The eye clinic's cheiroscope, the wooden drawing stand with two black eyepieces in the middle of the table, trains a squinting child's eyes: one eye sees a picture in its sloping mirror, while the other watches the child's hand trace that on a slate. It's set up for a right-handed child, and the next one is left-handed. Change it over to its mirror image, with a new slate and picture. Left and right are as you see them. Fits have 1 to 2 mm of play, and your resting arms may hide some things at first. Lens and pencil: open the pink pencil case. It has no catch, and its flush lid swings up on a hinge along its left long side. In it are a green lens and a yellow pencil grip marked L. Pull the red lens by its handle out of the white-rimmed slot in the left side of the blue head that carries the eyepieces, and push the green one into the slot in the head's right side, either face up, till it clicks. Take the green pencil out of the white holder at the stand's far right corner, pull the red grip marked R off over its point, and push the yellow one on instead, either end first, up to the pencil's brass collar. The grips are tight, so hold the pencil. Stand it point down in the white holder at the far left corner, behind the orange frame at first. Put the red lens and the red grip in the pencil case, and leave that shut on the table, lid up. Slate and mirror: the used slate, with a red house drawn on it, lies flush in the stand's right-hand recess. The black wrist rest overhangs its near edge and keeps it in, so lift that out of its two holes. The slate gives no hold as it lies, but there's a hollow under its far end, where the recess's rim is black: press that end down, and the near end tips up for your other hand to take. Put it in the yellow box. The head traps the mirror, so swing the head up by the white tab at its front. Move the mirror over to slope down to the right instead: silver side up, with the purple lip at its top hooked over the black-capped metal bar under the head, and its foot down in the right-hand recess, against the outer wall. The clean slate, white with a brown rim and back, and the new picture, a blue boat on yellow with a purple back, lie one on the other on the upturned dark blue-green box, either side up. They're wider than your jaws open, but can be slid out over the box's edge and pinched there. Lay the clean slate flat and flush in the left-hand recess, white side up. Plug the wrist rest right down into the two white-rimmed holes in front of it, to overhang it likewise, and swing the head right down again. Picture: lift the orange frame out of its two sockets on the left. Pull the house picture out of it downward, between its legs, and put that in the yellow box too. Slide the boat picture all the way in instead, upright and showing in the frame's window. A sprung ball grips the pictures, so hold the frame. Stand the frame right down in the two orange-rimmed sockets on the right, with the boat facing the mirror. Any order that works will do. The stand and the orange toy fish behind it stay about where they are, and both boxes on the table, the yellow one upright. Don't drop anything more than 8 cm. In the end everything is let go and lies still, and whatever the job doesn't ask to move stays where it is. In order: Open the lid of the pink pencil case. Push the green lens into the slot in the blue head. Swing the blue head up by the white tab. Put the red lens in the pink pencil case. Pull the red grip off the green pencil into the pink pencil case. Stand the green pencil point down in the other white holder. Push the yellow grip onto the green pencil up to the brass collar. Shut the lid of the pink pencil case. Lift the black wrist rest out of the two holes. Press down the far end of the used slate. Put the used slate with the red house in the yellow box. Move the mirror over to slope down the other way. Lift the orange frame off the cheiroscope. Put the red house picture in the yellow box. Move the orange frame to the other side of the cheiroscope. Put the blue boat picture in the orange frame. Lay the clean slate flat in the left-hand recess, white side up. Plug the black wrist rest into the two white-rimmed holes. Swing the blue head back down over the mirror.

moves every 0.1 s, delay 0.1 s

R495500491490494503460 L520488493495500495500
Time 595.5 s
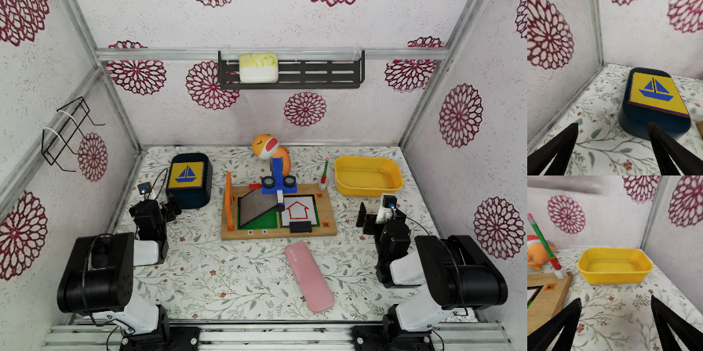C549 R590688381515519597599494485087 L411688390470531590595498532087

R491500481479488505460 L541476485490501490500
R487498473471483508477 L557463480488500486500
R482506470464480509500 L559459478487498483500
R477527465454477510500 L554477472482494483500
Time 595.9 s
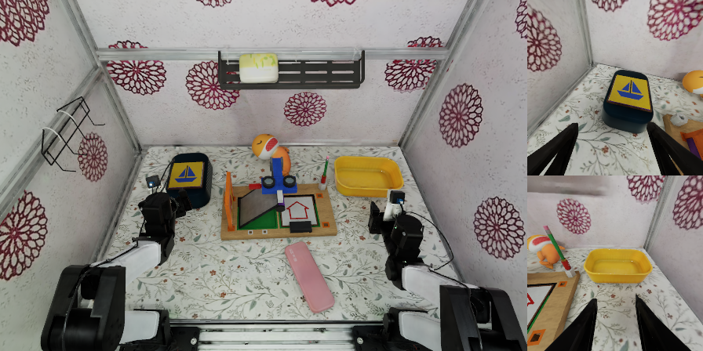C549 R590679377507526596600497493047 L426676387479535591596490526087

R474539457448476510500 L552493466477493484500
R474533451449476511500 L552499463477492486500
R473522448453476512500 L551496463479492488500
R474516447455476512500 L552499464480492491500
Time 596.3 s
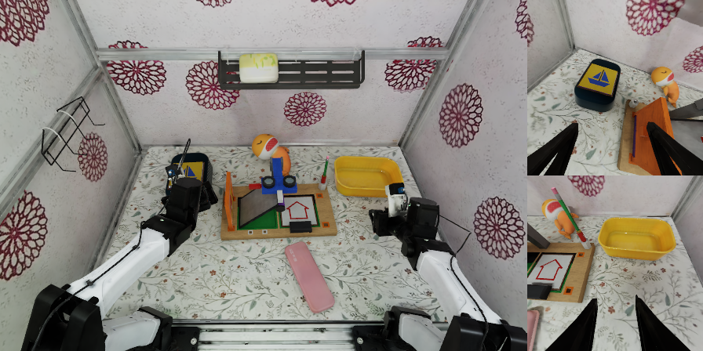C549 R586683370487562577599507511046 L449667381489550586594477525087

R474512446456476513500 L552506465479492493500
R474507446457476513500 L552515466478493497500
R475501446459477514500 L551518466478493500500
R475497445460477514500 L550522467478494503500
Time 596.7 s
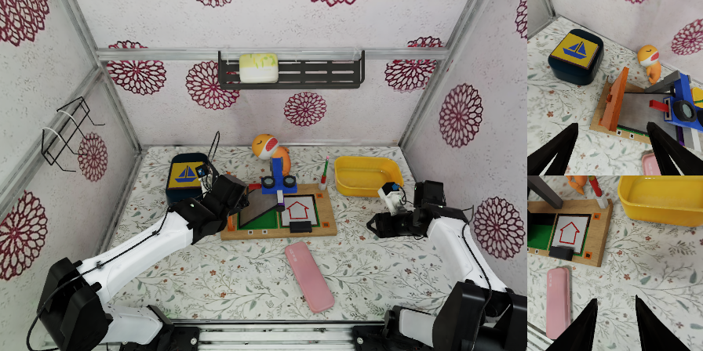C549 R581685359467585541594525524046 L473666372496566575592473528087

R476493444461478514500 L550523467478495504500
R477490444461478515500 L548526466478496506500
R478487445461479515500 L549527465478497507500
R482486456471484512500 L550529464478498507500
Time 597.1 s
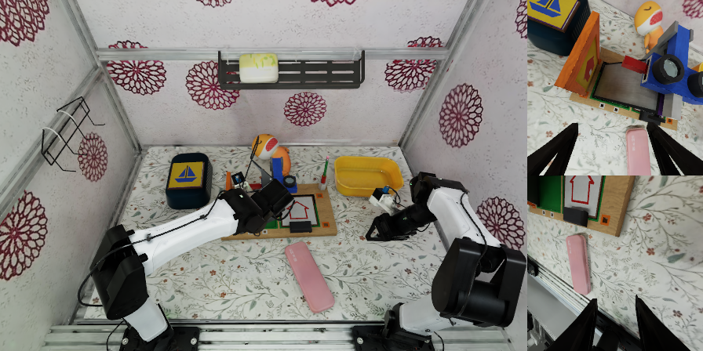C549 R577686349454589502585544528046 L494673364496580560593481532087

R485486467482490509500 L550531463478499508500
R489486477490494506500 L547533463478498508500
R492487485494497505500 L546534462479498508500
R493488489496498504500 L541540463481498508500
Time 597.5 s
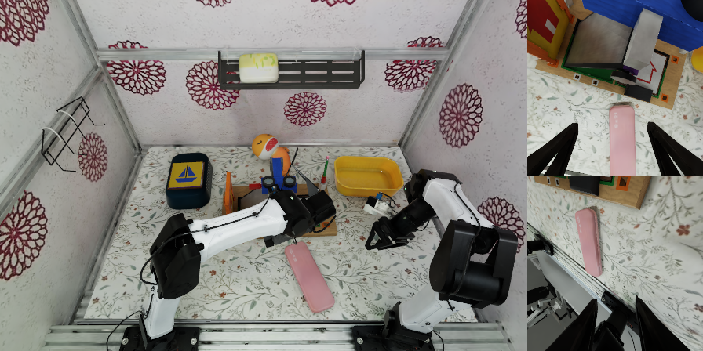C549 R575685342449584483580554527046 L517683356495589545594489533087

R493489491496498504500 L537545463483498508500
R493489491496498504500 L518543472487498508500
R493489492497498504500 L502538481491498507500
R493490492497498504500 L491526489495498506500
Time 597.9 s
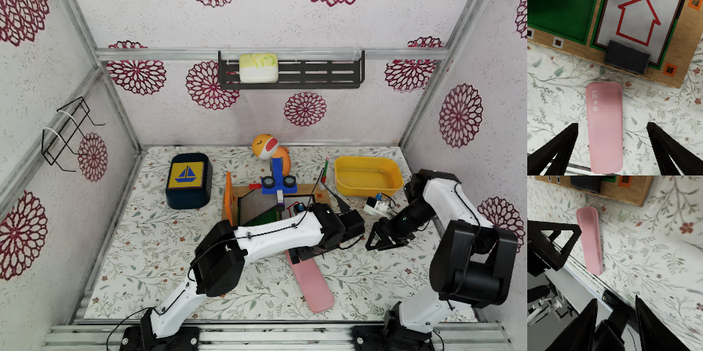C549 R575685341449584482579554527046 L532697347493595532594496533087

R493490492497499504500 L490520495497498505500
R493490492497499504500 L492515496498498504500
R493490492497499504500 L492512497498498504500
R493490492497499504500 L490511496498499505500
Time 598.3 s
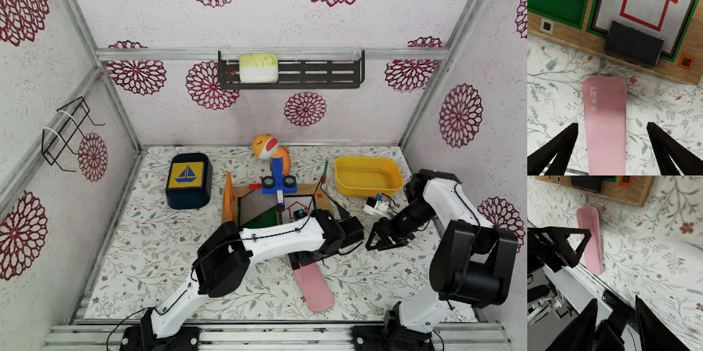C549 R575685341449584482579554528046 L532701345493595530594497533087

R493490492497499504500 L490509496498499506500
R493490492497499504500 L489508496498499506500
R494491493497499503500 L489507496498499506500
R495492495498499502500 L489507496498499506500
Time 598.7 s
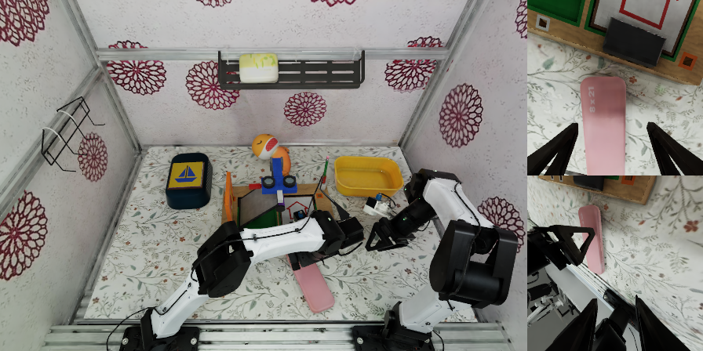C549 R574684340447583481578556527046 L532702345493595530594496534087

R497495497 L489507496498499506500
R498497498 L489507496498499506500
R498497498 L489507496498499506500
R499498498 L490506497498499506500
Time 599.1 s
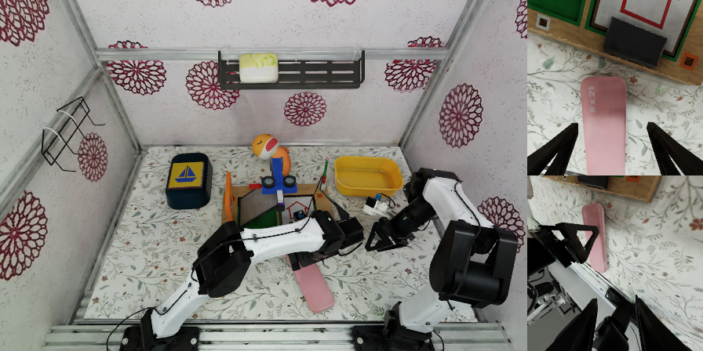C549 R573683339447582480578557527046 L532702345492595530594497534087

R499498498 L492504498499500504500
R499498499 L495501499
R499498499 L497498500
R499498499 L498497500
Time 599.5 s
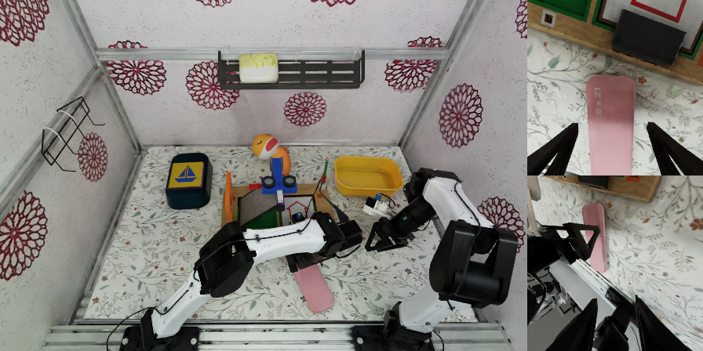C549 R573683339447582479578557527046 L530705345488595528594501535087

R499498499 L499496501
R499498499 L500495501
R499498499 L500495501
R499498499 L500495501
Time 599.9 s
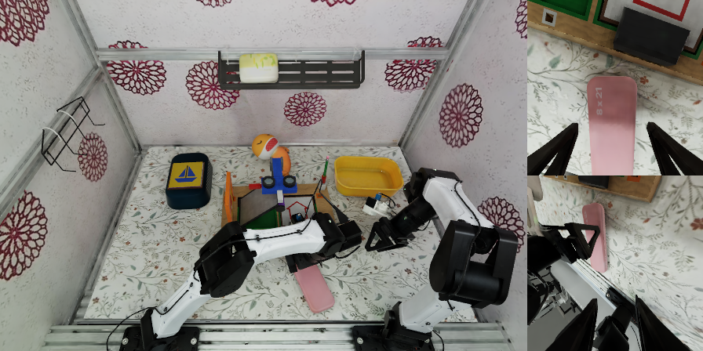C549 R573682339447582479577557527046 L529705344488595528594502535087

L500495501
L500495501
L500495501
L500495501
L500501500
L500506499
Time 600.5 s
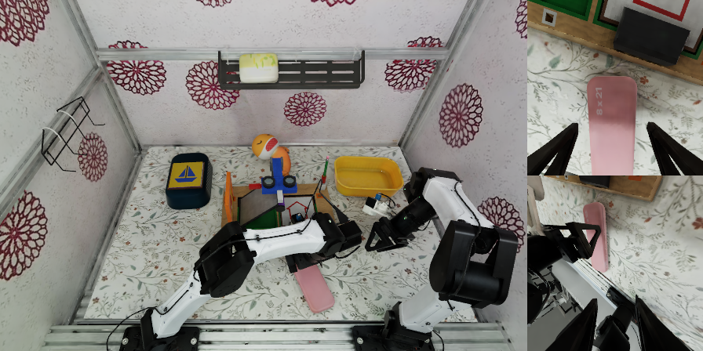C549 R573682339446582479577558527046 L529705344488595528594502535087

L500509499
L504504500
L506502501
L506503501501500497500
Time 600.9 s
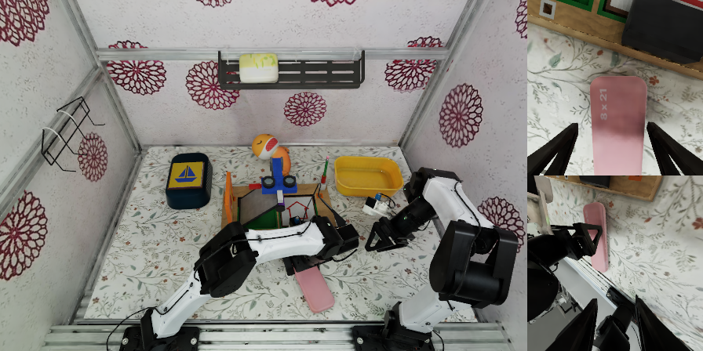C549 R573682339446582479577558527046 L528708344486595527594504535087

L505505501
L504506501
L504508500
L504507500
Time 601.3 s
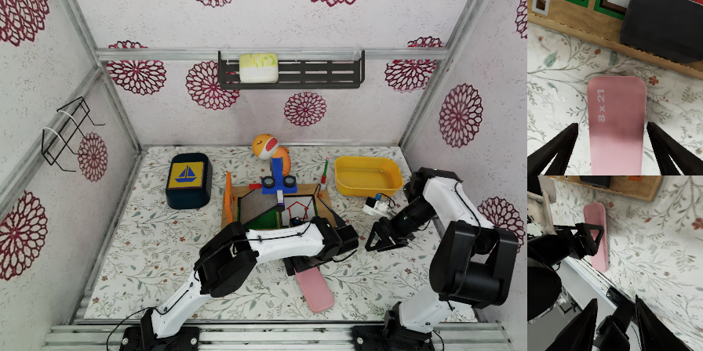C549 R573682339446582479577558527046 L528710344486595527594504535087

L505504500
L505501501
L504501500
L504501500
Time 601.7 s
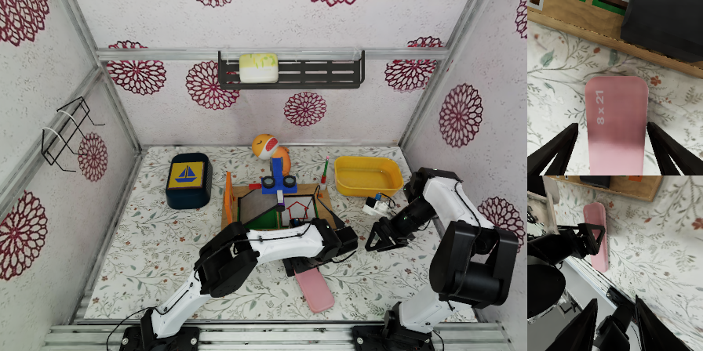C549 R573682339446582479577558527046 L528711344487595527594503535087

L504501500
L504501500
L504501500
L504501500
L503501500
L502501500
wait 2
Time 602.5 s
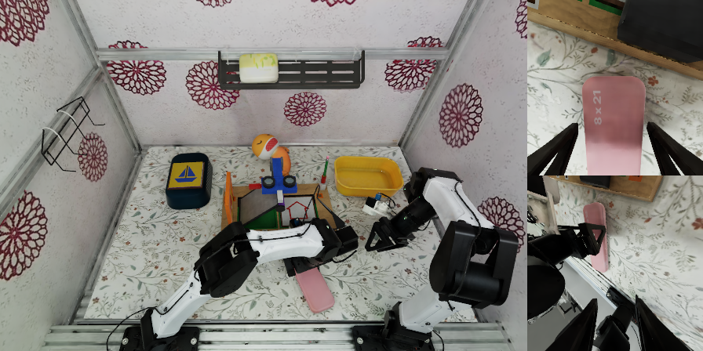C549 R573682339446582479577558527046 L529711344488595528594502535087

hold
L500502499
L500503499
L500503499
L501502499
hold
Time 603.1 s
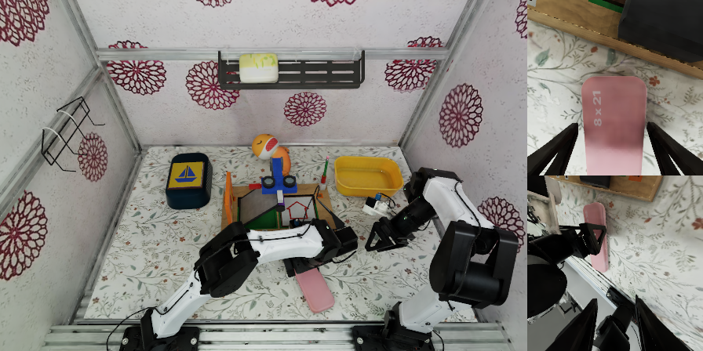C549 R573682339446582479577558527046 L528711344488595528594502535087

hold
L501501499500500500495
L501501500500500500495
L500501500500500500494
L500501500500500500494
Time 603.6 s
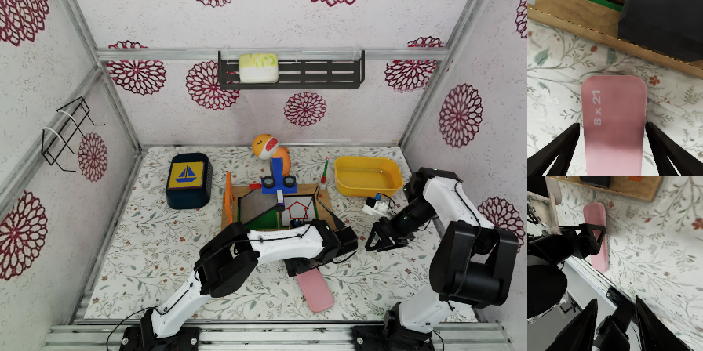C549 R573682339446582479577558527046 L528711344488595528594502535082

L500501500500500500494
L500501500500500500494
L500501500500500500494
L500501500500500500495
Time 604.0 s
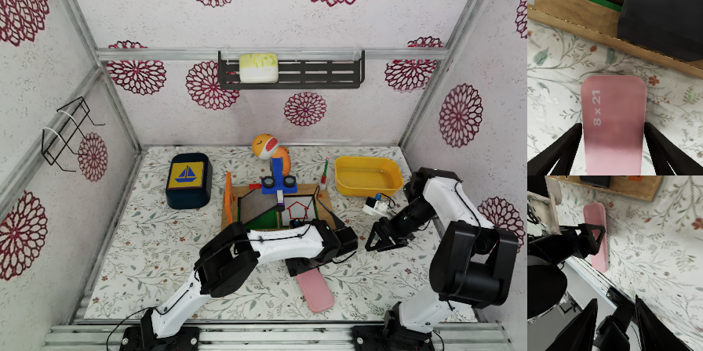C549 R573682339446582479577558527046 L529711344488595528594501535077

L500501500500500500495
L500501500500500500507
hold
hold
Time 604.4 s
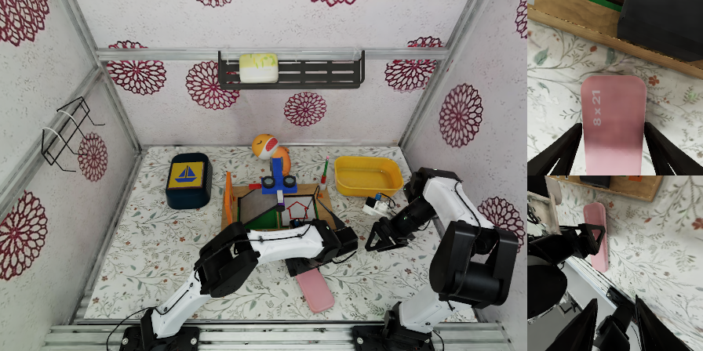C549 R573682339446582479577558527046 L529711344488595528594501535077

hold
L499499500502500495500
L499497499504500490500
L499496499505500485500
L500495500506500484500
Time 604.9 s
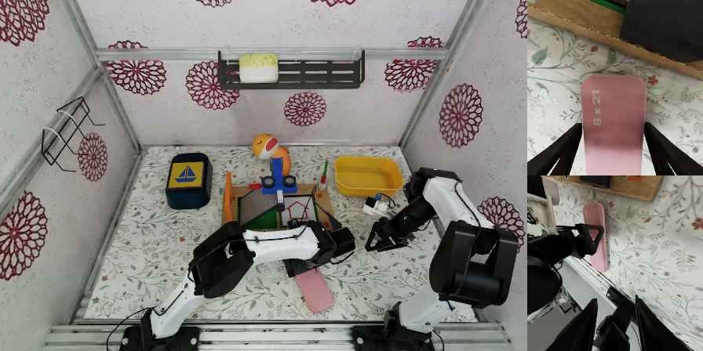C549 R573682339446582479577558527046 L528711344494595530594495535077

L502495500506501483500
L503494501506501482500
L503494501506501482500
L504494501506500482500
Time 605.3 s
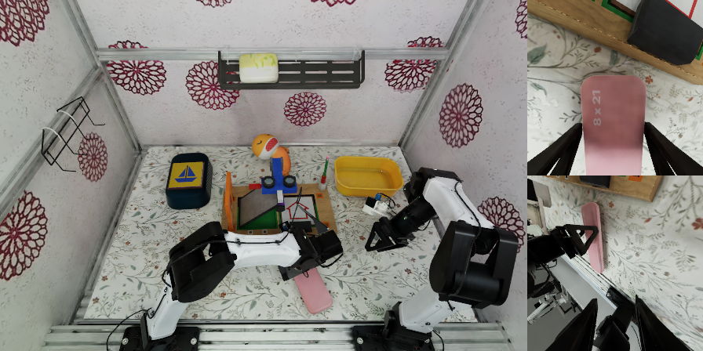C549 R573682339446582479577558527046 L526709343509593537591478534077

L505493501506500482500
L505493501506501481500
L505493502506501481500
L505492502506501480500
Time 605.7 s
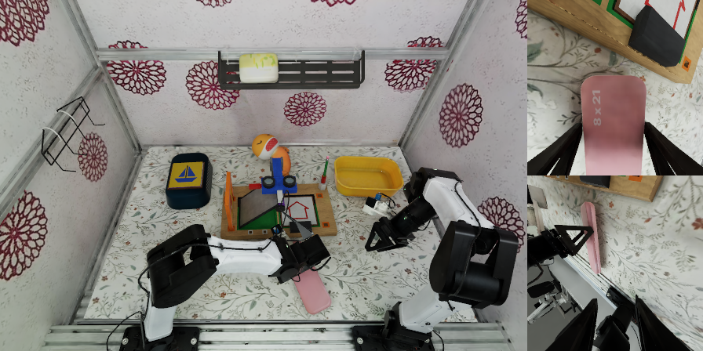C549 R573682339446582479577558527046 L525708342524587542586461532077

R488503493 L505492501506501480500
R476506487 L505492501506501480500
R466509481 L505492501506501480500
R464511481499503501500 L505492501506501480500
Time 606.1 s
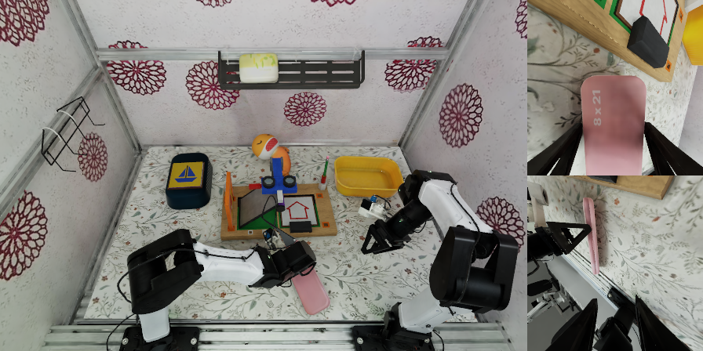C549 R568682336447582478576557530046 L524707342539579548578444528077

R464513484499505500500 L504492501506501480500
R464514486499506500500 L503492501506501480500
R466513488499507500500 L503492501505501481500
R471511491499508500500 L503492501505501483500
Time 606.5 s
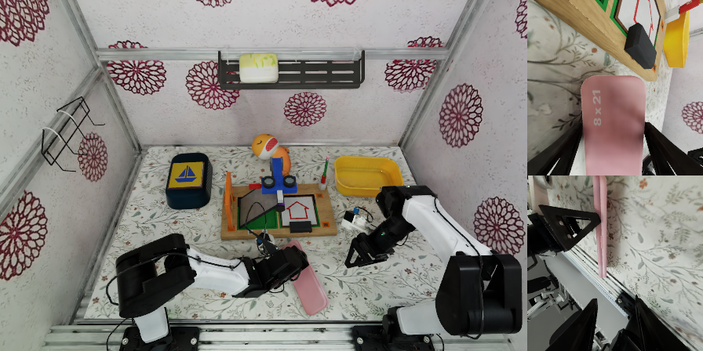C549 R556685328448582476576557532046 L523706341552567553566429524077

R476510495499508500500 L503493501504501486500
R484509500499507500500 L503493501502502490500
R487508501499507500500 L504494502501502493500
R488508501499506500500 L505494502500502495500
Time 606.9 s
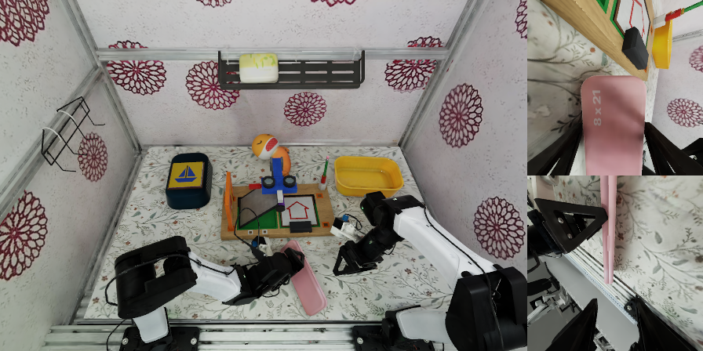C549 R549686325448582477576557530046 L522706341559559555558421521077

R488508499499505500500 L505494503500501496500
R489507499500504501500 L505495503500501497500
R491507500500504501500 L505495503500501497500
R491507500500504500500 L505495503500501497500
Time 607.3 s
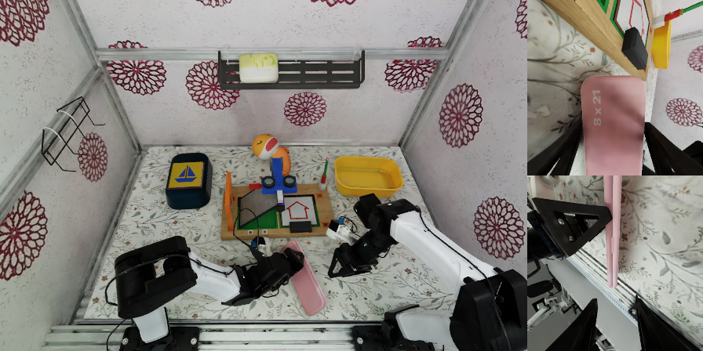C549 R546687323447582478577557529046 L522706341559558555558421521077

R491507500500504500500 L505495503500501497500
R491507500500503500500 L505495502500501497500
R494507502500504500500 L505495502500501497500
R497506503500503500500 L505495502500501497500
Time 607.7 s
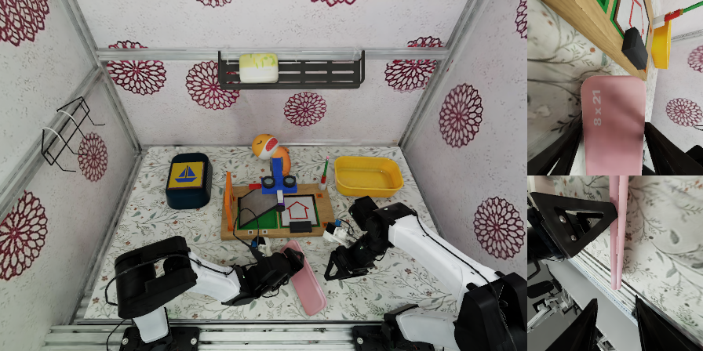C549 R543688322447582477577557528046 L522706341559558555558421521077

R499506504500503500500 L505495502500501497500
R499505503 L505495502500501497500
R499505503 L505495503500501497500
R499505503 L505495502500501497500
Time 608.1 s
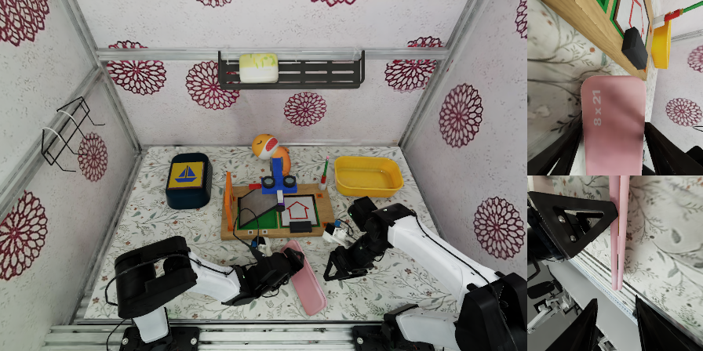C549 R543688322447582478577557527046 L522706341560558555557421521077

R499505503 L504495502
R499505503 L504496502
R499505503 L503496502
R500503502 L503497502
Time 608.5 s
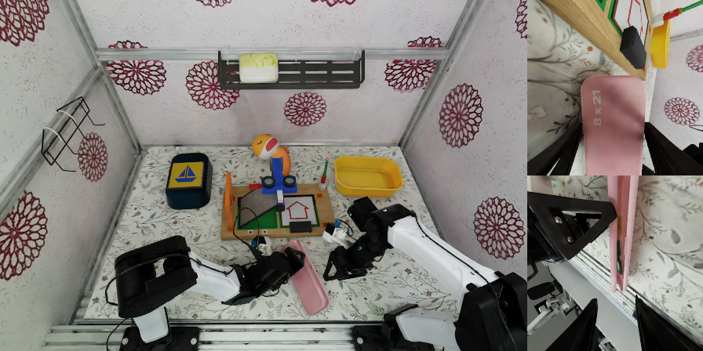C549 R543688322447582478578557526046 L523705341561558555556420521077

R500502502 L502497502
L502497502
L502497502
L502497502
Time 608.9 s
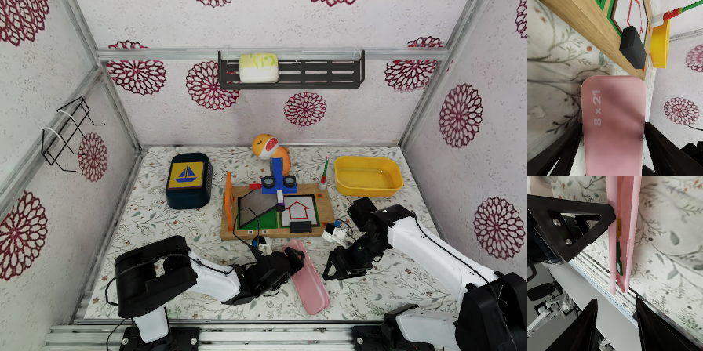C549 R543689322447582479578557526046 L523705341561557555556420521077

L502497502
L502497501
L502497501
L502497501
L502498501
L502498501
L502497501
L502497501
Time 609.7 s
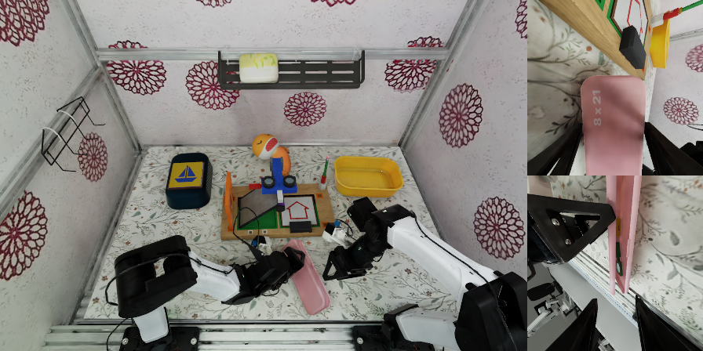C549 R543689322447582479578557526046 L523705341561557554556420521077

L502498501
L502498501
L502497501
L502498501
L502498501
L502497501
L502497501
L502497501
L502498501
L502497501
R513496506 L502498501
R526492512 L502498501
R536488518 L502497501
R527487511502496500500 L502498501
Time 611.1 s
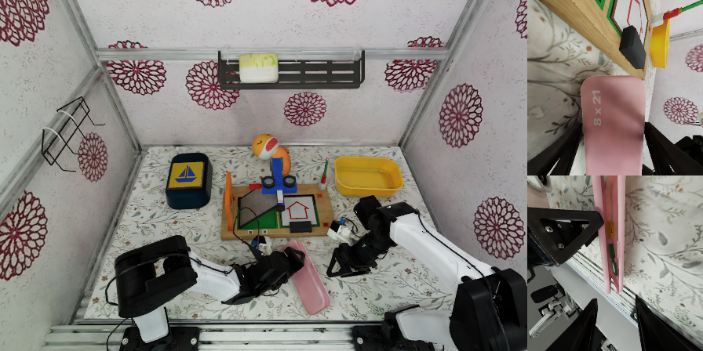C549 R547689326446582480579558522046 L523705341561557554556420521077

R528487508502493500500 L502498501
R532487507502493499500 L502497501
R540486512501494498500 L502497501
R531489507501493498500 L502498501
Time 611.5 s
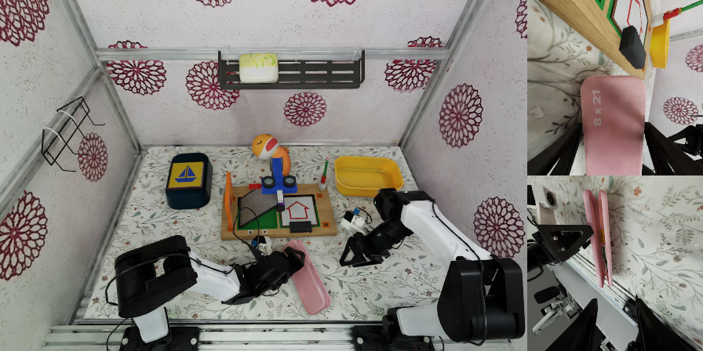C549 R556686332444581482578559521046 L523705341561557554556420521077

R530488504500492498500 L503498501499500504500
R533487504500492498500 L505499502498500508500
R540484509500494498500 L505500502496500512500
R530488504499494498500 L503501501497500510500
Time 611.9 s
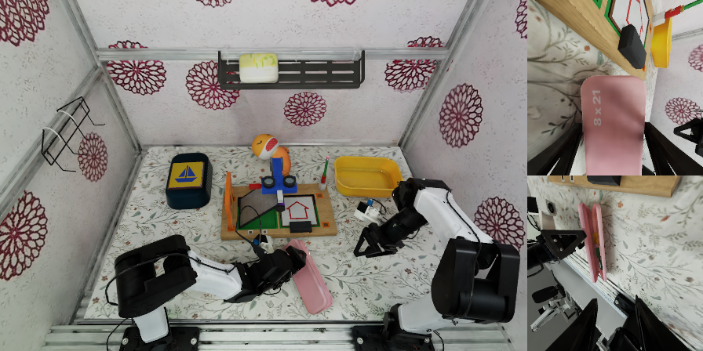C549 R567683337444581483578558523046 L524705342560560554558422522077

R516492496498493499500 L500505500495500514500
R505494490497493499500 L499509500494500518500
R503494490498495499500 L502507500493500522500
R503495493498496499500 L500509500492500524500
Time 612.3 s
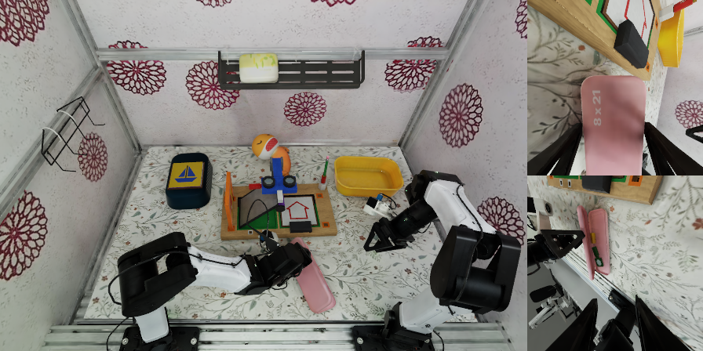C549 R572682339444581483578558524046 L527704343553568551567430525077

R502495494498496499500 L496511498491500526500
R502495494498496499500 L493513496491500527500
R502495494498497498500 L490513495491501528500
R503495494498497498500 L489513495491501528500
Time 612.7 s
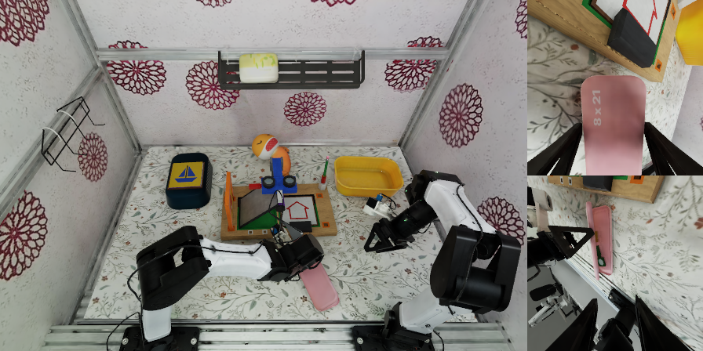C549 R572682338444581482577558525046 L530706344538581545579447530077

R503495495498497498500 L488512495491501528500
R503495495498497499500 L487512494491501528500
R502495495498497499500 L485512493491501529500
R502495495498497499500 L484512492491501530500
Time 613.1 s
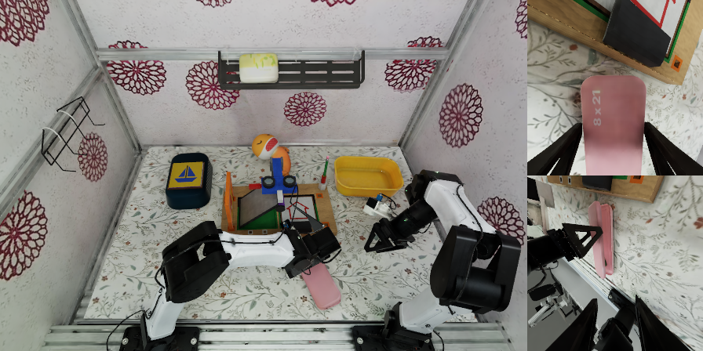C549 R572682338445581482577558525046 L533708346520590538588466534077

R502495495498497499500 L483512492491501530500
R502495495498498499500 L480512491491501531500
R502495495498498499500 L478510490493501525514
R502495495498498499500 L477507489495502519511
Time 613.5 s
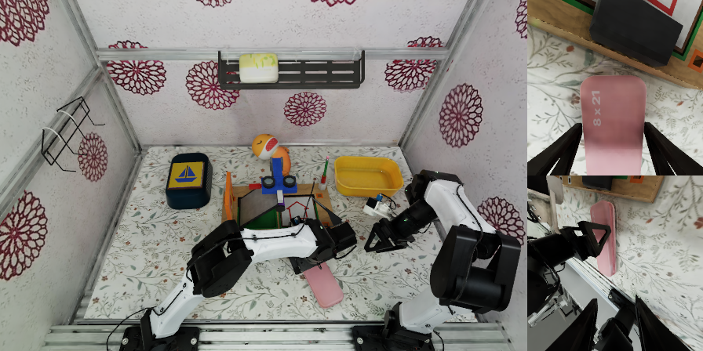C549 R572682338445581482577558525046 L535710347502595531592487536078

R502495495498498499500 L477505489497502514507
R502495495498497499500 L482500491498502511500
R502496495499497499500 L485499493499502509500
R501498496 L487499493499502508500
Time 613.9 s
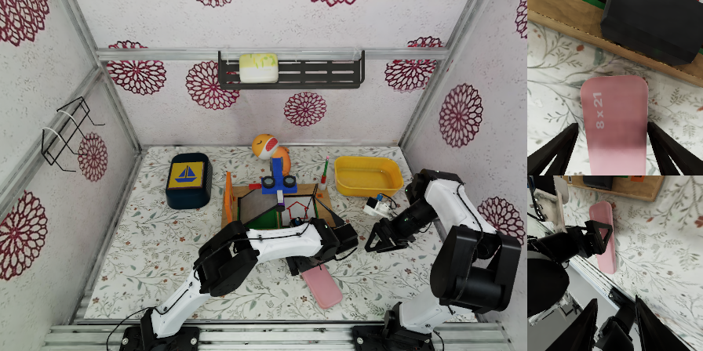C549 R572681338445581481577558526046 L532712346494596528593495536086

R501499497 L488500493499502507500
R501499497 L488500494500502507500
R501499497 L489492493500502507500
R501499497 L489486493500502507500
R501499497 L489481493500502507500
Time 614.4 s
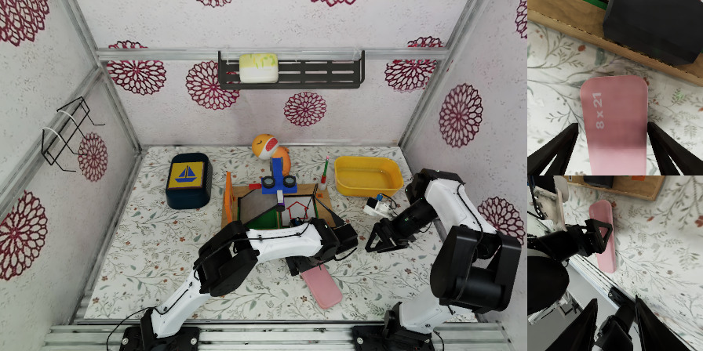C549 R572681338445581481577558526046 L531712345494596528593496536086

R501499497 L490483493500502507500
R501499498 L490483493500502506500
L490483493500502506500
L490482493501502506500
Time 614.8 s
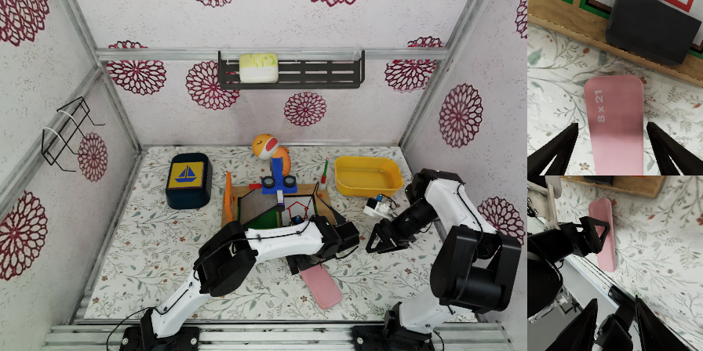C549 R572681337446581479577558527046 L531709345492596527593497536086

L492480494501502505500
L492480494501502505500
L491480494501502505500
L491483494501502505500
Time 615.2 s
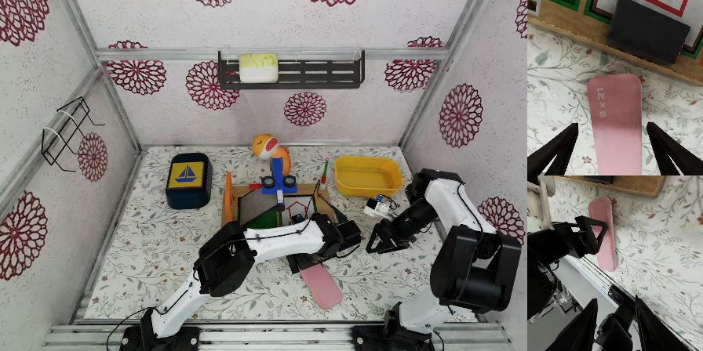C549 R573681337446581479577558527046 L531706345492596527593498536086

L490486494501502505500
L491487494501502505500
L492487495501502504500
L492487495502502504500
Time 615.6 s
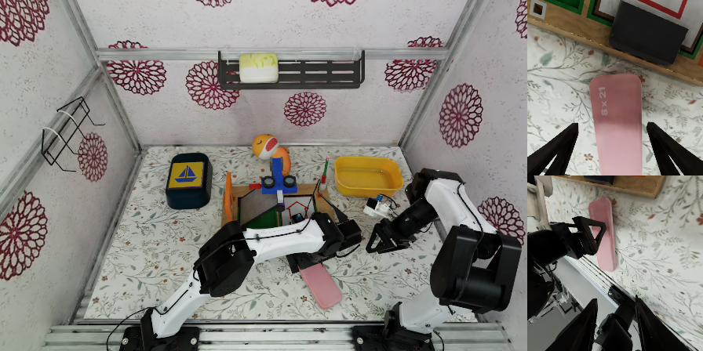C549 R573680337446582479577558527046 L531706345491596527593499536086

L493487495502502504500
L493487495502502504500
L492487496502502504500
L492487496502501504500
L492487496502501504500
L492487496502501504500
L492487496502502504500
L492487496502502504500
L493488498502501503500
L494488499502501503500
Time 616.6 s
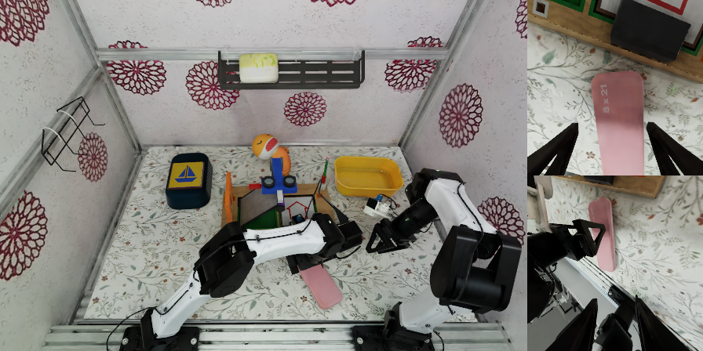C549 R573680337446582479577558527046 L531705344490596527594500535086

L494488500502501503500
L494488500502501503500
L493490499502501503500
L493491499502501503500
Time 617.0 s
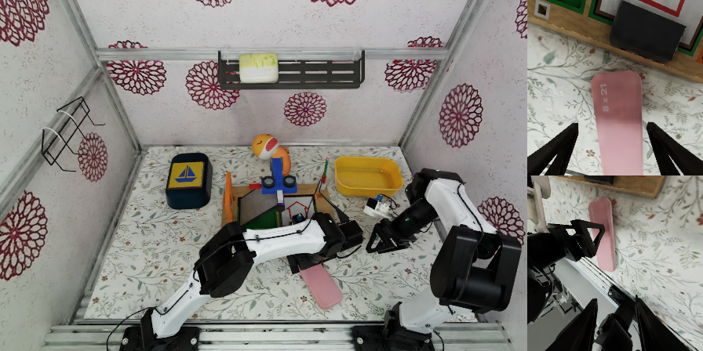C549 R573680337446582479577558527046 L531705344490596527594500535086

L493491499502501503500
L493491499502501503500
L493491499502501503500
L493491499502501503500
L493491499502501503500
L494491499502501503500
L496492500
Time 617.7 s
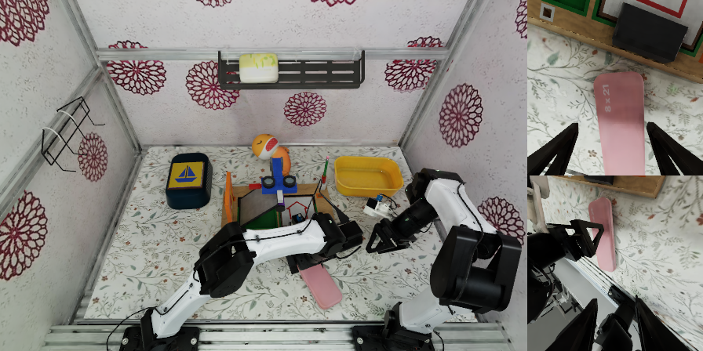C549 R573680337446582479577558527046 L530704343489596527594501535086

L498492500
L499493501
L500493501
L500493501
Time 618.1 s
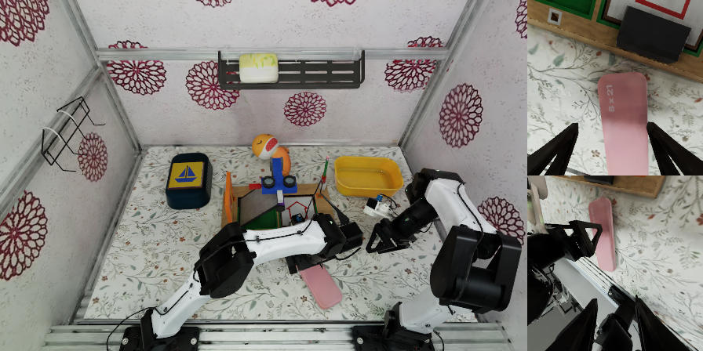C549 R573680337446582479577558527046 L529704343487595528594503535086

L500493501
L501494501
L501494501
L501494501
L501494501
L501494501
L501494501
L500495500
L500497500
hold
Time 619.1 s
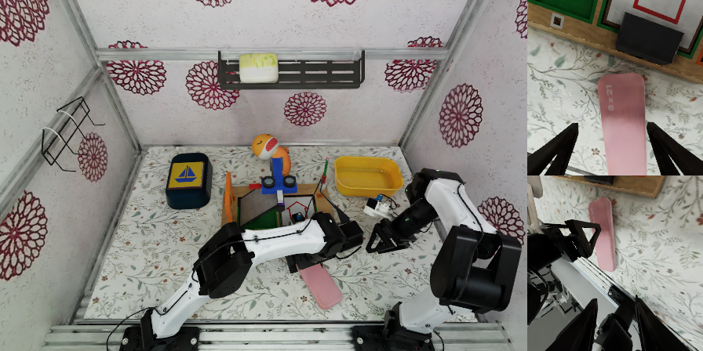C549 R573680337446582479577558527046 L529702344488595528594502535086

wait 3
L501507501500497500500
L504512502500495500500
L504512502500495500500
L505517503500494501500
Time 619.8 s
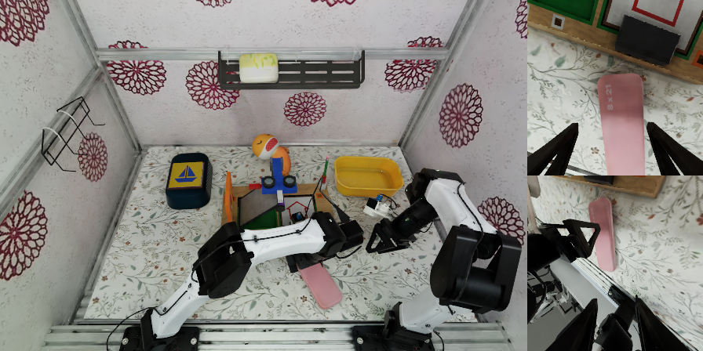C549 R573680337446582479577558527046 L530702344489595529593500536086

L503524502499495503500
L502529502498495504500
L499528500498496504500
L499527500498496504500
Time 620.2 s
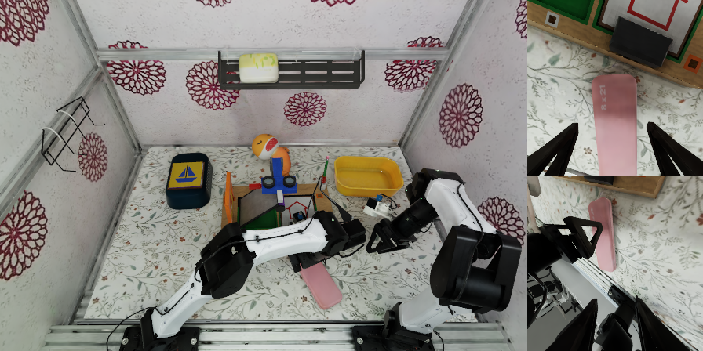C549 R573680337446582479577558527046 L532702345489595529592498539086

L500525501499496503500
L501528501499495504500
L503529502499495504500
L502527502498496503500
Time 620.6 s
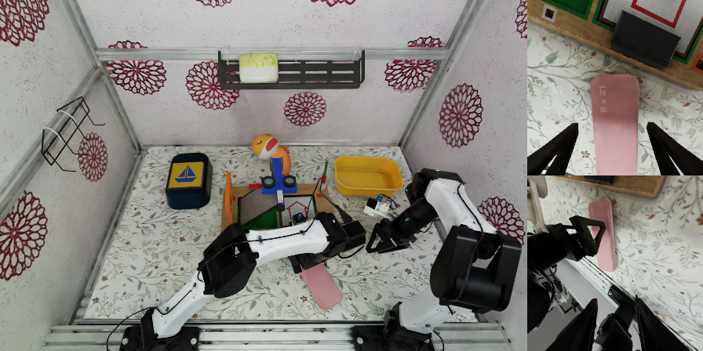C549 R573680337446582479577558527046 L532704345488595529591499541086

L499523500498497504500
L497520499498497504500
L497520499498498503500
L497521499498498504500
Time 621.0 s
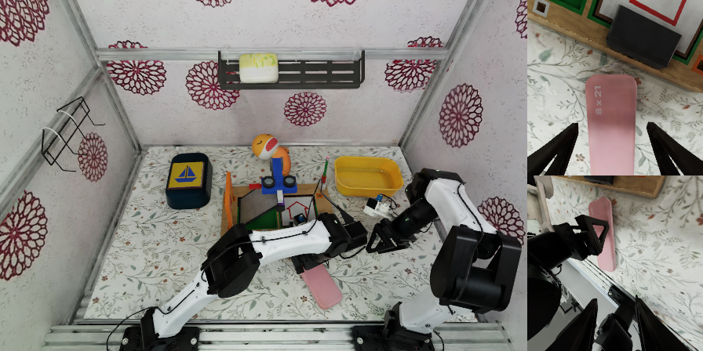C549 R573680337446582479577558527046 L533706345488595529591498542086

L497521499498499504500
L497521499498500505500
L497521499498500505500
L497521499498500504500
L496521499498500504500
L496521499498500504500
L496521499498500504500
L496521499498500504500
L496521499498500504500
L497520499498500504500
L497517499498499503500
L499509499
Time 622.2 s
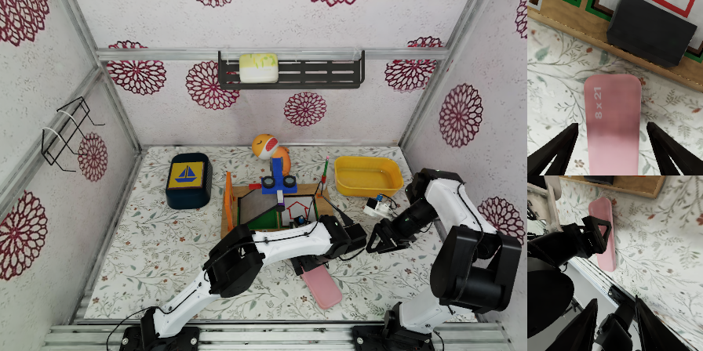C549 R573680337446582479577558527046 L532709345485595528591502542086

L500503500
hold
hold
L501501500500499500495
L501501500500500500495
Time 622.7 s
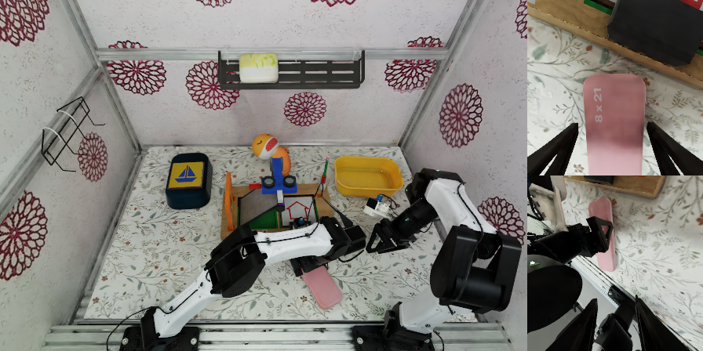C549 R573680337446582479577558527046 L532710345484595528591503542085

L501501500500500500494
L500501500500499500494
L500501500500499500494
L500501500500499500494
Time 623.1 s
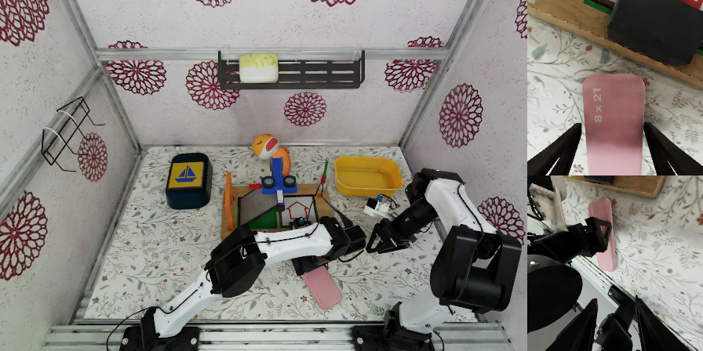C549 R573680337446582479577558527046 L532711345485595528591503542077

L500501500500500500494
L500501500500500500495
L500501500500500500495
L500501500500499500507
hold
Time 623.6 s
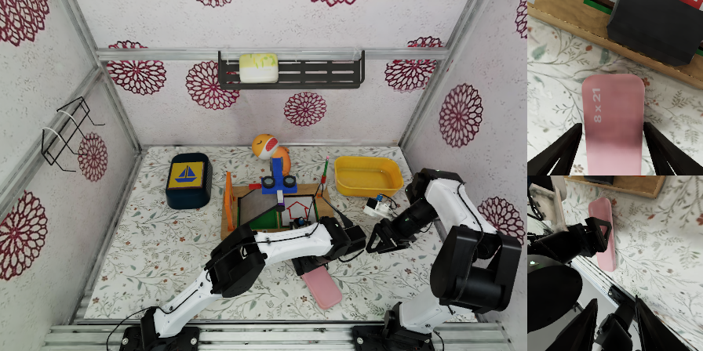C549 R573680337446582479577558527046 L532711345485595528591503542077

hold
hold
L500499500502500495500
L499497500504500490500
L499496499506500486500
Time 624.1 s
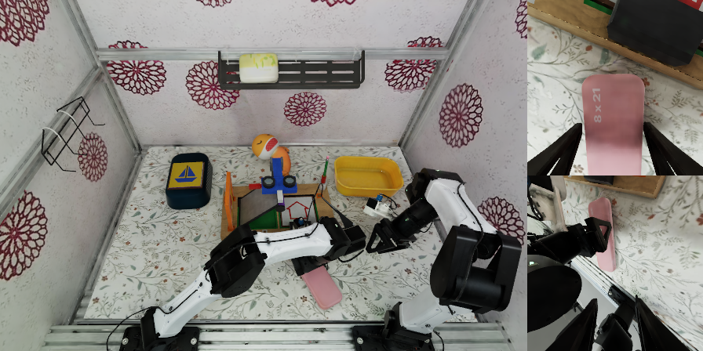C549 R573680337446582479577558527046 L532710345486595529591501542077

L500495499507500484500
L503494499508500482500
L504494500508500481500
L504493500508500481500
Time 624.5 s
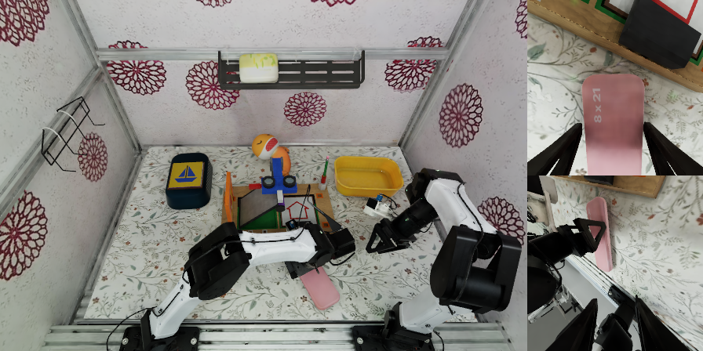C549 R573680337446582479577558527046 L530709344499593536590485541077

L505493501508500480500
L505493501508500480500
L505492500508500480500
L506492500508500480500
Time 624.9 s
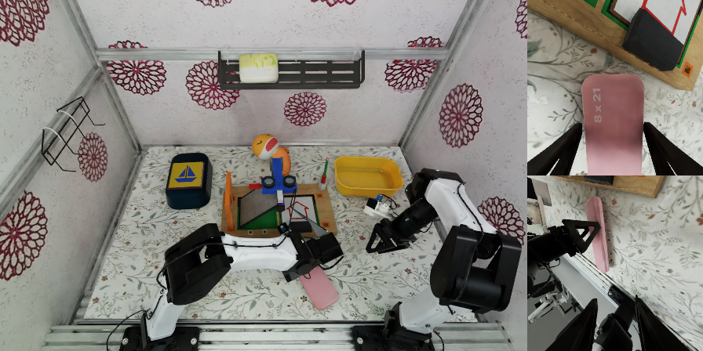C549 R573680337446582479577558527046 L528708344515589543586467539077

L506492500508500480500
R487504494 L505492500508500479500
R475509488500498500500 L505492500508500479500
R464512483500497500500 L505491500508500479500
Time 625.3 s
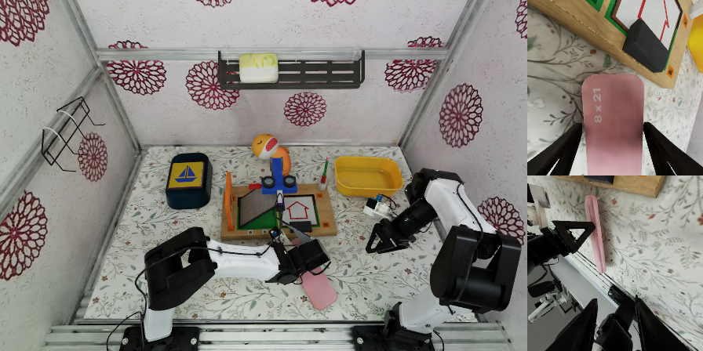C549 R571681336446582478577558527046 L527707343529581550579450535077

R460512483 L505491499508500479500
R462510488503501501500 L505491499507501480500
R467510491503502502500 L505492499506501482500
R471508495503503502500 L505491499505501484500
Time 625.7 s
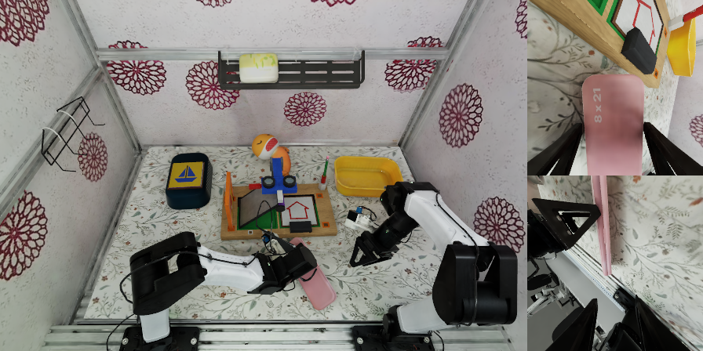C549 R560685329450582473576557532046 L526706343541571557569435531077

R481506499502504502500 L505493498503501489500
R483504500503503502500 L504493497502502490500
R485504500502503502500 L503494497502502491500
R484504497502502502500 L503494496502502491500
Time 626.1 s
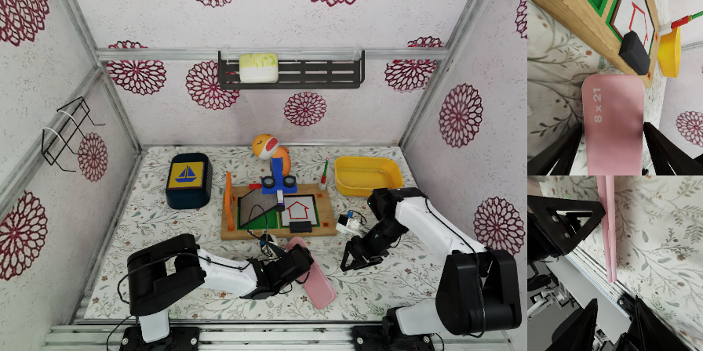C549 R554687328450582473576557532046 L526706344547565560563427529077

R485503497502502503500 L502494496502502493500
R487502498503502503500 L502494496501502494500
R487502498503502503500 L502494496501503494500
R487502498503501503500 L502494496501503494500
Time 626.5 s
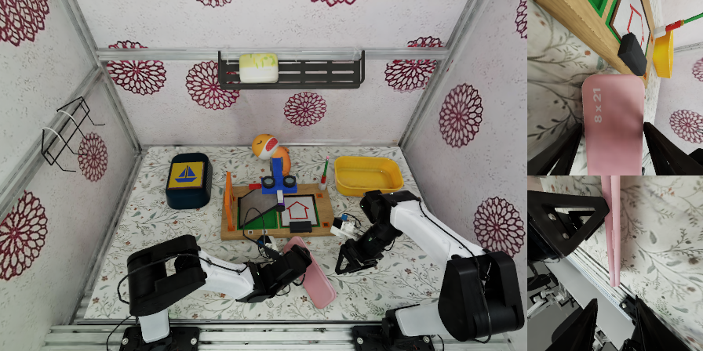C549 R551688326450582472576557532046 L526705344550561562559424527077

R487502498502501503500 L502494495501503494500
R490502500502502503500 L502494496501503495500
R493501501502502503500 L503494496500503496500
R495500501502502502500 L503494496500503497500
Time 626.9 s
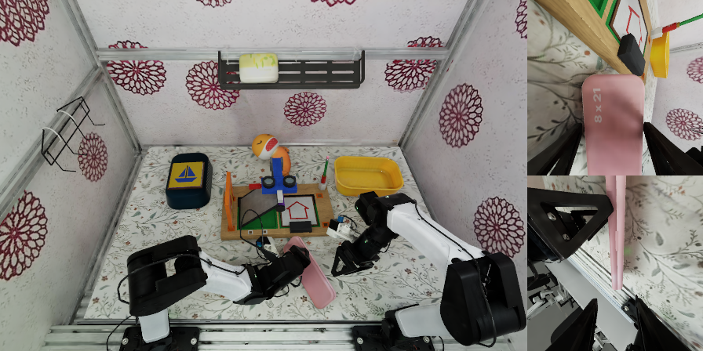C549 R549689325450582472576557533046 L526705343552558562556421526077

R496499501502501502500 L503494496500502497500
R496499500502501503500 L503494496500502497500
R496499501503501503500 L503494496500502497500
R496499501502501503500 L503494496500502497500
R496499501502501502500 L503494496500502497500
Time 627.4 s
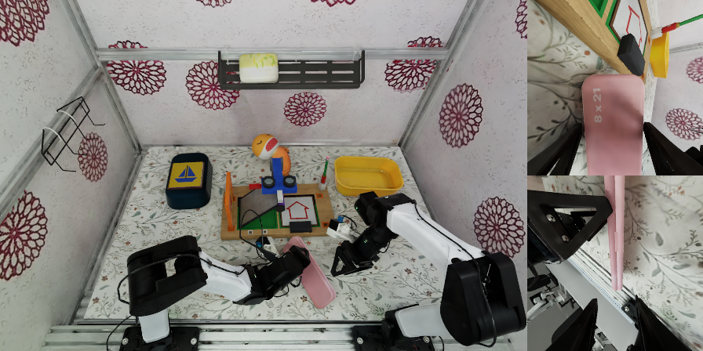C549 R549689325450582473576557532046 L526705343553558562556421526077

R496499500502501502500 L503494496500502498500
R496499501502501502500 L503494496499502498500
R496499501503501503500 L503495497
R496499501503501503500 L503495498
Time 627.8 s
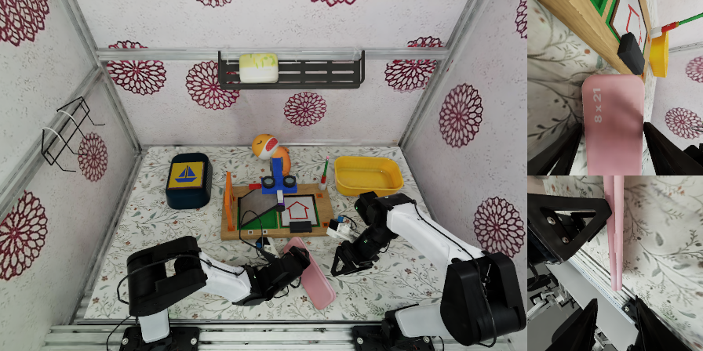C549 R549689325450582473576557532046 L526705343553558562556421526077

R496500500503501503500 L503495498
R496500500502501502500 L503495498
R496500500502501502500 L503495498
R496499501502501502500 L503495498
R496499501502501502500 L503495498
R496499501502501503500 L502495499
R496499501502501503500 L502496500
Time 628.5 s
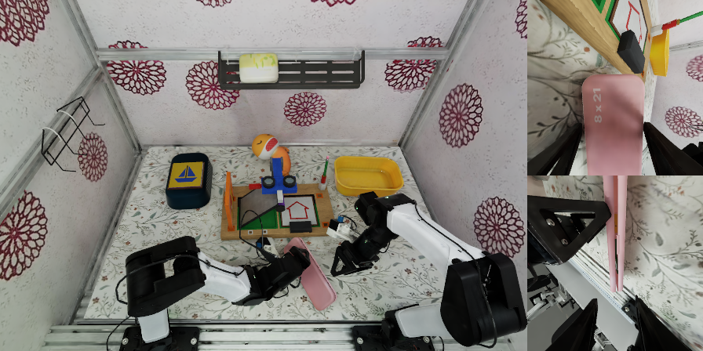C549 R549689325450582473576557532046 L526705342554558561556421526077

R496499501502501503500 L502496501
R496499501502501502500 L501497501
R496499501502501502500 L501497501
R497500500502500502500 L501497501
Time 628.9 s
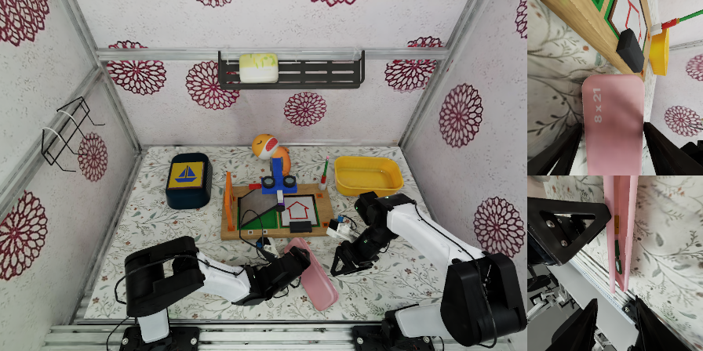C549 R548689326450582473576557532046 L526705342554558561556421526077

R497500500502500502500 L501497501
R497500500 L501497501
R497500500 L501497501
R497500499 L501497501
R497499499 L501497501
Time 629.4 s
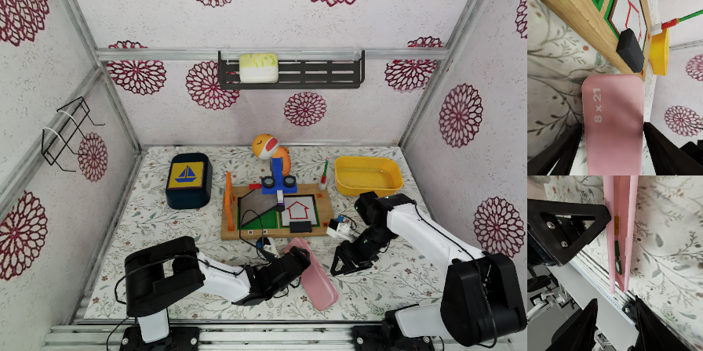C549 R548689326450582473576557532046 L526705342554558561556421526077

R498499500 L501497501
R498499500 L501498502
R498500500 L501498502
R498500500 L501499502
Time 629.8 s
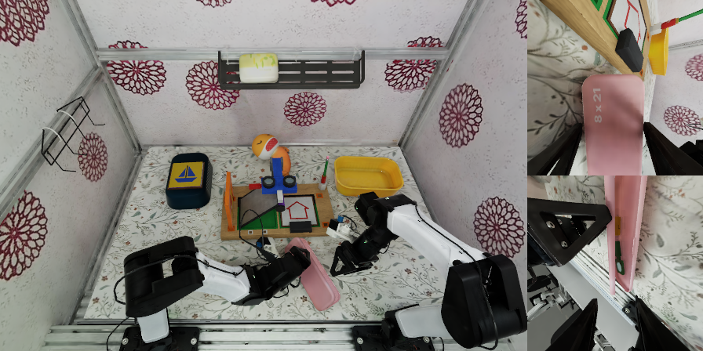C549 R548689325449582474575557532046 L526704342555558560555421526077

L501499501
hold
L501499502
L501499502
hold
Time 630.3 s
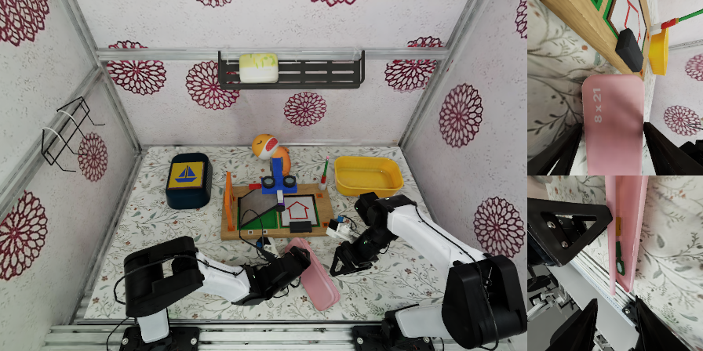C549 R548689325449582474575557533046 L526704342555558560555421526077

L500499502
L501499502
hold
R492512496
R485524492
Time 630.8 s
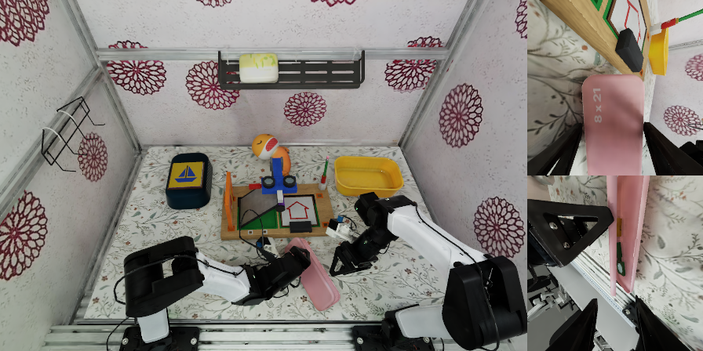C549 R547689325448582475575557533046 L526704342555558560555421526077

R479534490 L500499502
R476536495 L501499501
R482523504503503501500
R488511511504504502500
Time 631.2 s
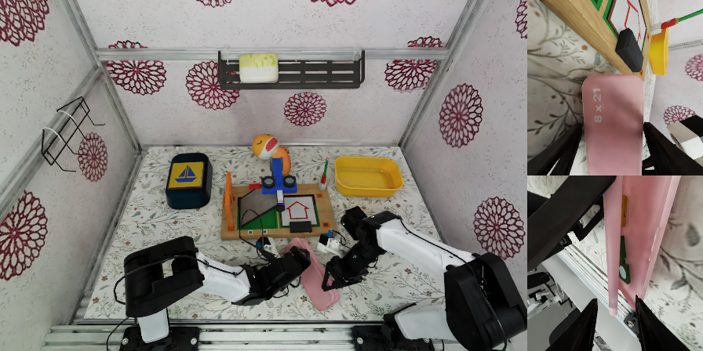C549 R542700319451582470575557534046 L526704342555558560555421526077

R493502514504504502500 L501499501501500499514
R497502509502503501500 L501499501501500499511
R499502505 L500499501501500499507
R500502503
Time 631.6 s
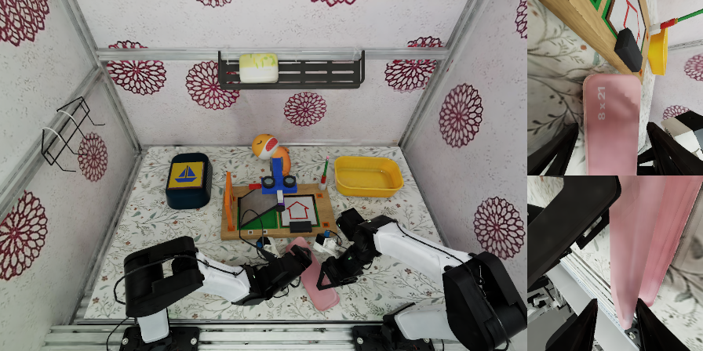C549 R540701321449582474575557533046 L526704342555557561555420526086

R501501503
R501501503
R501501503
R500501502
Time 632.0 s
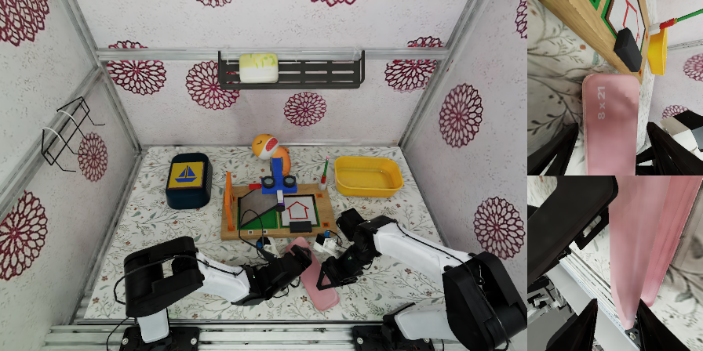C549 R540701321449582474575557533046 L526704342555557561554420525086

R500501502 L491490487
R500501502 L481479472
R501501503 L464469477504503506495
R501501503 L451465491507505512495
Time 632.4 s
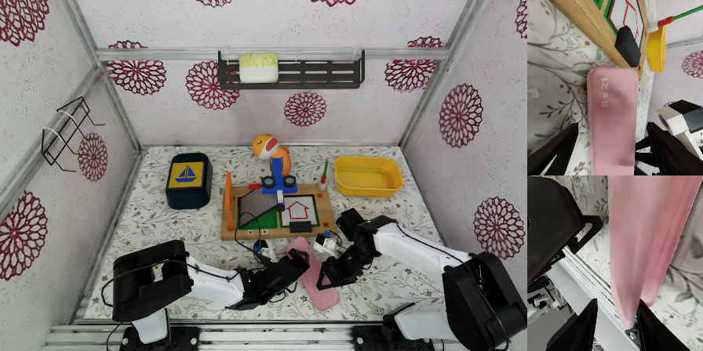C549 R540701321449582474575557533046 L524700336558556559554419524085

R501501503 L439473513511506520494
R500501502 L433485521513509528494
R500501502 L432493522515511532494
R500501502 L433496518515513534494
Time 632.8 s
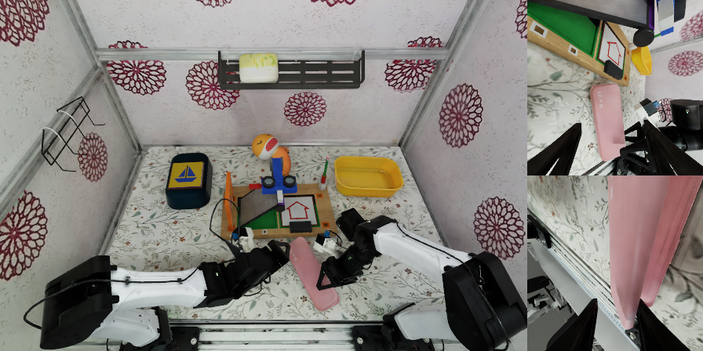C549 R540701321449582474575557533046 L507685341555553564561422512077

R500501502 L434495516516513534494
R500501502 L436493515516512534494
R494498499503500493500 L437492515516511533494
R489496496507500486500 L438492516515511533494
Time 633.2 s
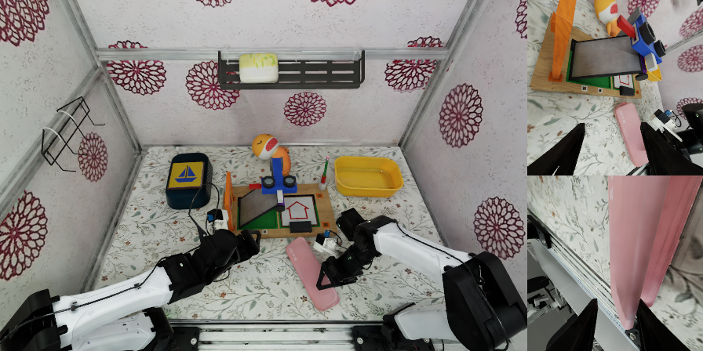C549 R540701321449582474575557533046 L486678349546553572579439495068

R484494495510500479500 L438493516514511532494
R483491500514503477500 L441492516514512532494
R482495503516506475500 L444490514514514531494
R484500502516508474500 L447488514515515530494
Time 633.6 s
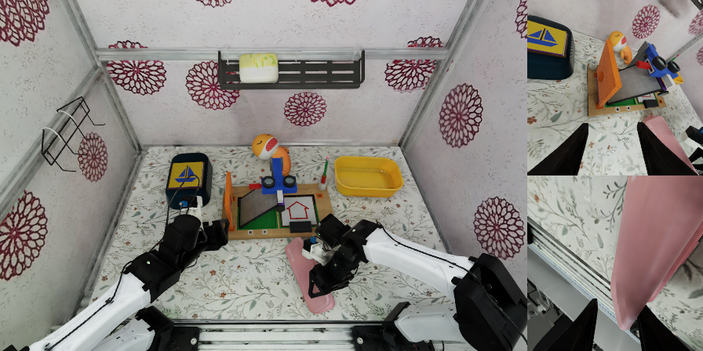C549 R533700316465591477581542542046 L464672357533550580592463485060

R483507502515508474500 L449484514515516529494
R483511503515509474500 L453479515516517528494
R484514503515508477500 L476483509512517520494
R484515503514508481500 L498482504509516512494
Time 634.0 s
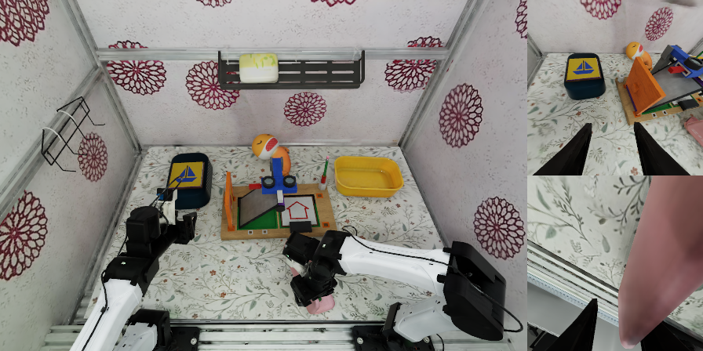C549 R525703312488598487587517546046 L442670363522547585598490480051

R485511504512507488500 L513485502507514506500
R485508505510506492500 L510485503505509503500
R498483513508501497500 L506486504505506502500
R510460520507496499500 L504486504504504501500
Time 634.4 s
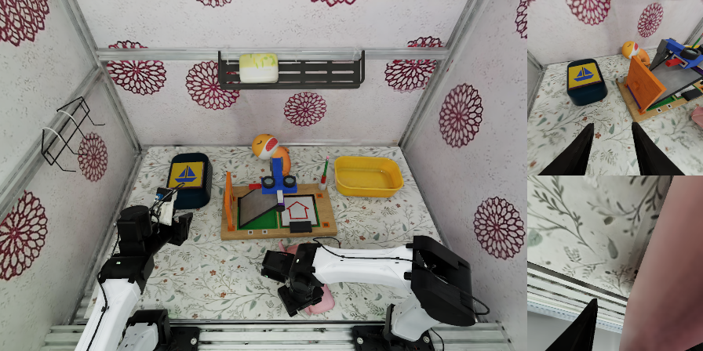C549 R521707310500600493590503544046 L442669362527546585595498470047

R532458531506487499500 L504486504504503500500
R551464538506479498500 L504486504504502500500
R557478534505476496500 L503486504504502500500
R554489527504474494500 L502486504504502500500
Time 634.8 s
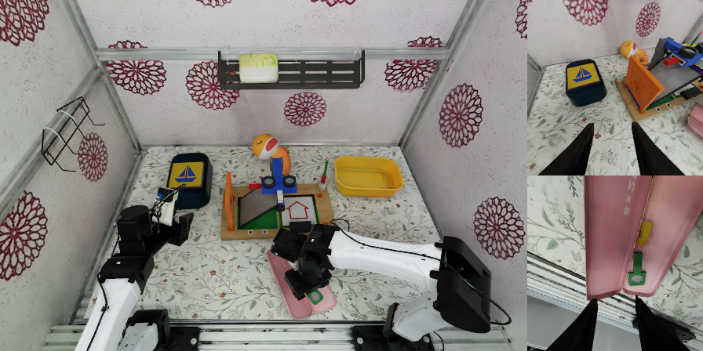C549 R527696319495600496587506549046 L442669362528546584595499469047

R543495517503476493500 L502486504504502500500
R533496513503479494500 L503486504504502500500
R524496509503484496500 L503486504504502500500
R519497507503487496500 L503486504504502500500
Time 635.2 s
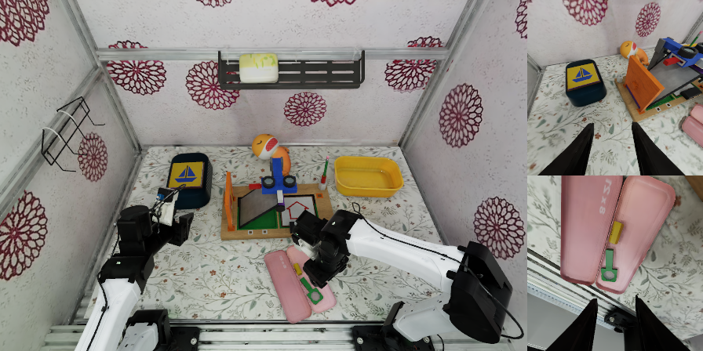C549 R537694324498600496578504563046 L442669362528546584595499469047

R514498505503491496500 L502486505503502500500
R511498503503494496500 L502486505503502500500
R510498502503496496500 L502486504504502500500
R510498502502497496500 L503486504504502500500
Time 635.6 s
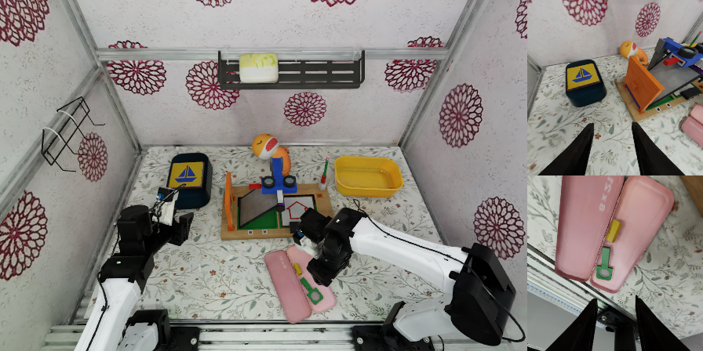C549 R539694325498600496573504568046 L442669362528546584595499468047

R510498502502498496500 L503487504504502500500
R509498503503498497500 L503487504503502500500
R509498503503498497500 L502487504503501500500
R509498503503498497500 L502487504504501500500
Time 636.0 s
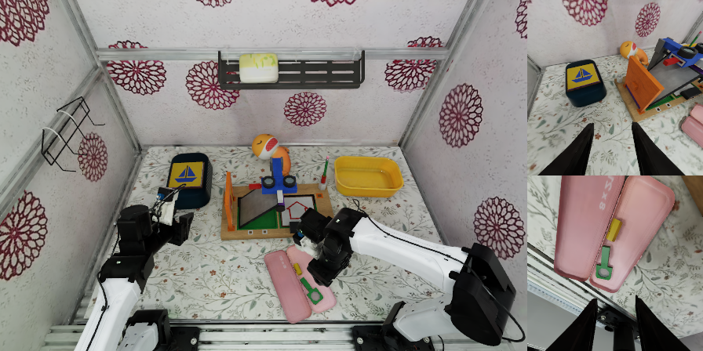C549 R540694325498600496572504569046 L443669362529546584595499468047

R508498503503499497500 L502487504504501500500
R508498503503499497500 L502487504503501500500
R508498503503499497500 L502488504503501500500
R508498503503499497500 L502488504503501500500
R508498503503499497500 L502487504503501500500
R508498503503499497500 L502487504503501500500
R507498503502499497500 L502487504503501500500
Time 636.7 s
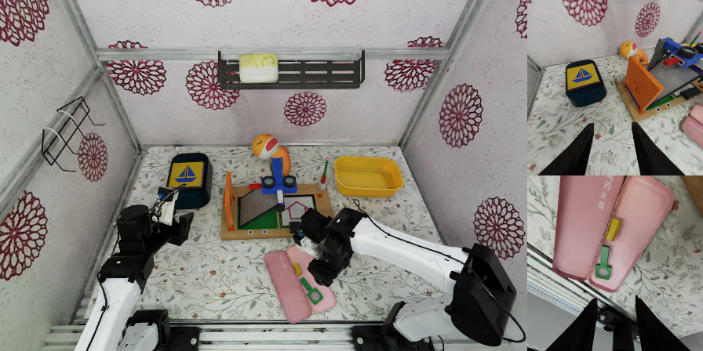C549 R540694325499600497572503569046 L443669363529546584595499468047

R506498502 L502487504504501500500
R504499501 L502487504503501500500
L502487504503501500500
L502487504503501500500
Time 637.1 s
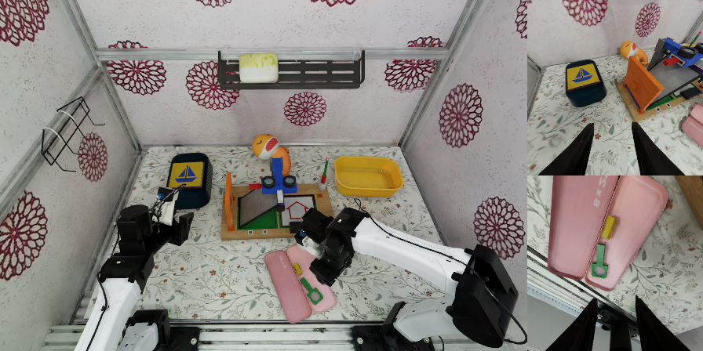C549 R541694326501600498572501570046 L443669363529546584595499468047

L502487504504501500500
L502487504504501500500
L502487504503501500500
L502488504503501500500
L502488504503501500500
R495499501500514500500 L502487504503501500500
R492499502500528500500 L502488504503501500500
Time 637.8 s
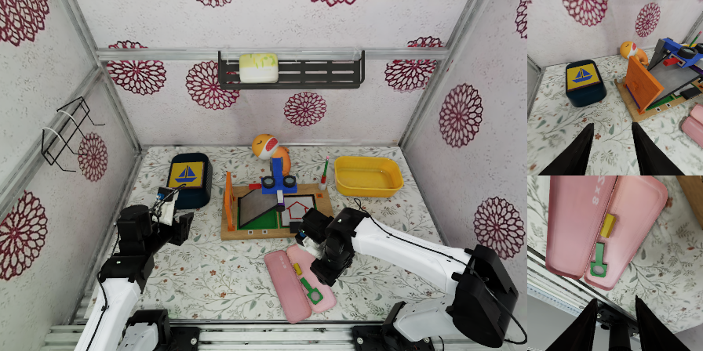C549 R542694326501600498572501570046 L443669363529546584595499468047

R489499502501540500500 L502487504503501500500
R487500503501547500500 L502487504503501500500
R486502502500550500500 L502487504503501500500
R485503503500552501500 L502487504504501500500
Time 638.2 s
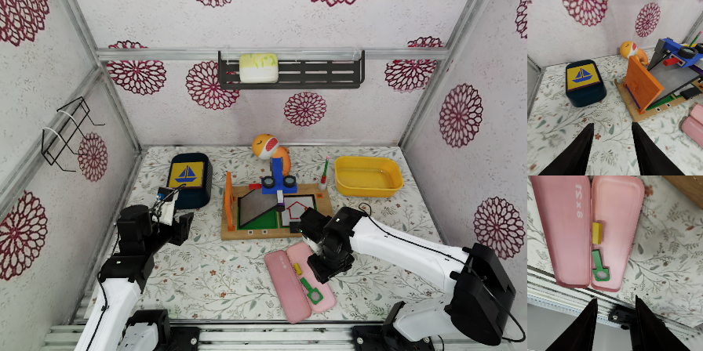C549 R540693326501600498591500542046 L443669363529546584595499468047

R485503504501553500500 L502487504504501500500
R483503504501553500500 L502488503503501500500
R483503504501553501500 L501489503503501500500
R483503505501554501500 L501489503503501500500
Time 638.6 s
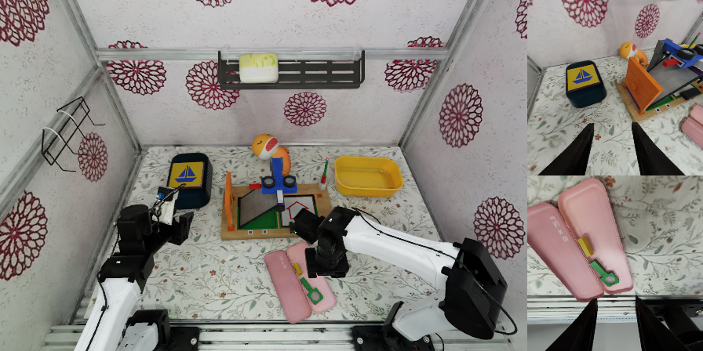C549 R538694326502600497600498495046 L443668363529545585595499468047

R484502505501554501500 L501490503
R484502504501554501500 L501490503
R484507503501553501500 L501490503
R485513503501553501500 L502492502
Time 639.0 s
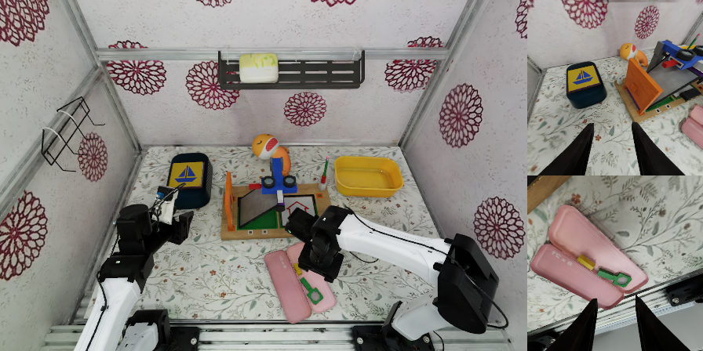C549 R535694327502600498586497448046 L443667363529544585595500468047

R487522503501540501500 L502495502
R490529502500528500500 L501498501
R494529500500516500500
R496527499500510500500
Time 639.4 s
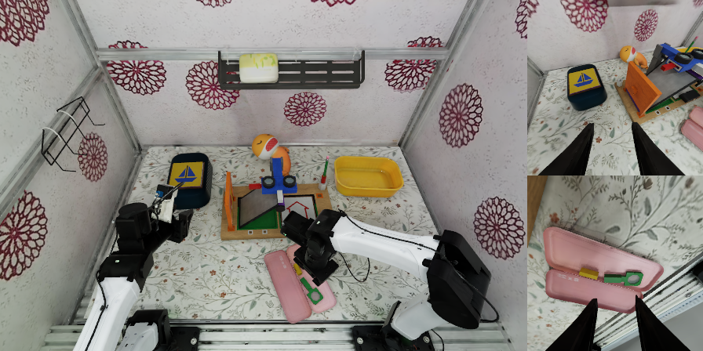C549 R532699328501600498562498421046 L443666363529543585595500468047

R495519500500506500500
R496515500500504500500
R496511499
R498509498
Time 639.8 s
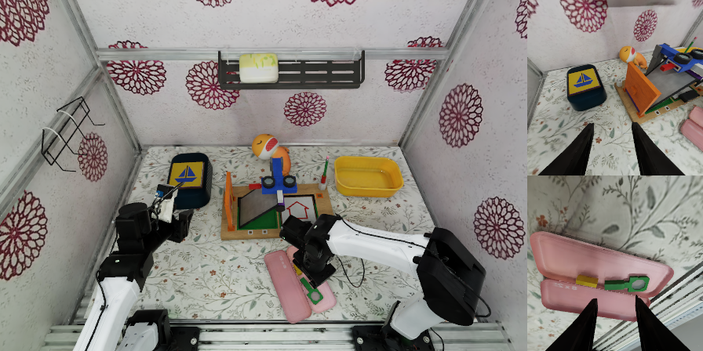C549 R531703329500600499557499418046 L443665363529543585595500467047

R499508497
R500508497
R500508496
R501508496
R501508496
R501508496
R501508496
R501509496
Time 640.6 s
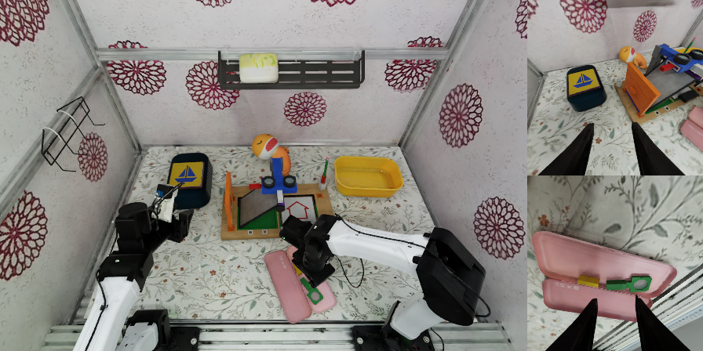C549 R531703329500600500557500418046 L443665363530543585594500467047

R500507497
R500505498
R499502499
R499502499
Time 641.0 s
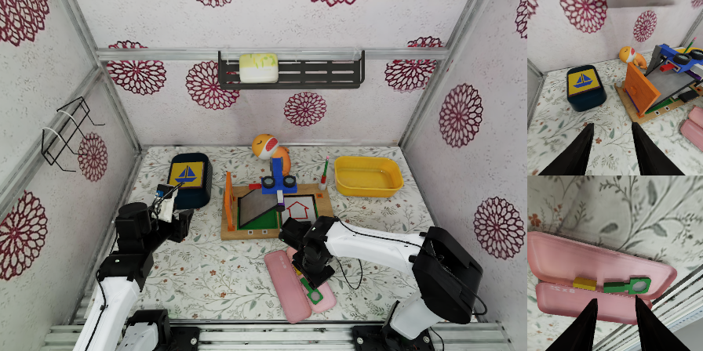C549 R531705328501600499556498417046 L443665363530543585594500467047

R500502499
R500502499
R500502499
R500502499
R500502499
R500502499
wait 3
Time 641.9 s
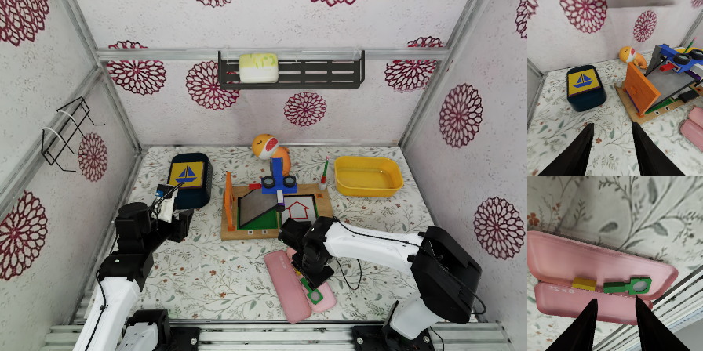C549 R531705328501600498556498417046 L443665363530543585594500467047

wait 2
R500505499
R499510499
R498513499
R497512500
R496510501
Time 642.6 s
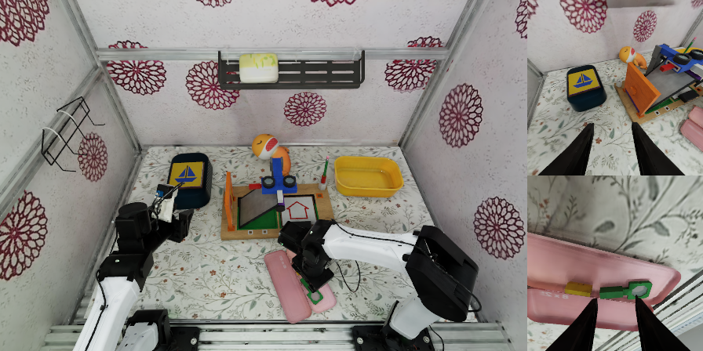C549 R531709327502600497556497417046 L443665364530543585594500467047

R495508501
R496508501
R496508501
R497507501
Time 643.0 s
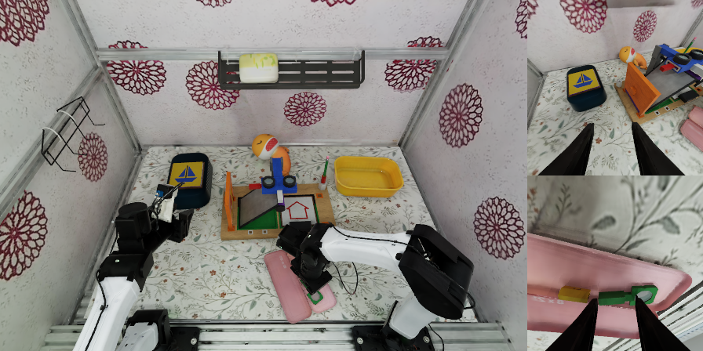C549 R531712327502600498556497417046 L443665364530543585594500467047

R497504501
R498502501
R499500502
hold
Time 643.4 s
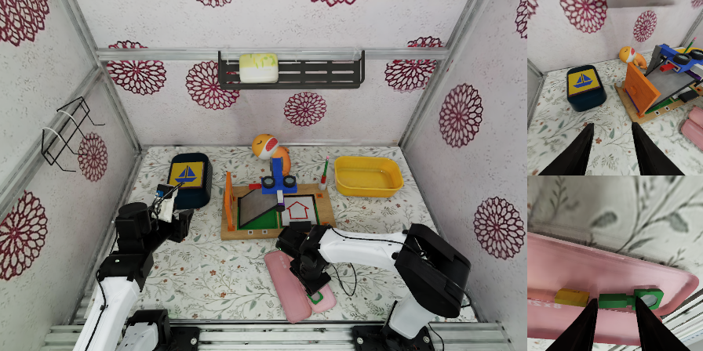C549 R530713327501600498556498417046 L443665364530543585594500467047

hold
hold
R500500501500500500495
R500500501500500500495
R500500501500500500494
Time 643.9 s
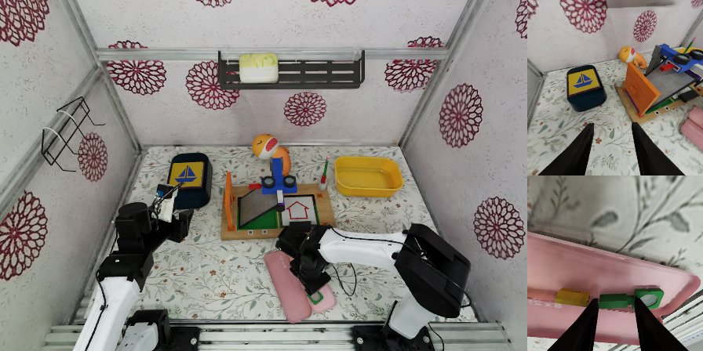C549 R530713327501600498556498417043 L443665364530543585594500467047

R500500501500500500494
R500499501500500500494
R500499500500500500494
R500499500500500500494
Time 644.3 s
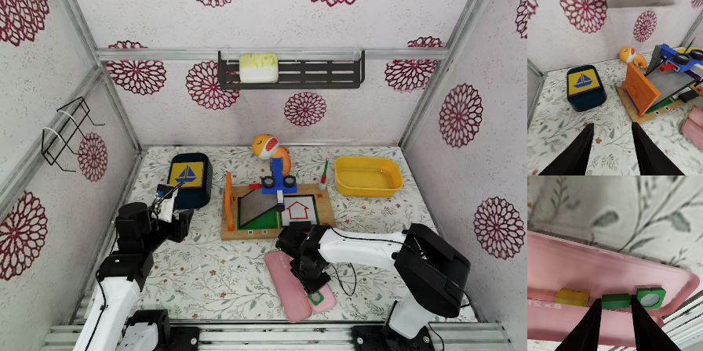C549 R530713327501600498556498417036 L443665364530543585594500467047

R500499500500499500495
R500499500500500500495
R500499500500500500507
hold
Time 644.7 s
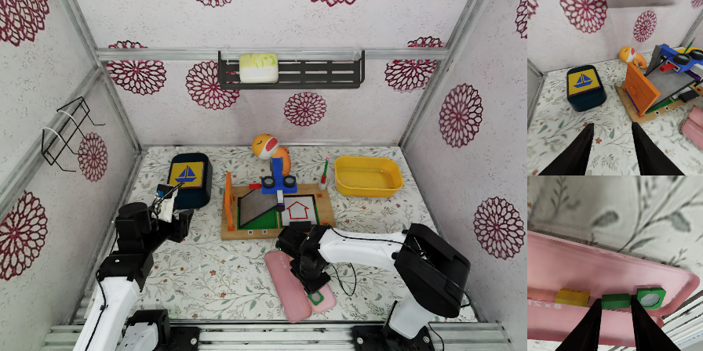C549 R530713327501600498556498417036 L443665364530543585594500467047

hold
hold
R500490501501500501500
R499480501
R499471500501499501500
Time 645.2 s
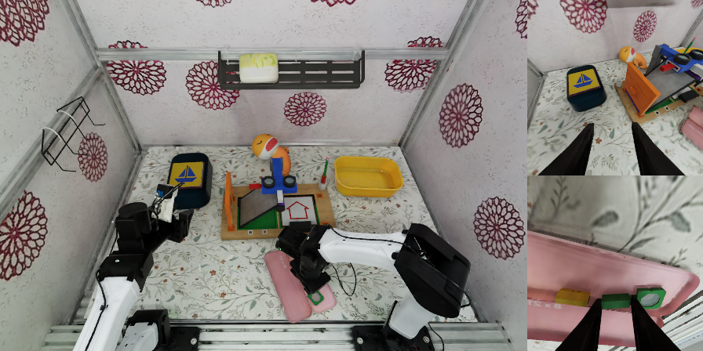C549 R530713327502600498556497417036 L443665364530543585594500467047

R499463501501497502500
R501470500501484502500
R506482498500470499500
R508491496499458498500
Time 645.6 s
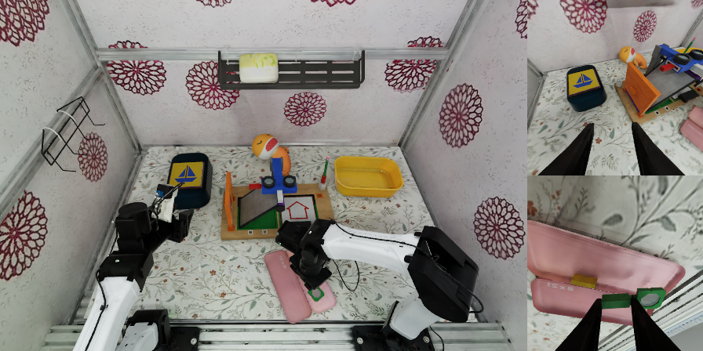C549 R529706327501600499561499421036 L443665364530543585594500467047

R507493498500453499500
R506493499500450500500
R506493500500448501500
R507493499501448501500
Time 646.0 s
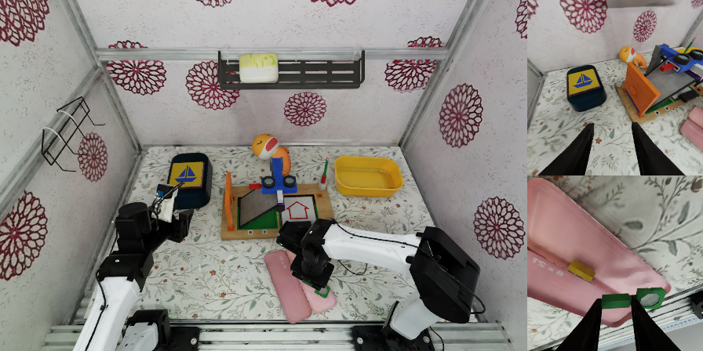C549 R531706326503600497588496453036 L443665364530543585594500467047

R508494499501447501500
R508494499501447501500
R508494500501447501500
R508495500501447501500
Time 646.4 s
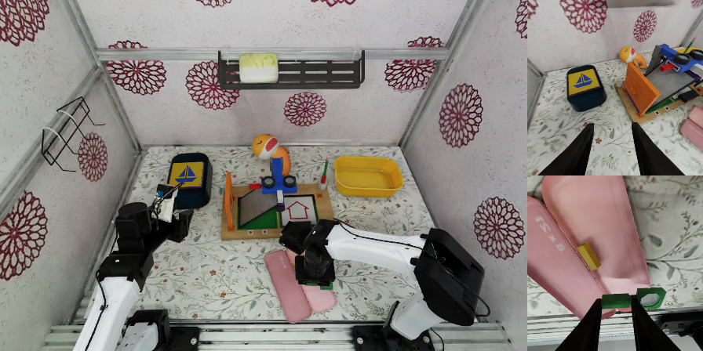C549 R532706326503600497600497500036 L443665364530543585594500467047

R508495500501447502500
R507495500501447502500
R506494501501447502500
R506494500501447502500
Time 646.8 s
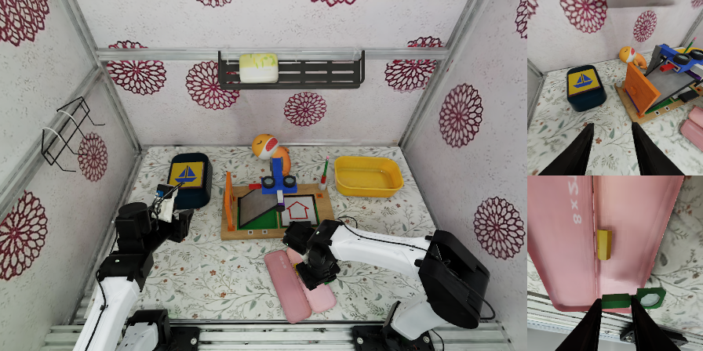C549 R535706325503600497588499547036 L443665364530543585594500467047

R506494500501447502500
R507495500501446502500
R506495500501446502500
R506495500501447502500
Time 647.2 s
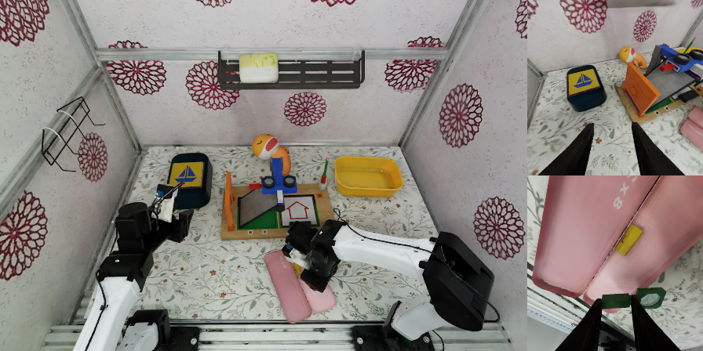C549 R536705325503600497556501583036 L443665364530543585594500467047

R506495499501447502500
R506495499501447502500
R506495499501447502500
R505499499501452502500
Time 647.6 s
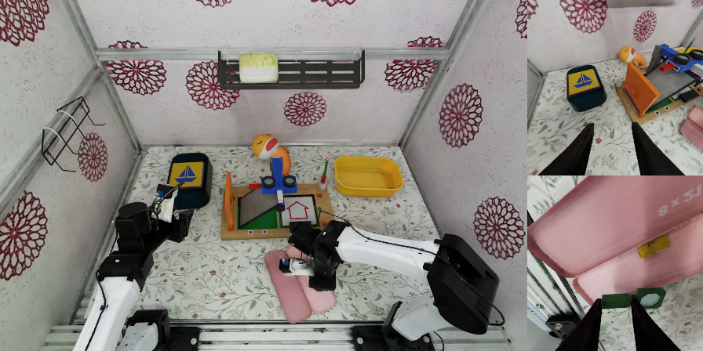C549 R538705325503600498510501599036 L443665364530543585594500467047

R504504499500458502500
R502508500500471502500
R498509502501482503500
R496508503501490504500
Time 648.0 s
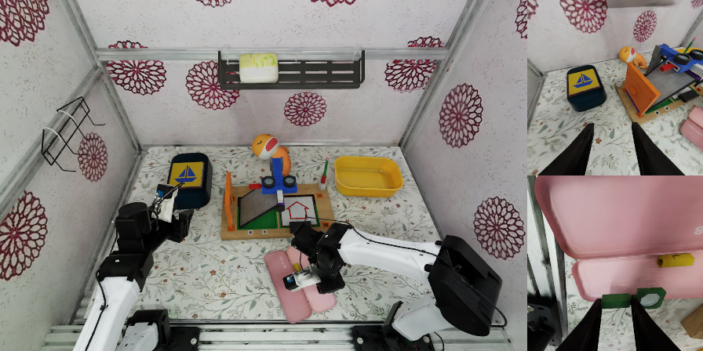C549 R540707324504600498474503597036 L443665364530543585594500467047

R496508503501494503500
R496506503501497503500
R496504502500498502500
R497502502
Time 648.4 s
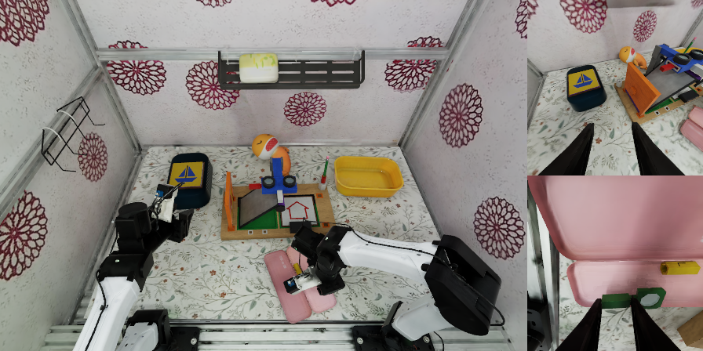C549 R540710324503600499470502595036 L443665364530543585594500467047

R497501501
R497500501
R498500501
R498500501
R498500501
R498500501
R498500501
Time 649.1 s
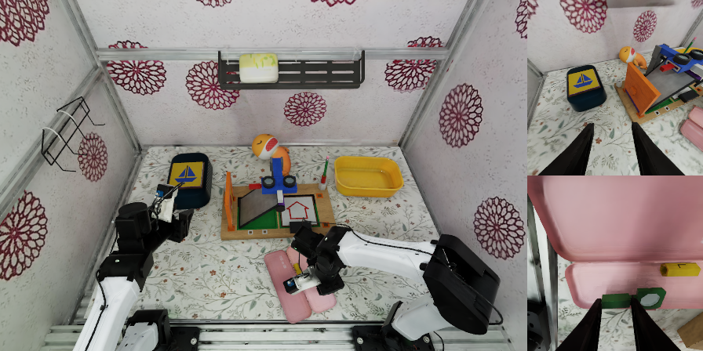C549 R540710324503600499469502595036 L443665364530543585594500467047

R498500500
hold
hold
hold
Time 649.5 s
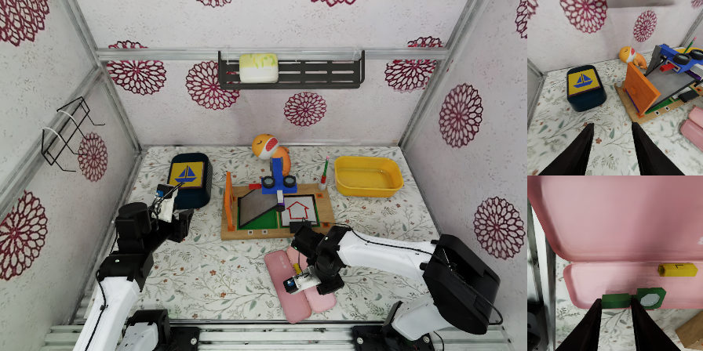C549 R540710325502600500468501595036 L443665364530543585594500467047

hold
R499503499
R499506499
R499508499
R499510499
R499507500
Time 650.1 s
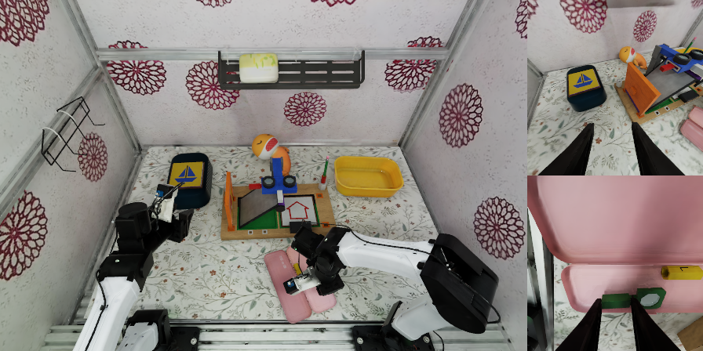C549 R540712325502600499468502595036 L443665364530543585594500467047

R498504500
R498501500500500502514
R498500500500500501511
R499500499500500501507
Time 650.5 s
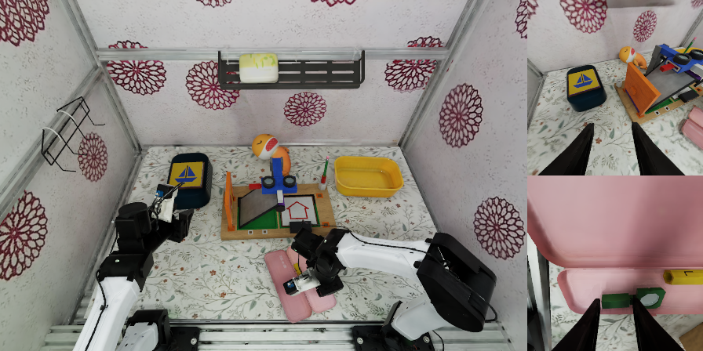C549 R540713325502600499468501595043 L443665364530543585594500467047

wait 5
R499492499
R499484499
R499477500
R499471501
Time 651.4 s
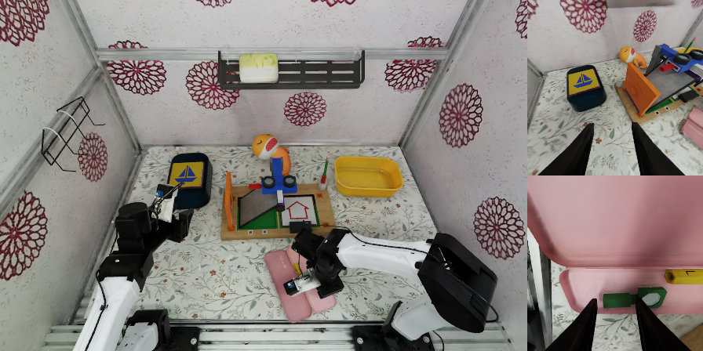C549 R540712324502600499468502595047 L443665364530543585594500467047

R498465501502511502495
R501462500503522503495
R502468499503534505495
R502477499504541507500
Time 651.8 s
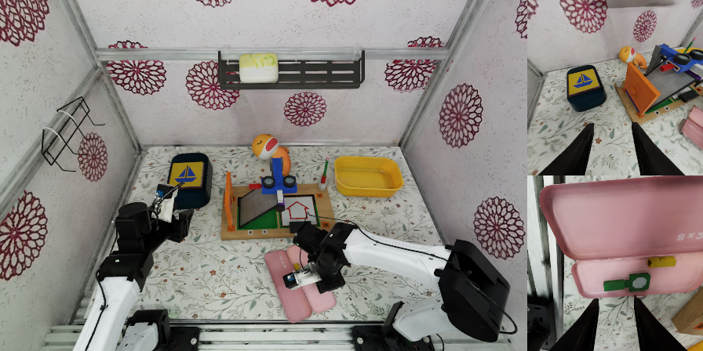C549 R539703325498600502477498597042 L443665364530543585594500467047

R502487500503545508500
R502492501503547509500
R502495501503548509500
R500494503504548511500
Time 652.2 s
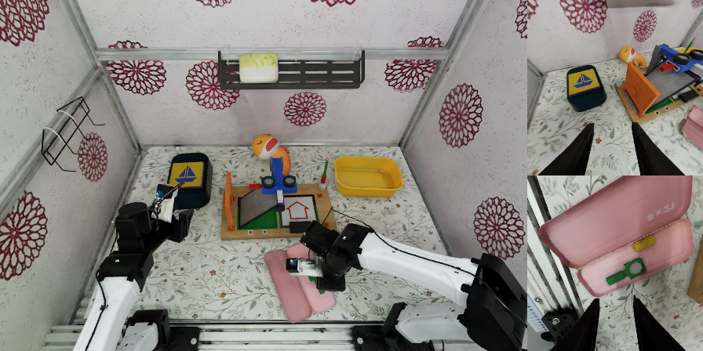C549 R540699324493600506517495598041 L443665364530543585594500467047

R499492505506548511500
R498491506507549511500
R498491507508549510500
R499492509508550510500
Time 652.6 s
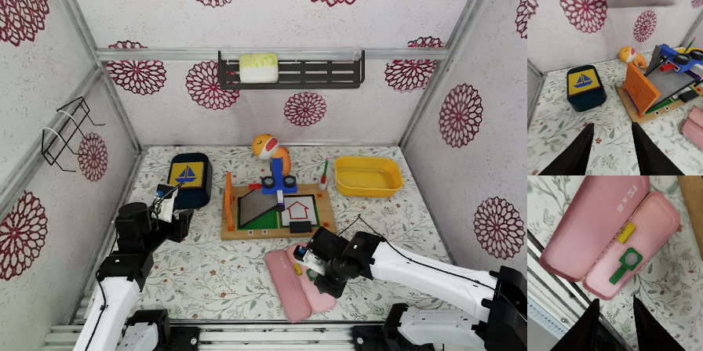C549 R540698323489599513557495582041 L443665364530543585594500467047

R499499510509550511500
R499505512509550512500
R499513512508539509495
R497516513508527508495
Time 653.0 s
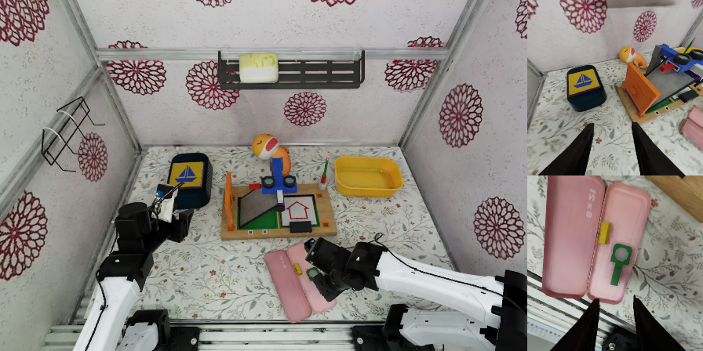C549 R541700322491597522586497551040 L443665364530543585594500467047

R495514513507517506500
R493512513507511505500
R492506513507508504500
R493502512507505503500
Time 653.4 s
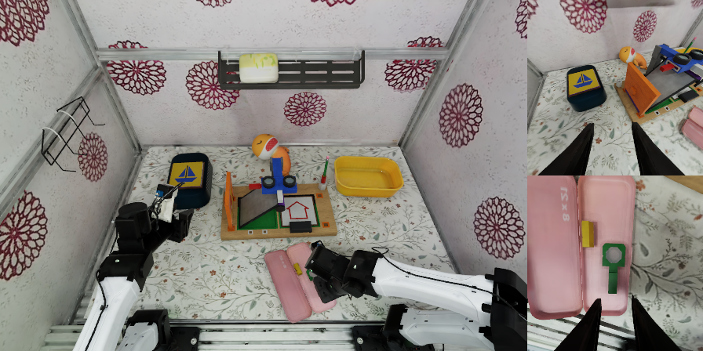C549 R542706322492597525593499536037 L443665364530543585594500467047

R494499511506504502500
R495498510506503501500
R497498509505503501500
R497497508505503501500
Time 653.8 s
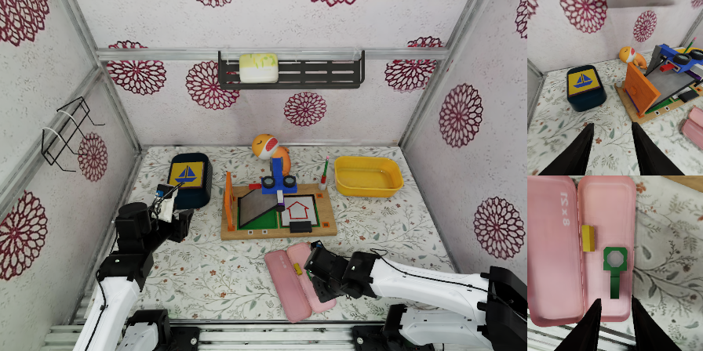C549 R541707323490596526594500534037 L443665364530543585594500467047

R498497508505503501500
R498497508505503500500
R498497508505502500500
R498497508505502500500
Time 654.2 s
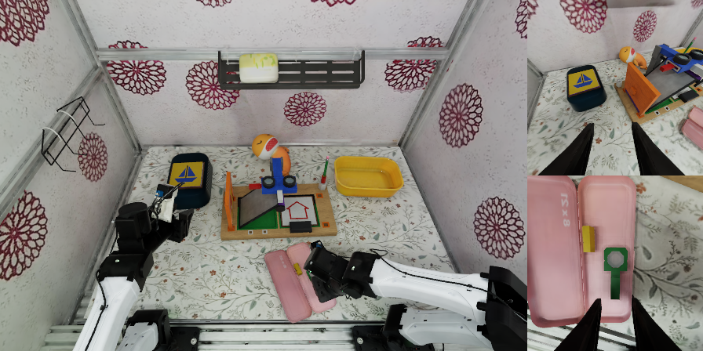C549 R541707323490596526594500534037 L443665364530543585594500467047

R498497508505502500500
R498497508505502500500
R498497508505502500500
R498497507504502500500
R499498505503502501500
R499498503
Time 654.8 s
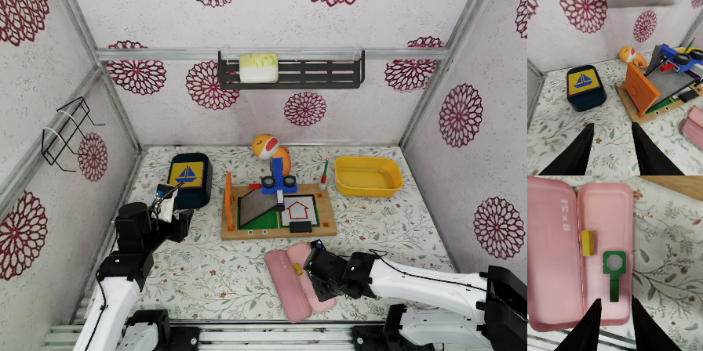C549 R541707325491595529594499533037 L443665364530543585594500467047

R499498502
R499498501
R499498501
hold
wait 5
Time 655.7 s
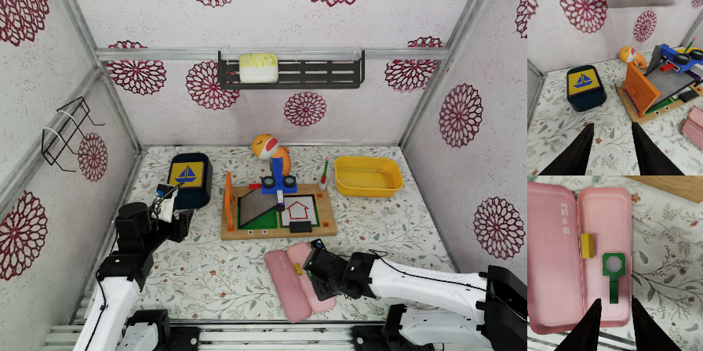C549 R540707325491595530595499532037 L443665364530543585594500467047

hold
R499505501
R499510501
R499514501
R501512500
R500512500
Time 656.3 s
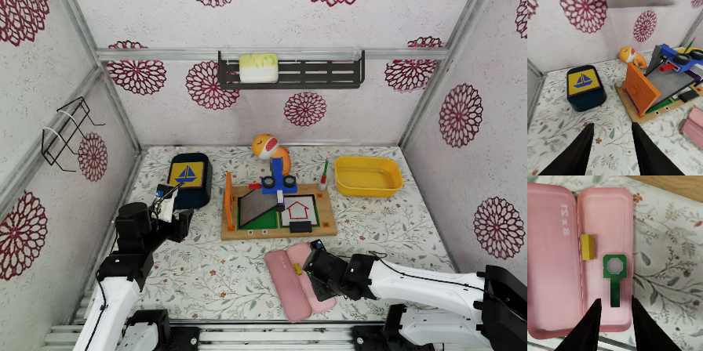C549 R540709325490594531595500532037 L443665364530543585594500467047

R500511500
R501513499
R501514499
R501514499
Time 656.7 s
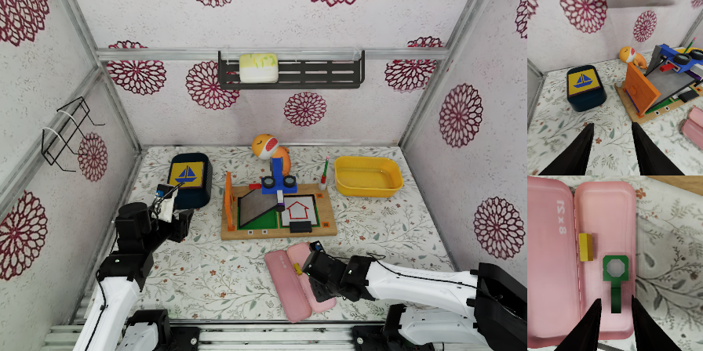C549 R540711326489594531595500532037 L443665364530543585594500467047

R501511500
R501508500
R501505500
R502505499
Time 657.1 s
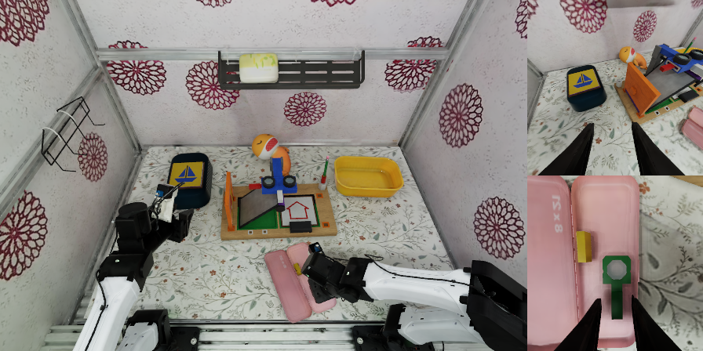C549 R539713326489594531595500532037 L443665364530543585594500467047

R503505498
R504505498
R504505498
R504505498
R504505498
R504505498
R504505499
R503504499
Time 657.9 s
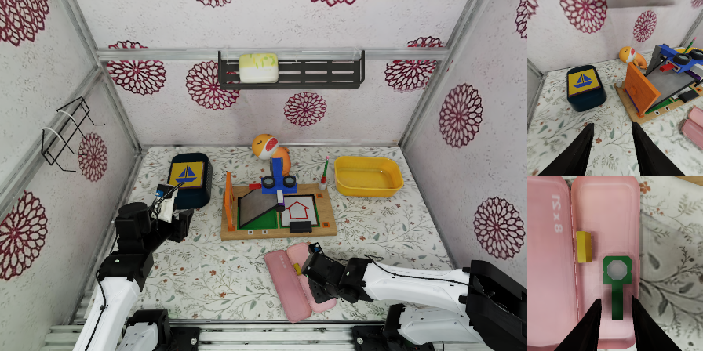C549 R539713326490594531595500532037 L443665364530543585594500467047

R501502500
hold
hold
R500500500500500500492
R500500500500500500492
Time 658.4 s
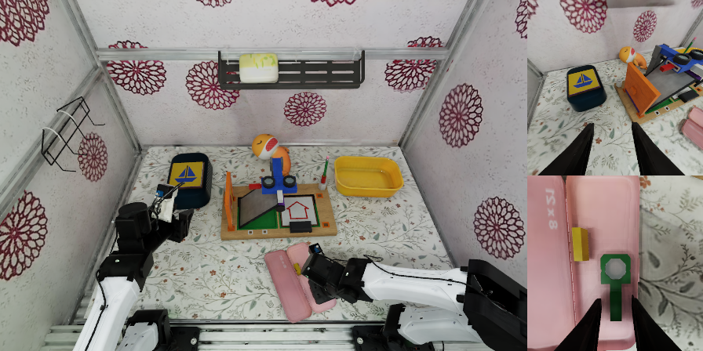C549 R540714325490595531595499532035 L443665364530543585594500467047

R500500500500500500484
R500500500500500500484
R500500500500500500485
R500500500500500500489
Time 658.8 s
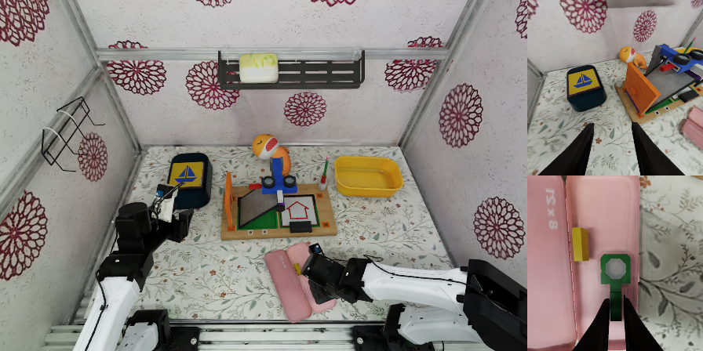C549 R540714325490595531595499532015 L443665364530543585594500467047

R500500500500500500490
R500500500500500500491
R500500500500500500495
R500500500500500500495
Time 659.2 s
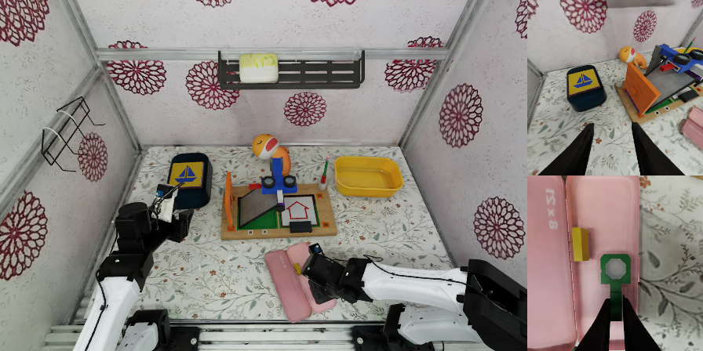C549 R540714325490595531595499532014 L443665364530543585594500467047

R500500500500500500495
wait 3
R499492501
R498484501501500501490
R499476501
R498469501
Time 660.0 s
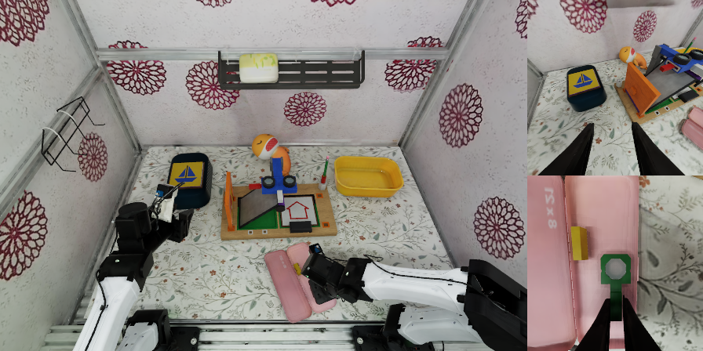C549 R540713325491595531595499532014 L443665364530543585594500467047

R499467501 L523502499502497499500
R501468500 L546503499503495499500
R511459510506500502490 L562505498504491499500
R519448521513499505490 L554506502505483499500
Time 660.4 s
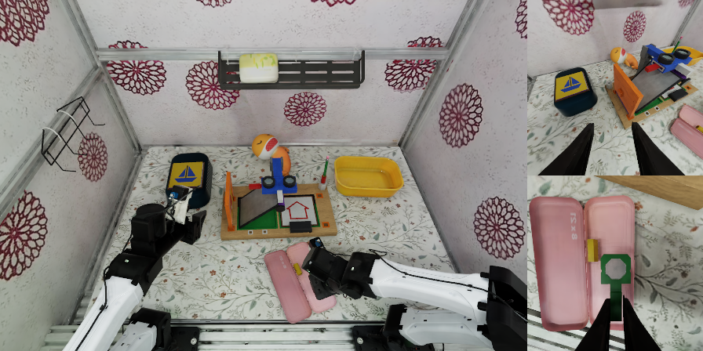C549 R539705326488594532595501532014 L456665362535542584592501460047

R530445537521498508490 L544506506507476498500
R535447546526497508490 L540504508510473497500
R536453550527495506490 L541495509514473495500
R533457549527493505490 L544486510518473492500
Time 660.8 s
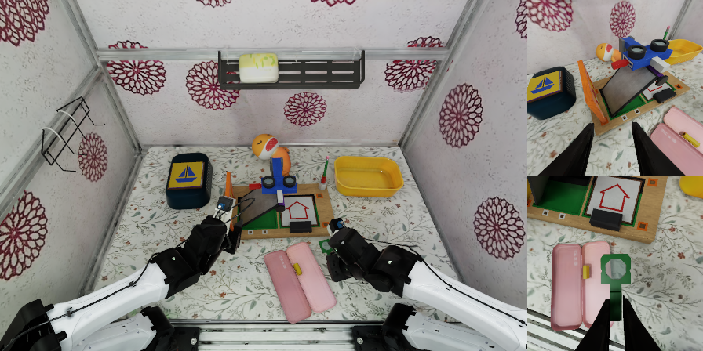C549 R549689338481584551596505526014 L480673359528544586594507466047

R527457549529490505490 L549478511520473489500
R521452550531488506490 L551480509520474489500
R514454545530487506490 L551484509519474490500
R507454541529486506490 L550488509518474491500
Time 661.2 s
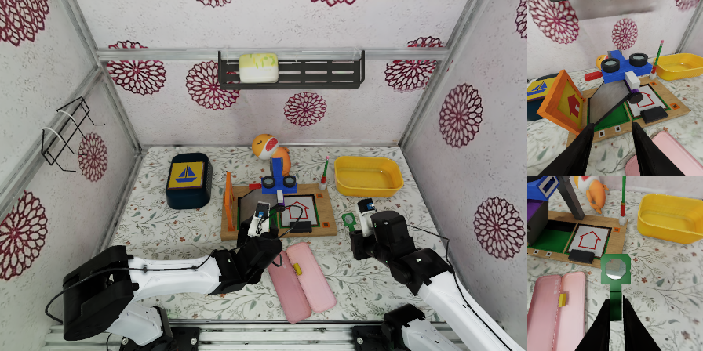C549 R564679353482569570597503522014 L501673360514530594598508483047

R500460531525486505490 L528491516514479493500
R497464525522487504490 L507494522510484495500
R494470518518489503490 L491496522507489497500
R493476513514491502490 L491497521505492499500
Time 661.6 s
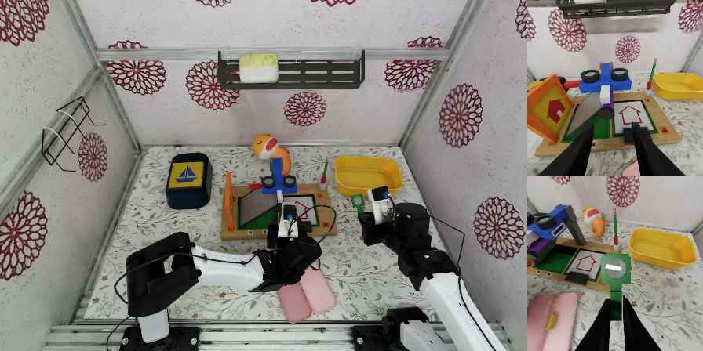C549 R569671362476553581596503527014 L514672364502518598600502498047

R492481508511492501490 L495499515503495501500
R493484505509493501490 L497501510502496502500
R494485504508494501490 L497501506501497502500
R495486503507495500490 L497502505500497503500
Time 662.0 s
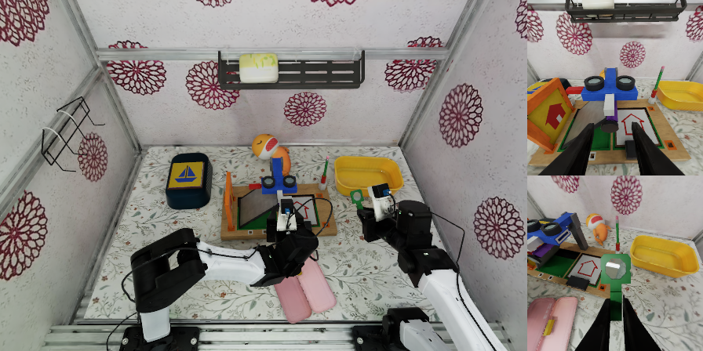C549 R568670364472550582595503530014 L513671368499515599600500501047

R495487502506496500490 L496504503500497503500
R496488502506496500490 L496504503500497503500
R496488502506496500490 L495506503500497504500
R496488502506496500490 L495506503500497504500
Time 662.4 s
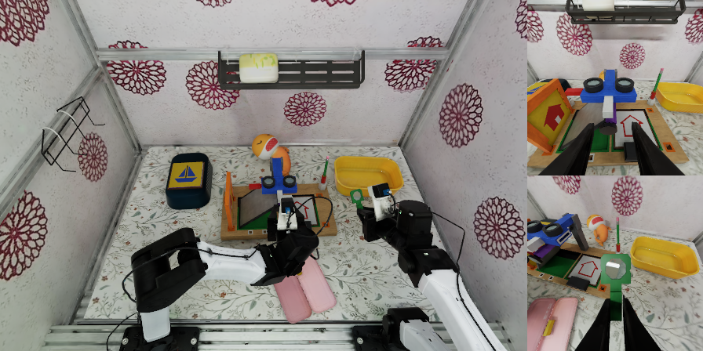C549 R568670364472549582595503531014 L514670368499514599600499501047

R495488502506496500490 L495506503499497504500
R495488502506496501490 L494506503499497504500
R496488502506496501490 L494506503499497504500
R496488502506496501490 L494506503499497504500
R496488502506496500490 L494506503499497504500
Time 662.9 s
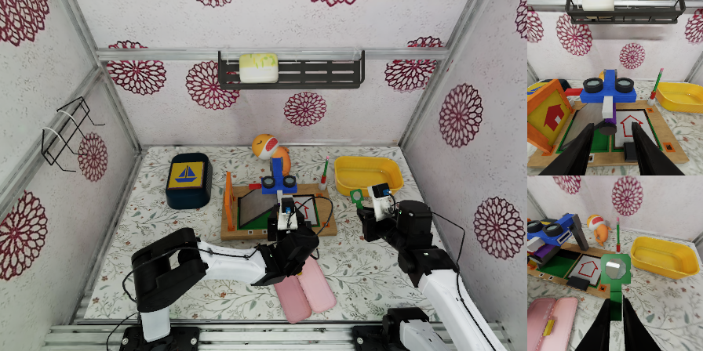C549 R568670364472549582595503531014 L514670369499514599600499501047

R495488502506496500490 L495506502499497504500
R496488502506496500490 L495506502500497504500
R496488502506496500490 L493507510500497504495
R496488502506496500490 L491508518500497503495
R496488502506496501490 L490510524500496504494
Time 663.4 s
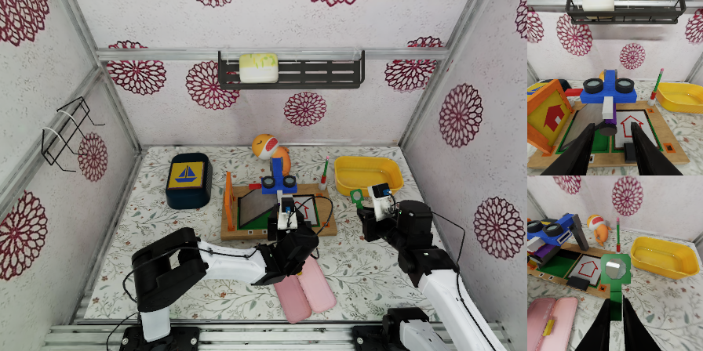C549 R568670364472549582595503531014 L513670370498514599600499502043

R496488502506496501490 L492510524499497504495
R496489502505497501490 L496509518499499504500
R496491501504497500490 L499507515
R497491501504498500490 L499506513
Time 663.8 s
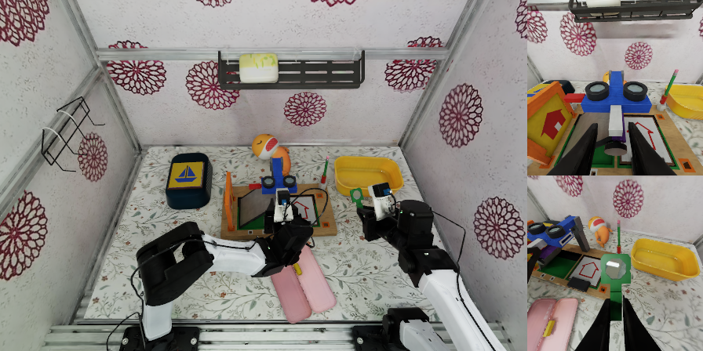C549 R568669364470548583595503532014 L511672376494514599600500506038

R497491501504498500490 L499507513
R497491501504498500490 L498507512
R498491502504498500490 L498507511
R498491502504498500490 L499506509
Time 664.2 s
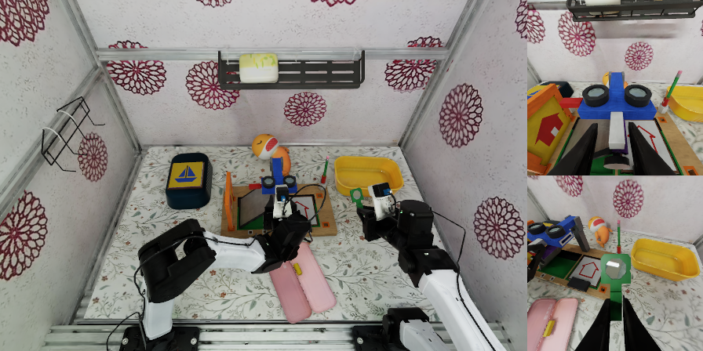C549 R568669364470548583595502532014 L510672379495514599600501505038

R498491501504498500490 L500506506
R497491501504498500490 L500506504
R497491501504498500490 L499506503
R497491501504498500490 L500504502499499502500
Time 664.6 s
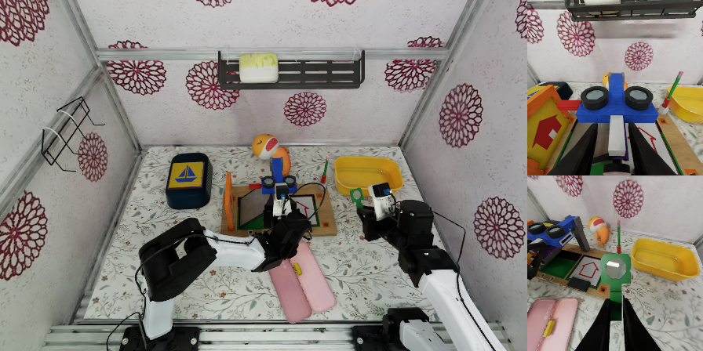C549 R568669364470548583595502532014 L510672380495514599600500505038

R498491502504498500490 L500503501
R498491502504498500490 L500503501
R498491501504498500490 L499505500
R497491501504498500490 L499506500
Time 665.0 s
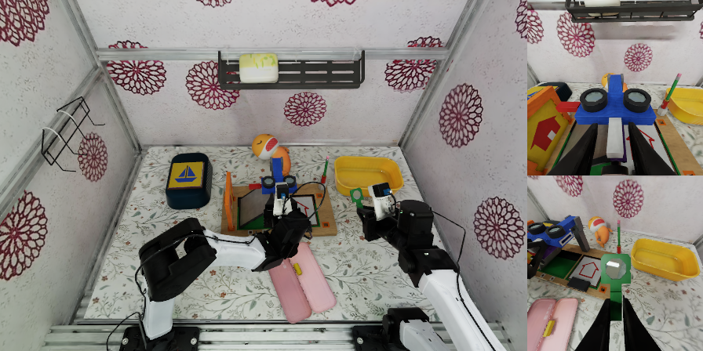C549 R568669364470548583595502532014 L511672381495513599600499505038

R497491501504498500490 L499506500
R497491501504498500490 L499506500
R498491501504498500490 L499506500
R498491501504498500490 L499506500
R498492501504498500490 L499506500
R497492501504498500490 L499506500
R497492501504498500490 L498507500
R498493501503498500490 L498506500
R498493501503498500490 L498506500
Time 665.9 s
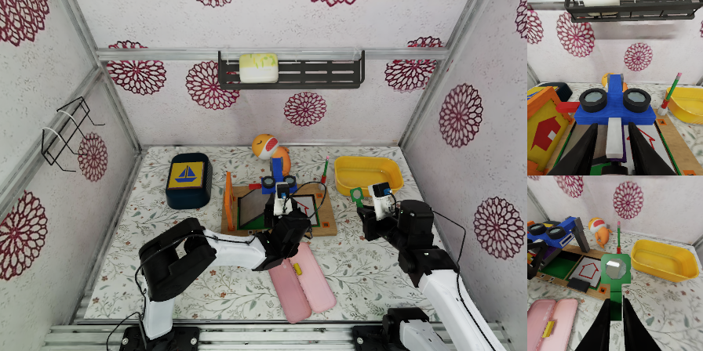C549 R568668364470547583595502532014 L511672381495514599600500505038

R498493501503498500490 L498505500
R497493501503498500490 L498505500
R497493501503498501490 L499505500
R497493501503498501490 L499505500
R498493501503498501490 L499504500
R497494500503498500490 L498504500
R497494500503498500490 L498504500
R497494500503498500490 L498504500
R498494501 L499504500
R499494501 L499504500
R498494501 L499503500
R498494501 L498503500
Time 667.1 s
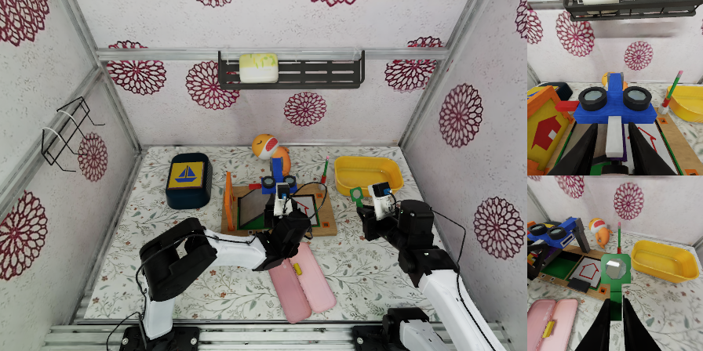C549 R568668364470547583594502533014 L511672381495514599600502505038

R498494500 L498502500
R499494501 L498502500
R498494500 L498502500
R497494500 L498502500
R497494500 L499502500
R498494500 L499502500
R498494501 L499502500
R498494501
R498494501
R498494501 L500501500501500500495
R499494501 L499501500501500500495
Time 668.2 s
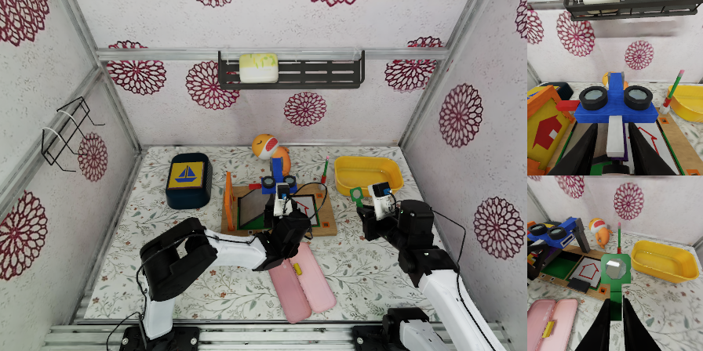C549 R568668364470546583594502533014 L511673381494514599600502505037

R499495500 L500501500501500499490
R499496500 L499501500500500500490
R498496500 L499501500500500500490
R499497500 L499501500500500500490
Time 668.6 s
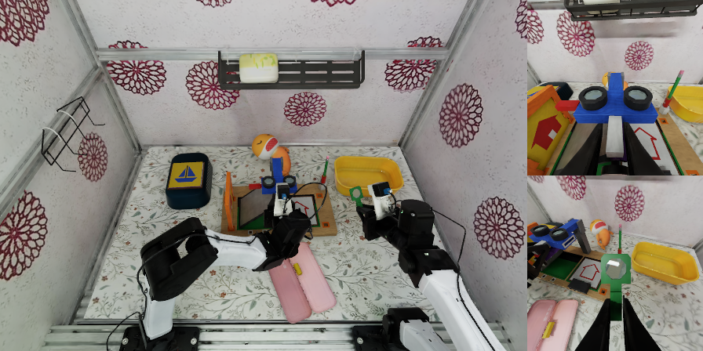C549 R567667365469546584594501534014 L511673381495514599600501505024

R499497500 L499501499500500500490
R499497500 L498501499500499500491
R499497500 L498501499500499500495
R499497500 L498501500500499499495
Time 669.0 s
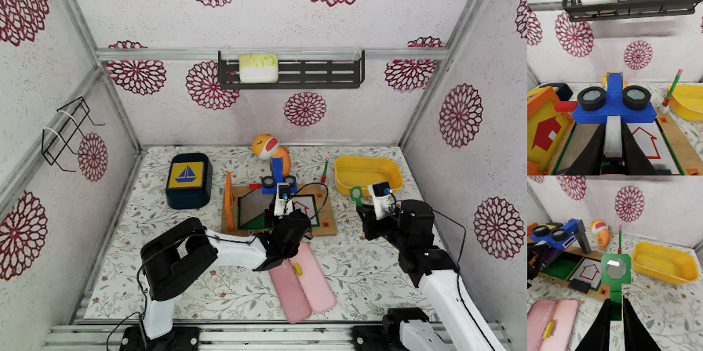C549 R567667365469545584594501534014 L511673381495514599600503504019

R499497500 L497501500500499498495
R499497500 L497501499500499498505
R499497500 L497501499
R499497500 L497502499
R499497500 L497501500
R499497500 L498501499
R499497500 L498501499
R499497500 L497502499
R500497500 L497502499
R500497500 L497501500
R499497500 L497502500
R499497500 L498501499
R499498500 L497501499
R499498500 L499486501502499494500
R499498500 L501471502503499491500
R500498500 L499457505502499490500
L498443507502499488500
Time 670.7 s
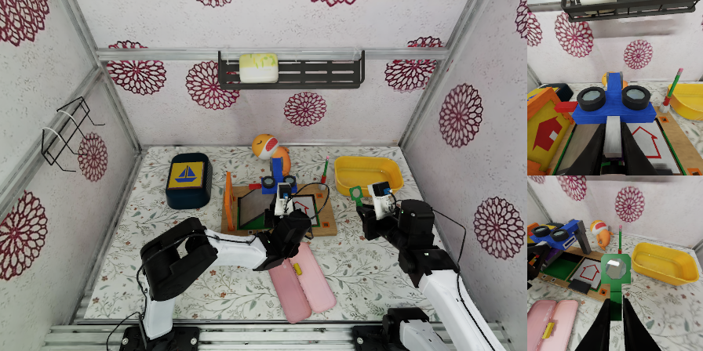C549 R567667365469545584594501534014 L511673381495515599600505504018

L495430512501499487500
R499498500 L494420517500500488500
R499498500 L494430516502500489500
R499498500 L494439522499501491500
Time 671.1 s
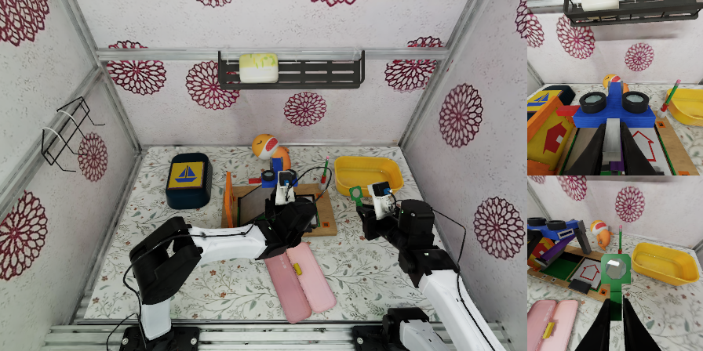C549 R567667365469545584594501534014 L511661383494519598600502506017

L494451524495501496505
L493449531494500496500
L492450536494501496500
L491459537494500497500
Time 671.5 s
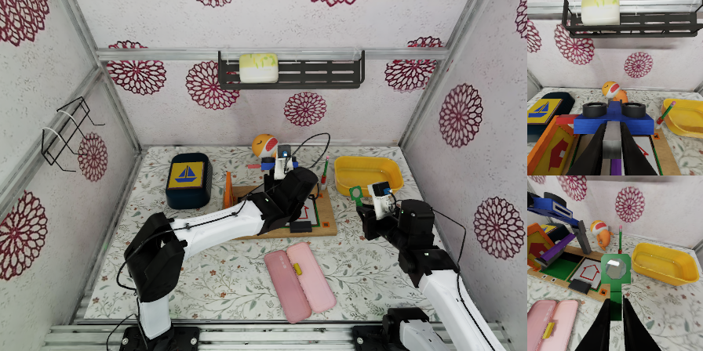C549 R567667365469545584594501534014 L511648391495526596600501505017

L490465539493500497500
L491473529496499497500
L491478531496499498500
L490482533496499499500
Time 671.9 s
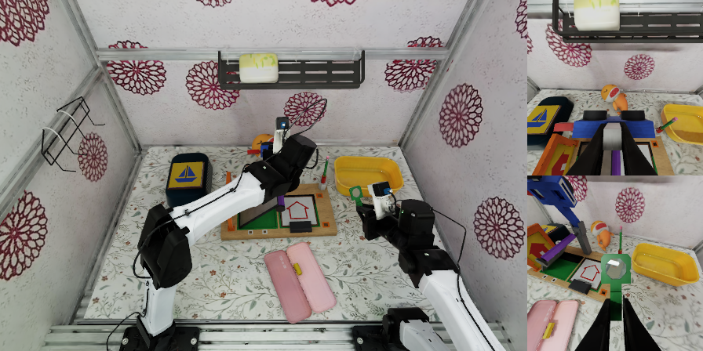C549 R567667365469545584594501534014 L511641402496535594600501504017

L490483531497499498500
L490488531498499498500
L490491528498499499500
L490492530498499499500
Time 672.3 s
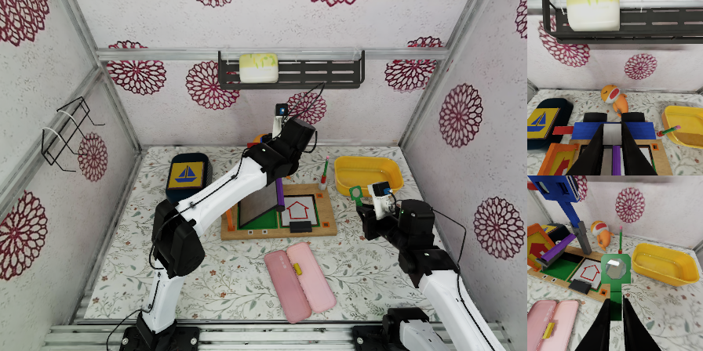C549 R567667365469545584594501534014 L510639409496541591600501504017

L490494528
L490496523499499499500
L491496517
L491496517
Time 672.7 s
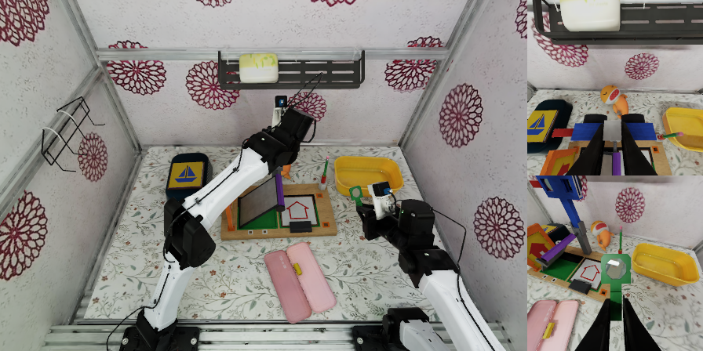C549 R567667365469545584594501534014 L510638413496545589600502504017

L493496514503499498500
L494495511504499498500
L496495509504499498500
L497495507503500498500
L498495505503500498500
L499495504503500498500
L499495504503500498500
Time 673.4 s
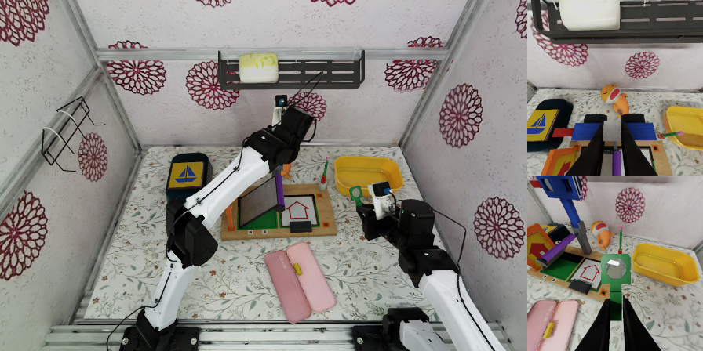C549 R567667365469545584594501534014 L510638413496545589600502504017

L498495504503500498500
L498495504503500498500
L498495504503500498500
L498495504503500498500
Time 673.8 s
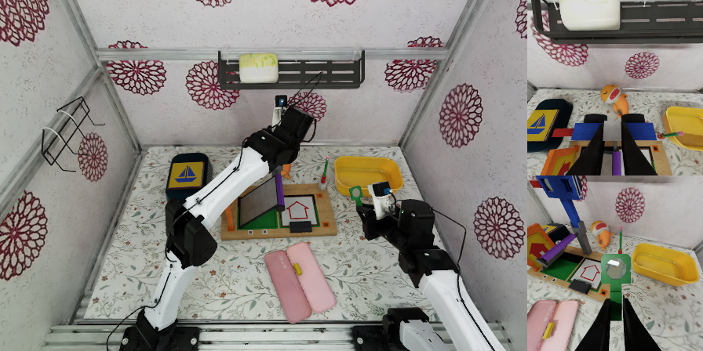C549 R567667365469545584594501534014 L510638413496545589600502504017

L498495504503500498500
L498495504503500498500
L498495504503500498500
L498495504503500498500
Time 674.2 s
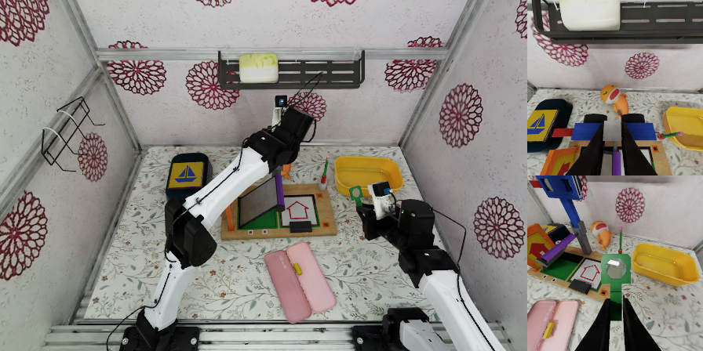C549 R567667365469545584594501534014 L510638413496545589600501504017

L498495504503500498500
L498495504
L498495504
L498495504
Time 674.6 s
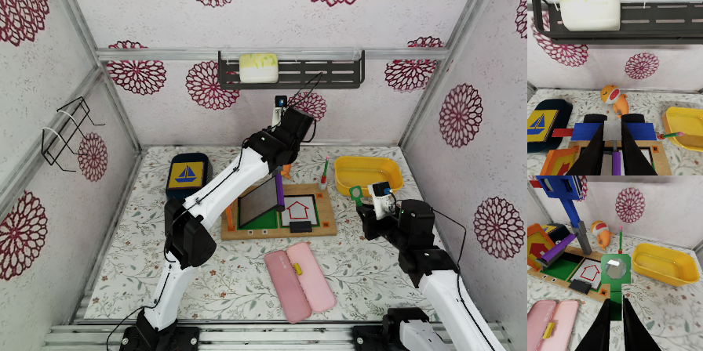C549 R567667365469545584594501534014 L510638413496545589600501504017

L498495504502500499527
L499495504502500499527
L498495503501500499516
L499497501
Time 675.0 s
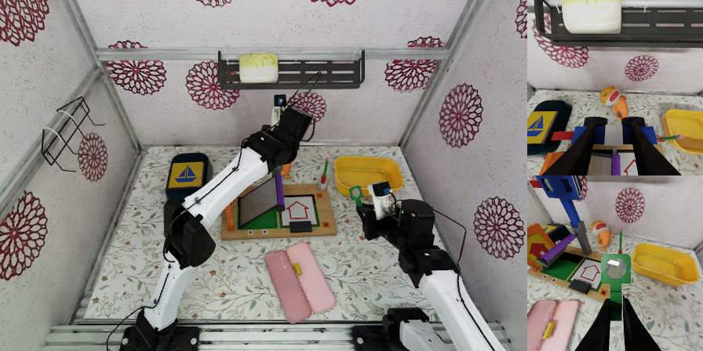C549 R567667365469545584594501534014 L510637414496543590600500504043

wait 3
L500498500
L502494487
L503490475499501501500
L504487463
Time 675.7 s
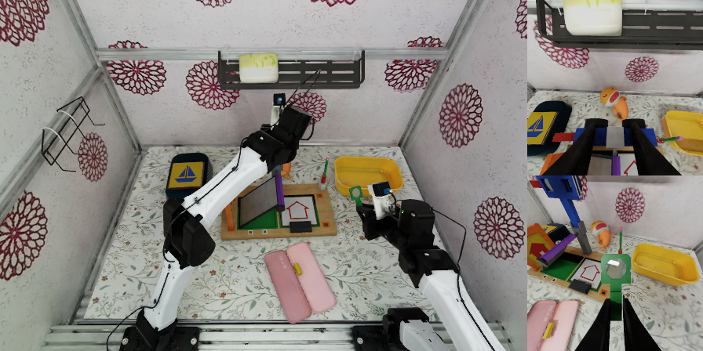C549 R567667365469545584594501534014 L510637415496543590600500504043

L502482454498500501500
L493485461501497489500
L483494474503494478500
L476503484506492469500
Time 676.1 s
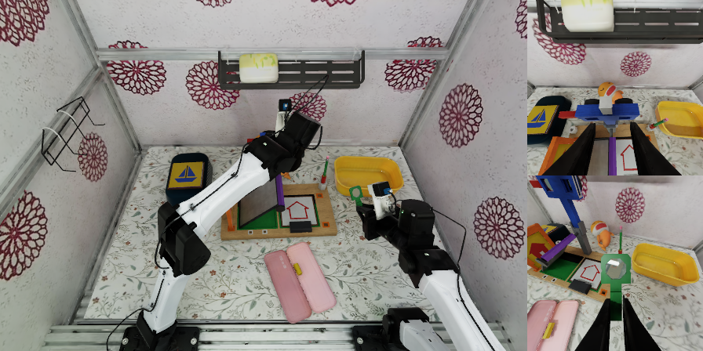C549 R567667365469545584594501534014 L512636404499545589600498502043

L480501493509492461500
L484498494512494457500
L487494493514496454500
L487491492515497453500
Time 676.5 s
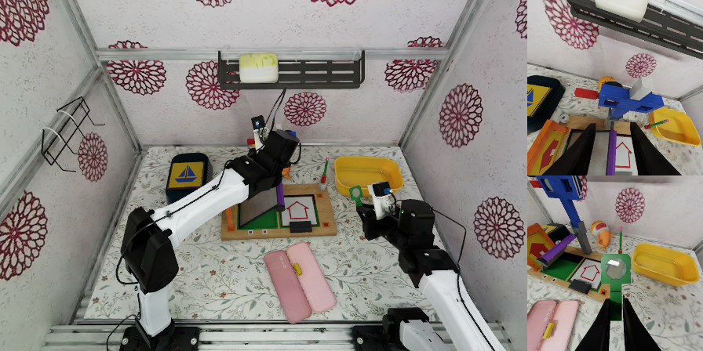C549 R567667365469545584594501534014 L503643400503542591595471510043

L487488492516498453500
L488488493516499453500
L489489493516500453500
L490490493516500453500
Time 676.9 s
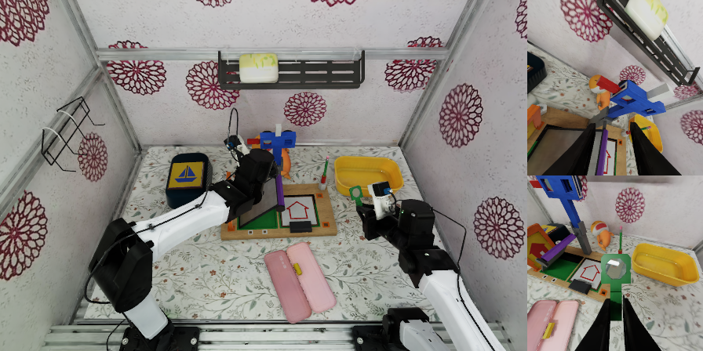C549 R567667365469545584594501534014 L496648397513530595576436510043

L490490492516500454500
L489488491517499454500
L488486490517499454500
L486484493517499453500
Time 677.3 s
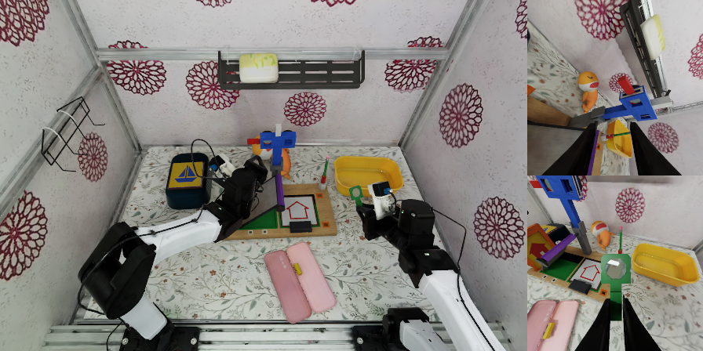C549 R567667365469545584594501534014 L492653396518514597547412504043

L485484496516499453500
L490485507513500464500
L497490516508501476500
L501491516505502486500
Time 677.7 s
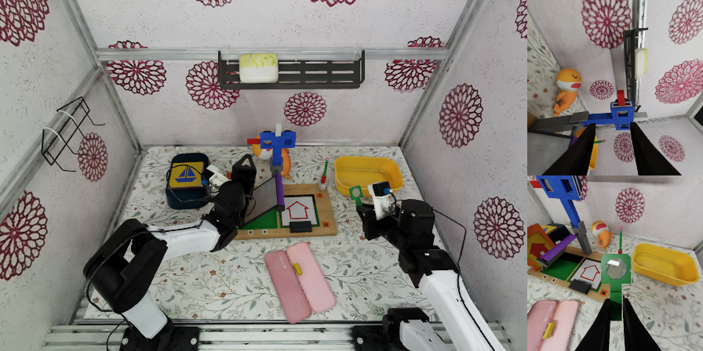C549 R567667365469545584594501534014 L488651397516496599511401494043

L504489514504502490500
L506489509504503493500
L506493506503503495500
L505498503501503497500
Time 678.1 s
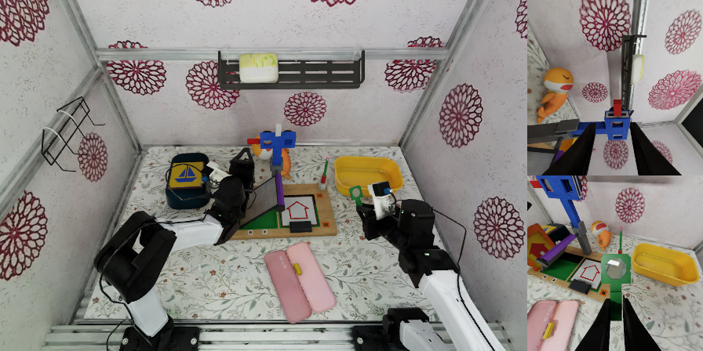C549 R567667365469545584594501534014 L487649402514491599502400490043

L504499501501503498500
L504498500501502498500
L504498500501502498500
L504498500
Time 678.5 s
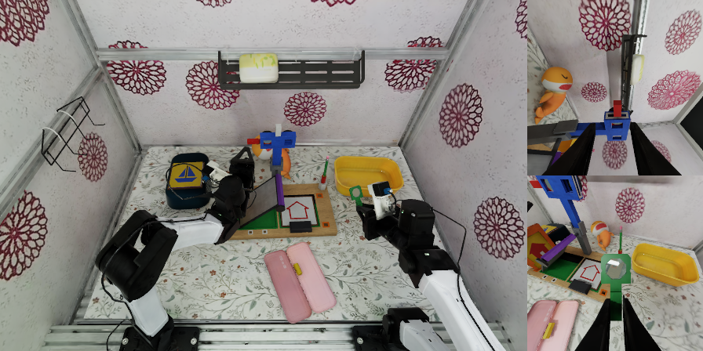C549 R567667365469545584594501534014 L487649402515490598501400490043

L504498500
L504499500
L504499500
L504499500
L504499500
L504499500
L504499500
L503499500
L502499499
L502499499
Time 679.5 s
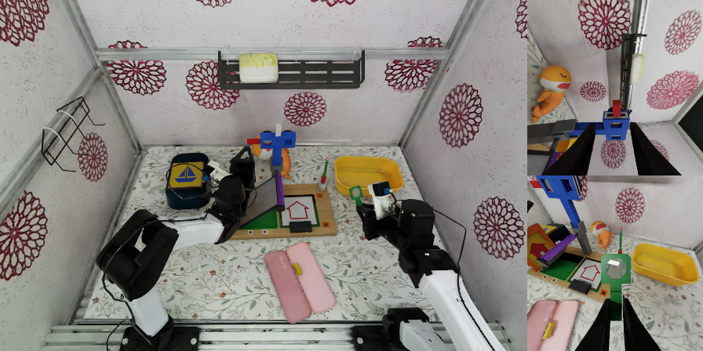C549 R567667365469545584594501534014 L488648402515490598500401490043

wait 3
L504501507498501501500
L506503515496501502500
L507503522496502503500
L505506523495501504500
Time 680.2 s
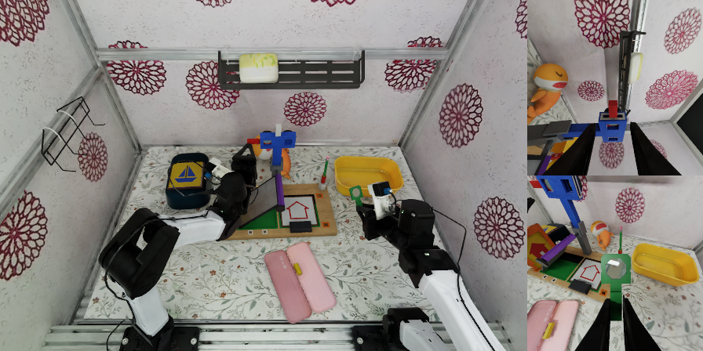C549 R567667365469545584594501534014 L490646405516489598499401489043

L503509517495501504500
L504509514495501503500
L504508511496501503500
L503507512496501502500
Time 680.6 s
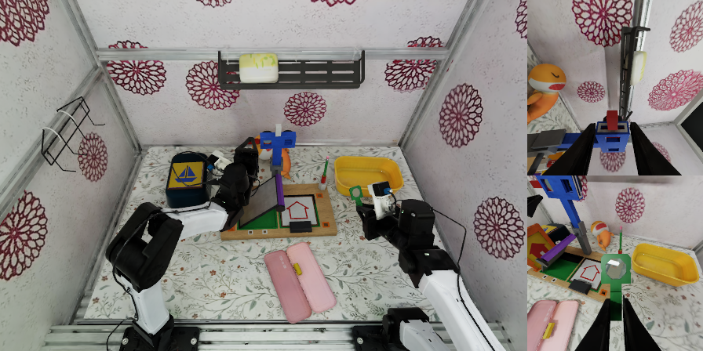C549 R567667365469545584594501534014 L491646410517491598500400491043

L502507511496501502500
L501507510496501502500
L500507507497500502500
L500508504497500502500
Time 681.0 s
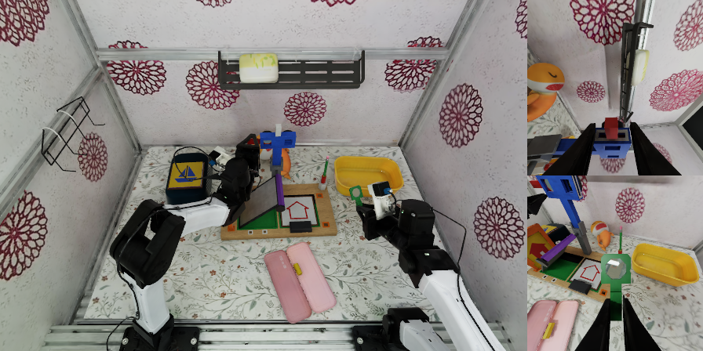C549 R567667365469545584594501534014 L492646413518492598500400492043

L499508502497500502500
L499507502497500502500
L498503501499499501500
L497499501501499500500
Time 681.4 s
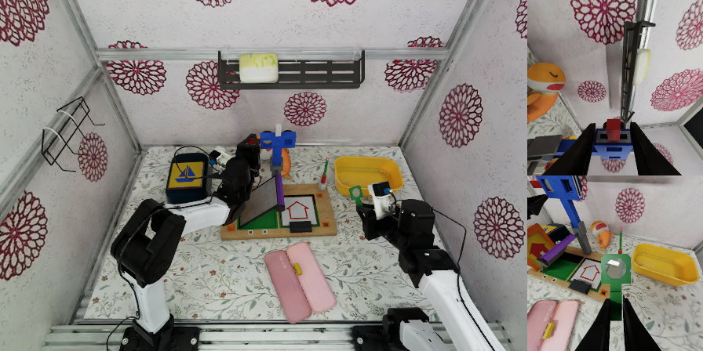C549 R567667365469545584594501534014 L492646414519493598501400493043

L497499501
L497499501
L497500501
L497501501
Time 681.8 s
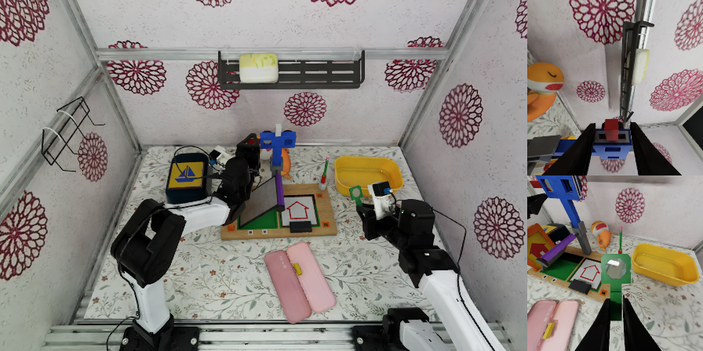C549 R567667365469545584594501534014 L492646414519492598500400492043

L497502501
L498502501
L498502501
L499502501
L499502501
L499502501
L499502501
L499502501
L499501501
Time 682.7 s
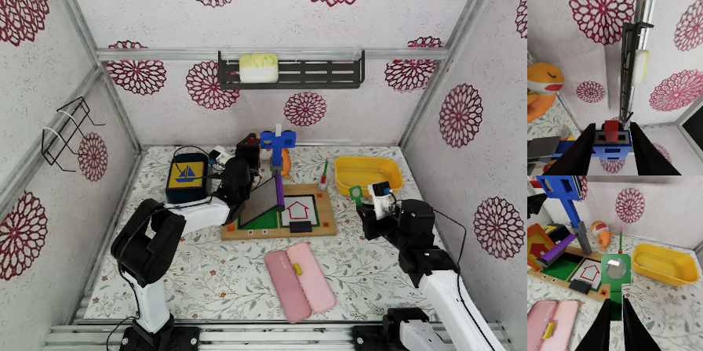C549 R567667365469545584594501534014 L492646414518492598500400492043

L499501500
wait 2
L499500500500499501495
L499500500500499501495
L499500500500499500492
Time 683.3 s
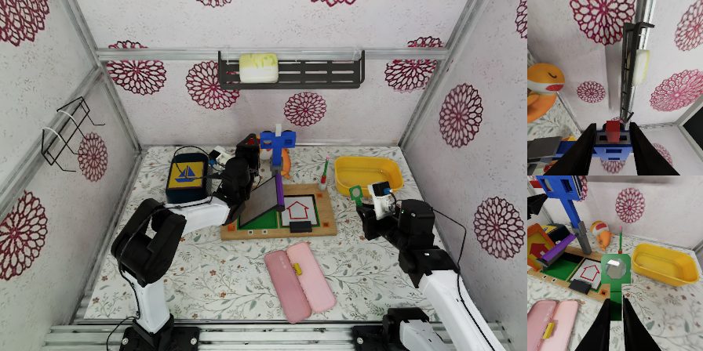C549 R567667365469545584594501534014 L492646414518492598501400492040

L499500500500499500492
L499500500500499500492
L499500500500500500492
L500500500500500500492
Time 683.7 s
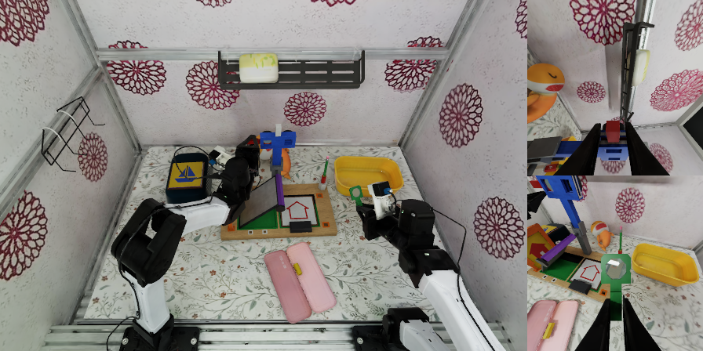C549 R567667365469545584594501534014 L492646414518492598501400492028

L499500500500500500492
L499500500500499500492
L499500500500499500492
L499500500500499500493
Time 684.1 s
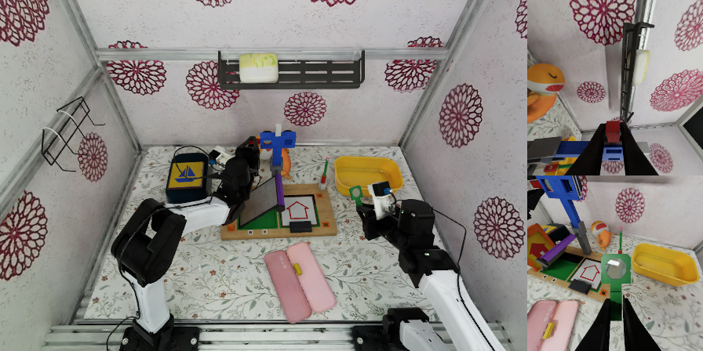C549 R567667365469545584594501534014 L492646414518492598501400492016

L499500500500499500494
L500500500500500500495
L500500500500500500495
L500500500500500500506
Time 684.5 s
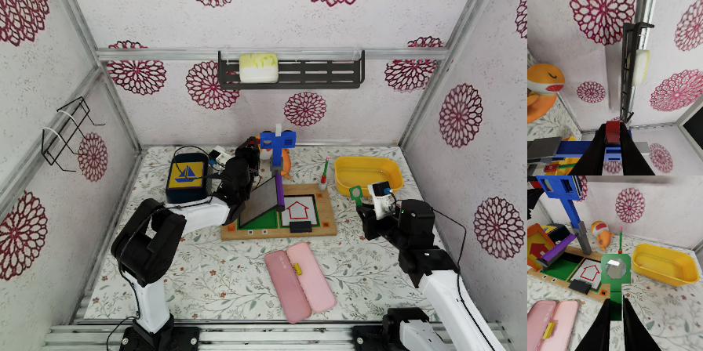C549 R567667365469545584594501534014 L492646414518492598501400492014

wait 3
L490498501500496499500
L480497503500492499500
L471496505501489498500
L463495506501486497500
L463495506501486497500
L457494507501484497500
L451493508502482496500
L448492509502480496500
L446492509502480496500
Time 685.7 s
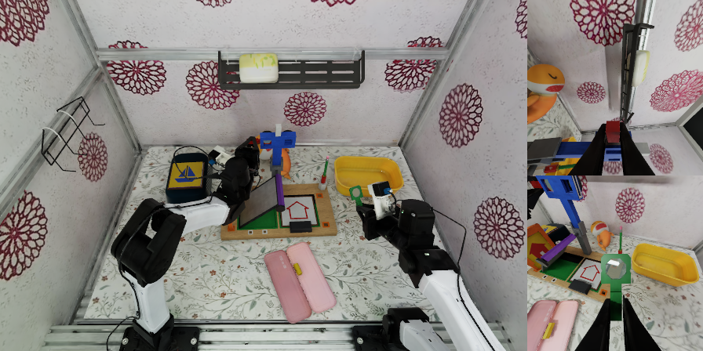C549 R567667365469545584594501534014 L491646414518492598501400492014

L449492508502480496500
L449492507502480496500
L449494505501485497500
L448496503501489497500
L449496501501491498500
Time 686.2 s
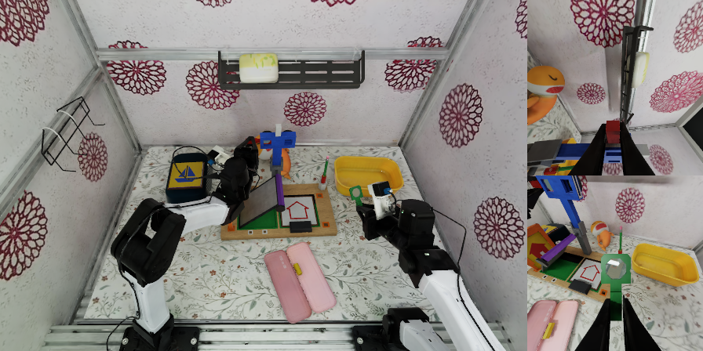C549 R567667365469545584594501534014 L490646414517491598500400491014

L455497499500496500500
L469498495500502501500
L482499491499506501500
L498495489500508500500
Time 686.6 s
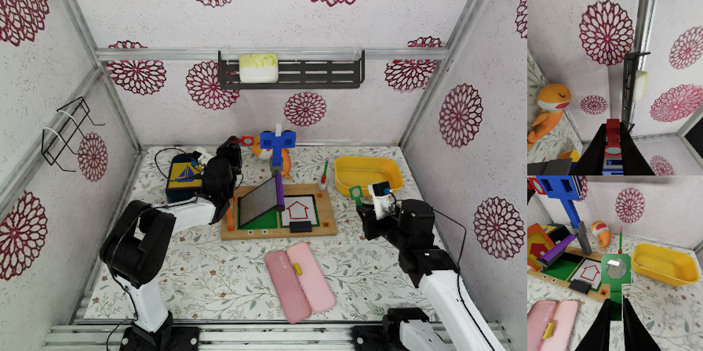C549 R567667365469545584594501534014 L476648417511493599501400492014

L506492489501508500500
L506492490501506499500
L504494491500504499500
L502494491500503499500
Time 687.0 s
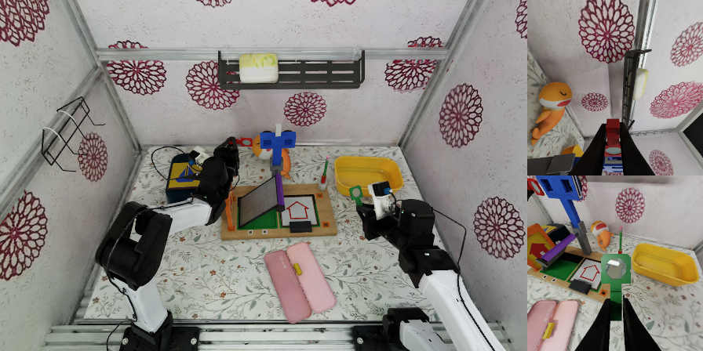C549 R567667365469545584594501534014 L476648416516493598501400492014

L501494491
L501494491
L501494491
L501494491
L501494493
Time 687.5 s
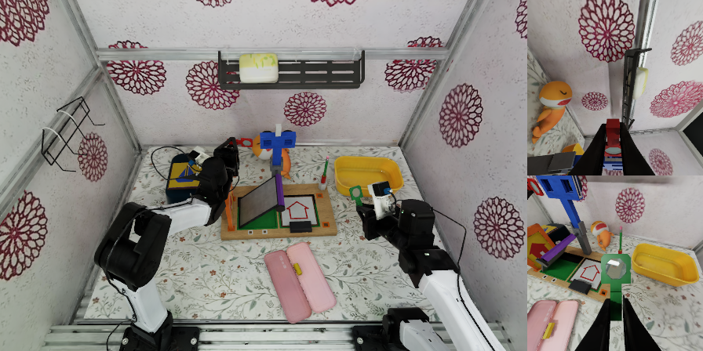C549 R567667365469545584594501534014 L476647415517493598501400492014

L501497496
L502502499
L502504499
L501504500
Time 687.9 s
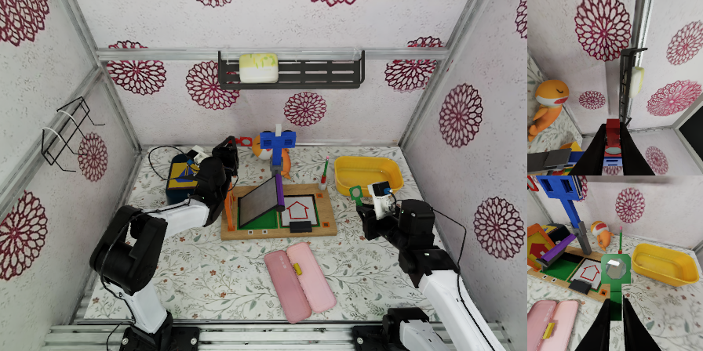C549 R567667365469545584594501534014 L476645414518492598500400492014

L501504500
L501503500
L501503500
L501503500
L501503500
L501503500
L501503500
L504508477494504507500
L507513454488508514500
L516521441479512521500
L528524442474516524500
L536540449466518527500
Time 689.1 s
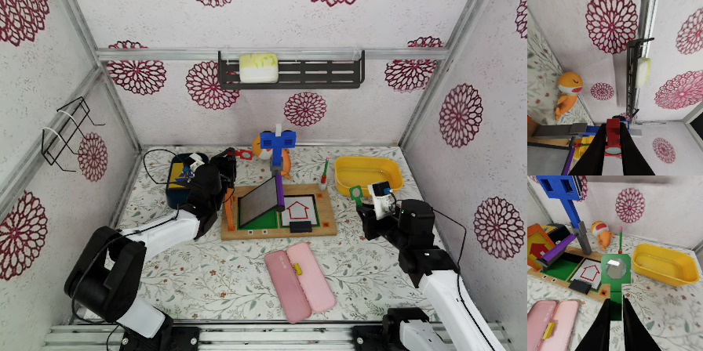C549 R567667365469545584594501534014 L478646400525504597510401502014

L537558454458518530500
L538558453455517530500
L535553448455517530500
L535552443455515530500
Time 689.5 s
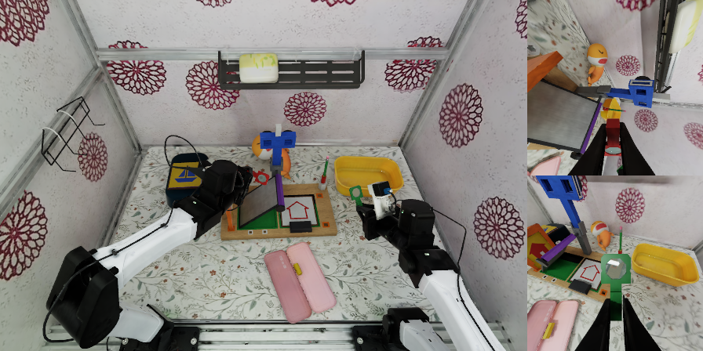C549 R567667365469545584594501534014 L491653386539541582535411528014

L532556440453514532500
L531557435454513533500
L529553433456513533500
L526551431460513532500
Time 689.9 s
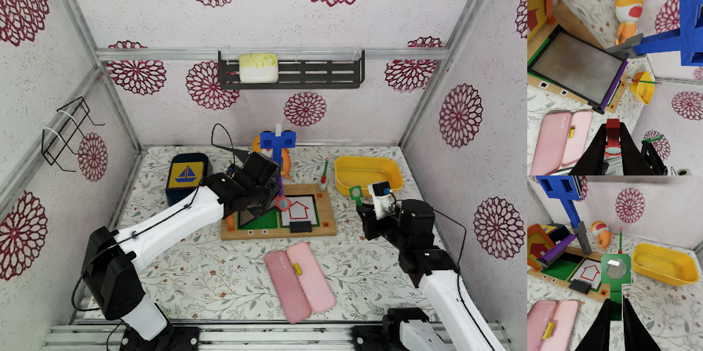C549 R567667365469545584594501534014 L508662370536578552562439549014

L525549432463513531500
L523550434466513528500
L523549437469513525500
L522550439471514521500
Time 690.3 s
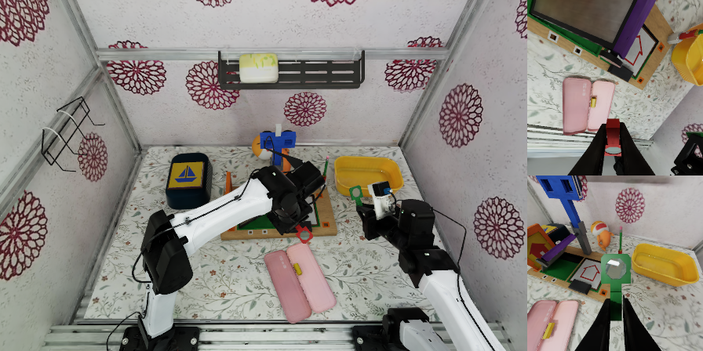C549 R567667365469545584594501534014 L523674352522596519582471550014

L522550441472516518500
L521554446474517512500
L520558450476518508500
L510552464483513506500
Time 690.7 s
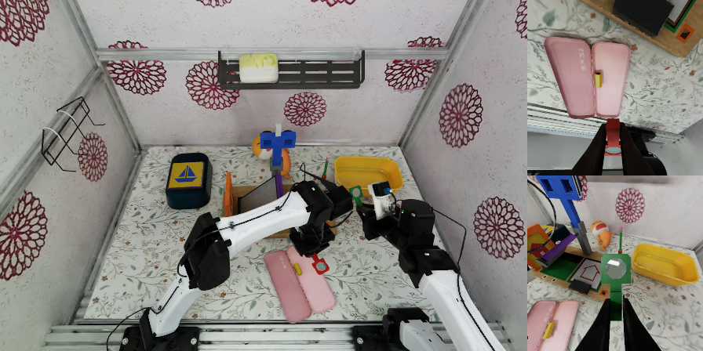C549 R567667365469545584594501534014 L534688336512599492591492540014

L503546478489508505500
L498537488494504504500
L497532494496503504500
L497526496497502504500
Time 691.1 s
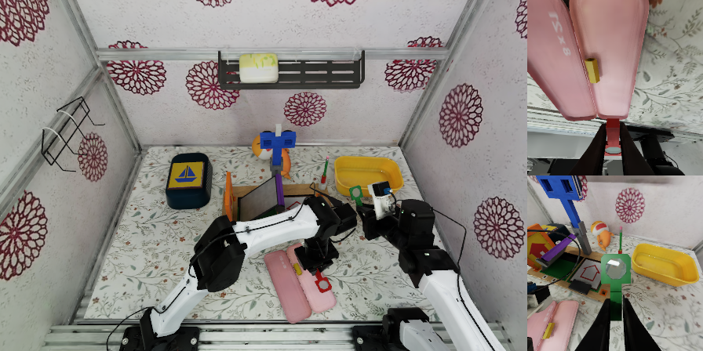C549 R567667365469545584594501534014 L536698329510598481594497533014

L496522497498502505500
L494520496498502506500
L492519496498501507500
L491519496497501507500
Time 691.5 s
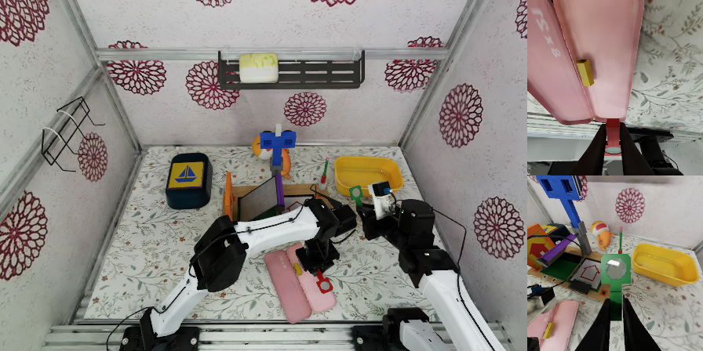C549 R567667365469545584594501534014 L537700330512598482594495533014

L490519496497501507500
L490519495497501508500
L490518495497501508500
L491517495497501507500
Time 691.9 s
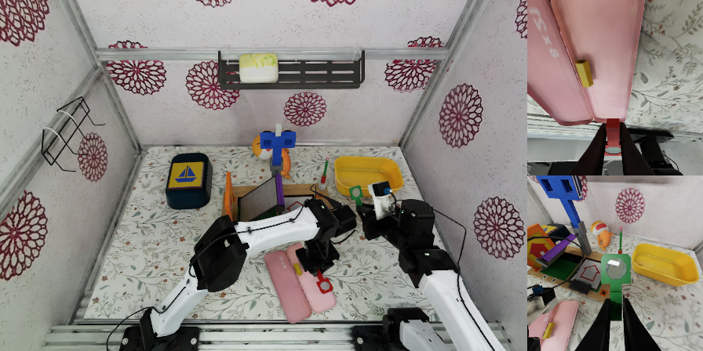C549 R567667365469545584594501534014 L537700330512598482594494533014

L491517495497501507500
L491517495497501508500
L490517495497501508500
L490517495497501508500
L490517496498501508500
L490516495497501507500
L490516496497501507500
L490516496497501508500
L490516495498501508500
L491522493497501508500
L491528492496501508500
L490533491496501509500
L490537490495501510500
L490538490495502510500
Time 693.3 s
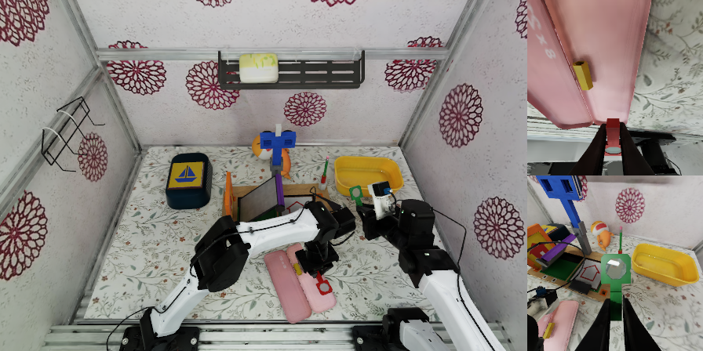C549 R567667365469545584594501534014 L537703329511597481594496533014

L490537489496502510500
L489535489496502510500
L488532489496502509500
L488529490497501509500
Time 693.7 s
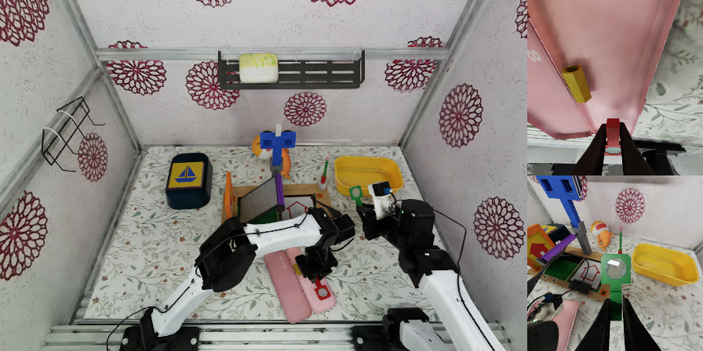C549 R567667365469545584594501534014 L537709328508597479595499532014

L488525492497501508500
L490521493497501508500
L490519493497501508500
L489518493497501508500
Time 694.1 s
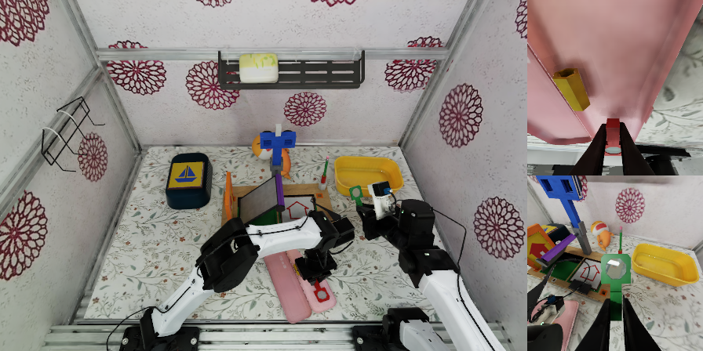C549 R567667365469545584594501534014 L537712327507597478595500531014

L491510495498501506500
L493502496499501504500
L493502496499501504500
L493503496499501504500
L493503496499501504500
L493503496499501504500
L493503496499501504500
L492503496499501504500
L493503496499501504500
L493503496499501504500
L493503496499501504500
L493503496499501504500
L493503496499501504500
L493503496499500504500
L493503497499500504500
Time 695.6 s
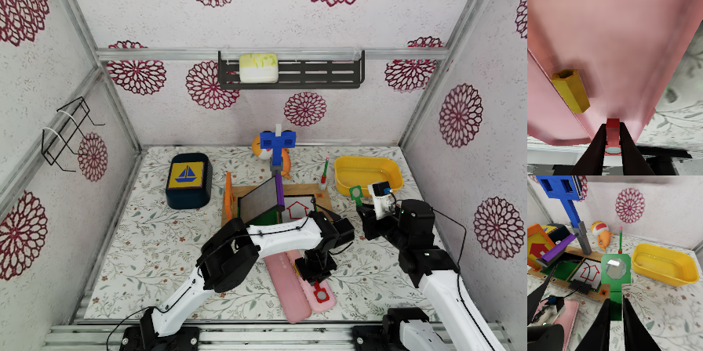C549 R567667365469545584594501534014 L536712327507597478595501531014

L495503498499500503500
L496503499
L497503499
L497503500
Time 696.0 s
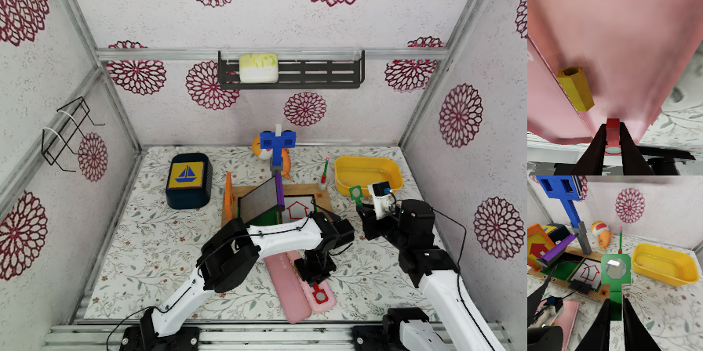C549 R567667365469544584594501534014 L536712326505597477595502531014

L497503500
L497503500
L497503500
L497503500
L497503500
L497503500
L498502500
L499502500
L499502500
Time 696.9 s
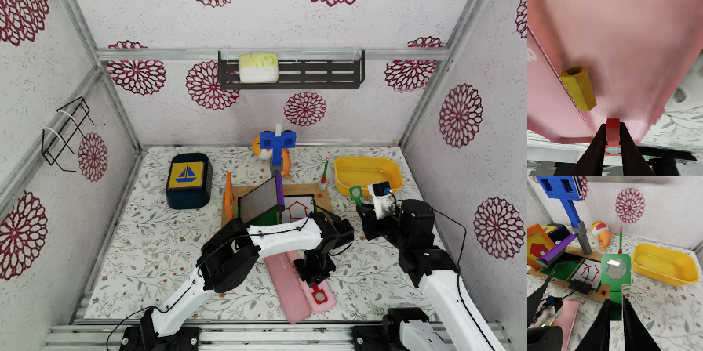C549 R567667365469544584594501534014 L535712326504597477595503531014

L499502500
L500502500
L500502500
L500502500
L500502500
L500502500
L500502500
L500502500500500501517
L500502500500500501517
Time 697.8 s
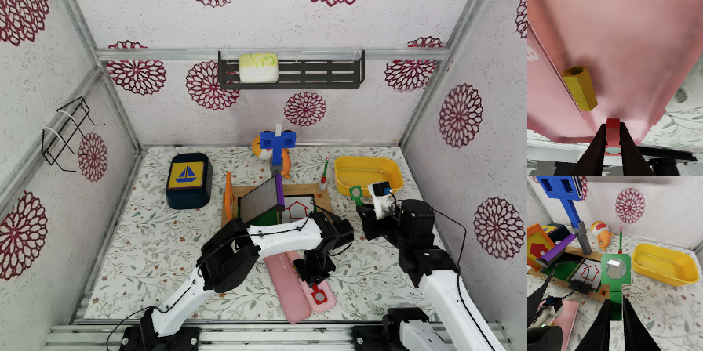C549 R567667365469544584594501534014 L535712326504597477595503531017

L500502501500500500511
L501502501
L501502501
L501502501
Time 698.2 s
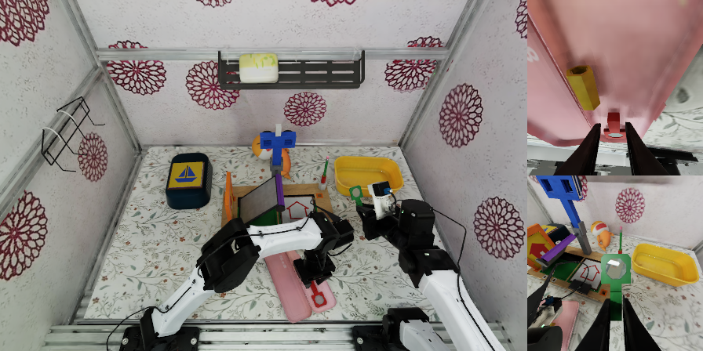C549 R567667365469544584594501534014 L535712326504597477595504531030

L501502501
L501502501
L501489501
L501476500
L502463500
L501455500
R498494513507496492490 L482452506507504501511
R495489527515492483490 L462451511514508503511
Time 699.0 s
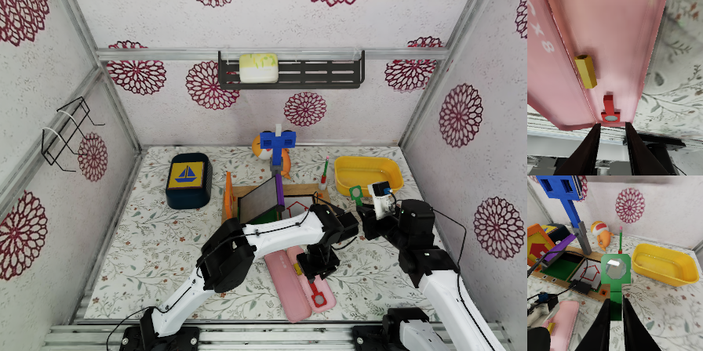C549 R567667365469544584594500535014 L537703327506597478595501531032

R494483538522489475490 L442455519522512504506
R492478543527487471490 L435454527529515502500
R492470544532487469490 L433461535533516499500
R492463544535486468490 L436468542536516497500
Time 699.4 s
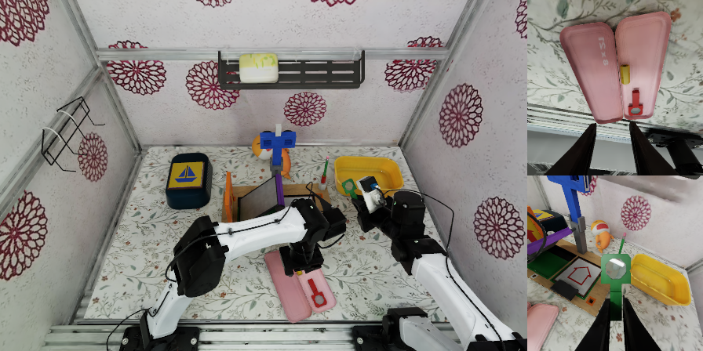C549 R566668374468541585587477544014 L520692329499600494598502519040

R490460546537487468490 L440473544537516495500
R489462546537487468490 L443472544537516493500
R486464545537487468490 L446469545537516490500
R484464543537487468490 L447467545537515489500
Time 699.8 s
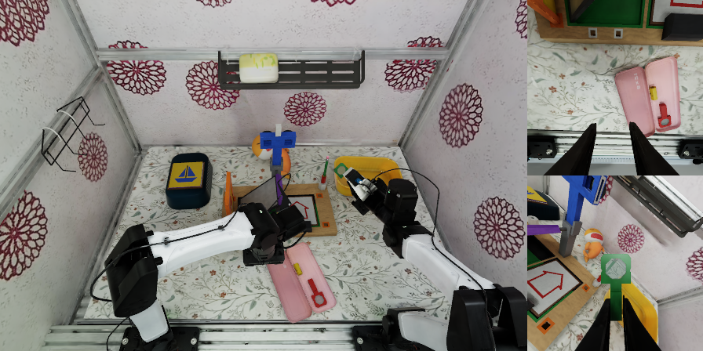C549 R564662389466526590569441543014 L496686337502598522600497504040

R483463540537486469490 L448465545536515490500
R483464538537486469490 L449465543536515491500
R484467535536486468490 L449465542536515494500
R486471533535487468490 L449465540536515496500
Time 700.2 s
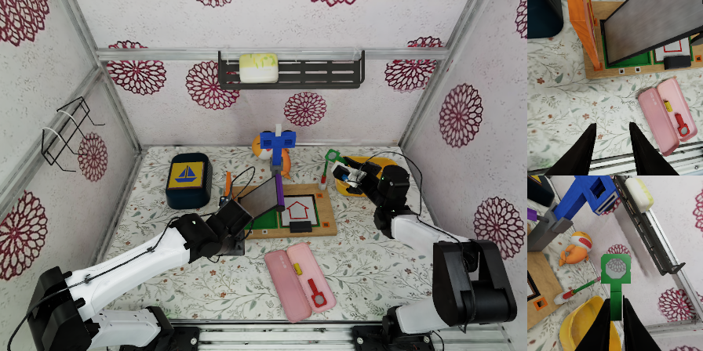C549 R560656403459510590541414529014 L474680346514587548599489491040

R483475531534488468490 L450464538537516498500
R480479531533489468490 L451464536538517500500
R476486523525492476490 L461466531536517501500
R474491515516495484490 L472465528534517501500
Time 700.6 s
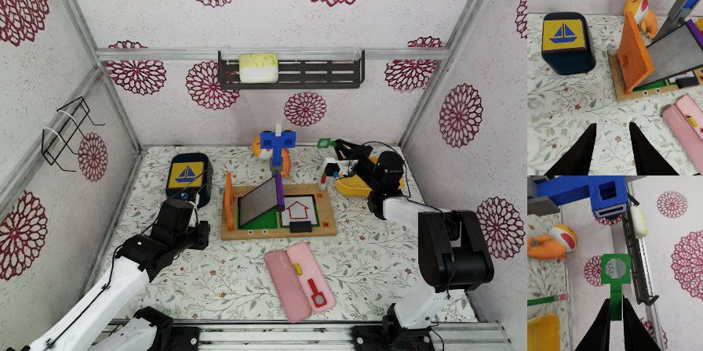C549 R555649414449497586511401503014 L452675356518570569598491483040

R476497507509497491490 L487466523530516501500
R478499505505498494490 L493468519527515501500
R487502506502500497490 L499470515522512501500
R493505506 L500472512519510500500
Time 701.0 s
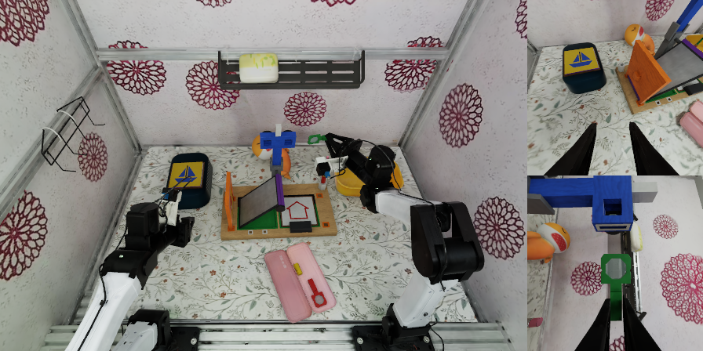C549 R548646416443493582501400492014 L443673361524556579597495474040

R498507506 L504475509516508500500
R499508506 L504479507513505500500
R500508506 L505481506511504500500
R500508506 L503481506510503500500
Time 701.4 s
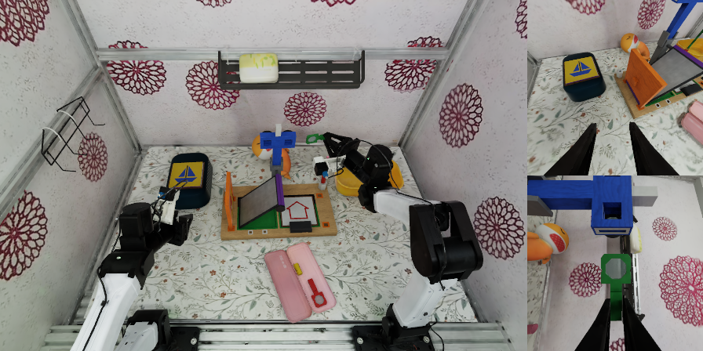C549 R547645416443493582500400491014 L442671362528551581595497469040

R499507505 L503481506510502500500
R499507505 L503482505510502499500
R499507505 L502482506510502499500
R499507505 L502482506510502499500
R499507505 L502482505510502499500
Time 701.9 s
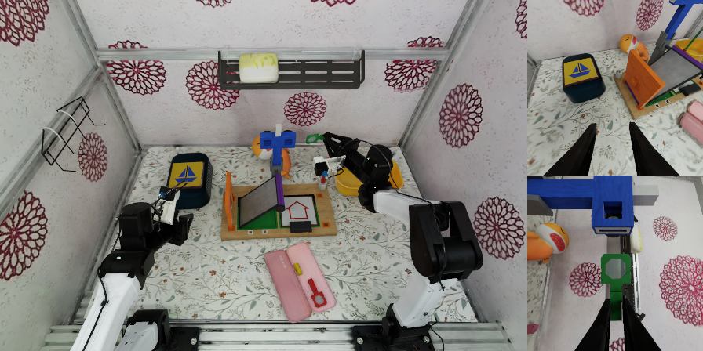C549 R547646416443493582500400491014 L443670362529551581595497468040

R500506504 L501483505509501500500
R500504503 L501483505509501500500
L501483505509501500500
L501483505509501500500
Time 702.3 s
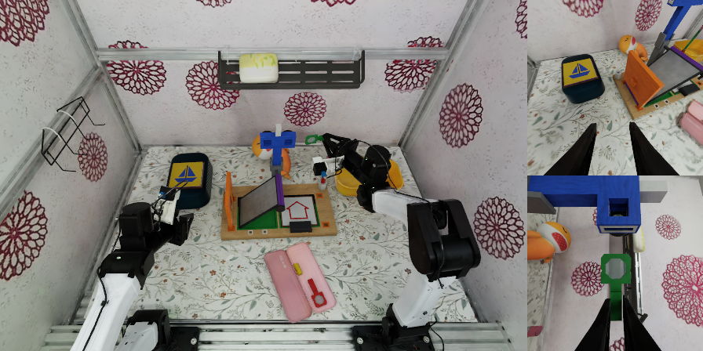C549 R547647417444494583500400492014 L443670362529551581595497468040

L501483505509501500500
L501483505509501500500
L501485505508501500500
L501489504506501500500
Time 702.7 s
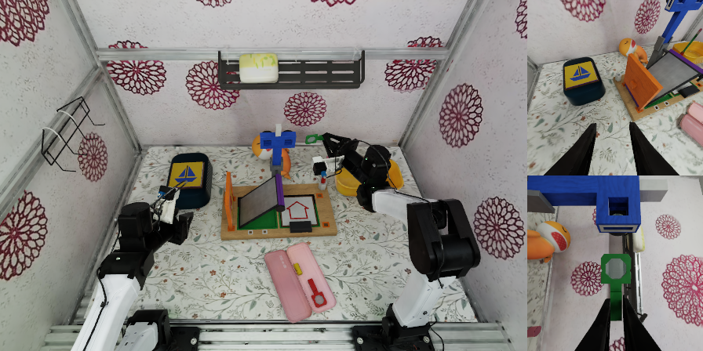C549 R547647418445494583500400492014 L443668363529548583595498467040

L500494503504501500500
L500497502
L500498501
hold
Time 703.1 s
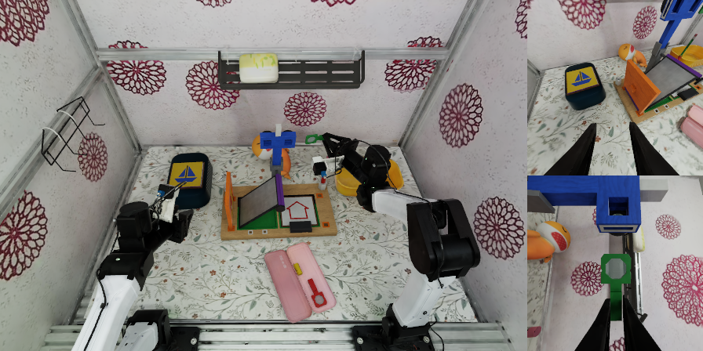C549 R547647418445494583500400492014 L443666363530545584594500467040

hold
hold
hold
hold
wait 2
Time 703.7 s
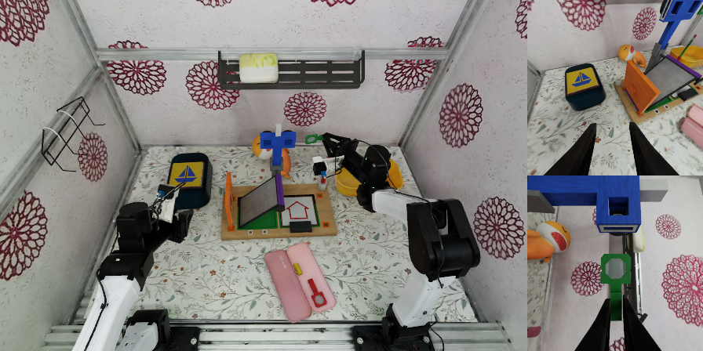C549 R547647418445494583500400492014 L443666363530544585594500466040

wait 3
R496500500
R492499500500499500490
R490499501
R493499501
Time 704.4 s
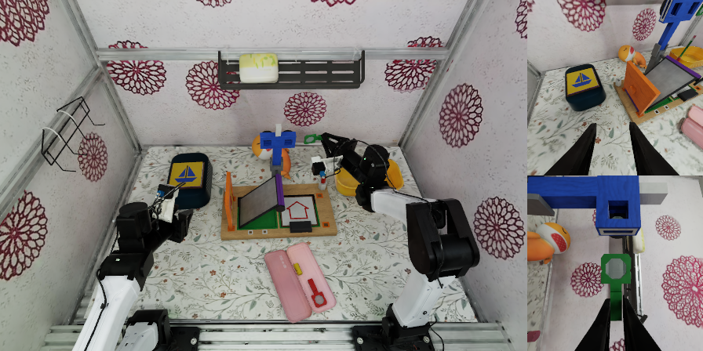C549 R545647418444494583500400492014 L443666364530544585594500466040

R495500501
R495500501500500500490
R493499501
R492499501
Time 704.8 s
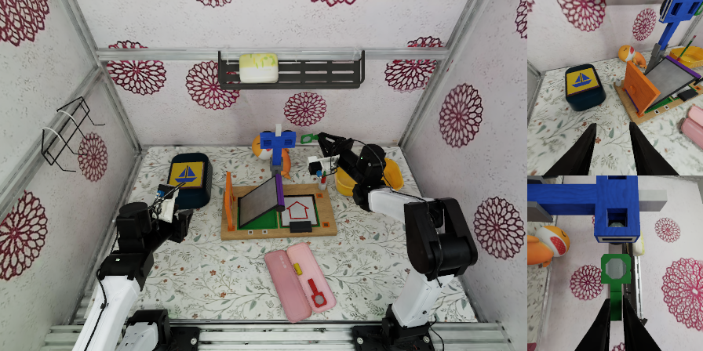C549 R543647418443493582500400492014 L443666364530544585594500466040

R495499500
hold
hold
hold
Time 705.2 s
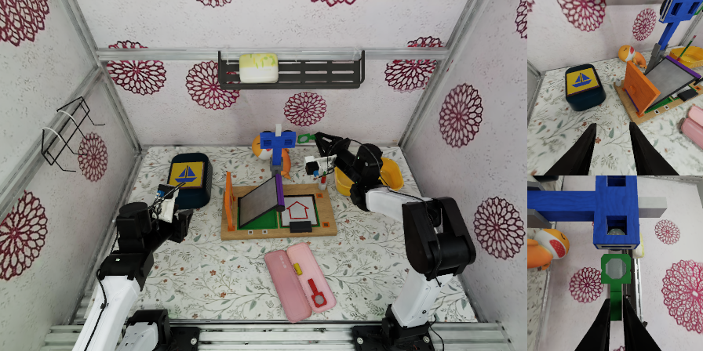C549 R541646418443493582500400492014 L443666364530544585594500466040

hold
R497500499500499501507
R494500498
R491500497500498501500
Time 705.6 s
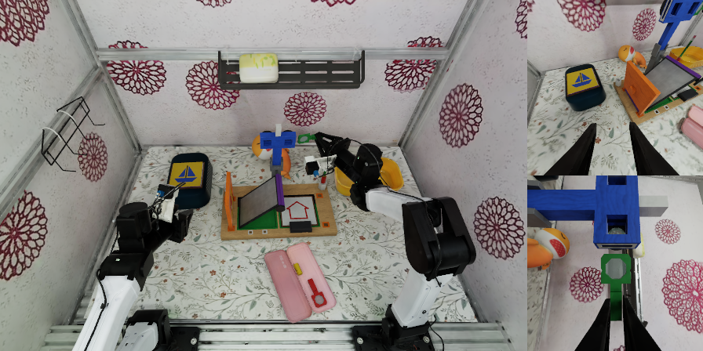C549 R541647418443494582500400492014 L443666364530544585594500466040

R490500496
R491500496500497501500
R492499497
R493500497
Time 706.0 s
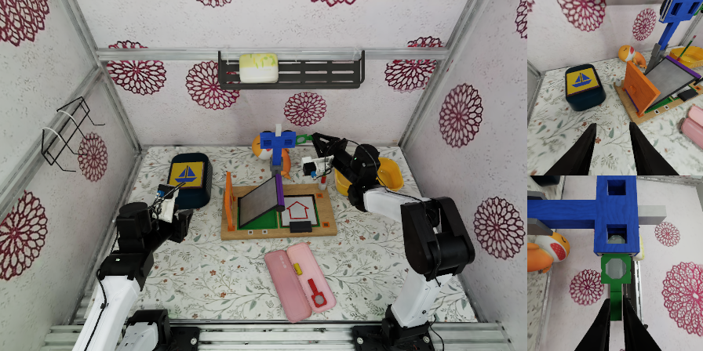C549 R538647417442494581500400492014 L443666364530544585594500466040

R494500497
R493499498
R493499499500497501500
R492499500500497501500
R492499501500497501500
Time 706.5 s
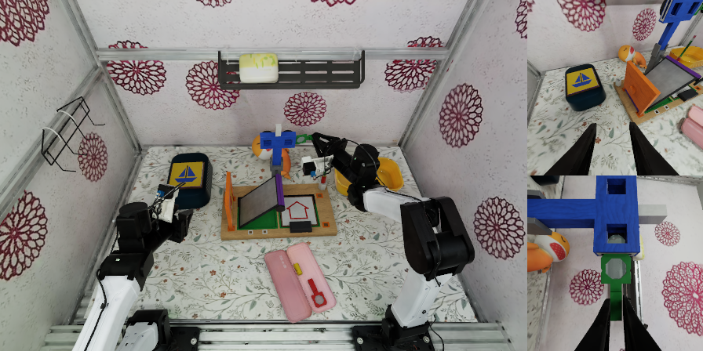C549 R538647418442493581500400492014 L443666364530544585594500466040

R493499501500497501500
R495499502
R493500501
R492499499499497501500
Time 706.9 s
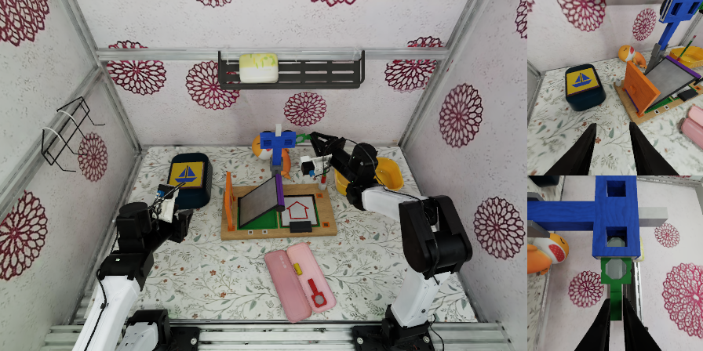C549 R537646418441493581500400492014 L443666364530544585594500466040

R495500498
R497500497499498501500
R497500497
R497500497
R497500497
R497500497
R497500497
R497500498
R498500498
R498500498
R498500498
R498500498
R498500498
R498500498
R498500498
R498500498
R498500498
R495501494500506501508
R493501491499513501500
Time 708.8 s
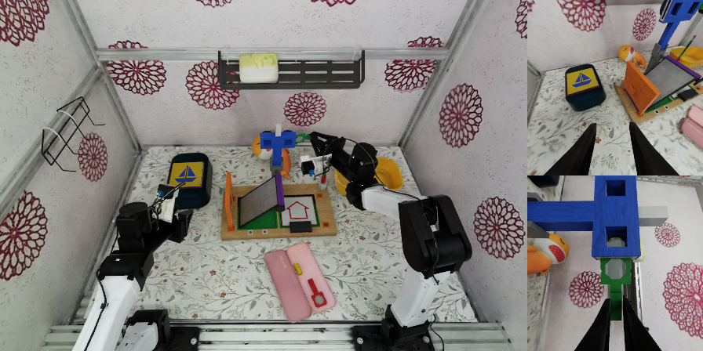C549 R537646418442493581501400492014 L443666364530544585594500466040

R491501488499520501500
R489501486500523500500
R481501486500513499500
R474501487501503497500
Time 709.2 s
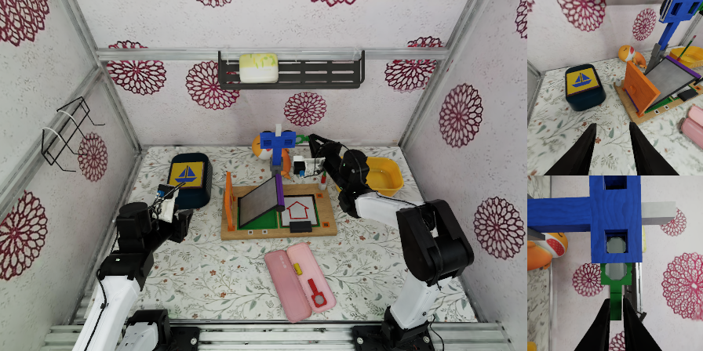C549 R535647416457493590502400494015 L443666364530544585594500466040

R473502489501496496500
R477502491501495495500
R475503492501495495500
R471502492501495495500
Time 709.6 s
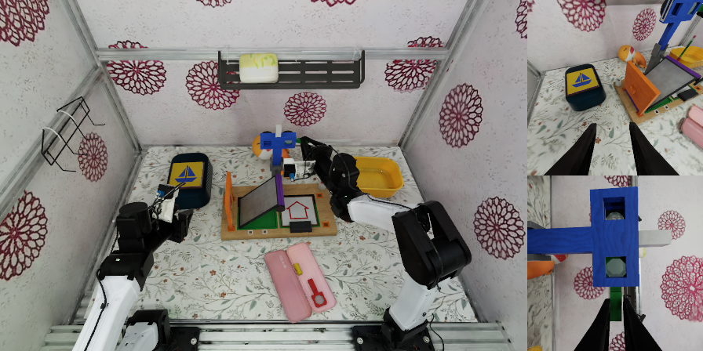C549 R529647414458493590503400494015 L443666364530544585594500466040

R467503492501494495500
R465503492501494495500
R466503492501492495500
R466503491501491495500
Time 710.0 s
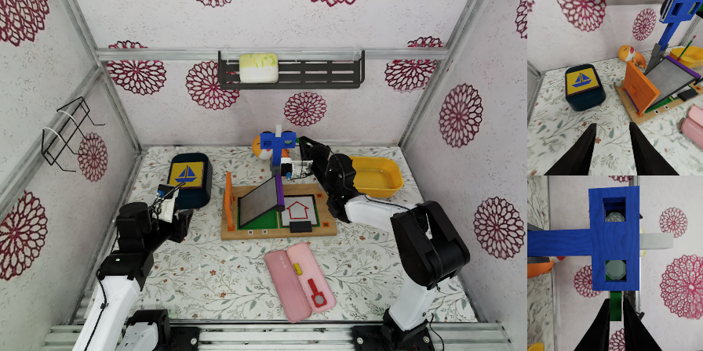C549 R529647414462493592502400494015 L443666364530544585594500466040

R473503492501492496500
R478502494501494496500
R482502495501495496500
R485501496501496497500
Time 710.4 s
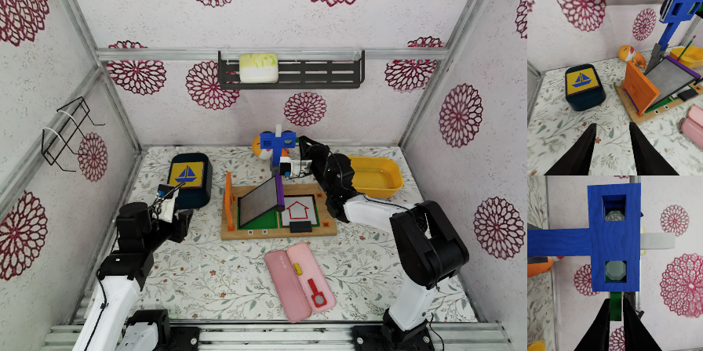C549 R529647414463493593502400494015 L443666364530544585594500466040

R488501497501497497500
R490501498501498497500
R493500499502499497500
R496500500502500497500
R497500500502501497500
R497500500502501497500
R497500500502501497500
R497500500502501497500
R497500500502500497500
R497500500
R498500500
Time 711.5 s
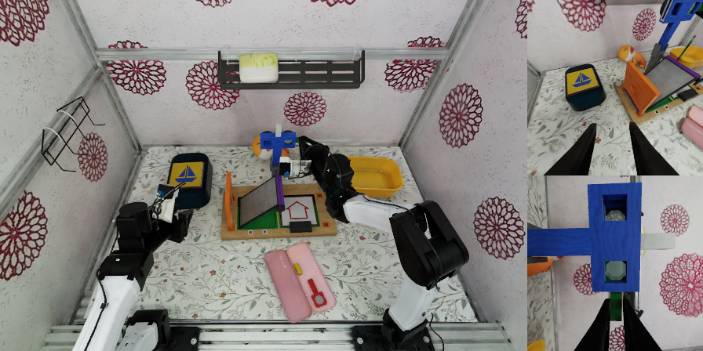C549 R529647414464493593501400493015 L443666364530544585594500466040

R497500500
R497500500
R497500500
R497500500
R497500500
R497501500
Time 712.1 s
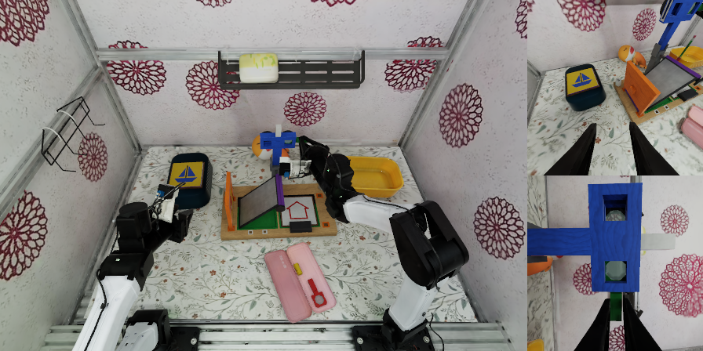C549 R529646414464493593501400493015 L443666364530544585594500466040

R498501500
R498501500500500499540
R498501500500500499540
R501500502500501500540
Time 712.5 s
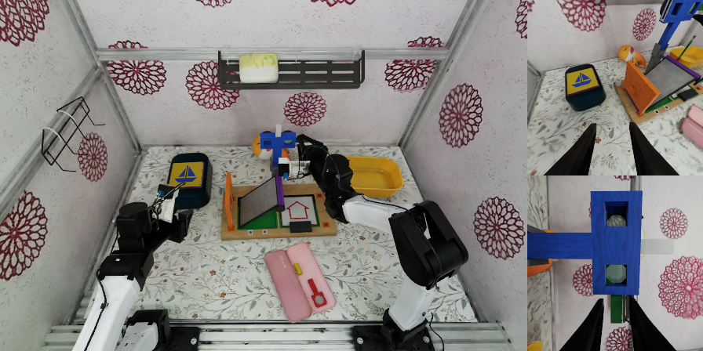C549 R527647413462493592500400493042 L443666364530544585594500466040

R508499505500503500519
R509499505500503500511
R510498505500503500500
R511498506500504500500
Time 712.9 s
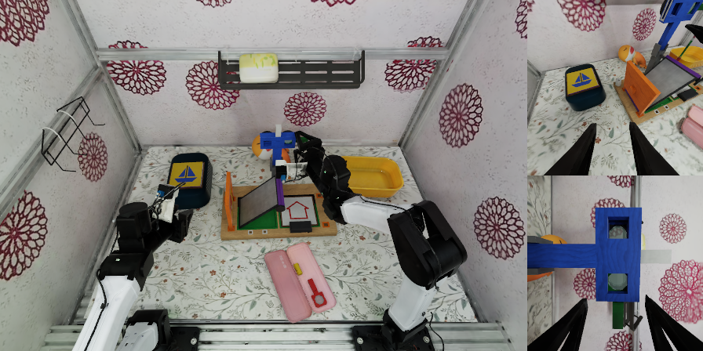C549 R525647413460494592499400493072 L443666364530544585594500466040

R512498506500504500500
R512498506500504501500
R512498506500504501500
R513498506500505501500
R518499493500505501500
R524500481500505501500
R530501468500505501500
R533495462502505502500
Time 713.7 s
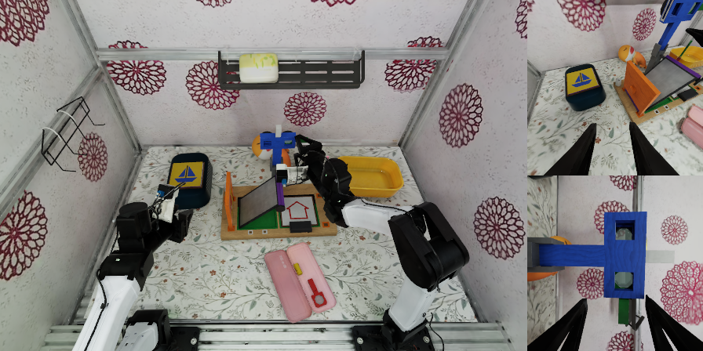C549 R526650409459496591498400495072 L443666364530544585594500466040

R533499473499507513495
R533508484495510524495
R533520494490512534495
R535525497488513539495
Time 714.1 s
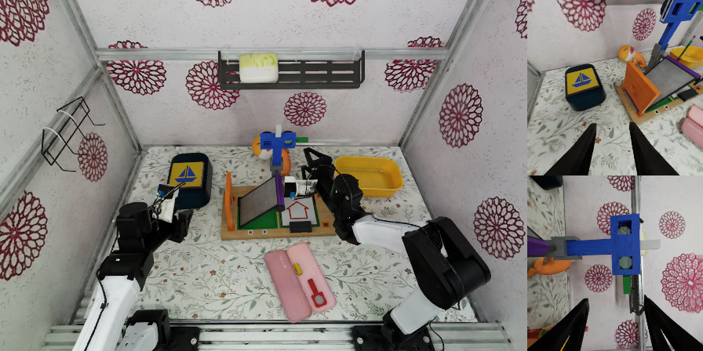C549 R531654400461496592507400499068 L443666364530544585594500466040

R536527499487514541495
R537529500487515543495
R537529500487515543495
R537529500488516544495
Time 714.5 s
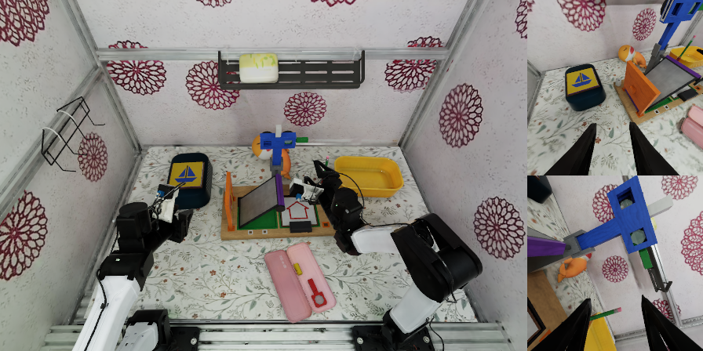C549 R537665398471499596540409511061 L443666364530544585594500466040

R538530499488516544495
R538530498488516544495
R538529497488515544495
R538529497488515544495
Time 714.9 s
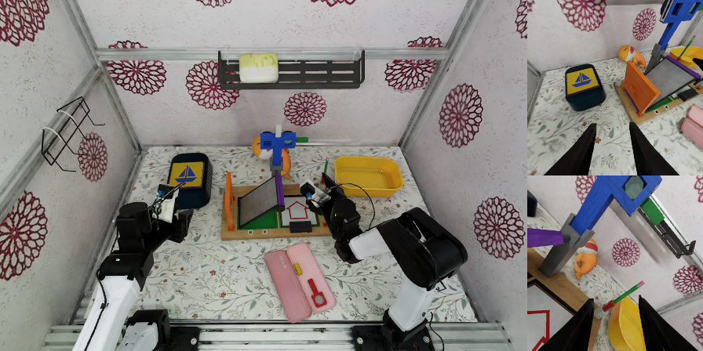C549 R542676397480504598572432517054 L443666364530544585594500466041

R537528498488515544495
R537529499488516544495
R536530506488516543500
R534532513489516542500
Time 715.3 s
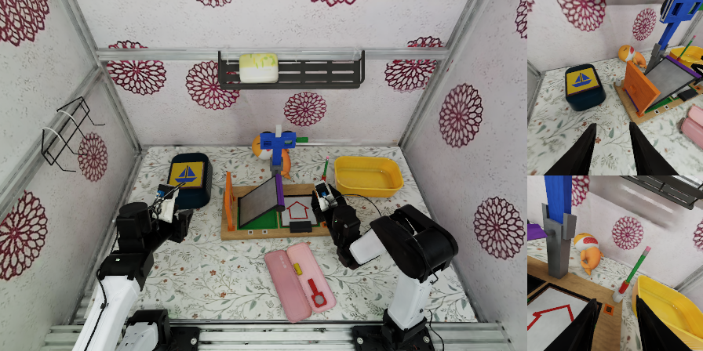C549 R547686395486512598593467517048 L443666364530544585594500466041

R529525521492514531500
R522513526497511521500
R516501525501508513500
R515500520501507508500
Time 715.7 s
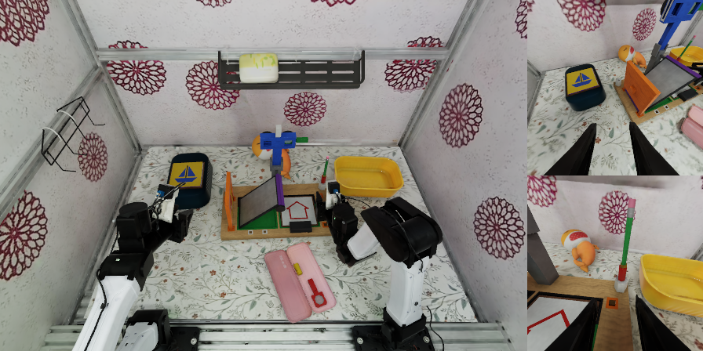C549 R552694401492518598599494510047 L443666364530544585594500466041

R515502513500506505500
R516502510500506503500
R516502507500506502500
R517501505500506502500
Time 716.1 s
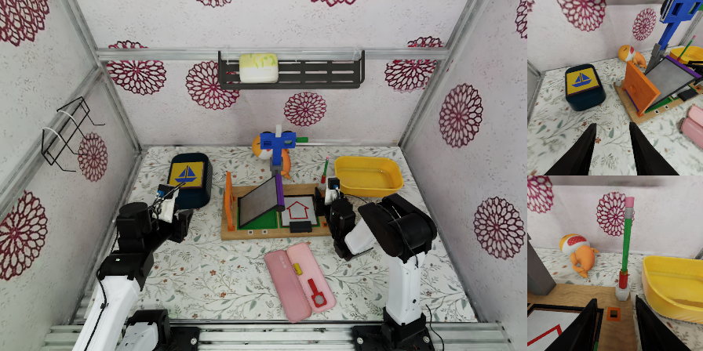C549 R551694404491517598600498509047 L443666364530544585594500466041

R517501504500506502500
R517500503500506502500
R517500503500506502500
R517500503500506502500
R517500503500506502500
R517500503500506502500
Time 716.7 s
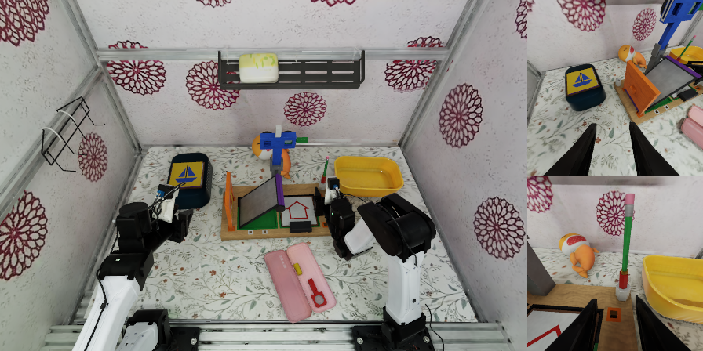C549 R551695405492517598600498509047 L443666364530544585594500466041

R515500503500505501500
R510500502500503501500
R505500500
R503500500
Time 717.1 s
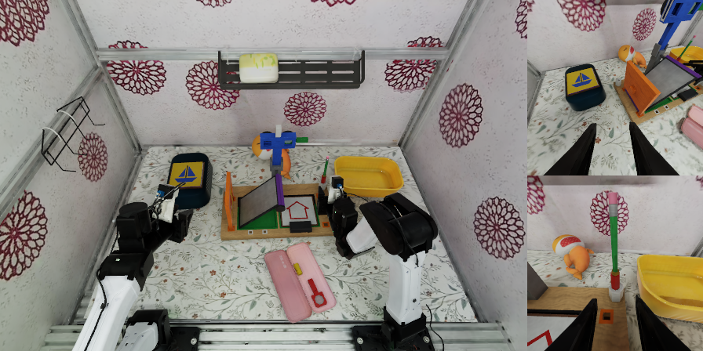C549 R555695405494517598600500506047 L443666364530544585594500466041

R503500500
R503500500
R502500500
R502500500
R502500500
R502500500
R502500500
R502500500
R502500500
R501500508501502500495
R500501517502502501495
R500501523503502501495
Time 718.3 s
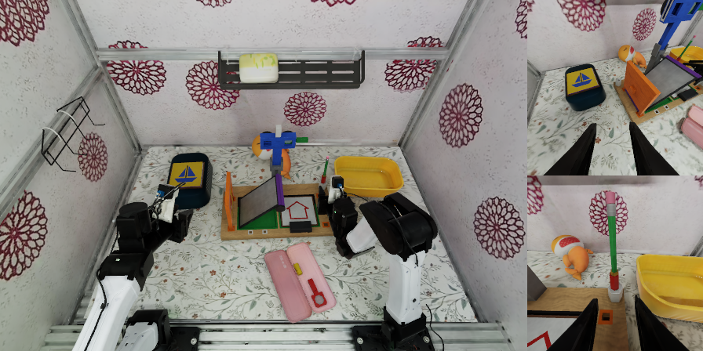C549 R555695407495517598600500505044 L443666364530544585594500466041

R500501522503501501495
R500499517503501501495
R499498510
R498497509
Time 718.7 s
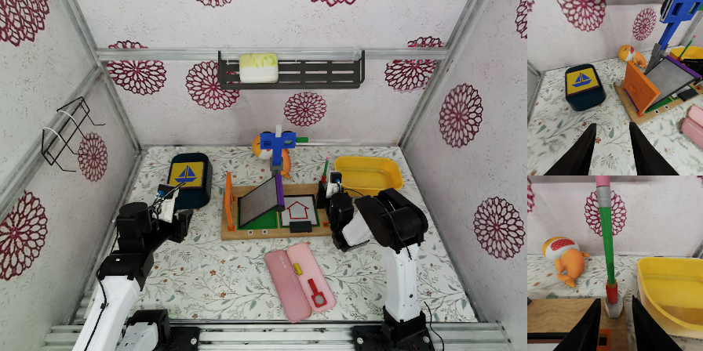C549 R555696413497515599600500503038 L443666364530544585594500466041

R498498509
R498498510
R498500510501500500500
R498502510
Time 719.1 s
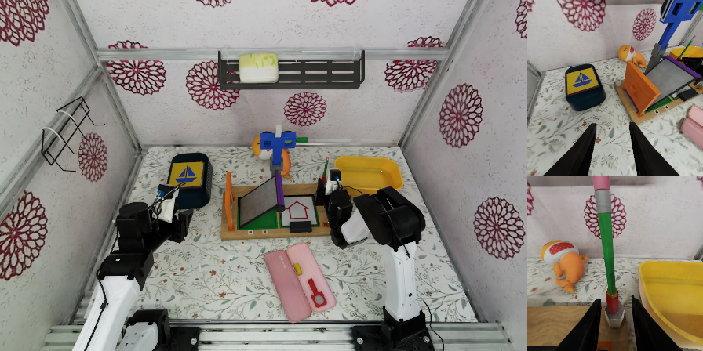C549 R555696416497513599600501502037 L443666364530544585594500466041

R498502509
R499503506
R500503503
R499504501
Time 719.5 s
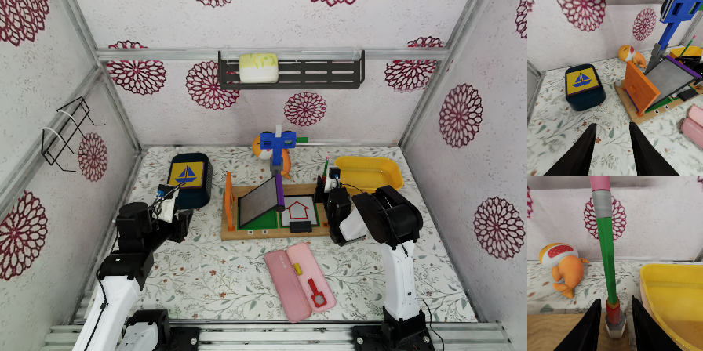C549 R555695418498511599600502502037 L443666364530544585594500466041

R499504501
R499504501
R499504501
R499504501
R499504501
R499504501
R499504500
R499503500
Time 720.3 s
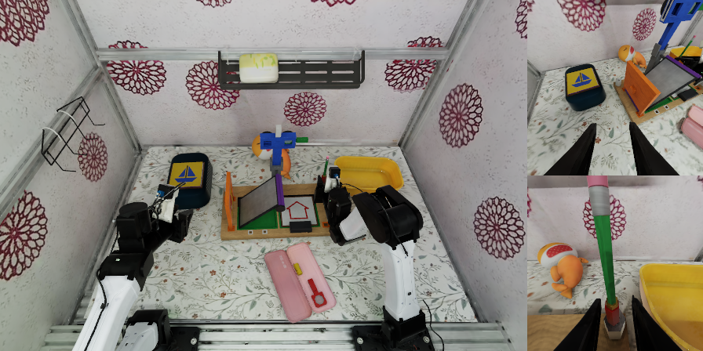C549 R555695418498512599600501502037 L443666364530544585594500466041

R499502500
hold
R499501500501500500492
R499500500501500500492
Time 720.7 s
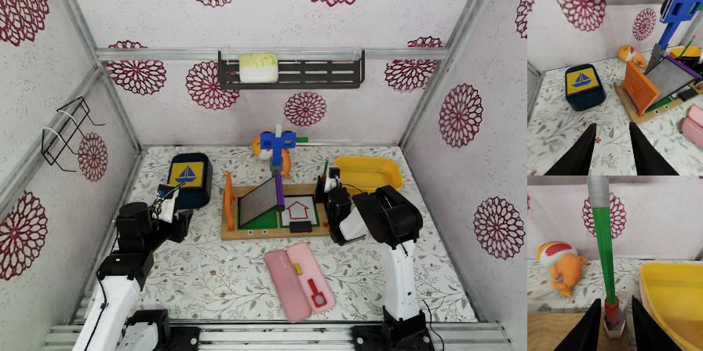C549 R555696418498513599600501502036 L443666364530544585594500466041

R499500500501500500484
R499496500501500500484
R498495500502499501485
R499496499502500500489
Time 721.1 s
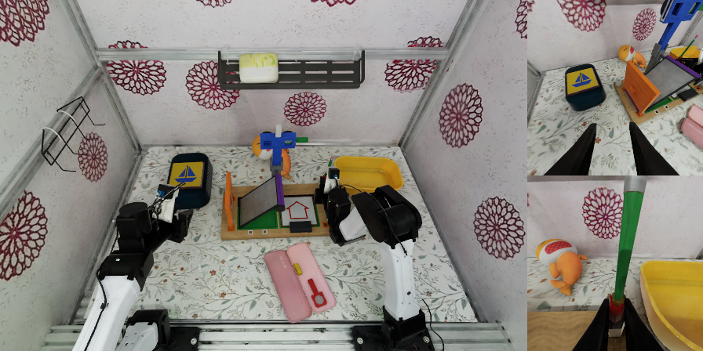C549 R555697418497514599600501502016 L443666364530544585594500466041

R500495499502500500490
R500496499502500500490
R500496499502500500494
R500496499502500500494
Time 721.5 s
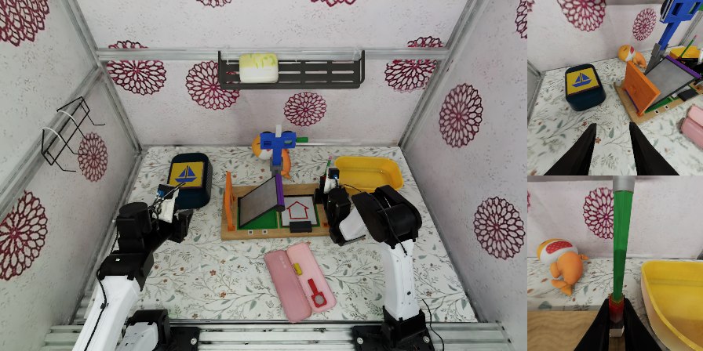C549 R554697418497514599600501503015 L443666364530544585594500466041

R500496499502500500494
R500496499
R500496499
R500496499
R500496499
R500498499
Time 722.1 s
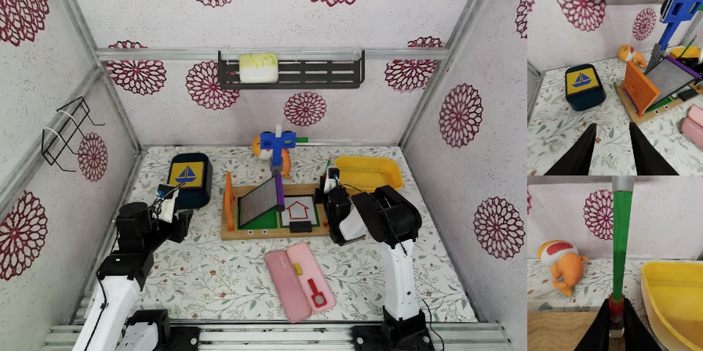C549 R554697418497512599600501503015 L443666364530544585594500466041

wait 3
R500491499
R500482500
R500474499
R500465499
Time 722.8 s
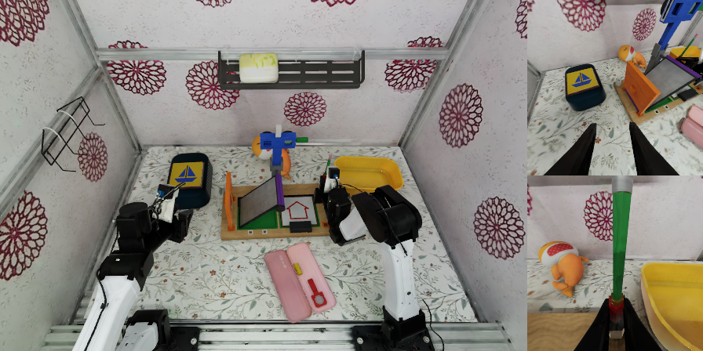C549 R554696418497512599600501503015 L443666364530544585594500466041

R500461499
R500463499
R501468498
R501470499
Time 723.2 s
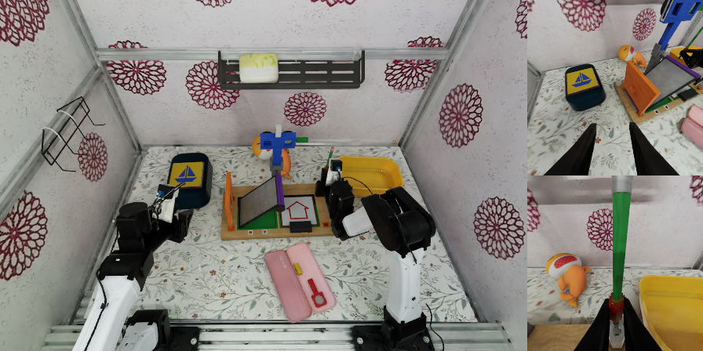C549 R554685418497510599600502503015 L443666364530544585594500466041

R495467490498497500490
R489463482498494500490
R485462476499492500490
R480469470498488500490
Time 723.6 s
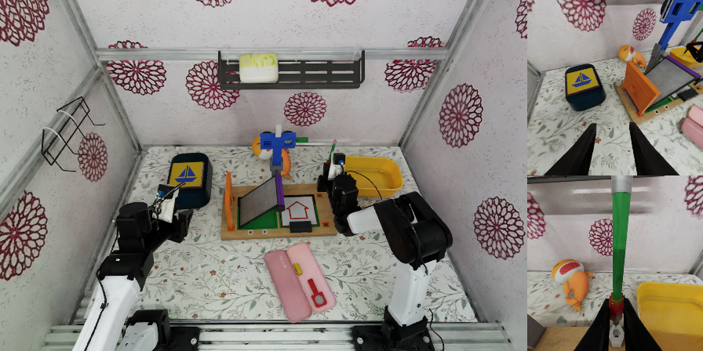C549 R554675416496510599600502504015 L443666364530544585594500466041

R472478466497485500490
R470485466496484500490
R467484466496483500490
R467481466497482501490
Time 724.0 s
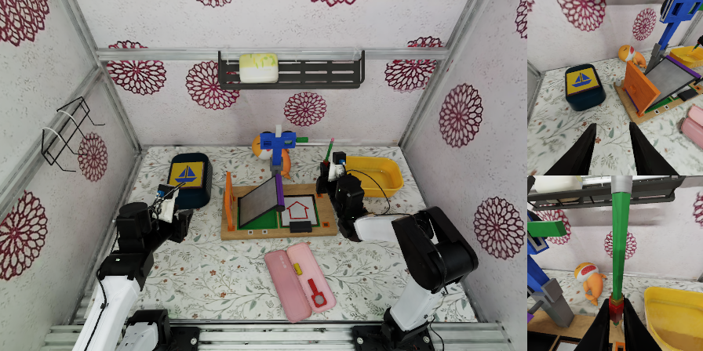C549 R547667407484509598599503516015 L443666364530544585594500466041

R467481467497482501490
R467481466497482501490 L512494495501505499500
R466482466497482501490 L523489491502510498500
R467484466496482501490 L531484488503514497500
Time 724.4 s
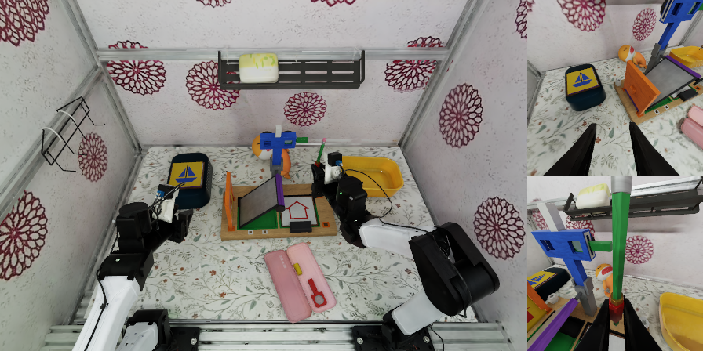C549 R538659399468507594595504532015 L444666363531544584594500465041

R467484466496482501490 L538480486504518496500
R467484465496482501490 L539477485504519496500
R467484466496483502490 L539475485505519496500
R466484464496482502490 L540474485505519496500
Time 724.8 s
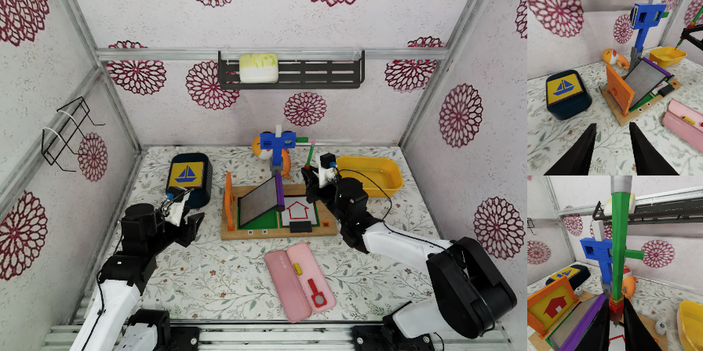C549 R528654390453508588588504547015 L454663359545541579587498451041

R466484463496482503490 L540474485504519496500
R467483464496482503490 L539474486504518496500
R467489463497482502490 L538473485504519495500
R467495462497482502490 L539475485504519495500
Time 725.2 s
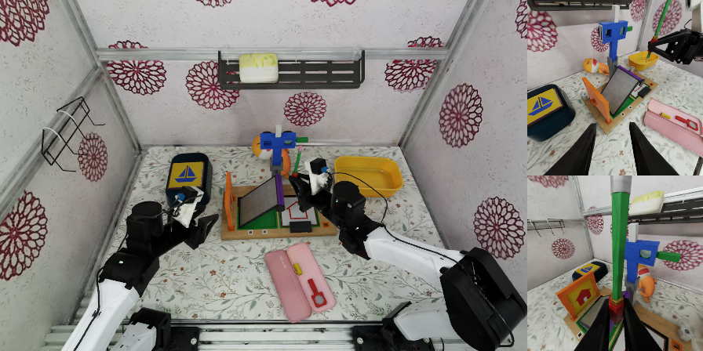C549 R518651380439509579579506561015 L465657354560536571577499436041

R468498462497482501490 L538476486504519495500
R471509463497483500490 L540475488505519495500
R476518464498484498490 L540474490507518494500
R480523466498485497490 L539474492507517494500
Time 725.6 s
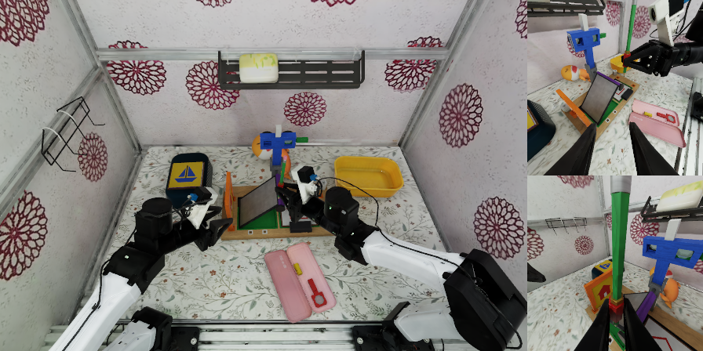C549 R508653371427511567568508573015 L476653350573534559563497423041

R485514475500488499490 L529477495506513494500
R487511481502490498490 L522479501506508495500
R489511484503491498490 L518483504505505496500
R490513484503491497490 L518484504505504496500
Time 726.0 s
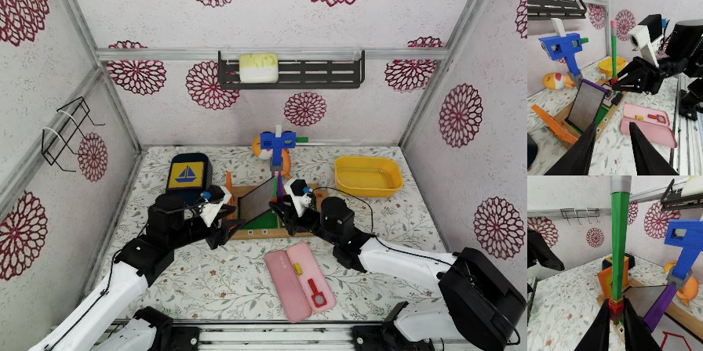C549 R504659365421514559560507579015 L484653349580532550554497416041

R492512485502492497490 L516485506505502496500
R493509487502493497490 L513485507505501496500
R493506488502493498490 L511486507505500497500
R493507489502494498490 L510487506504500497500
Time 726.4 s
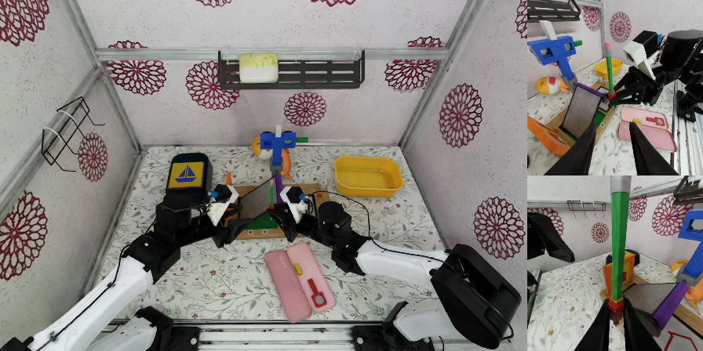C549 R502663362418515555556504583015 L488653350582530548551497414041

R494508489501494498490 L509487506504500497500
R494508489501494498490 L509487506503500497500
R495506489501495498490 L509487505503500498500
R496504491501496499490 L508487504503500498500
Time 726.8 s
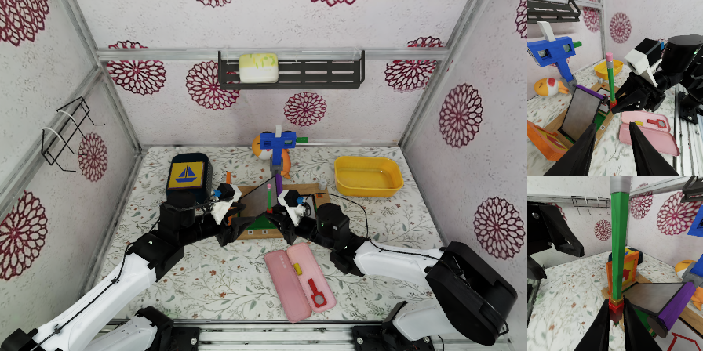C549 R501666361416517552553502585015 L490653351582530548551497414041

R497502492501496499490 L506486503504500497500
R497501493500497500490 L504486503504500497500
R497501494 L504487503503500497500
R498501494 L503488502503500498500
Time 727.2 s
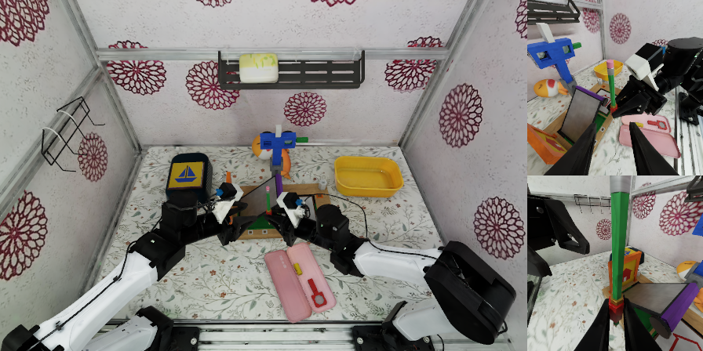C549 R500666360416517551552501585015 L491653352582530548551497414041

R498501494 L503489502502500498500
R498501494 L503489502502500498500
R498501494 L503489502503500498500
R498501494 L503489502503500498500
R498501494 L503489502503500498500
R498501494 L503489502502500498500
R498501494 L503489502502500498500
R498501495 L503490502
R499500496 L503491502
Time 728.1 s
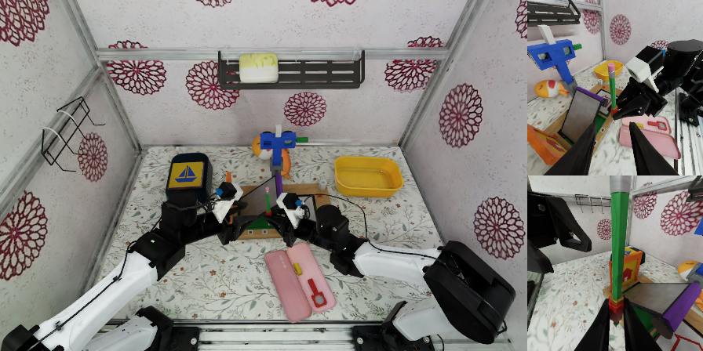C549 R500667359415517550551501586015 L491652352582529549551498414041

R500499498 L503491502
L503491501
L503491501
L503491501
L503491501
L503491501
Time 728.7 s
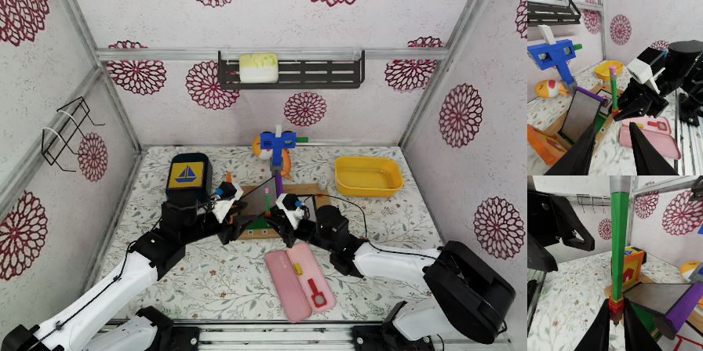C549 R500667359415517549550502586015 L491652352582529549552497414041

L503492501
L502495501
hold
hold
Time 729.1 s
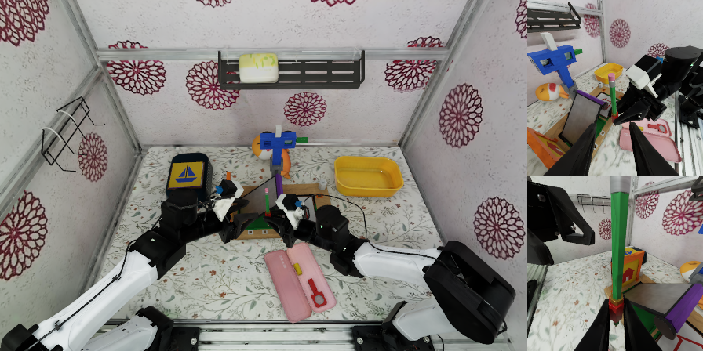C549 R500667359415517549550502586015 L492650352583527549551498414041

hold
hold
hold
hold
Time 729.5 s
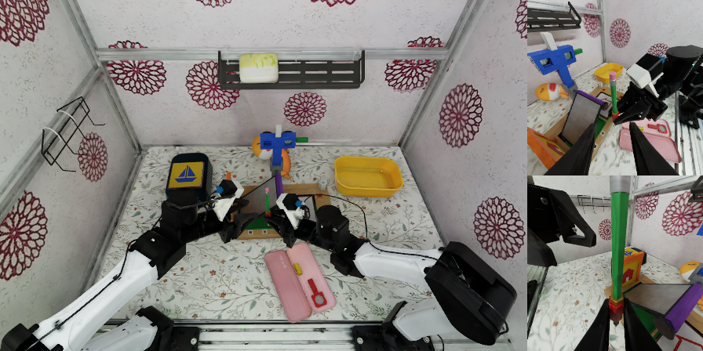C549 R500666358415517549550501586015 L492650352583527549551498414041

hold
hold
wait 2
L507502505500500499495
L514504509500500498495
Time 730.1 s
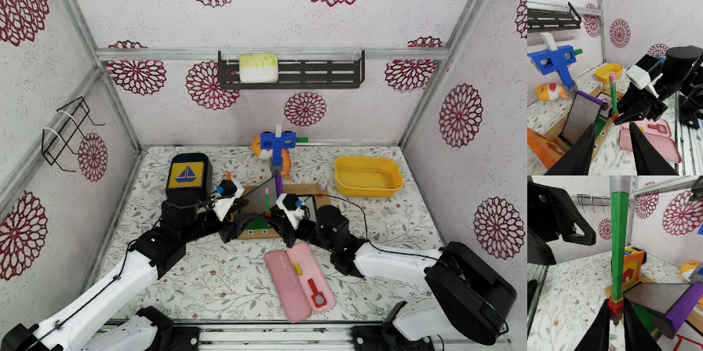C549 R500667358415517549550502586015 L492650352583527549551498414040

L513504508500500499492
L512502509501499498495
L511498509502499497500
L513498510501499497500
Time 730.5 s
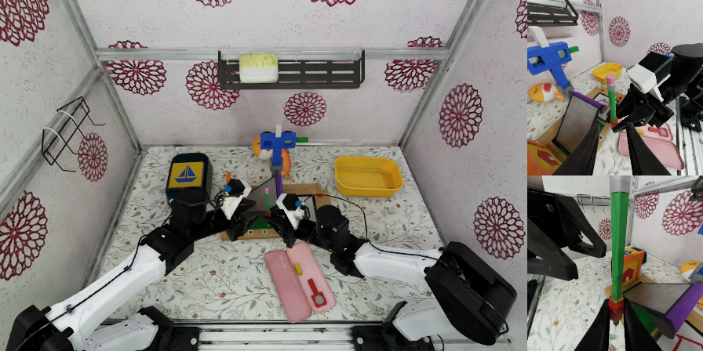C549 R500667358415517549550502586015 L497652354583527548551497414032

L509499508
L507498507
L506497506
L507499506
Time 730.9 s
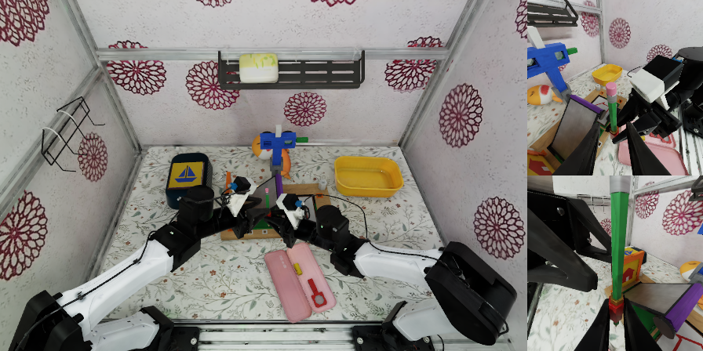C549 R500667358415517549550502586015 L500653357584526548551496414032

L507500506501499498500
L507501506
L506501505
L504501504
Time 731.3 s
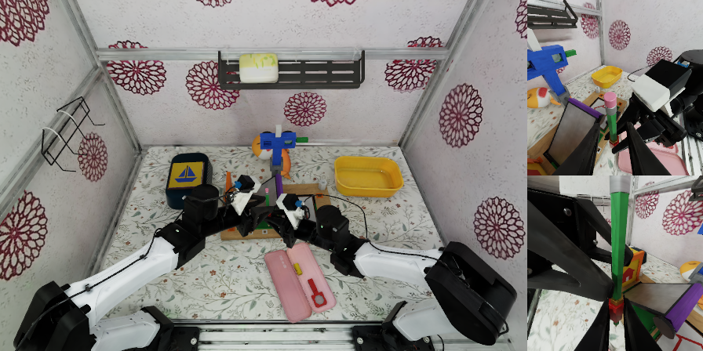C549 R500667358415517549550502586015 L503653358584525548551496414032

L501500502
hold
hold
hold
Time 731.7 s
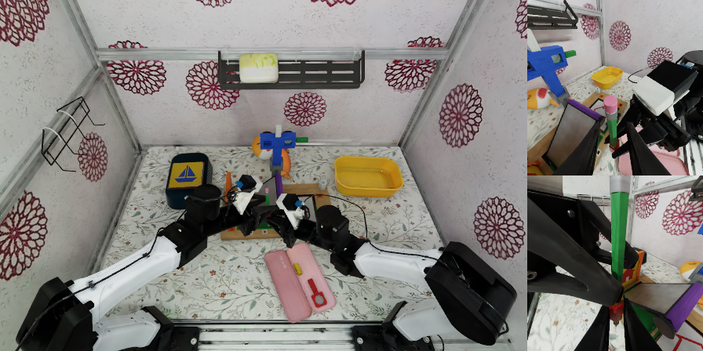C549 R500667358415517549550502586015 L503653359584524549551496414032

L500500501500500500469
L500500501500500500469
L500501500500500500488
L499500501500500500494
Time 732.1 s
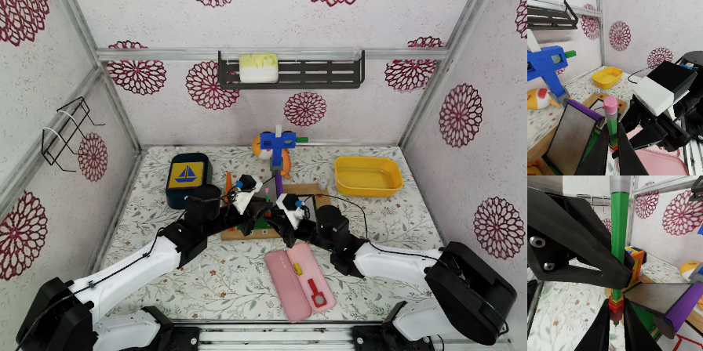C549 R500667358415517549550502586015 L503653359584524549551496414007

L499500501500500500494
L499500501500500500494
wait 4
R501508499499500498490 L500494500502500499494
R502515498497500497490 L500487500504500497494
R503523497495500495490 L500480500505500496494
R504530497493500493490 L500474501507500495494
R505537497492500492490 L500467501509500493494
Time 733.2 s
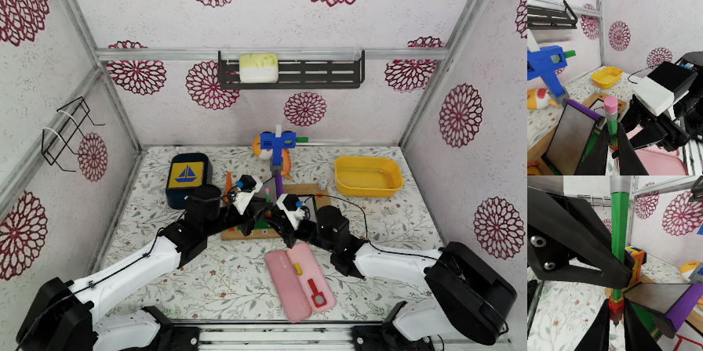C549 R500667358415516549550501587015 L504653358584524548551495414008

R506544496490501490490 L500460501511500492494
R506549496490501490490 L500458502511500492494
R506554497489501489490 L499455502511500492494
R506558497489501489490 L499453503512499491494
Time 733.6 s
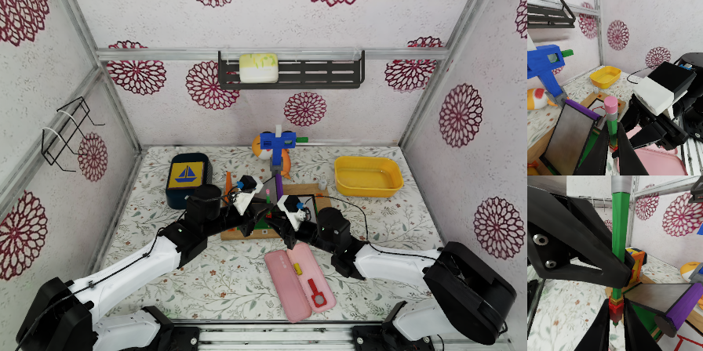C549 R500667358414515549550501587015 L504653358585525547549495413007

R508563497488501488490 L499449503512499490494
R509567496488501486490 L499446503512499489494
R510570496487501485490 L499442504512499488494
R511573495487501484490 L499438504513499487494
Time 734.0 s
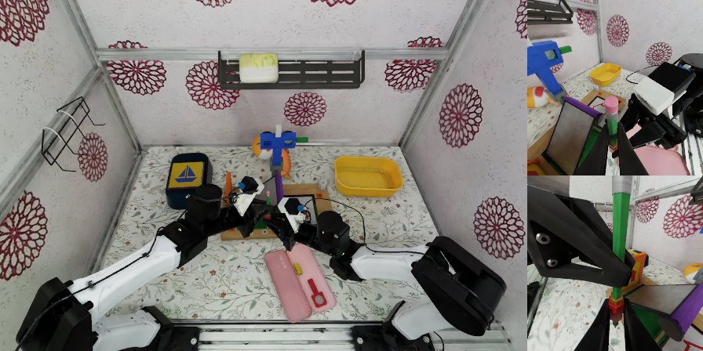C549 R499668357413510548549502587015 L504654358584528546549497413007

R511572495487502483490 L499438504513499486494
R511572495486502481490 L499438504513498486494
R512576495486502480490 L499434504514498485494
R513576496486502479490 L499434505514498485494
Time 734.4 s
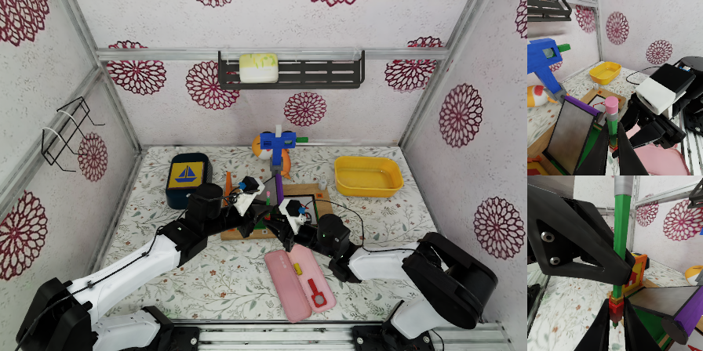C549 R499668357412506548548503588015 L503655357584529546549497413007

R513576496485502479490 L499434505514498485494
R513575496485502478490 L499433505514498484494
R513575496485502478490 L499433505514498484494
R513576495485502478490 L499434505514498484494
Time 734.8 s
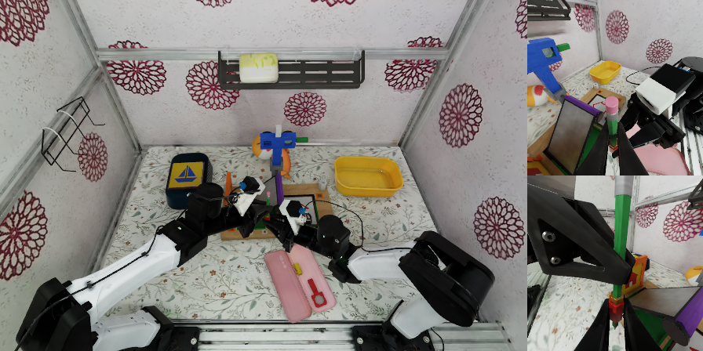C549 R499668357412505548548503588015 L503655357584530546549497413007

R513576495485502478490 L499434505514498484494
R513576496485502478490 L499434505514498484494
R513576496485502478490 L499434505514498484494
R512577496484502477490 L499436505514498484494
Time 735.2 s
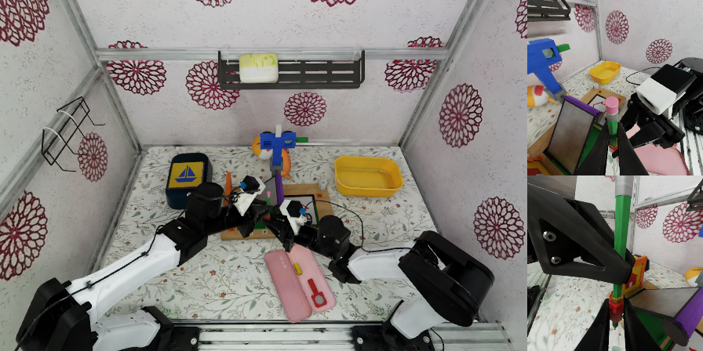C549 R499668357412504548548502588015 L504654357584530546549497413007

R512580495483502476490 L499440504514498484494
R512585494481501475490 L499445503514499486494
R512587494481501474490 L500448502514499486494
R512588494481501474490 L500448502514500487494
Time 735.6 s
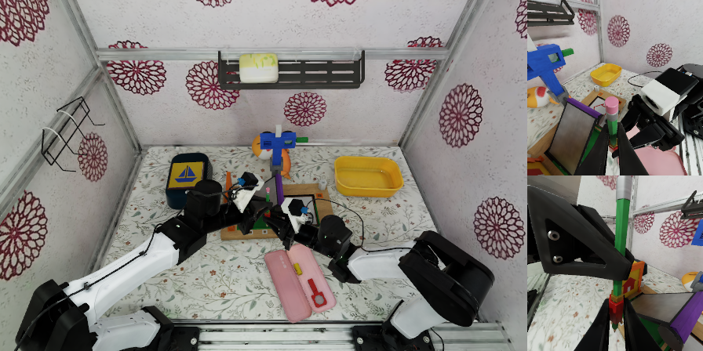C549 R499665358413500549549501587015 L503652358584529547550496413008

R500500500500500500490 L500500500500500500494
hold
R500506501
R499512501498500496490 L499505500
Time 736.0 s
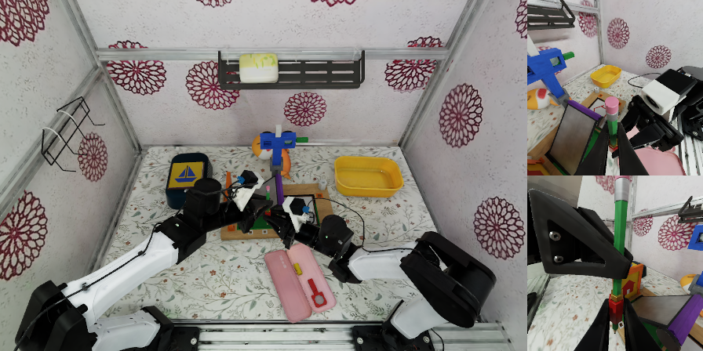C549 R499663358413497550550501587015 L504649358584527547550496413008

R499515501497500495490 L499508501
R499516501496500495490 L499509501
R499516501496500495490 L499509501
R499516501496500495490 L499506500
R499516501497500495490 L500502500
R499516501496500495490 L500500500500500500494
R499517501496500495490
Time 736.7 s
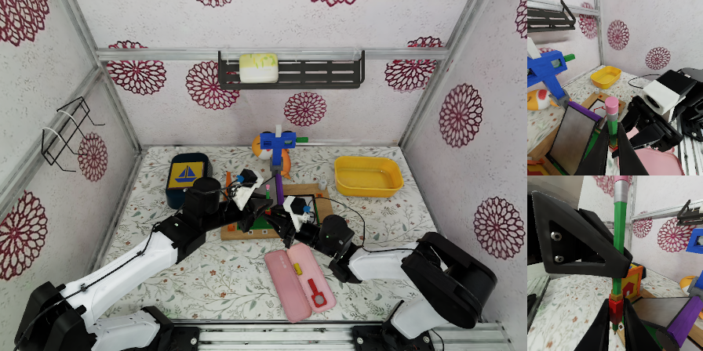C549 R499662358413496550550501587015 L504648358584527547550496413008

R499518501496500495490 L500503500
R499519501496499495490 L500503500
R499519501496499495490 L500503500
R499519501496499494490 L500503500
R499519501496499494490 L500503500
R499519501496499494490 L500504500
R499519500496499494490 L500503500
R498519500496499494490 L500503500
R498519500496499494490 L500503500
R499519501496499494490 L500504500
R499519501496499494490 L500503500
R499519500496499494490 L500504500
R498519500496499495490 L500504500
R499514500497499496490 L500503499
R500505501499500499490 L500504500
R500500501500500500490 L500504499
L500503499
L500504500
L500504500
L500504500
L500504500
L500504500
L500504499
L500504499
L500504499
L500504499
L500505499
L500504499
R500502500 L500505499
R500502500 L501505499
R500511499497500497506 L501495499503500499506
R501520498495500495500 L501485499505501497500
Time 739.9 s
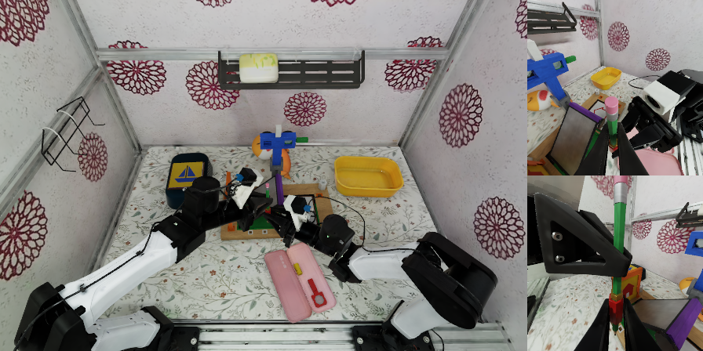C549 R499661358414495550550501587015 L503648358584526547550495413008

R501529498493500493500 L501476499507501495500
R502538499491500491500 L501467499510501493500
R503547498488500488500 L501458499512501492500
R504557498486500486500 L501450499514501490500
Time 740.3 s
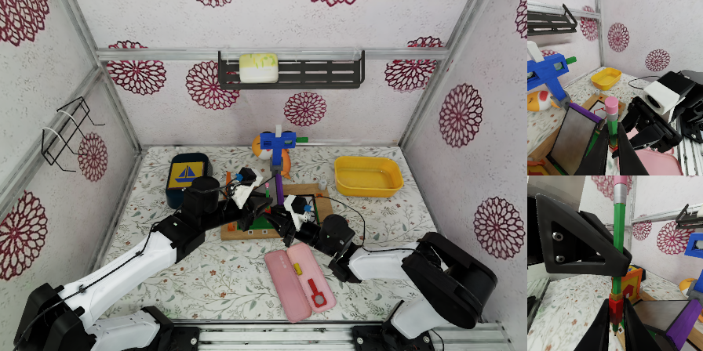C549 R499660358413494550550500587015 L503647358584525547550496413008

R504561497485500485500 L502447499515501489500
R505567496484500484500 L502444499516501489500
R505572495483500483500 L502440499517501488500
R506576495481500482500 L502436498518501488500
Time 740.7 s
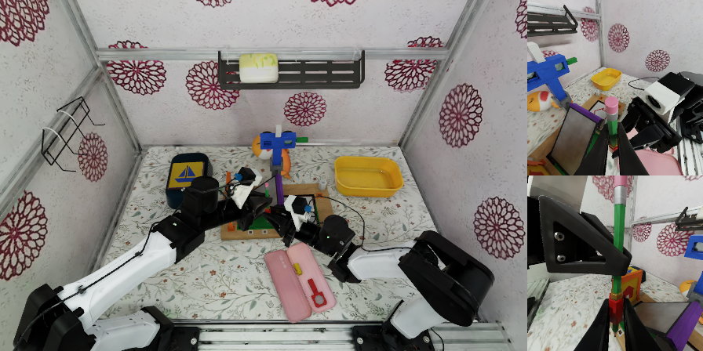C549 R499660358413493550550500587015 L503646358584525548550495414008

R506574495482501482500 L502438498518502488500
R505553495487500487500 L502456497514502493506
R502520498496501496500 L504499499502502502500
R500502501502501502500 L507535504491501510500
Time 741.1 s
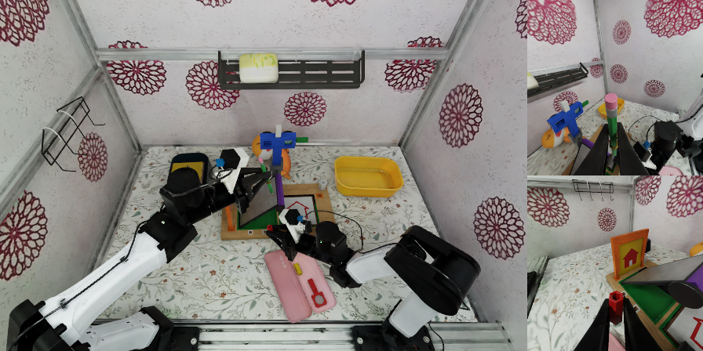C549 R501683356414519548550508586015 L502619357586494550551507414008

R499497502505501505500 L508549506486501513500
R499490502508501508500 L508553507483501515500
R498483503511501510500 L508558507482501517500
R498477503513501512500 L508561507480501518500
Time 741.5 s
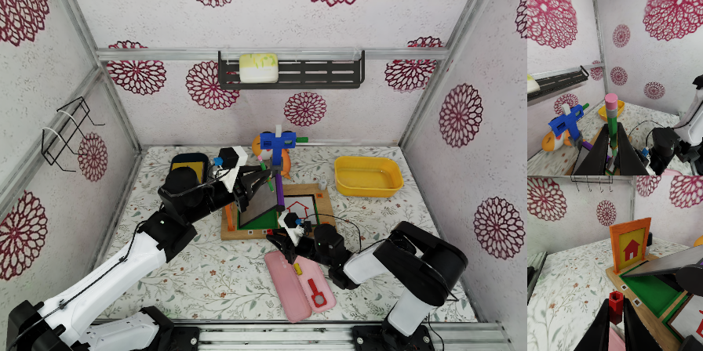C549 R502688356415521547550509586015 L502618357586494550550507414008

R497475503514501513500 L508564507480501518500
R498473503514502513500 L507565506480501518500
R498471503513502512500 L506564505480501518500
R499470503512502512500 L505562503481501517500
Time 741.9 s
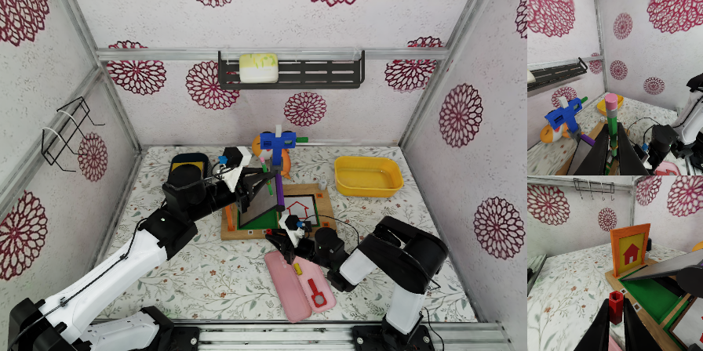C549 R501688357413514548549506587015 L502622358586501550550504414008

R499471503512502512500 L505560503482501517500
R499474503511502511500 L505560502482501516500
R500475503510502510500 L504559502483501516500
R500474503510502510500 L504557502483501516500
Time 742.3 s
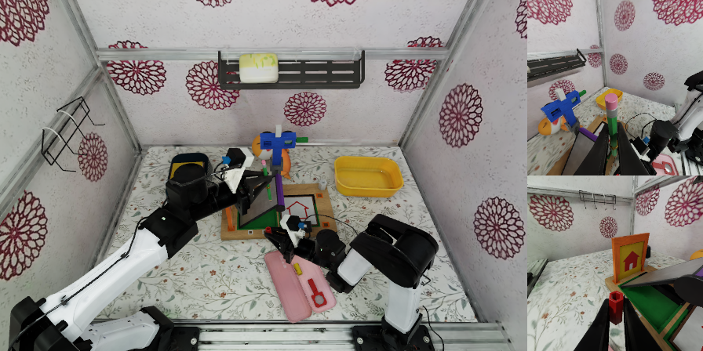C549 R500686357413507549549504587015 L503625358586507550550501414008

R500475503509502509500 L504554501485501515500
R500479503508502508500 L504551501486501514500
R500481503507502507500 L503550501487501513500
R500482503506502507500 L503549501487501513500
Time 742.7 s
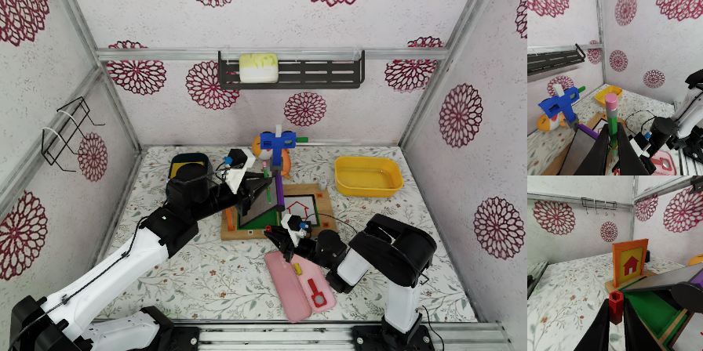C549 R500684357413503549549503587015 L503627358586510550550500414008

R500484502506502506500 L503549501487501513500
R500487502504502505500 L504549501487501513500
R500490502503501504500 L504549501487501513500
R500491502503501504500 L504549501487501513500
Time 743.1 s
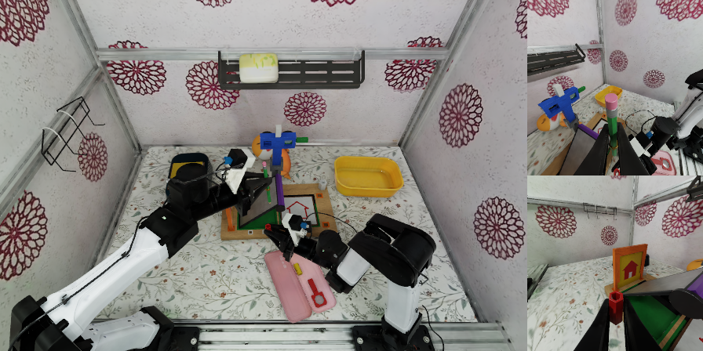C549 R500682357413500549549502587015 L503627358586510550550499414008

R500492502503501504500 L503549501487501513500
R501492502503501503500 L503549501487501513500
R501493502503501503500 L503546500488501513500
R501493502503501503500 L502540498489501511500
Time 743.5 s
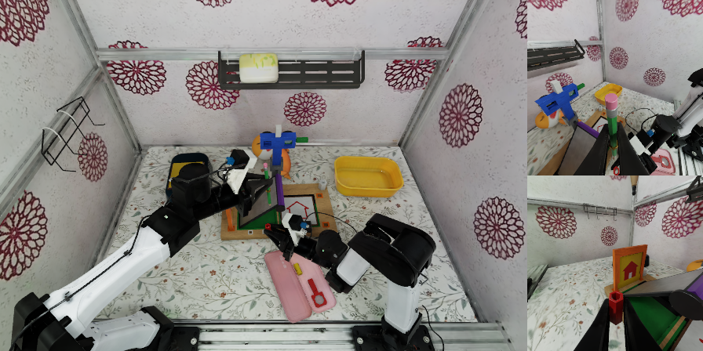C549 R500681357413499549549501587015 L503629359586513550551498414008

R501493502502501503500 L502539498490501511500
R501492502502501504500 L502538498490501511500
R501492502502501504500 L502538498490501511500
R501492502502501504500 L502538498490501511500
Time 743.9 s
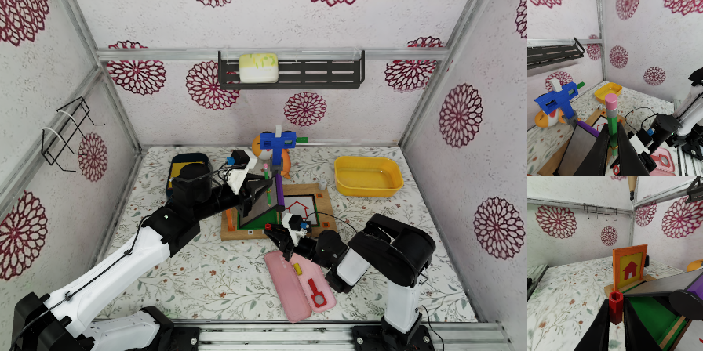C549 R500681357413499549549501587015 L503630359586514550551498414008

R501492502502501504500 L502537498491501510500
R501492502502501504500 L502537498491501510500
R501493501503501503500 L501534498491501510500
R501493501502501503500 L500532498492501509500
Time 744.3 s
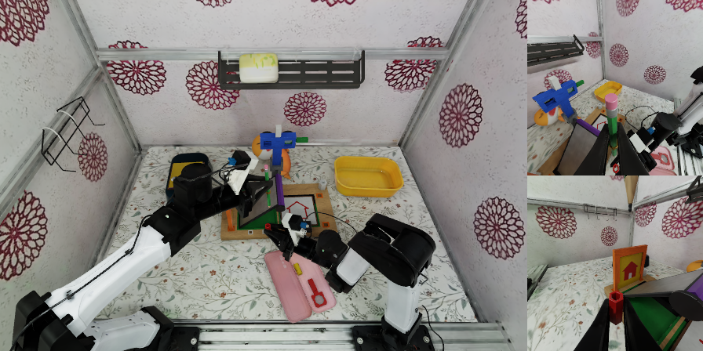C549 R500681357413499549549501587015 L503631359585515550551498414008

R501493501502501503500 L500532498492501509500
R501493501502501503500 L501530498492501509500
R501493501502501503500 L501530497492501508500
R501493501502501503500 L501530497492501508500
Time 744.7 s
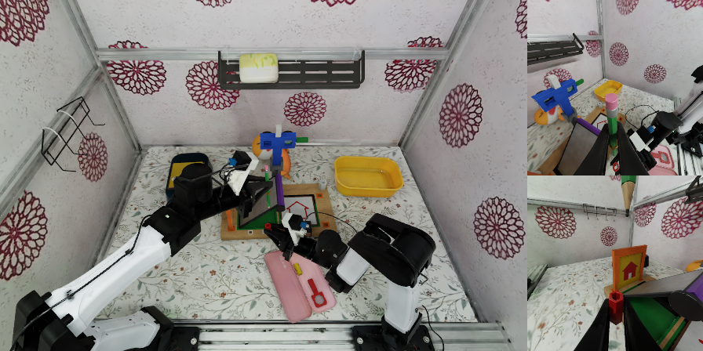C549 R500681357413499549549501587015 L503632359585516550551498414008

R501493501502501503500 L500529497493501508500
R501493500502501503500 L501529497493501508500
R500493500502501503500 L501529497493501508500
R500493500502500503500 L501529497492501508500
R500493500502500503500 L500529498492501508500
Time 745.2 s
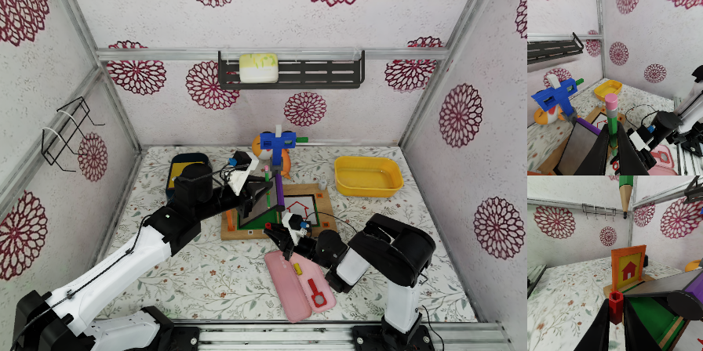C549 R500681358413499550550501587015 L503632359585516549550497414008

R500493499502500503500 L500528498493501508500
R500494499502500503500 L501529497493501508500
R500494499502500503500 L501529497492501508500
R500494499502500503500 L501529497492501508500
R500494499502500503500 L500529498492501508500
R500500500500500500500 L500500500500500500500
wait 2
L500507499498500502500
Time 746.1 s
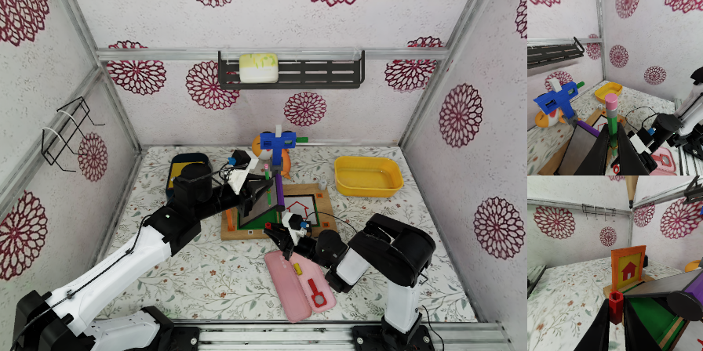C549 R500681358413499550550501587015 L503630359586513550550499414008

L500508499497500502500
L500503500499500501500
L500501500500500500500
L500502500
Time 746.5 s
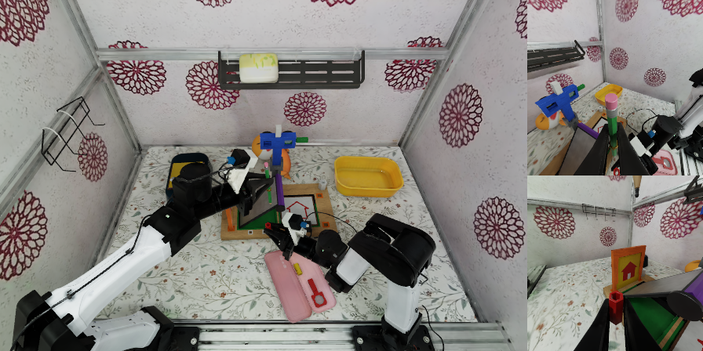C549 R500681358413499550550501587015 L504629360586511550550499414008

L500505500
L499508500497500502500
L499509499497500503500
L499510499497500503500
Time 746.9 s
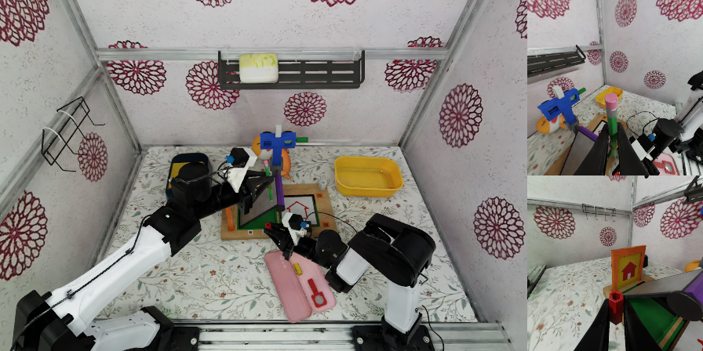C549 R500681358413499550550501587015 L504627360586509550550500414008

L499510499497500503500
L499510499497500503500
L499510499497500503500
L499510499497500503500
L499510499497500503500
L499509499497500503500
L499508500497500502500
L500506500
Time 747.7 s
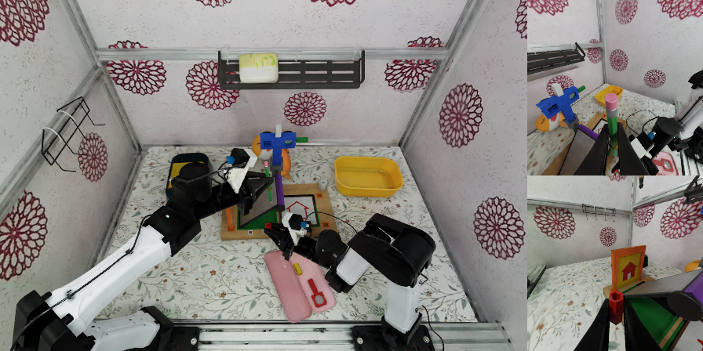C549 R500681358413499550550501587015 L504628360586511550550499414008

L500504500
L500503500
L500504500
L500503500
L500503500
L500503500
L500503500
L500503500
L500503500
L500502500
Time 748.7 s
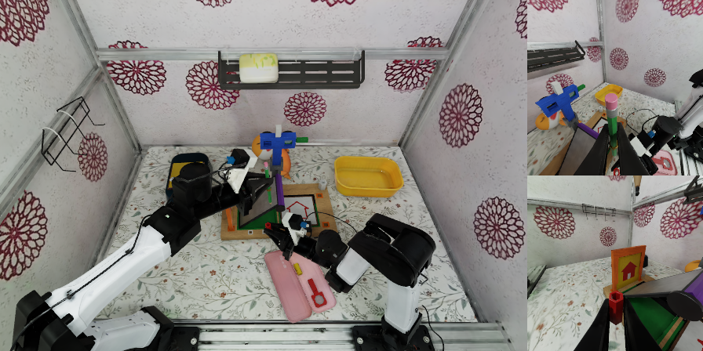C549 R500681358413499550550501587015 L503629360586512550551499414008

L500502500
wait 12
R512506496501497487500
R524511493501494475500
R529519490500490462500
R529532488497486453500
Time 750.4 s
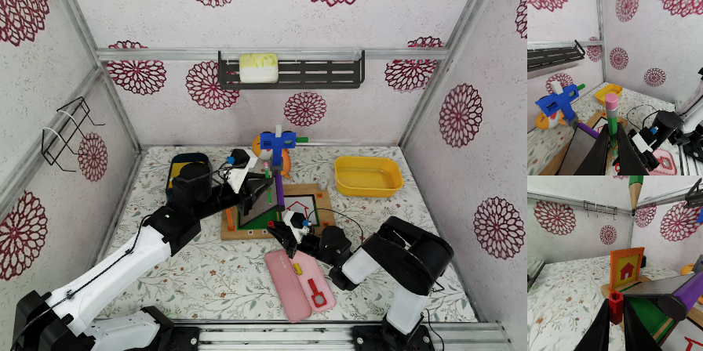C549 R504677358413502549549493587015 L503629360586512550551499414008

R525553483490483445500
R527565481484482439500
R534562479482481435500
R539553476481480433500
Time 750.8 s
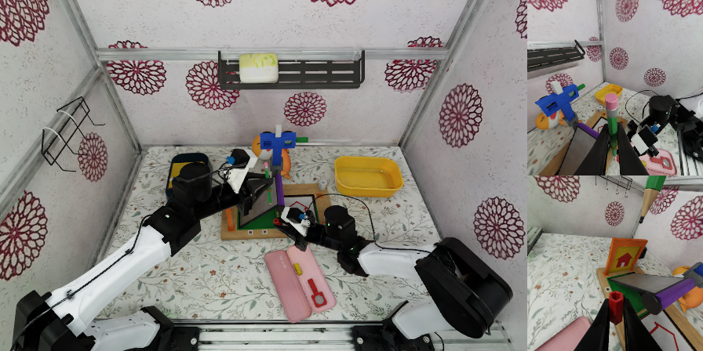C549 R507679359415530543537476590015 L503629360586512550550499414008

R543547474480479431500
R548546472479478428500
R553549470478477426500
R557553467476477423500
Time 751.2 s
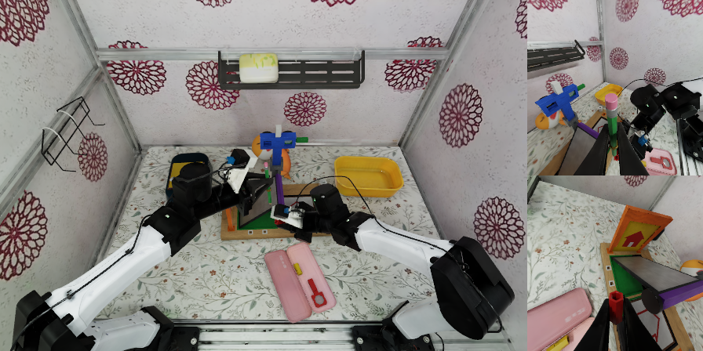C549 R510683362430563533516469594015 L503629360586512550550499414008

R561553461475475423500
R563548457476473426500
R560545458479478441500
R555542459482484457500
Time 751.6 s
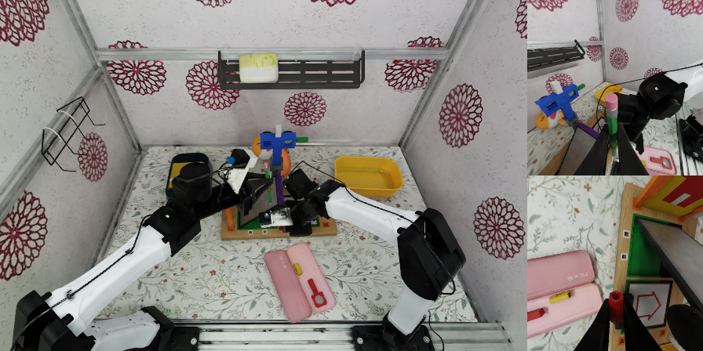C549 R515694362471595515484480597015 L503629360586512550550499414008

R548532463485491472500
R536524471488494481500
R529519474489496486500
R525516475489497488500
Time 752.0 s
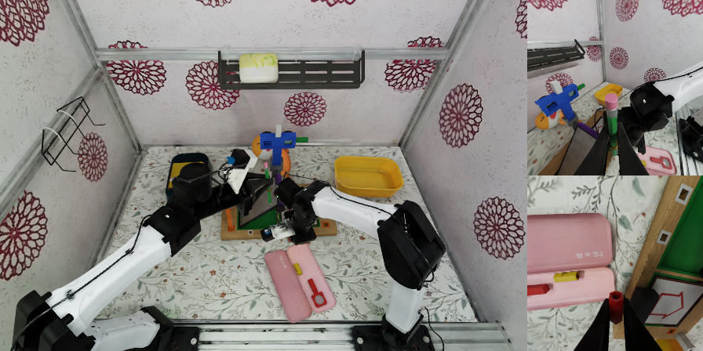C549 R523702358492599508472490596015 L503629360586512550550499414008

R521512476489498489500
R519509477490498491500
R519508477490498491500
R518506477490498492500
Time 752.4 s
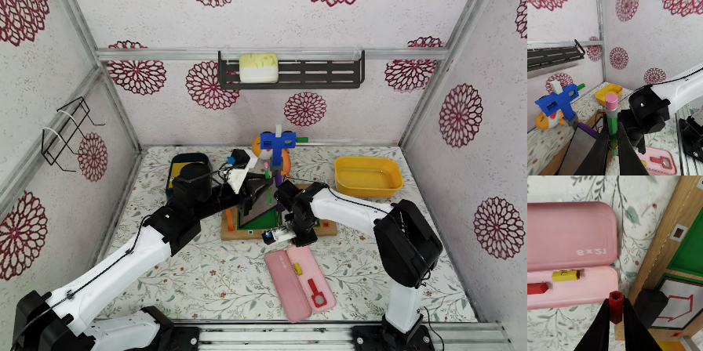C549 R524704357495600507471492595015 L503629360586512550550499414008

R518506477490498492500
R518506476490498492500
R518506476490498492500
R518506476490498492500
R519506476490498492500
R519506476490498491500
R517505478490499492500
R516503479491499493500
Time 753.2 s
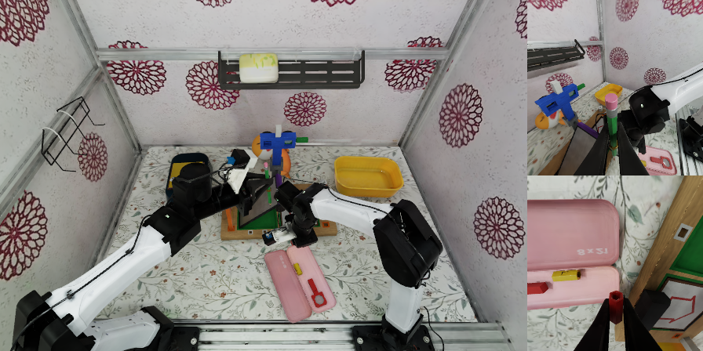C549 R524705357495600506470492595015 L503629360586512550550499414008

R516503480491499493500
R516503480491499493500
R516503480491499493500
R516503480491499493500
R516503480491499493500
R515503481491500493500
R513503484493500494500
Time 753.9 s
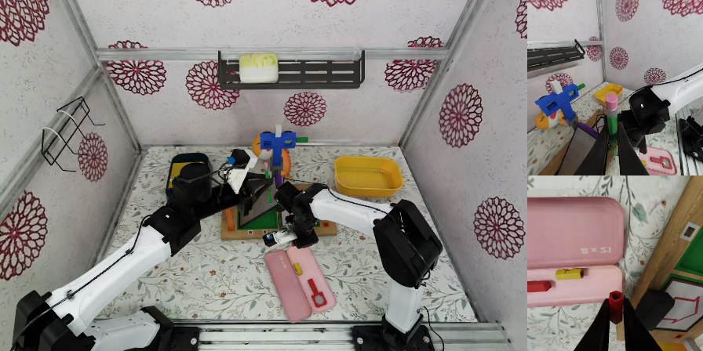C549 R526705356497600504470495595015 L503629360586512550550499414008

R510502487494500496500
R508502489495500496500
R507502490495500497500
R507502490495500497500
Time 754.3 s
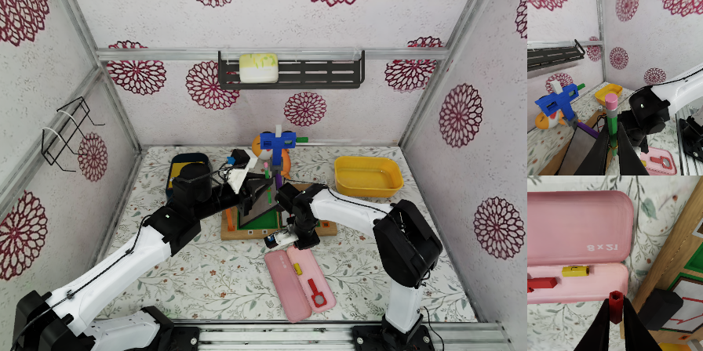C549 R527705354499600502470497595015 L503629360586512550550499414008

R507502491496500497500
R507502491496500497500
R507502491496500497500
R507502491496500497500
R506502491496500497500
R506501492496500497500
R504501494497500498500
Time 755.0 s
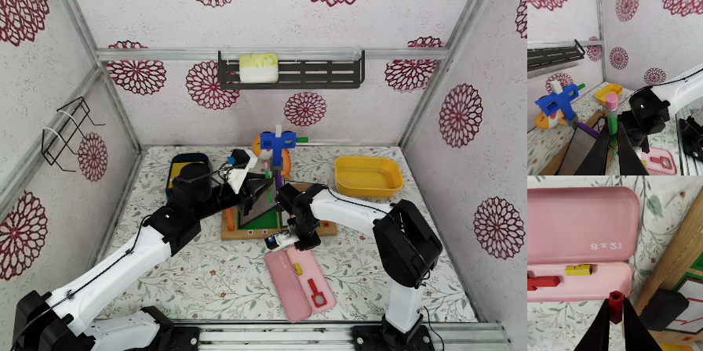C549 R528705353500600501469499595015 L503629360586512550550499414008

R503501496
R502501496
R502500497
R501500497
R501501497
R501501497
R501500497
R501500497
R501500497
R501500497
R501507497
R502513497
R502513497
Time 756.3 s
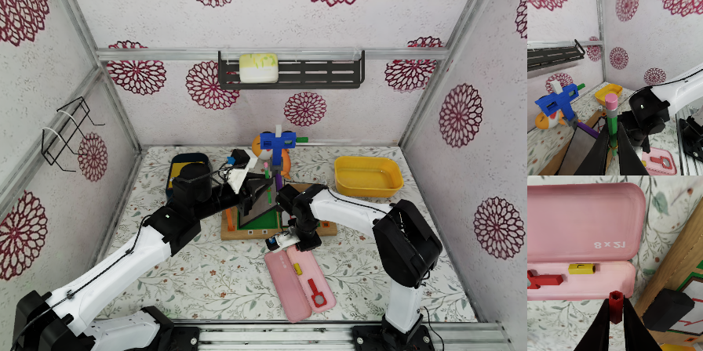C549 R528706352501600499469501595015 L503629360586512550550499414008

R499513499500499500500
R497511501
R496512501
R497509502
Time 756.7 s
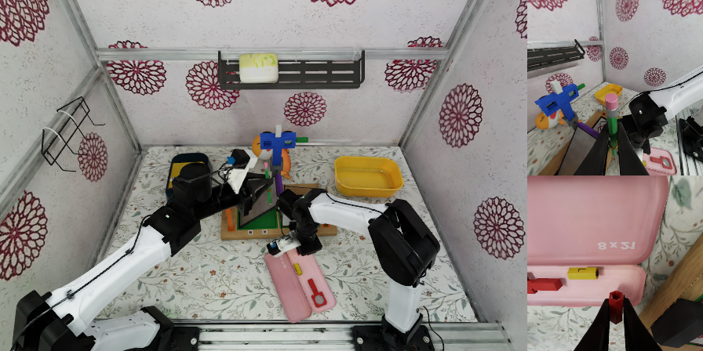C549 R529710351503600498469503595015 L503629360586512550550499414008

R497508502501499500500
R497508502
R497510502
R499511501500499500500
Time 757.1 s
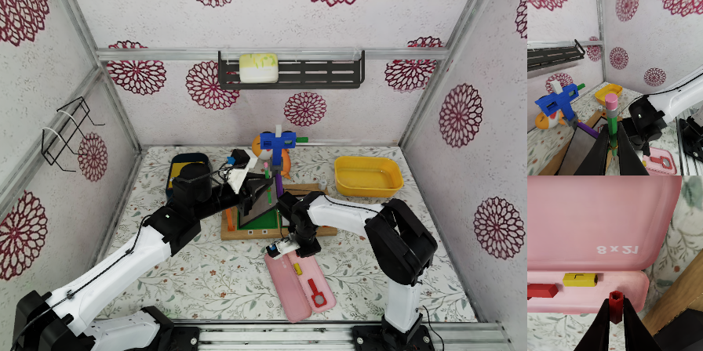C549 R529712350503600498468503595015 L503629360586512550550499414008

R499508502
R499505502
R498502503
R498501502
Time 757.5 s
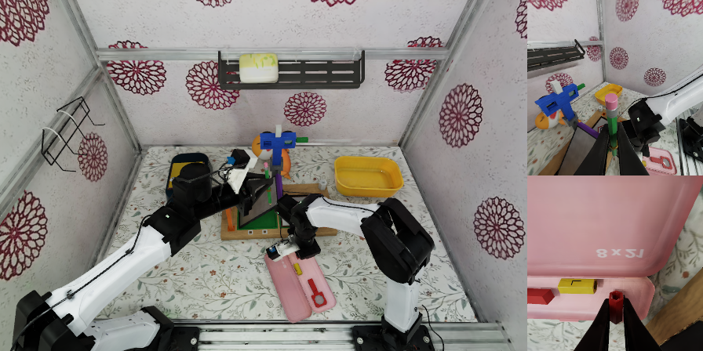C549 R529714350503600497468504595015 L503629360586512550550499414008

R499501502
R499501502
R499501502
R499501502
R499501502
R499501502
hold
R500501501500500500518
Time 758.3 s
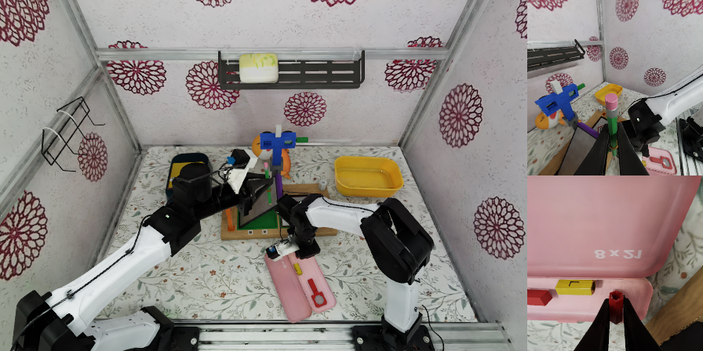C549 R529715351503600498467503594015 L503629360586512550550499414008

R500500501501500500518
R500500501501500500512
hold
hold
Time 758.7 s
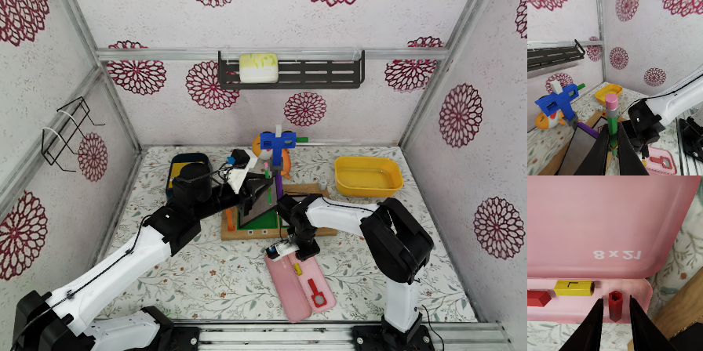C549 R529715351503600498467503594032 L503629360586512550550499414008

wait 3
R500486500
R500473500
R498465491500500500515
R495460485501500502515
R494467476501500502508
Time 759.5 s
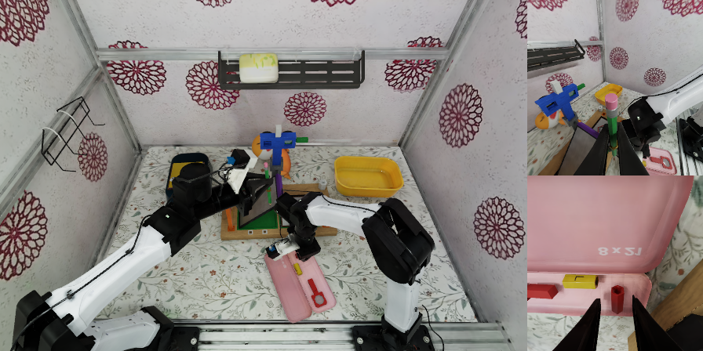C549 R529712350504600497466504594042 L503629360586512550550499414008

R495476475
R497486476500502501500
R500493479499503501500
R501497486499503501500
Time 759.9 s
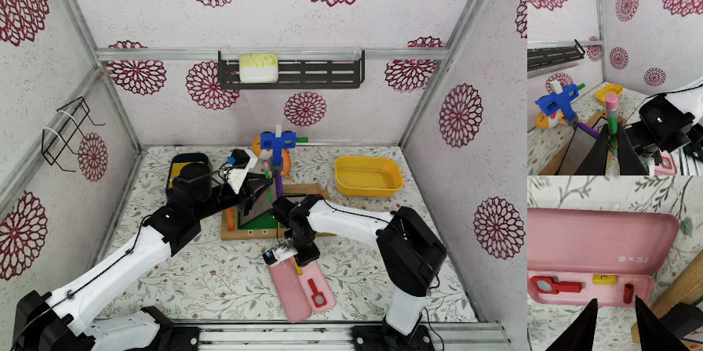C549 R526706343503600499463502593046 L503629360586512550550499414008

R500498492500504502500
R499499496501503503500
R497501497501503503500
R495500498502502504500
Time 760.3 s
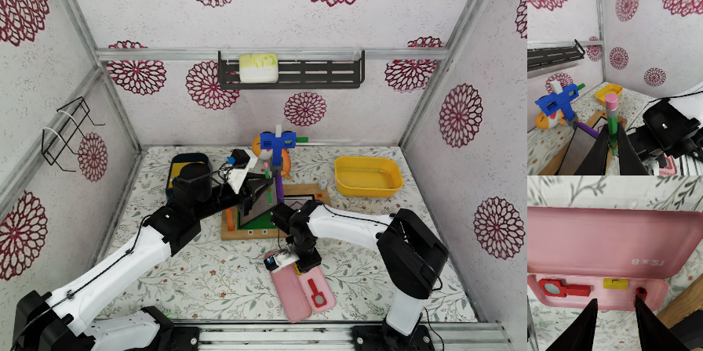C549 R527708340505600497464504593046 L503629360586512550550499414008

R494500499502502504500
R495498500502502504500
R495495501501503504500
R495494502501503503500
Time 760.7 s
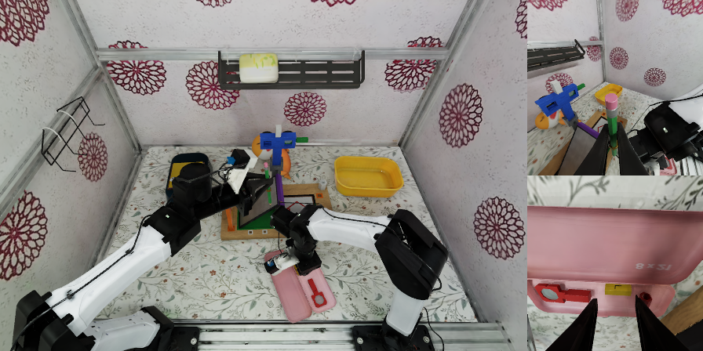C549 R527710339504600498464504593046 L503629360586512550550499414008

R496493501501503503500
R496493501501502503500
R496493501501502503500
R496493501501502503500
R496493501501502503500
R496493501501502503500
R496493501501502503500
R496493501501502503500
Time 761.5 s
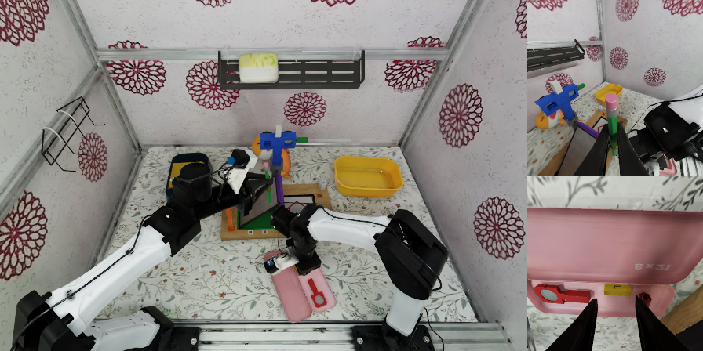C549 R527710339504600498465503594046 L503629360586512550550499414008

R496494501501501503500
R497496500
R497498500
R498498500
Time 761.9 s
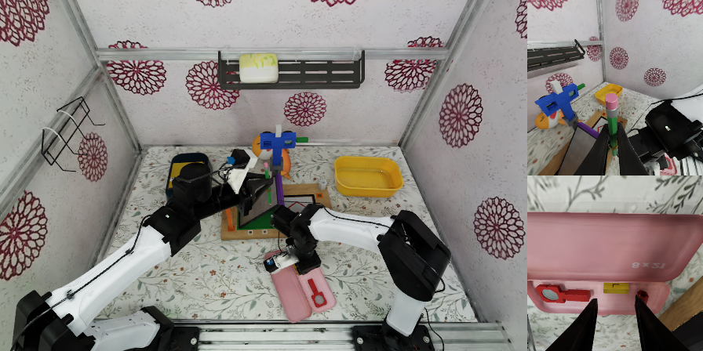C549 R527709339502600499466502594046 L503629360586512550550499414008

R498498500
R498498500
R498498500
R498498500
R498498500
R498498500
R499498500
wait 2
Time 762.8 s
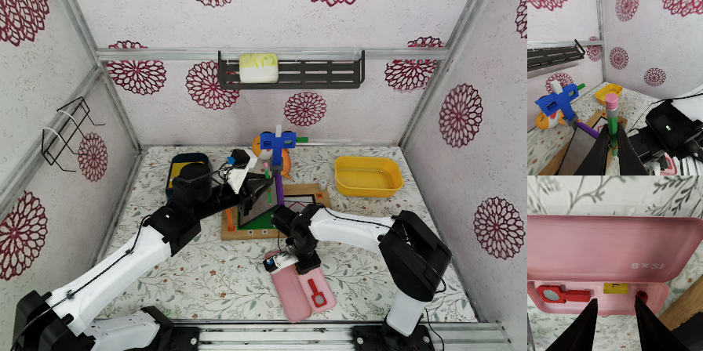C549 R526709339502600499466502594046 L503629360586512550550499414008

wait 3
R502506501499501499500
R504512502498502498500
R505517502498503498500
R506523501498503497500
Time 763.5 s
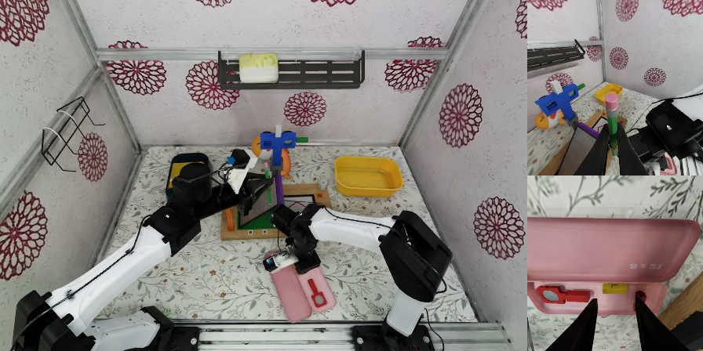C549 R526709340501600499466501594046 L503629360586512550550499414008

R508522500497503497500
R507523499497503496500
R506521500498502497500
R506521500498502497500
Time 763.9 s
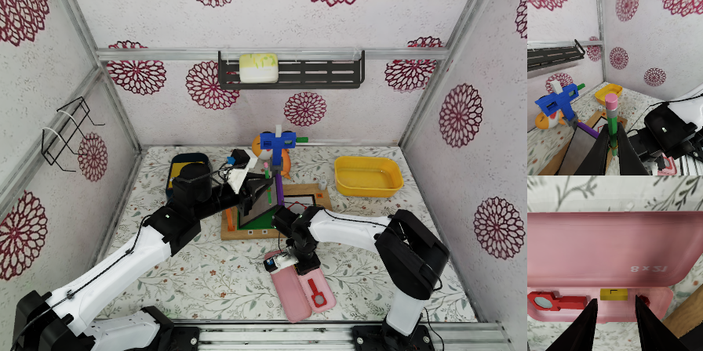C549 R526712340501600499468501595046 L503629360586512550550499414008

R507520499497502497500
R506517499497502497500
R506514499498501497500
R506512498498501497500
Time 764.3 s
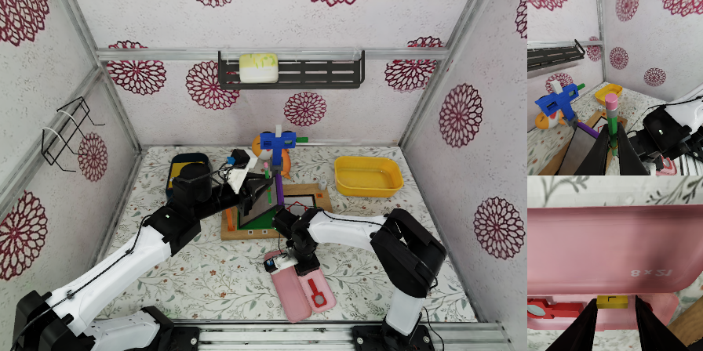C549 R526714340500600499469501595046 L503629360586512550550499414008

R507512497497501497500
R504507497498500498500
R501503496499499499500
R501503497
R502503497
R503503498
R503503498
R502503498
R502503497
R502503498
R503503498
R503503498
R502503498
R502503497
R502503498
R503503498
R502503497499499499495
R502503497499499499495
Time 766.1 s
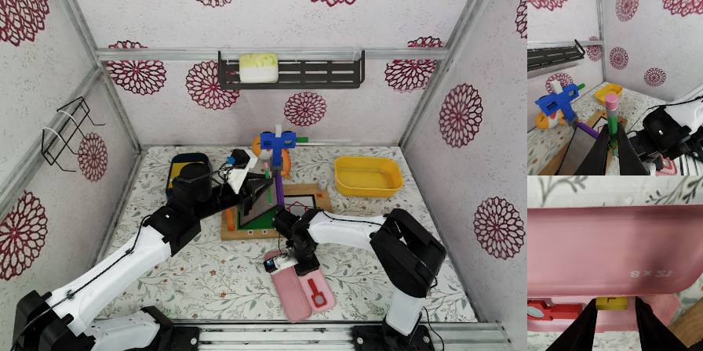C549 R526715340500600499469501595046 L503629360586512550550499414008

R502503498499499499492
R503503498499499499492
R503503498499499498492
R503503498499499498492
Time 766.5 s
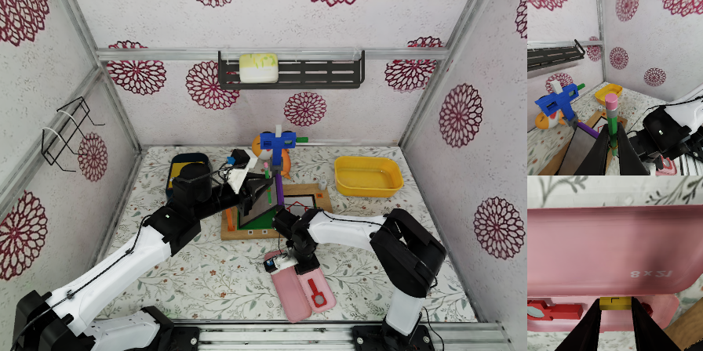C549 R526715340500600499469501595036 L503629360586512550550499414008

R503503498499499499492
R502503498499499499495
R503503498499499498495
R503503498499499498506
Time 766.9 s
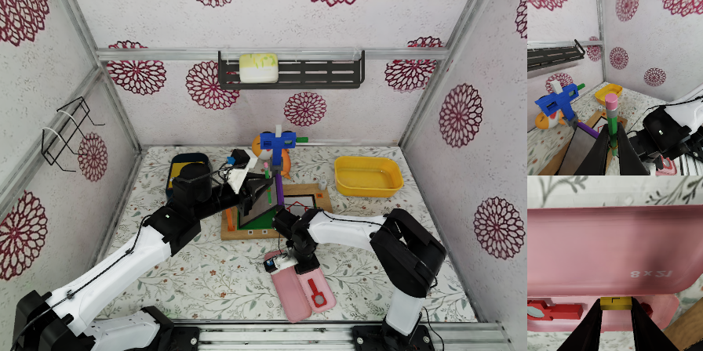C549 R526715340500600499469501595034 L503629360586512550550499414008

R503503498
R503503498
R503503498
R503503498
R502503498
R502503498
R502503498
R502503498
R502503498
R502503498
R502503498
R502503498
R503496500500500499500
R504489501
R508488502500507500500
R511487503500514500500
R511488505502520501500
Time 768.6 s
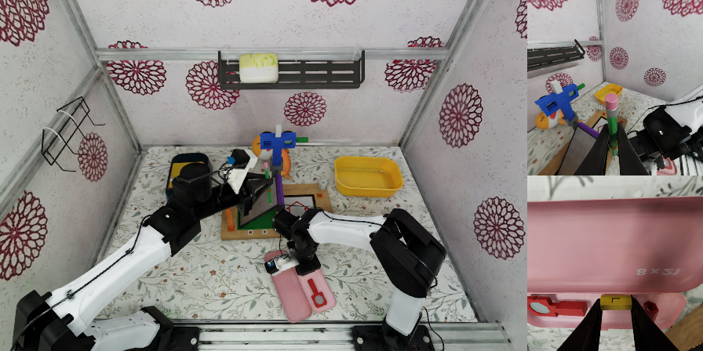C549 R528714339503600497470503595034 L503629360586512550550499414008

R513489506502525502500
R513494504502525502500
R513499503502523501500
R508503503502517501500
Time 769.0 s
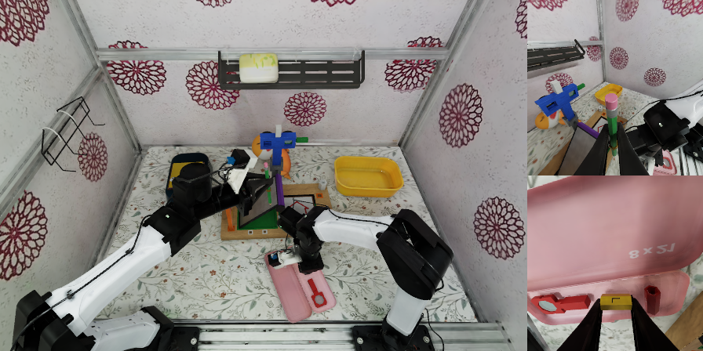C549 R531713339503600497489504599034 L503629360586512550550499414008

R503506505502511502500
R499503508503507503500
R499502507503505503500
R500502507503505502514
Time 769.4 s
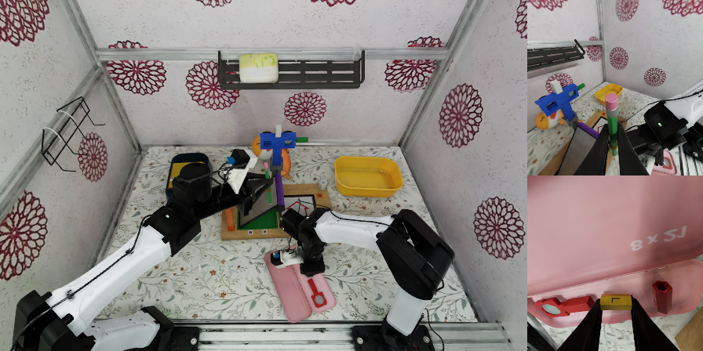C549 R533714338504600495497505600034 L503629360586512550550499414008

R500502507503504502513
R500501507503504502509
R500500507503503502500
R500500506502503502500
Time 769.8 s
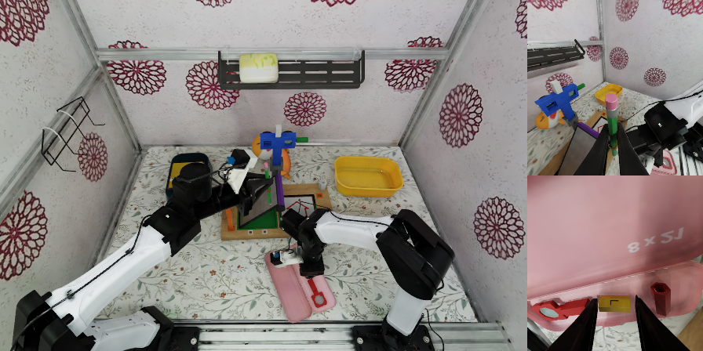C549 R532715339503600496498504600046 L503629360586512550550499414008

R500499506502503502500
R500499506502503502500
R500499506502503502500
R500488506502503502500
R500476506502503502500
R500470506502512501495
R498465506503521502495
R499472505502532501492
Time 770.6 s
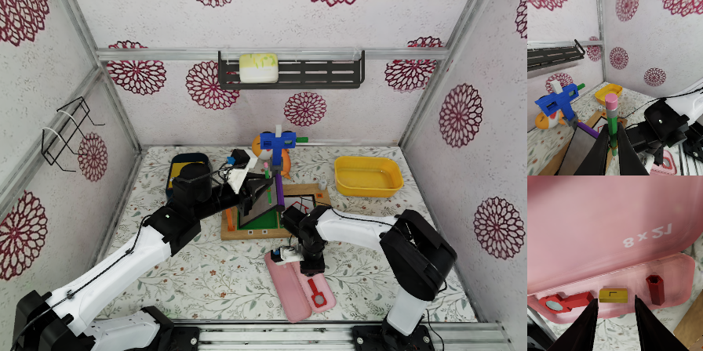C549 R533711339503600496502504600044 L503629360586512550550499414008

R501481502501540500493
R502487502500545499495
R500489502500548499500
R498489504500549499500
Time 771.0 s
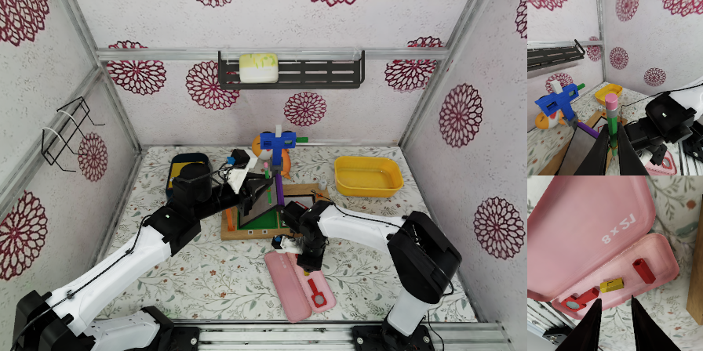C549 R533707339504600496536503593036 L503629360586512550550499414008

R498490504500550500500
R498492504500550500500
R499494503499550499500
R498493503499550499500
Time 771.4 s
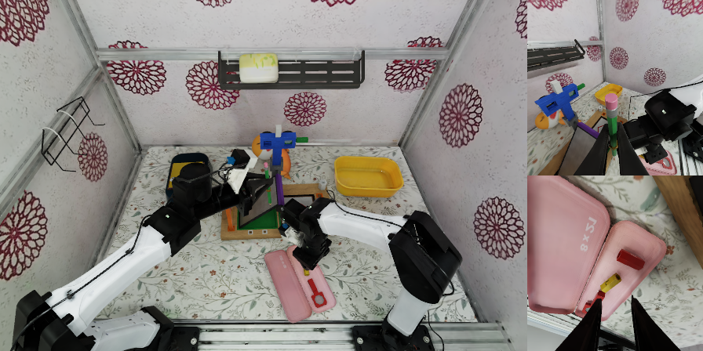C549 R533706339504600494573501568036 L503629360586512550550499414008

R497493504500550499500
R497495503499550499500
R498495503499550499500
R498502504500538499500
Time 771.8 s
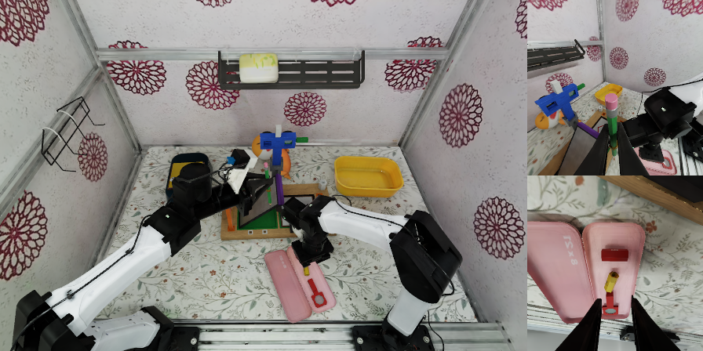C549 R533704339503600492596500529036 L503629360586512550550499414008

R498508505500526500500
R498511505500516500500
R498513505501510501500
R499510504501507501500
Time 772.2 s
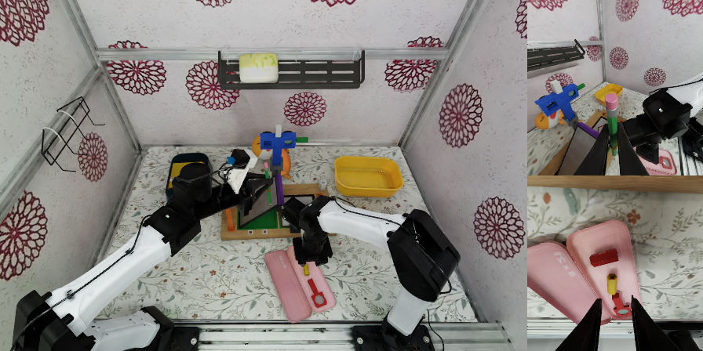C549 R532706339502600490600498505036 L503629360586512550550499414008

R499508505501505501500
R498505506502504501500
R499504505502503500500
R500503504
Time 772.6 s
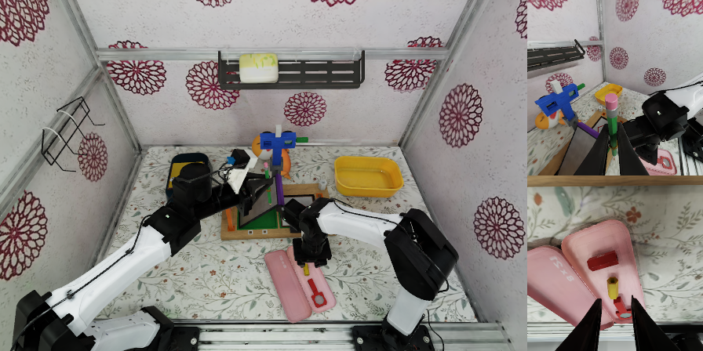C549 R532708339501600490600499501036 L503629360586512550550499414008

R500503504
R501503504
R501503504
R500503504
R501503504
R501503504
R501503504
R501502504
R501502504
R501502503
R499506500501500500500
R497510498500498500500
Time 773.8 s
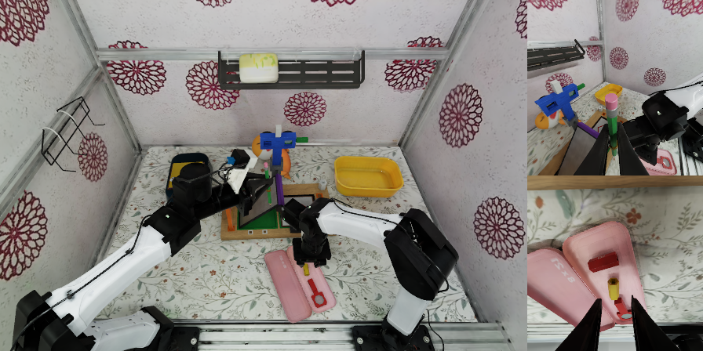C549 R532708339501600491600499500036 L503629360586512550550499414008

R497514497
R496515498
R496512498
R496510500502498502500
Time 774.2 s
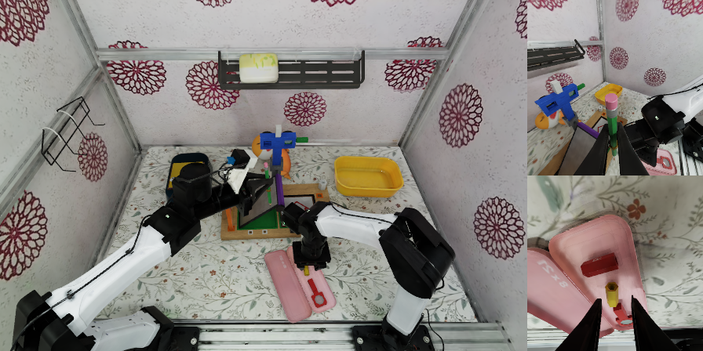C549 R532711338502599489600498501036 L503629360586512550550499414008

R496509501
R496510500
R495508501
R495506501
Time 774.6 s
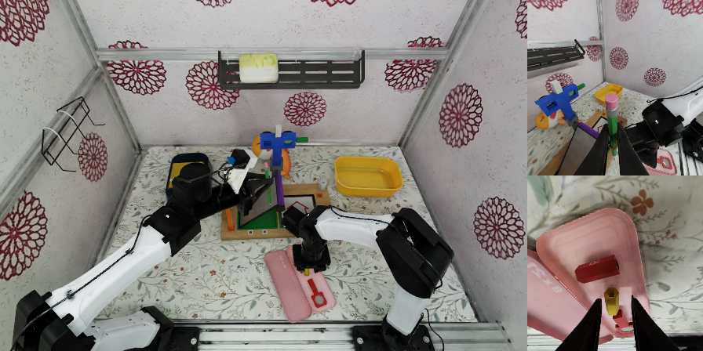C549 R532714337501600490600499502036 L503629360586512550550499414008

R496504501
R497503501
R498502500
R499501500
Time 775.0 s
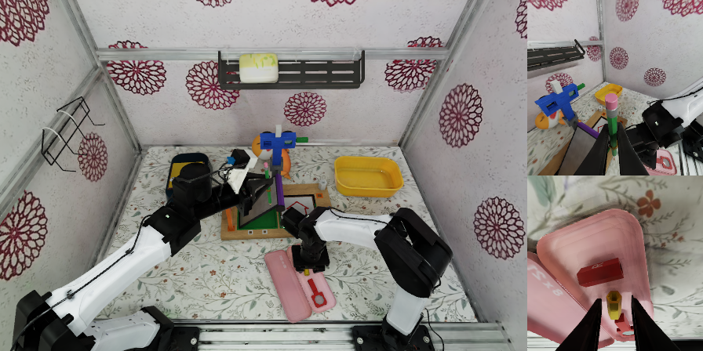C549 R532715338500600491600500502036 L503629360586512550550499414008

R501500500500500500500
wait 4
R500500500500500500492
R500500500500500500492
R500500500500500500484
R500500500500500500484
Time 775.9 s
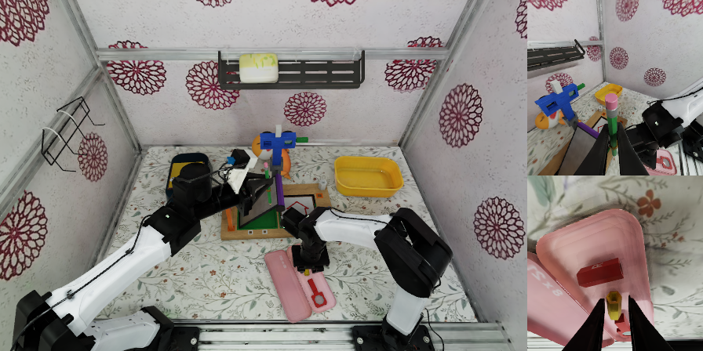C549 R532715338500600491600500502026 L503629360586512550550499414008

R500500500500500500486
R500499500500500500489
R500500500500500500489
R500500500500500500493
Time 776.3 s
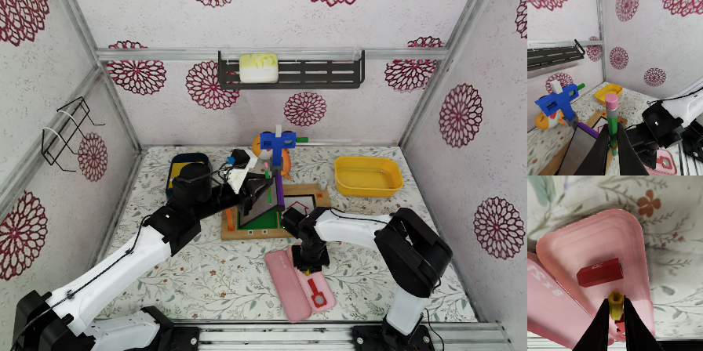C549 R532715338500600491600500502017 L503629360586512550550499414008

R500500500500500500493
R500500500500500500493
hold
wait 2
R499491501 L500500500500500500490
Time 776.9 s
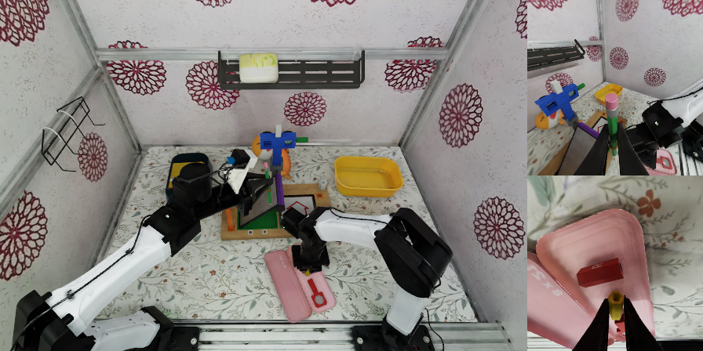C549 R532715338500600491600500502017 L503629360586512550550499414008

R499483501501500501490
R499475501
R497467503
R496462504502500502490
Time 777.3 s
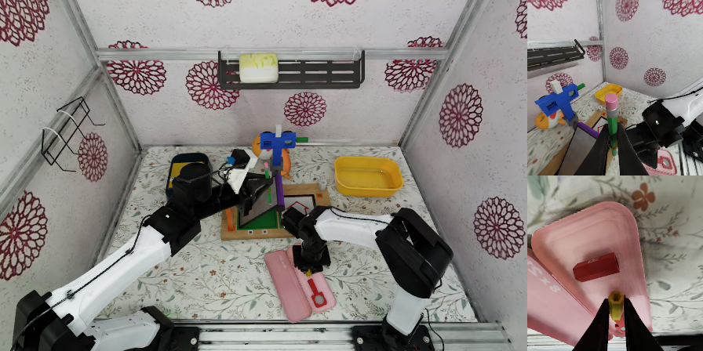C549 R532713337502599490600499502017 L503629360586512550550499414008

R497462502
R492464504512496504490 L500510500499499501494
R486465507523492506490 L499520500497497502494
R479473512534489509490 L499529501495496503494
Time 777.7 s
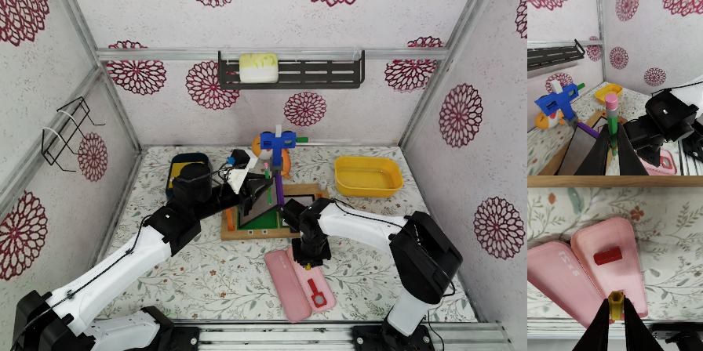C549 R530704338499600494600501504017 L503631360586513550551498414008

R475483518540489512490 L498531501495495504494
R473492526543491515490 L498528500496495503494
R469492534546492518490 L499527500496495502494
R462486539548491522490 L498527501496495502494
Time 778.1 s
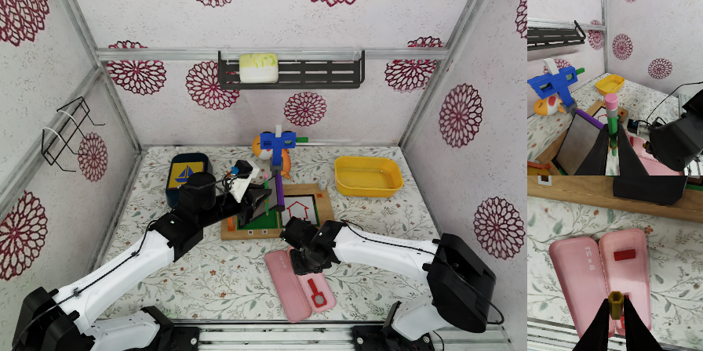C549 R527703337491597524598504519017 L503642360583521552554496416007

R456479542550490525490 L499525501497495502494
R452473545551489526490 L499515501499496500494
R448467546552488527490 L501507501
R446460546553487527490
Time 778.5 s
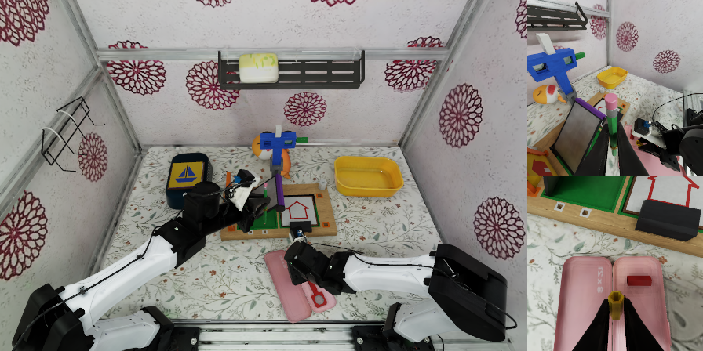C549 R521709343473579555593507535017 L502650360580526554557494418007

R445456543554486526490 L502498501
R448440538554485525490
R449424533555485526490
R459419526547488523490
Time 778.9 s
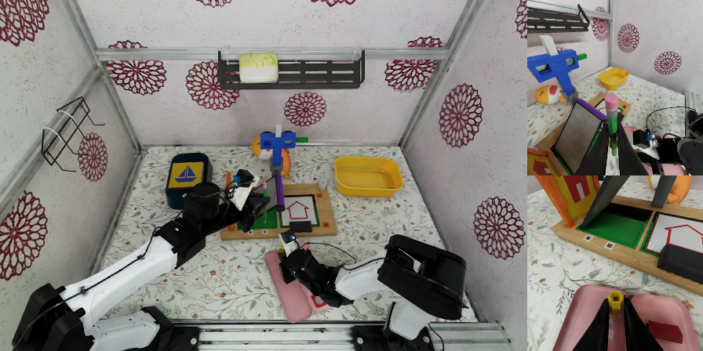C549 R511709352457555572587503550017 L502649360580524555558494419007

R470419519537493521490 L502501499
R482428512526496517490
R490443507517499513490
R494456505511500510490
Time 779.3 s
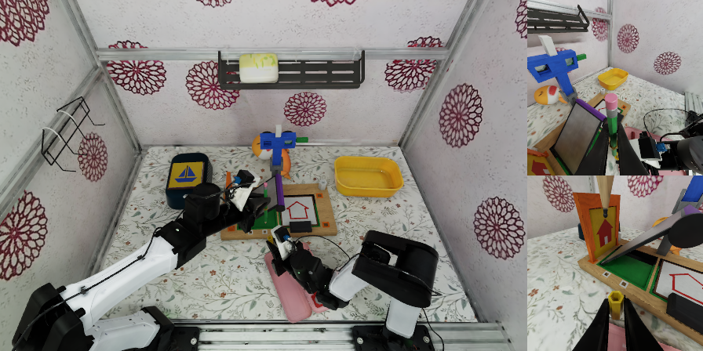C549 R503697356445529578581498558017 L502649360580524555558494419007

R495463505509501509490
R496469505507501509490
R496472505506501508490
R496472505506501508490
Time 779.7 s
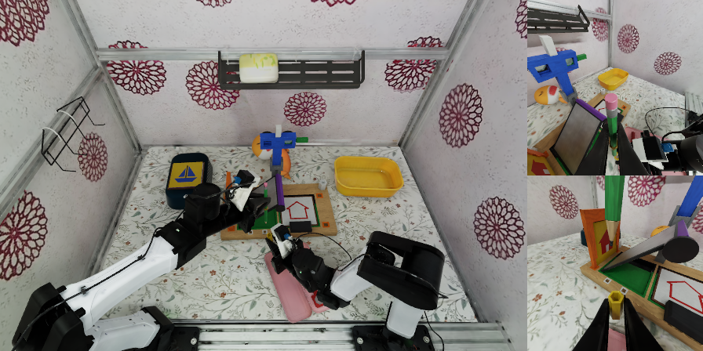C549 R502694356444525579581497559017 L502649360580524556558494419007

R496472505506501508490
R496472505506501508490
R496473505506501508490
R496473505506501508490
R496475504506501508490
R497477504505501507490
R497478505505501507490
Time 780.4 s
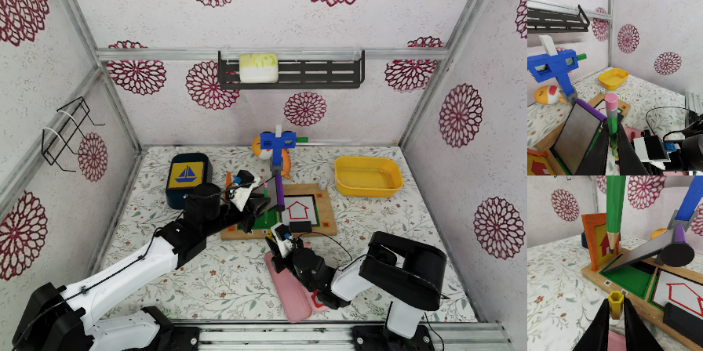C549 R502692356443524579581497559017 L502649360580524556558494419007

R497479504505501507490
R497480504505501506490
R497480504504501506490
R497480504504501506490
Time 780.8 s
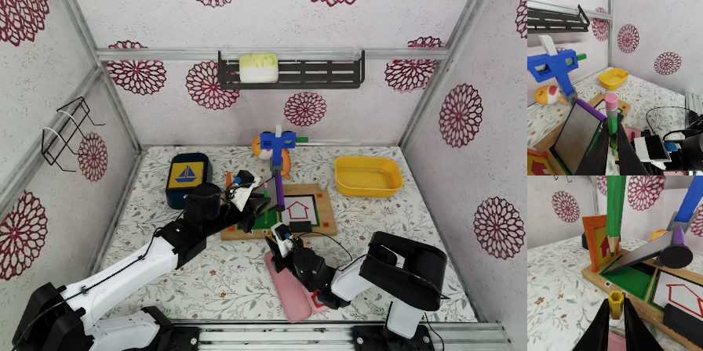C549 R502692357443523579581497559017 L502649360580524556558494419007

R497480504504501506490
R497481504504501506490
R497482504504501506490
R497482504504501506490
R497482504504501506490
R497482504504501506490
R497482504504501506490
R497483504504501505490
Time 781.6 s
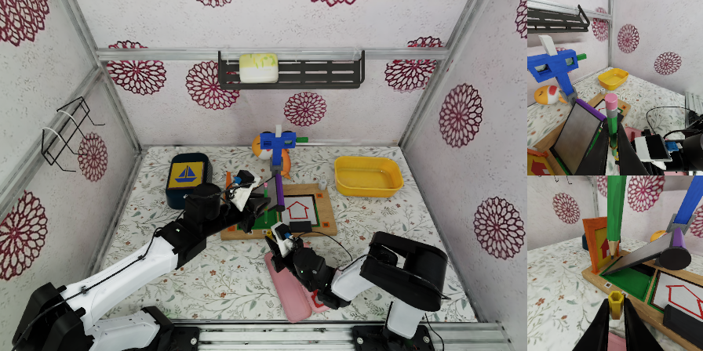C549 R502691357443522579581498559017 L502649360580524556558494419007

R499487503503501504490
R500491502502501503490
R501495502
R501496502
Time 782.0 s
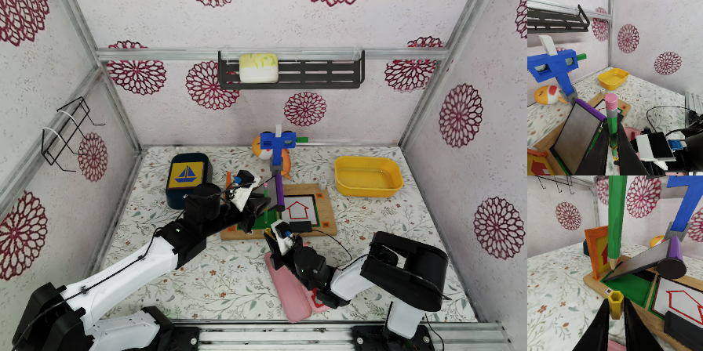C549 R501688357442518580581499559017 L502649360580524556558494419007

R501497501
R501498501
R500498501
hold
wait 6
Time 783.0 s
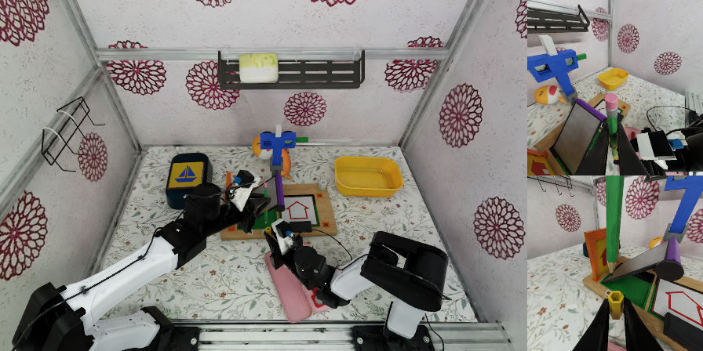C549 R501687358443517580581499558017 L502649360580524556558494419007

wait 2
R499496499500497501490
R497491499499494502490
R495487498499489502490
R492487495498485502490
R492496493497487500490
R492505492497490498490
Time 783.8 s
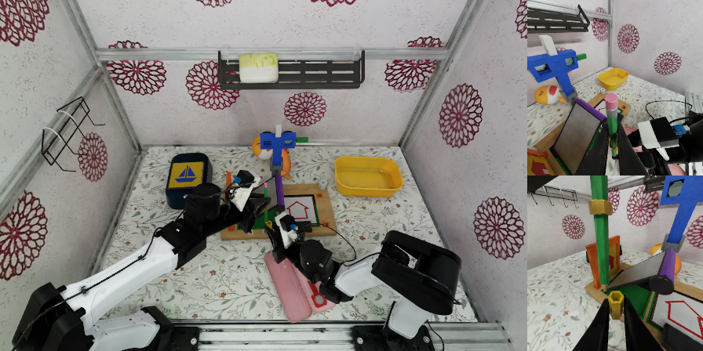C549 R501681359438512577578503562017 L502649360580524556558494419007

R492510492497493497490
R494510493497494497490
R494509493497495497490
R494510493497495497490
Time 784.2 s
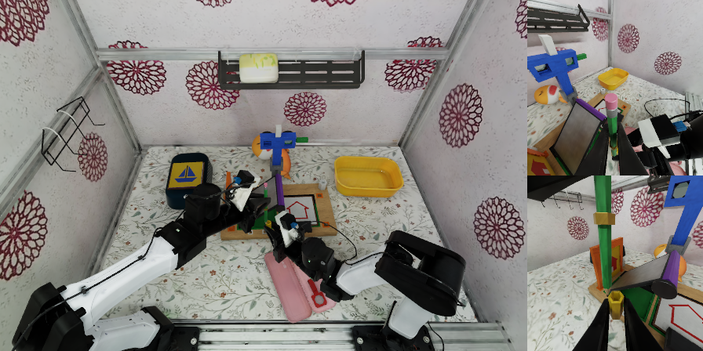C549 R501680359436512576576504565017 L502649360580524556558494419007

R494509493497495497490
R495509493497495497490
R495509493497495497490
R494509493497495497490
R494509493497495497490
R494509493497495497490
R495509493497495497490
R495509493497495497490
R495508494497496497490
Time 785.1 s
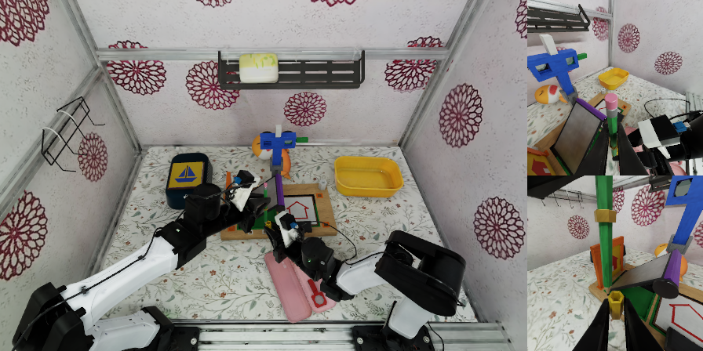C549 R501681359435513575575503565017 L502650360579524556559494419007

R497505496498497498490
R498504497
R499503498
R498503497
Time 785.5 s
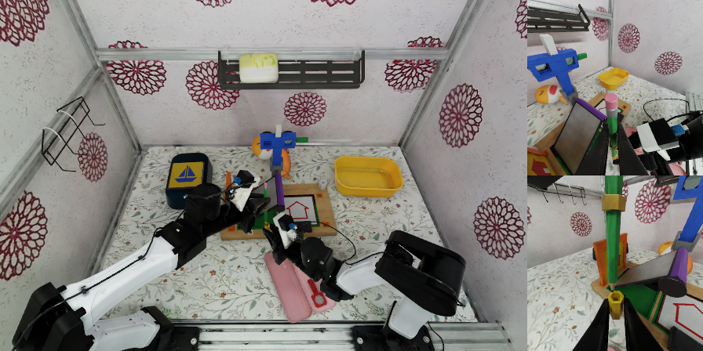C549 R500682358433515573574503567017 L502650360579524556559494419007

R499502497
R499502498
R499502498
R499502498
R499502498
R499502498
R499502498
R499502498
R499502498
R497501497499497499490
R495500496498494499490
R496500497498495500490
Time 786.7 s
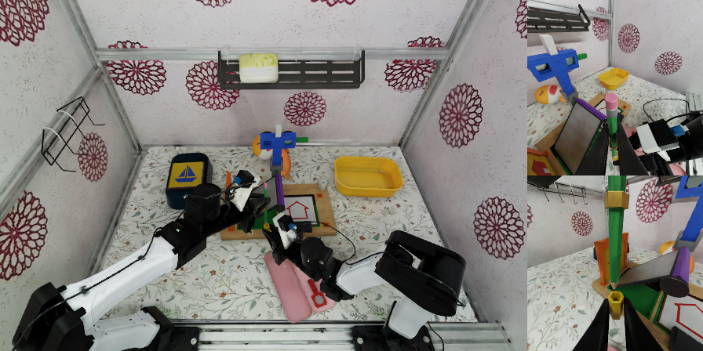C549 R499682358432516572573503568017 L502650360579524556559494419007

R498500498499496500490
R499502499
R499502499
R500502499
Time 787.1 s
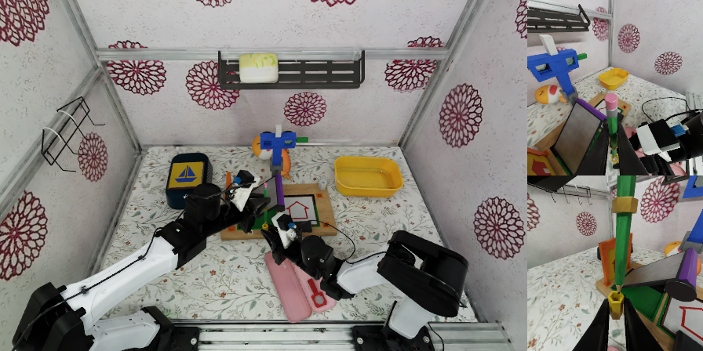C549 R498682357429516569570504571017 L502649360579524556559494419007

hold
R500502500
R501502500
R501502500
R501502500
R501502500
R501502500
R501502500
R501502501
R502501503499498500490
R502501503
R501501501
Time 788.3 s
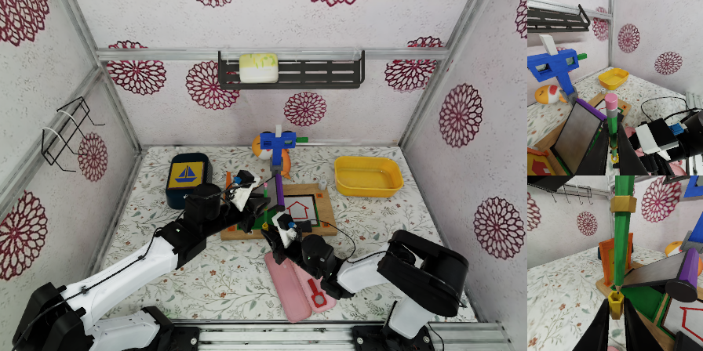C549 R499682358429516568570505571017 L502649360579524556559494419007

R499501498
R498501498
R499501498
hold
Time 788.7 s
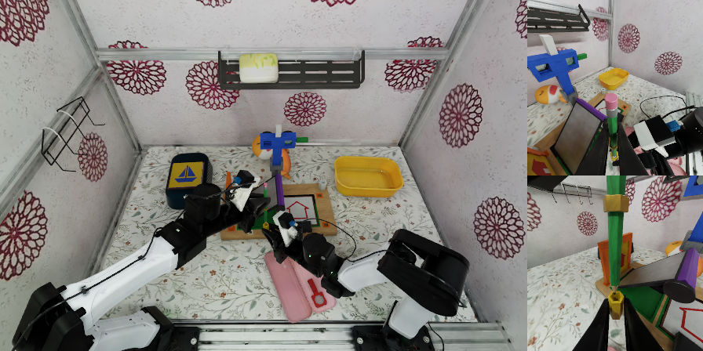C549 R499682358428516568569505572017 L502649360579524556559494419007

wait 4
R498500499
R497499500499498500490
R498499500
R498498500
R499498500
R500498501
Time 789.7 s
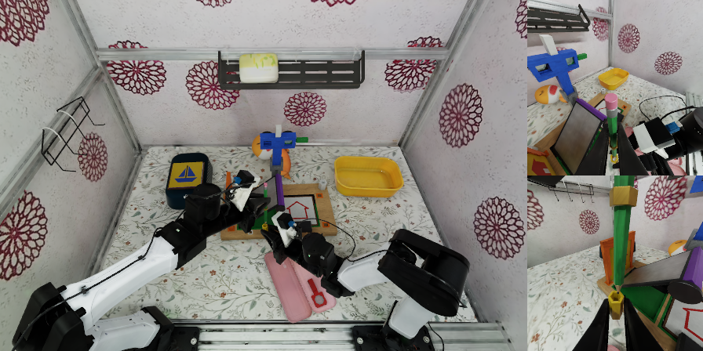C549 R498682357427517566568505573017 L502649360579524556559494419007

R500497501
R500497502
R500497502
R500498502
R500498502
R500498502
R500497502
R500497502
R500498502
R500498502
R500498502
R501494503501501501490
R502490505502501502490
R502487505502501503490
R502484504502500504490
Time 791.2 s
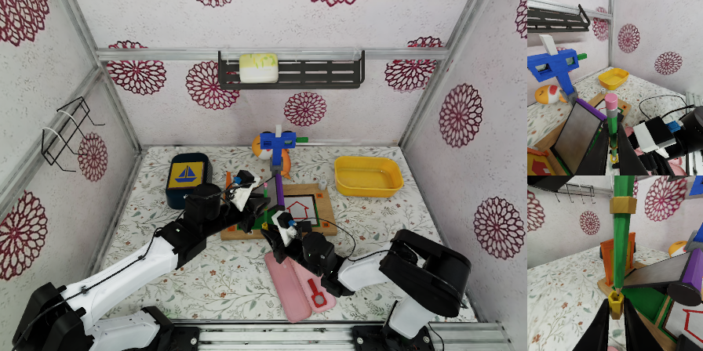C549 R498681358427516566568505573017 L502649360579524556559494419007

R501484502502499503490
R500484502501498502490
R499476502502499504490 L499510499497500502494
R499468503504500506490 L498520498494500504494
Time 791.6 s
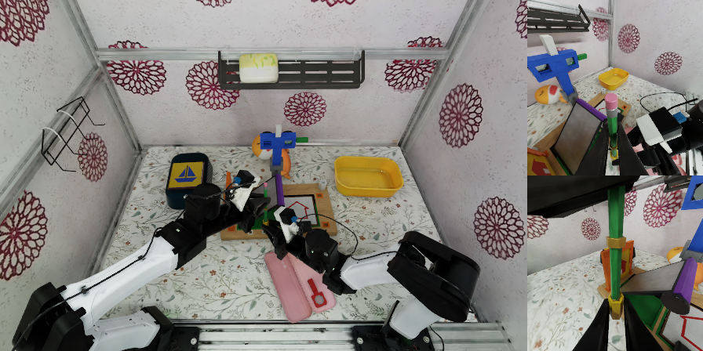C549 R499677358426513566567506574017 L502649360579524556559494419007

R498459503506501508490 L497531497492500507494
R498452504507501510490 L496540496489500509494
R498449503507501511490 L495544495488499510494
R499442503509501513490 L495547494487499510494
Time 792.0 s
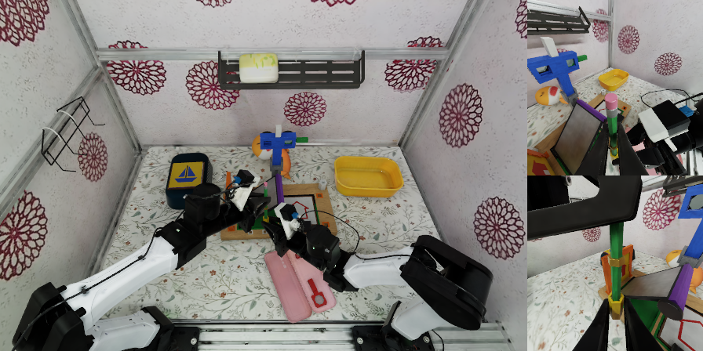C549 R499673359426513566567506574017 L502649360579523556559494419007

R499436503510501514490 L494551494485499511494
R499429502512500516490 L493556493484499513494
R499422502513500518490 L492561492482499514494
R498425502514500519490 L492561492483499514494
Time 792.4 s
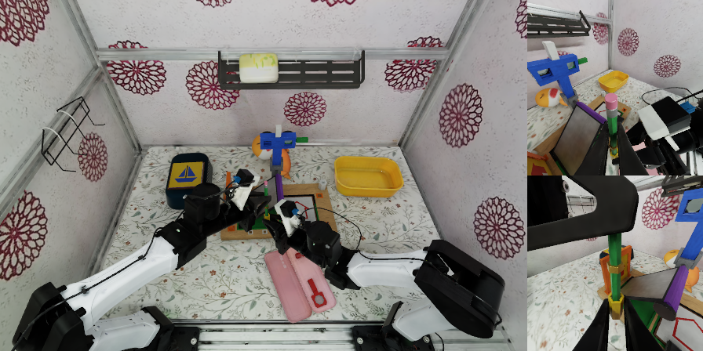C549 R500670359427516566568506573017 L502648360580521556559494419007

R497427502514500520490 L491562492483499515494
R496428502515500520490 L491563492483500516494
R497419501516500522490 L491566491482500517494
R497419501516500522490 L491567491482500517494
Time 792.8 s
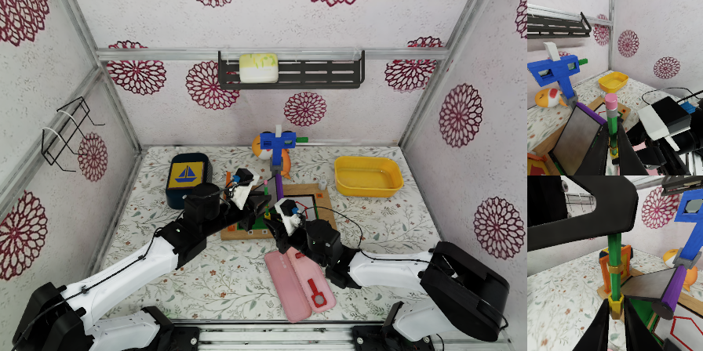C549 R500670359427518566568505573017 L502647360580520557559493419007

R497420501516500522490 L491566491482500517494
R497420502516500522490 L491567491482500517494
R496420502516500522490 L491567491482500517494
R496420502516500522490 L491567491482500517494
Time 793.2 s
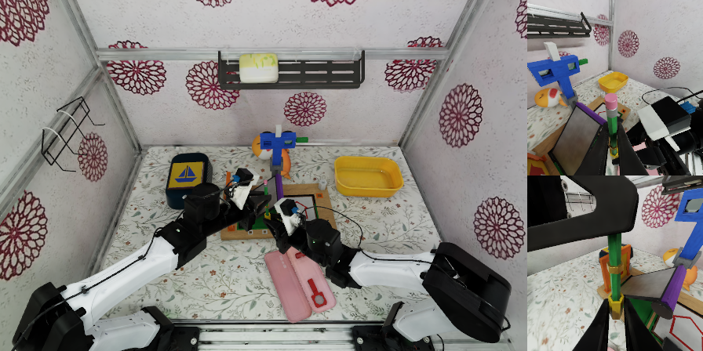C549 R500670359428519566568505573017 L503647360580520557559493419007

R496420502516500523490 L491567491482500517494
R497420501517499523490 L491567491482500517494
R497420501517499523490 L491567491482500517494
R496420501517499523490 L491567490482500517494
R496419501517500523490 L491565490483500516494
R497420501517500523490 L491564490483500516494
R497419501517500523490 L491565490483500517494
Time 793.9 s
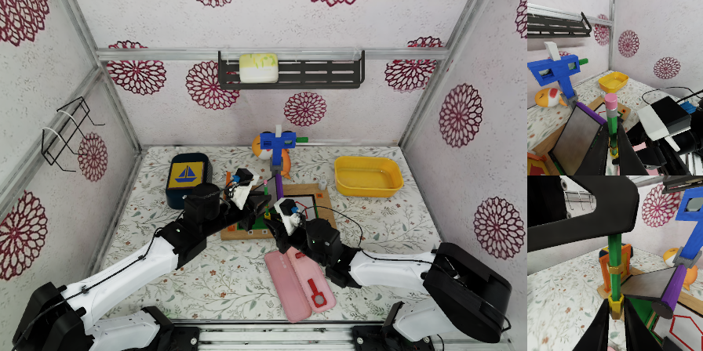C549 R500670359428519566568505573017 L502647361580520557559493420007

R496419501517500523490 L491564490483500517494
R500500500500500500490 L500500500500500500494
hold
R500496500 L500503500
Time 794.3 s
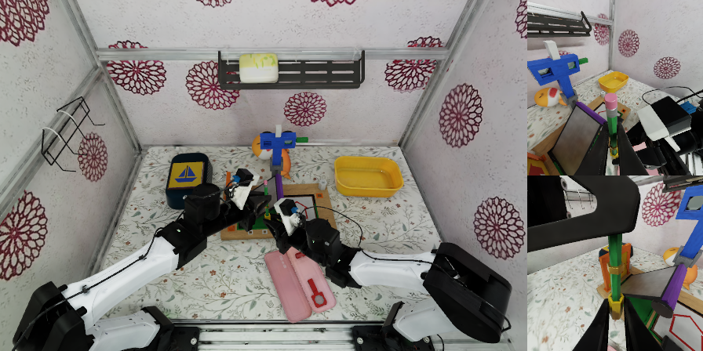C549 R500671359428520566568505573017 L503648361580521557559492420008

R500495501 L499503499
R500495500 L499503499
R499495500 L500502500
R499495500 L500501500500500500494
R500495501 L500500500
R500494501
R499494500
R499494500
R499494500
R499494500
R500494501
R500494501
R499495500
R499495500
R499494500
R500494501
R500495501
R500495501
R499494500
R500496500
R500499500500500500490
R500500500
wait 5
R500500500501503501506 L500500500500500500506
R500500500501506501500
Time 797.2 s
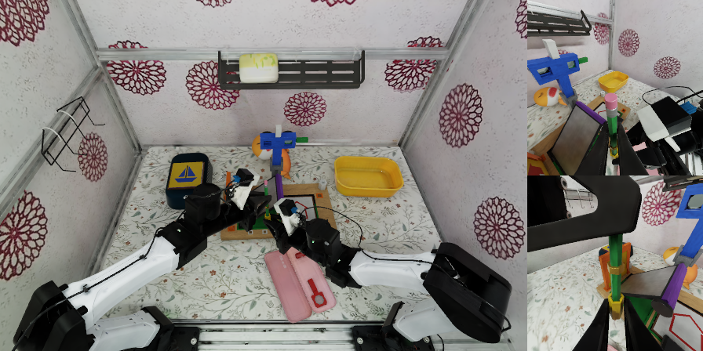C549 R500671359428520566568505573017 L503648361580521557559492420008

R501501501501509502500
R501501501502511503500
R501501501502511504500
R501501501502512504500
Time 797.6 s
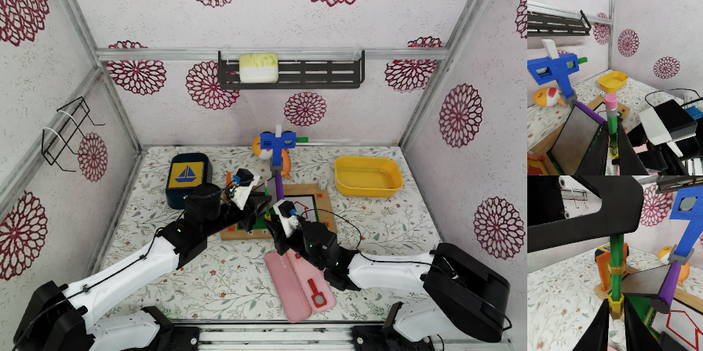C549 R500671359433520572573503568017 L503648360580521556559492419008

R501501502501509504500
R501502501501506504500
R501501501500503503500
R501502501500502503500
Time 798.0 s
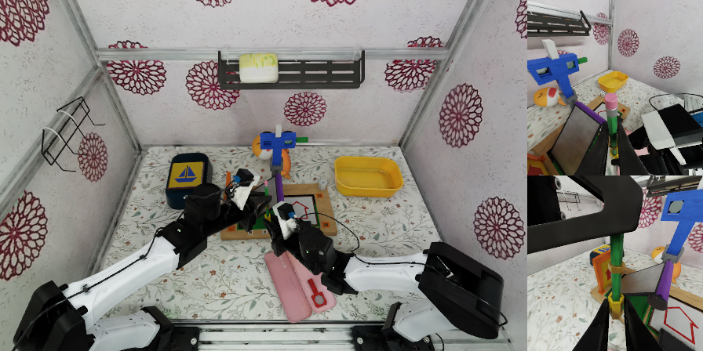C549 R500671359438518576578503563017 L503648361580521556559492419008

R501486501503502507500 L498514498496500503500
R501471501506502511500 L497529496492500506500
R501471502506502511500 L497528496492500506500
R501457502508502515500 L496542494488500509500
R501443503511502519500 L495552492485500512500
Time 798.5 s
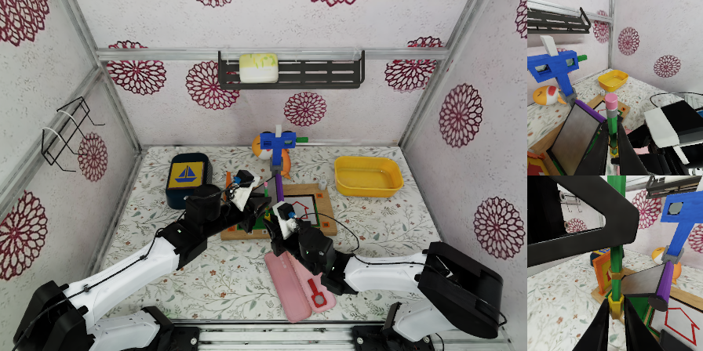C549 R500670359438517576578504563017 L503649360580522556559492420008

R502445503510502518500 L495550492485500512500
R501433504513502522500 L493560491482500514500
R501417503515502526500 L492573489478500517500
R501418503515502526500 L492572489478500517500
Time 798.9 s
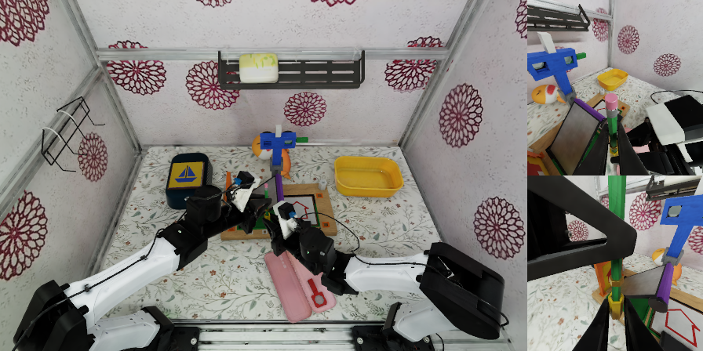C549 R500669359437516576578504563017 L503650360580523556559492419008

R501419503515502526500 L492571489479499517500
R501423503515502525500 L491563488480499515500
R501426502515502524500 L491559488481499514500
R501426502515502524500 L491559488481499514500
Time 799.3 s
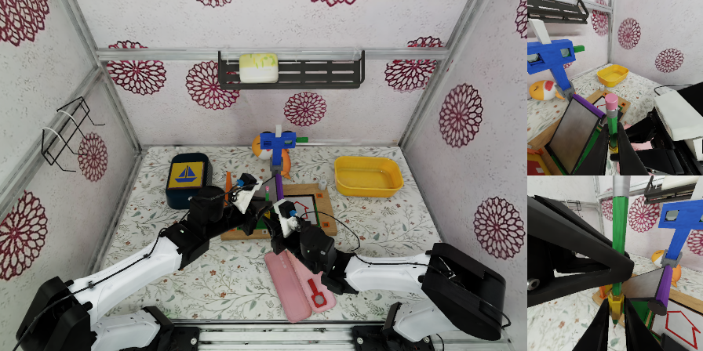C549 R500667359437514577578505562017 L503654360579526555559492419008

R501426502515502524500 L491559488481499514500
R501425502515502524500 L491559488481499514500
R501426502515502524500 L490559488481499514500
R501425502515502524500 L491559488481500514500
R501426502515502524500 L491559488481500514500
R501426502515502524500 L491559488481500514500
R501425502515502524500 L490559488481499514500
R501425502515502524500 L490559488481499514500
R500500500500500500500 L500500500500500500500
hold
R500497500
R500495501 L499502500
R500495501 L500501500
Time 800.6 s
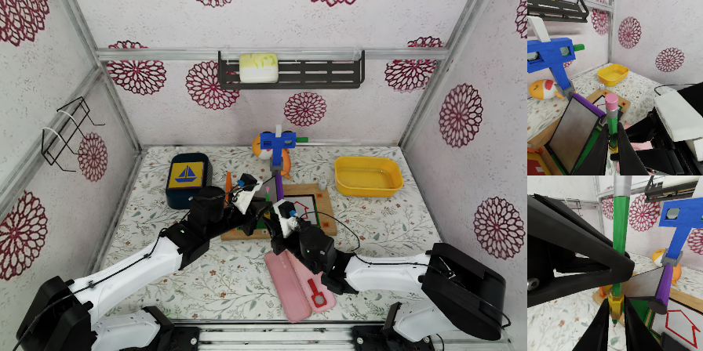C549 R500668359437515577578505563017 L503654360579527555559492420008

R500495501 L500500500500500500500
R500495501
R500495501
R500495501
R500495501
R500495500
R500495500
R500495501
R500495501
R500495501
R500495500
R500495501
R500495500
R500495500
R500495501
R500495500
R500496500
R500499500500500500500
R500500500
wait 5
R500500500500500500524 L500500500500500500490
R500500500500500500524
R500501500500500500515
R501504500 L501490501503500498494
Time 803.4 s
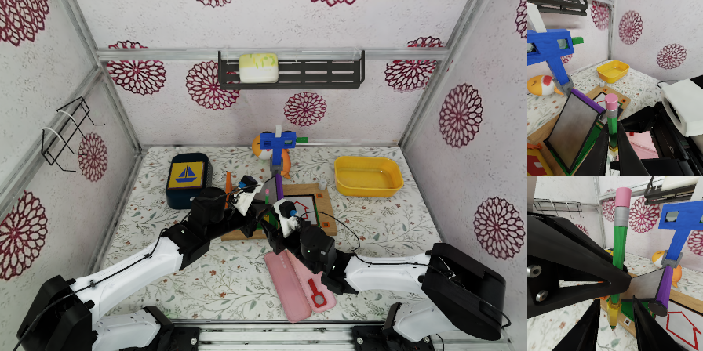C549 R500667359437513577578506563039 L503657360578531554559491420008

R501505500 L501486502504500497494
R501507500498500497500 L501487502504500497494
R501508500498500497500 L501487502504500497494
R501508500498500497500 L501487502504500497494
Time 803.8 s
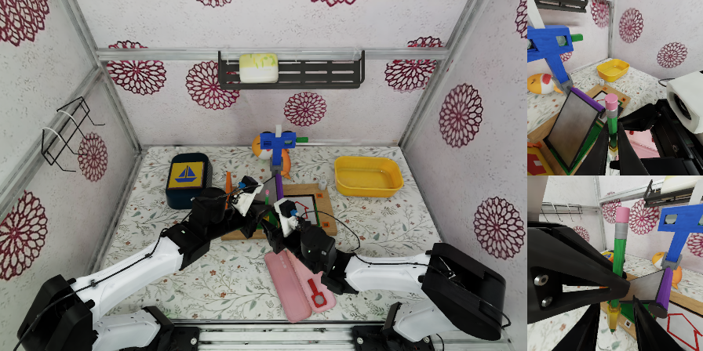C549 R500666359437512577578506563040 L503658360578531554559491420008

R508507491498500497500 L501487502504500497494
R515505483498500497500 L501487502504500497494
R521507477498500496500 L493481512505498498494
R522515476496501494500 L484475522505497500494
R518523480495501492500 L480473526505497501494
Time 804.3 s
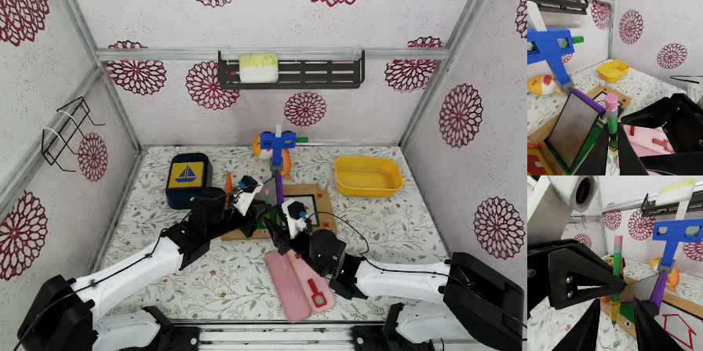C549 R503660355436506577577508564040 L502657361578530555560491421007

R527529492492504489500 L481474530506498502494
R537531502490505487500 L485484529505500503494
R546532508489507486500 L487491531505500504494
R537533507489505487500 L491493523504501503494
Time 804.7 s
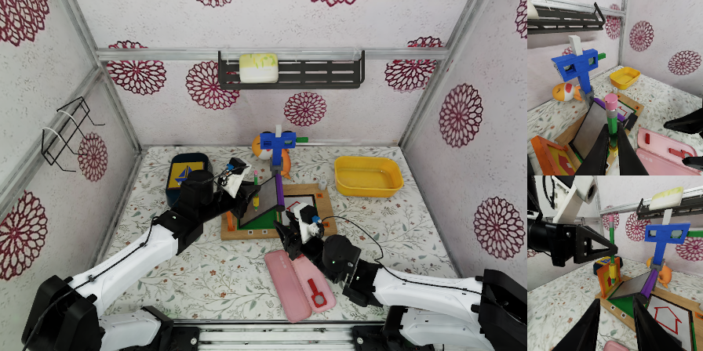C549 R512657352439507579579508561040 L495650372574527562565497424007

R534539505487503486500 L492487523506501502494
R534543505485503485500 L492481525508502502494
R542542507485504485500 L490477532510501501494
R533538503486502487500 L492480526509502501494
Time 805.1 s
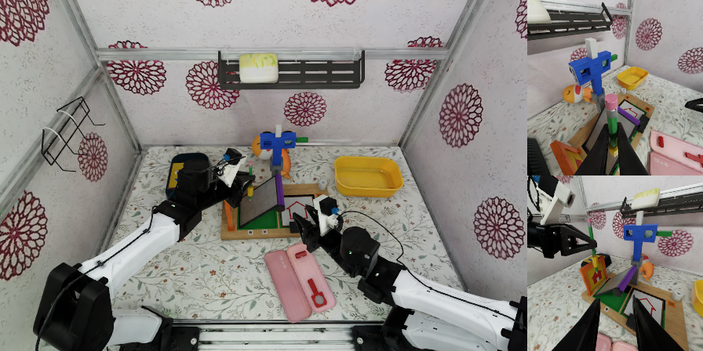C549 R525657357446511583584507554040 L491649380572527564566501425007

R531539501485501487500 L494479525509503501494
R532541502484501486500 L494476527510504501494
R539538504484503486500 L492473533512504500494
R530532501486501488500 L494477526511503500494
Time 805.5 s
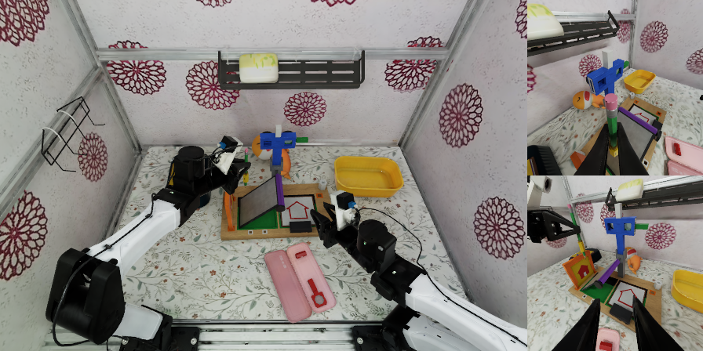C549 R537659360452519586588506547040 L488645390571524566566507425007

R528528500486500489500 L494479525511504501494
R530524501486500490500 L494478526511506501494
R537521503486502490500 L491474533512506501494
R528520500488501492500 L493479526510505501494
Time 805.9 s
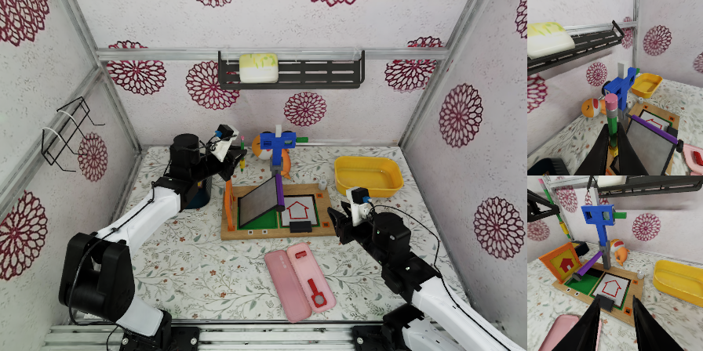C549 R550662363460528587592504540040 L485641399572519566565513425007

R525521498487499493500 L492487524508508501494
R528522499486500493500 L490494523506510501494
R536519502486502493500 L485498529504511501494
R526518500487500494500 L488499522503509501494
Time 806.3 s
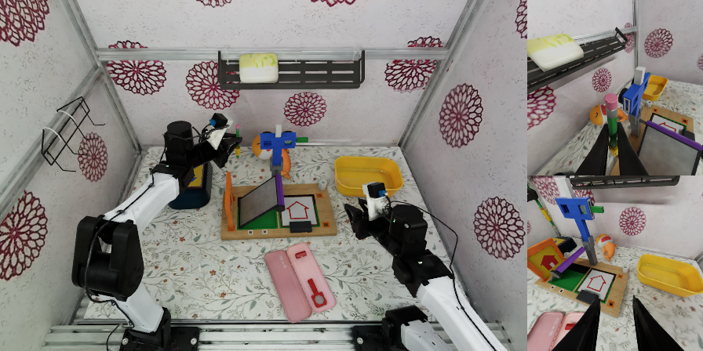C549 R563662365468534589594501533040 L481639409575516564562519423007

R509520496489496496500 L488510513498511500494
R497523493489495498500 L486520506493512499494
R493522493490495499500 L482527506490512499494
R495520494491497499500 L480536503487511498494
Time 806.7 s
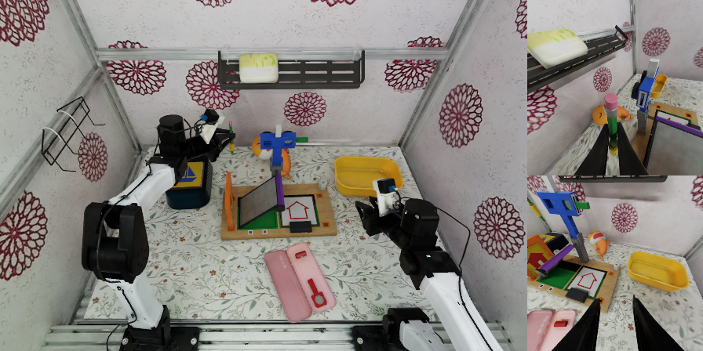C549 R568662366471538588595500531040 L476642415580516558556518419007

R496518494492497499500 L483540497485510497494
R496518494492497499500 L486538492485510496494
R496518494492497499500 L491537491488508496494
R497518494492498499500 L494536492490507497494
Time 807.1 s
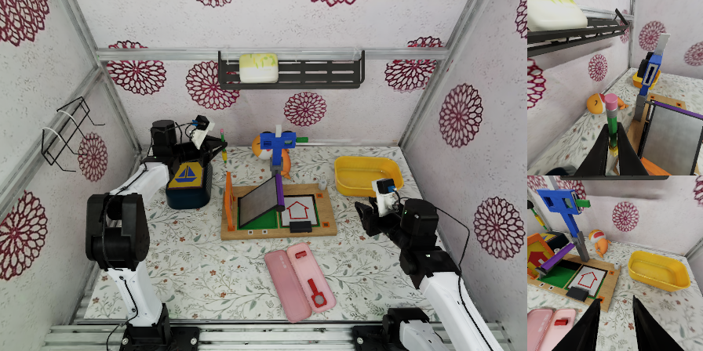C549 R568662366471538588595499532040 L469653416583521551551506414007

R497518494491498499500 L498535492492506498494
R497518495491498500500 L498530494494505498494
R497518495492498500500 L498525495496503498494
R497517495492498500500 L498520496498503498494
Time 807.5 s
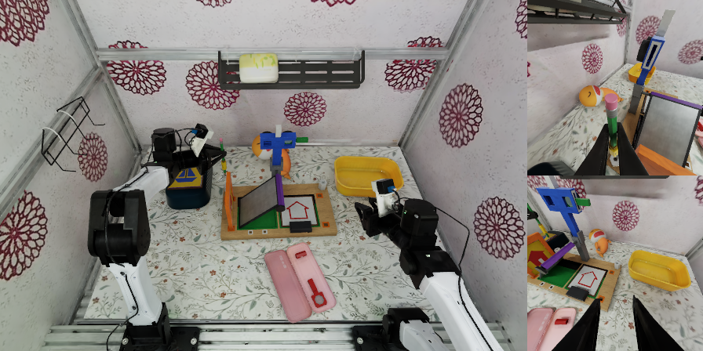C549 R568663366471539587595499532040 L468661415585524547548500413007

R497517495492498500500 L499517497
R497517495492498500500 L499516498
R497517495492498500500 L499516498
R497517495492498499500 L499516498
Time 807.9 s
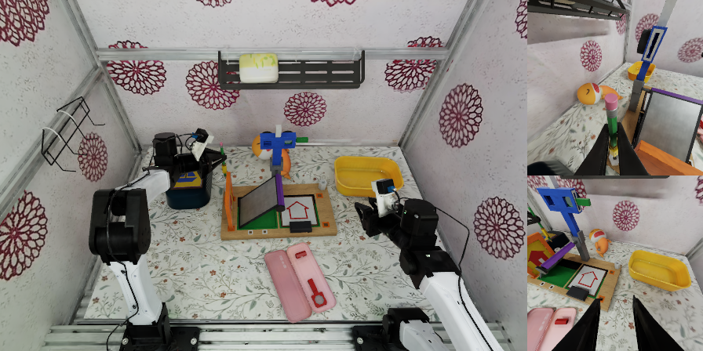C549 R568663366470539587595500532040 L468665414585523547548500412007

R498515495493498499500 L499516498
R498510496495499499500 L498513498
R498508497496499500500 L499511497
R498506498 L499509497
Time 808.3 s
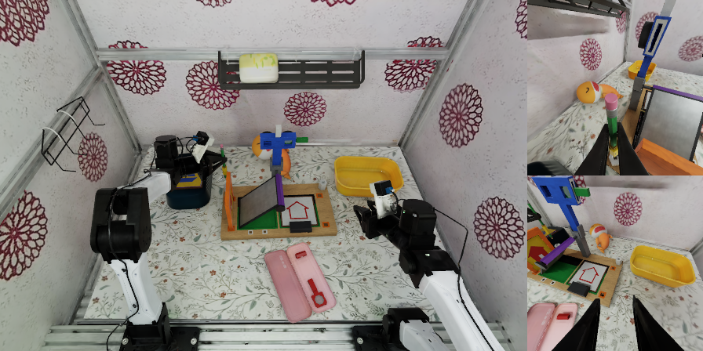C549 R568665365470543585594501533040 L468667415586523547548500412007

R498505498 L499508497498502499494
R498505498 L499508497497502499494
R498505498 L498508497497502499494
R498505498 L498508497497502499494
R498505498 L499508497497502499494
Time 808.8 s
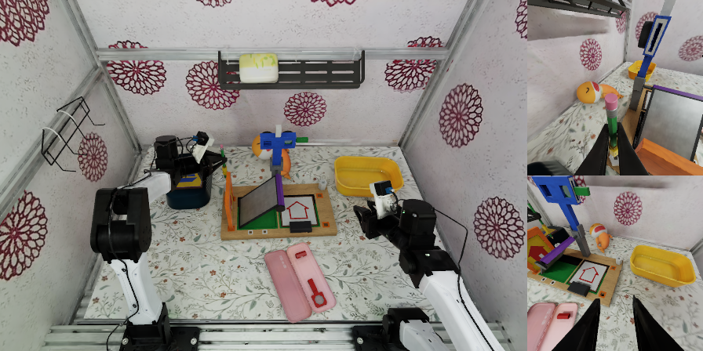C549 R568666365470543585594501533040 L468667415586523547548500412007

R499504499 L499508497497502499494
R499503499 L499508497497502499494
L499508497497502499494
L499508497497502499494
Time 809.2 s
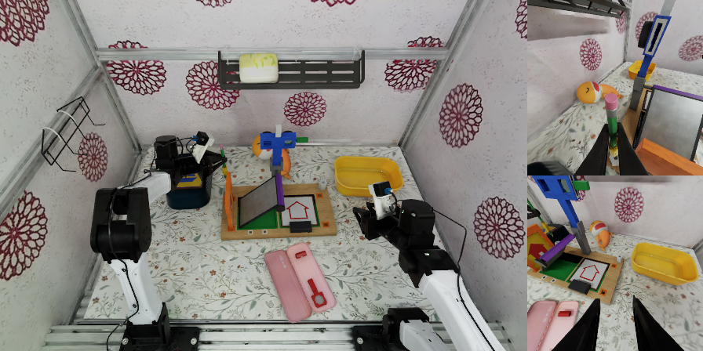C549 R567667365469545584594502534040 L468667415586523547548500412007

L498508497497501499494
L499507498
L499505498
L500503498
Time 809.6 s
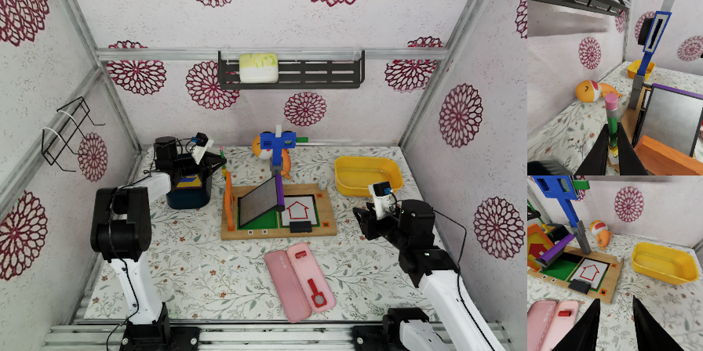C549 R567667365469545584594502534040 L468669414586523546547499412007

L500503498
L500503498
L500503499
L500502499
L500502499
L500502499
hold
L500502499
L500502499
L500502499
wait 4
L500505501
L500510501500501500494
L500514502501502500494
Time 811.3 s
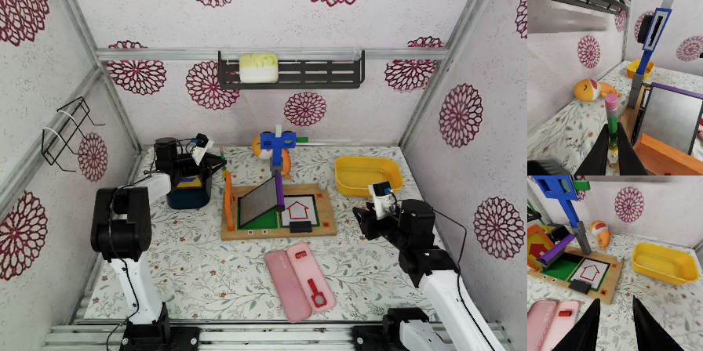C549 R567667365469545584594502534040 L468670414586523545547497412007

L500514502
L500507502503502500494
L500503502505502500494
L500504502505502501494
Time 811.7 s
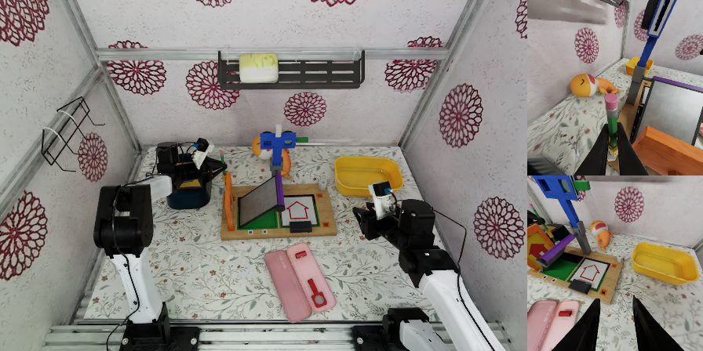C549 R567667365469545584594502534040 L467675414587524543545494411007

L500507503504501501494
L500510503503501501494
L500513503
L500514502
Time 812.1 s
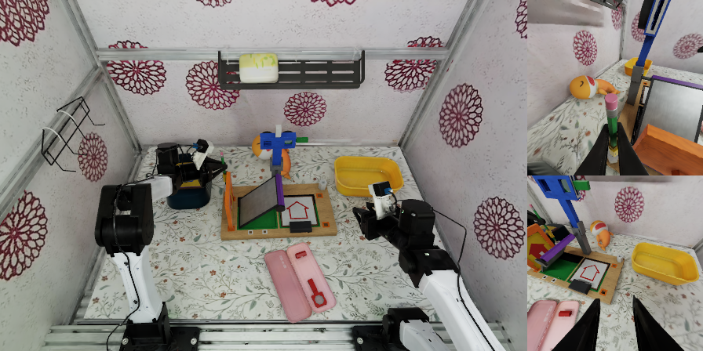C549 R567667365469545584594502534040 L467676414588522542543497410007

L500510502
L500507501
L500506501
L499505501
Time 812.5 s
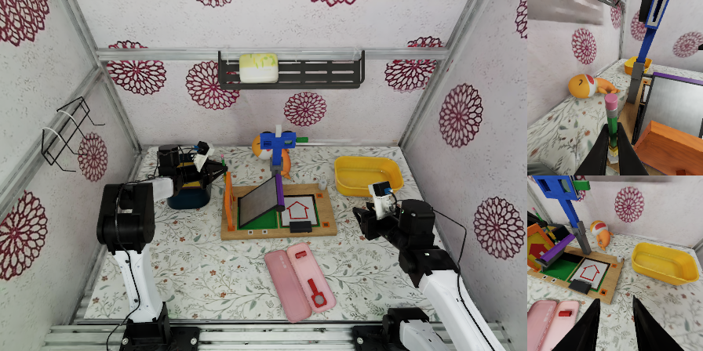C549 R567667365469545584594502534040 L468678414589521541543497410007

L500505501
L500505501
L500505501
L500505501
L499505501
L499505501
L499504502
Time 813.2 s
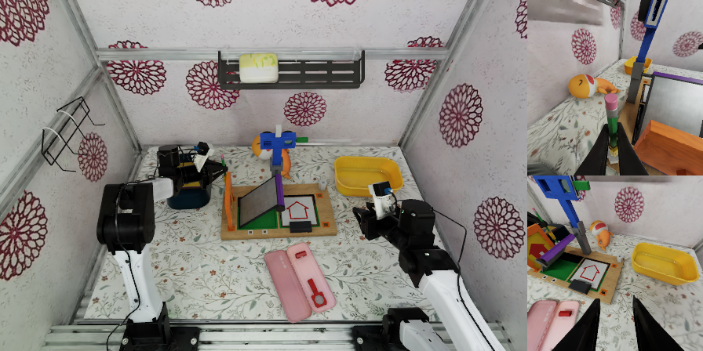C549 R567667365469545584594502534040 L468678414589521541543498410007

L499504502
L500504502
L499504502
L500504502
L500504502
L499504501
L499503501
L499503501
L500508501
L500512501
L500514502
L499513501
L499514501
L499514501
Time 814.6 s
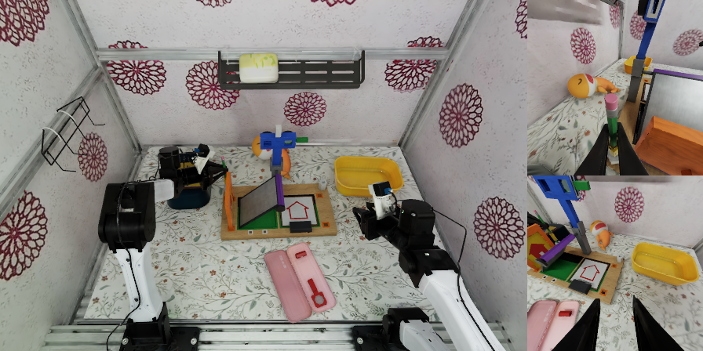C549 R567667365469545584594502534040 L468680414589521541542499409007

L499514501
L499514501
L499512501
L499509501
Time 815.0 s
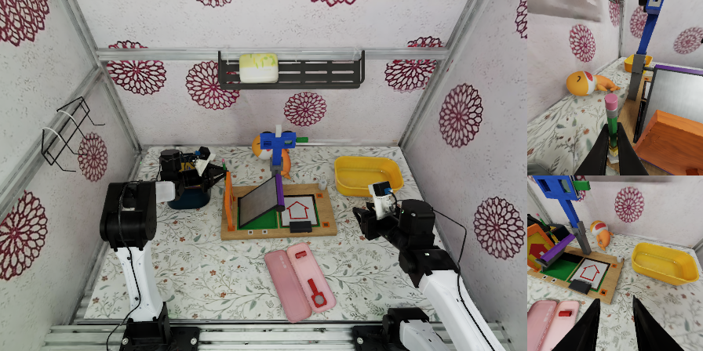C549 R567667365469545584594502534040 L468683414589521541542499409007

L498506502498499501520
L498506502498499501520
L499506502498499501516
L499501502
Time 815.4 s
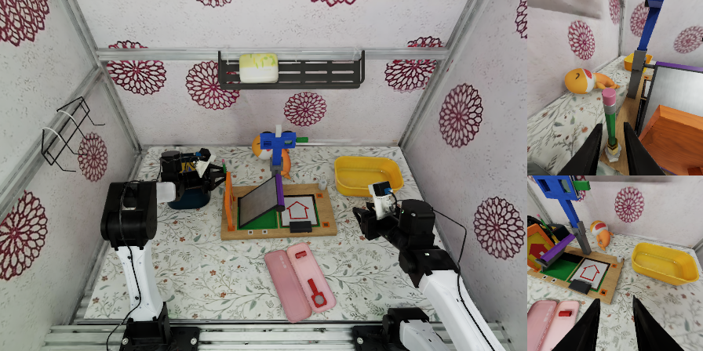C549 R567667365469545584594502534040 L468685414589522540542497409026

L499498503
L498497503
L499497503
L498497503
L499497503
L498497503
L498497503
L499497503
L499497503
L498497503
L498497503
L499497503
L499497503
L499497503
L499497503
L499497503
L499497503
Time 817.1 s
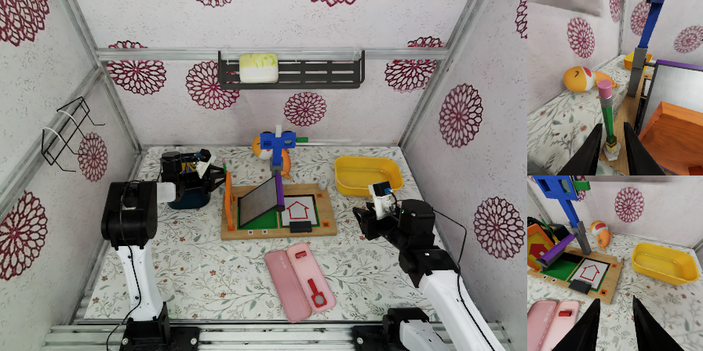C549 R567667365469545584594502534040 L468686414589522540542497409026

L499497502
L499496502
L499496502
L499496501
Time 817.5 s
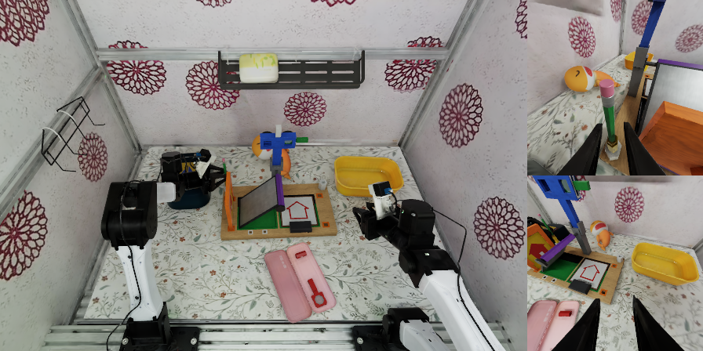C549 R567667365469545584594502534040 L468686414588523541543497410026

R495511493489497500461 L488494495
R490522486478495499461 L476492489
R486531480469493499482 L466489482
R485540475463492499500 L464484476501502499500
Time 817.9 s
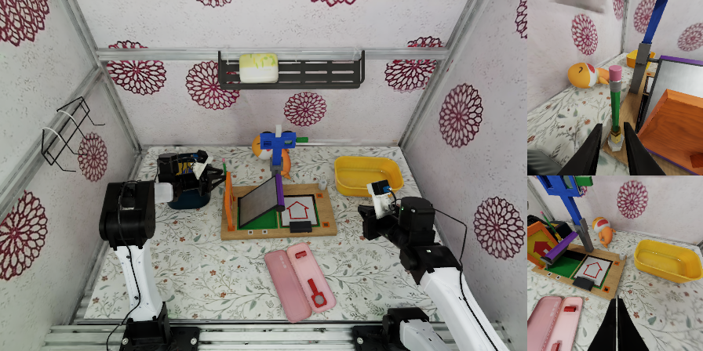C549 R565667363467551579593505536000 L463688413587524543545496411026

R486549470459493498500 L483465461493501495508
R486551466457492498500 L502452446484498492508
R485548463458492498500 L516446433475496490505
R486543464459492499500 L520445431471494488500
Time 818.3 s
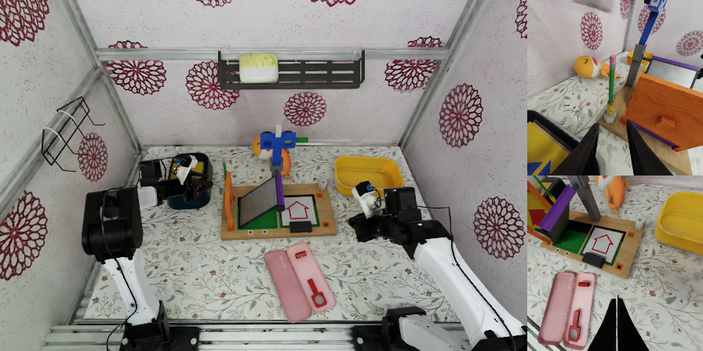C549 R560679358462577552590518539000 L454682402585527545549486414034

R487540464459492499500 L521458432467491489500
R488537464459492499500 L521473430463489489500
R486537463459492499500 L524490429462487491500
R484538462459492499500 L526500429462486493500
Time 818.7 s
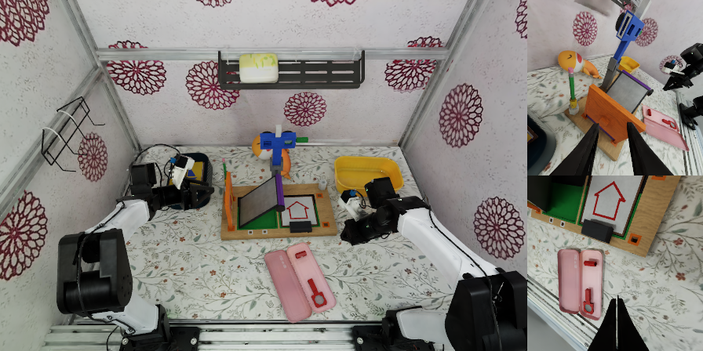C549 R556690351461590516588532536000 L460667381584530544554460426034

R483542465469494500500 L528514432463485496500
R483543469478496500500 L528523436465484498500
R489529476488499501500 L528534442466482498500
R495519483491501500500 L526539446467481498500
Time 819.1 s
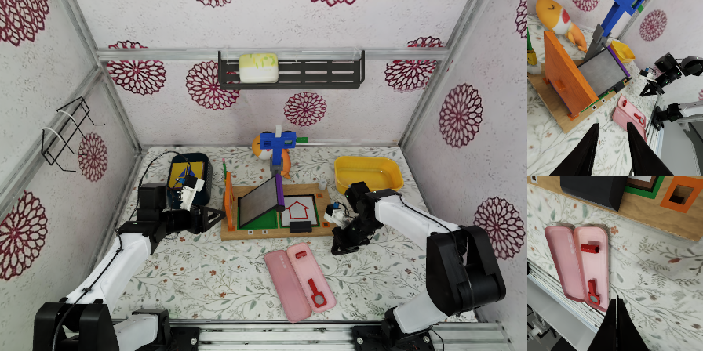C549 R550701344461592489586540533000 L471670358581542541559438448034

R500510490494502500500 L525542453468480497500
R501508490494502500500 L524541458470479496500
R501508488493502500500 L525540461470478494500
R501508487493502500500 L527535464472478491500
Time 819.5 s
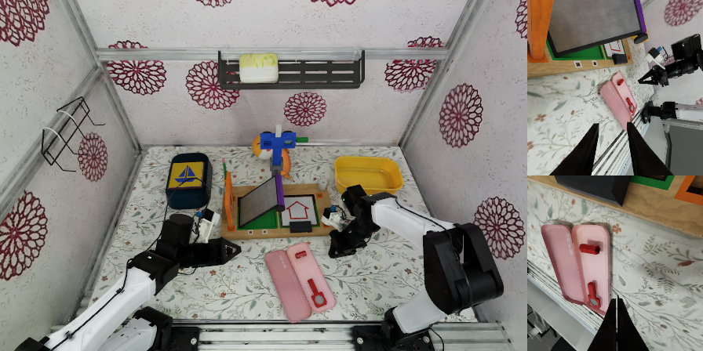C549 R549703344461591489585540533000 L481685338576556532564426478034

R502508486492501500500 L531531468473478489500
R502508486492501500500 L535528472474479488500
R502508486492501500500 L533517490482481488500
R502508486492501499500 L531509507490483489500
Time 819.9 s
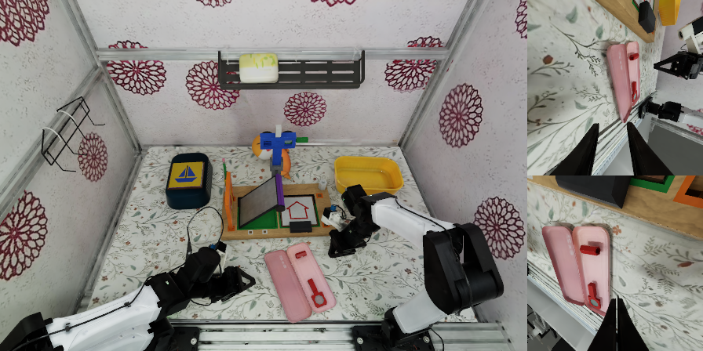C549 R549703344461591489585541533000 L490701321574564522564423507034

R502508486492501499500 L526497518497486489500
R502508486492501499500 L525490516502491489500
R502508486492501499500 L521485512504495489500
R503508486492501499500 L517486509504496491500
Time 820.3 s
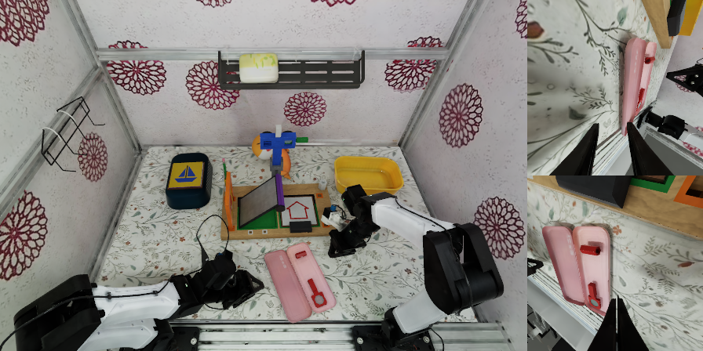C549 R549703344461591489585541532000 L496707322572565524562424521034

R502508487493501499500 L512485507504497492500
R502507488494501500500 L509487505503498493500
R502507488494501500500 L507488504503499494500
R502506488494501500500 L505490503502499496500
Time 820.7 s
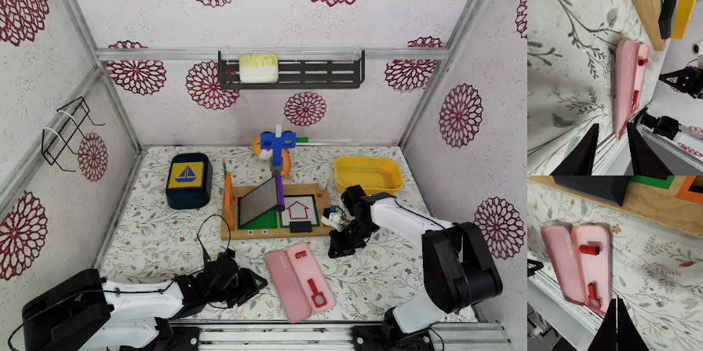C549 R549703344461591489585541532000 L498706323574562526558422521034

R502506488494501500500 L504492502502499497500
R502506488494501499500 L504492502502499497500
R503506488494501499500 L504493502502499497500
R503506488494501499500 L504492502501499497500
R503506489494501499500 L504492502501499497500
R503506489494501499500 L504492502501499497500
R503506489494501499500 L504492502502499497500
R502506489494501500500 L504492502502499497500
R502506489495501500500 L504493502502499497500
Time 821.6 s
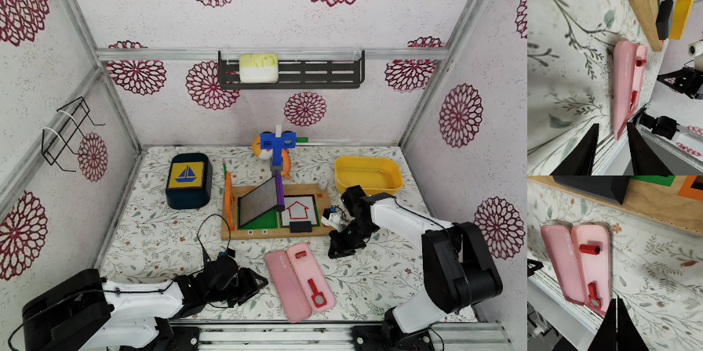C549 R549703344460591488585541532000 L498706324574561527558421522034

R502505490495501500500 L504493502502500497500
R502504492496501500500 L504493501502500497500
R502503493496501500500 L504493501502500497500
R502503493496501500500 L504493501502500497500
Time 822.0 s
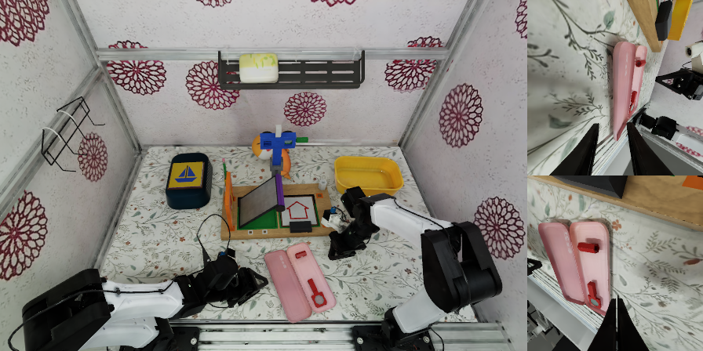C549 R549704343460591487585542531000 L498705324574561527557421522034

R502503493496501500500 L504493501502500497500
R502503493496500500500 L503493501502500497500
R502503493496500500500 L503494501
R502503493496500499500 L503494501
R501503493497500499500 L502495501
R502502494497500499500 L502496500
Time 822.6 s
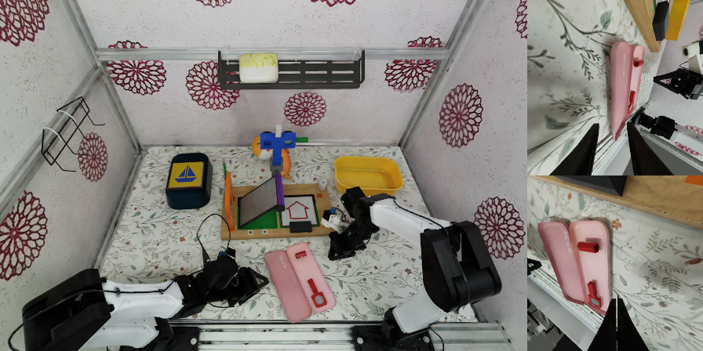C549 R549704343460591486585542531000 L499705324575560527557420521034

R502502494497501500500 L502496500
R502502494 L502496500
R502502494 L502496500
R502502494 L502496500
R502503494 L501497501
R501502494 L501497501
R501501496 L501497501
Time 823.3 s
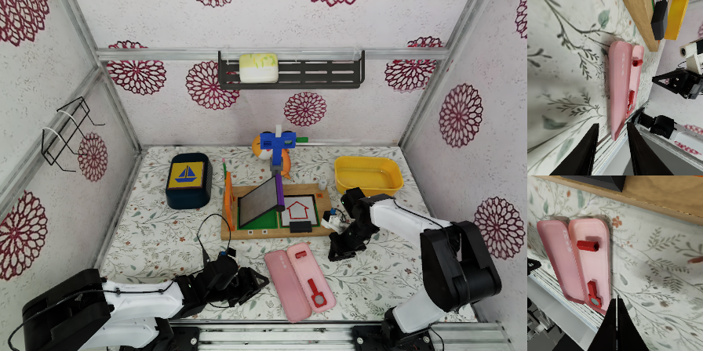C549 R549705342460591486585542530000 L499704324575560527556420521034

R501501497 L500497501
R501501497 L500497501
R501501497 L500497501
R501501498 L501497500
R501501498 L500497500
R501500498 L500498501
R501500498 L500498501
R501500498
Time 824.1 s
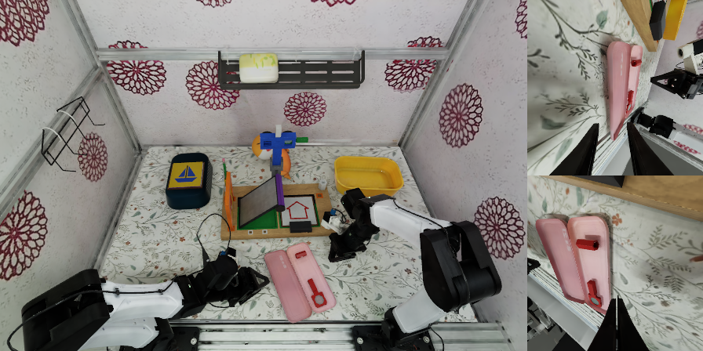C549 R549705342460591485585543530000 L499704324576559527556419520034

R501500498
hold
hold
hold
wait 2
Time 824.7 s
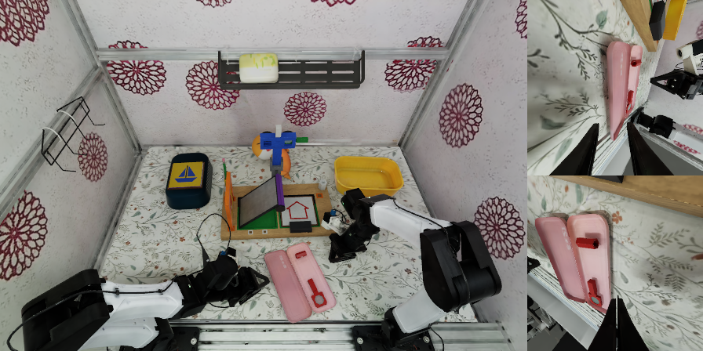C549 R549705341460590484585543530000 L499704324576559527555419520034

hold
hold
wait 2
R497507498 L506500501
R493513496 L512499504500500499500
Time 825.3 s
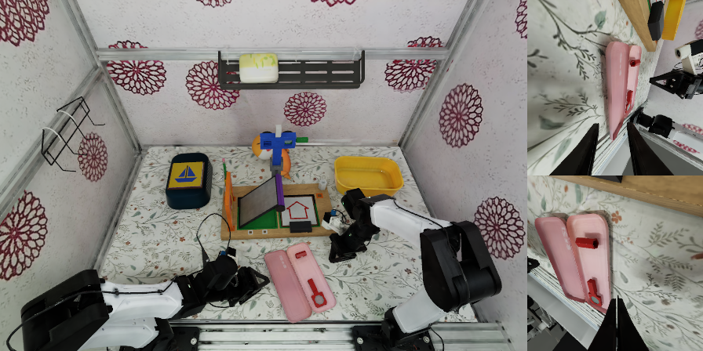C549 R549705341460590484586543529000 L499704324576559528555419520034

R490518496 L516501505
R488519499 L520500507
R487519502 L524497508502500497500
R487518503503501501500 L524497509502500496500
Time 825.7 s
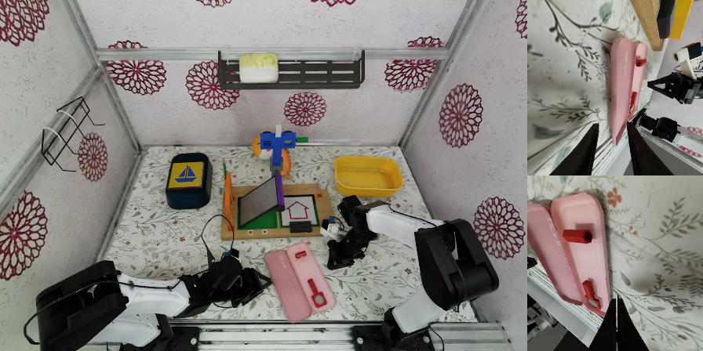C549 R548710337461590481586543528000 L502707324575561527557421521034

R489513505503501501500 L520496507502499496500
R491507506503501501500 L518496507502499497500
R493502507504500501500 L518495507502499497500
R495501506503500501500 L517497507
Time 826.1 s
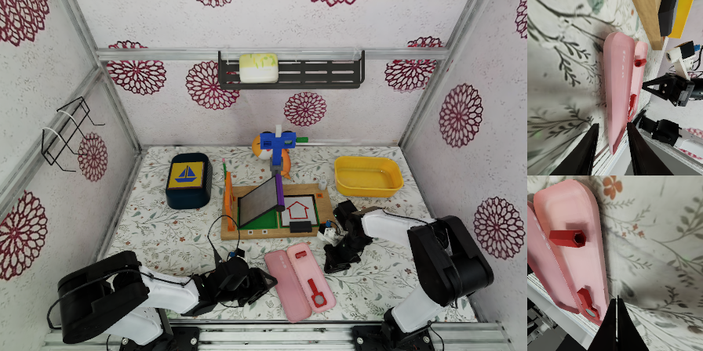C549 R546714337461590481587543526000 L506708325575560527556420521034

R496501505 L515498506
R496500504 L511497505
R496500504 L509496504
R496500504 L508495503
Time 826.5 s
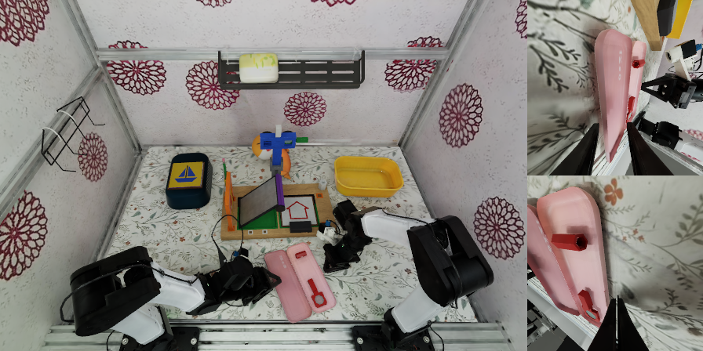C549 R546714337461590482587543526000 L508709326576559528555419520034

R496501503 L507496503
R496500504 L505499502
R496500504 L503501501500501500500
R497500503 L500504500499501501500
R497500503 L500504499
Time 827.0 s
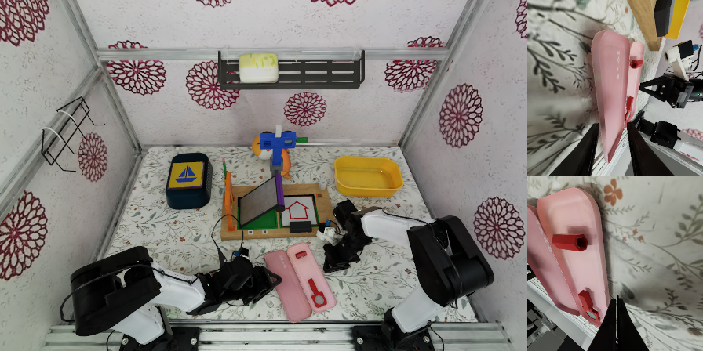C549 R546714337461590482587543526000 L508708326576558528555419520034

R496501503 L501504498
R496501503 L501504499
R497500503 L501504498
R497500503 L501504498
R497501503 L501504499
R497500503 L500504499
R497500503 L501504498
R497500503 L501504499
R497501503 L500504499
R496501503 L500504499
R497500503 L501504499
R497500503 L500504499
R497501502 L500504499
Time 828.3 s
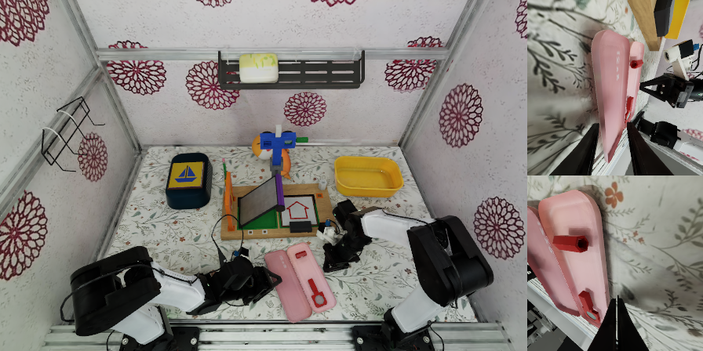C549 R545714338461590483586543526000 L508708326576558528555419520034

R497500502 L500504499
R497500502 L501504499
R497500502 L500504499
R497500502 L500504499
R497500502 L501504499
R498500502 L501504499
R499500502 L501503499
R499500502 L501502499
L501502499
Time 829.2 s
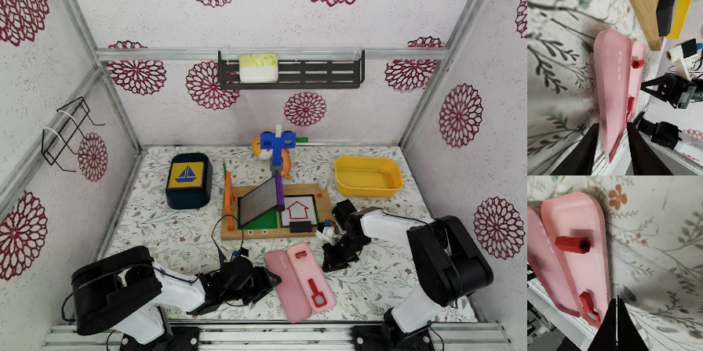C549 R545714338461590483586543527000 L508709326576559528555419520034

L501502499
L501502499
L501502499
L505501501
L510500503
L513491504
L515480505
L515476505499500505500
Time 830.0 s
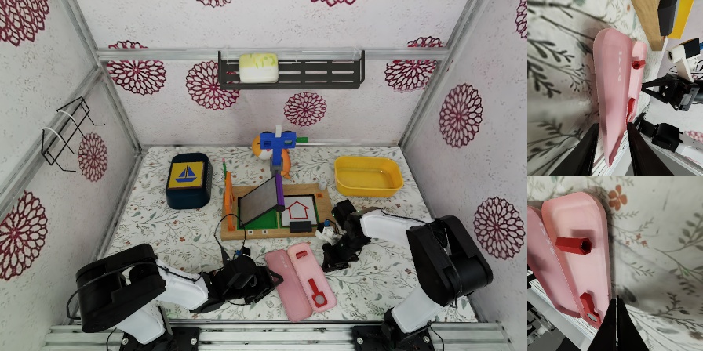C549 R545714338461590483586543527000 L510709327575560527556420521034

L515473505497500511500
L515477504494500517500
L510486503492500523500
L502499500490499527500
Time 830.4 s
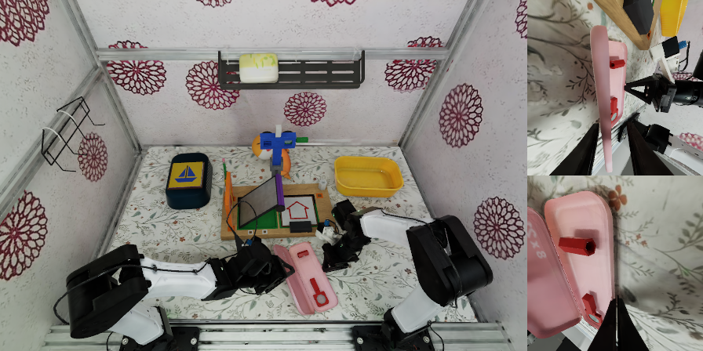C549 R545714338461590483586543527000 L518698330573564526560423521034

L497508498489499531500
L495514497488499533500
L495512497488499533500
L495510498489500532500
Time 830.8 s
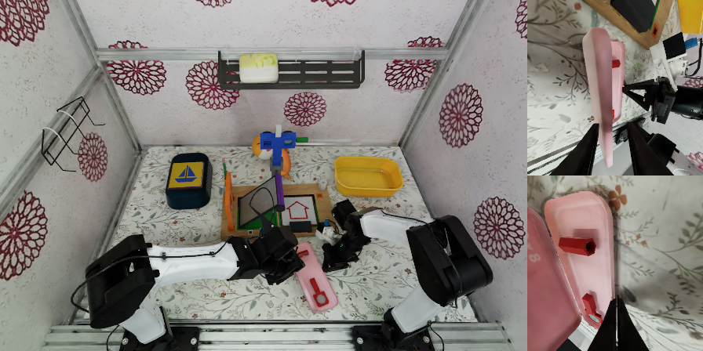C549 R545714338461590483586543527000 L524694332557580520575440527034

L494509497489500532500
R514492505 L493510497489500532500
R527484510 L493509497490500532500
R537476516 L491510496490500532500
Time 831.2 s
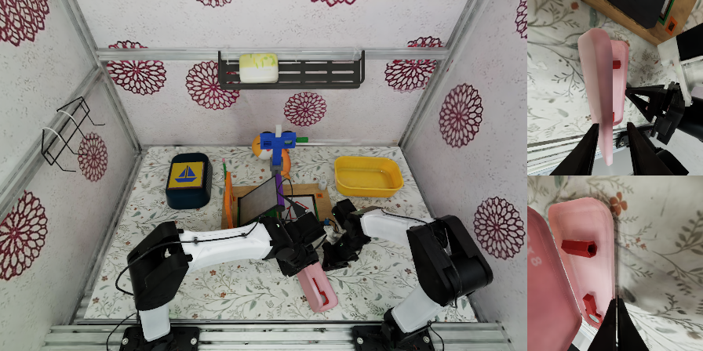C549 R546713340460590484586543527000 L530694334537592511587462532034

R541473515 L489510495490500532500
R540473511498495499500 L488511495491500531500
R539474509497494498500 L488511495491500530500
R539476507495494498500 L489512496493499524500
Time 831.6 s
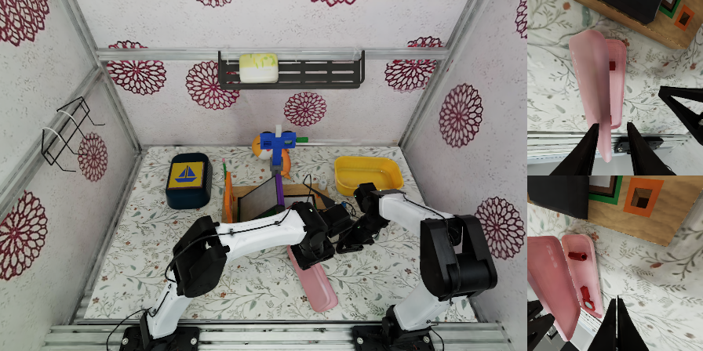C549 R557704350458590490586543526000 L536695336517598505593482533034

R539475506495494498500 L491512496495499519500
R528474502506497498540 L486515495496499515500
R516473498517499498540 L487518495498499512500
R506471495527501498531 L485519494498499510526
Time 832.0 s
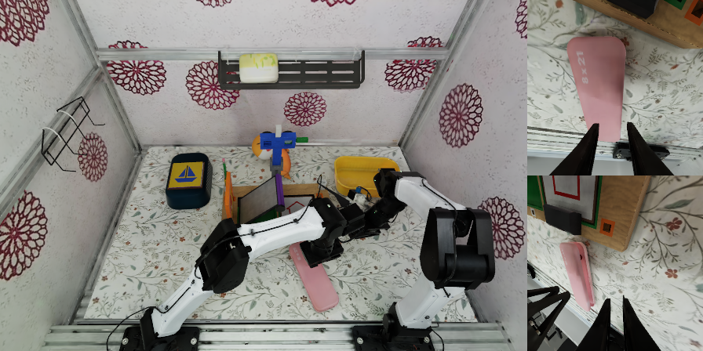C549 R567696357458591493587542527027 L539699337507600501594493533034

R502467502534503498506 L485519494499499509526
R502468510537506498500 L485521494499499508514
R502470516537508499500 L486521495499499507500
R502470519537509499500 L488516496500499506527
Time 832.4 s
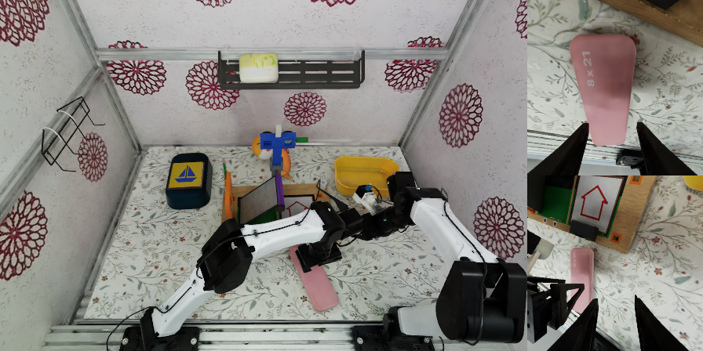C549 R567686355460589523588530537044 L537703337503600499594497533060

R502468521539509499500 L488511496500499505527
R502465522540509499500 L488508496501499505514
R503463523541509500500 L486507496501499505500
R503460524542509501500 L491502497501499504500
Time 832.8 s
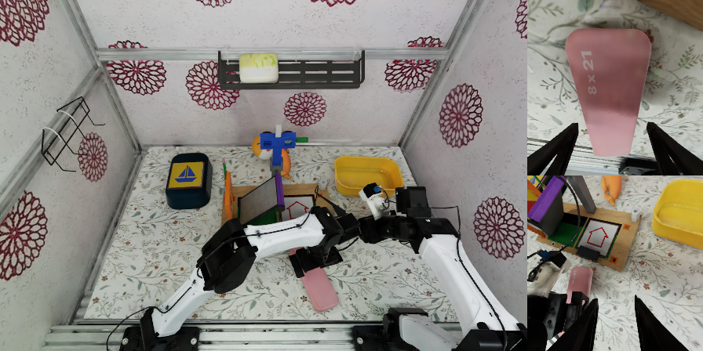C549 R566678358463574555591516539044 L536708336501600499594499533086

R503458524543510502500 L495498499501499503500
R504465521532508502500 L498495500
R505472517522507501500 L500496500501499503500
R507478515514506501500 L499481500501499503500
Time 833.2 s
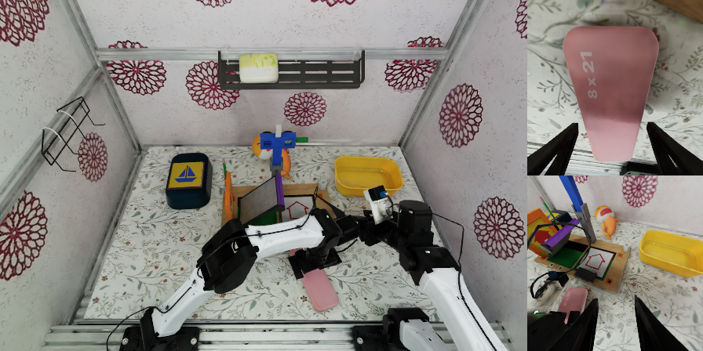C549 R566671361465552578592505538044 L536709336502600499594499533086

R506487509509505500500 L496469499500499504500
R505493507506504500500 L490468496499499507500
R505495505505503500500 L485472494498499509500
R505495504505503500500 L480483492497499511500
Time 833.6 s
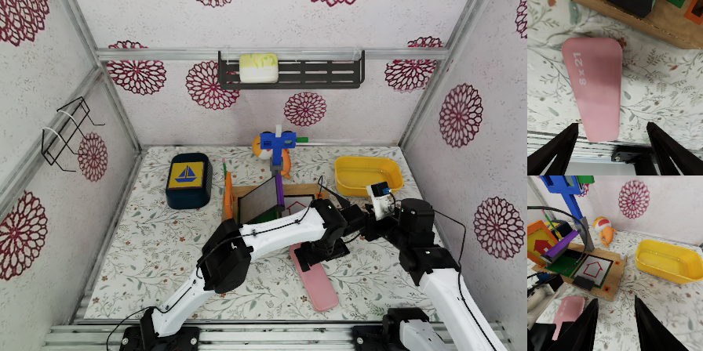C549 R566668364467548581593503536044 L541698338509600502594491533086

R505496504505503500500 L479492491497499512500
R505496504504503499500 L480499491497499511500
R505496504504503499500 L482501492498499510500
R505496504504503499500 L484503493498499509500
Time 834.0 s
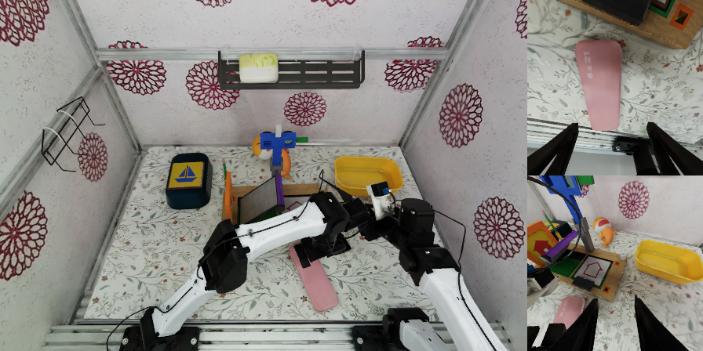C549 R566668364467548581593503536044 L539693338507600501594494533086

R505496504504503499500 L486503494498499509500
R505496504505503499500 L487503495499499508500
R505496504505503499500 L488503495499499507500
R504496503504503500500 L487505495499499508500
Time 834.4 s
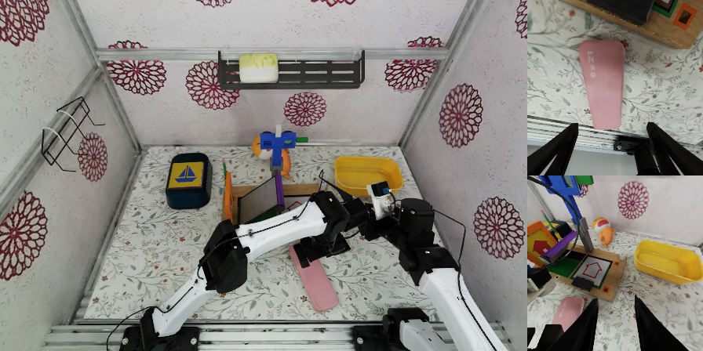C549 R566668364467547582593503536044 L539692337505600501594495533086

R503496502504502500500 L488505495499499508500
R503496502504502500500 L488505495499499508500
R503496502503502500500 L488505495499499508500
R503497502503502500500 L488505495499499507500
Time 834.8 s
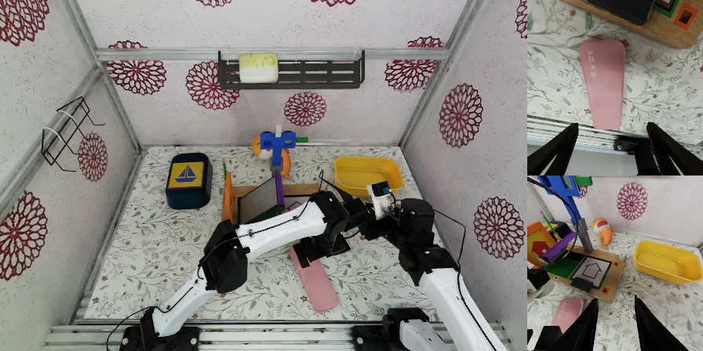C549 R566668364467547582593503536044 L539692337505600501594495533086

R503497502503502500500 L488505495499499507500
R503497502503502500500 L489504496499500507500
R503497502503502500500 L489504496499500506500
R503497502503502500500 L490504497499500506500
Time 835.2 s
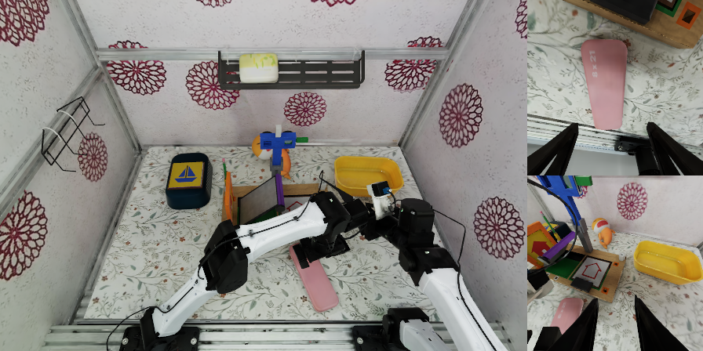C549 R566668364468547582593503535044 L538693337504600500594496533086

R503497501503502500500 L491504497499500506500
R502497501 L491504497499500506500
R501497500 L491504497499500506500
R501498500 L490503497499500505500
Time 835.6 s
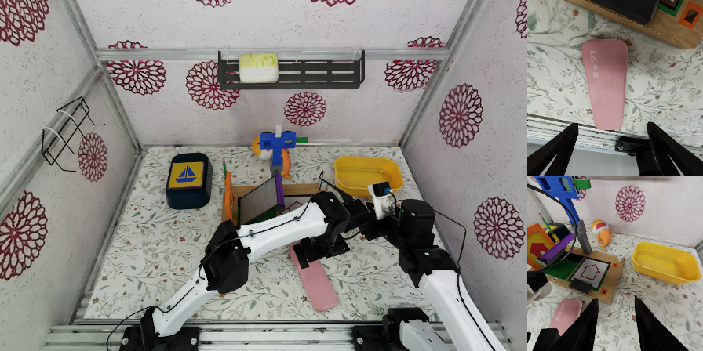C549 R567667365469545583594502534044 L538693337503600500594497533086

L491502497499500505500
L491502497499500505500
L491502497499500505500
L491502497499500505500
L491502497499500505500
L492502497500500504500
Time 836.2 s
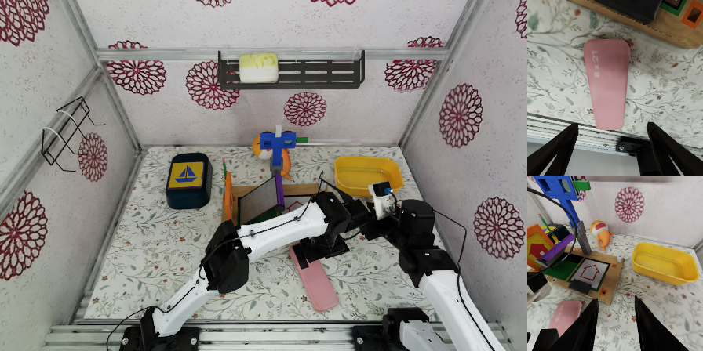C549 R567667365469545584594502534044 L537693337502600500594498533086

L494502498500500503500
L497502499
L497502499
L497502499
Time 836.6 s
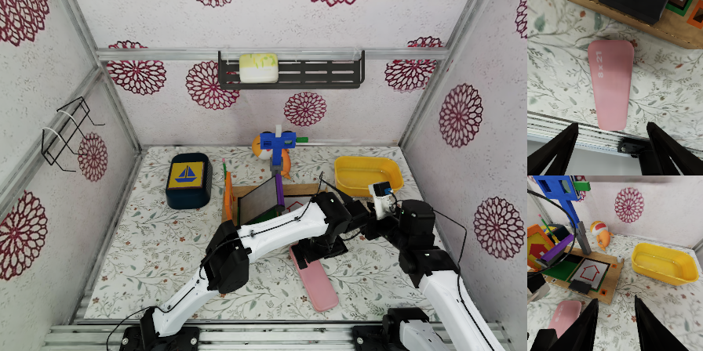C549 R567667365469545584594502534044 L536693336500600500594500533086

L498502499
L498502499
L498502499
L498502499
L498502499
L498502499
L498502499
L498502499
L498502499
L495495513510505503500
L492489527521510504500
L488487545530515505500
L487486559535519505500
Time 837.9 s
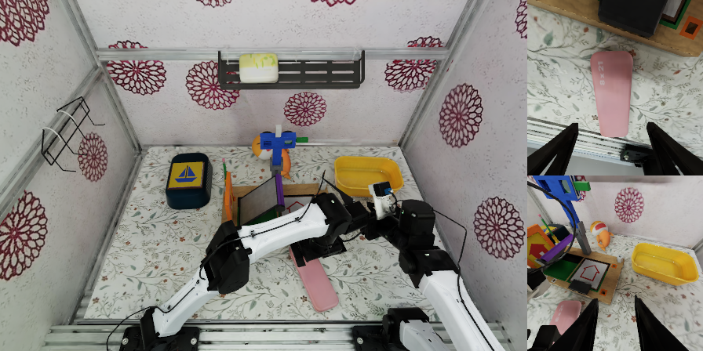C549 R567667365469545584594502534044 L534694340495600508596502529086

L490479567539521503500
L496475572542521501500
L500481563534515498500
L505490552524509496500
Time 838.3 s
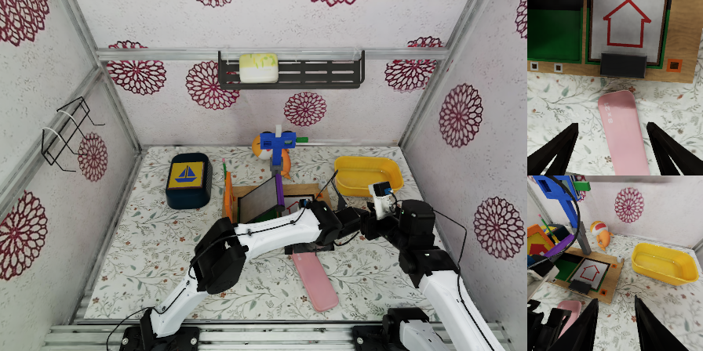C549 R567667365469545584594502534044 L528697354490592538599507509086

L509492539516505494500
L508493530511503494500
L506493522508502495500
L504494516506501496500
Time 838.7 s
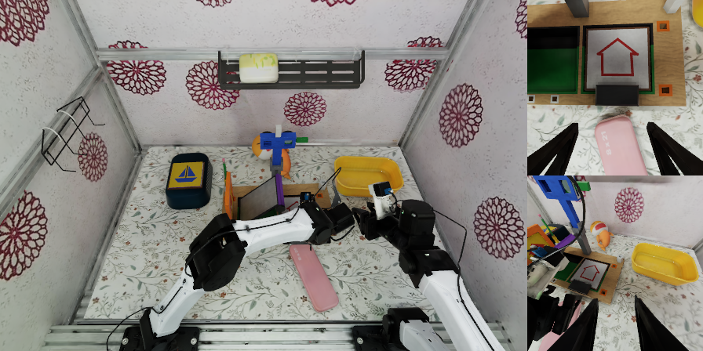C549 R567667365469545584594502534044 L529698363494586550600504504086

L502494512505500497500
L501494510505500497500
L500494509504500498500
L500494509504500498500
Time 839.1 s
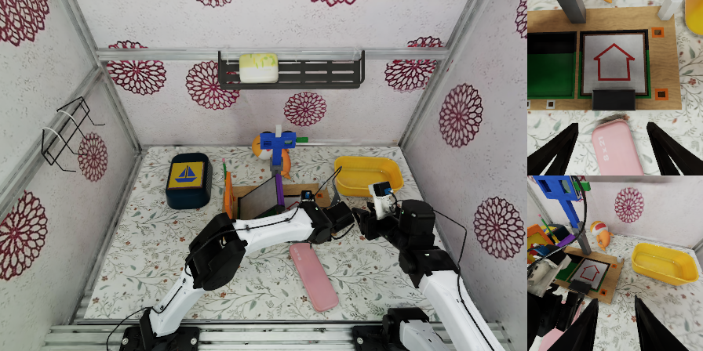C549 R567667365469545584594502534044 L530698364496585552600503503086

L500492509504500497500
L500492509504499497500
L500492508503499497500
L500491508503499497500
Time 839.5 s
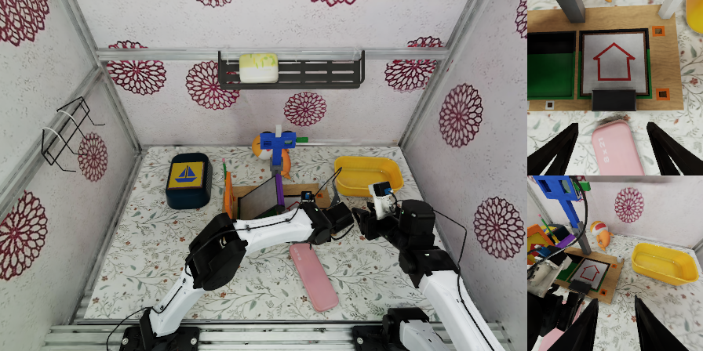C549 R567667365469545584594502534044 L530699364496585552600503503086

L500491508503499497500
L500491508503499497500
L500491508503499497500
L500491508503499497500
L500492506503500498500
L501493503
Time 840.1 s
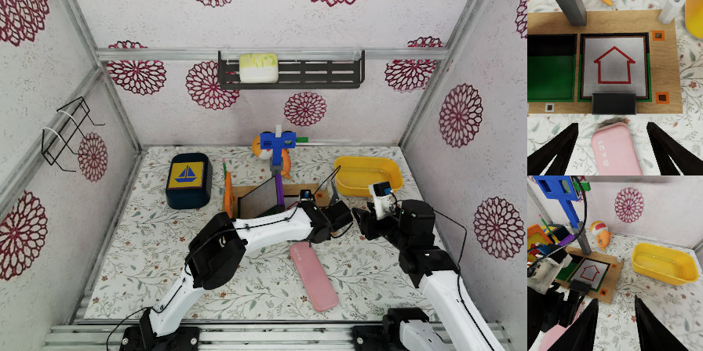C549 R567667365469545584594502534044 L530699366496585553600502504086

L501493501
L501493500
L501493500
L501493500
L501493500
L501493500
L501493500
L500494500
L500494500
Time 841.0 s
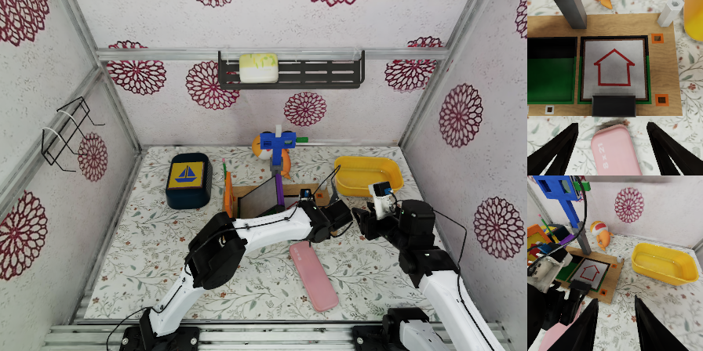C549 R567667365469545584594502534044 L530698367496584554600502503086

L501494500
L501496500
L501497500
L501497500
L501497500
L501497500
L501497500
L501497500
L501497499
L501497500
L501497500
L501497499
L500505502500500500500
L499514505499500501500
L499521509499499502500
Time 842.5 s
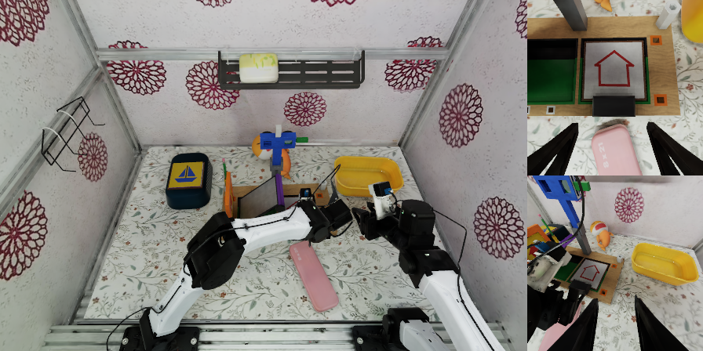C549 R567667365469545584594502534044 L530698367497584555600501503086

L498525512
L498526510
L498530509499500503500
L499532508499500504500
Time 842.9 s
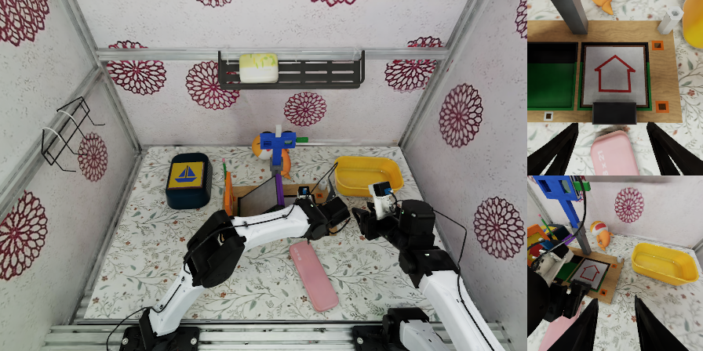C549 R567667365469545584594502534044 L530699370498583555600500504086

L498532507498500504500
L498532507498499504500
L497529506498499503500
L498525504498500503500
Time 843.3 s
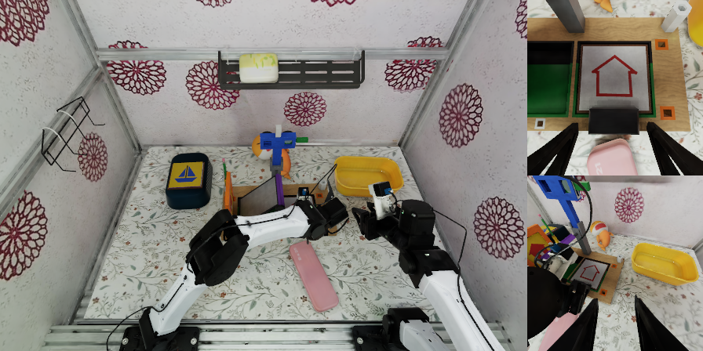C549 R567667365469545584594502534044 L530702372497583556600500504086

L498523502498500503500
L498522501498500504500
L497522500497500504500
L497518500498500503500
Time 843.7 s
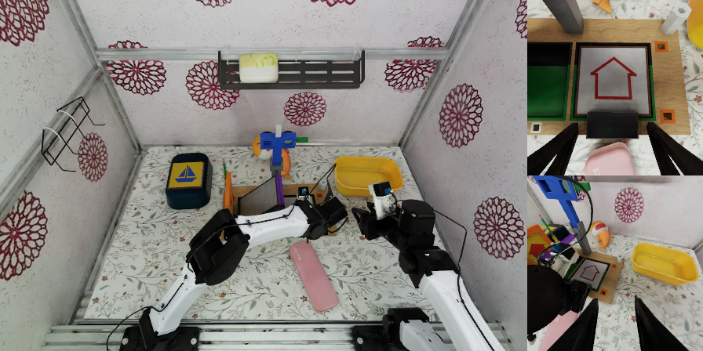C549 R567667365469545584594502534044 L530703373498583556600500504086

L498514500498500502500
L498514500498500502500
L498513500498500502500
L498513500498500502500
L498513500498499502500
L498513500498499502500
L498513500498499502500
L498513500498499502500
L498513500498499502500
L498513500
L499512500
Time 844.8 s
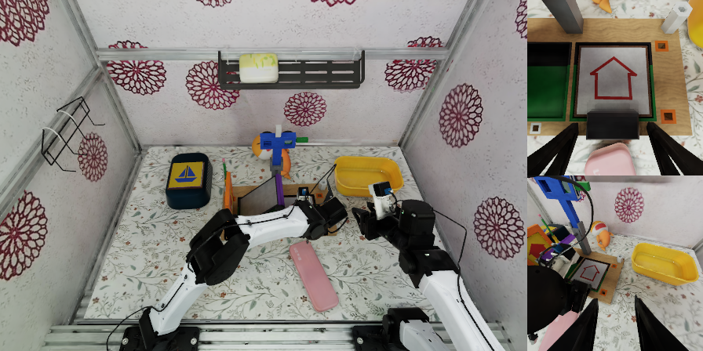C549 R567667365469545584594502534044 L530703373498583556600500504086

L500509500
L501505500
L501504500
L501504500
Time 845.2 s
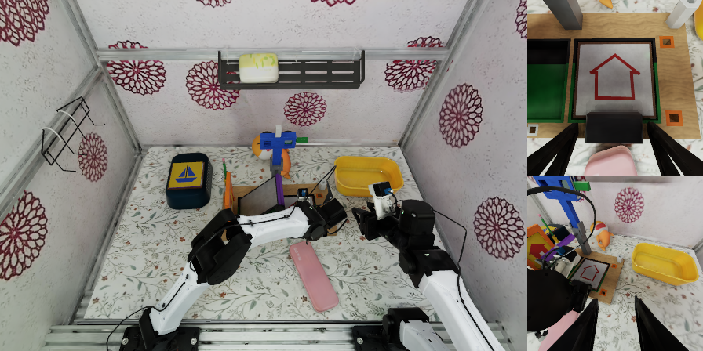C549 R567667365469545584594502534044 L529705373497583556600501504086

L501504500
L501504500
L501504500
L501504500
L501504500
L501504500
L501503500
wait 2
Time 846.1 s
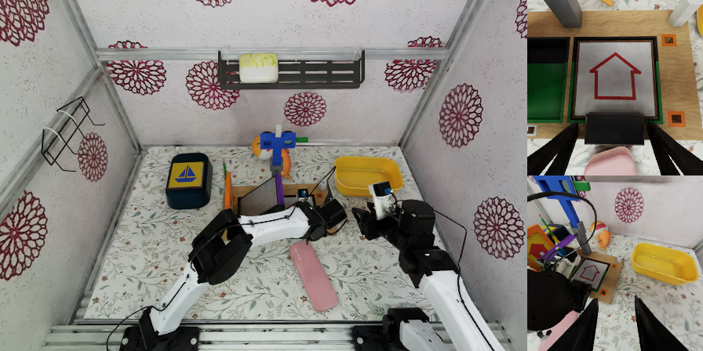C549 R567667365469545584594502534044 L529706373496583555600502504086

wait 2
L501501500500500500492
L501501500500500500492
L501500500500500500484
L501499500500500500484
L502499501500500500484
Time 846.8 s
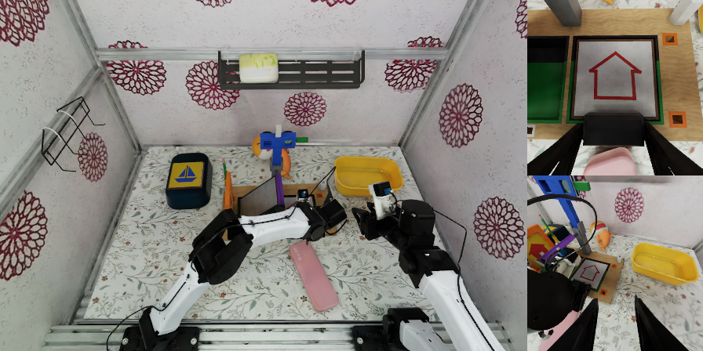C549 R567667365469545584594502534044 L529706373496583555600502504073

L500499500500500500484
L501499500500500500492
L500499500500500500492
L500499500500500500492
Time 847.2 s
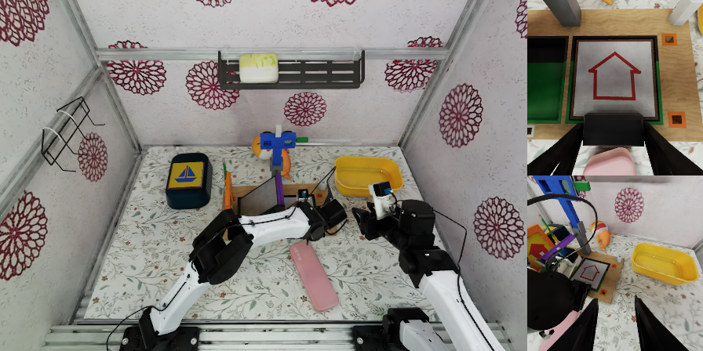C549 R567667365469545584594502534044 L530706373496583555600502504072

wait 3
L499492499
L497484498
L497477498
L497470498
L497464498
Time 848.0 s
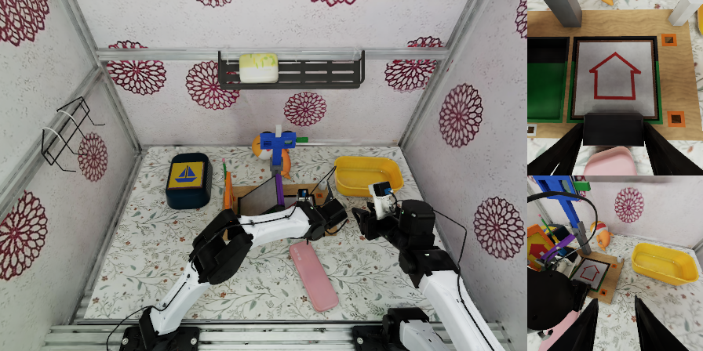C549 R567667365469545584594502534044 L530705373496584555600502505072

L496461498
L496459498
L496457498
L498458484500505495490
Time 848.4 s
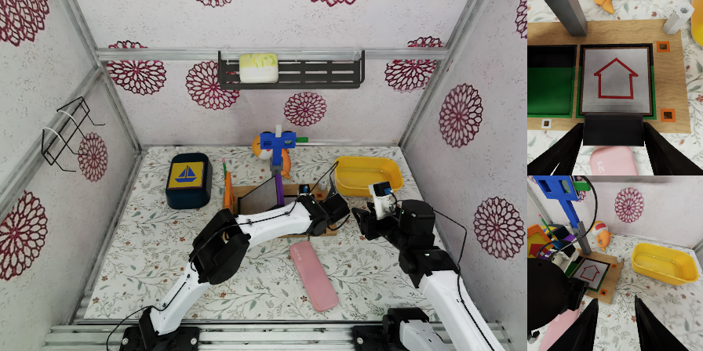C549 R567667365469545584594502534044 L529700373494584554600504505072

L499460469498509492490
L499464460497512491490
L492469461495514490490
L485477465493515490490
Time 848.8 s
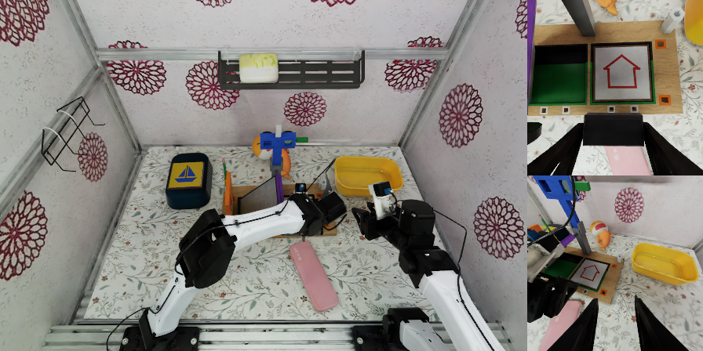C549 R567667365469545584594502534044 L526693366499586552600502500072

L475483468491515491490
L484484479493511492490
L482482487494510493490
L478483489495510493490
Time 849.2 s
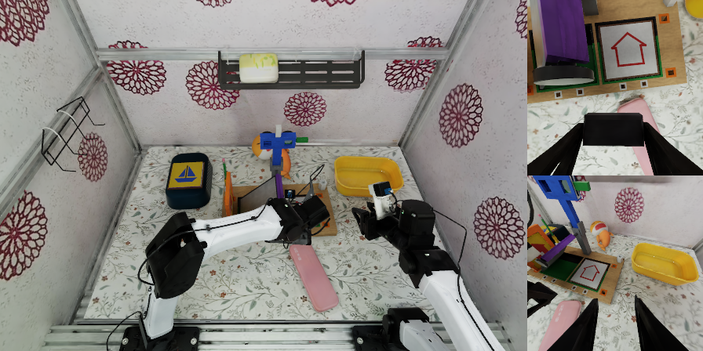C549 R567667365469545584594502534044 L517690357507590544599497490072

L465486486493511495490
L473485488495509495490
L475484490496509495490
L472487488495509497490
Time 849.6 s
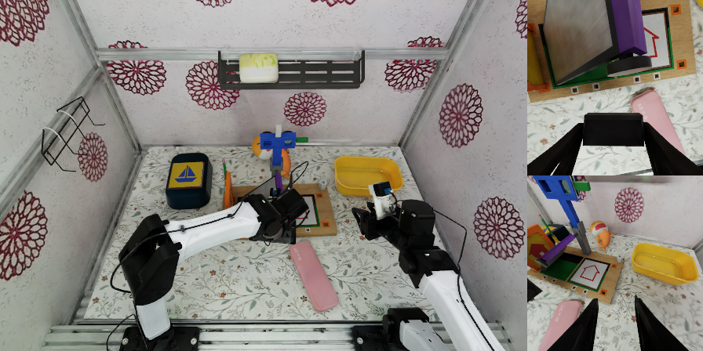C549 R567667365469545584594502534044 L507688356511592538599494486072

L462490487493509498490
L471489489495508498490
L470489488495508498490
L468491486495509498490
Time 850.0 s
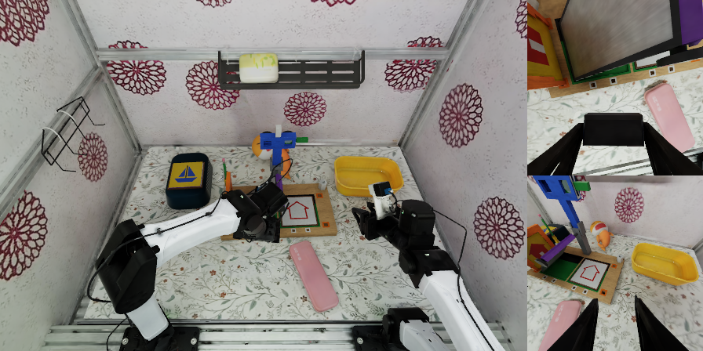C549 R567667365469545584594502534045 L496687355512594532598493483072

L460492486494509498490
L469491488495507498490
L471491487496508498490
L470494486495509498490
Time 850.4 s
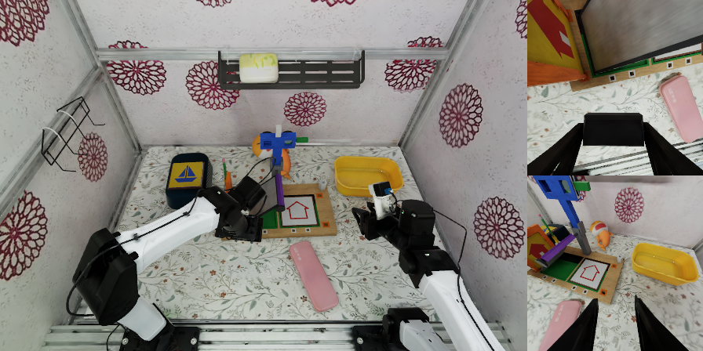C549 R567667365469545584594502534045 L484685354512595527598493481072

L461495485494509499490
L470494487496507499490
L472494486496508499490
L469496485495508499490
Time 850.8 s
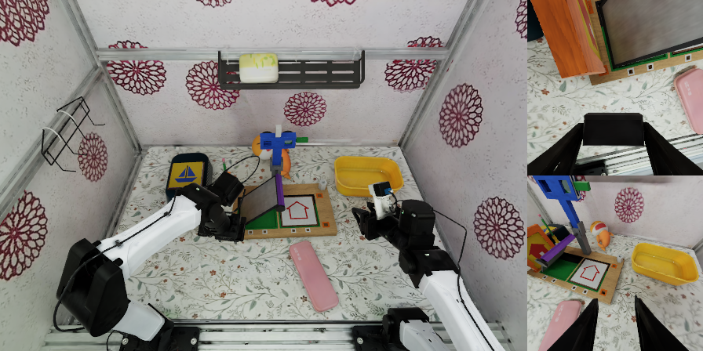C549 R567667365469545584594502534045 L472684354511597523598493480072

L461495485495508499490
L470495486496507498490
L473496485496508499490
L472497485496509499490
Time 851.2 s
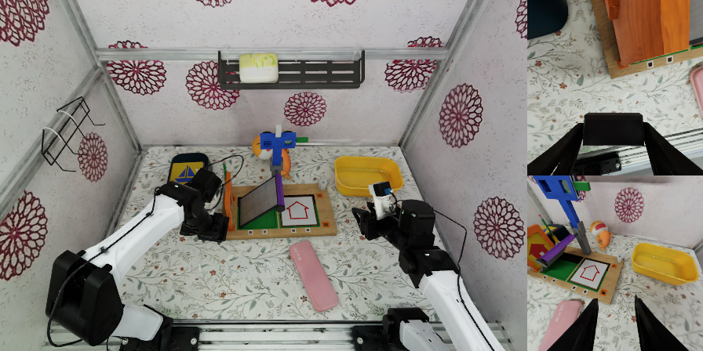C549 R567667365469545584594502534045 L460684353510598519598494479072

L463498485495508499490
L472497486496507499490
L474498486496508499490
L473500487496509499490
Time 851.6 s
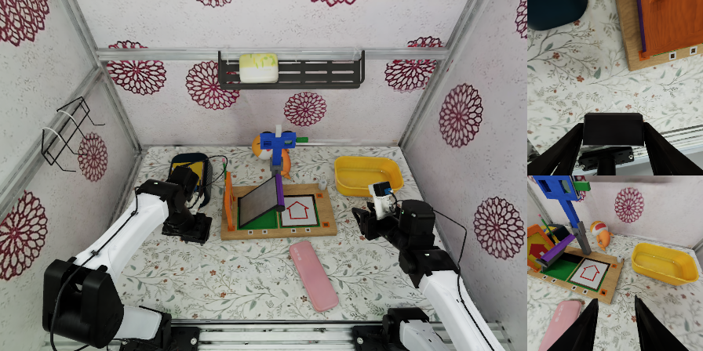C549 R567667365469545584594502534045 L448684352508599515598495479072

L465500488496508499490
L474500489497507499490
L477503489496509499490
L475505491496509500490
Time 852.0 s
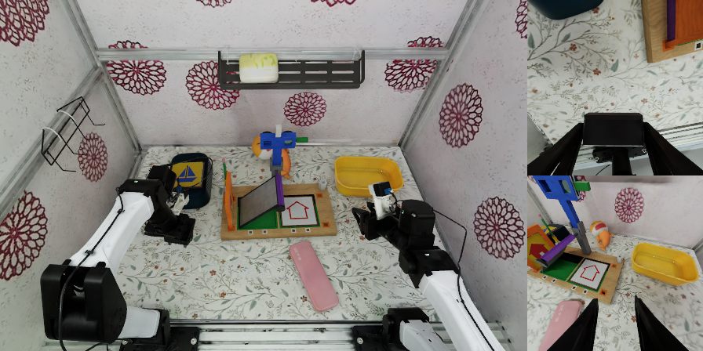C549 R567667365469545584594502534045 L436684351506599511597497478072

L466508493495508501490
L475507494496508500490
L476509495496509501490
L474511496496509501490
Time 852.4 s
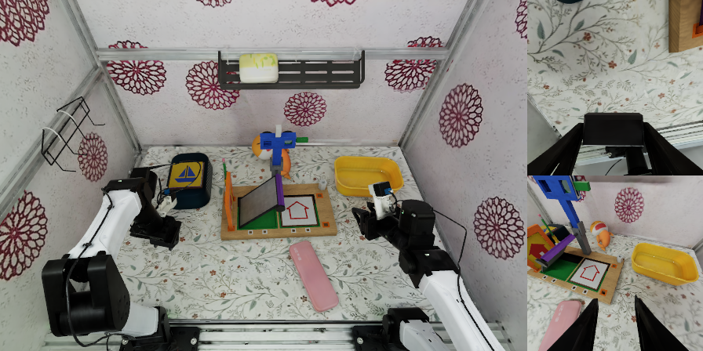C549 R567667365469545584594502534045 L425687351504600506597498475072

L467514498496508502490
L476511499497507501490
L480515502499508502490
L481521503500508502490
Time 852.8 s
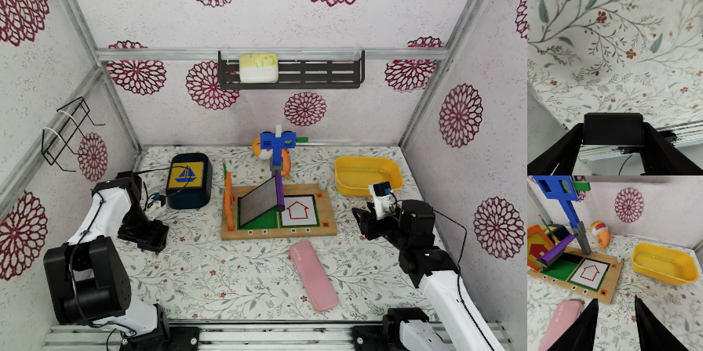C549 R567667365469545584594502534045 L415691350501600499596498473072

L478527503499507502490
L485532501499505501490
L495529502501505500490
L502522502502505499490
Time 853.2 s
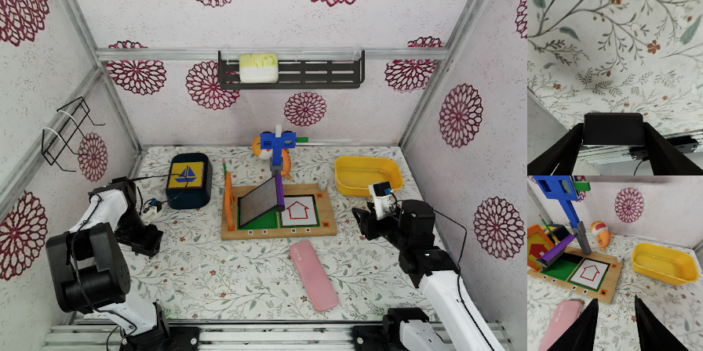C549 R567667365469545584594502534045 L409700350499600496595500470072

L503517503503504499490
L503515503503503499490
L504514501502502498490
L505513500502502498490
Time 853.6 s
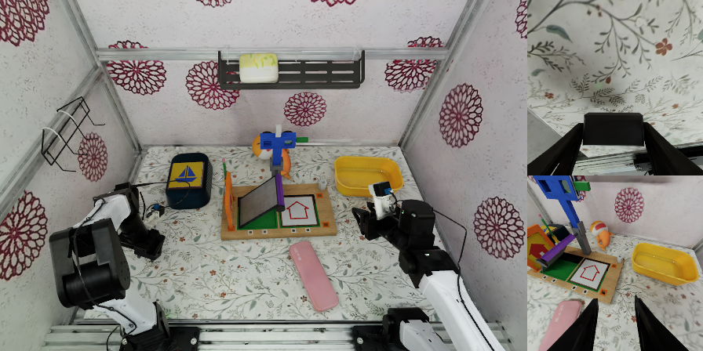C549 R567667365469545584594502534045 L408705350498600497595501468072

L505511500501502498490
L505510499501502498490
L505510499501502498490
L505511498501502498490
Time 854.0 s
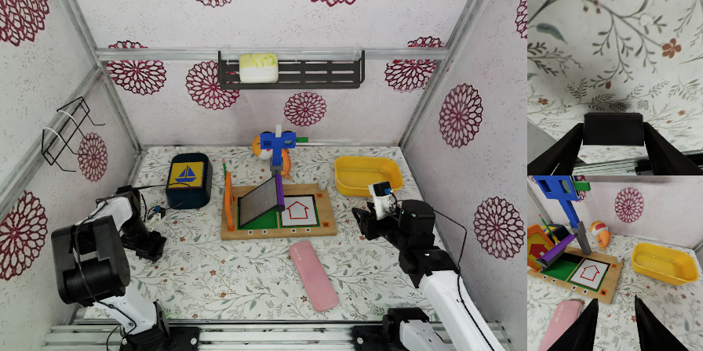C549 R567667365469545584594502534045 L408709351498600498595501468072

L505508498501502498490
L505505499501502498490
L505503499501502498490
L505502498500502498516
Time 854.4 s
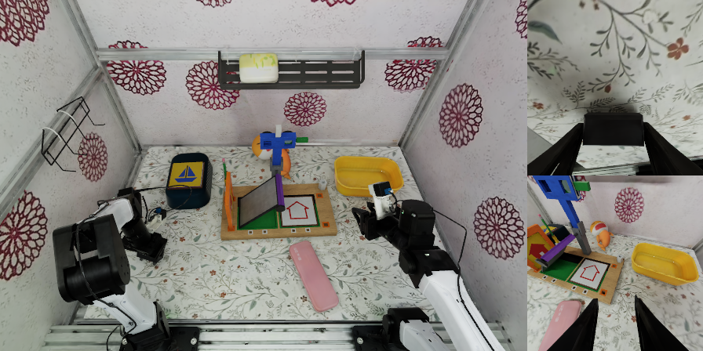C549 R567667365469545584594502534045 L408711351498600498595501468072

L505502497500502497516
L506502497500502497512
L506501497500502497500
L506501497500502498500
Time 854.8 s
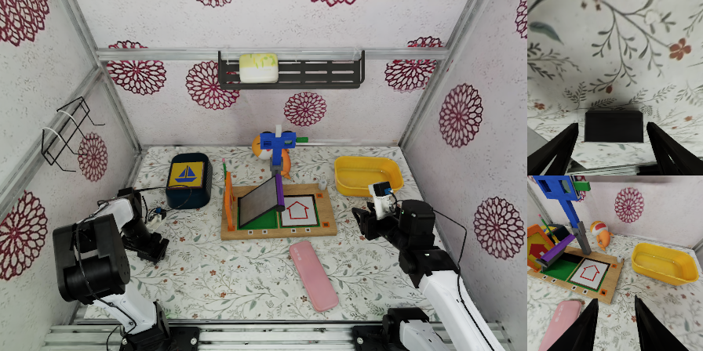C549 R567667365469545584594502534045 L408711351497600498595502468086

L506501497500502498500
L506501497500502497500
L506501497500502497500
L506501497500502497500
L506501497500502498500
L506501497500502497500
L506501497500502497500
L506501497500502497500
L506501497
L506501497
L506501497
L505501497
L504500498
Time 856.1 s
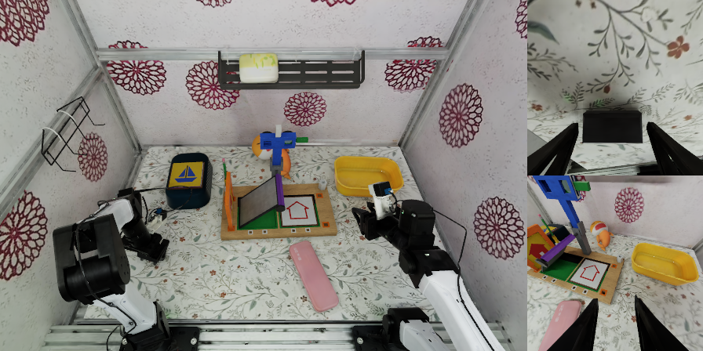C549 R567667365469545584594502534045 L408711351498600498594501466086

L503499499
L502499500
hold
hold
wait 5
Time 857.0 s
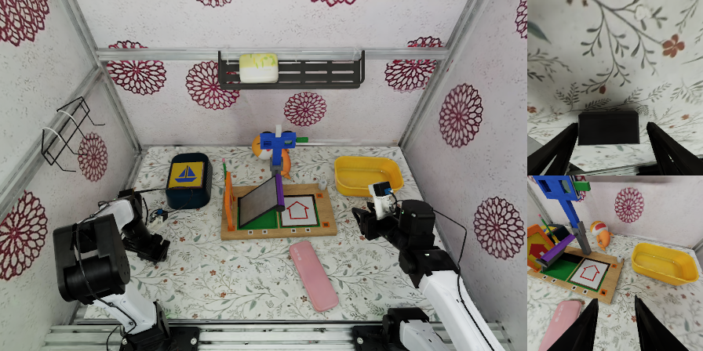C549 R567667365469545584594502534045 L409712350500600498594499466086

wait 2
R489510515494492495460 L500486500
R478520529488485490460 L500474500
R468527541484478486476 L500464500
R464531544483475485500 L499457503
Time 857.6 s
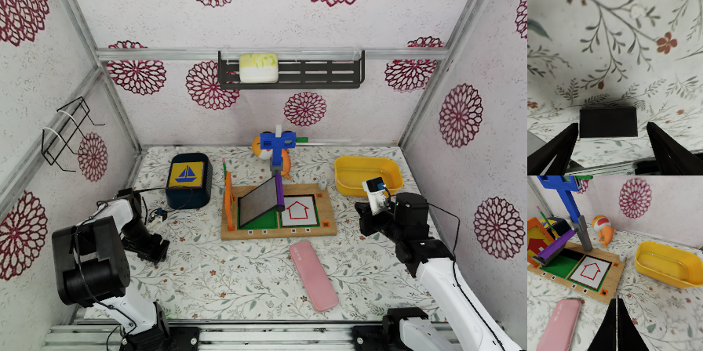C549 R564671370466553578592501540000 L410708350500600498594499466086

R464530540485474485500 L523467501508507503492
R463524538487473486500 L547479497514514506492
R463527538485472485500 L566488495518521510484
R465533535482471484500 L567492502521522513484
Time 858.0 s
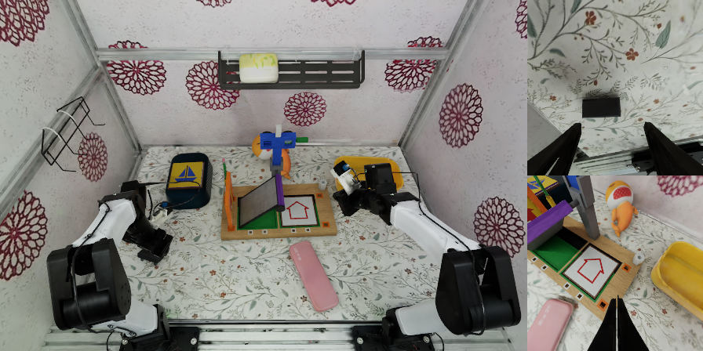C549 R553681386458571557579497561000 L419699349498600508589506455076

R466541528483473486500 L562493511524519515484
R468548519483475487500 L559493516527517515484
R474550506486483491500 L559491518530514514484
R478546500490489495500 L559489521533513512484
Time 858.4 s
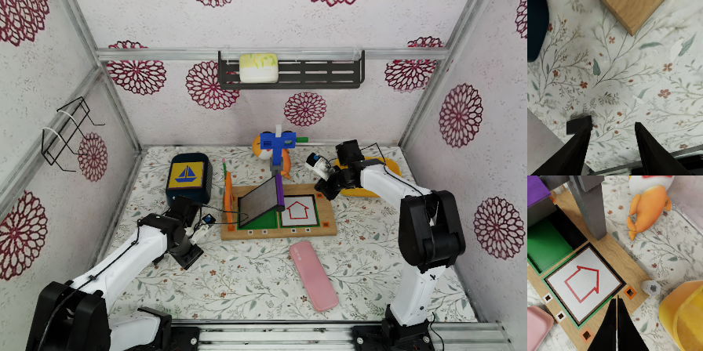C549 R542692401458583537562497578000 L443698346492595529568526432051

R488530494493494498500 L560487524535511509487
R495515496496497499500 L561487525536510507493
R498507499498498499500 L564488526535510506500
R499506499 L566487527535510505500
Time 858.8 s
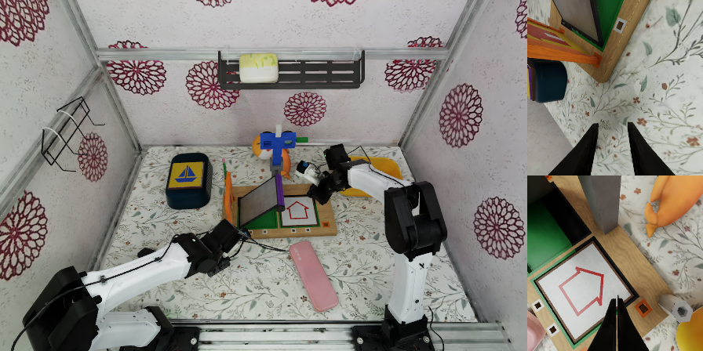C549 R539700400458586529557500582000 L464698347494583555547551428036

R499506499 L568485527534510505500
R499506499 L571482527533511505500
R499506499 L576479527532512505500
R499506499 L581475528531512504500
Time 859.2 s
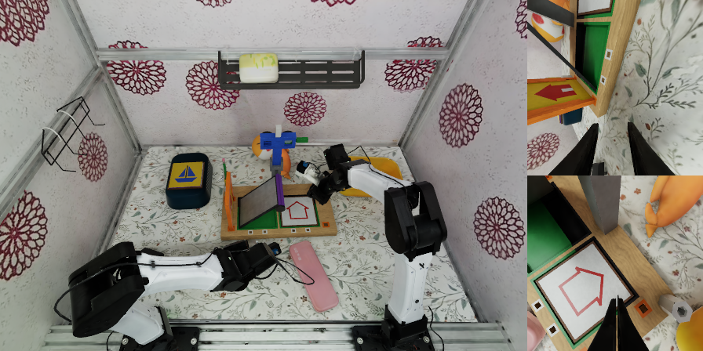C549 R539700400458586530557500582000 L484701350498567574527572435036

R499506499 L582476525530511505500
R499506499 L581478523528511507500
R499505498 L578482522526510508500
R499502498 L576485523524508508500
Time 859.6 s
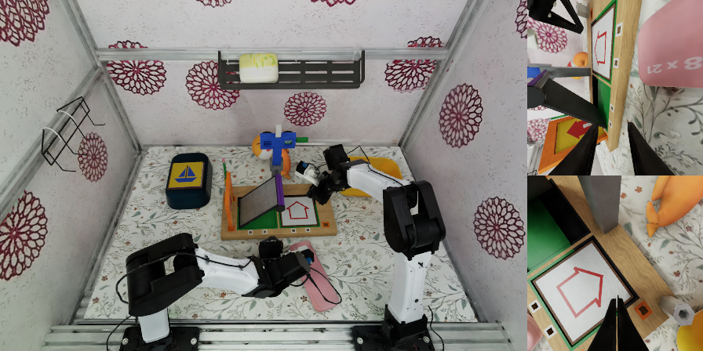C549 R538701400458586529557500582000 L509700355507550586509586450036

R499501498 L555488527519504505500
R499501498 L536490529514501502500
R500501497 L518491526510499500500
R500502497 L511492525508498498500
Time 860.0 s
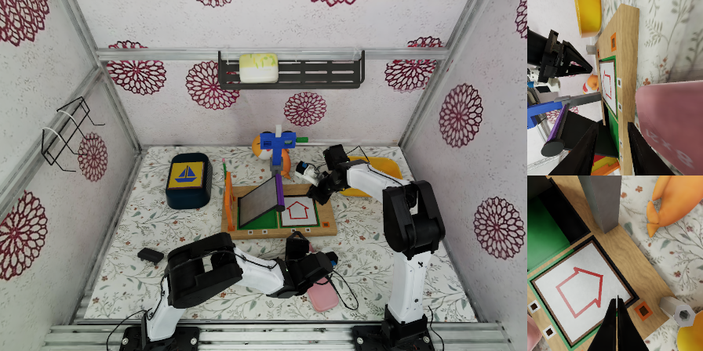C549 R538701400458586529556500583000 L525701361512539591497592461036

R500502497 L508493520507497497500
R500501497 L508495515506498497500
R500501497 L508494511505498496500
R500502497 L507494509504498496500
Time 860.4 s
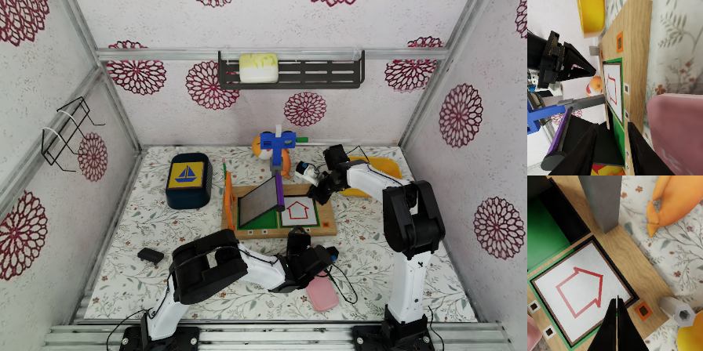C549 R538701400458586529556500583000 L526701365511536592495593464036

R499501497 L506495508504497496500
R500502497 L506495507503497496500
R500501497 L506496507503497495500
R500501497 L505496507503497496500
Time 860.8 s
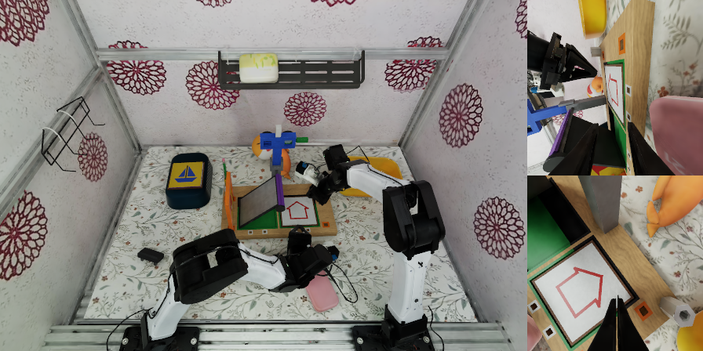C549 R538701400458586529556500583000 L527700365512536593495593465036

R500501497 L504497506503497496500
R500502497 L504497506503497496500
R500501497 L504497506503497496500
R500501497 L504497506503497496500
R500501497 L504497506503497496500
R500501497 L503497506503497496500
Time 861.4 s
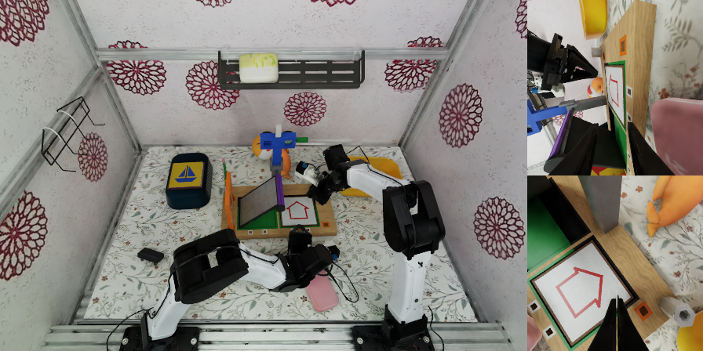C549 R538701400458586529556500583000 L527700365512535593496594465036

R500501497 L502497505503498497500
R500501498 L500497503502498498500
R499501498 L500497502
L499498502
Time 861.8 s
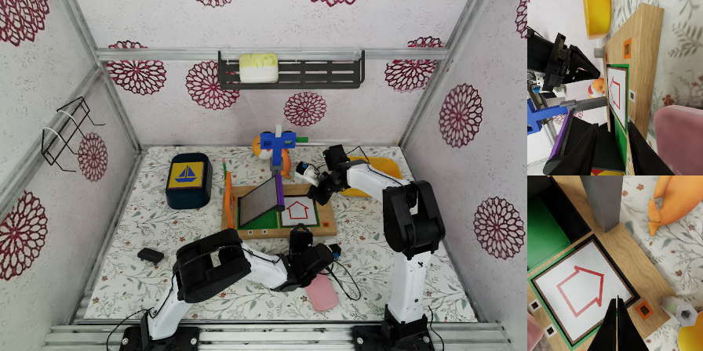C549 R539702400458586528556500583000 L528700366511534593499594466036

L499498502
L500499501
L500498501
L500498501
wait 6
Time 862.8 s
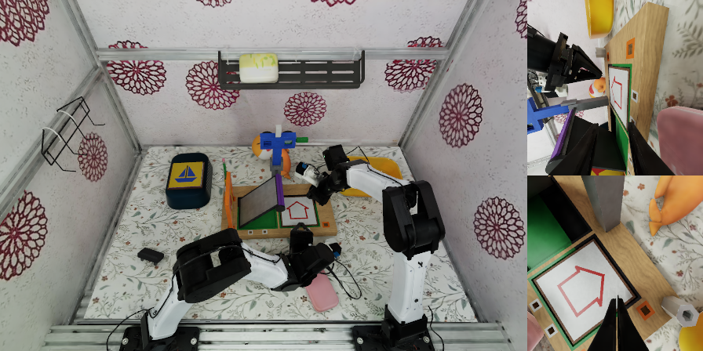C549 R538702400458587528556500583000 L528699367511533594499594467036

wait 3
R497507503
R493514506500499500500
R490519508500498500500
R489518509
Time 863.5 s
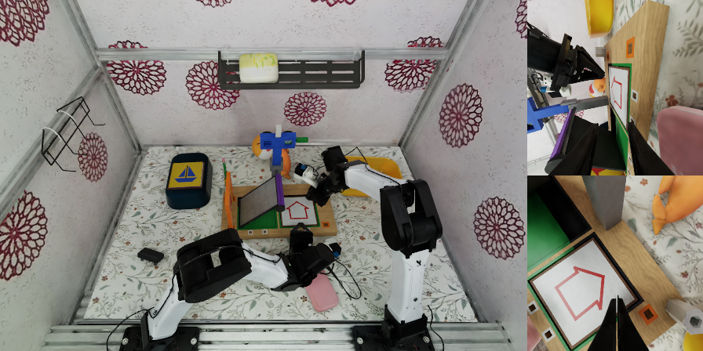C549 R537705400459587526555502583000 L528699367510533594499594467036

R491511510502498500500
R494507508502500501500
R497508505
R500511501
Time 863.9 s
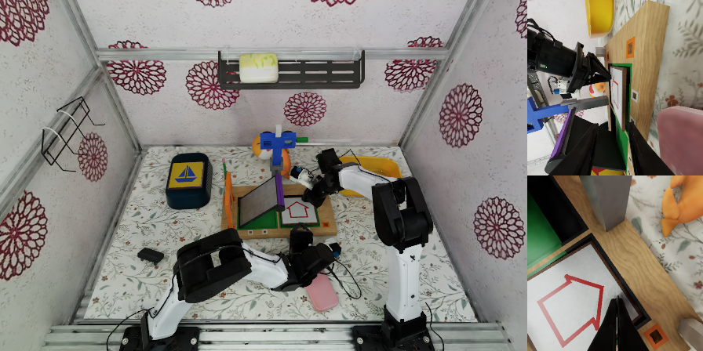C549 R535709402458587525554502584000 L528699367510533594499594467036

R501511499
R501513497499501499500
R502516495
R502518494497502498500
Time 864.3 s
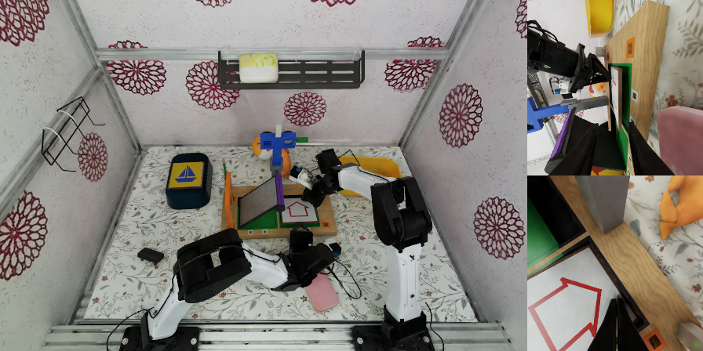C549 R534709403458587526554501584000 L528699367510533594499594467036

R503518494497502498500
R504517493497502498500
R504517492496502498500
R505516492496502498500
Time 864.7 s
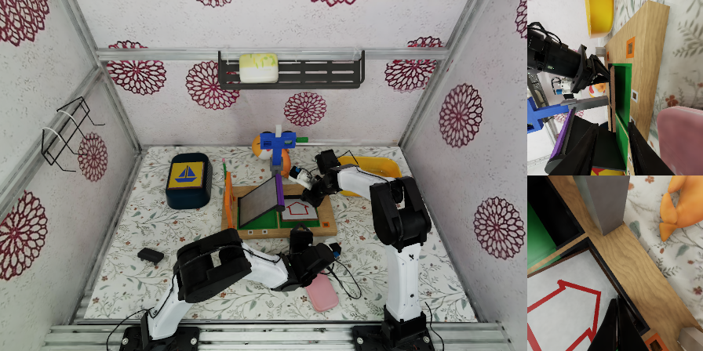C549 R534710403457586527554500584000 L528699367510533594499594467036

R505516491496502498500
R505516491496502498500
R505516491496502498500
R505516491495502498500
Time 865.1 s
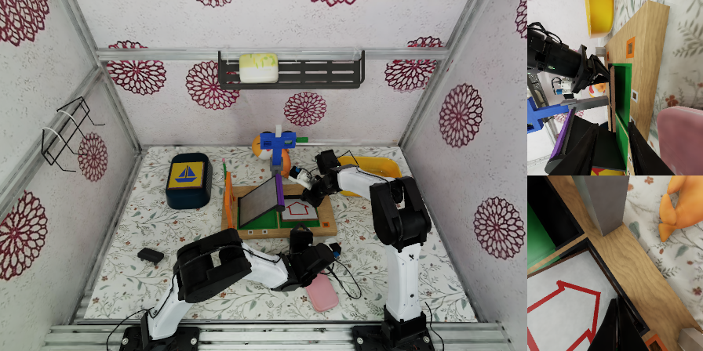C549 R534710403457586528554500584000 L528699367510533594499594467036

R505516490495502497500
R505516490495502497500
R505516490495502497500
R505516490495502497500
R505516490495502497500
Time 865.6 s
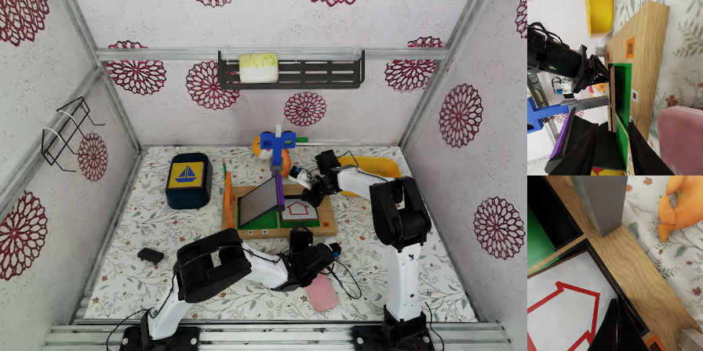C549 R534710404457586528554500584000 L528699367510533594499594467036

R505516490495501497500
R505516490495501497500
R505516489495501497500
R505516489495501497500 L503504508499502500500
R505516490495501497500 L506508516499504500500
R505515489495501497500 L507511523499504500500
R506515489495501497500 L506511524499503501500
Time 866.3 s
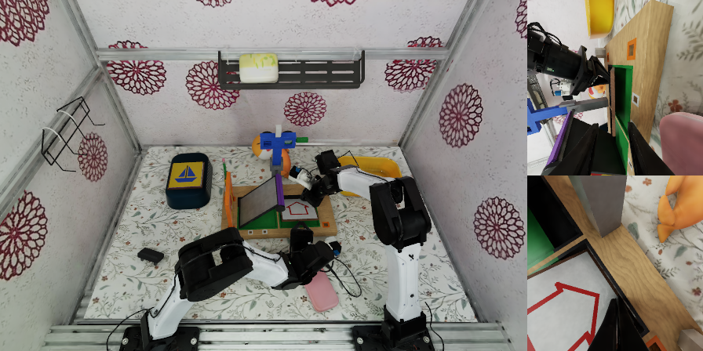C549 R534710404457586528554500584000 L528700369511533594500594467036

R506515489495501497500 L507507518500503500500
R506516489495501497500 L508503514500504500500
R505515489494501497500 L507502511500504500500
R506516489494501497500 L506503511500503500500
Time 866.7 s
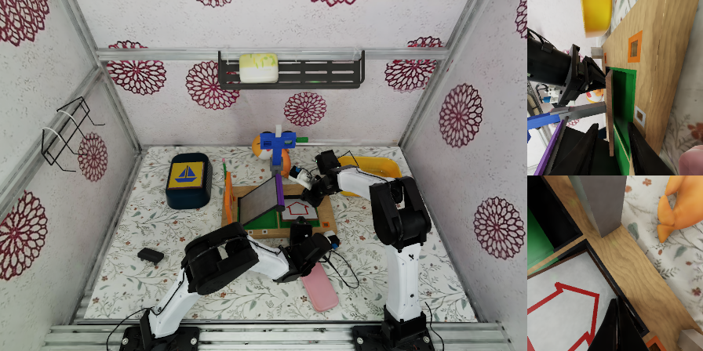C549 R534710404457585529554499584000 L529703375511533594500594467036

R506515489494501497500 L504504511
R506515489494501497500 L504505510
R506515489494501497500 L503504507
R506515489494501497500 L503502505
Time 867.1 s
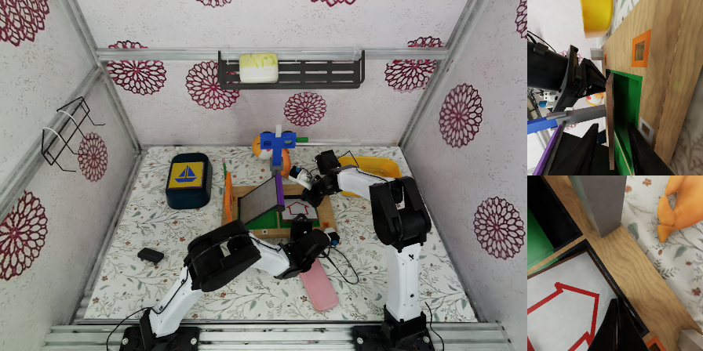C549 R534710404457585529554499584000 L530704379512533594500594467036

R506515489494501497500 L502502502
R506515489494501497500 L502502501
R505515489495501497500 L502502501
R505514490495501497500 L500501502500500500500
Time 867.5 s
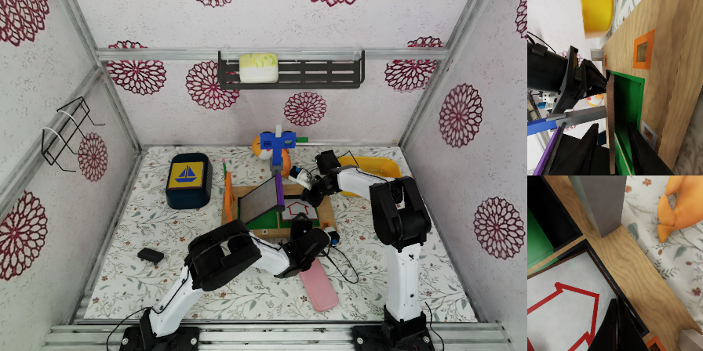C549 R534710404457585529554499584000 L530704379512533594500594467036

R505513491495501497500 L497499502501498500500
R505513490495501497500 L497499502
R505513490495501497500 L497500502
R505513490495501497500 L498500502
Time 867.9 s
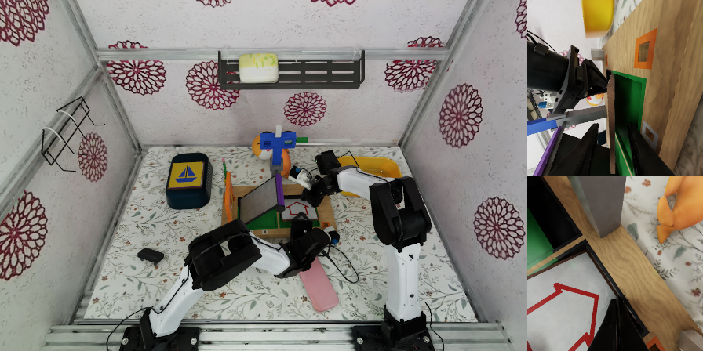C549 R534710404456585529554499584000 L530704379512532594500594467036

R505513490495501497500 L498500501
R505513490495501497500 L498501501
R505513490495501497500 L498501501
R505513490495501497500 L498501501
R505513490495501497500 L498501501
R505513490495501497500 L498501501
R505513490495501497500 L498501501
R505513490495501497500 L498501501
R505513490495501497500
R505513490495501497500
R505513490495501497500 L499501501500500500465
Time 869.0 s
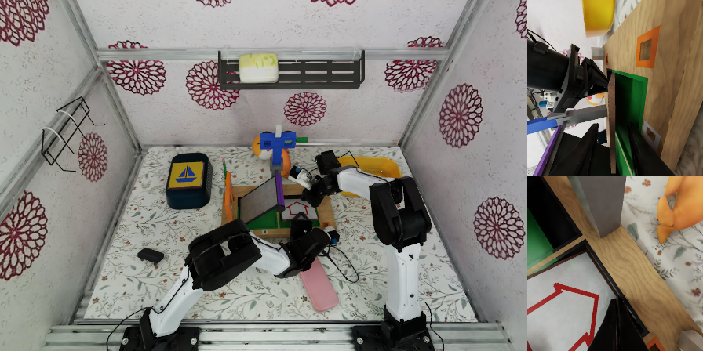C549 R534710404456585529554499584000 L530704379511532594501595468036

R505513490495501497500 L499501501500500500465
R505513490495501497500 L499501501500500500486
R505513490495501497500 L499501500500500500495
R505513490495501497500 L499501500500500500495
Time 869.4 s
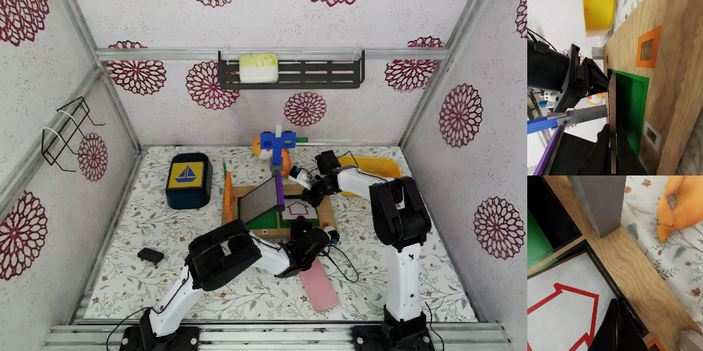C549 R534710404456585529554499584000 L530703380511532594501595468006

R505513490495501497500 L499501500500500500495
R505513490495501497500
R505513490495501497500
R505513490495501497500
R505513490495501497500
R505513490495501497500
R505513490495501497500
R505513490495501497500
R505513490495501497500
R505513490495501497500
R505513490495501497500
R505513490495501497500
R505513490495501497500
R505513490495501497500
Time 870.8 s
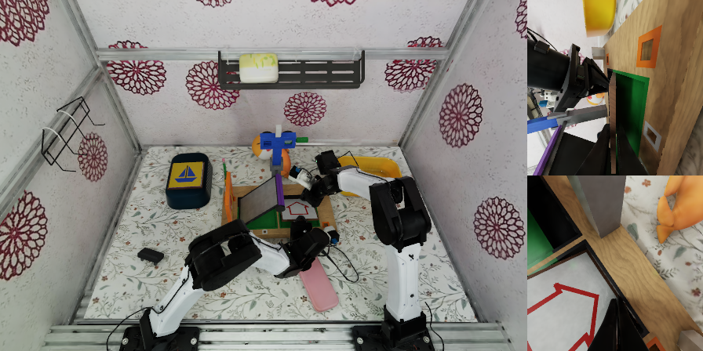C549 R534710404456585529555499584000 L530703380511532594501595468006

R510496489497501498500
R515479489499500499500
R524464486
R530450483499500500500
R537438485 L500491498501499499495
R537428490506498502500 L500481495503497497496
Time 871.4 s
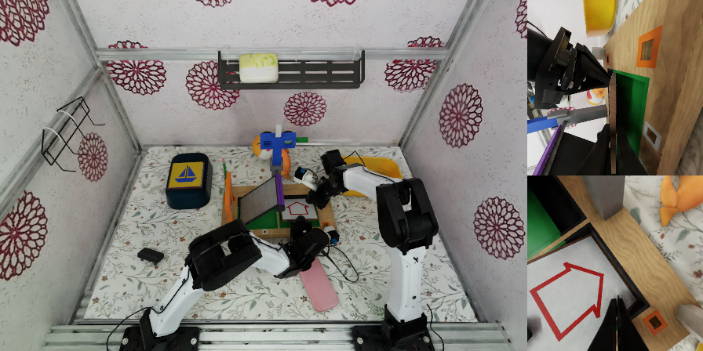C549 R540708398460589523556504583000 L530703380511531594501595468006

R530422489505503508536 L500477486503497497496
R524419486502509513536 L500473478503497497496
R516422483498516518524 L499465471503497497496
R512426480495522521500 L499459466502498498496
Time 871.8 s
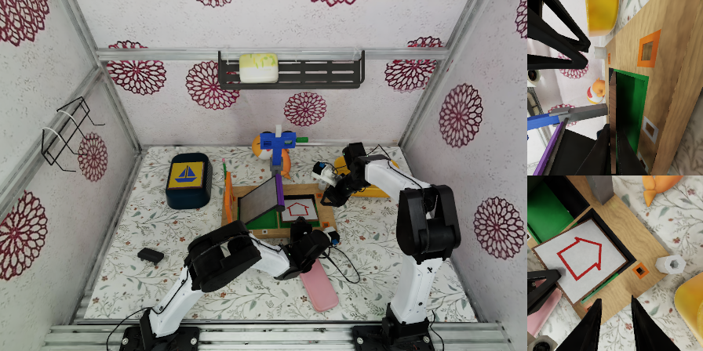C549 R552695391459589519562512577036 L530702377511531595503595469006

R508431477493526523500 L499451466502498498496
R507435474492528525500 L498446467502497498496
R507439469492530525500 L503453458499504492496
R508440467492531526500 L507462448496510487496
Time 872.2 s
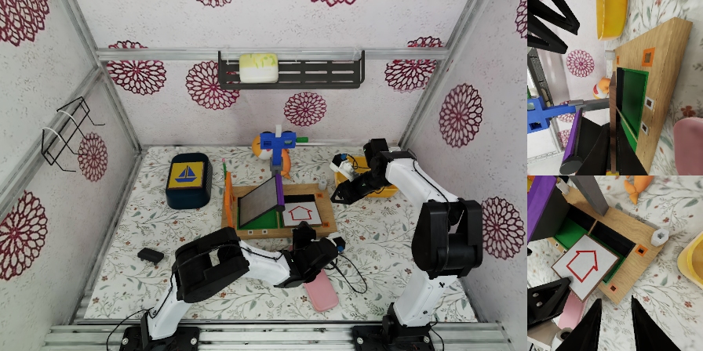C549 R557683383449584519577533555036 L530693367511530595504595469006

R511439466493532525500 L507466440495516482496
R513437467495532525500 L507467437495519478496
R514438467495532524500 L515457457496515472496
R514440467494532524500 L525445478497511465496
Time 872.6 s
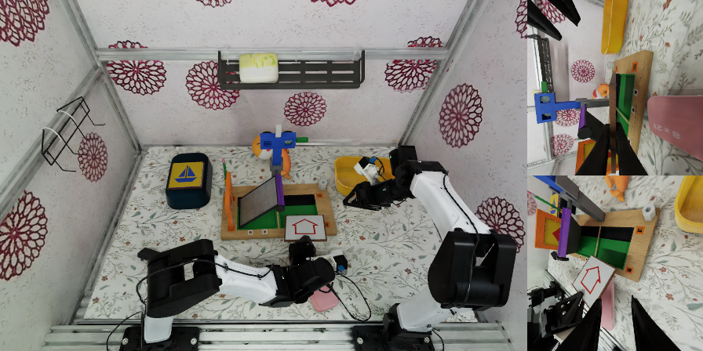C549 R562672371442577527581555520036 L530687350528532591511593464006

R511444469492531524500 L533434503501502463496
R509448470491530524500 L533428516504496465496
R504455474489528524500 L527437516504495472496
R500460476489528524500 L517456509503497481496
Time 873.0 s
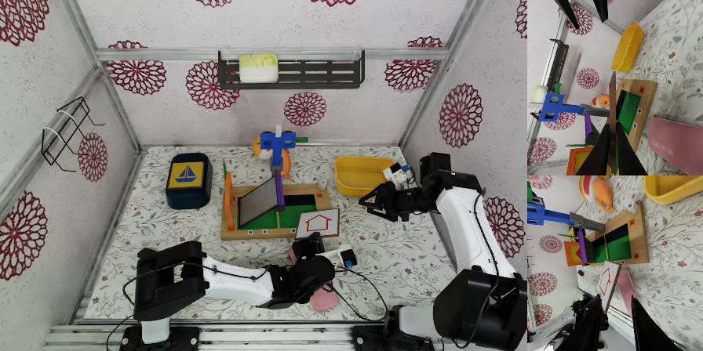C549 R568660361438569537569570484036 L538673350538523590536585463006

R490472488493520518500 L506480501502499491496
R484483499499513513500 L503489499501500496496
R483487508504507508500 L503489499501500497496
R486486513509504504500 L503489499501500497496
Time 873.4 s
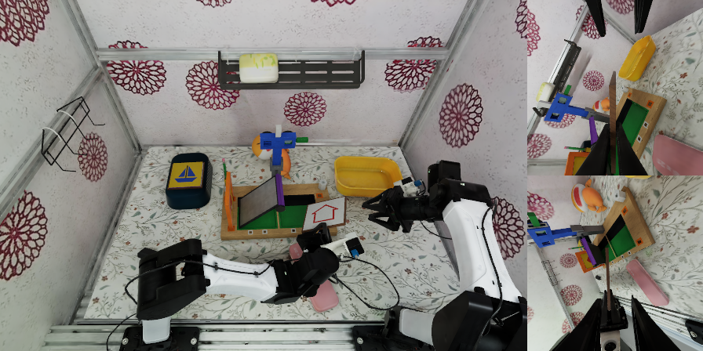C549 R566659355436566538551574458036 L540668351538518591545582465006

R492479515513503502500 L503489499501500497496
R496477514514503500500 L503489498
R499476511515502499500 L503489499501500497496
R499476509515501499500 L503489499
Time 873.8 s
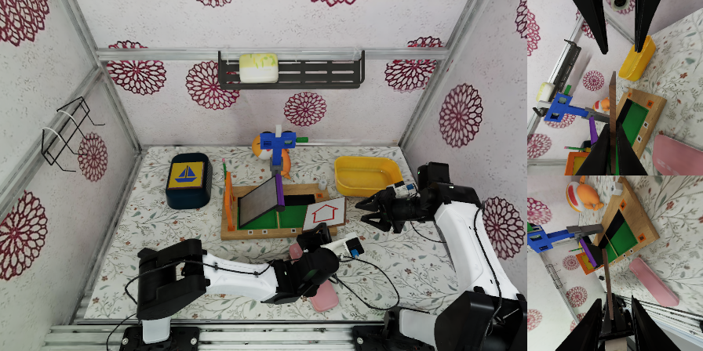C549 R563661357434565538547575453036 L540668351538518591545582465006

R500476508515500498500 L503489499501500497496
R500476507515500498500 L503489499
R500476507515499498500 L503489499501500497496
R500476507515499498500 L503489499
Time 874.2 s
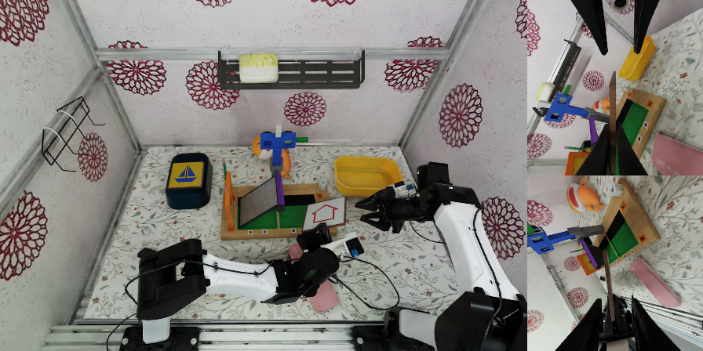C549 R563661357434565538546575452036 L540668351538518591545582465006

R500476507515499498500 L503490499
R500476507515499498500 L503489498
R500476507515499498500 L503490498
R500476507515499498500 L503490499
R500478506514499498500 L503490499
R500483506511499498500 L503490498
R500488505507499499500 L503490498
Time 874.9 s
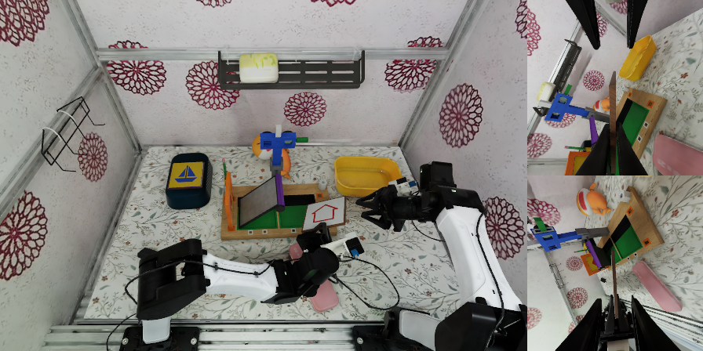C549 R563658358435563544547578459036 L540668351538518591545582465006

R500492505504499500500 L503490498
R500493504504499500500 L503490498
R500493504504499500500 L503490498
R500493504504499500500 L503490498
R500493504504499500500 L503491498
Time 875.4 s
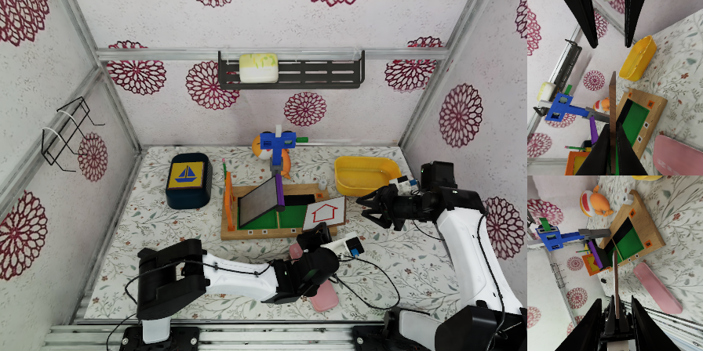C549 R563657358436562545548578460036 L540668351538518591545582465006

R500493504503499500500 L502493499
R500493503503499500500 L501496500
R500494503 L500497499
R500495503 L500497499
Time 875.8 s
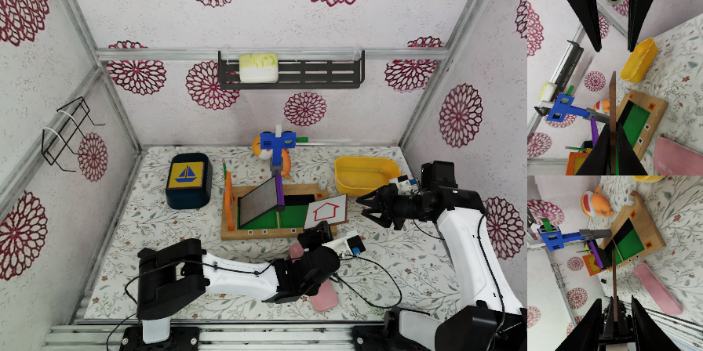C549 R563657358436562545548578461036 L541666352538517591547581465006

R500495502 L500498499
R500495502 L500498499
R500495502 L500498499
R500495502 L500498499
R500495503 L500498499
R499495502 L500498499
R499496502 L500498500
R500498502 L500498500
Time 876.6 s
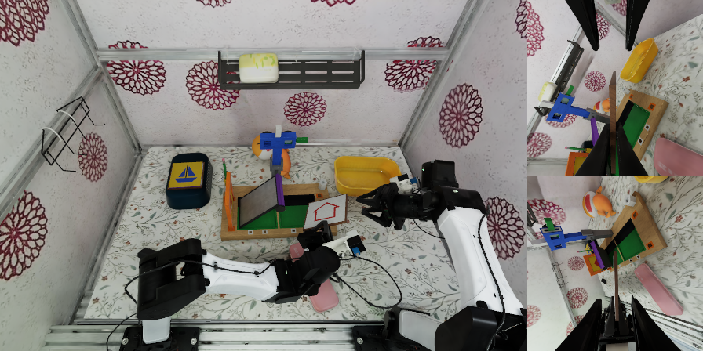C549 R563656359436561546548579462036 L541666352538517591547581465006

R500498502 L500498499
R500498502 L500498500
R500498502 L500498500
R500498502 L500498500
R500498501 L500498500
L500498500
L500498500
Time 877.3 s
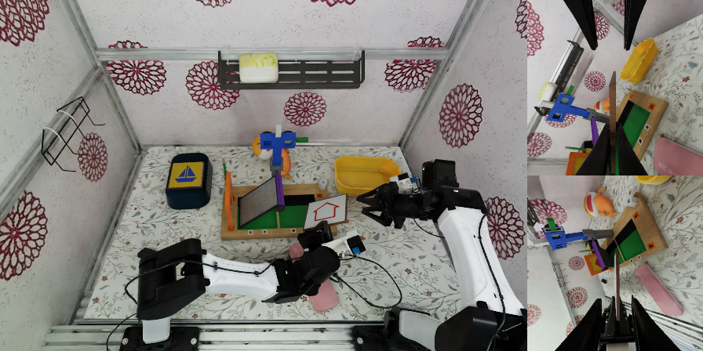C549 R563655359435561546548579463036 L541666352538517591547581465006

L500498499
L500498500
R494507505 L500499500
R489513509501501500500 L500499500
R485518512
R487522512499504499500
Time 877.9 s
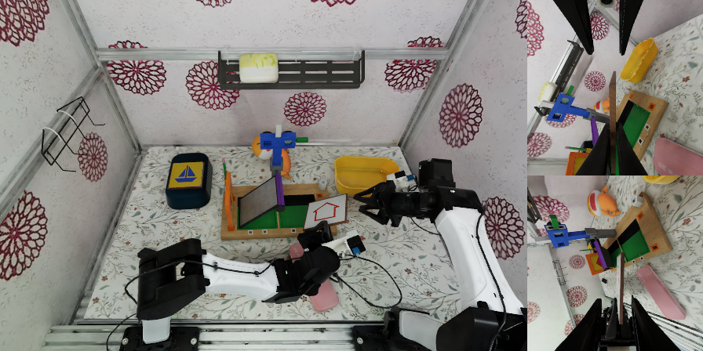C549 R560656360434559546549580466036 L541666352538517591547581465006

R492518512500505499500
R497513510500505498500
R499512508500505499500
R499512507499505499500
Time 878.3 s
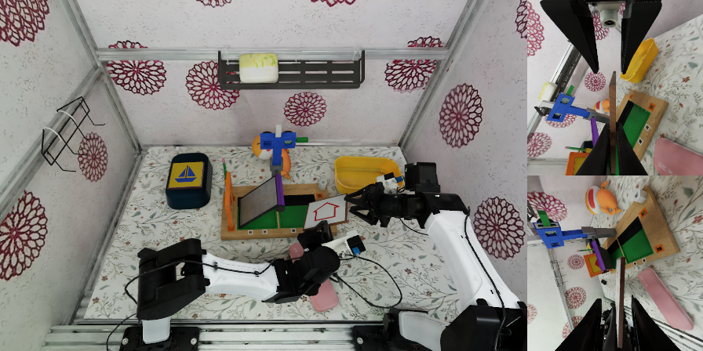C549 R556660363434559547549581467036 L541666352538517591547581466006

R498515505498504499500
R497515505498504498500
R497515505498504498500
R497516506498504498500
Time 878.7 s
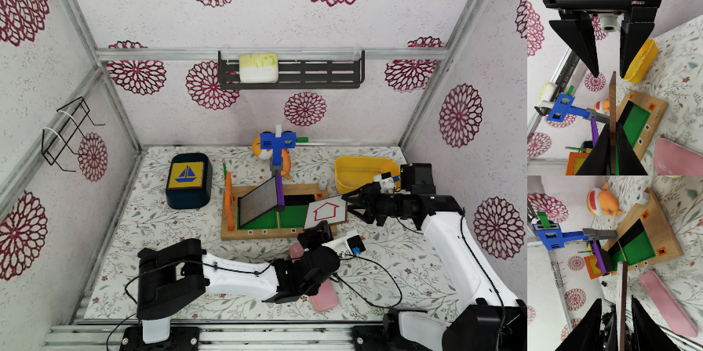C549 R555661365434558548549581468036 L541666352538517591547581466006

R500514504498504499500
R502513503497504499500
R503512502497504499500
R503511501497504499500
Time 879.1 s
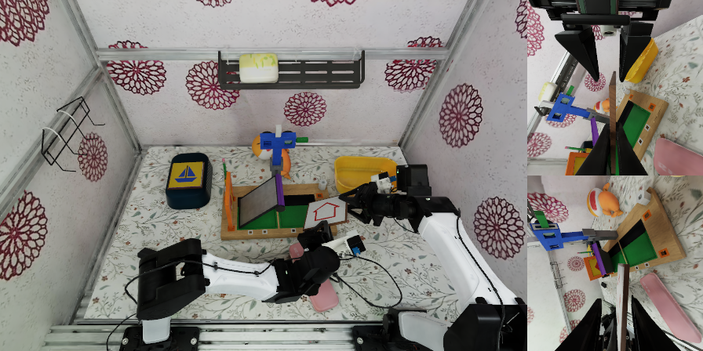C549 R554662366435558549549581468036 L541666352538517591547581466006

R503512501497504499500
R503512500496504499500
R502512500496503498500
R502511500496503498500
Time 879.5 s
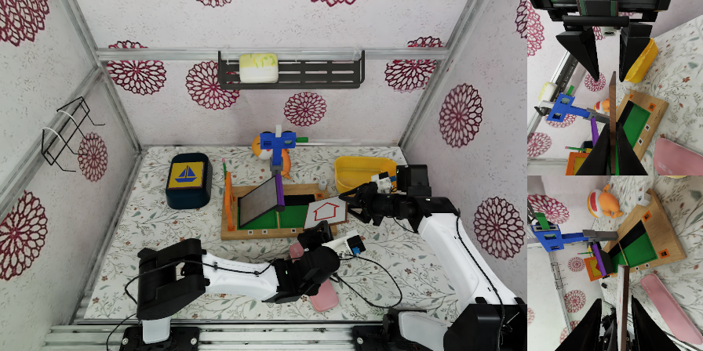C549 R554662366435558549548582468036 L541666352538517591547581466006

R502511500497503498500
R503510500497503499500
R503510499497503499500
R502510499497503499500
R502510499497503499500
R503510499497503499500
R503510499497503499500
R502510499497503499500
R502510499497503499500
R503510499497503499464
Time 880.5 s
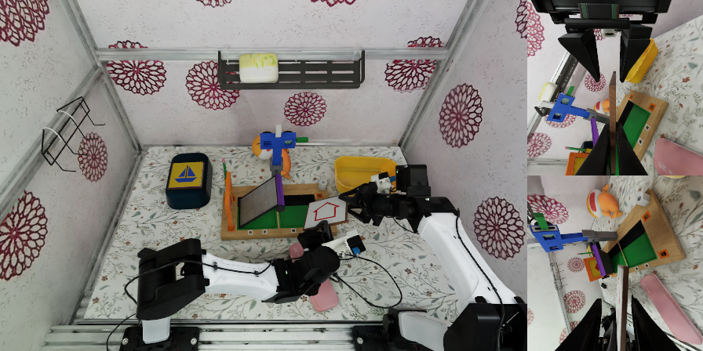C549 R554662366435558549548581468036 L541666352538517591547581465006

R503510499497503499464
R502509499497503499484 L500502499
R502508500498502499495 L501505499
R502508500498502499495 L501505499
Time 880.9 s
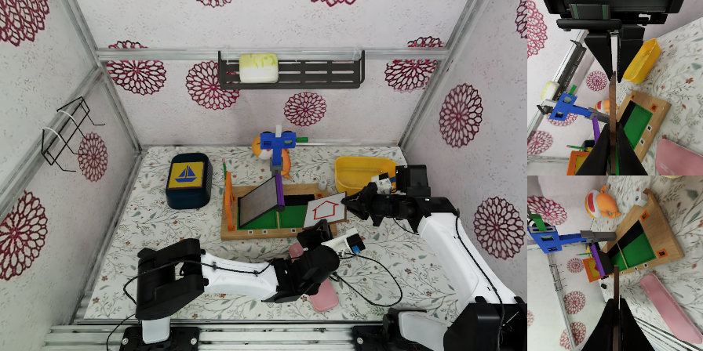C549 R554663366436559549548581466007 L540665352537516592548581467006

R501508500498502499495 L501505499
R502508500 L501505499
R502508500 L501505499
R502508500 L501505499
R501508500 L501505499
R501508500 L501504499
R502508500 L501504499
R502508500 L501504499
R501508500 L501504499
R501508500 L501504499
R502508500 L501504499
R502508500 L501504499
R501507500 L501504499
R501507500 L501504499
R501507500 L501504499
R501507500 L501504499500501501539
R502507500 L501503499500501501539
R501507500 L500502500500500501527
R501507500 L497501501
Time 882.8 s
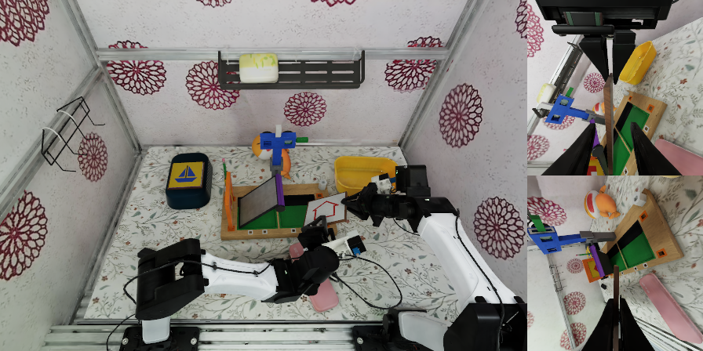C549 R554663366436559549548581465007 L541666351540517590547581464044

R501507500 L496501502501497501500
R501507500 L495501502501496501500
R501507499 L495500502501496501500
R501505500 L495500503501496501500
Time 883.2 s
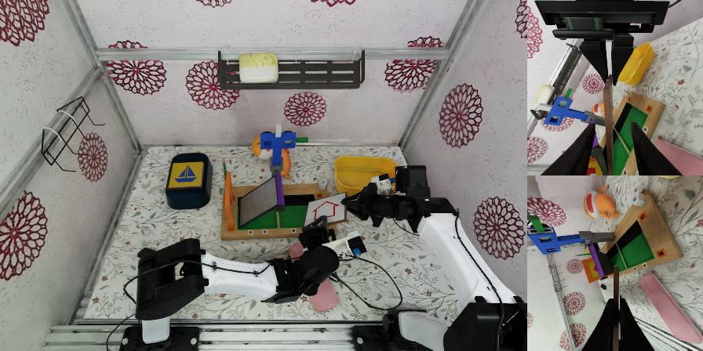C549 R554664366436560549548580465007 L542666351541517589546581463044

R500502500 L490498493501496501500
L486495483501495500500
L481492474501495500500
L477486472502494498500
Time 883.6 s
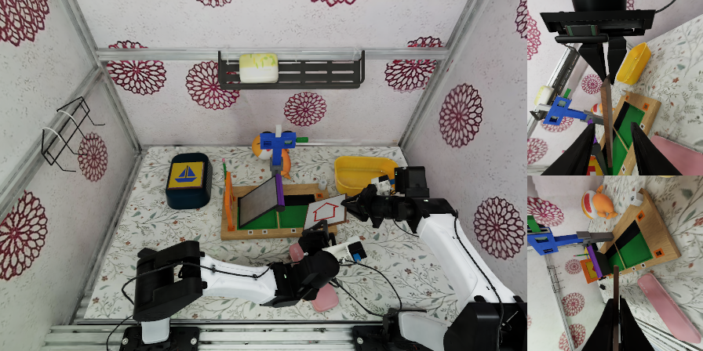C549 R554665366437560549549580464007 L542667347543518588544581462044

R507498511503499489495 L455487491497491493493
R513496521507498479495 L435492510493488488493
R520493531508496470495 L421497523488486485500
R524491534509495465495 L420497527486486483500
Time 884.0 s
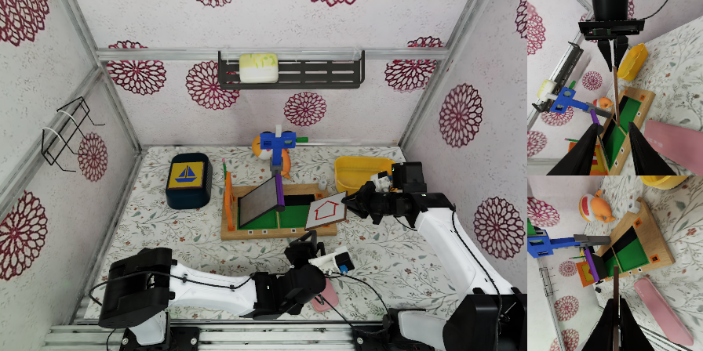C549 R556665370443565549557575467007 L530664341543519588549577459038

R528493533506495462495 L424500524485488482500
R530496531504494460495 L426504521485490483500
R531498529502493459495 L426508520484491484500
R532497529501492459495 L427509519484492484500
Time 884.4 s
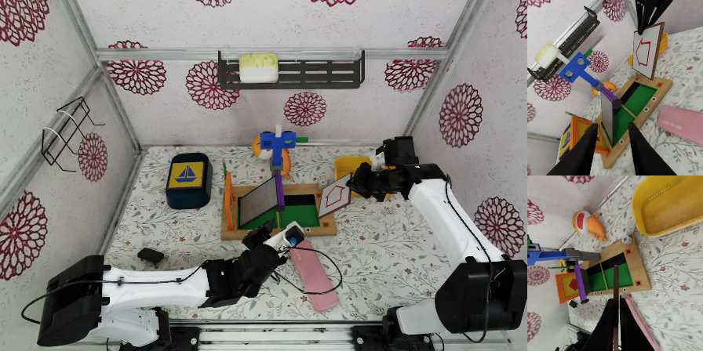C549 R562661382464577552581554476007 L505662349538524589567559456038

R532497528501491459495 L429510518484492484500
R533496529501490459495 L430513516483492484500
R533497529501489459495 L432515514483492485500
R532496531500489459495 L433516512483493485500
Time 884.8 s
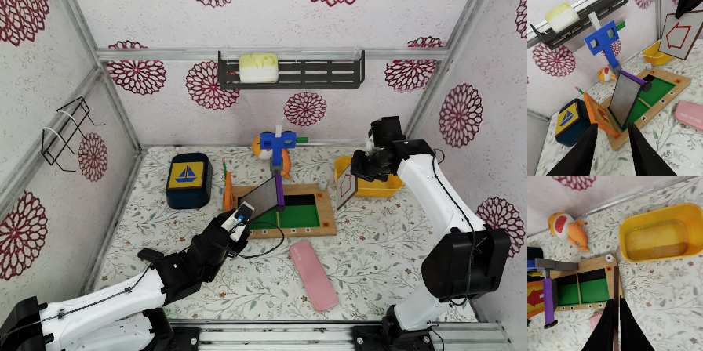C549 R569660394489584553597522486007 L480661356534529590582538457038

R532497532499489458495 L435517510483493485500
R532498534499490458495 L436517509482494485500
R532500535498491458495 L439517508482495484500
R533501536497493457495 L441515507483497483500
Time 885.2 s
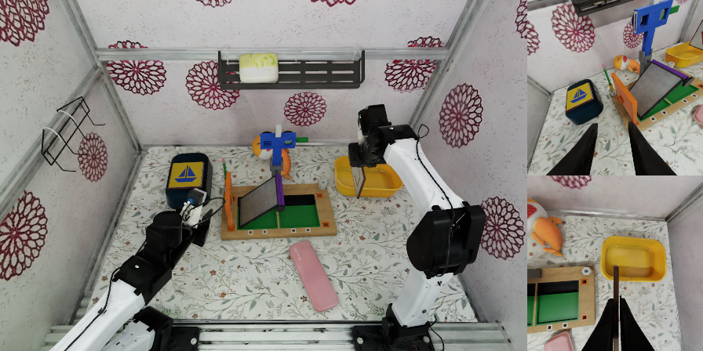C549 R576661406513583554599485498006 L454663362525536590593517467038

R532504538496496457495 L468508502488501487500
R532507538496498457495 L494499500494506491500
R531513538496501457495 L512493499499508496500
R531517538496504457495 L506491501501504499500
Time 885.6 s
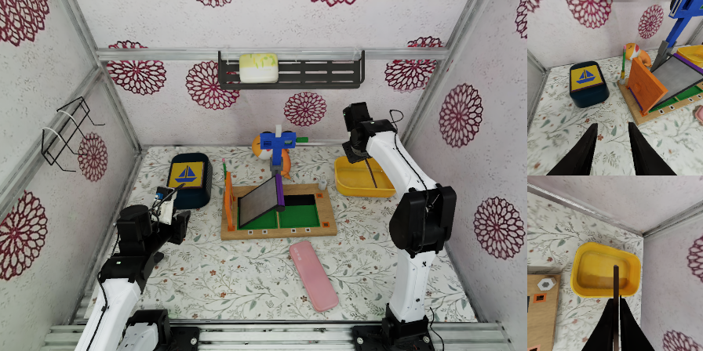C549 R582666418539576551586450507006 L442668363528545585595500469038

R528526534498507460495 L500490503
R525534530499509463495 L498490503
R519529517501508473495 L496490504502499502500
R515522509502506481495 L496490504502498502500
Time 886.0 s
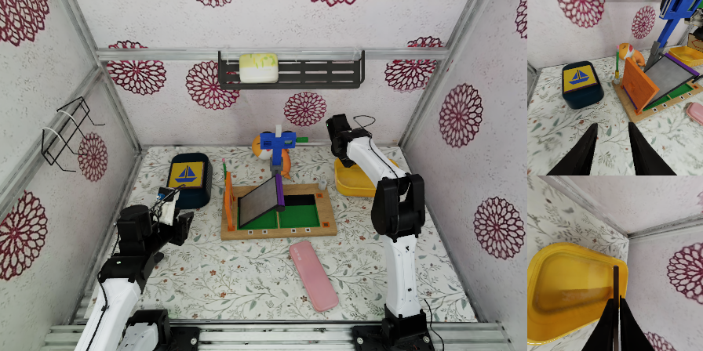C549 R588680428564561546565425510006 L444668362532544584594498466038

R512511502503505488495 L496490504502498502500
R510505502504504492495 L495490504503498502500
R508504501503504493495 L495490505502497502500
R507505499501503494495 L495491505502497502500
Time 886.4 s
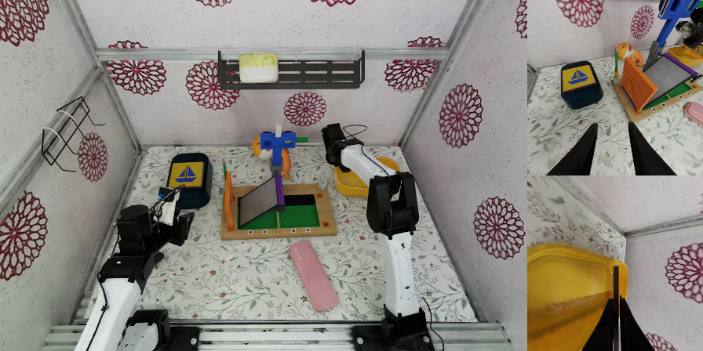C549 R590685430570555546559419507006 L444668362532545583594497465038

R507504498499503494495 L494491505502497502500
R506504497498503495495 L494490505502497502500
R506503497498503495495 L494490505502497502500
R506503497498503495495 L494490505502497502500
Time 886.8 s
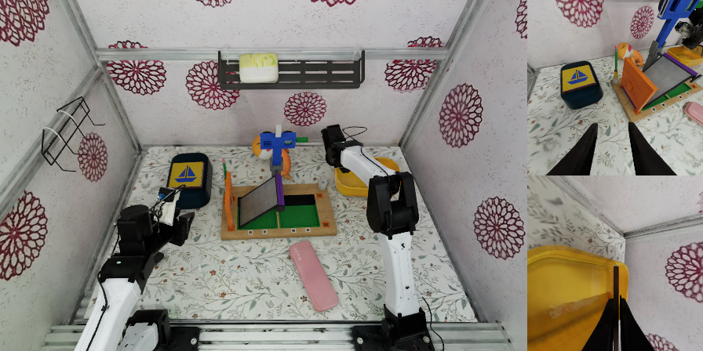C549 R590686430570554547558419506006 L444668362532545583594497465038

R506502497498502495495 L494490505503497502500
R506501497499502495495 L494490505503497502500
R506501497499502495495 L495491504502497502500
R506501497498503495495 L495493504502497502500
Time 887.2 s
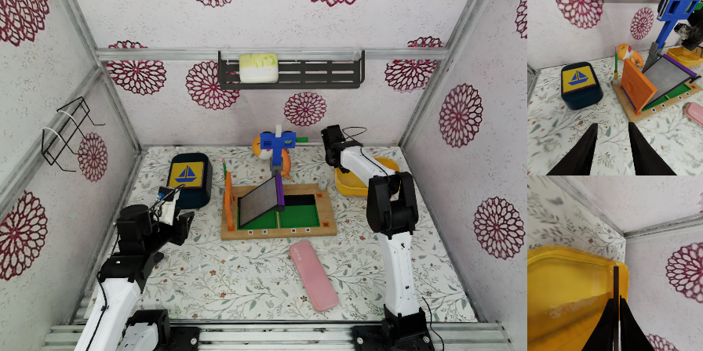C549 R590686431570554547558419506006 L444667362532544584594497465038

R506500497498503495495 L494493504502497502500
R506499497498503495495 L494494504502497502500
R506499497498503495495 L494494504502497502500
R506498497499503495495 L495494504502497502500
R506498497499503495495 L495494504502497502500
R506498497499503495495 L494494504502497502500
R506499497499503495495 L494494504502497502500
R506498497499503495495 L494494504502497502500
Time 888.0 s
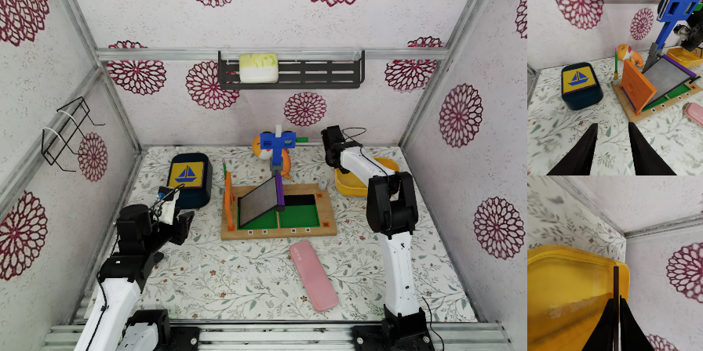C549 R590687430571553547558419506006 L444667362532544584594498465038

R505499497498502496495 L495494504502497502500
R505500497498502496495 L495494504502497502500
R504500498498502497495 L495494504502498502500
R504500498498502497495 L495495504502498502500
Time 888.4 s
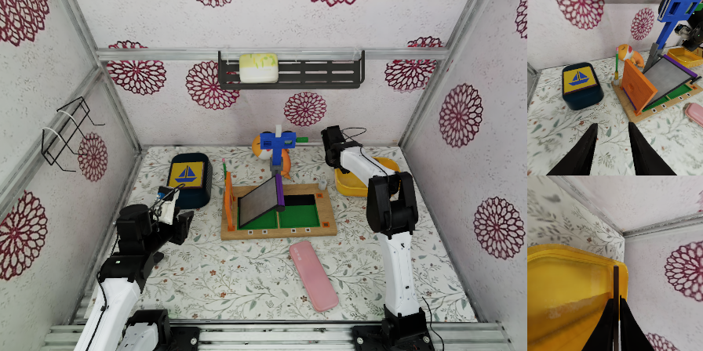C549 R590686430571553546557418505006 L444667362532544584594498465038

R504500498498502497495 L496494503502498502500
R504500497499502497495 L497494503502498502500
R504499497499502497495 L496494503502498502500
R504499498499501497495 L495495503501498502500
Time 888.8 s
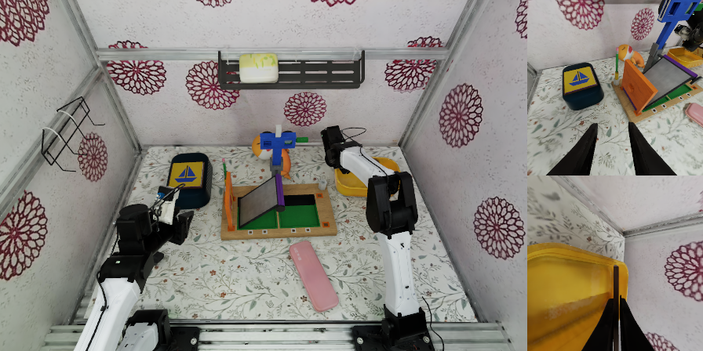C549 R591687430572552546556418506006 L444667363532544584594498466038

R503500498 L496494503502498502500
R503500498 L496495503
R503500498 L496496503
R503500498 L496497503
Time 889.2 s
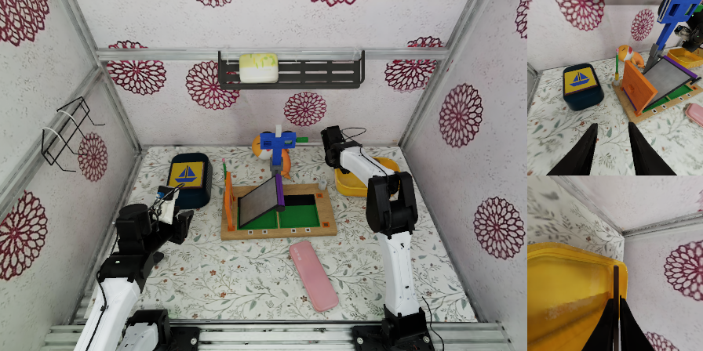C549 R591686430572552546556417505006 L444666363532544584594498466038

R503500498 L496496503
R502500498 L496496503
R502501499 L496496503
R501501499 L496496503
R501502499 L496496503
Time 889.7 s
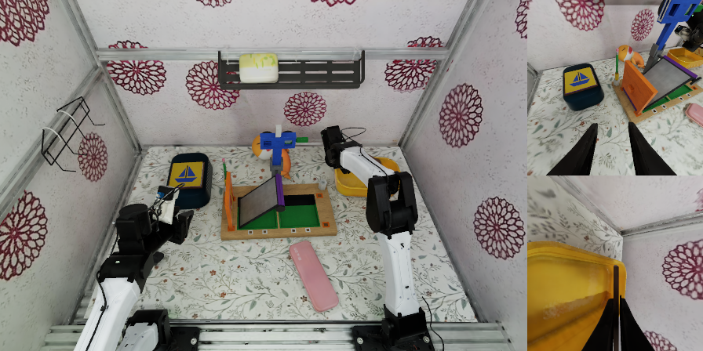C549 R591686430573551545555417505006 L444666363532544584594498466038

R501502499 L496496503
R501502499 L496496503
R501502499 L496496503
R508512500499506505495 L496496503
R515522501499511510495 L496496503
R516528502499513512495 L496496503
R516533498499512512495 L496496503
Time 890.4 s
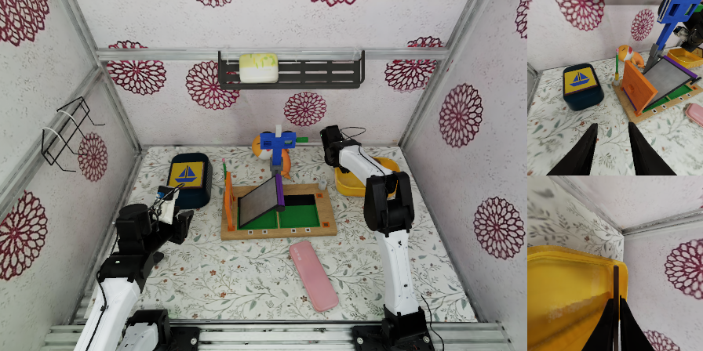C549 R592688431574553542557418503006 L444666363532544584594498466038

R511530494499508509495 L496496502
R504526495500505507495 L497496502
R500517497501502506525 L498497502
R500513498500501505525 L499498501
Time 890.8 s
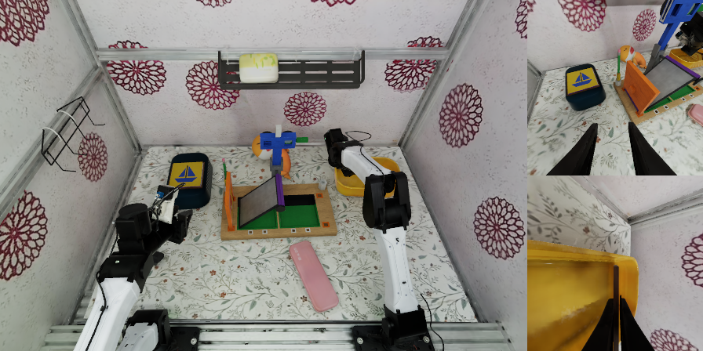C549 R596695430574557535561421499009 L443666363530543585594500467038

R499511499500501505519 L499498501
R498508500501501504500 L499498501
R498508501501501504500 L499498501
R499507500501501504500 L499498501
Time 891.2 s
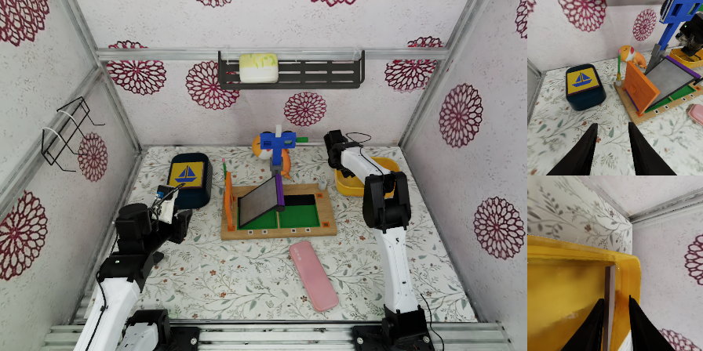C549 R596697430574557535561421499030 L443666363530543585594500467038

R499514500501501510531 L500498501
R498520499501501516531 L500498501
R496520499501500515516 L500498501
R498520498501501517500 L500498501
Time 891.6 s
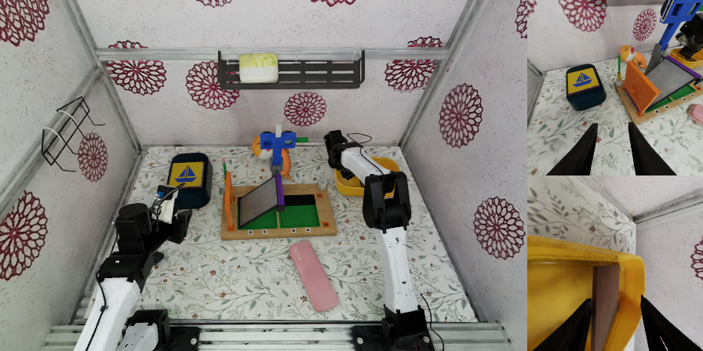C549 R595699430571561535565424499060 L443666363530543585594500467038

R498516498502501517500 L500498501
R498513499503501518500
R498508499503501515500
R498502500504501514500
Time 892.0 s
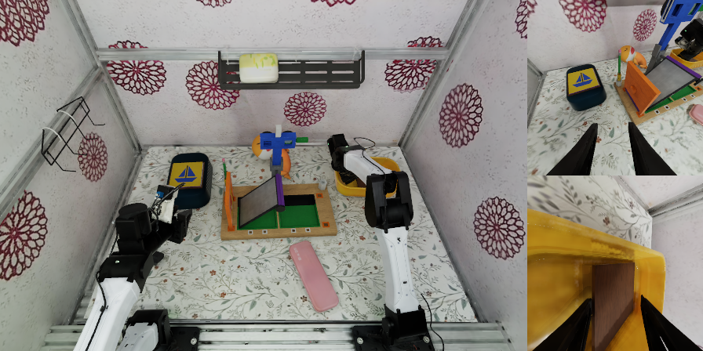C549 R595706429564569534573432500060 L443666363530543585594500467038

R497498501505501514500
R497498501505501515500
R497496501505501515500
R497494501505501514500
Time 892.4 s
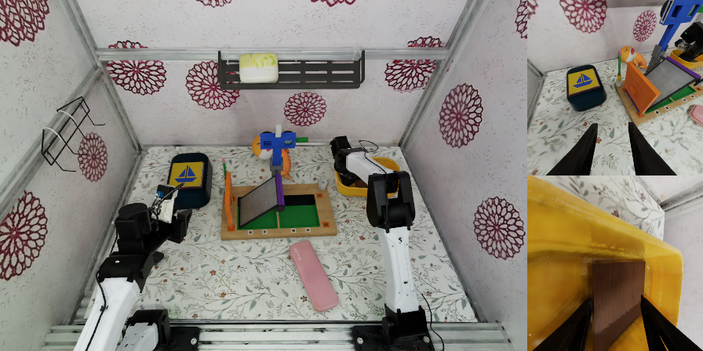C549 R595710428558574533579438499060 L443665363530543585594500467038

R496494501504501511500
R496493501503501509500
R496493501503501508500
R496493501503501508500
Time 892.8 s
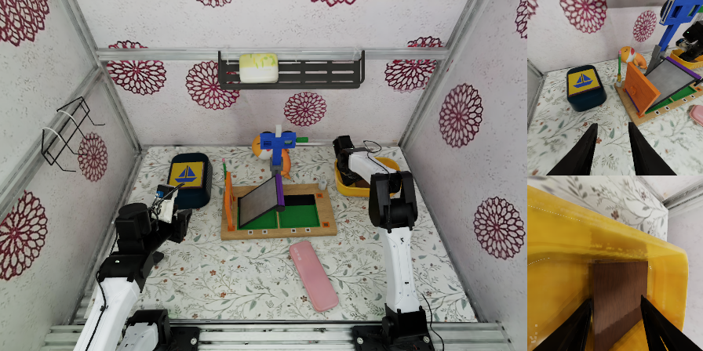C549 R595710428556576534581442498060 L443665363530543585594500467038

R496493501503500507500
R496493501503500507500
R496493501503500507500
R496493500503500507500
R496493500502500507500
R496493500502500507500
R496493500502500507500
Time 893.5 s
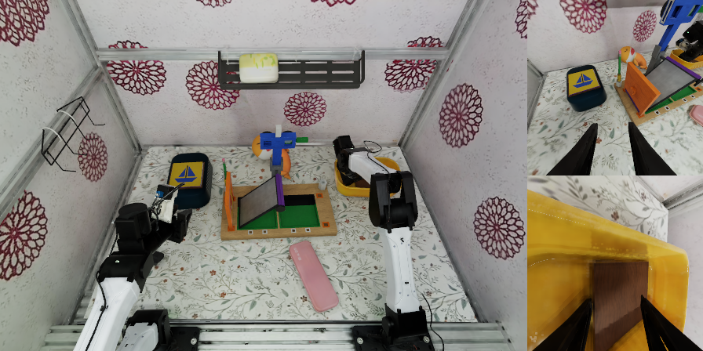C549 R595710428555576534581442497060 L443665363530543585594500467038

R496493500502500507500
R496493500502500507500
R488488502502500507500
R480482505502500507500
R472466498502500506500
R467453489502501504500
R464449475499500503500
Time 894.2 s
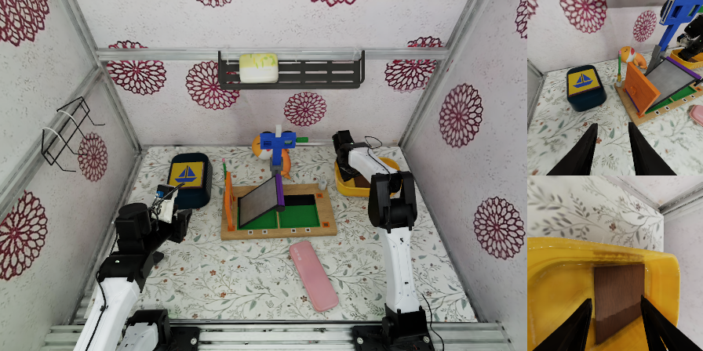C549 R592705430553577536583445495060 L443665363530543585594500467038

R466437467499501503500
R464446459505502510476
R460461450510503516476
R457483442516504517487
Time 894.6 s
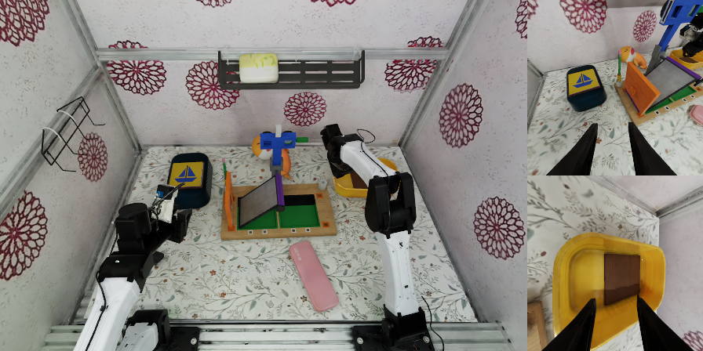C549 R580693421550579536585447497044 L443665363530543585594500467038

R451496449523504516500
R448502458532503515500
R448502464539503515500
R452497467544502516500
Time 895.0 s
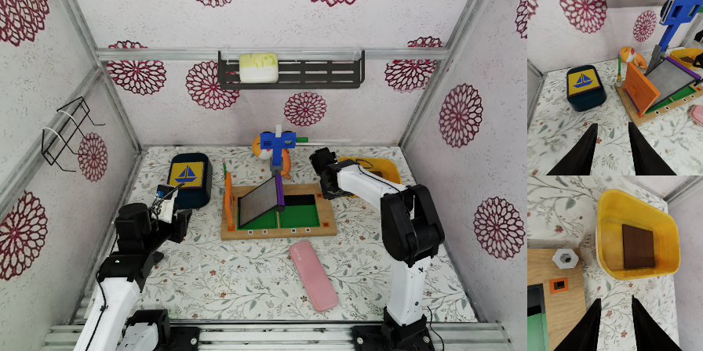C549 R566695398542578547590457491037 L443665363530543585594500467038

R454491471547501518500
R453486472547499522500
R452483472546497525500
R449477472542494530500
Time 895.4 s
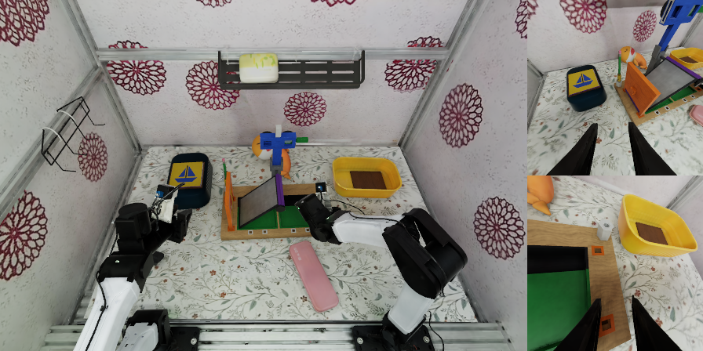C549 R552702381531561573594469486037 L443665363530543585594500467038

R447473471539492534500
R442466473534491538500
R439463473530491541500
R436464475524493543500
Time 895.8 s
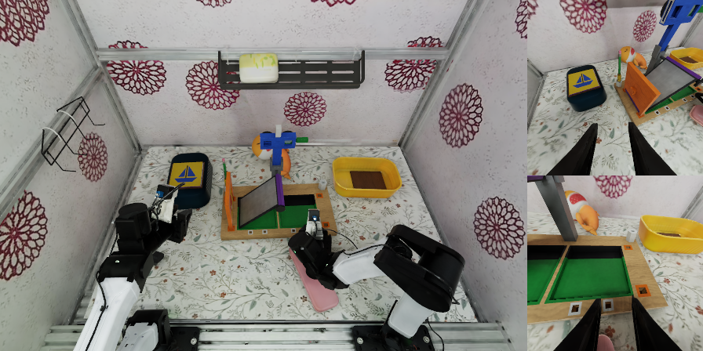C549 R535701369507540591600496494037 L443665363530543585594500467038

R438471474519494543500
R442475475513498544500
R444475478509500546500
R447474490506504547500
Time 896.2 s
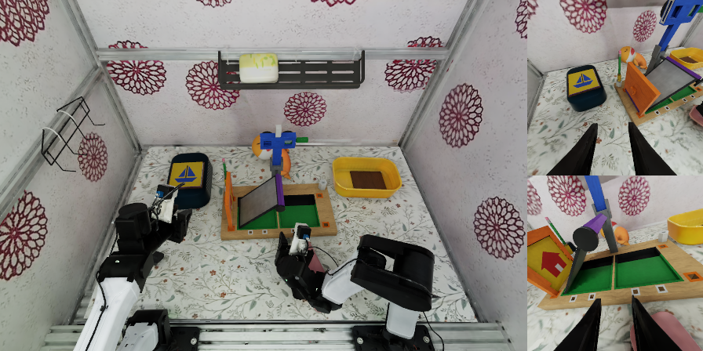C549 R514696360487523596595531506037 L443665363530543585594500467038

R453478499504507547500
R471488512502507534500
R485495519501505521500
R495498519500503512500
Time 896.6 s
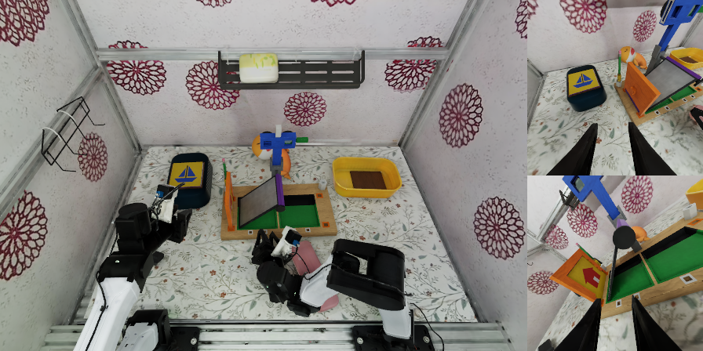C549 R500690360484512598577563505037 L443665363530543585594500467038

R497498519500502507500
R495499513500500505500
R493501508500498504500
R493502504500497503500
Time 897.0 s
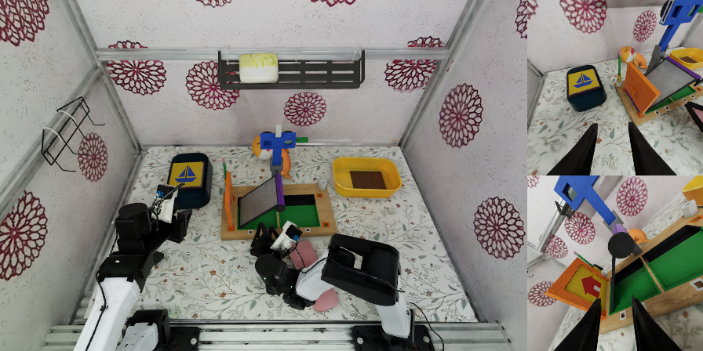C549 R500690365488511599573568502037 L443665363530543585594500467038

R494501504500497502500
R494500503500498502500
R495500503
R495500502
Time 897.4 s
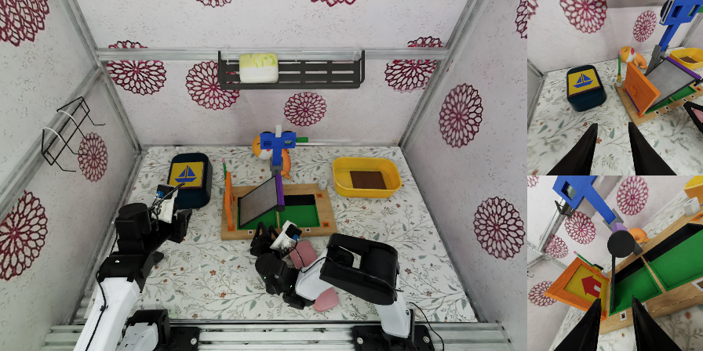C549 R500690365487511599573569502037 L443665363530543585594500467038

R495501502
R495501502
R495501502
R495501502
R495501502
R496501502
R497501502
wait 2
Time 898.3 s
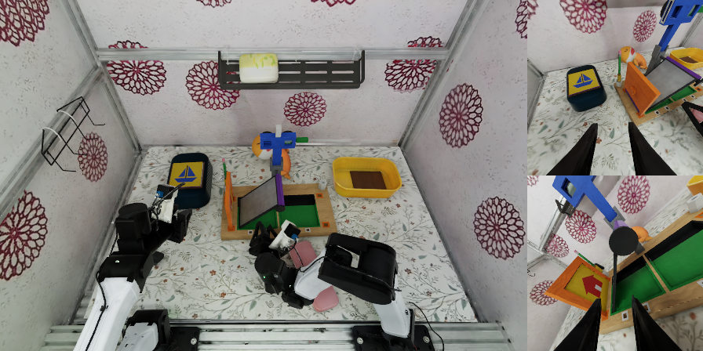C549 R499690366486511598572569503037 L443665363530543585594500467038

hold
hold
R498501509
R497502517499499502500
R496502523
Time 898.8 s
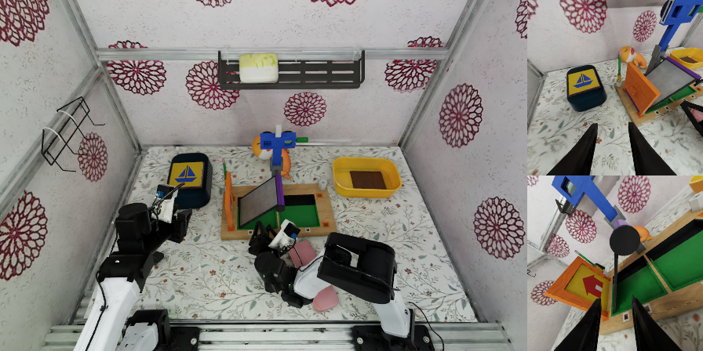C549 R498690367486510598572570503037 L443665363530543585594500467038

R496502521
R494502516499498501500
R495503508
R495503506
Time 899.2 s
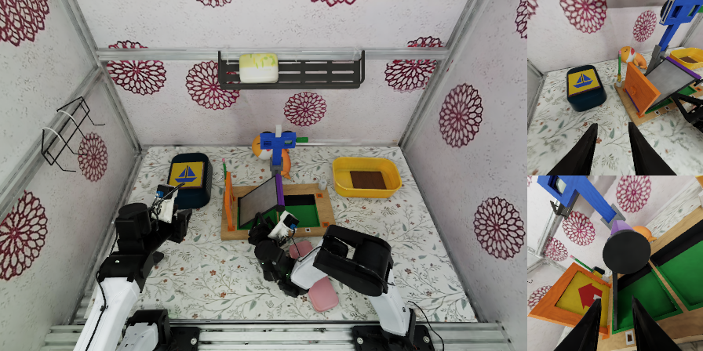C549 R498690374486510598570572502037 L443665363530543585594500467038

R497503506
R497503508500499500500
R498504509
R498504508
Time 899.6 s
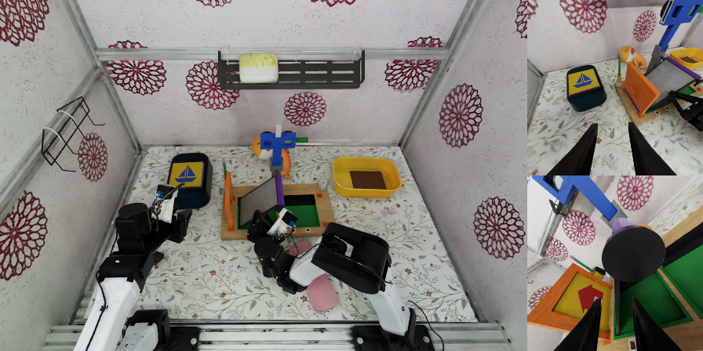C549 R497691377485511598569572503037 L443665363530543585594500467038

R497502507
R497499504
R498499502
hold
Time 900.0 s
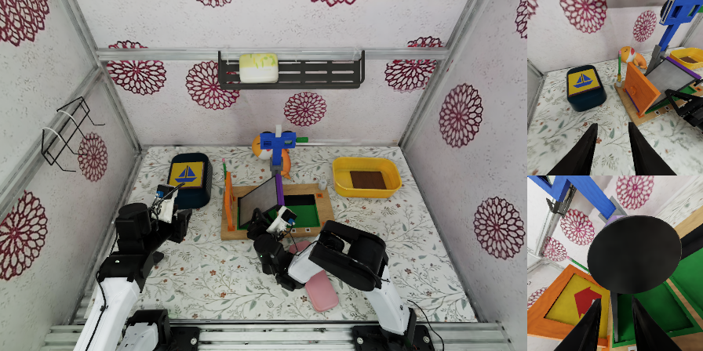C549 R496692379485511598569573503037 L443665363530543585594500467038

hold
R500500500500500499500
R501500499
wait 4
R501500500500501499463
R501500500500501499463
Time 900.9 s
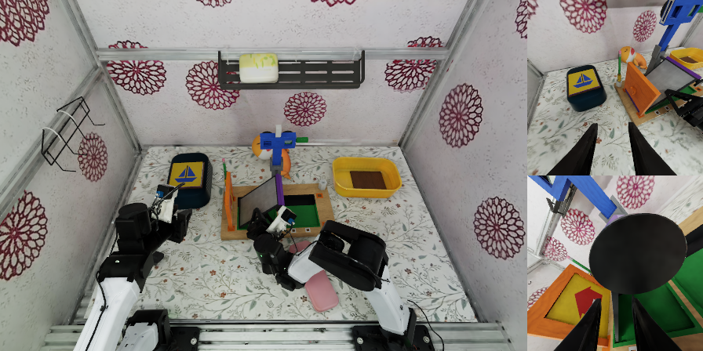C549 R496692379484511598568573503027 L443665363530543585594500467038

R501500500500501499485
hold
hold
hold
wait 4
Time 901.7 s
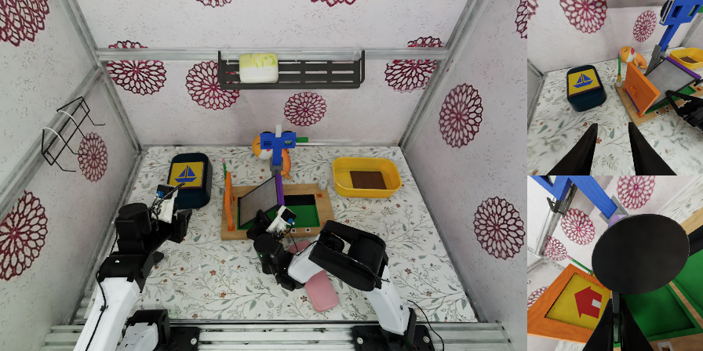C549 R496692379484511598569572503006 L443665363530543585594500467038

R499496500500501497496
R498491499500501493496
R496486500500500490496
R496481499500500487496
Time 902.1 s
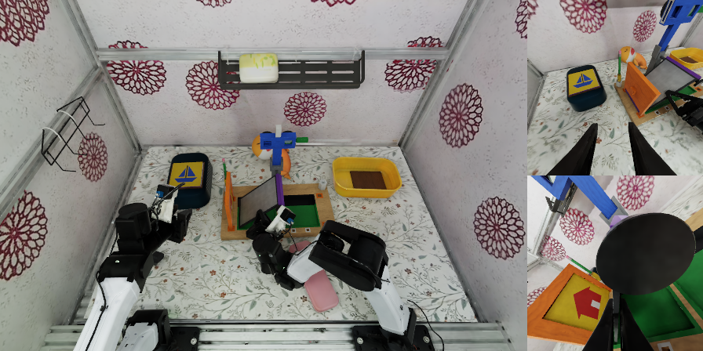C549 R496691379486511598571571502006 L443665363530543585594500467038

R497472499501499485496
R499464499501500485496
R500456498502500487496
R500450498503499490496
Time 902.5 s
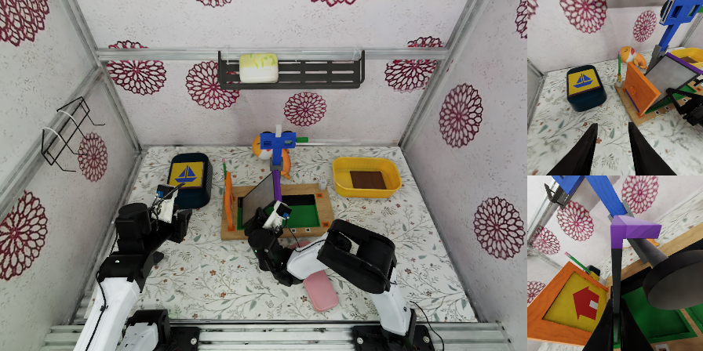C549 R496688379488515598580560500006 L443665363530543585594500467038

R500444490504494487496
R501443482504490482496
R503448475505484478496
R504458469505479476496
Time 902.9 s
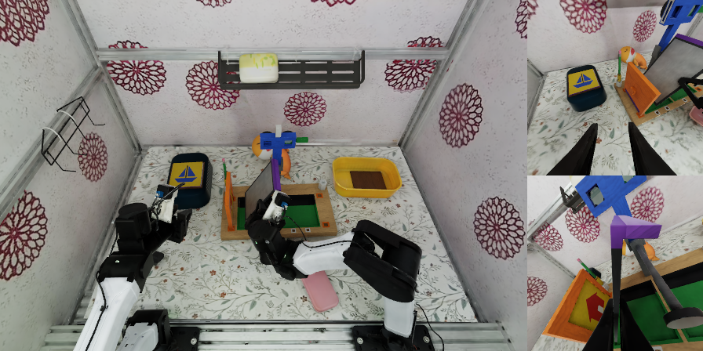C549 R497674377487515598587549504006 L443665363530543585594500467038

R506472468506475474496
R505478468507472475496
R504478468510469478496 L508495496507509501500
R504474468512468482496 L517490493514518503500
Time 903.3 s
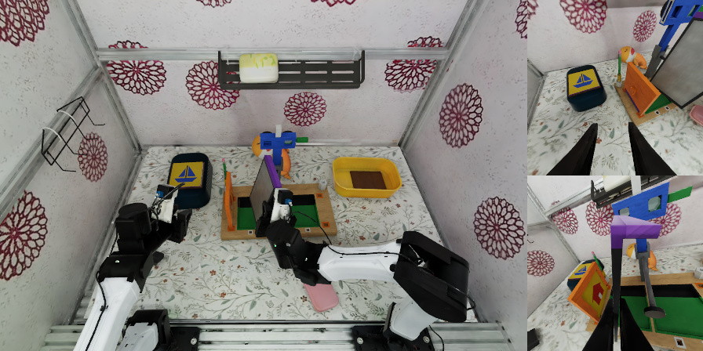C549 R500666368470517594593526525006 L443665363530543585594501467038

R506471469515467486496 L526487490521525506500
R506469469517466489496 L532487487524529508500
R505468468520465491496 L536486485526531509500
R504467467521465492496 L535484484528531510500
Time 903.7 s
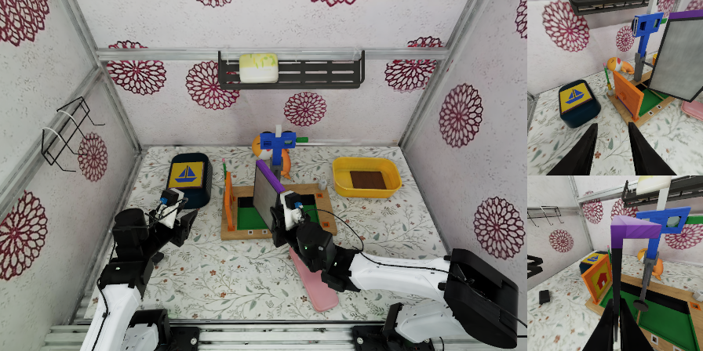C549 R505661361448516584586509551006 L449662361546530584586512450038

R503467466524465492496 L534484482529532510500
R503467465525465492496 L532484480529532510500
R504470464527466491496 L531484479528533509500
R505473464527467490496 L530486478527533509500
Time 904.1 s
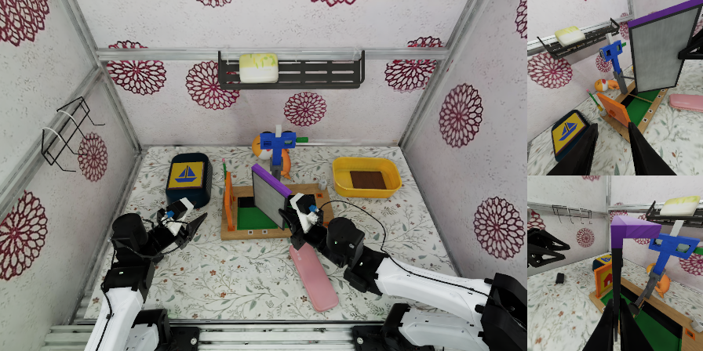C549 R510655356429510570569491572006 L458656357567513573567534434038

R506477465528469488496 L530487477527533509500
R507479466529470486496 L529488476527533509500
R508482468530472484496 L530488476528533508500
R509483470530473483496 L531486476529533507500
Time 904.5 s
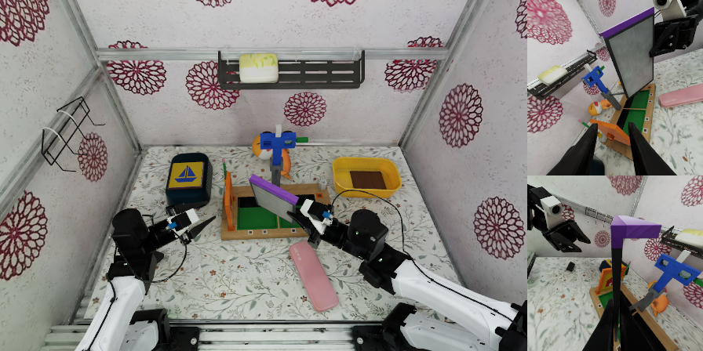C549 R515650351416508554549468581006 L466652353585504553542555428038

R511479472531475483496 L536483476530534506500
R513476473533475483496 L538480477532533505500
R515478474534477483496 L544482478531530503500
R516482475533477483496 L548484480529527501500
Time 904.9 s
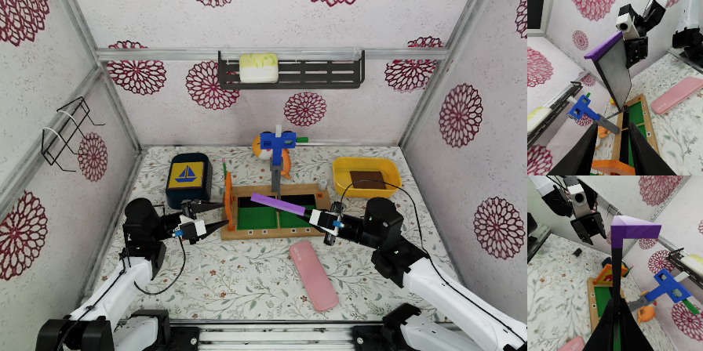C549 R520648348410514541526442577006 L477649349597499522516574434038

R515488476530480485496 L542490486521517500500
R514491478527482487496 L533493493514509500500
R510492479522484491496 L522497498507502500500
R507490480519486494496 L517500503503499500500
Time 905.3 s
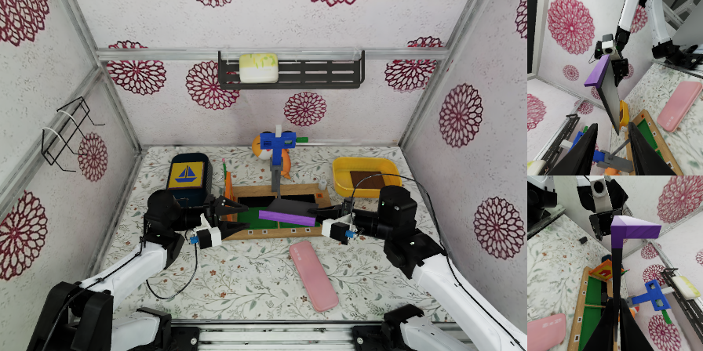C549 R527646346408521534507423563006 L491645343600496500503587450038

R503488482515488497496 L512504505
R501487483512489499496 L508506506497497501500
R499486485510491501496 L505506505497498501500
R499485487508492502496 L503506505496498501500
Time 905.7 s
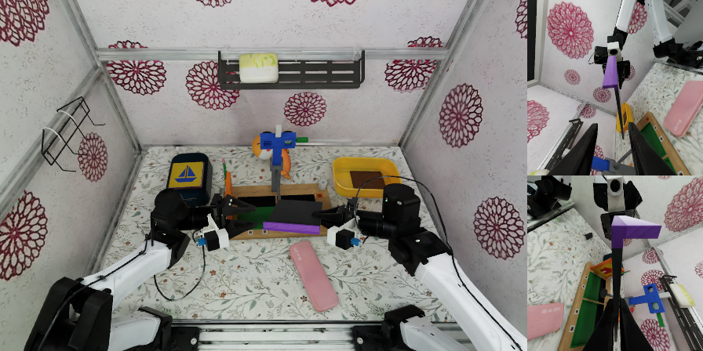C549 R529647345408524531498418557006 L494644343600495499504589454038

R498485488507492502496 L502506504496498501500
R498484488507493503496 L502505503496499501500
R497484488506493503496 L502505503496499501500
R497484489506493503496 L501505502496499501500
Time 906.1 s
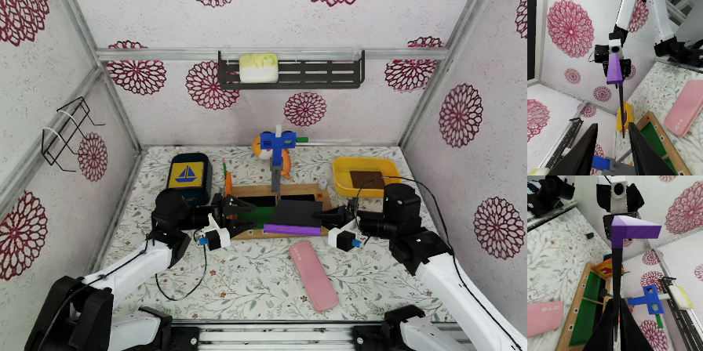C549 R529647344408524531496417555006 L495644344600495500504588453038

R497484489506493503496 L501505502496499501500
R497484489506493503496 L501505502496499501500
R497485489505494504496 L502505502496499501500
R497485489505494504496 L501505502496499501500
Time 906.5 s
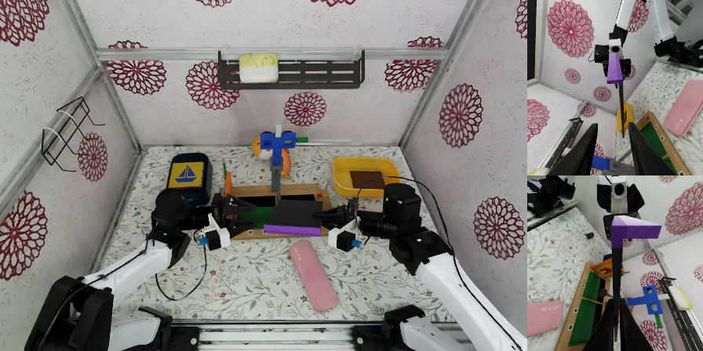C549 R529647344408524530496416555006 L495644344600495501504588453038

R497485489505494504496 L501505502497500501500
R497485489505494504496 L501505502497500501500
R497485489505494504496 L501504502497500501500
R497485489505494504496 L501504501497500501500
R498486490505494503496 L501503501
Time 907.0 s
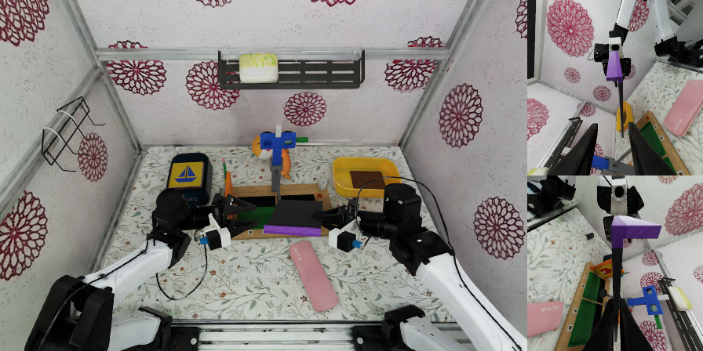C549 R529647343407524530496416554006 L495645344600496501504588453038

R498490493504495502496 L501503501
R499493497502497501496 L501503501
R500495499 L501503501
R500496500 L501503501
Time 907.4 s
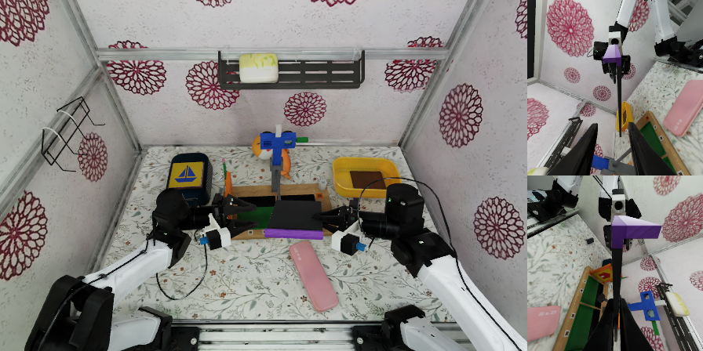C549 R528644341406521526496415552006 L495645344600496501504588452038

R500497501 L501503501
R500497501 L500502501
R500497501
R500497501
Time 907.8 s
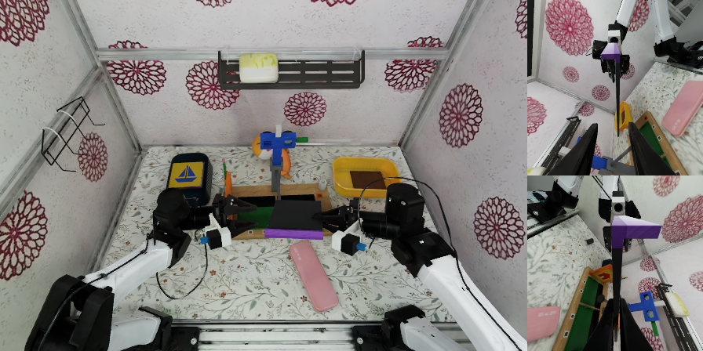C549 R528644341406521526496415552006 L495645344600496501503587451038

R500497501
R500497501
R500498501
hold
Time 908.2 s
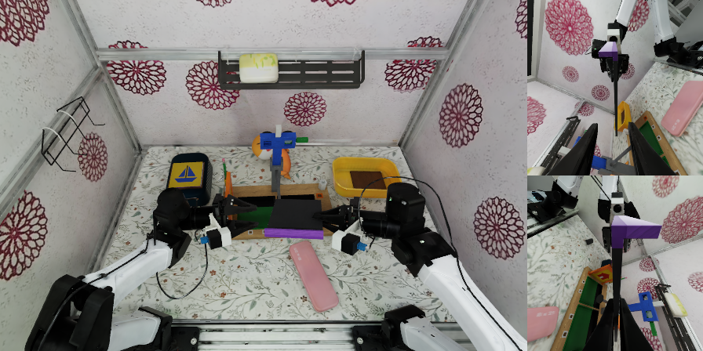C549 R528643341406520526496414551006 L495645344600497501503587451038

R500502501
R501502501
R500501501 L509499499
R500500500 L517499499
L515499499
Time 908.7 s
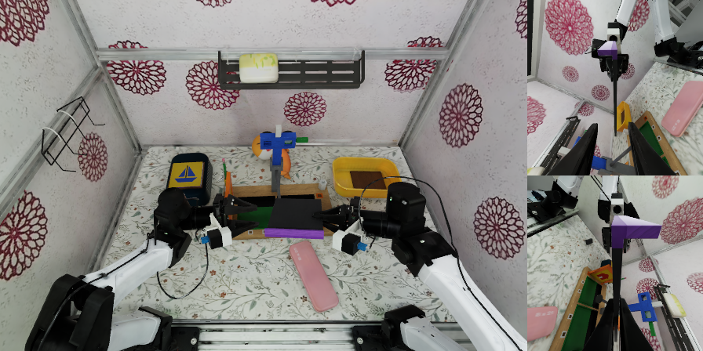C549 R528643341406520526496414551006 L496645344600496500503587450038

L515500501
L514500502501498499500
R500502500 L516500501
R500502500 L511500501
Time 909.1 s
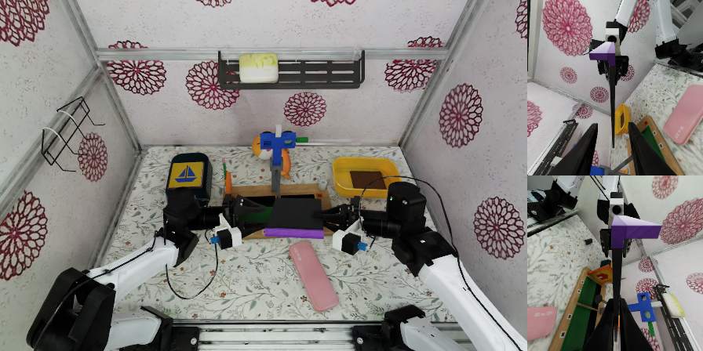C549 R528642341406520526496414550006 L501646343600497500503586449038

R500502500 L508497502502498499500
R500502500 L507495501503498498500
L509496500503499499500
L510497500
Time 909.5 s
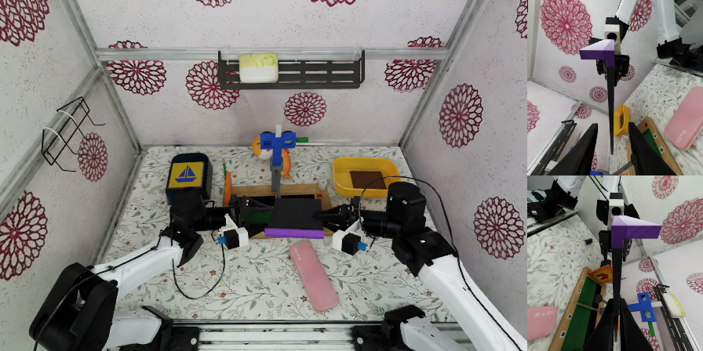C549 R528643341406520526496414550006 L504646344600497501503586449038

L510497500
L508498500
L505500500
L502500501
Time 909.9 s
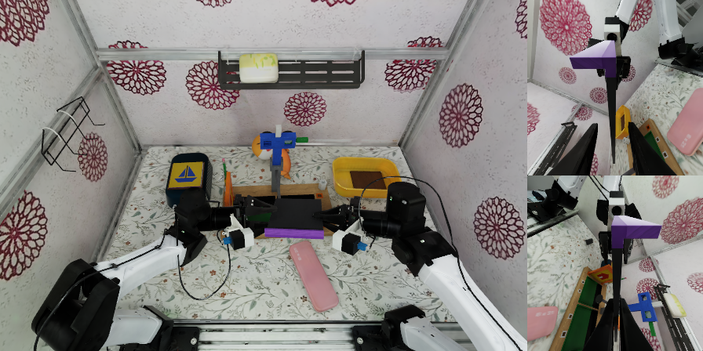C549 R528643341406520526495414551006 L507645343600496501504586450038

hold
hold
hold
L501499499501500499463
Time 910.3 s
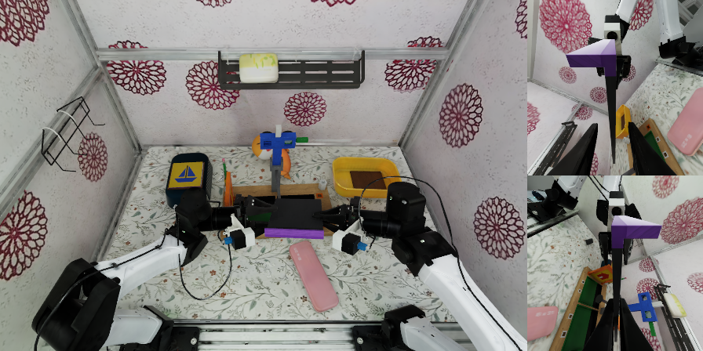C549 R528643341406520526495414551006 L507645344600496501504586450038

L501499499501500499463
L501499499501500499485
hold
hold
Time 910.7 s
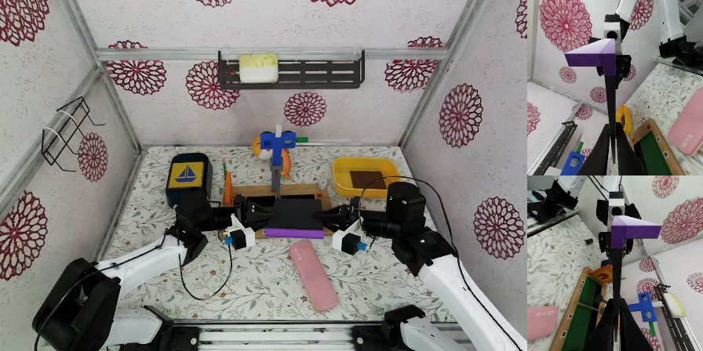C549 R528643341406520526495414551006 L507645344600496501504587450006

hold
hold
hold
hold
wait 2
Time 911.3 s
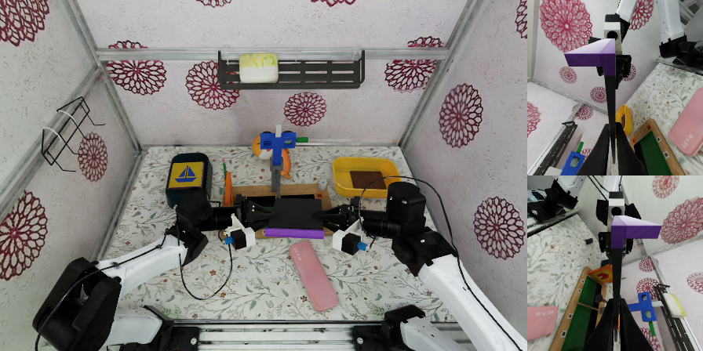C549 R528643341406520526496414551006 L508645344600496501504587450006

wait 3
R500500500500500500538
R500500500500500500538
R500500500500500500526
L497501502
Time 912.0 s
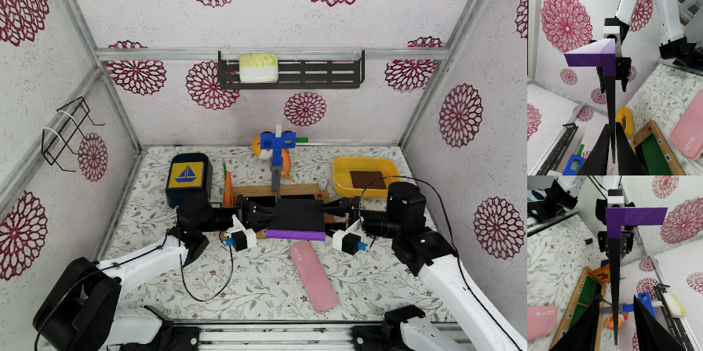C549 R528643341406520526496414551042 L508645343600495500505587451006

L497502503
L498502501
L498502501
L498502501
R510498497 L498502501
R521496494 L498502501
R530494490 L498501501
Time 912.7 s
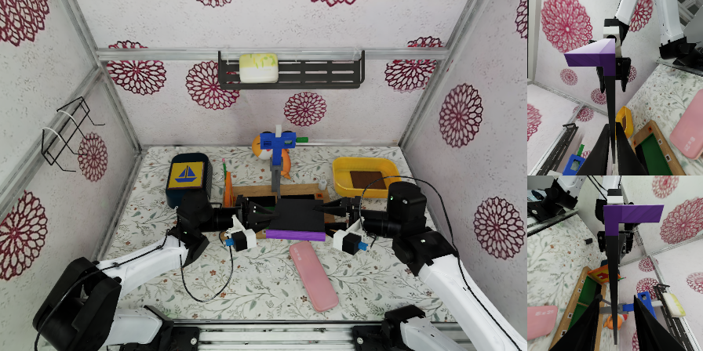C549 R530642342406520527496414550042 L508645343600495500505587451006

R531495484499497500500 L498501501
R524507490490503503500 L499499508493494496496
R518519497480510506500 L500497515486489491496
R516527505474517509500 L503494522480485485496
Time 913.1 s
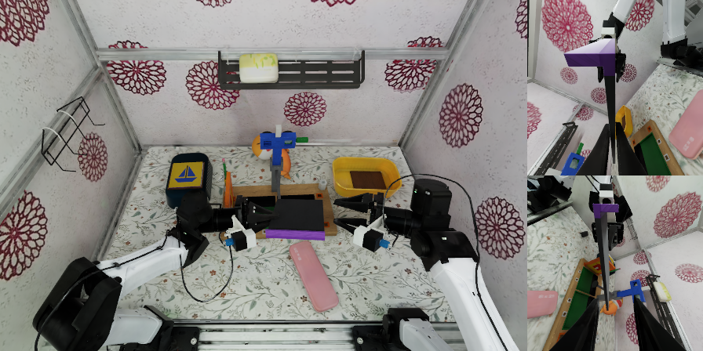C549 R540639342408519534501413550042 L508645344600494503507586449006

R518529513471523511500 L507488526478484482496
R521527521471528513500 L512482525478484478496
R523525525471530514500 L513478525479484476496
R524524526472531515500 L515479524478483475496
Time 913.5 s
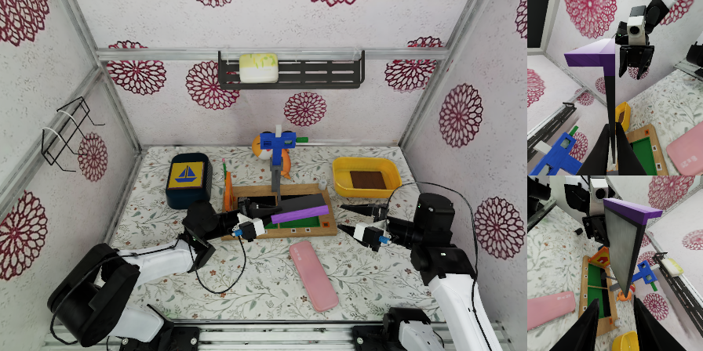C549 R545646344414520548520428567042 L512647350597484519525570433006

R525523527473532515500 L516482524477483476496
R526525528472533516500 L516484524477482476496
R527526528473534516500 L516485525477481477496
R528526527474534516500 L514486526477479478496
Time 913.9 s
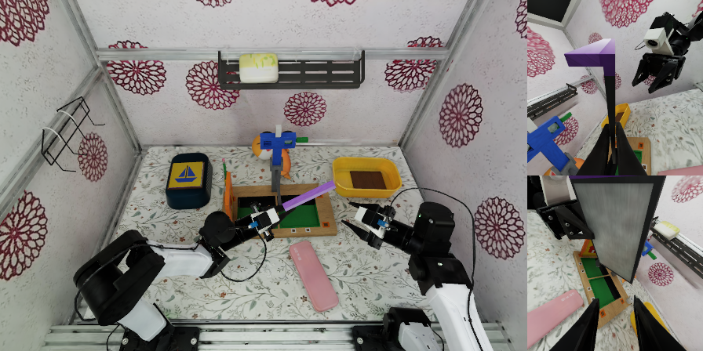C549 R552652351428523566549450571042 L519649354590477538544545423006

R527527525475534517500 L512489525477478479496
R528528525475534517500 L510495524477477481496
R528529525475534517500 L508501524476477483496
R529530525476535517500 L506508524475477485496
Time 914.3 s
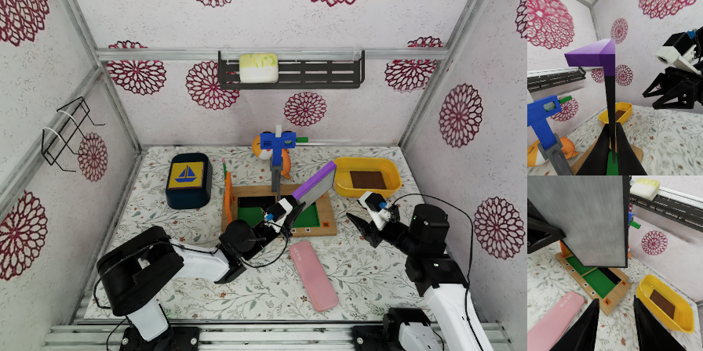C549 R559658358447531579575475561042 L525650358577477559563519425006

R529530524476535517500 L506513523474477487496
R522520516484526512500 L505517523474476488496
R516511509491518507500 L504520522474476489496
R509502504497510504500 L501522522475475489496
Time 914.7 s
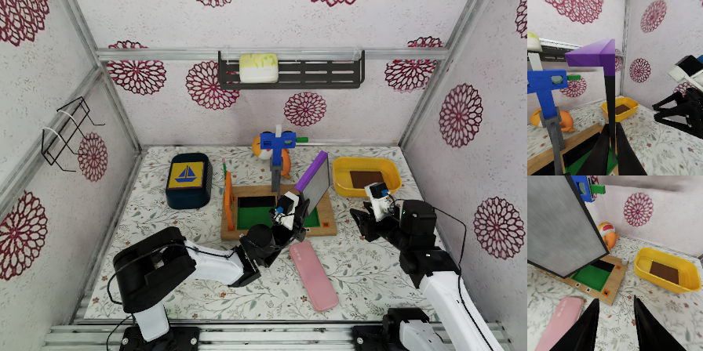C549 R565667364464544582592499540042 L529655363560487579579493438006

R505498501500505502500 L500523521476474489496
R503498501501503501500 L498523522478473488496
R502498500 L498523522479473488496
R502498500 L495523524481473487496
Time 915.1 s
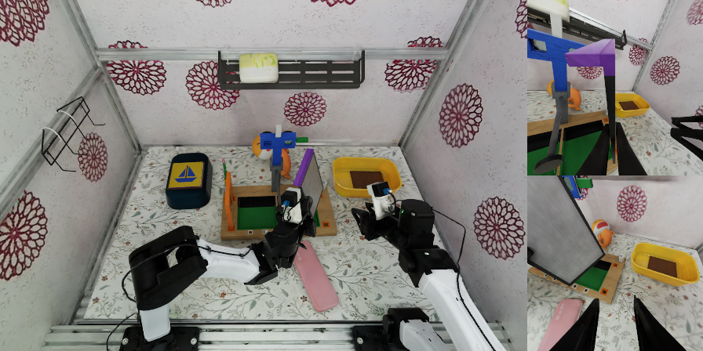C549 R567667365468545583593501536042 L530661369539501592589472463006

R502498500 L494524526482472486496
R501499500 L494532527485474486496
R501499500 L494541527487476487496
L492540518491483492496
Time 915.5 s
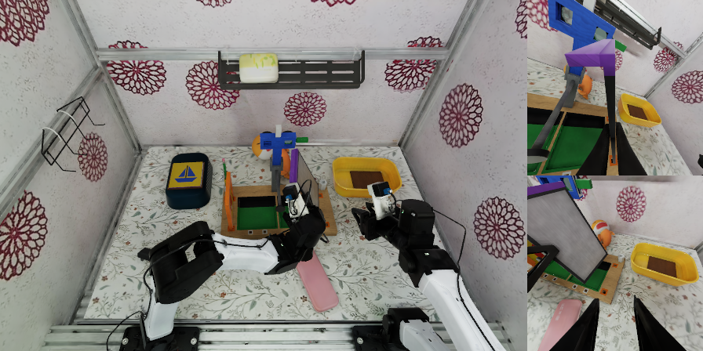C549 R567667365468545583594501535042 L531667376517512598588453491006

L490534512495489497496
L492519506498493499496
L495509503500496499496
L496507503500496500496
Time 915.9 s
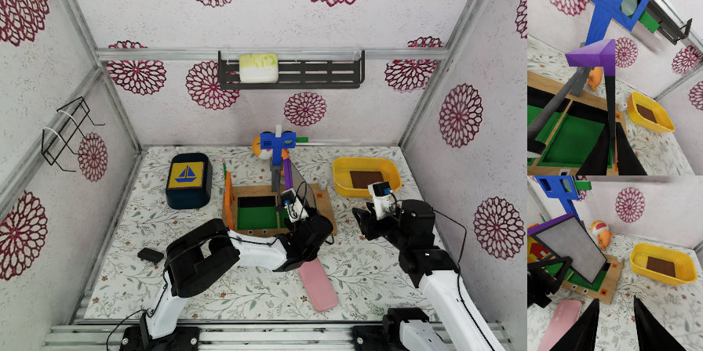C549 R567667364469545584594501534042 L530677379508518598586449502006

L496506503500497501496
L496506502500497501496
L496505502501497502496
L496504502501497502496
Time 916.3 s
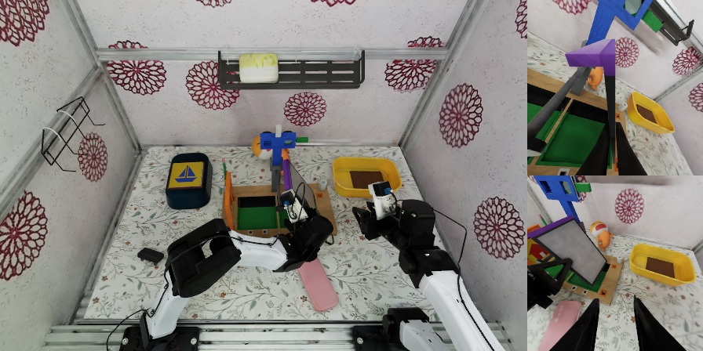C549 R567666365469544584594501534042 L530678380507518598585448503006

R500502500 L496505502500498502496
L496505502500498503496
L496505502500498503496
L496505502500498503496
L496505502500498503496
L496505502500498503496
L496505502500498503496
L496505502500498503496
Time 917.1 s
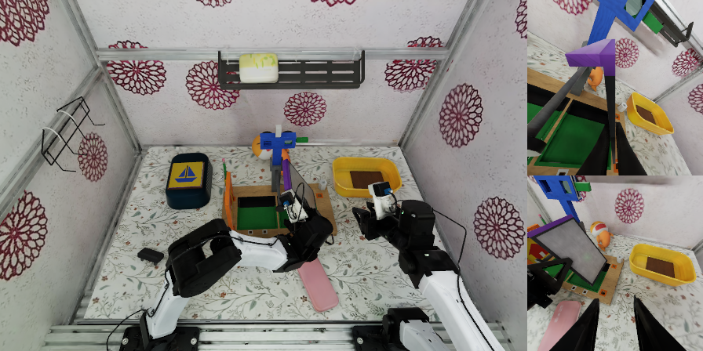C549 R567667365469544584594501534042 L529678380507518598585447503006

L497504502500498503496
L498502501
hold
hold
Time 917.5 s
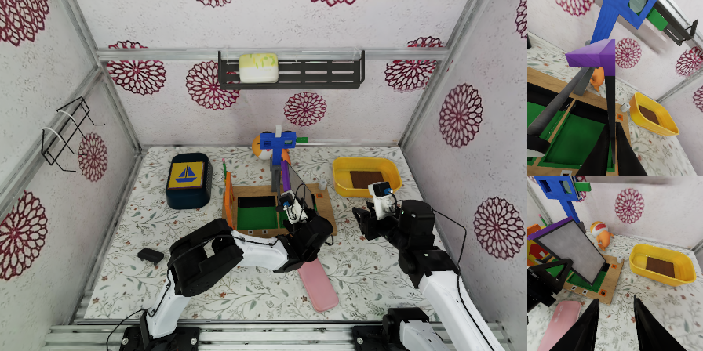C549 R567667365469544584594501534042 L529679380505518598586449505006

hold
hold
hold
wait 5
L501498500
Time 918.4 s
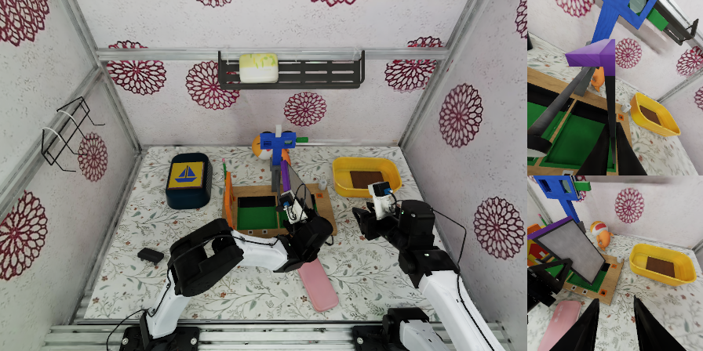C549 R567667365469544584594501534042 L528680380505518598586450505006

L501498500
L501498500
L501498500
L504501497500501499496
L506505494
L507510493
L507515494499501499496
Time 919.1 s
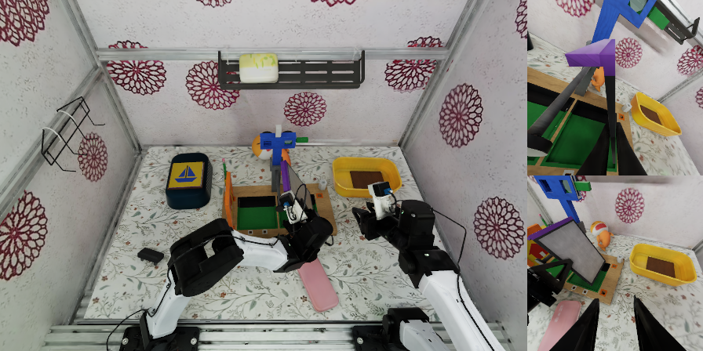C549 R567667365469544584594501534042 L528680380504518598587450506006

L508516493
L507515493499501497496
L506509495500500496496
L505503496500500496496
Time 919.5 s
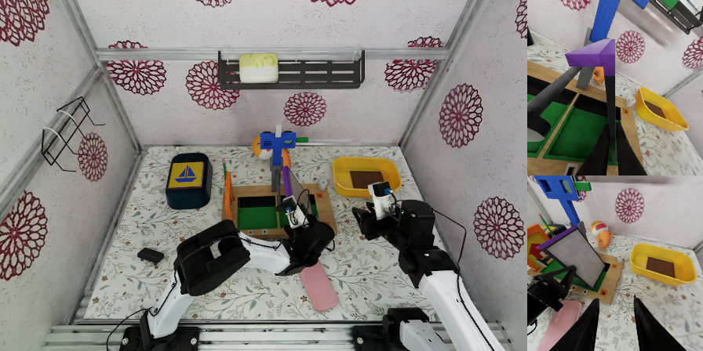C549 R567667365469544584594501534042 L529686379504520598588452506006

L505502496500501497496
L505502496
L503501499500501498496
L500501501500500498496
L499503504501500497496
L499505506501500495496
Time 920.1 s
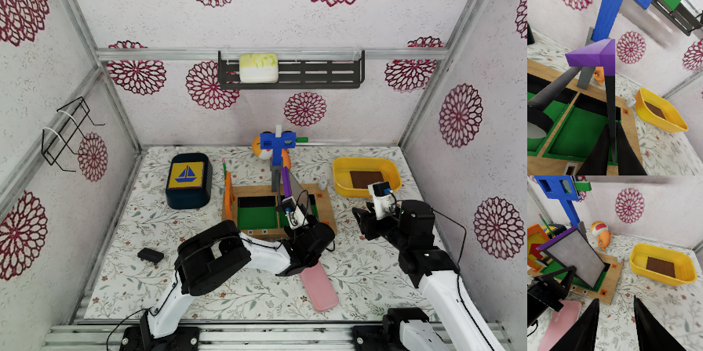C549 R567667365469544584594501534042 L529686379503520598587451507006

L499506508502500495496
L497507510501500495496
L496508506502501492496
L495510503503502489496
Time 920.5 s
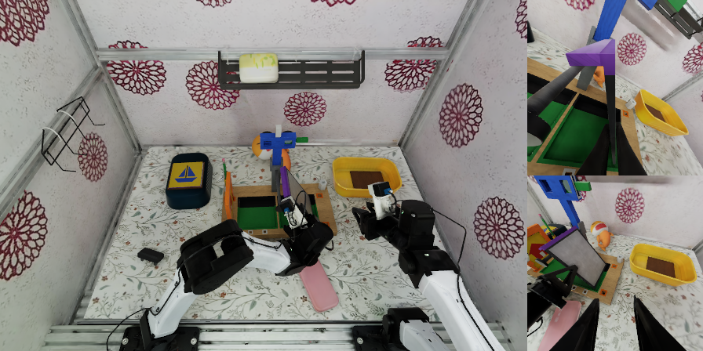C549 R567667365469544584594501534042 L529687380503518598586449507006

L493512502503502486496
L493513501503502485496
L493513501503502485496
L494513501503502485496
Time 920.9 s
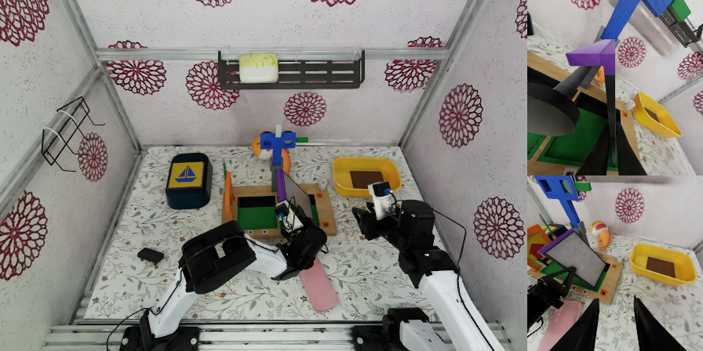C549 R567667365469544584594501534042 L527689379504514599580441505006

L496511501502502489496
L500510502501502490496
L504510502500502492496
L505509502500503493496
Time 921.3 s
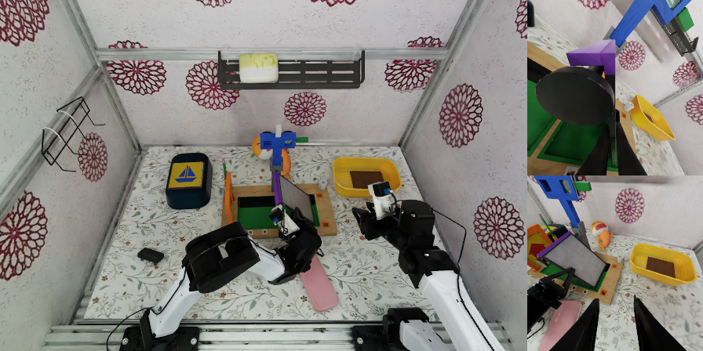C549 R567667365469544584594501534042 L525690379504511599575434504006

L508509502500503492496
L511510502499503492496
L510509501499503494496
L508508501499503496496
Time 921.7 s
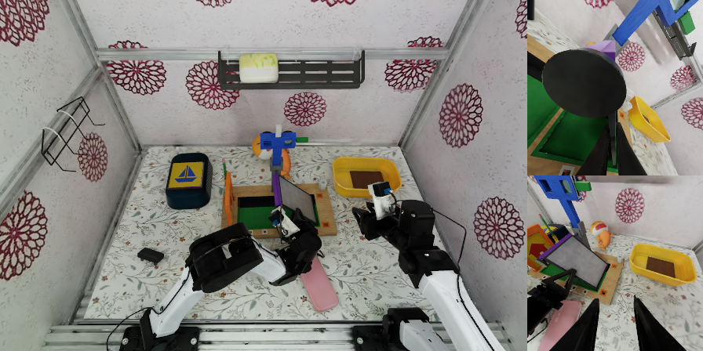C549 R567667365469544584594501534042 L526691379504510599571430504006

L506507501499503497496
L506507501499504497496
L506507501499504497496
L506507501499504497496
L506507501499503497496
L506507501499503497496
L506507501499503497496
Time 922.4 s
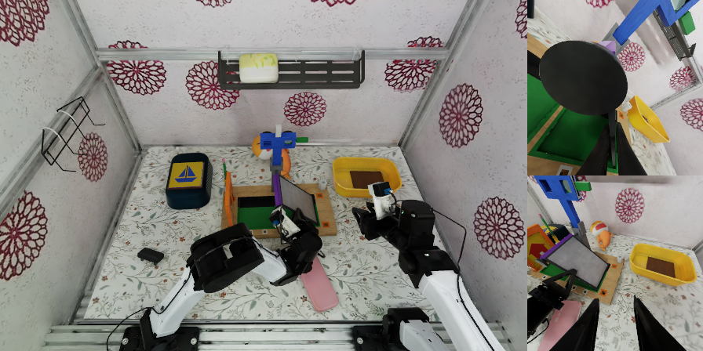C549 R567667365469544584594501534042 L527691379504510599570429504006

L506507501499503497496
L506507501499503497496
L506507501499503497496
L506507501499503497496
L506507501498503497496
L506507501498503497528
L506507501498503497528
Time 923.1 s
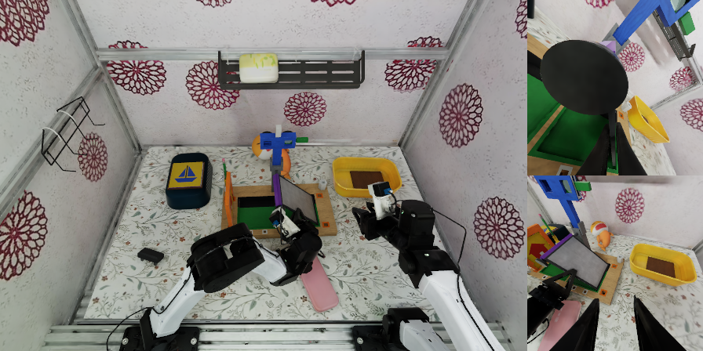C549 R567667365469544584594501534042 L527691379504509599570429504009

L505507500498503498520
L503506500499503500500
L502506500499503501500
L502506500
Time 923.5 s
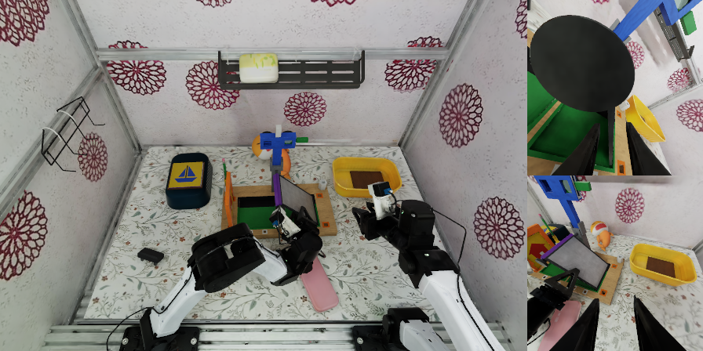C549 R567667365469544584594501534042 L528692379506510599567426503032

L502506500
L501506499499502502500
L499503487499501503500
L498500474499500503500
L495498463500499504500
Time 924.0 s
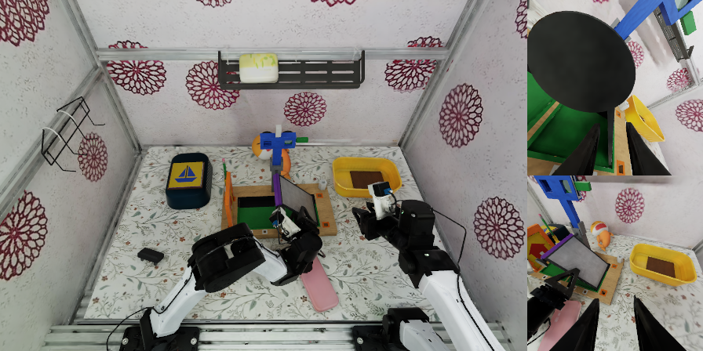C549 R567667365469544584594501534042 L528692379506510599567426503032

L494492455500499504500
L472481462498499510511
L449473473495499517511
L432473481493499523506
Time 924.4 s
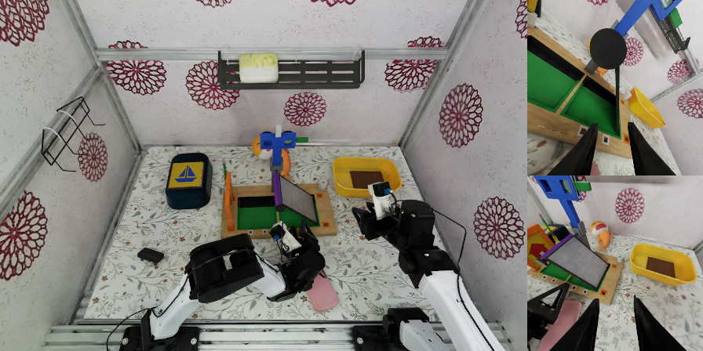C549 R567667365469544584594501534042 L525692366507512599574432503040

L428478484493499527500
L428488482492502531500
L429495480492505534500
L430495478491507535500
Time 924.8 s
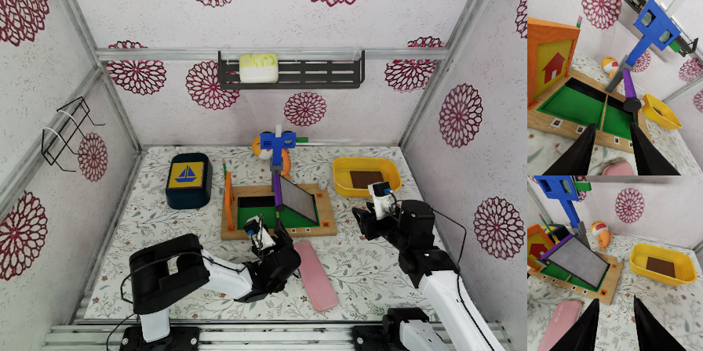C549 R567667365469544584594501534042 L503682362502517599585449507042

L432494477490509536500
L434498485487508538500
L434505493484506541500
L453518505486504534500
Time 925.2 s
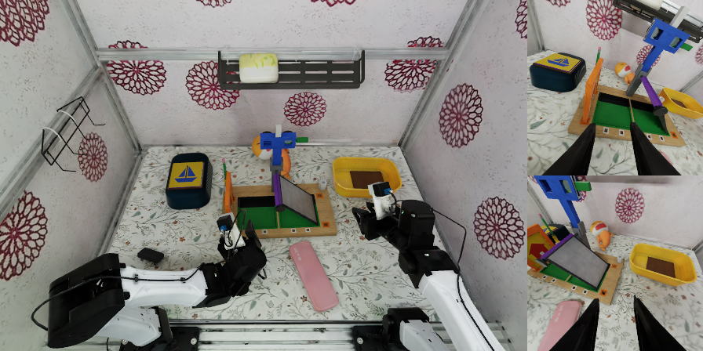C549 R567667365469544584594501534042 L481674358501523597596472506042

L473529510488505526500
L490532510490506518500
L498525509493506511500
L502512506497506505500
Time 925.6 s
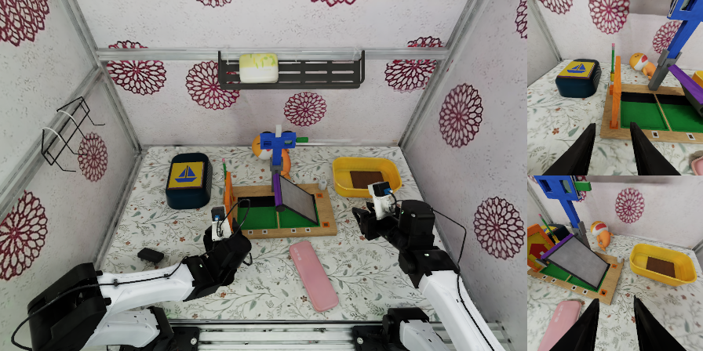C549 R567667365469544584594501534042 L471679362494532595600496508042

L502507504498505502500
L501505501499504501500
L500506498499503501500
L500506497
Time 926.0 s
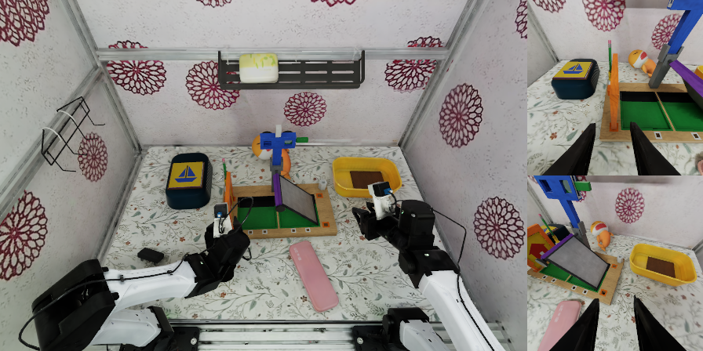C549 R567667365469544584594501534042 L472680364496532594600498505042

L499507497
L499507496
L498507496
L498507496
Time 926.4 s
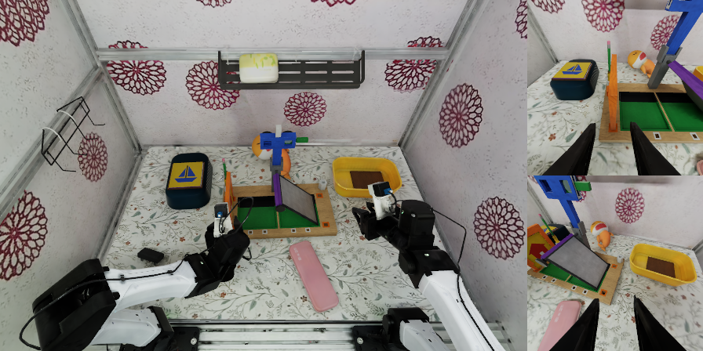C549 R567667365469544584594501534042 L472680364496532595600498505042

L498507496
L498507496
L498507496
L498507496
L498507496
L498507496
L499505497
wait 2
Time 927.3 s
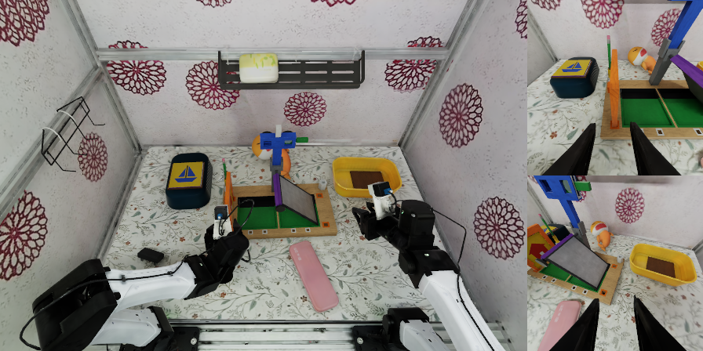C549 R567667365469544584594501534042 L472682363497534594600500504042

L500498499
L500498499
L500498500
L500498499
L500498499
L500498499
L500498500
L500498500
L501497509501500498500
L503495518
L502498526
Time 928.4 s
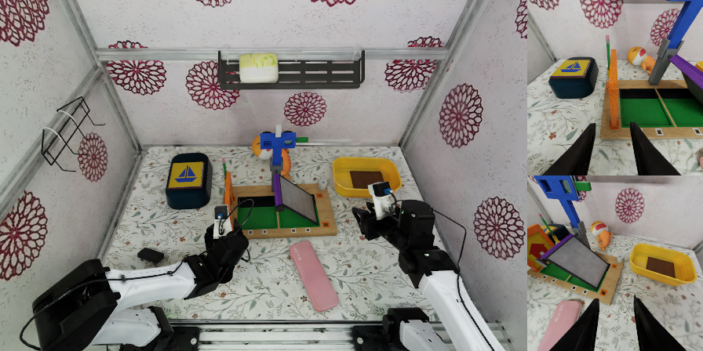C549 R567667365469544584594501534042 L471682364497534594600499503042

L505500529
L508496523503501498500
L509493521503502497500
L509491519504502497500
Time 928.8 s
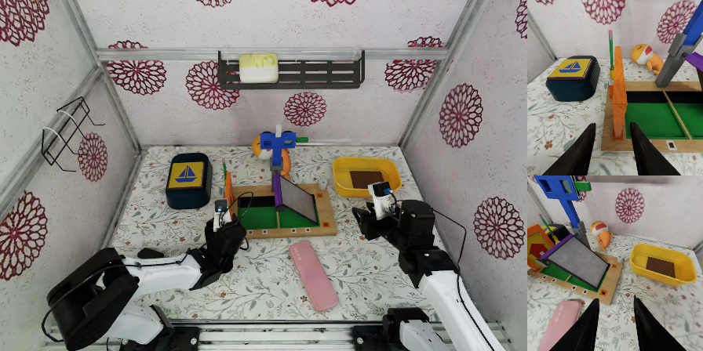C549 R567667365469544584594501534042 L470685371495535593600501505042

L507491520503501497500
L507493517503501497500
L507493515502501497500
L506493511502501498500
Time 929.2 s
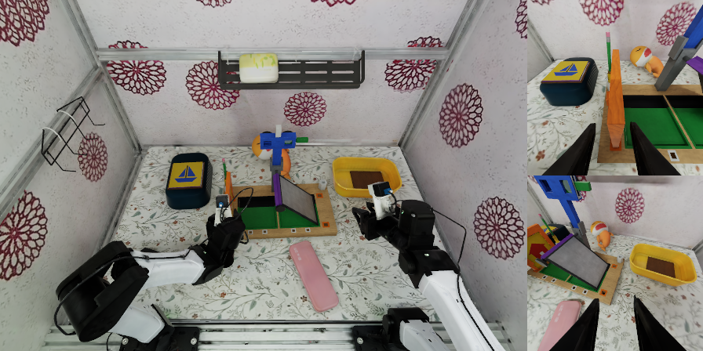C549 R567667365469544584594501534042 L471686375496534594600500504042

L506492509502500498500
L505493507
L505494506
L503496504
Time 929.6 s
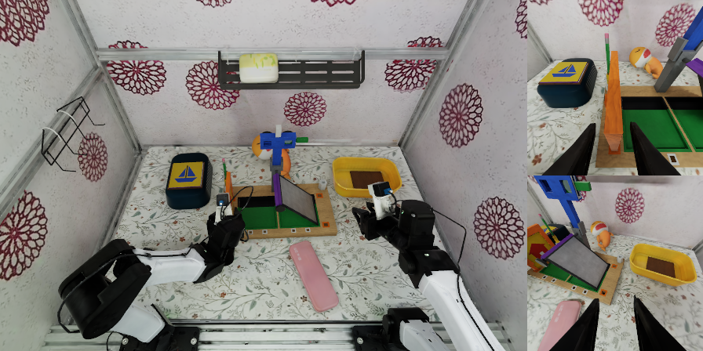C549 R567667365469544584594501534042 L471685376496534594600500504042

L502499503501500499500
L501501502500500500500
L500503501
L500503501
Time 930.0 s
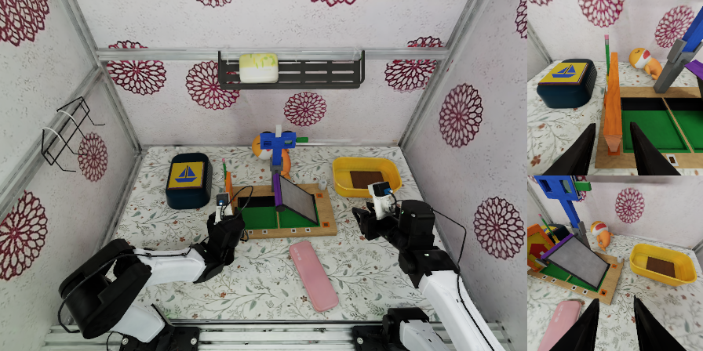C549 R567667365469544584594501534042 L471685376497534594600499504042

L500503501
L500503501
L500503501
L500503501
L500503501
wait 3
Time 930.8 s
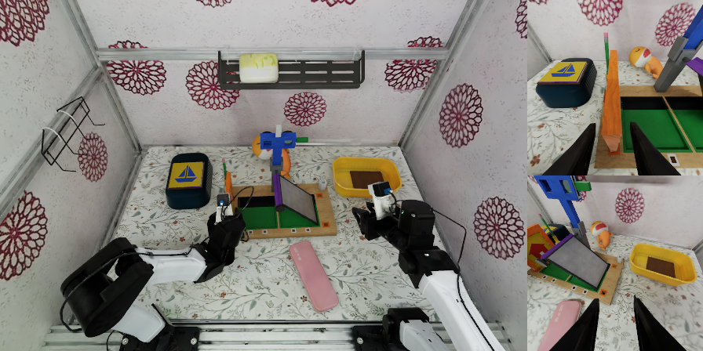C549 R567667365469544584594501534042 L471686376497534594600500504042

hold
L500500500500500500460
L500500500500500500460
L500500500500500500480
L500500500500500500489
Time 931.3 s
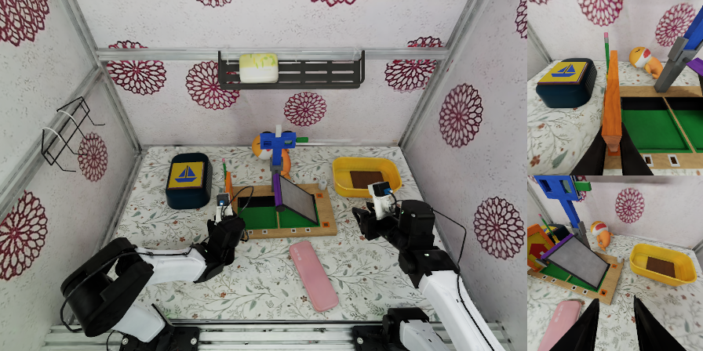C549 R567667365469544584594501534042 L471686376497534594600500504012

L500500500500500500489
L500500500500500500489
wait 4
L500491500501500499490
L499482500502499498490
L499474500
L499466500
R487496496494499511494 L500459500503499499490
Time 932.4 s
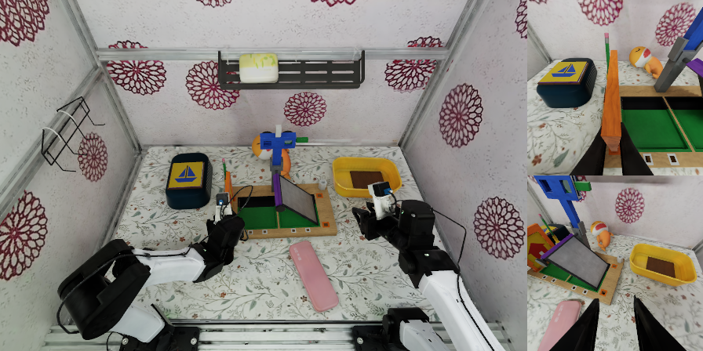C549 R567667365469544584594501534042 L471684376497535594600499504012

R475491492488498522494 L499456500503499499490
R464486489484498532500 L500457501503499499490
R460484488482499537500 L500457501
R459485486479499539500 L501453495502499490490
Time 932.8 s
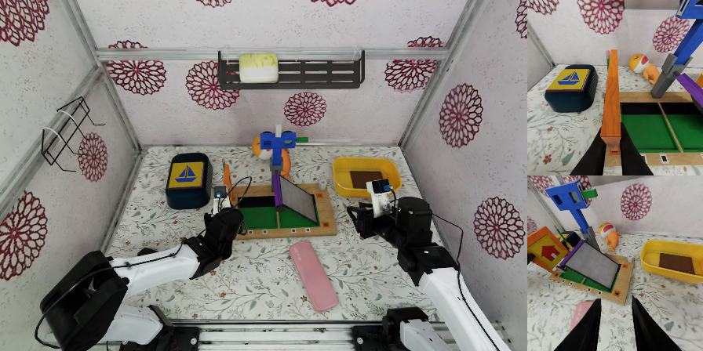C549 R560664363459545580591521535037 L471676376497534594600499503012

R459485486477499539500 L501448490501498480490
R459483486475498539500 L503451484501498470490
R458480485475498539500 L505459481500498465490
R458479486475497539500 L506471478497498462490
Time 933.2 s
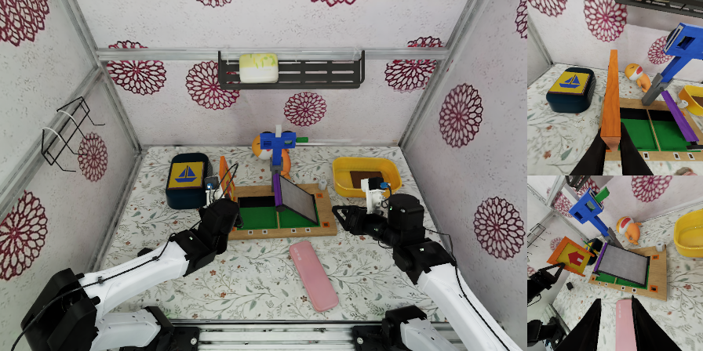C549 R548661359442542570576558528037 L471664373501534594598483505012

R458475487476497539500 L508476476496499461490
R459473490477497539500 L509472475496500459490
R460472491478497539500 L509467474497500458490
R462473491478498539500 L508464473497500458490
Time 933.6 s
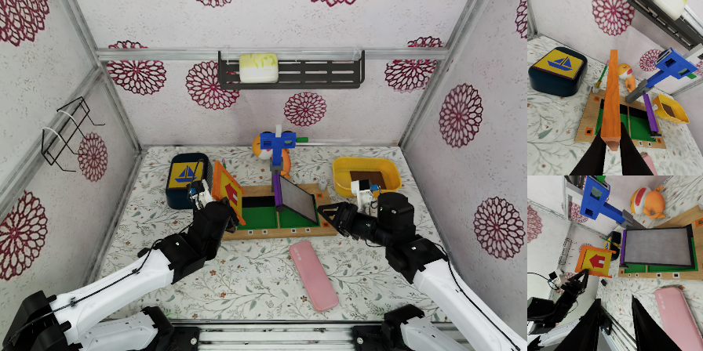C549 R535657355427534558549586511037 L472660366512538592587452509012

R463477491477498539500 L508464473496500458490
R462479493476499539500 L508464473496499458490
R460477495476499539500 L508463473496499458490
R464478503483501530500 L508464474495499457490
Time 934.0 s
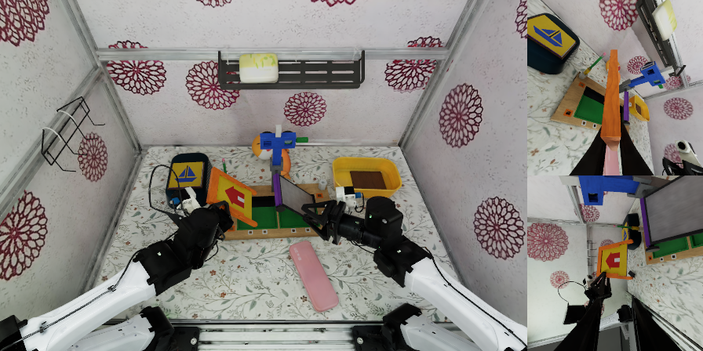C549 R522653352415520549517598490037 L473654358525536590564424513012

R471480511490503521500 L506465475495499457490
R480482515496504514500 L505467478496499461490
R485482514500504510500 L504469480496499466490
R490479510503504508500 L503475484497500473490
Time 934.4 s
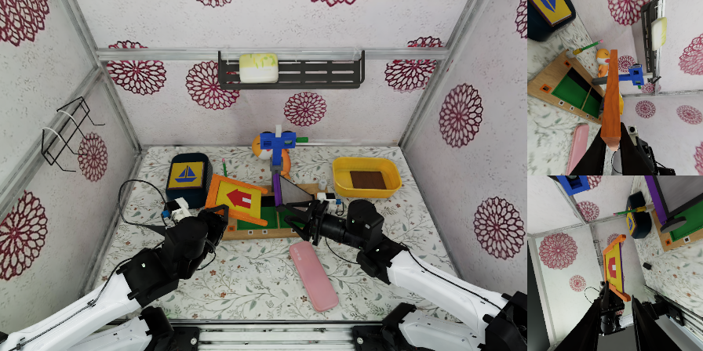C549 R512653353412513546500597474037 L475648351536530588533407518012

R493478507504503507500 L502479487498500478490
R497482505504503505500 L501481491499500483490
R498486505503502504500 L500483493500500487490
R499488504503502503500 L500485495501500491490
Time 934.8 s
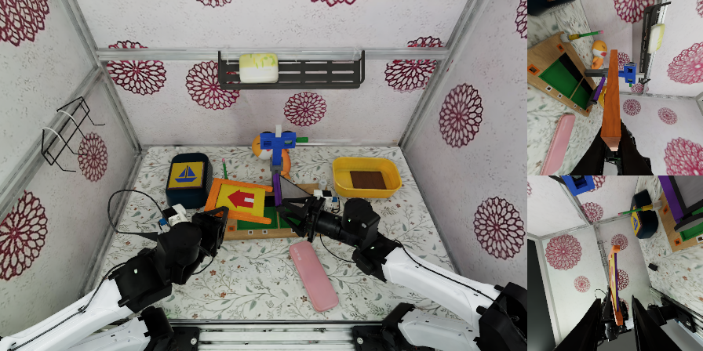C549 R510650355413509548496597475037 L476645348540527588516404522012

R498489503503501503500 L500486496501500493490
R499489503503501503500 L500486496502500494490
R499489503503501503500 L499486496502500495490
R499490503503501502500 L499486496503500495490
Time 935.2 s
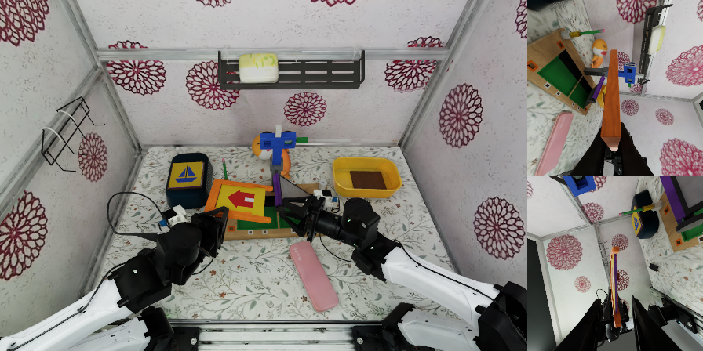C549 R510650355413508548495597475037 L476645348541527587514404523012

R499490503503501502500 L499486497503500495490
R499490503503501502500 L499486497503500495490
R499490503503501502500 L499486497503500495490
R499490503503501502500 L499486497503500495490
R499490503503501502500 L498486497503500495490
R499491502503501502500 L499486497503500495490
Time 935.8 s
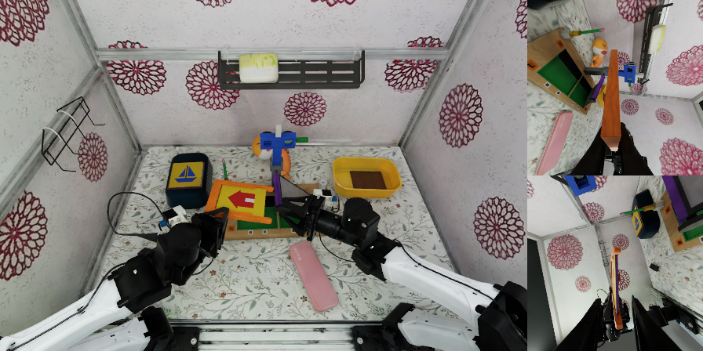C549 R510649355413508548495597475037 L476645348541527587514404523012

R500494501 L499486497503500495490
R500497501 L499486497502500495490
L499487497502500496490
L499486497503500496490
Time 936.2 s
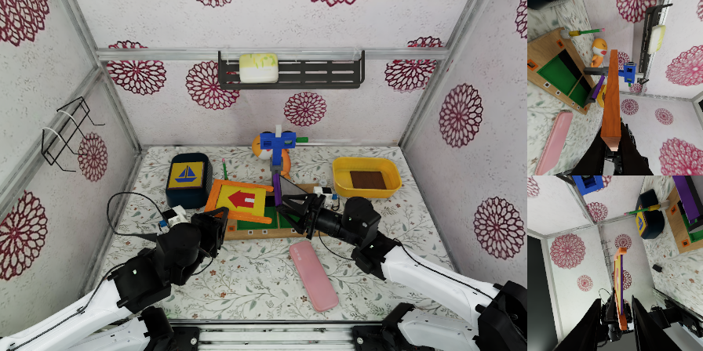C549 R510648355413506549494597477037 L476645348541527587513404523012

L499486497503500496490
L499486498503500495490
L499486498503500495490
L499486498503500496490
R492502504500500501500 L499493499501500498490
R485504507 L500500500500500500490
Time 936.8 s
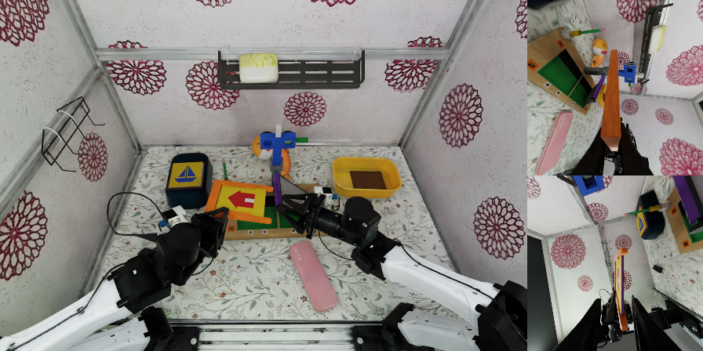C549 R510647356413505549493597478037 L476645348541527587513404523012

R480506511500501502500
R480504512500501504500 L500496498
R482500512501501505500 L500495498
R485497511501501505500 L499494498
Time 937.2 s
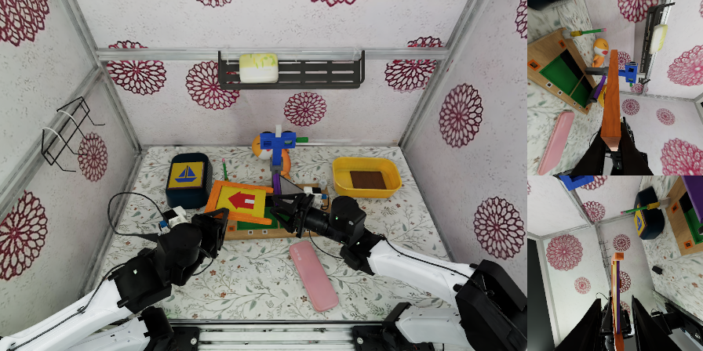C549 R503651359413506548494597476037 L476646348541528587514404524012

R487495508502501505500 L499494498
R493494505501501504500 L499494498
R494496504501501503500 L500493498
R495497504 L500493498
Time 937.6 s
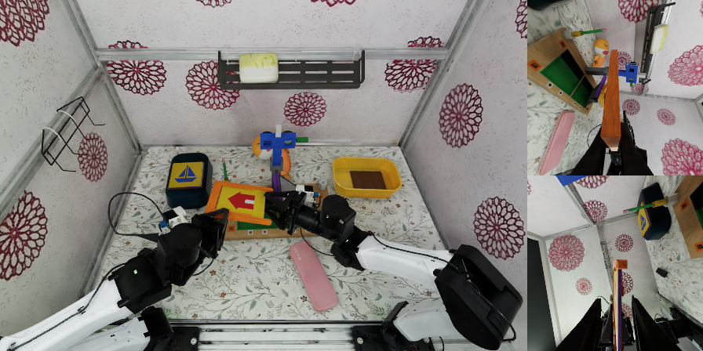C549 R499651361413503549490597478037 L476646348541528587515404524012

R493500505 L500493498
R492502505499500502500 L499493499
R492503505 L499493499
R494502503 L500493498
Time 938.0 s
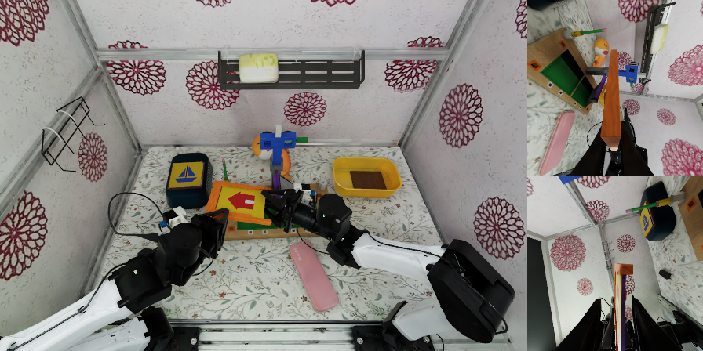C549 R497651363413501549489597478037 L476646348541528587515404524012

R497500502 L499493498
L499492498
L499493498
L499492498
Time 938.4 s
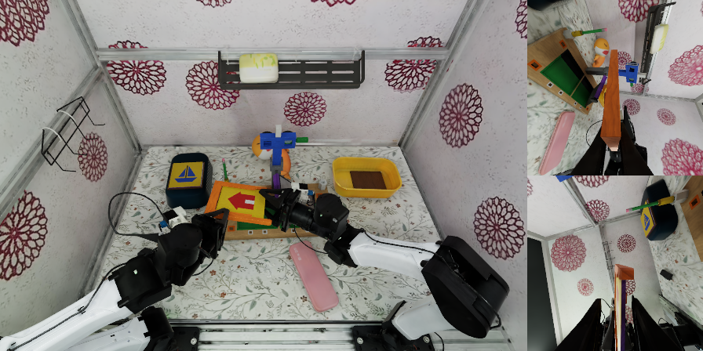C549 R496651363413500549488597478037 L476646348541528587515404524012

R500503500 L499492498502500498490
R500503500 L499492498502500498490
R500503500 L499492498502500498490
R500503500 L499492499502500498490
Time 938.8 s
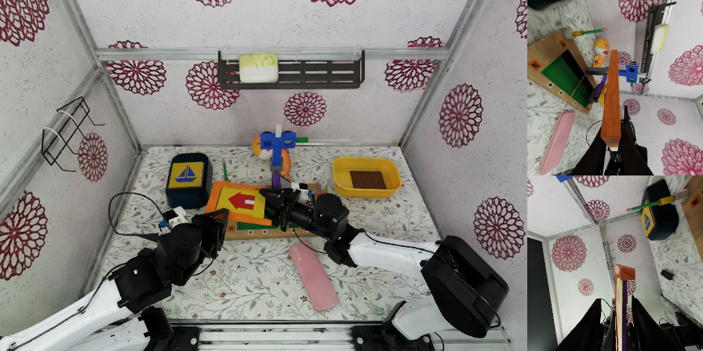C549 R496651364413500549488597478037 L476646348541528587515404524012

R500503500 L499492499502500498490
R501503500 L499493499
R501502500 L499492499
R501502500 L500492499
R501502500 L500493499
R501502500 L500492499502500498490
R501502500 L499492499502500498490
R501502500 L499492499502500498490
R500502499 L499492499502500498490
R500502500 L500492499502500498490
R501502500 L500492499502500498490
R501502500 L499493499
R501508499 L499495499
R502513498498500500500 L499497500501500499490
R503517498 L500499500
R504520497496500500500 L500500500500500500490
R503517497497500500500 L501500499
R503512498
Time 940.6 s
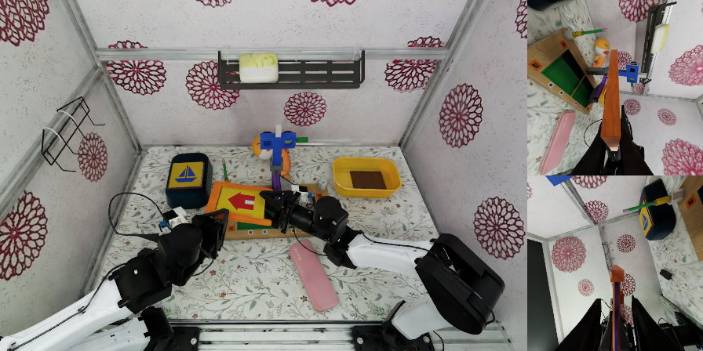C549 R496654363413500549487596477037 L476647348541528587515404524012

R502508498
R502507498 L499498499
R502508498 L500498499
R502506499
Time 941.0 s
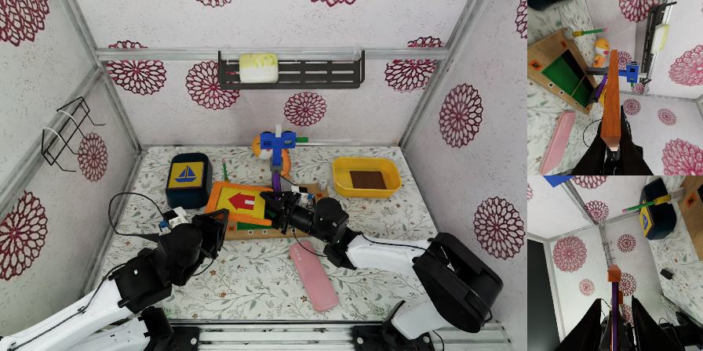C549 R496654363413499549486596477037 L476647348541528587515404524012

R501504499
R500501500500500499500
R500499500
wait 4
R500500500500500500495
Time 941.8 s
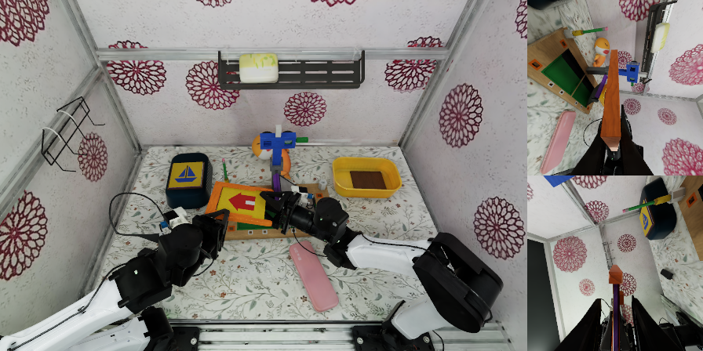C549 R496654363413499549485596477037 L476647347541529587515404524012

R500500500500500500495
R500500500500500500492
R500500500500500500492
R500500500500500500492
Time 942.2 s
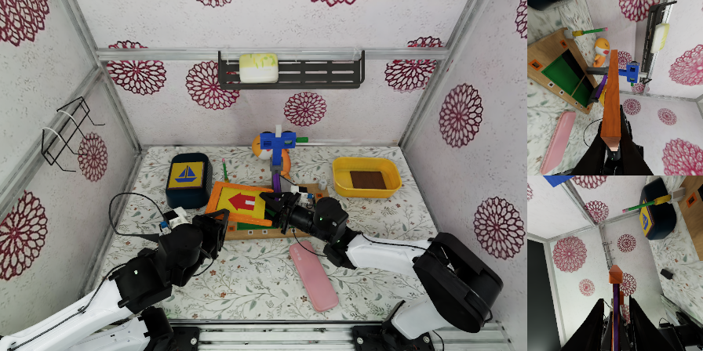C549 R496654363413499549486596477028 L476647348541528587515404524012

R500500500500500500492
R500500500500500500492
R500500500500500500492
R500500500500500500492
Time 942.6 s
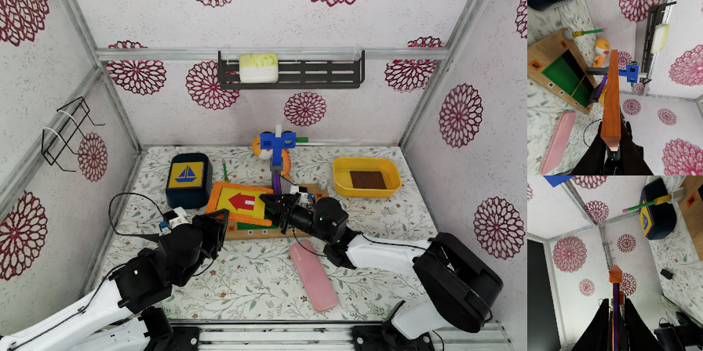C549 R496654363413499549486596477017 L476647348541528587515404524012

R500500500500500500494
R500500500500500500495
R500500500500500500495
R500500500500500500495
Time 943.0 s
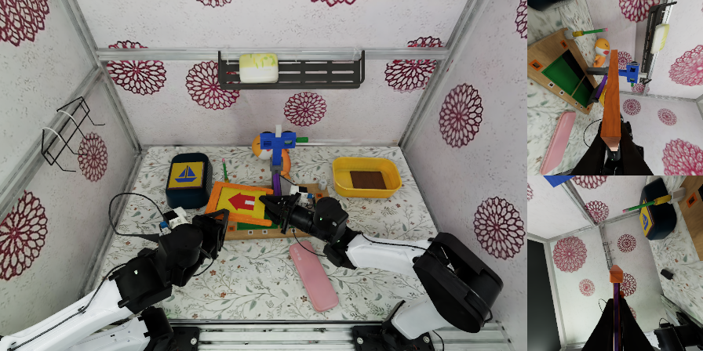C549 R496654364413499549486596477006 L476647348541529587515404524012

R500500499500500500495
hold
hold
R500500500500500500506
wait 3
R504501501500501500500 L492500502500497502490
R507502503500502500500 L484501504501493503490
R510502505499503500500 L477502507501490504490
R512503505499503500500 L471503508502487506490
R515504504499503500500 L470503508502487506490
R517504503499503500500 L471503507501488506490
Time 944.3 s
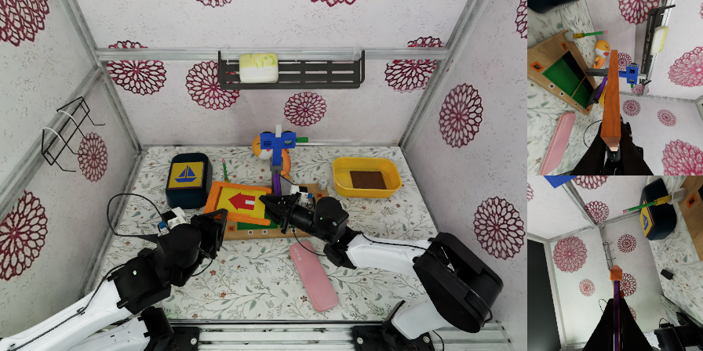C549 R496654364413499549486596477006 L475647348540528587515404524012

R519505503499503500500 L472503507501489506490
R520506502498503500500 L472503507501489506490
R519507502498503500500 L472503507501490506490
R519507501498503500500 L473504506500490506490
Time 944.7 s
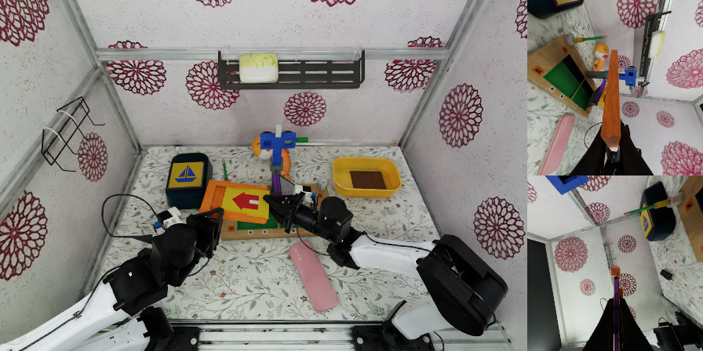C549 R499653364413498550485596477006 L473646348538527588514404523012

R522508500498502500500 L472504506500492506490
R526508498 L472503505500493505490
R529508497 L472502504500494505490
R528508494 L476502502499497504490
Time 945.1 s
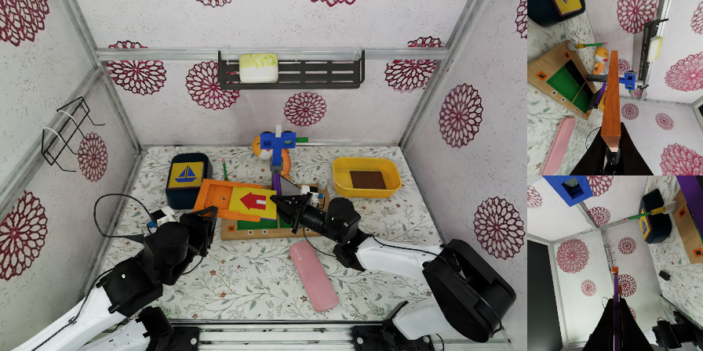C549 R504654364414498551485596478006 L468645349537527589513404523012

R520508495 L483504501499498505490
R517508494498498500500 L487504500499500504490
R515507493498497500500 L491506499498501504490
R515507492498497500500 L491506498498502504490
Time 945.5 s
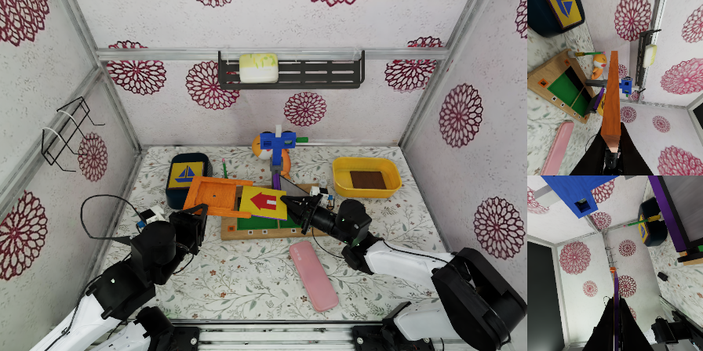C549 R511655364415499553484596477006 L463643350534524591512403522012

R510504492499497500500 L496508497497504504490
R508503491499497500500 L498509496496505504490
R509504492499497500500 L499509496496505504490
R511504492 L498509496496504504490
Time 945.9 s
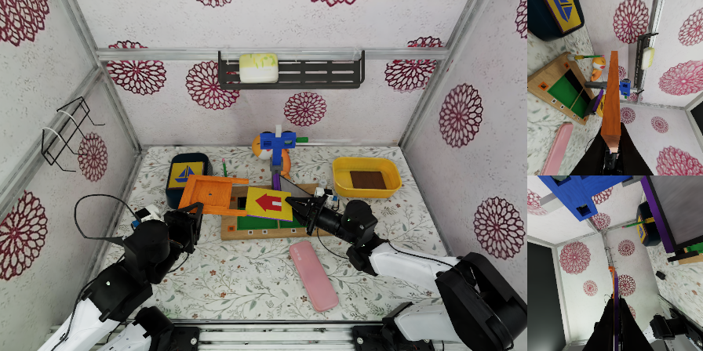C549 R514655363415499552485596476006 L461643350534524591511403521012

R512504493 L498507496497505504490
R510504493 L497506496497504503490
R507505493 L498505496497504503490
R505505494 L501506495497504503490
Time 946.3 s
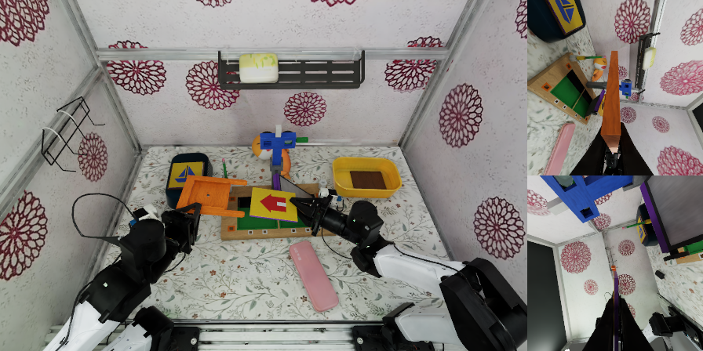C549 R517655363414499552485596477006 L459643350534525591512403522012

R503505494 L502505496497504503490
R503505495 L501504496498503503490
R503504495 L501504497498503503490
R503504495 L500503497498502502490
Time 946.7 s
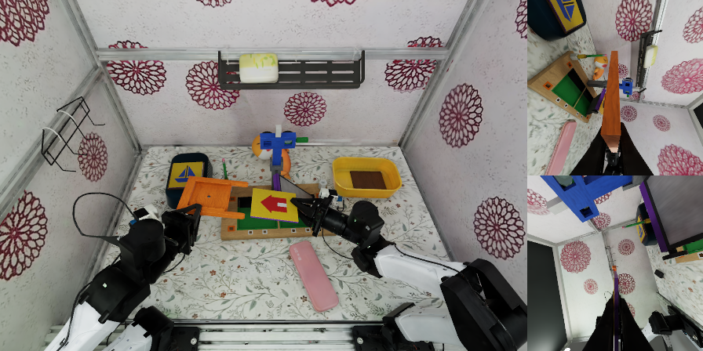C549 R517655363414499551485596477006 L460644350536526590513403522012

R503504495 L500503497498502502490
R503504495 L500503497498502502490
R503504495 L500503497498502502490
R503504497 L500503497498502502490
R502502499 L499503497498501502490
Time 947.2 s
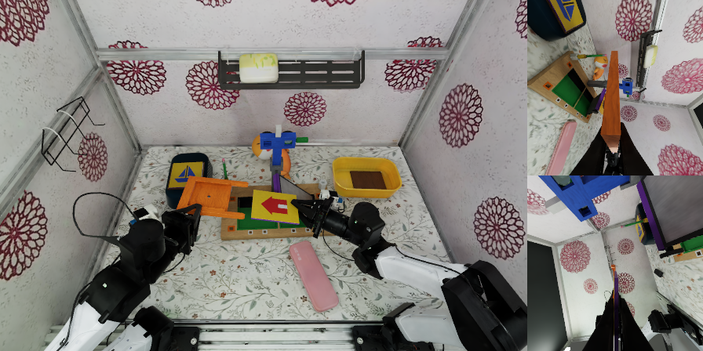C549 R517656362414499551485596476006 L460644350536526590513403522012

L499503497498501502490
L499502498
L500501498
L500501498
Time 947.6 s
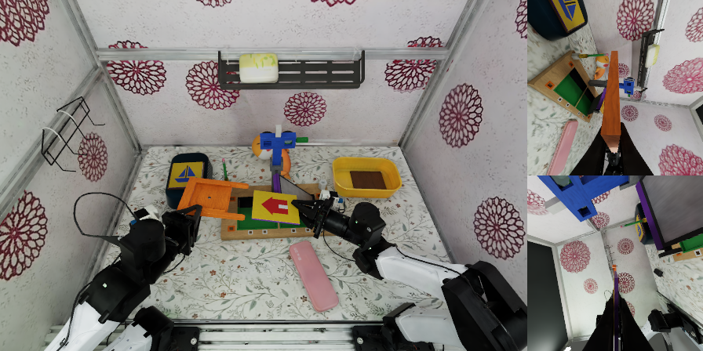C549 R517656362414499551485596475006 L460644349536527589514404523012

L500500498
L500501498
L500501498
L500500498
L500501498
L500501498
L500501498
L500500498
R518500510503502493490 L500500498
R536502521505505486495
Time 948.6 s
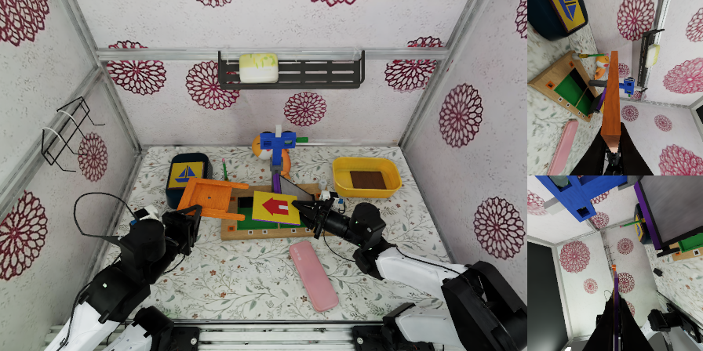C549 R518657362414500550485596475006 L460645349536527589514404524012

R548500533508508477496
R546495537510507471496 L500499498
R540494535510504466496 L500498498
R539499532508504463496 L500497499
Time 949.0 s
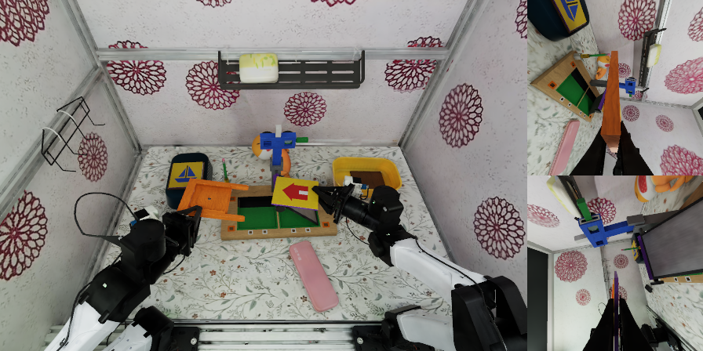C549 R535653374422509562500599485005 L460645349536528589515404524012

R538506527504503461496 L500497499
R537511525502503459496 L500496499
R536516522499502458496 L500497500
R536517520498502458496 L500496499
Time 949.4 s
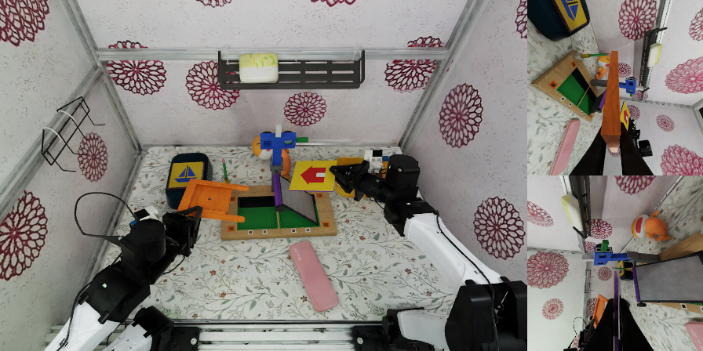C549 R547647385432527569533594495005 L460646349536529589515404525012

R535518518496501457496 L500496499
R534518517495501457496 L500496500
R533520515494500456496 L500496500
R533522514493499456496 L500496500
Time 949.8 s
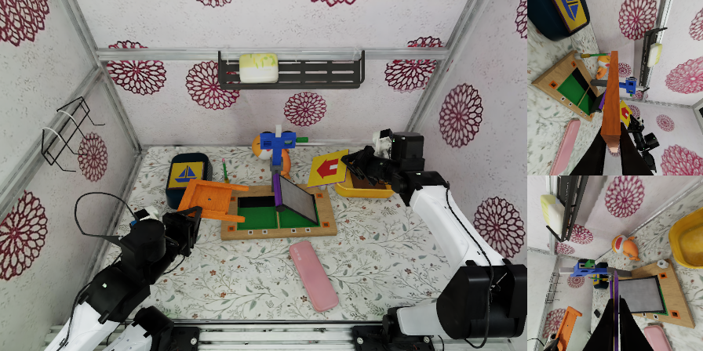C549 R557646393449548571565576495005 L460646349537529589515404525012

R533523514491498456496 L500496500
R532523514490498457496 L500496500
R531523514489497457496 L500497500
R529523513488497457496
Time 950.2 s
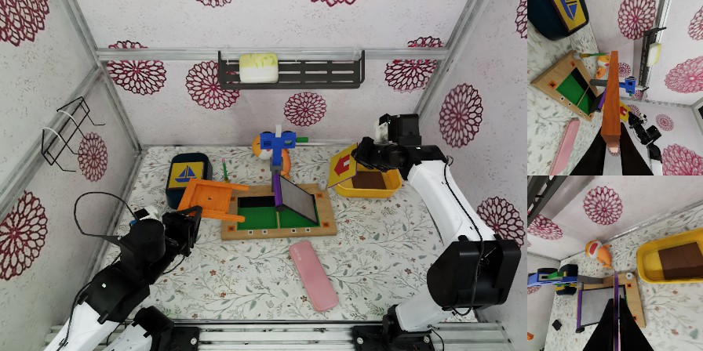C549 R567649401472567569589545493005 L460645349537528589515404524012

R527523514487496457496
R528523515487497457496
R528524515486497457496
R528524515485498457496
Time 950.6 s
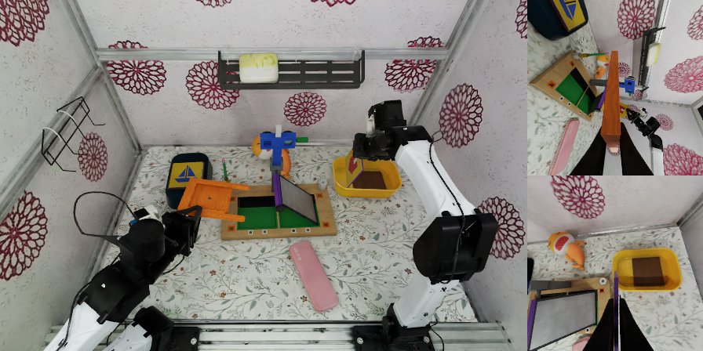C549 R574654409497577563599509494005 L460645349537528589515404524012

R527523517485499457496
R527523517485499457496
R526524517485500456496
R526525517484501456496
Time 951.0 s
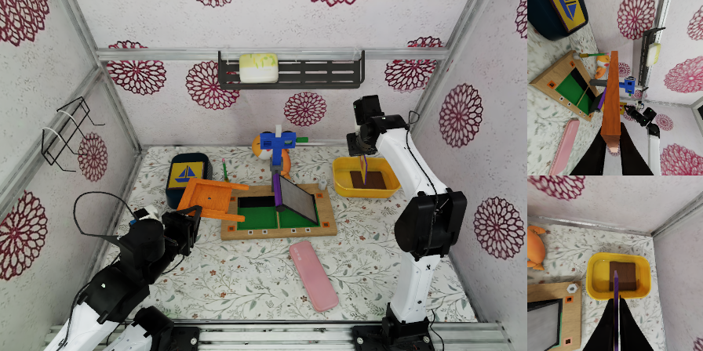C549 R580660418525579556596472497005 L460645349537528589515404524012

R525527518485503456496
R524528518485504456496
R523536515485505457496
R522541514486506458496
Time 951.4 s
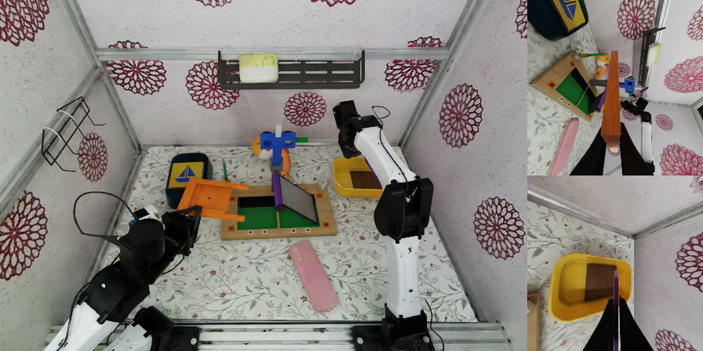C549 R585670427553570548579439501005 L460645349537528589515404524012

R517538506489505468496
R512530502494503478496
R508516498497502486496
R505510497499501490496
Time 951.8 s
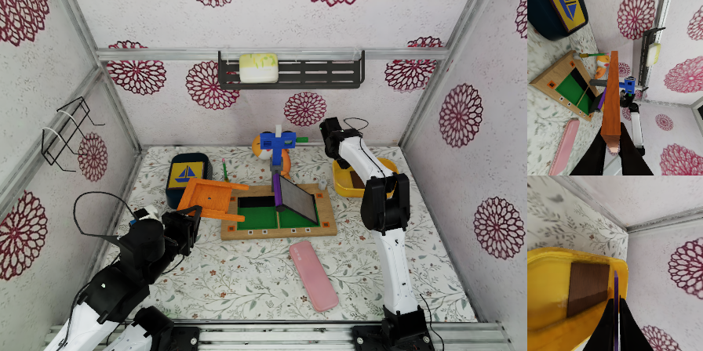C549 R589684430570559539562422507005 L460645349537528589515404524012

R503503498499501492496
R502502496498501492496
R501498496498501493496
R501499495497501493496
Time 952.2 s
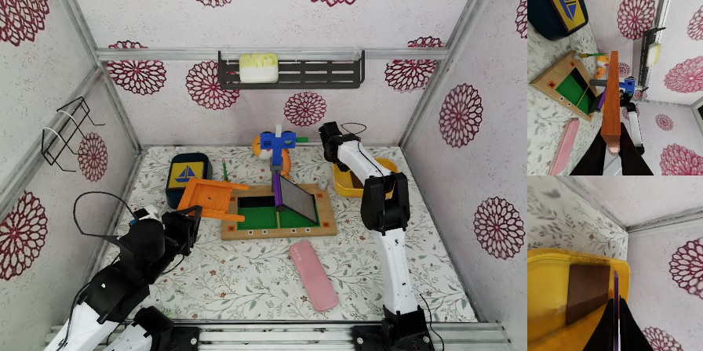C549 R590687431572557540560420505005 L460645349537528589515404524012

R501500494496500493496
R501500493496500493496
R501500493496500493496
R501499493496501494496
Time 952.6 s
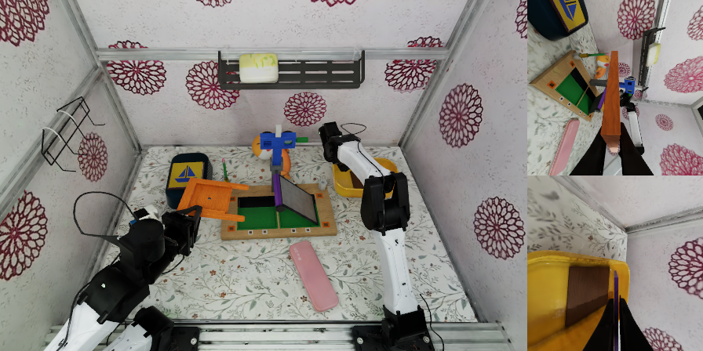C549 R590687431572556540560420505005 L460645349537528589515404524012

R501496493496501494496
R501496493496501494496
R501496493496501494496
R501496493496501494496
R501496493496501494496
R500497494497501495496
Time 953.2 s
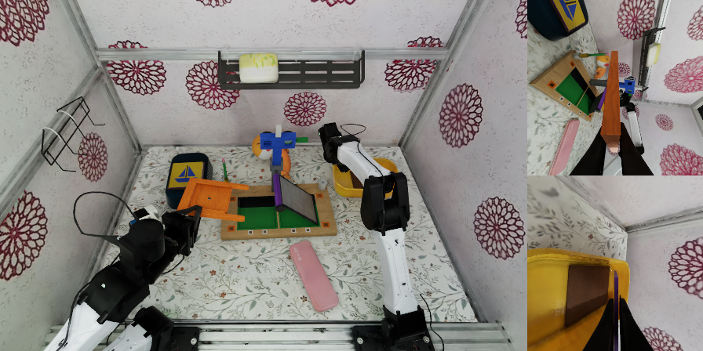C549 R590687430573556540559419505005 L460645349537528589515404524012

R500499495497500496496
R501502497498500497496
R501503498
R502503498
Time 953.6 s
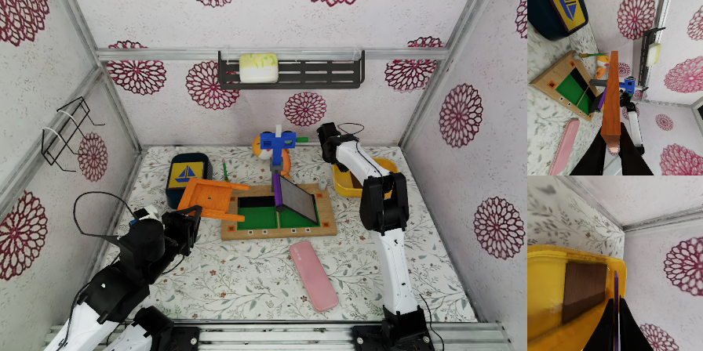C549 R590685430575554539556418506005 L460645349537528589515404524012

R501504498
R501504498
R501504498
R501504498
R501504498
R501504498
R510513501498505504496
R520521505498509509496
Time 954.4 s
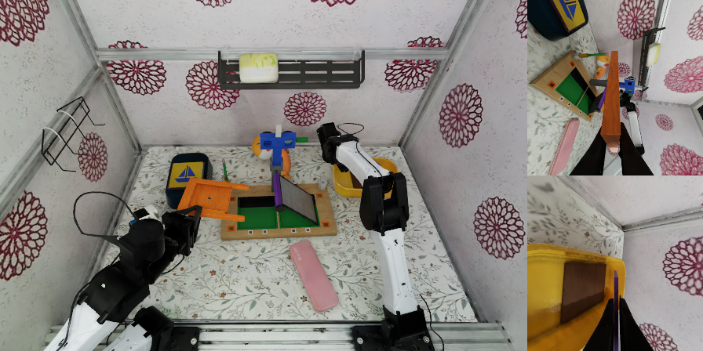C549 R590685429575553539556417506005 L460645349537528589515404524012

R523528507499511512496
R525537503498511513496
R517538497497508510496
R505534497498505508496
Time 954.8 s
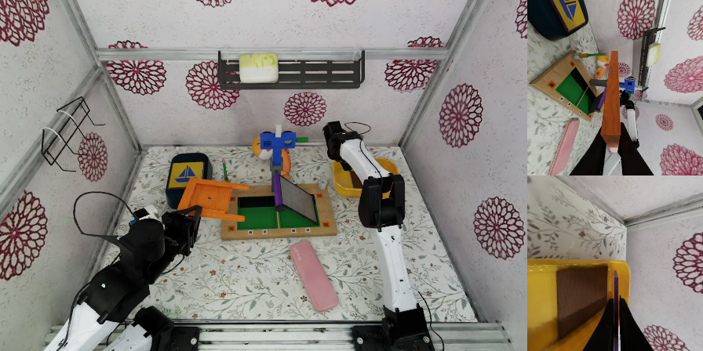C549 R597691432575558532561421500005 L460645349537528589515404524012

R499523498499502506526
R495518499499501505526
R495516499499500504519
R496514500500500504500
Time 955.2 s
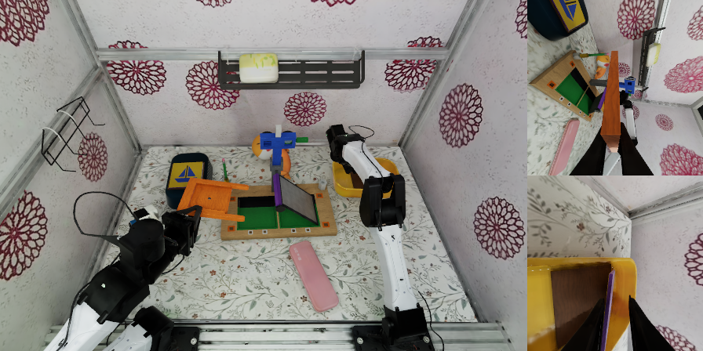C549 R599695431575560529563422499029 L460645349537528589515404524012

R496514500500500504500
R496511500500500504500
R495514500501500510531
R494519500501500516531
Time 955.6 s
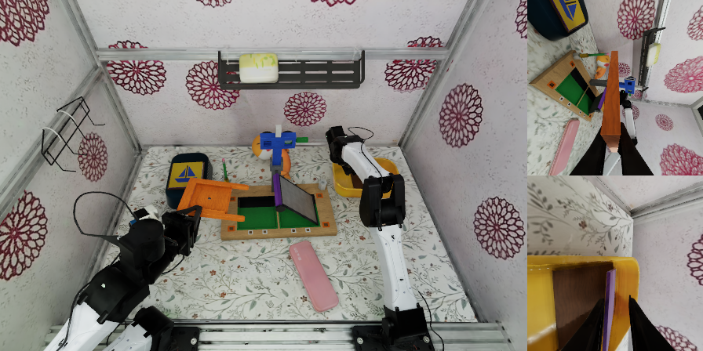C549 R598697431575560529563422500037 L460645349537528589515404524012

R494517500501501516517
R494512501503501517500
R497509501503502517500
R498509500503502518500
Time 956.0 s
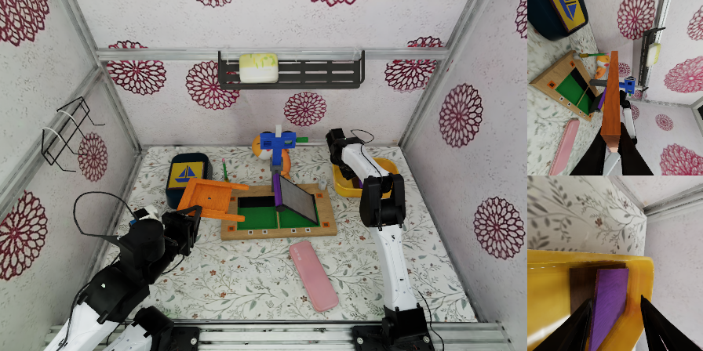C549 R596702430568568528570429502060 L460645349537528589515404524012

R498506500504502518500
R497505500504501518500
R496500501505501518500
R496493503506501516500
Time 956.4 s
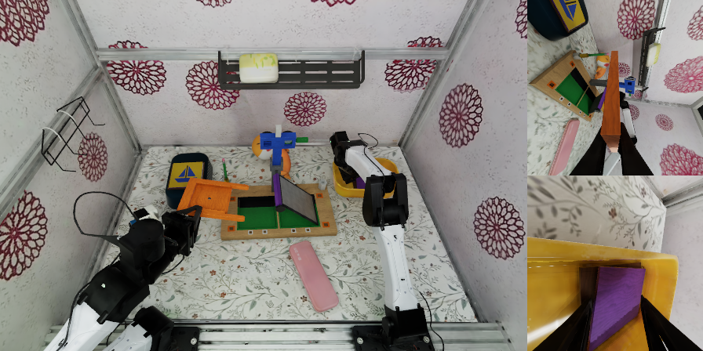C549 R596709429560576526578438502060 L460645349537528589515404524012

R496493503505501513500
R496492503504501510500
R495492503504501508500
R495492503504501507500
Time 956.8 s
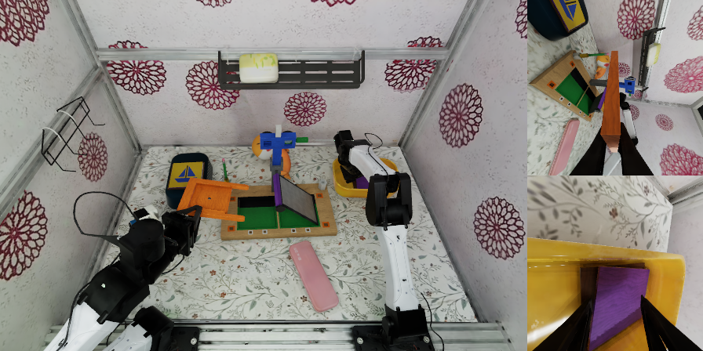C549 R596709429555579527582443501060 L460645349537528589515404524012

R496491503504501507500
R496491503504501507500
R495492503504501507500
R495491503504501507500
R496491503504501507500
R496491503504501507500
R496491503504501507500
R495492503504501507500
R495492503504501507500
R496492502504501506500
R497491502503501505500
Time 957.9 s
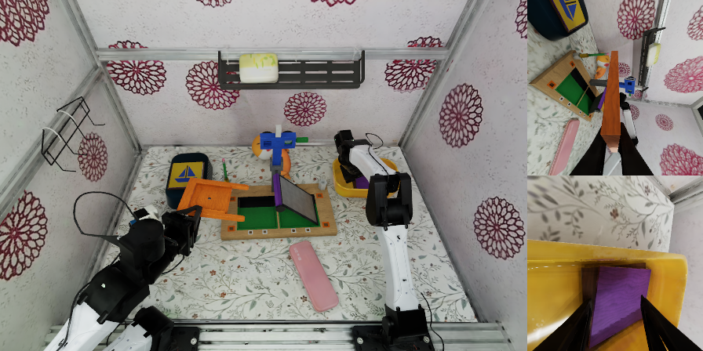C549 R596709429553580527583445500060 L460645349537528589515404524012

R498491502503501505500
R498491502503500504500
R498491502503500504500
R490486504503500504500 L503501499506506507490
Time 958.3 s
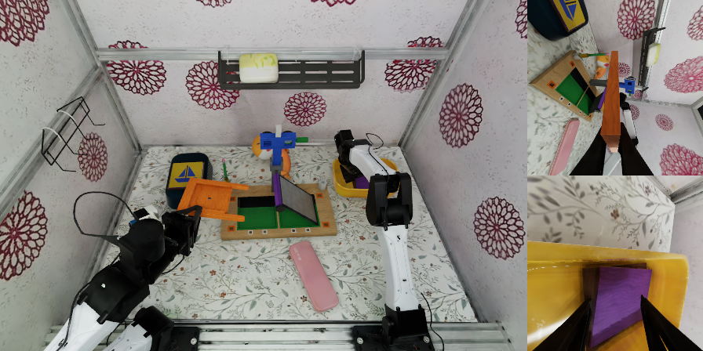C549 R595709429553580527584445500060 L460645349537528589515404524012

R482481507503500504500 L507502498512512513490
R474464500503501504500 L511503497516517519490
R468455492501501503500 L514503495519520522490
R466458476496500502500 L517499494520522523490
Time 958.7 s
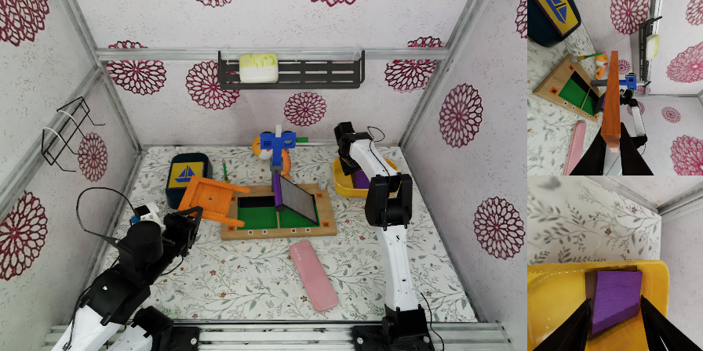C549 R592699432551579532585447496060 L460646349541525588528405514012

R468455467495501501500 L518498494521523523490
R474458460492493505482 L519498493522523523490
R479454457490485509482 L519499492523524523490
R478453455492475515490 L519499492523524523490
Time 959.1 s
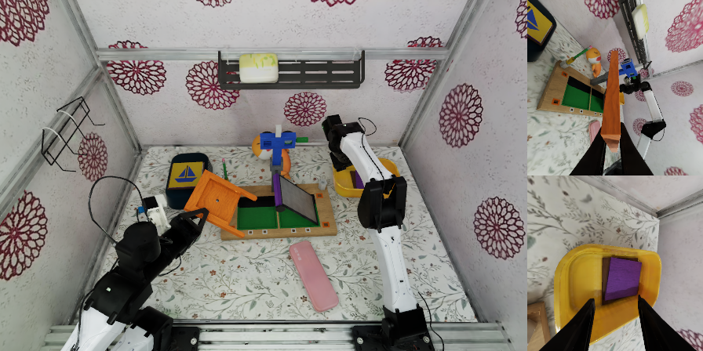C549 R581689425548582530586449502048 L464647348552521583549413492012

R472456458495469518500 L518498492524524523490
R467468458497464520500 L519499492524524523490
R462475463501462522500 L520502492524524523490
R460480464505461522500 L520504492524524522490
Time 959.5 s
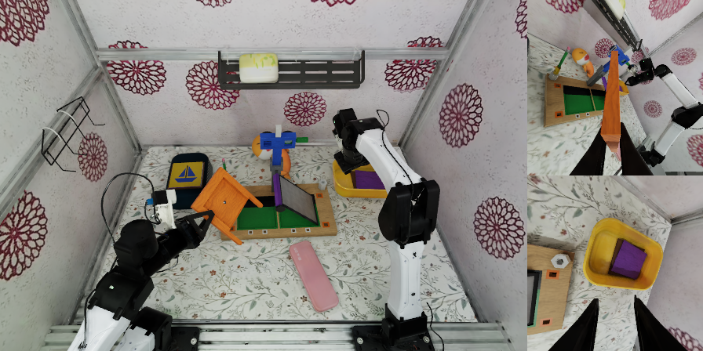C549 R574676409527590534589463528043 L467647347564518575562430464012

R458478464509461523500 L519504492525524522490
R457474464513461523500 L518504492526523521490
R456470465516462524500 L518503492526523521490
R455470464517462523500 L517504492527523520490
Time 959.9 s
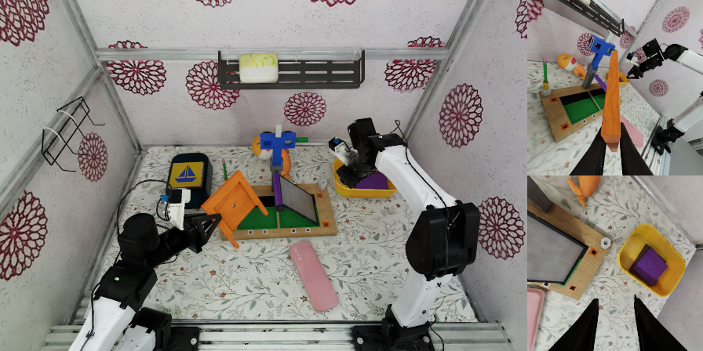C549 R565671394496591542580478555043 L472649347574519564565454439012

R455470463518462523500 L516504493527523520490
R453471462517461523500 L515502493528523519490
R453471460516460523500 L515500492528524519490
R453471459516459522500 L515496492529524518490
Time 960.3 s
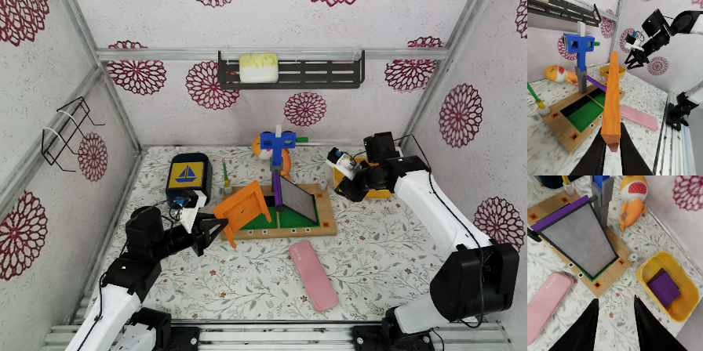C549 R555664381465581547563483576043 L475653346582522553556481420012

R453472457515458522500 L515493492530524517490
R454472455515458522500 L514495491529524516490
R456472453516458522500 L514499491527524516490
R458473451516458523500 L514501490526524516490
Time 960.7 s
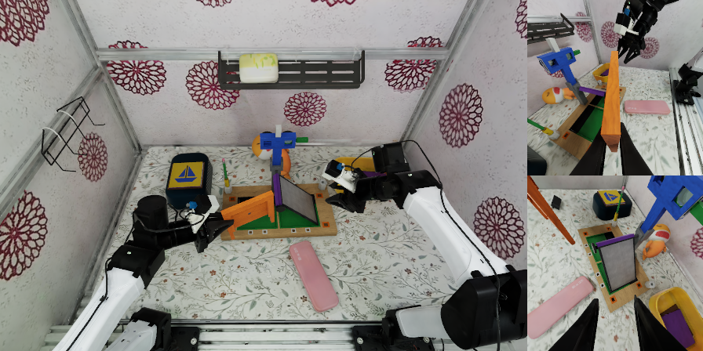C549 R543658369436566539536481591043 L479653347588525541539513409012

R460472449517459523500 L514502490526524516490
R459473448517460524500 L510502489519519511490
R457475446517460525500 L507500487511514506490
R459482458513469521500 L505500487505509502490
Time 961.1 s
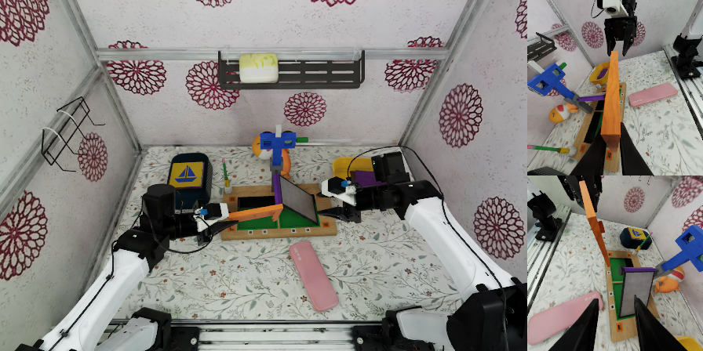C549 R533653356415549521507472596043 L482654348590530532519538410012

R463488472510478516500 L504498488501506501490
R471491485507487512500 L504497490499505500490
R477491491504491509500 L504497490498505499490
R485490494502494508500 L504496491498504499490
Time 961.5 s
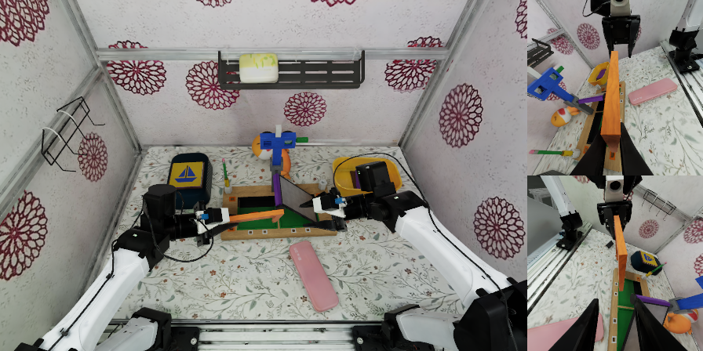C549 R522653348408538507492463593043 L482655347590532531515542411012

R489491495501495506500 L504496491498504499490
R493494495499496505500 L504496491498504498490
R495496494498496504500 L504496491498504498490
R496497494498497504500 L504497491497504498490
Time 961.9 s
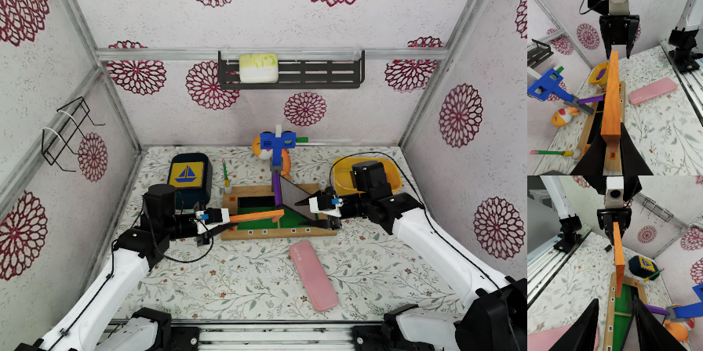C549 R520651349407535507491460591043 L482655347590532530515543411012

R497498493498496503500 L504496491498504498490
R497498493498496503500 L504496491498504498490
R497497493498496503500 L504496491498504498490
R497497493498496503500 L504496491498504498490
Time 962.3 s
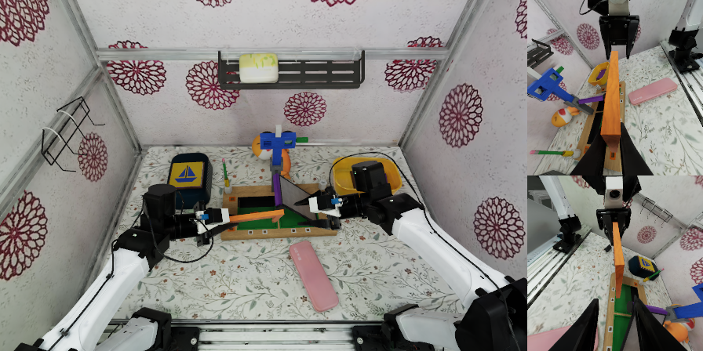C549 R519651349407535507491460591043 L482655347590532530515543411012

R497497493498496503500 L504496491498504498490
R497497493498496503500 L504497492498504499490
R497497493498496503500 L503497493498503499490
R498497493498497503500 L501498496
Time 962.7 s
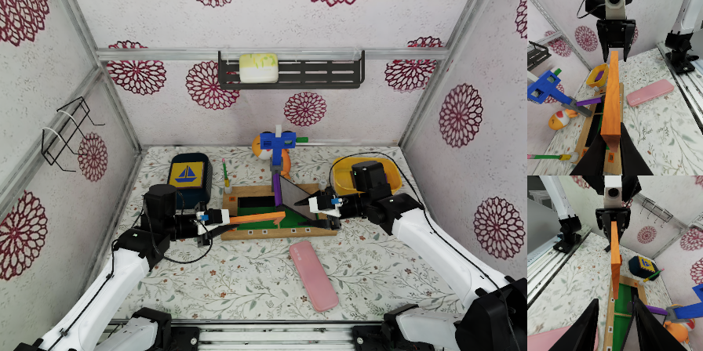C549 R519651349406535506491460591043 L482654346591531528513542410012

R498498495498497503500 L500499497
R499499497 L500499498
R499499498
hold
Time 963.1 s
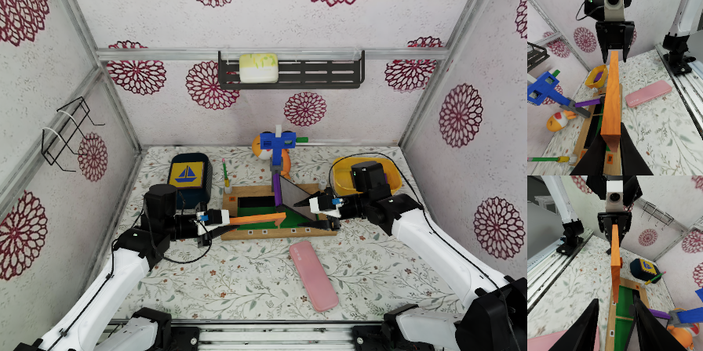C549 R519651348406533504490461591043 L483654345591531527512541410012

hold
hold
hold
hold
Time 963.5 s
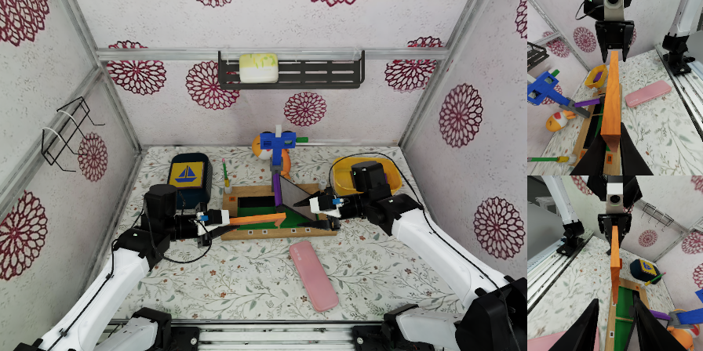C549 R519650347405532503490461591043 L483654345591531526512541410012

hold
hold
hold
hold
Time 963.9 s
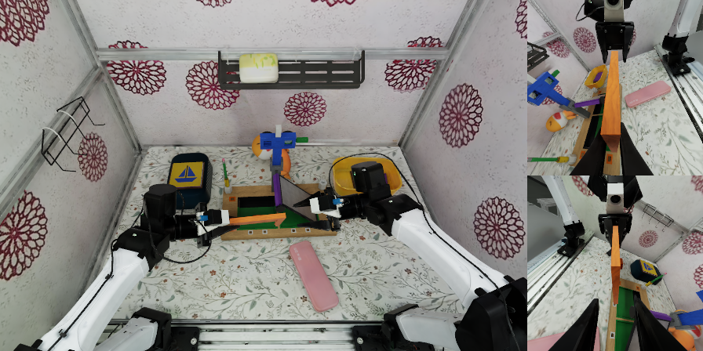C549 R519650347405532503490461591043 L483654345591531526512541410012

R493506502499500499500
R485512503498500499500
R477514504
R476513507499502499500
R482507509501503500500
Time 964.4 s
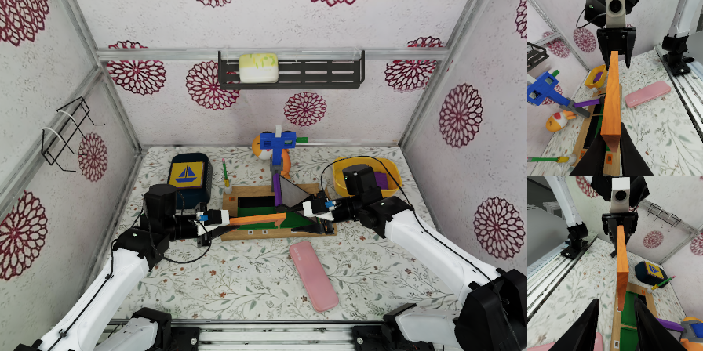C549 R514654346405532498486464592043 L483654345591531526512541410012

R485504510502504500500
R487503510502504500500
R488504509502504500500
R489504509502504500500
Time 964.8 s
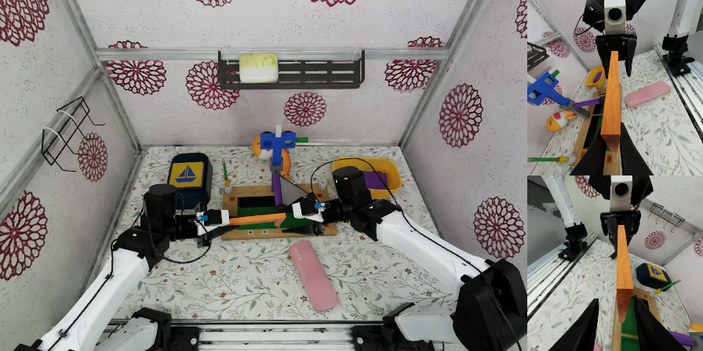C549 R508655346405531498486464592043 L483654345591531526512541410012

R491504509502504500500
R493503509502504499500
R496502508502504499500
R498502508501504499500
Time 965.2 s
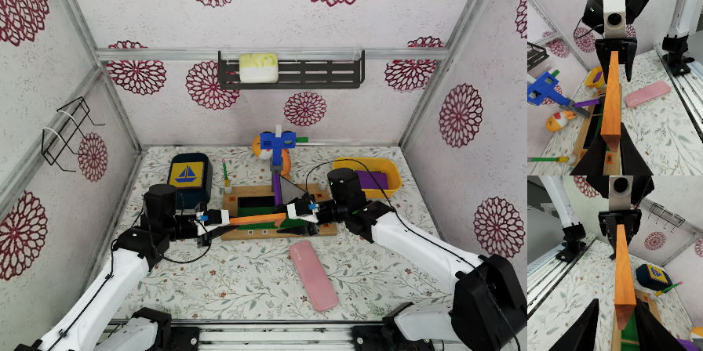C549 R506656346405531498487464592043 L483654345591531526512541410012

R499502507501503499500
R499502507501503499500
R500499505502503499500
R501496504503503500500
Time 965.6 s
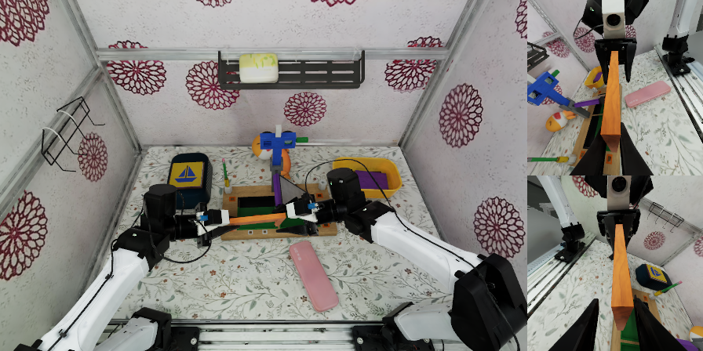C549 R506656347405530499487464593043 L483654345591531526512541409012

R501496504503503500500
R501496504503503500500
R501496504503503500500
R501496504503503500500
R501496503503502500500
R501496503503502500500
R501496504504503500500
R501496503503502500500
R501496503503502500500
R501496503503502499500
R501496504503503499500
R501496503503502500500
R501496503503502500500
R501496504503502499460
R501496503503502499460
R501496504503503500479
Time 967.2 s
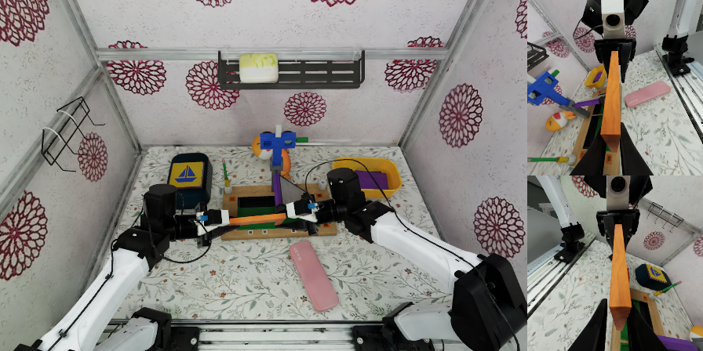C549 R506656347405530499488464592017 L483654344592531526512540409012

R501497502503502499489 L500499502
R501497502502502499489 L500499502
R501497502502502499489 L500499502
R501497502502502499490 L500499502
R501497502502502499490 L500499502
R501497502502502499490 L500499502
R501497501 L499499502
R501498501 L499499502
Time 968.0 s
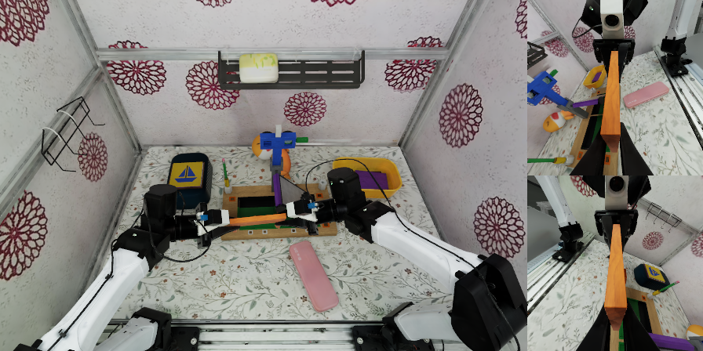C549 R506656347405530500488463592013 L483654344592531525512539409012

hold
hold
hold
L500501501500499501540
L500501501500499501540
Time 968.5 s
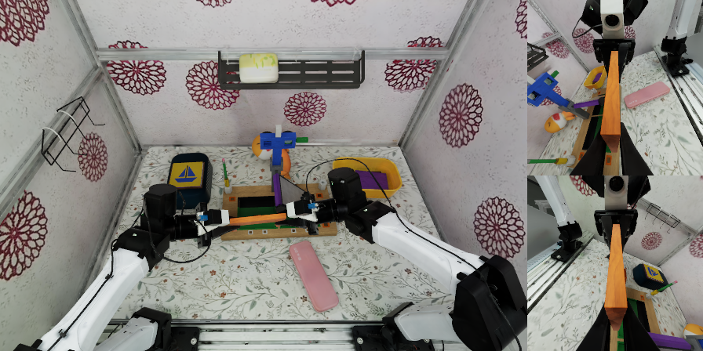C549 R506656348405530501489462592013 L483653344592530525512541409017

L499502500499499501529
R499495501 L499505499497499501500
R498493501503499502490 L499507498496499501500
R498493501503499502490 L499507498496499501500
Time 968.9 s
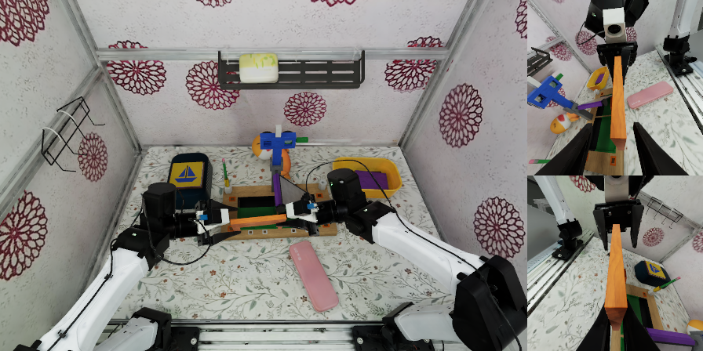C549 R506657347406533502489465593013 L483652345592529527512544411051

R498493501503499502490 L499507498496499501500
R498493501503499502490 L499507498495499501500
R498493501503499502490 L489504495495499500500
R498493501503499502490 L478500491495500500500
R499493501503499502490 L470498487494501500500
R499494501503499502490 L469498481493503499500
R509494503493504504490 L468513495485496500510
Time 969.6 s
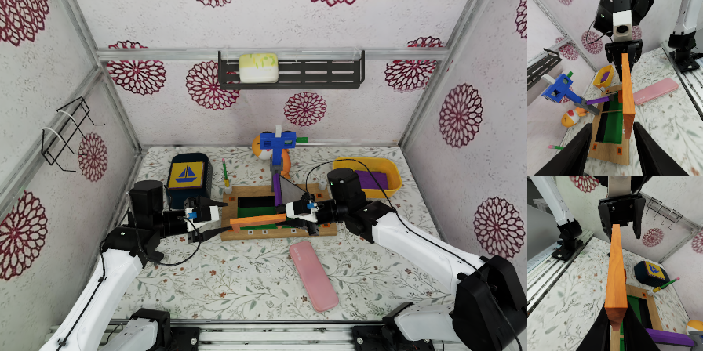C549 R506657348405533502489464593013 L476648347590529532515548414051

R519493504484509507490 L466528511478487501510
R528492505476513509490 L466537528472479500505
R532495504470515509490 L466539538469475500500
R530496503467515510490 L466537546470470500500
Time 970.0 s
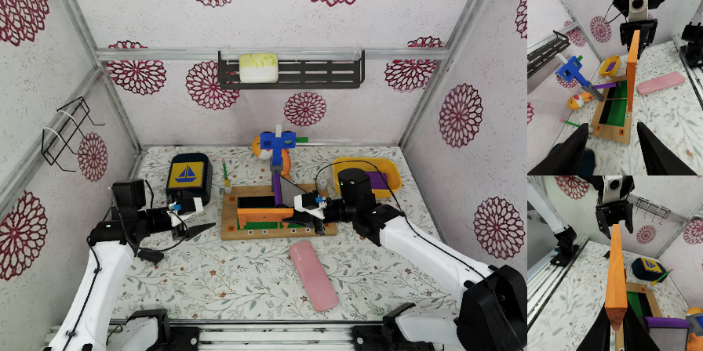C549 R512654349404528508501475597013 L465652353585534541527539412060

R529498502466515510490 L465533552473467501500
R530499502465515511490 L464530557475465501500
R530499503466515511490 L463531561476463501500
R530499503466514512490 L462532562477462501500
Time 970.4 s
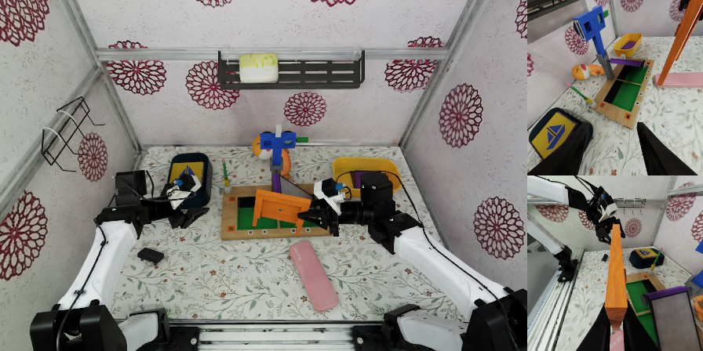C549 R522652351405523519520505598013 L456660369570547554551520416060

R530500502465514512490 L463532561478461501500
R530501502465514513490 L463532559478461501500
R530502502465514513490 L465532557478460502500
R530504501465513513490 L464533555478460501500
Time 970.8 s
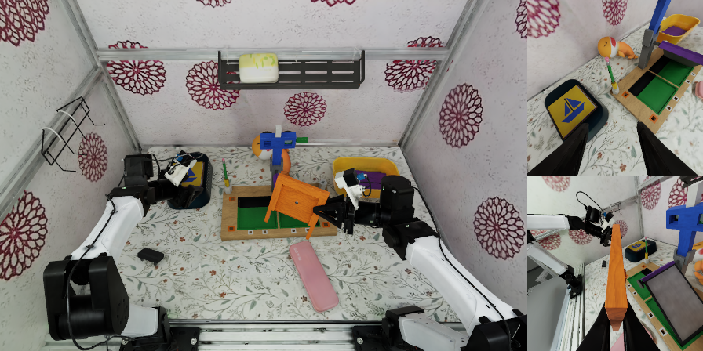C549 R532650354406519530535536587013 L445667390547560565577509436060

R529505502464513514490 L464534551478459501500
R529508501463513514490 L463537548478459500500
R528510501463513514490 L464539544478458500500
R528510501463514515490 L466542543479459499500
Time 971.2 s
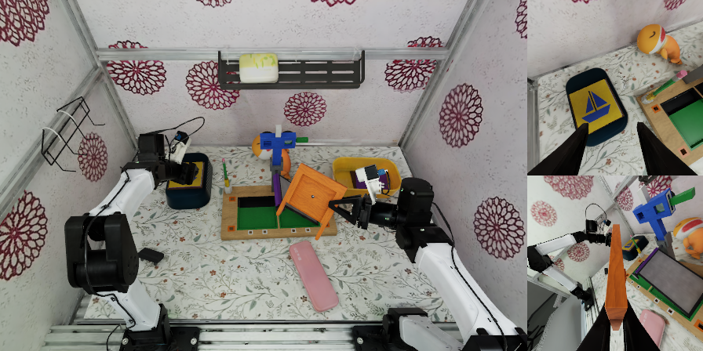C549 R542649356410517540541563566013 L436672410522570568594504466060

R527510501464515515490 L467544543480460498500
R526509502465516515490 L475542538483469498500
R526508503466517514490 L482539532485478499500
R526508504467518514490 L490533512487487499500
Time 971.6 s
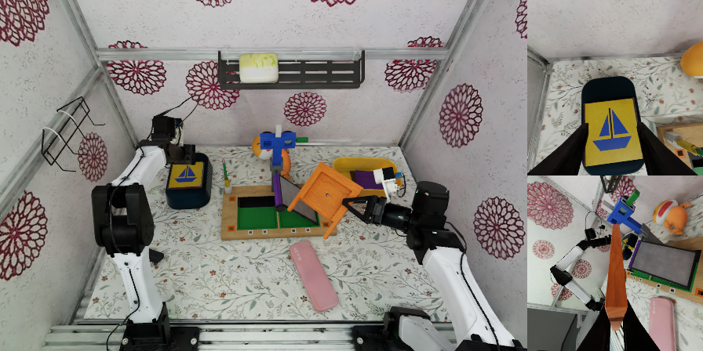C549 R551650357415520550540584535013 L429678430502576565600500497060

R527506506468519513490 L495528497489492499500
R527505507469521512490 L498525486489495499500
R527506508469522511490 L499523486490496500500
R527509508469522511490 L499522487491496500500
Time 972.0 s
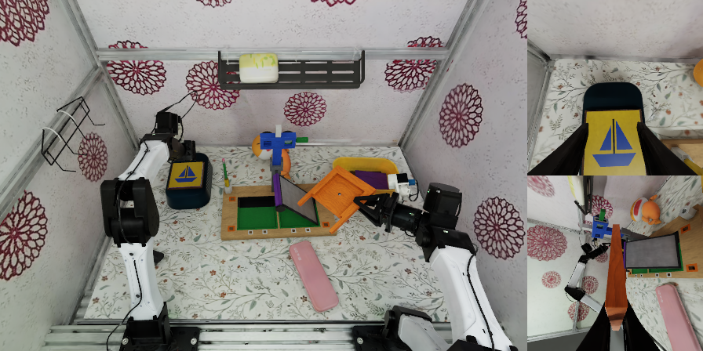C549 R559651359423525559533594502013 L427681434498578563600500503060

R528511508469523511490 L499521489492496500500
R526513508471521510490 L499521489492497500500
R523513507474518509490 L500521489492497500500
R519512506479514508490 L500521489492497500500
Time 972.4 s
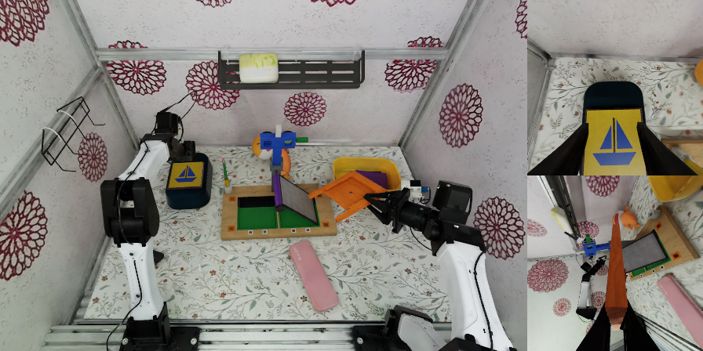C549 R566651361433535565522594472013 L427681434498578563600500504060

R515510504483511506490 L500521489492497500500
R511509503488508505490 L500521489492497500500
R508507502491506503490 L500521489492497500500
R507505502494505502490 L500520490492498500500
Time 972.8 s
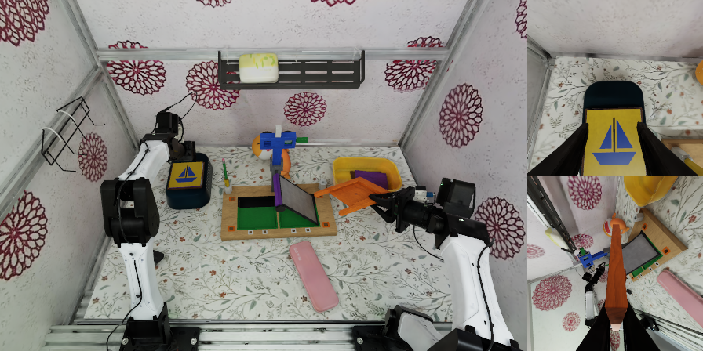C549 R569653362437541566514589457013 L427681434497579562600500505060

R506504502496504502490 L500518492493499500500
R505503503497503501490 L499516494495499500500
R505503503498502501490 L499511496497499500500
R504503502 L499508497
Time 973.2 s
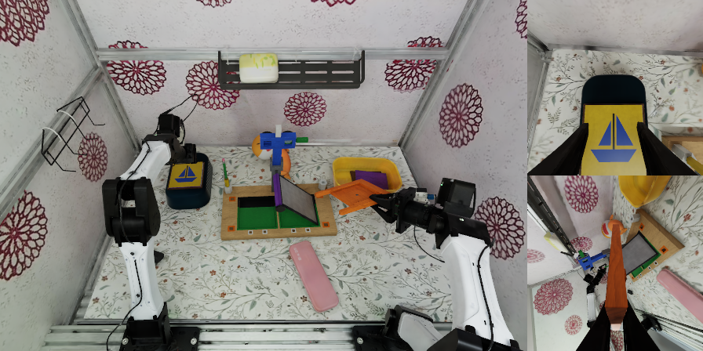C549 R570653362438542566512588454013 L427684432496581559600500506060

R504502502 L499508497
R504502502 L499508497
R504503502 L500508497
R504502502 L499507497
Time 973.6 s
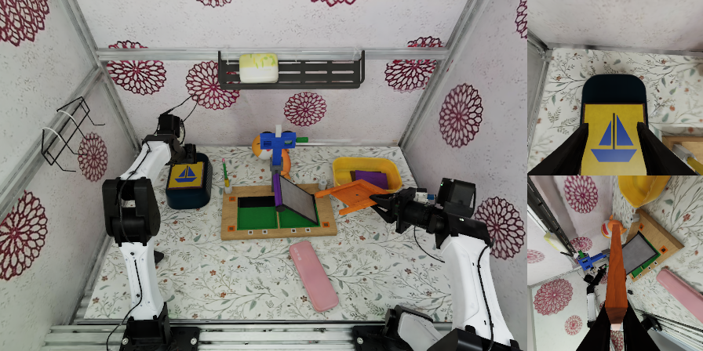C549 R570653362438543566512588454013 L427685432496581558600500506060

R504502503 L500504499
R504502503 L500503500
R504502503 L500502500
R504502503 L500502500
R504502502
R503502502 L500502500
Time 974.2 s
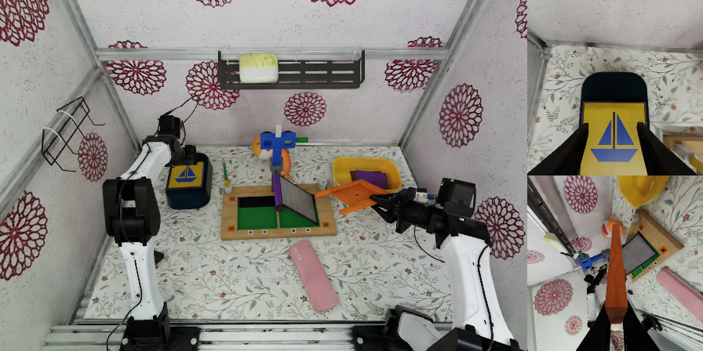C549 R570654362439543566511588454013 L427685431496582557600500506060

R502501501
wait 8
L499503513
L498505525
L498505536
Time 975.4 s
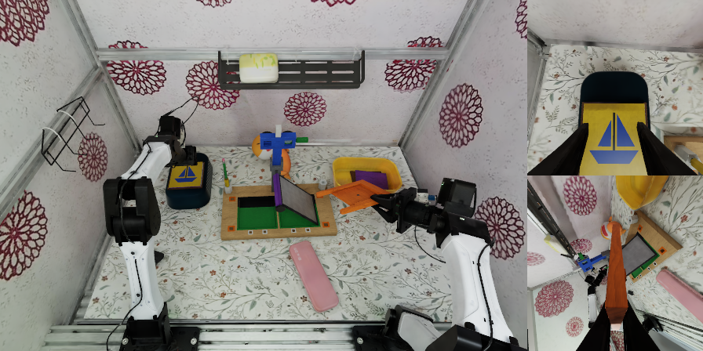C549 R571654362439543567510588453013 L427687433496582557600500506060

L497502536
L497497522
L498499515
L498503510498501500500
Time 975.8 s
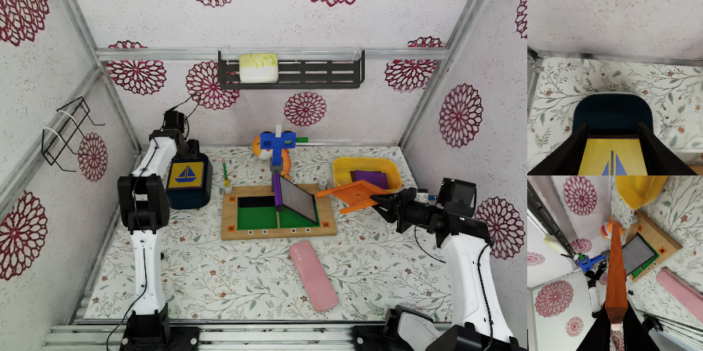C549 R571654362439543567510588453013 L427691444496581558600500506060

L497503510
L498507501
L499507493
L499504491
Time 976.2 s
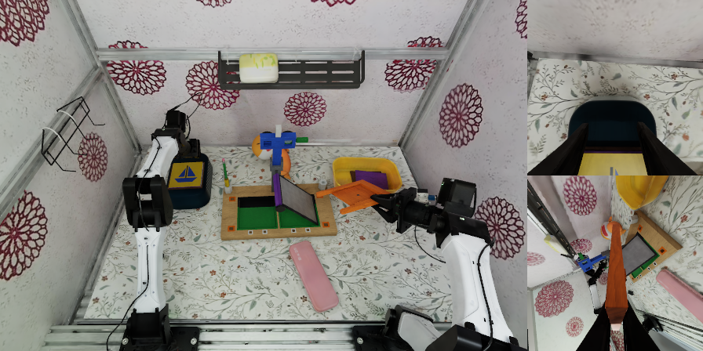C549 R571654362439543567510588453013 L427695447496582556600500507060

L498493495
L498488495
L499490493
L500493491
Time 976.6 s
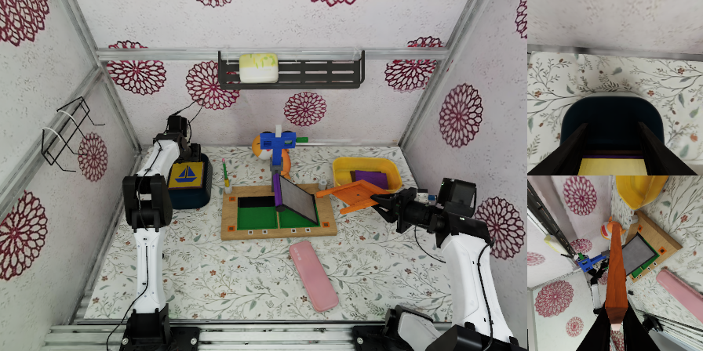C549 R571654362439543567510588453013 L427698446496582556600501506060

L500495489
L499495489
L499495489
L499495490497501499500
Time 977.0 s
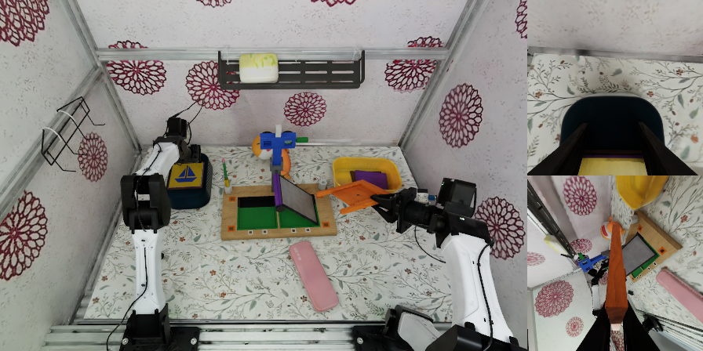C549 R571654362439543567510588453013 L427698446496581559600501506060

L499495490497501499500
L499495490497501499500
L499495490497501499500
L500495490497501499500
L500495490497501499500
L500495490497501500500
L499495490497501500500
L499495490497501499500
L499495490497501499500
L499495490497501499500
L499495490497501499500
L499495490497501499500
L500495490497501499500
L500495490497501500500
L500495490497501500500
L499495490497501499500
L499495490496501499500
L499495490496501499500
L499495490496501499500
L499495490497501499500
L499495490497501499500
L499495490496501500500
L499495490497501500500
L499495490497501499500
L499495490497501499500
L500495490496501499500
L500495490496501499500
L499495490497501499500
L499495490497501499500
L499495490496501500500
L500495490496501500500
L500495490497501499500
L499495490497501499500
L499495490496501499500
L499495490496501499500
L499495490497501499500
L499495490496501499500
L500495490496501500500
L500495490496501500500
L499495490496501499500
L499495490497501499500
L499492489497501499500
L499490489
L499487488
L499485488498501499500
L499485488
L499485489
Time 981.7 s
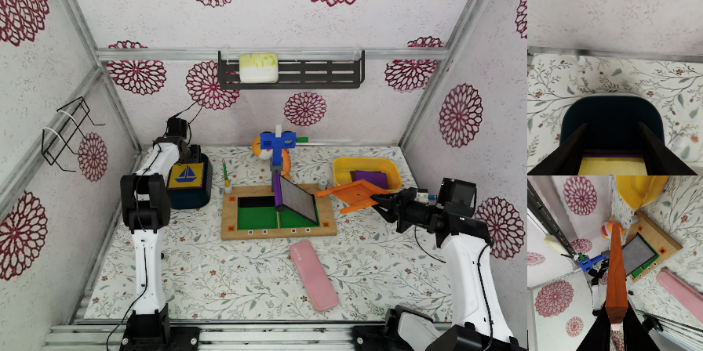C549 R571654362439543567511588453013 L427698445496581559600501506060

L500485490
L500485491
L500485491
L499485491
L499485491
L499485491
L500485493
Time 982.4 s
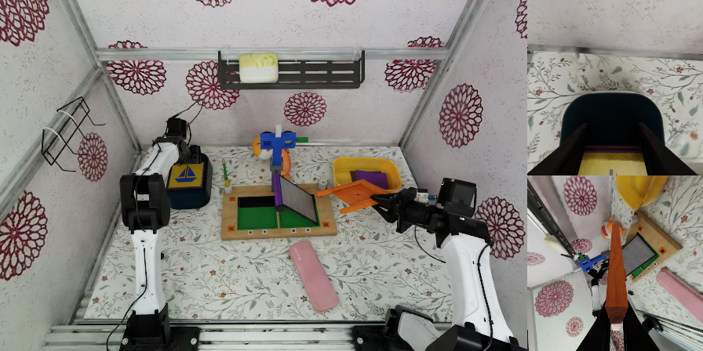C549 R571654362439543567511588453013 L427698444496582557600501506060

L500486497
L499489501
L499492503
L498496503
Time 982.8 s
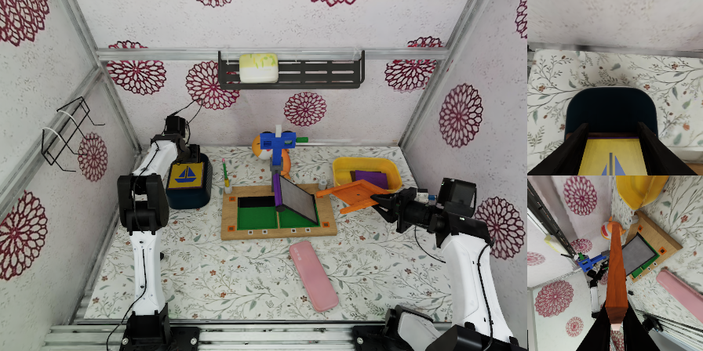C549 R571654362439543567511588453013 L427695442497583556600500506060

L498497503
L498496504
L498496504
L498495504
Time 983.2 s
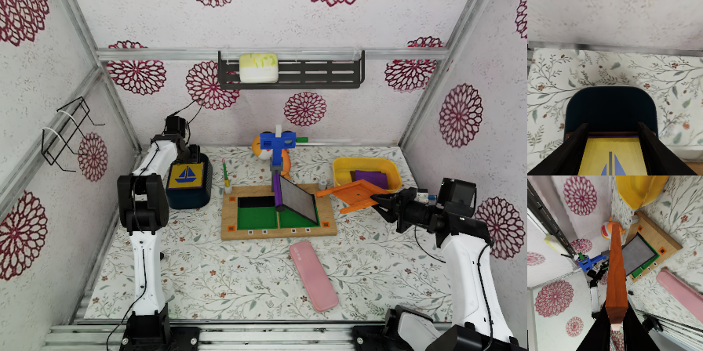C549 R571654362439543567511588453013 L428695442497583556600500505060

L498495504
L498495504
L498495505503500501500
L498494505503500501500
L498494505503500501500
L498497501502500501500
L498500497500501501500
L498500493
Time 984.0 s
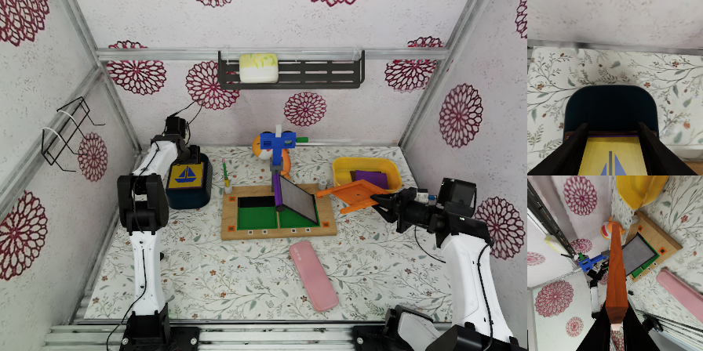C549 R571654362439543567511588453013 L428696441497583555600500505060

L499499492500501501500
L499499492
L498500496
L498501497500500501500
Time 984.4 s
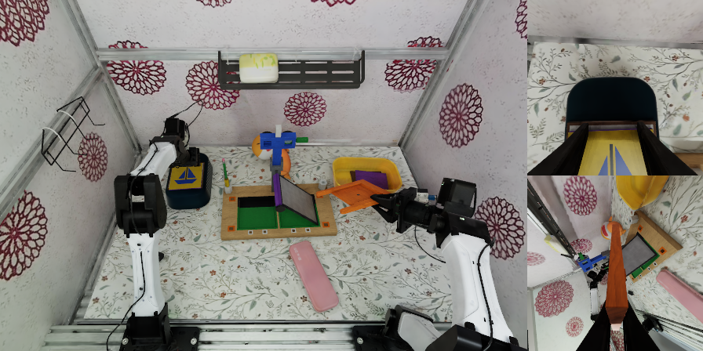C549 R571654362439543567511588453013 L428695437497584554600501505060

L498502496499500501500
L498502494
L498502493
L498502495
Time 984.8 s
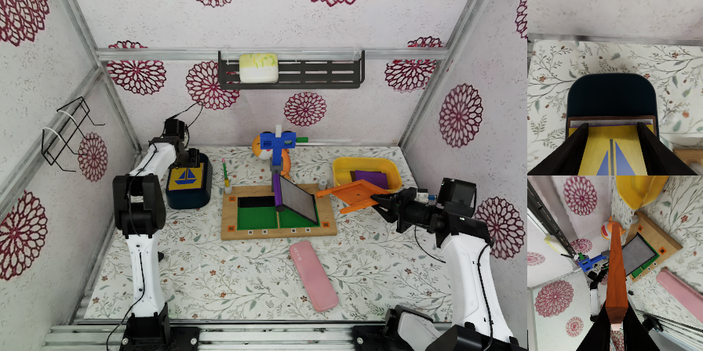C549 R571654362439543567511588453013 L428695436497584553600501504060

L498502499
L498501502
L498501502
L498501502
L498501502
L498501502
L498501502
L498502502
L499501502
L499501502
L499501502
L499501502
L499505500
L499508498
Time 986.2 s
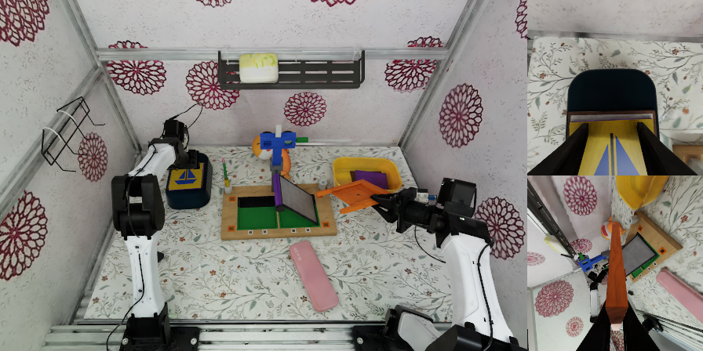C549 R571654362439543567511588453013 L428695434497585553600501504060

L499509494
L499509491
L499509487
L500509484496499499500
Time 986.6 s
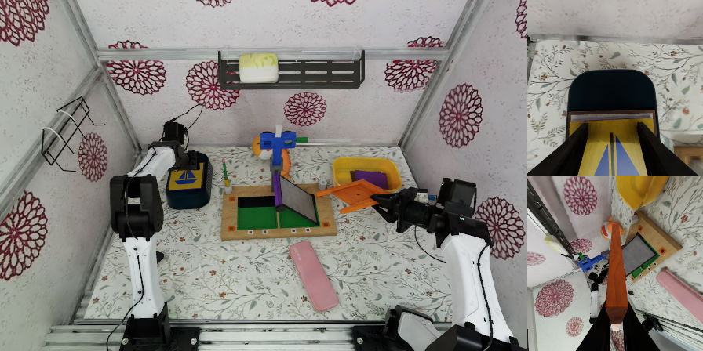C549 R571654362439543567511588453013 L428695434497583556600501504060

L499509486495499499500
L499509490495499499500
L499500493496499499500
L499491493496499499500
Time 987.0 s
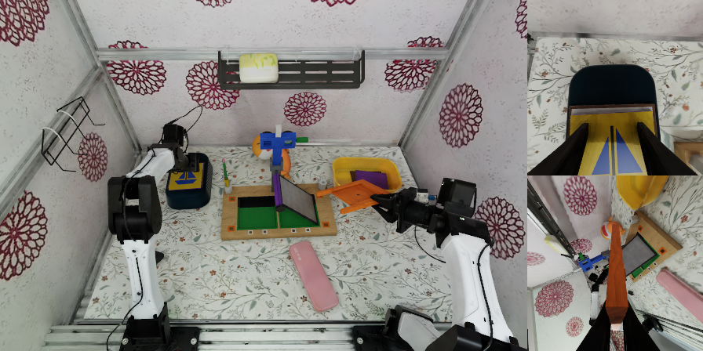C549 R571654362439543567511588453013 L428695432497583556600501504060

L499491499496499500500
L499490505497499500500
L499491512
L499501509
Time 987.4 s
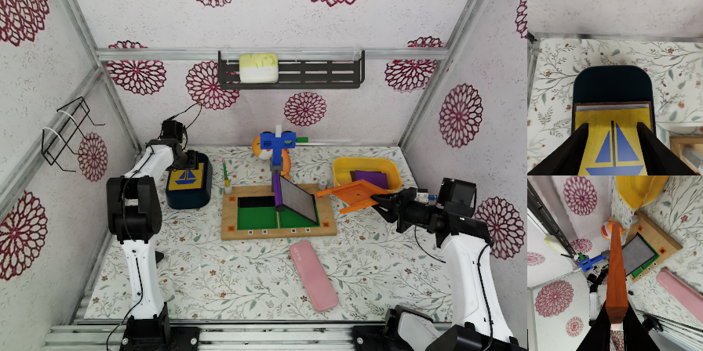C549 R571654362439543567511588453013 L428690432497583555600501504060

L499514507496499499500
L499522506494499499500
L499520509495499499500
L499516511496499499500
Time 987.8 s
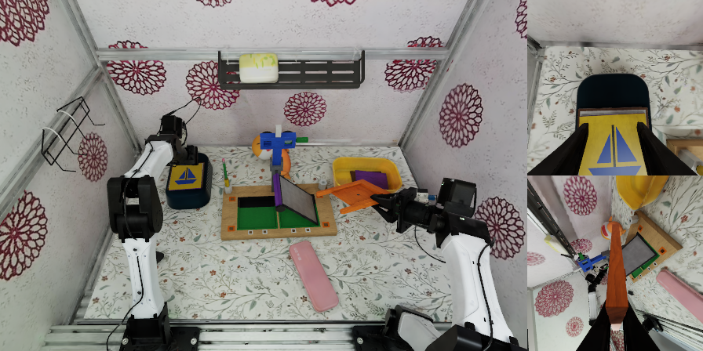C549 R571654362439543567510588453013 L428689434497583556600501504060

L499513510497499499500
L499512508
L499514504497499499500
L499515503497499499500
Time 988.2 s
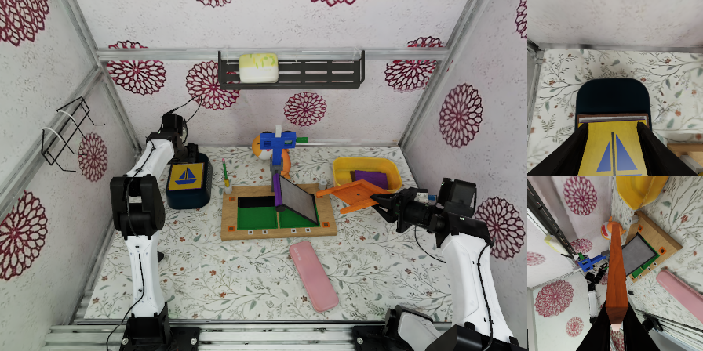C549 R571654362439543567510588453013 L427689436497583555600501504060

L499515503497499499500
L499515503497499500500
L499515503497499500500
L499515503497499499500
L499515503497500499500
L499515503497500499500
L499514503497499499500
L499514503497499500500
L500514503497499500500
L500514504
L500514504
L500517500
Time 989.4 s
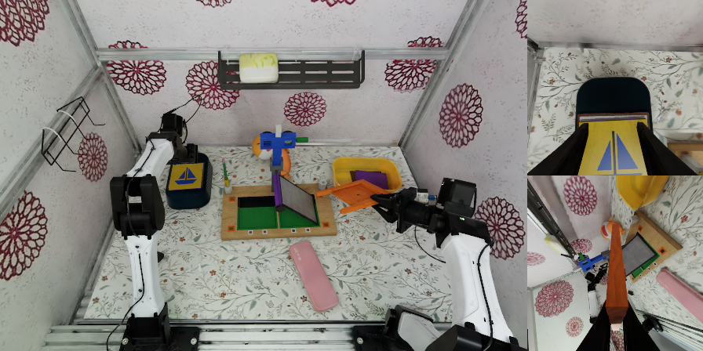C549 R571654362439543567510588453013 L427689436497584555600501504060

L501521495
L501525491
L501521488
L501511493500500499500
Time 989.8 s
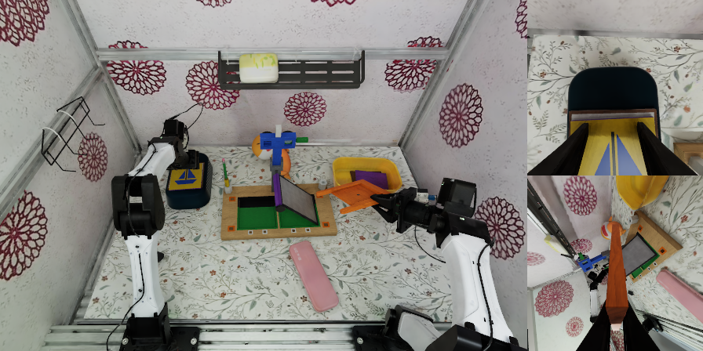C549 R571654362439543567510588453013 L427695434497585552600502504060

L500517491496500499500
L500523491494500499500
L500529488491499499500
L500529488491499499500
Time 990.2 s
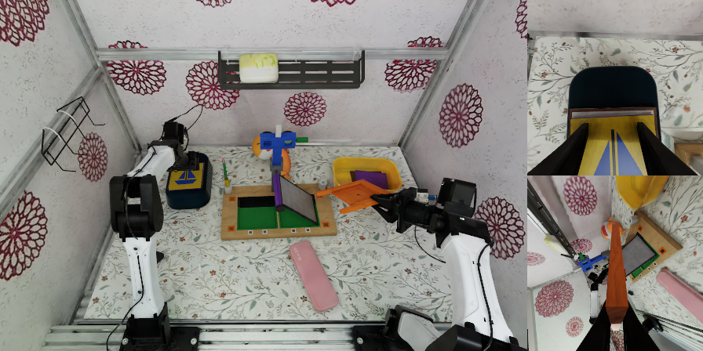C549 R571654362439543567510588453013 L427695433497584554600502504060

L500529488491499499500
L500526485490499499500
L500523482490499499500
L500523478490499499500
L500523475490499499500
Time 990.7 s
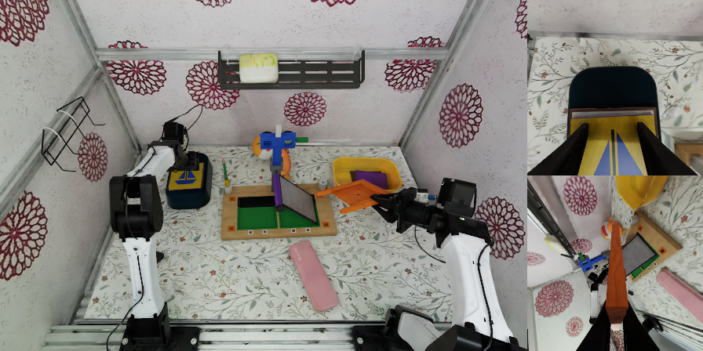C549 R571654362439543567510588453013 L427695433497584555600502504060

L500522473490499499500
L500522473490499499500
L500522477490499499500
L500522481490499499500
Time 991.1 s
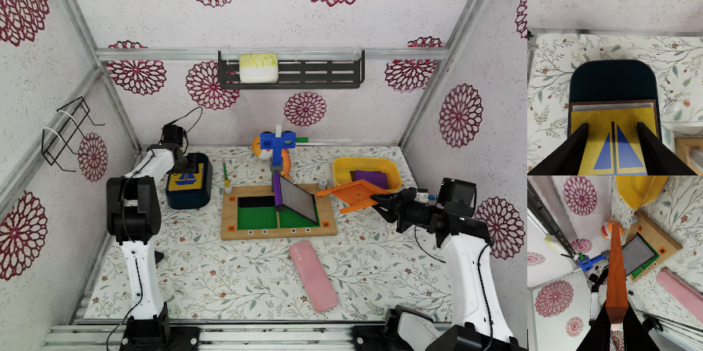C549 R571654362439543567510588453013 L427695429496584555600502503060

L500517488492499499500
L500512493495499499500
L500507497497499499500
L500503501499499499500
L500504499
L500504499
L500504499
L500504499
L500504499
L500504499
L500504499
L500504499
L500503499
L500503499
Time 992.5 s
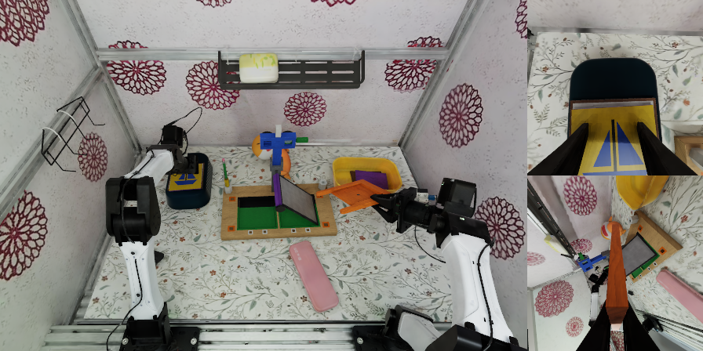C549 R571654362439543567510588453013 L427695429496584554600502504060

L500503500
L500504500
L500504500
L500503501
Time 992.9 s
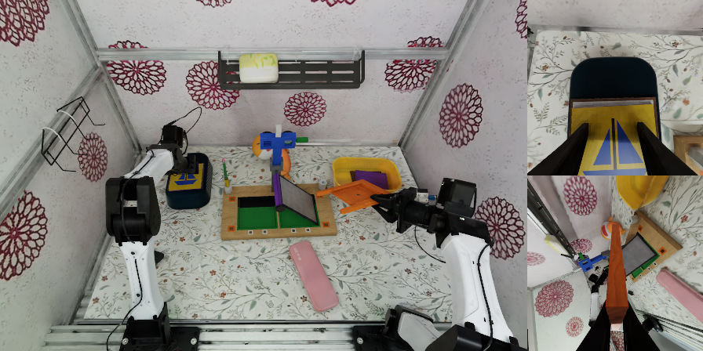C549 R571654362439543567510588453013 L427695429496584554600501504060

L500503501
L500495503498500499500
L500486506497499499500
L499488518
L499497526
L499512528498500500500
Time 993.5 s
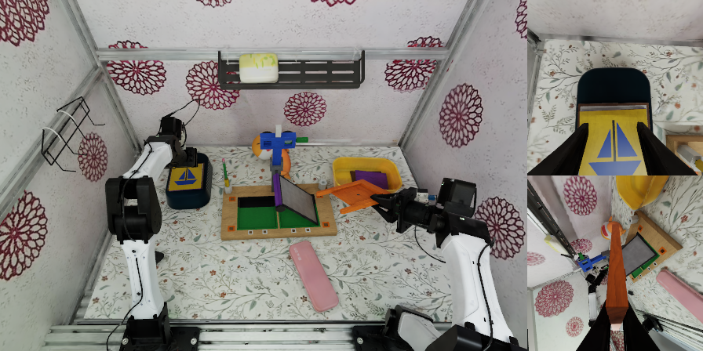C549 R571654362439543567510588453013 L427688433497584555600501505060

L500520524
L500518517497500500500
L500514515
L500512514501501500500
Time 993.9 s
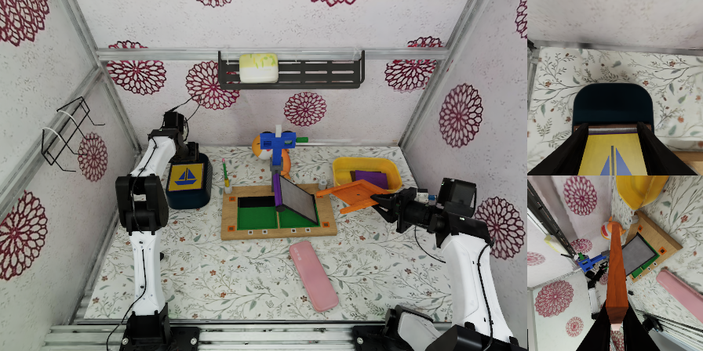C549 R571654362439543567510588453013 L427691440497585553600500506060

L500513514
L500514512
L500514511
L500512509
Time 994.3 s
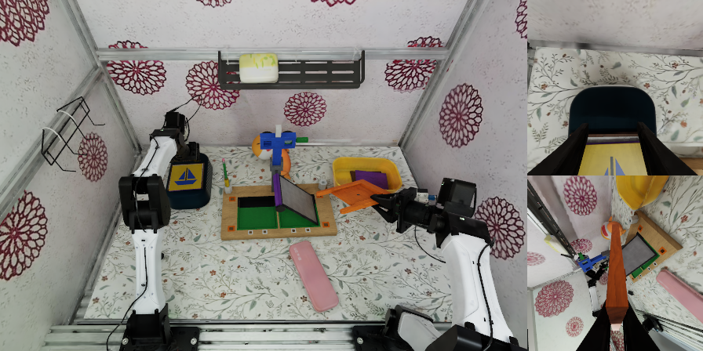C549 R571654362439543567510588453013 L427694442497585553600500506060

L500512508
L500515508
L500516507
L500517505
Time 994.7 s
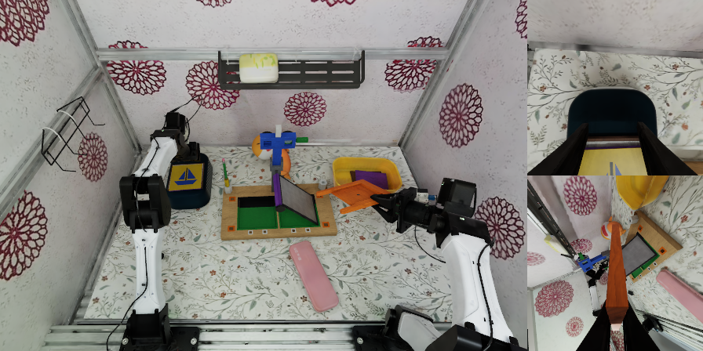C549 R571654362439543567510588453013 L427694443497584553600500506060

L500514505
L500513505
L500512505
L500512505
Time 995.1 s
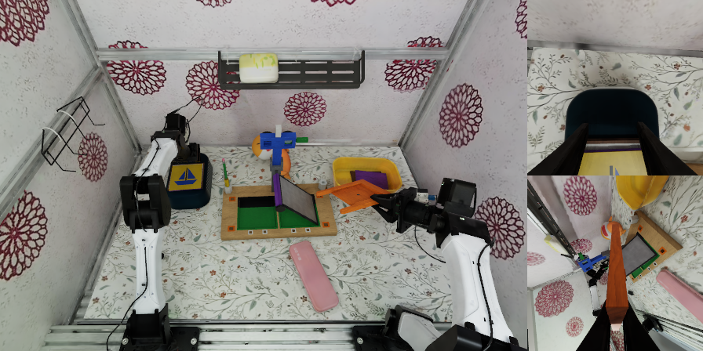C549 R571654362439543567510588453013 L427695443497584554600500506060

L500512504
L500512504
L500512504
L500512505
L500512505
L500511505
L500511505
L500511505
L500515505
L500519505
L500523504
L500524503
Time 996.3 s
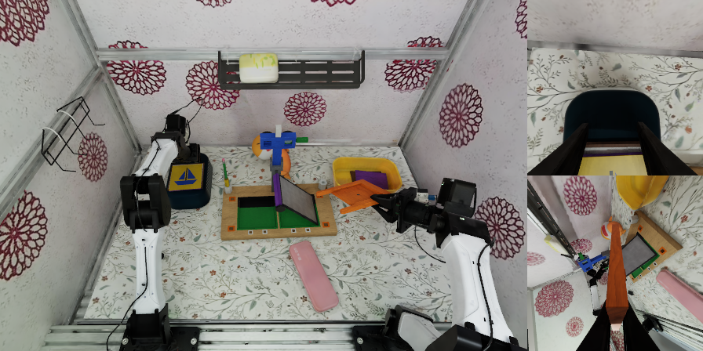C549 R571654362439543567510588453013 L427697443497584554600500506060

L501522499497501501500
L501523493493501501500
L501524487490501500500
L501525482488501500500
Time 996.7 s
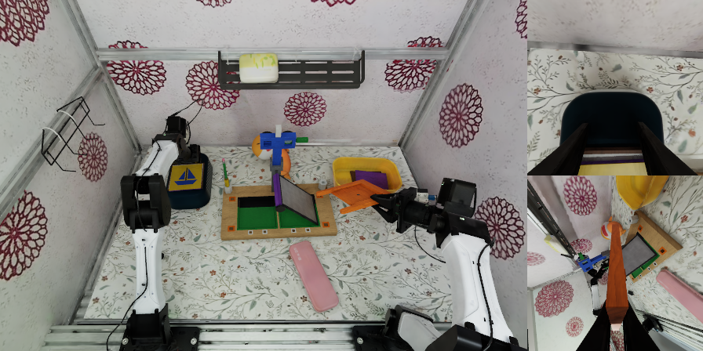C549 R571654362439543567510588453013 L427698444497583555600500506060

L501524478488501500500
L501523474487501500500
L501523470486501500500
L501523466485501500500
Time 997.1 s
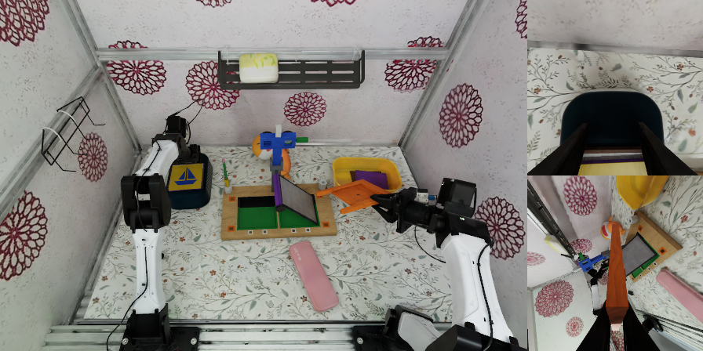C549 R571654362439543567510588453013 L427698444497584555600500506060

L501523463484500500500
L501522462484500499500
L501521461483500499500
L502521460483500499500
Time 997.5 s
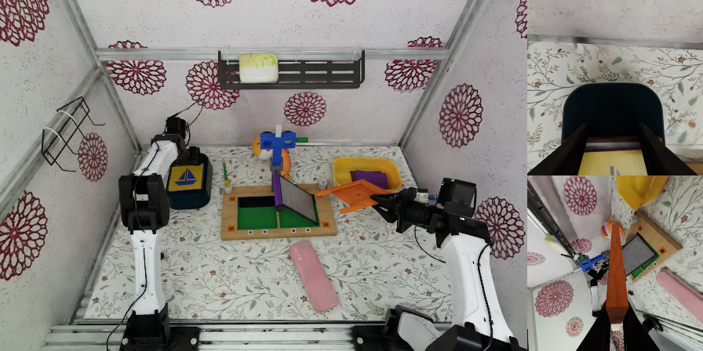C549 R571654362439543567510588453013 L427698440497585552600501505060

L502521459483500499500
L502521458482500499500
L501520459483500499500
L502520460483500499500
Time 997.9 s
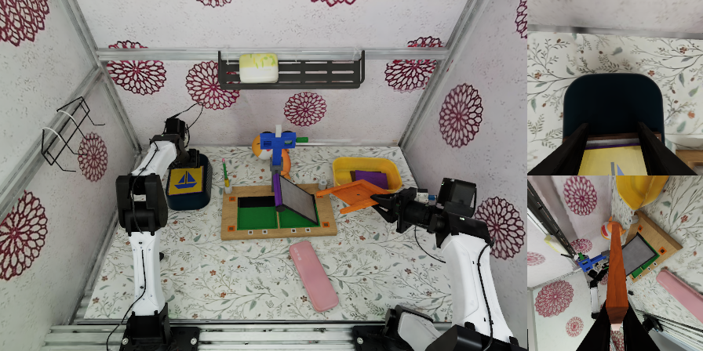C549 R571654362439543567510588453013 L427698436497587548600501505060

L502520460483500499500
L502520461483500499500
L501520465484500499500
L501519468485500499500
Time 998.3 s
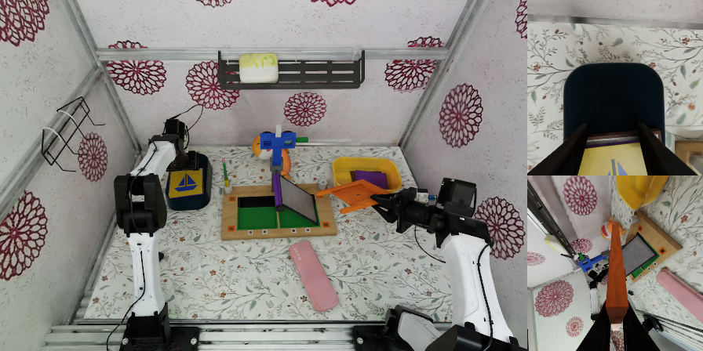C549 R571654362439543567510588453013 L427698432497589545600501505060

L501515475489500499500
L501511480491500499500
L501506485494500499500
L501502490496500499500
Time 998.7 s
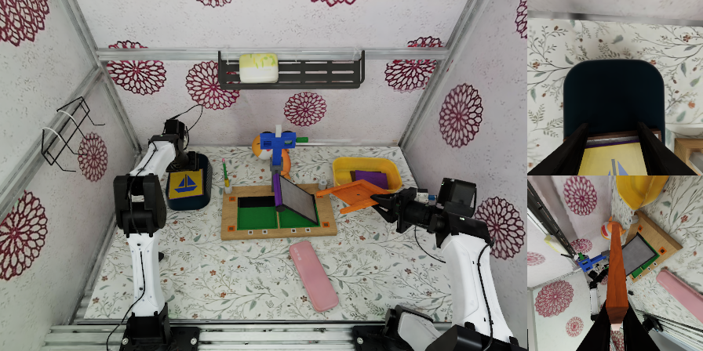C549 R571654362439543567510588453013 L427698432497590544600501505060

L501503490496500499500
L501503489496500499500
L501503490496500499500
L501503490496500499500
L501503489496500499500
L501503490496500499500
L501503490496500499500
L501503490496500499500
L501503490496500499500
L501503490496500499500
L501503490496500500500
L501503490496500500500
L501503491496500500500
L501503492497500500500
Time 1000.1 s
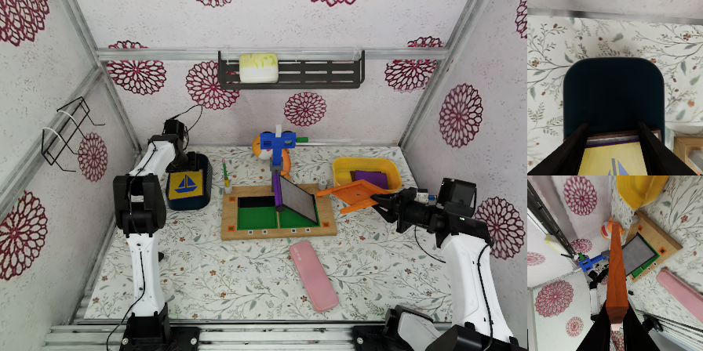C549 R571654362439543567510588453013 L427698431497590543600500505060

L501503493
L501503493
L501503494
L501503494
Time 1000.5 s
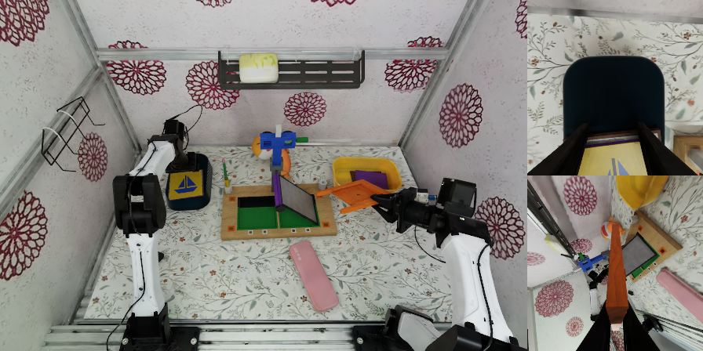C549 R571654362439543567510588453013 L427698430497590543600500506060

L501503494
L501503494
L501503495
L501503496
L501502496
L501503496
L501503496
L501503496
L501503496
L501502496
L501502496
L501502496
L501502496
L501502497
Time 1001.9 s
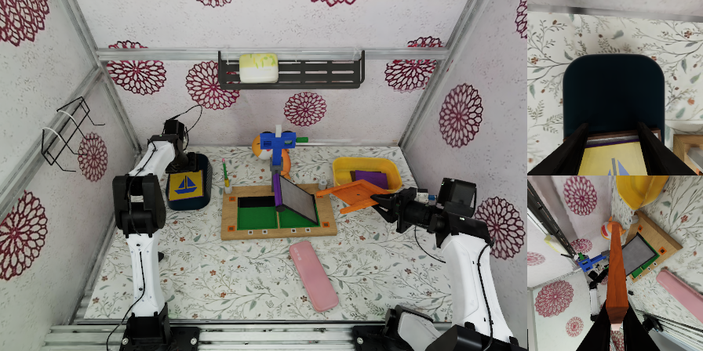C549 R571654362439543567510588453013 L427698430497591542600500506060

L502509491494501500500
L504515486490501500500
L504517483488501500500
L504518482488501500500
L504517484491501500500
L505516485494501500500
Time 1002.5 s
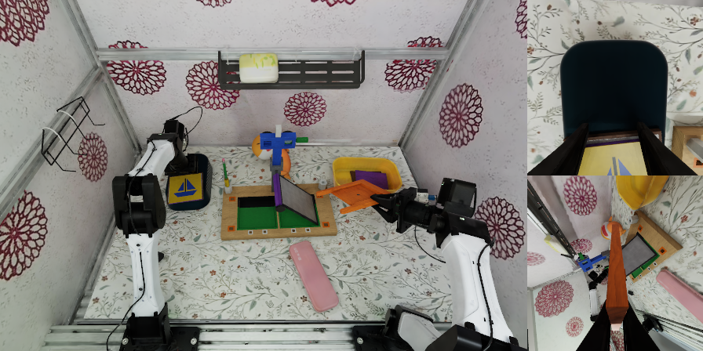C549 R571654362439543567510588453013 L427698426498593537600500506060

L506517482494501500500
L506516480494500500500
L505516485494500500500
L505516489494500500500
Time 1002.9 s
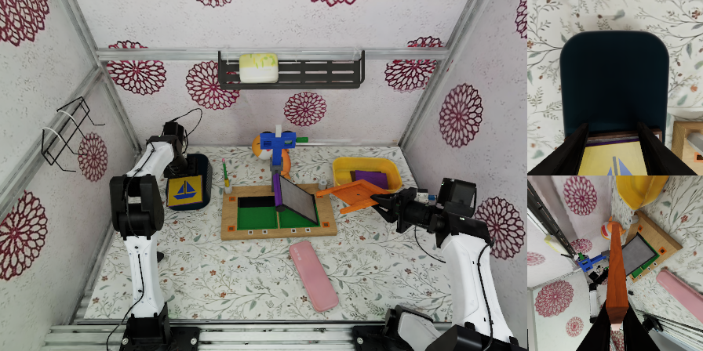C549 R571654362439543567510588453013 L427698423497593536600500506060

L505516492494501500500
L505516492494501500500
L505512497497501500500
L505508502499501500500
L505504507502501500500
L504499512504501501500
L504497511504501501500
L505494510504501500500
L505491509504501500500
L505488508504501501500
L505488508504501501500
L504488509504501501500
L504488510505501500500
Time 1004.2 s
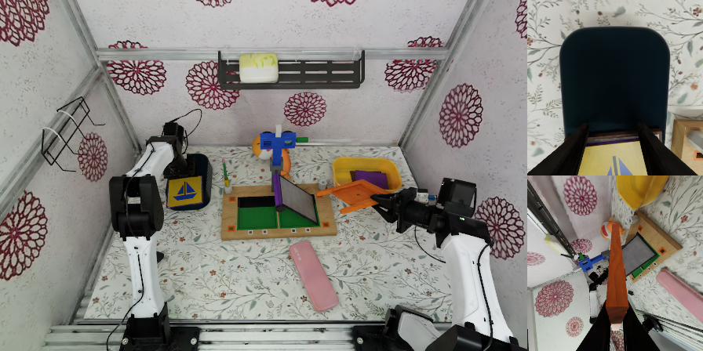C549 R571654362439543567510588453013 L427698422497593536600500506060

L504488510505501501500
L504488511505501501500
L504488511505501501500
L504488511505501501500
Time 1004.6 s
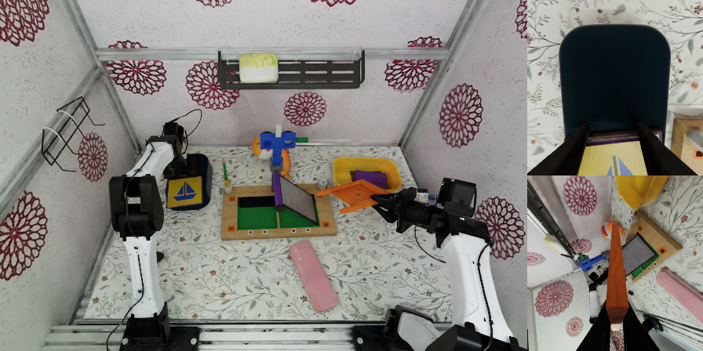C549 R571654362439543567510588453013 L427698422498594535600500506060

L504488512506501501500
L504489513506501501500
L504489513506501501500
L503489513506501501500
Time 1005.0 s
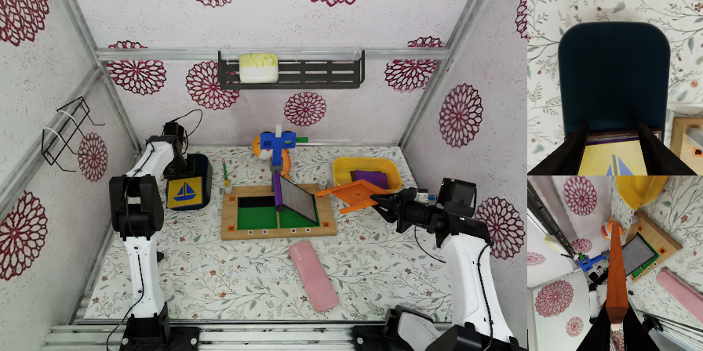C549 R571654362439543567510588453013 L427698422498594534600500506060

L503489513506501501500
L503489513506500501500
L503490513506500501500
L503484516507501500500
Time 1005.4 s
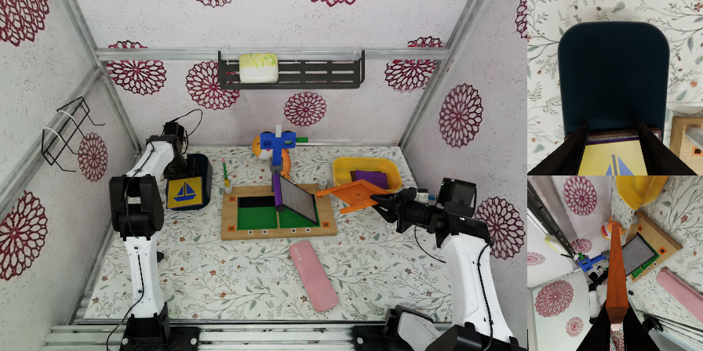C549 R571654362439543567510588453013 L428698421498594534600500506060

L503479518507501500500
L502472519507501501500
L502471519506501501500
L502472511504501501500
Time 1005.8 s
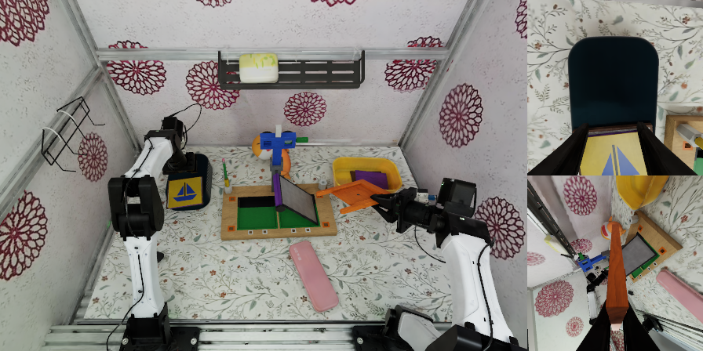C549 R571654362439543567510588453013 L428691423498593536600500506060

L502474503
L503482491
L503484486
L503484485
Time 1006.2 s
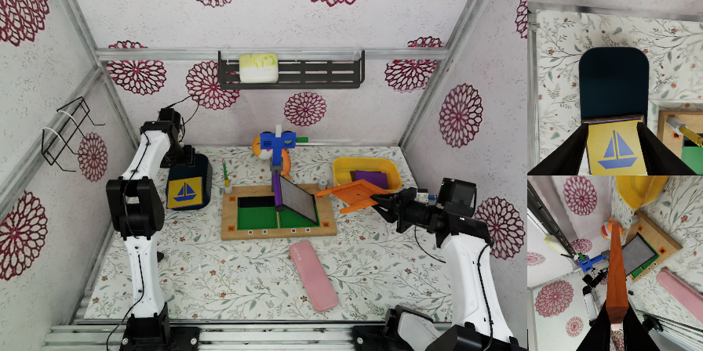C549 R571654362439543567510588453013 L428685422498594535600500506060

L503478488506501501500
L503476495508501501500
L503479499509501501500
L503484503508501501500
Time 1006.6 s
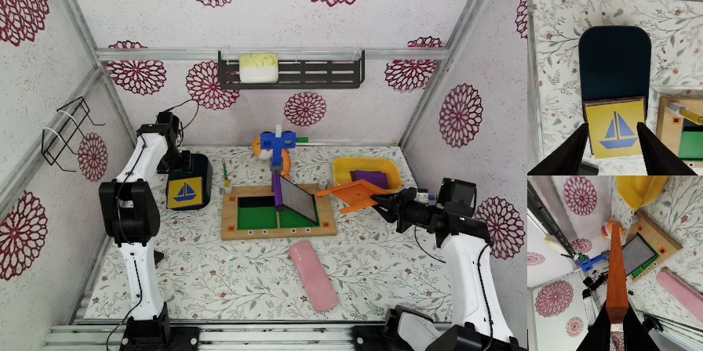C549 R571654362439543567510588453013 L428683414497595532600501506060

L502486504508501501500
L502485505509501501500
L502484504509501501500
L502482506509501500500
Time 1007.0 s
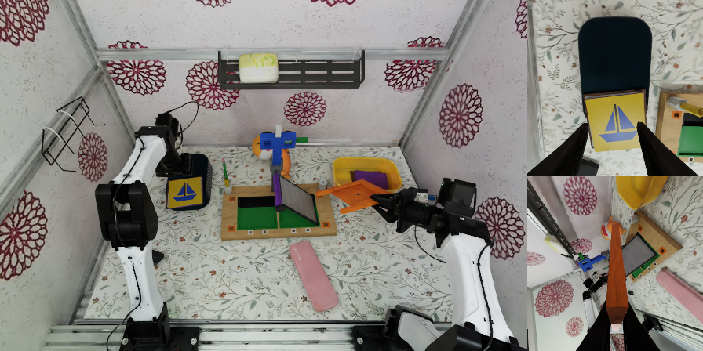C549 R571654362439543567510588453013 L428683410497595531600501506060

L502482510510501500500
L502485512509501500500
L502487513509501501500
L502487513509500501500
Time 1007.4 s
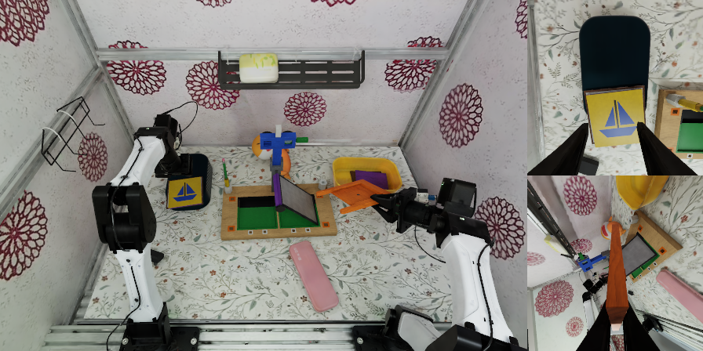C549 R571654362439543567510588453013 L428682409498595532600500506060

L501487513509500501500
L502487513508500501500
L502486513509501501500
L502486513509501501500
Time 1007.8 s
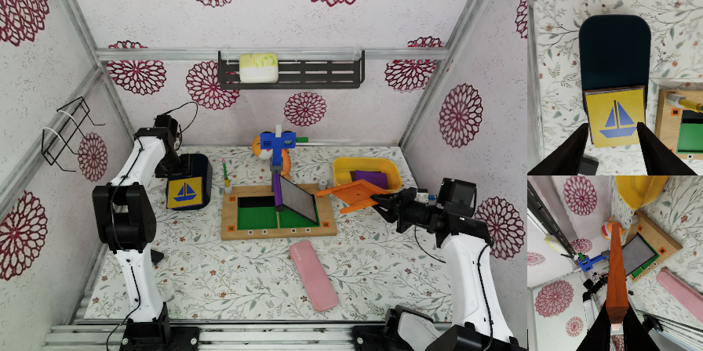C549 R571654362439543567510588453013 L428682409498595531600500506060

L502486513509501501500
L502486513509501501500
L502485513509501501500
L501486512508501501500
L501489511506501501500
L501491510506501500500
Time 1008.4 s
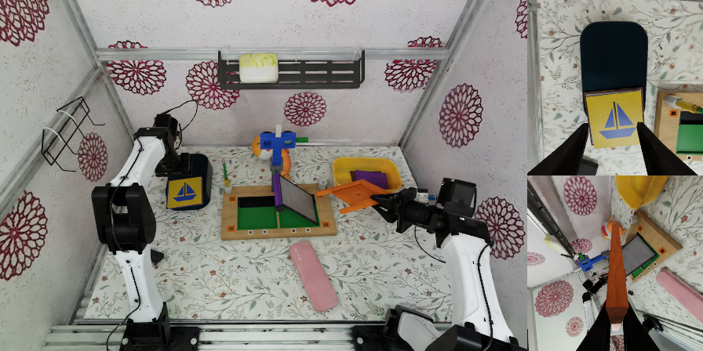C549 R571654362439543567510588453013 L428681410498594534600500506060

L501490510506501500500
L501491510506501501500
L500490510506500501500
L500490510506500501500
L501491510506501501500
L501491510506501501500
L501490510506501500500
L501490510506501500500
L501491510506501501500
L502488497509506507460
L504486483511512512460
L506484477515517519475
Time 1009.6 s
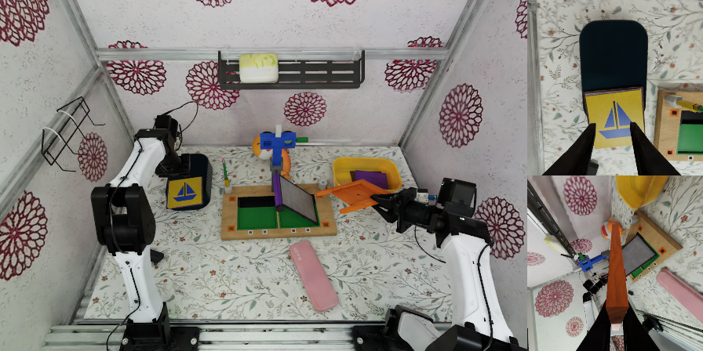C549 R571654362439543567510588453013 L429682407497594534600502504032

L505479486520520523500
L502480495524520525500
L499483498525519526500
L497483498527517527500
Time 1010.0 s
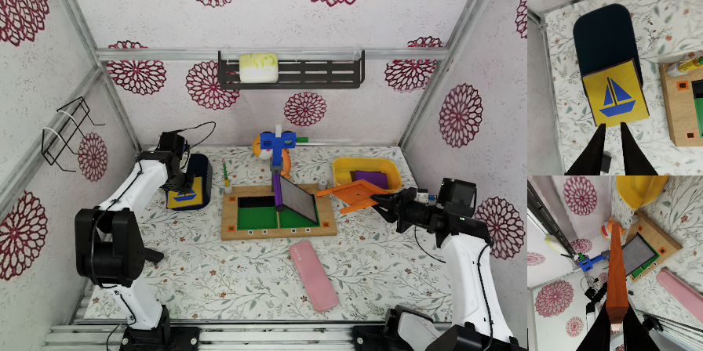C549 R571654362439543567510588453013 L432681394489589545597520485018

L497480499529517527500
L498477500531516526500
L499475501532515526500
L501477502532514526500
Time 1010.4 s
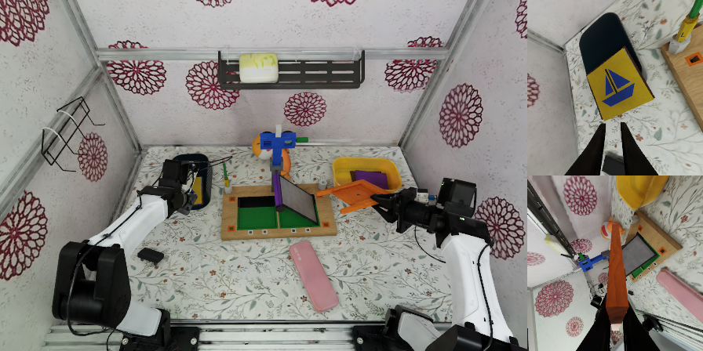C549 R571654362439543567510588453013 L432683385480575563585545473018

L502478501532514526500
L504482501531513526500
L505483500530513527500
L507485500527514528500
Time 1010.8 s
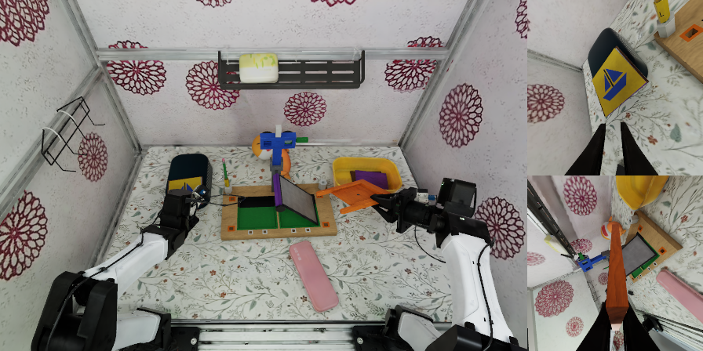C549 R571654362439543567510588453013 L433687378478556579566569470018

L507486499526514528500
L507487498523514529500
L507490496520514529500
L505494497515514530500
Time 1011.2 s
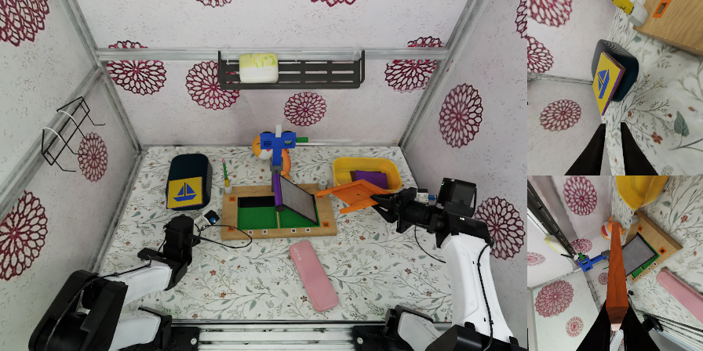C549 R571654362439543567510588453013 L435694373480541589538587469018

L502495498513513530500
L499489512511510523500
L498484524511507515500
L499475532513504507500
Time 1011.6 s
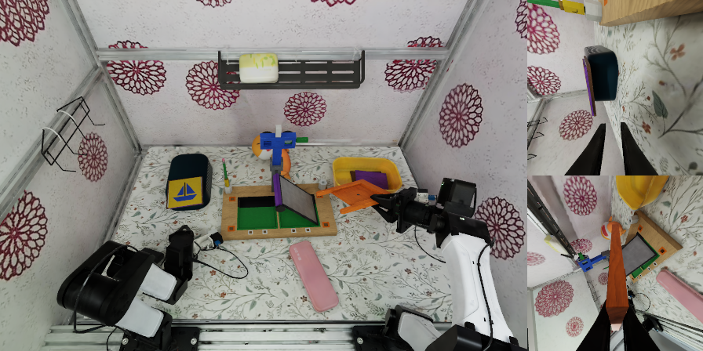C549 R571654362439543567510588453013 L434702370482537591508593464018

L500474533513503502500
L502475528511503500500
L501479522510502499500
L502483517508502499500
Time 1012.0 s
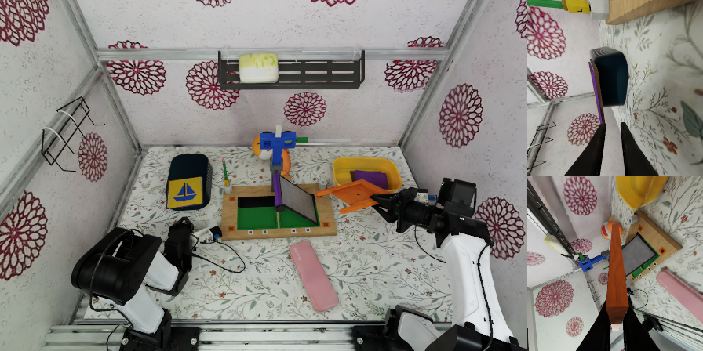C549 R571654362439543567510588453013 L434700376482532593503595468018

L502487514507501499500
L501487512507501499500
L501487510507500499500
L500486510507500499500
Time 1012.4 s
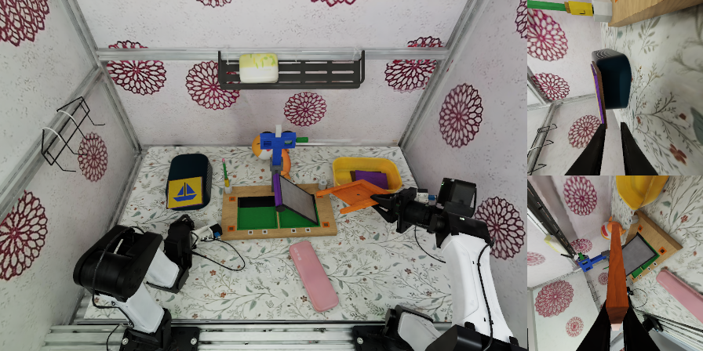C549 R571654362439543567510588453013 L434700378483532593502595468018

L500486509507500499500
L500486509507500499500
L500486509507500499500
L500486509507500499500
L500486509507500499500
L501487509506500499500
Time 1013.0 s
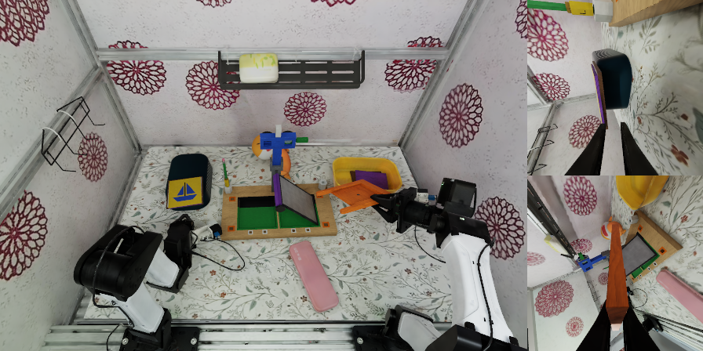C549 R571654362439543567510588453013 L434699378484531594502595469018

L501489506505500499500
L501493504503500499500
L500496502
L500497501
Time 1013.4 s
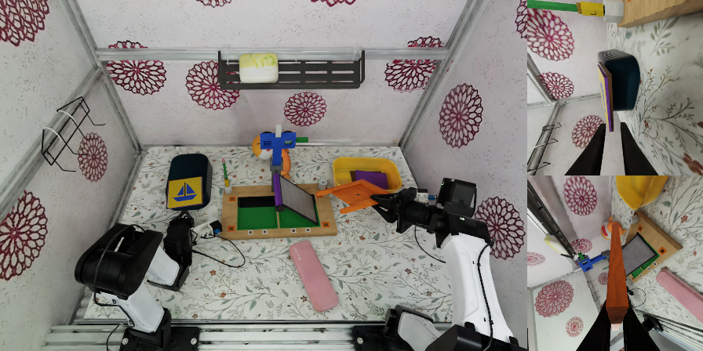C549 R571654362439543567510588453013 L434697380484527595503596473018

L500497501
L500497501
L500497501
L500497501
L500497501
L500497501
L500497501
L500497501
L500497501
L500498501
L500498501
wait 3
L498499506501499500500
L496499510
L496499512
L497501507
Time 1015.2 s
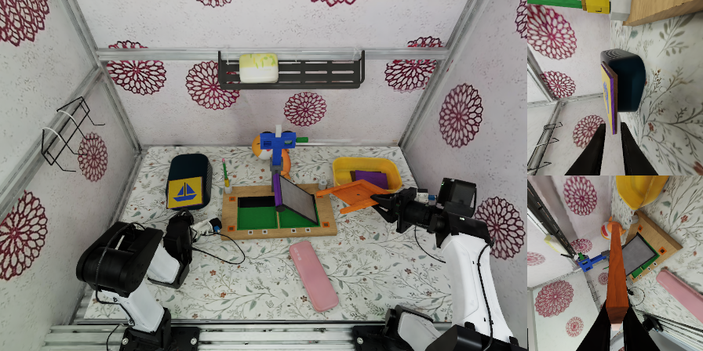C549 R571654362439543567510588453013 L433695382483525595504597475018

L499502506
L499505506499500501500
L499505508
L499505508
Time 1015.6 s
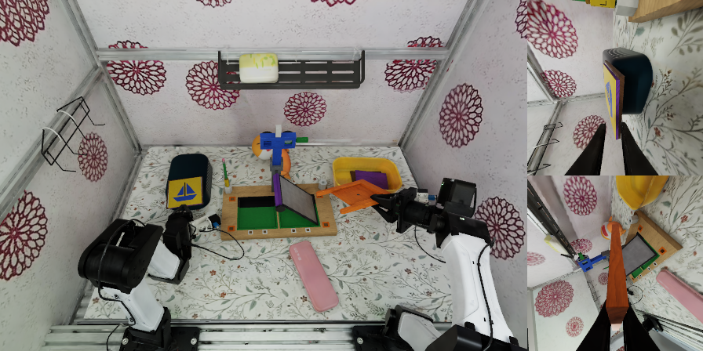C549 R571654362439543567510588453013 L432695385482525595504597476018

L499502507
L499502504
L500504501
L500506499
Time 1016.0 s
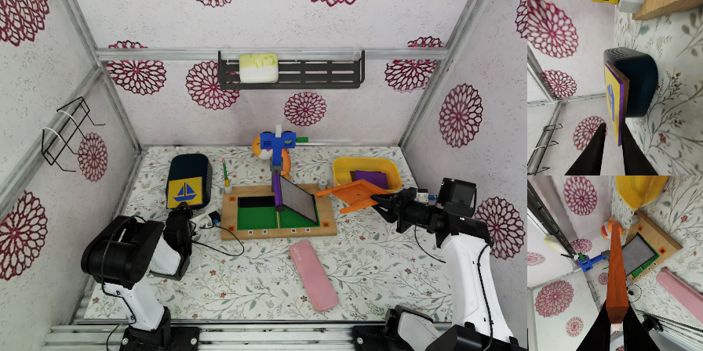C549 R571654362439543567510588453013 L432694387482524595504597477018

L501506499
L501506499
L500505499
L500505499
L500505499
L500505499
L500505499
L500505499
L500505499
L500505499
L500504499
L500503499
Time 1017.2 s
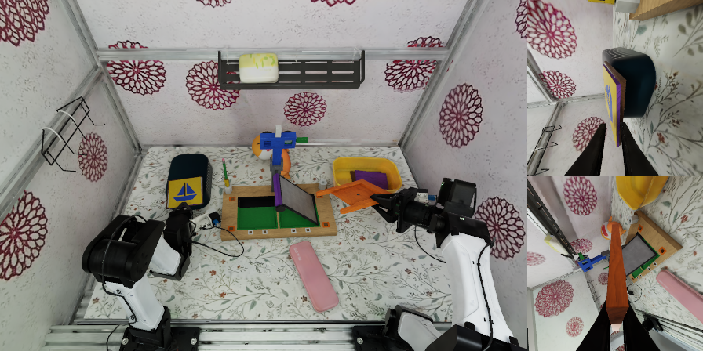C549 R571654362439543567510588453013 L432695387482525595504597476018

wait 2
L500502500
L500503500
L500503503
L499501506
L498498509
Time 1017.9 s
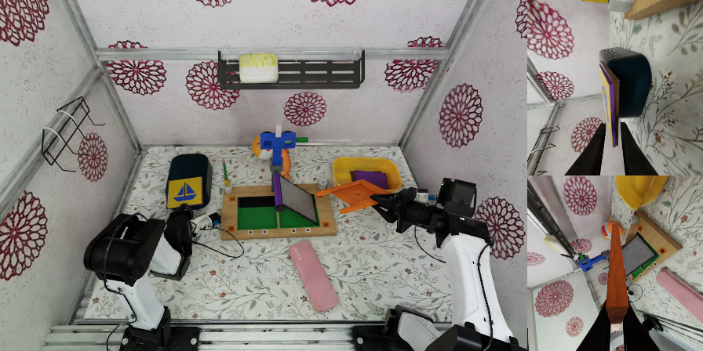C549 R571654362439543567510588453013 L432697387482526595503597474018

L498497510
L500499507
L500501507
L499501507
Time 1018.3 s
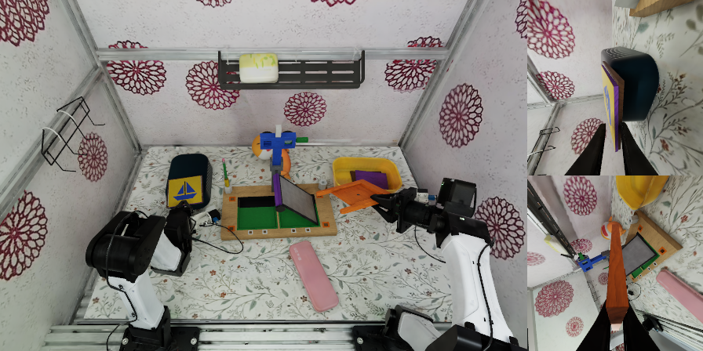C549 R571654362439543567510588453013 L432696390482525595504597475018

L499501506
L500501504
L501502501
L501502501
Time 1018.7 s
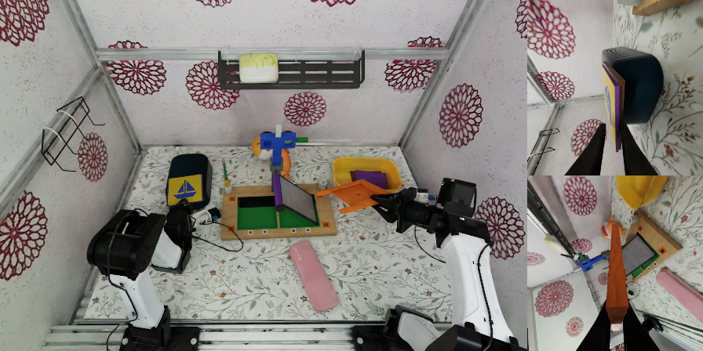C549 R571654362439543567510588453013 L431696392482524595504597476018

L501502500
L501502500
L501502500
L500502500
L501502500
L501502500
L501502500
L501502500
L500502500
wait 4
L500501500500500500495
L500500500500500500495
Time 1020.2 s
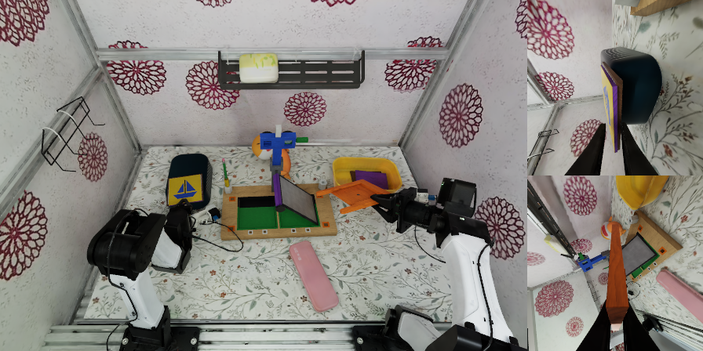C549 R571654362439543567510588453013 L431696392482525595504597475017

L500500501500500500495
L500500501500500500495
L500499501500500500495
L500499500500500500495
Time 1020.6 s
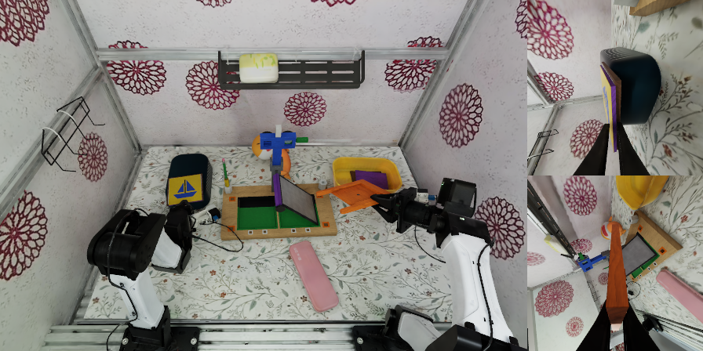C549 R571654362439543567510588453013 L431697392482526595503597475008

L500499500501499500495
L500499500501499500495
hold
L500499500501500500509
hold
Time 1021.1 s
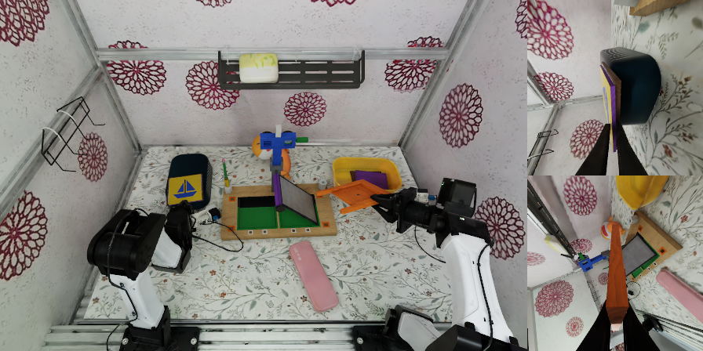C549 R571654362439543567510588453013 L431697392482526595503597475006

hold
hold
hold
L499497496501500500490
L498495492
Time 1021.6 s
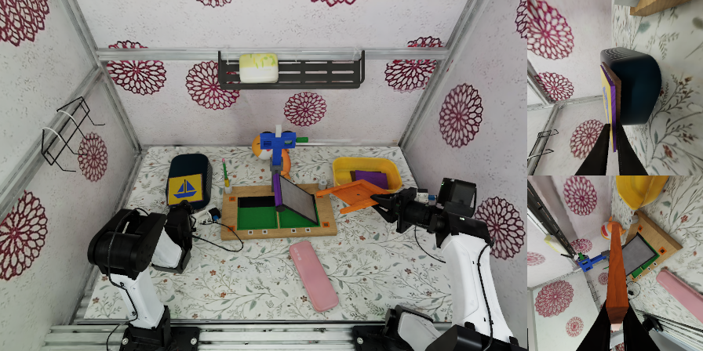C549 R571654362439543567510588453013 L431697392482525595503597475006

L498495487
L498494484
L498494487
L499494489
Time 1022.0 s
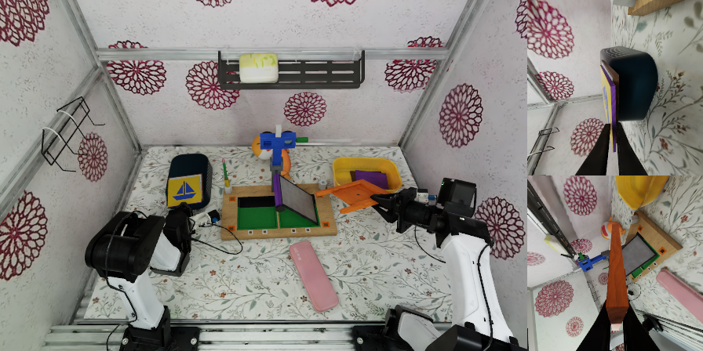C549 R571654362439543567510588453013 L431696389482525595503597475006

L500494489501501500496
L500494487
L500494490
L501494494
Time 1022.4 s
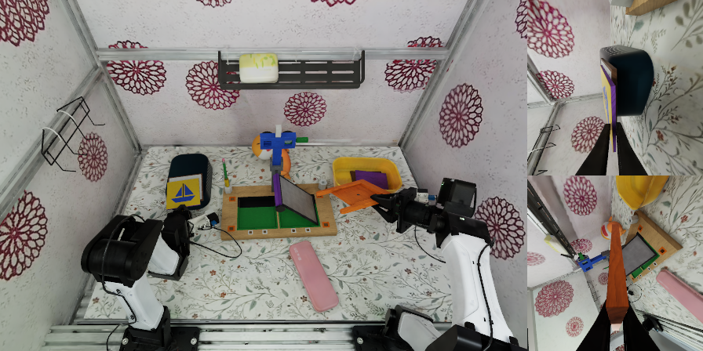C549 R571654362439543567510588453013 L431696387482526595503597474006

L501495496
L501495496
L501495496
L501497498
L502499500500501499496
L502499500500501499520
L502499500500501499520
L502499500500501499515
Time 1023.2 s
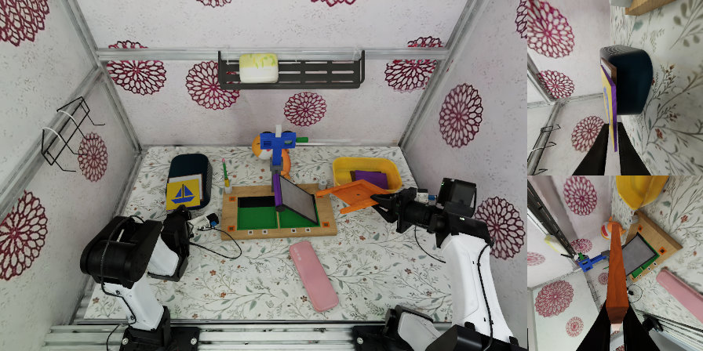C549 R571654362439543567510588453013 L431696386483526595503597474017

hold
hold
hold
hold
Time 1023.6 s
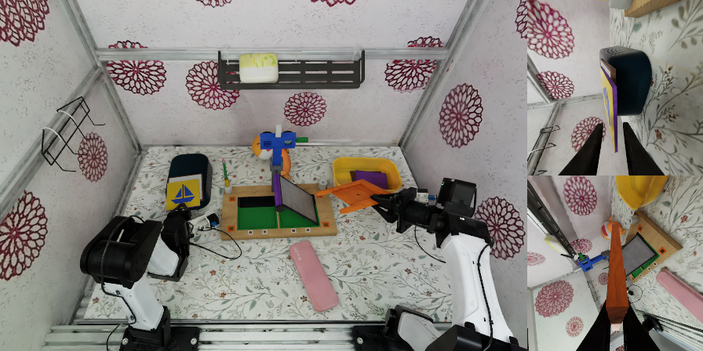C549 R571654362439543567510588453013 L431696386483526595503597474024

L500498500
L500497500
L500497500
L500497500
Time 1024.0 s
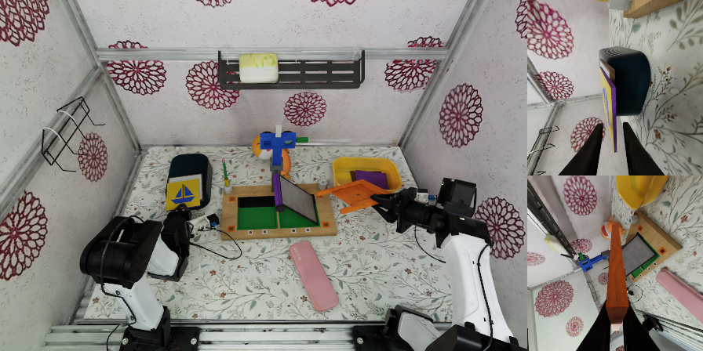C549 R571654362439543567510588453013 L431697386484527595503596474024

L500498500
L500498500
L499498500
L500498500
L500498500
L499498500
L499498500
L499498500
L499498500
L499498500
L500496504
L500494508502500500500
L500494508
L500497509500500500500
L499501508
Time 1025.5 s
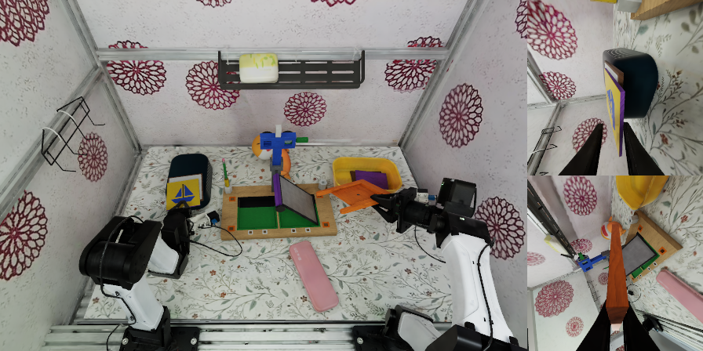C549 R571654362439543567510588453013 L431695388484525596504597475024

L499502510497500500500
L499502507
L499503504
L499503501
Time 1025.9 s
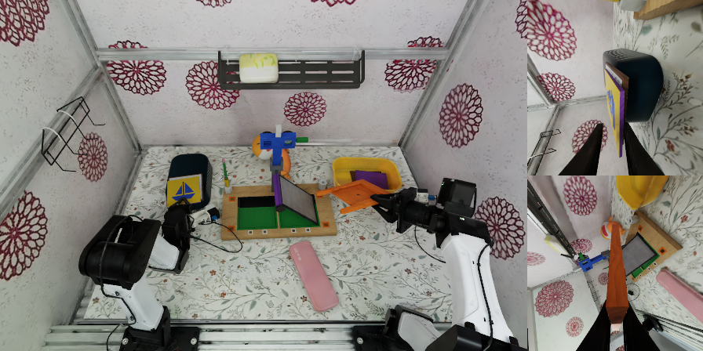C549 R571654362439543567510588453013 L432694391484526595504597474024

L499502501
L498502499
L498504497499500500500
L498505496
L498505496
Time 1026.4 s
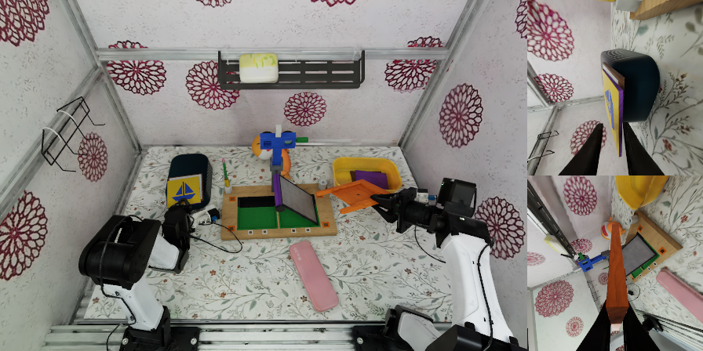C549 R571654362439543567510588453013 L432695390485527595504596473024

L498505496
L498505496
L498505496
L498505496
L498505496
L498505497
L499503498
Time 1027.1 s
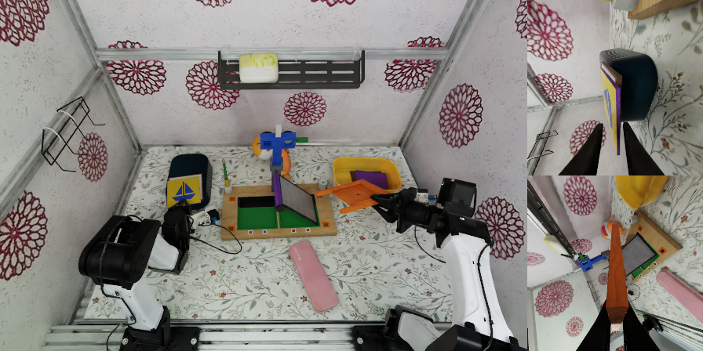C549 R571654362439543567510588453013 L431696390485528595504596472024

L500502499
L500503499
L500503499
L500503499
L500503499
L500503500
L500503500
L500503500
L500503500
L500503500
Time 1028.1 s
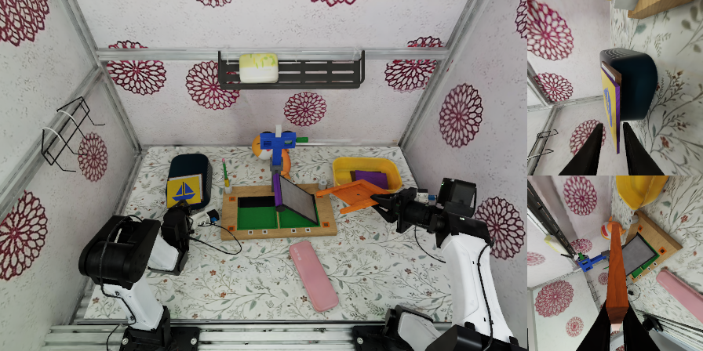C549 R571654362439543567510588453013 L431696390484528595504596473024

L500506500497500501500
L499508500496499501500
L499507502495499501500
L498506505495499501500
L498502509496499501500
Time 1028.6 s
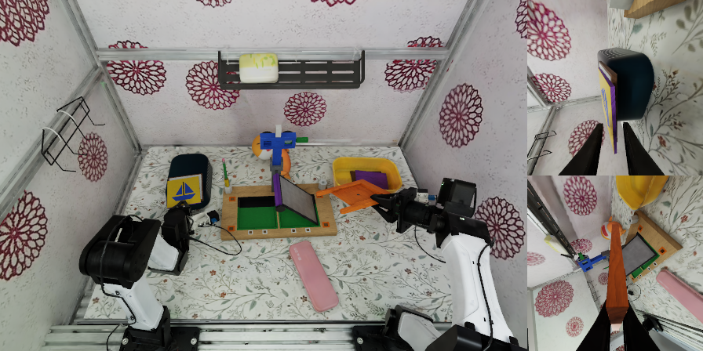C549 R571654362439543567510588453013 L431697389484530594503595470024

L498497512
L499497509
L499498506
L499500503
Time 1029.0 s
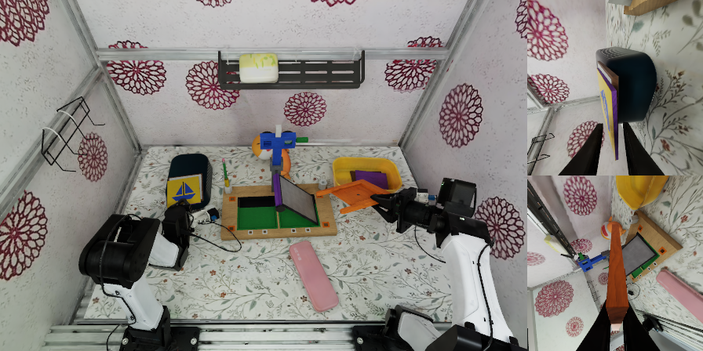C549 R571654362439543567510588453013 L431697391484531594503595469024

L500498504
L500497504
L500497504
L500496505
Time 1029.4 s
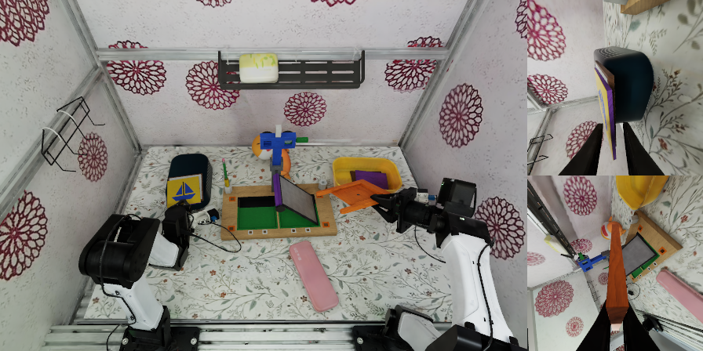C549 R571654362439543567510588453013 L430698391484532593503595468024

L500496504
L500496504
L500496505
L500496505
L500496505
L500496504
L500494506501499500500
L501492508502499500500
L501492508502499500489
L501492507502500500489
L501488507504500500481
L501482508507500499487
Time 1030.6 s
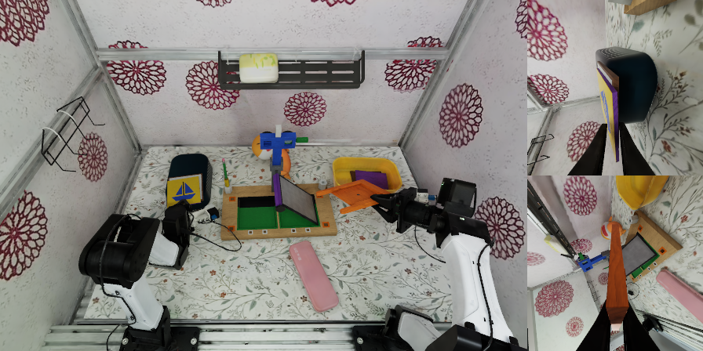C549 R571654362439543567510588453013 L431697392484531594503595469012

L500478508508499499492
L500481505506500500494
L500483503505500500495
L500483503504500500500
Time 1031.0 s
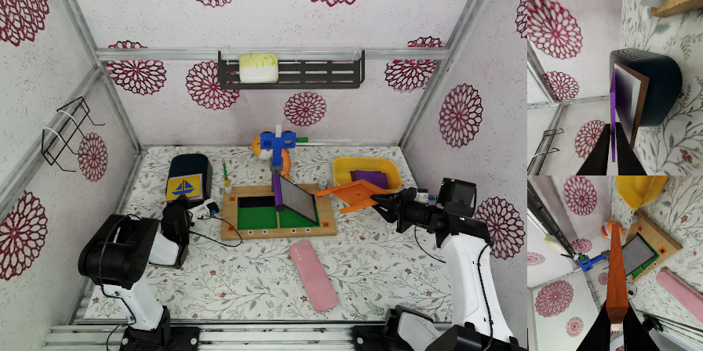C549 R571654362439543567510588453013 L431691394484522596505597478005

L500479503506500500500
L500475503507500500497
L500479503507500500497
L500482503506500500497
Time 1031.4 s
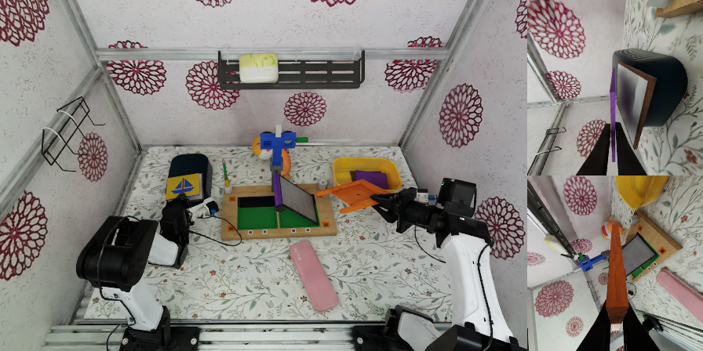C549 R571654362439543567510588453013 L431689394484521597505598480005

L500484503505500500497
L500485503504500500497
L500485503504500500497
L500486503504500500497
L500486503504500500497
L500486503504500500497
L500486503504500500497
L500486503504500500497
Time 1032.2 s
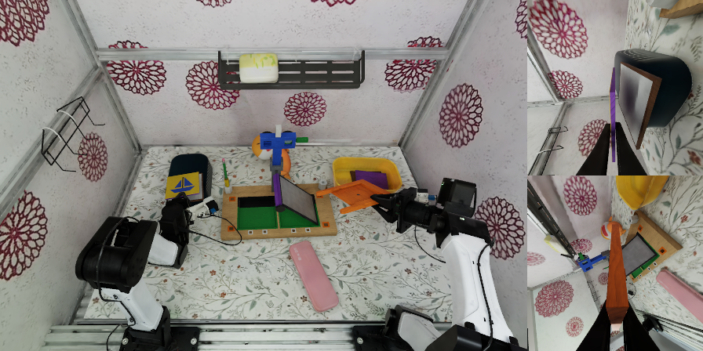C549 R571654362439543567510588453013 L431688394484519597505598481005

L500488503504500500497
L500491503
L500494503
L500494503
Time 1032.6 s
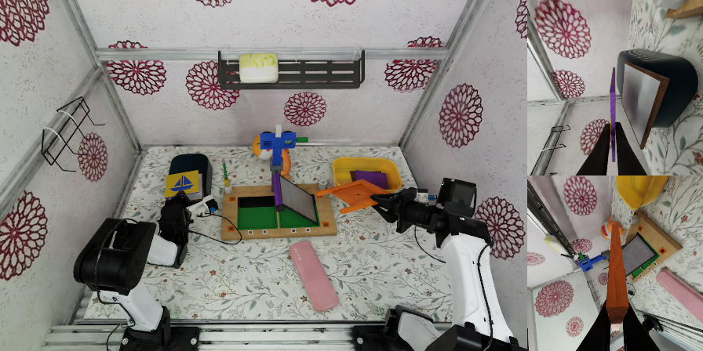C549 R571654362439543567510588453013 L431686394484518597506598483005

L500494503
L501494502
L501495502
L500495502
L501495502
L501495502
L501495502
L501495502
L501495502
L500495502
L501495502
L501495502
L501496502
L500496502
L500496501
L500497501
L500497501
L501497501
L500497501
L500497501
L500497501
L501497501
L500497501
L500497501
L508484488500505497497
L517470476500510494497
L528467462500517490497
L537482454497523487497
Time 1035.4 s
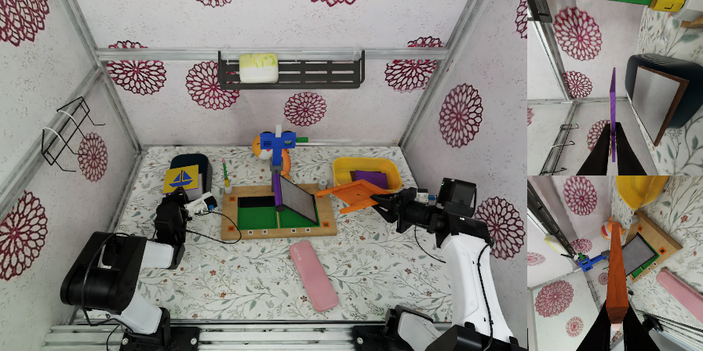C549 R571654362439543567510588453013 L432674391489510599508599490005

L546506454493528489497
L553516456491532490497
L557512459494534492497
L558503461497534493497
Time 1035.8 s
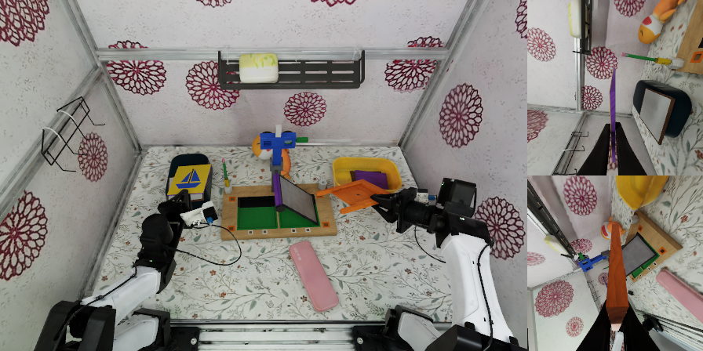C549 R571654362439543567510588453013 L443664377515503599517598494005

L559498463499535495497
L560495465499535496497
L560497466498536496497
L561496466497537497497
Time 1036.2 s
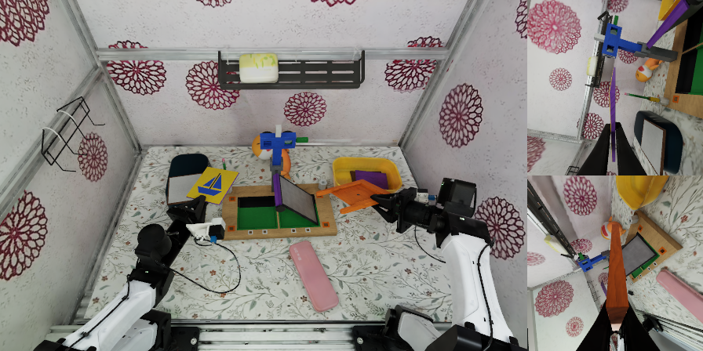C549 R571654362439543567510588453013 L460657367546495588520598495005

L560496467494537496497
L559492468492537496497
L558495470488536496497
L555501471484535496497
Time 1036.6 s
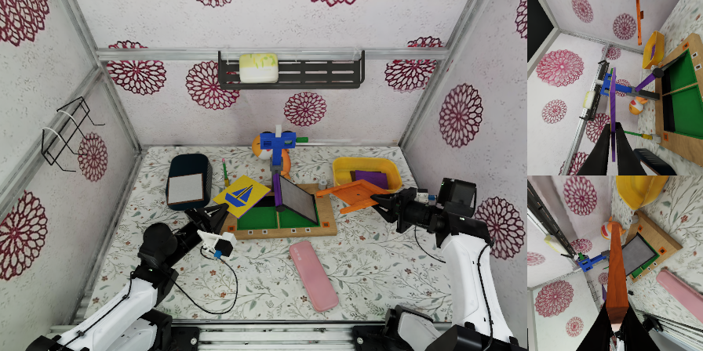C549 R571654362439543567510588453013 L477653357575494566521597486005

L556511474479533498497
L556515477476531499497
L552513488481523500497
L547511498486514500497
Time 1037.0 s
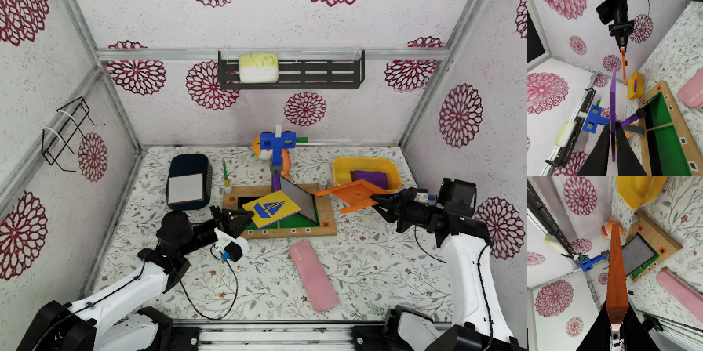C549 R571654362439543567510588453013 L495654350592499539515593465005

L536509504491506500497
L528505507495502500497
L519501508497499499497
L514501509498498500497
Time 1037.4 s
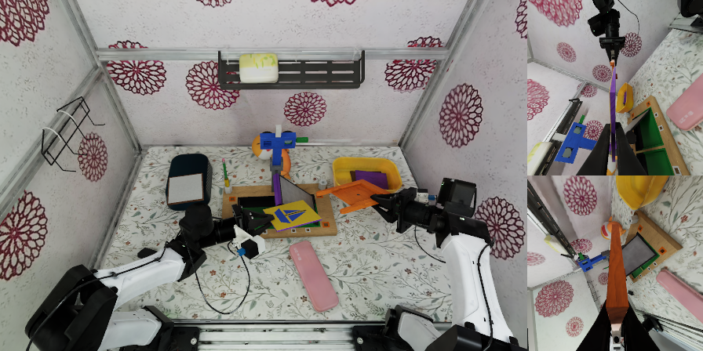C549 R571654362439543567510588453013 L506656349596503528510589456005

L510502507498498500497
L508503506498498500497
L507505505498498501497
L505505504497499501497
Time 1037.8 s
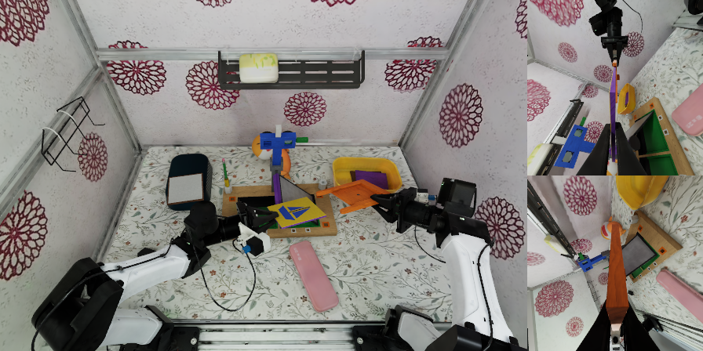C549 R571654362439543567510588453013 L508655351596502529511589457005

L504505503497499501497
L504505503497499501497
L504506503497499501497
L504506503497499501497
L504506503497499501497
L504506503497499501497
L504506503497499501497
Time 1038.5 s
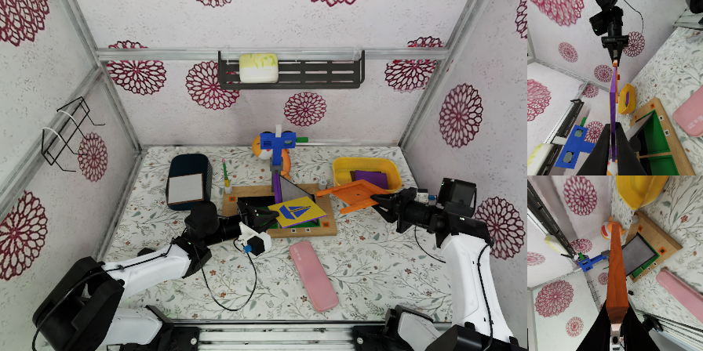C549 R571654362439543567510588453013 L509655351596502529512589457005

L503505502
L502503501
hold
hold
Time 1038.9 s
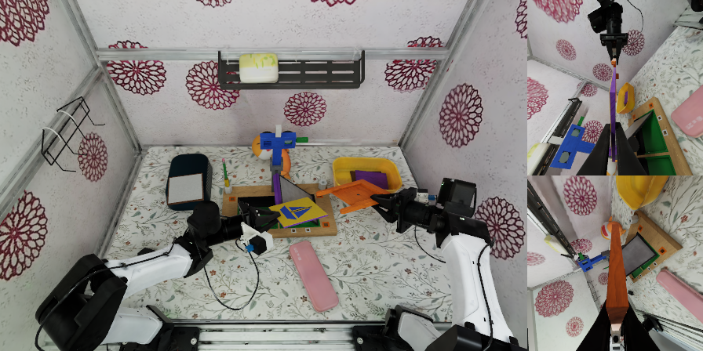C549 R571654362439543567510588453013 L510656351595503530511589455005

hold
L505501501
L508501503
L510500504
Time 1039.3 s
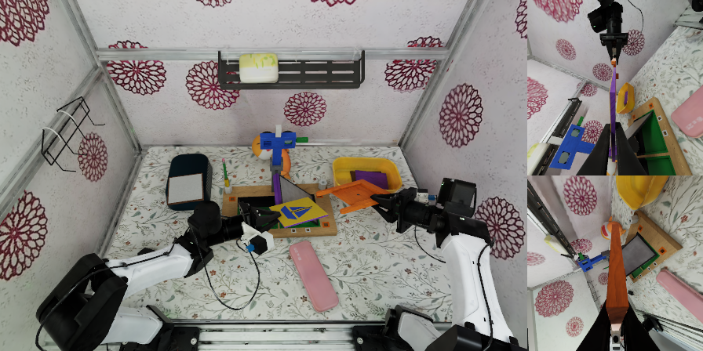C549 R571654362439543567510588453013 L510656352595503530511589455005

L509500504499499500497
L508499503
L507499503
L507499504
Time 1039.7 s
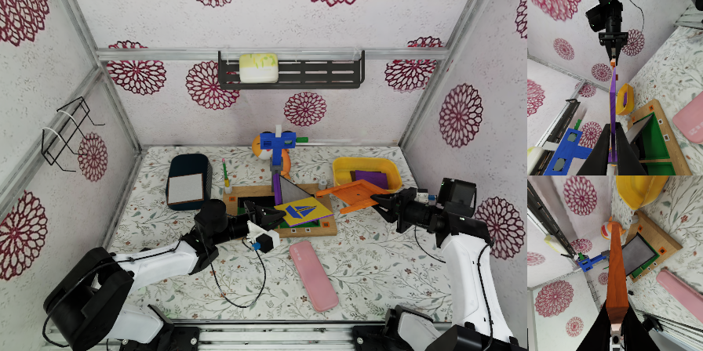C549 R571654362439543567510588453013 L514657352595504530511588454005

L507499505
L505499503
L502499502
hold
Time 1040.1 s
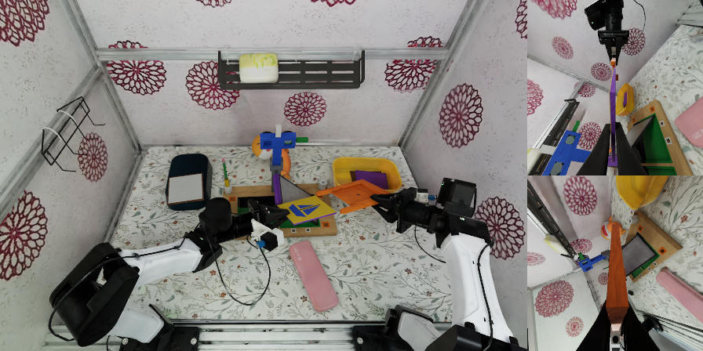C549 R571654362439543567510588453013 L516657354595504530511588454005

hold
L503497501500500499497
L505496502
L506496502499500498497
L506497502
L507499502
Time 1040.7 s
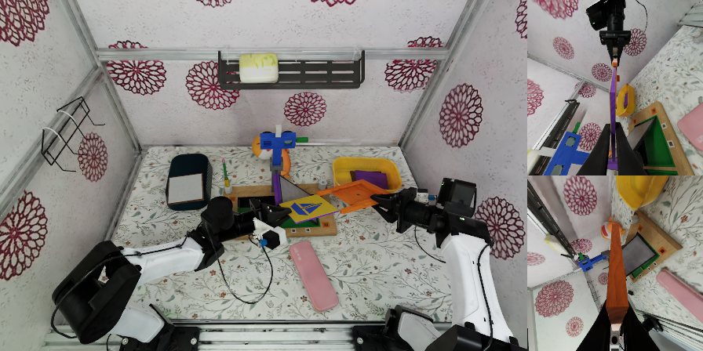C549 R571654362439543567510588453013 L517656354595503530512588453005

L506499502
L504499502
L501499501
hold
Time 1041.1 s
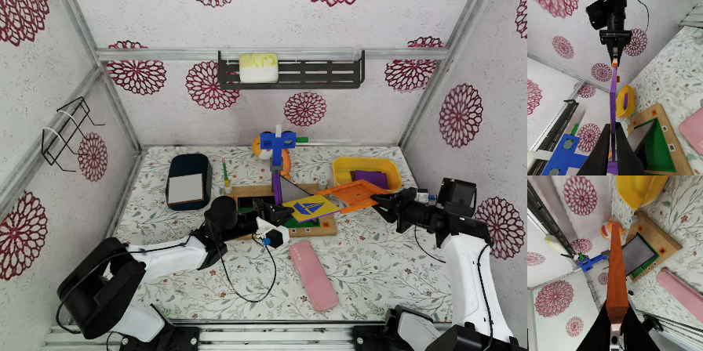C549 R571654362439543567510588453013 L519656355595503530512587453005

hold
hold
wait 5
L507501502501500500506
L513501505
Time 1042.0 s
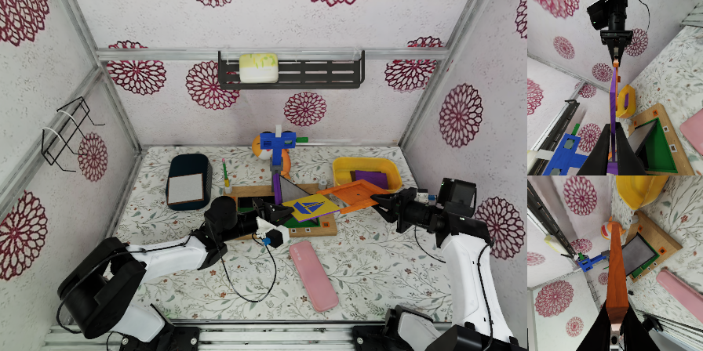C549 R571654362439543567510588453013 L519656355595503531513587453005

L519501507
L519499508
L512498506
L510498505
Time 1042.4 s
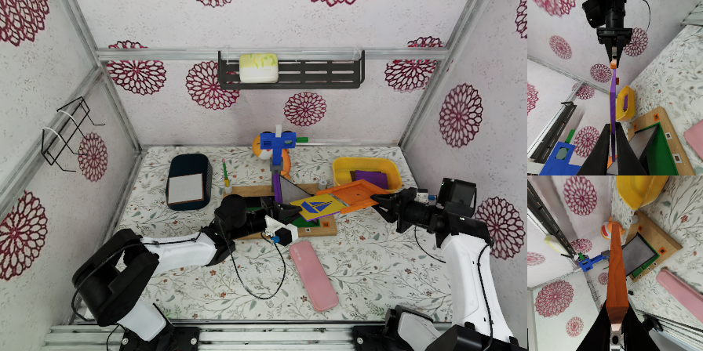C549 R571654362439543567510588453013 L525657356595503530512587453005

L510498505
L511498506502499499500
L508498504
L506498504
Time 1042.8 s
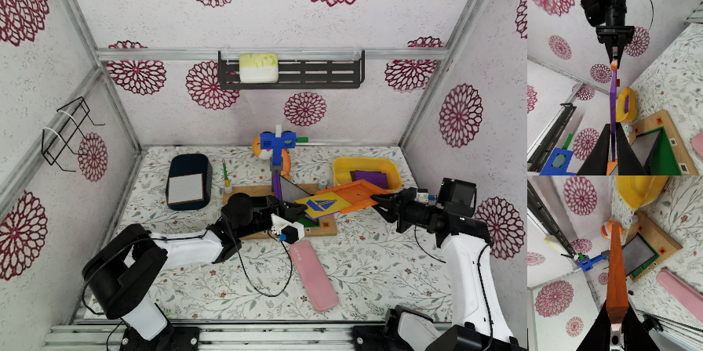C549 R571654362439543567510588453013 L528657358595503530513587453005

L506499503
L508499504
L508499504
L507499504
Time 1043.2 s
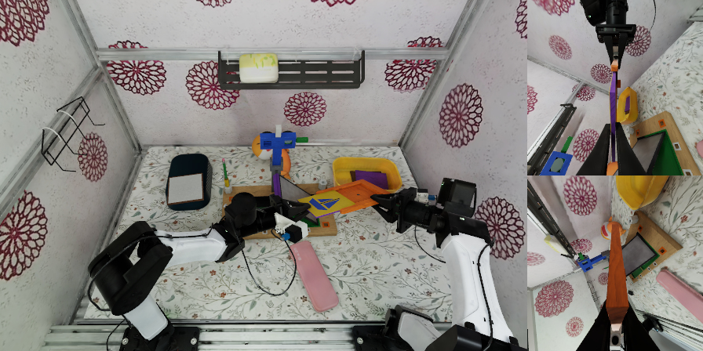C549 R571654362439543567510588453013 L530657359595502531513588453005

L504499503
L502499502
hold
hold
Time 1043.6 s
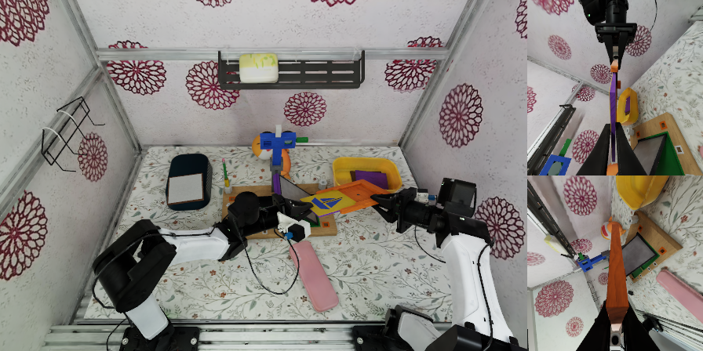C549 R571654362439543567510588453013 L532657359595502531513588454005

hold
R497500499 L506500503
R493500498500499501490 L512501504
R490500496 L517502506499500500500
R488500495 L518503505
R487500494500498502490 L515504504
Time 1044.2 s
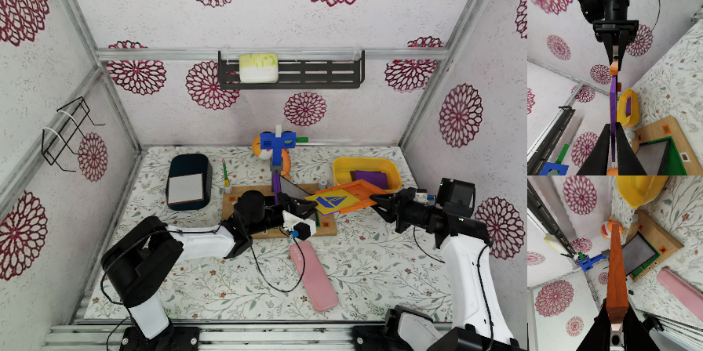C549 R570654362439543567510588453013 L536657361595502531513588454005

R486500493499496504490 L511505502498500501500
R484500491499494505490 L509505501
R479498488499492507490 L510506500498500502500
R476498486498491507490 L513505500
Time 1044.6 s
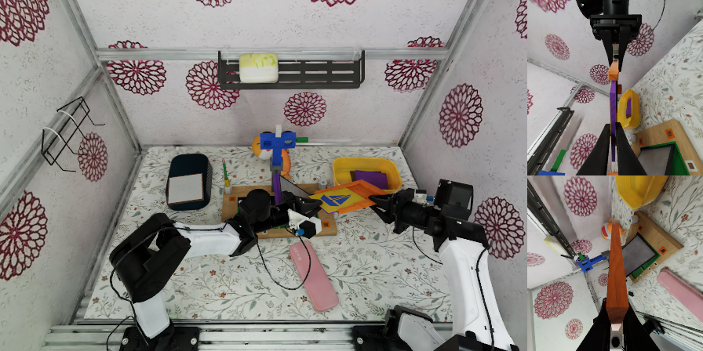C549 R569654362440543568510588453013 L539658362595502531513588454005

R476497486499491507490 L514505501
R478497487499492506490 L515505502
R478498487498492506490 L515506502
R478497487498492506490 L515506502
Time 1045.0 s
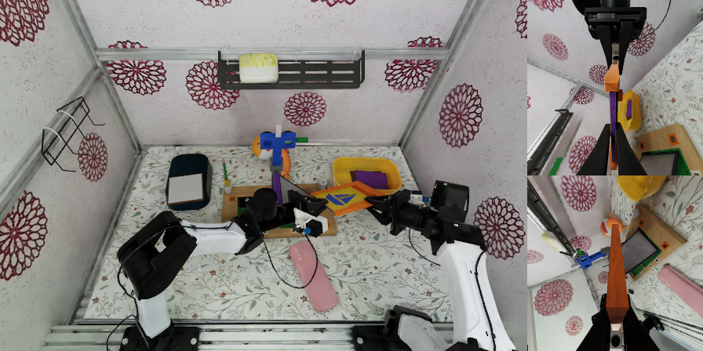C549 R566654360438543566510588453013 L543658363595502531513588454005

R479498487498492507490 L514507502
R482498487498493506490 L510507501498500502500
R481499487498492507490 L507507499498501502500
R484498489498493506490 L504505498
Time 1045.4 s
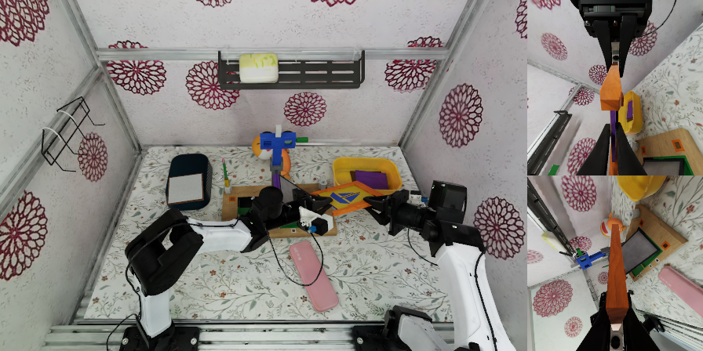C549 R566654361439543567511588453013 L546658364595502531514588455005

R486499491499494505490 L502505498
R489499492499495504490 L501504498
R488499492499495504490 L501504498
R491500494499496503490 L500503498498501501500
R493500496499497502490 L499502498
R496500498499498501490 L498502498
R498501499500499501490 L498501498499501500500
R497501499 L498501498
R497501498 L498501498
R497501498 L498501498
R497501498 L498501498
R497501499 L498501499
R497501498 L498501499
R497501499 L498501498
R497501499 L499501497
R497501498 L499501497
R497501498 L499501498
R497501499 L498501498
R497501499 L498501498
R497501499 L499501497
R497501499 L499501497499501500536
R497501498 L499501497499501500536
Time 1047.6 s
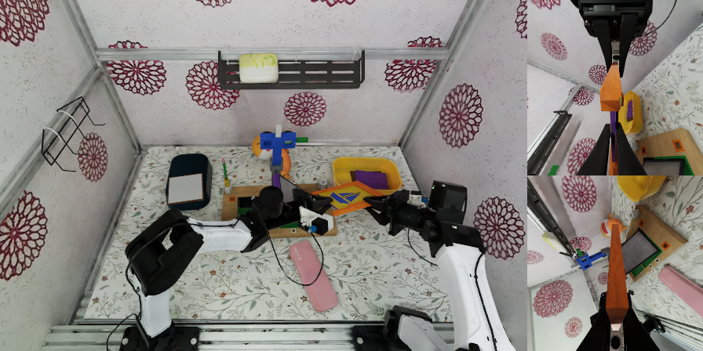C549 R566654361440543567510588453013 L546658364595502531514588455012

R498500499 L498502498499501501521
R499497500 L498503498
R499497500 L498503498
R499497500 L499503497
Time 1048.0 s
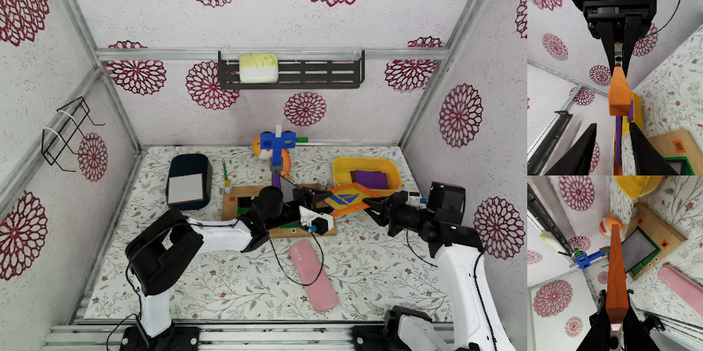C549 R565655360439543566510587452013 L546658364595501531514588455040

R499497500 L499503497
R499497500 L499503497
R500497500 L485503493
R500497500 L471503489499500501500
R497497505506498491490 L459501486
R495497510512496483490 L454494488501499498500
R494498515516496475490 L446500496503494500490
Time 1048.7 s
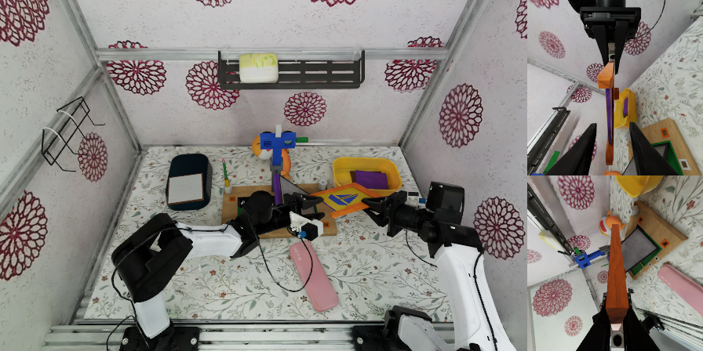C549 R564655360438544565513588453013 L538660361595504531512587453040

R498498519519499470490 L438512502504489504490
R501499522520502467490 L432523508505483507495
R503499523521503465490 L430527512506479509500
R505499525522505464490 L429527513507476510500
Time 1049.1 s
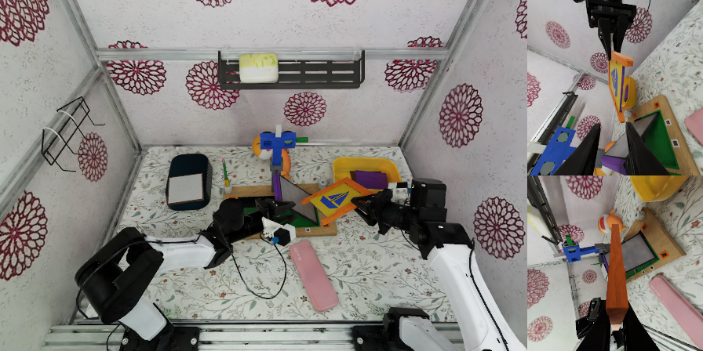C549 R558657362444550566537587467013 L518664361591507542514589456031

R506500526523506464490 L428527515507474511500
R507502527523507465490 L427526515507474511500
R507503527523507465490 L426527516507474511500
R508502529524507465490 L426528516506475511500
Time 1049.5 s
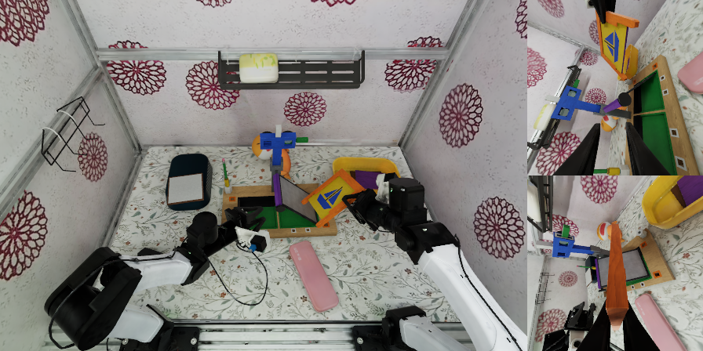C549 R554659366457553573564575483013 L495672364577513563515592463031

R507499530524507465490 L426529515506475512500
R507497530524507466490 L427527514506476512500
R507493529524506466490 L427524514506476513500
R508491528524506466490 L427523514506476513500
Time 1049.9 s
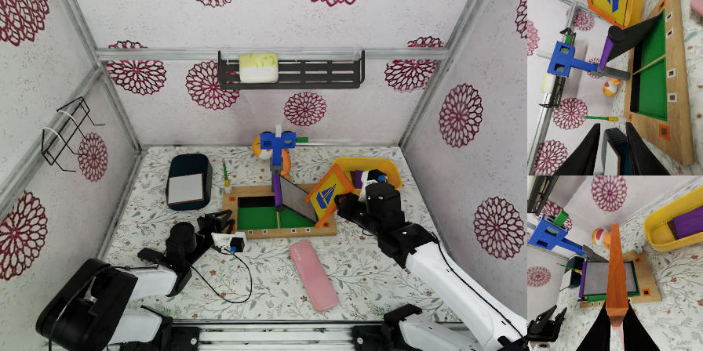C549 R551664371471551581584554496013 L472682369556518581513594470031

R507490526524506465490 L428524514505476514500
R506494524523507465490 L428526513503475516500
R506497522522507465490 L427523513503475517500
R509508519518508473490 L435520519502477516500
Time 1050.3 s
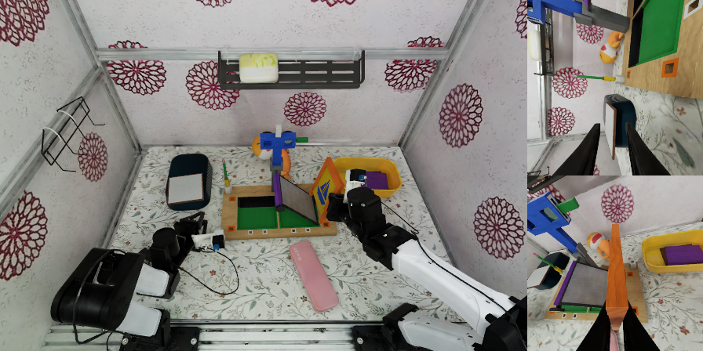C549 R549667376483545588597524507013 L448692374530523593508596473031

R512515516515508480490 L441522523500479516500
R513514512512508488490 L464512526501486512500
R511509510510508494490 L480499528503492508500
R508498510510507498490 L491493521504496505500
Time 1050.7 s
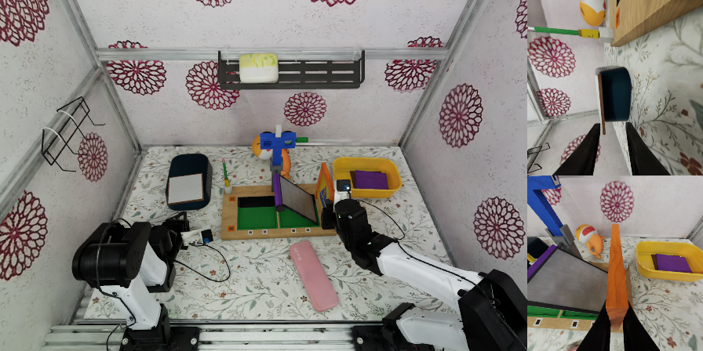C549 R550678377492542590600503508013 L433699381508528596501596471031

R507494510510506500490 L495497515502498503500
R508493508508506500490 L496504508
R508494507507506499490 L497506505
R509493506506506499490 L497505503
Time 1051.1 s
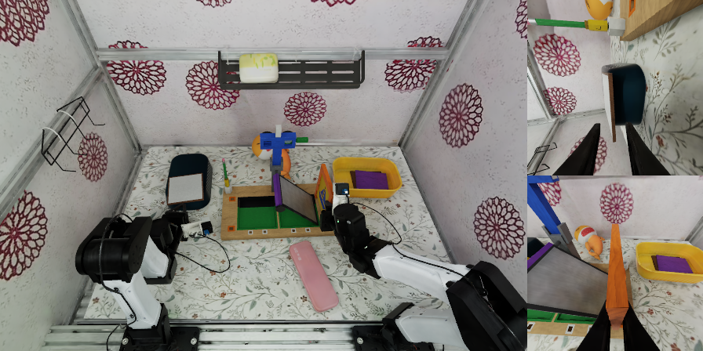C549 R549680378492538592600503507013 L432697386506524597500597476031

R509493506505506499490 L497507501498499501500
R509493505504506498490 L497507501497499501500
R509494505504506498490 L497507500497499501500
R509494505504506498490 L497507501498499501500
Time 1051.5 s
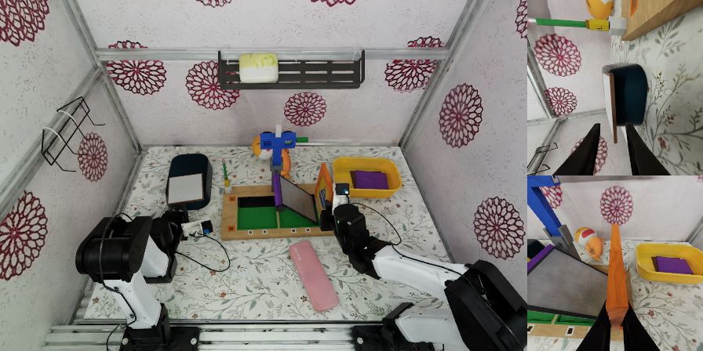C549 R549679379492537593600503507013 L432696386506524597500597476031

R509494505504506498490 L497507500498499501500
R509494505504506498490 L497506500
R509495505504506498490 L497505500
R508495504503505499490 L497505500
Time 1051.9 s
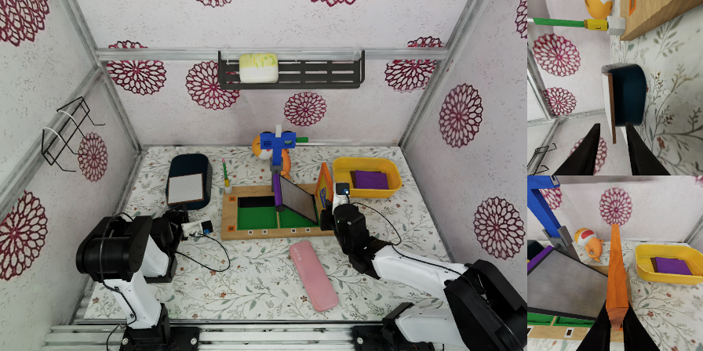C549 R550679379493536593600503506013 L432697386506525597500597475031

R506496503502504499490 L497505500
R505497502501503499490 L497505500
R504497502501503499490 L497505500
R504498502 L497505500
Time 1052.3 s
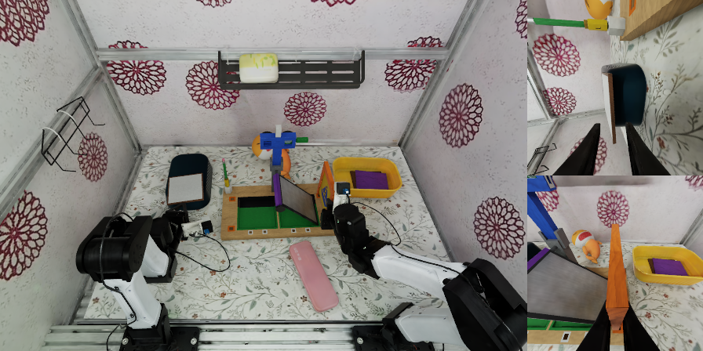C549 R551678380495535594600502504013 L432697386506525597500597475031

R504498502 L497504500
R503498502 L497503500
R503498502 L498501501
R503498502 L498501501
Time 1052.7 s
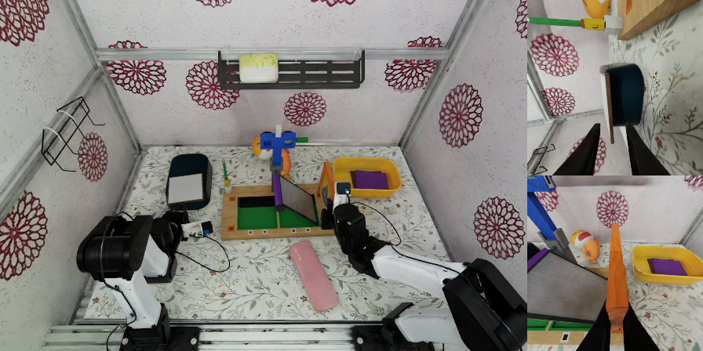C549 R551678380496535594600502504013 L432698386506526596499597474031

R503498501 L498501501
R503498501
R502498501 L499502500
R502498501
R502498501
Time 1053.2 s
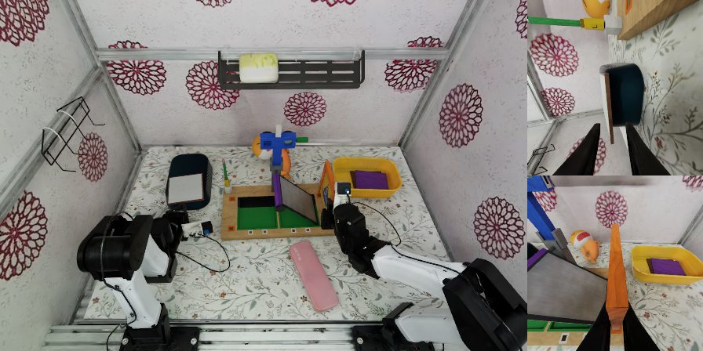C549 R551678380496534594600501503013 L432698386506526596499597474031

R501498501
R501498501
R501498501
R501498501
R501498501
R501498501
R501498501
R500498501
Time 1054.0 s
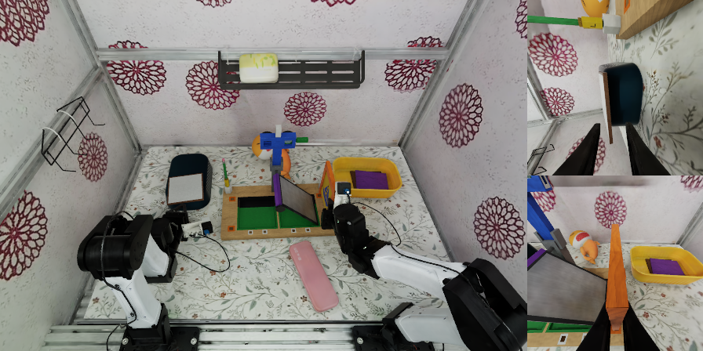C549 R552678380497534594600501502013 L431698386506526596499597474031

R500498501
R500501501
R500504501
R500507501
R500509500
R501507500
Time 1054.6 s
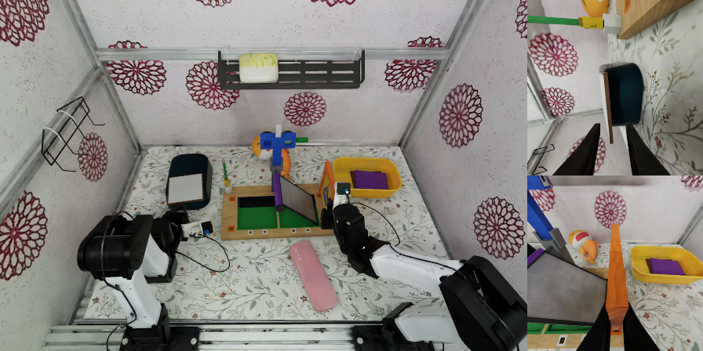C549 R551679380498534594600501502013 L431698386506526596499597474031

R501504500
R500500500
hold
hold
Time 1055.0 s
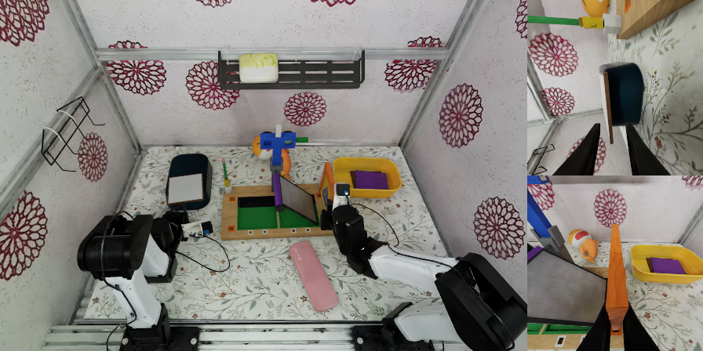C549 R551680380497534594600501502013 L431698386506526596499597474031

R501502499
R501502499
R501502499
R501502499
R501502499
R501502499
R501502499
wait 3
R500503498
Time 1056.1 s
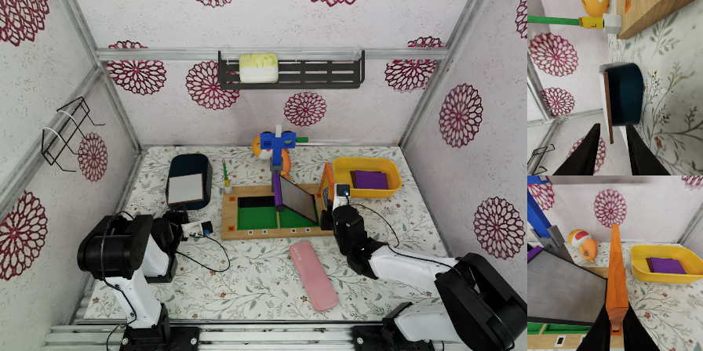C549 R552681380497534594600501502013 L431698386506526596499597474031

R500504497501499499490
R500504497
R500502499
hold
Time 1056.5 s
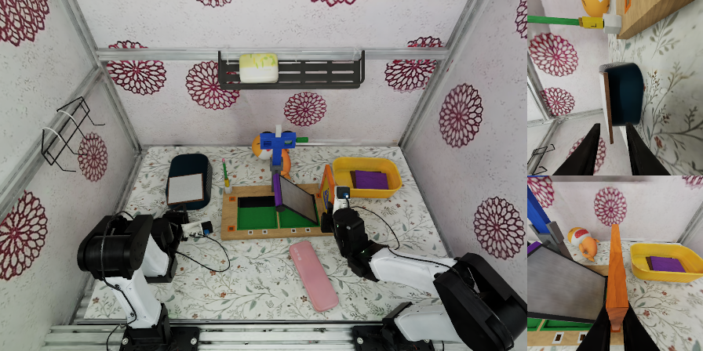C549 R552682379497534594600500503013 L431698386506526596499597474031

R499498501
hold
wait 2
R498502501
R497504501
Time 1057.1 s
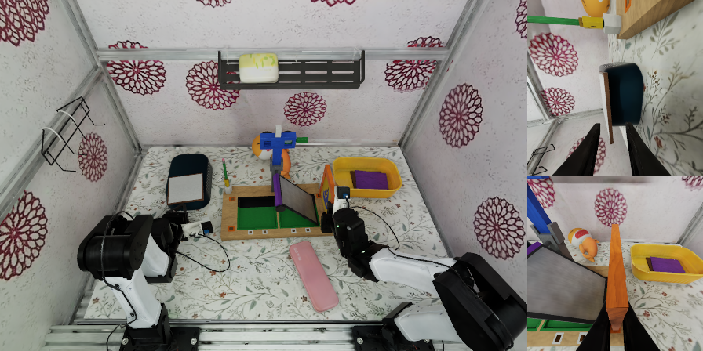C549 R552682379497533594600500503013 L431698386506526596499597474031

R498510500498500499490
R499515498497500499490
R501519497497500498490
R502523495496500498490
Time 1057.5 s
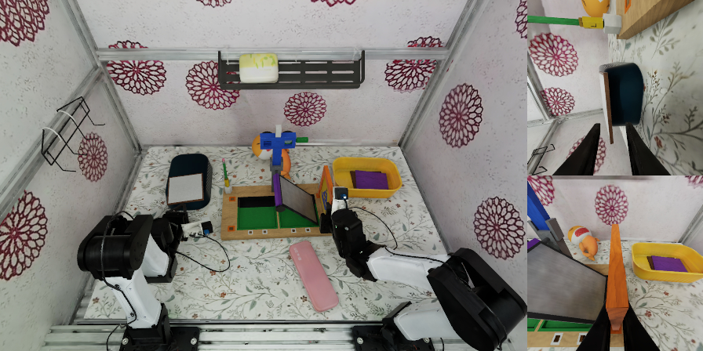C549 R551684380497534594600500503013 L431698386506526596499597474031

R502527494494500497490
R502528493493500496490
R502526493493499496490
R502522493494499497490
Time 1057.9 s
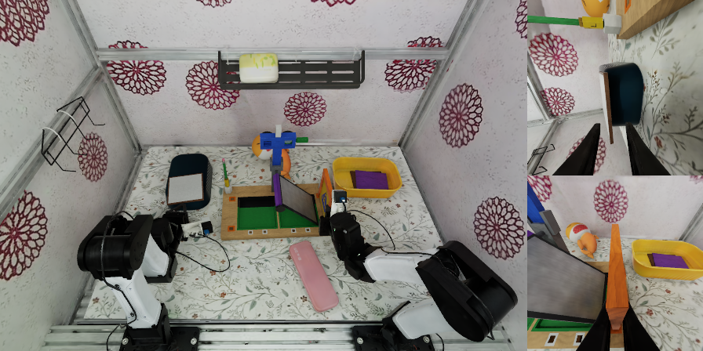C549 R551687380498534594600499503013 L431698386506526596499597474031

R503521493493499496490
R501515495494499497490
R500510497496499498490
R500504499497499499490
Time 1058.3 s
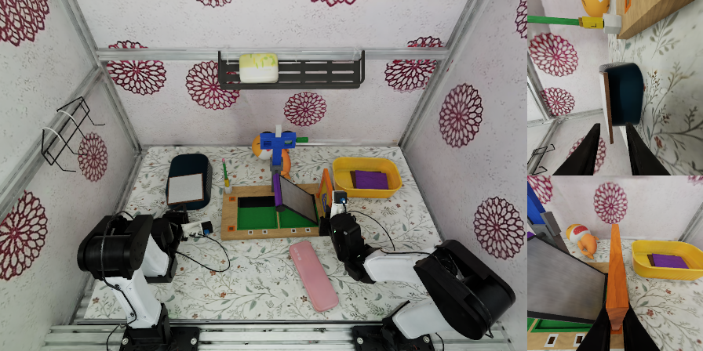C549 R551687379498532595600500502013 L431698386506526596499597474031

R499499500499500500490
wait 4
R499500500499500500529
R499499500499500500529
R499500500499500500522
hold
hold
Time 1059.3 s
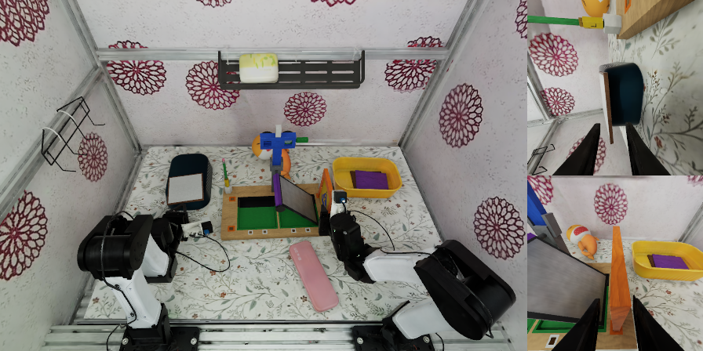C549 R551687380498532595600500502040 L431698386506526596499597474031

hold
hold
hold
R501497488 L499500507
R501494476 L498500515
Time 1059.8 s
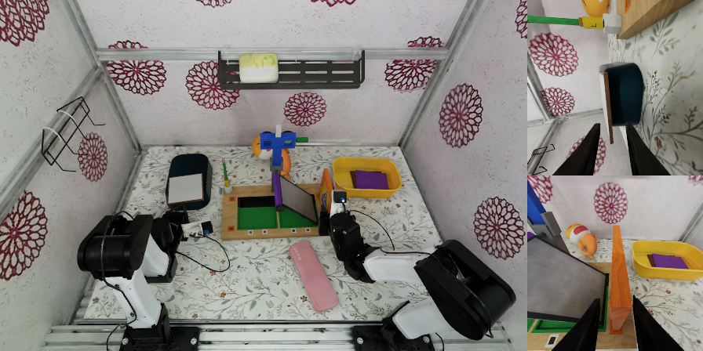C549 R551687379498533594600499502040 L431698386506526596499597474031

R503491466 L498501521501499500500
R508498461499501499500 L498504522
R527494470492493496500 L498507517
R543485479488484493500 L499504515500500500500
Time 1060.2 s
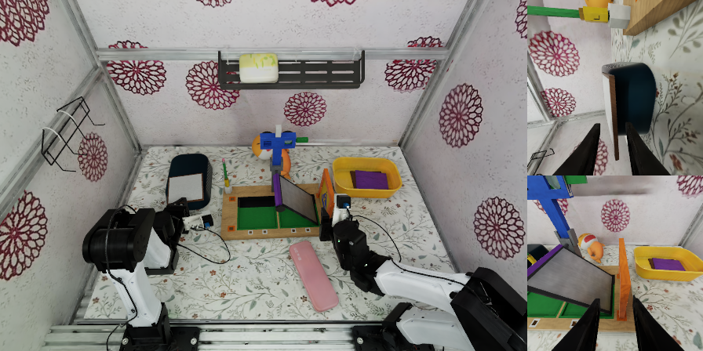C549 R549678371493528596600503506040 L431698393505524597499597476031

R546481486486479492500 L499504510
R528488485483473491500 L499505506
R503505485481470491500 L499503503
R493517485481471493500 L499502501
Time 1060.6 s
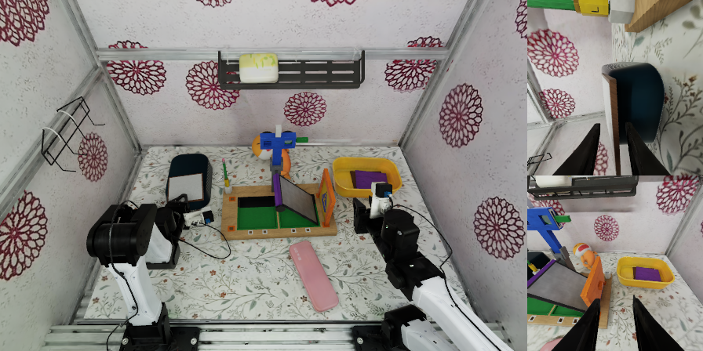C549 R569662368489529595599502511040 L431698397505523597499597477031

R489519485485477496500 L499503500
R489513488490482498500 L499503500
R489508492494487499500 L499503500
R492507496496491499500 L500503500
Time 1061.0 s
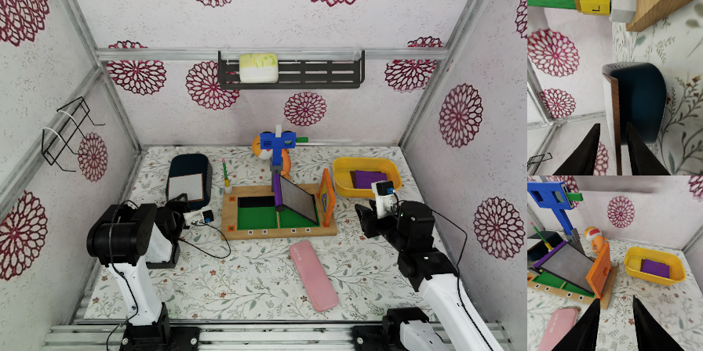C549 R569665365474541588596501528040 L431698397505523597499597477031

R494505498497493499500 L499503500
R496503499498495500500 L499503500
R497502500499496500500 L499503500
R497502500499497500500 L500503500
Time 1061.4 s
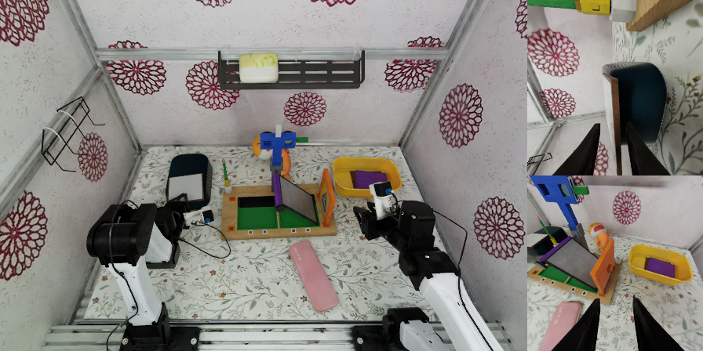C549 R567666364471543585595501532040 L431698397505523597499597477031

R497502501499497500500 L500504500
R498502501499497500500 L500503499
R498502501 L500503499
R498502501 L500502499
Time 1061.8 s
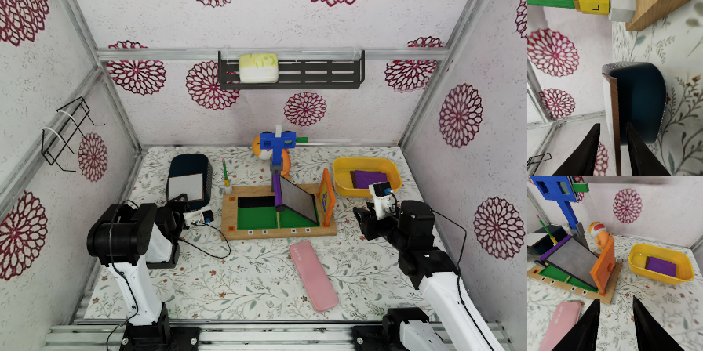C549 R567666364471544585595501532040 L431698397505523597499597477031

R498502501 L500502499
R498501501 L500503499
R498502501 L500502499
R498501501 L500502499
R498501501 L500502499499500500482
R498501501 L500502499499500500482
R498501501 L500502499499500500490
R498501501 L500502499
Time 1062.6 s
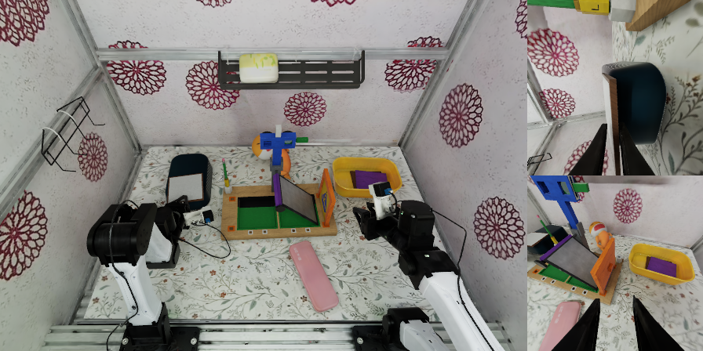C549 R567666364470544585595501532040 L431698397505523597499597477014

R498501501 L500502499
L500502499
L500498500499500500487
L500493500500500500487
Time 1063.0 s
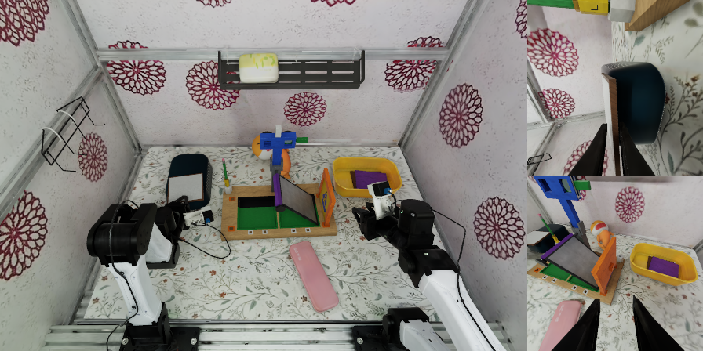C549 R567667365469545584594502534040 L431698397505522597499597478012

L500492499499500500492
L501504495493500500495
L501501495494501500495
L501498495495501500495
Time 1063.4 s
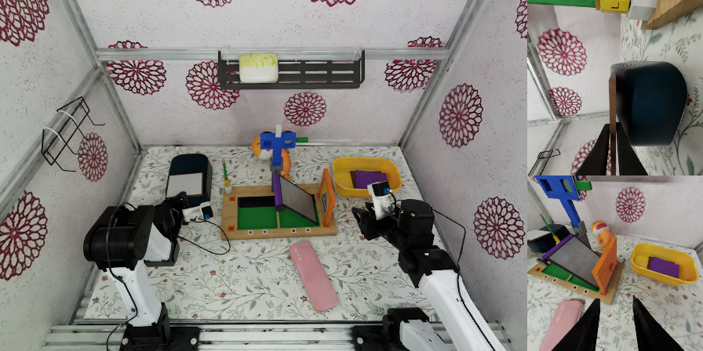C549 R567667365468545584594502535040 L430693398505519598499598481007

L501499496496501500495
L501500497497501500495
L501501498
L501501498
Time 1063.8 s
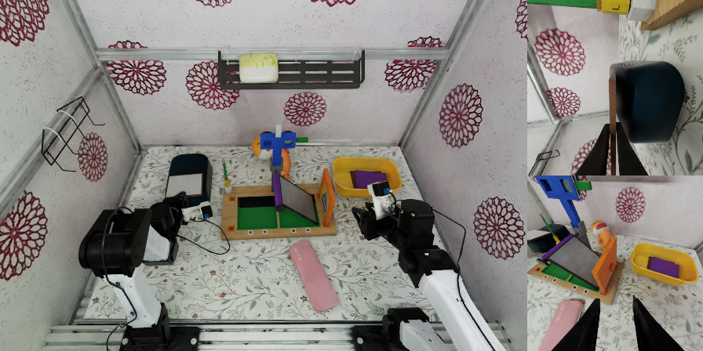C549 R567667365468545584594502534040 L430692398505521598499598479006

L501501498
L501501498
L501501498
L501501498
L501501498
L502502498
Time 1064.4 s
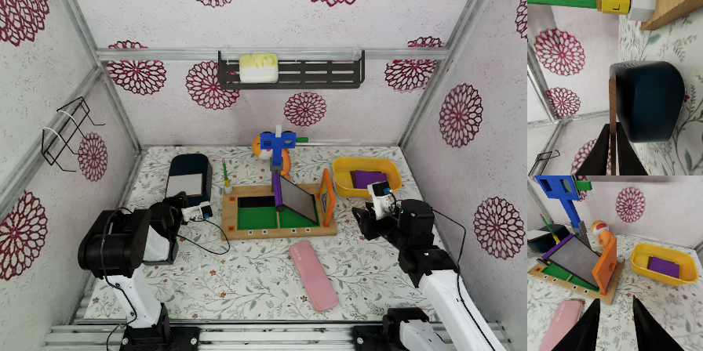C549 R567667365468545584594502534040 L430692398505521598499598479006

L502502499
L502502499
L502502499
L501494501501500500495
L500486502504500500495
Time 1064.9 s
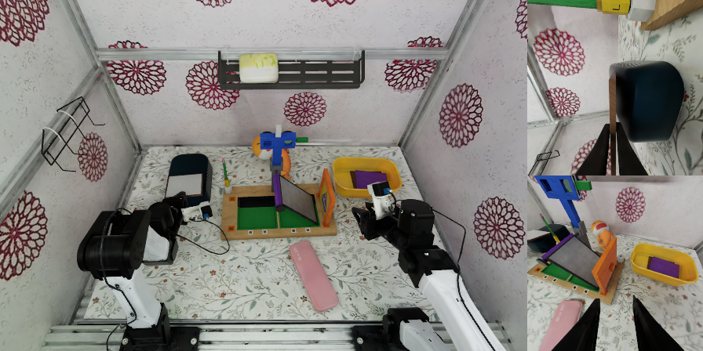C549 R567667365468545584594502534040 L430692397505522597499598478006

L500478502504500500495
L500471503505500500495
L500464503505500500495
L500460505506500500495
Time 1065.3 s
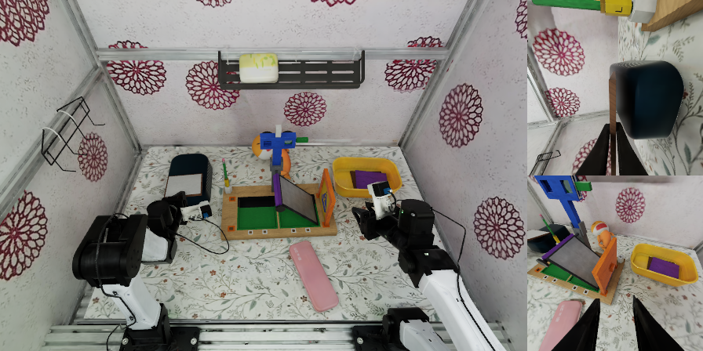C549 R567667365468545584594502535040 L430689397505523597499597477006

L510452497508495504495
L521446488510490507495
L534456475508483509495
L537471466505477510495
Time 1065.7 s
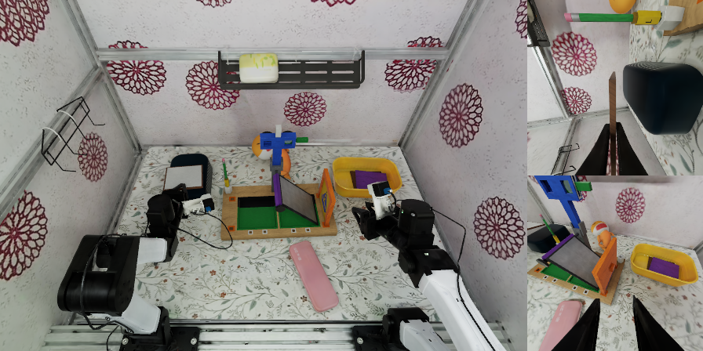C549 R567667365468545584594502535040 L436676395502517598495598483006

L528500457497473511496
L518518453491471512496
L512523451489474512496
L513522451490478512496
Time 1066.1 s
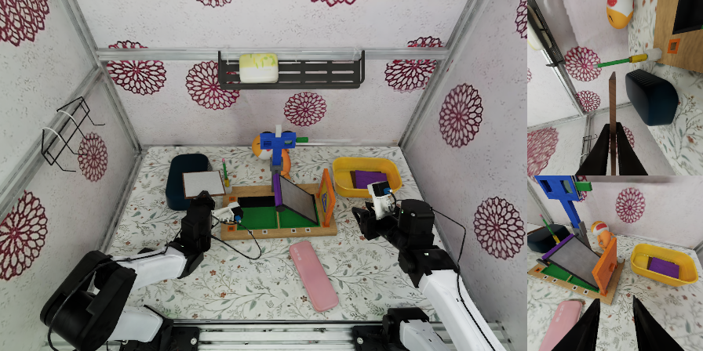C549 R567667365468545584594502535040 L454675382489521597484596478006

L521517457491487507496
L530511465492494502496
L542505477494501491496
L550504485495506484496
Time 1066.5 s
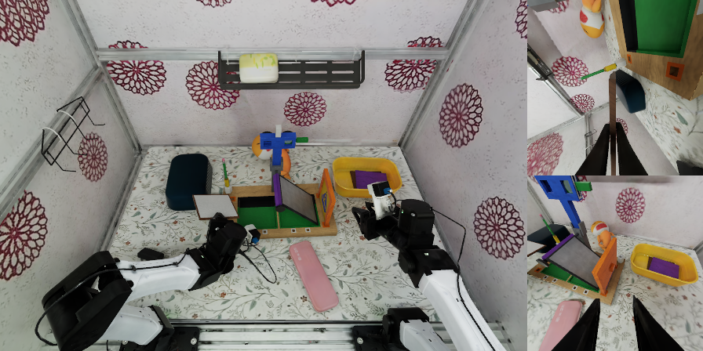C549 R567667365468545584594502535040 L466682368484532593476590465006

L557503494496510477496
L564501500497514472496
L559504510500513473496
L554506518503511474496
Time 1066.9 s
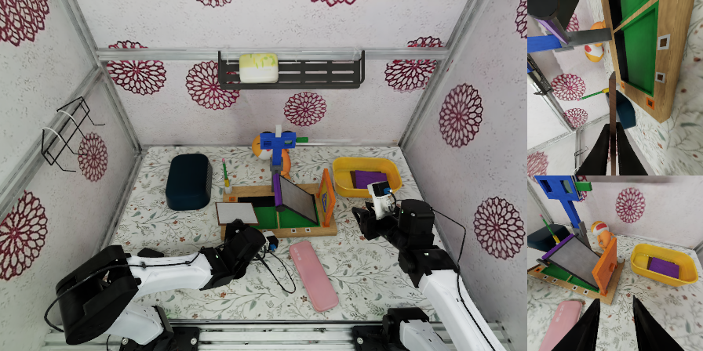C549 R567667365468545584594502535040 L481686365499541591485590460006

L539505519505507480496
L527500519506504483496
L517492517507501486496
L512491514507500489496
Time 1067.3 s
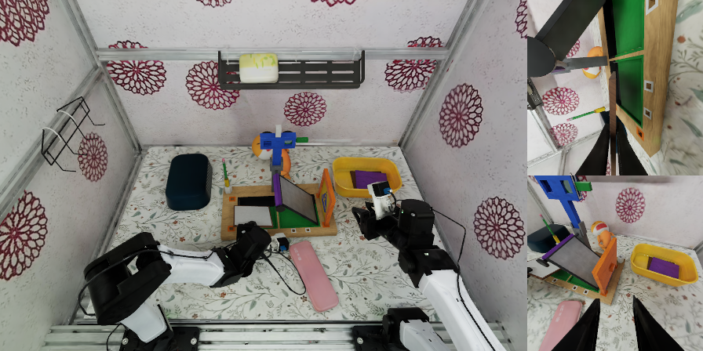C549 R567667365468545584594502535040 L490692368512543590493590458006

L509492511506500491496
L507493509505500493496
L506493507505499494496
L505494505504499495496
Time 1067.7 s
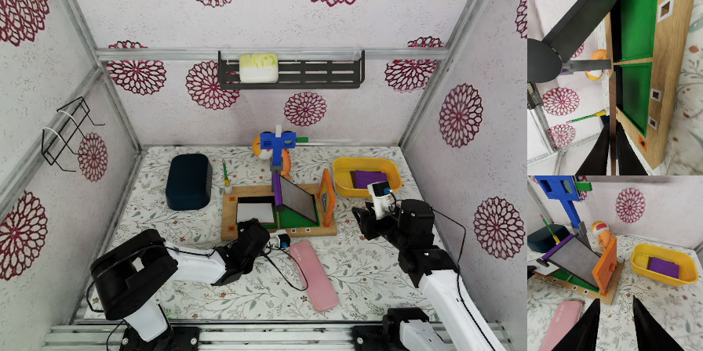C549 R567667365468545584594502535040 L492692370514540590497591460006

L505494505504499496496
L504493504504499496496
L504493504504499495496
L504493504504499495496
L504493504504499496496
L504494504504499496496
L504493504504499496496
L504494504504499496496
L504494504504499496496
L504494504504499496496
L504494504504499496496
L504494504504499496496
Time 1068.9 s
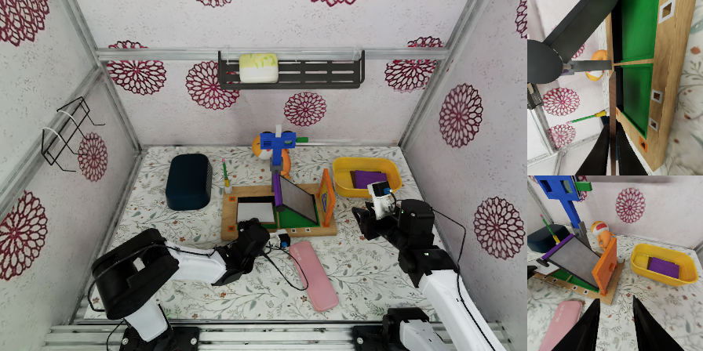C549 R567667365468545584594502535040 L492692371515540591497592460006

L503494504503499496496
L502494503503499497496
L501495502502499497496
L500496502
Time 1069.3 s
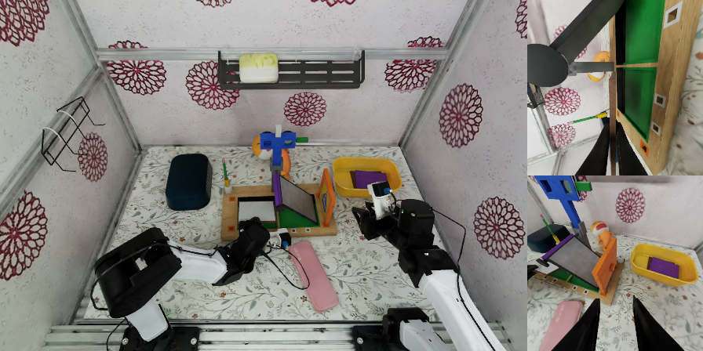C549 R567667365468545584594502535040 L493692371516538591499592462006

L500497501
L499498501
L499498501
L499498501
L499498501
L499501503
L499504505
L499506506
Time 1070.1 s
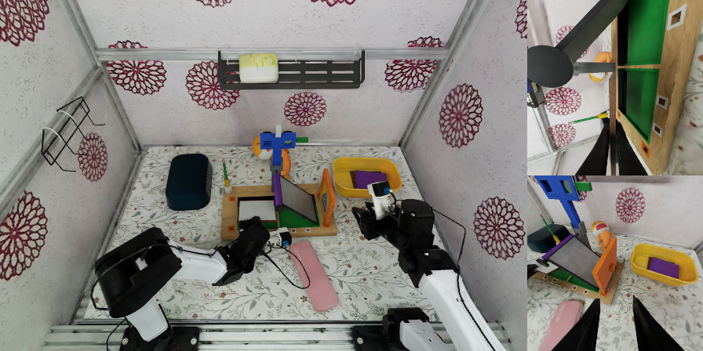C549 R567667365468545584594502535040 L493691372516537591500593462006

L499507506
L500506506501499499496
L501506506
L501504505
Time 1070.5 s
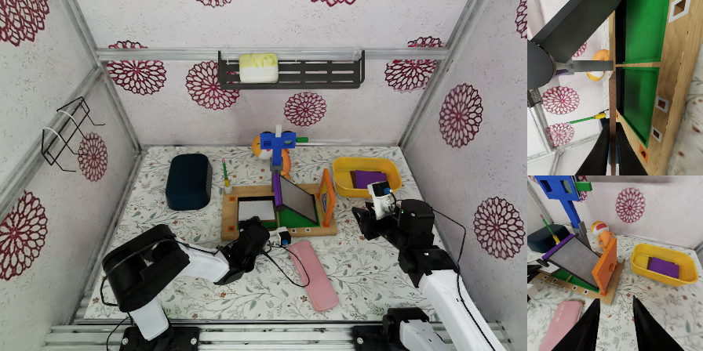C549 R567667365468545584594502535040 L493694373514537592500593462006

L501501504
L502497503
L502498502
L501499502
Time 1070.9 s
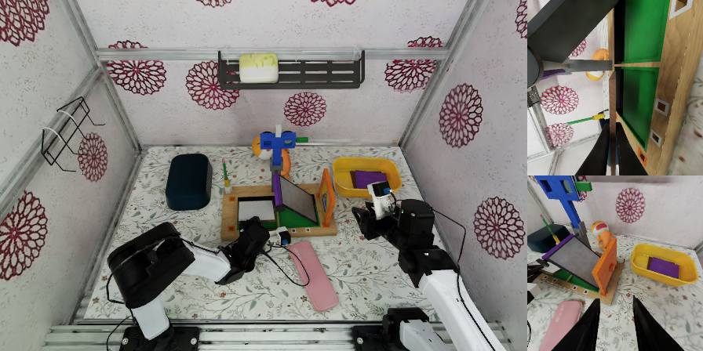C549 R567667365468545584594502535040 L493695374514537592501593463006

L501499502
L501499502
L501499501
L502499501
L501499501
hold
L502499501
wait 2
L502503503
L503506505
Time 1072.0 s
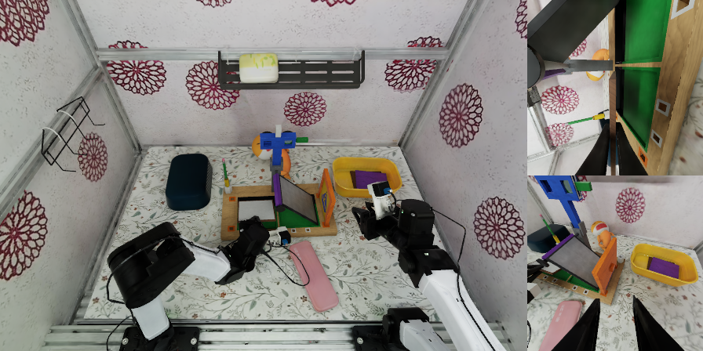C549 R567667365468545584594502535040 L493695374514537592501593463006

L504508506501501499496
L503504506
L504501506502501498496
L503502506
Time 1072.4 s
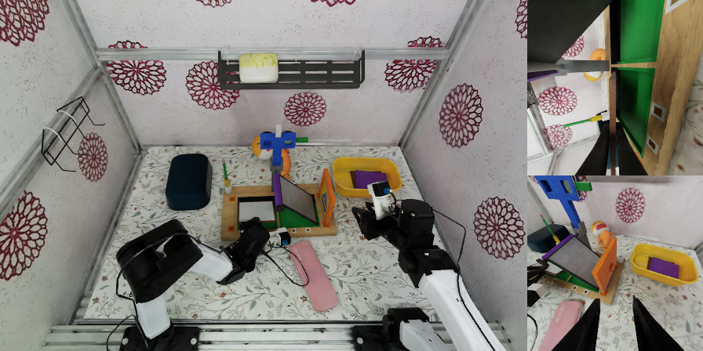C549 R567667365468545584594502535040 L493698375514537592500593463006

L503505506
L503504506
L502501505
L502498505
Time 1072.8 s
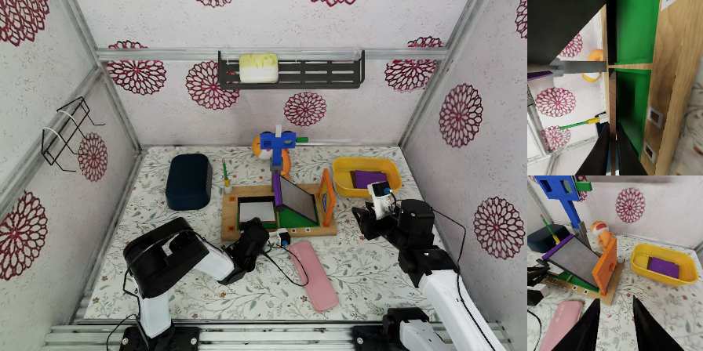C549 R567667365468545584594502535040 L493701376515537592500593463006

L502496504
L502497503
L502497503
L502497503
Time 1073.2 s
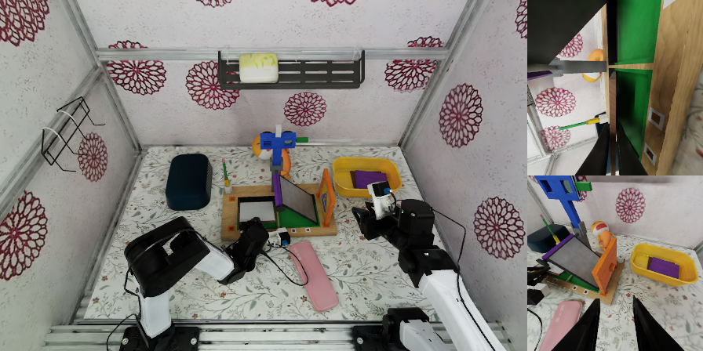C549 R567667365468545584594502535040 L493700377515536592501593463006

L502498503
L502498503
L502498503
L502497502
L502497503
L502497502
L502497502
L502497502
L502497502
L502497502
L502497502
L502498502
L502499501
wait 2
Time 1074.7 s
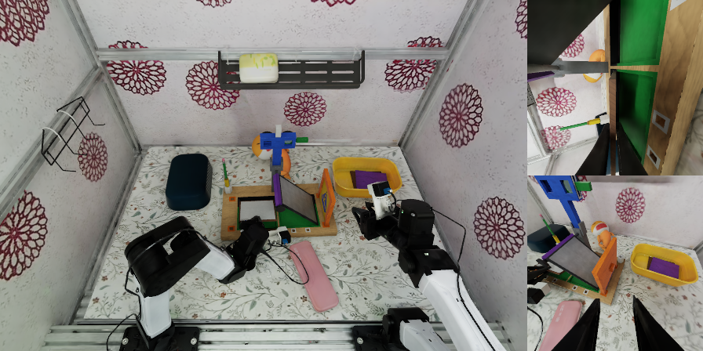C549 R567667365468545584594502535040 L493700377515536592501593464006

hold
L500502503
L499504506501501500496
L499505509502501499496
L498506509503501499496
L500502506
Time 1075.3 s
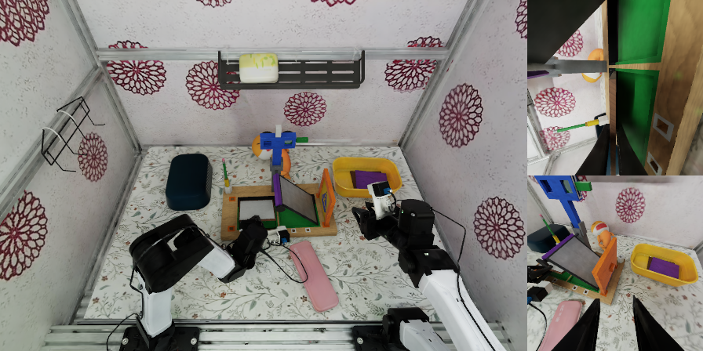C549 R567667365468545584594502535040 L493702379515535592501593464006

L500499503
L500498503501500499514
L500498503501500499514
L499498503501500499511
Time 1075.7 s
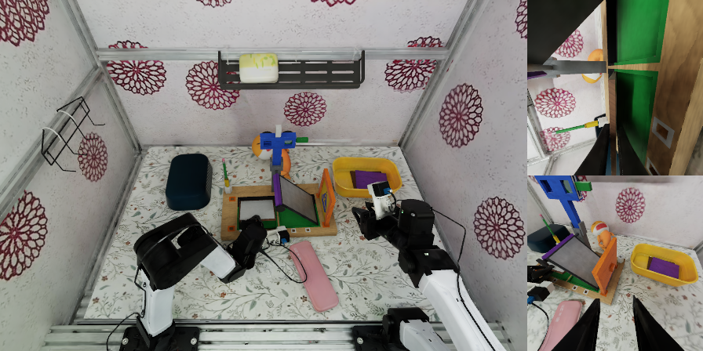C549 R567667365468545584594502535040 L493702380516534593501594465013

hold
hold
L499502499
L499503499499501501512
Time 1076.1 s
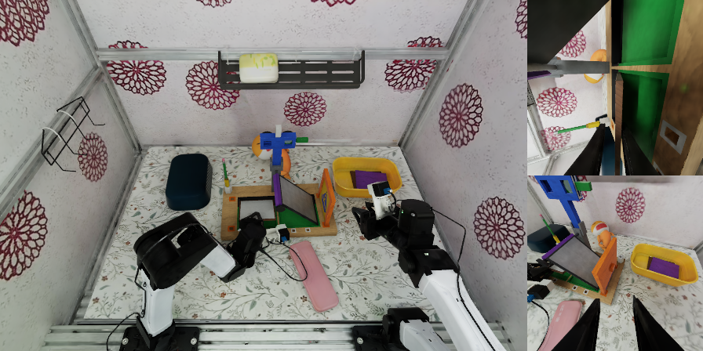C549 R567667365468545584594502535040 L493701381516533593502594466019

L499503499499500501512
L499503499499500501507
L499503499
L499503498
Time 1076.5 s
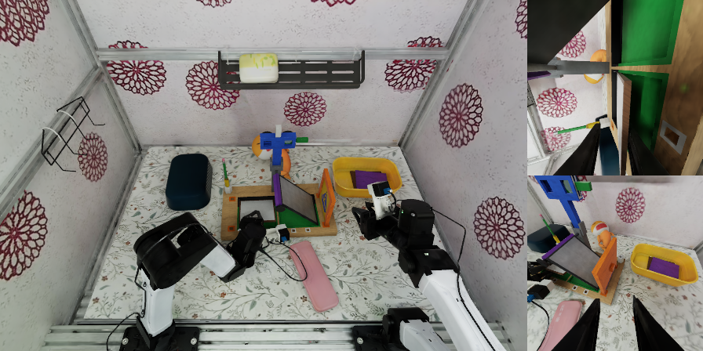C549 R567667365468545584594502535040 L493701381516533593502594466030

L499503499
L499503499
L499503499
L499504496
L499505493
L499507490
L499508487
L498508484
L497508482
L495507481
L495505482
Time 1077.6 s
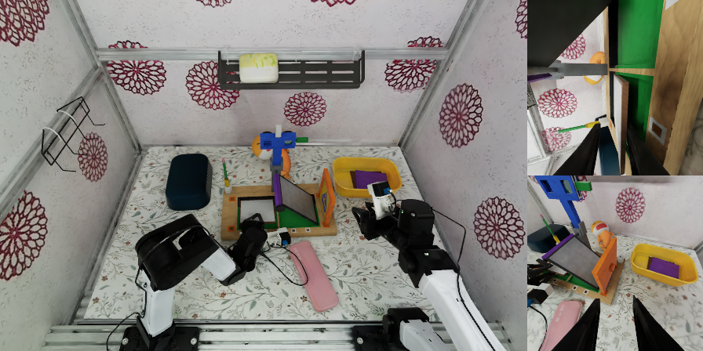C549 R567667365468545584594502535040 L494702378517533593501594466030

L495503482
L495500482
L495489476
L495479470
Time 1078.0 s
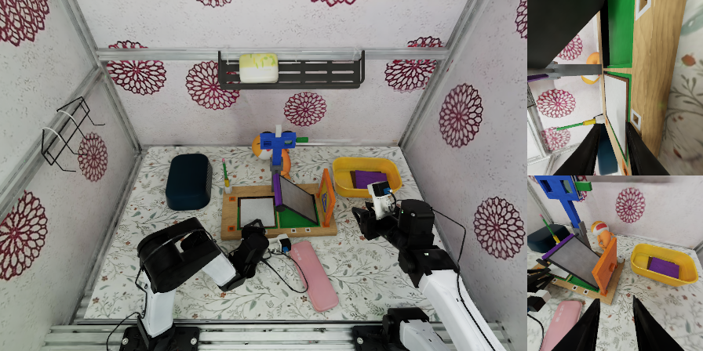C549 R567667365468545584594502535040 L494704373517534592500594465030

L495473465
L492475463
L488491473498497503500
L484504484497496505500
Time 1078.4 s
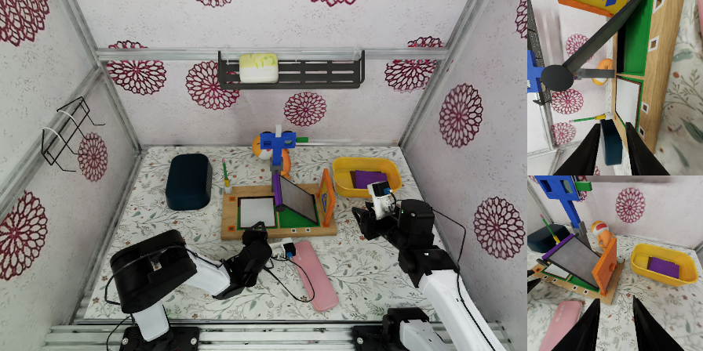C549 R567667365468545584594502535040 L497693364521530593505595469030

L484512492497496506500
L485511494497496505500
L488509494498497504500
L489508494498498503500
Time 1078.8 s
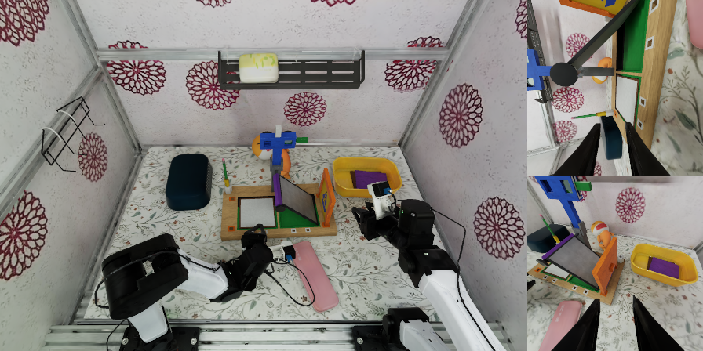C549 R567667365468545584594502535040 L496693362519531593504595468030

L490507495498498503500
L490507495498498503500
L490507494498498503500
L491506495498498503500
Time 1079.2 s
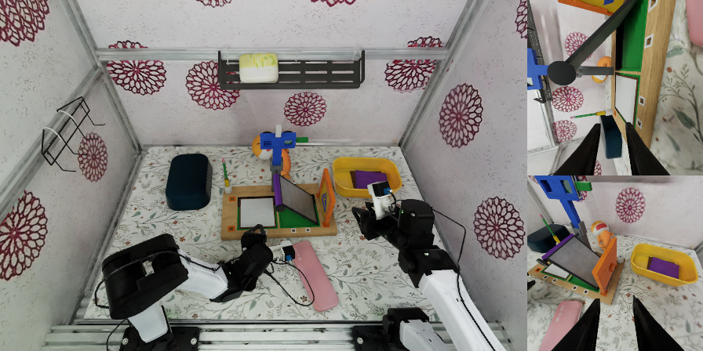C549 R567667365468545584594502535040 L496693362518531593503595467030

L491506495499498503500
L491506495499499503500
L491505495499499502500
L491505495
L492505495
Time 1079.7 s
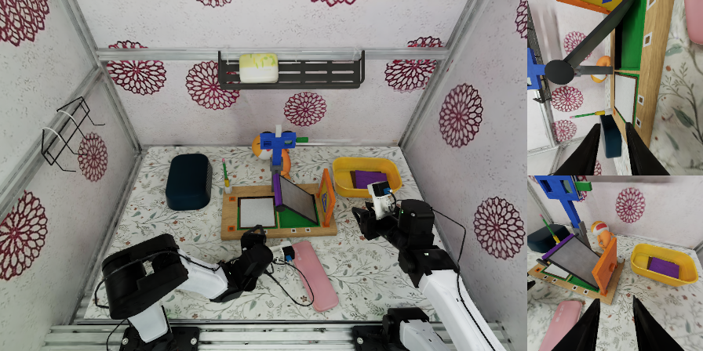C549 R567667365468545584594502535040 L495694362518532593503594467030

L493504495
L493504495
L492504495
L492504495
L493504495
L493504496
L493504495
L493504495
L493504496
L493504496
L469502495490491498540
L446500494480484494540
L427498493473477490538
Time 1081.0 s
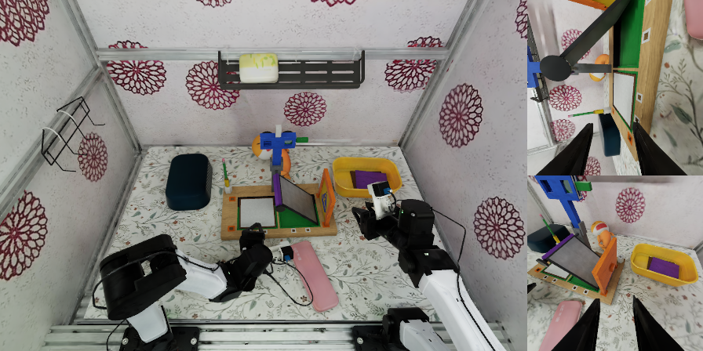C549 R567667365468545584594502535040 L492693362515535593505593464059

L421502490470474489517
L421513483466474490509
L420520477463474492500
L420520472462474491500
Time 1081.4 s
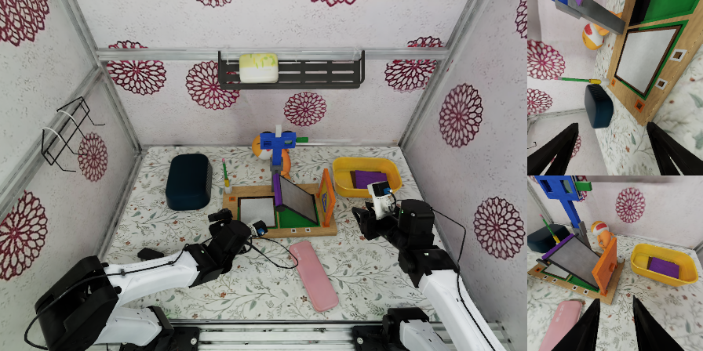C549 R567667365468545584594502535040 L470687365498553585532581450086

L424516469462474490500
L429514468462475489500
L434511467462476488500
L440509466463477486500
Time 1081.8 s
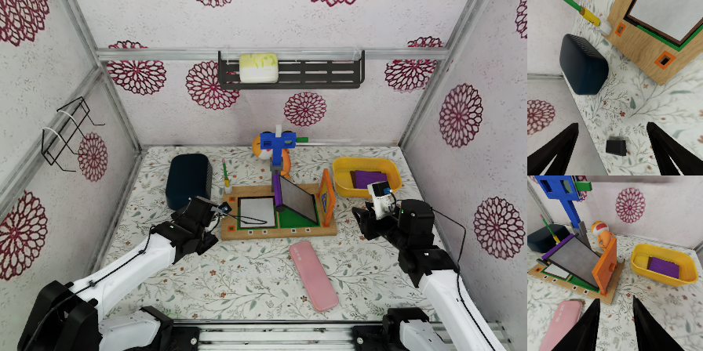C549 R567667365468545584594502535040 L445687364483576562559559444086

L445509466463478485500
L451509465463479483500
L455507464463480482500
L460510463465480480500
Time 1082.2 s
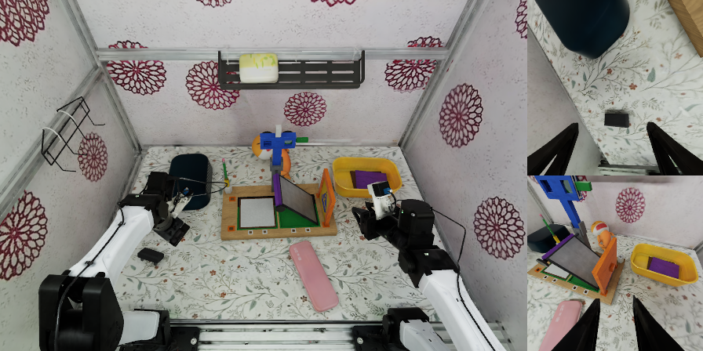C549 R567667365468545584594502535040 L422686362481593532582533453086

L463514462466480479500
L482523464473487483500
L499528468481495488500
L512524473487501492500
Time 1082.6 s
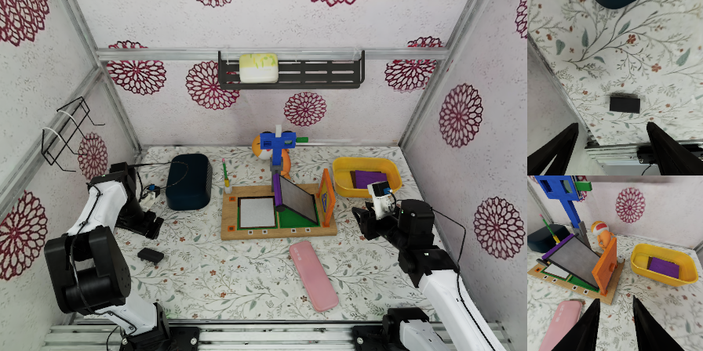C549 R567667365468545584594502534040 L407691358491599506595510470086

L513521477491502494500
L510517482492501495500
L509514484493501496500
L509510485493501496500
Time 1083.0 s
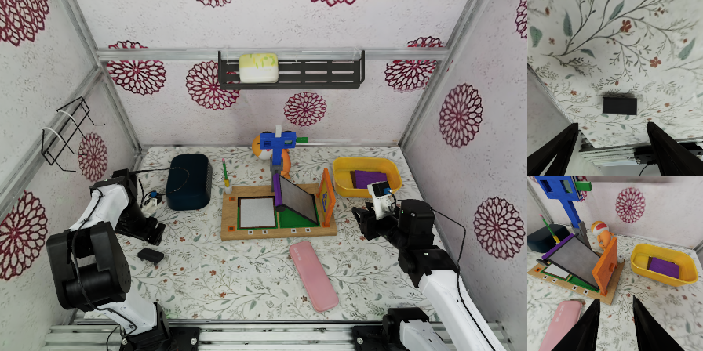C549 R567667365468545584594502534040 L408696356495600502595506469086

L509508483493501496500
L509507482493501496500
L509507482492501496500
L509506481492501497500
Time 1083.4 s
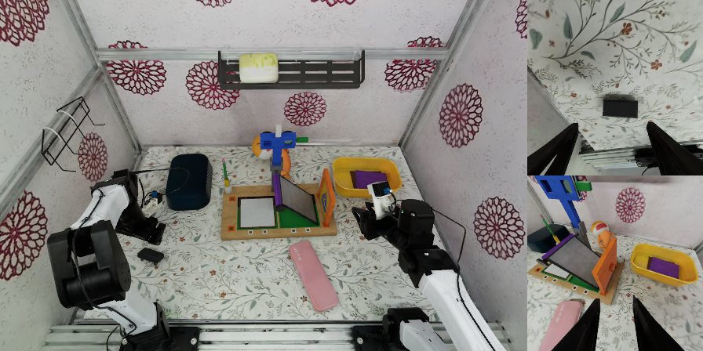C549 R567667365468545584594502534040 L408696357495600503595506469086

L509506481492501497500
L509506481492501497500
L509505481493501497500
L509506481492501497500
L509506481492501497500
L509505481492501497500
L509505481493501497500
L509505481493501497500
L500500500500500500500
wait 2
L502501493497500499500
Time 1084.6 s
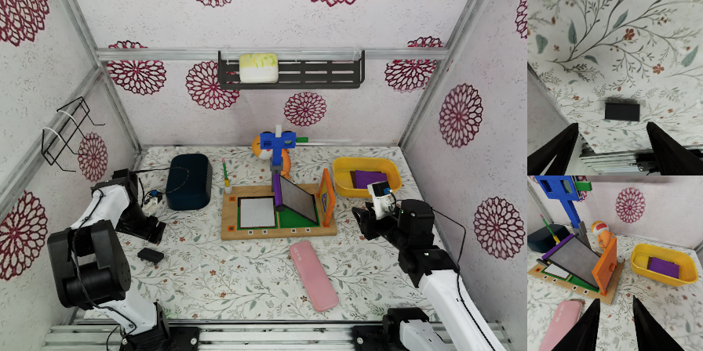C549 R567667365468545584594502534040 L407697359494600506595507469086

L502501493497500499500
L501500497499500500500
L500500500
hold
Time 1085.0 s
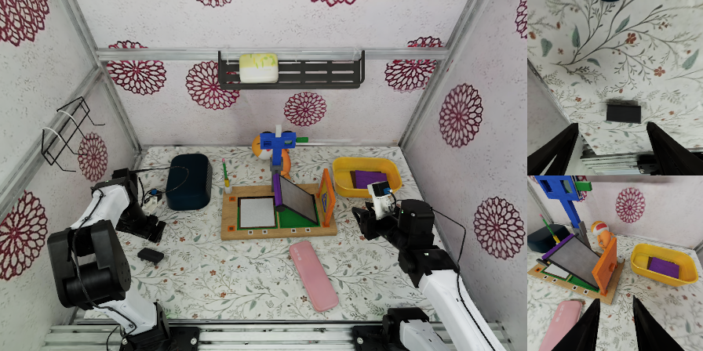C549 R567667365468545584594502534040 L407696360494600507595508469086

L501500496
L502500493
L502500492
L502500492
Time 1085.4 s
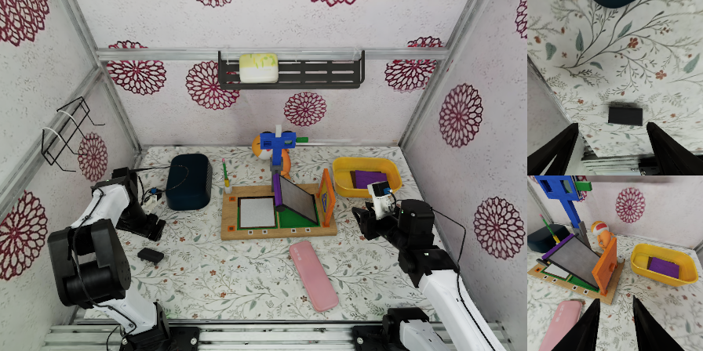C549 R567667365468545584594502534040 L407696361493599508595509470086

L502500493
L502500492
L502500493
L502500493
L502500493
L502500493
L502500493
L502501493
L502501494
L501501496
L501500497
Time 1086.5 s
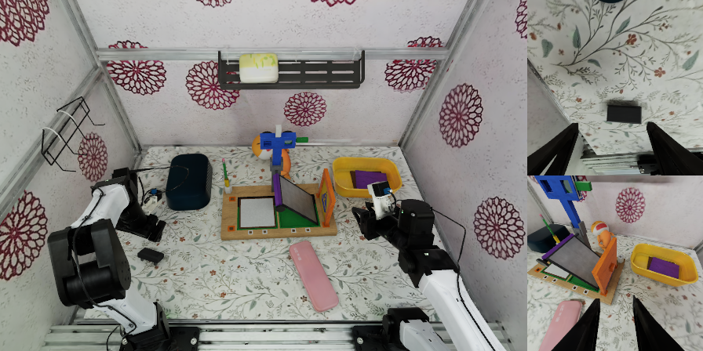C549 R567667365468545584594502534040 L407696360494600507595508469086

L501500497
L501500497
L500500498
L500500498
L500500498
L500500498
L500500498
hold
L503501493498500499500
L505502489496500498500
L506503486495500498500
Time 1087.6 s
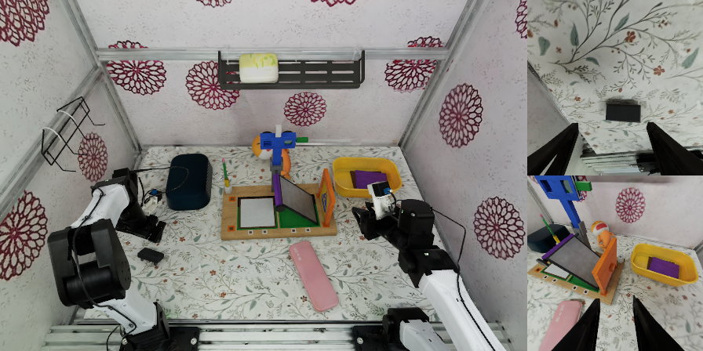C549 R567667365468545584594502534040 L407697359494600505595507469086

L505502488496501498500
L506503488496501498500
L506503487496501498500
L507503486495501498500
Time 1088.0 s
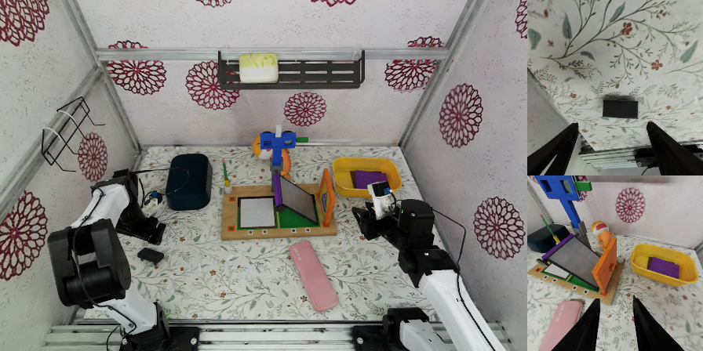C549 R567667365468545584594502534040 L408697357495600502595505469086

L507504484495501498500
L508504484495501497500
L507504486496501498500
L506503489497501498500
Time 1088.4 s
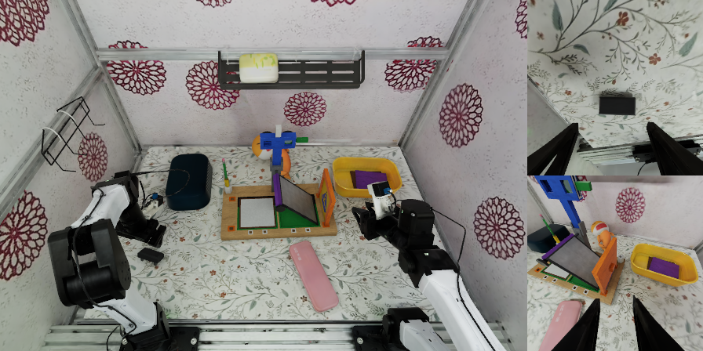C549 R567667365468545584594502534040 L408697354496600498595503469086

L506503491
L505502492
L505502492
L505502493
L505502493
L505502493
L505502493
L505502493
L505502493
L505502493
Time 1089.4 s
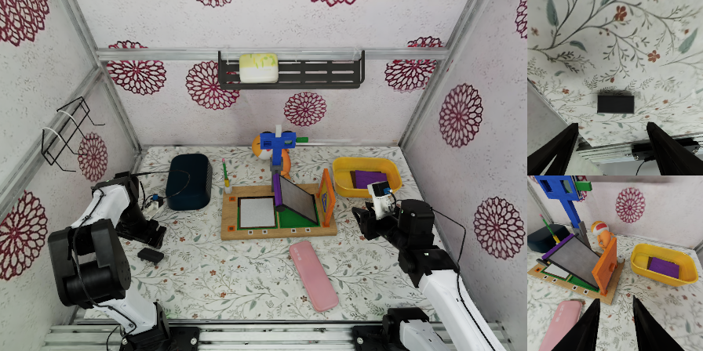C549 R567667365468545584594502534040 L409697353497600497595502469086

L505501494
L504500497
L502499499
hold
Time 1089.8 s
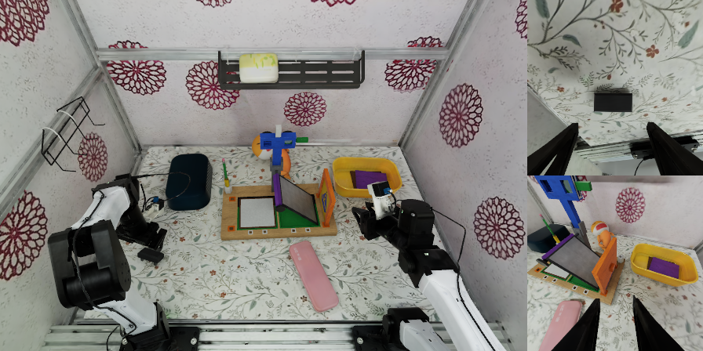C549 R567667365468545584594502534040 L409698352497600496595501469086

hold
L502500500
L502499500
hold
L501509500
L500518499501501500500
L499524500502501500500
L497524505504501500500
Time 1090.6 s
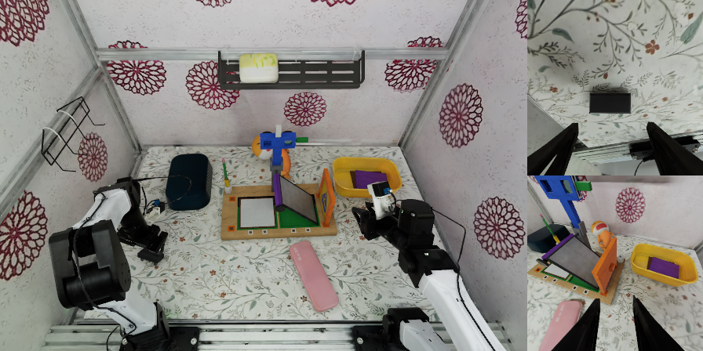C549 R567667365468545584594502534040 L410701350498600494595500468086

L496520509505501501500
L496514510505500500500
L496513509504500500500
L496513507503500500500
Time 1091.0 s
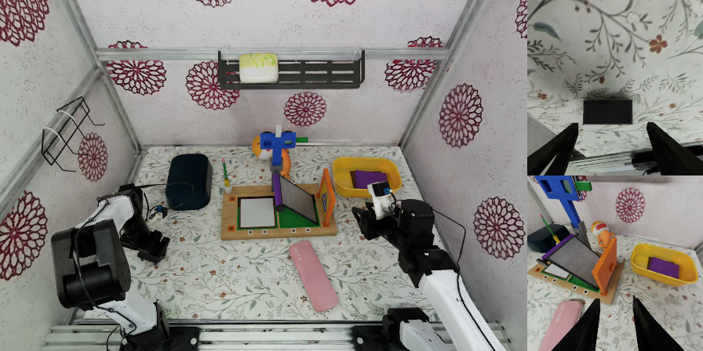C549 R567667365468545584594502534040 L410706350498600496594501467086

L497514505
L497515505
L497515505
L497515504
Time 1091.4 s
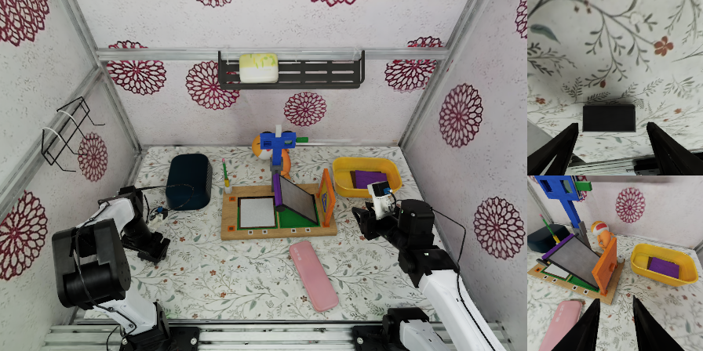C549 R567667365468545584594502534040 L410708350497600498594502466086

L497512504
L497509504
L498507504
L498506503
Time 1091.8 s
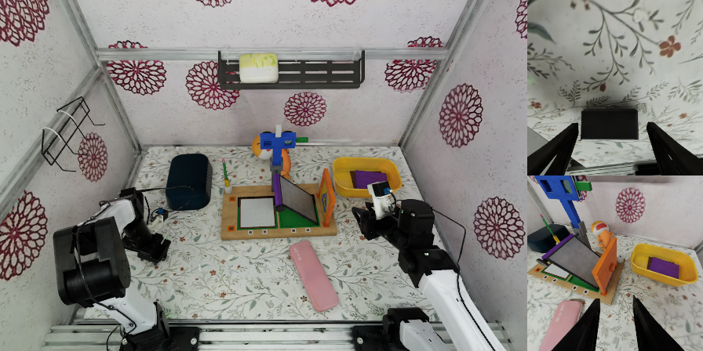C549 R567667365468545584594502534040 L410710350497600498594502466086

L498506503
L498506503
L498506503
L498506503
L498506503
L499505502
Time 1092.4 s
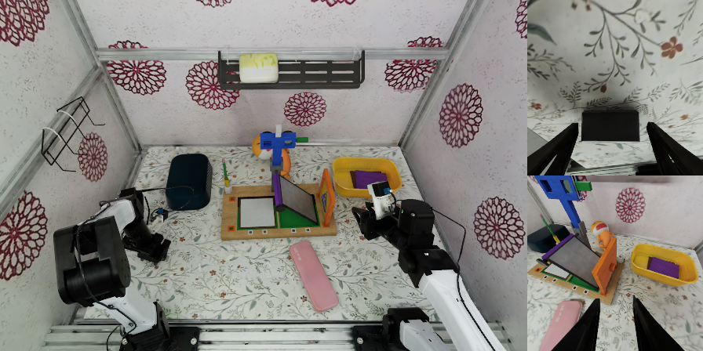C549 R567667365468545584594502534040 L409711351497600498594502466086

L499502502
hold
hold
hold
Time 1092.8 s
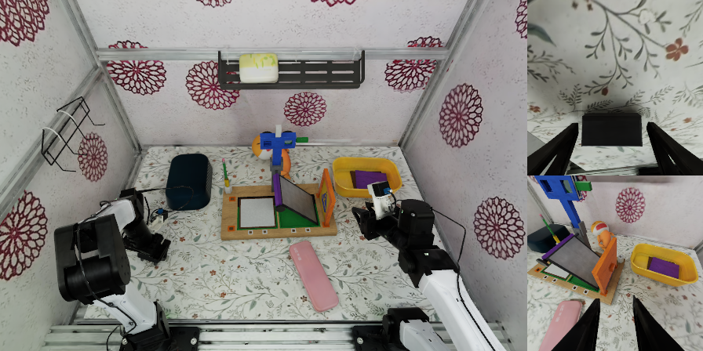C549 R567667365468545584594502534040 L409712351498600498594502467086

L500501500501500500492
L500501500501500500492
L500501500501500500484
L500500500500500500484
L501499500500500500484
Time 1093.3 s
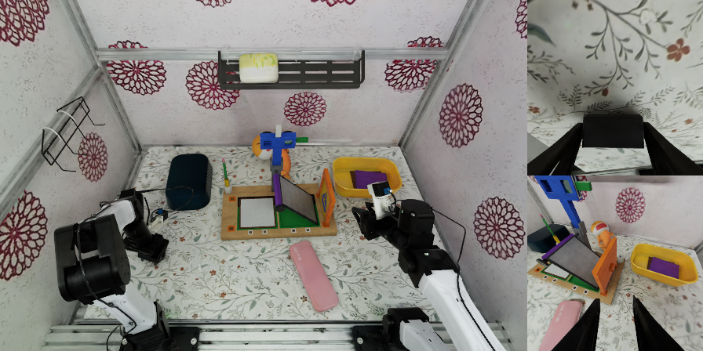C549 R567667365468545584594502534040 L409712351498600499594502467073

L501499500500500500484
L501499500500500500492
L501499500500500500492
L501499500500500500492
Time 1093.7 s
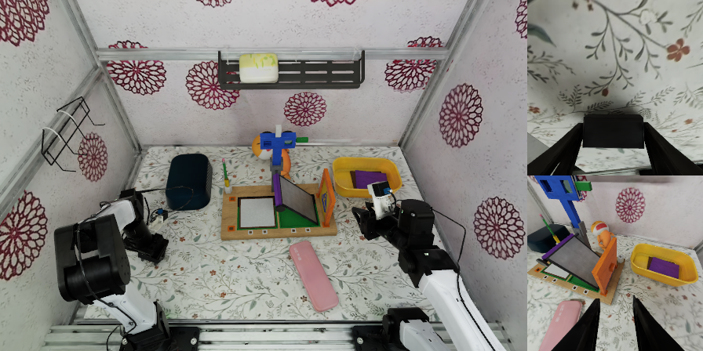C549 R567667365468545584594502534040 L409712351498600499594502467072

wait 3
L500489500
L499479501502500501490
L499470501
L499462503503500501490
L516455508506497502490
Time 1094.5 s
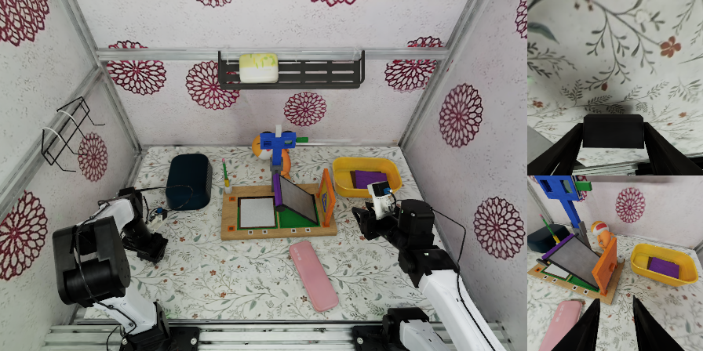C549 R567667365468545584594502534040 L409708351498600499594502467072

L535453510509495503490
L547462509510493503490
L546472508510491502490
L540482509510487501490
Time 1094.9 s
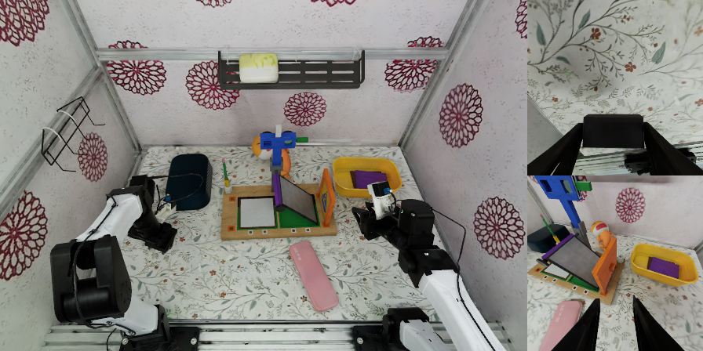C549 R567667365468545584594502534040 L420697354496600508594506466072

L526488508507488501490
L527489508508489500490
L530489510509489500490
L536488513511489499490
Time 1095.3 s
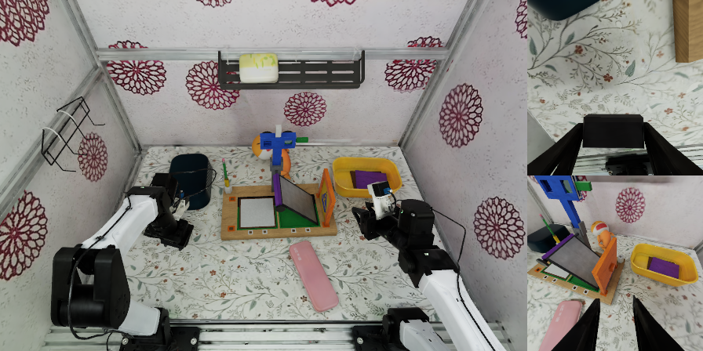C549 R567667365468545584594502534040 L432695355497599512596506473072

L529489513511491499490
L527488515511490499490
L530486517511490499490
L537484518512490499490
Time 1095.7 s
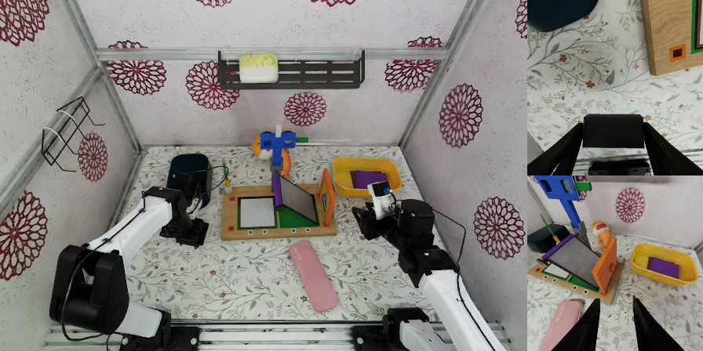C549 R567667365468545584594502534040 L444694356498599516597506478072

L531484519511492499490
L530486521511490499490
L531487522511490500490
L537486524512490500490
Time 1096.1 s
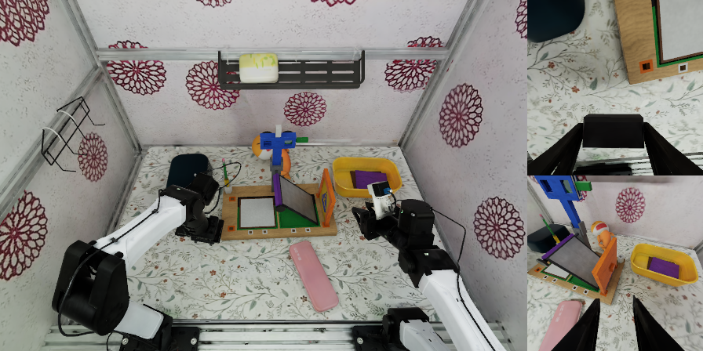C549 R567667365468545584594502534040 L455692357499598521598505482072

L531486522512492500490
L530486523513490499490
L532485523514490499490
L538484525515489499490
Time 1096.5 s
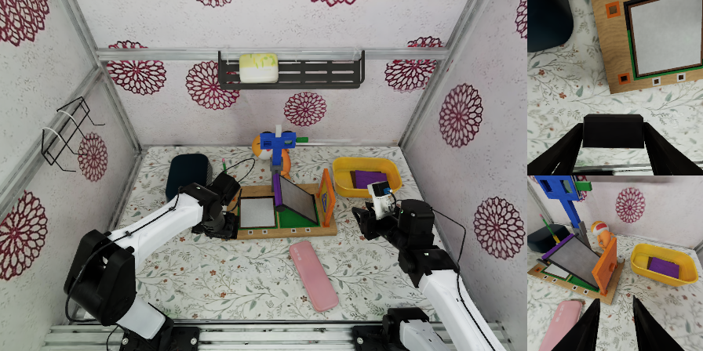C549 R567667365468545584594502534040 L466690360498596527599505486072

L532485523514491499490
L532486522516490497490
L533487521517489497490
L540487522519489496490
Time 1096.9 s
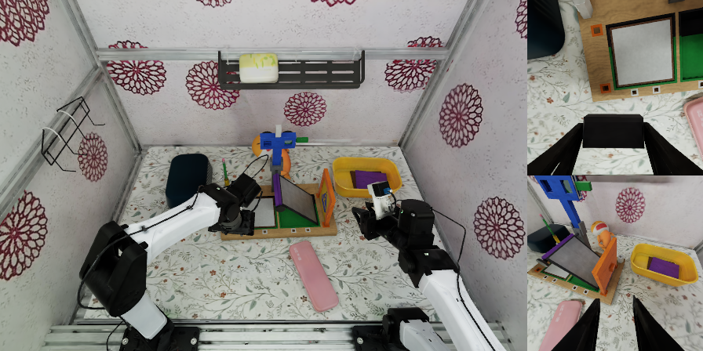C549 R567667365468545584594502534040 L477689362498594535600505492072

L535487521517491496490
L527494523516491495490
L520500524514491496490
L518504524513492496490
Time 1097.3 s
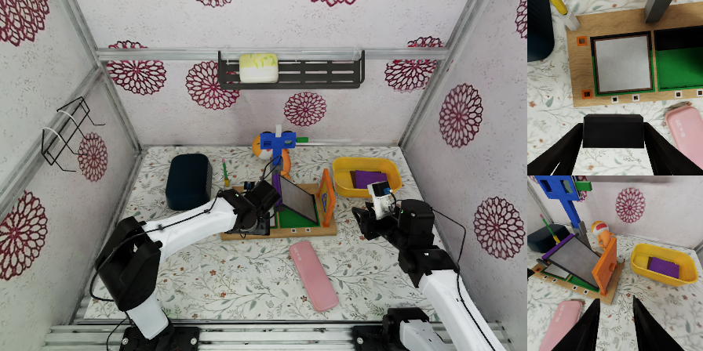C549 R567667365468545584594502534040 L488689364499590543600503497072

L517506521512493497490
L513504518510495497490
L507504516509496499490
L503505514507497500490
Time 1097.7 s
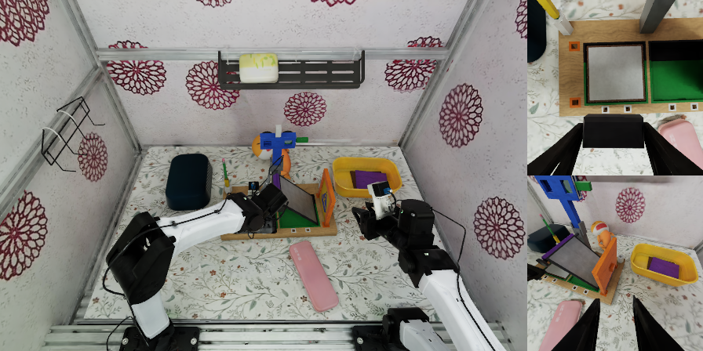C549 R567667365468545584594502534040 L493693368500588548600499501072

L501507512506497501490
L500507512506497501490
L500507512506497501490
L499507512506497501490
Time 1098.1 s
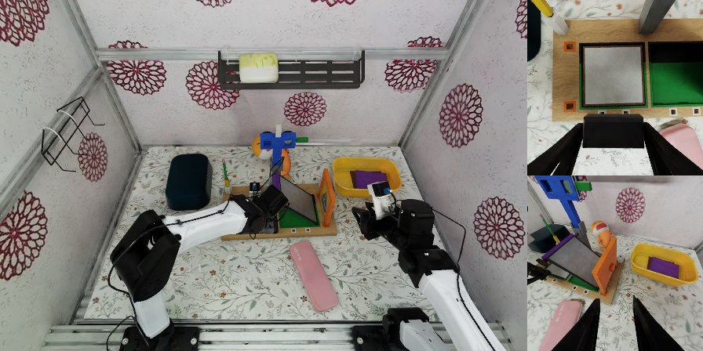C549 R567667365468545584594502534040 L494695369501587549600499501072

L500504511505498501490
L499501509505498501490
L499498509505498501490
L499498508505498501490
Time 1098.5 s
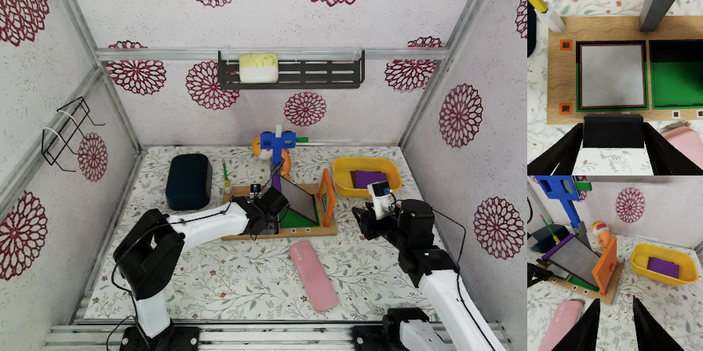C549 R567667365468545584594502534040 L494697369501587549600499501072

L498498508505498501490
L498498508505498501490
L498498508505498501490
L498498508505498501490
L498498508505498501490
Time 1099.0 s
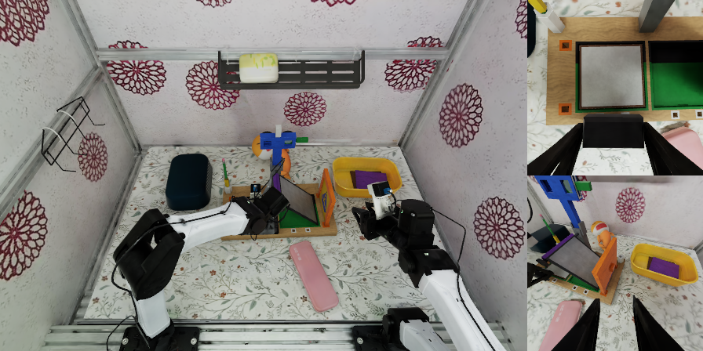C549 R567667365468545584594502534040 L494697370501587549600498501072

L498498507505498502490
L497498507505498502490
L497498507505498502490
L497498508505498502490
L497497508505498502490
L497497508505498502490
L498497507505498502490
L498497507505498501490
L497497508505498502490
L497497508505498502490
L498497508505498502490
L498497507505498502490
L498497508505498501490
L497497508505498502490
L497497508505498502490
L498497507505498502490
L498497508505498501490
L498497508505498501490
L497497508505498502490
L498497507505498502490
L498497507505498502490
L497497508505498502490
L497497508505498502490
L497497508505498502490
L497497507505498502490
L498497507505498502490
L498498507505498502490
L497497508505498502490
L497497508505498502490
L497498508504498502490
L498497507504498501490
L498497507505498502490
L498497507505498502490
L498497507505498502490
L497497508504498502490
L497497508505498502490
L498498507504498501490
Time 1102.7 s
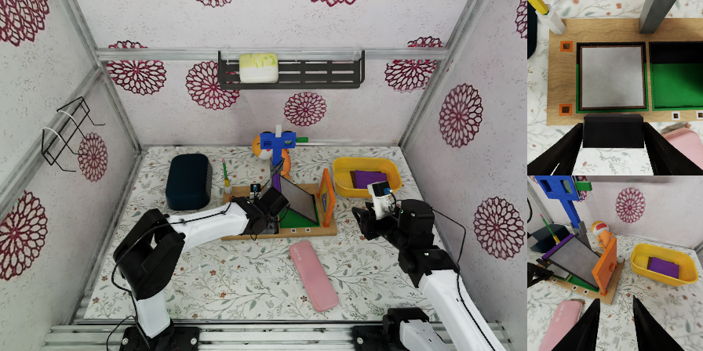C549 R567667365468545584594502534040 L494697370500587550600499501072

L499498506504498501490
L499498506503498501490
L499498506503498501490
L499498506503498501490
L499498505503499501490
L499498506503498500490
L499498506503498501490
L499498505503499501490
L499498506503498500490
L499498506503498500490
L499498505503499500490
L499498505503499500490
L499498505503498500490
L499500507504498501490
L498503508504497502490
L498504509504497502490
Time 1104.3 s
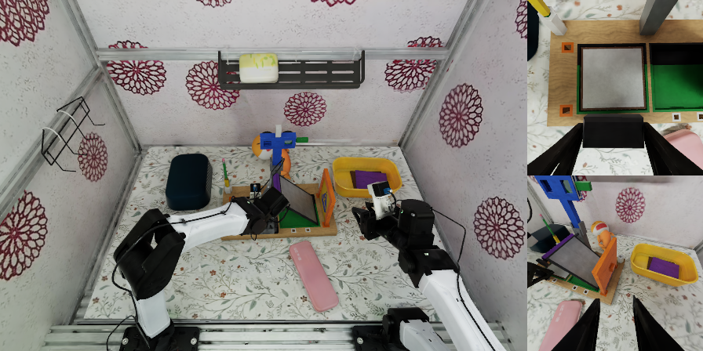C549 R567667365468545584594502534040 L494697370500586551600499502072

L498506509504497502490
L498506510505497502490
L498504510505497502490
L498503508505497501490
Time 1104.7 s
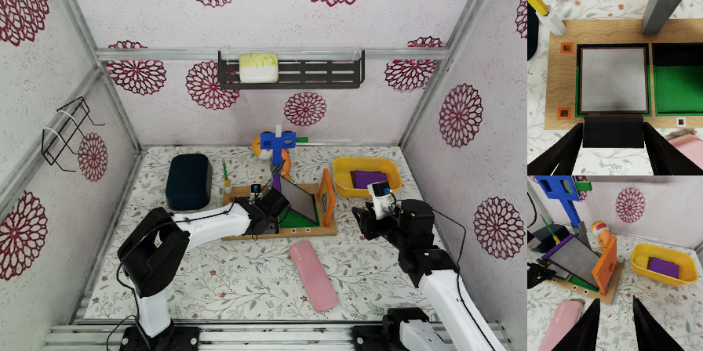C549 R567667365468545584594502534040 L494699371498586552600500503072

L498501507504497501490
L498499506504497501490
L498499506504498501490
L498499506504498501490
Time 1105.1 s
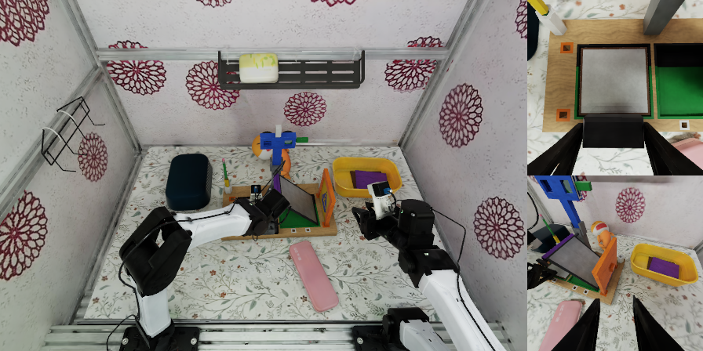C549 R567667365468545584594502534040 L494700372498585552600501503072

L498499506504498501490
L499499506504498501490
L499499506504498501490
L499499506503498501490
L499499506503498500490
L499499506503498500490
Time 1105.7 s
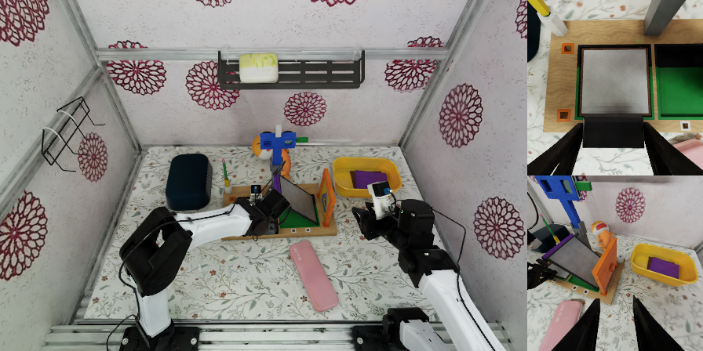C549 R567667365468545584594502534040 L493700372497585553600501504072

L499498506503498500490
L499498505503498500490
L499498505503498500490
L499498505503498500490
L499498505503498500490
L499498505503498500490
L499498505503498500490
L500504505502498500490
L501510504
L500514503500498500490
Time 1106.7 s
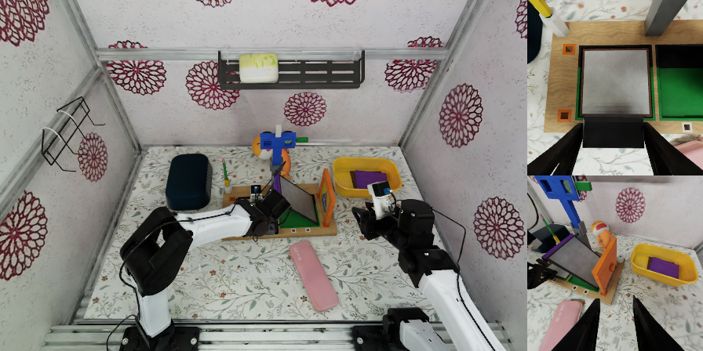C549 R567667365468545584594502534040 L493701373496584554600502505072

L499516498
L498516496497501501490
L497519494496501502490
L497524492494502502490
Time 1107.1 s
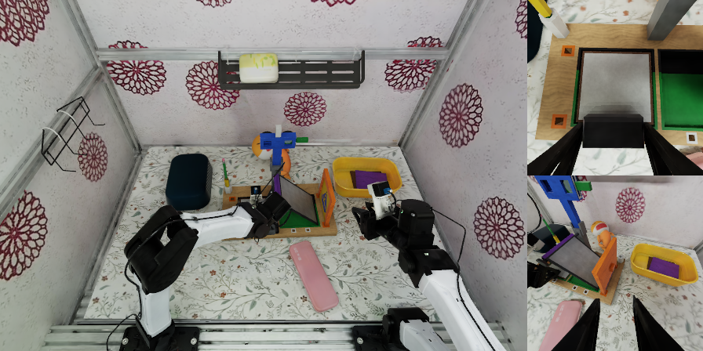C549 R567667365468545584594502534040 L494703374495582557600501507072

L496528489492502503490
L496528488491502503490
L496528487491503503490
L496528486490503503490
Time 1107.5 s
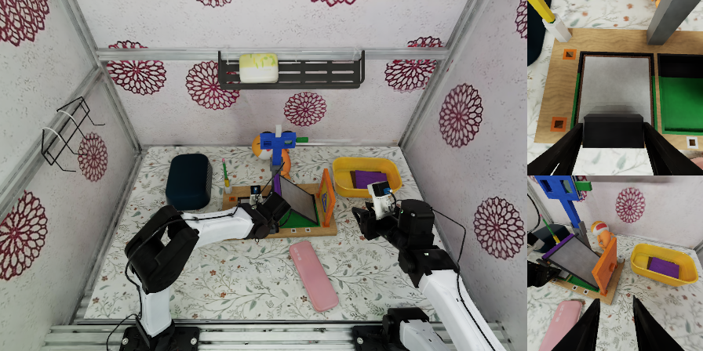C549 R567667365468545584594502534040 L494702375494581559600501508072

L498521489492503502490
L500514491493503500490
L500514492493503500490
L500514491493503501490
L500514491493503500490
L500514491493503500490
L500514491493503500490
L500514491493503500490
L500514491493503500490
L500514491493503500490
L500513492493502501490
L500513492493502501490
L500513492493502501490
L500513492493502501490
L500513492493502501490
L500513492494502500490
L500513493494502500490
L500513493494502500490
L500513492493502501490
L500513492493502501490
L500513492493502501490
L500513492494502500490
L500513493494502500490
L500513493494502500490
L500513492493502501490
L500505494495502500490
L500497495497501500490
L500489497
L501481498499501500490
L501476492494502499490
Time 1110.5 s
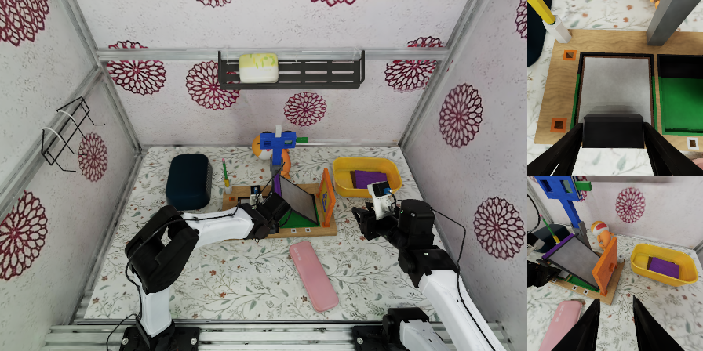C549 R567667365468545584594502534040 L494702375495581559600501507072

L502471487491504499490
L503471490493504498490
L502473495497502498490
L501475499
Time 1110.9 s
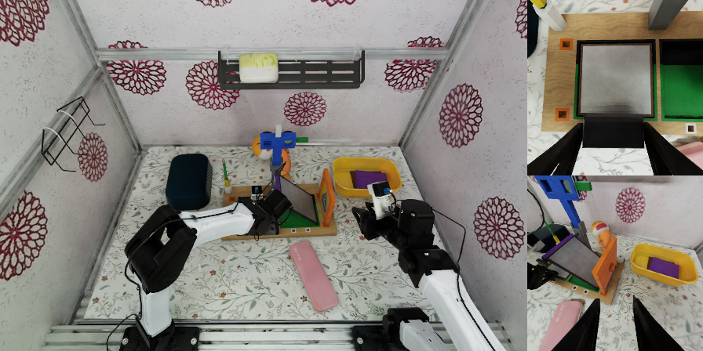C549 R567667365468545584594502534040 L494702371495587550600503505072

L501474502503501498490
L503473505505501497490
L504472506506500496490
L504472507506500496490
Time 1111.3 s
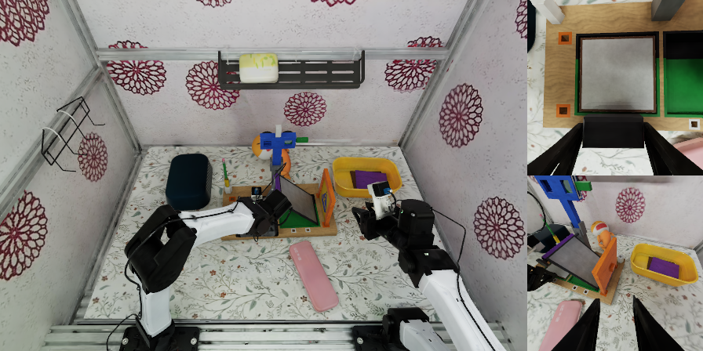C549 R567667365468545584594502534040 L493702370494588547600504504072

L504472507506500496490
L504472506506501496490
L504472506506501496490
L504472506506500496490
L503472506506500497490
L503472506506500497490
L500500500500500500490
hold
hold
L499498500
L499498500
hold
L500499500
L500500500
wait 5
L500492500
L500484500
L501476504503500499490
L503469509506500497490
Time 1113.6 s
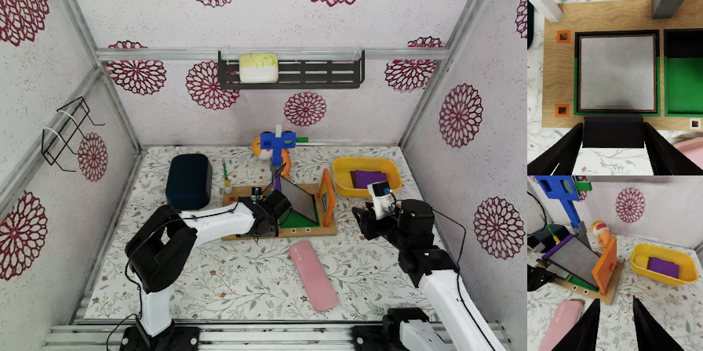C549 R567667365468545584594502534040 L493703370494588546600505504072

L504469509507500496490
L504470509507500496490
L504470509507500496490
L503470509507500496490
L503470509506500496490
L503470509506500496490
L503470508506500496490
L504470508507500496490
L505470509507500496490
L504470508507500496490
L504470508506500496490
L504470508506500496490
L504470508507500496490
L500500500500500500490
hold
hold
hold
hold
L500500500
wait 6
L500492500
L500483500
L503476505504500497490
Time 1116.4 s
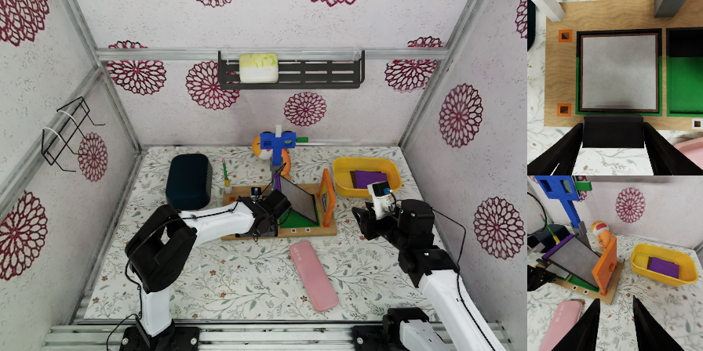C549 R567667365468545584594502534040 L492703370493589546600506504072

L506469510507501495490
L507470511508501494490
L507471511508501494490
L506471510508500495490
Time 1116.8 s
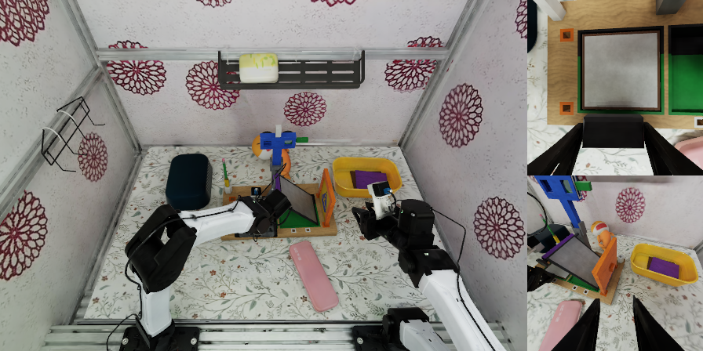C549 R567667365468545584594502534040 L492702369492589545600507504072

L506471510507500495490
L506472509507500495490
L506472509507500495490
L506472509507500495490
L506472509507500495490
L506472509507500495490
L505474509507500495490
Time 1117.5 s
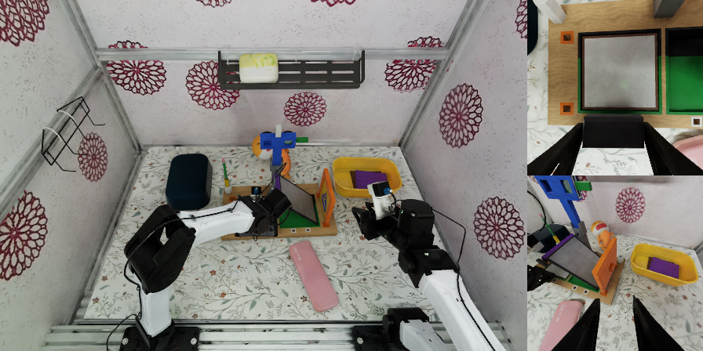C549 R567667365468545584594502534040 L493701370494589546600505503072

L503482506505499497490
L500493504
L500499503
L500500503
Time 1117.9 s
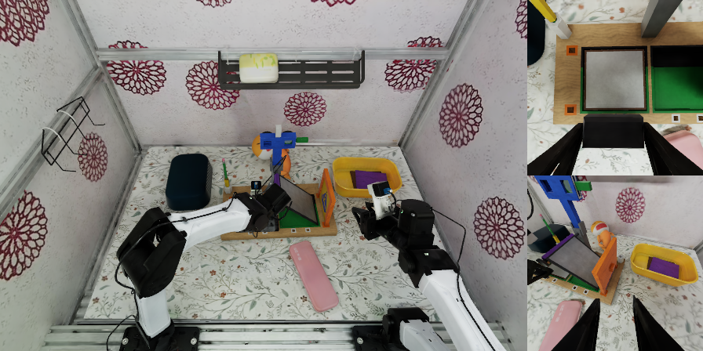C549 R567667365468545584594502534040 L494695371497587550600502503072

L500500503
L500500503
L500499503
L500500503
L500500503
L500501502
L500502501
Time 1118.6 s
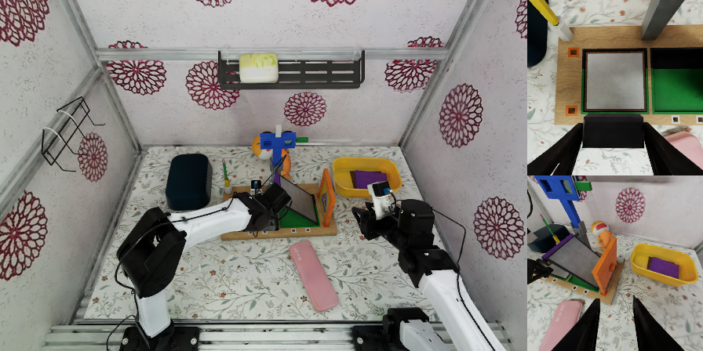C549 R567667365468545584594502534040 L494695372497586551600502504072

L500502501
L500502501
L500502501
L500502501
L500502501
hold
L500506501
L500510501
L500513501
L500514500
L500517499
L500520499
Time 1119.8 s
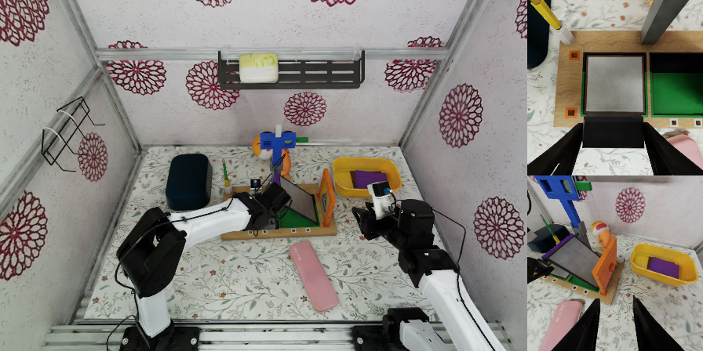C549 R567667365468545584594502534040 L494694373497585552600501505072

L500523498
L500524498
L501522496498502501490
L502520496497502501490
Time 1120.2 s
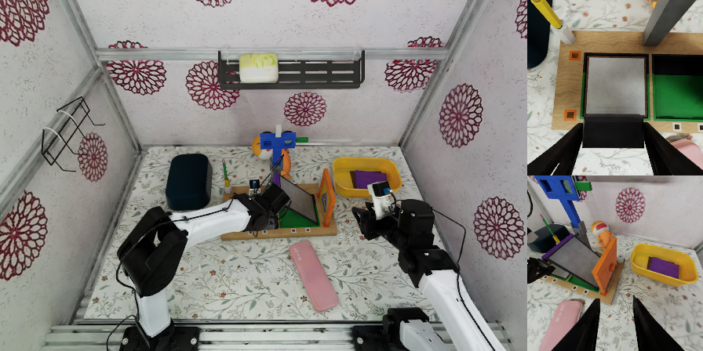C549 R567667365468545584594502534040 L493696373496585553600500506072

L502519495497502501490
L503517495497503501490
L503517495497503501490
L503517495496503501490
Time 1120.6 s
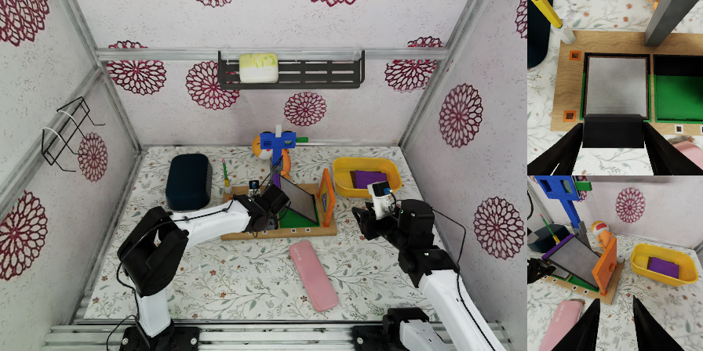C549 R567667365468545584594502534040 L493697374496584554600500507072

L503517494496503501490
L503517494496503501490
L503516494496503501490
L503516494496503501490
L503516494496503501490
L503516494496503501490
L503516494496503501490
L503515494496503501490
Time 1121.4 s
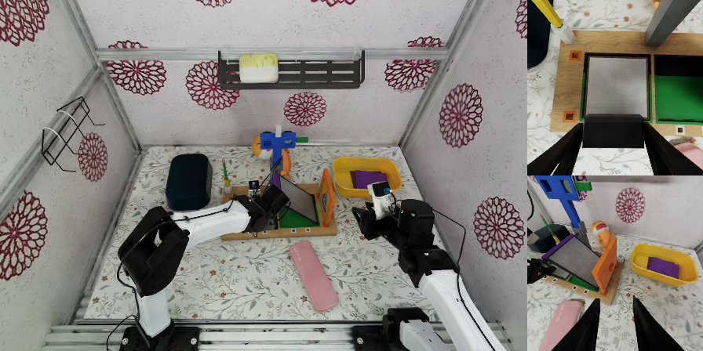C549 R567667365468545584594502534040 L493698374496584554600501507072

L502510495497502501490
L501503497
L500500497
L499500497
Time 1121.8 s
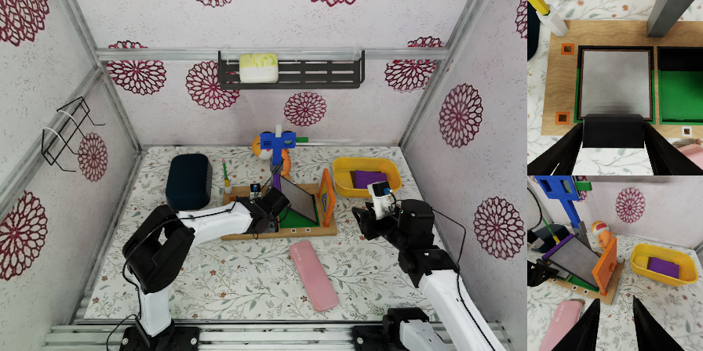C549 R567667365468545584594502534040 L493701373496585552600501506072

L499500497
L499500496
L498500496
L498500496
L499500496
L499500496
L498500496
L498500497
L498500497
L498500496
L498500496
L498500497
L497502495499497500490
L495504494498494498490
L494505493498493498490
L495504493498494499490
L496502495499496499490
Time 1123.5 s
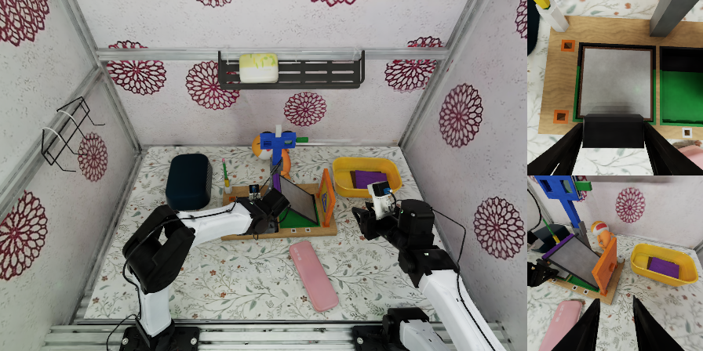C549 R567667365468545584594502534040 L493702373496586551600499509072

L497501496
L497501495
L497500496
L497500496
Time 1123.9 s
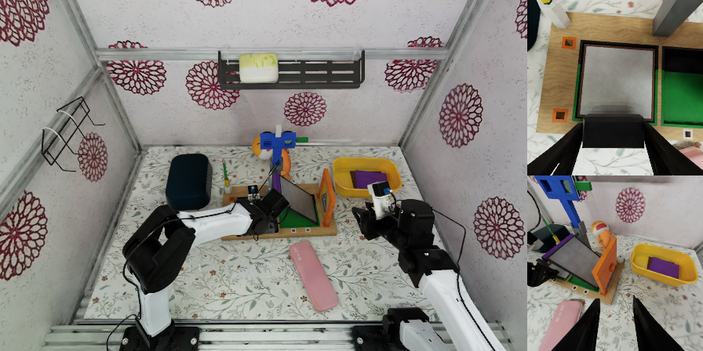C549 R567667365468545584594502534040 L493702373496586551599498510072

L497500496
L497500496
L496500496
L497500496
L497500496
L496500496
L496500496
L496500496
L497500496
L497499496
L497499496
L497499496
L498491497
L499484498500500501490
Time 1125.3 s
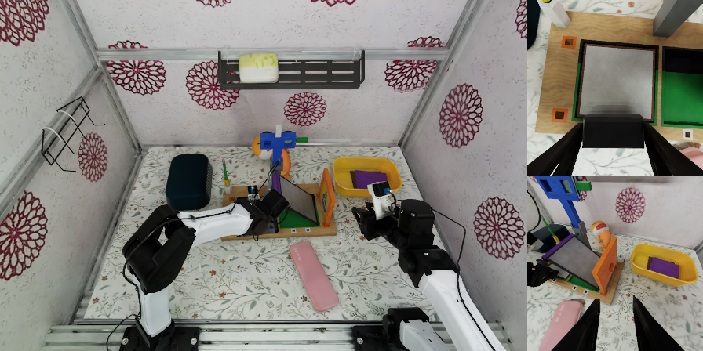C549 R567667365468545584594502534040 L493702373496586551599498511072

L501476498500504502490
L505468499501508503490
L505470500502507502490
L504475499502506501490
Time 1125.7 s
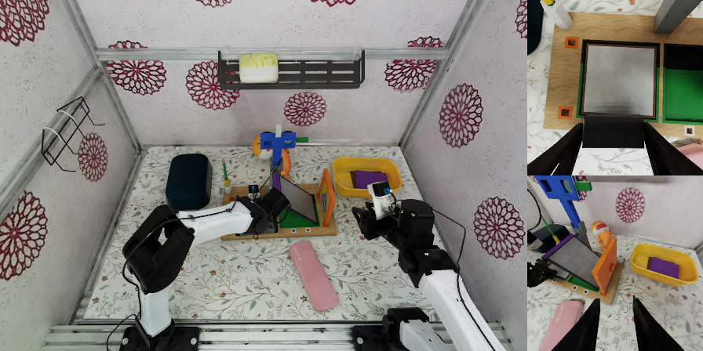C549 R567667365468545584594502534040 L493700372495587550600501509072

L502480499502503500490
L503481500502502499490
L503481501503502499490
L504480502503502498490
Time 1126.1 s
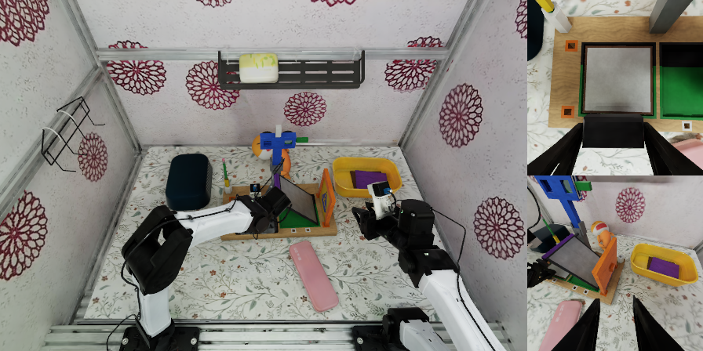C549 R567667365468545584594502534040 L493700372494587549600503506072

L504481502503502498490
L504481502503501498490
L504481502503501498490
L504481502503501498490
L504481502503501498490
L504481503503501498490
L504480503503501498490
L504481503503501498490
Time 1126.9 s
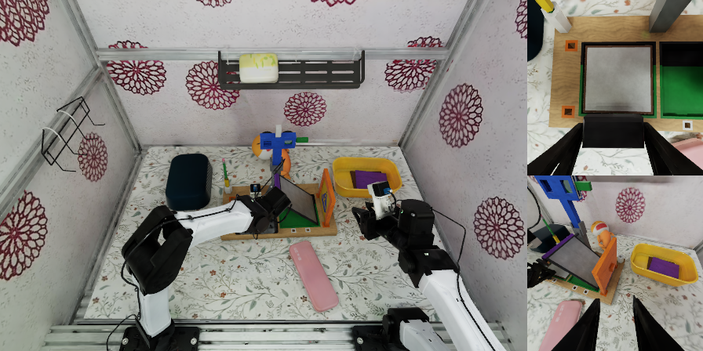C549 R567667365468545584594502534040 L493699371494587549600504506072

L504481502503501498490
L504482502503501498490
L504482502503501498490
L504482502503501498490
L504482502503501498490
L504482502503501498490
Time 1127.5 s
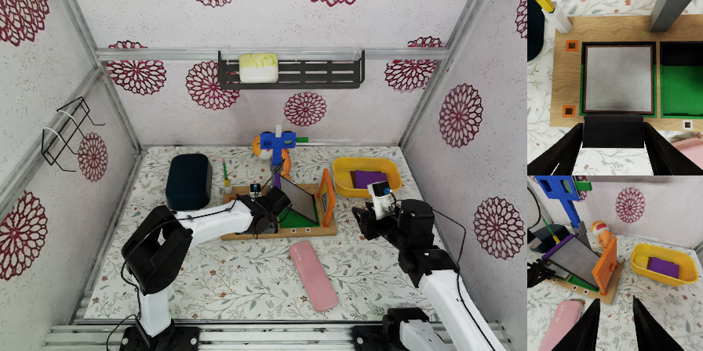C549 R567667365468545584594502534040 L493699371494587549600504506072

L504483503503501498490
L504485503504501497490
L504490503503501498490
L501497502
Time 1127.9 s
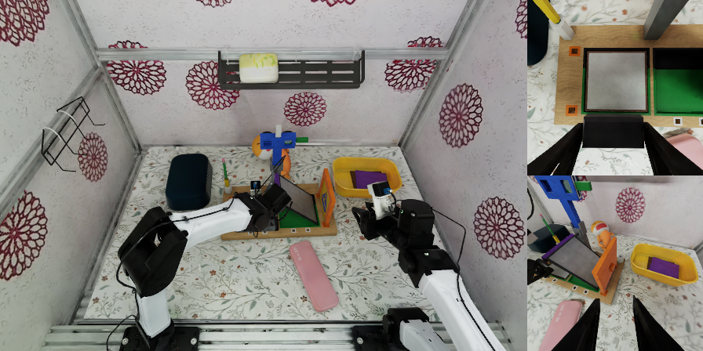C549 R567667365468545584594502534040 L493695371496586551600502505072

hold
L499501502
L499501502
L499501502
L499501502
L499501502
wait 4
L500506501
L500510501
L500512502
L500513501
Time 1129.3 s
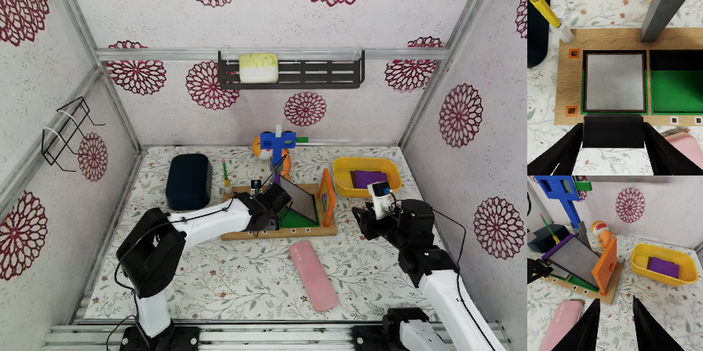C549 R567667365468545584594502534040 L494694372496586552600502504072

L500516501
L500518500
L501521500500500500490
L501522499
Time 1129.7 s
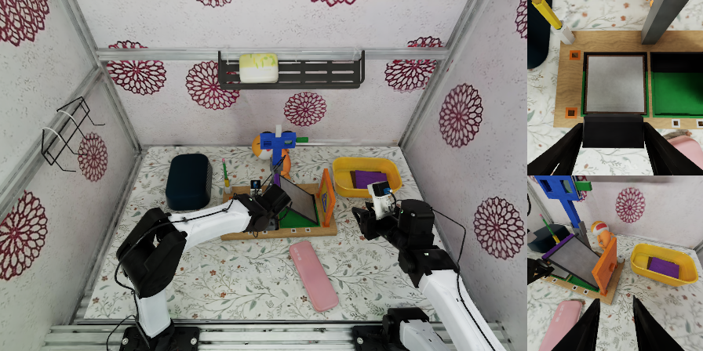C549 R567667365468545584594502534040 L493695372496585553600501505072

L501521499
L501518499
L501517498497501501490
L501517498497501501490
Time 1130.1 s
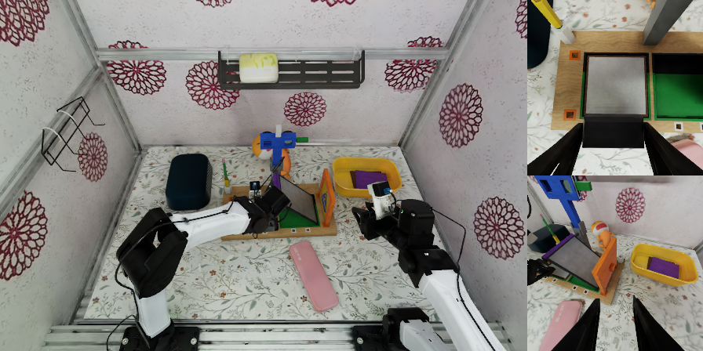C549 R567667365468545584594502534040 L493696373496584555600501506072

L501517498497501501490
L501517498497501501490
L502517498497501501490
L502517498497501501490
L502516498497501501490
L502515497497502500490
L502514497497502500490
L502514497497502500490
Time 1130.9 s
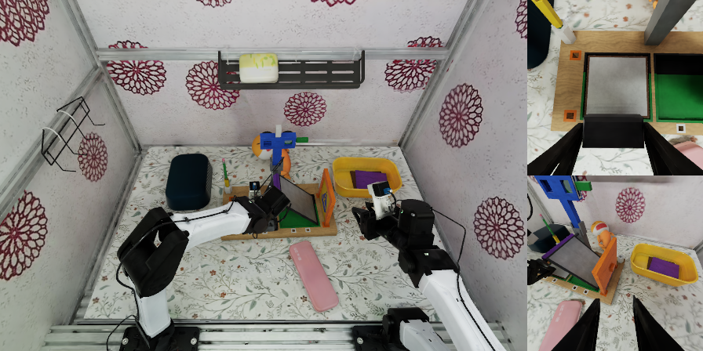C549 R567667365468545584594502534040 L493697373496584555600501506072

L503513497497502500490
L502513497497501500490
L502513497497501500490
L502513497497501500490
L502513497497501500490
L502513497497501500490
L502511497497502500490
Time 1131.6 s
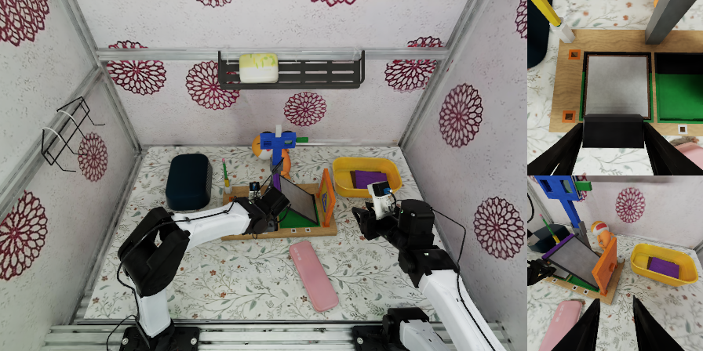C549 R567667365468545584594502534040 L493699373496584554600501506072

L502505497
L500500498
L498498498
L498498498
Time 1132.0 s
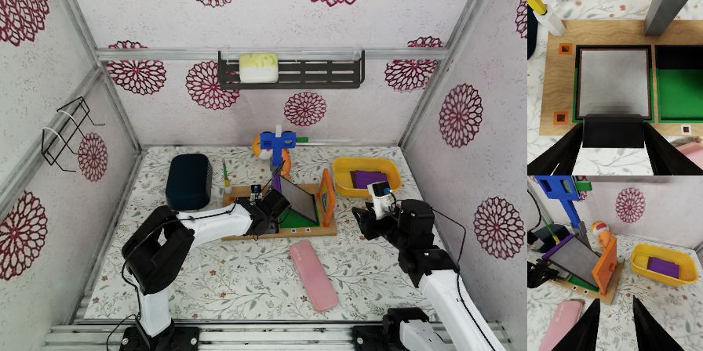C549 R567667365468545584594502534040 L494701373497585552600501504072

L498498498
L497498498
L498498498
L497498498
L497497498
L497497498
L497497498
L497497498
L497497498
L497497498
L497497499
L497498499
L496499497
L495501496499499502490
L495501497
L496499498
L496499498
L496499498
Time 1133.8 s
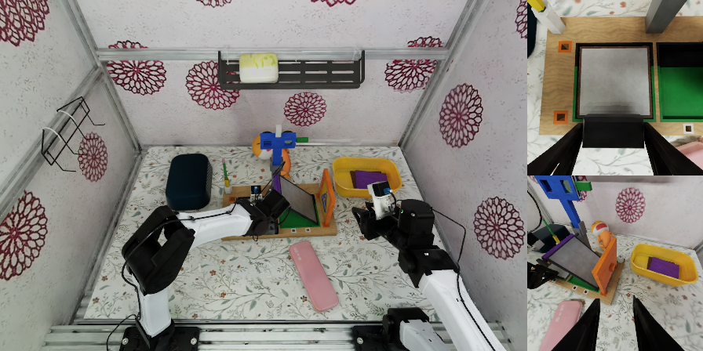C549 R567667365468545584594502534040 L494702372497585552600501504072

L496499498
L496499498
L497499498
L497499499
L498498499
L498498500
L498498500
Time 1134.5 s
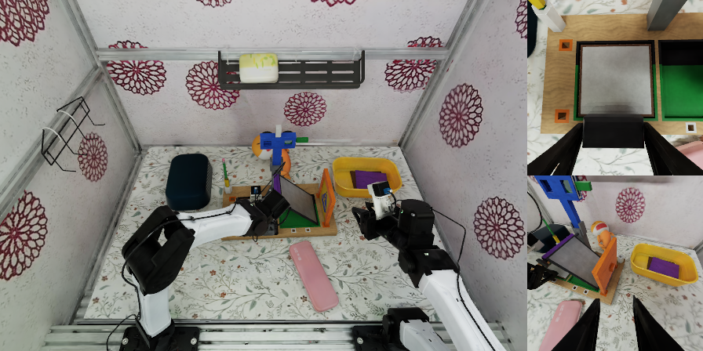C549 R567667365468545584594502534040 L493702372496586551600502504072

L498498500
L498498500
L499498500
L499497501
L499497501
L498498501
L499500501501498500490
L500502502501497499490
L499508500500497500490
L497514498499498501490
L496519496498498502490
L496523496497499502490
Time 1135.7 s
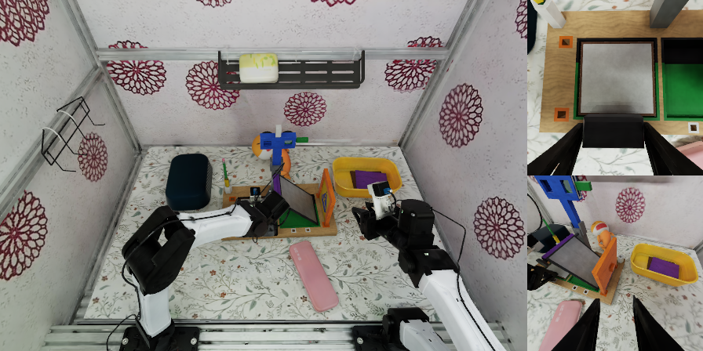C549 R567667365468545584594502534040 L493703371496586551600502505072

L495528494495499503490
L493534492493499503490
L493533491493499503490
L493533490492500503490
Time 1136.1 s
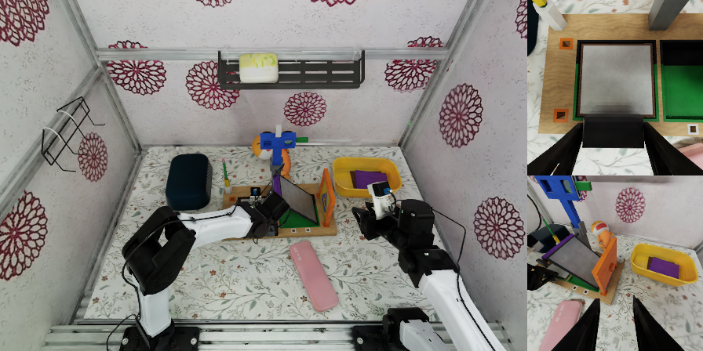C549 R567667365468545584594502534040 L493704372496585552600502505072

L495519493495499502490
L497507496497499501490
L499502499498499500490
L500496502500499499490
L500497502
L500497502
L500497502
L500497502
L500497502
L501497502
L501497502
L501497502
L501497502
L501497502
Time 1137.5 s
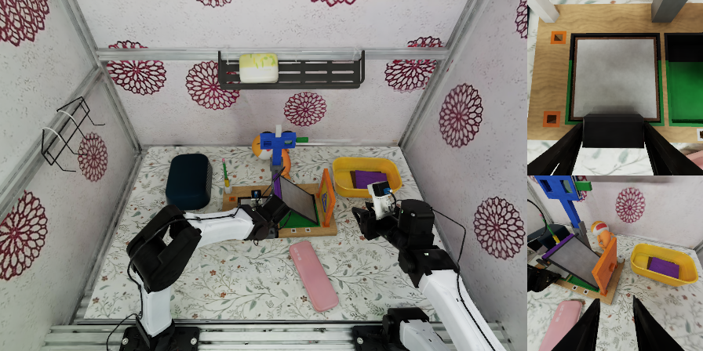C549 R567667365468545584594502534040 L494706372496585552600502505072

L501497502
L501498502
L500499502
hold
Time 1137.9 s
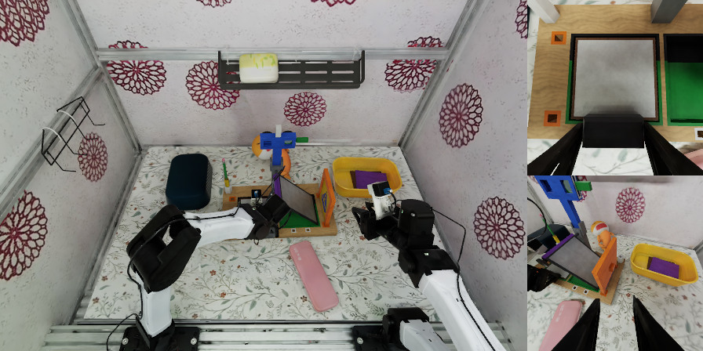C549 R567667365468545584594502534040 L494706372496585552600502505072

hold
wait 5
L500500500500499500516
L500499500500499500516
L500500500500500500512
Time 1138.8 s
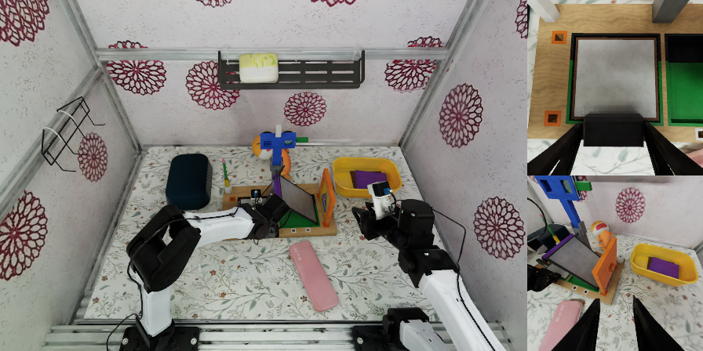C549 R567667365468545584594502534040 L494706372496586552600501506080

hold
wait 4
R489491505500501500500 L499494495
R478483511499502500500 L500488491
R470474516499504500500 L500481488
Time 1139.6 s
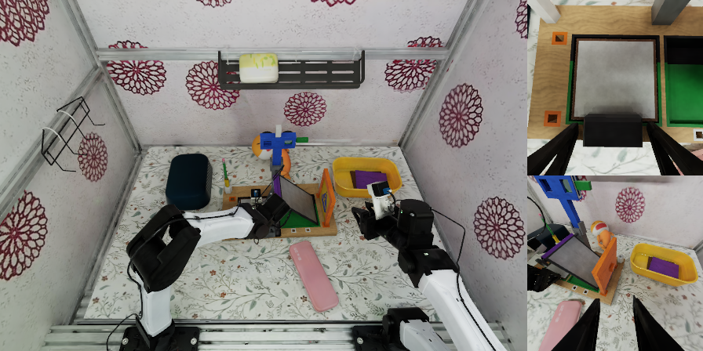C549 R565666365468545584594501535040 L494706372496586551600501506086

R479475515500506501500 L502480489
R484478515499510501500 L504476488
R484479514499512501500 L504476487
R476472517500512501500 L503475485
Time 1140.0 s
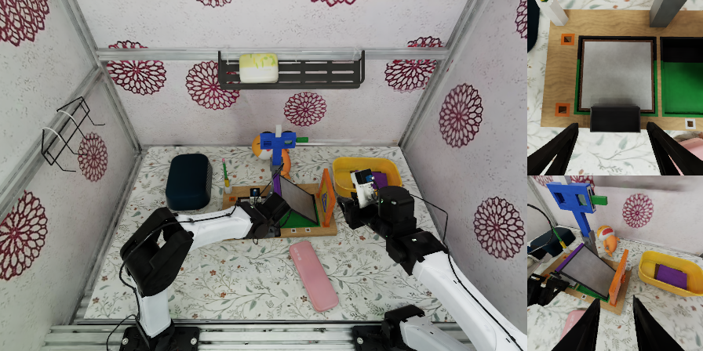C549 R555660370468546583594501535040 L493701369496586551600501506086

R483477514500511501500 L502478488
R485480514499512501500 L488477492505503499500
R484480514498512500500 L474476495508505499500
R476476516499511500500 L463475496511508499500
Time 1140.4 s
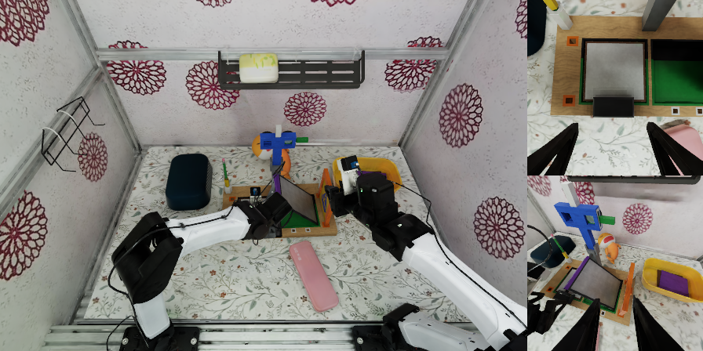C549 R546653374473546585595501530040 L493695366498586552600500504086

R482481513499510500500 L470480500510507499500
R485482513499511500500 L473481503511509499500
R483482514498511500500 L474482502512511499500
R476478517498510500500 L468481500513512499500
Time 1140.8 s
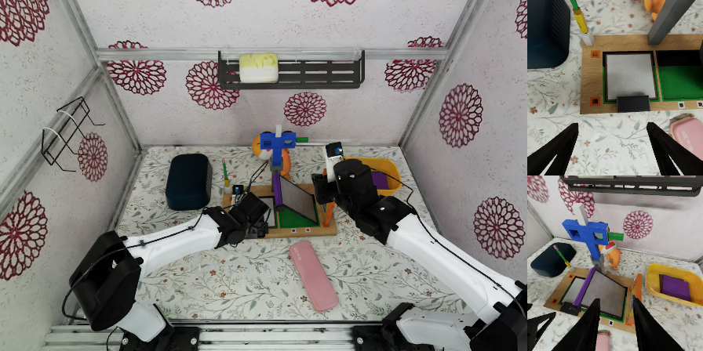C549 R537646379478546586597500525040 L481689365502580559600498499086

R482483514498509500500 L477481501511510499500
R483485513498510499500 L481480502512511498500
R482484513498510499500 L479482501512513498500
R475479516499510499500 L471482499513513499500
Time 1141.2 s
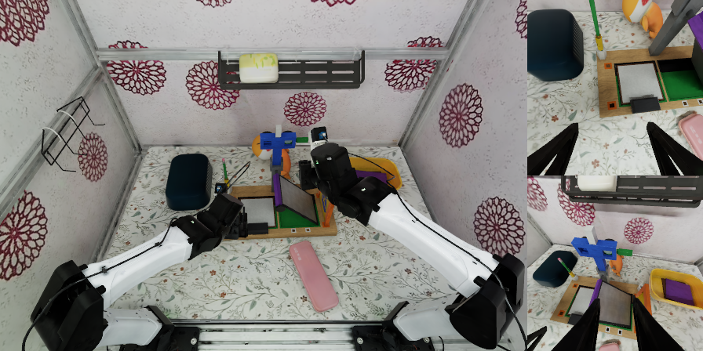C549 R528639384482546587598501519040 L470682365508573568600497492086

R482486512499509499500 L480482500512512499500
R484489512500510499500 L484480501513513499500
R483489514501511498500 L482482500513514499500
R476485518503511499500 L475482498514514499500
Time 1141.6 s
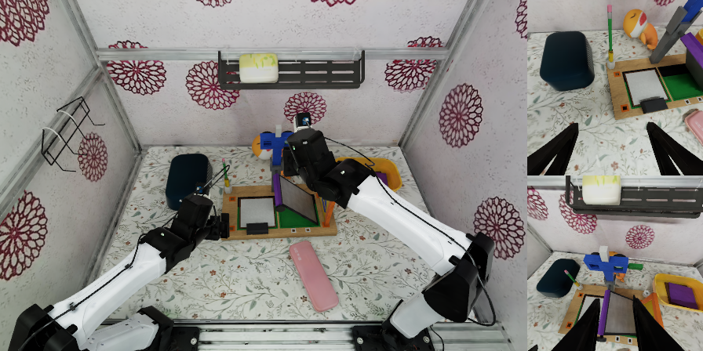C549 R519632389487545588599502514040 L459677364514565575599496485086

R480489515502510499500 L483482499513513499500
R492499514501508498500 L491483499512514500500
R501505513500507498500 L495487500511514500500
R504507514500506498500 L494489500510512500500
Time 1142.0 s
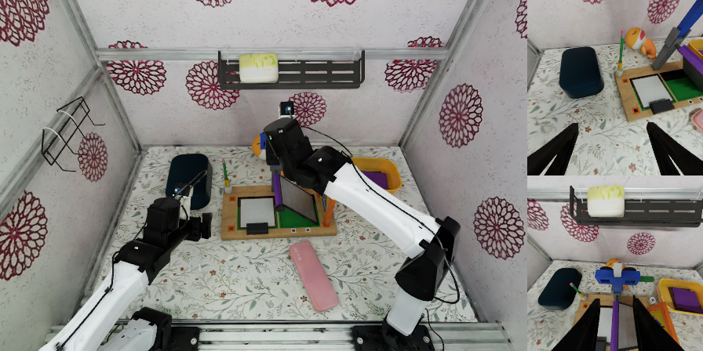C549 R511628395491542590600502509040 L449671364518557580598497480086

R502506514500505499500 L496489500510511499500
R503504512500504499500 L503490500508510499500
R503503511500504500500 L504492500507510499500
R503501509501503500500 L504493501507509500500
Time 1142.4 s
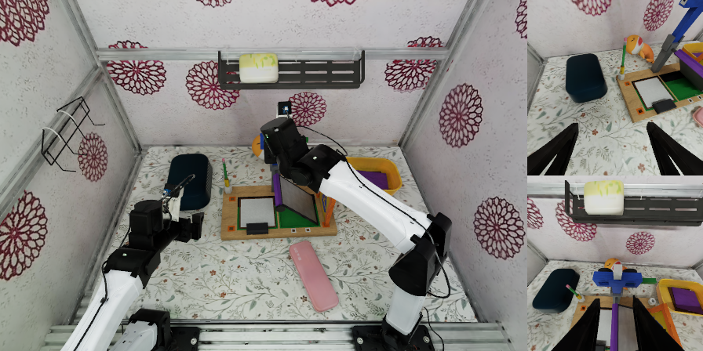C549 R510630397493543590600501507040 L445669363522552583597498475086

R501502510501503500500 L501493501507507500500
R501503511501503500500 L501492501507507500500
R500502511 L502492501507506499500
R500501510 L502493501507506499500
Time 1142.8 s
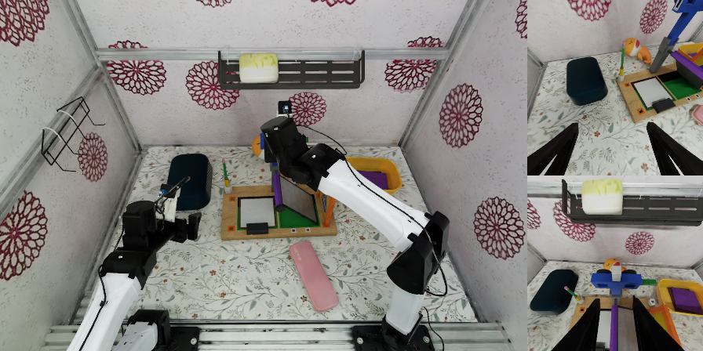C549 R511631399494543590600500506040 L443668363525549583596499472086

R499499510 L502493501507506499500
R500498508 L503494501506506500500
R500498507 L505495502505505500500
R500499506 L507496502504505500500
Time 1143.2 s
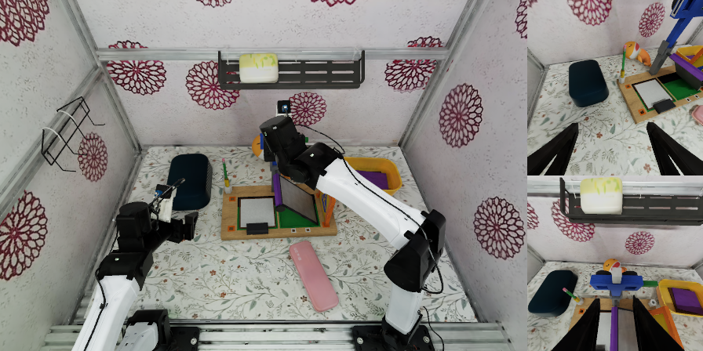C549 R511631400495543590600500506040 L442667363526547584596499471086

R500499506 L506496502504504500500
R500499506 L506496502504504500500
R500499506 L506496502504504500500
R500499506 L506496502504504500500
R500499506 L506496502504504500500
R500499506 L506496502504504500500
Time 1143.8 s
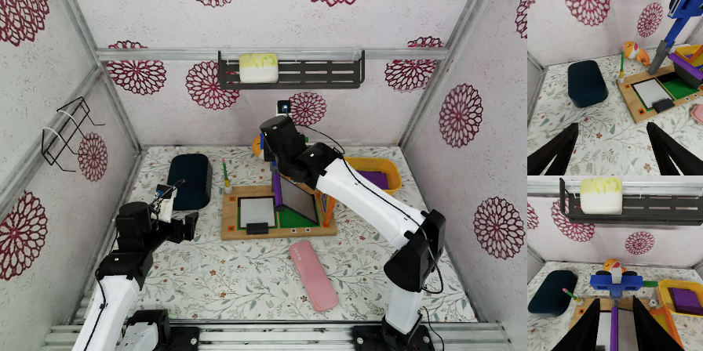C549 R510631400495543590600500505040 L442667363527547584595499470086

R501499505 L505496502504504500500
R501499503 L505497502503503499500
R502498501 L503499501
R502498501 L502499501
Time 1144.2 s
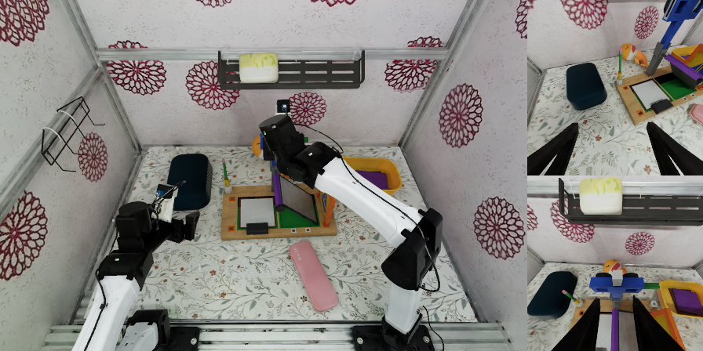C549 R510632401495543590600501505040 L443666363529545584595500468086

R502498500
R502498500
R502499500
R502499500
R502499500
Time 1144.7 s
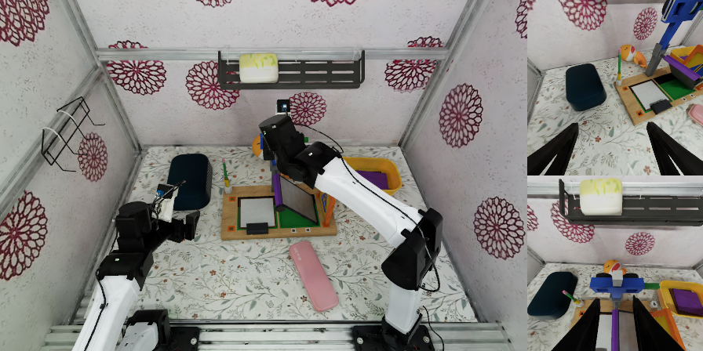C549 R510632402495543590600501505040 L443666363530544585594499467086

R502499500
R502499500
hold
hold
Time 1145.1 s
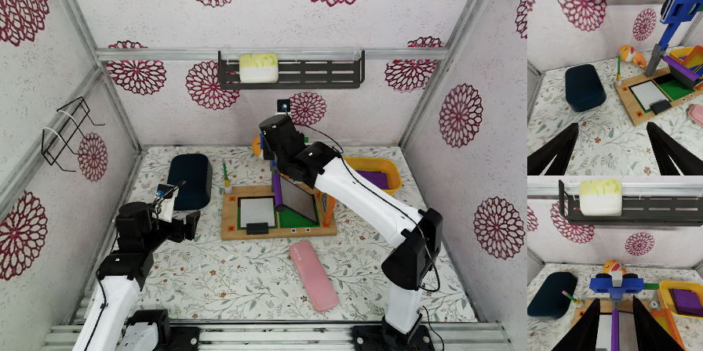C549 R510631402495542591600501505040 L443666363530544585594499467086

R501503508500502500500
R500507517
R500509522499503500500
R500511522499503499500
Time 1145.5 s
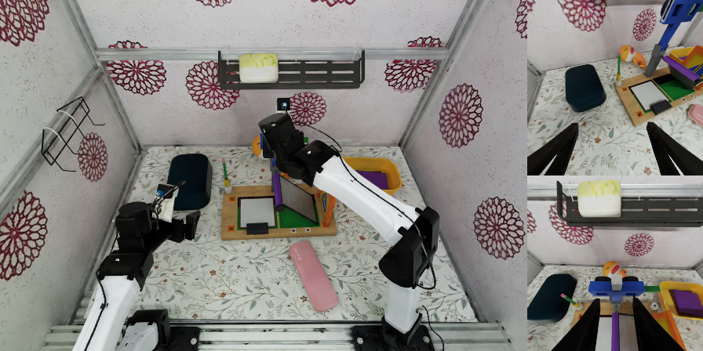C549 R510632405497542591600501503040 L443666364530544585594499467086

R499509517
R499505508
R500503506500501500500
R499501507
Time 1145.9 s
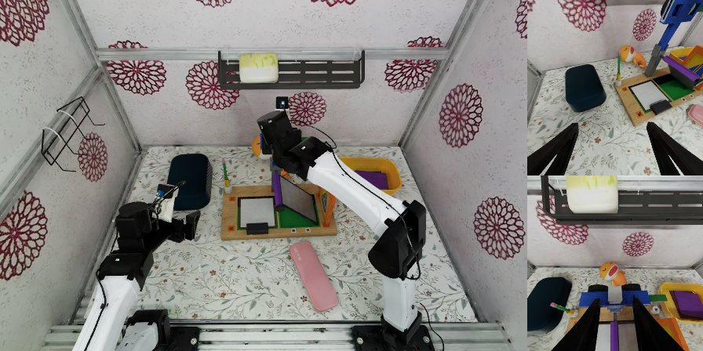C549 R511635410500543590600500500040 L443666364530544585594499467086

R499502509
R499505510499501500500
R500506509
R499505508499501500500
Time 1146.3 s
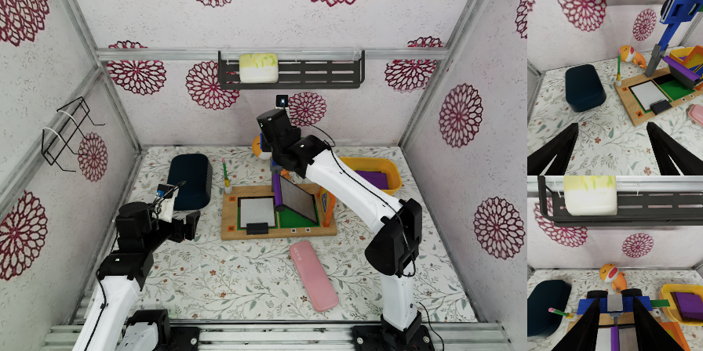C549 R511635413500542591600501499040 L443666364530544585594499467086

R500505504
R500505502
R500504500
R500504500
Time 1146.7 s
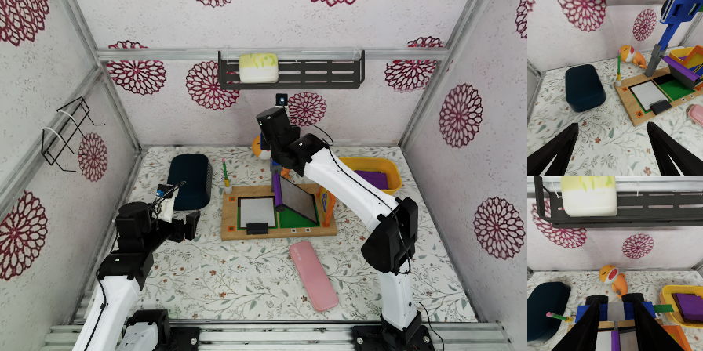C549 R511636414501542591600501498040 L443666364530544585594499467086

R500504500
R500504500
R500504500
R500504500
R500504499
R501504499
R501504499
R500503499
R500503499
R500503499499500499495
R500503499499500499495
R500503499499500499490
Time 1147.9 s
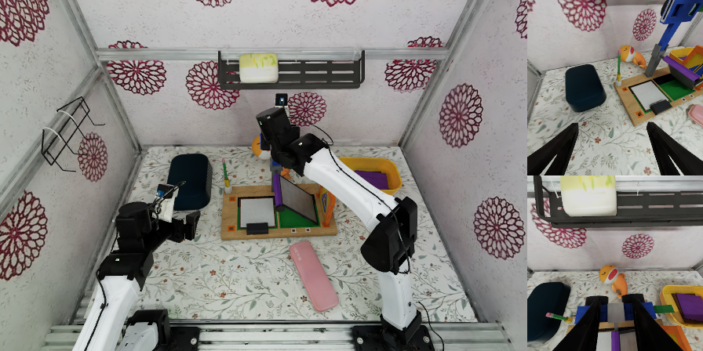C549 R511636415501542591600501498037 L443666364530544585594499467086

R500503499499500499490
R500503499499500499490
R500503499499500499490
R500503499499500499490
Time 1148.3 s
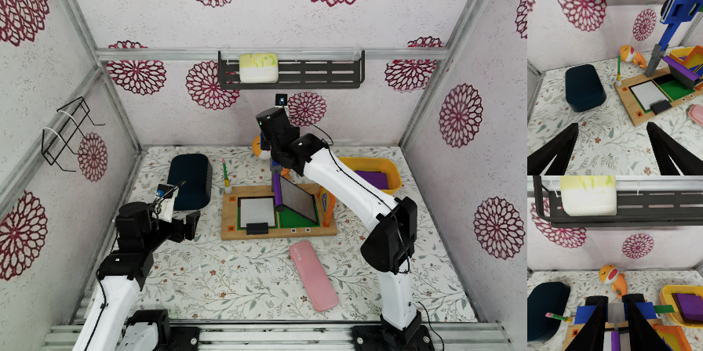C549 R511636415501542591600501498023 L443666364530544585594499467086

R500502499499500499490
R501501499499500500492
R501501499499500500495
R501501499499500500495
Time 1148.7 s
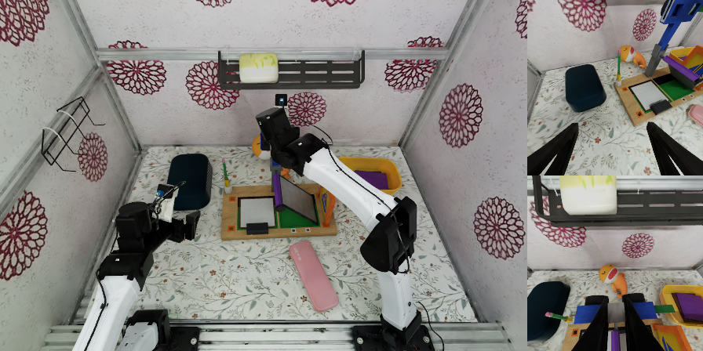C549 R510636415501542591600501498018 L443666364530544585594499467086

R501501499499500500505
R500501499
R501501499
hold
R501501498
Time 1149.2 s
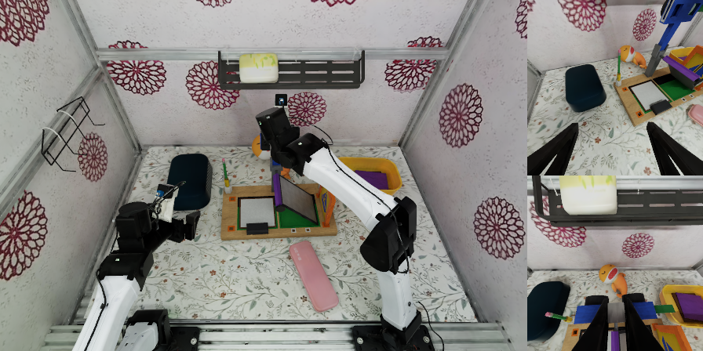C549 R510636415501543590600501498018 L443666364530544585594499467086

R500501498
R501501499
R501501498
R501501498
R501501498
R501501499
R501501498
R501501498
R498506484500497500500
R496511470500494500500
R497511471499494500500
R499517465499495498500
R499523461500497497500
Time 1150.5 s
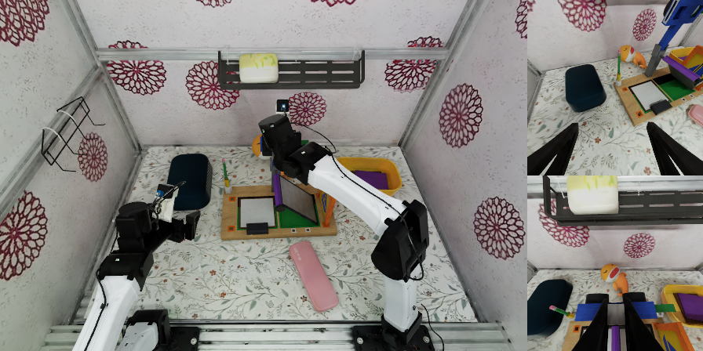C549 R511637410498539592600502501017 L443666364530544585594499467086

R499523463499497497500
R500528462499498497500
R500533463500499497500
R500531468499498497500
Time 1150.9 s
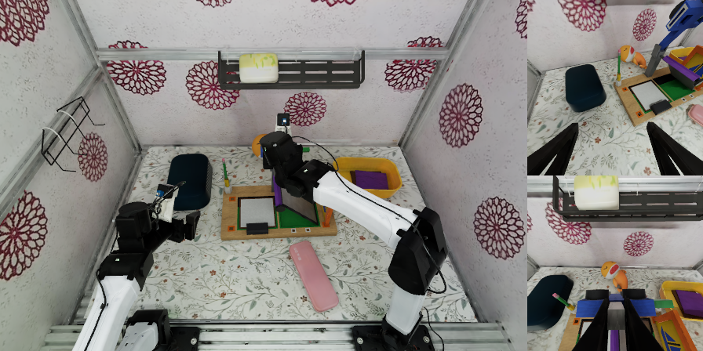C549 R511640401498535594600501502017 L443666364530544585594499467086

R500537468499498496500
R500540469500498497500
R500538472499498496500
R501544473499498495500
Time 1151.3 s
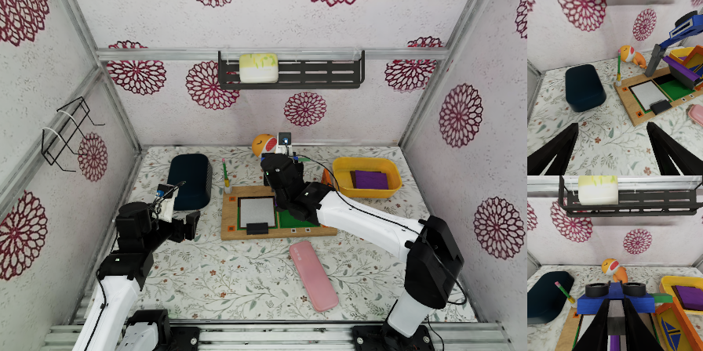C549 R511646393498530595600501502017 L443666364530544585594499467086

R501547475500498495500
R501543478499498495500
R501549480498498494500
R501550483499498494500
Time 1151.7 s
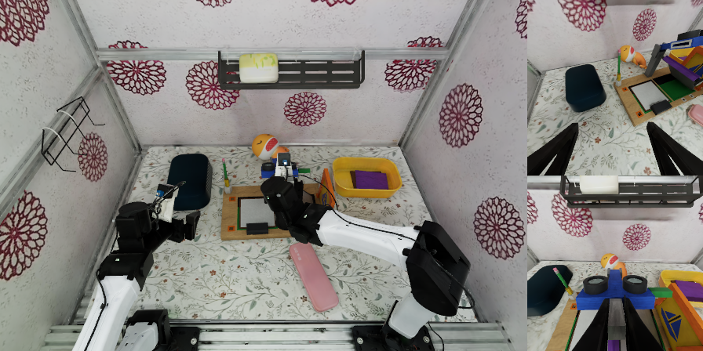C549 R511655387498526596600500502017 L443666364530544585594499467086

R500546485498498494500
R501551486499498493500
R502552488502498494500
R502547489501498493500
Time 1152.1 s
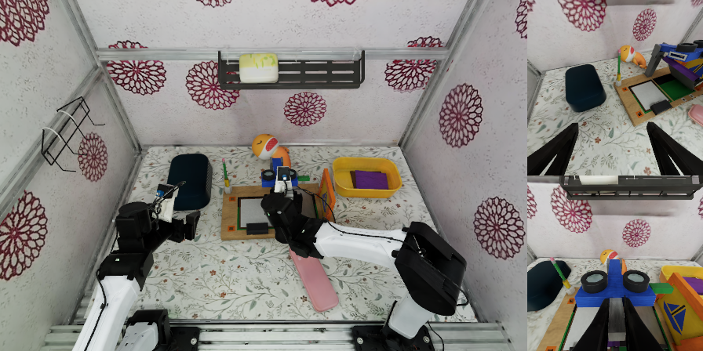C549 R511663383498523597600500502017 L443666364530544585594499467086

R503552492501498493500
R504548495503498494500
R504544495502498494500
R504543495498498492500
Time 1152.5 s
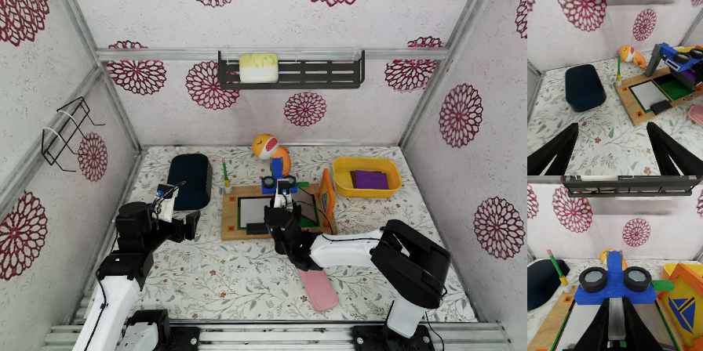C549 R511671382499515599600500501017 L443666364530544585594499467086

R502541495494497491500
R502542495491496491500
R502542495491496491500
R502532495491496493500
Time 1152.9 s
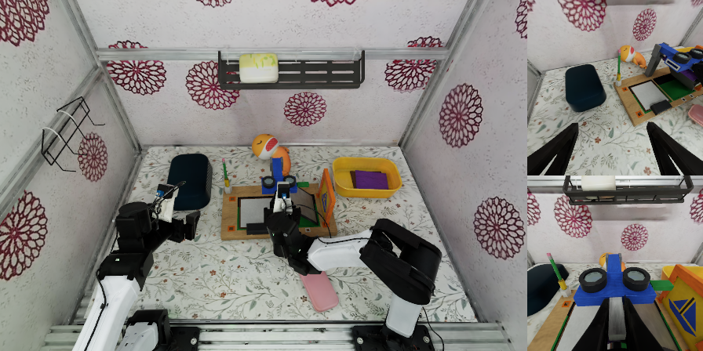C549 R511671382500510599600501500017 L443666364530544585594499467086

R501521496493496495500
R500511496494496498500
R499501497495497500500
R499502497495497500530
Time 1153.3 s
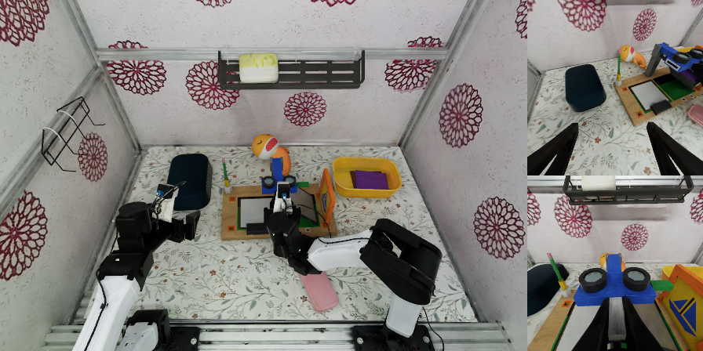C549 R511671382500511599600501500017 L443666364530544585594499467086

R499502497495497500530
R499500497497497500518
R499495498499497502500
R499491498500498503500
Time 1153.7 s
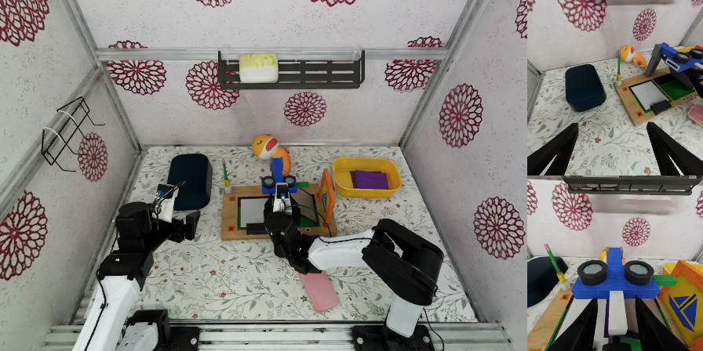C549 R511674382499516599600498501046 L443666363530544585594499467086

R499490498501498503500
R499490498501498504500
R499489498501498504500
R500486485501498504500
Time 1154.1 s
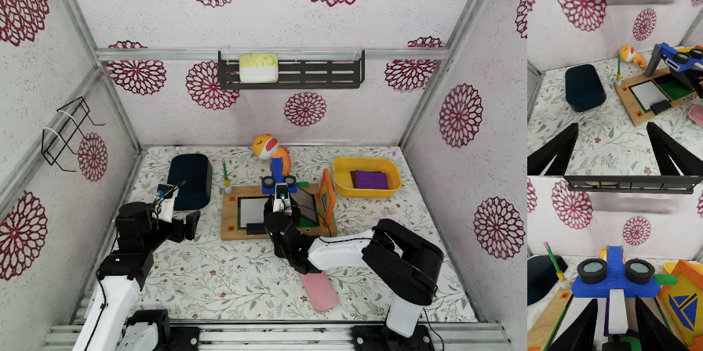C549 R511674382499517599600497502046 L443666363530544585594499467086

R500484471501498504500
R503481460501499504500
R505483453501499503500
R522487467498498501500
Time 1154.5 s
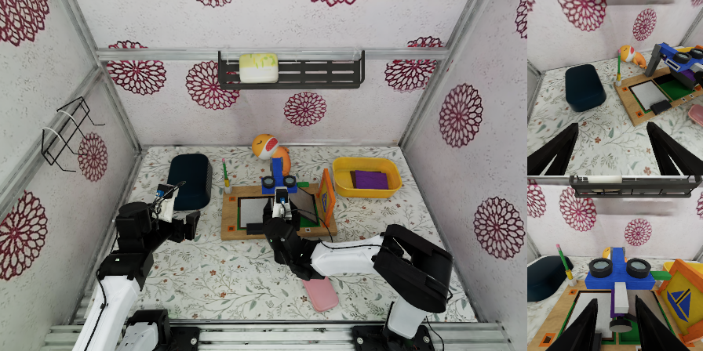C549 R509671375496516599600499504046 L443666363530544585594499467086

R539491482495496499500
R550491492493494498500
R536494496495494499500
R530499494494491498500
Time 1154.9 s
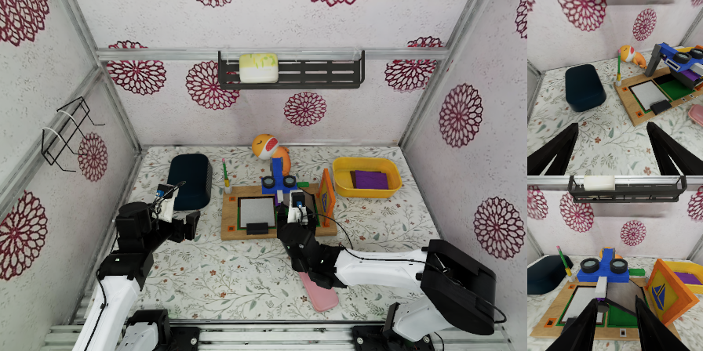C549 R520665369495518598600501505046 L443666363530544585594499467086

R529506493492488495500
R538507492491487494500
R528502493493489496500
R524504491493488496500
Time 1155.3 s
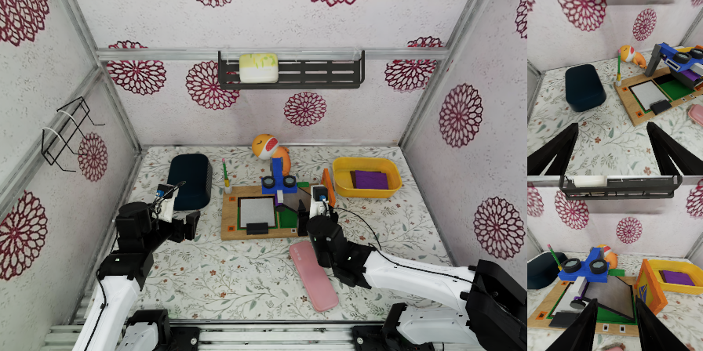C549 R533663369490523597600501510046 L443666363530544585594499467086

R525512491491486494500
R536514491490486493500
R525510491493488495500
R520512488492486496500
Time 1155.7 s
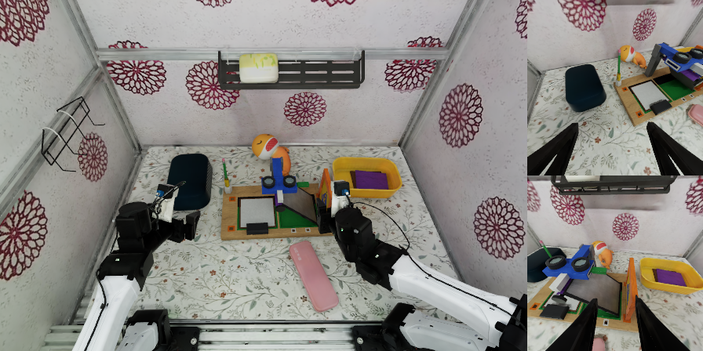C549 R545662369487529595599500514046 L443666363530544585594499467086

R520517488490484495500
R530518489489486495500
R520513488492487497500
R509514486493485497500
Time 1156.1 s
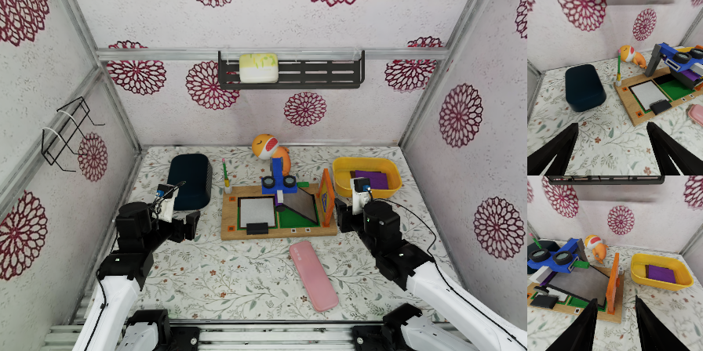C549 R557663369483536592598500518046 L443666363530544585594499467086

R504513487494485498500
R507509489496487499500
R506506489497489500500
R502504490498489500500
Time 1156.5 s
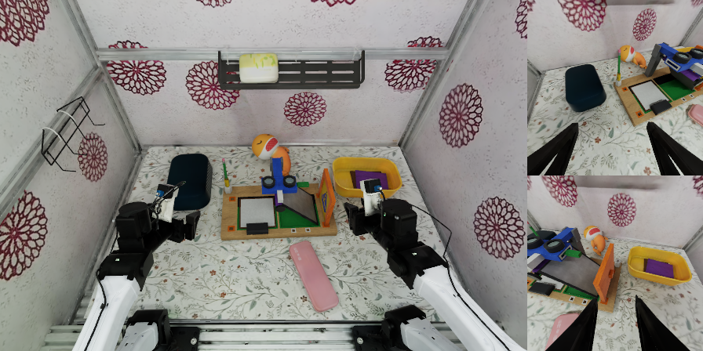C549 R563666367478543588597500524046 L443666363530544585594499467086

R499502490499489500500
R499500492500490500500
R499498493501491500500
R499496493502492500500
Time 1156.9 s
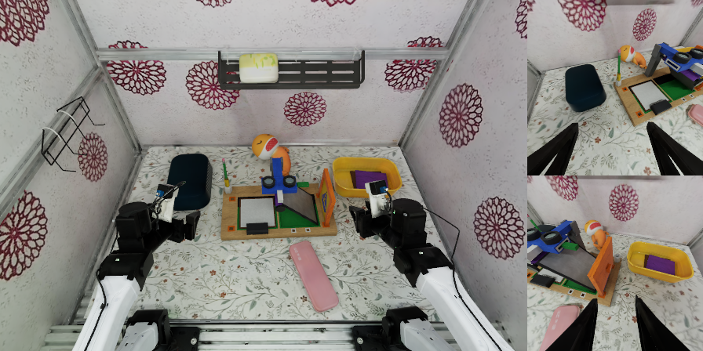C549 R567668366475546585596501528046 L443666363530544585594499467086

R499495494502492500500
R496494494503493500500
R494493495503494500500
R492492495503494501500
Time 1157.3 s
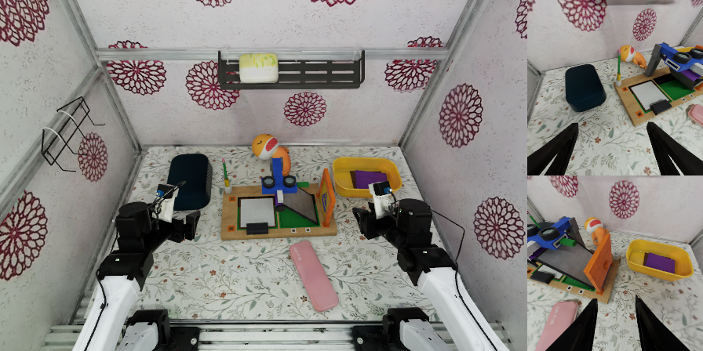C549 R569669366473547584596502530046 L443666363530544585594499467086

R493492496503495501500
R493491496504495501500
R494491497504496500500
R494491497504496500500
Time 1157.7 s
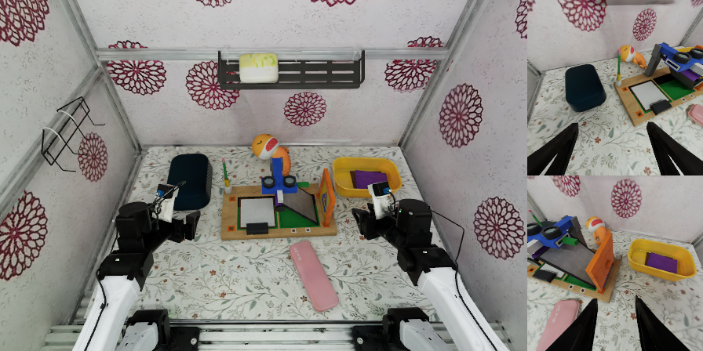C549 R568669365472548583595502531046 L443666363530544585594499467086

R494491497504496500500
R495491497504496500500
R495491497504496500500
R495491497504496501500
R494491497504496501500
R495491497504496501500
R495491497504496501500
R495491497504496500500
R494491497504496500500
R494491497504496500500
R494491497504496500500
R495491497504497501500
R495491497504497501500
R495491497504497501500
R495491497504496500500
R495491497504496500500
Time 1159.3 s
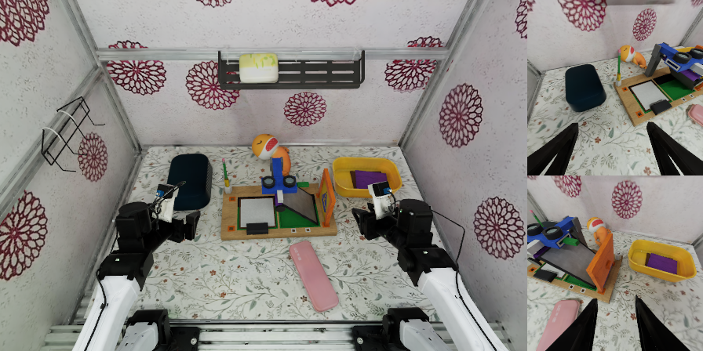C549 R568669365471547583595502531046 L443666363530544585594499467086

done
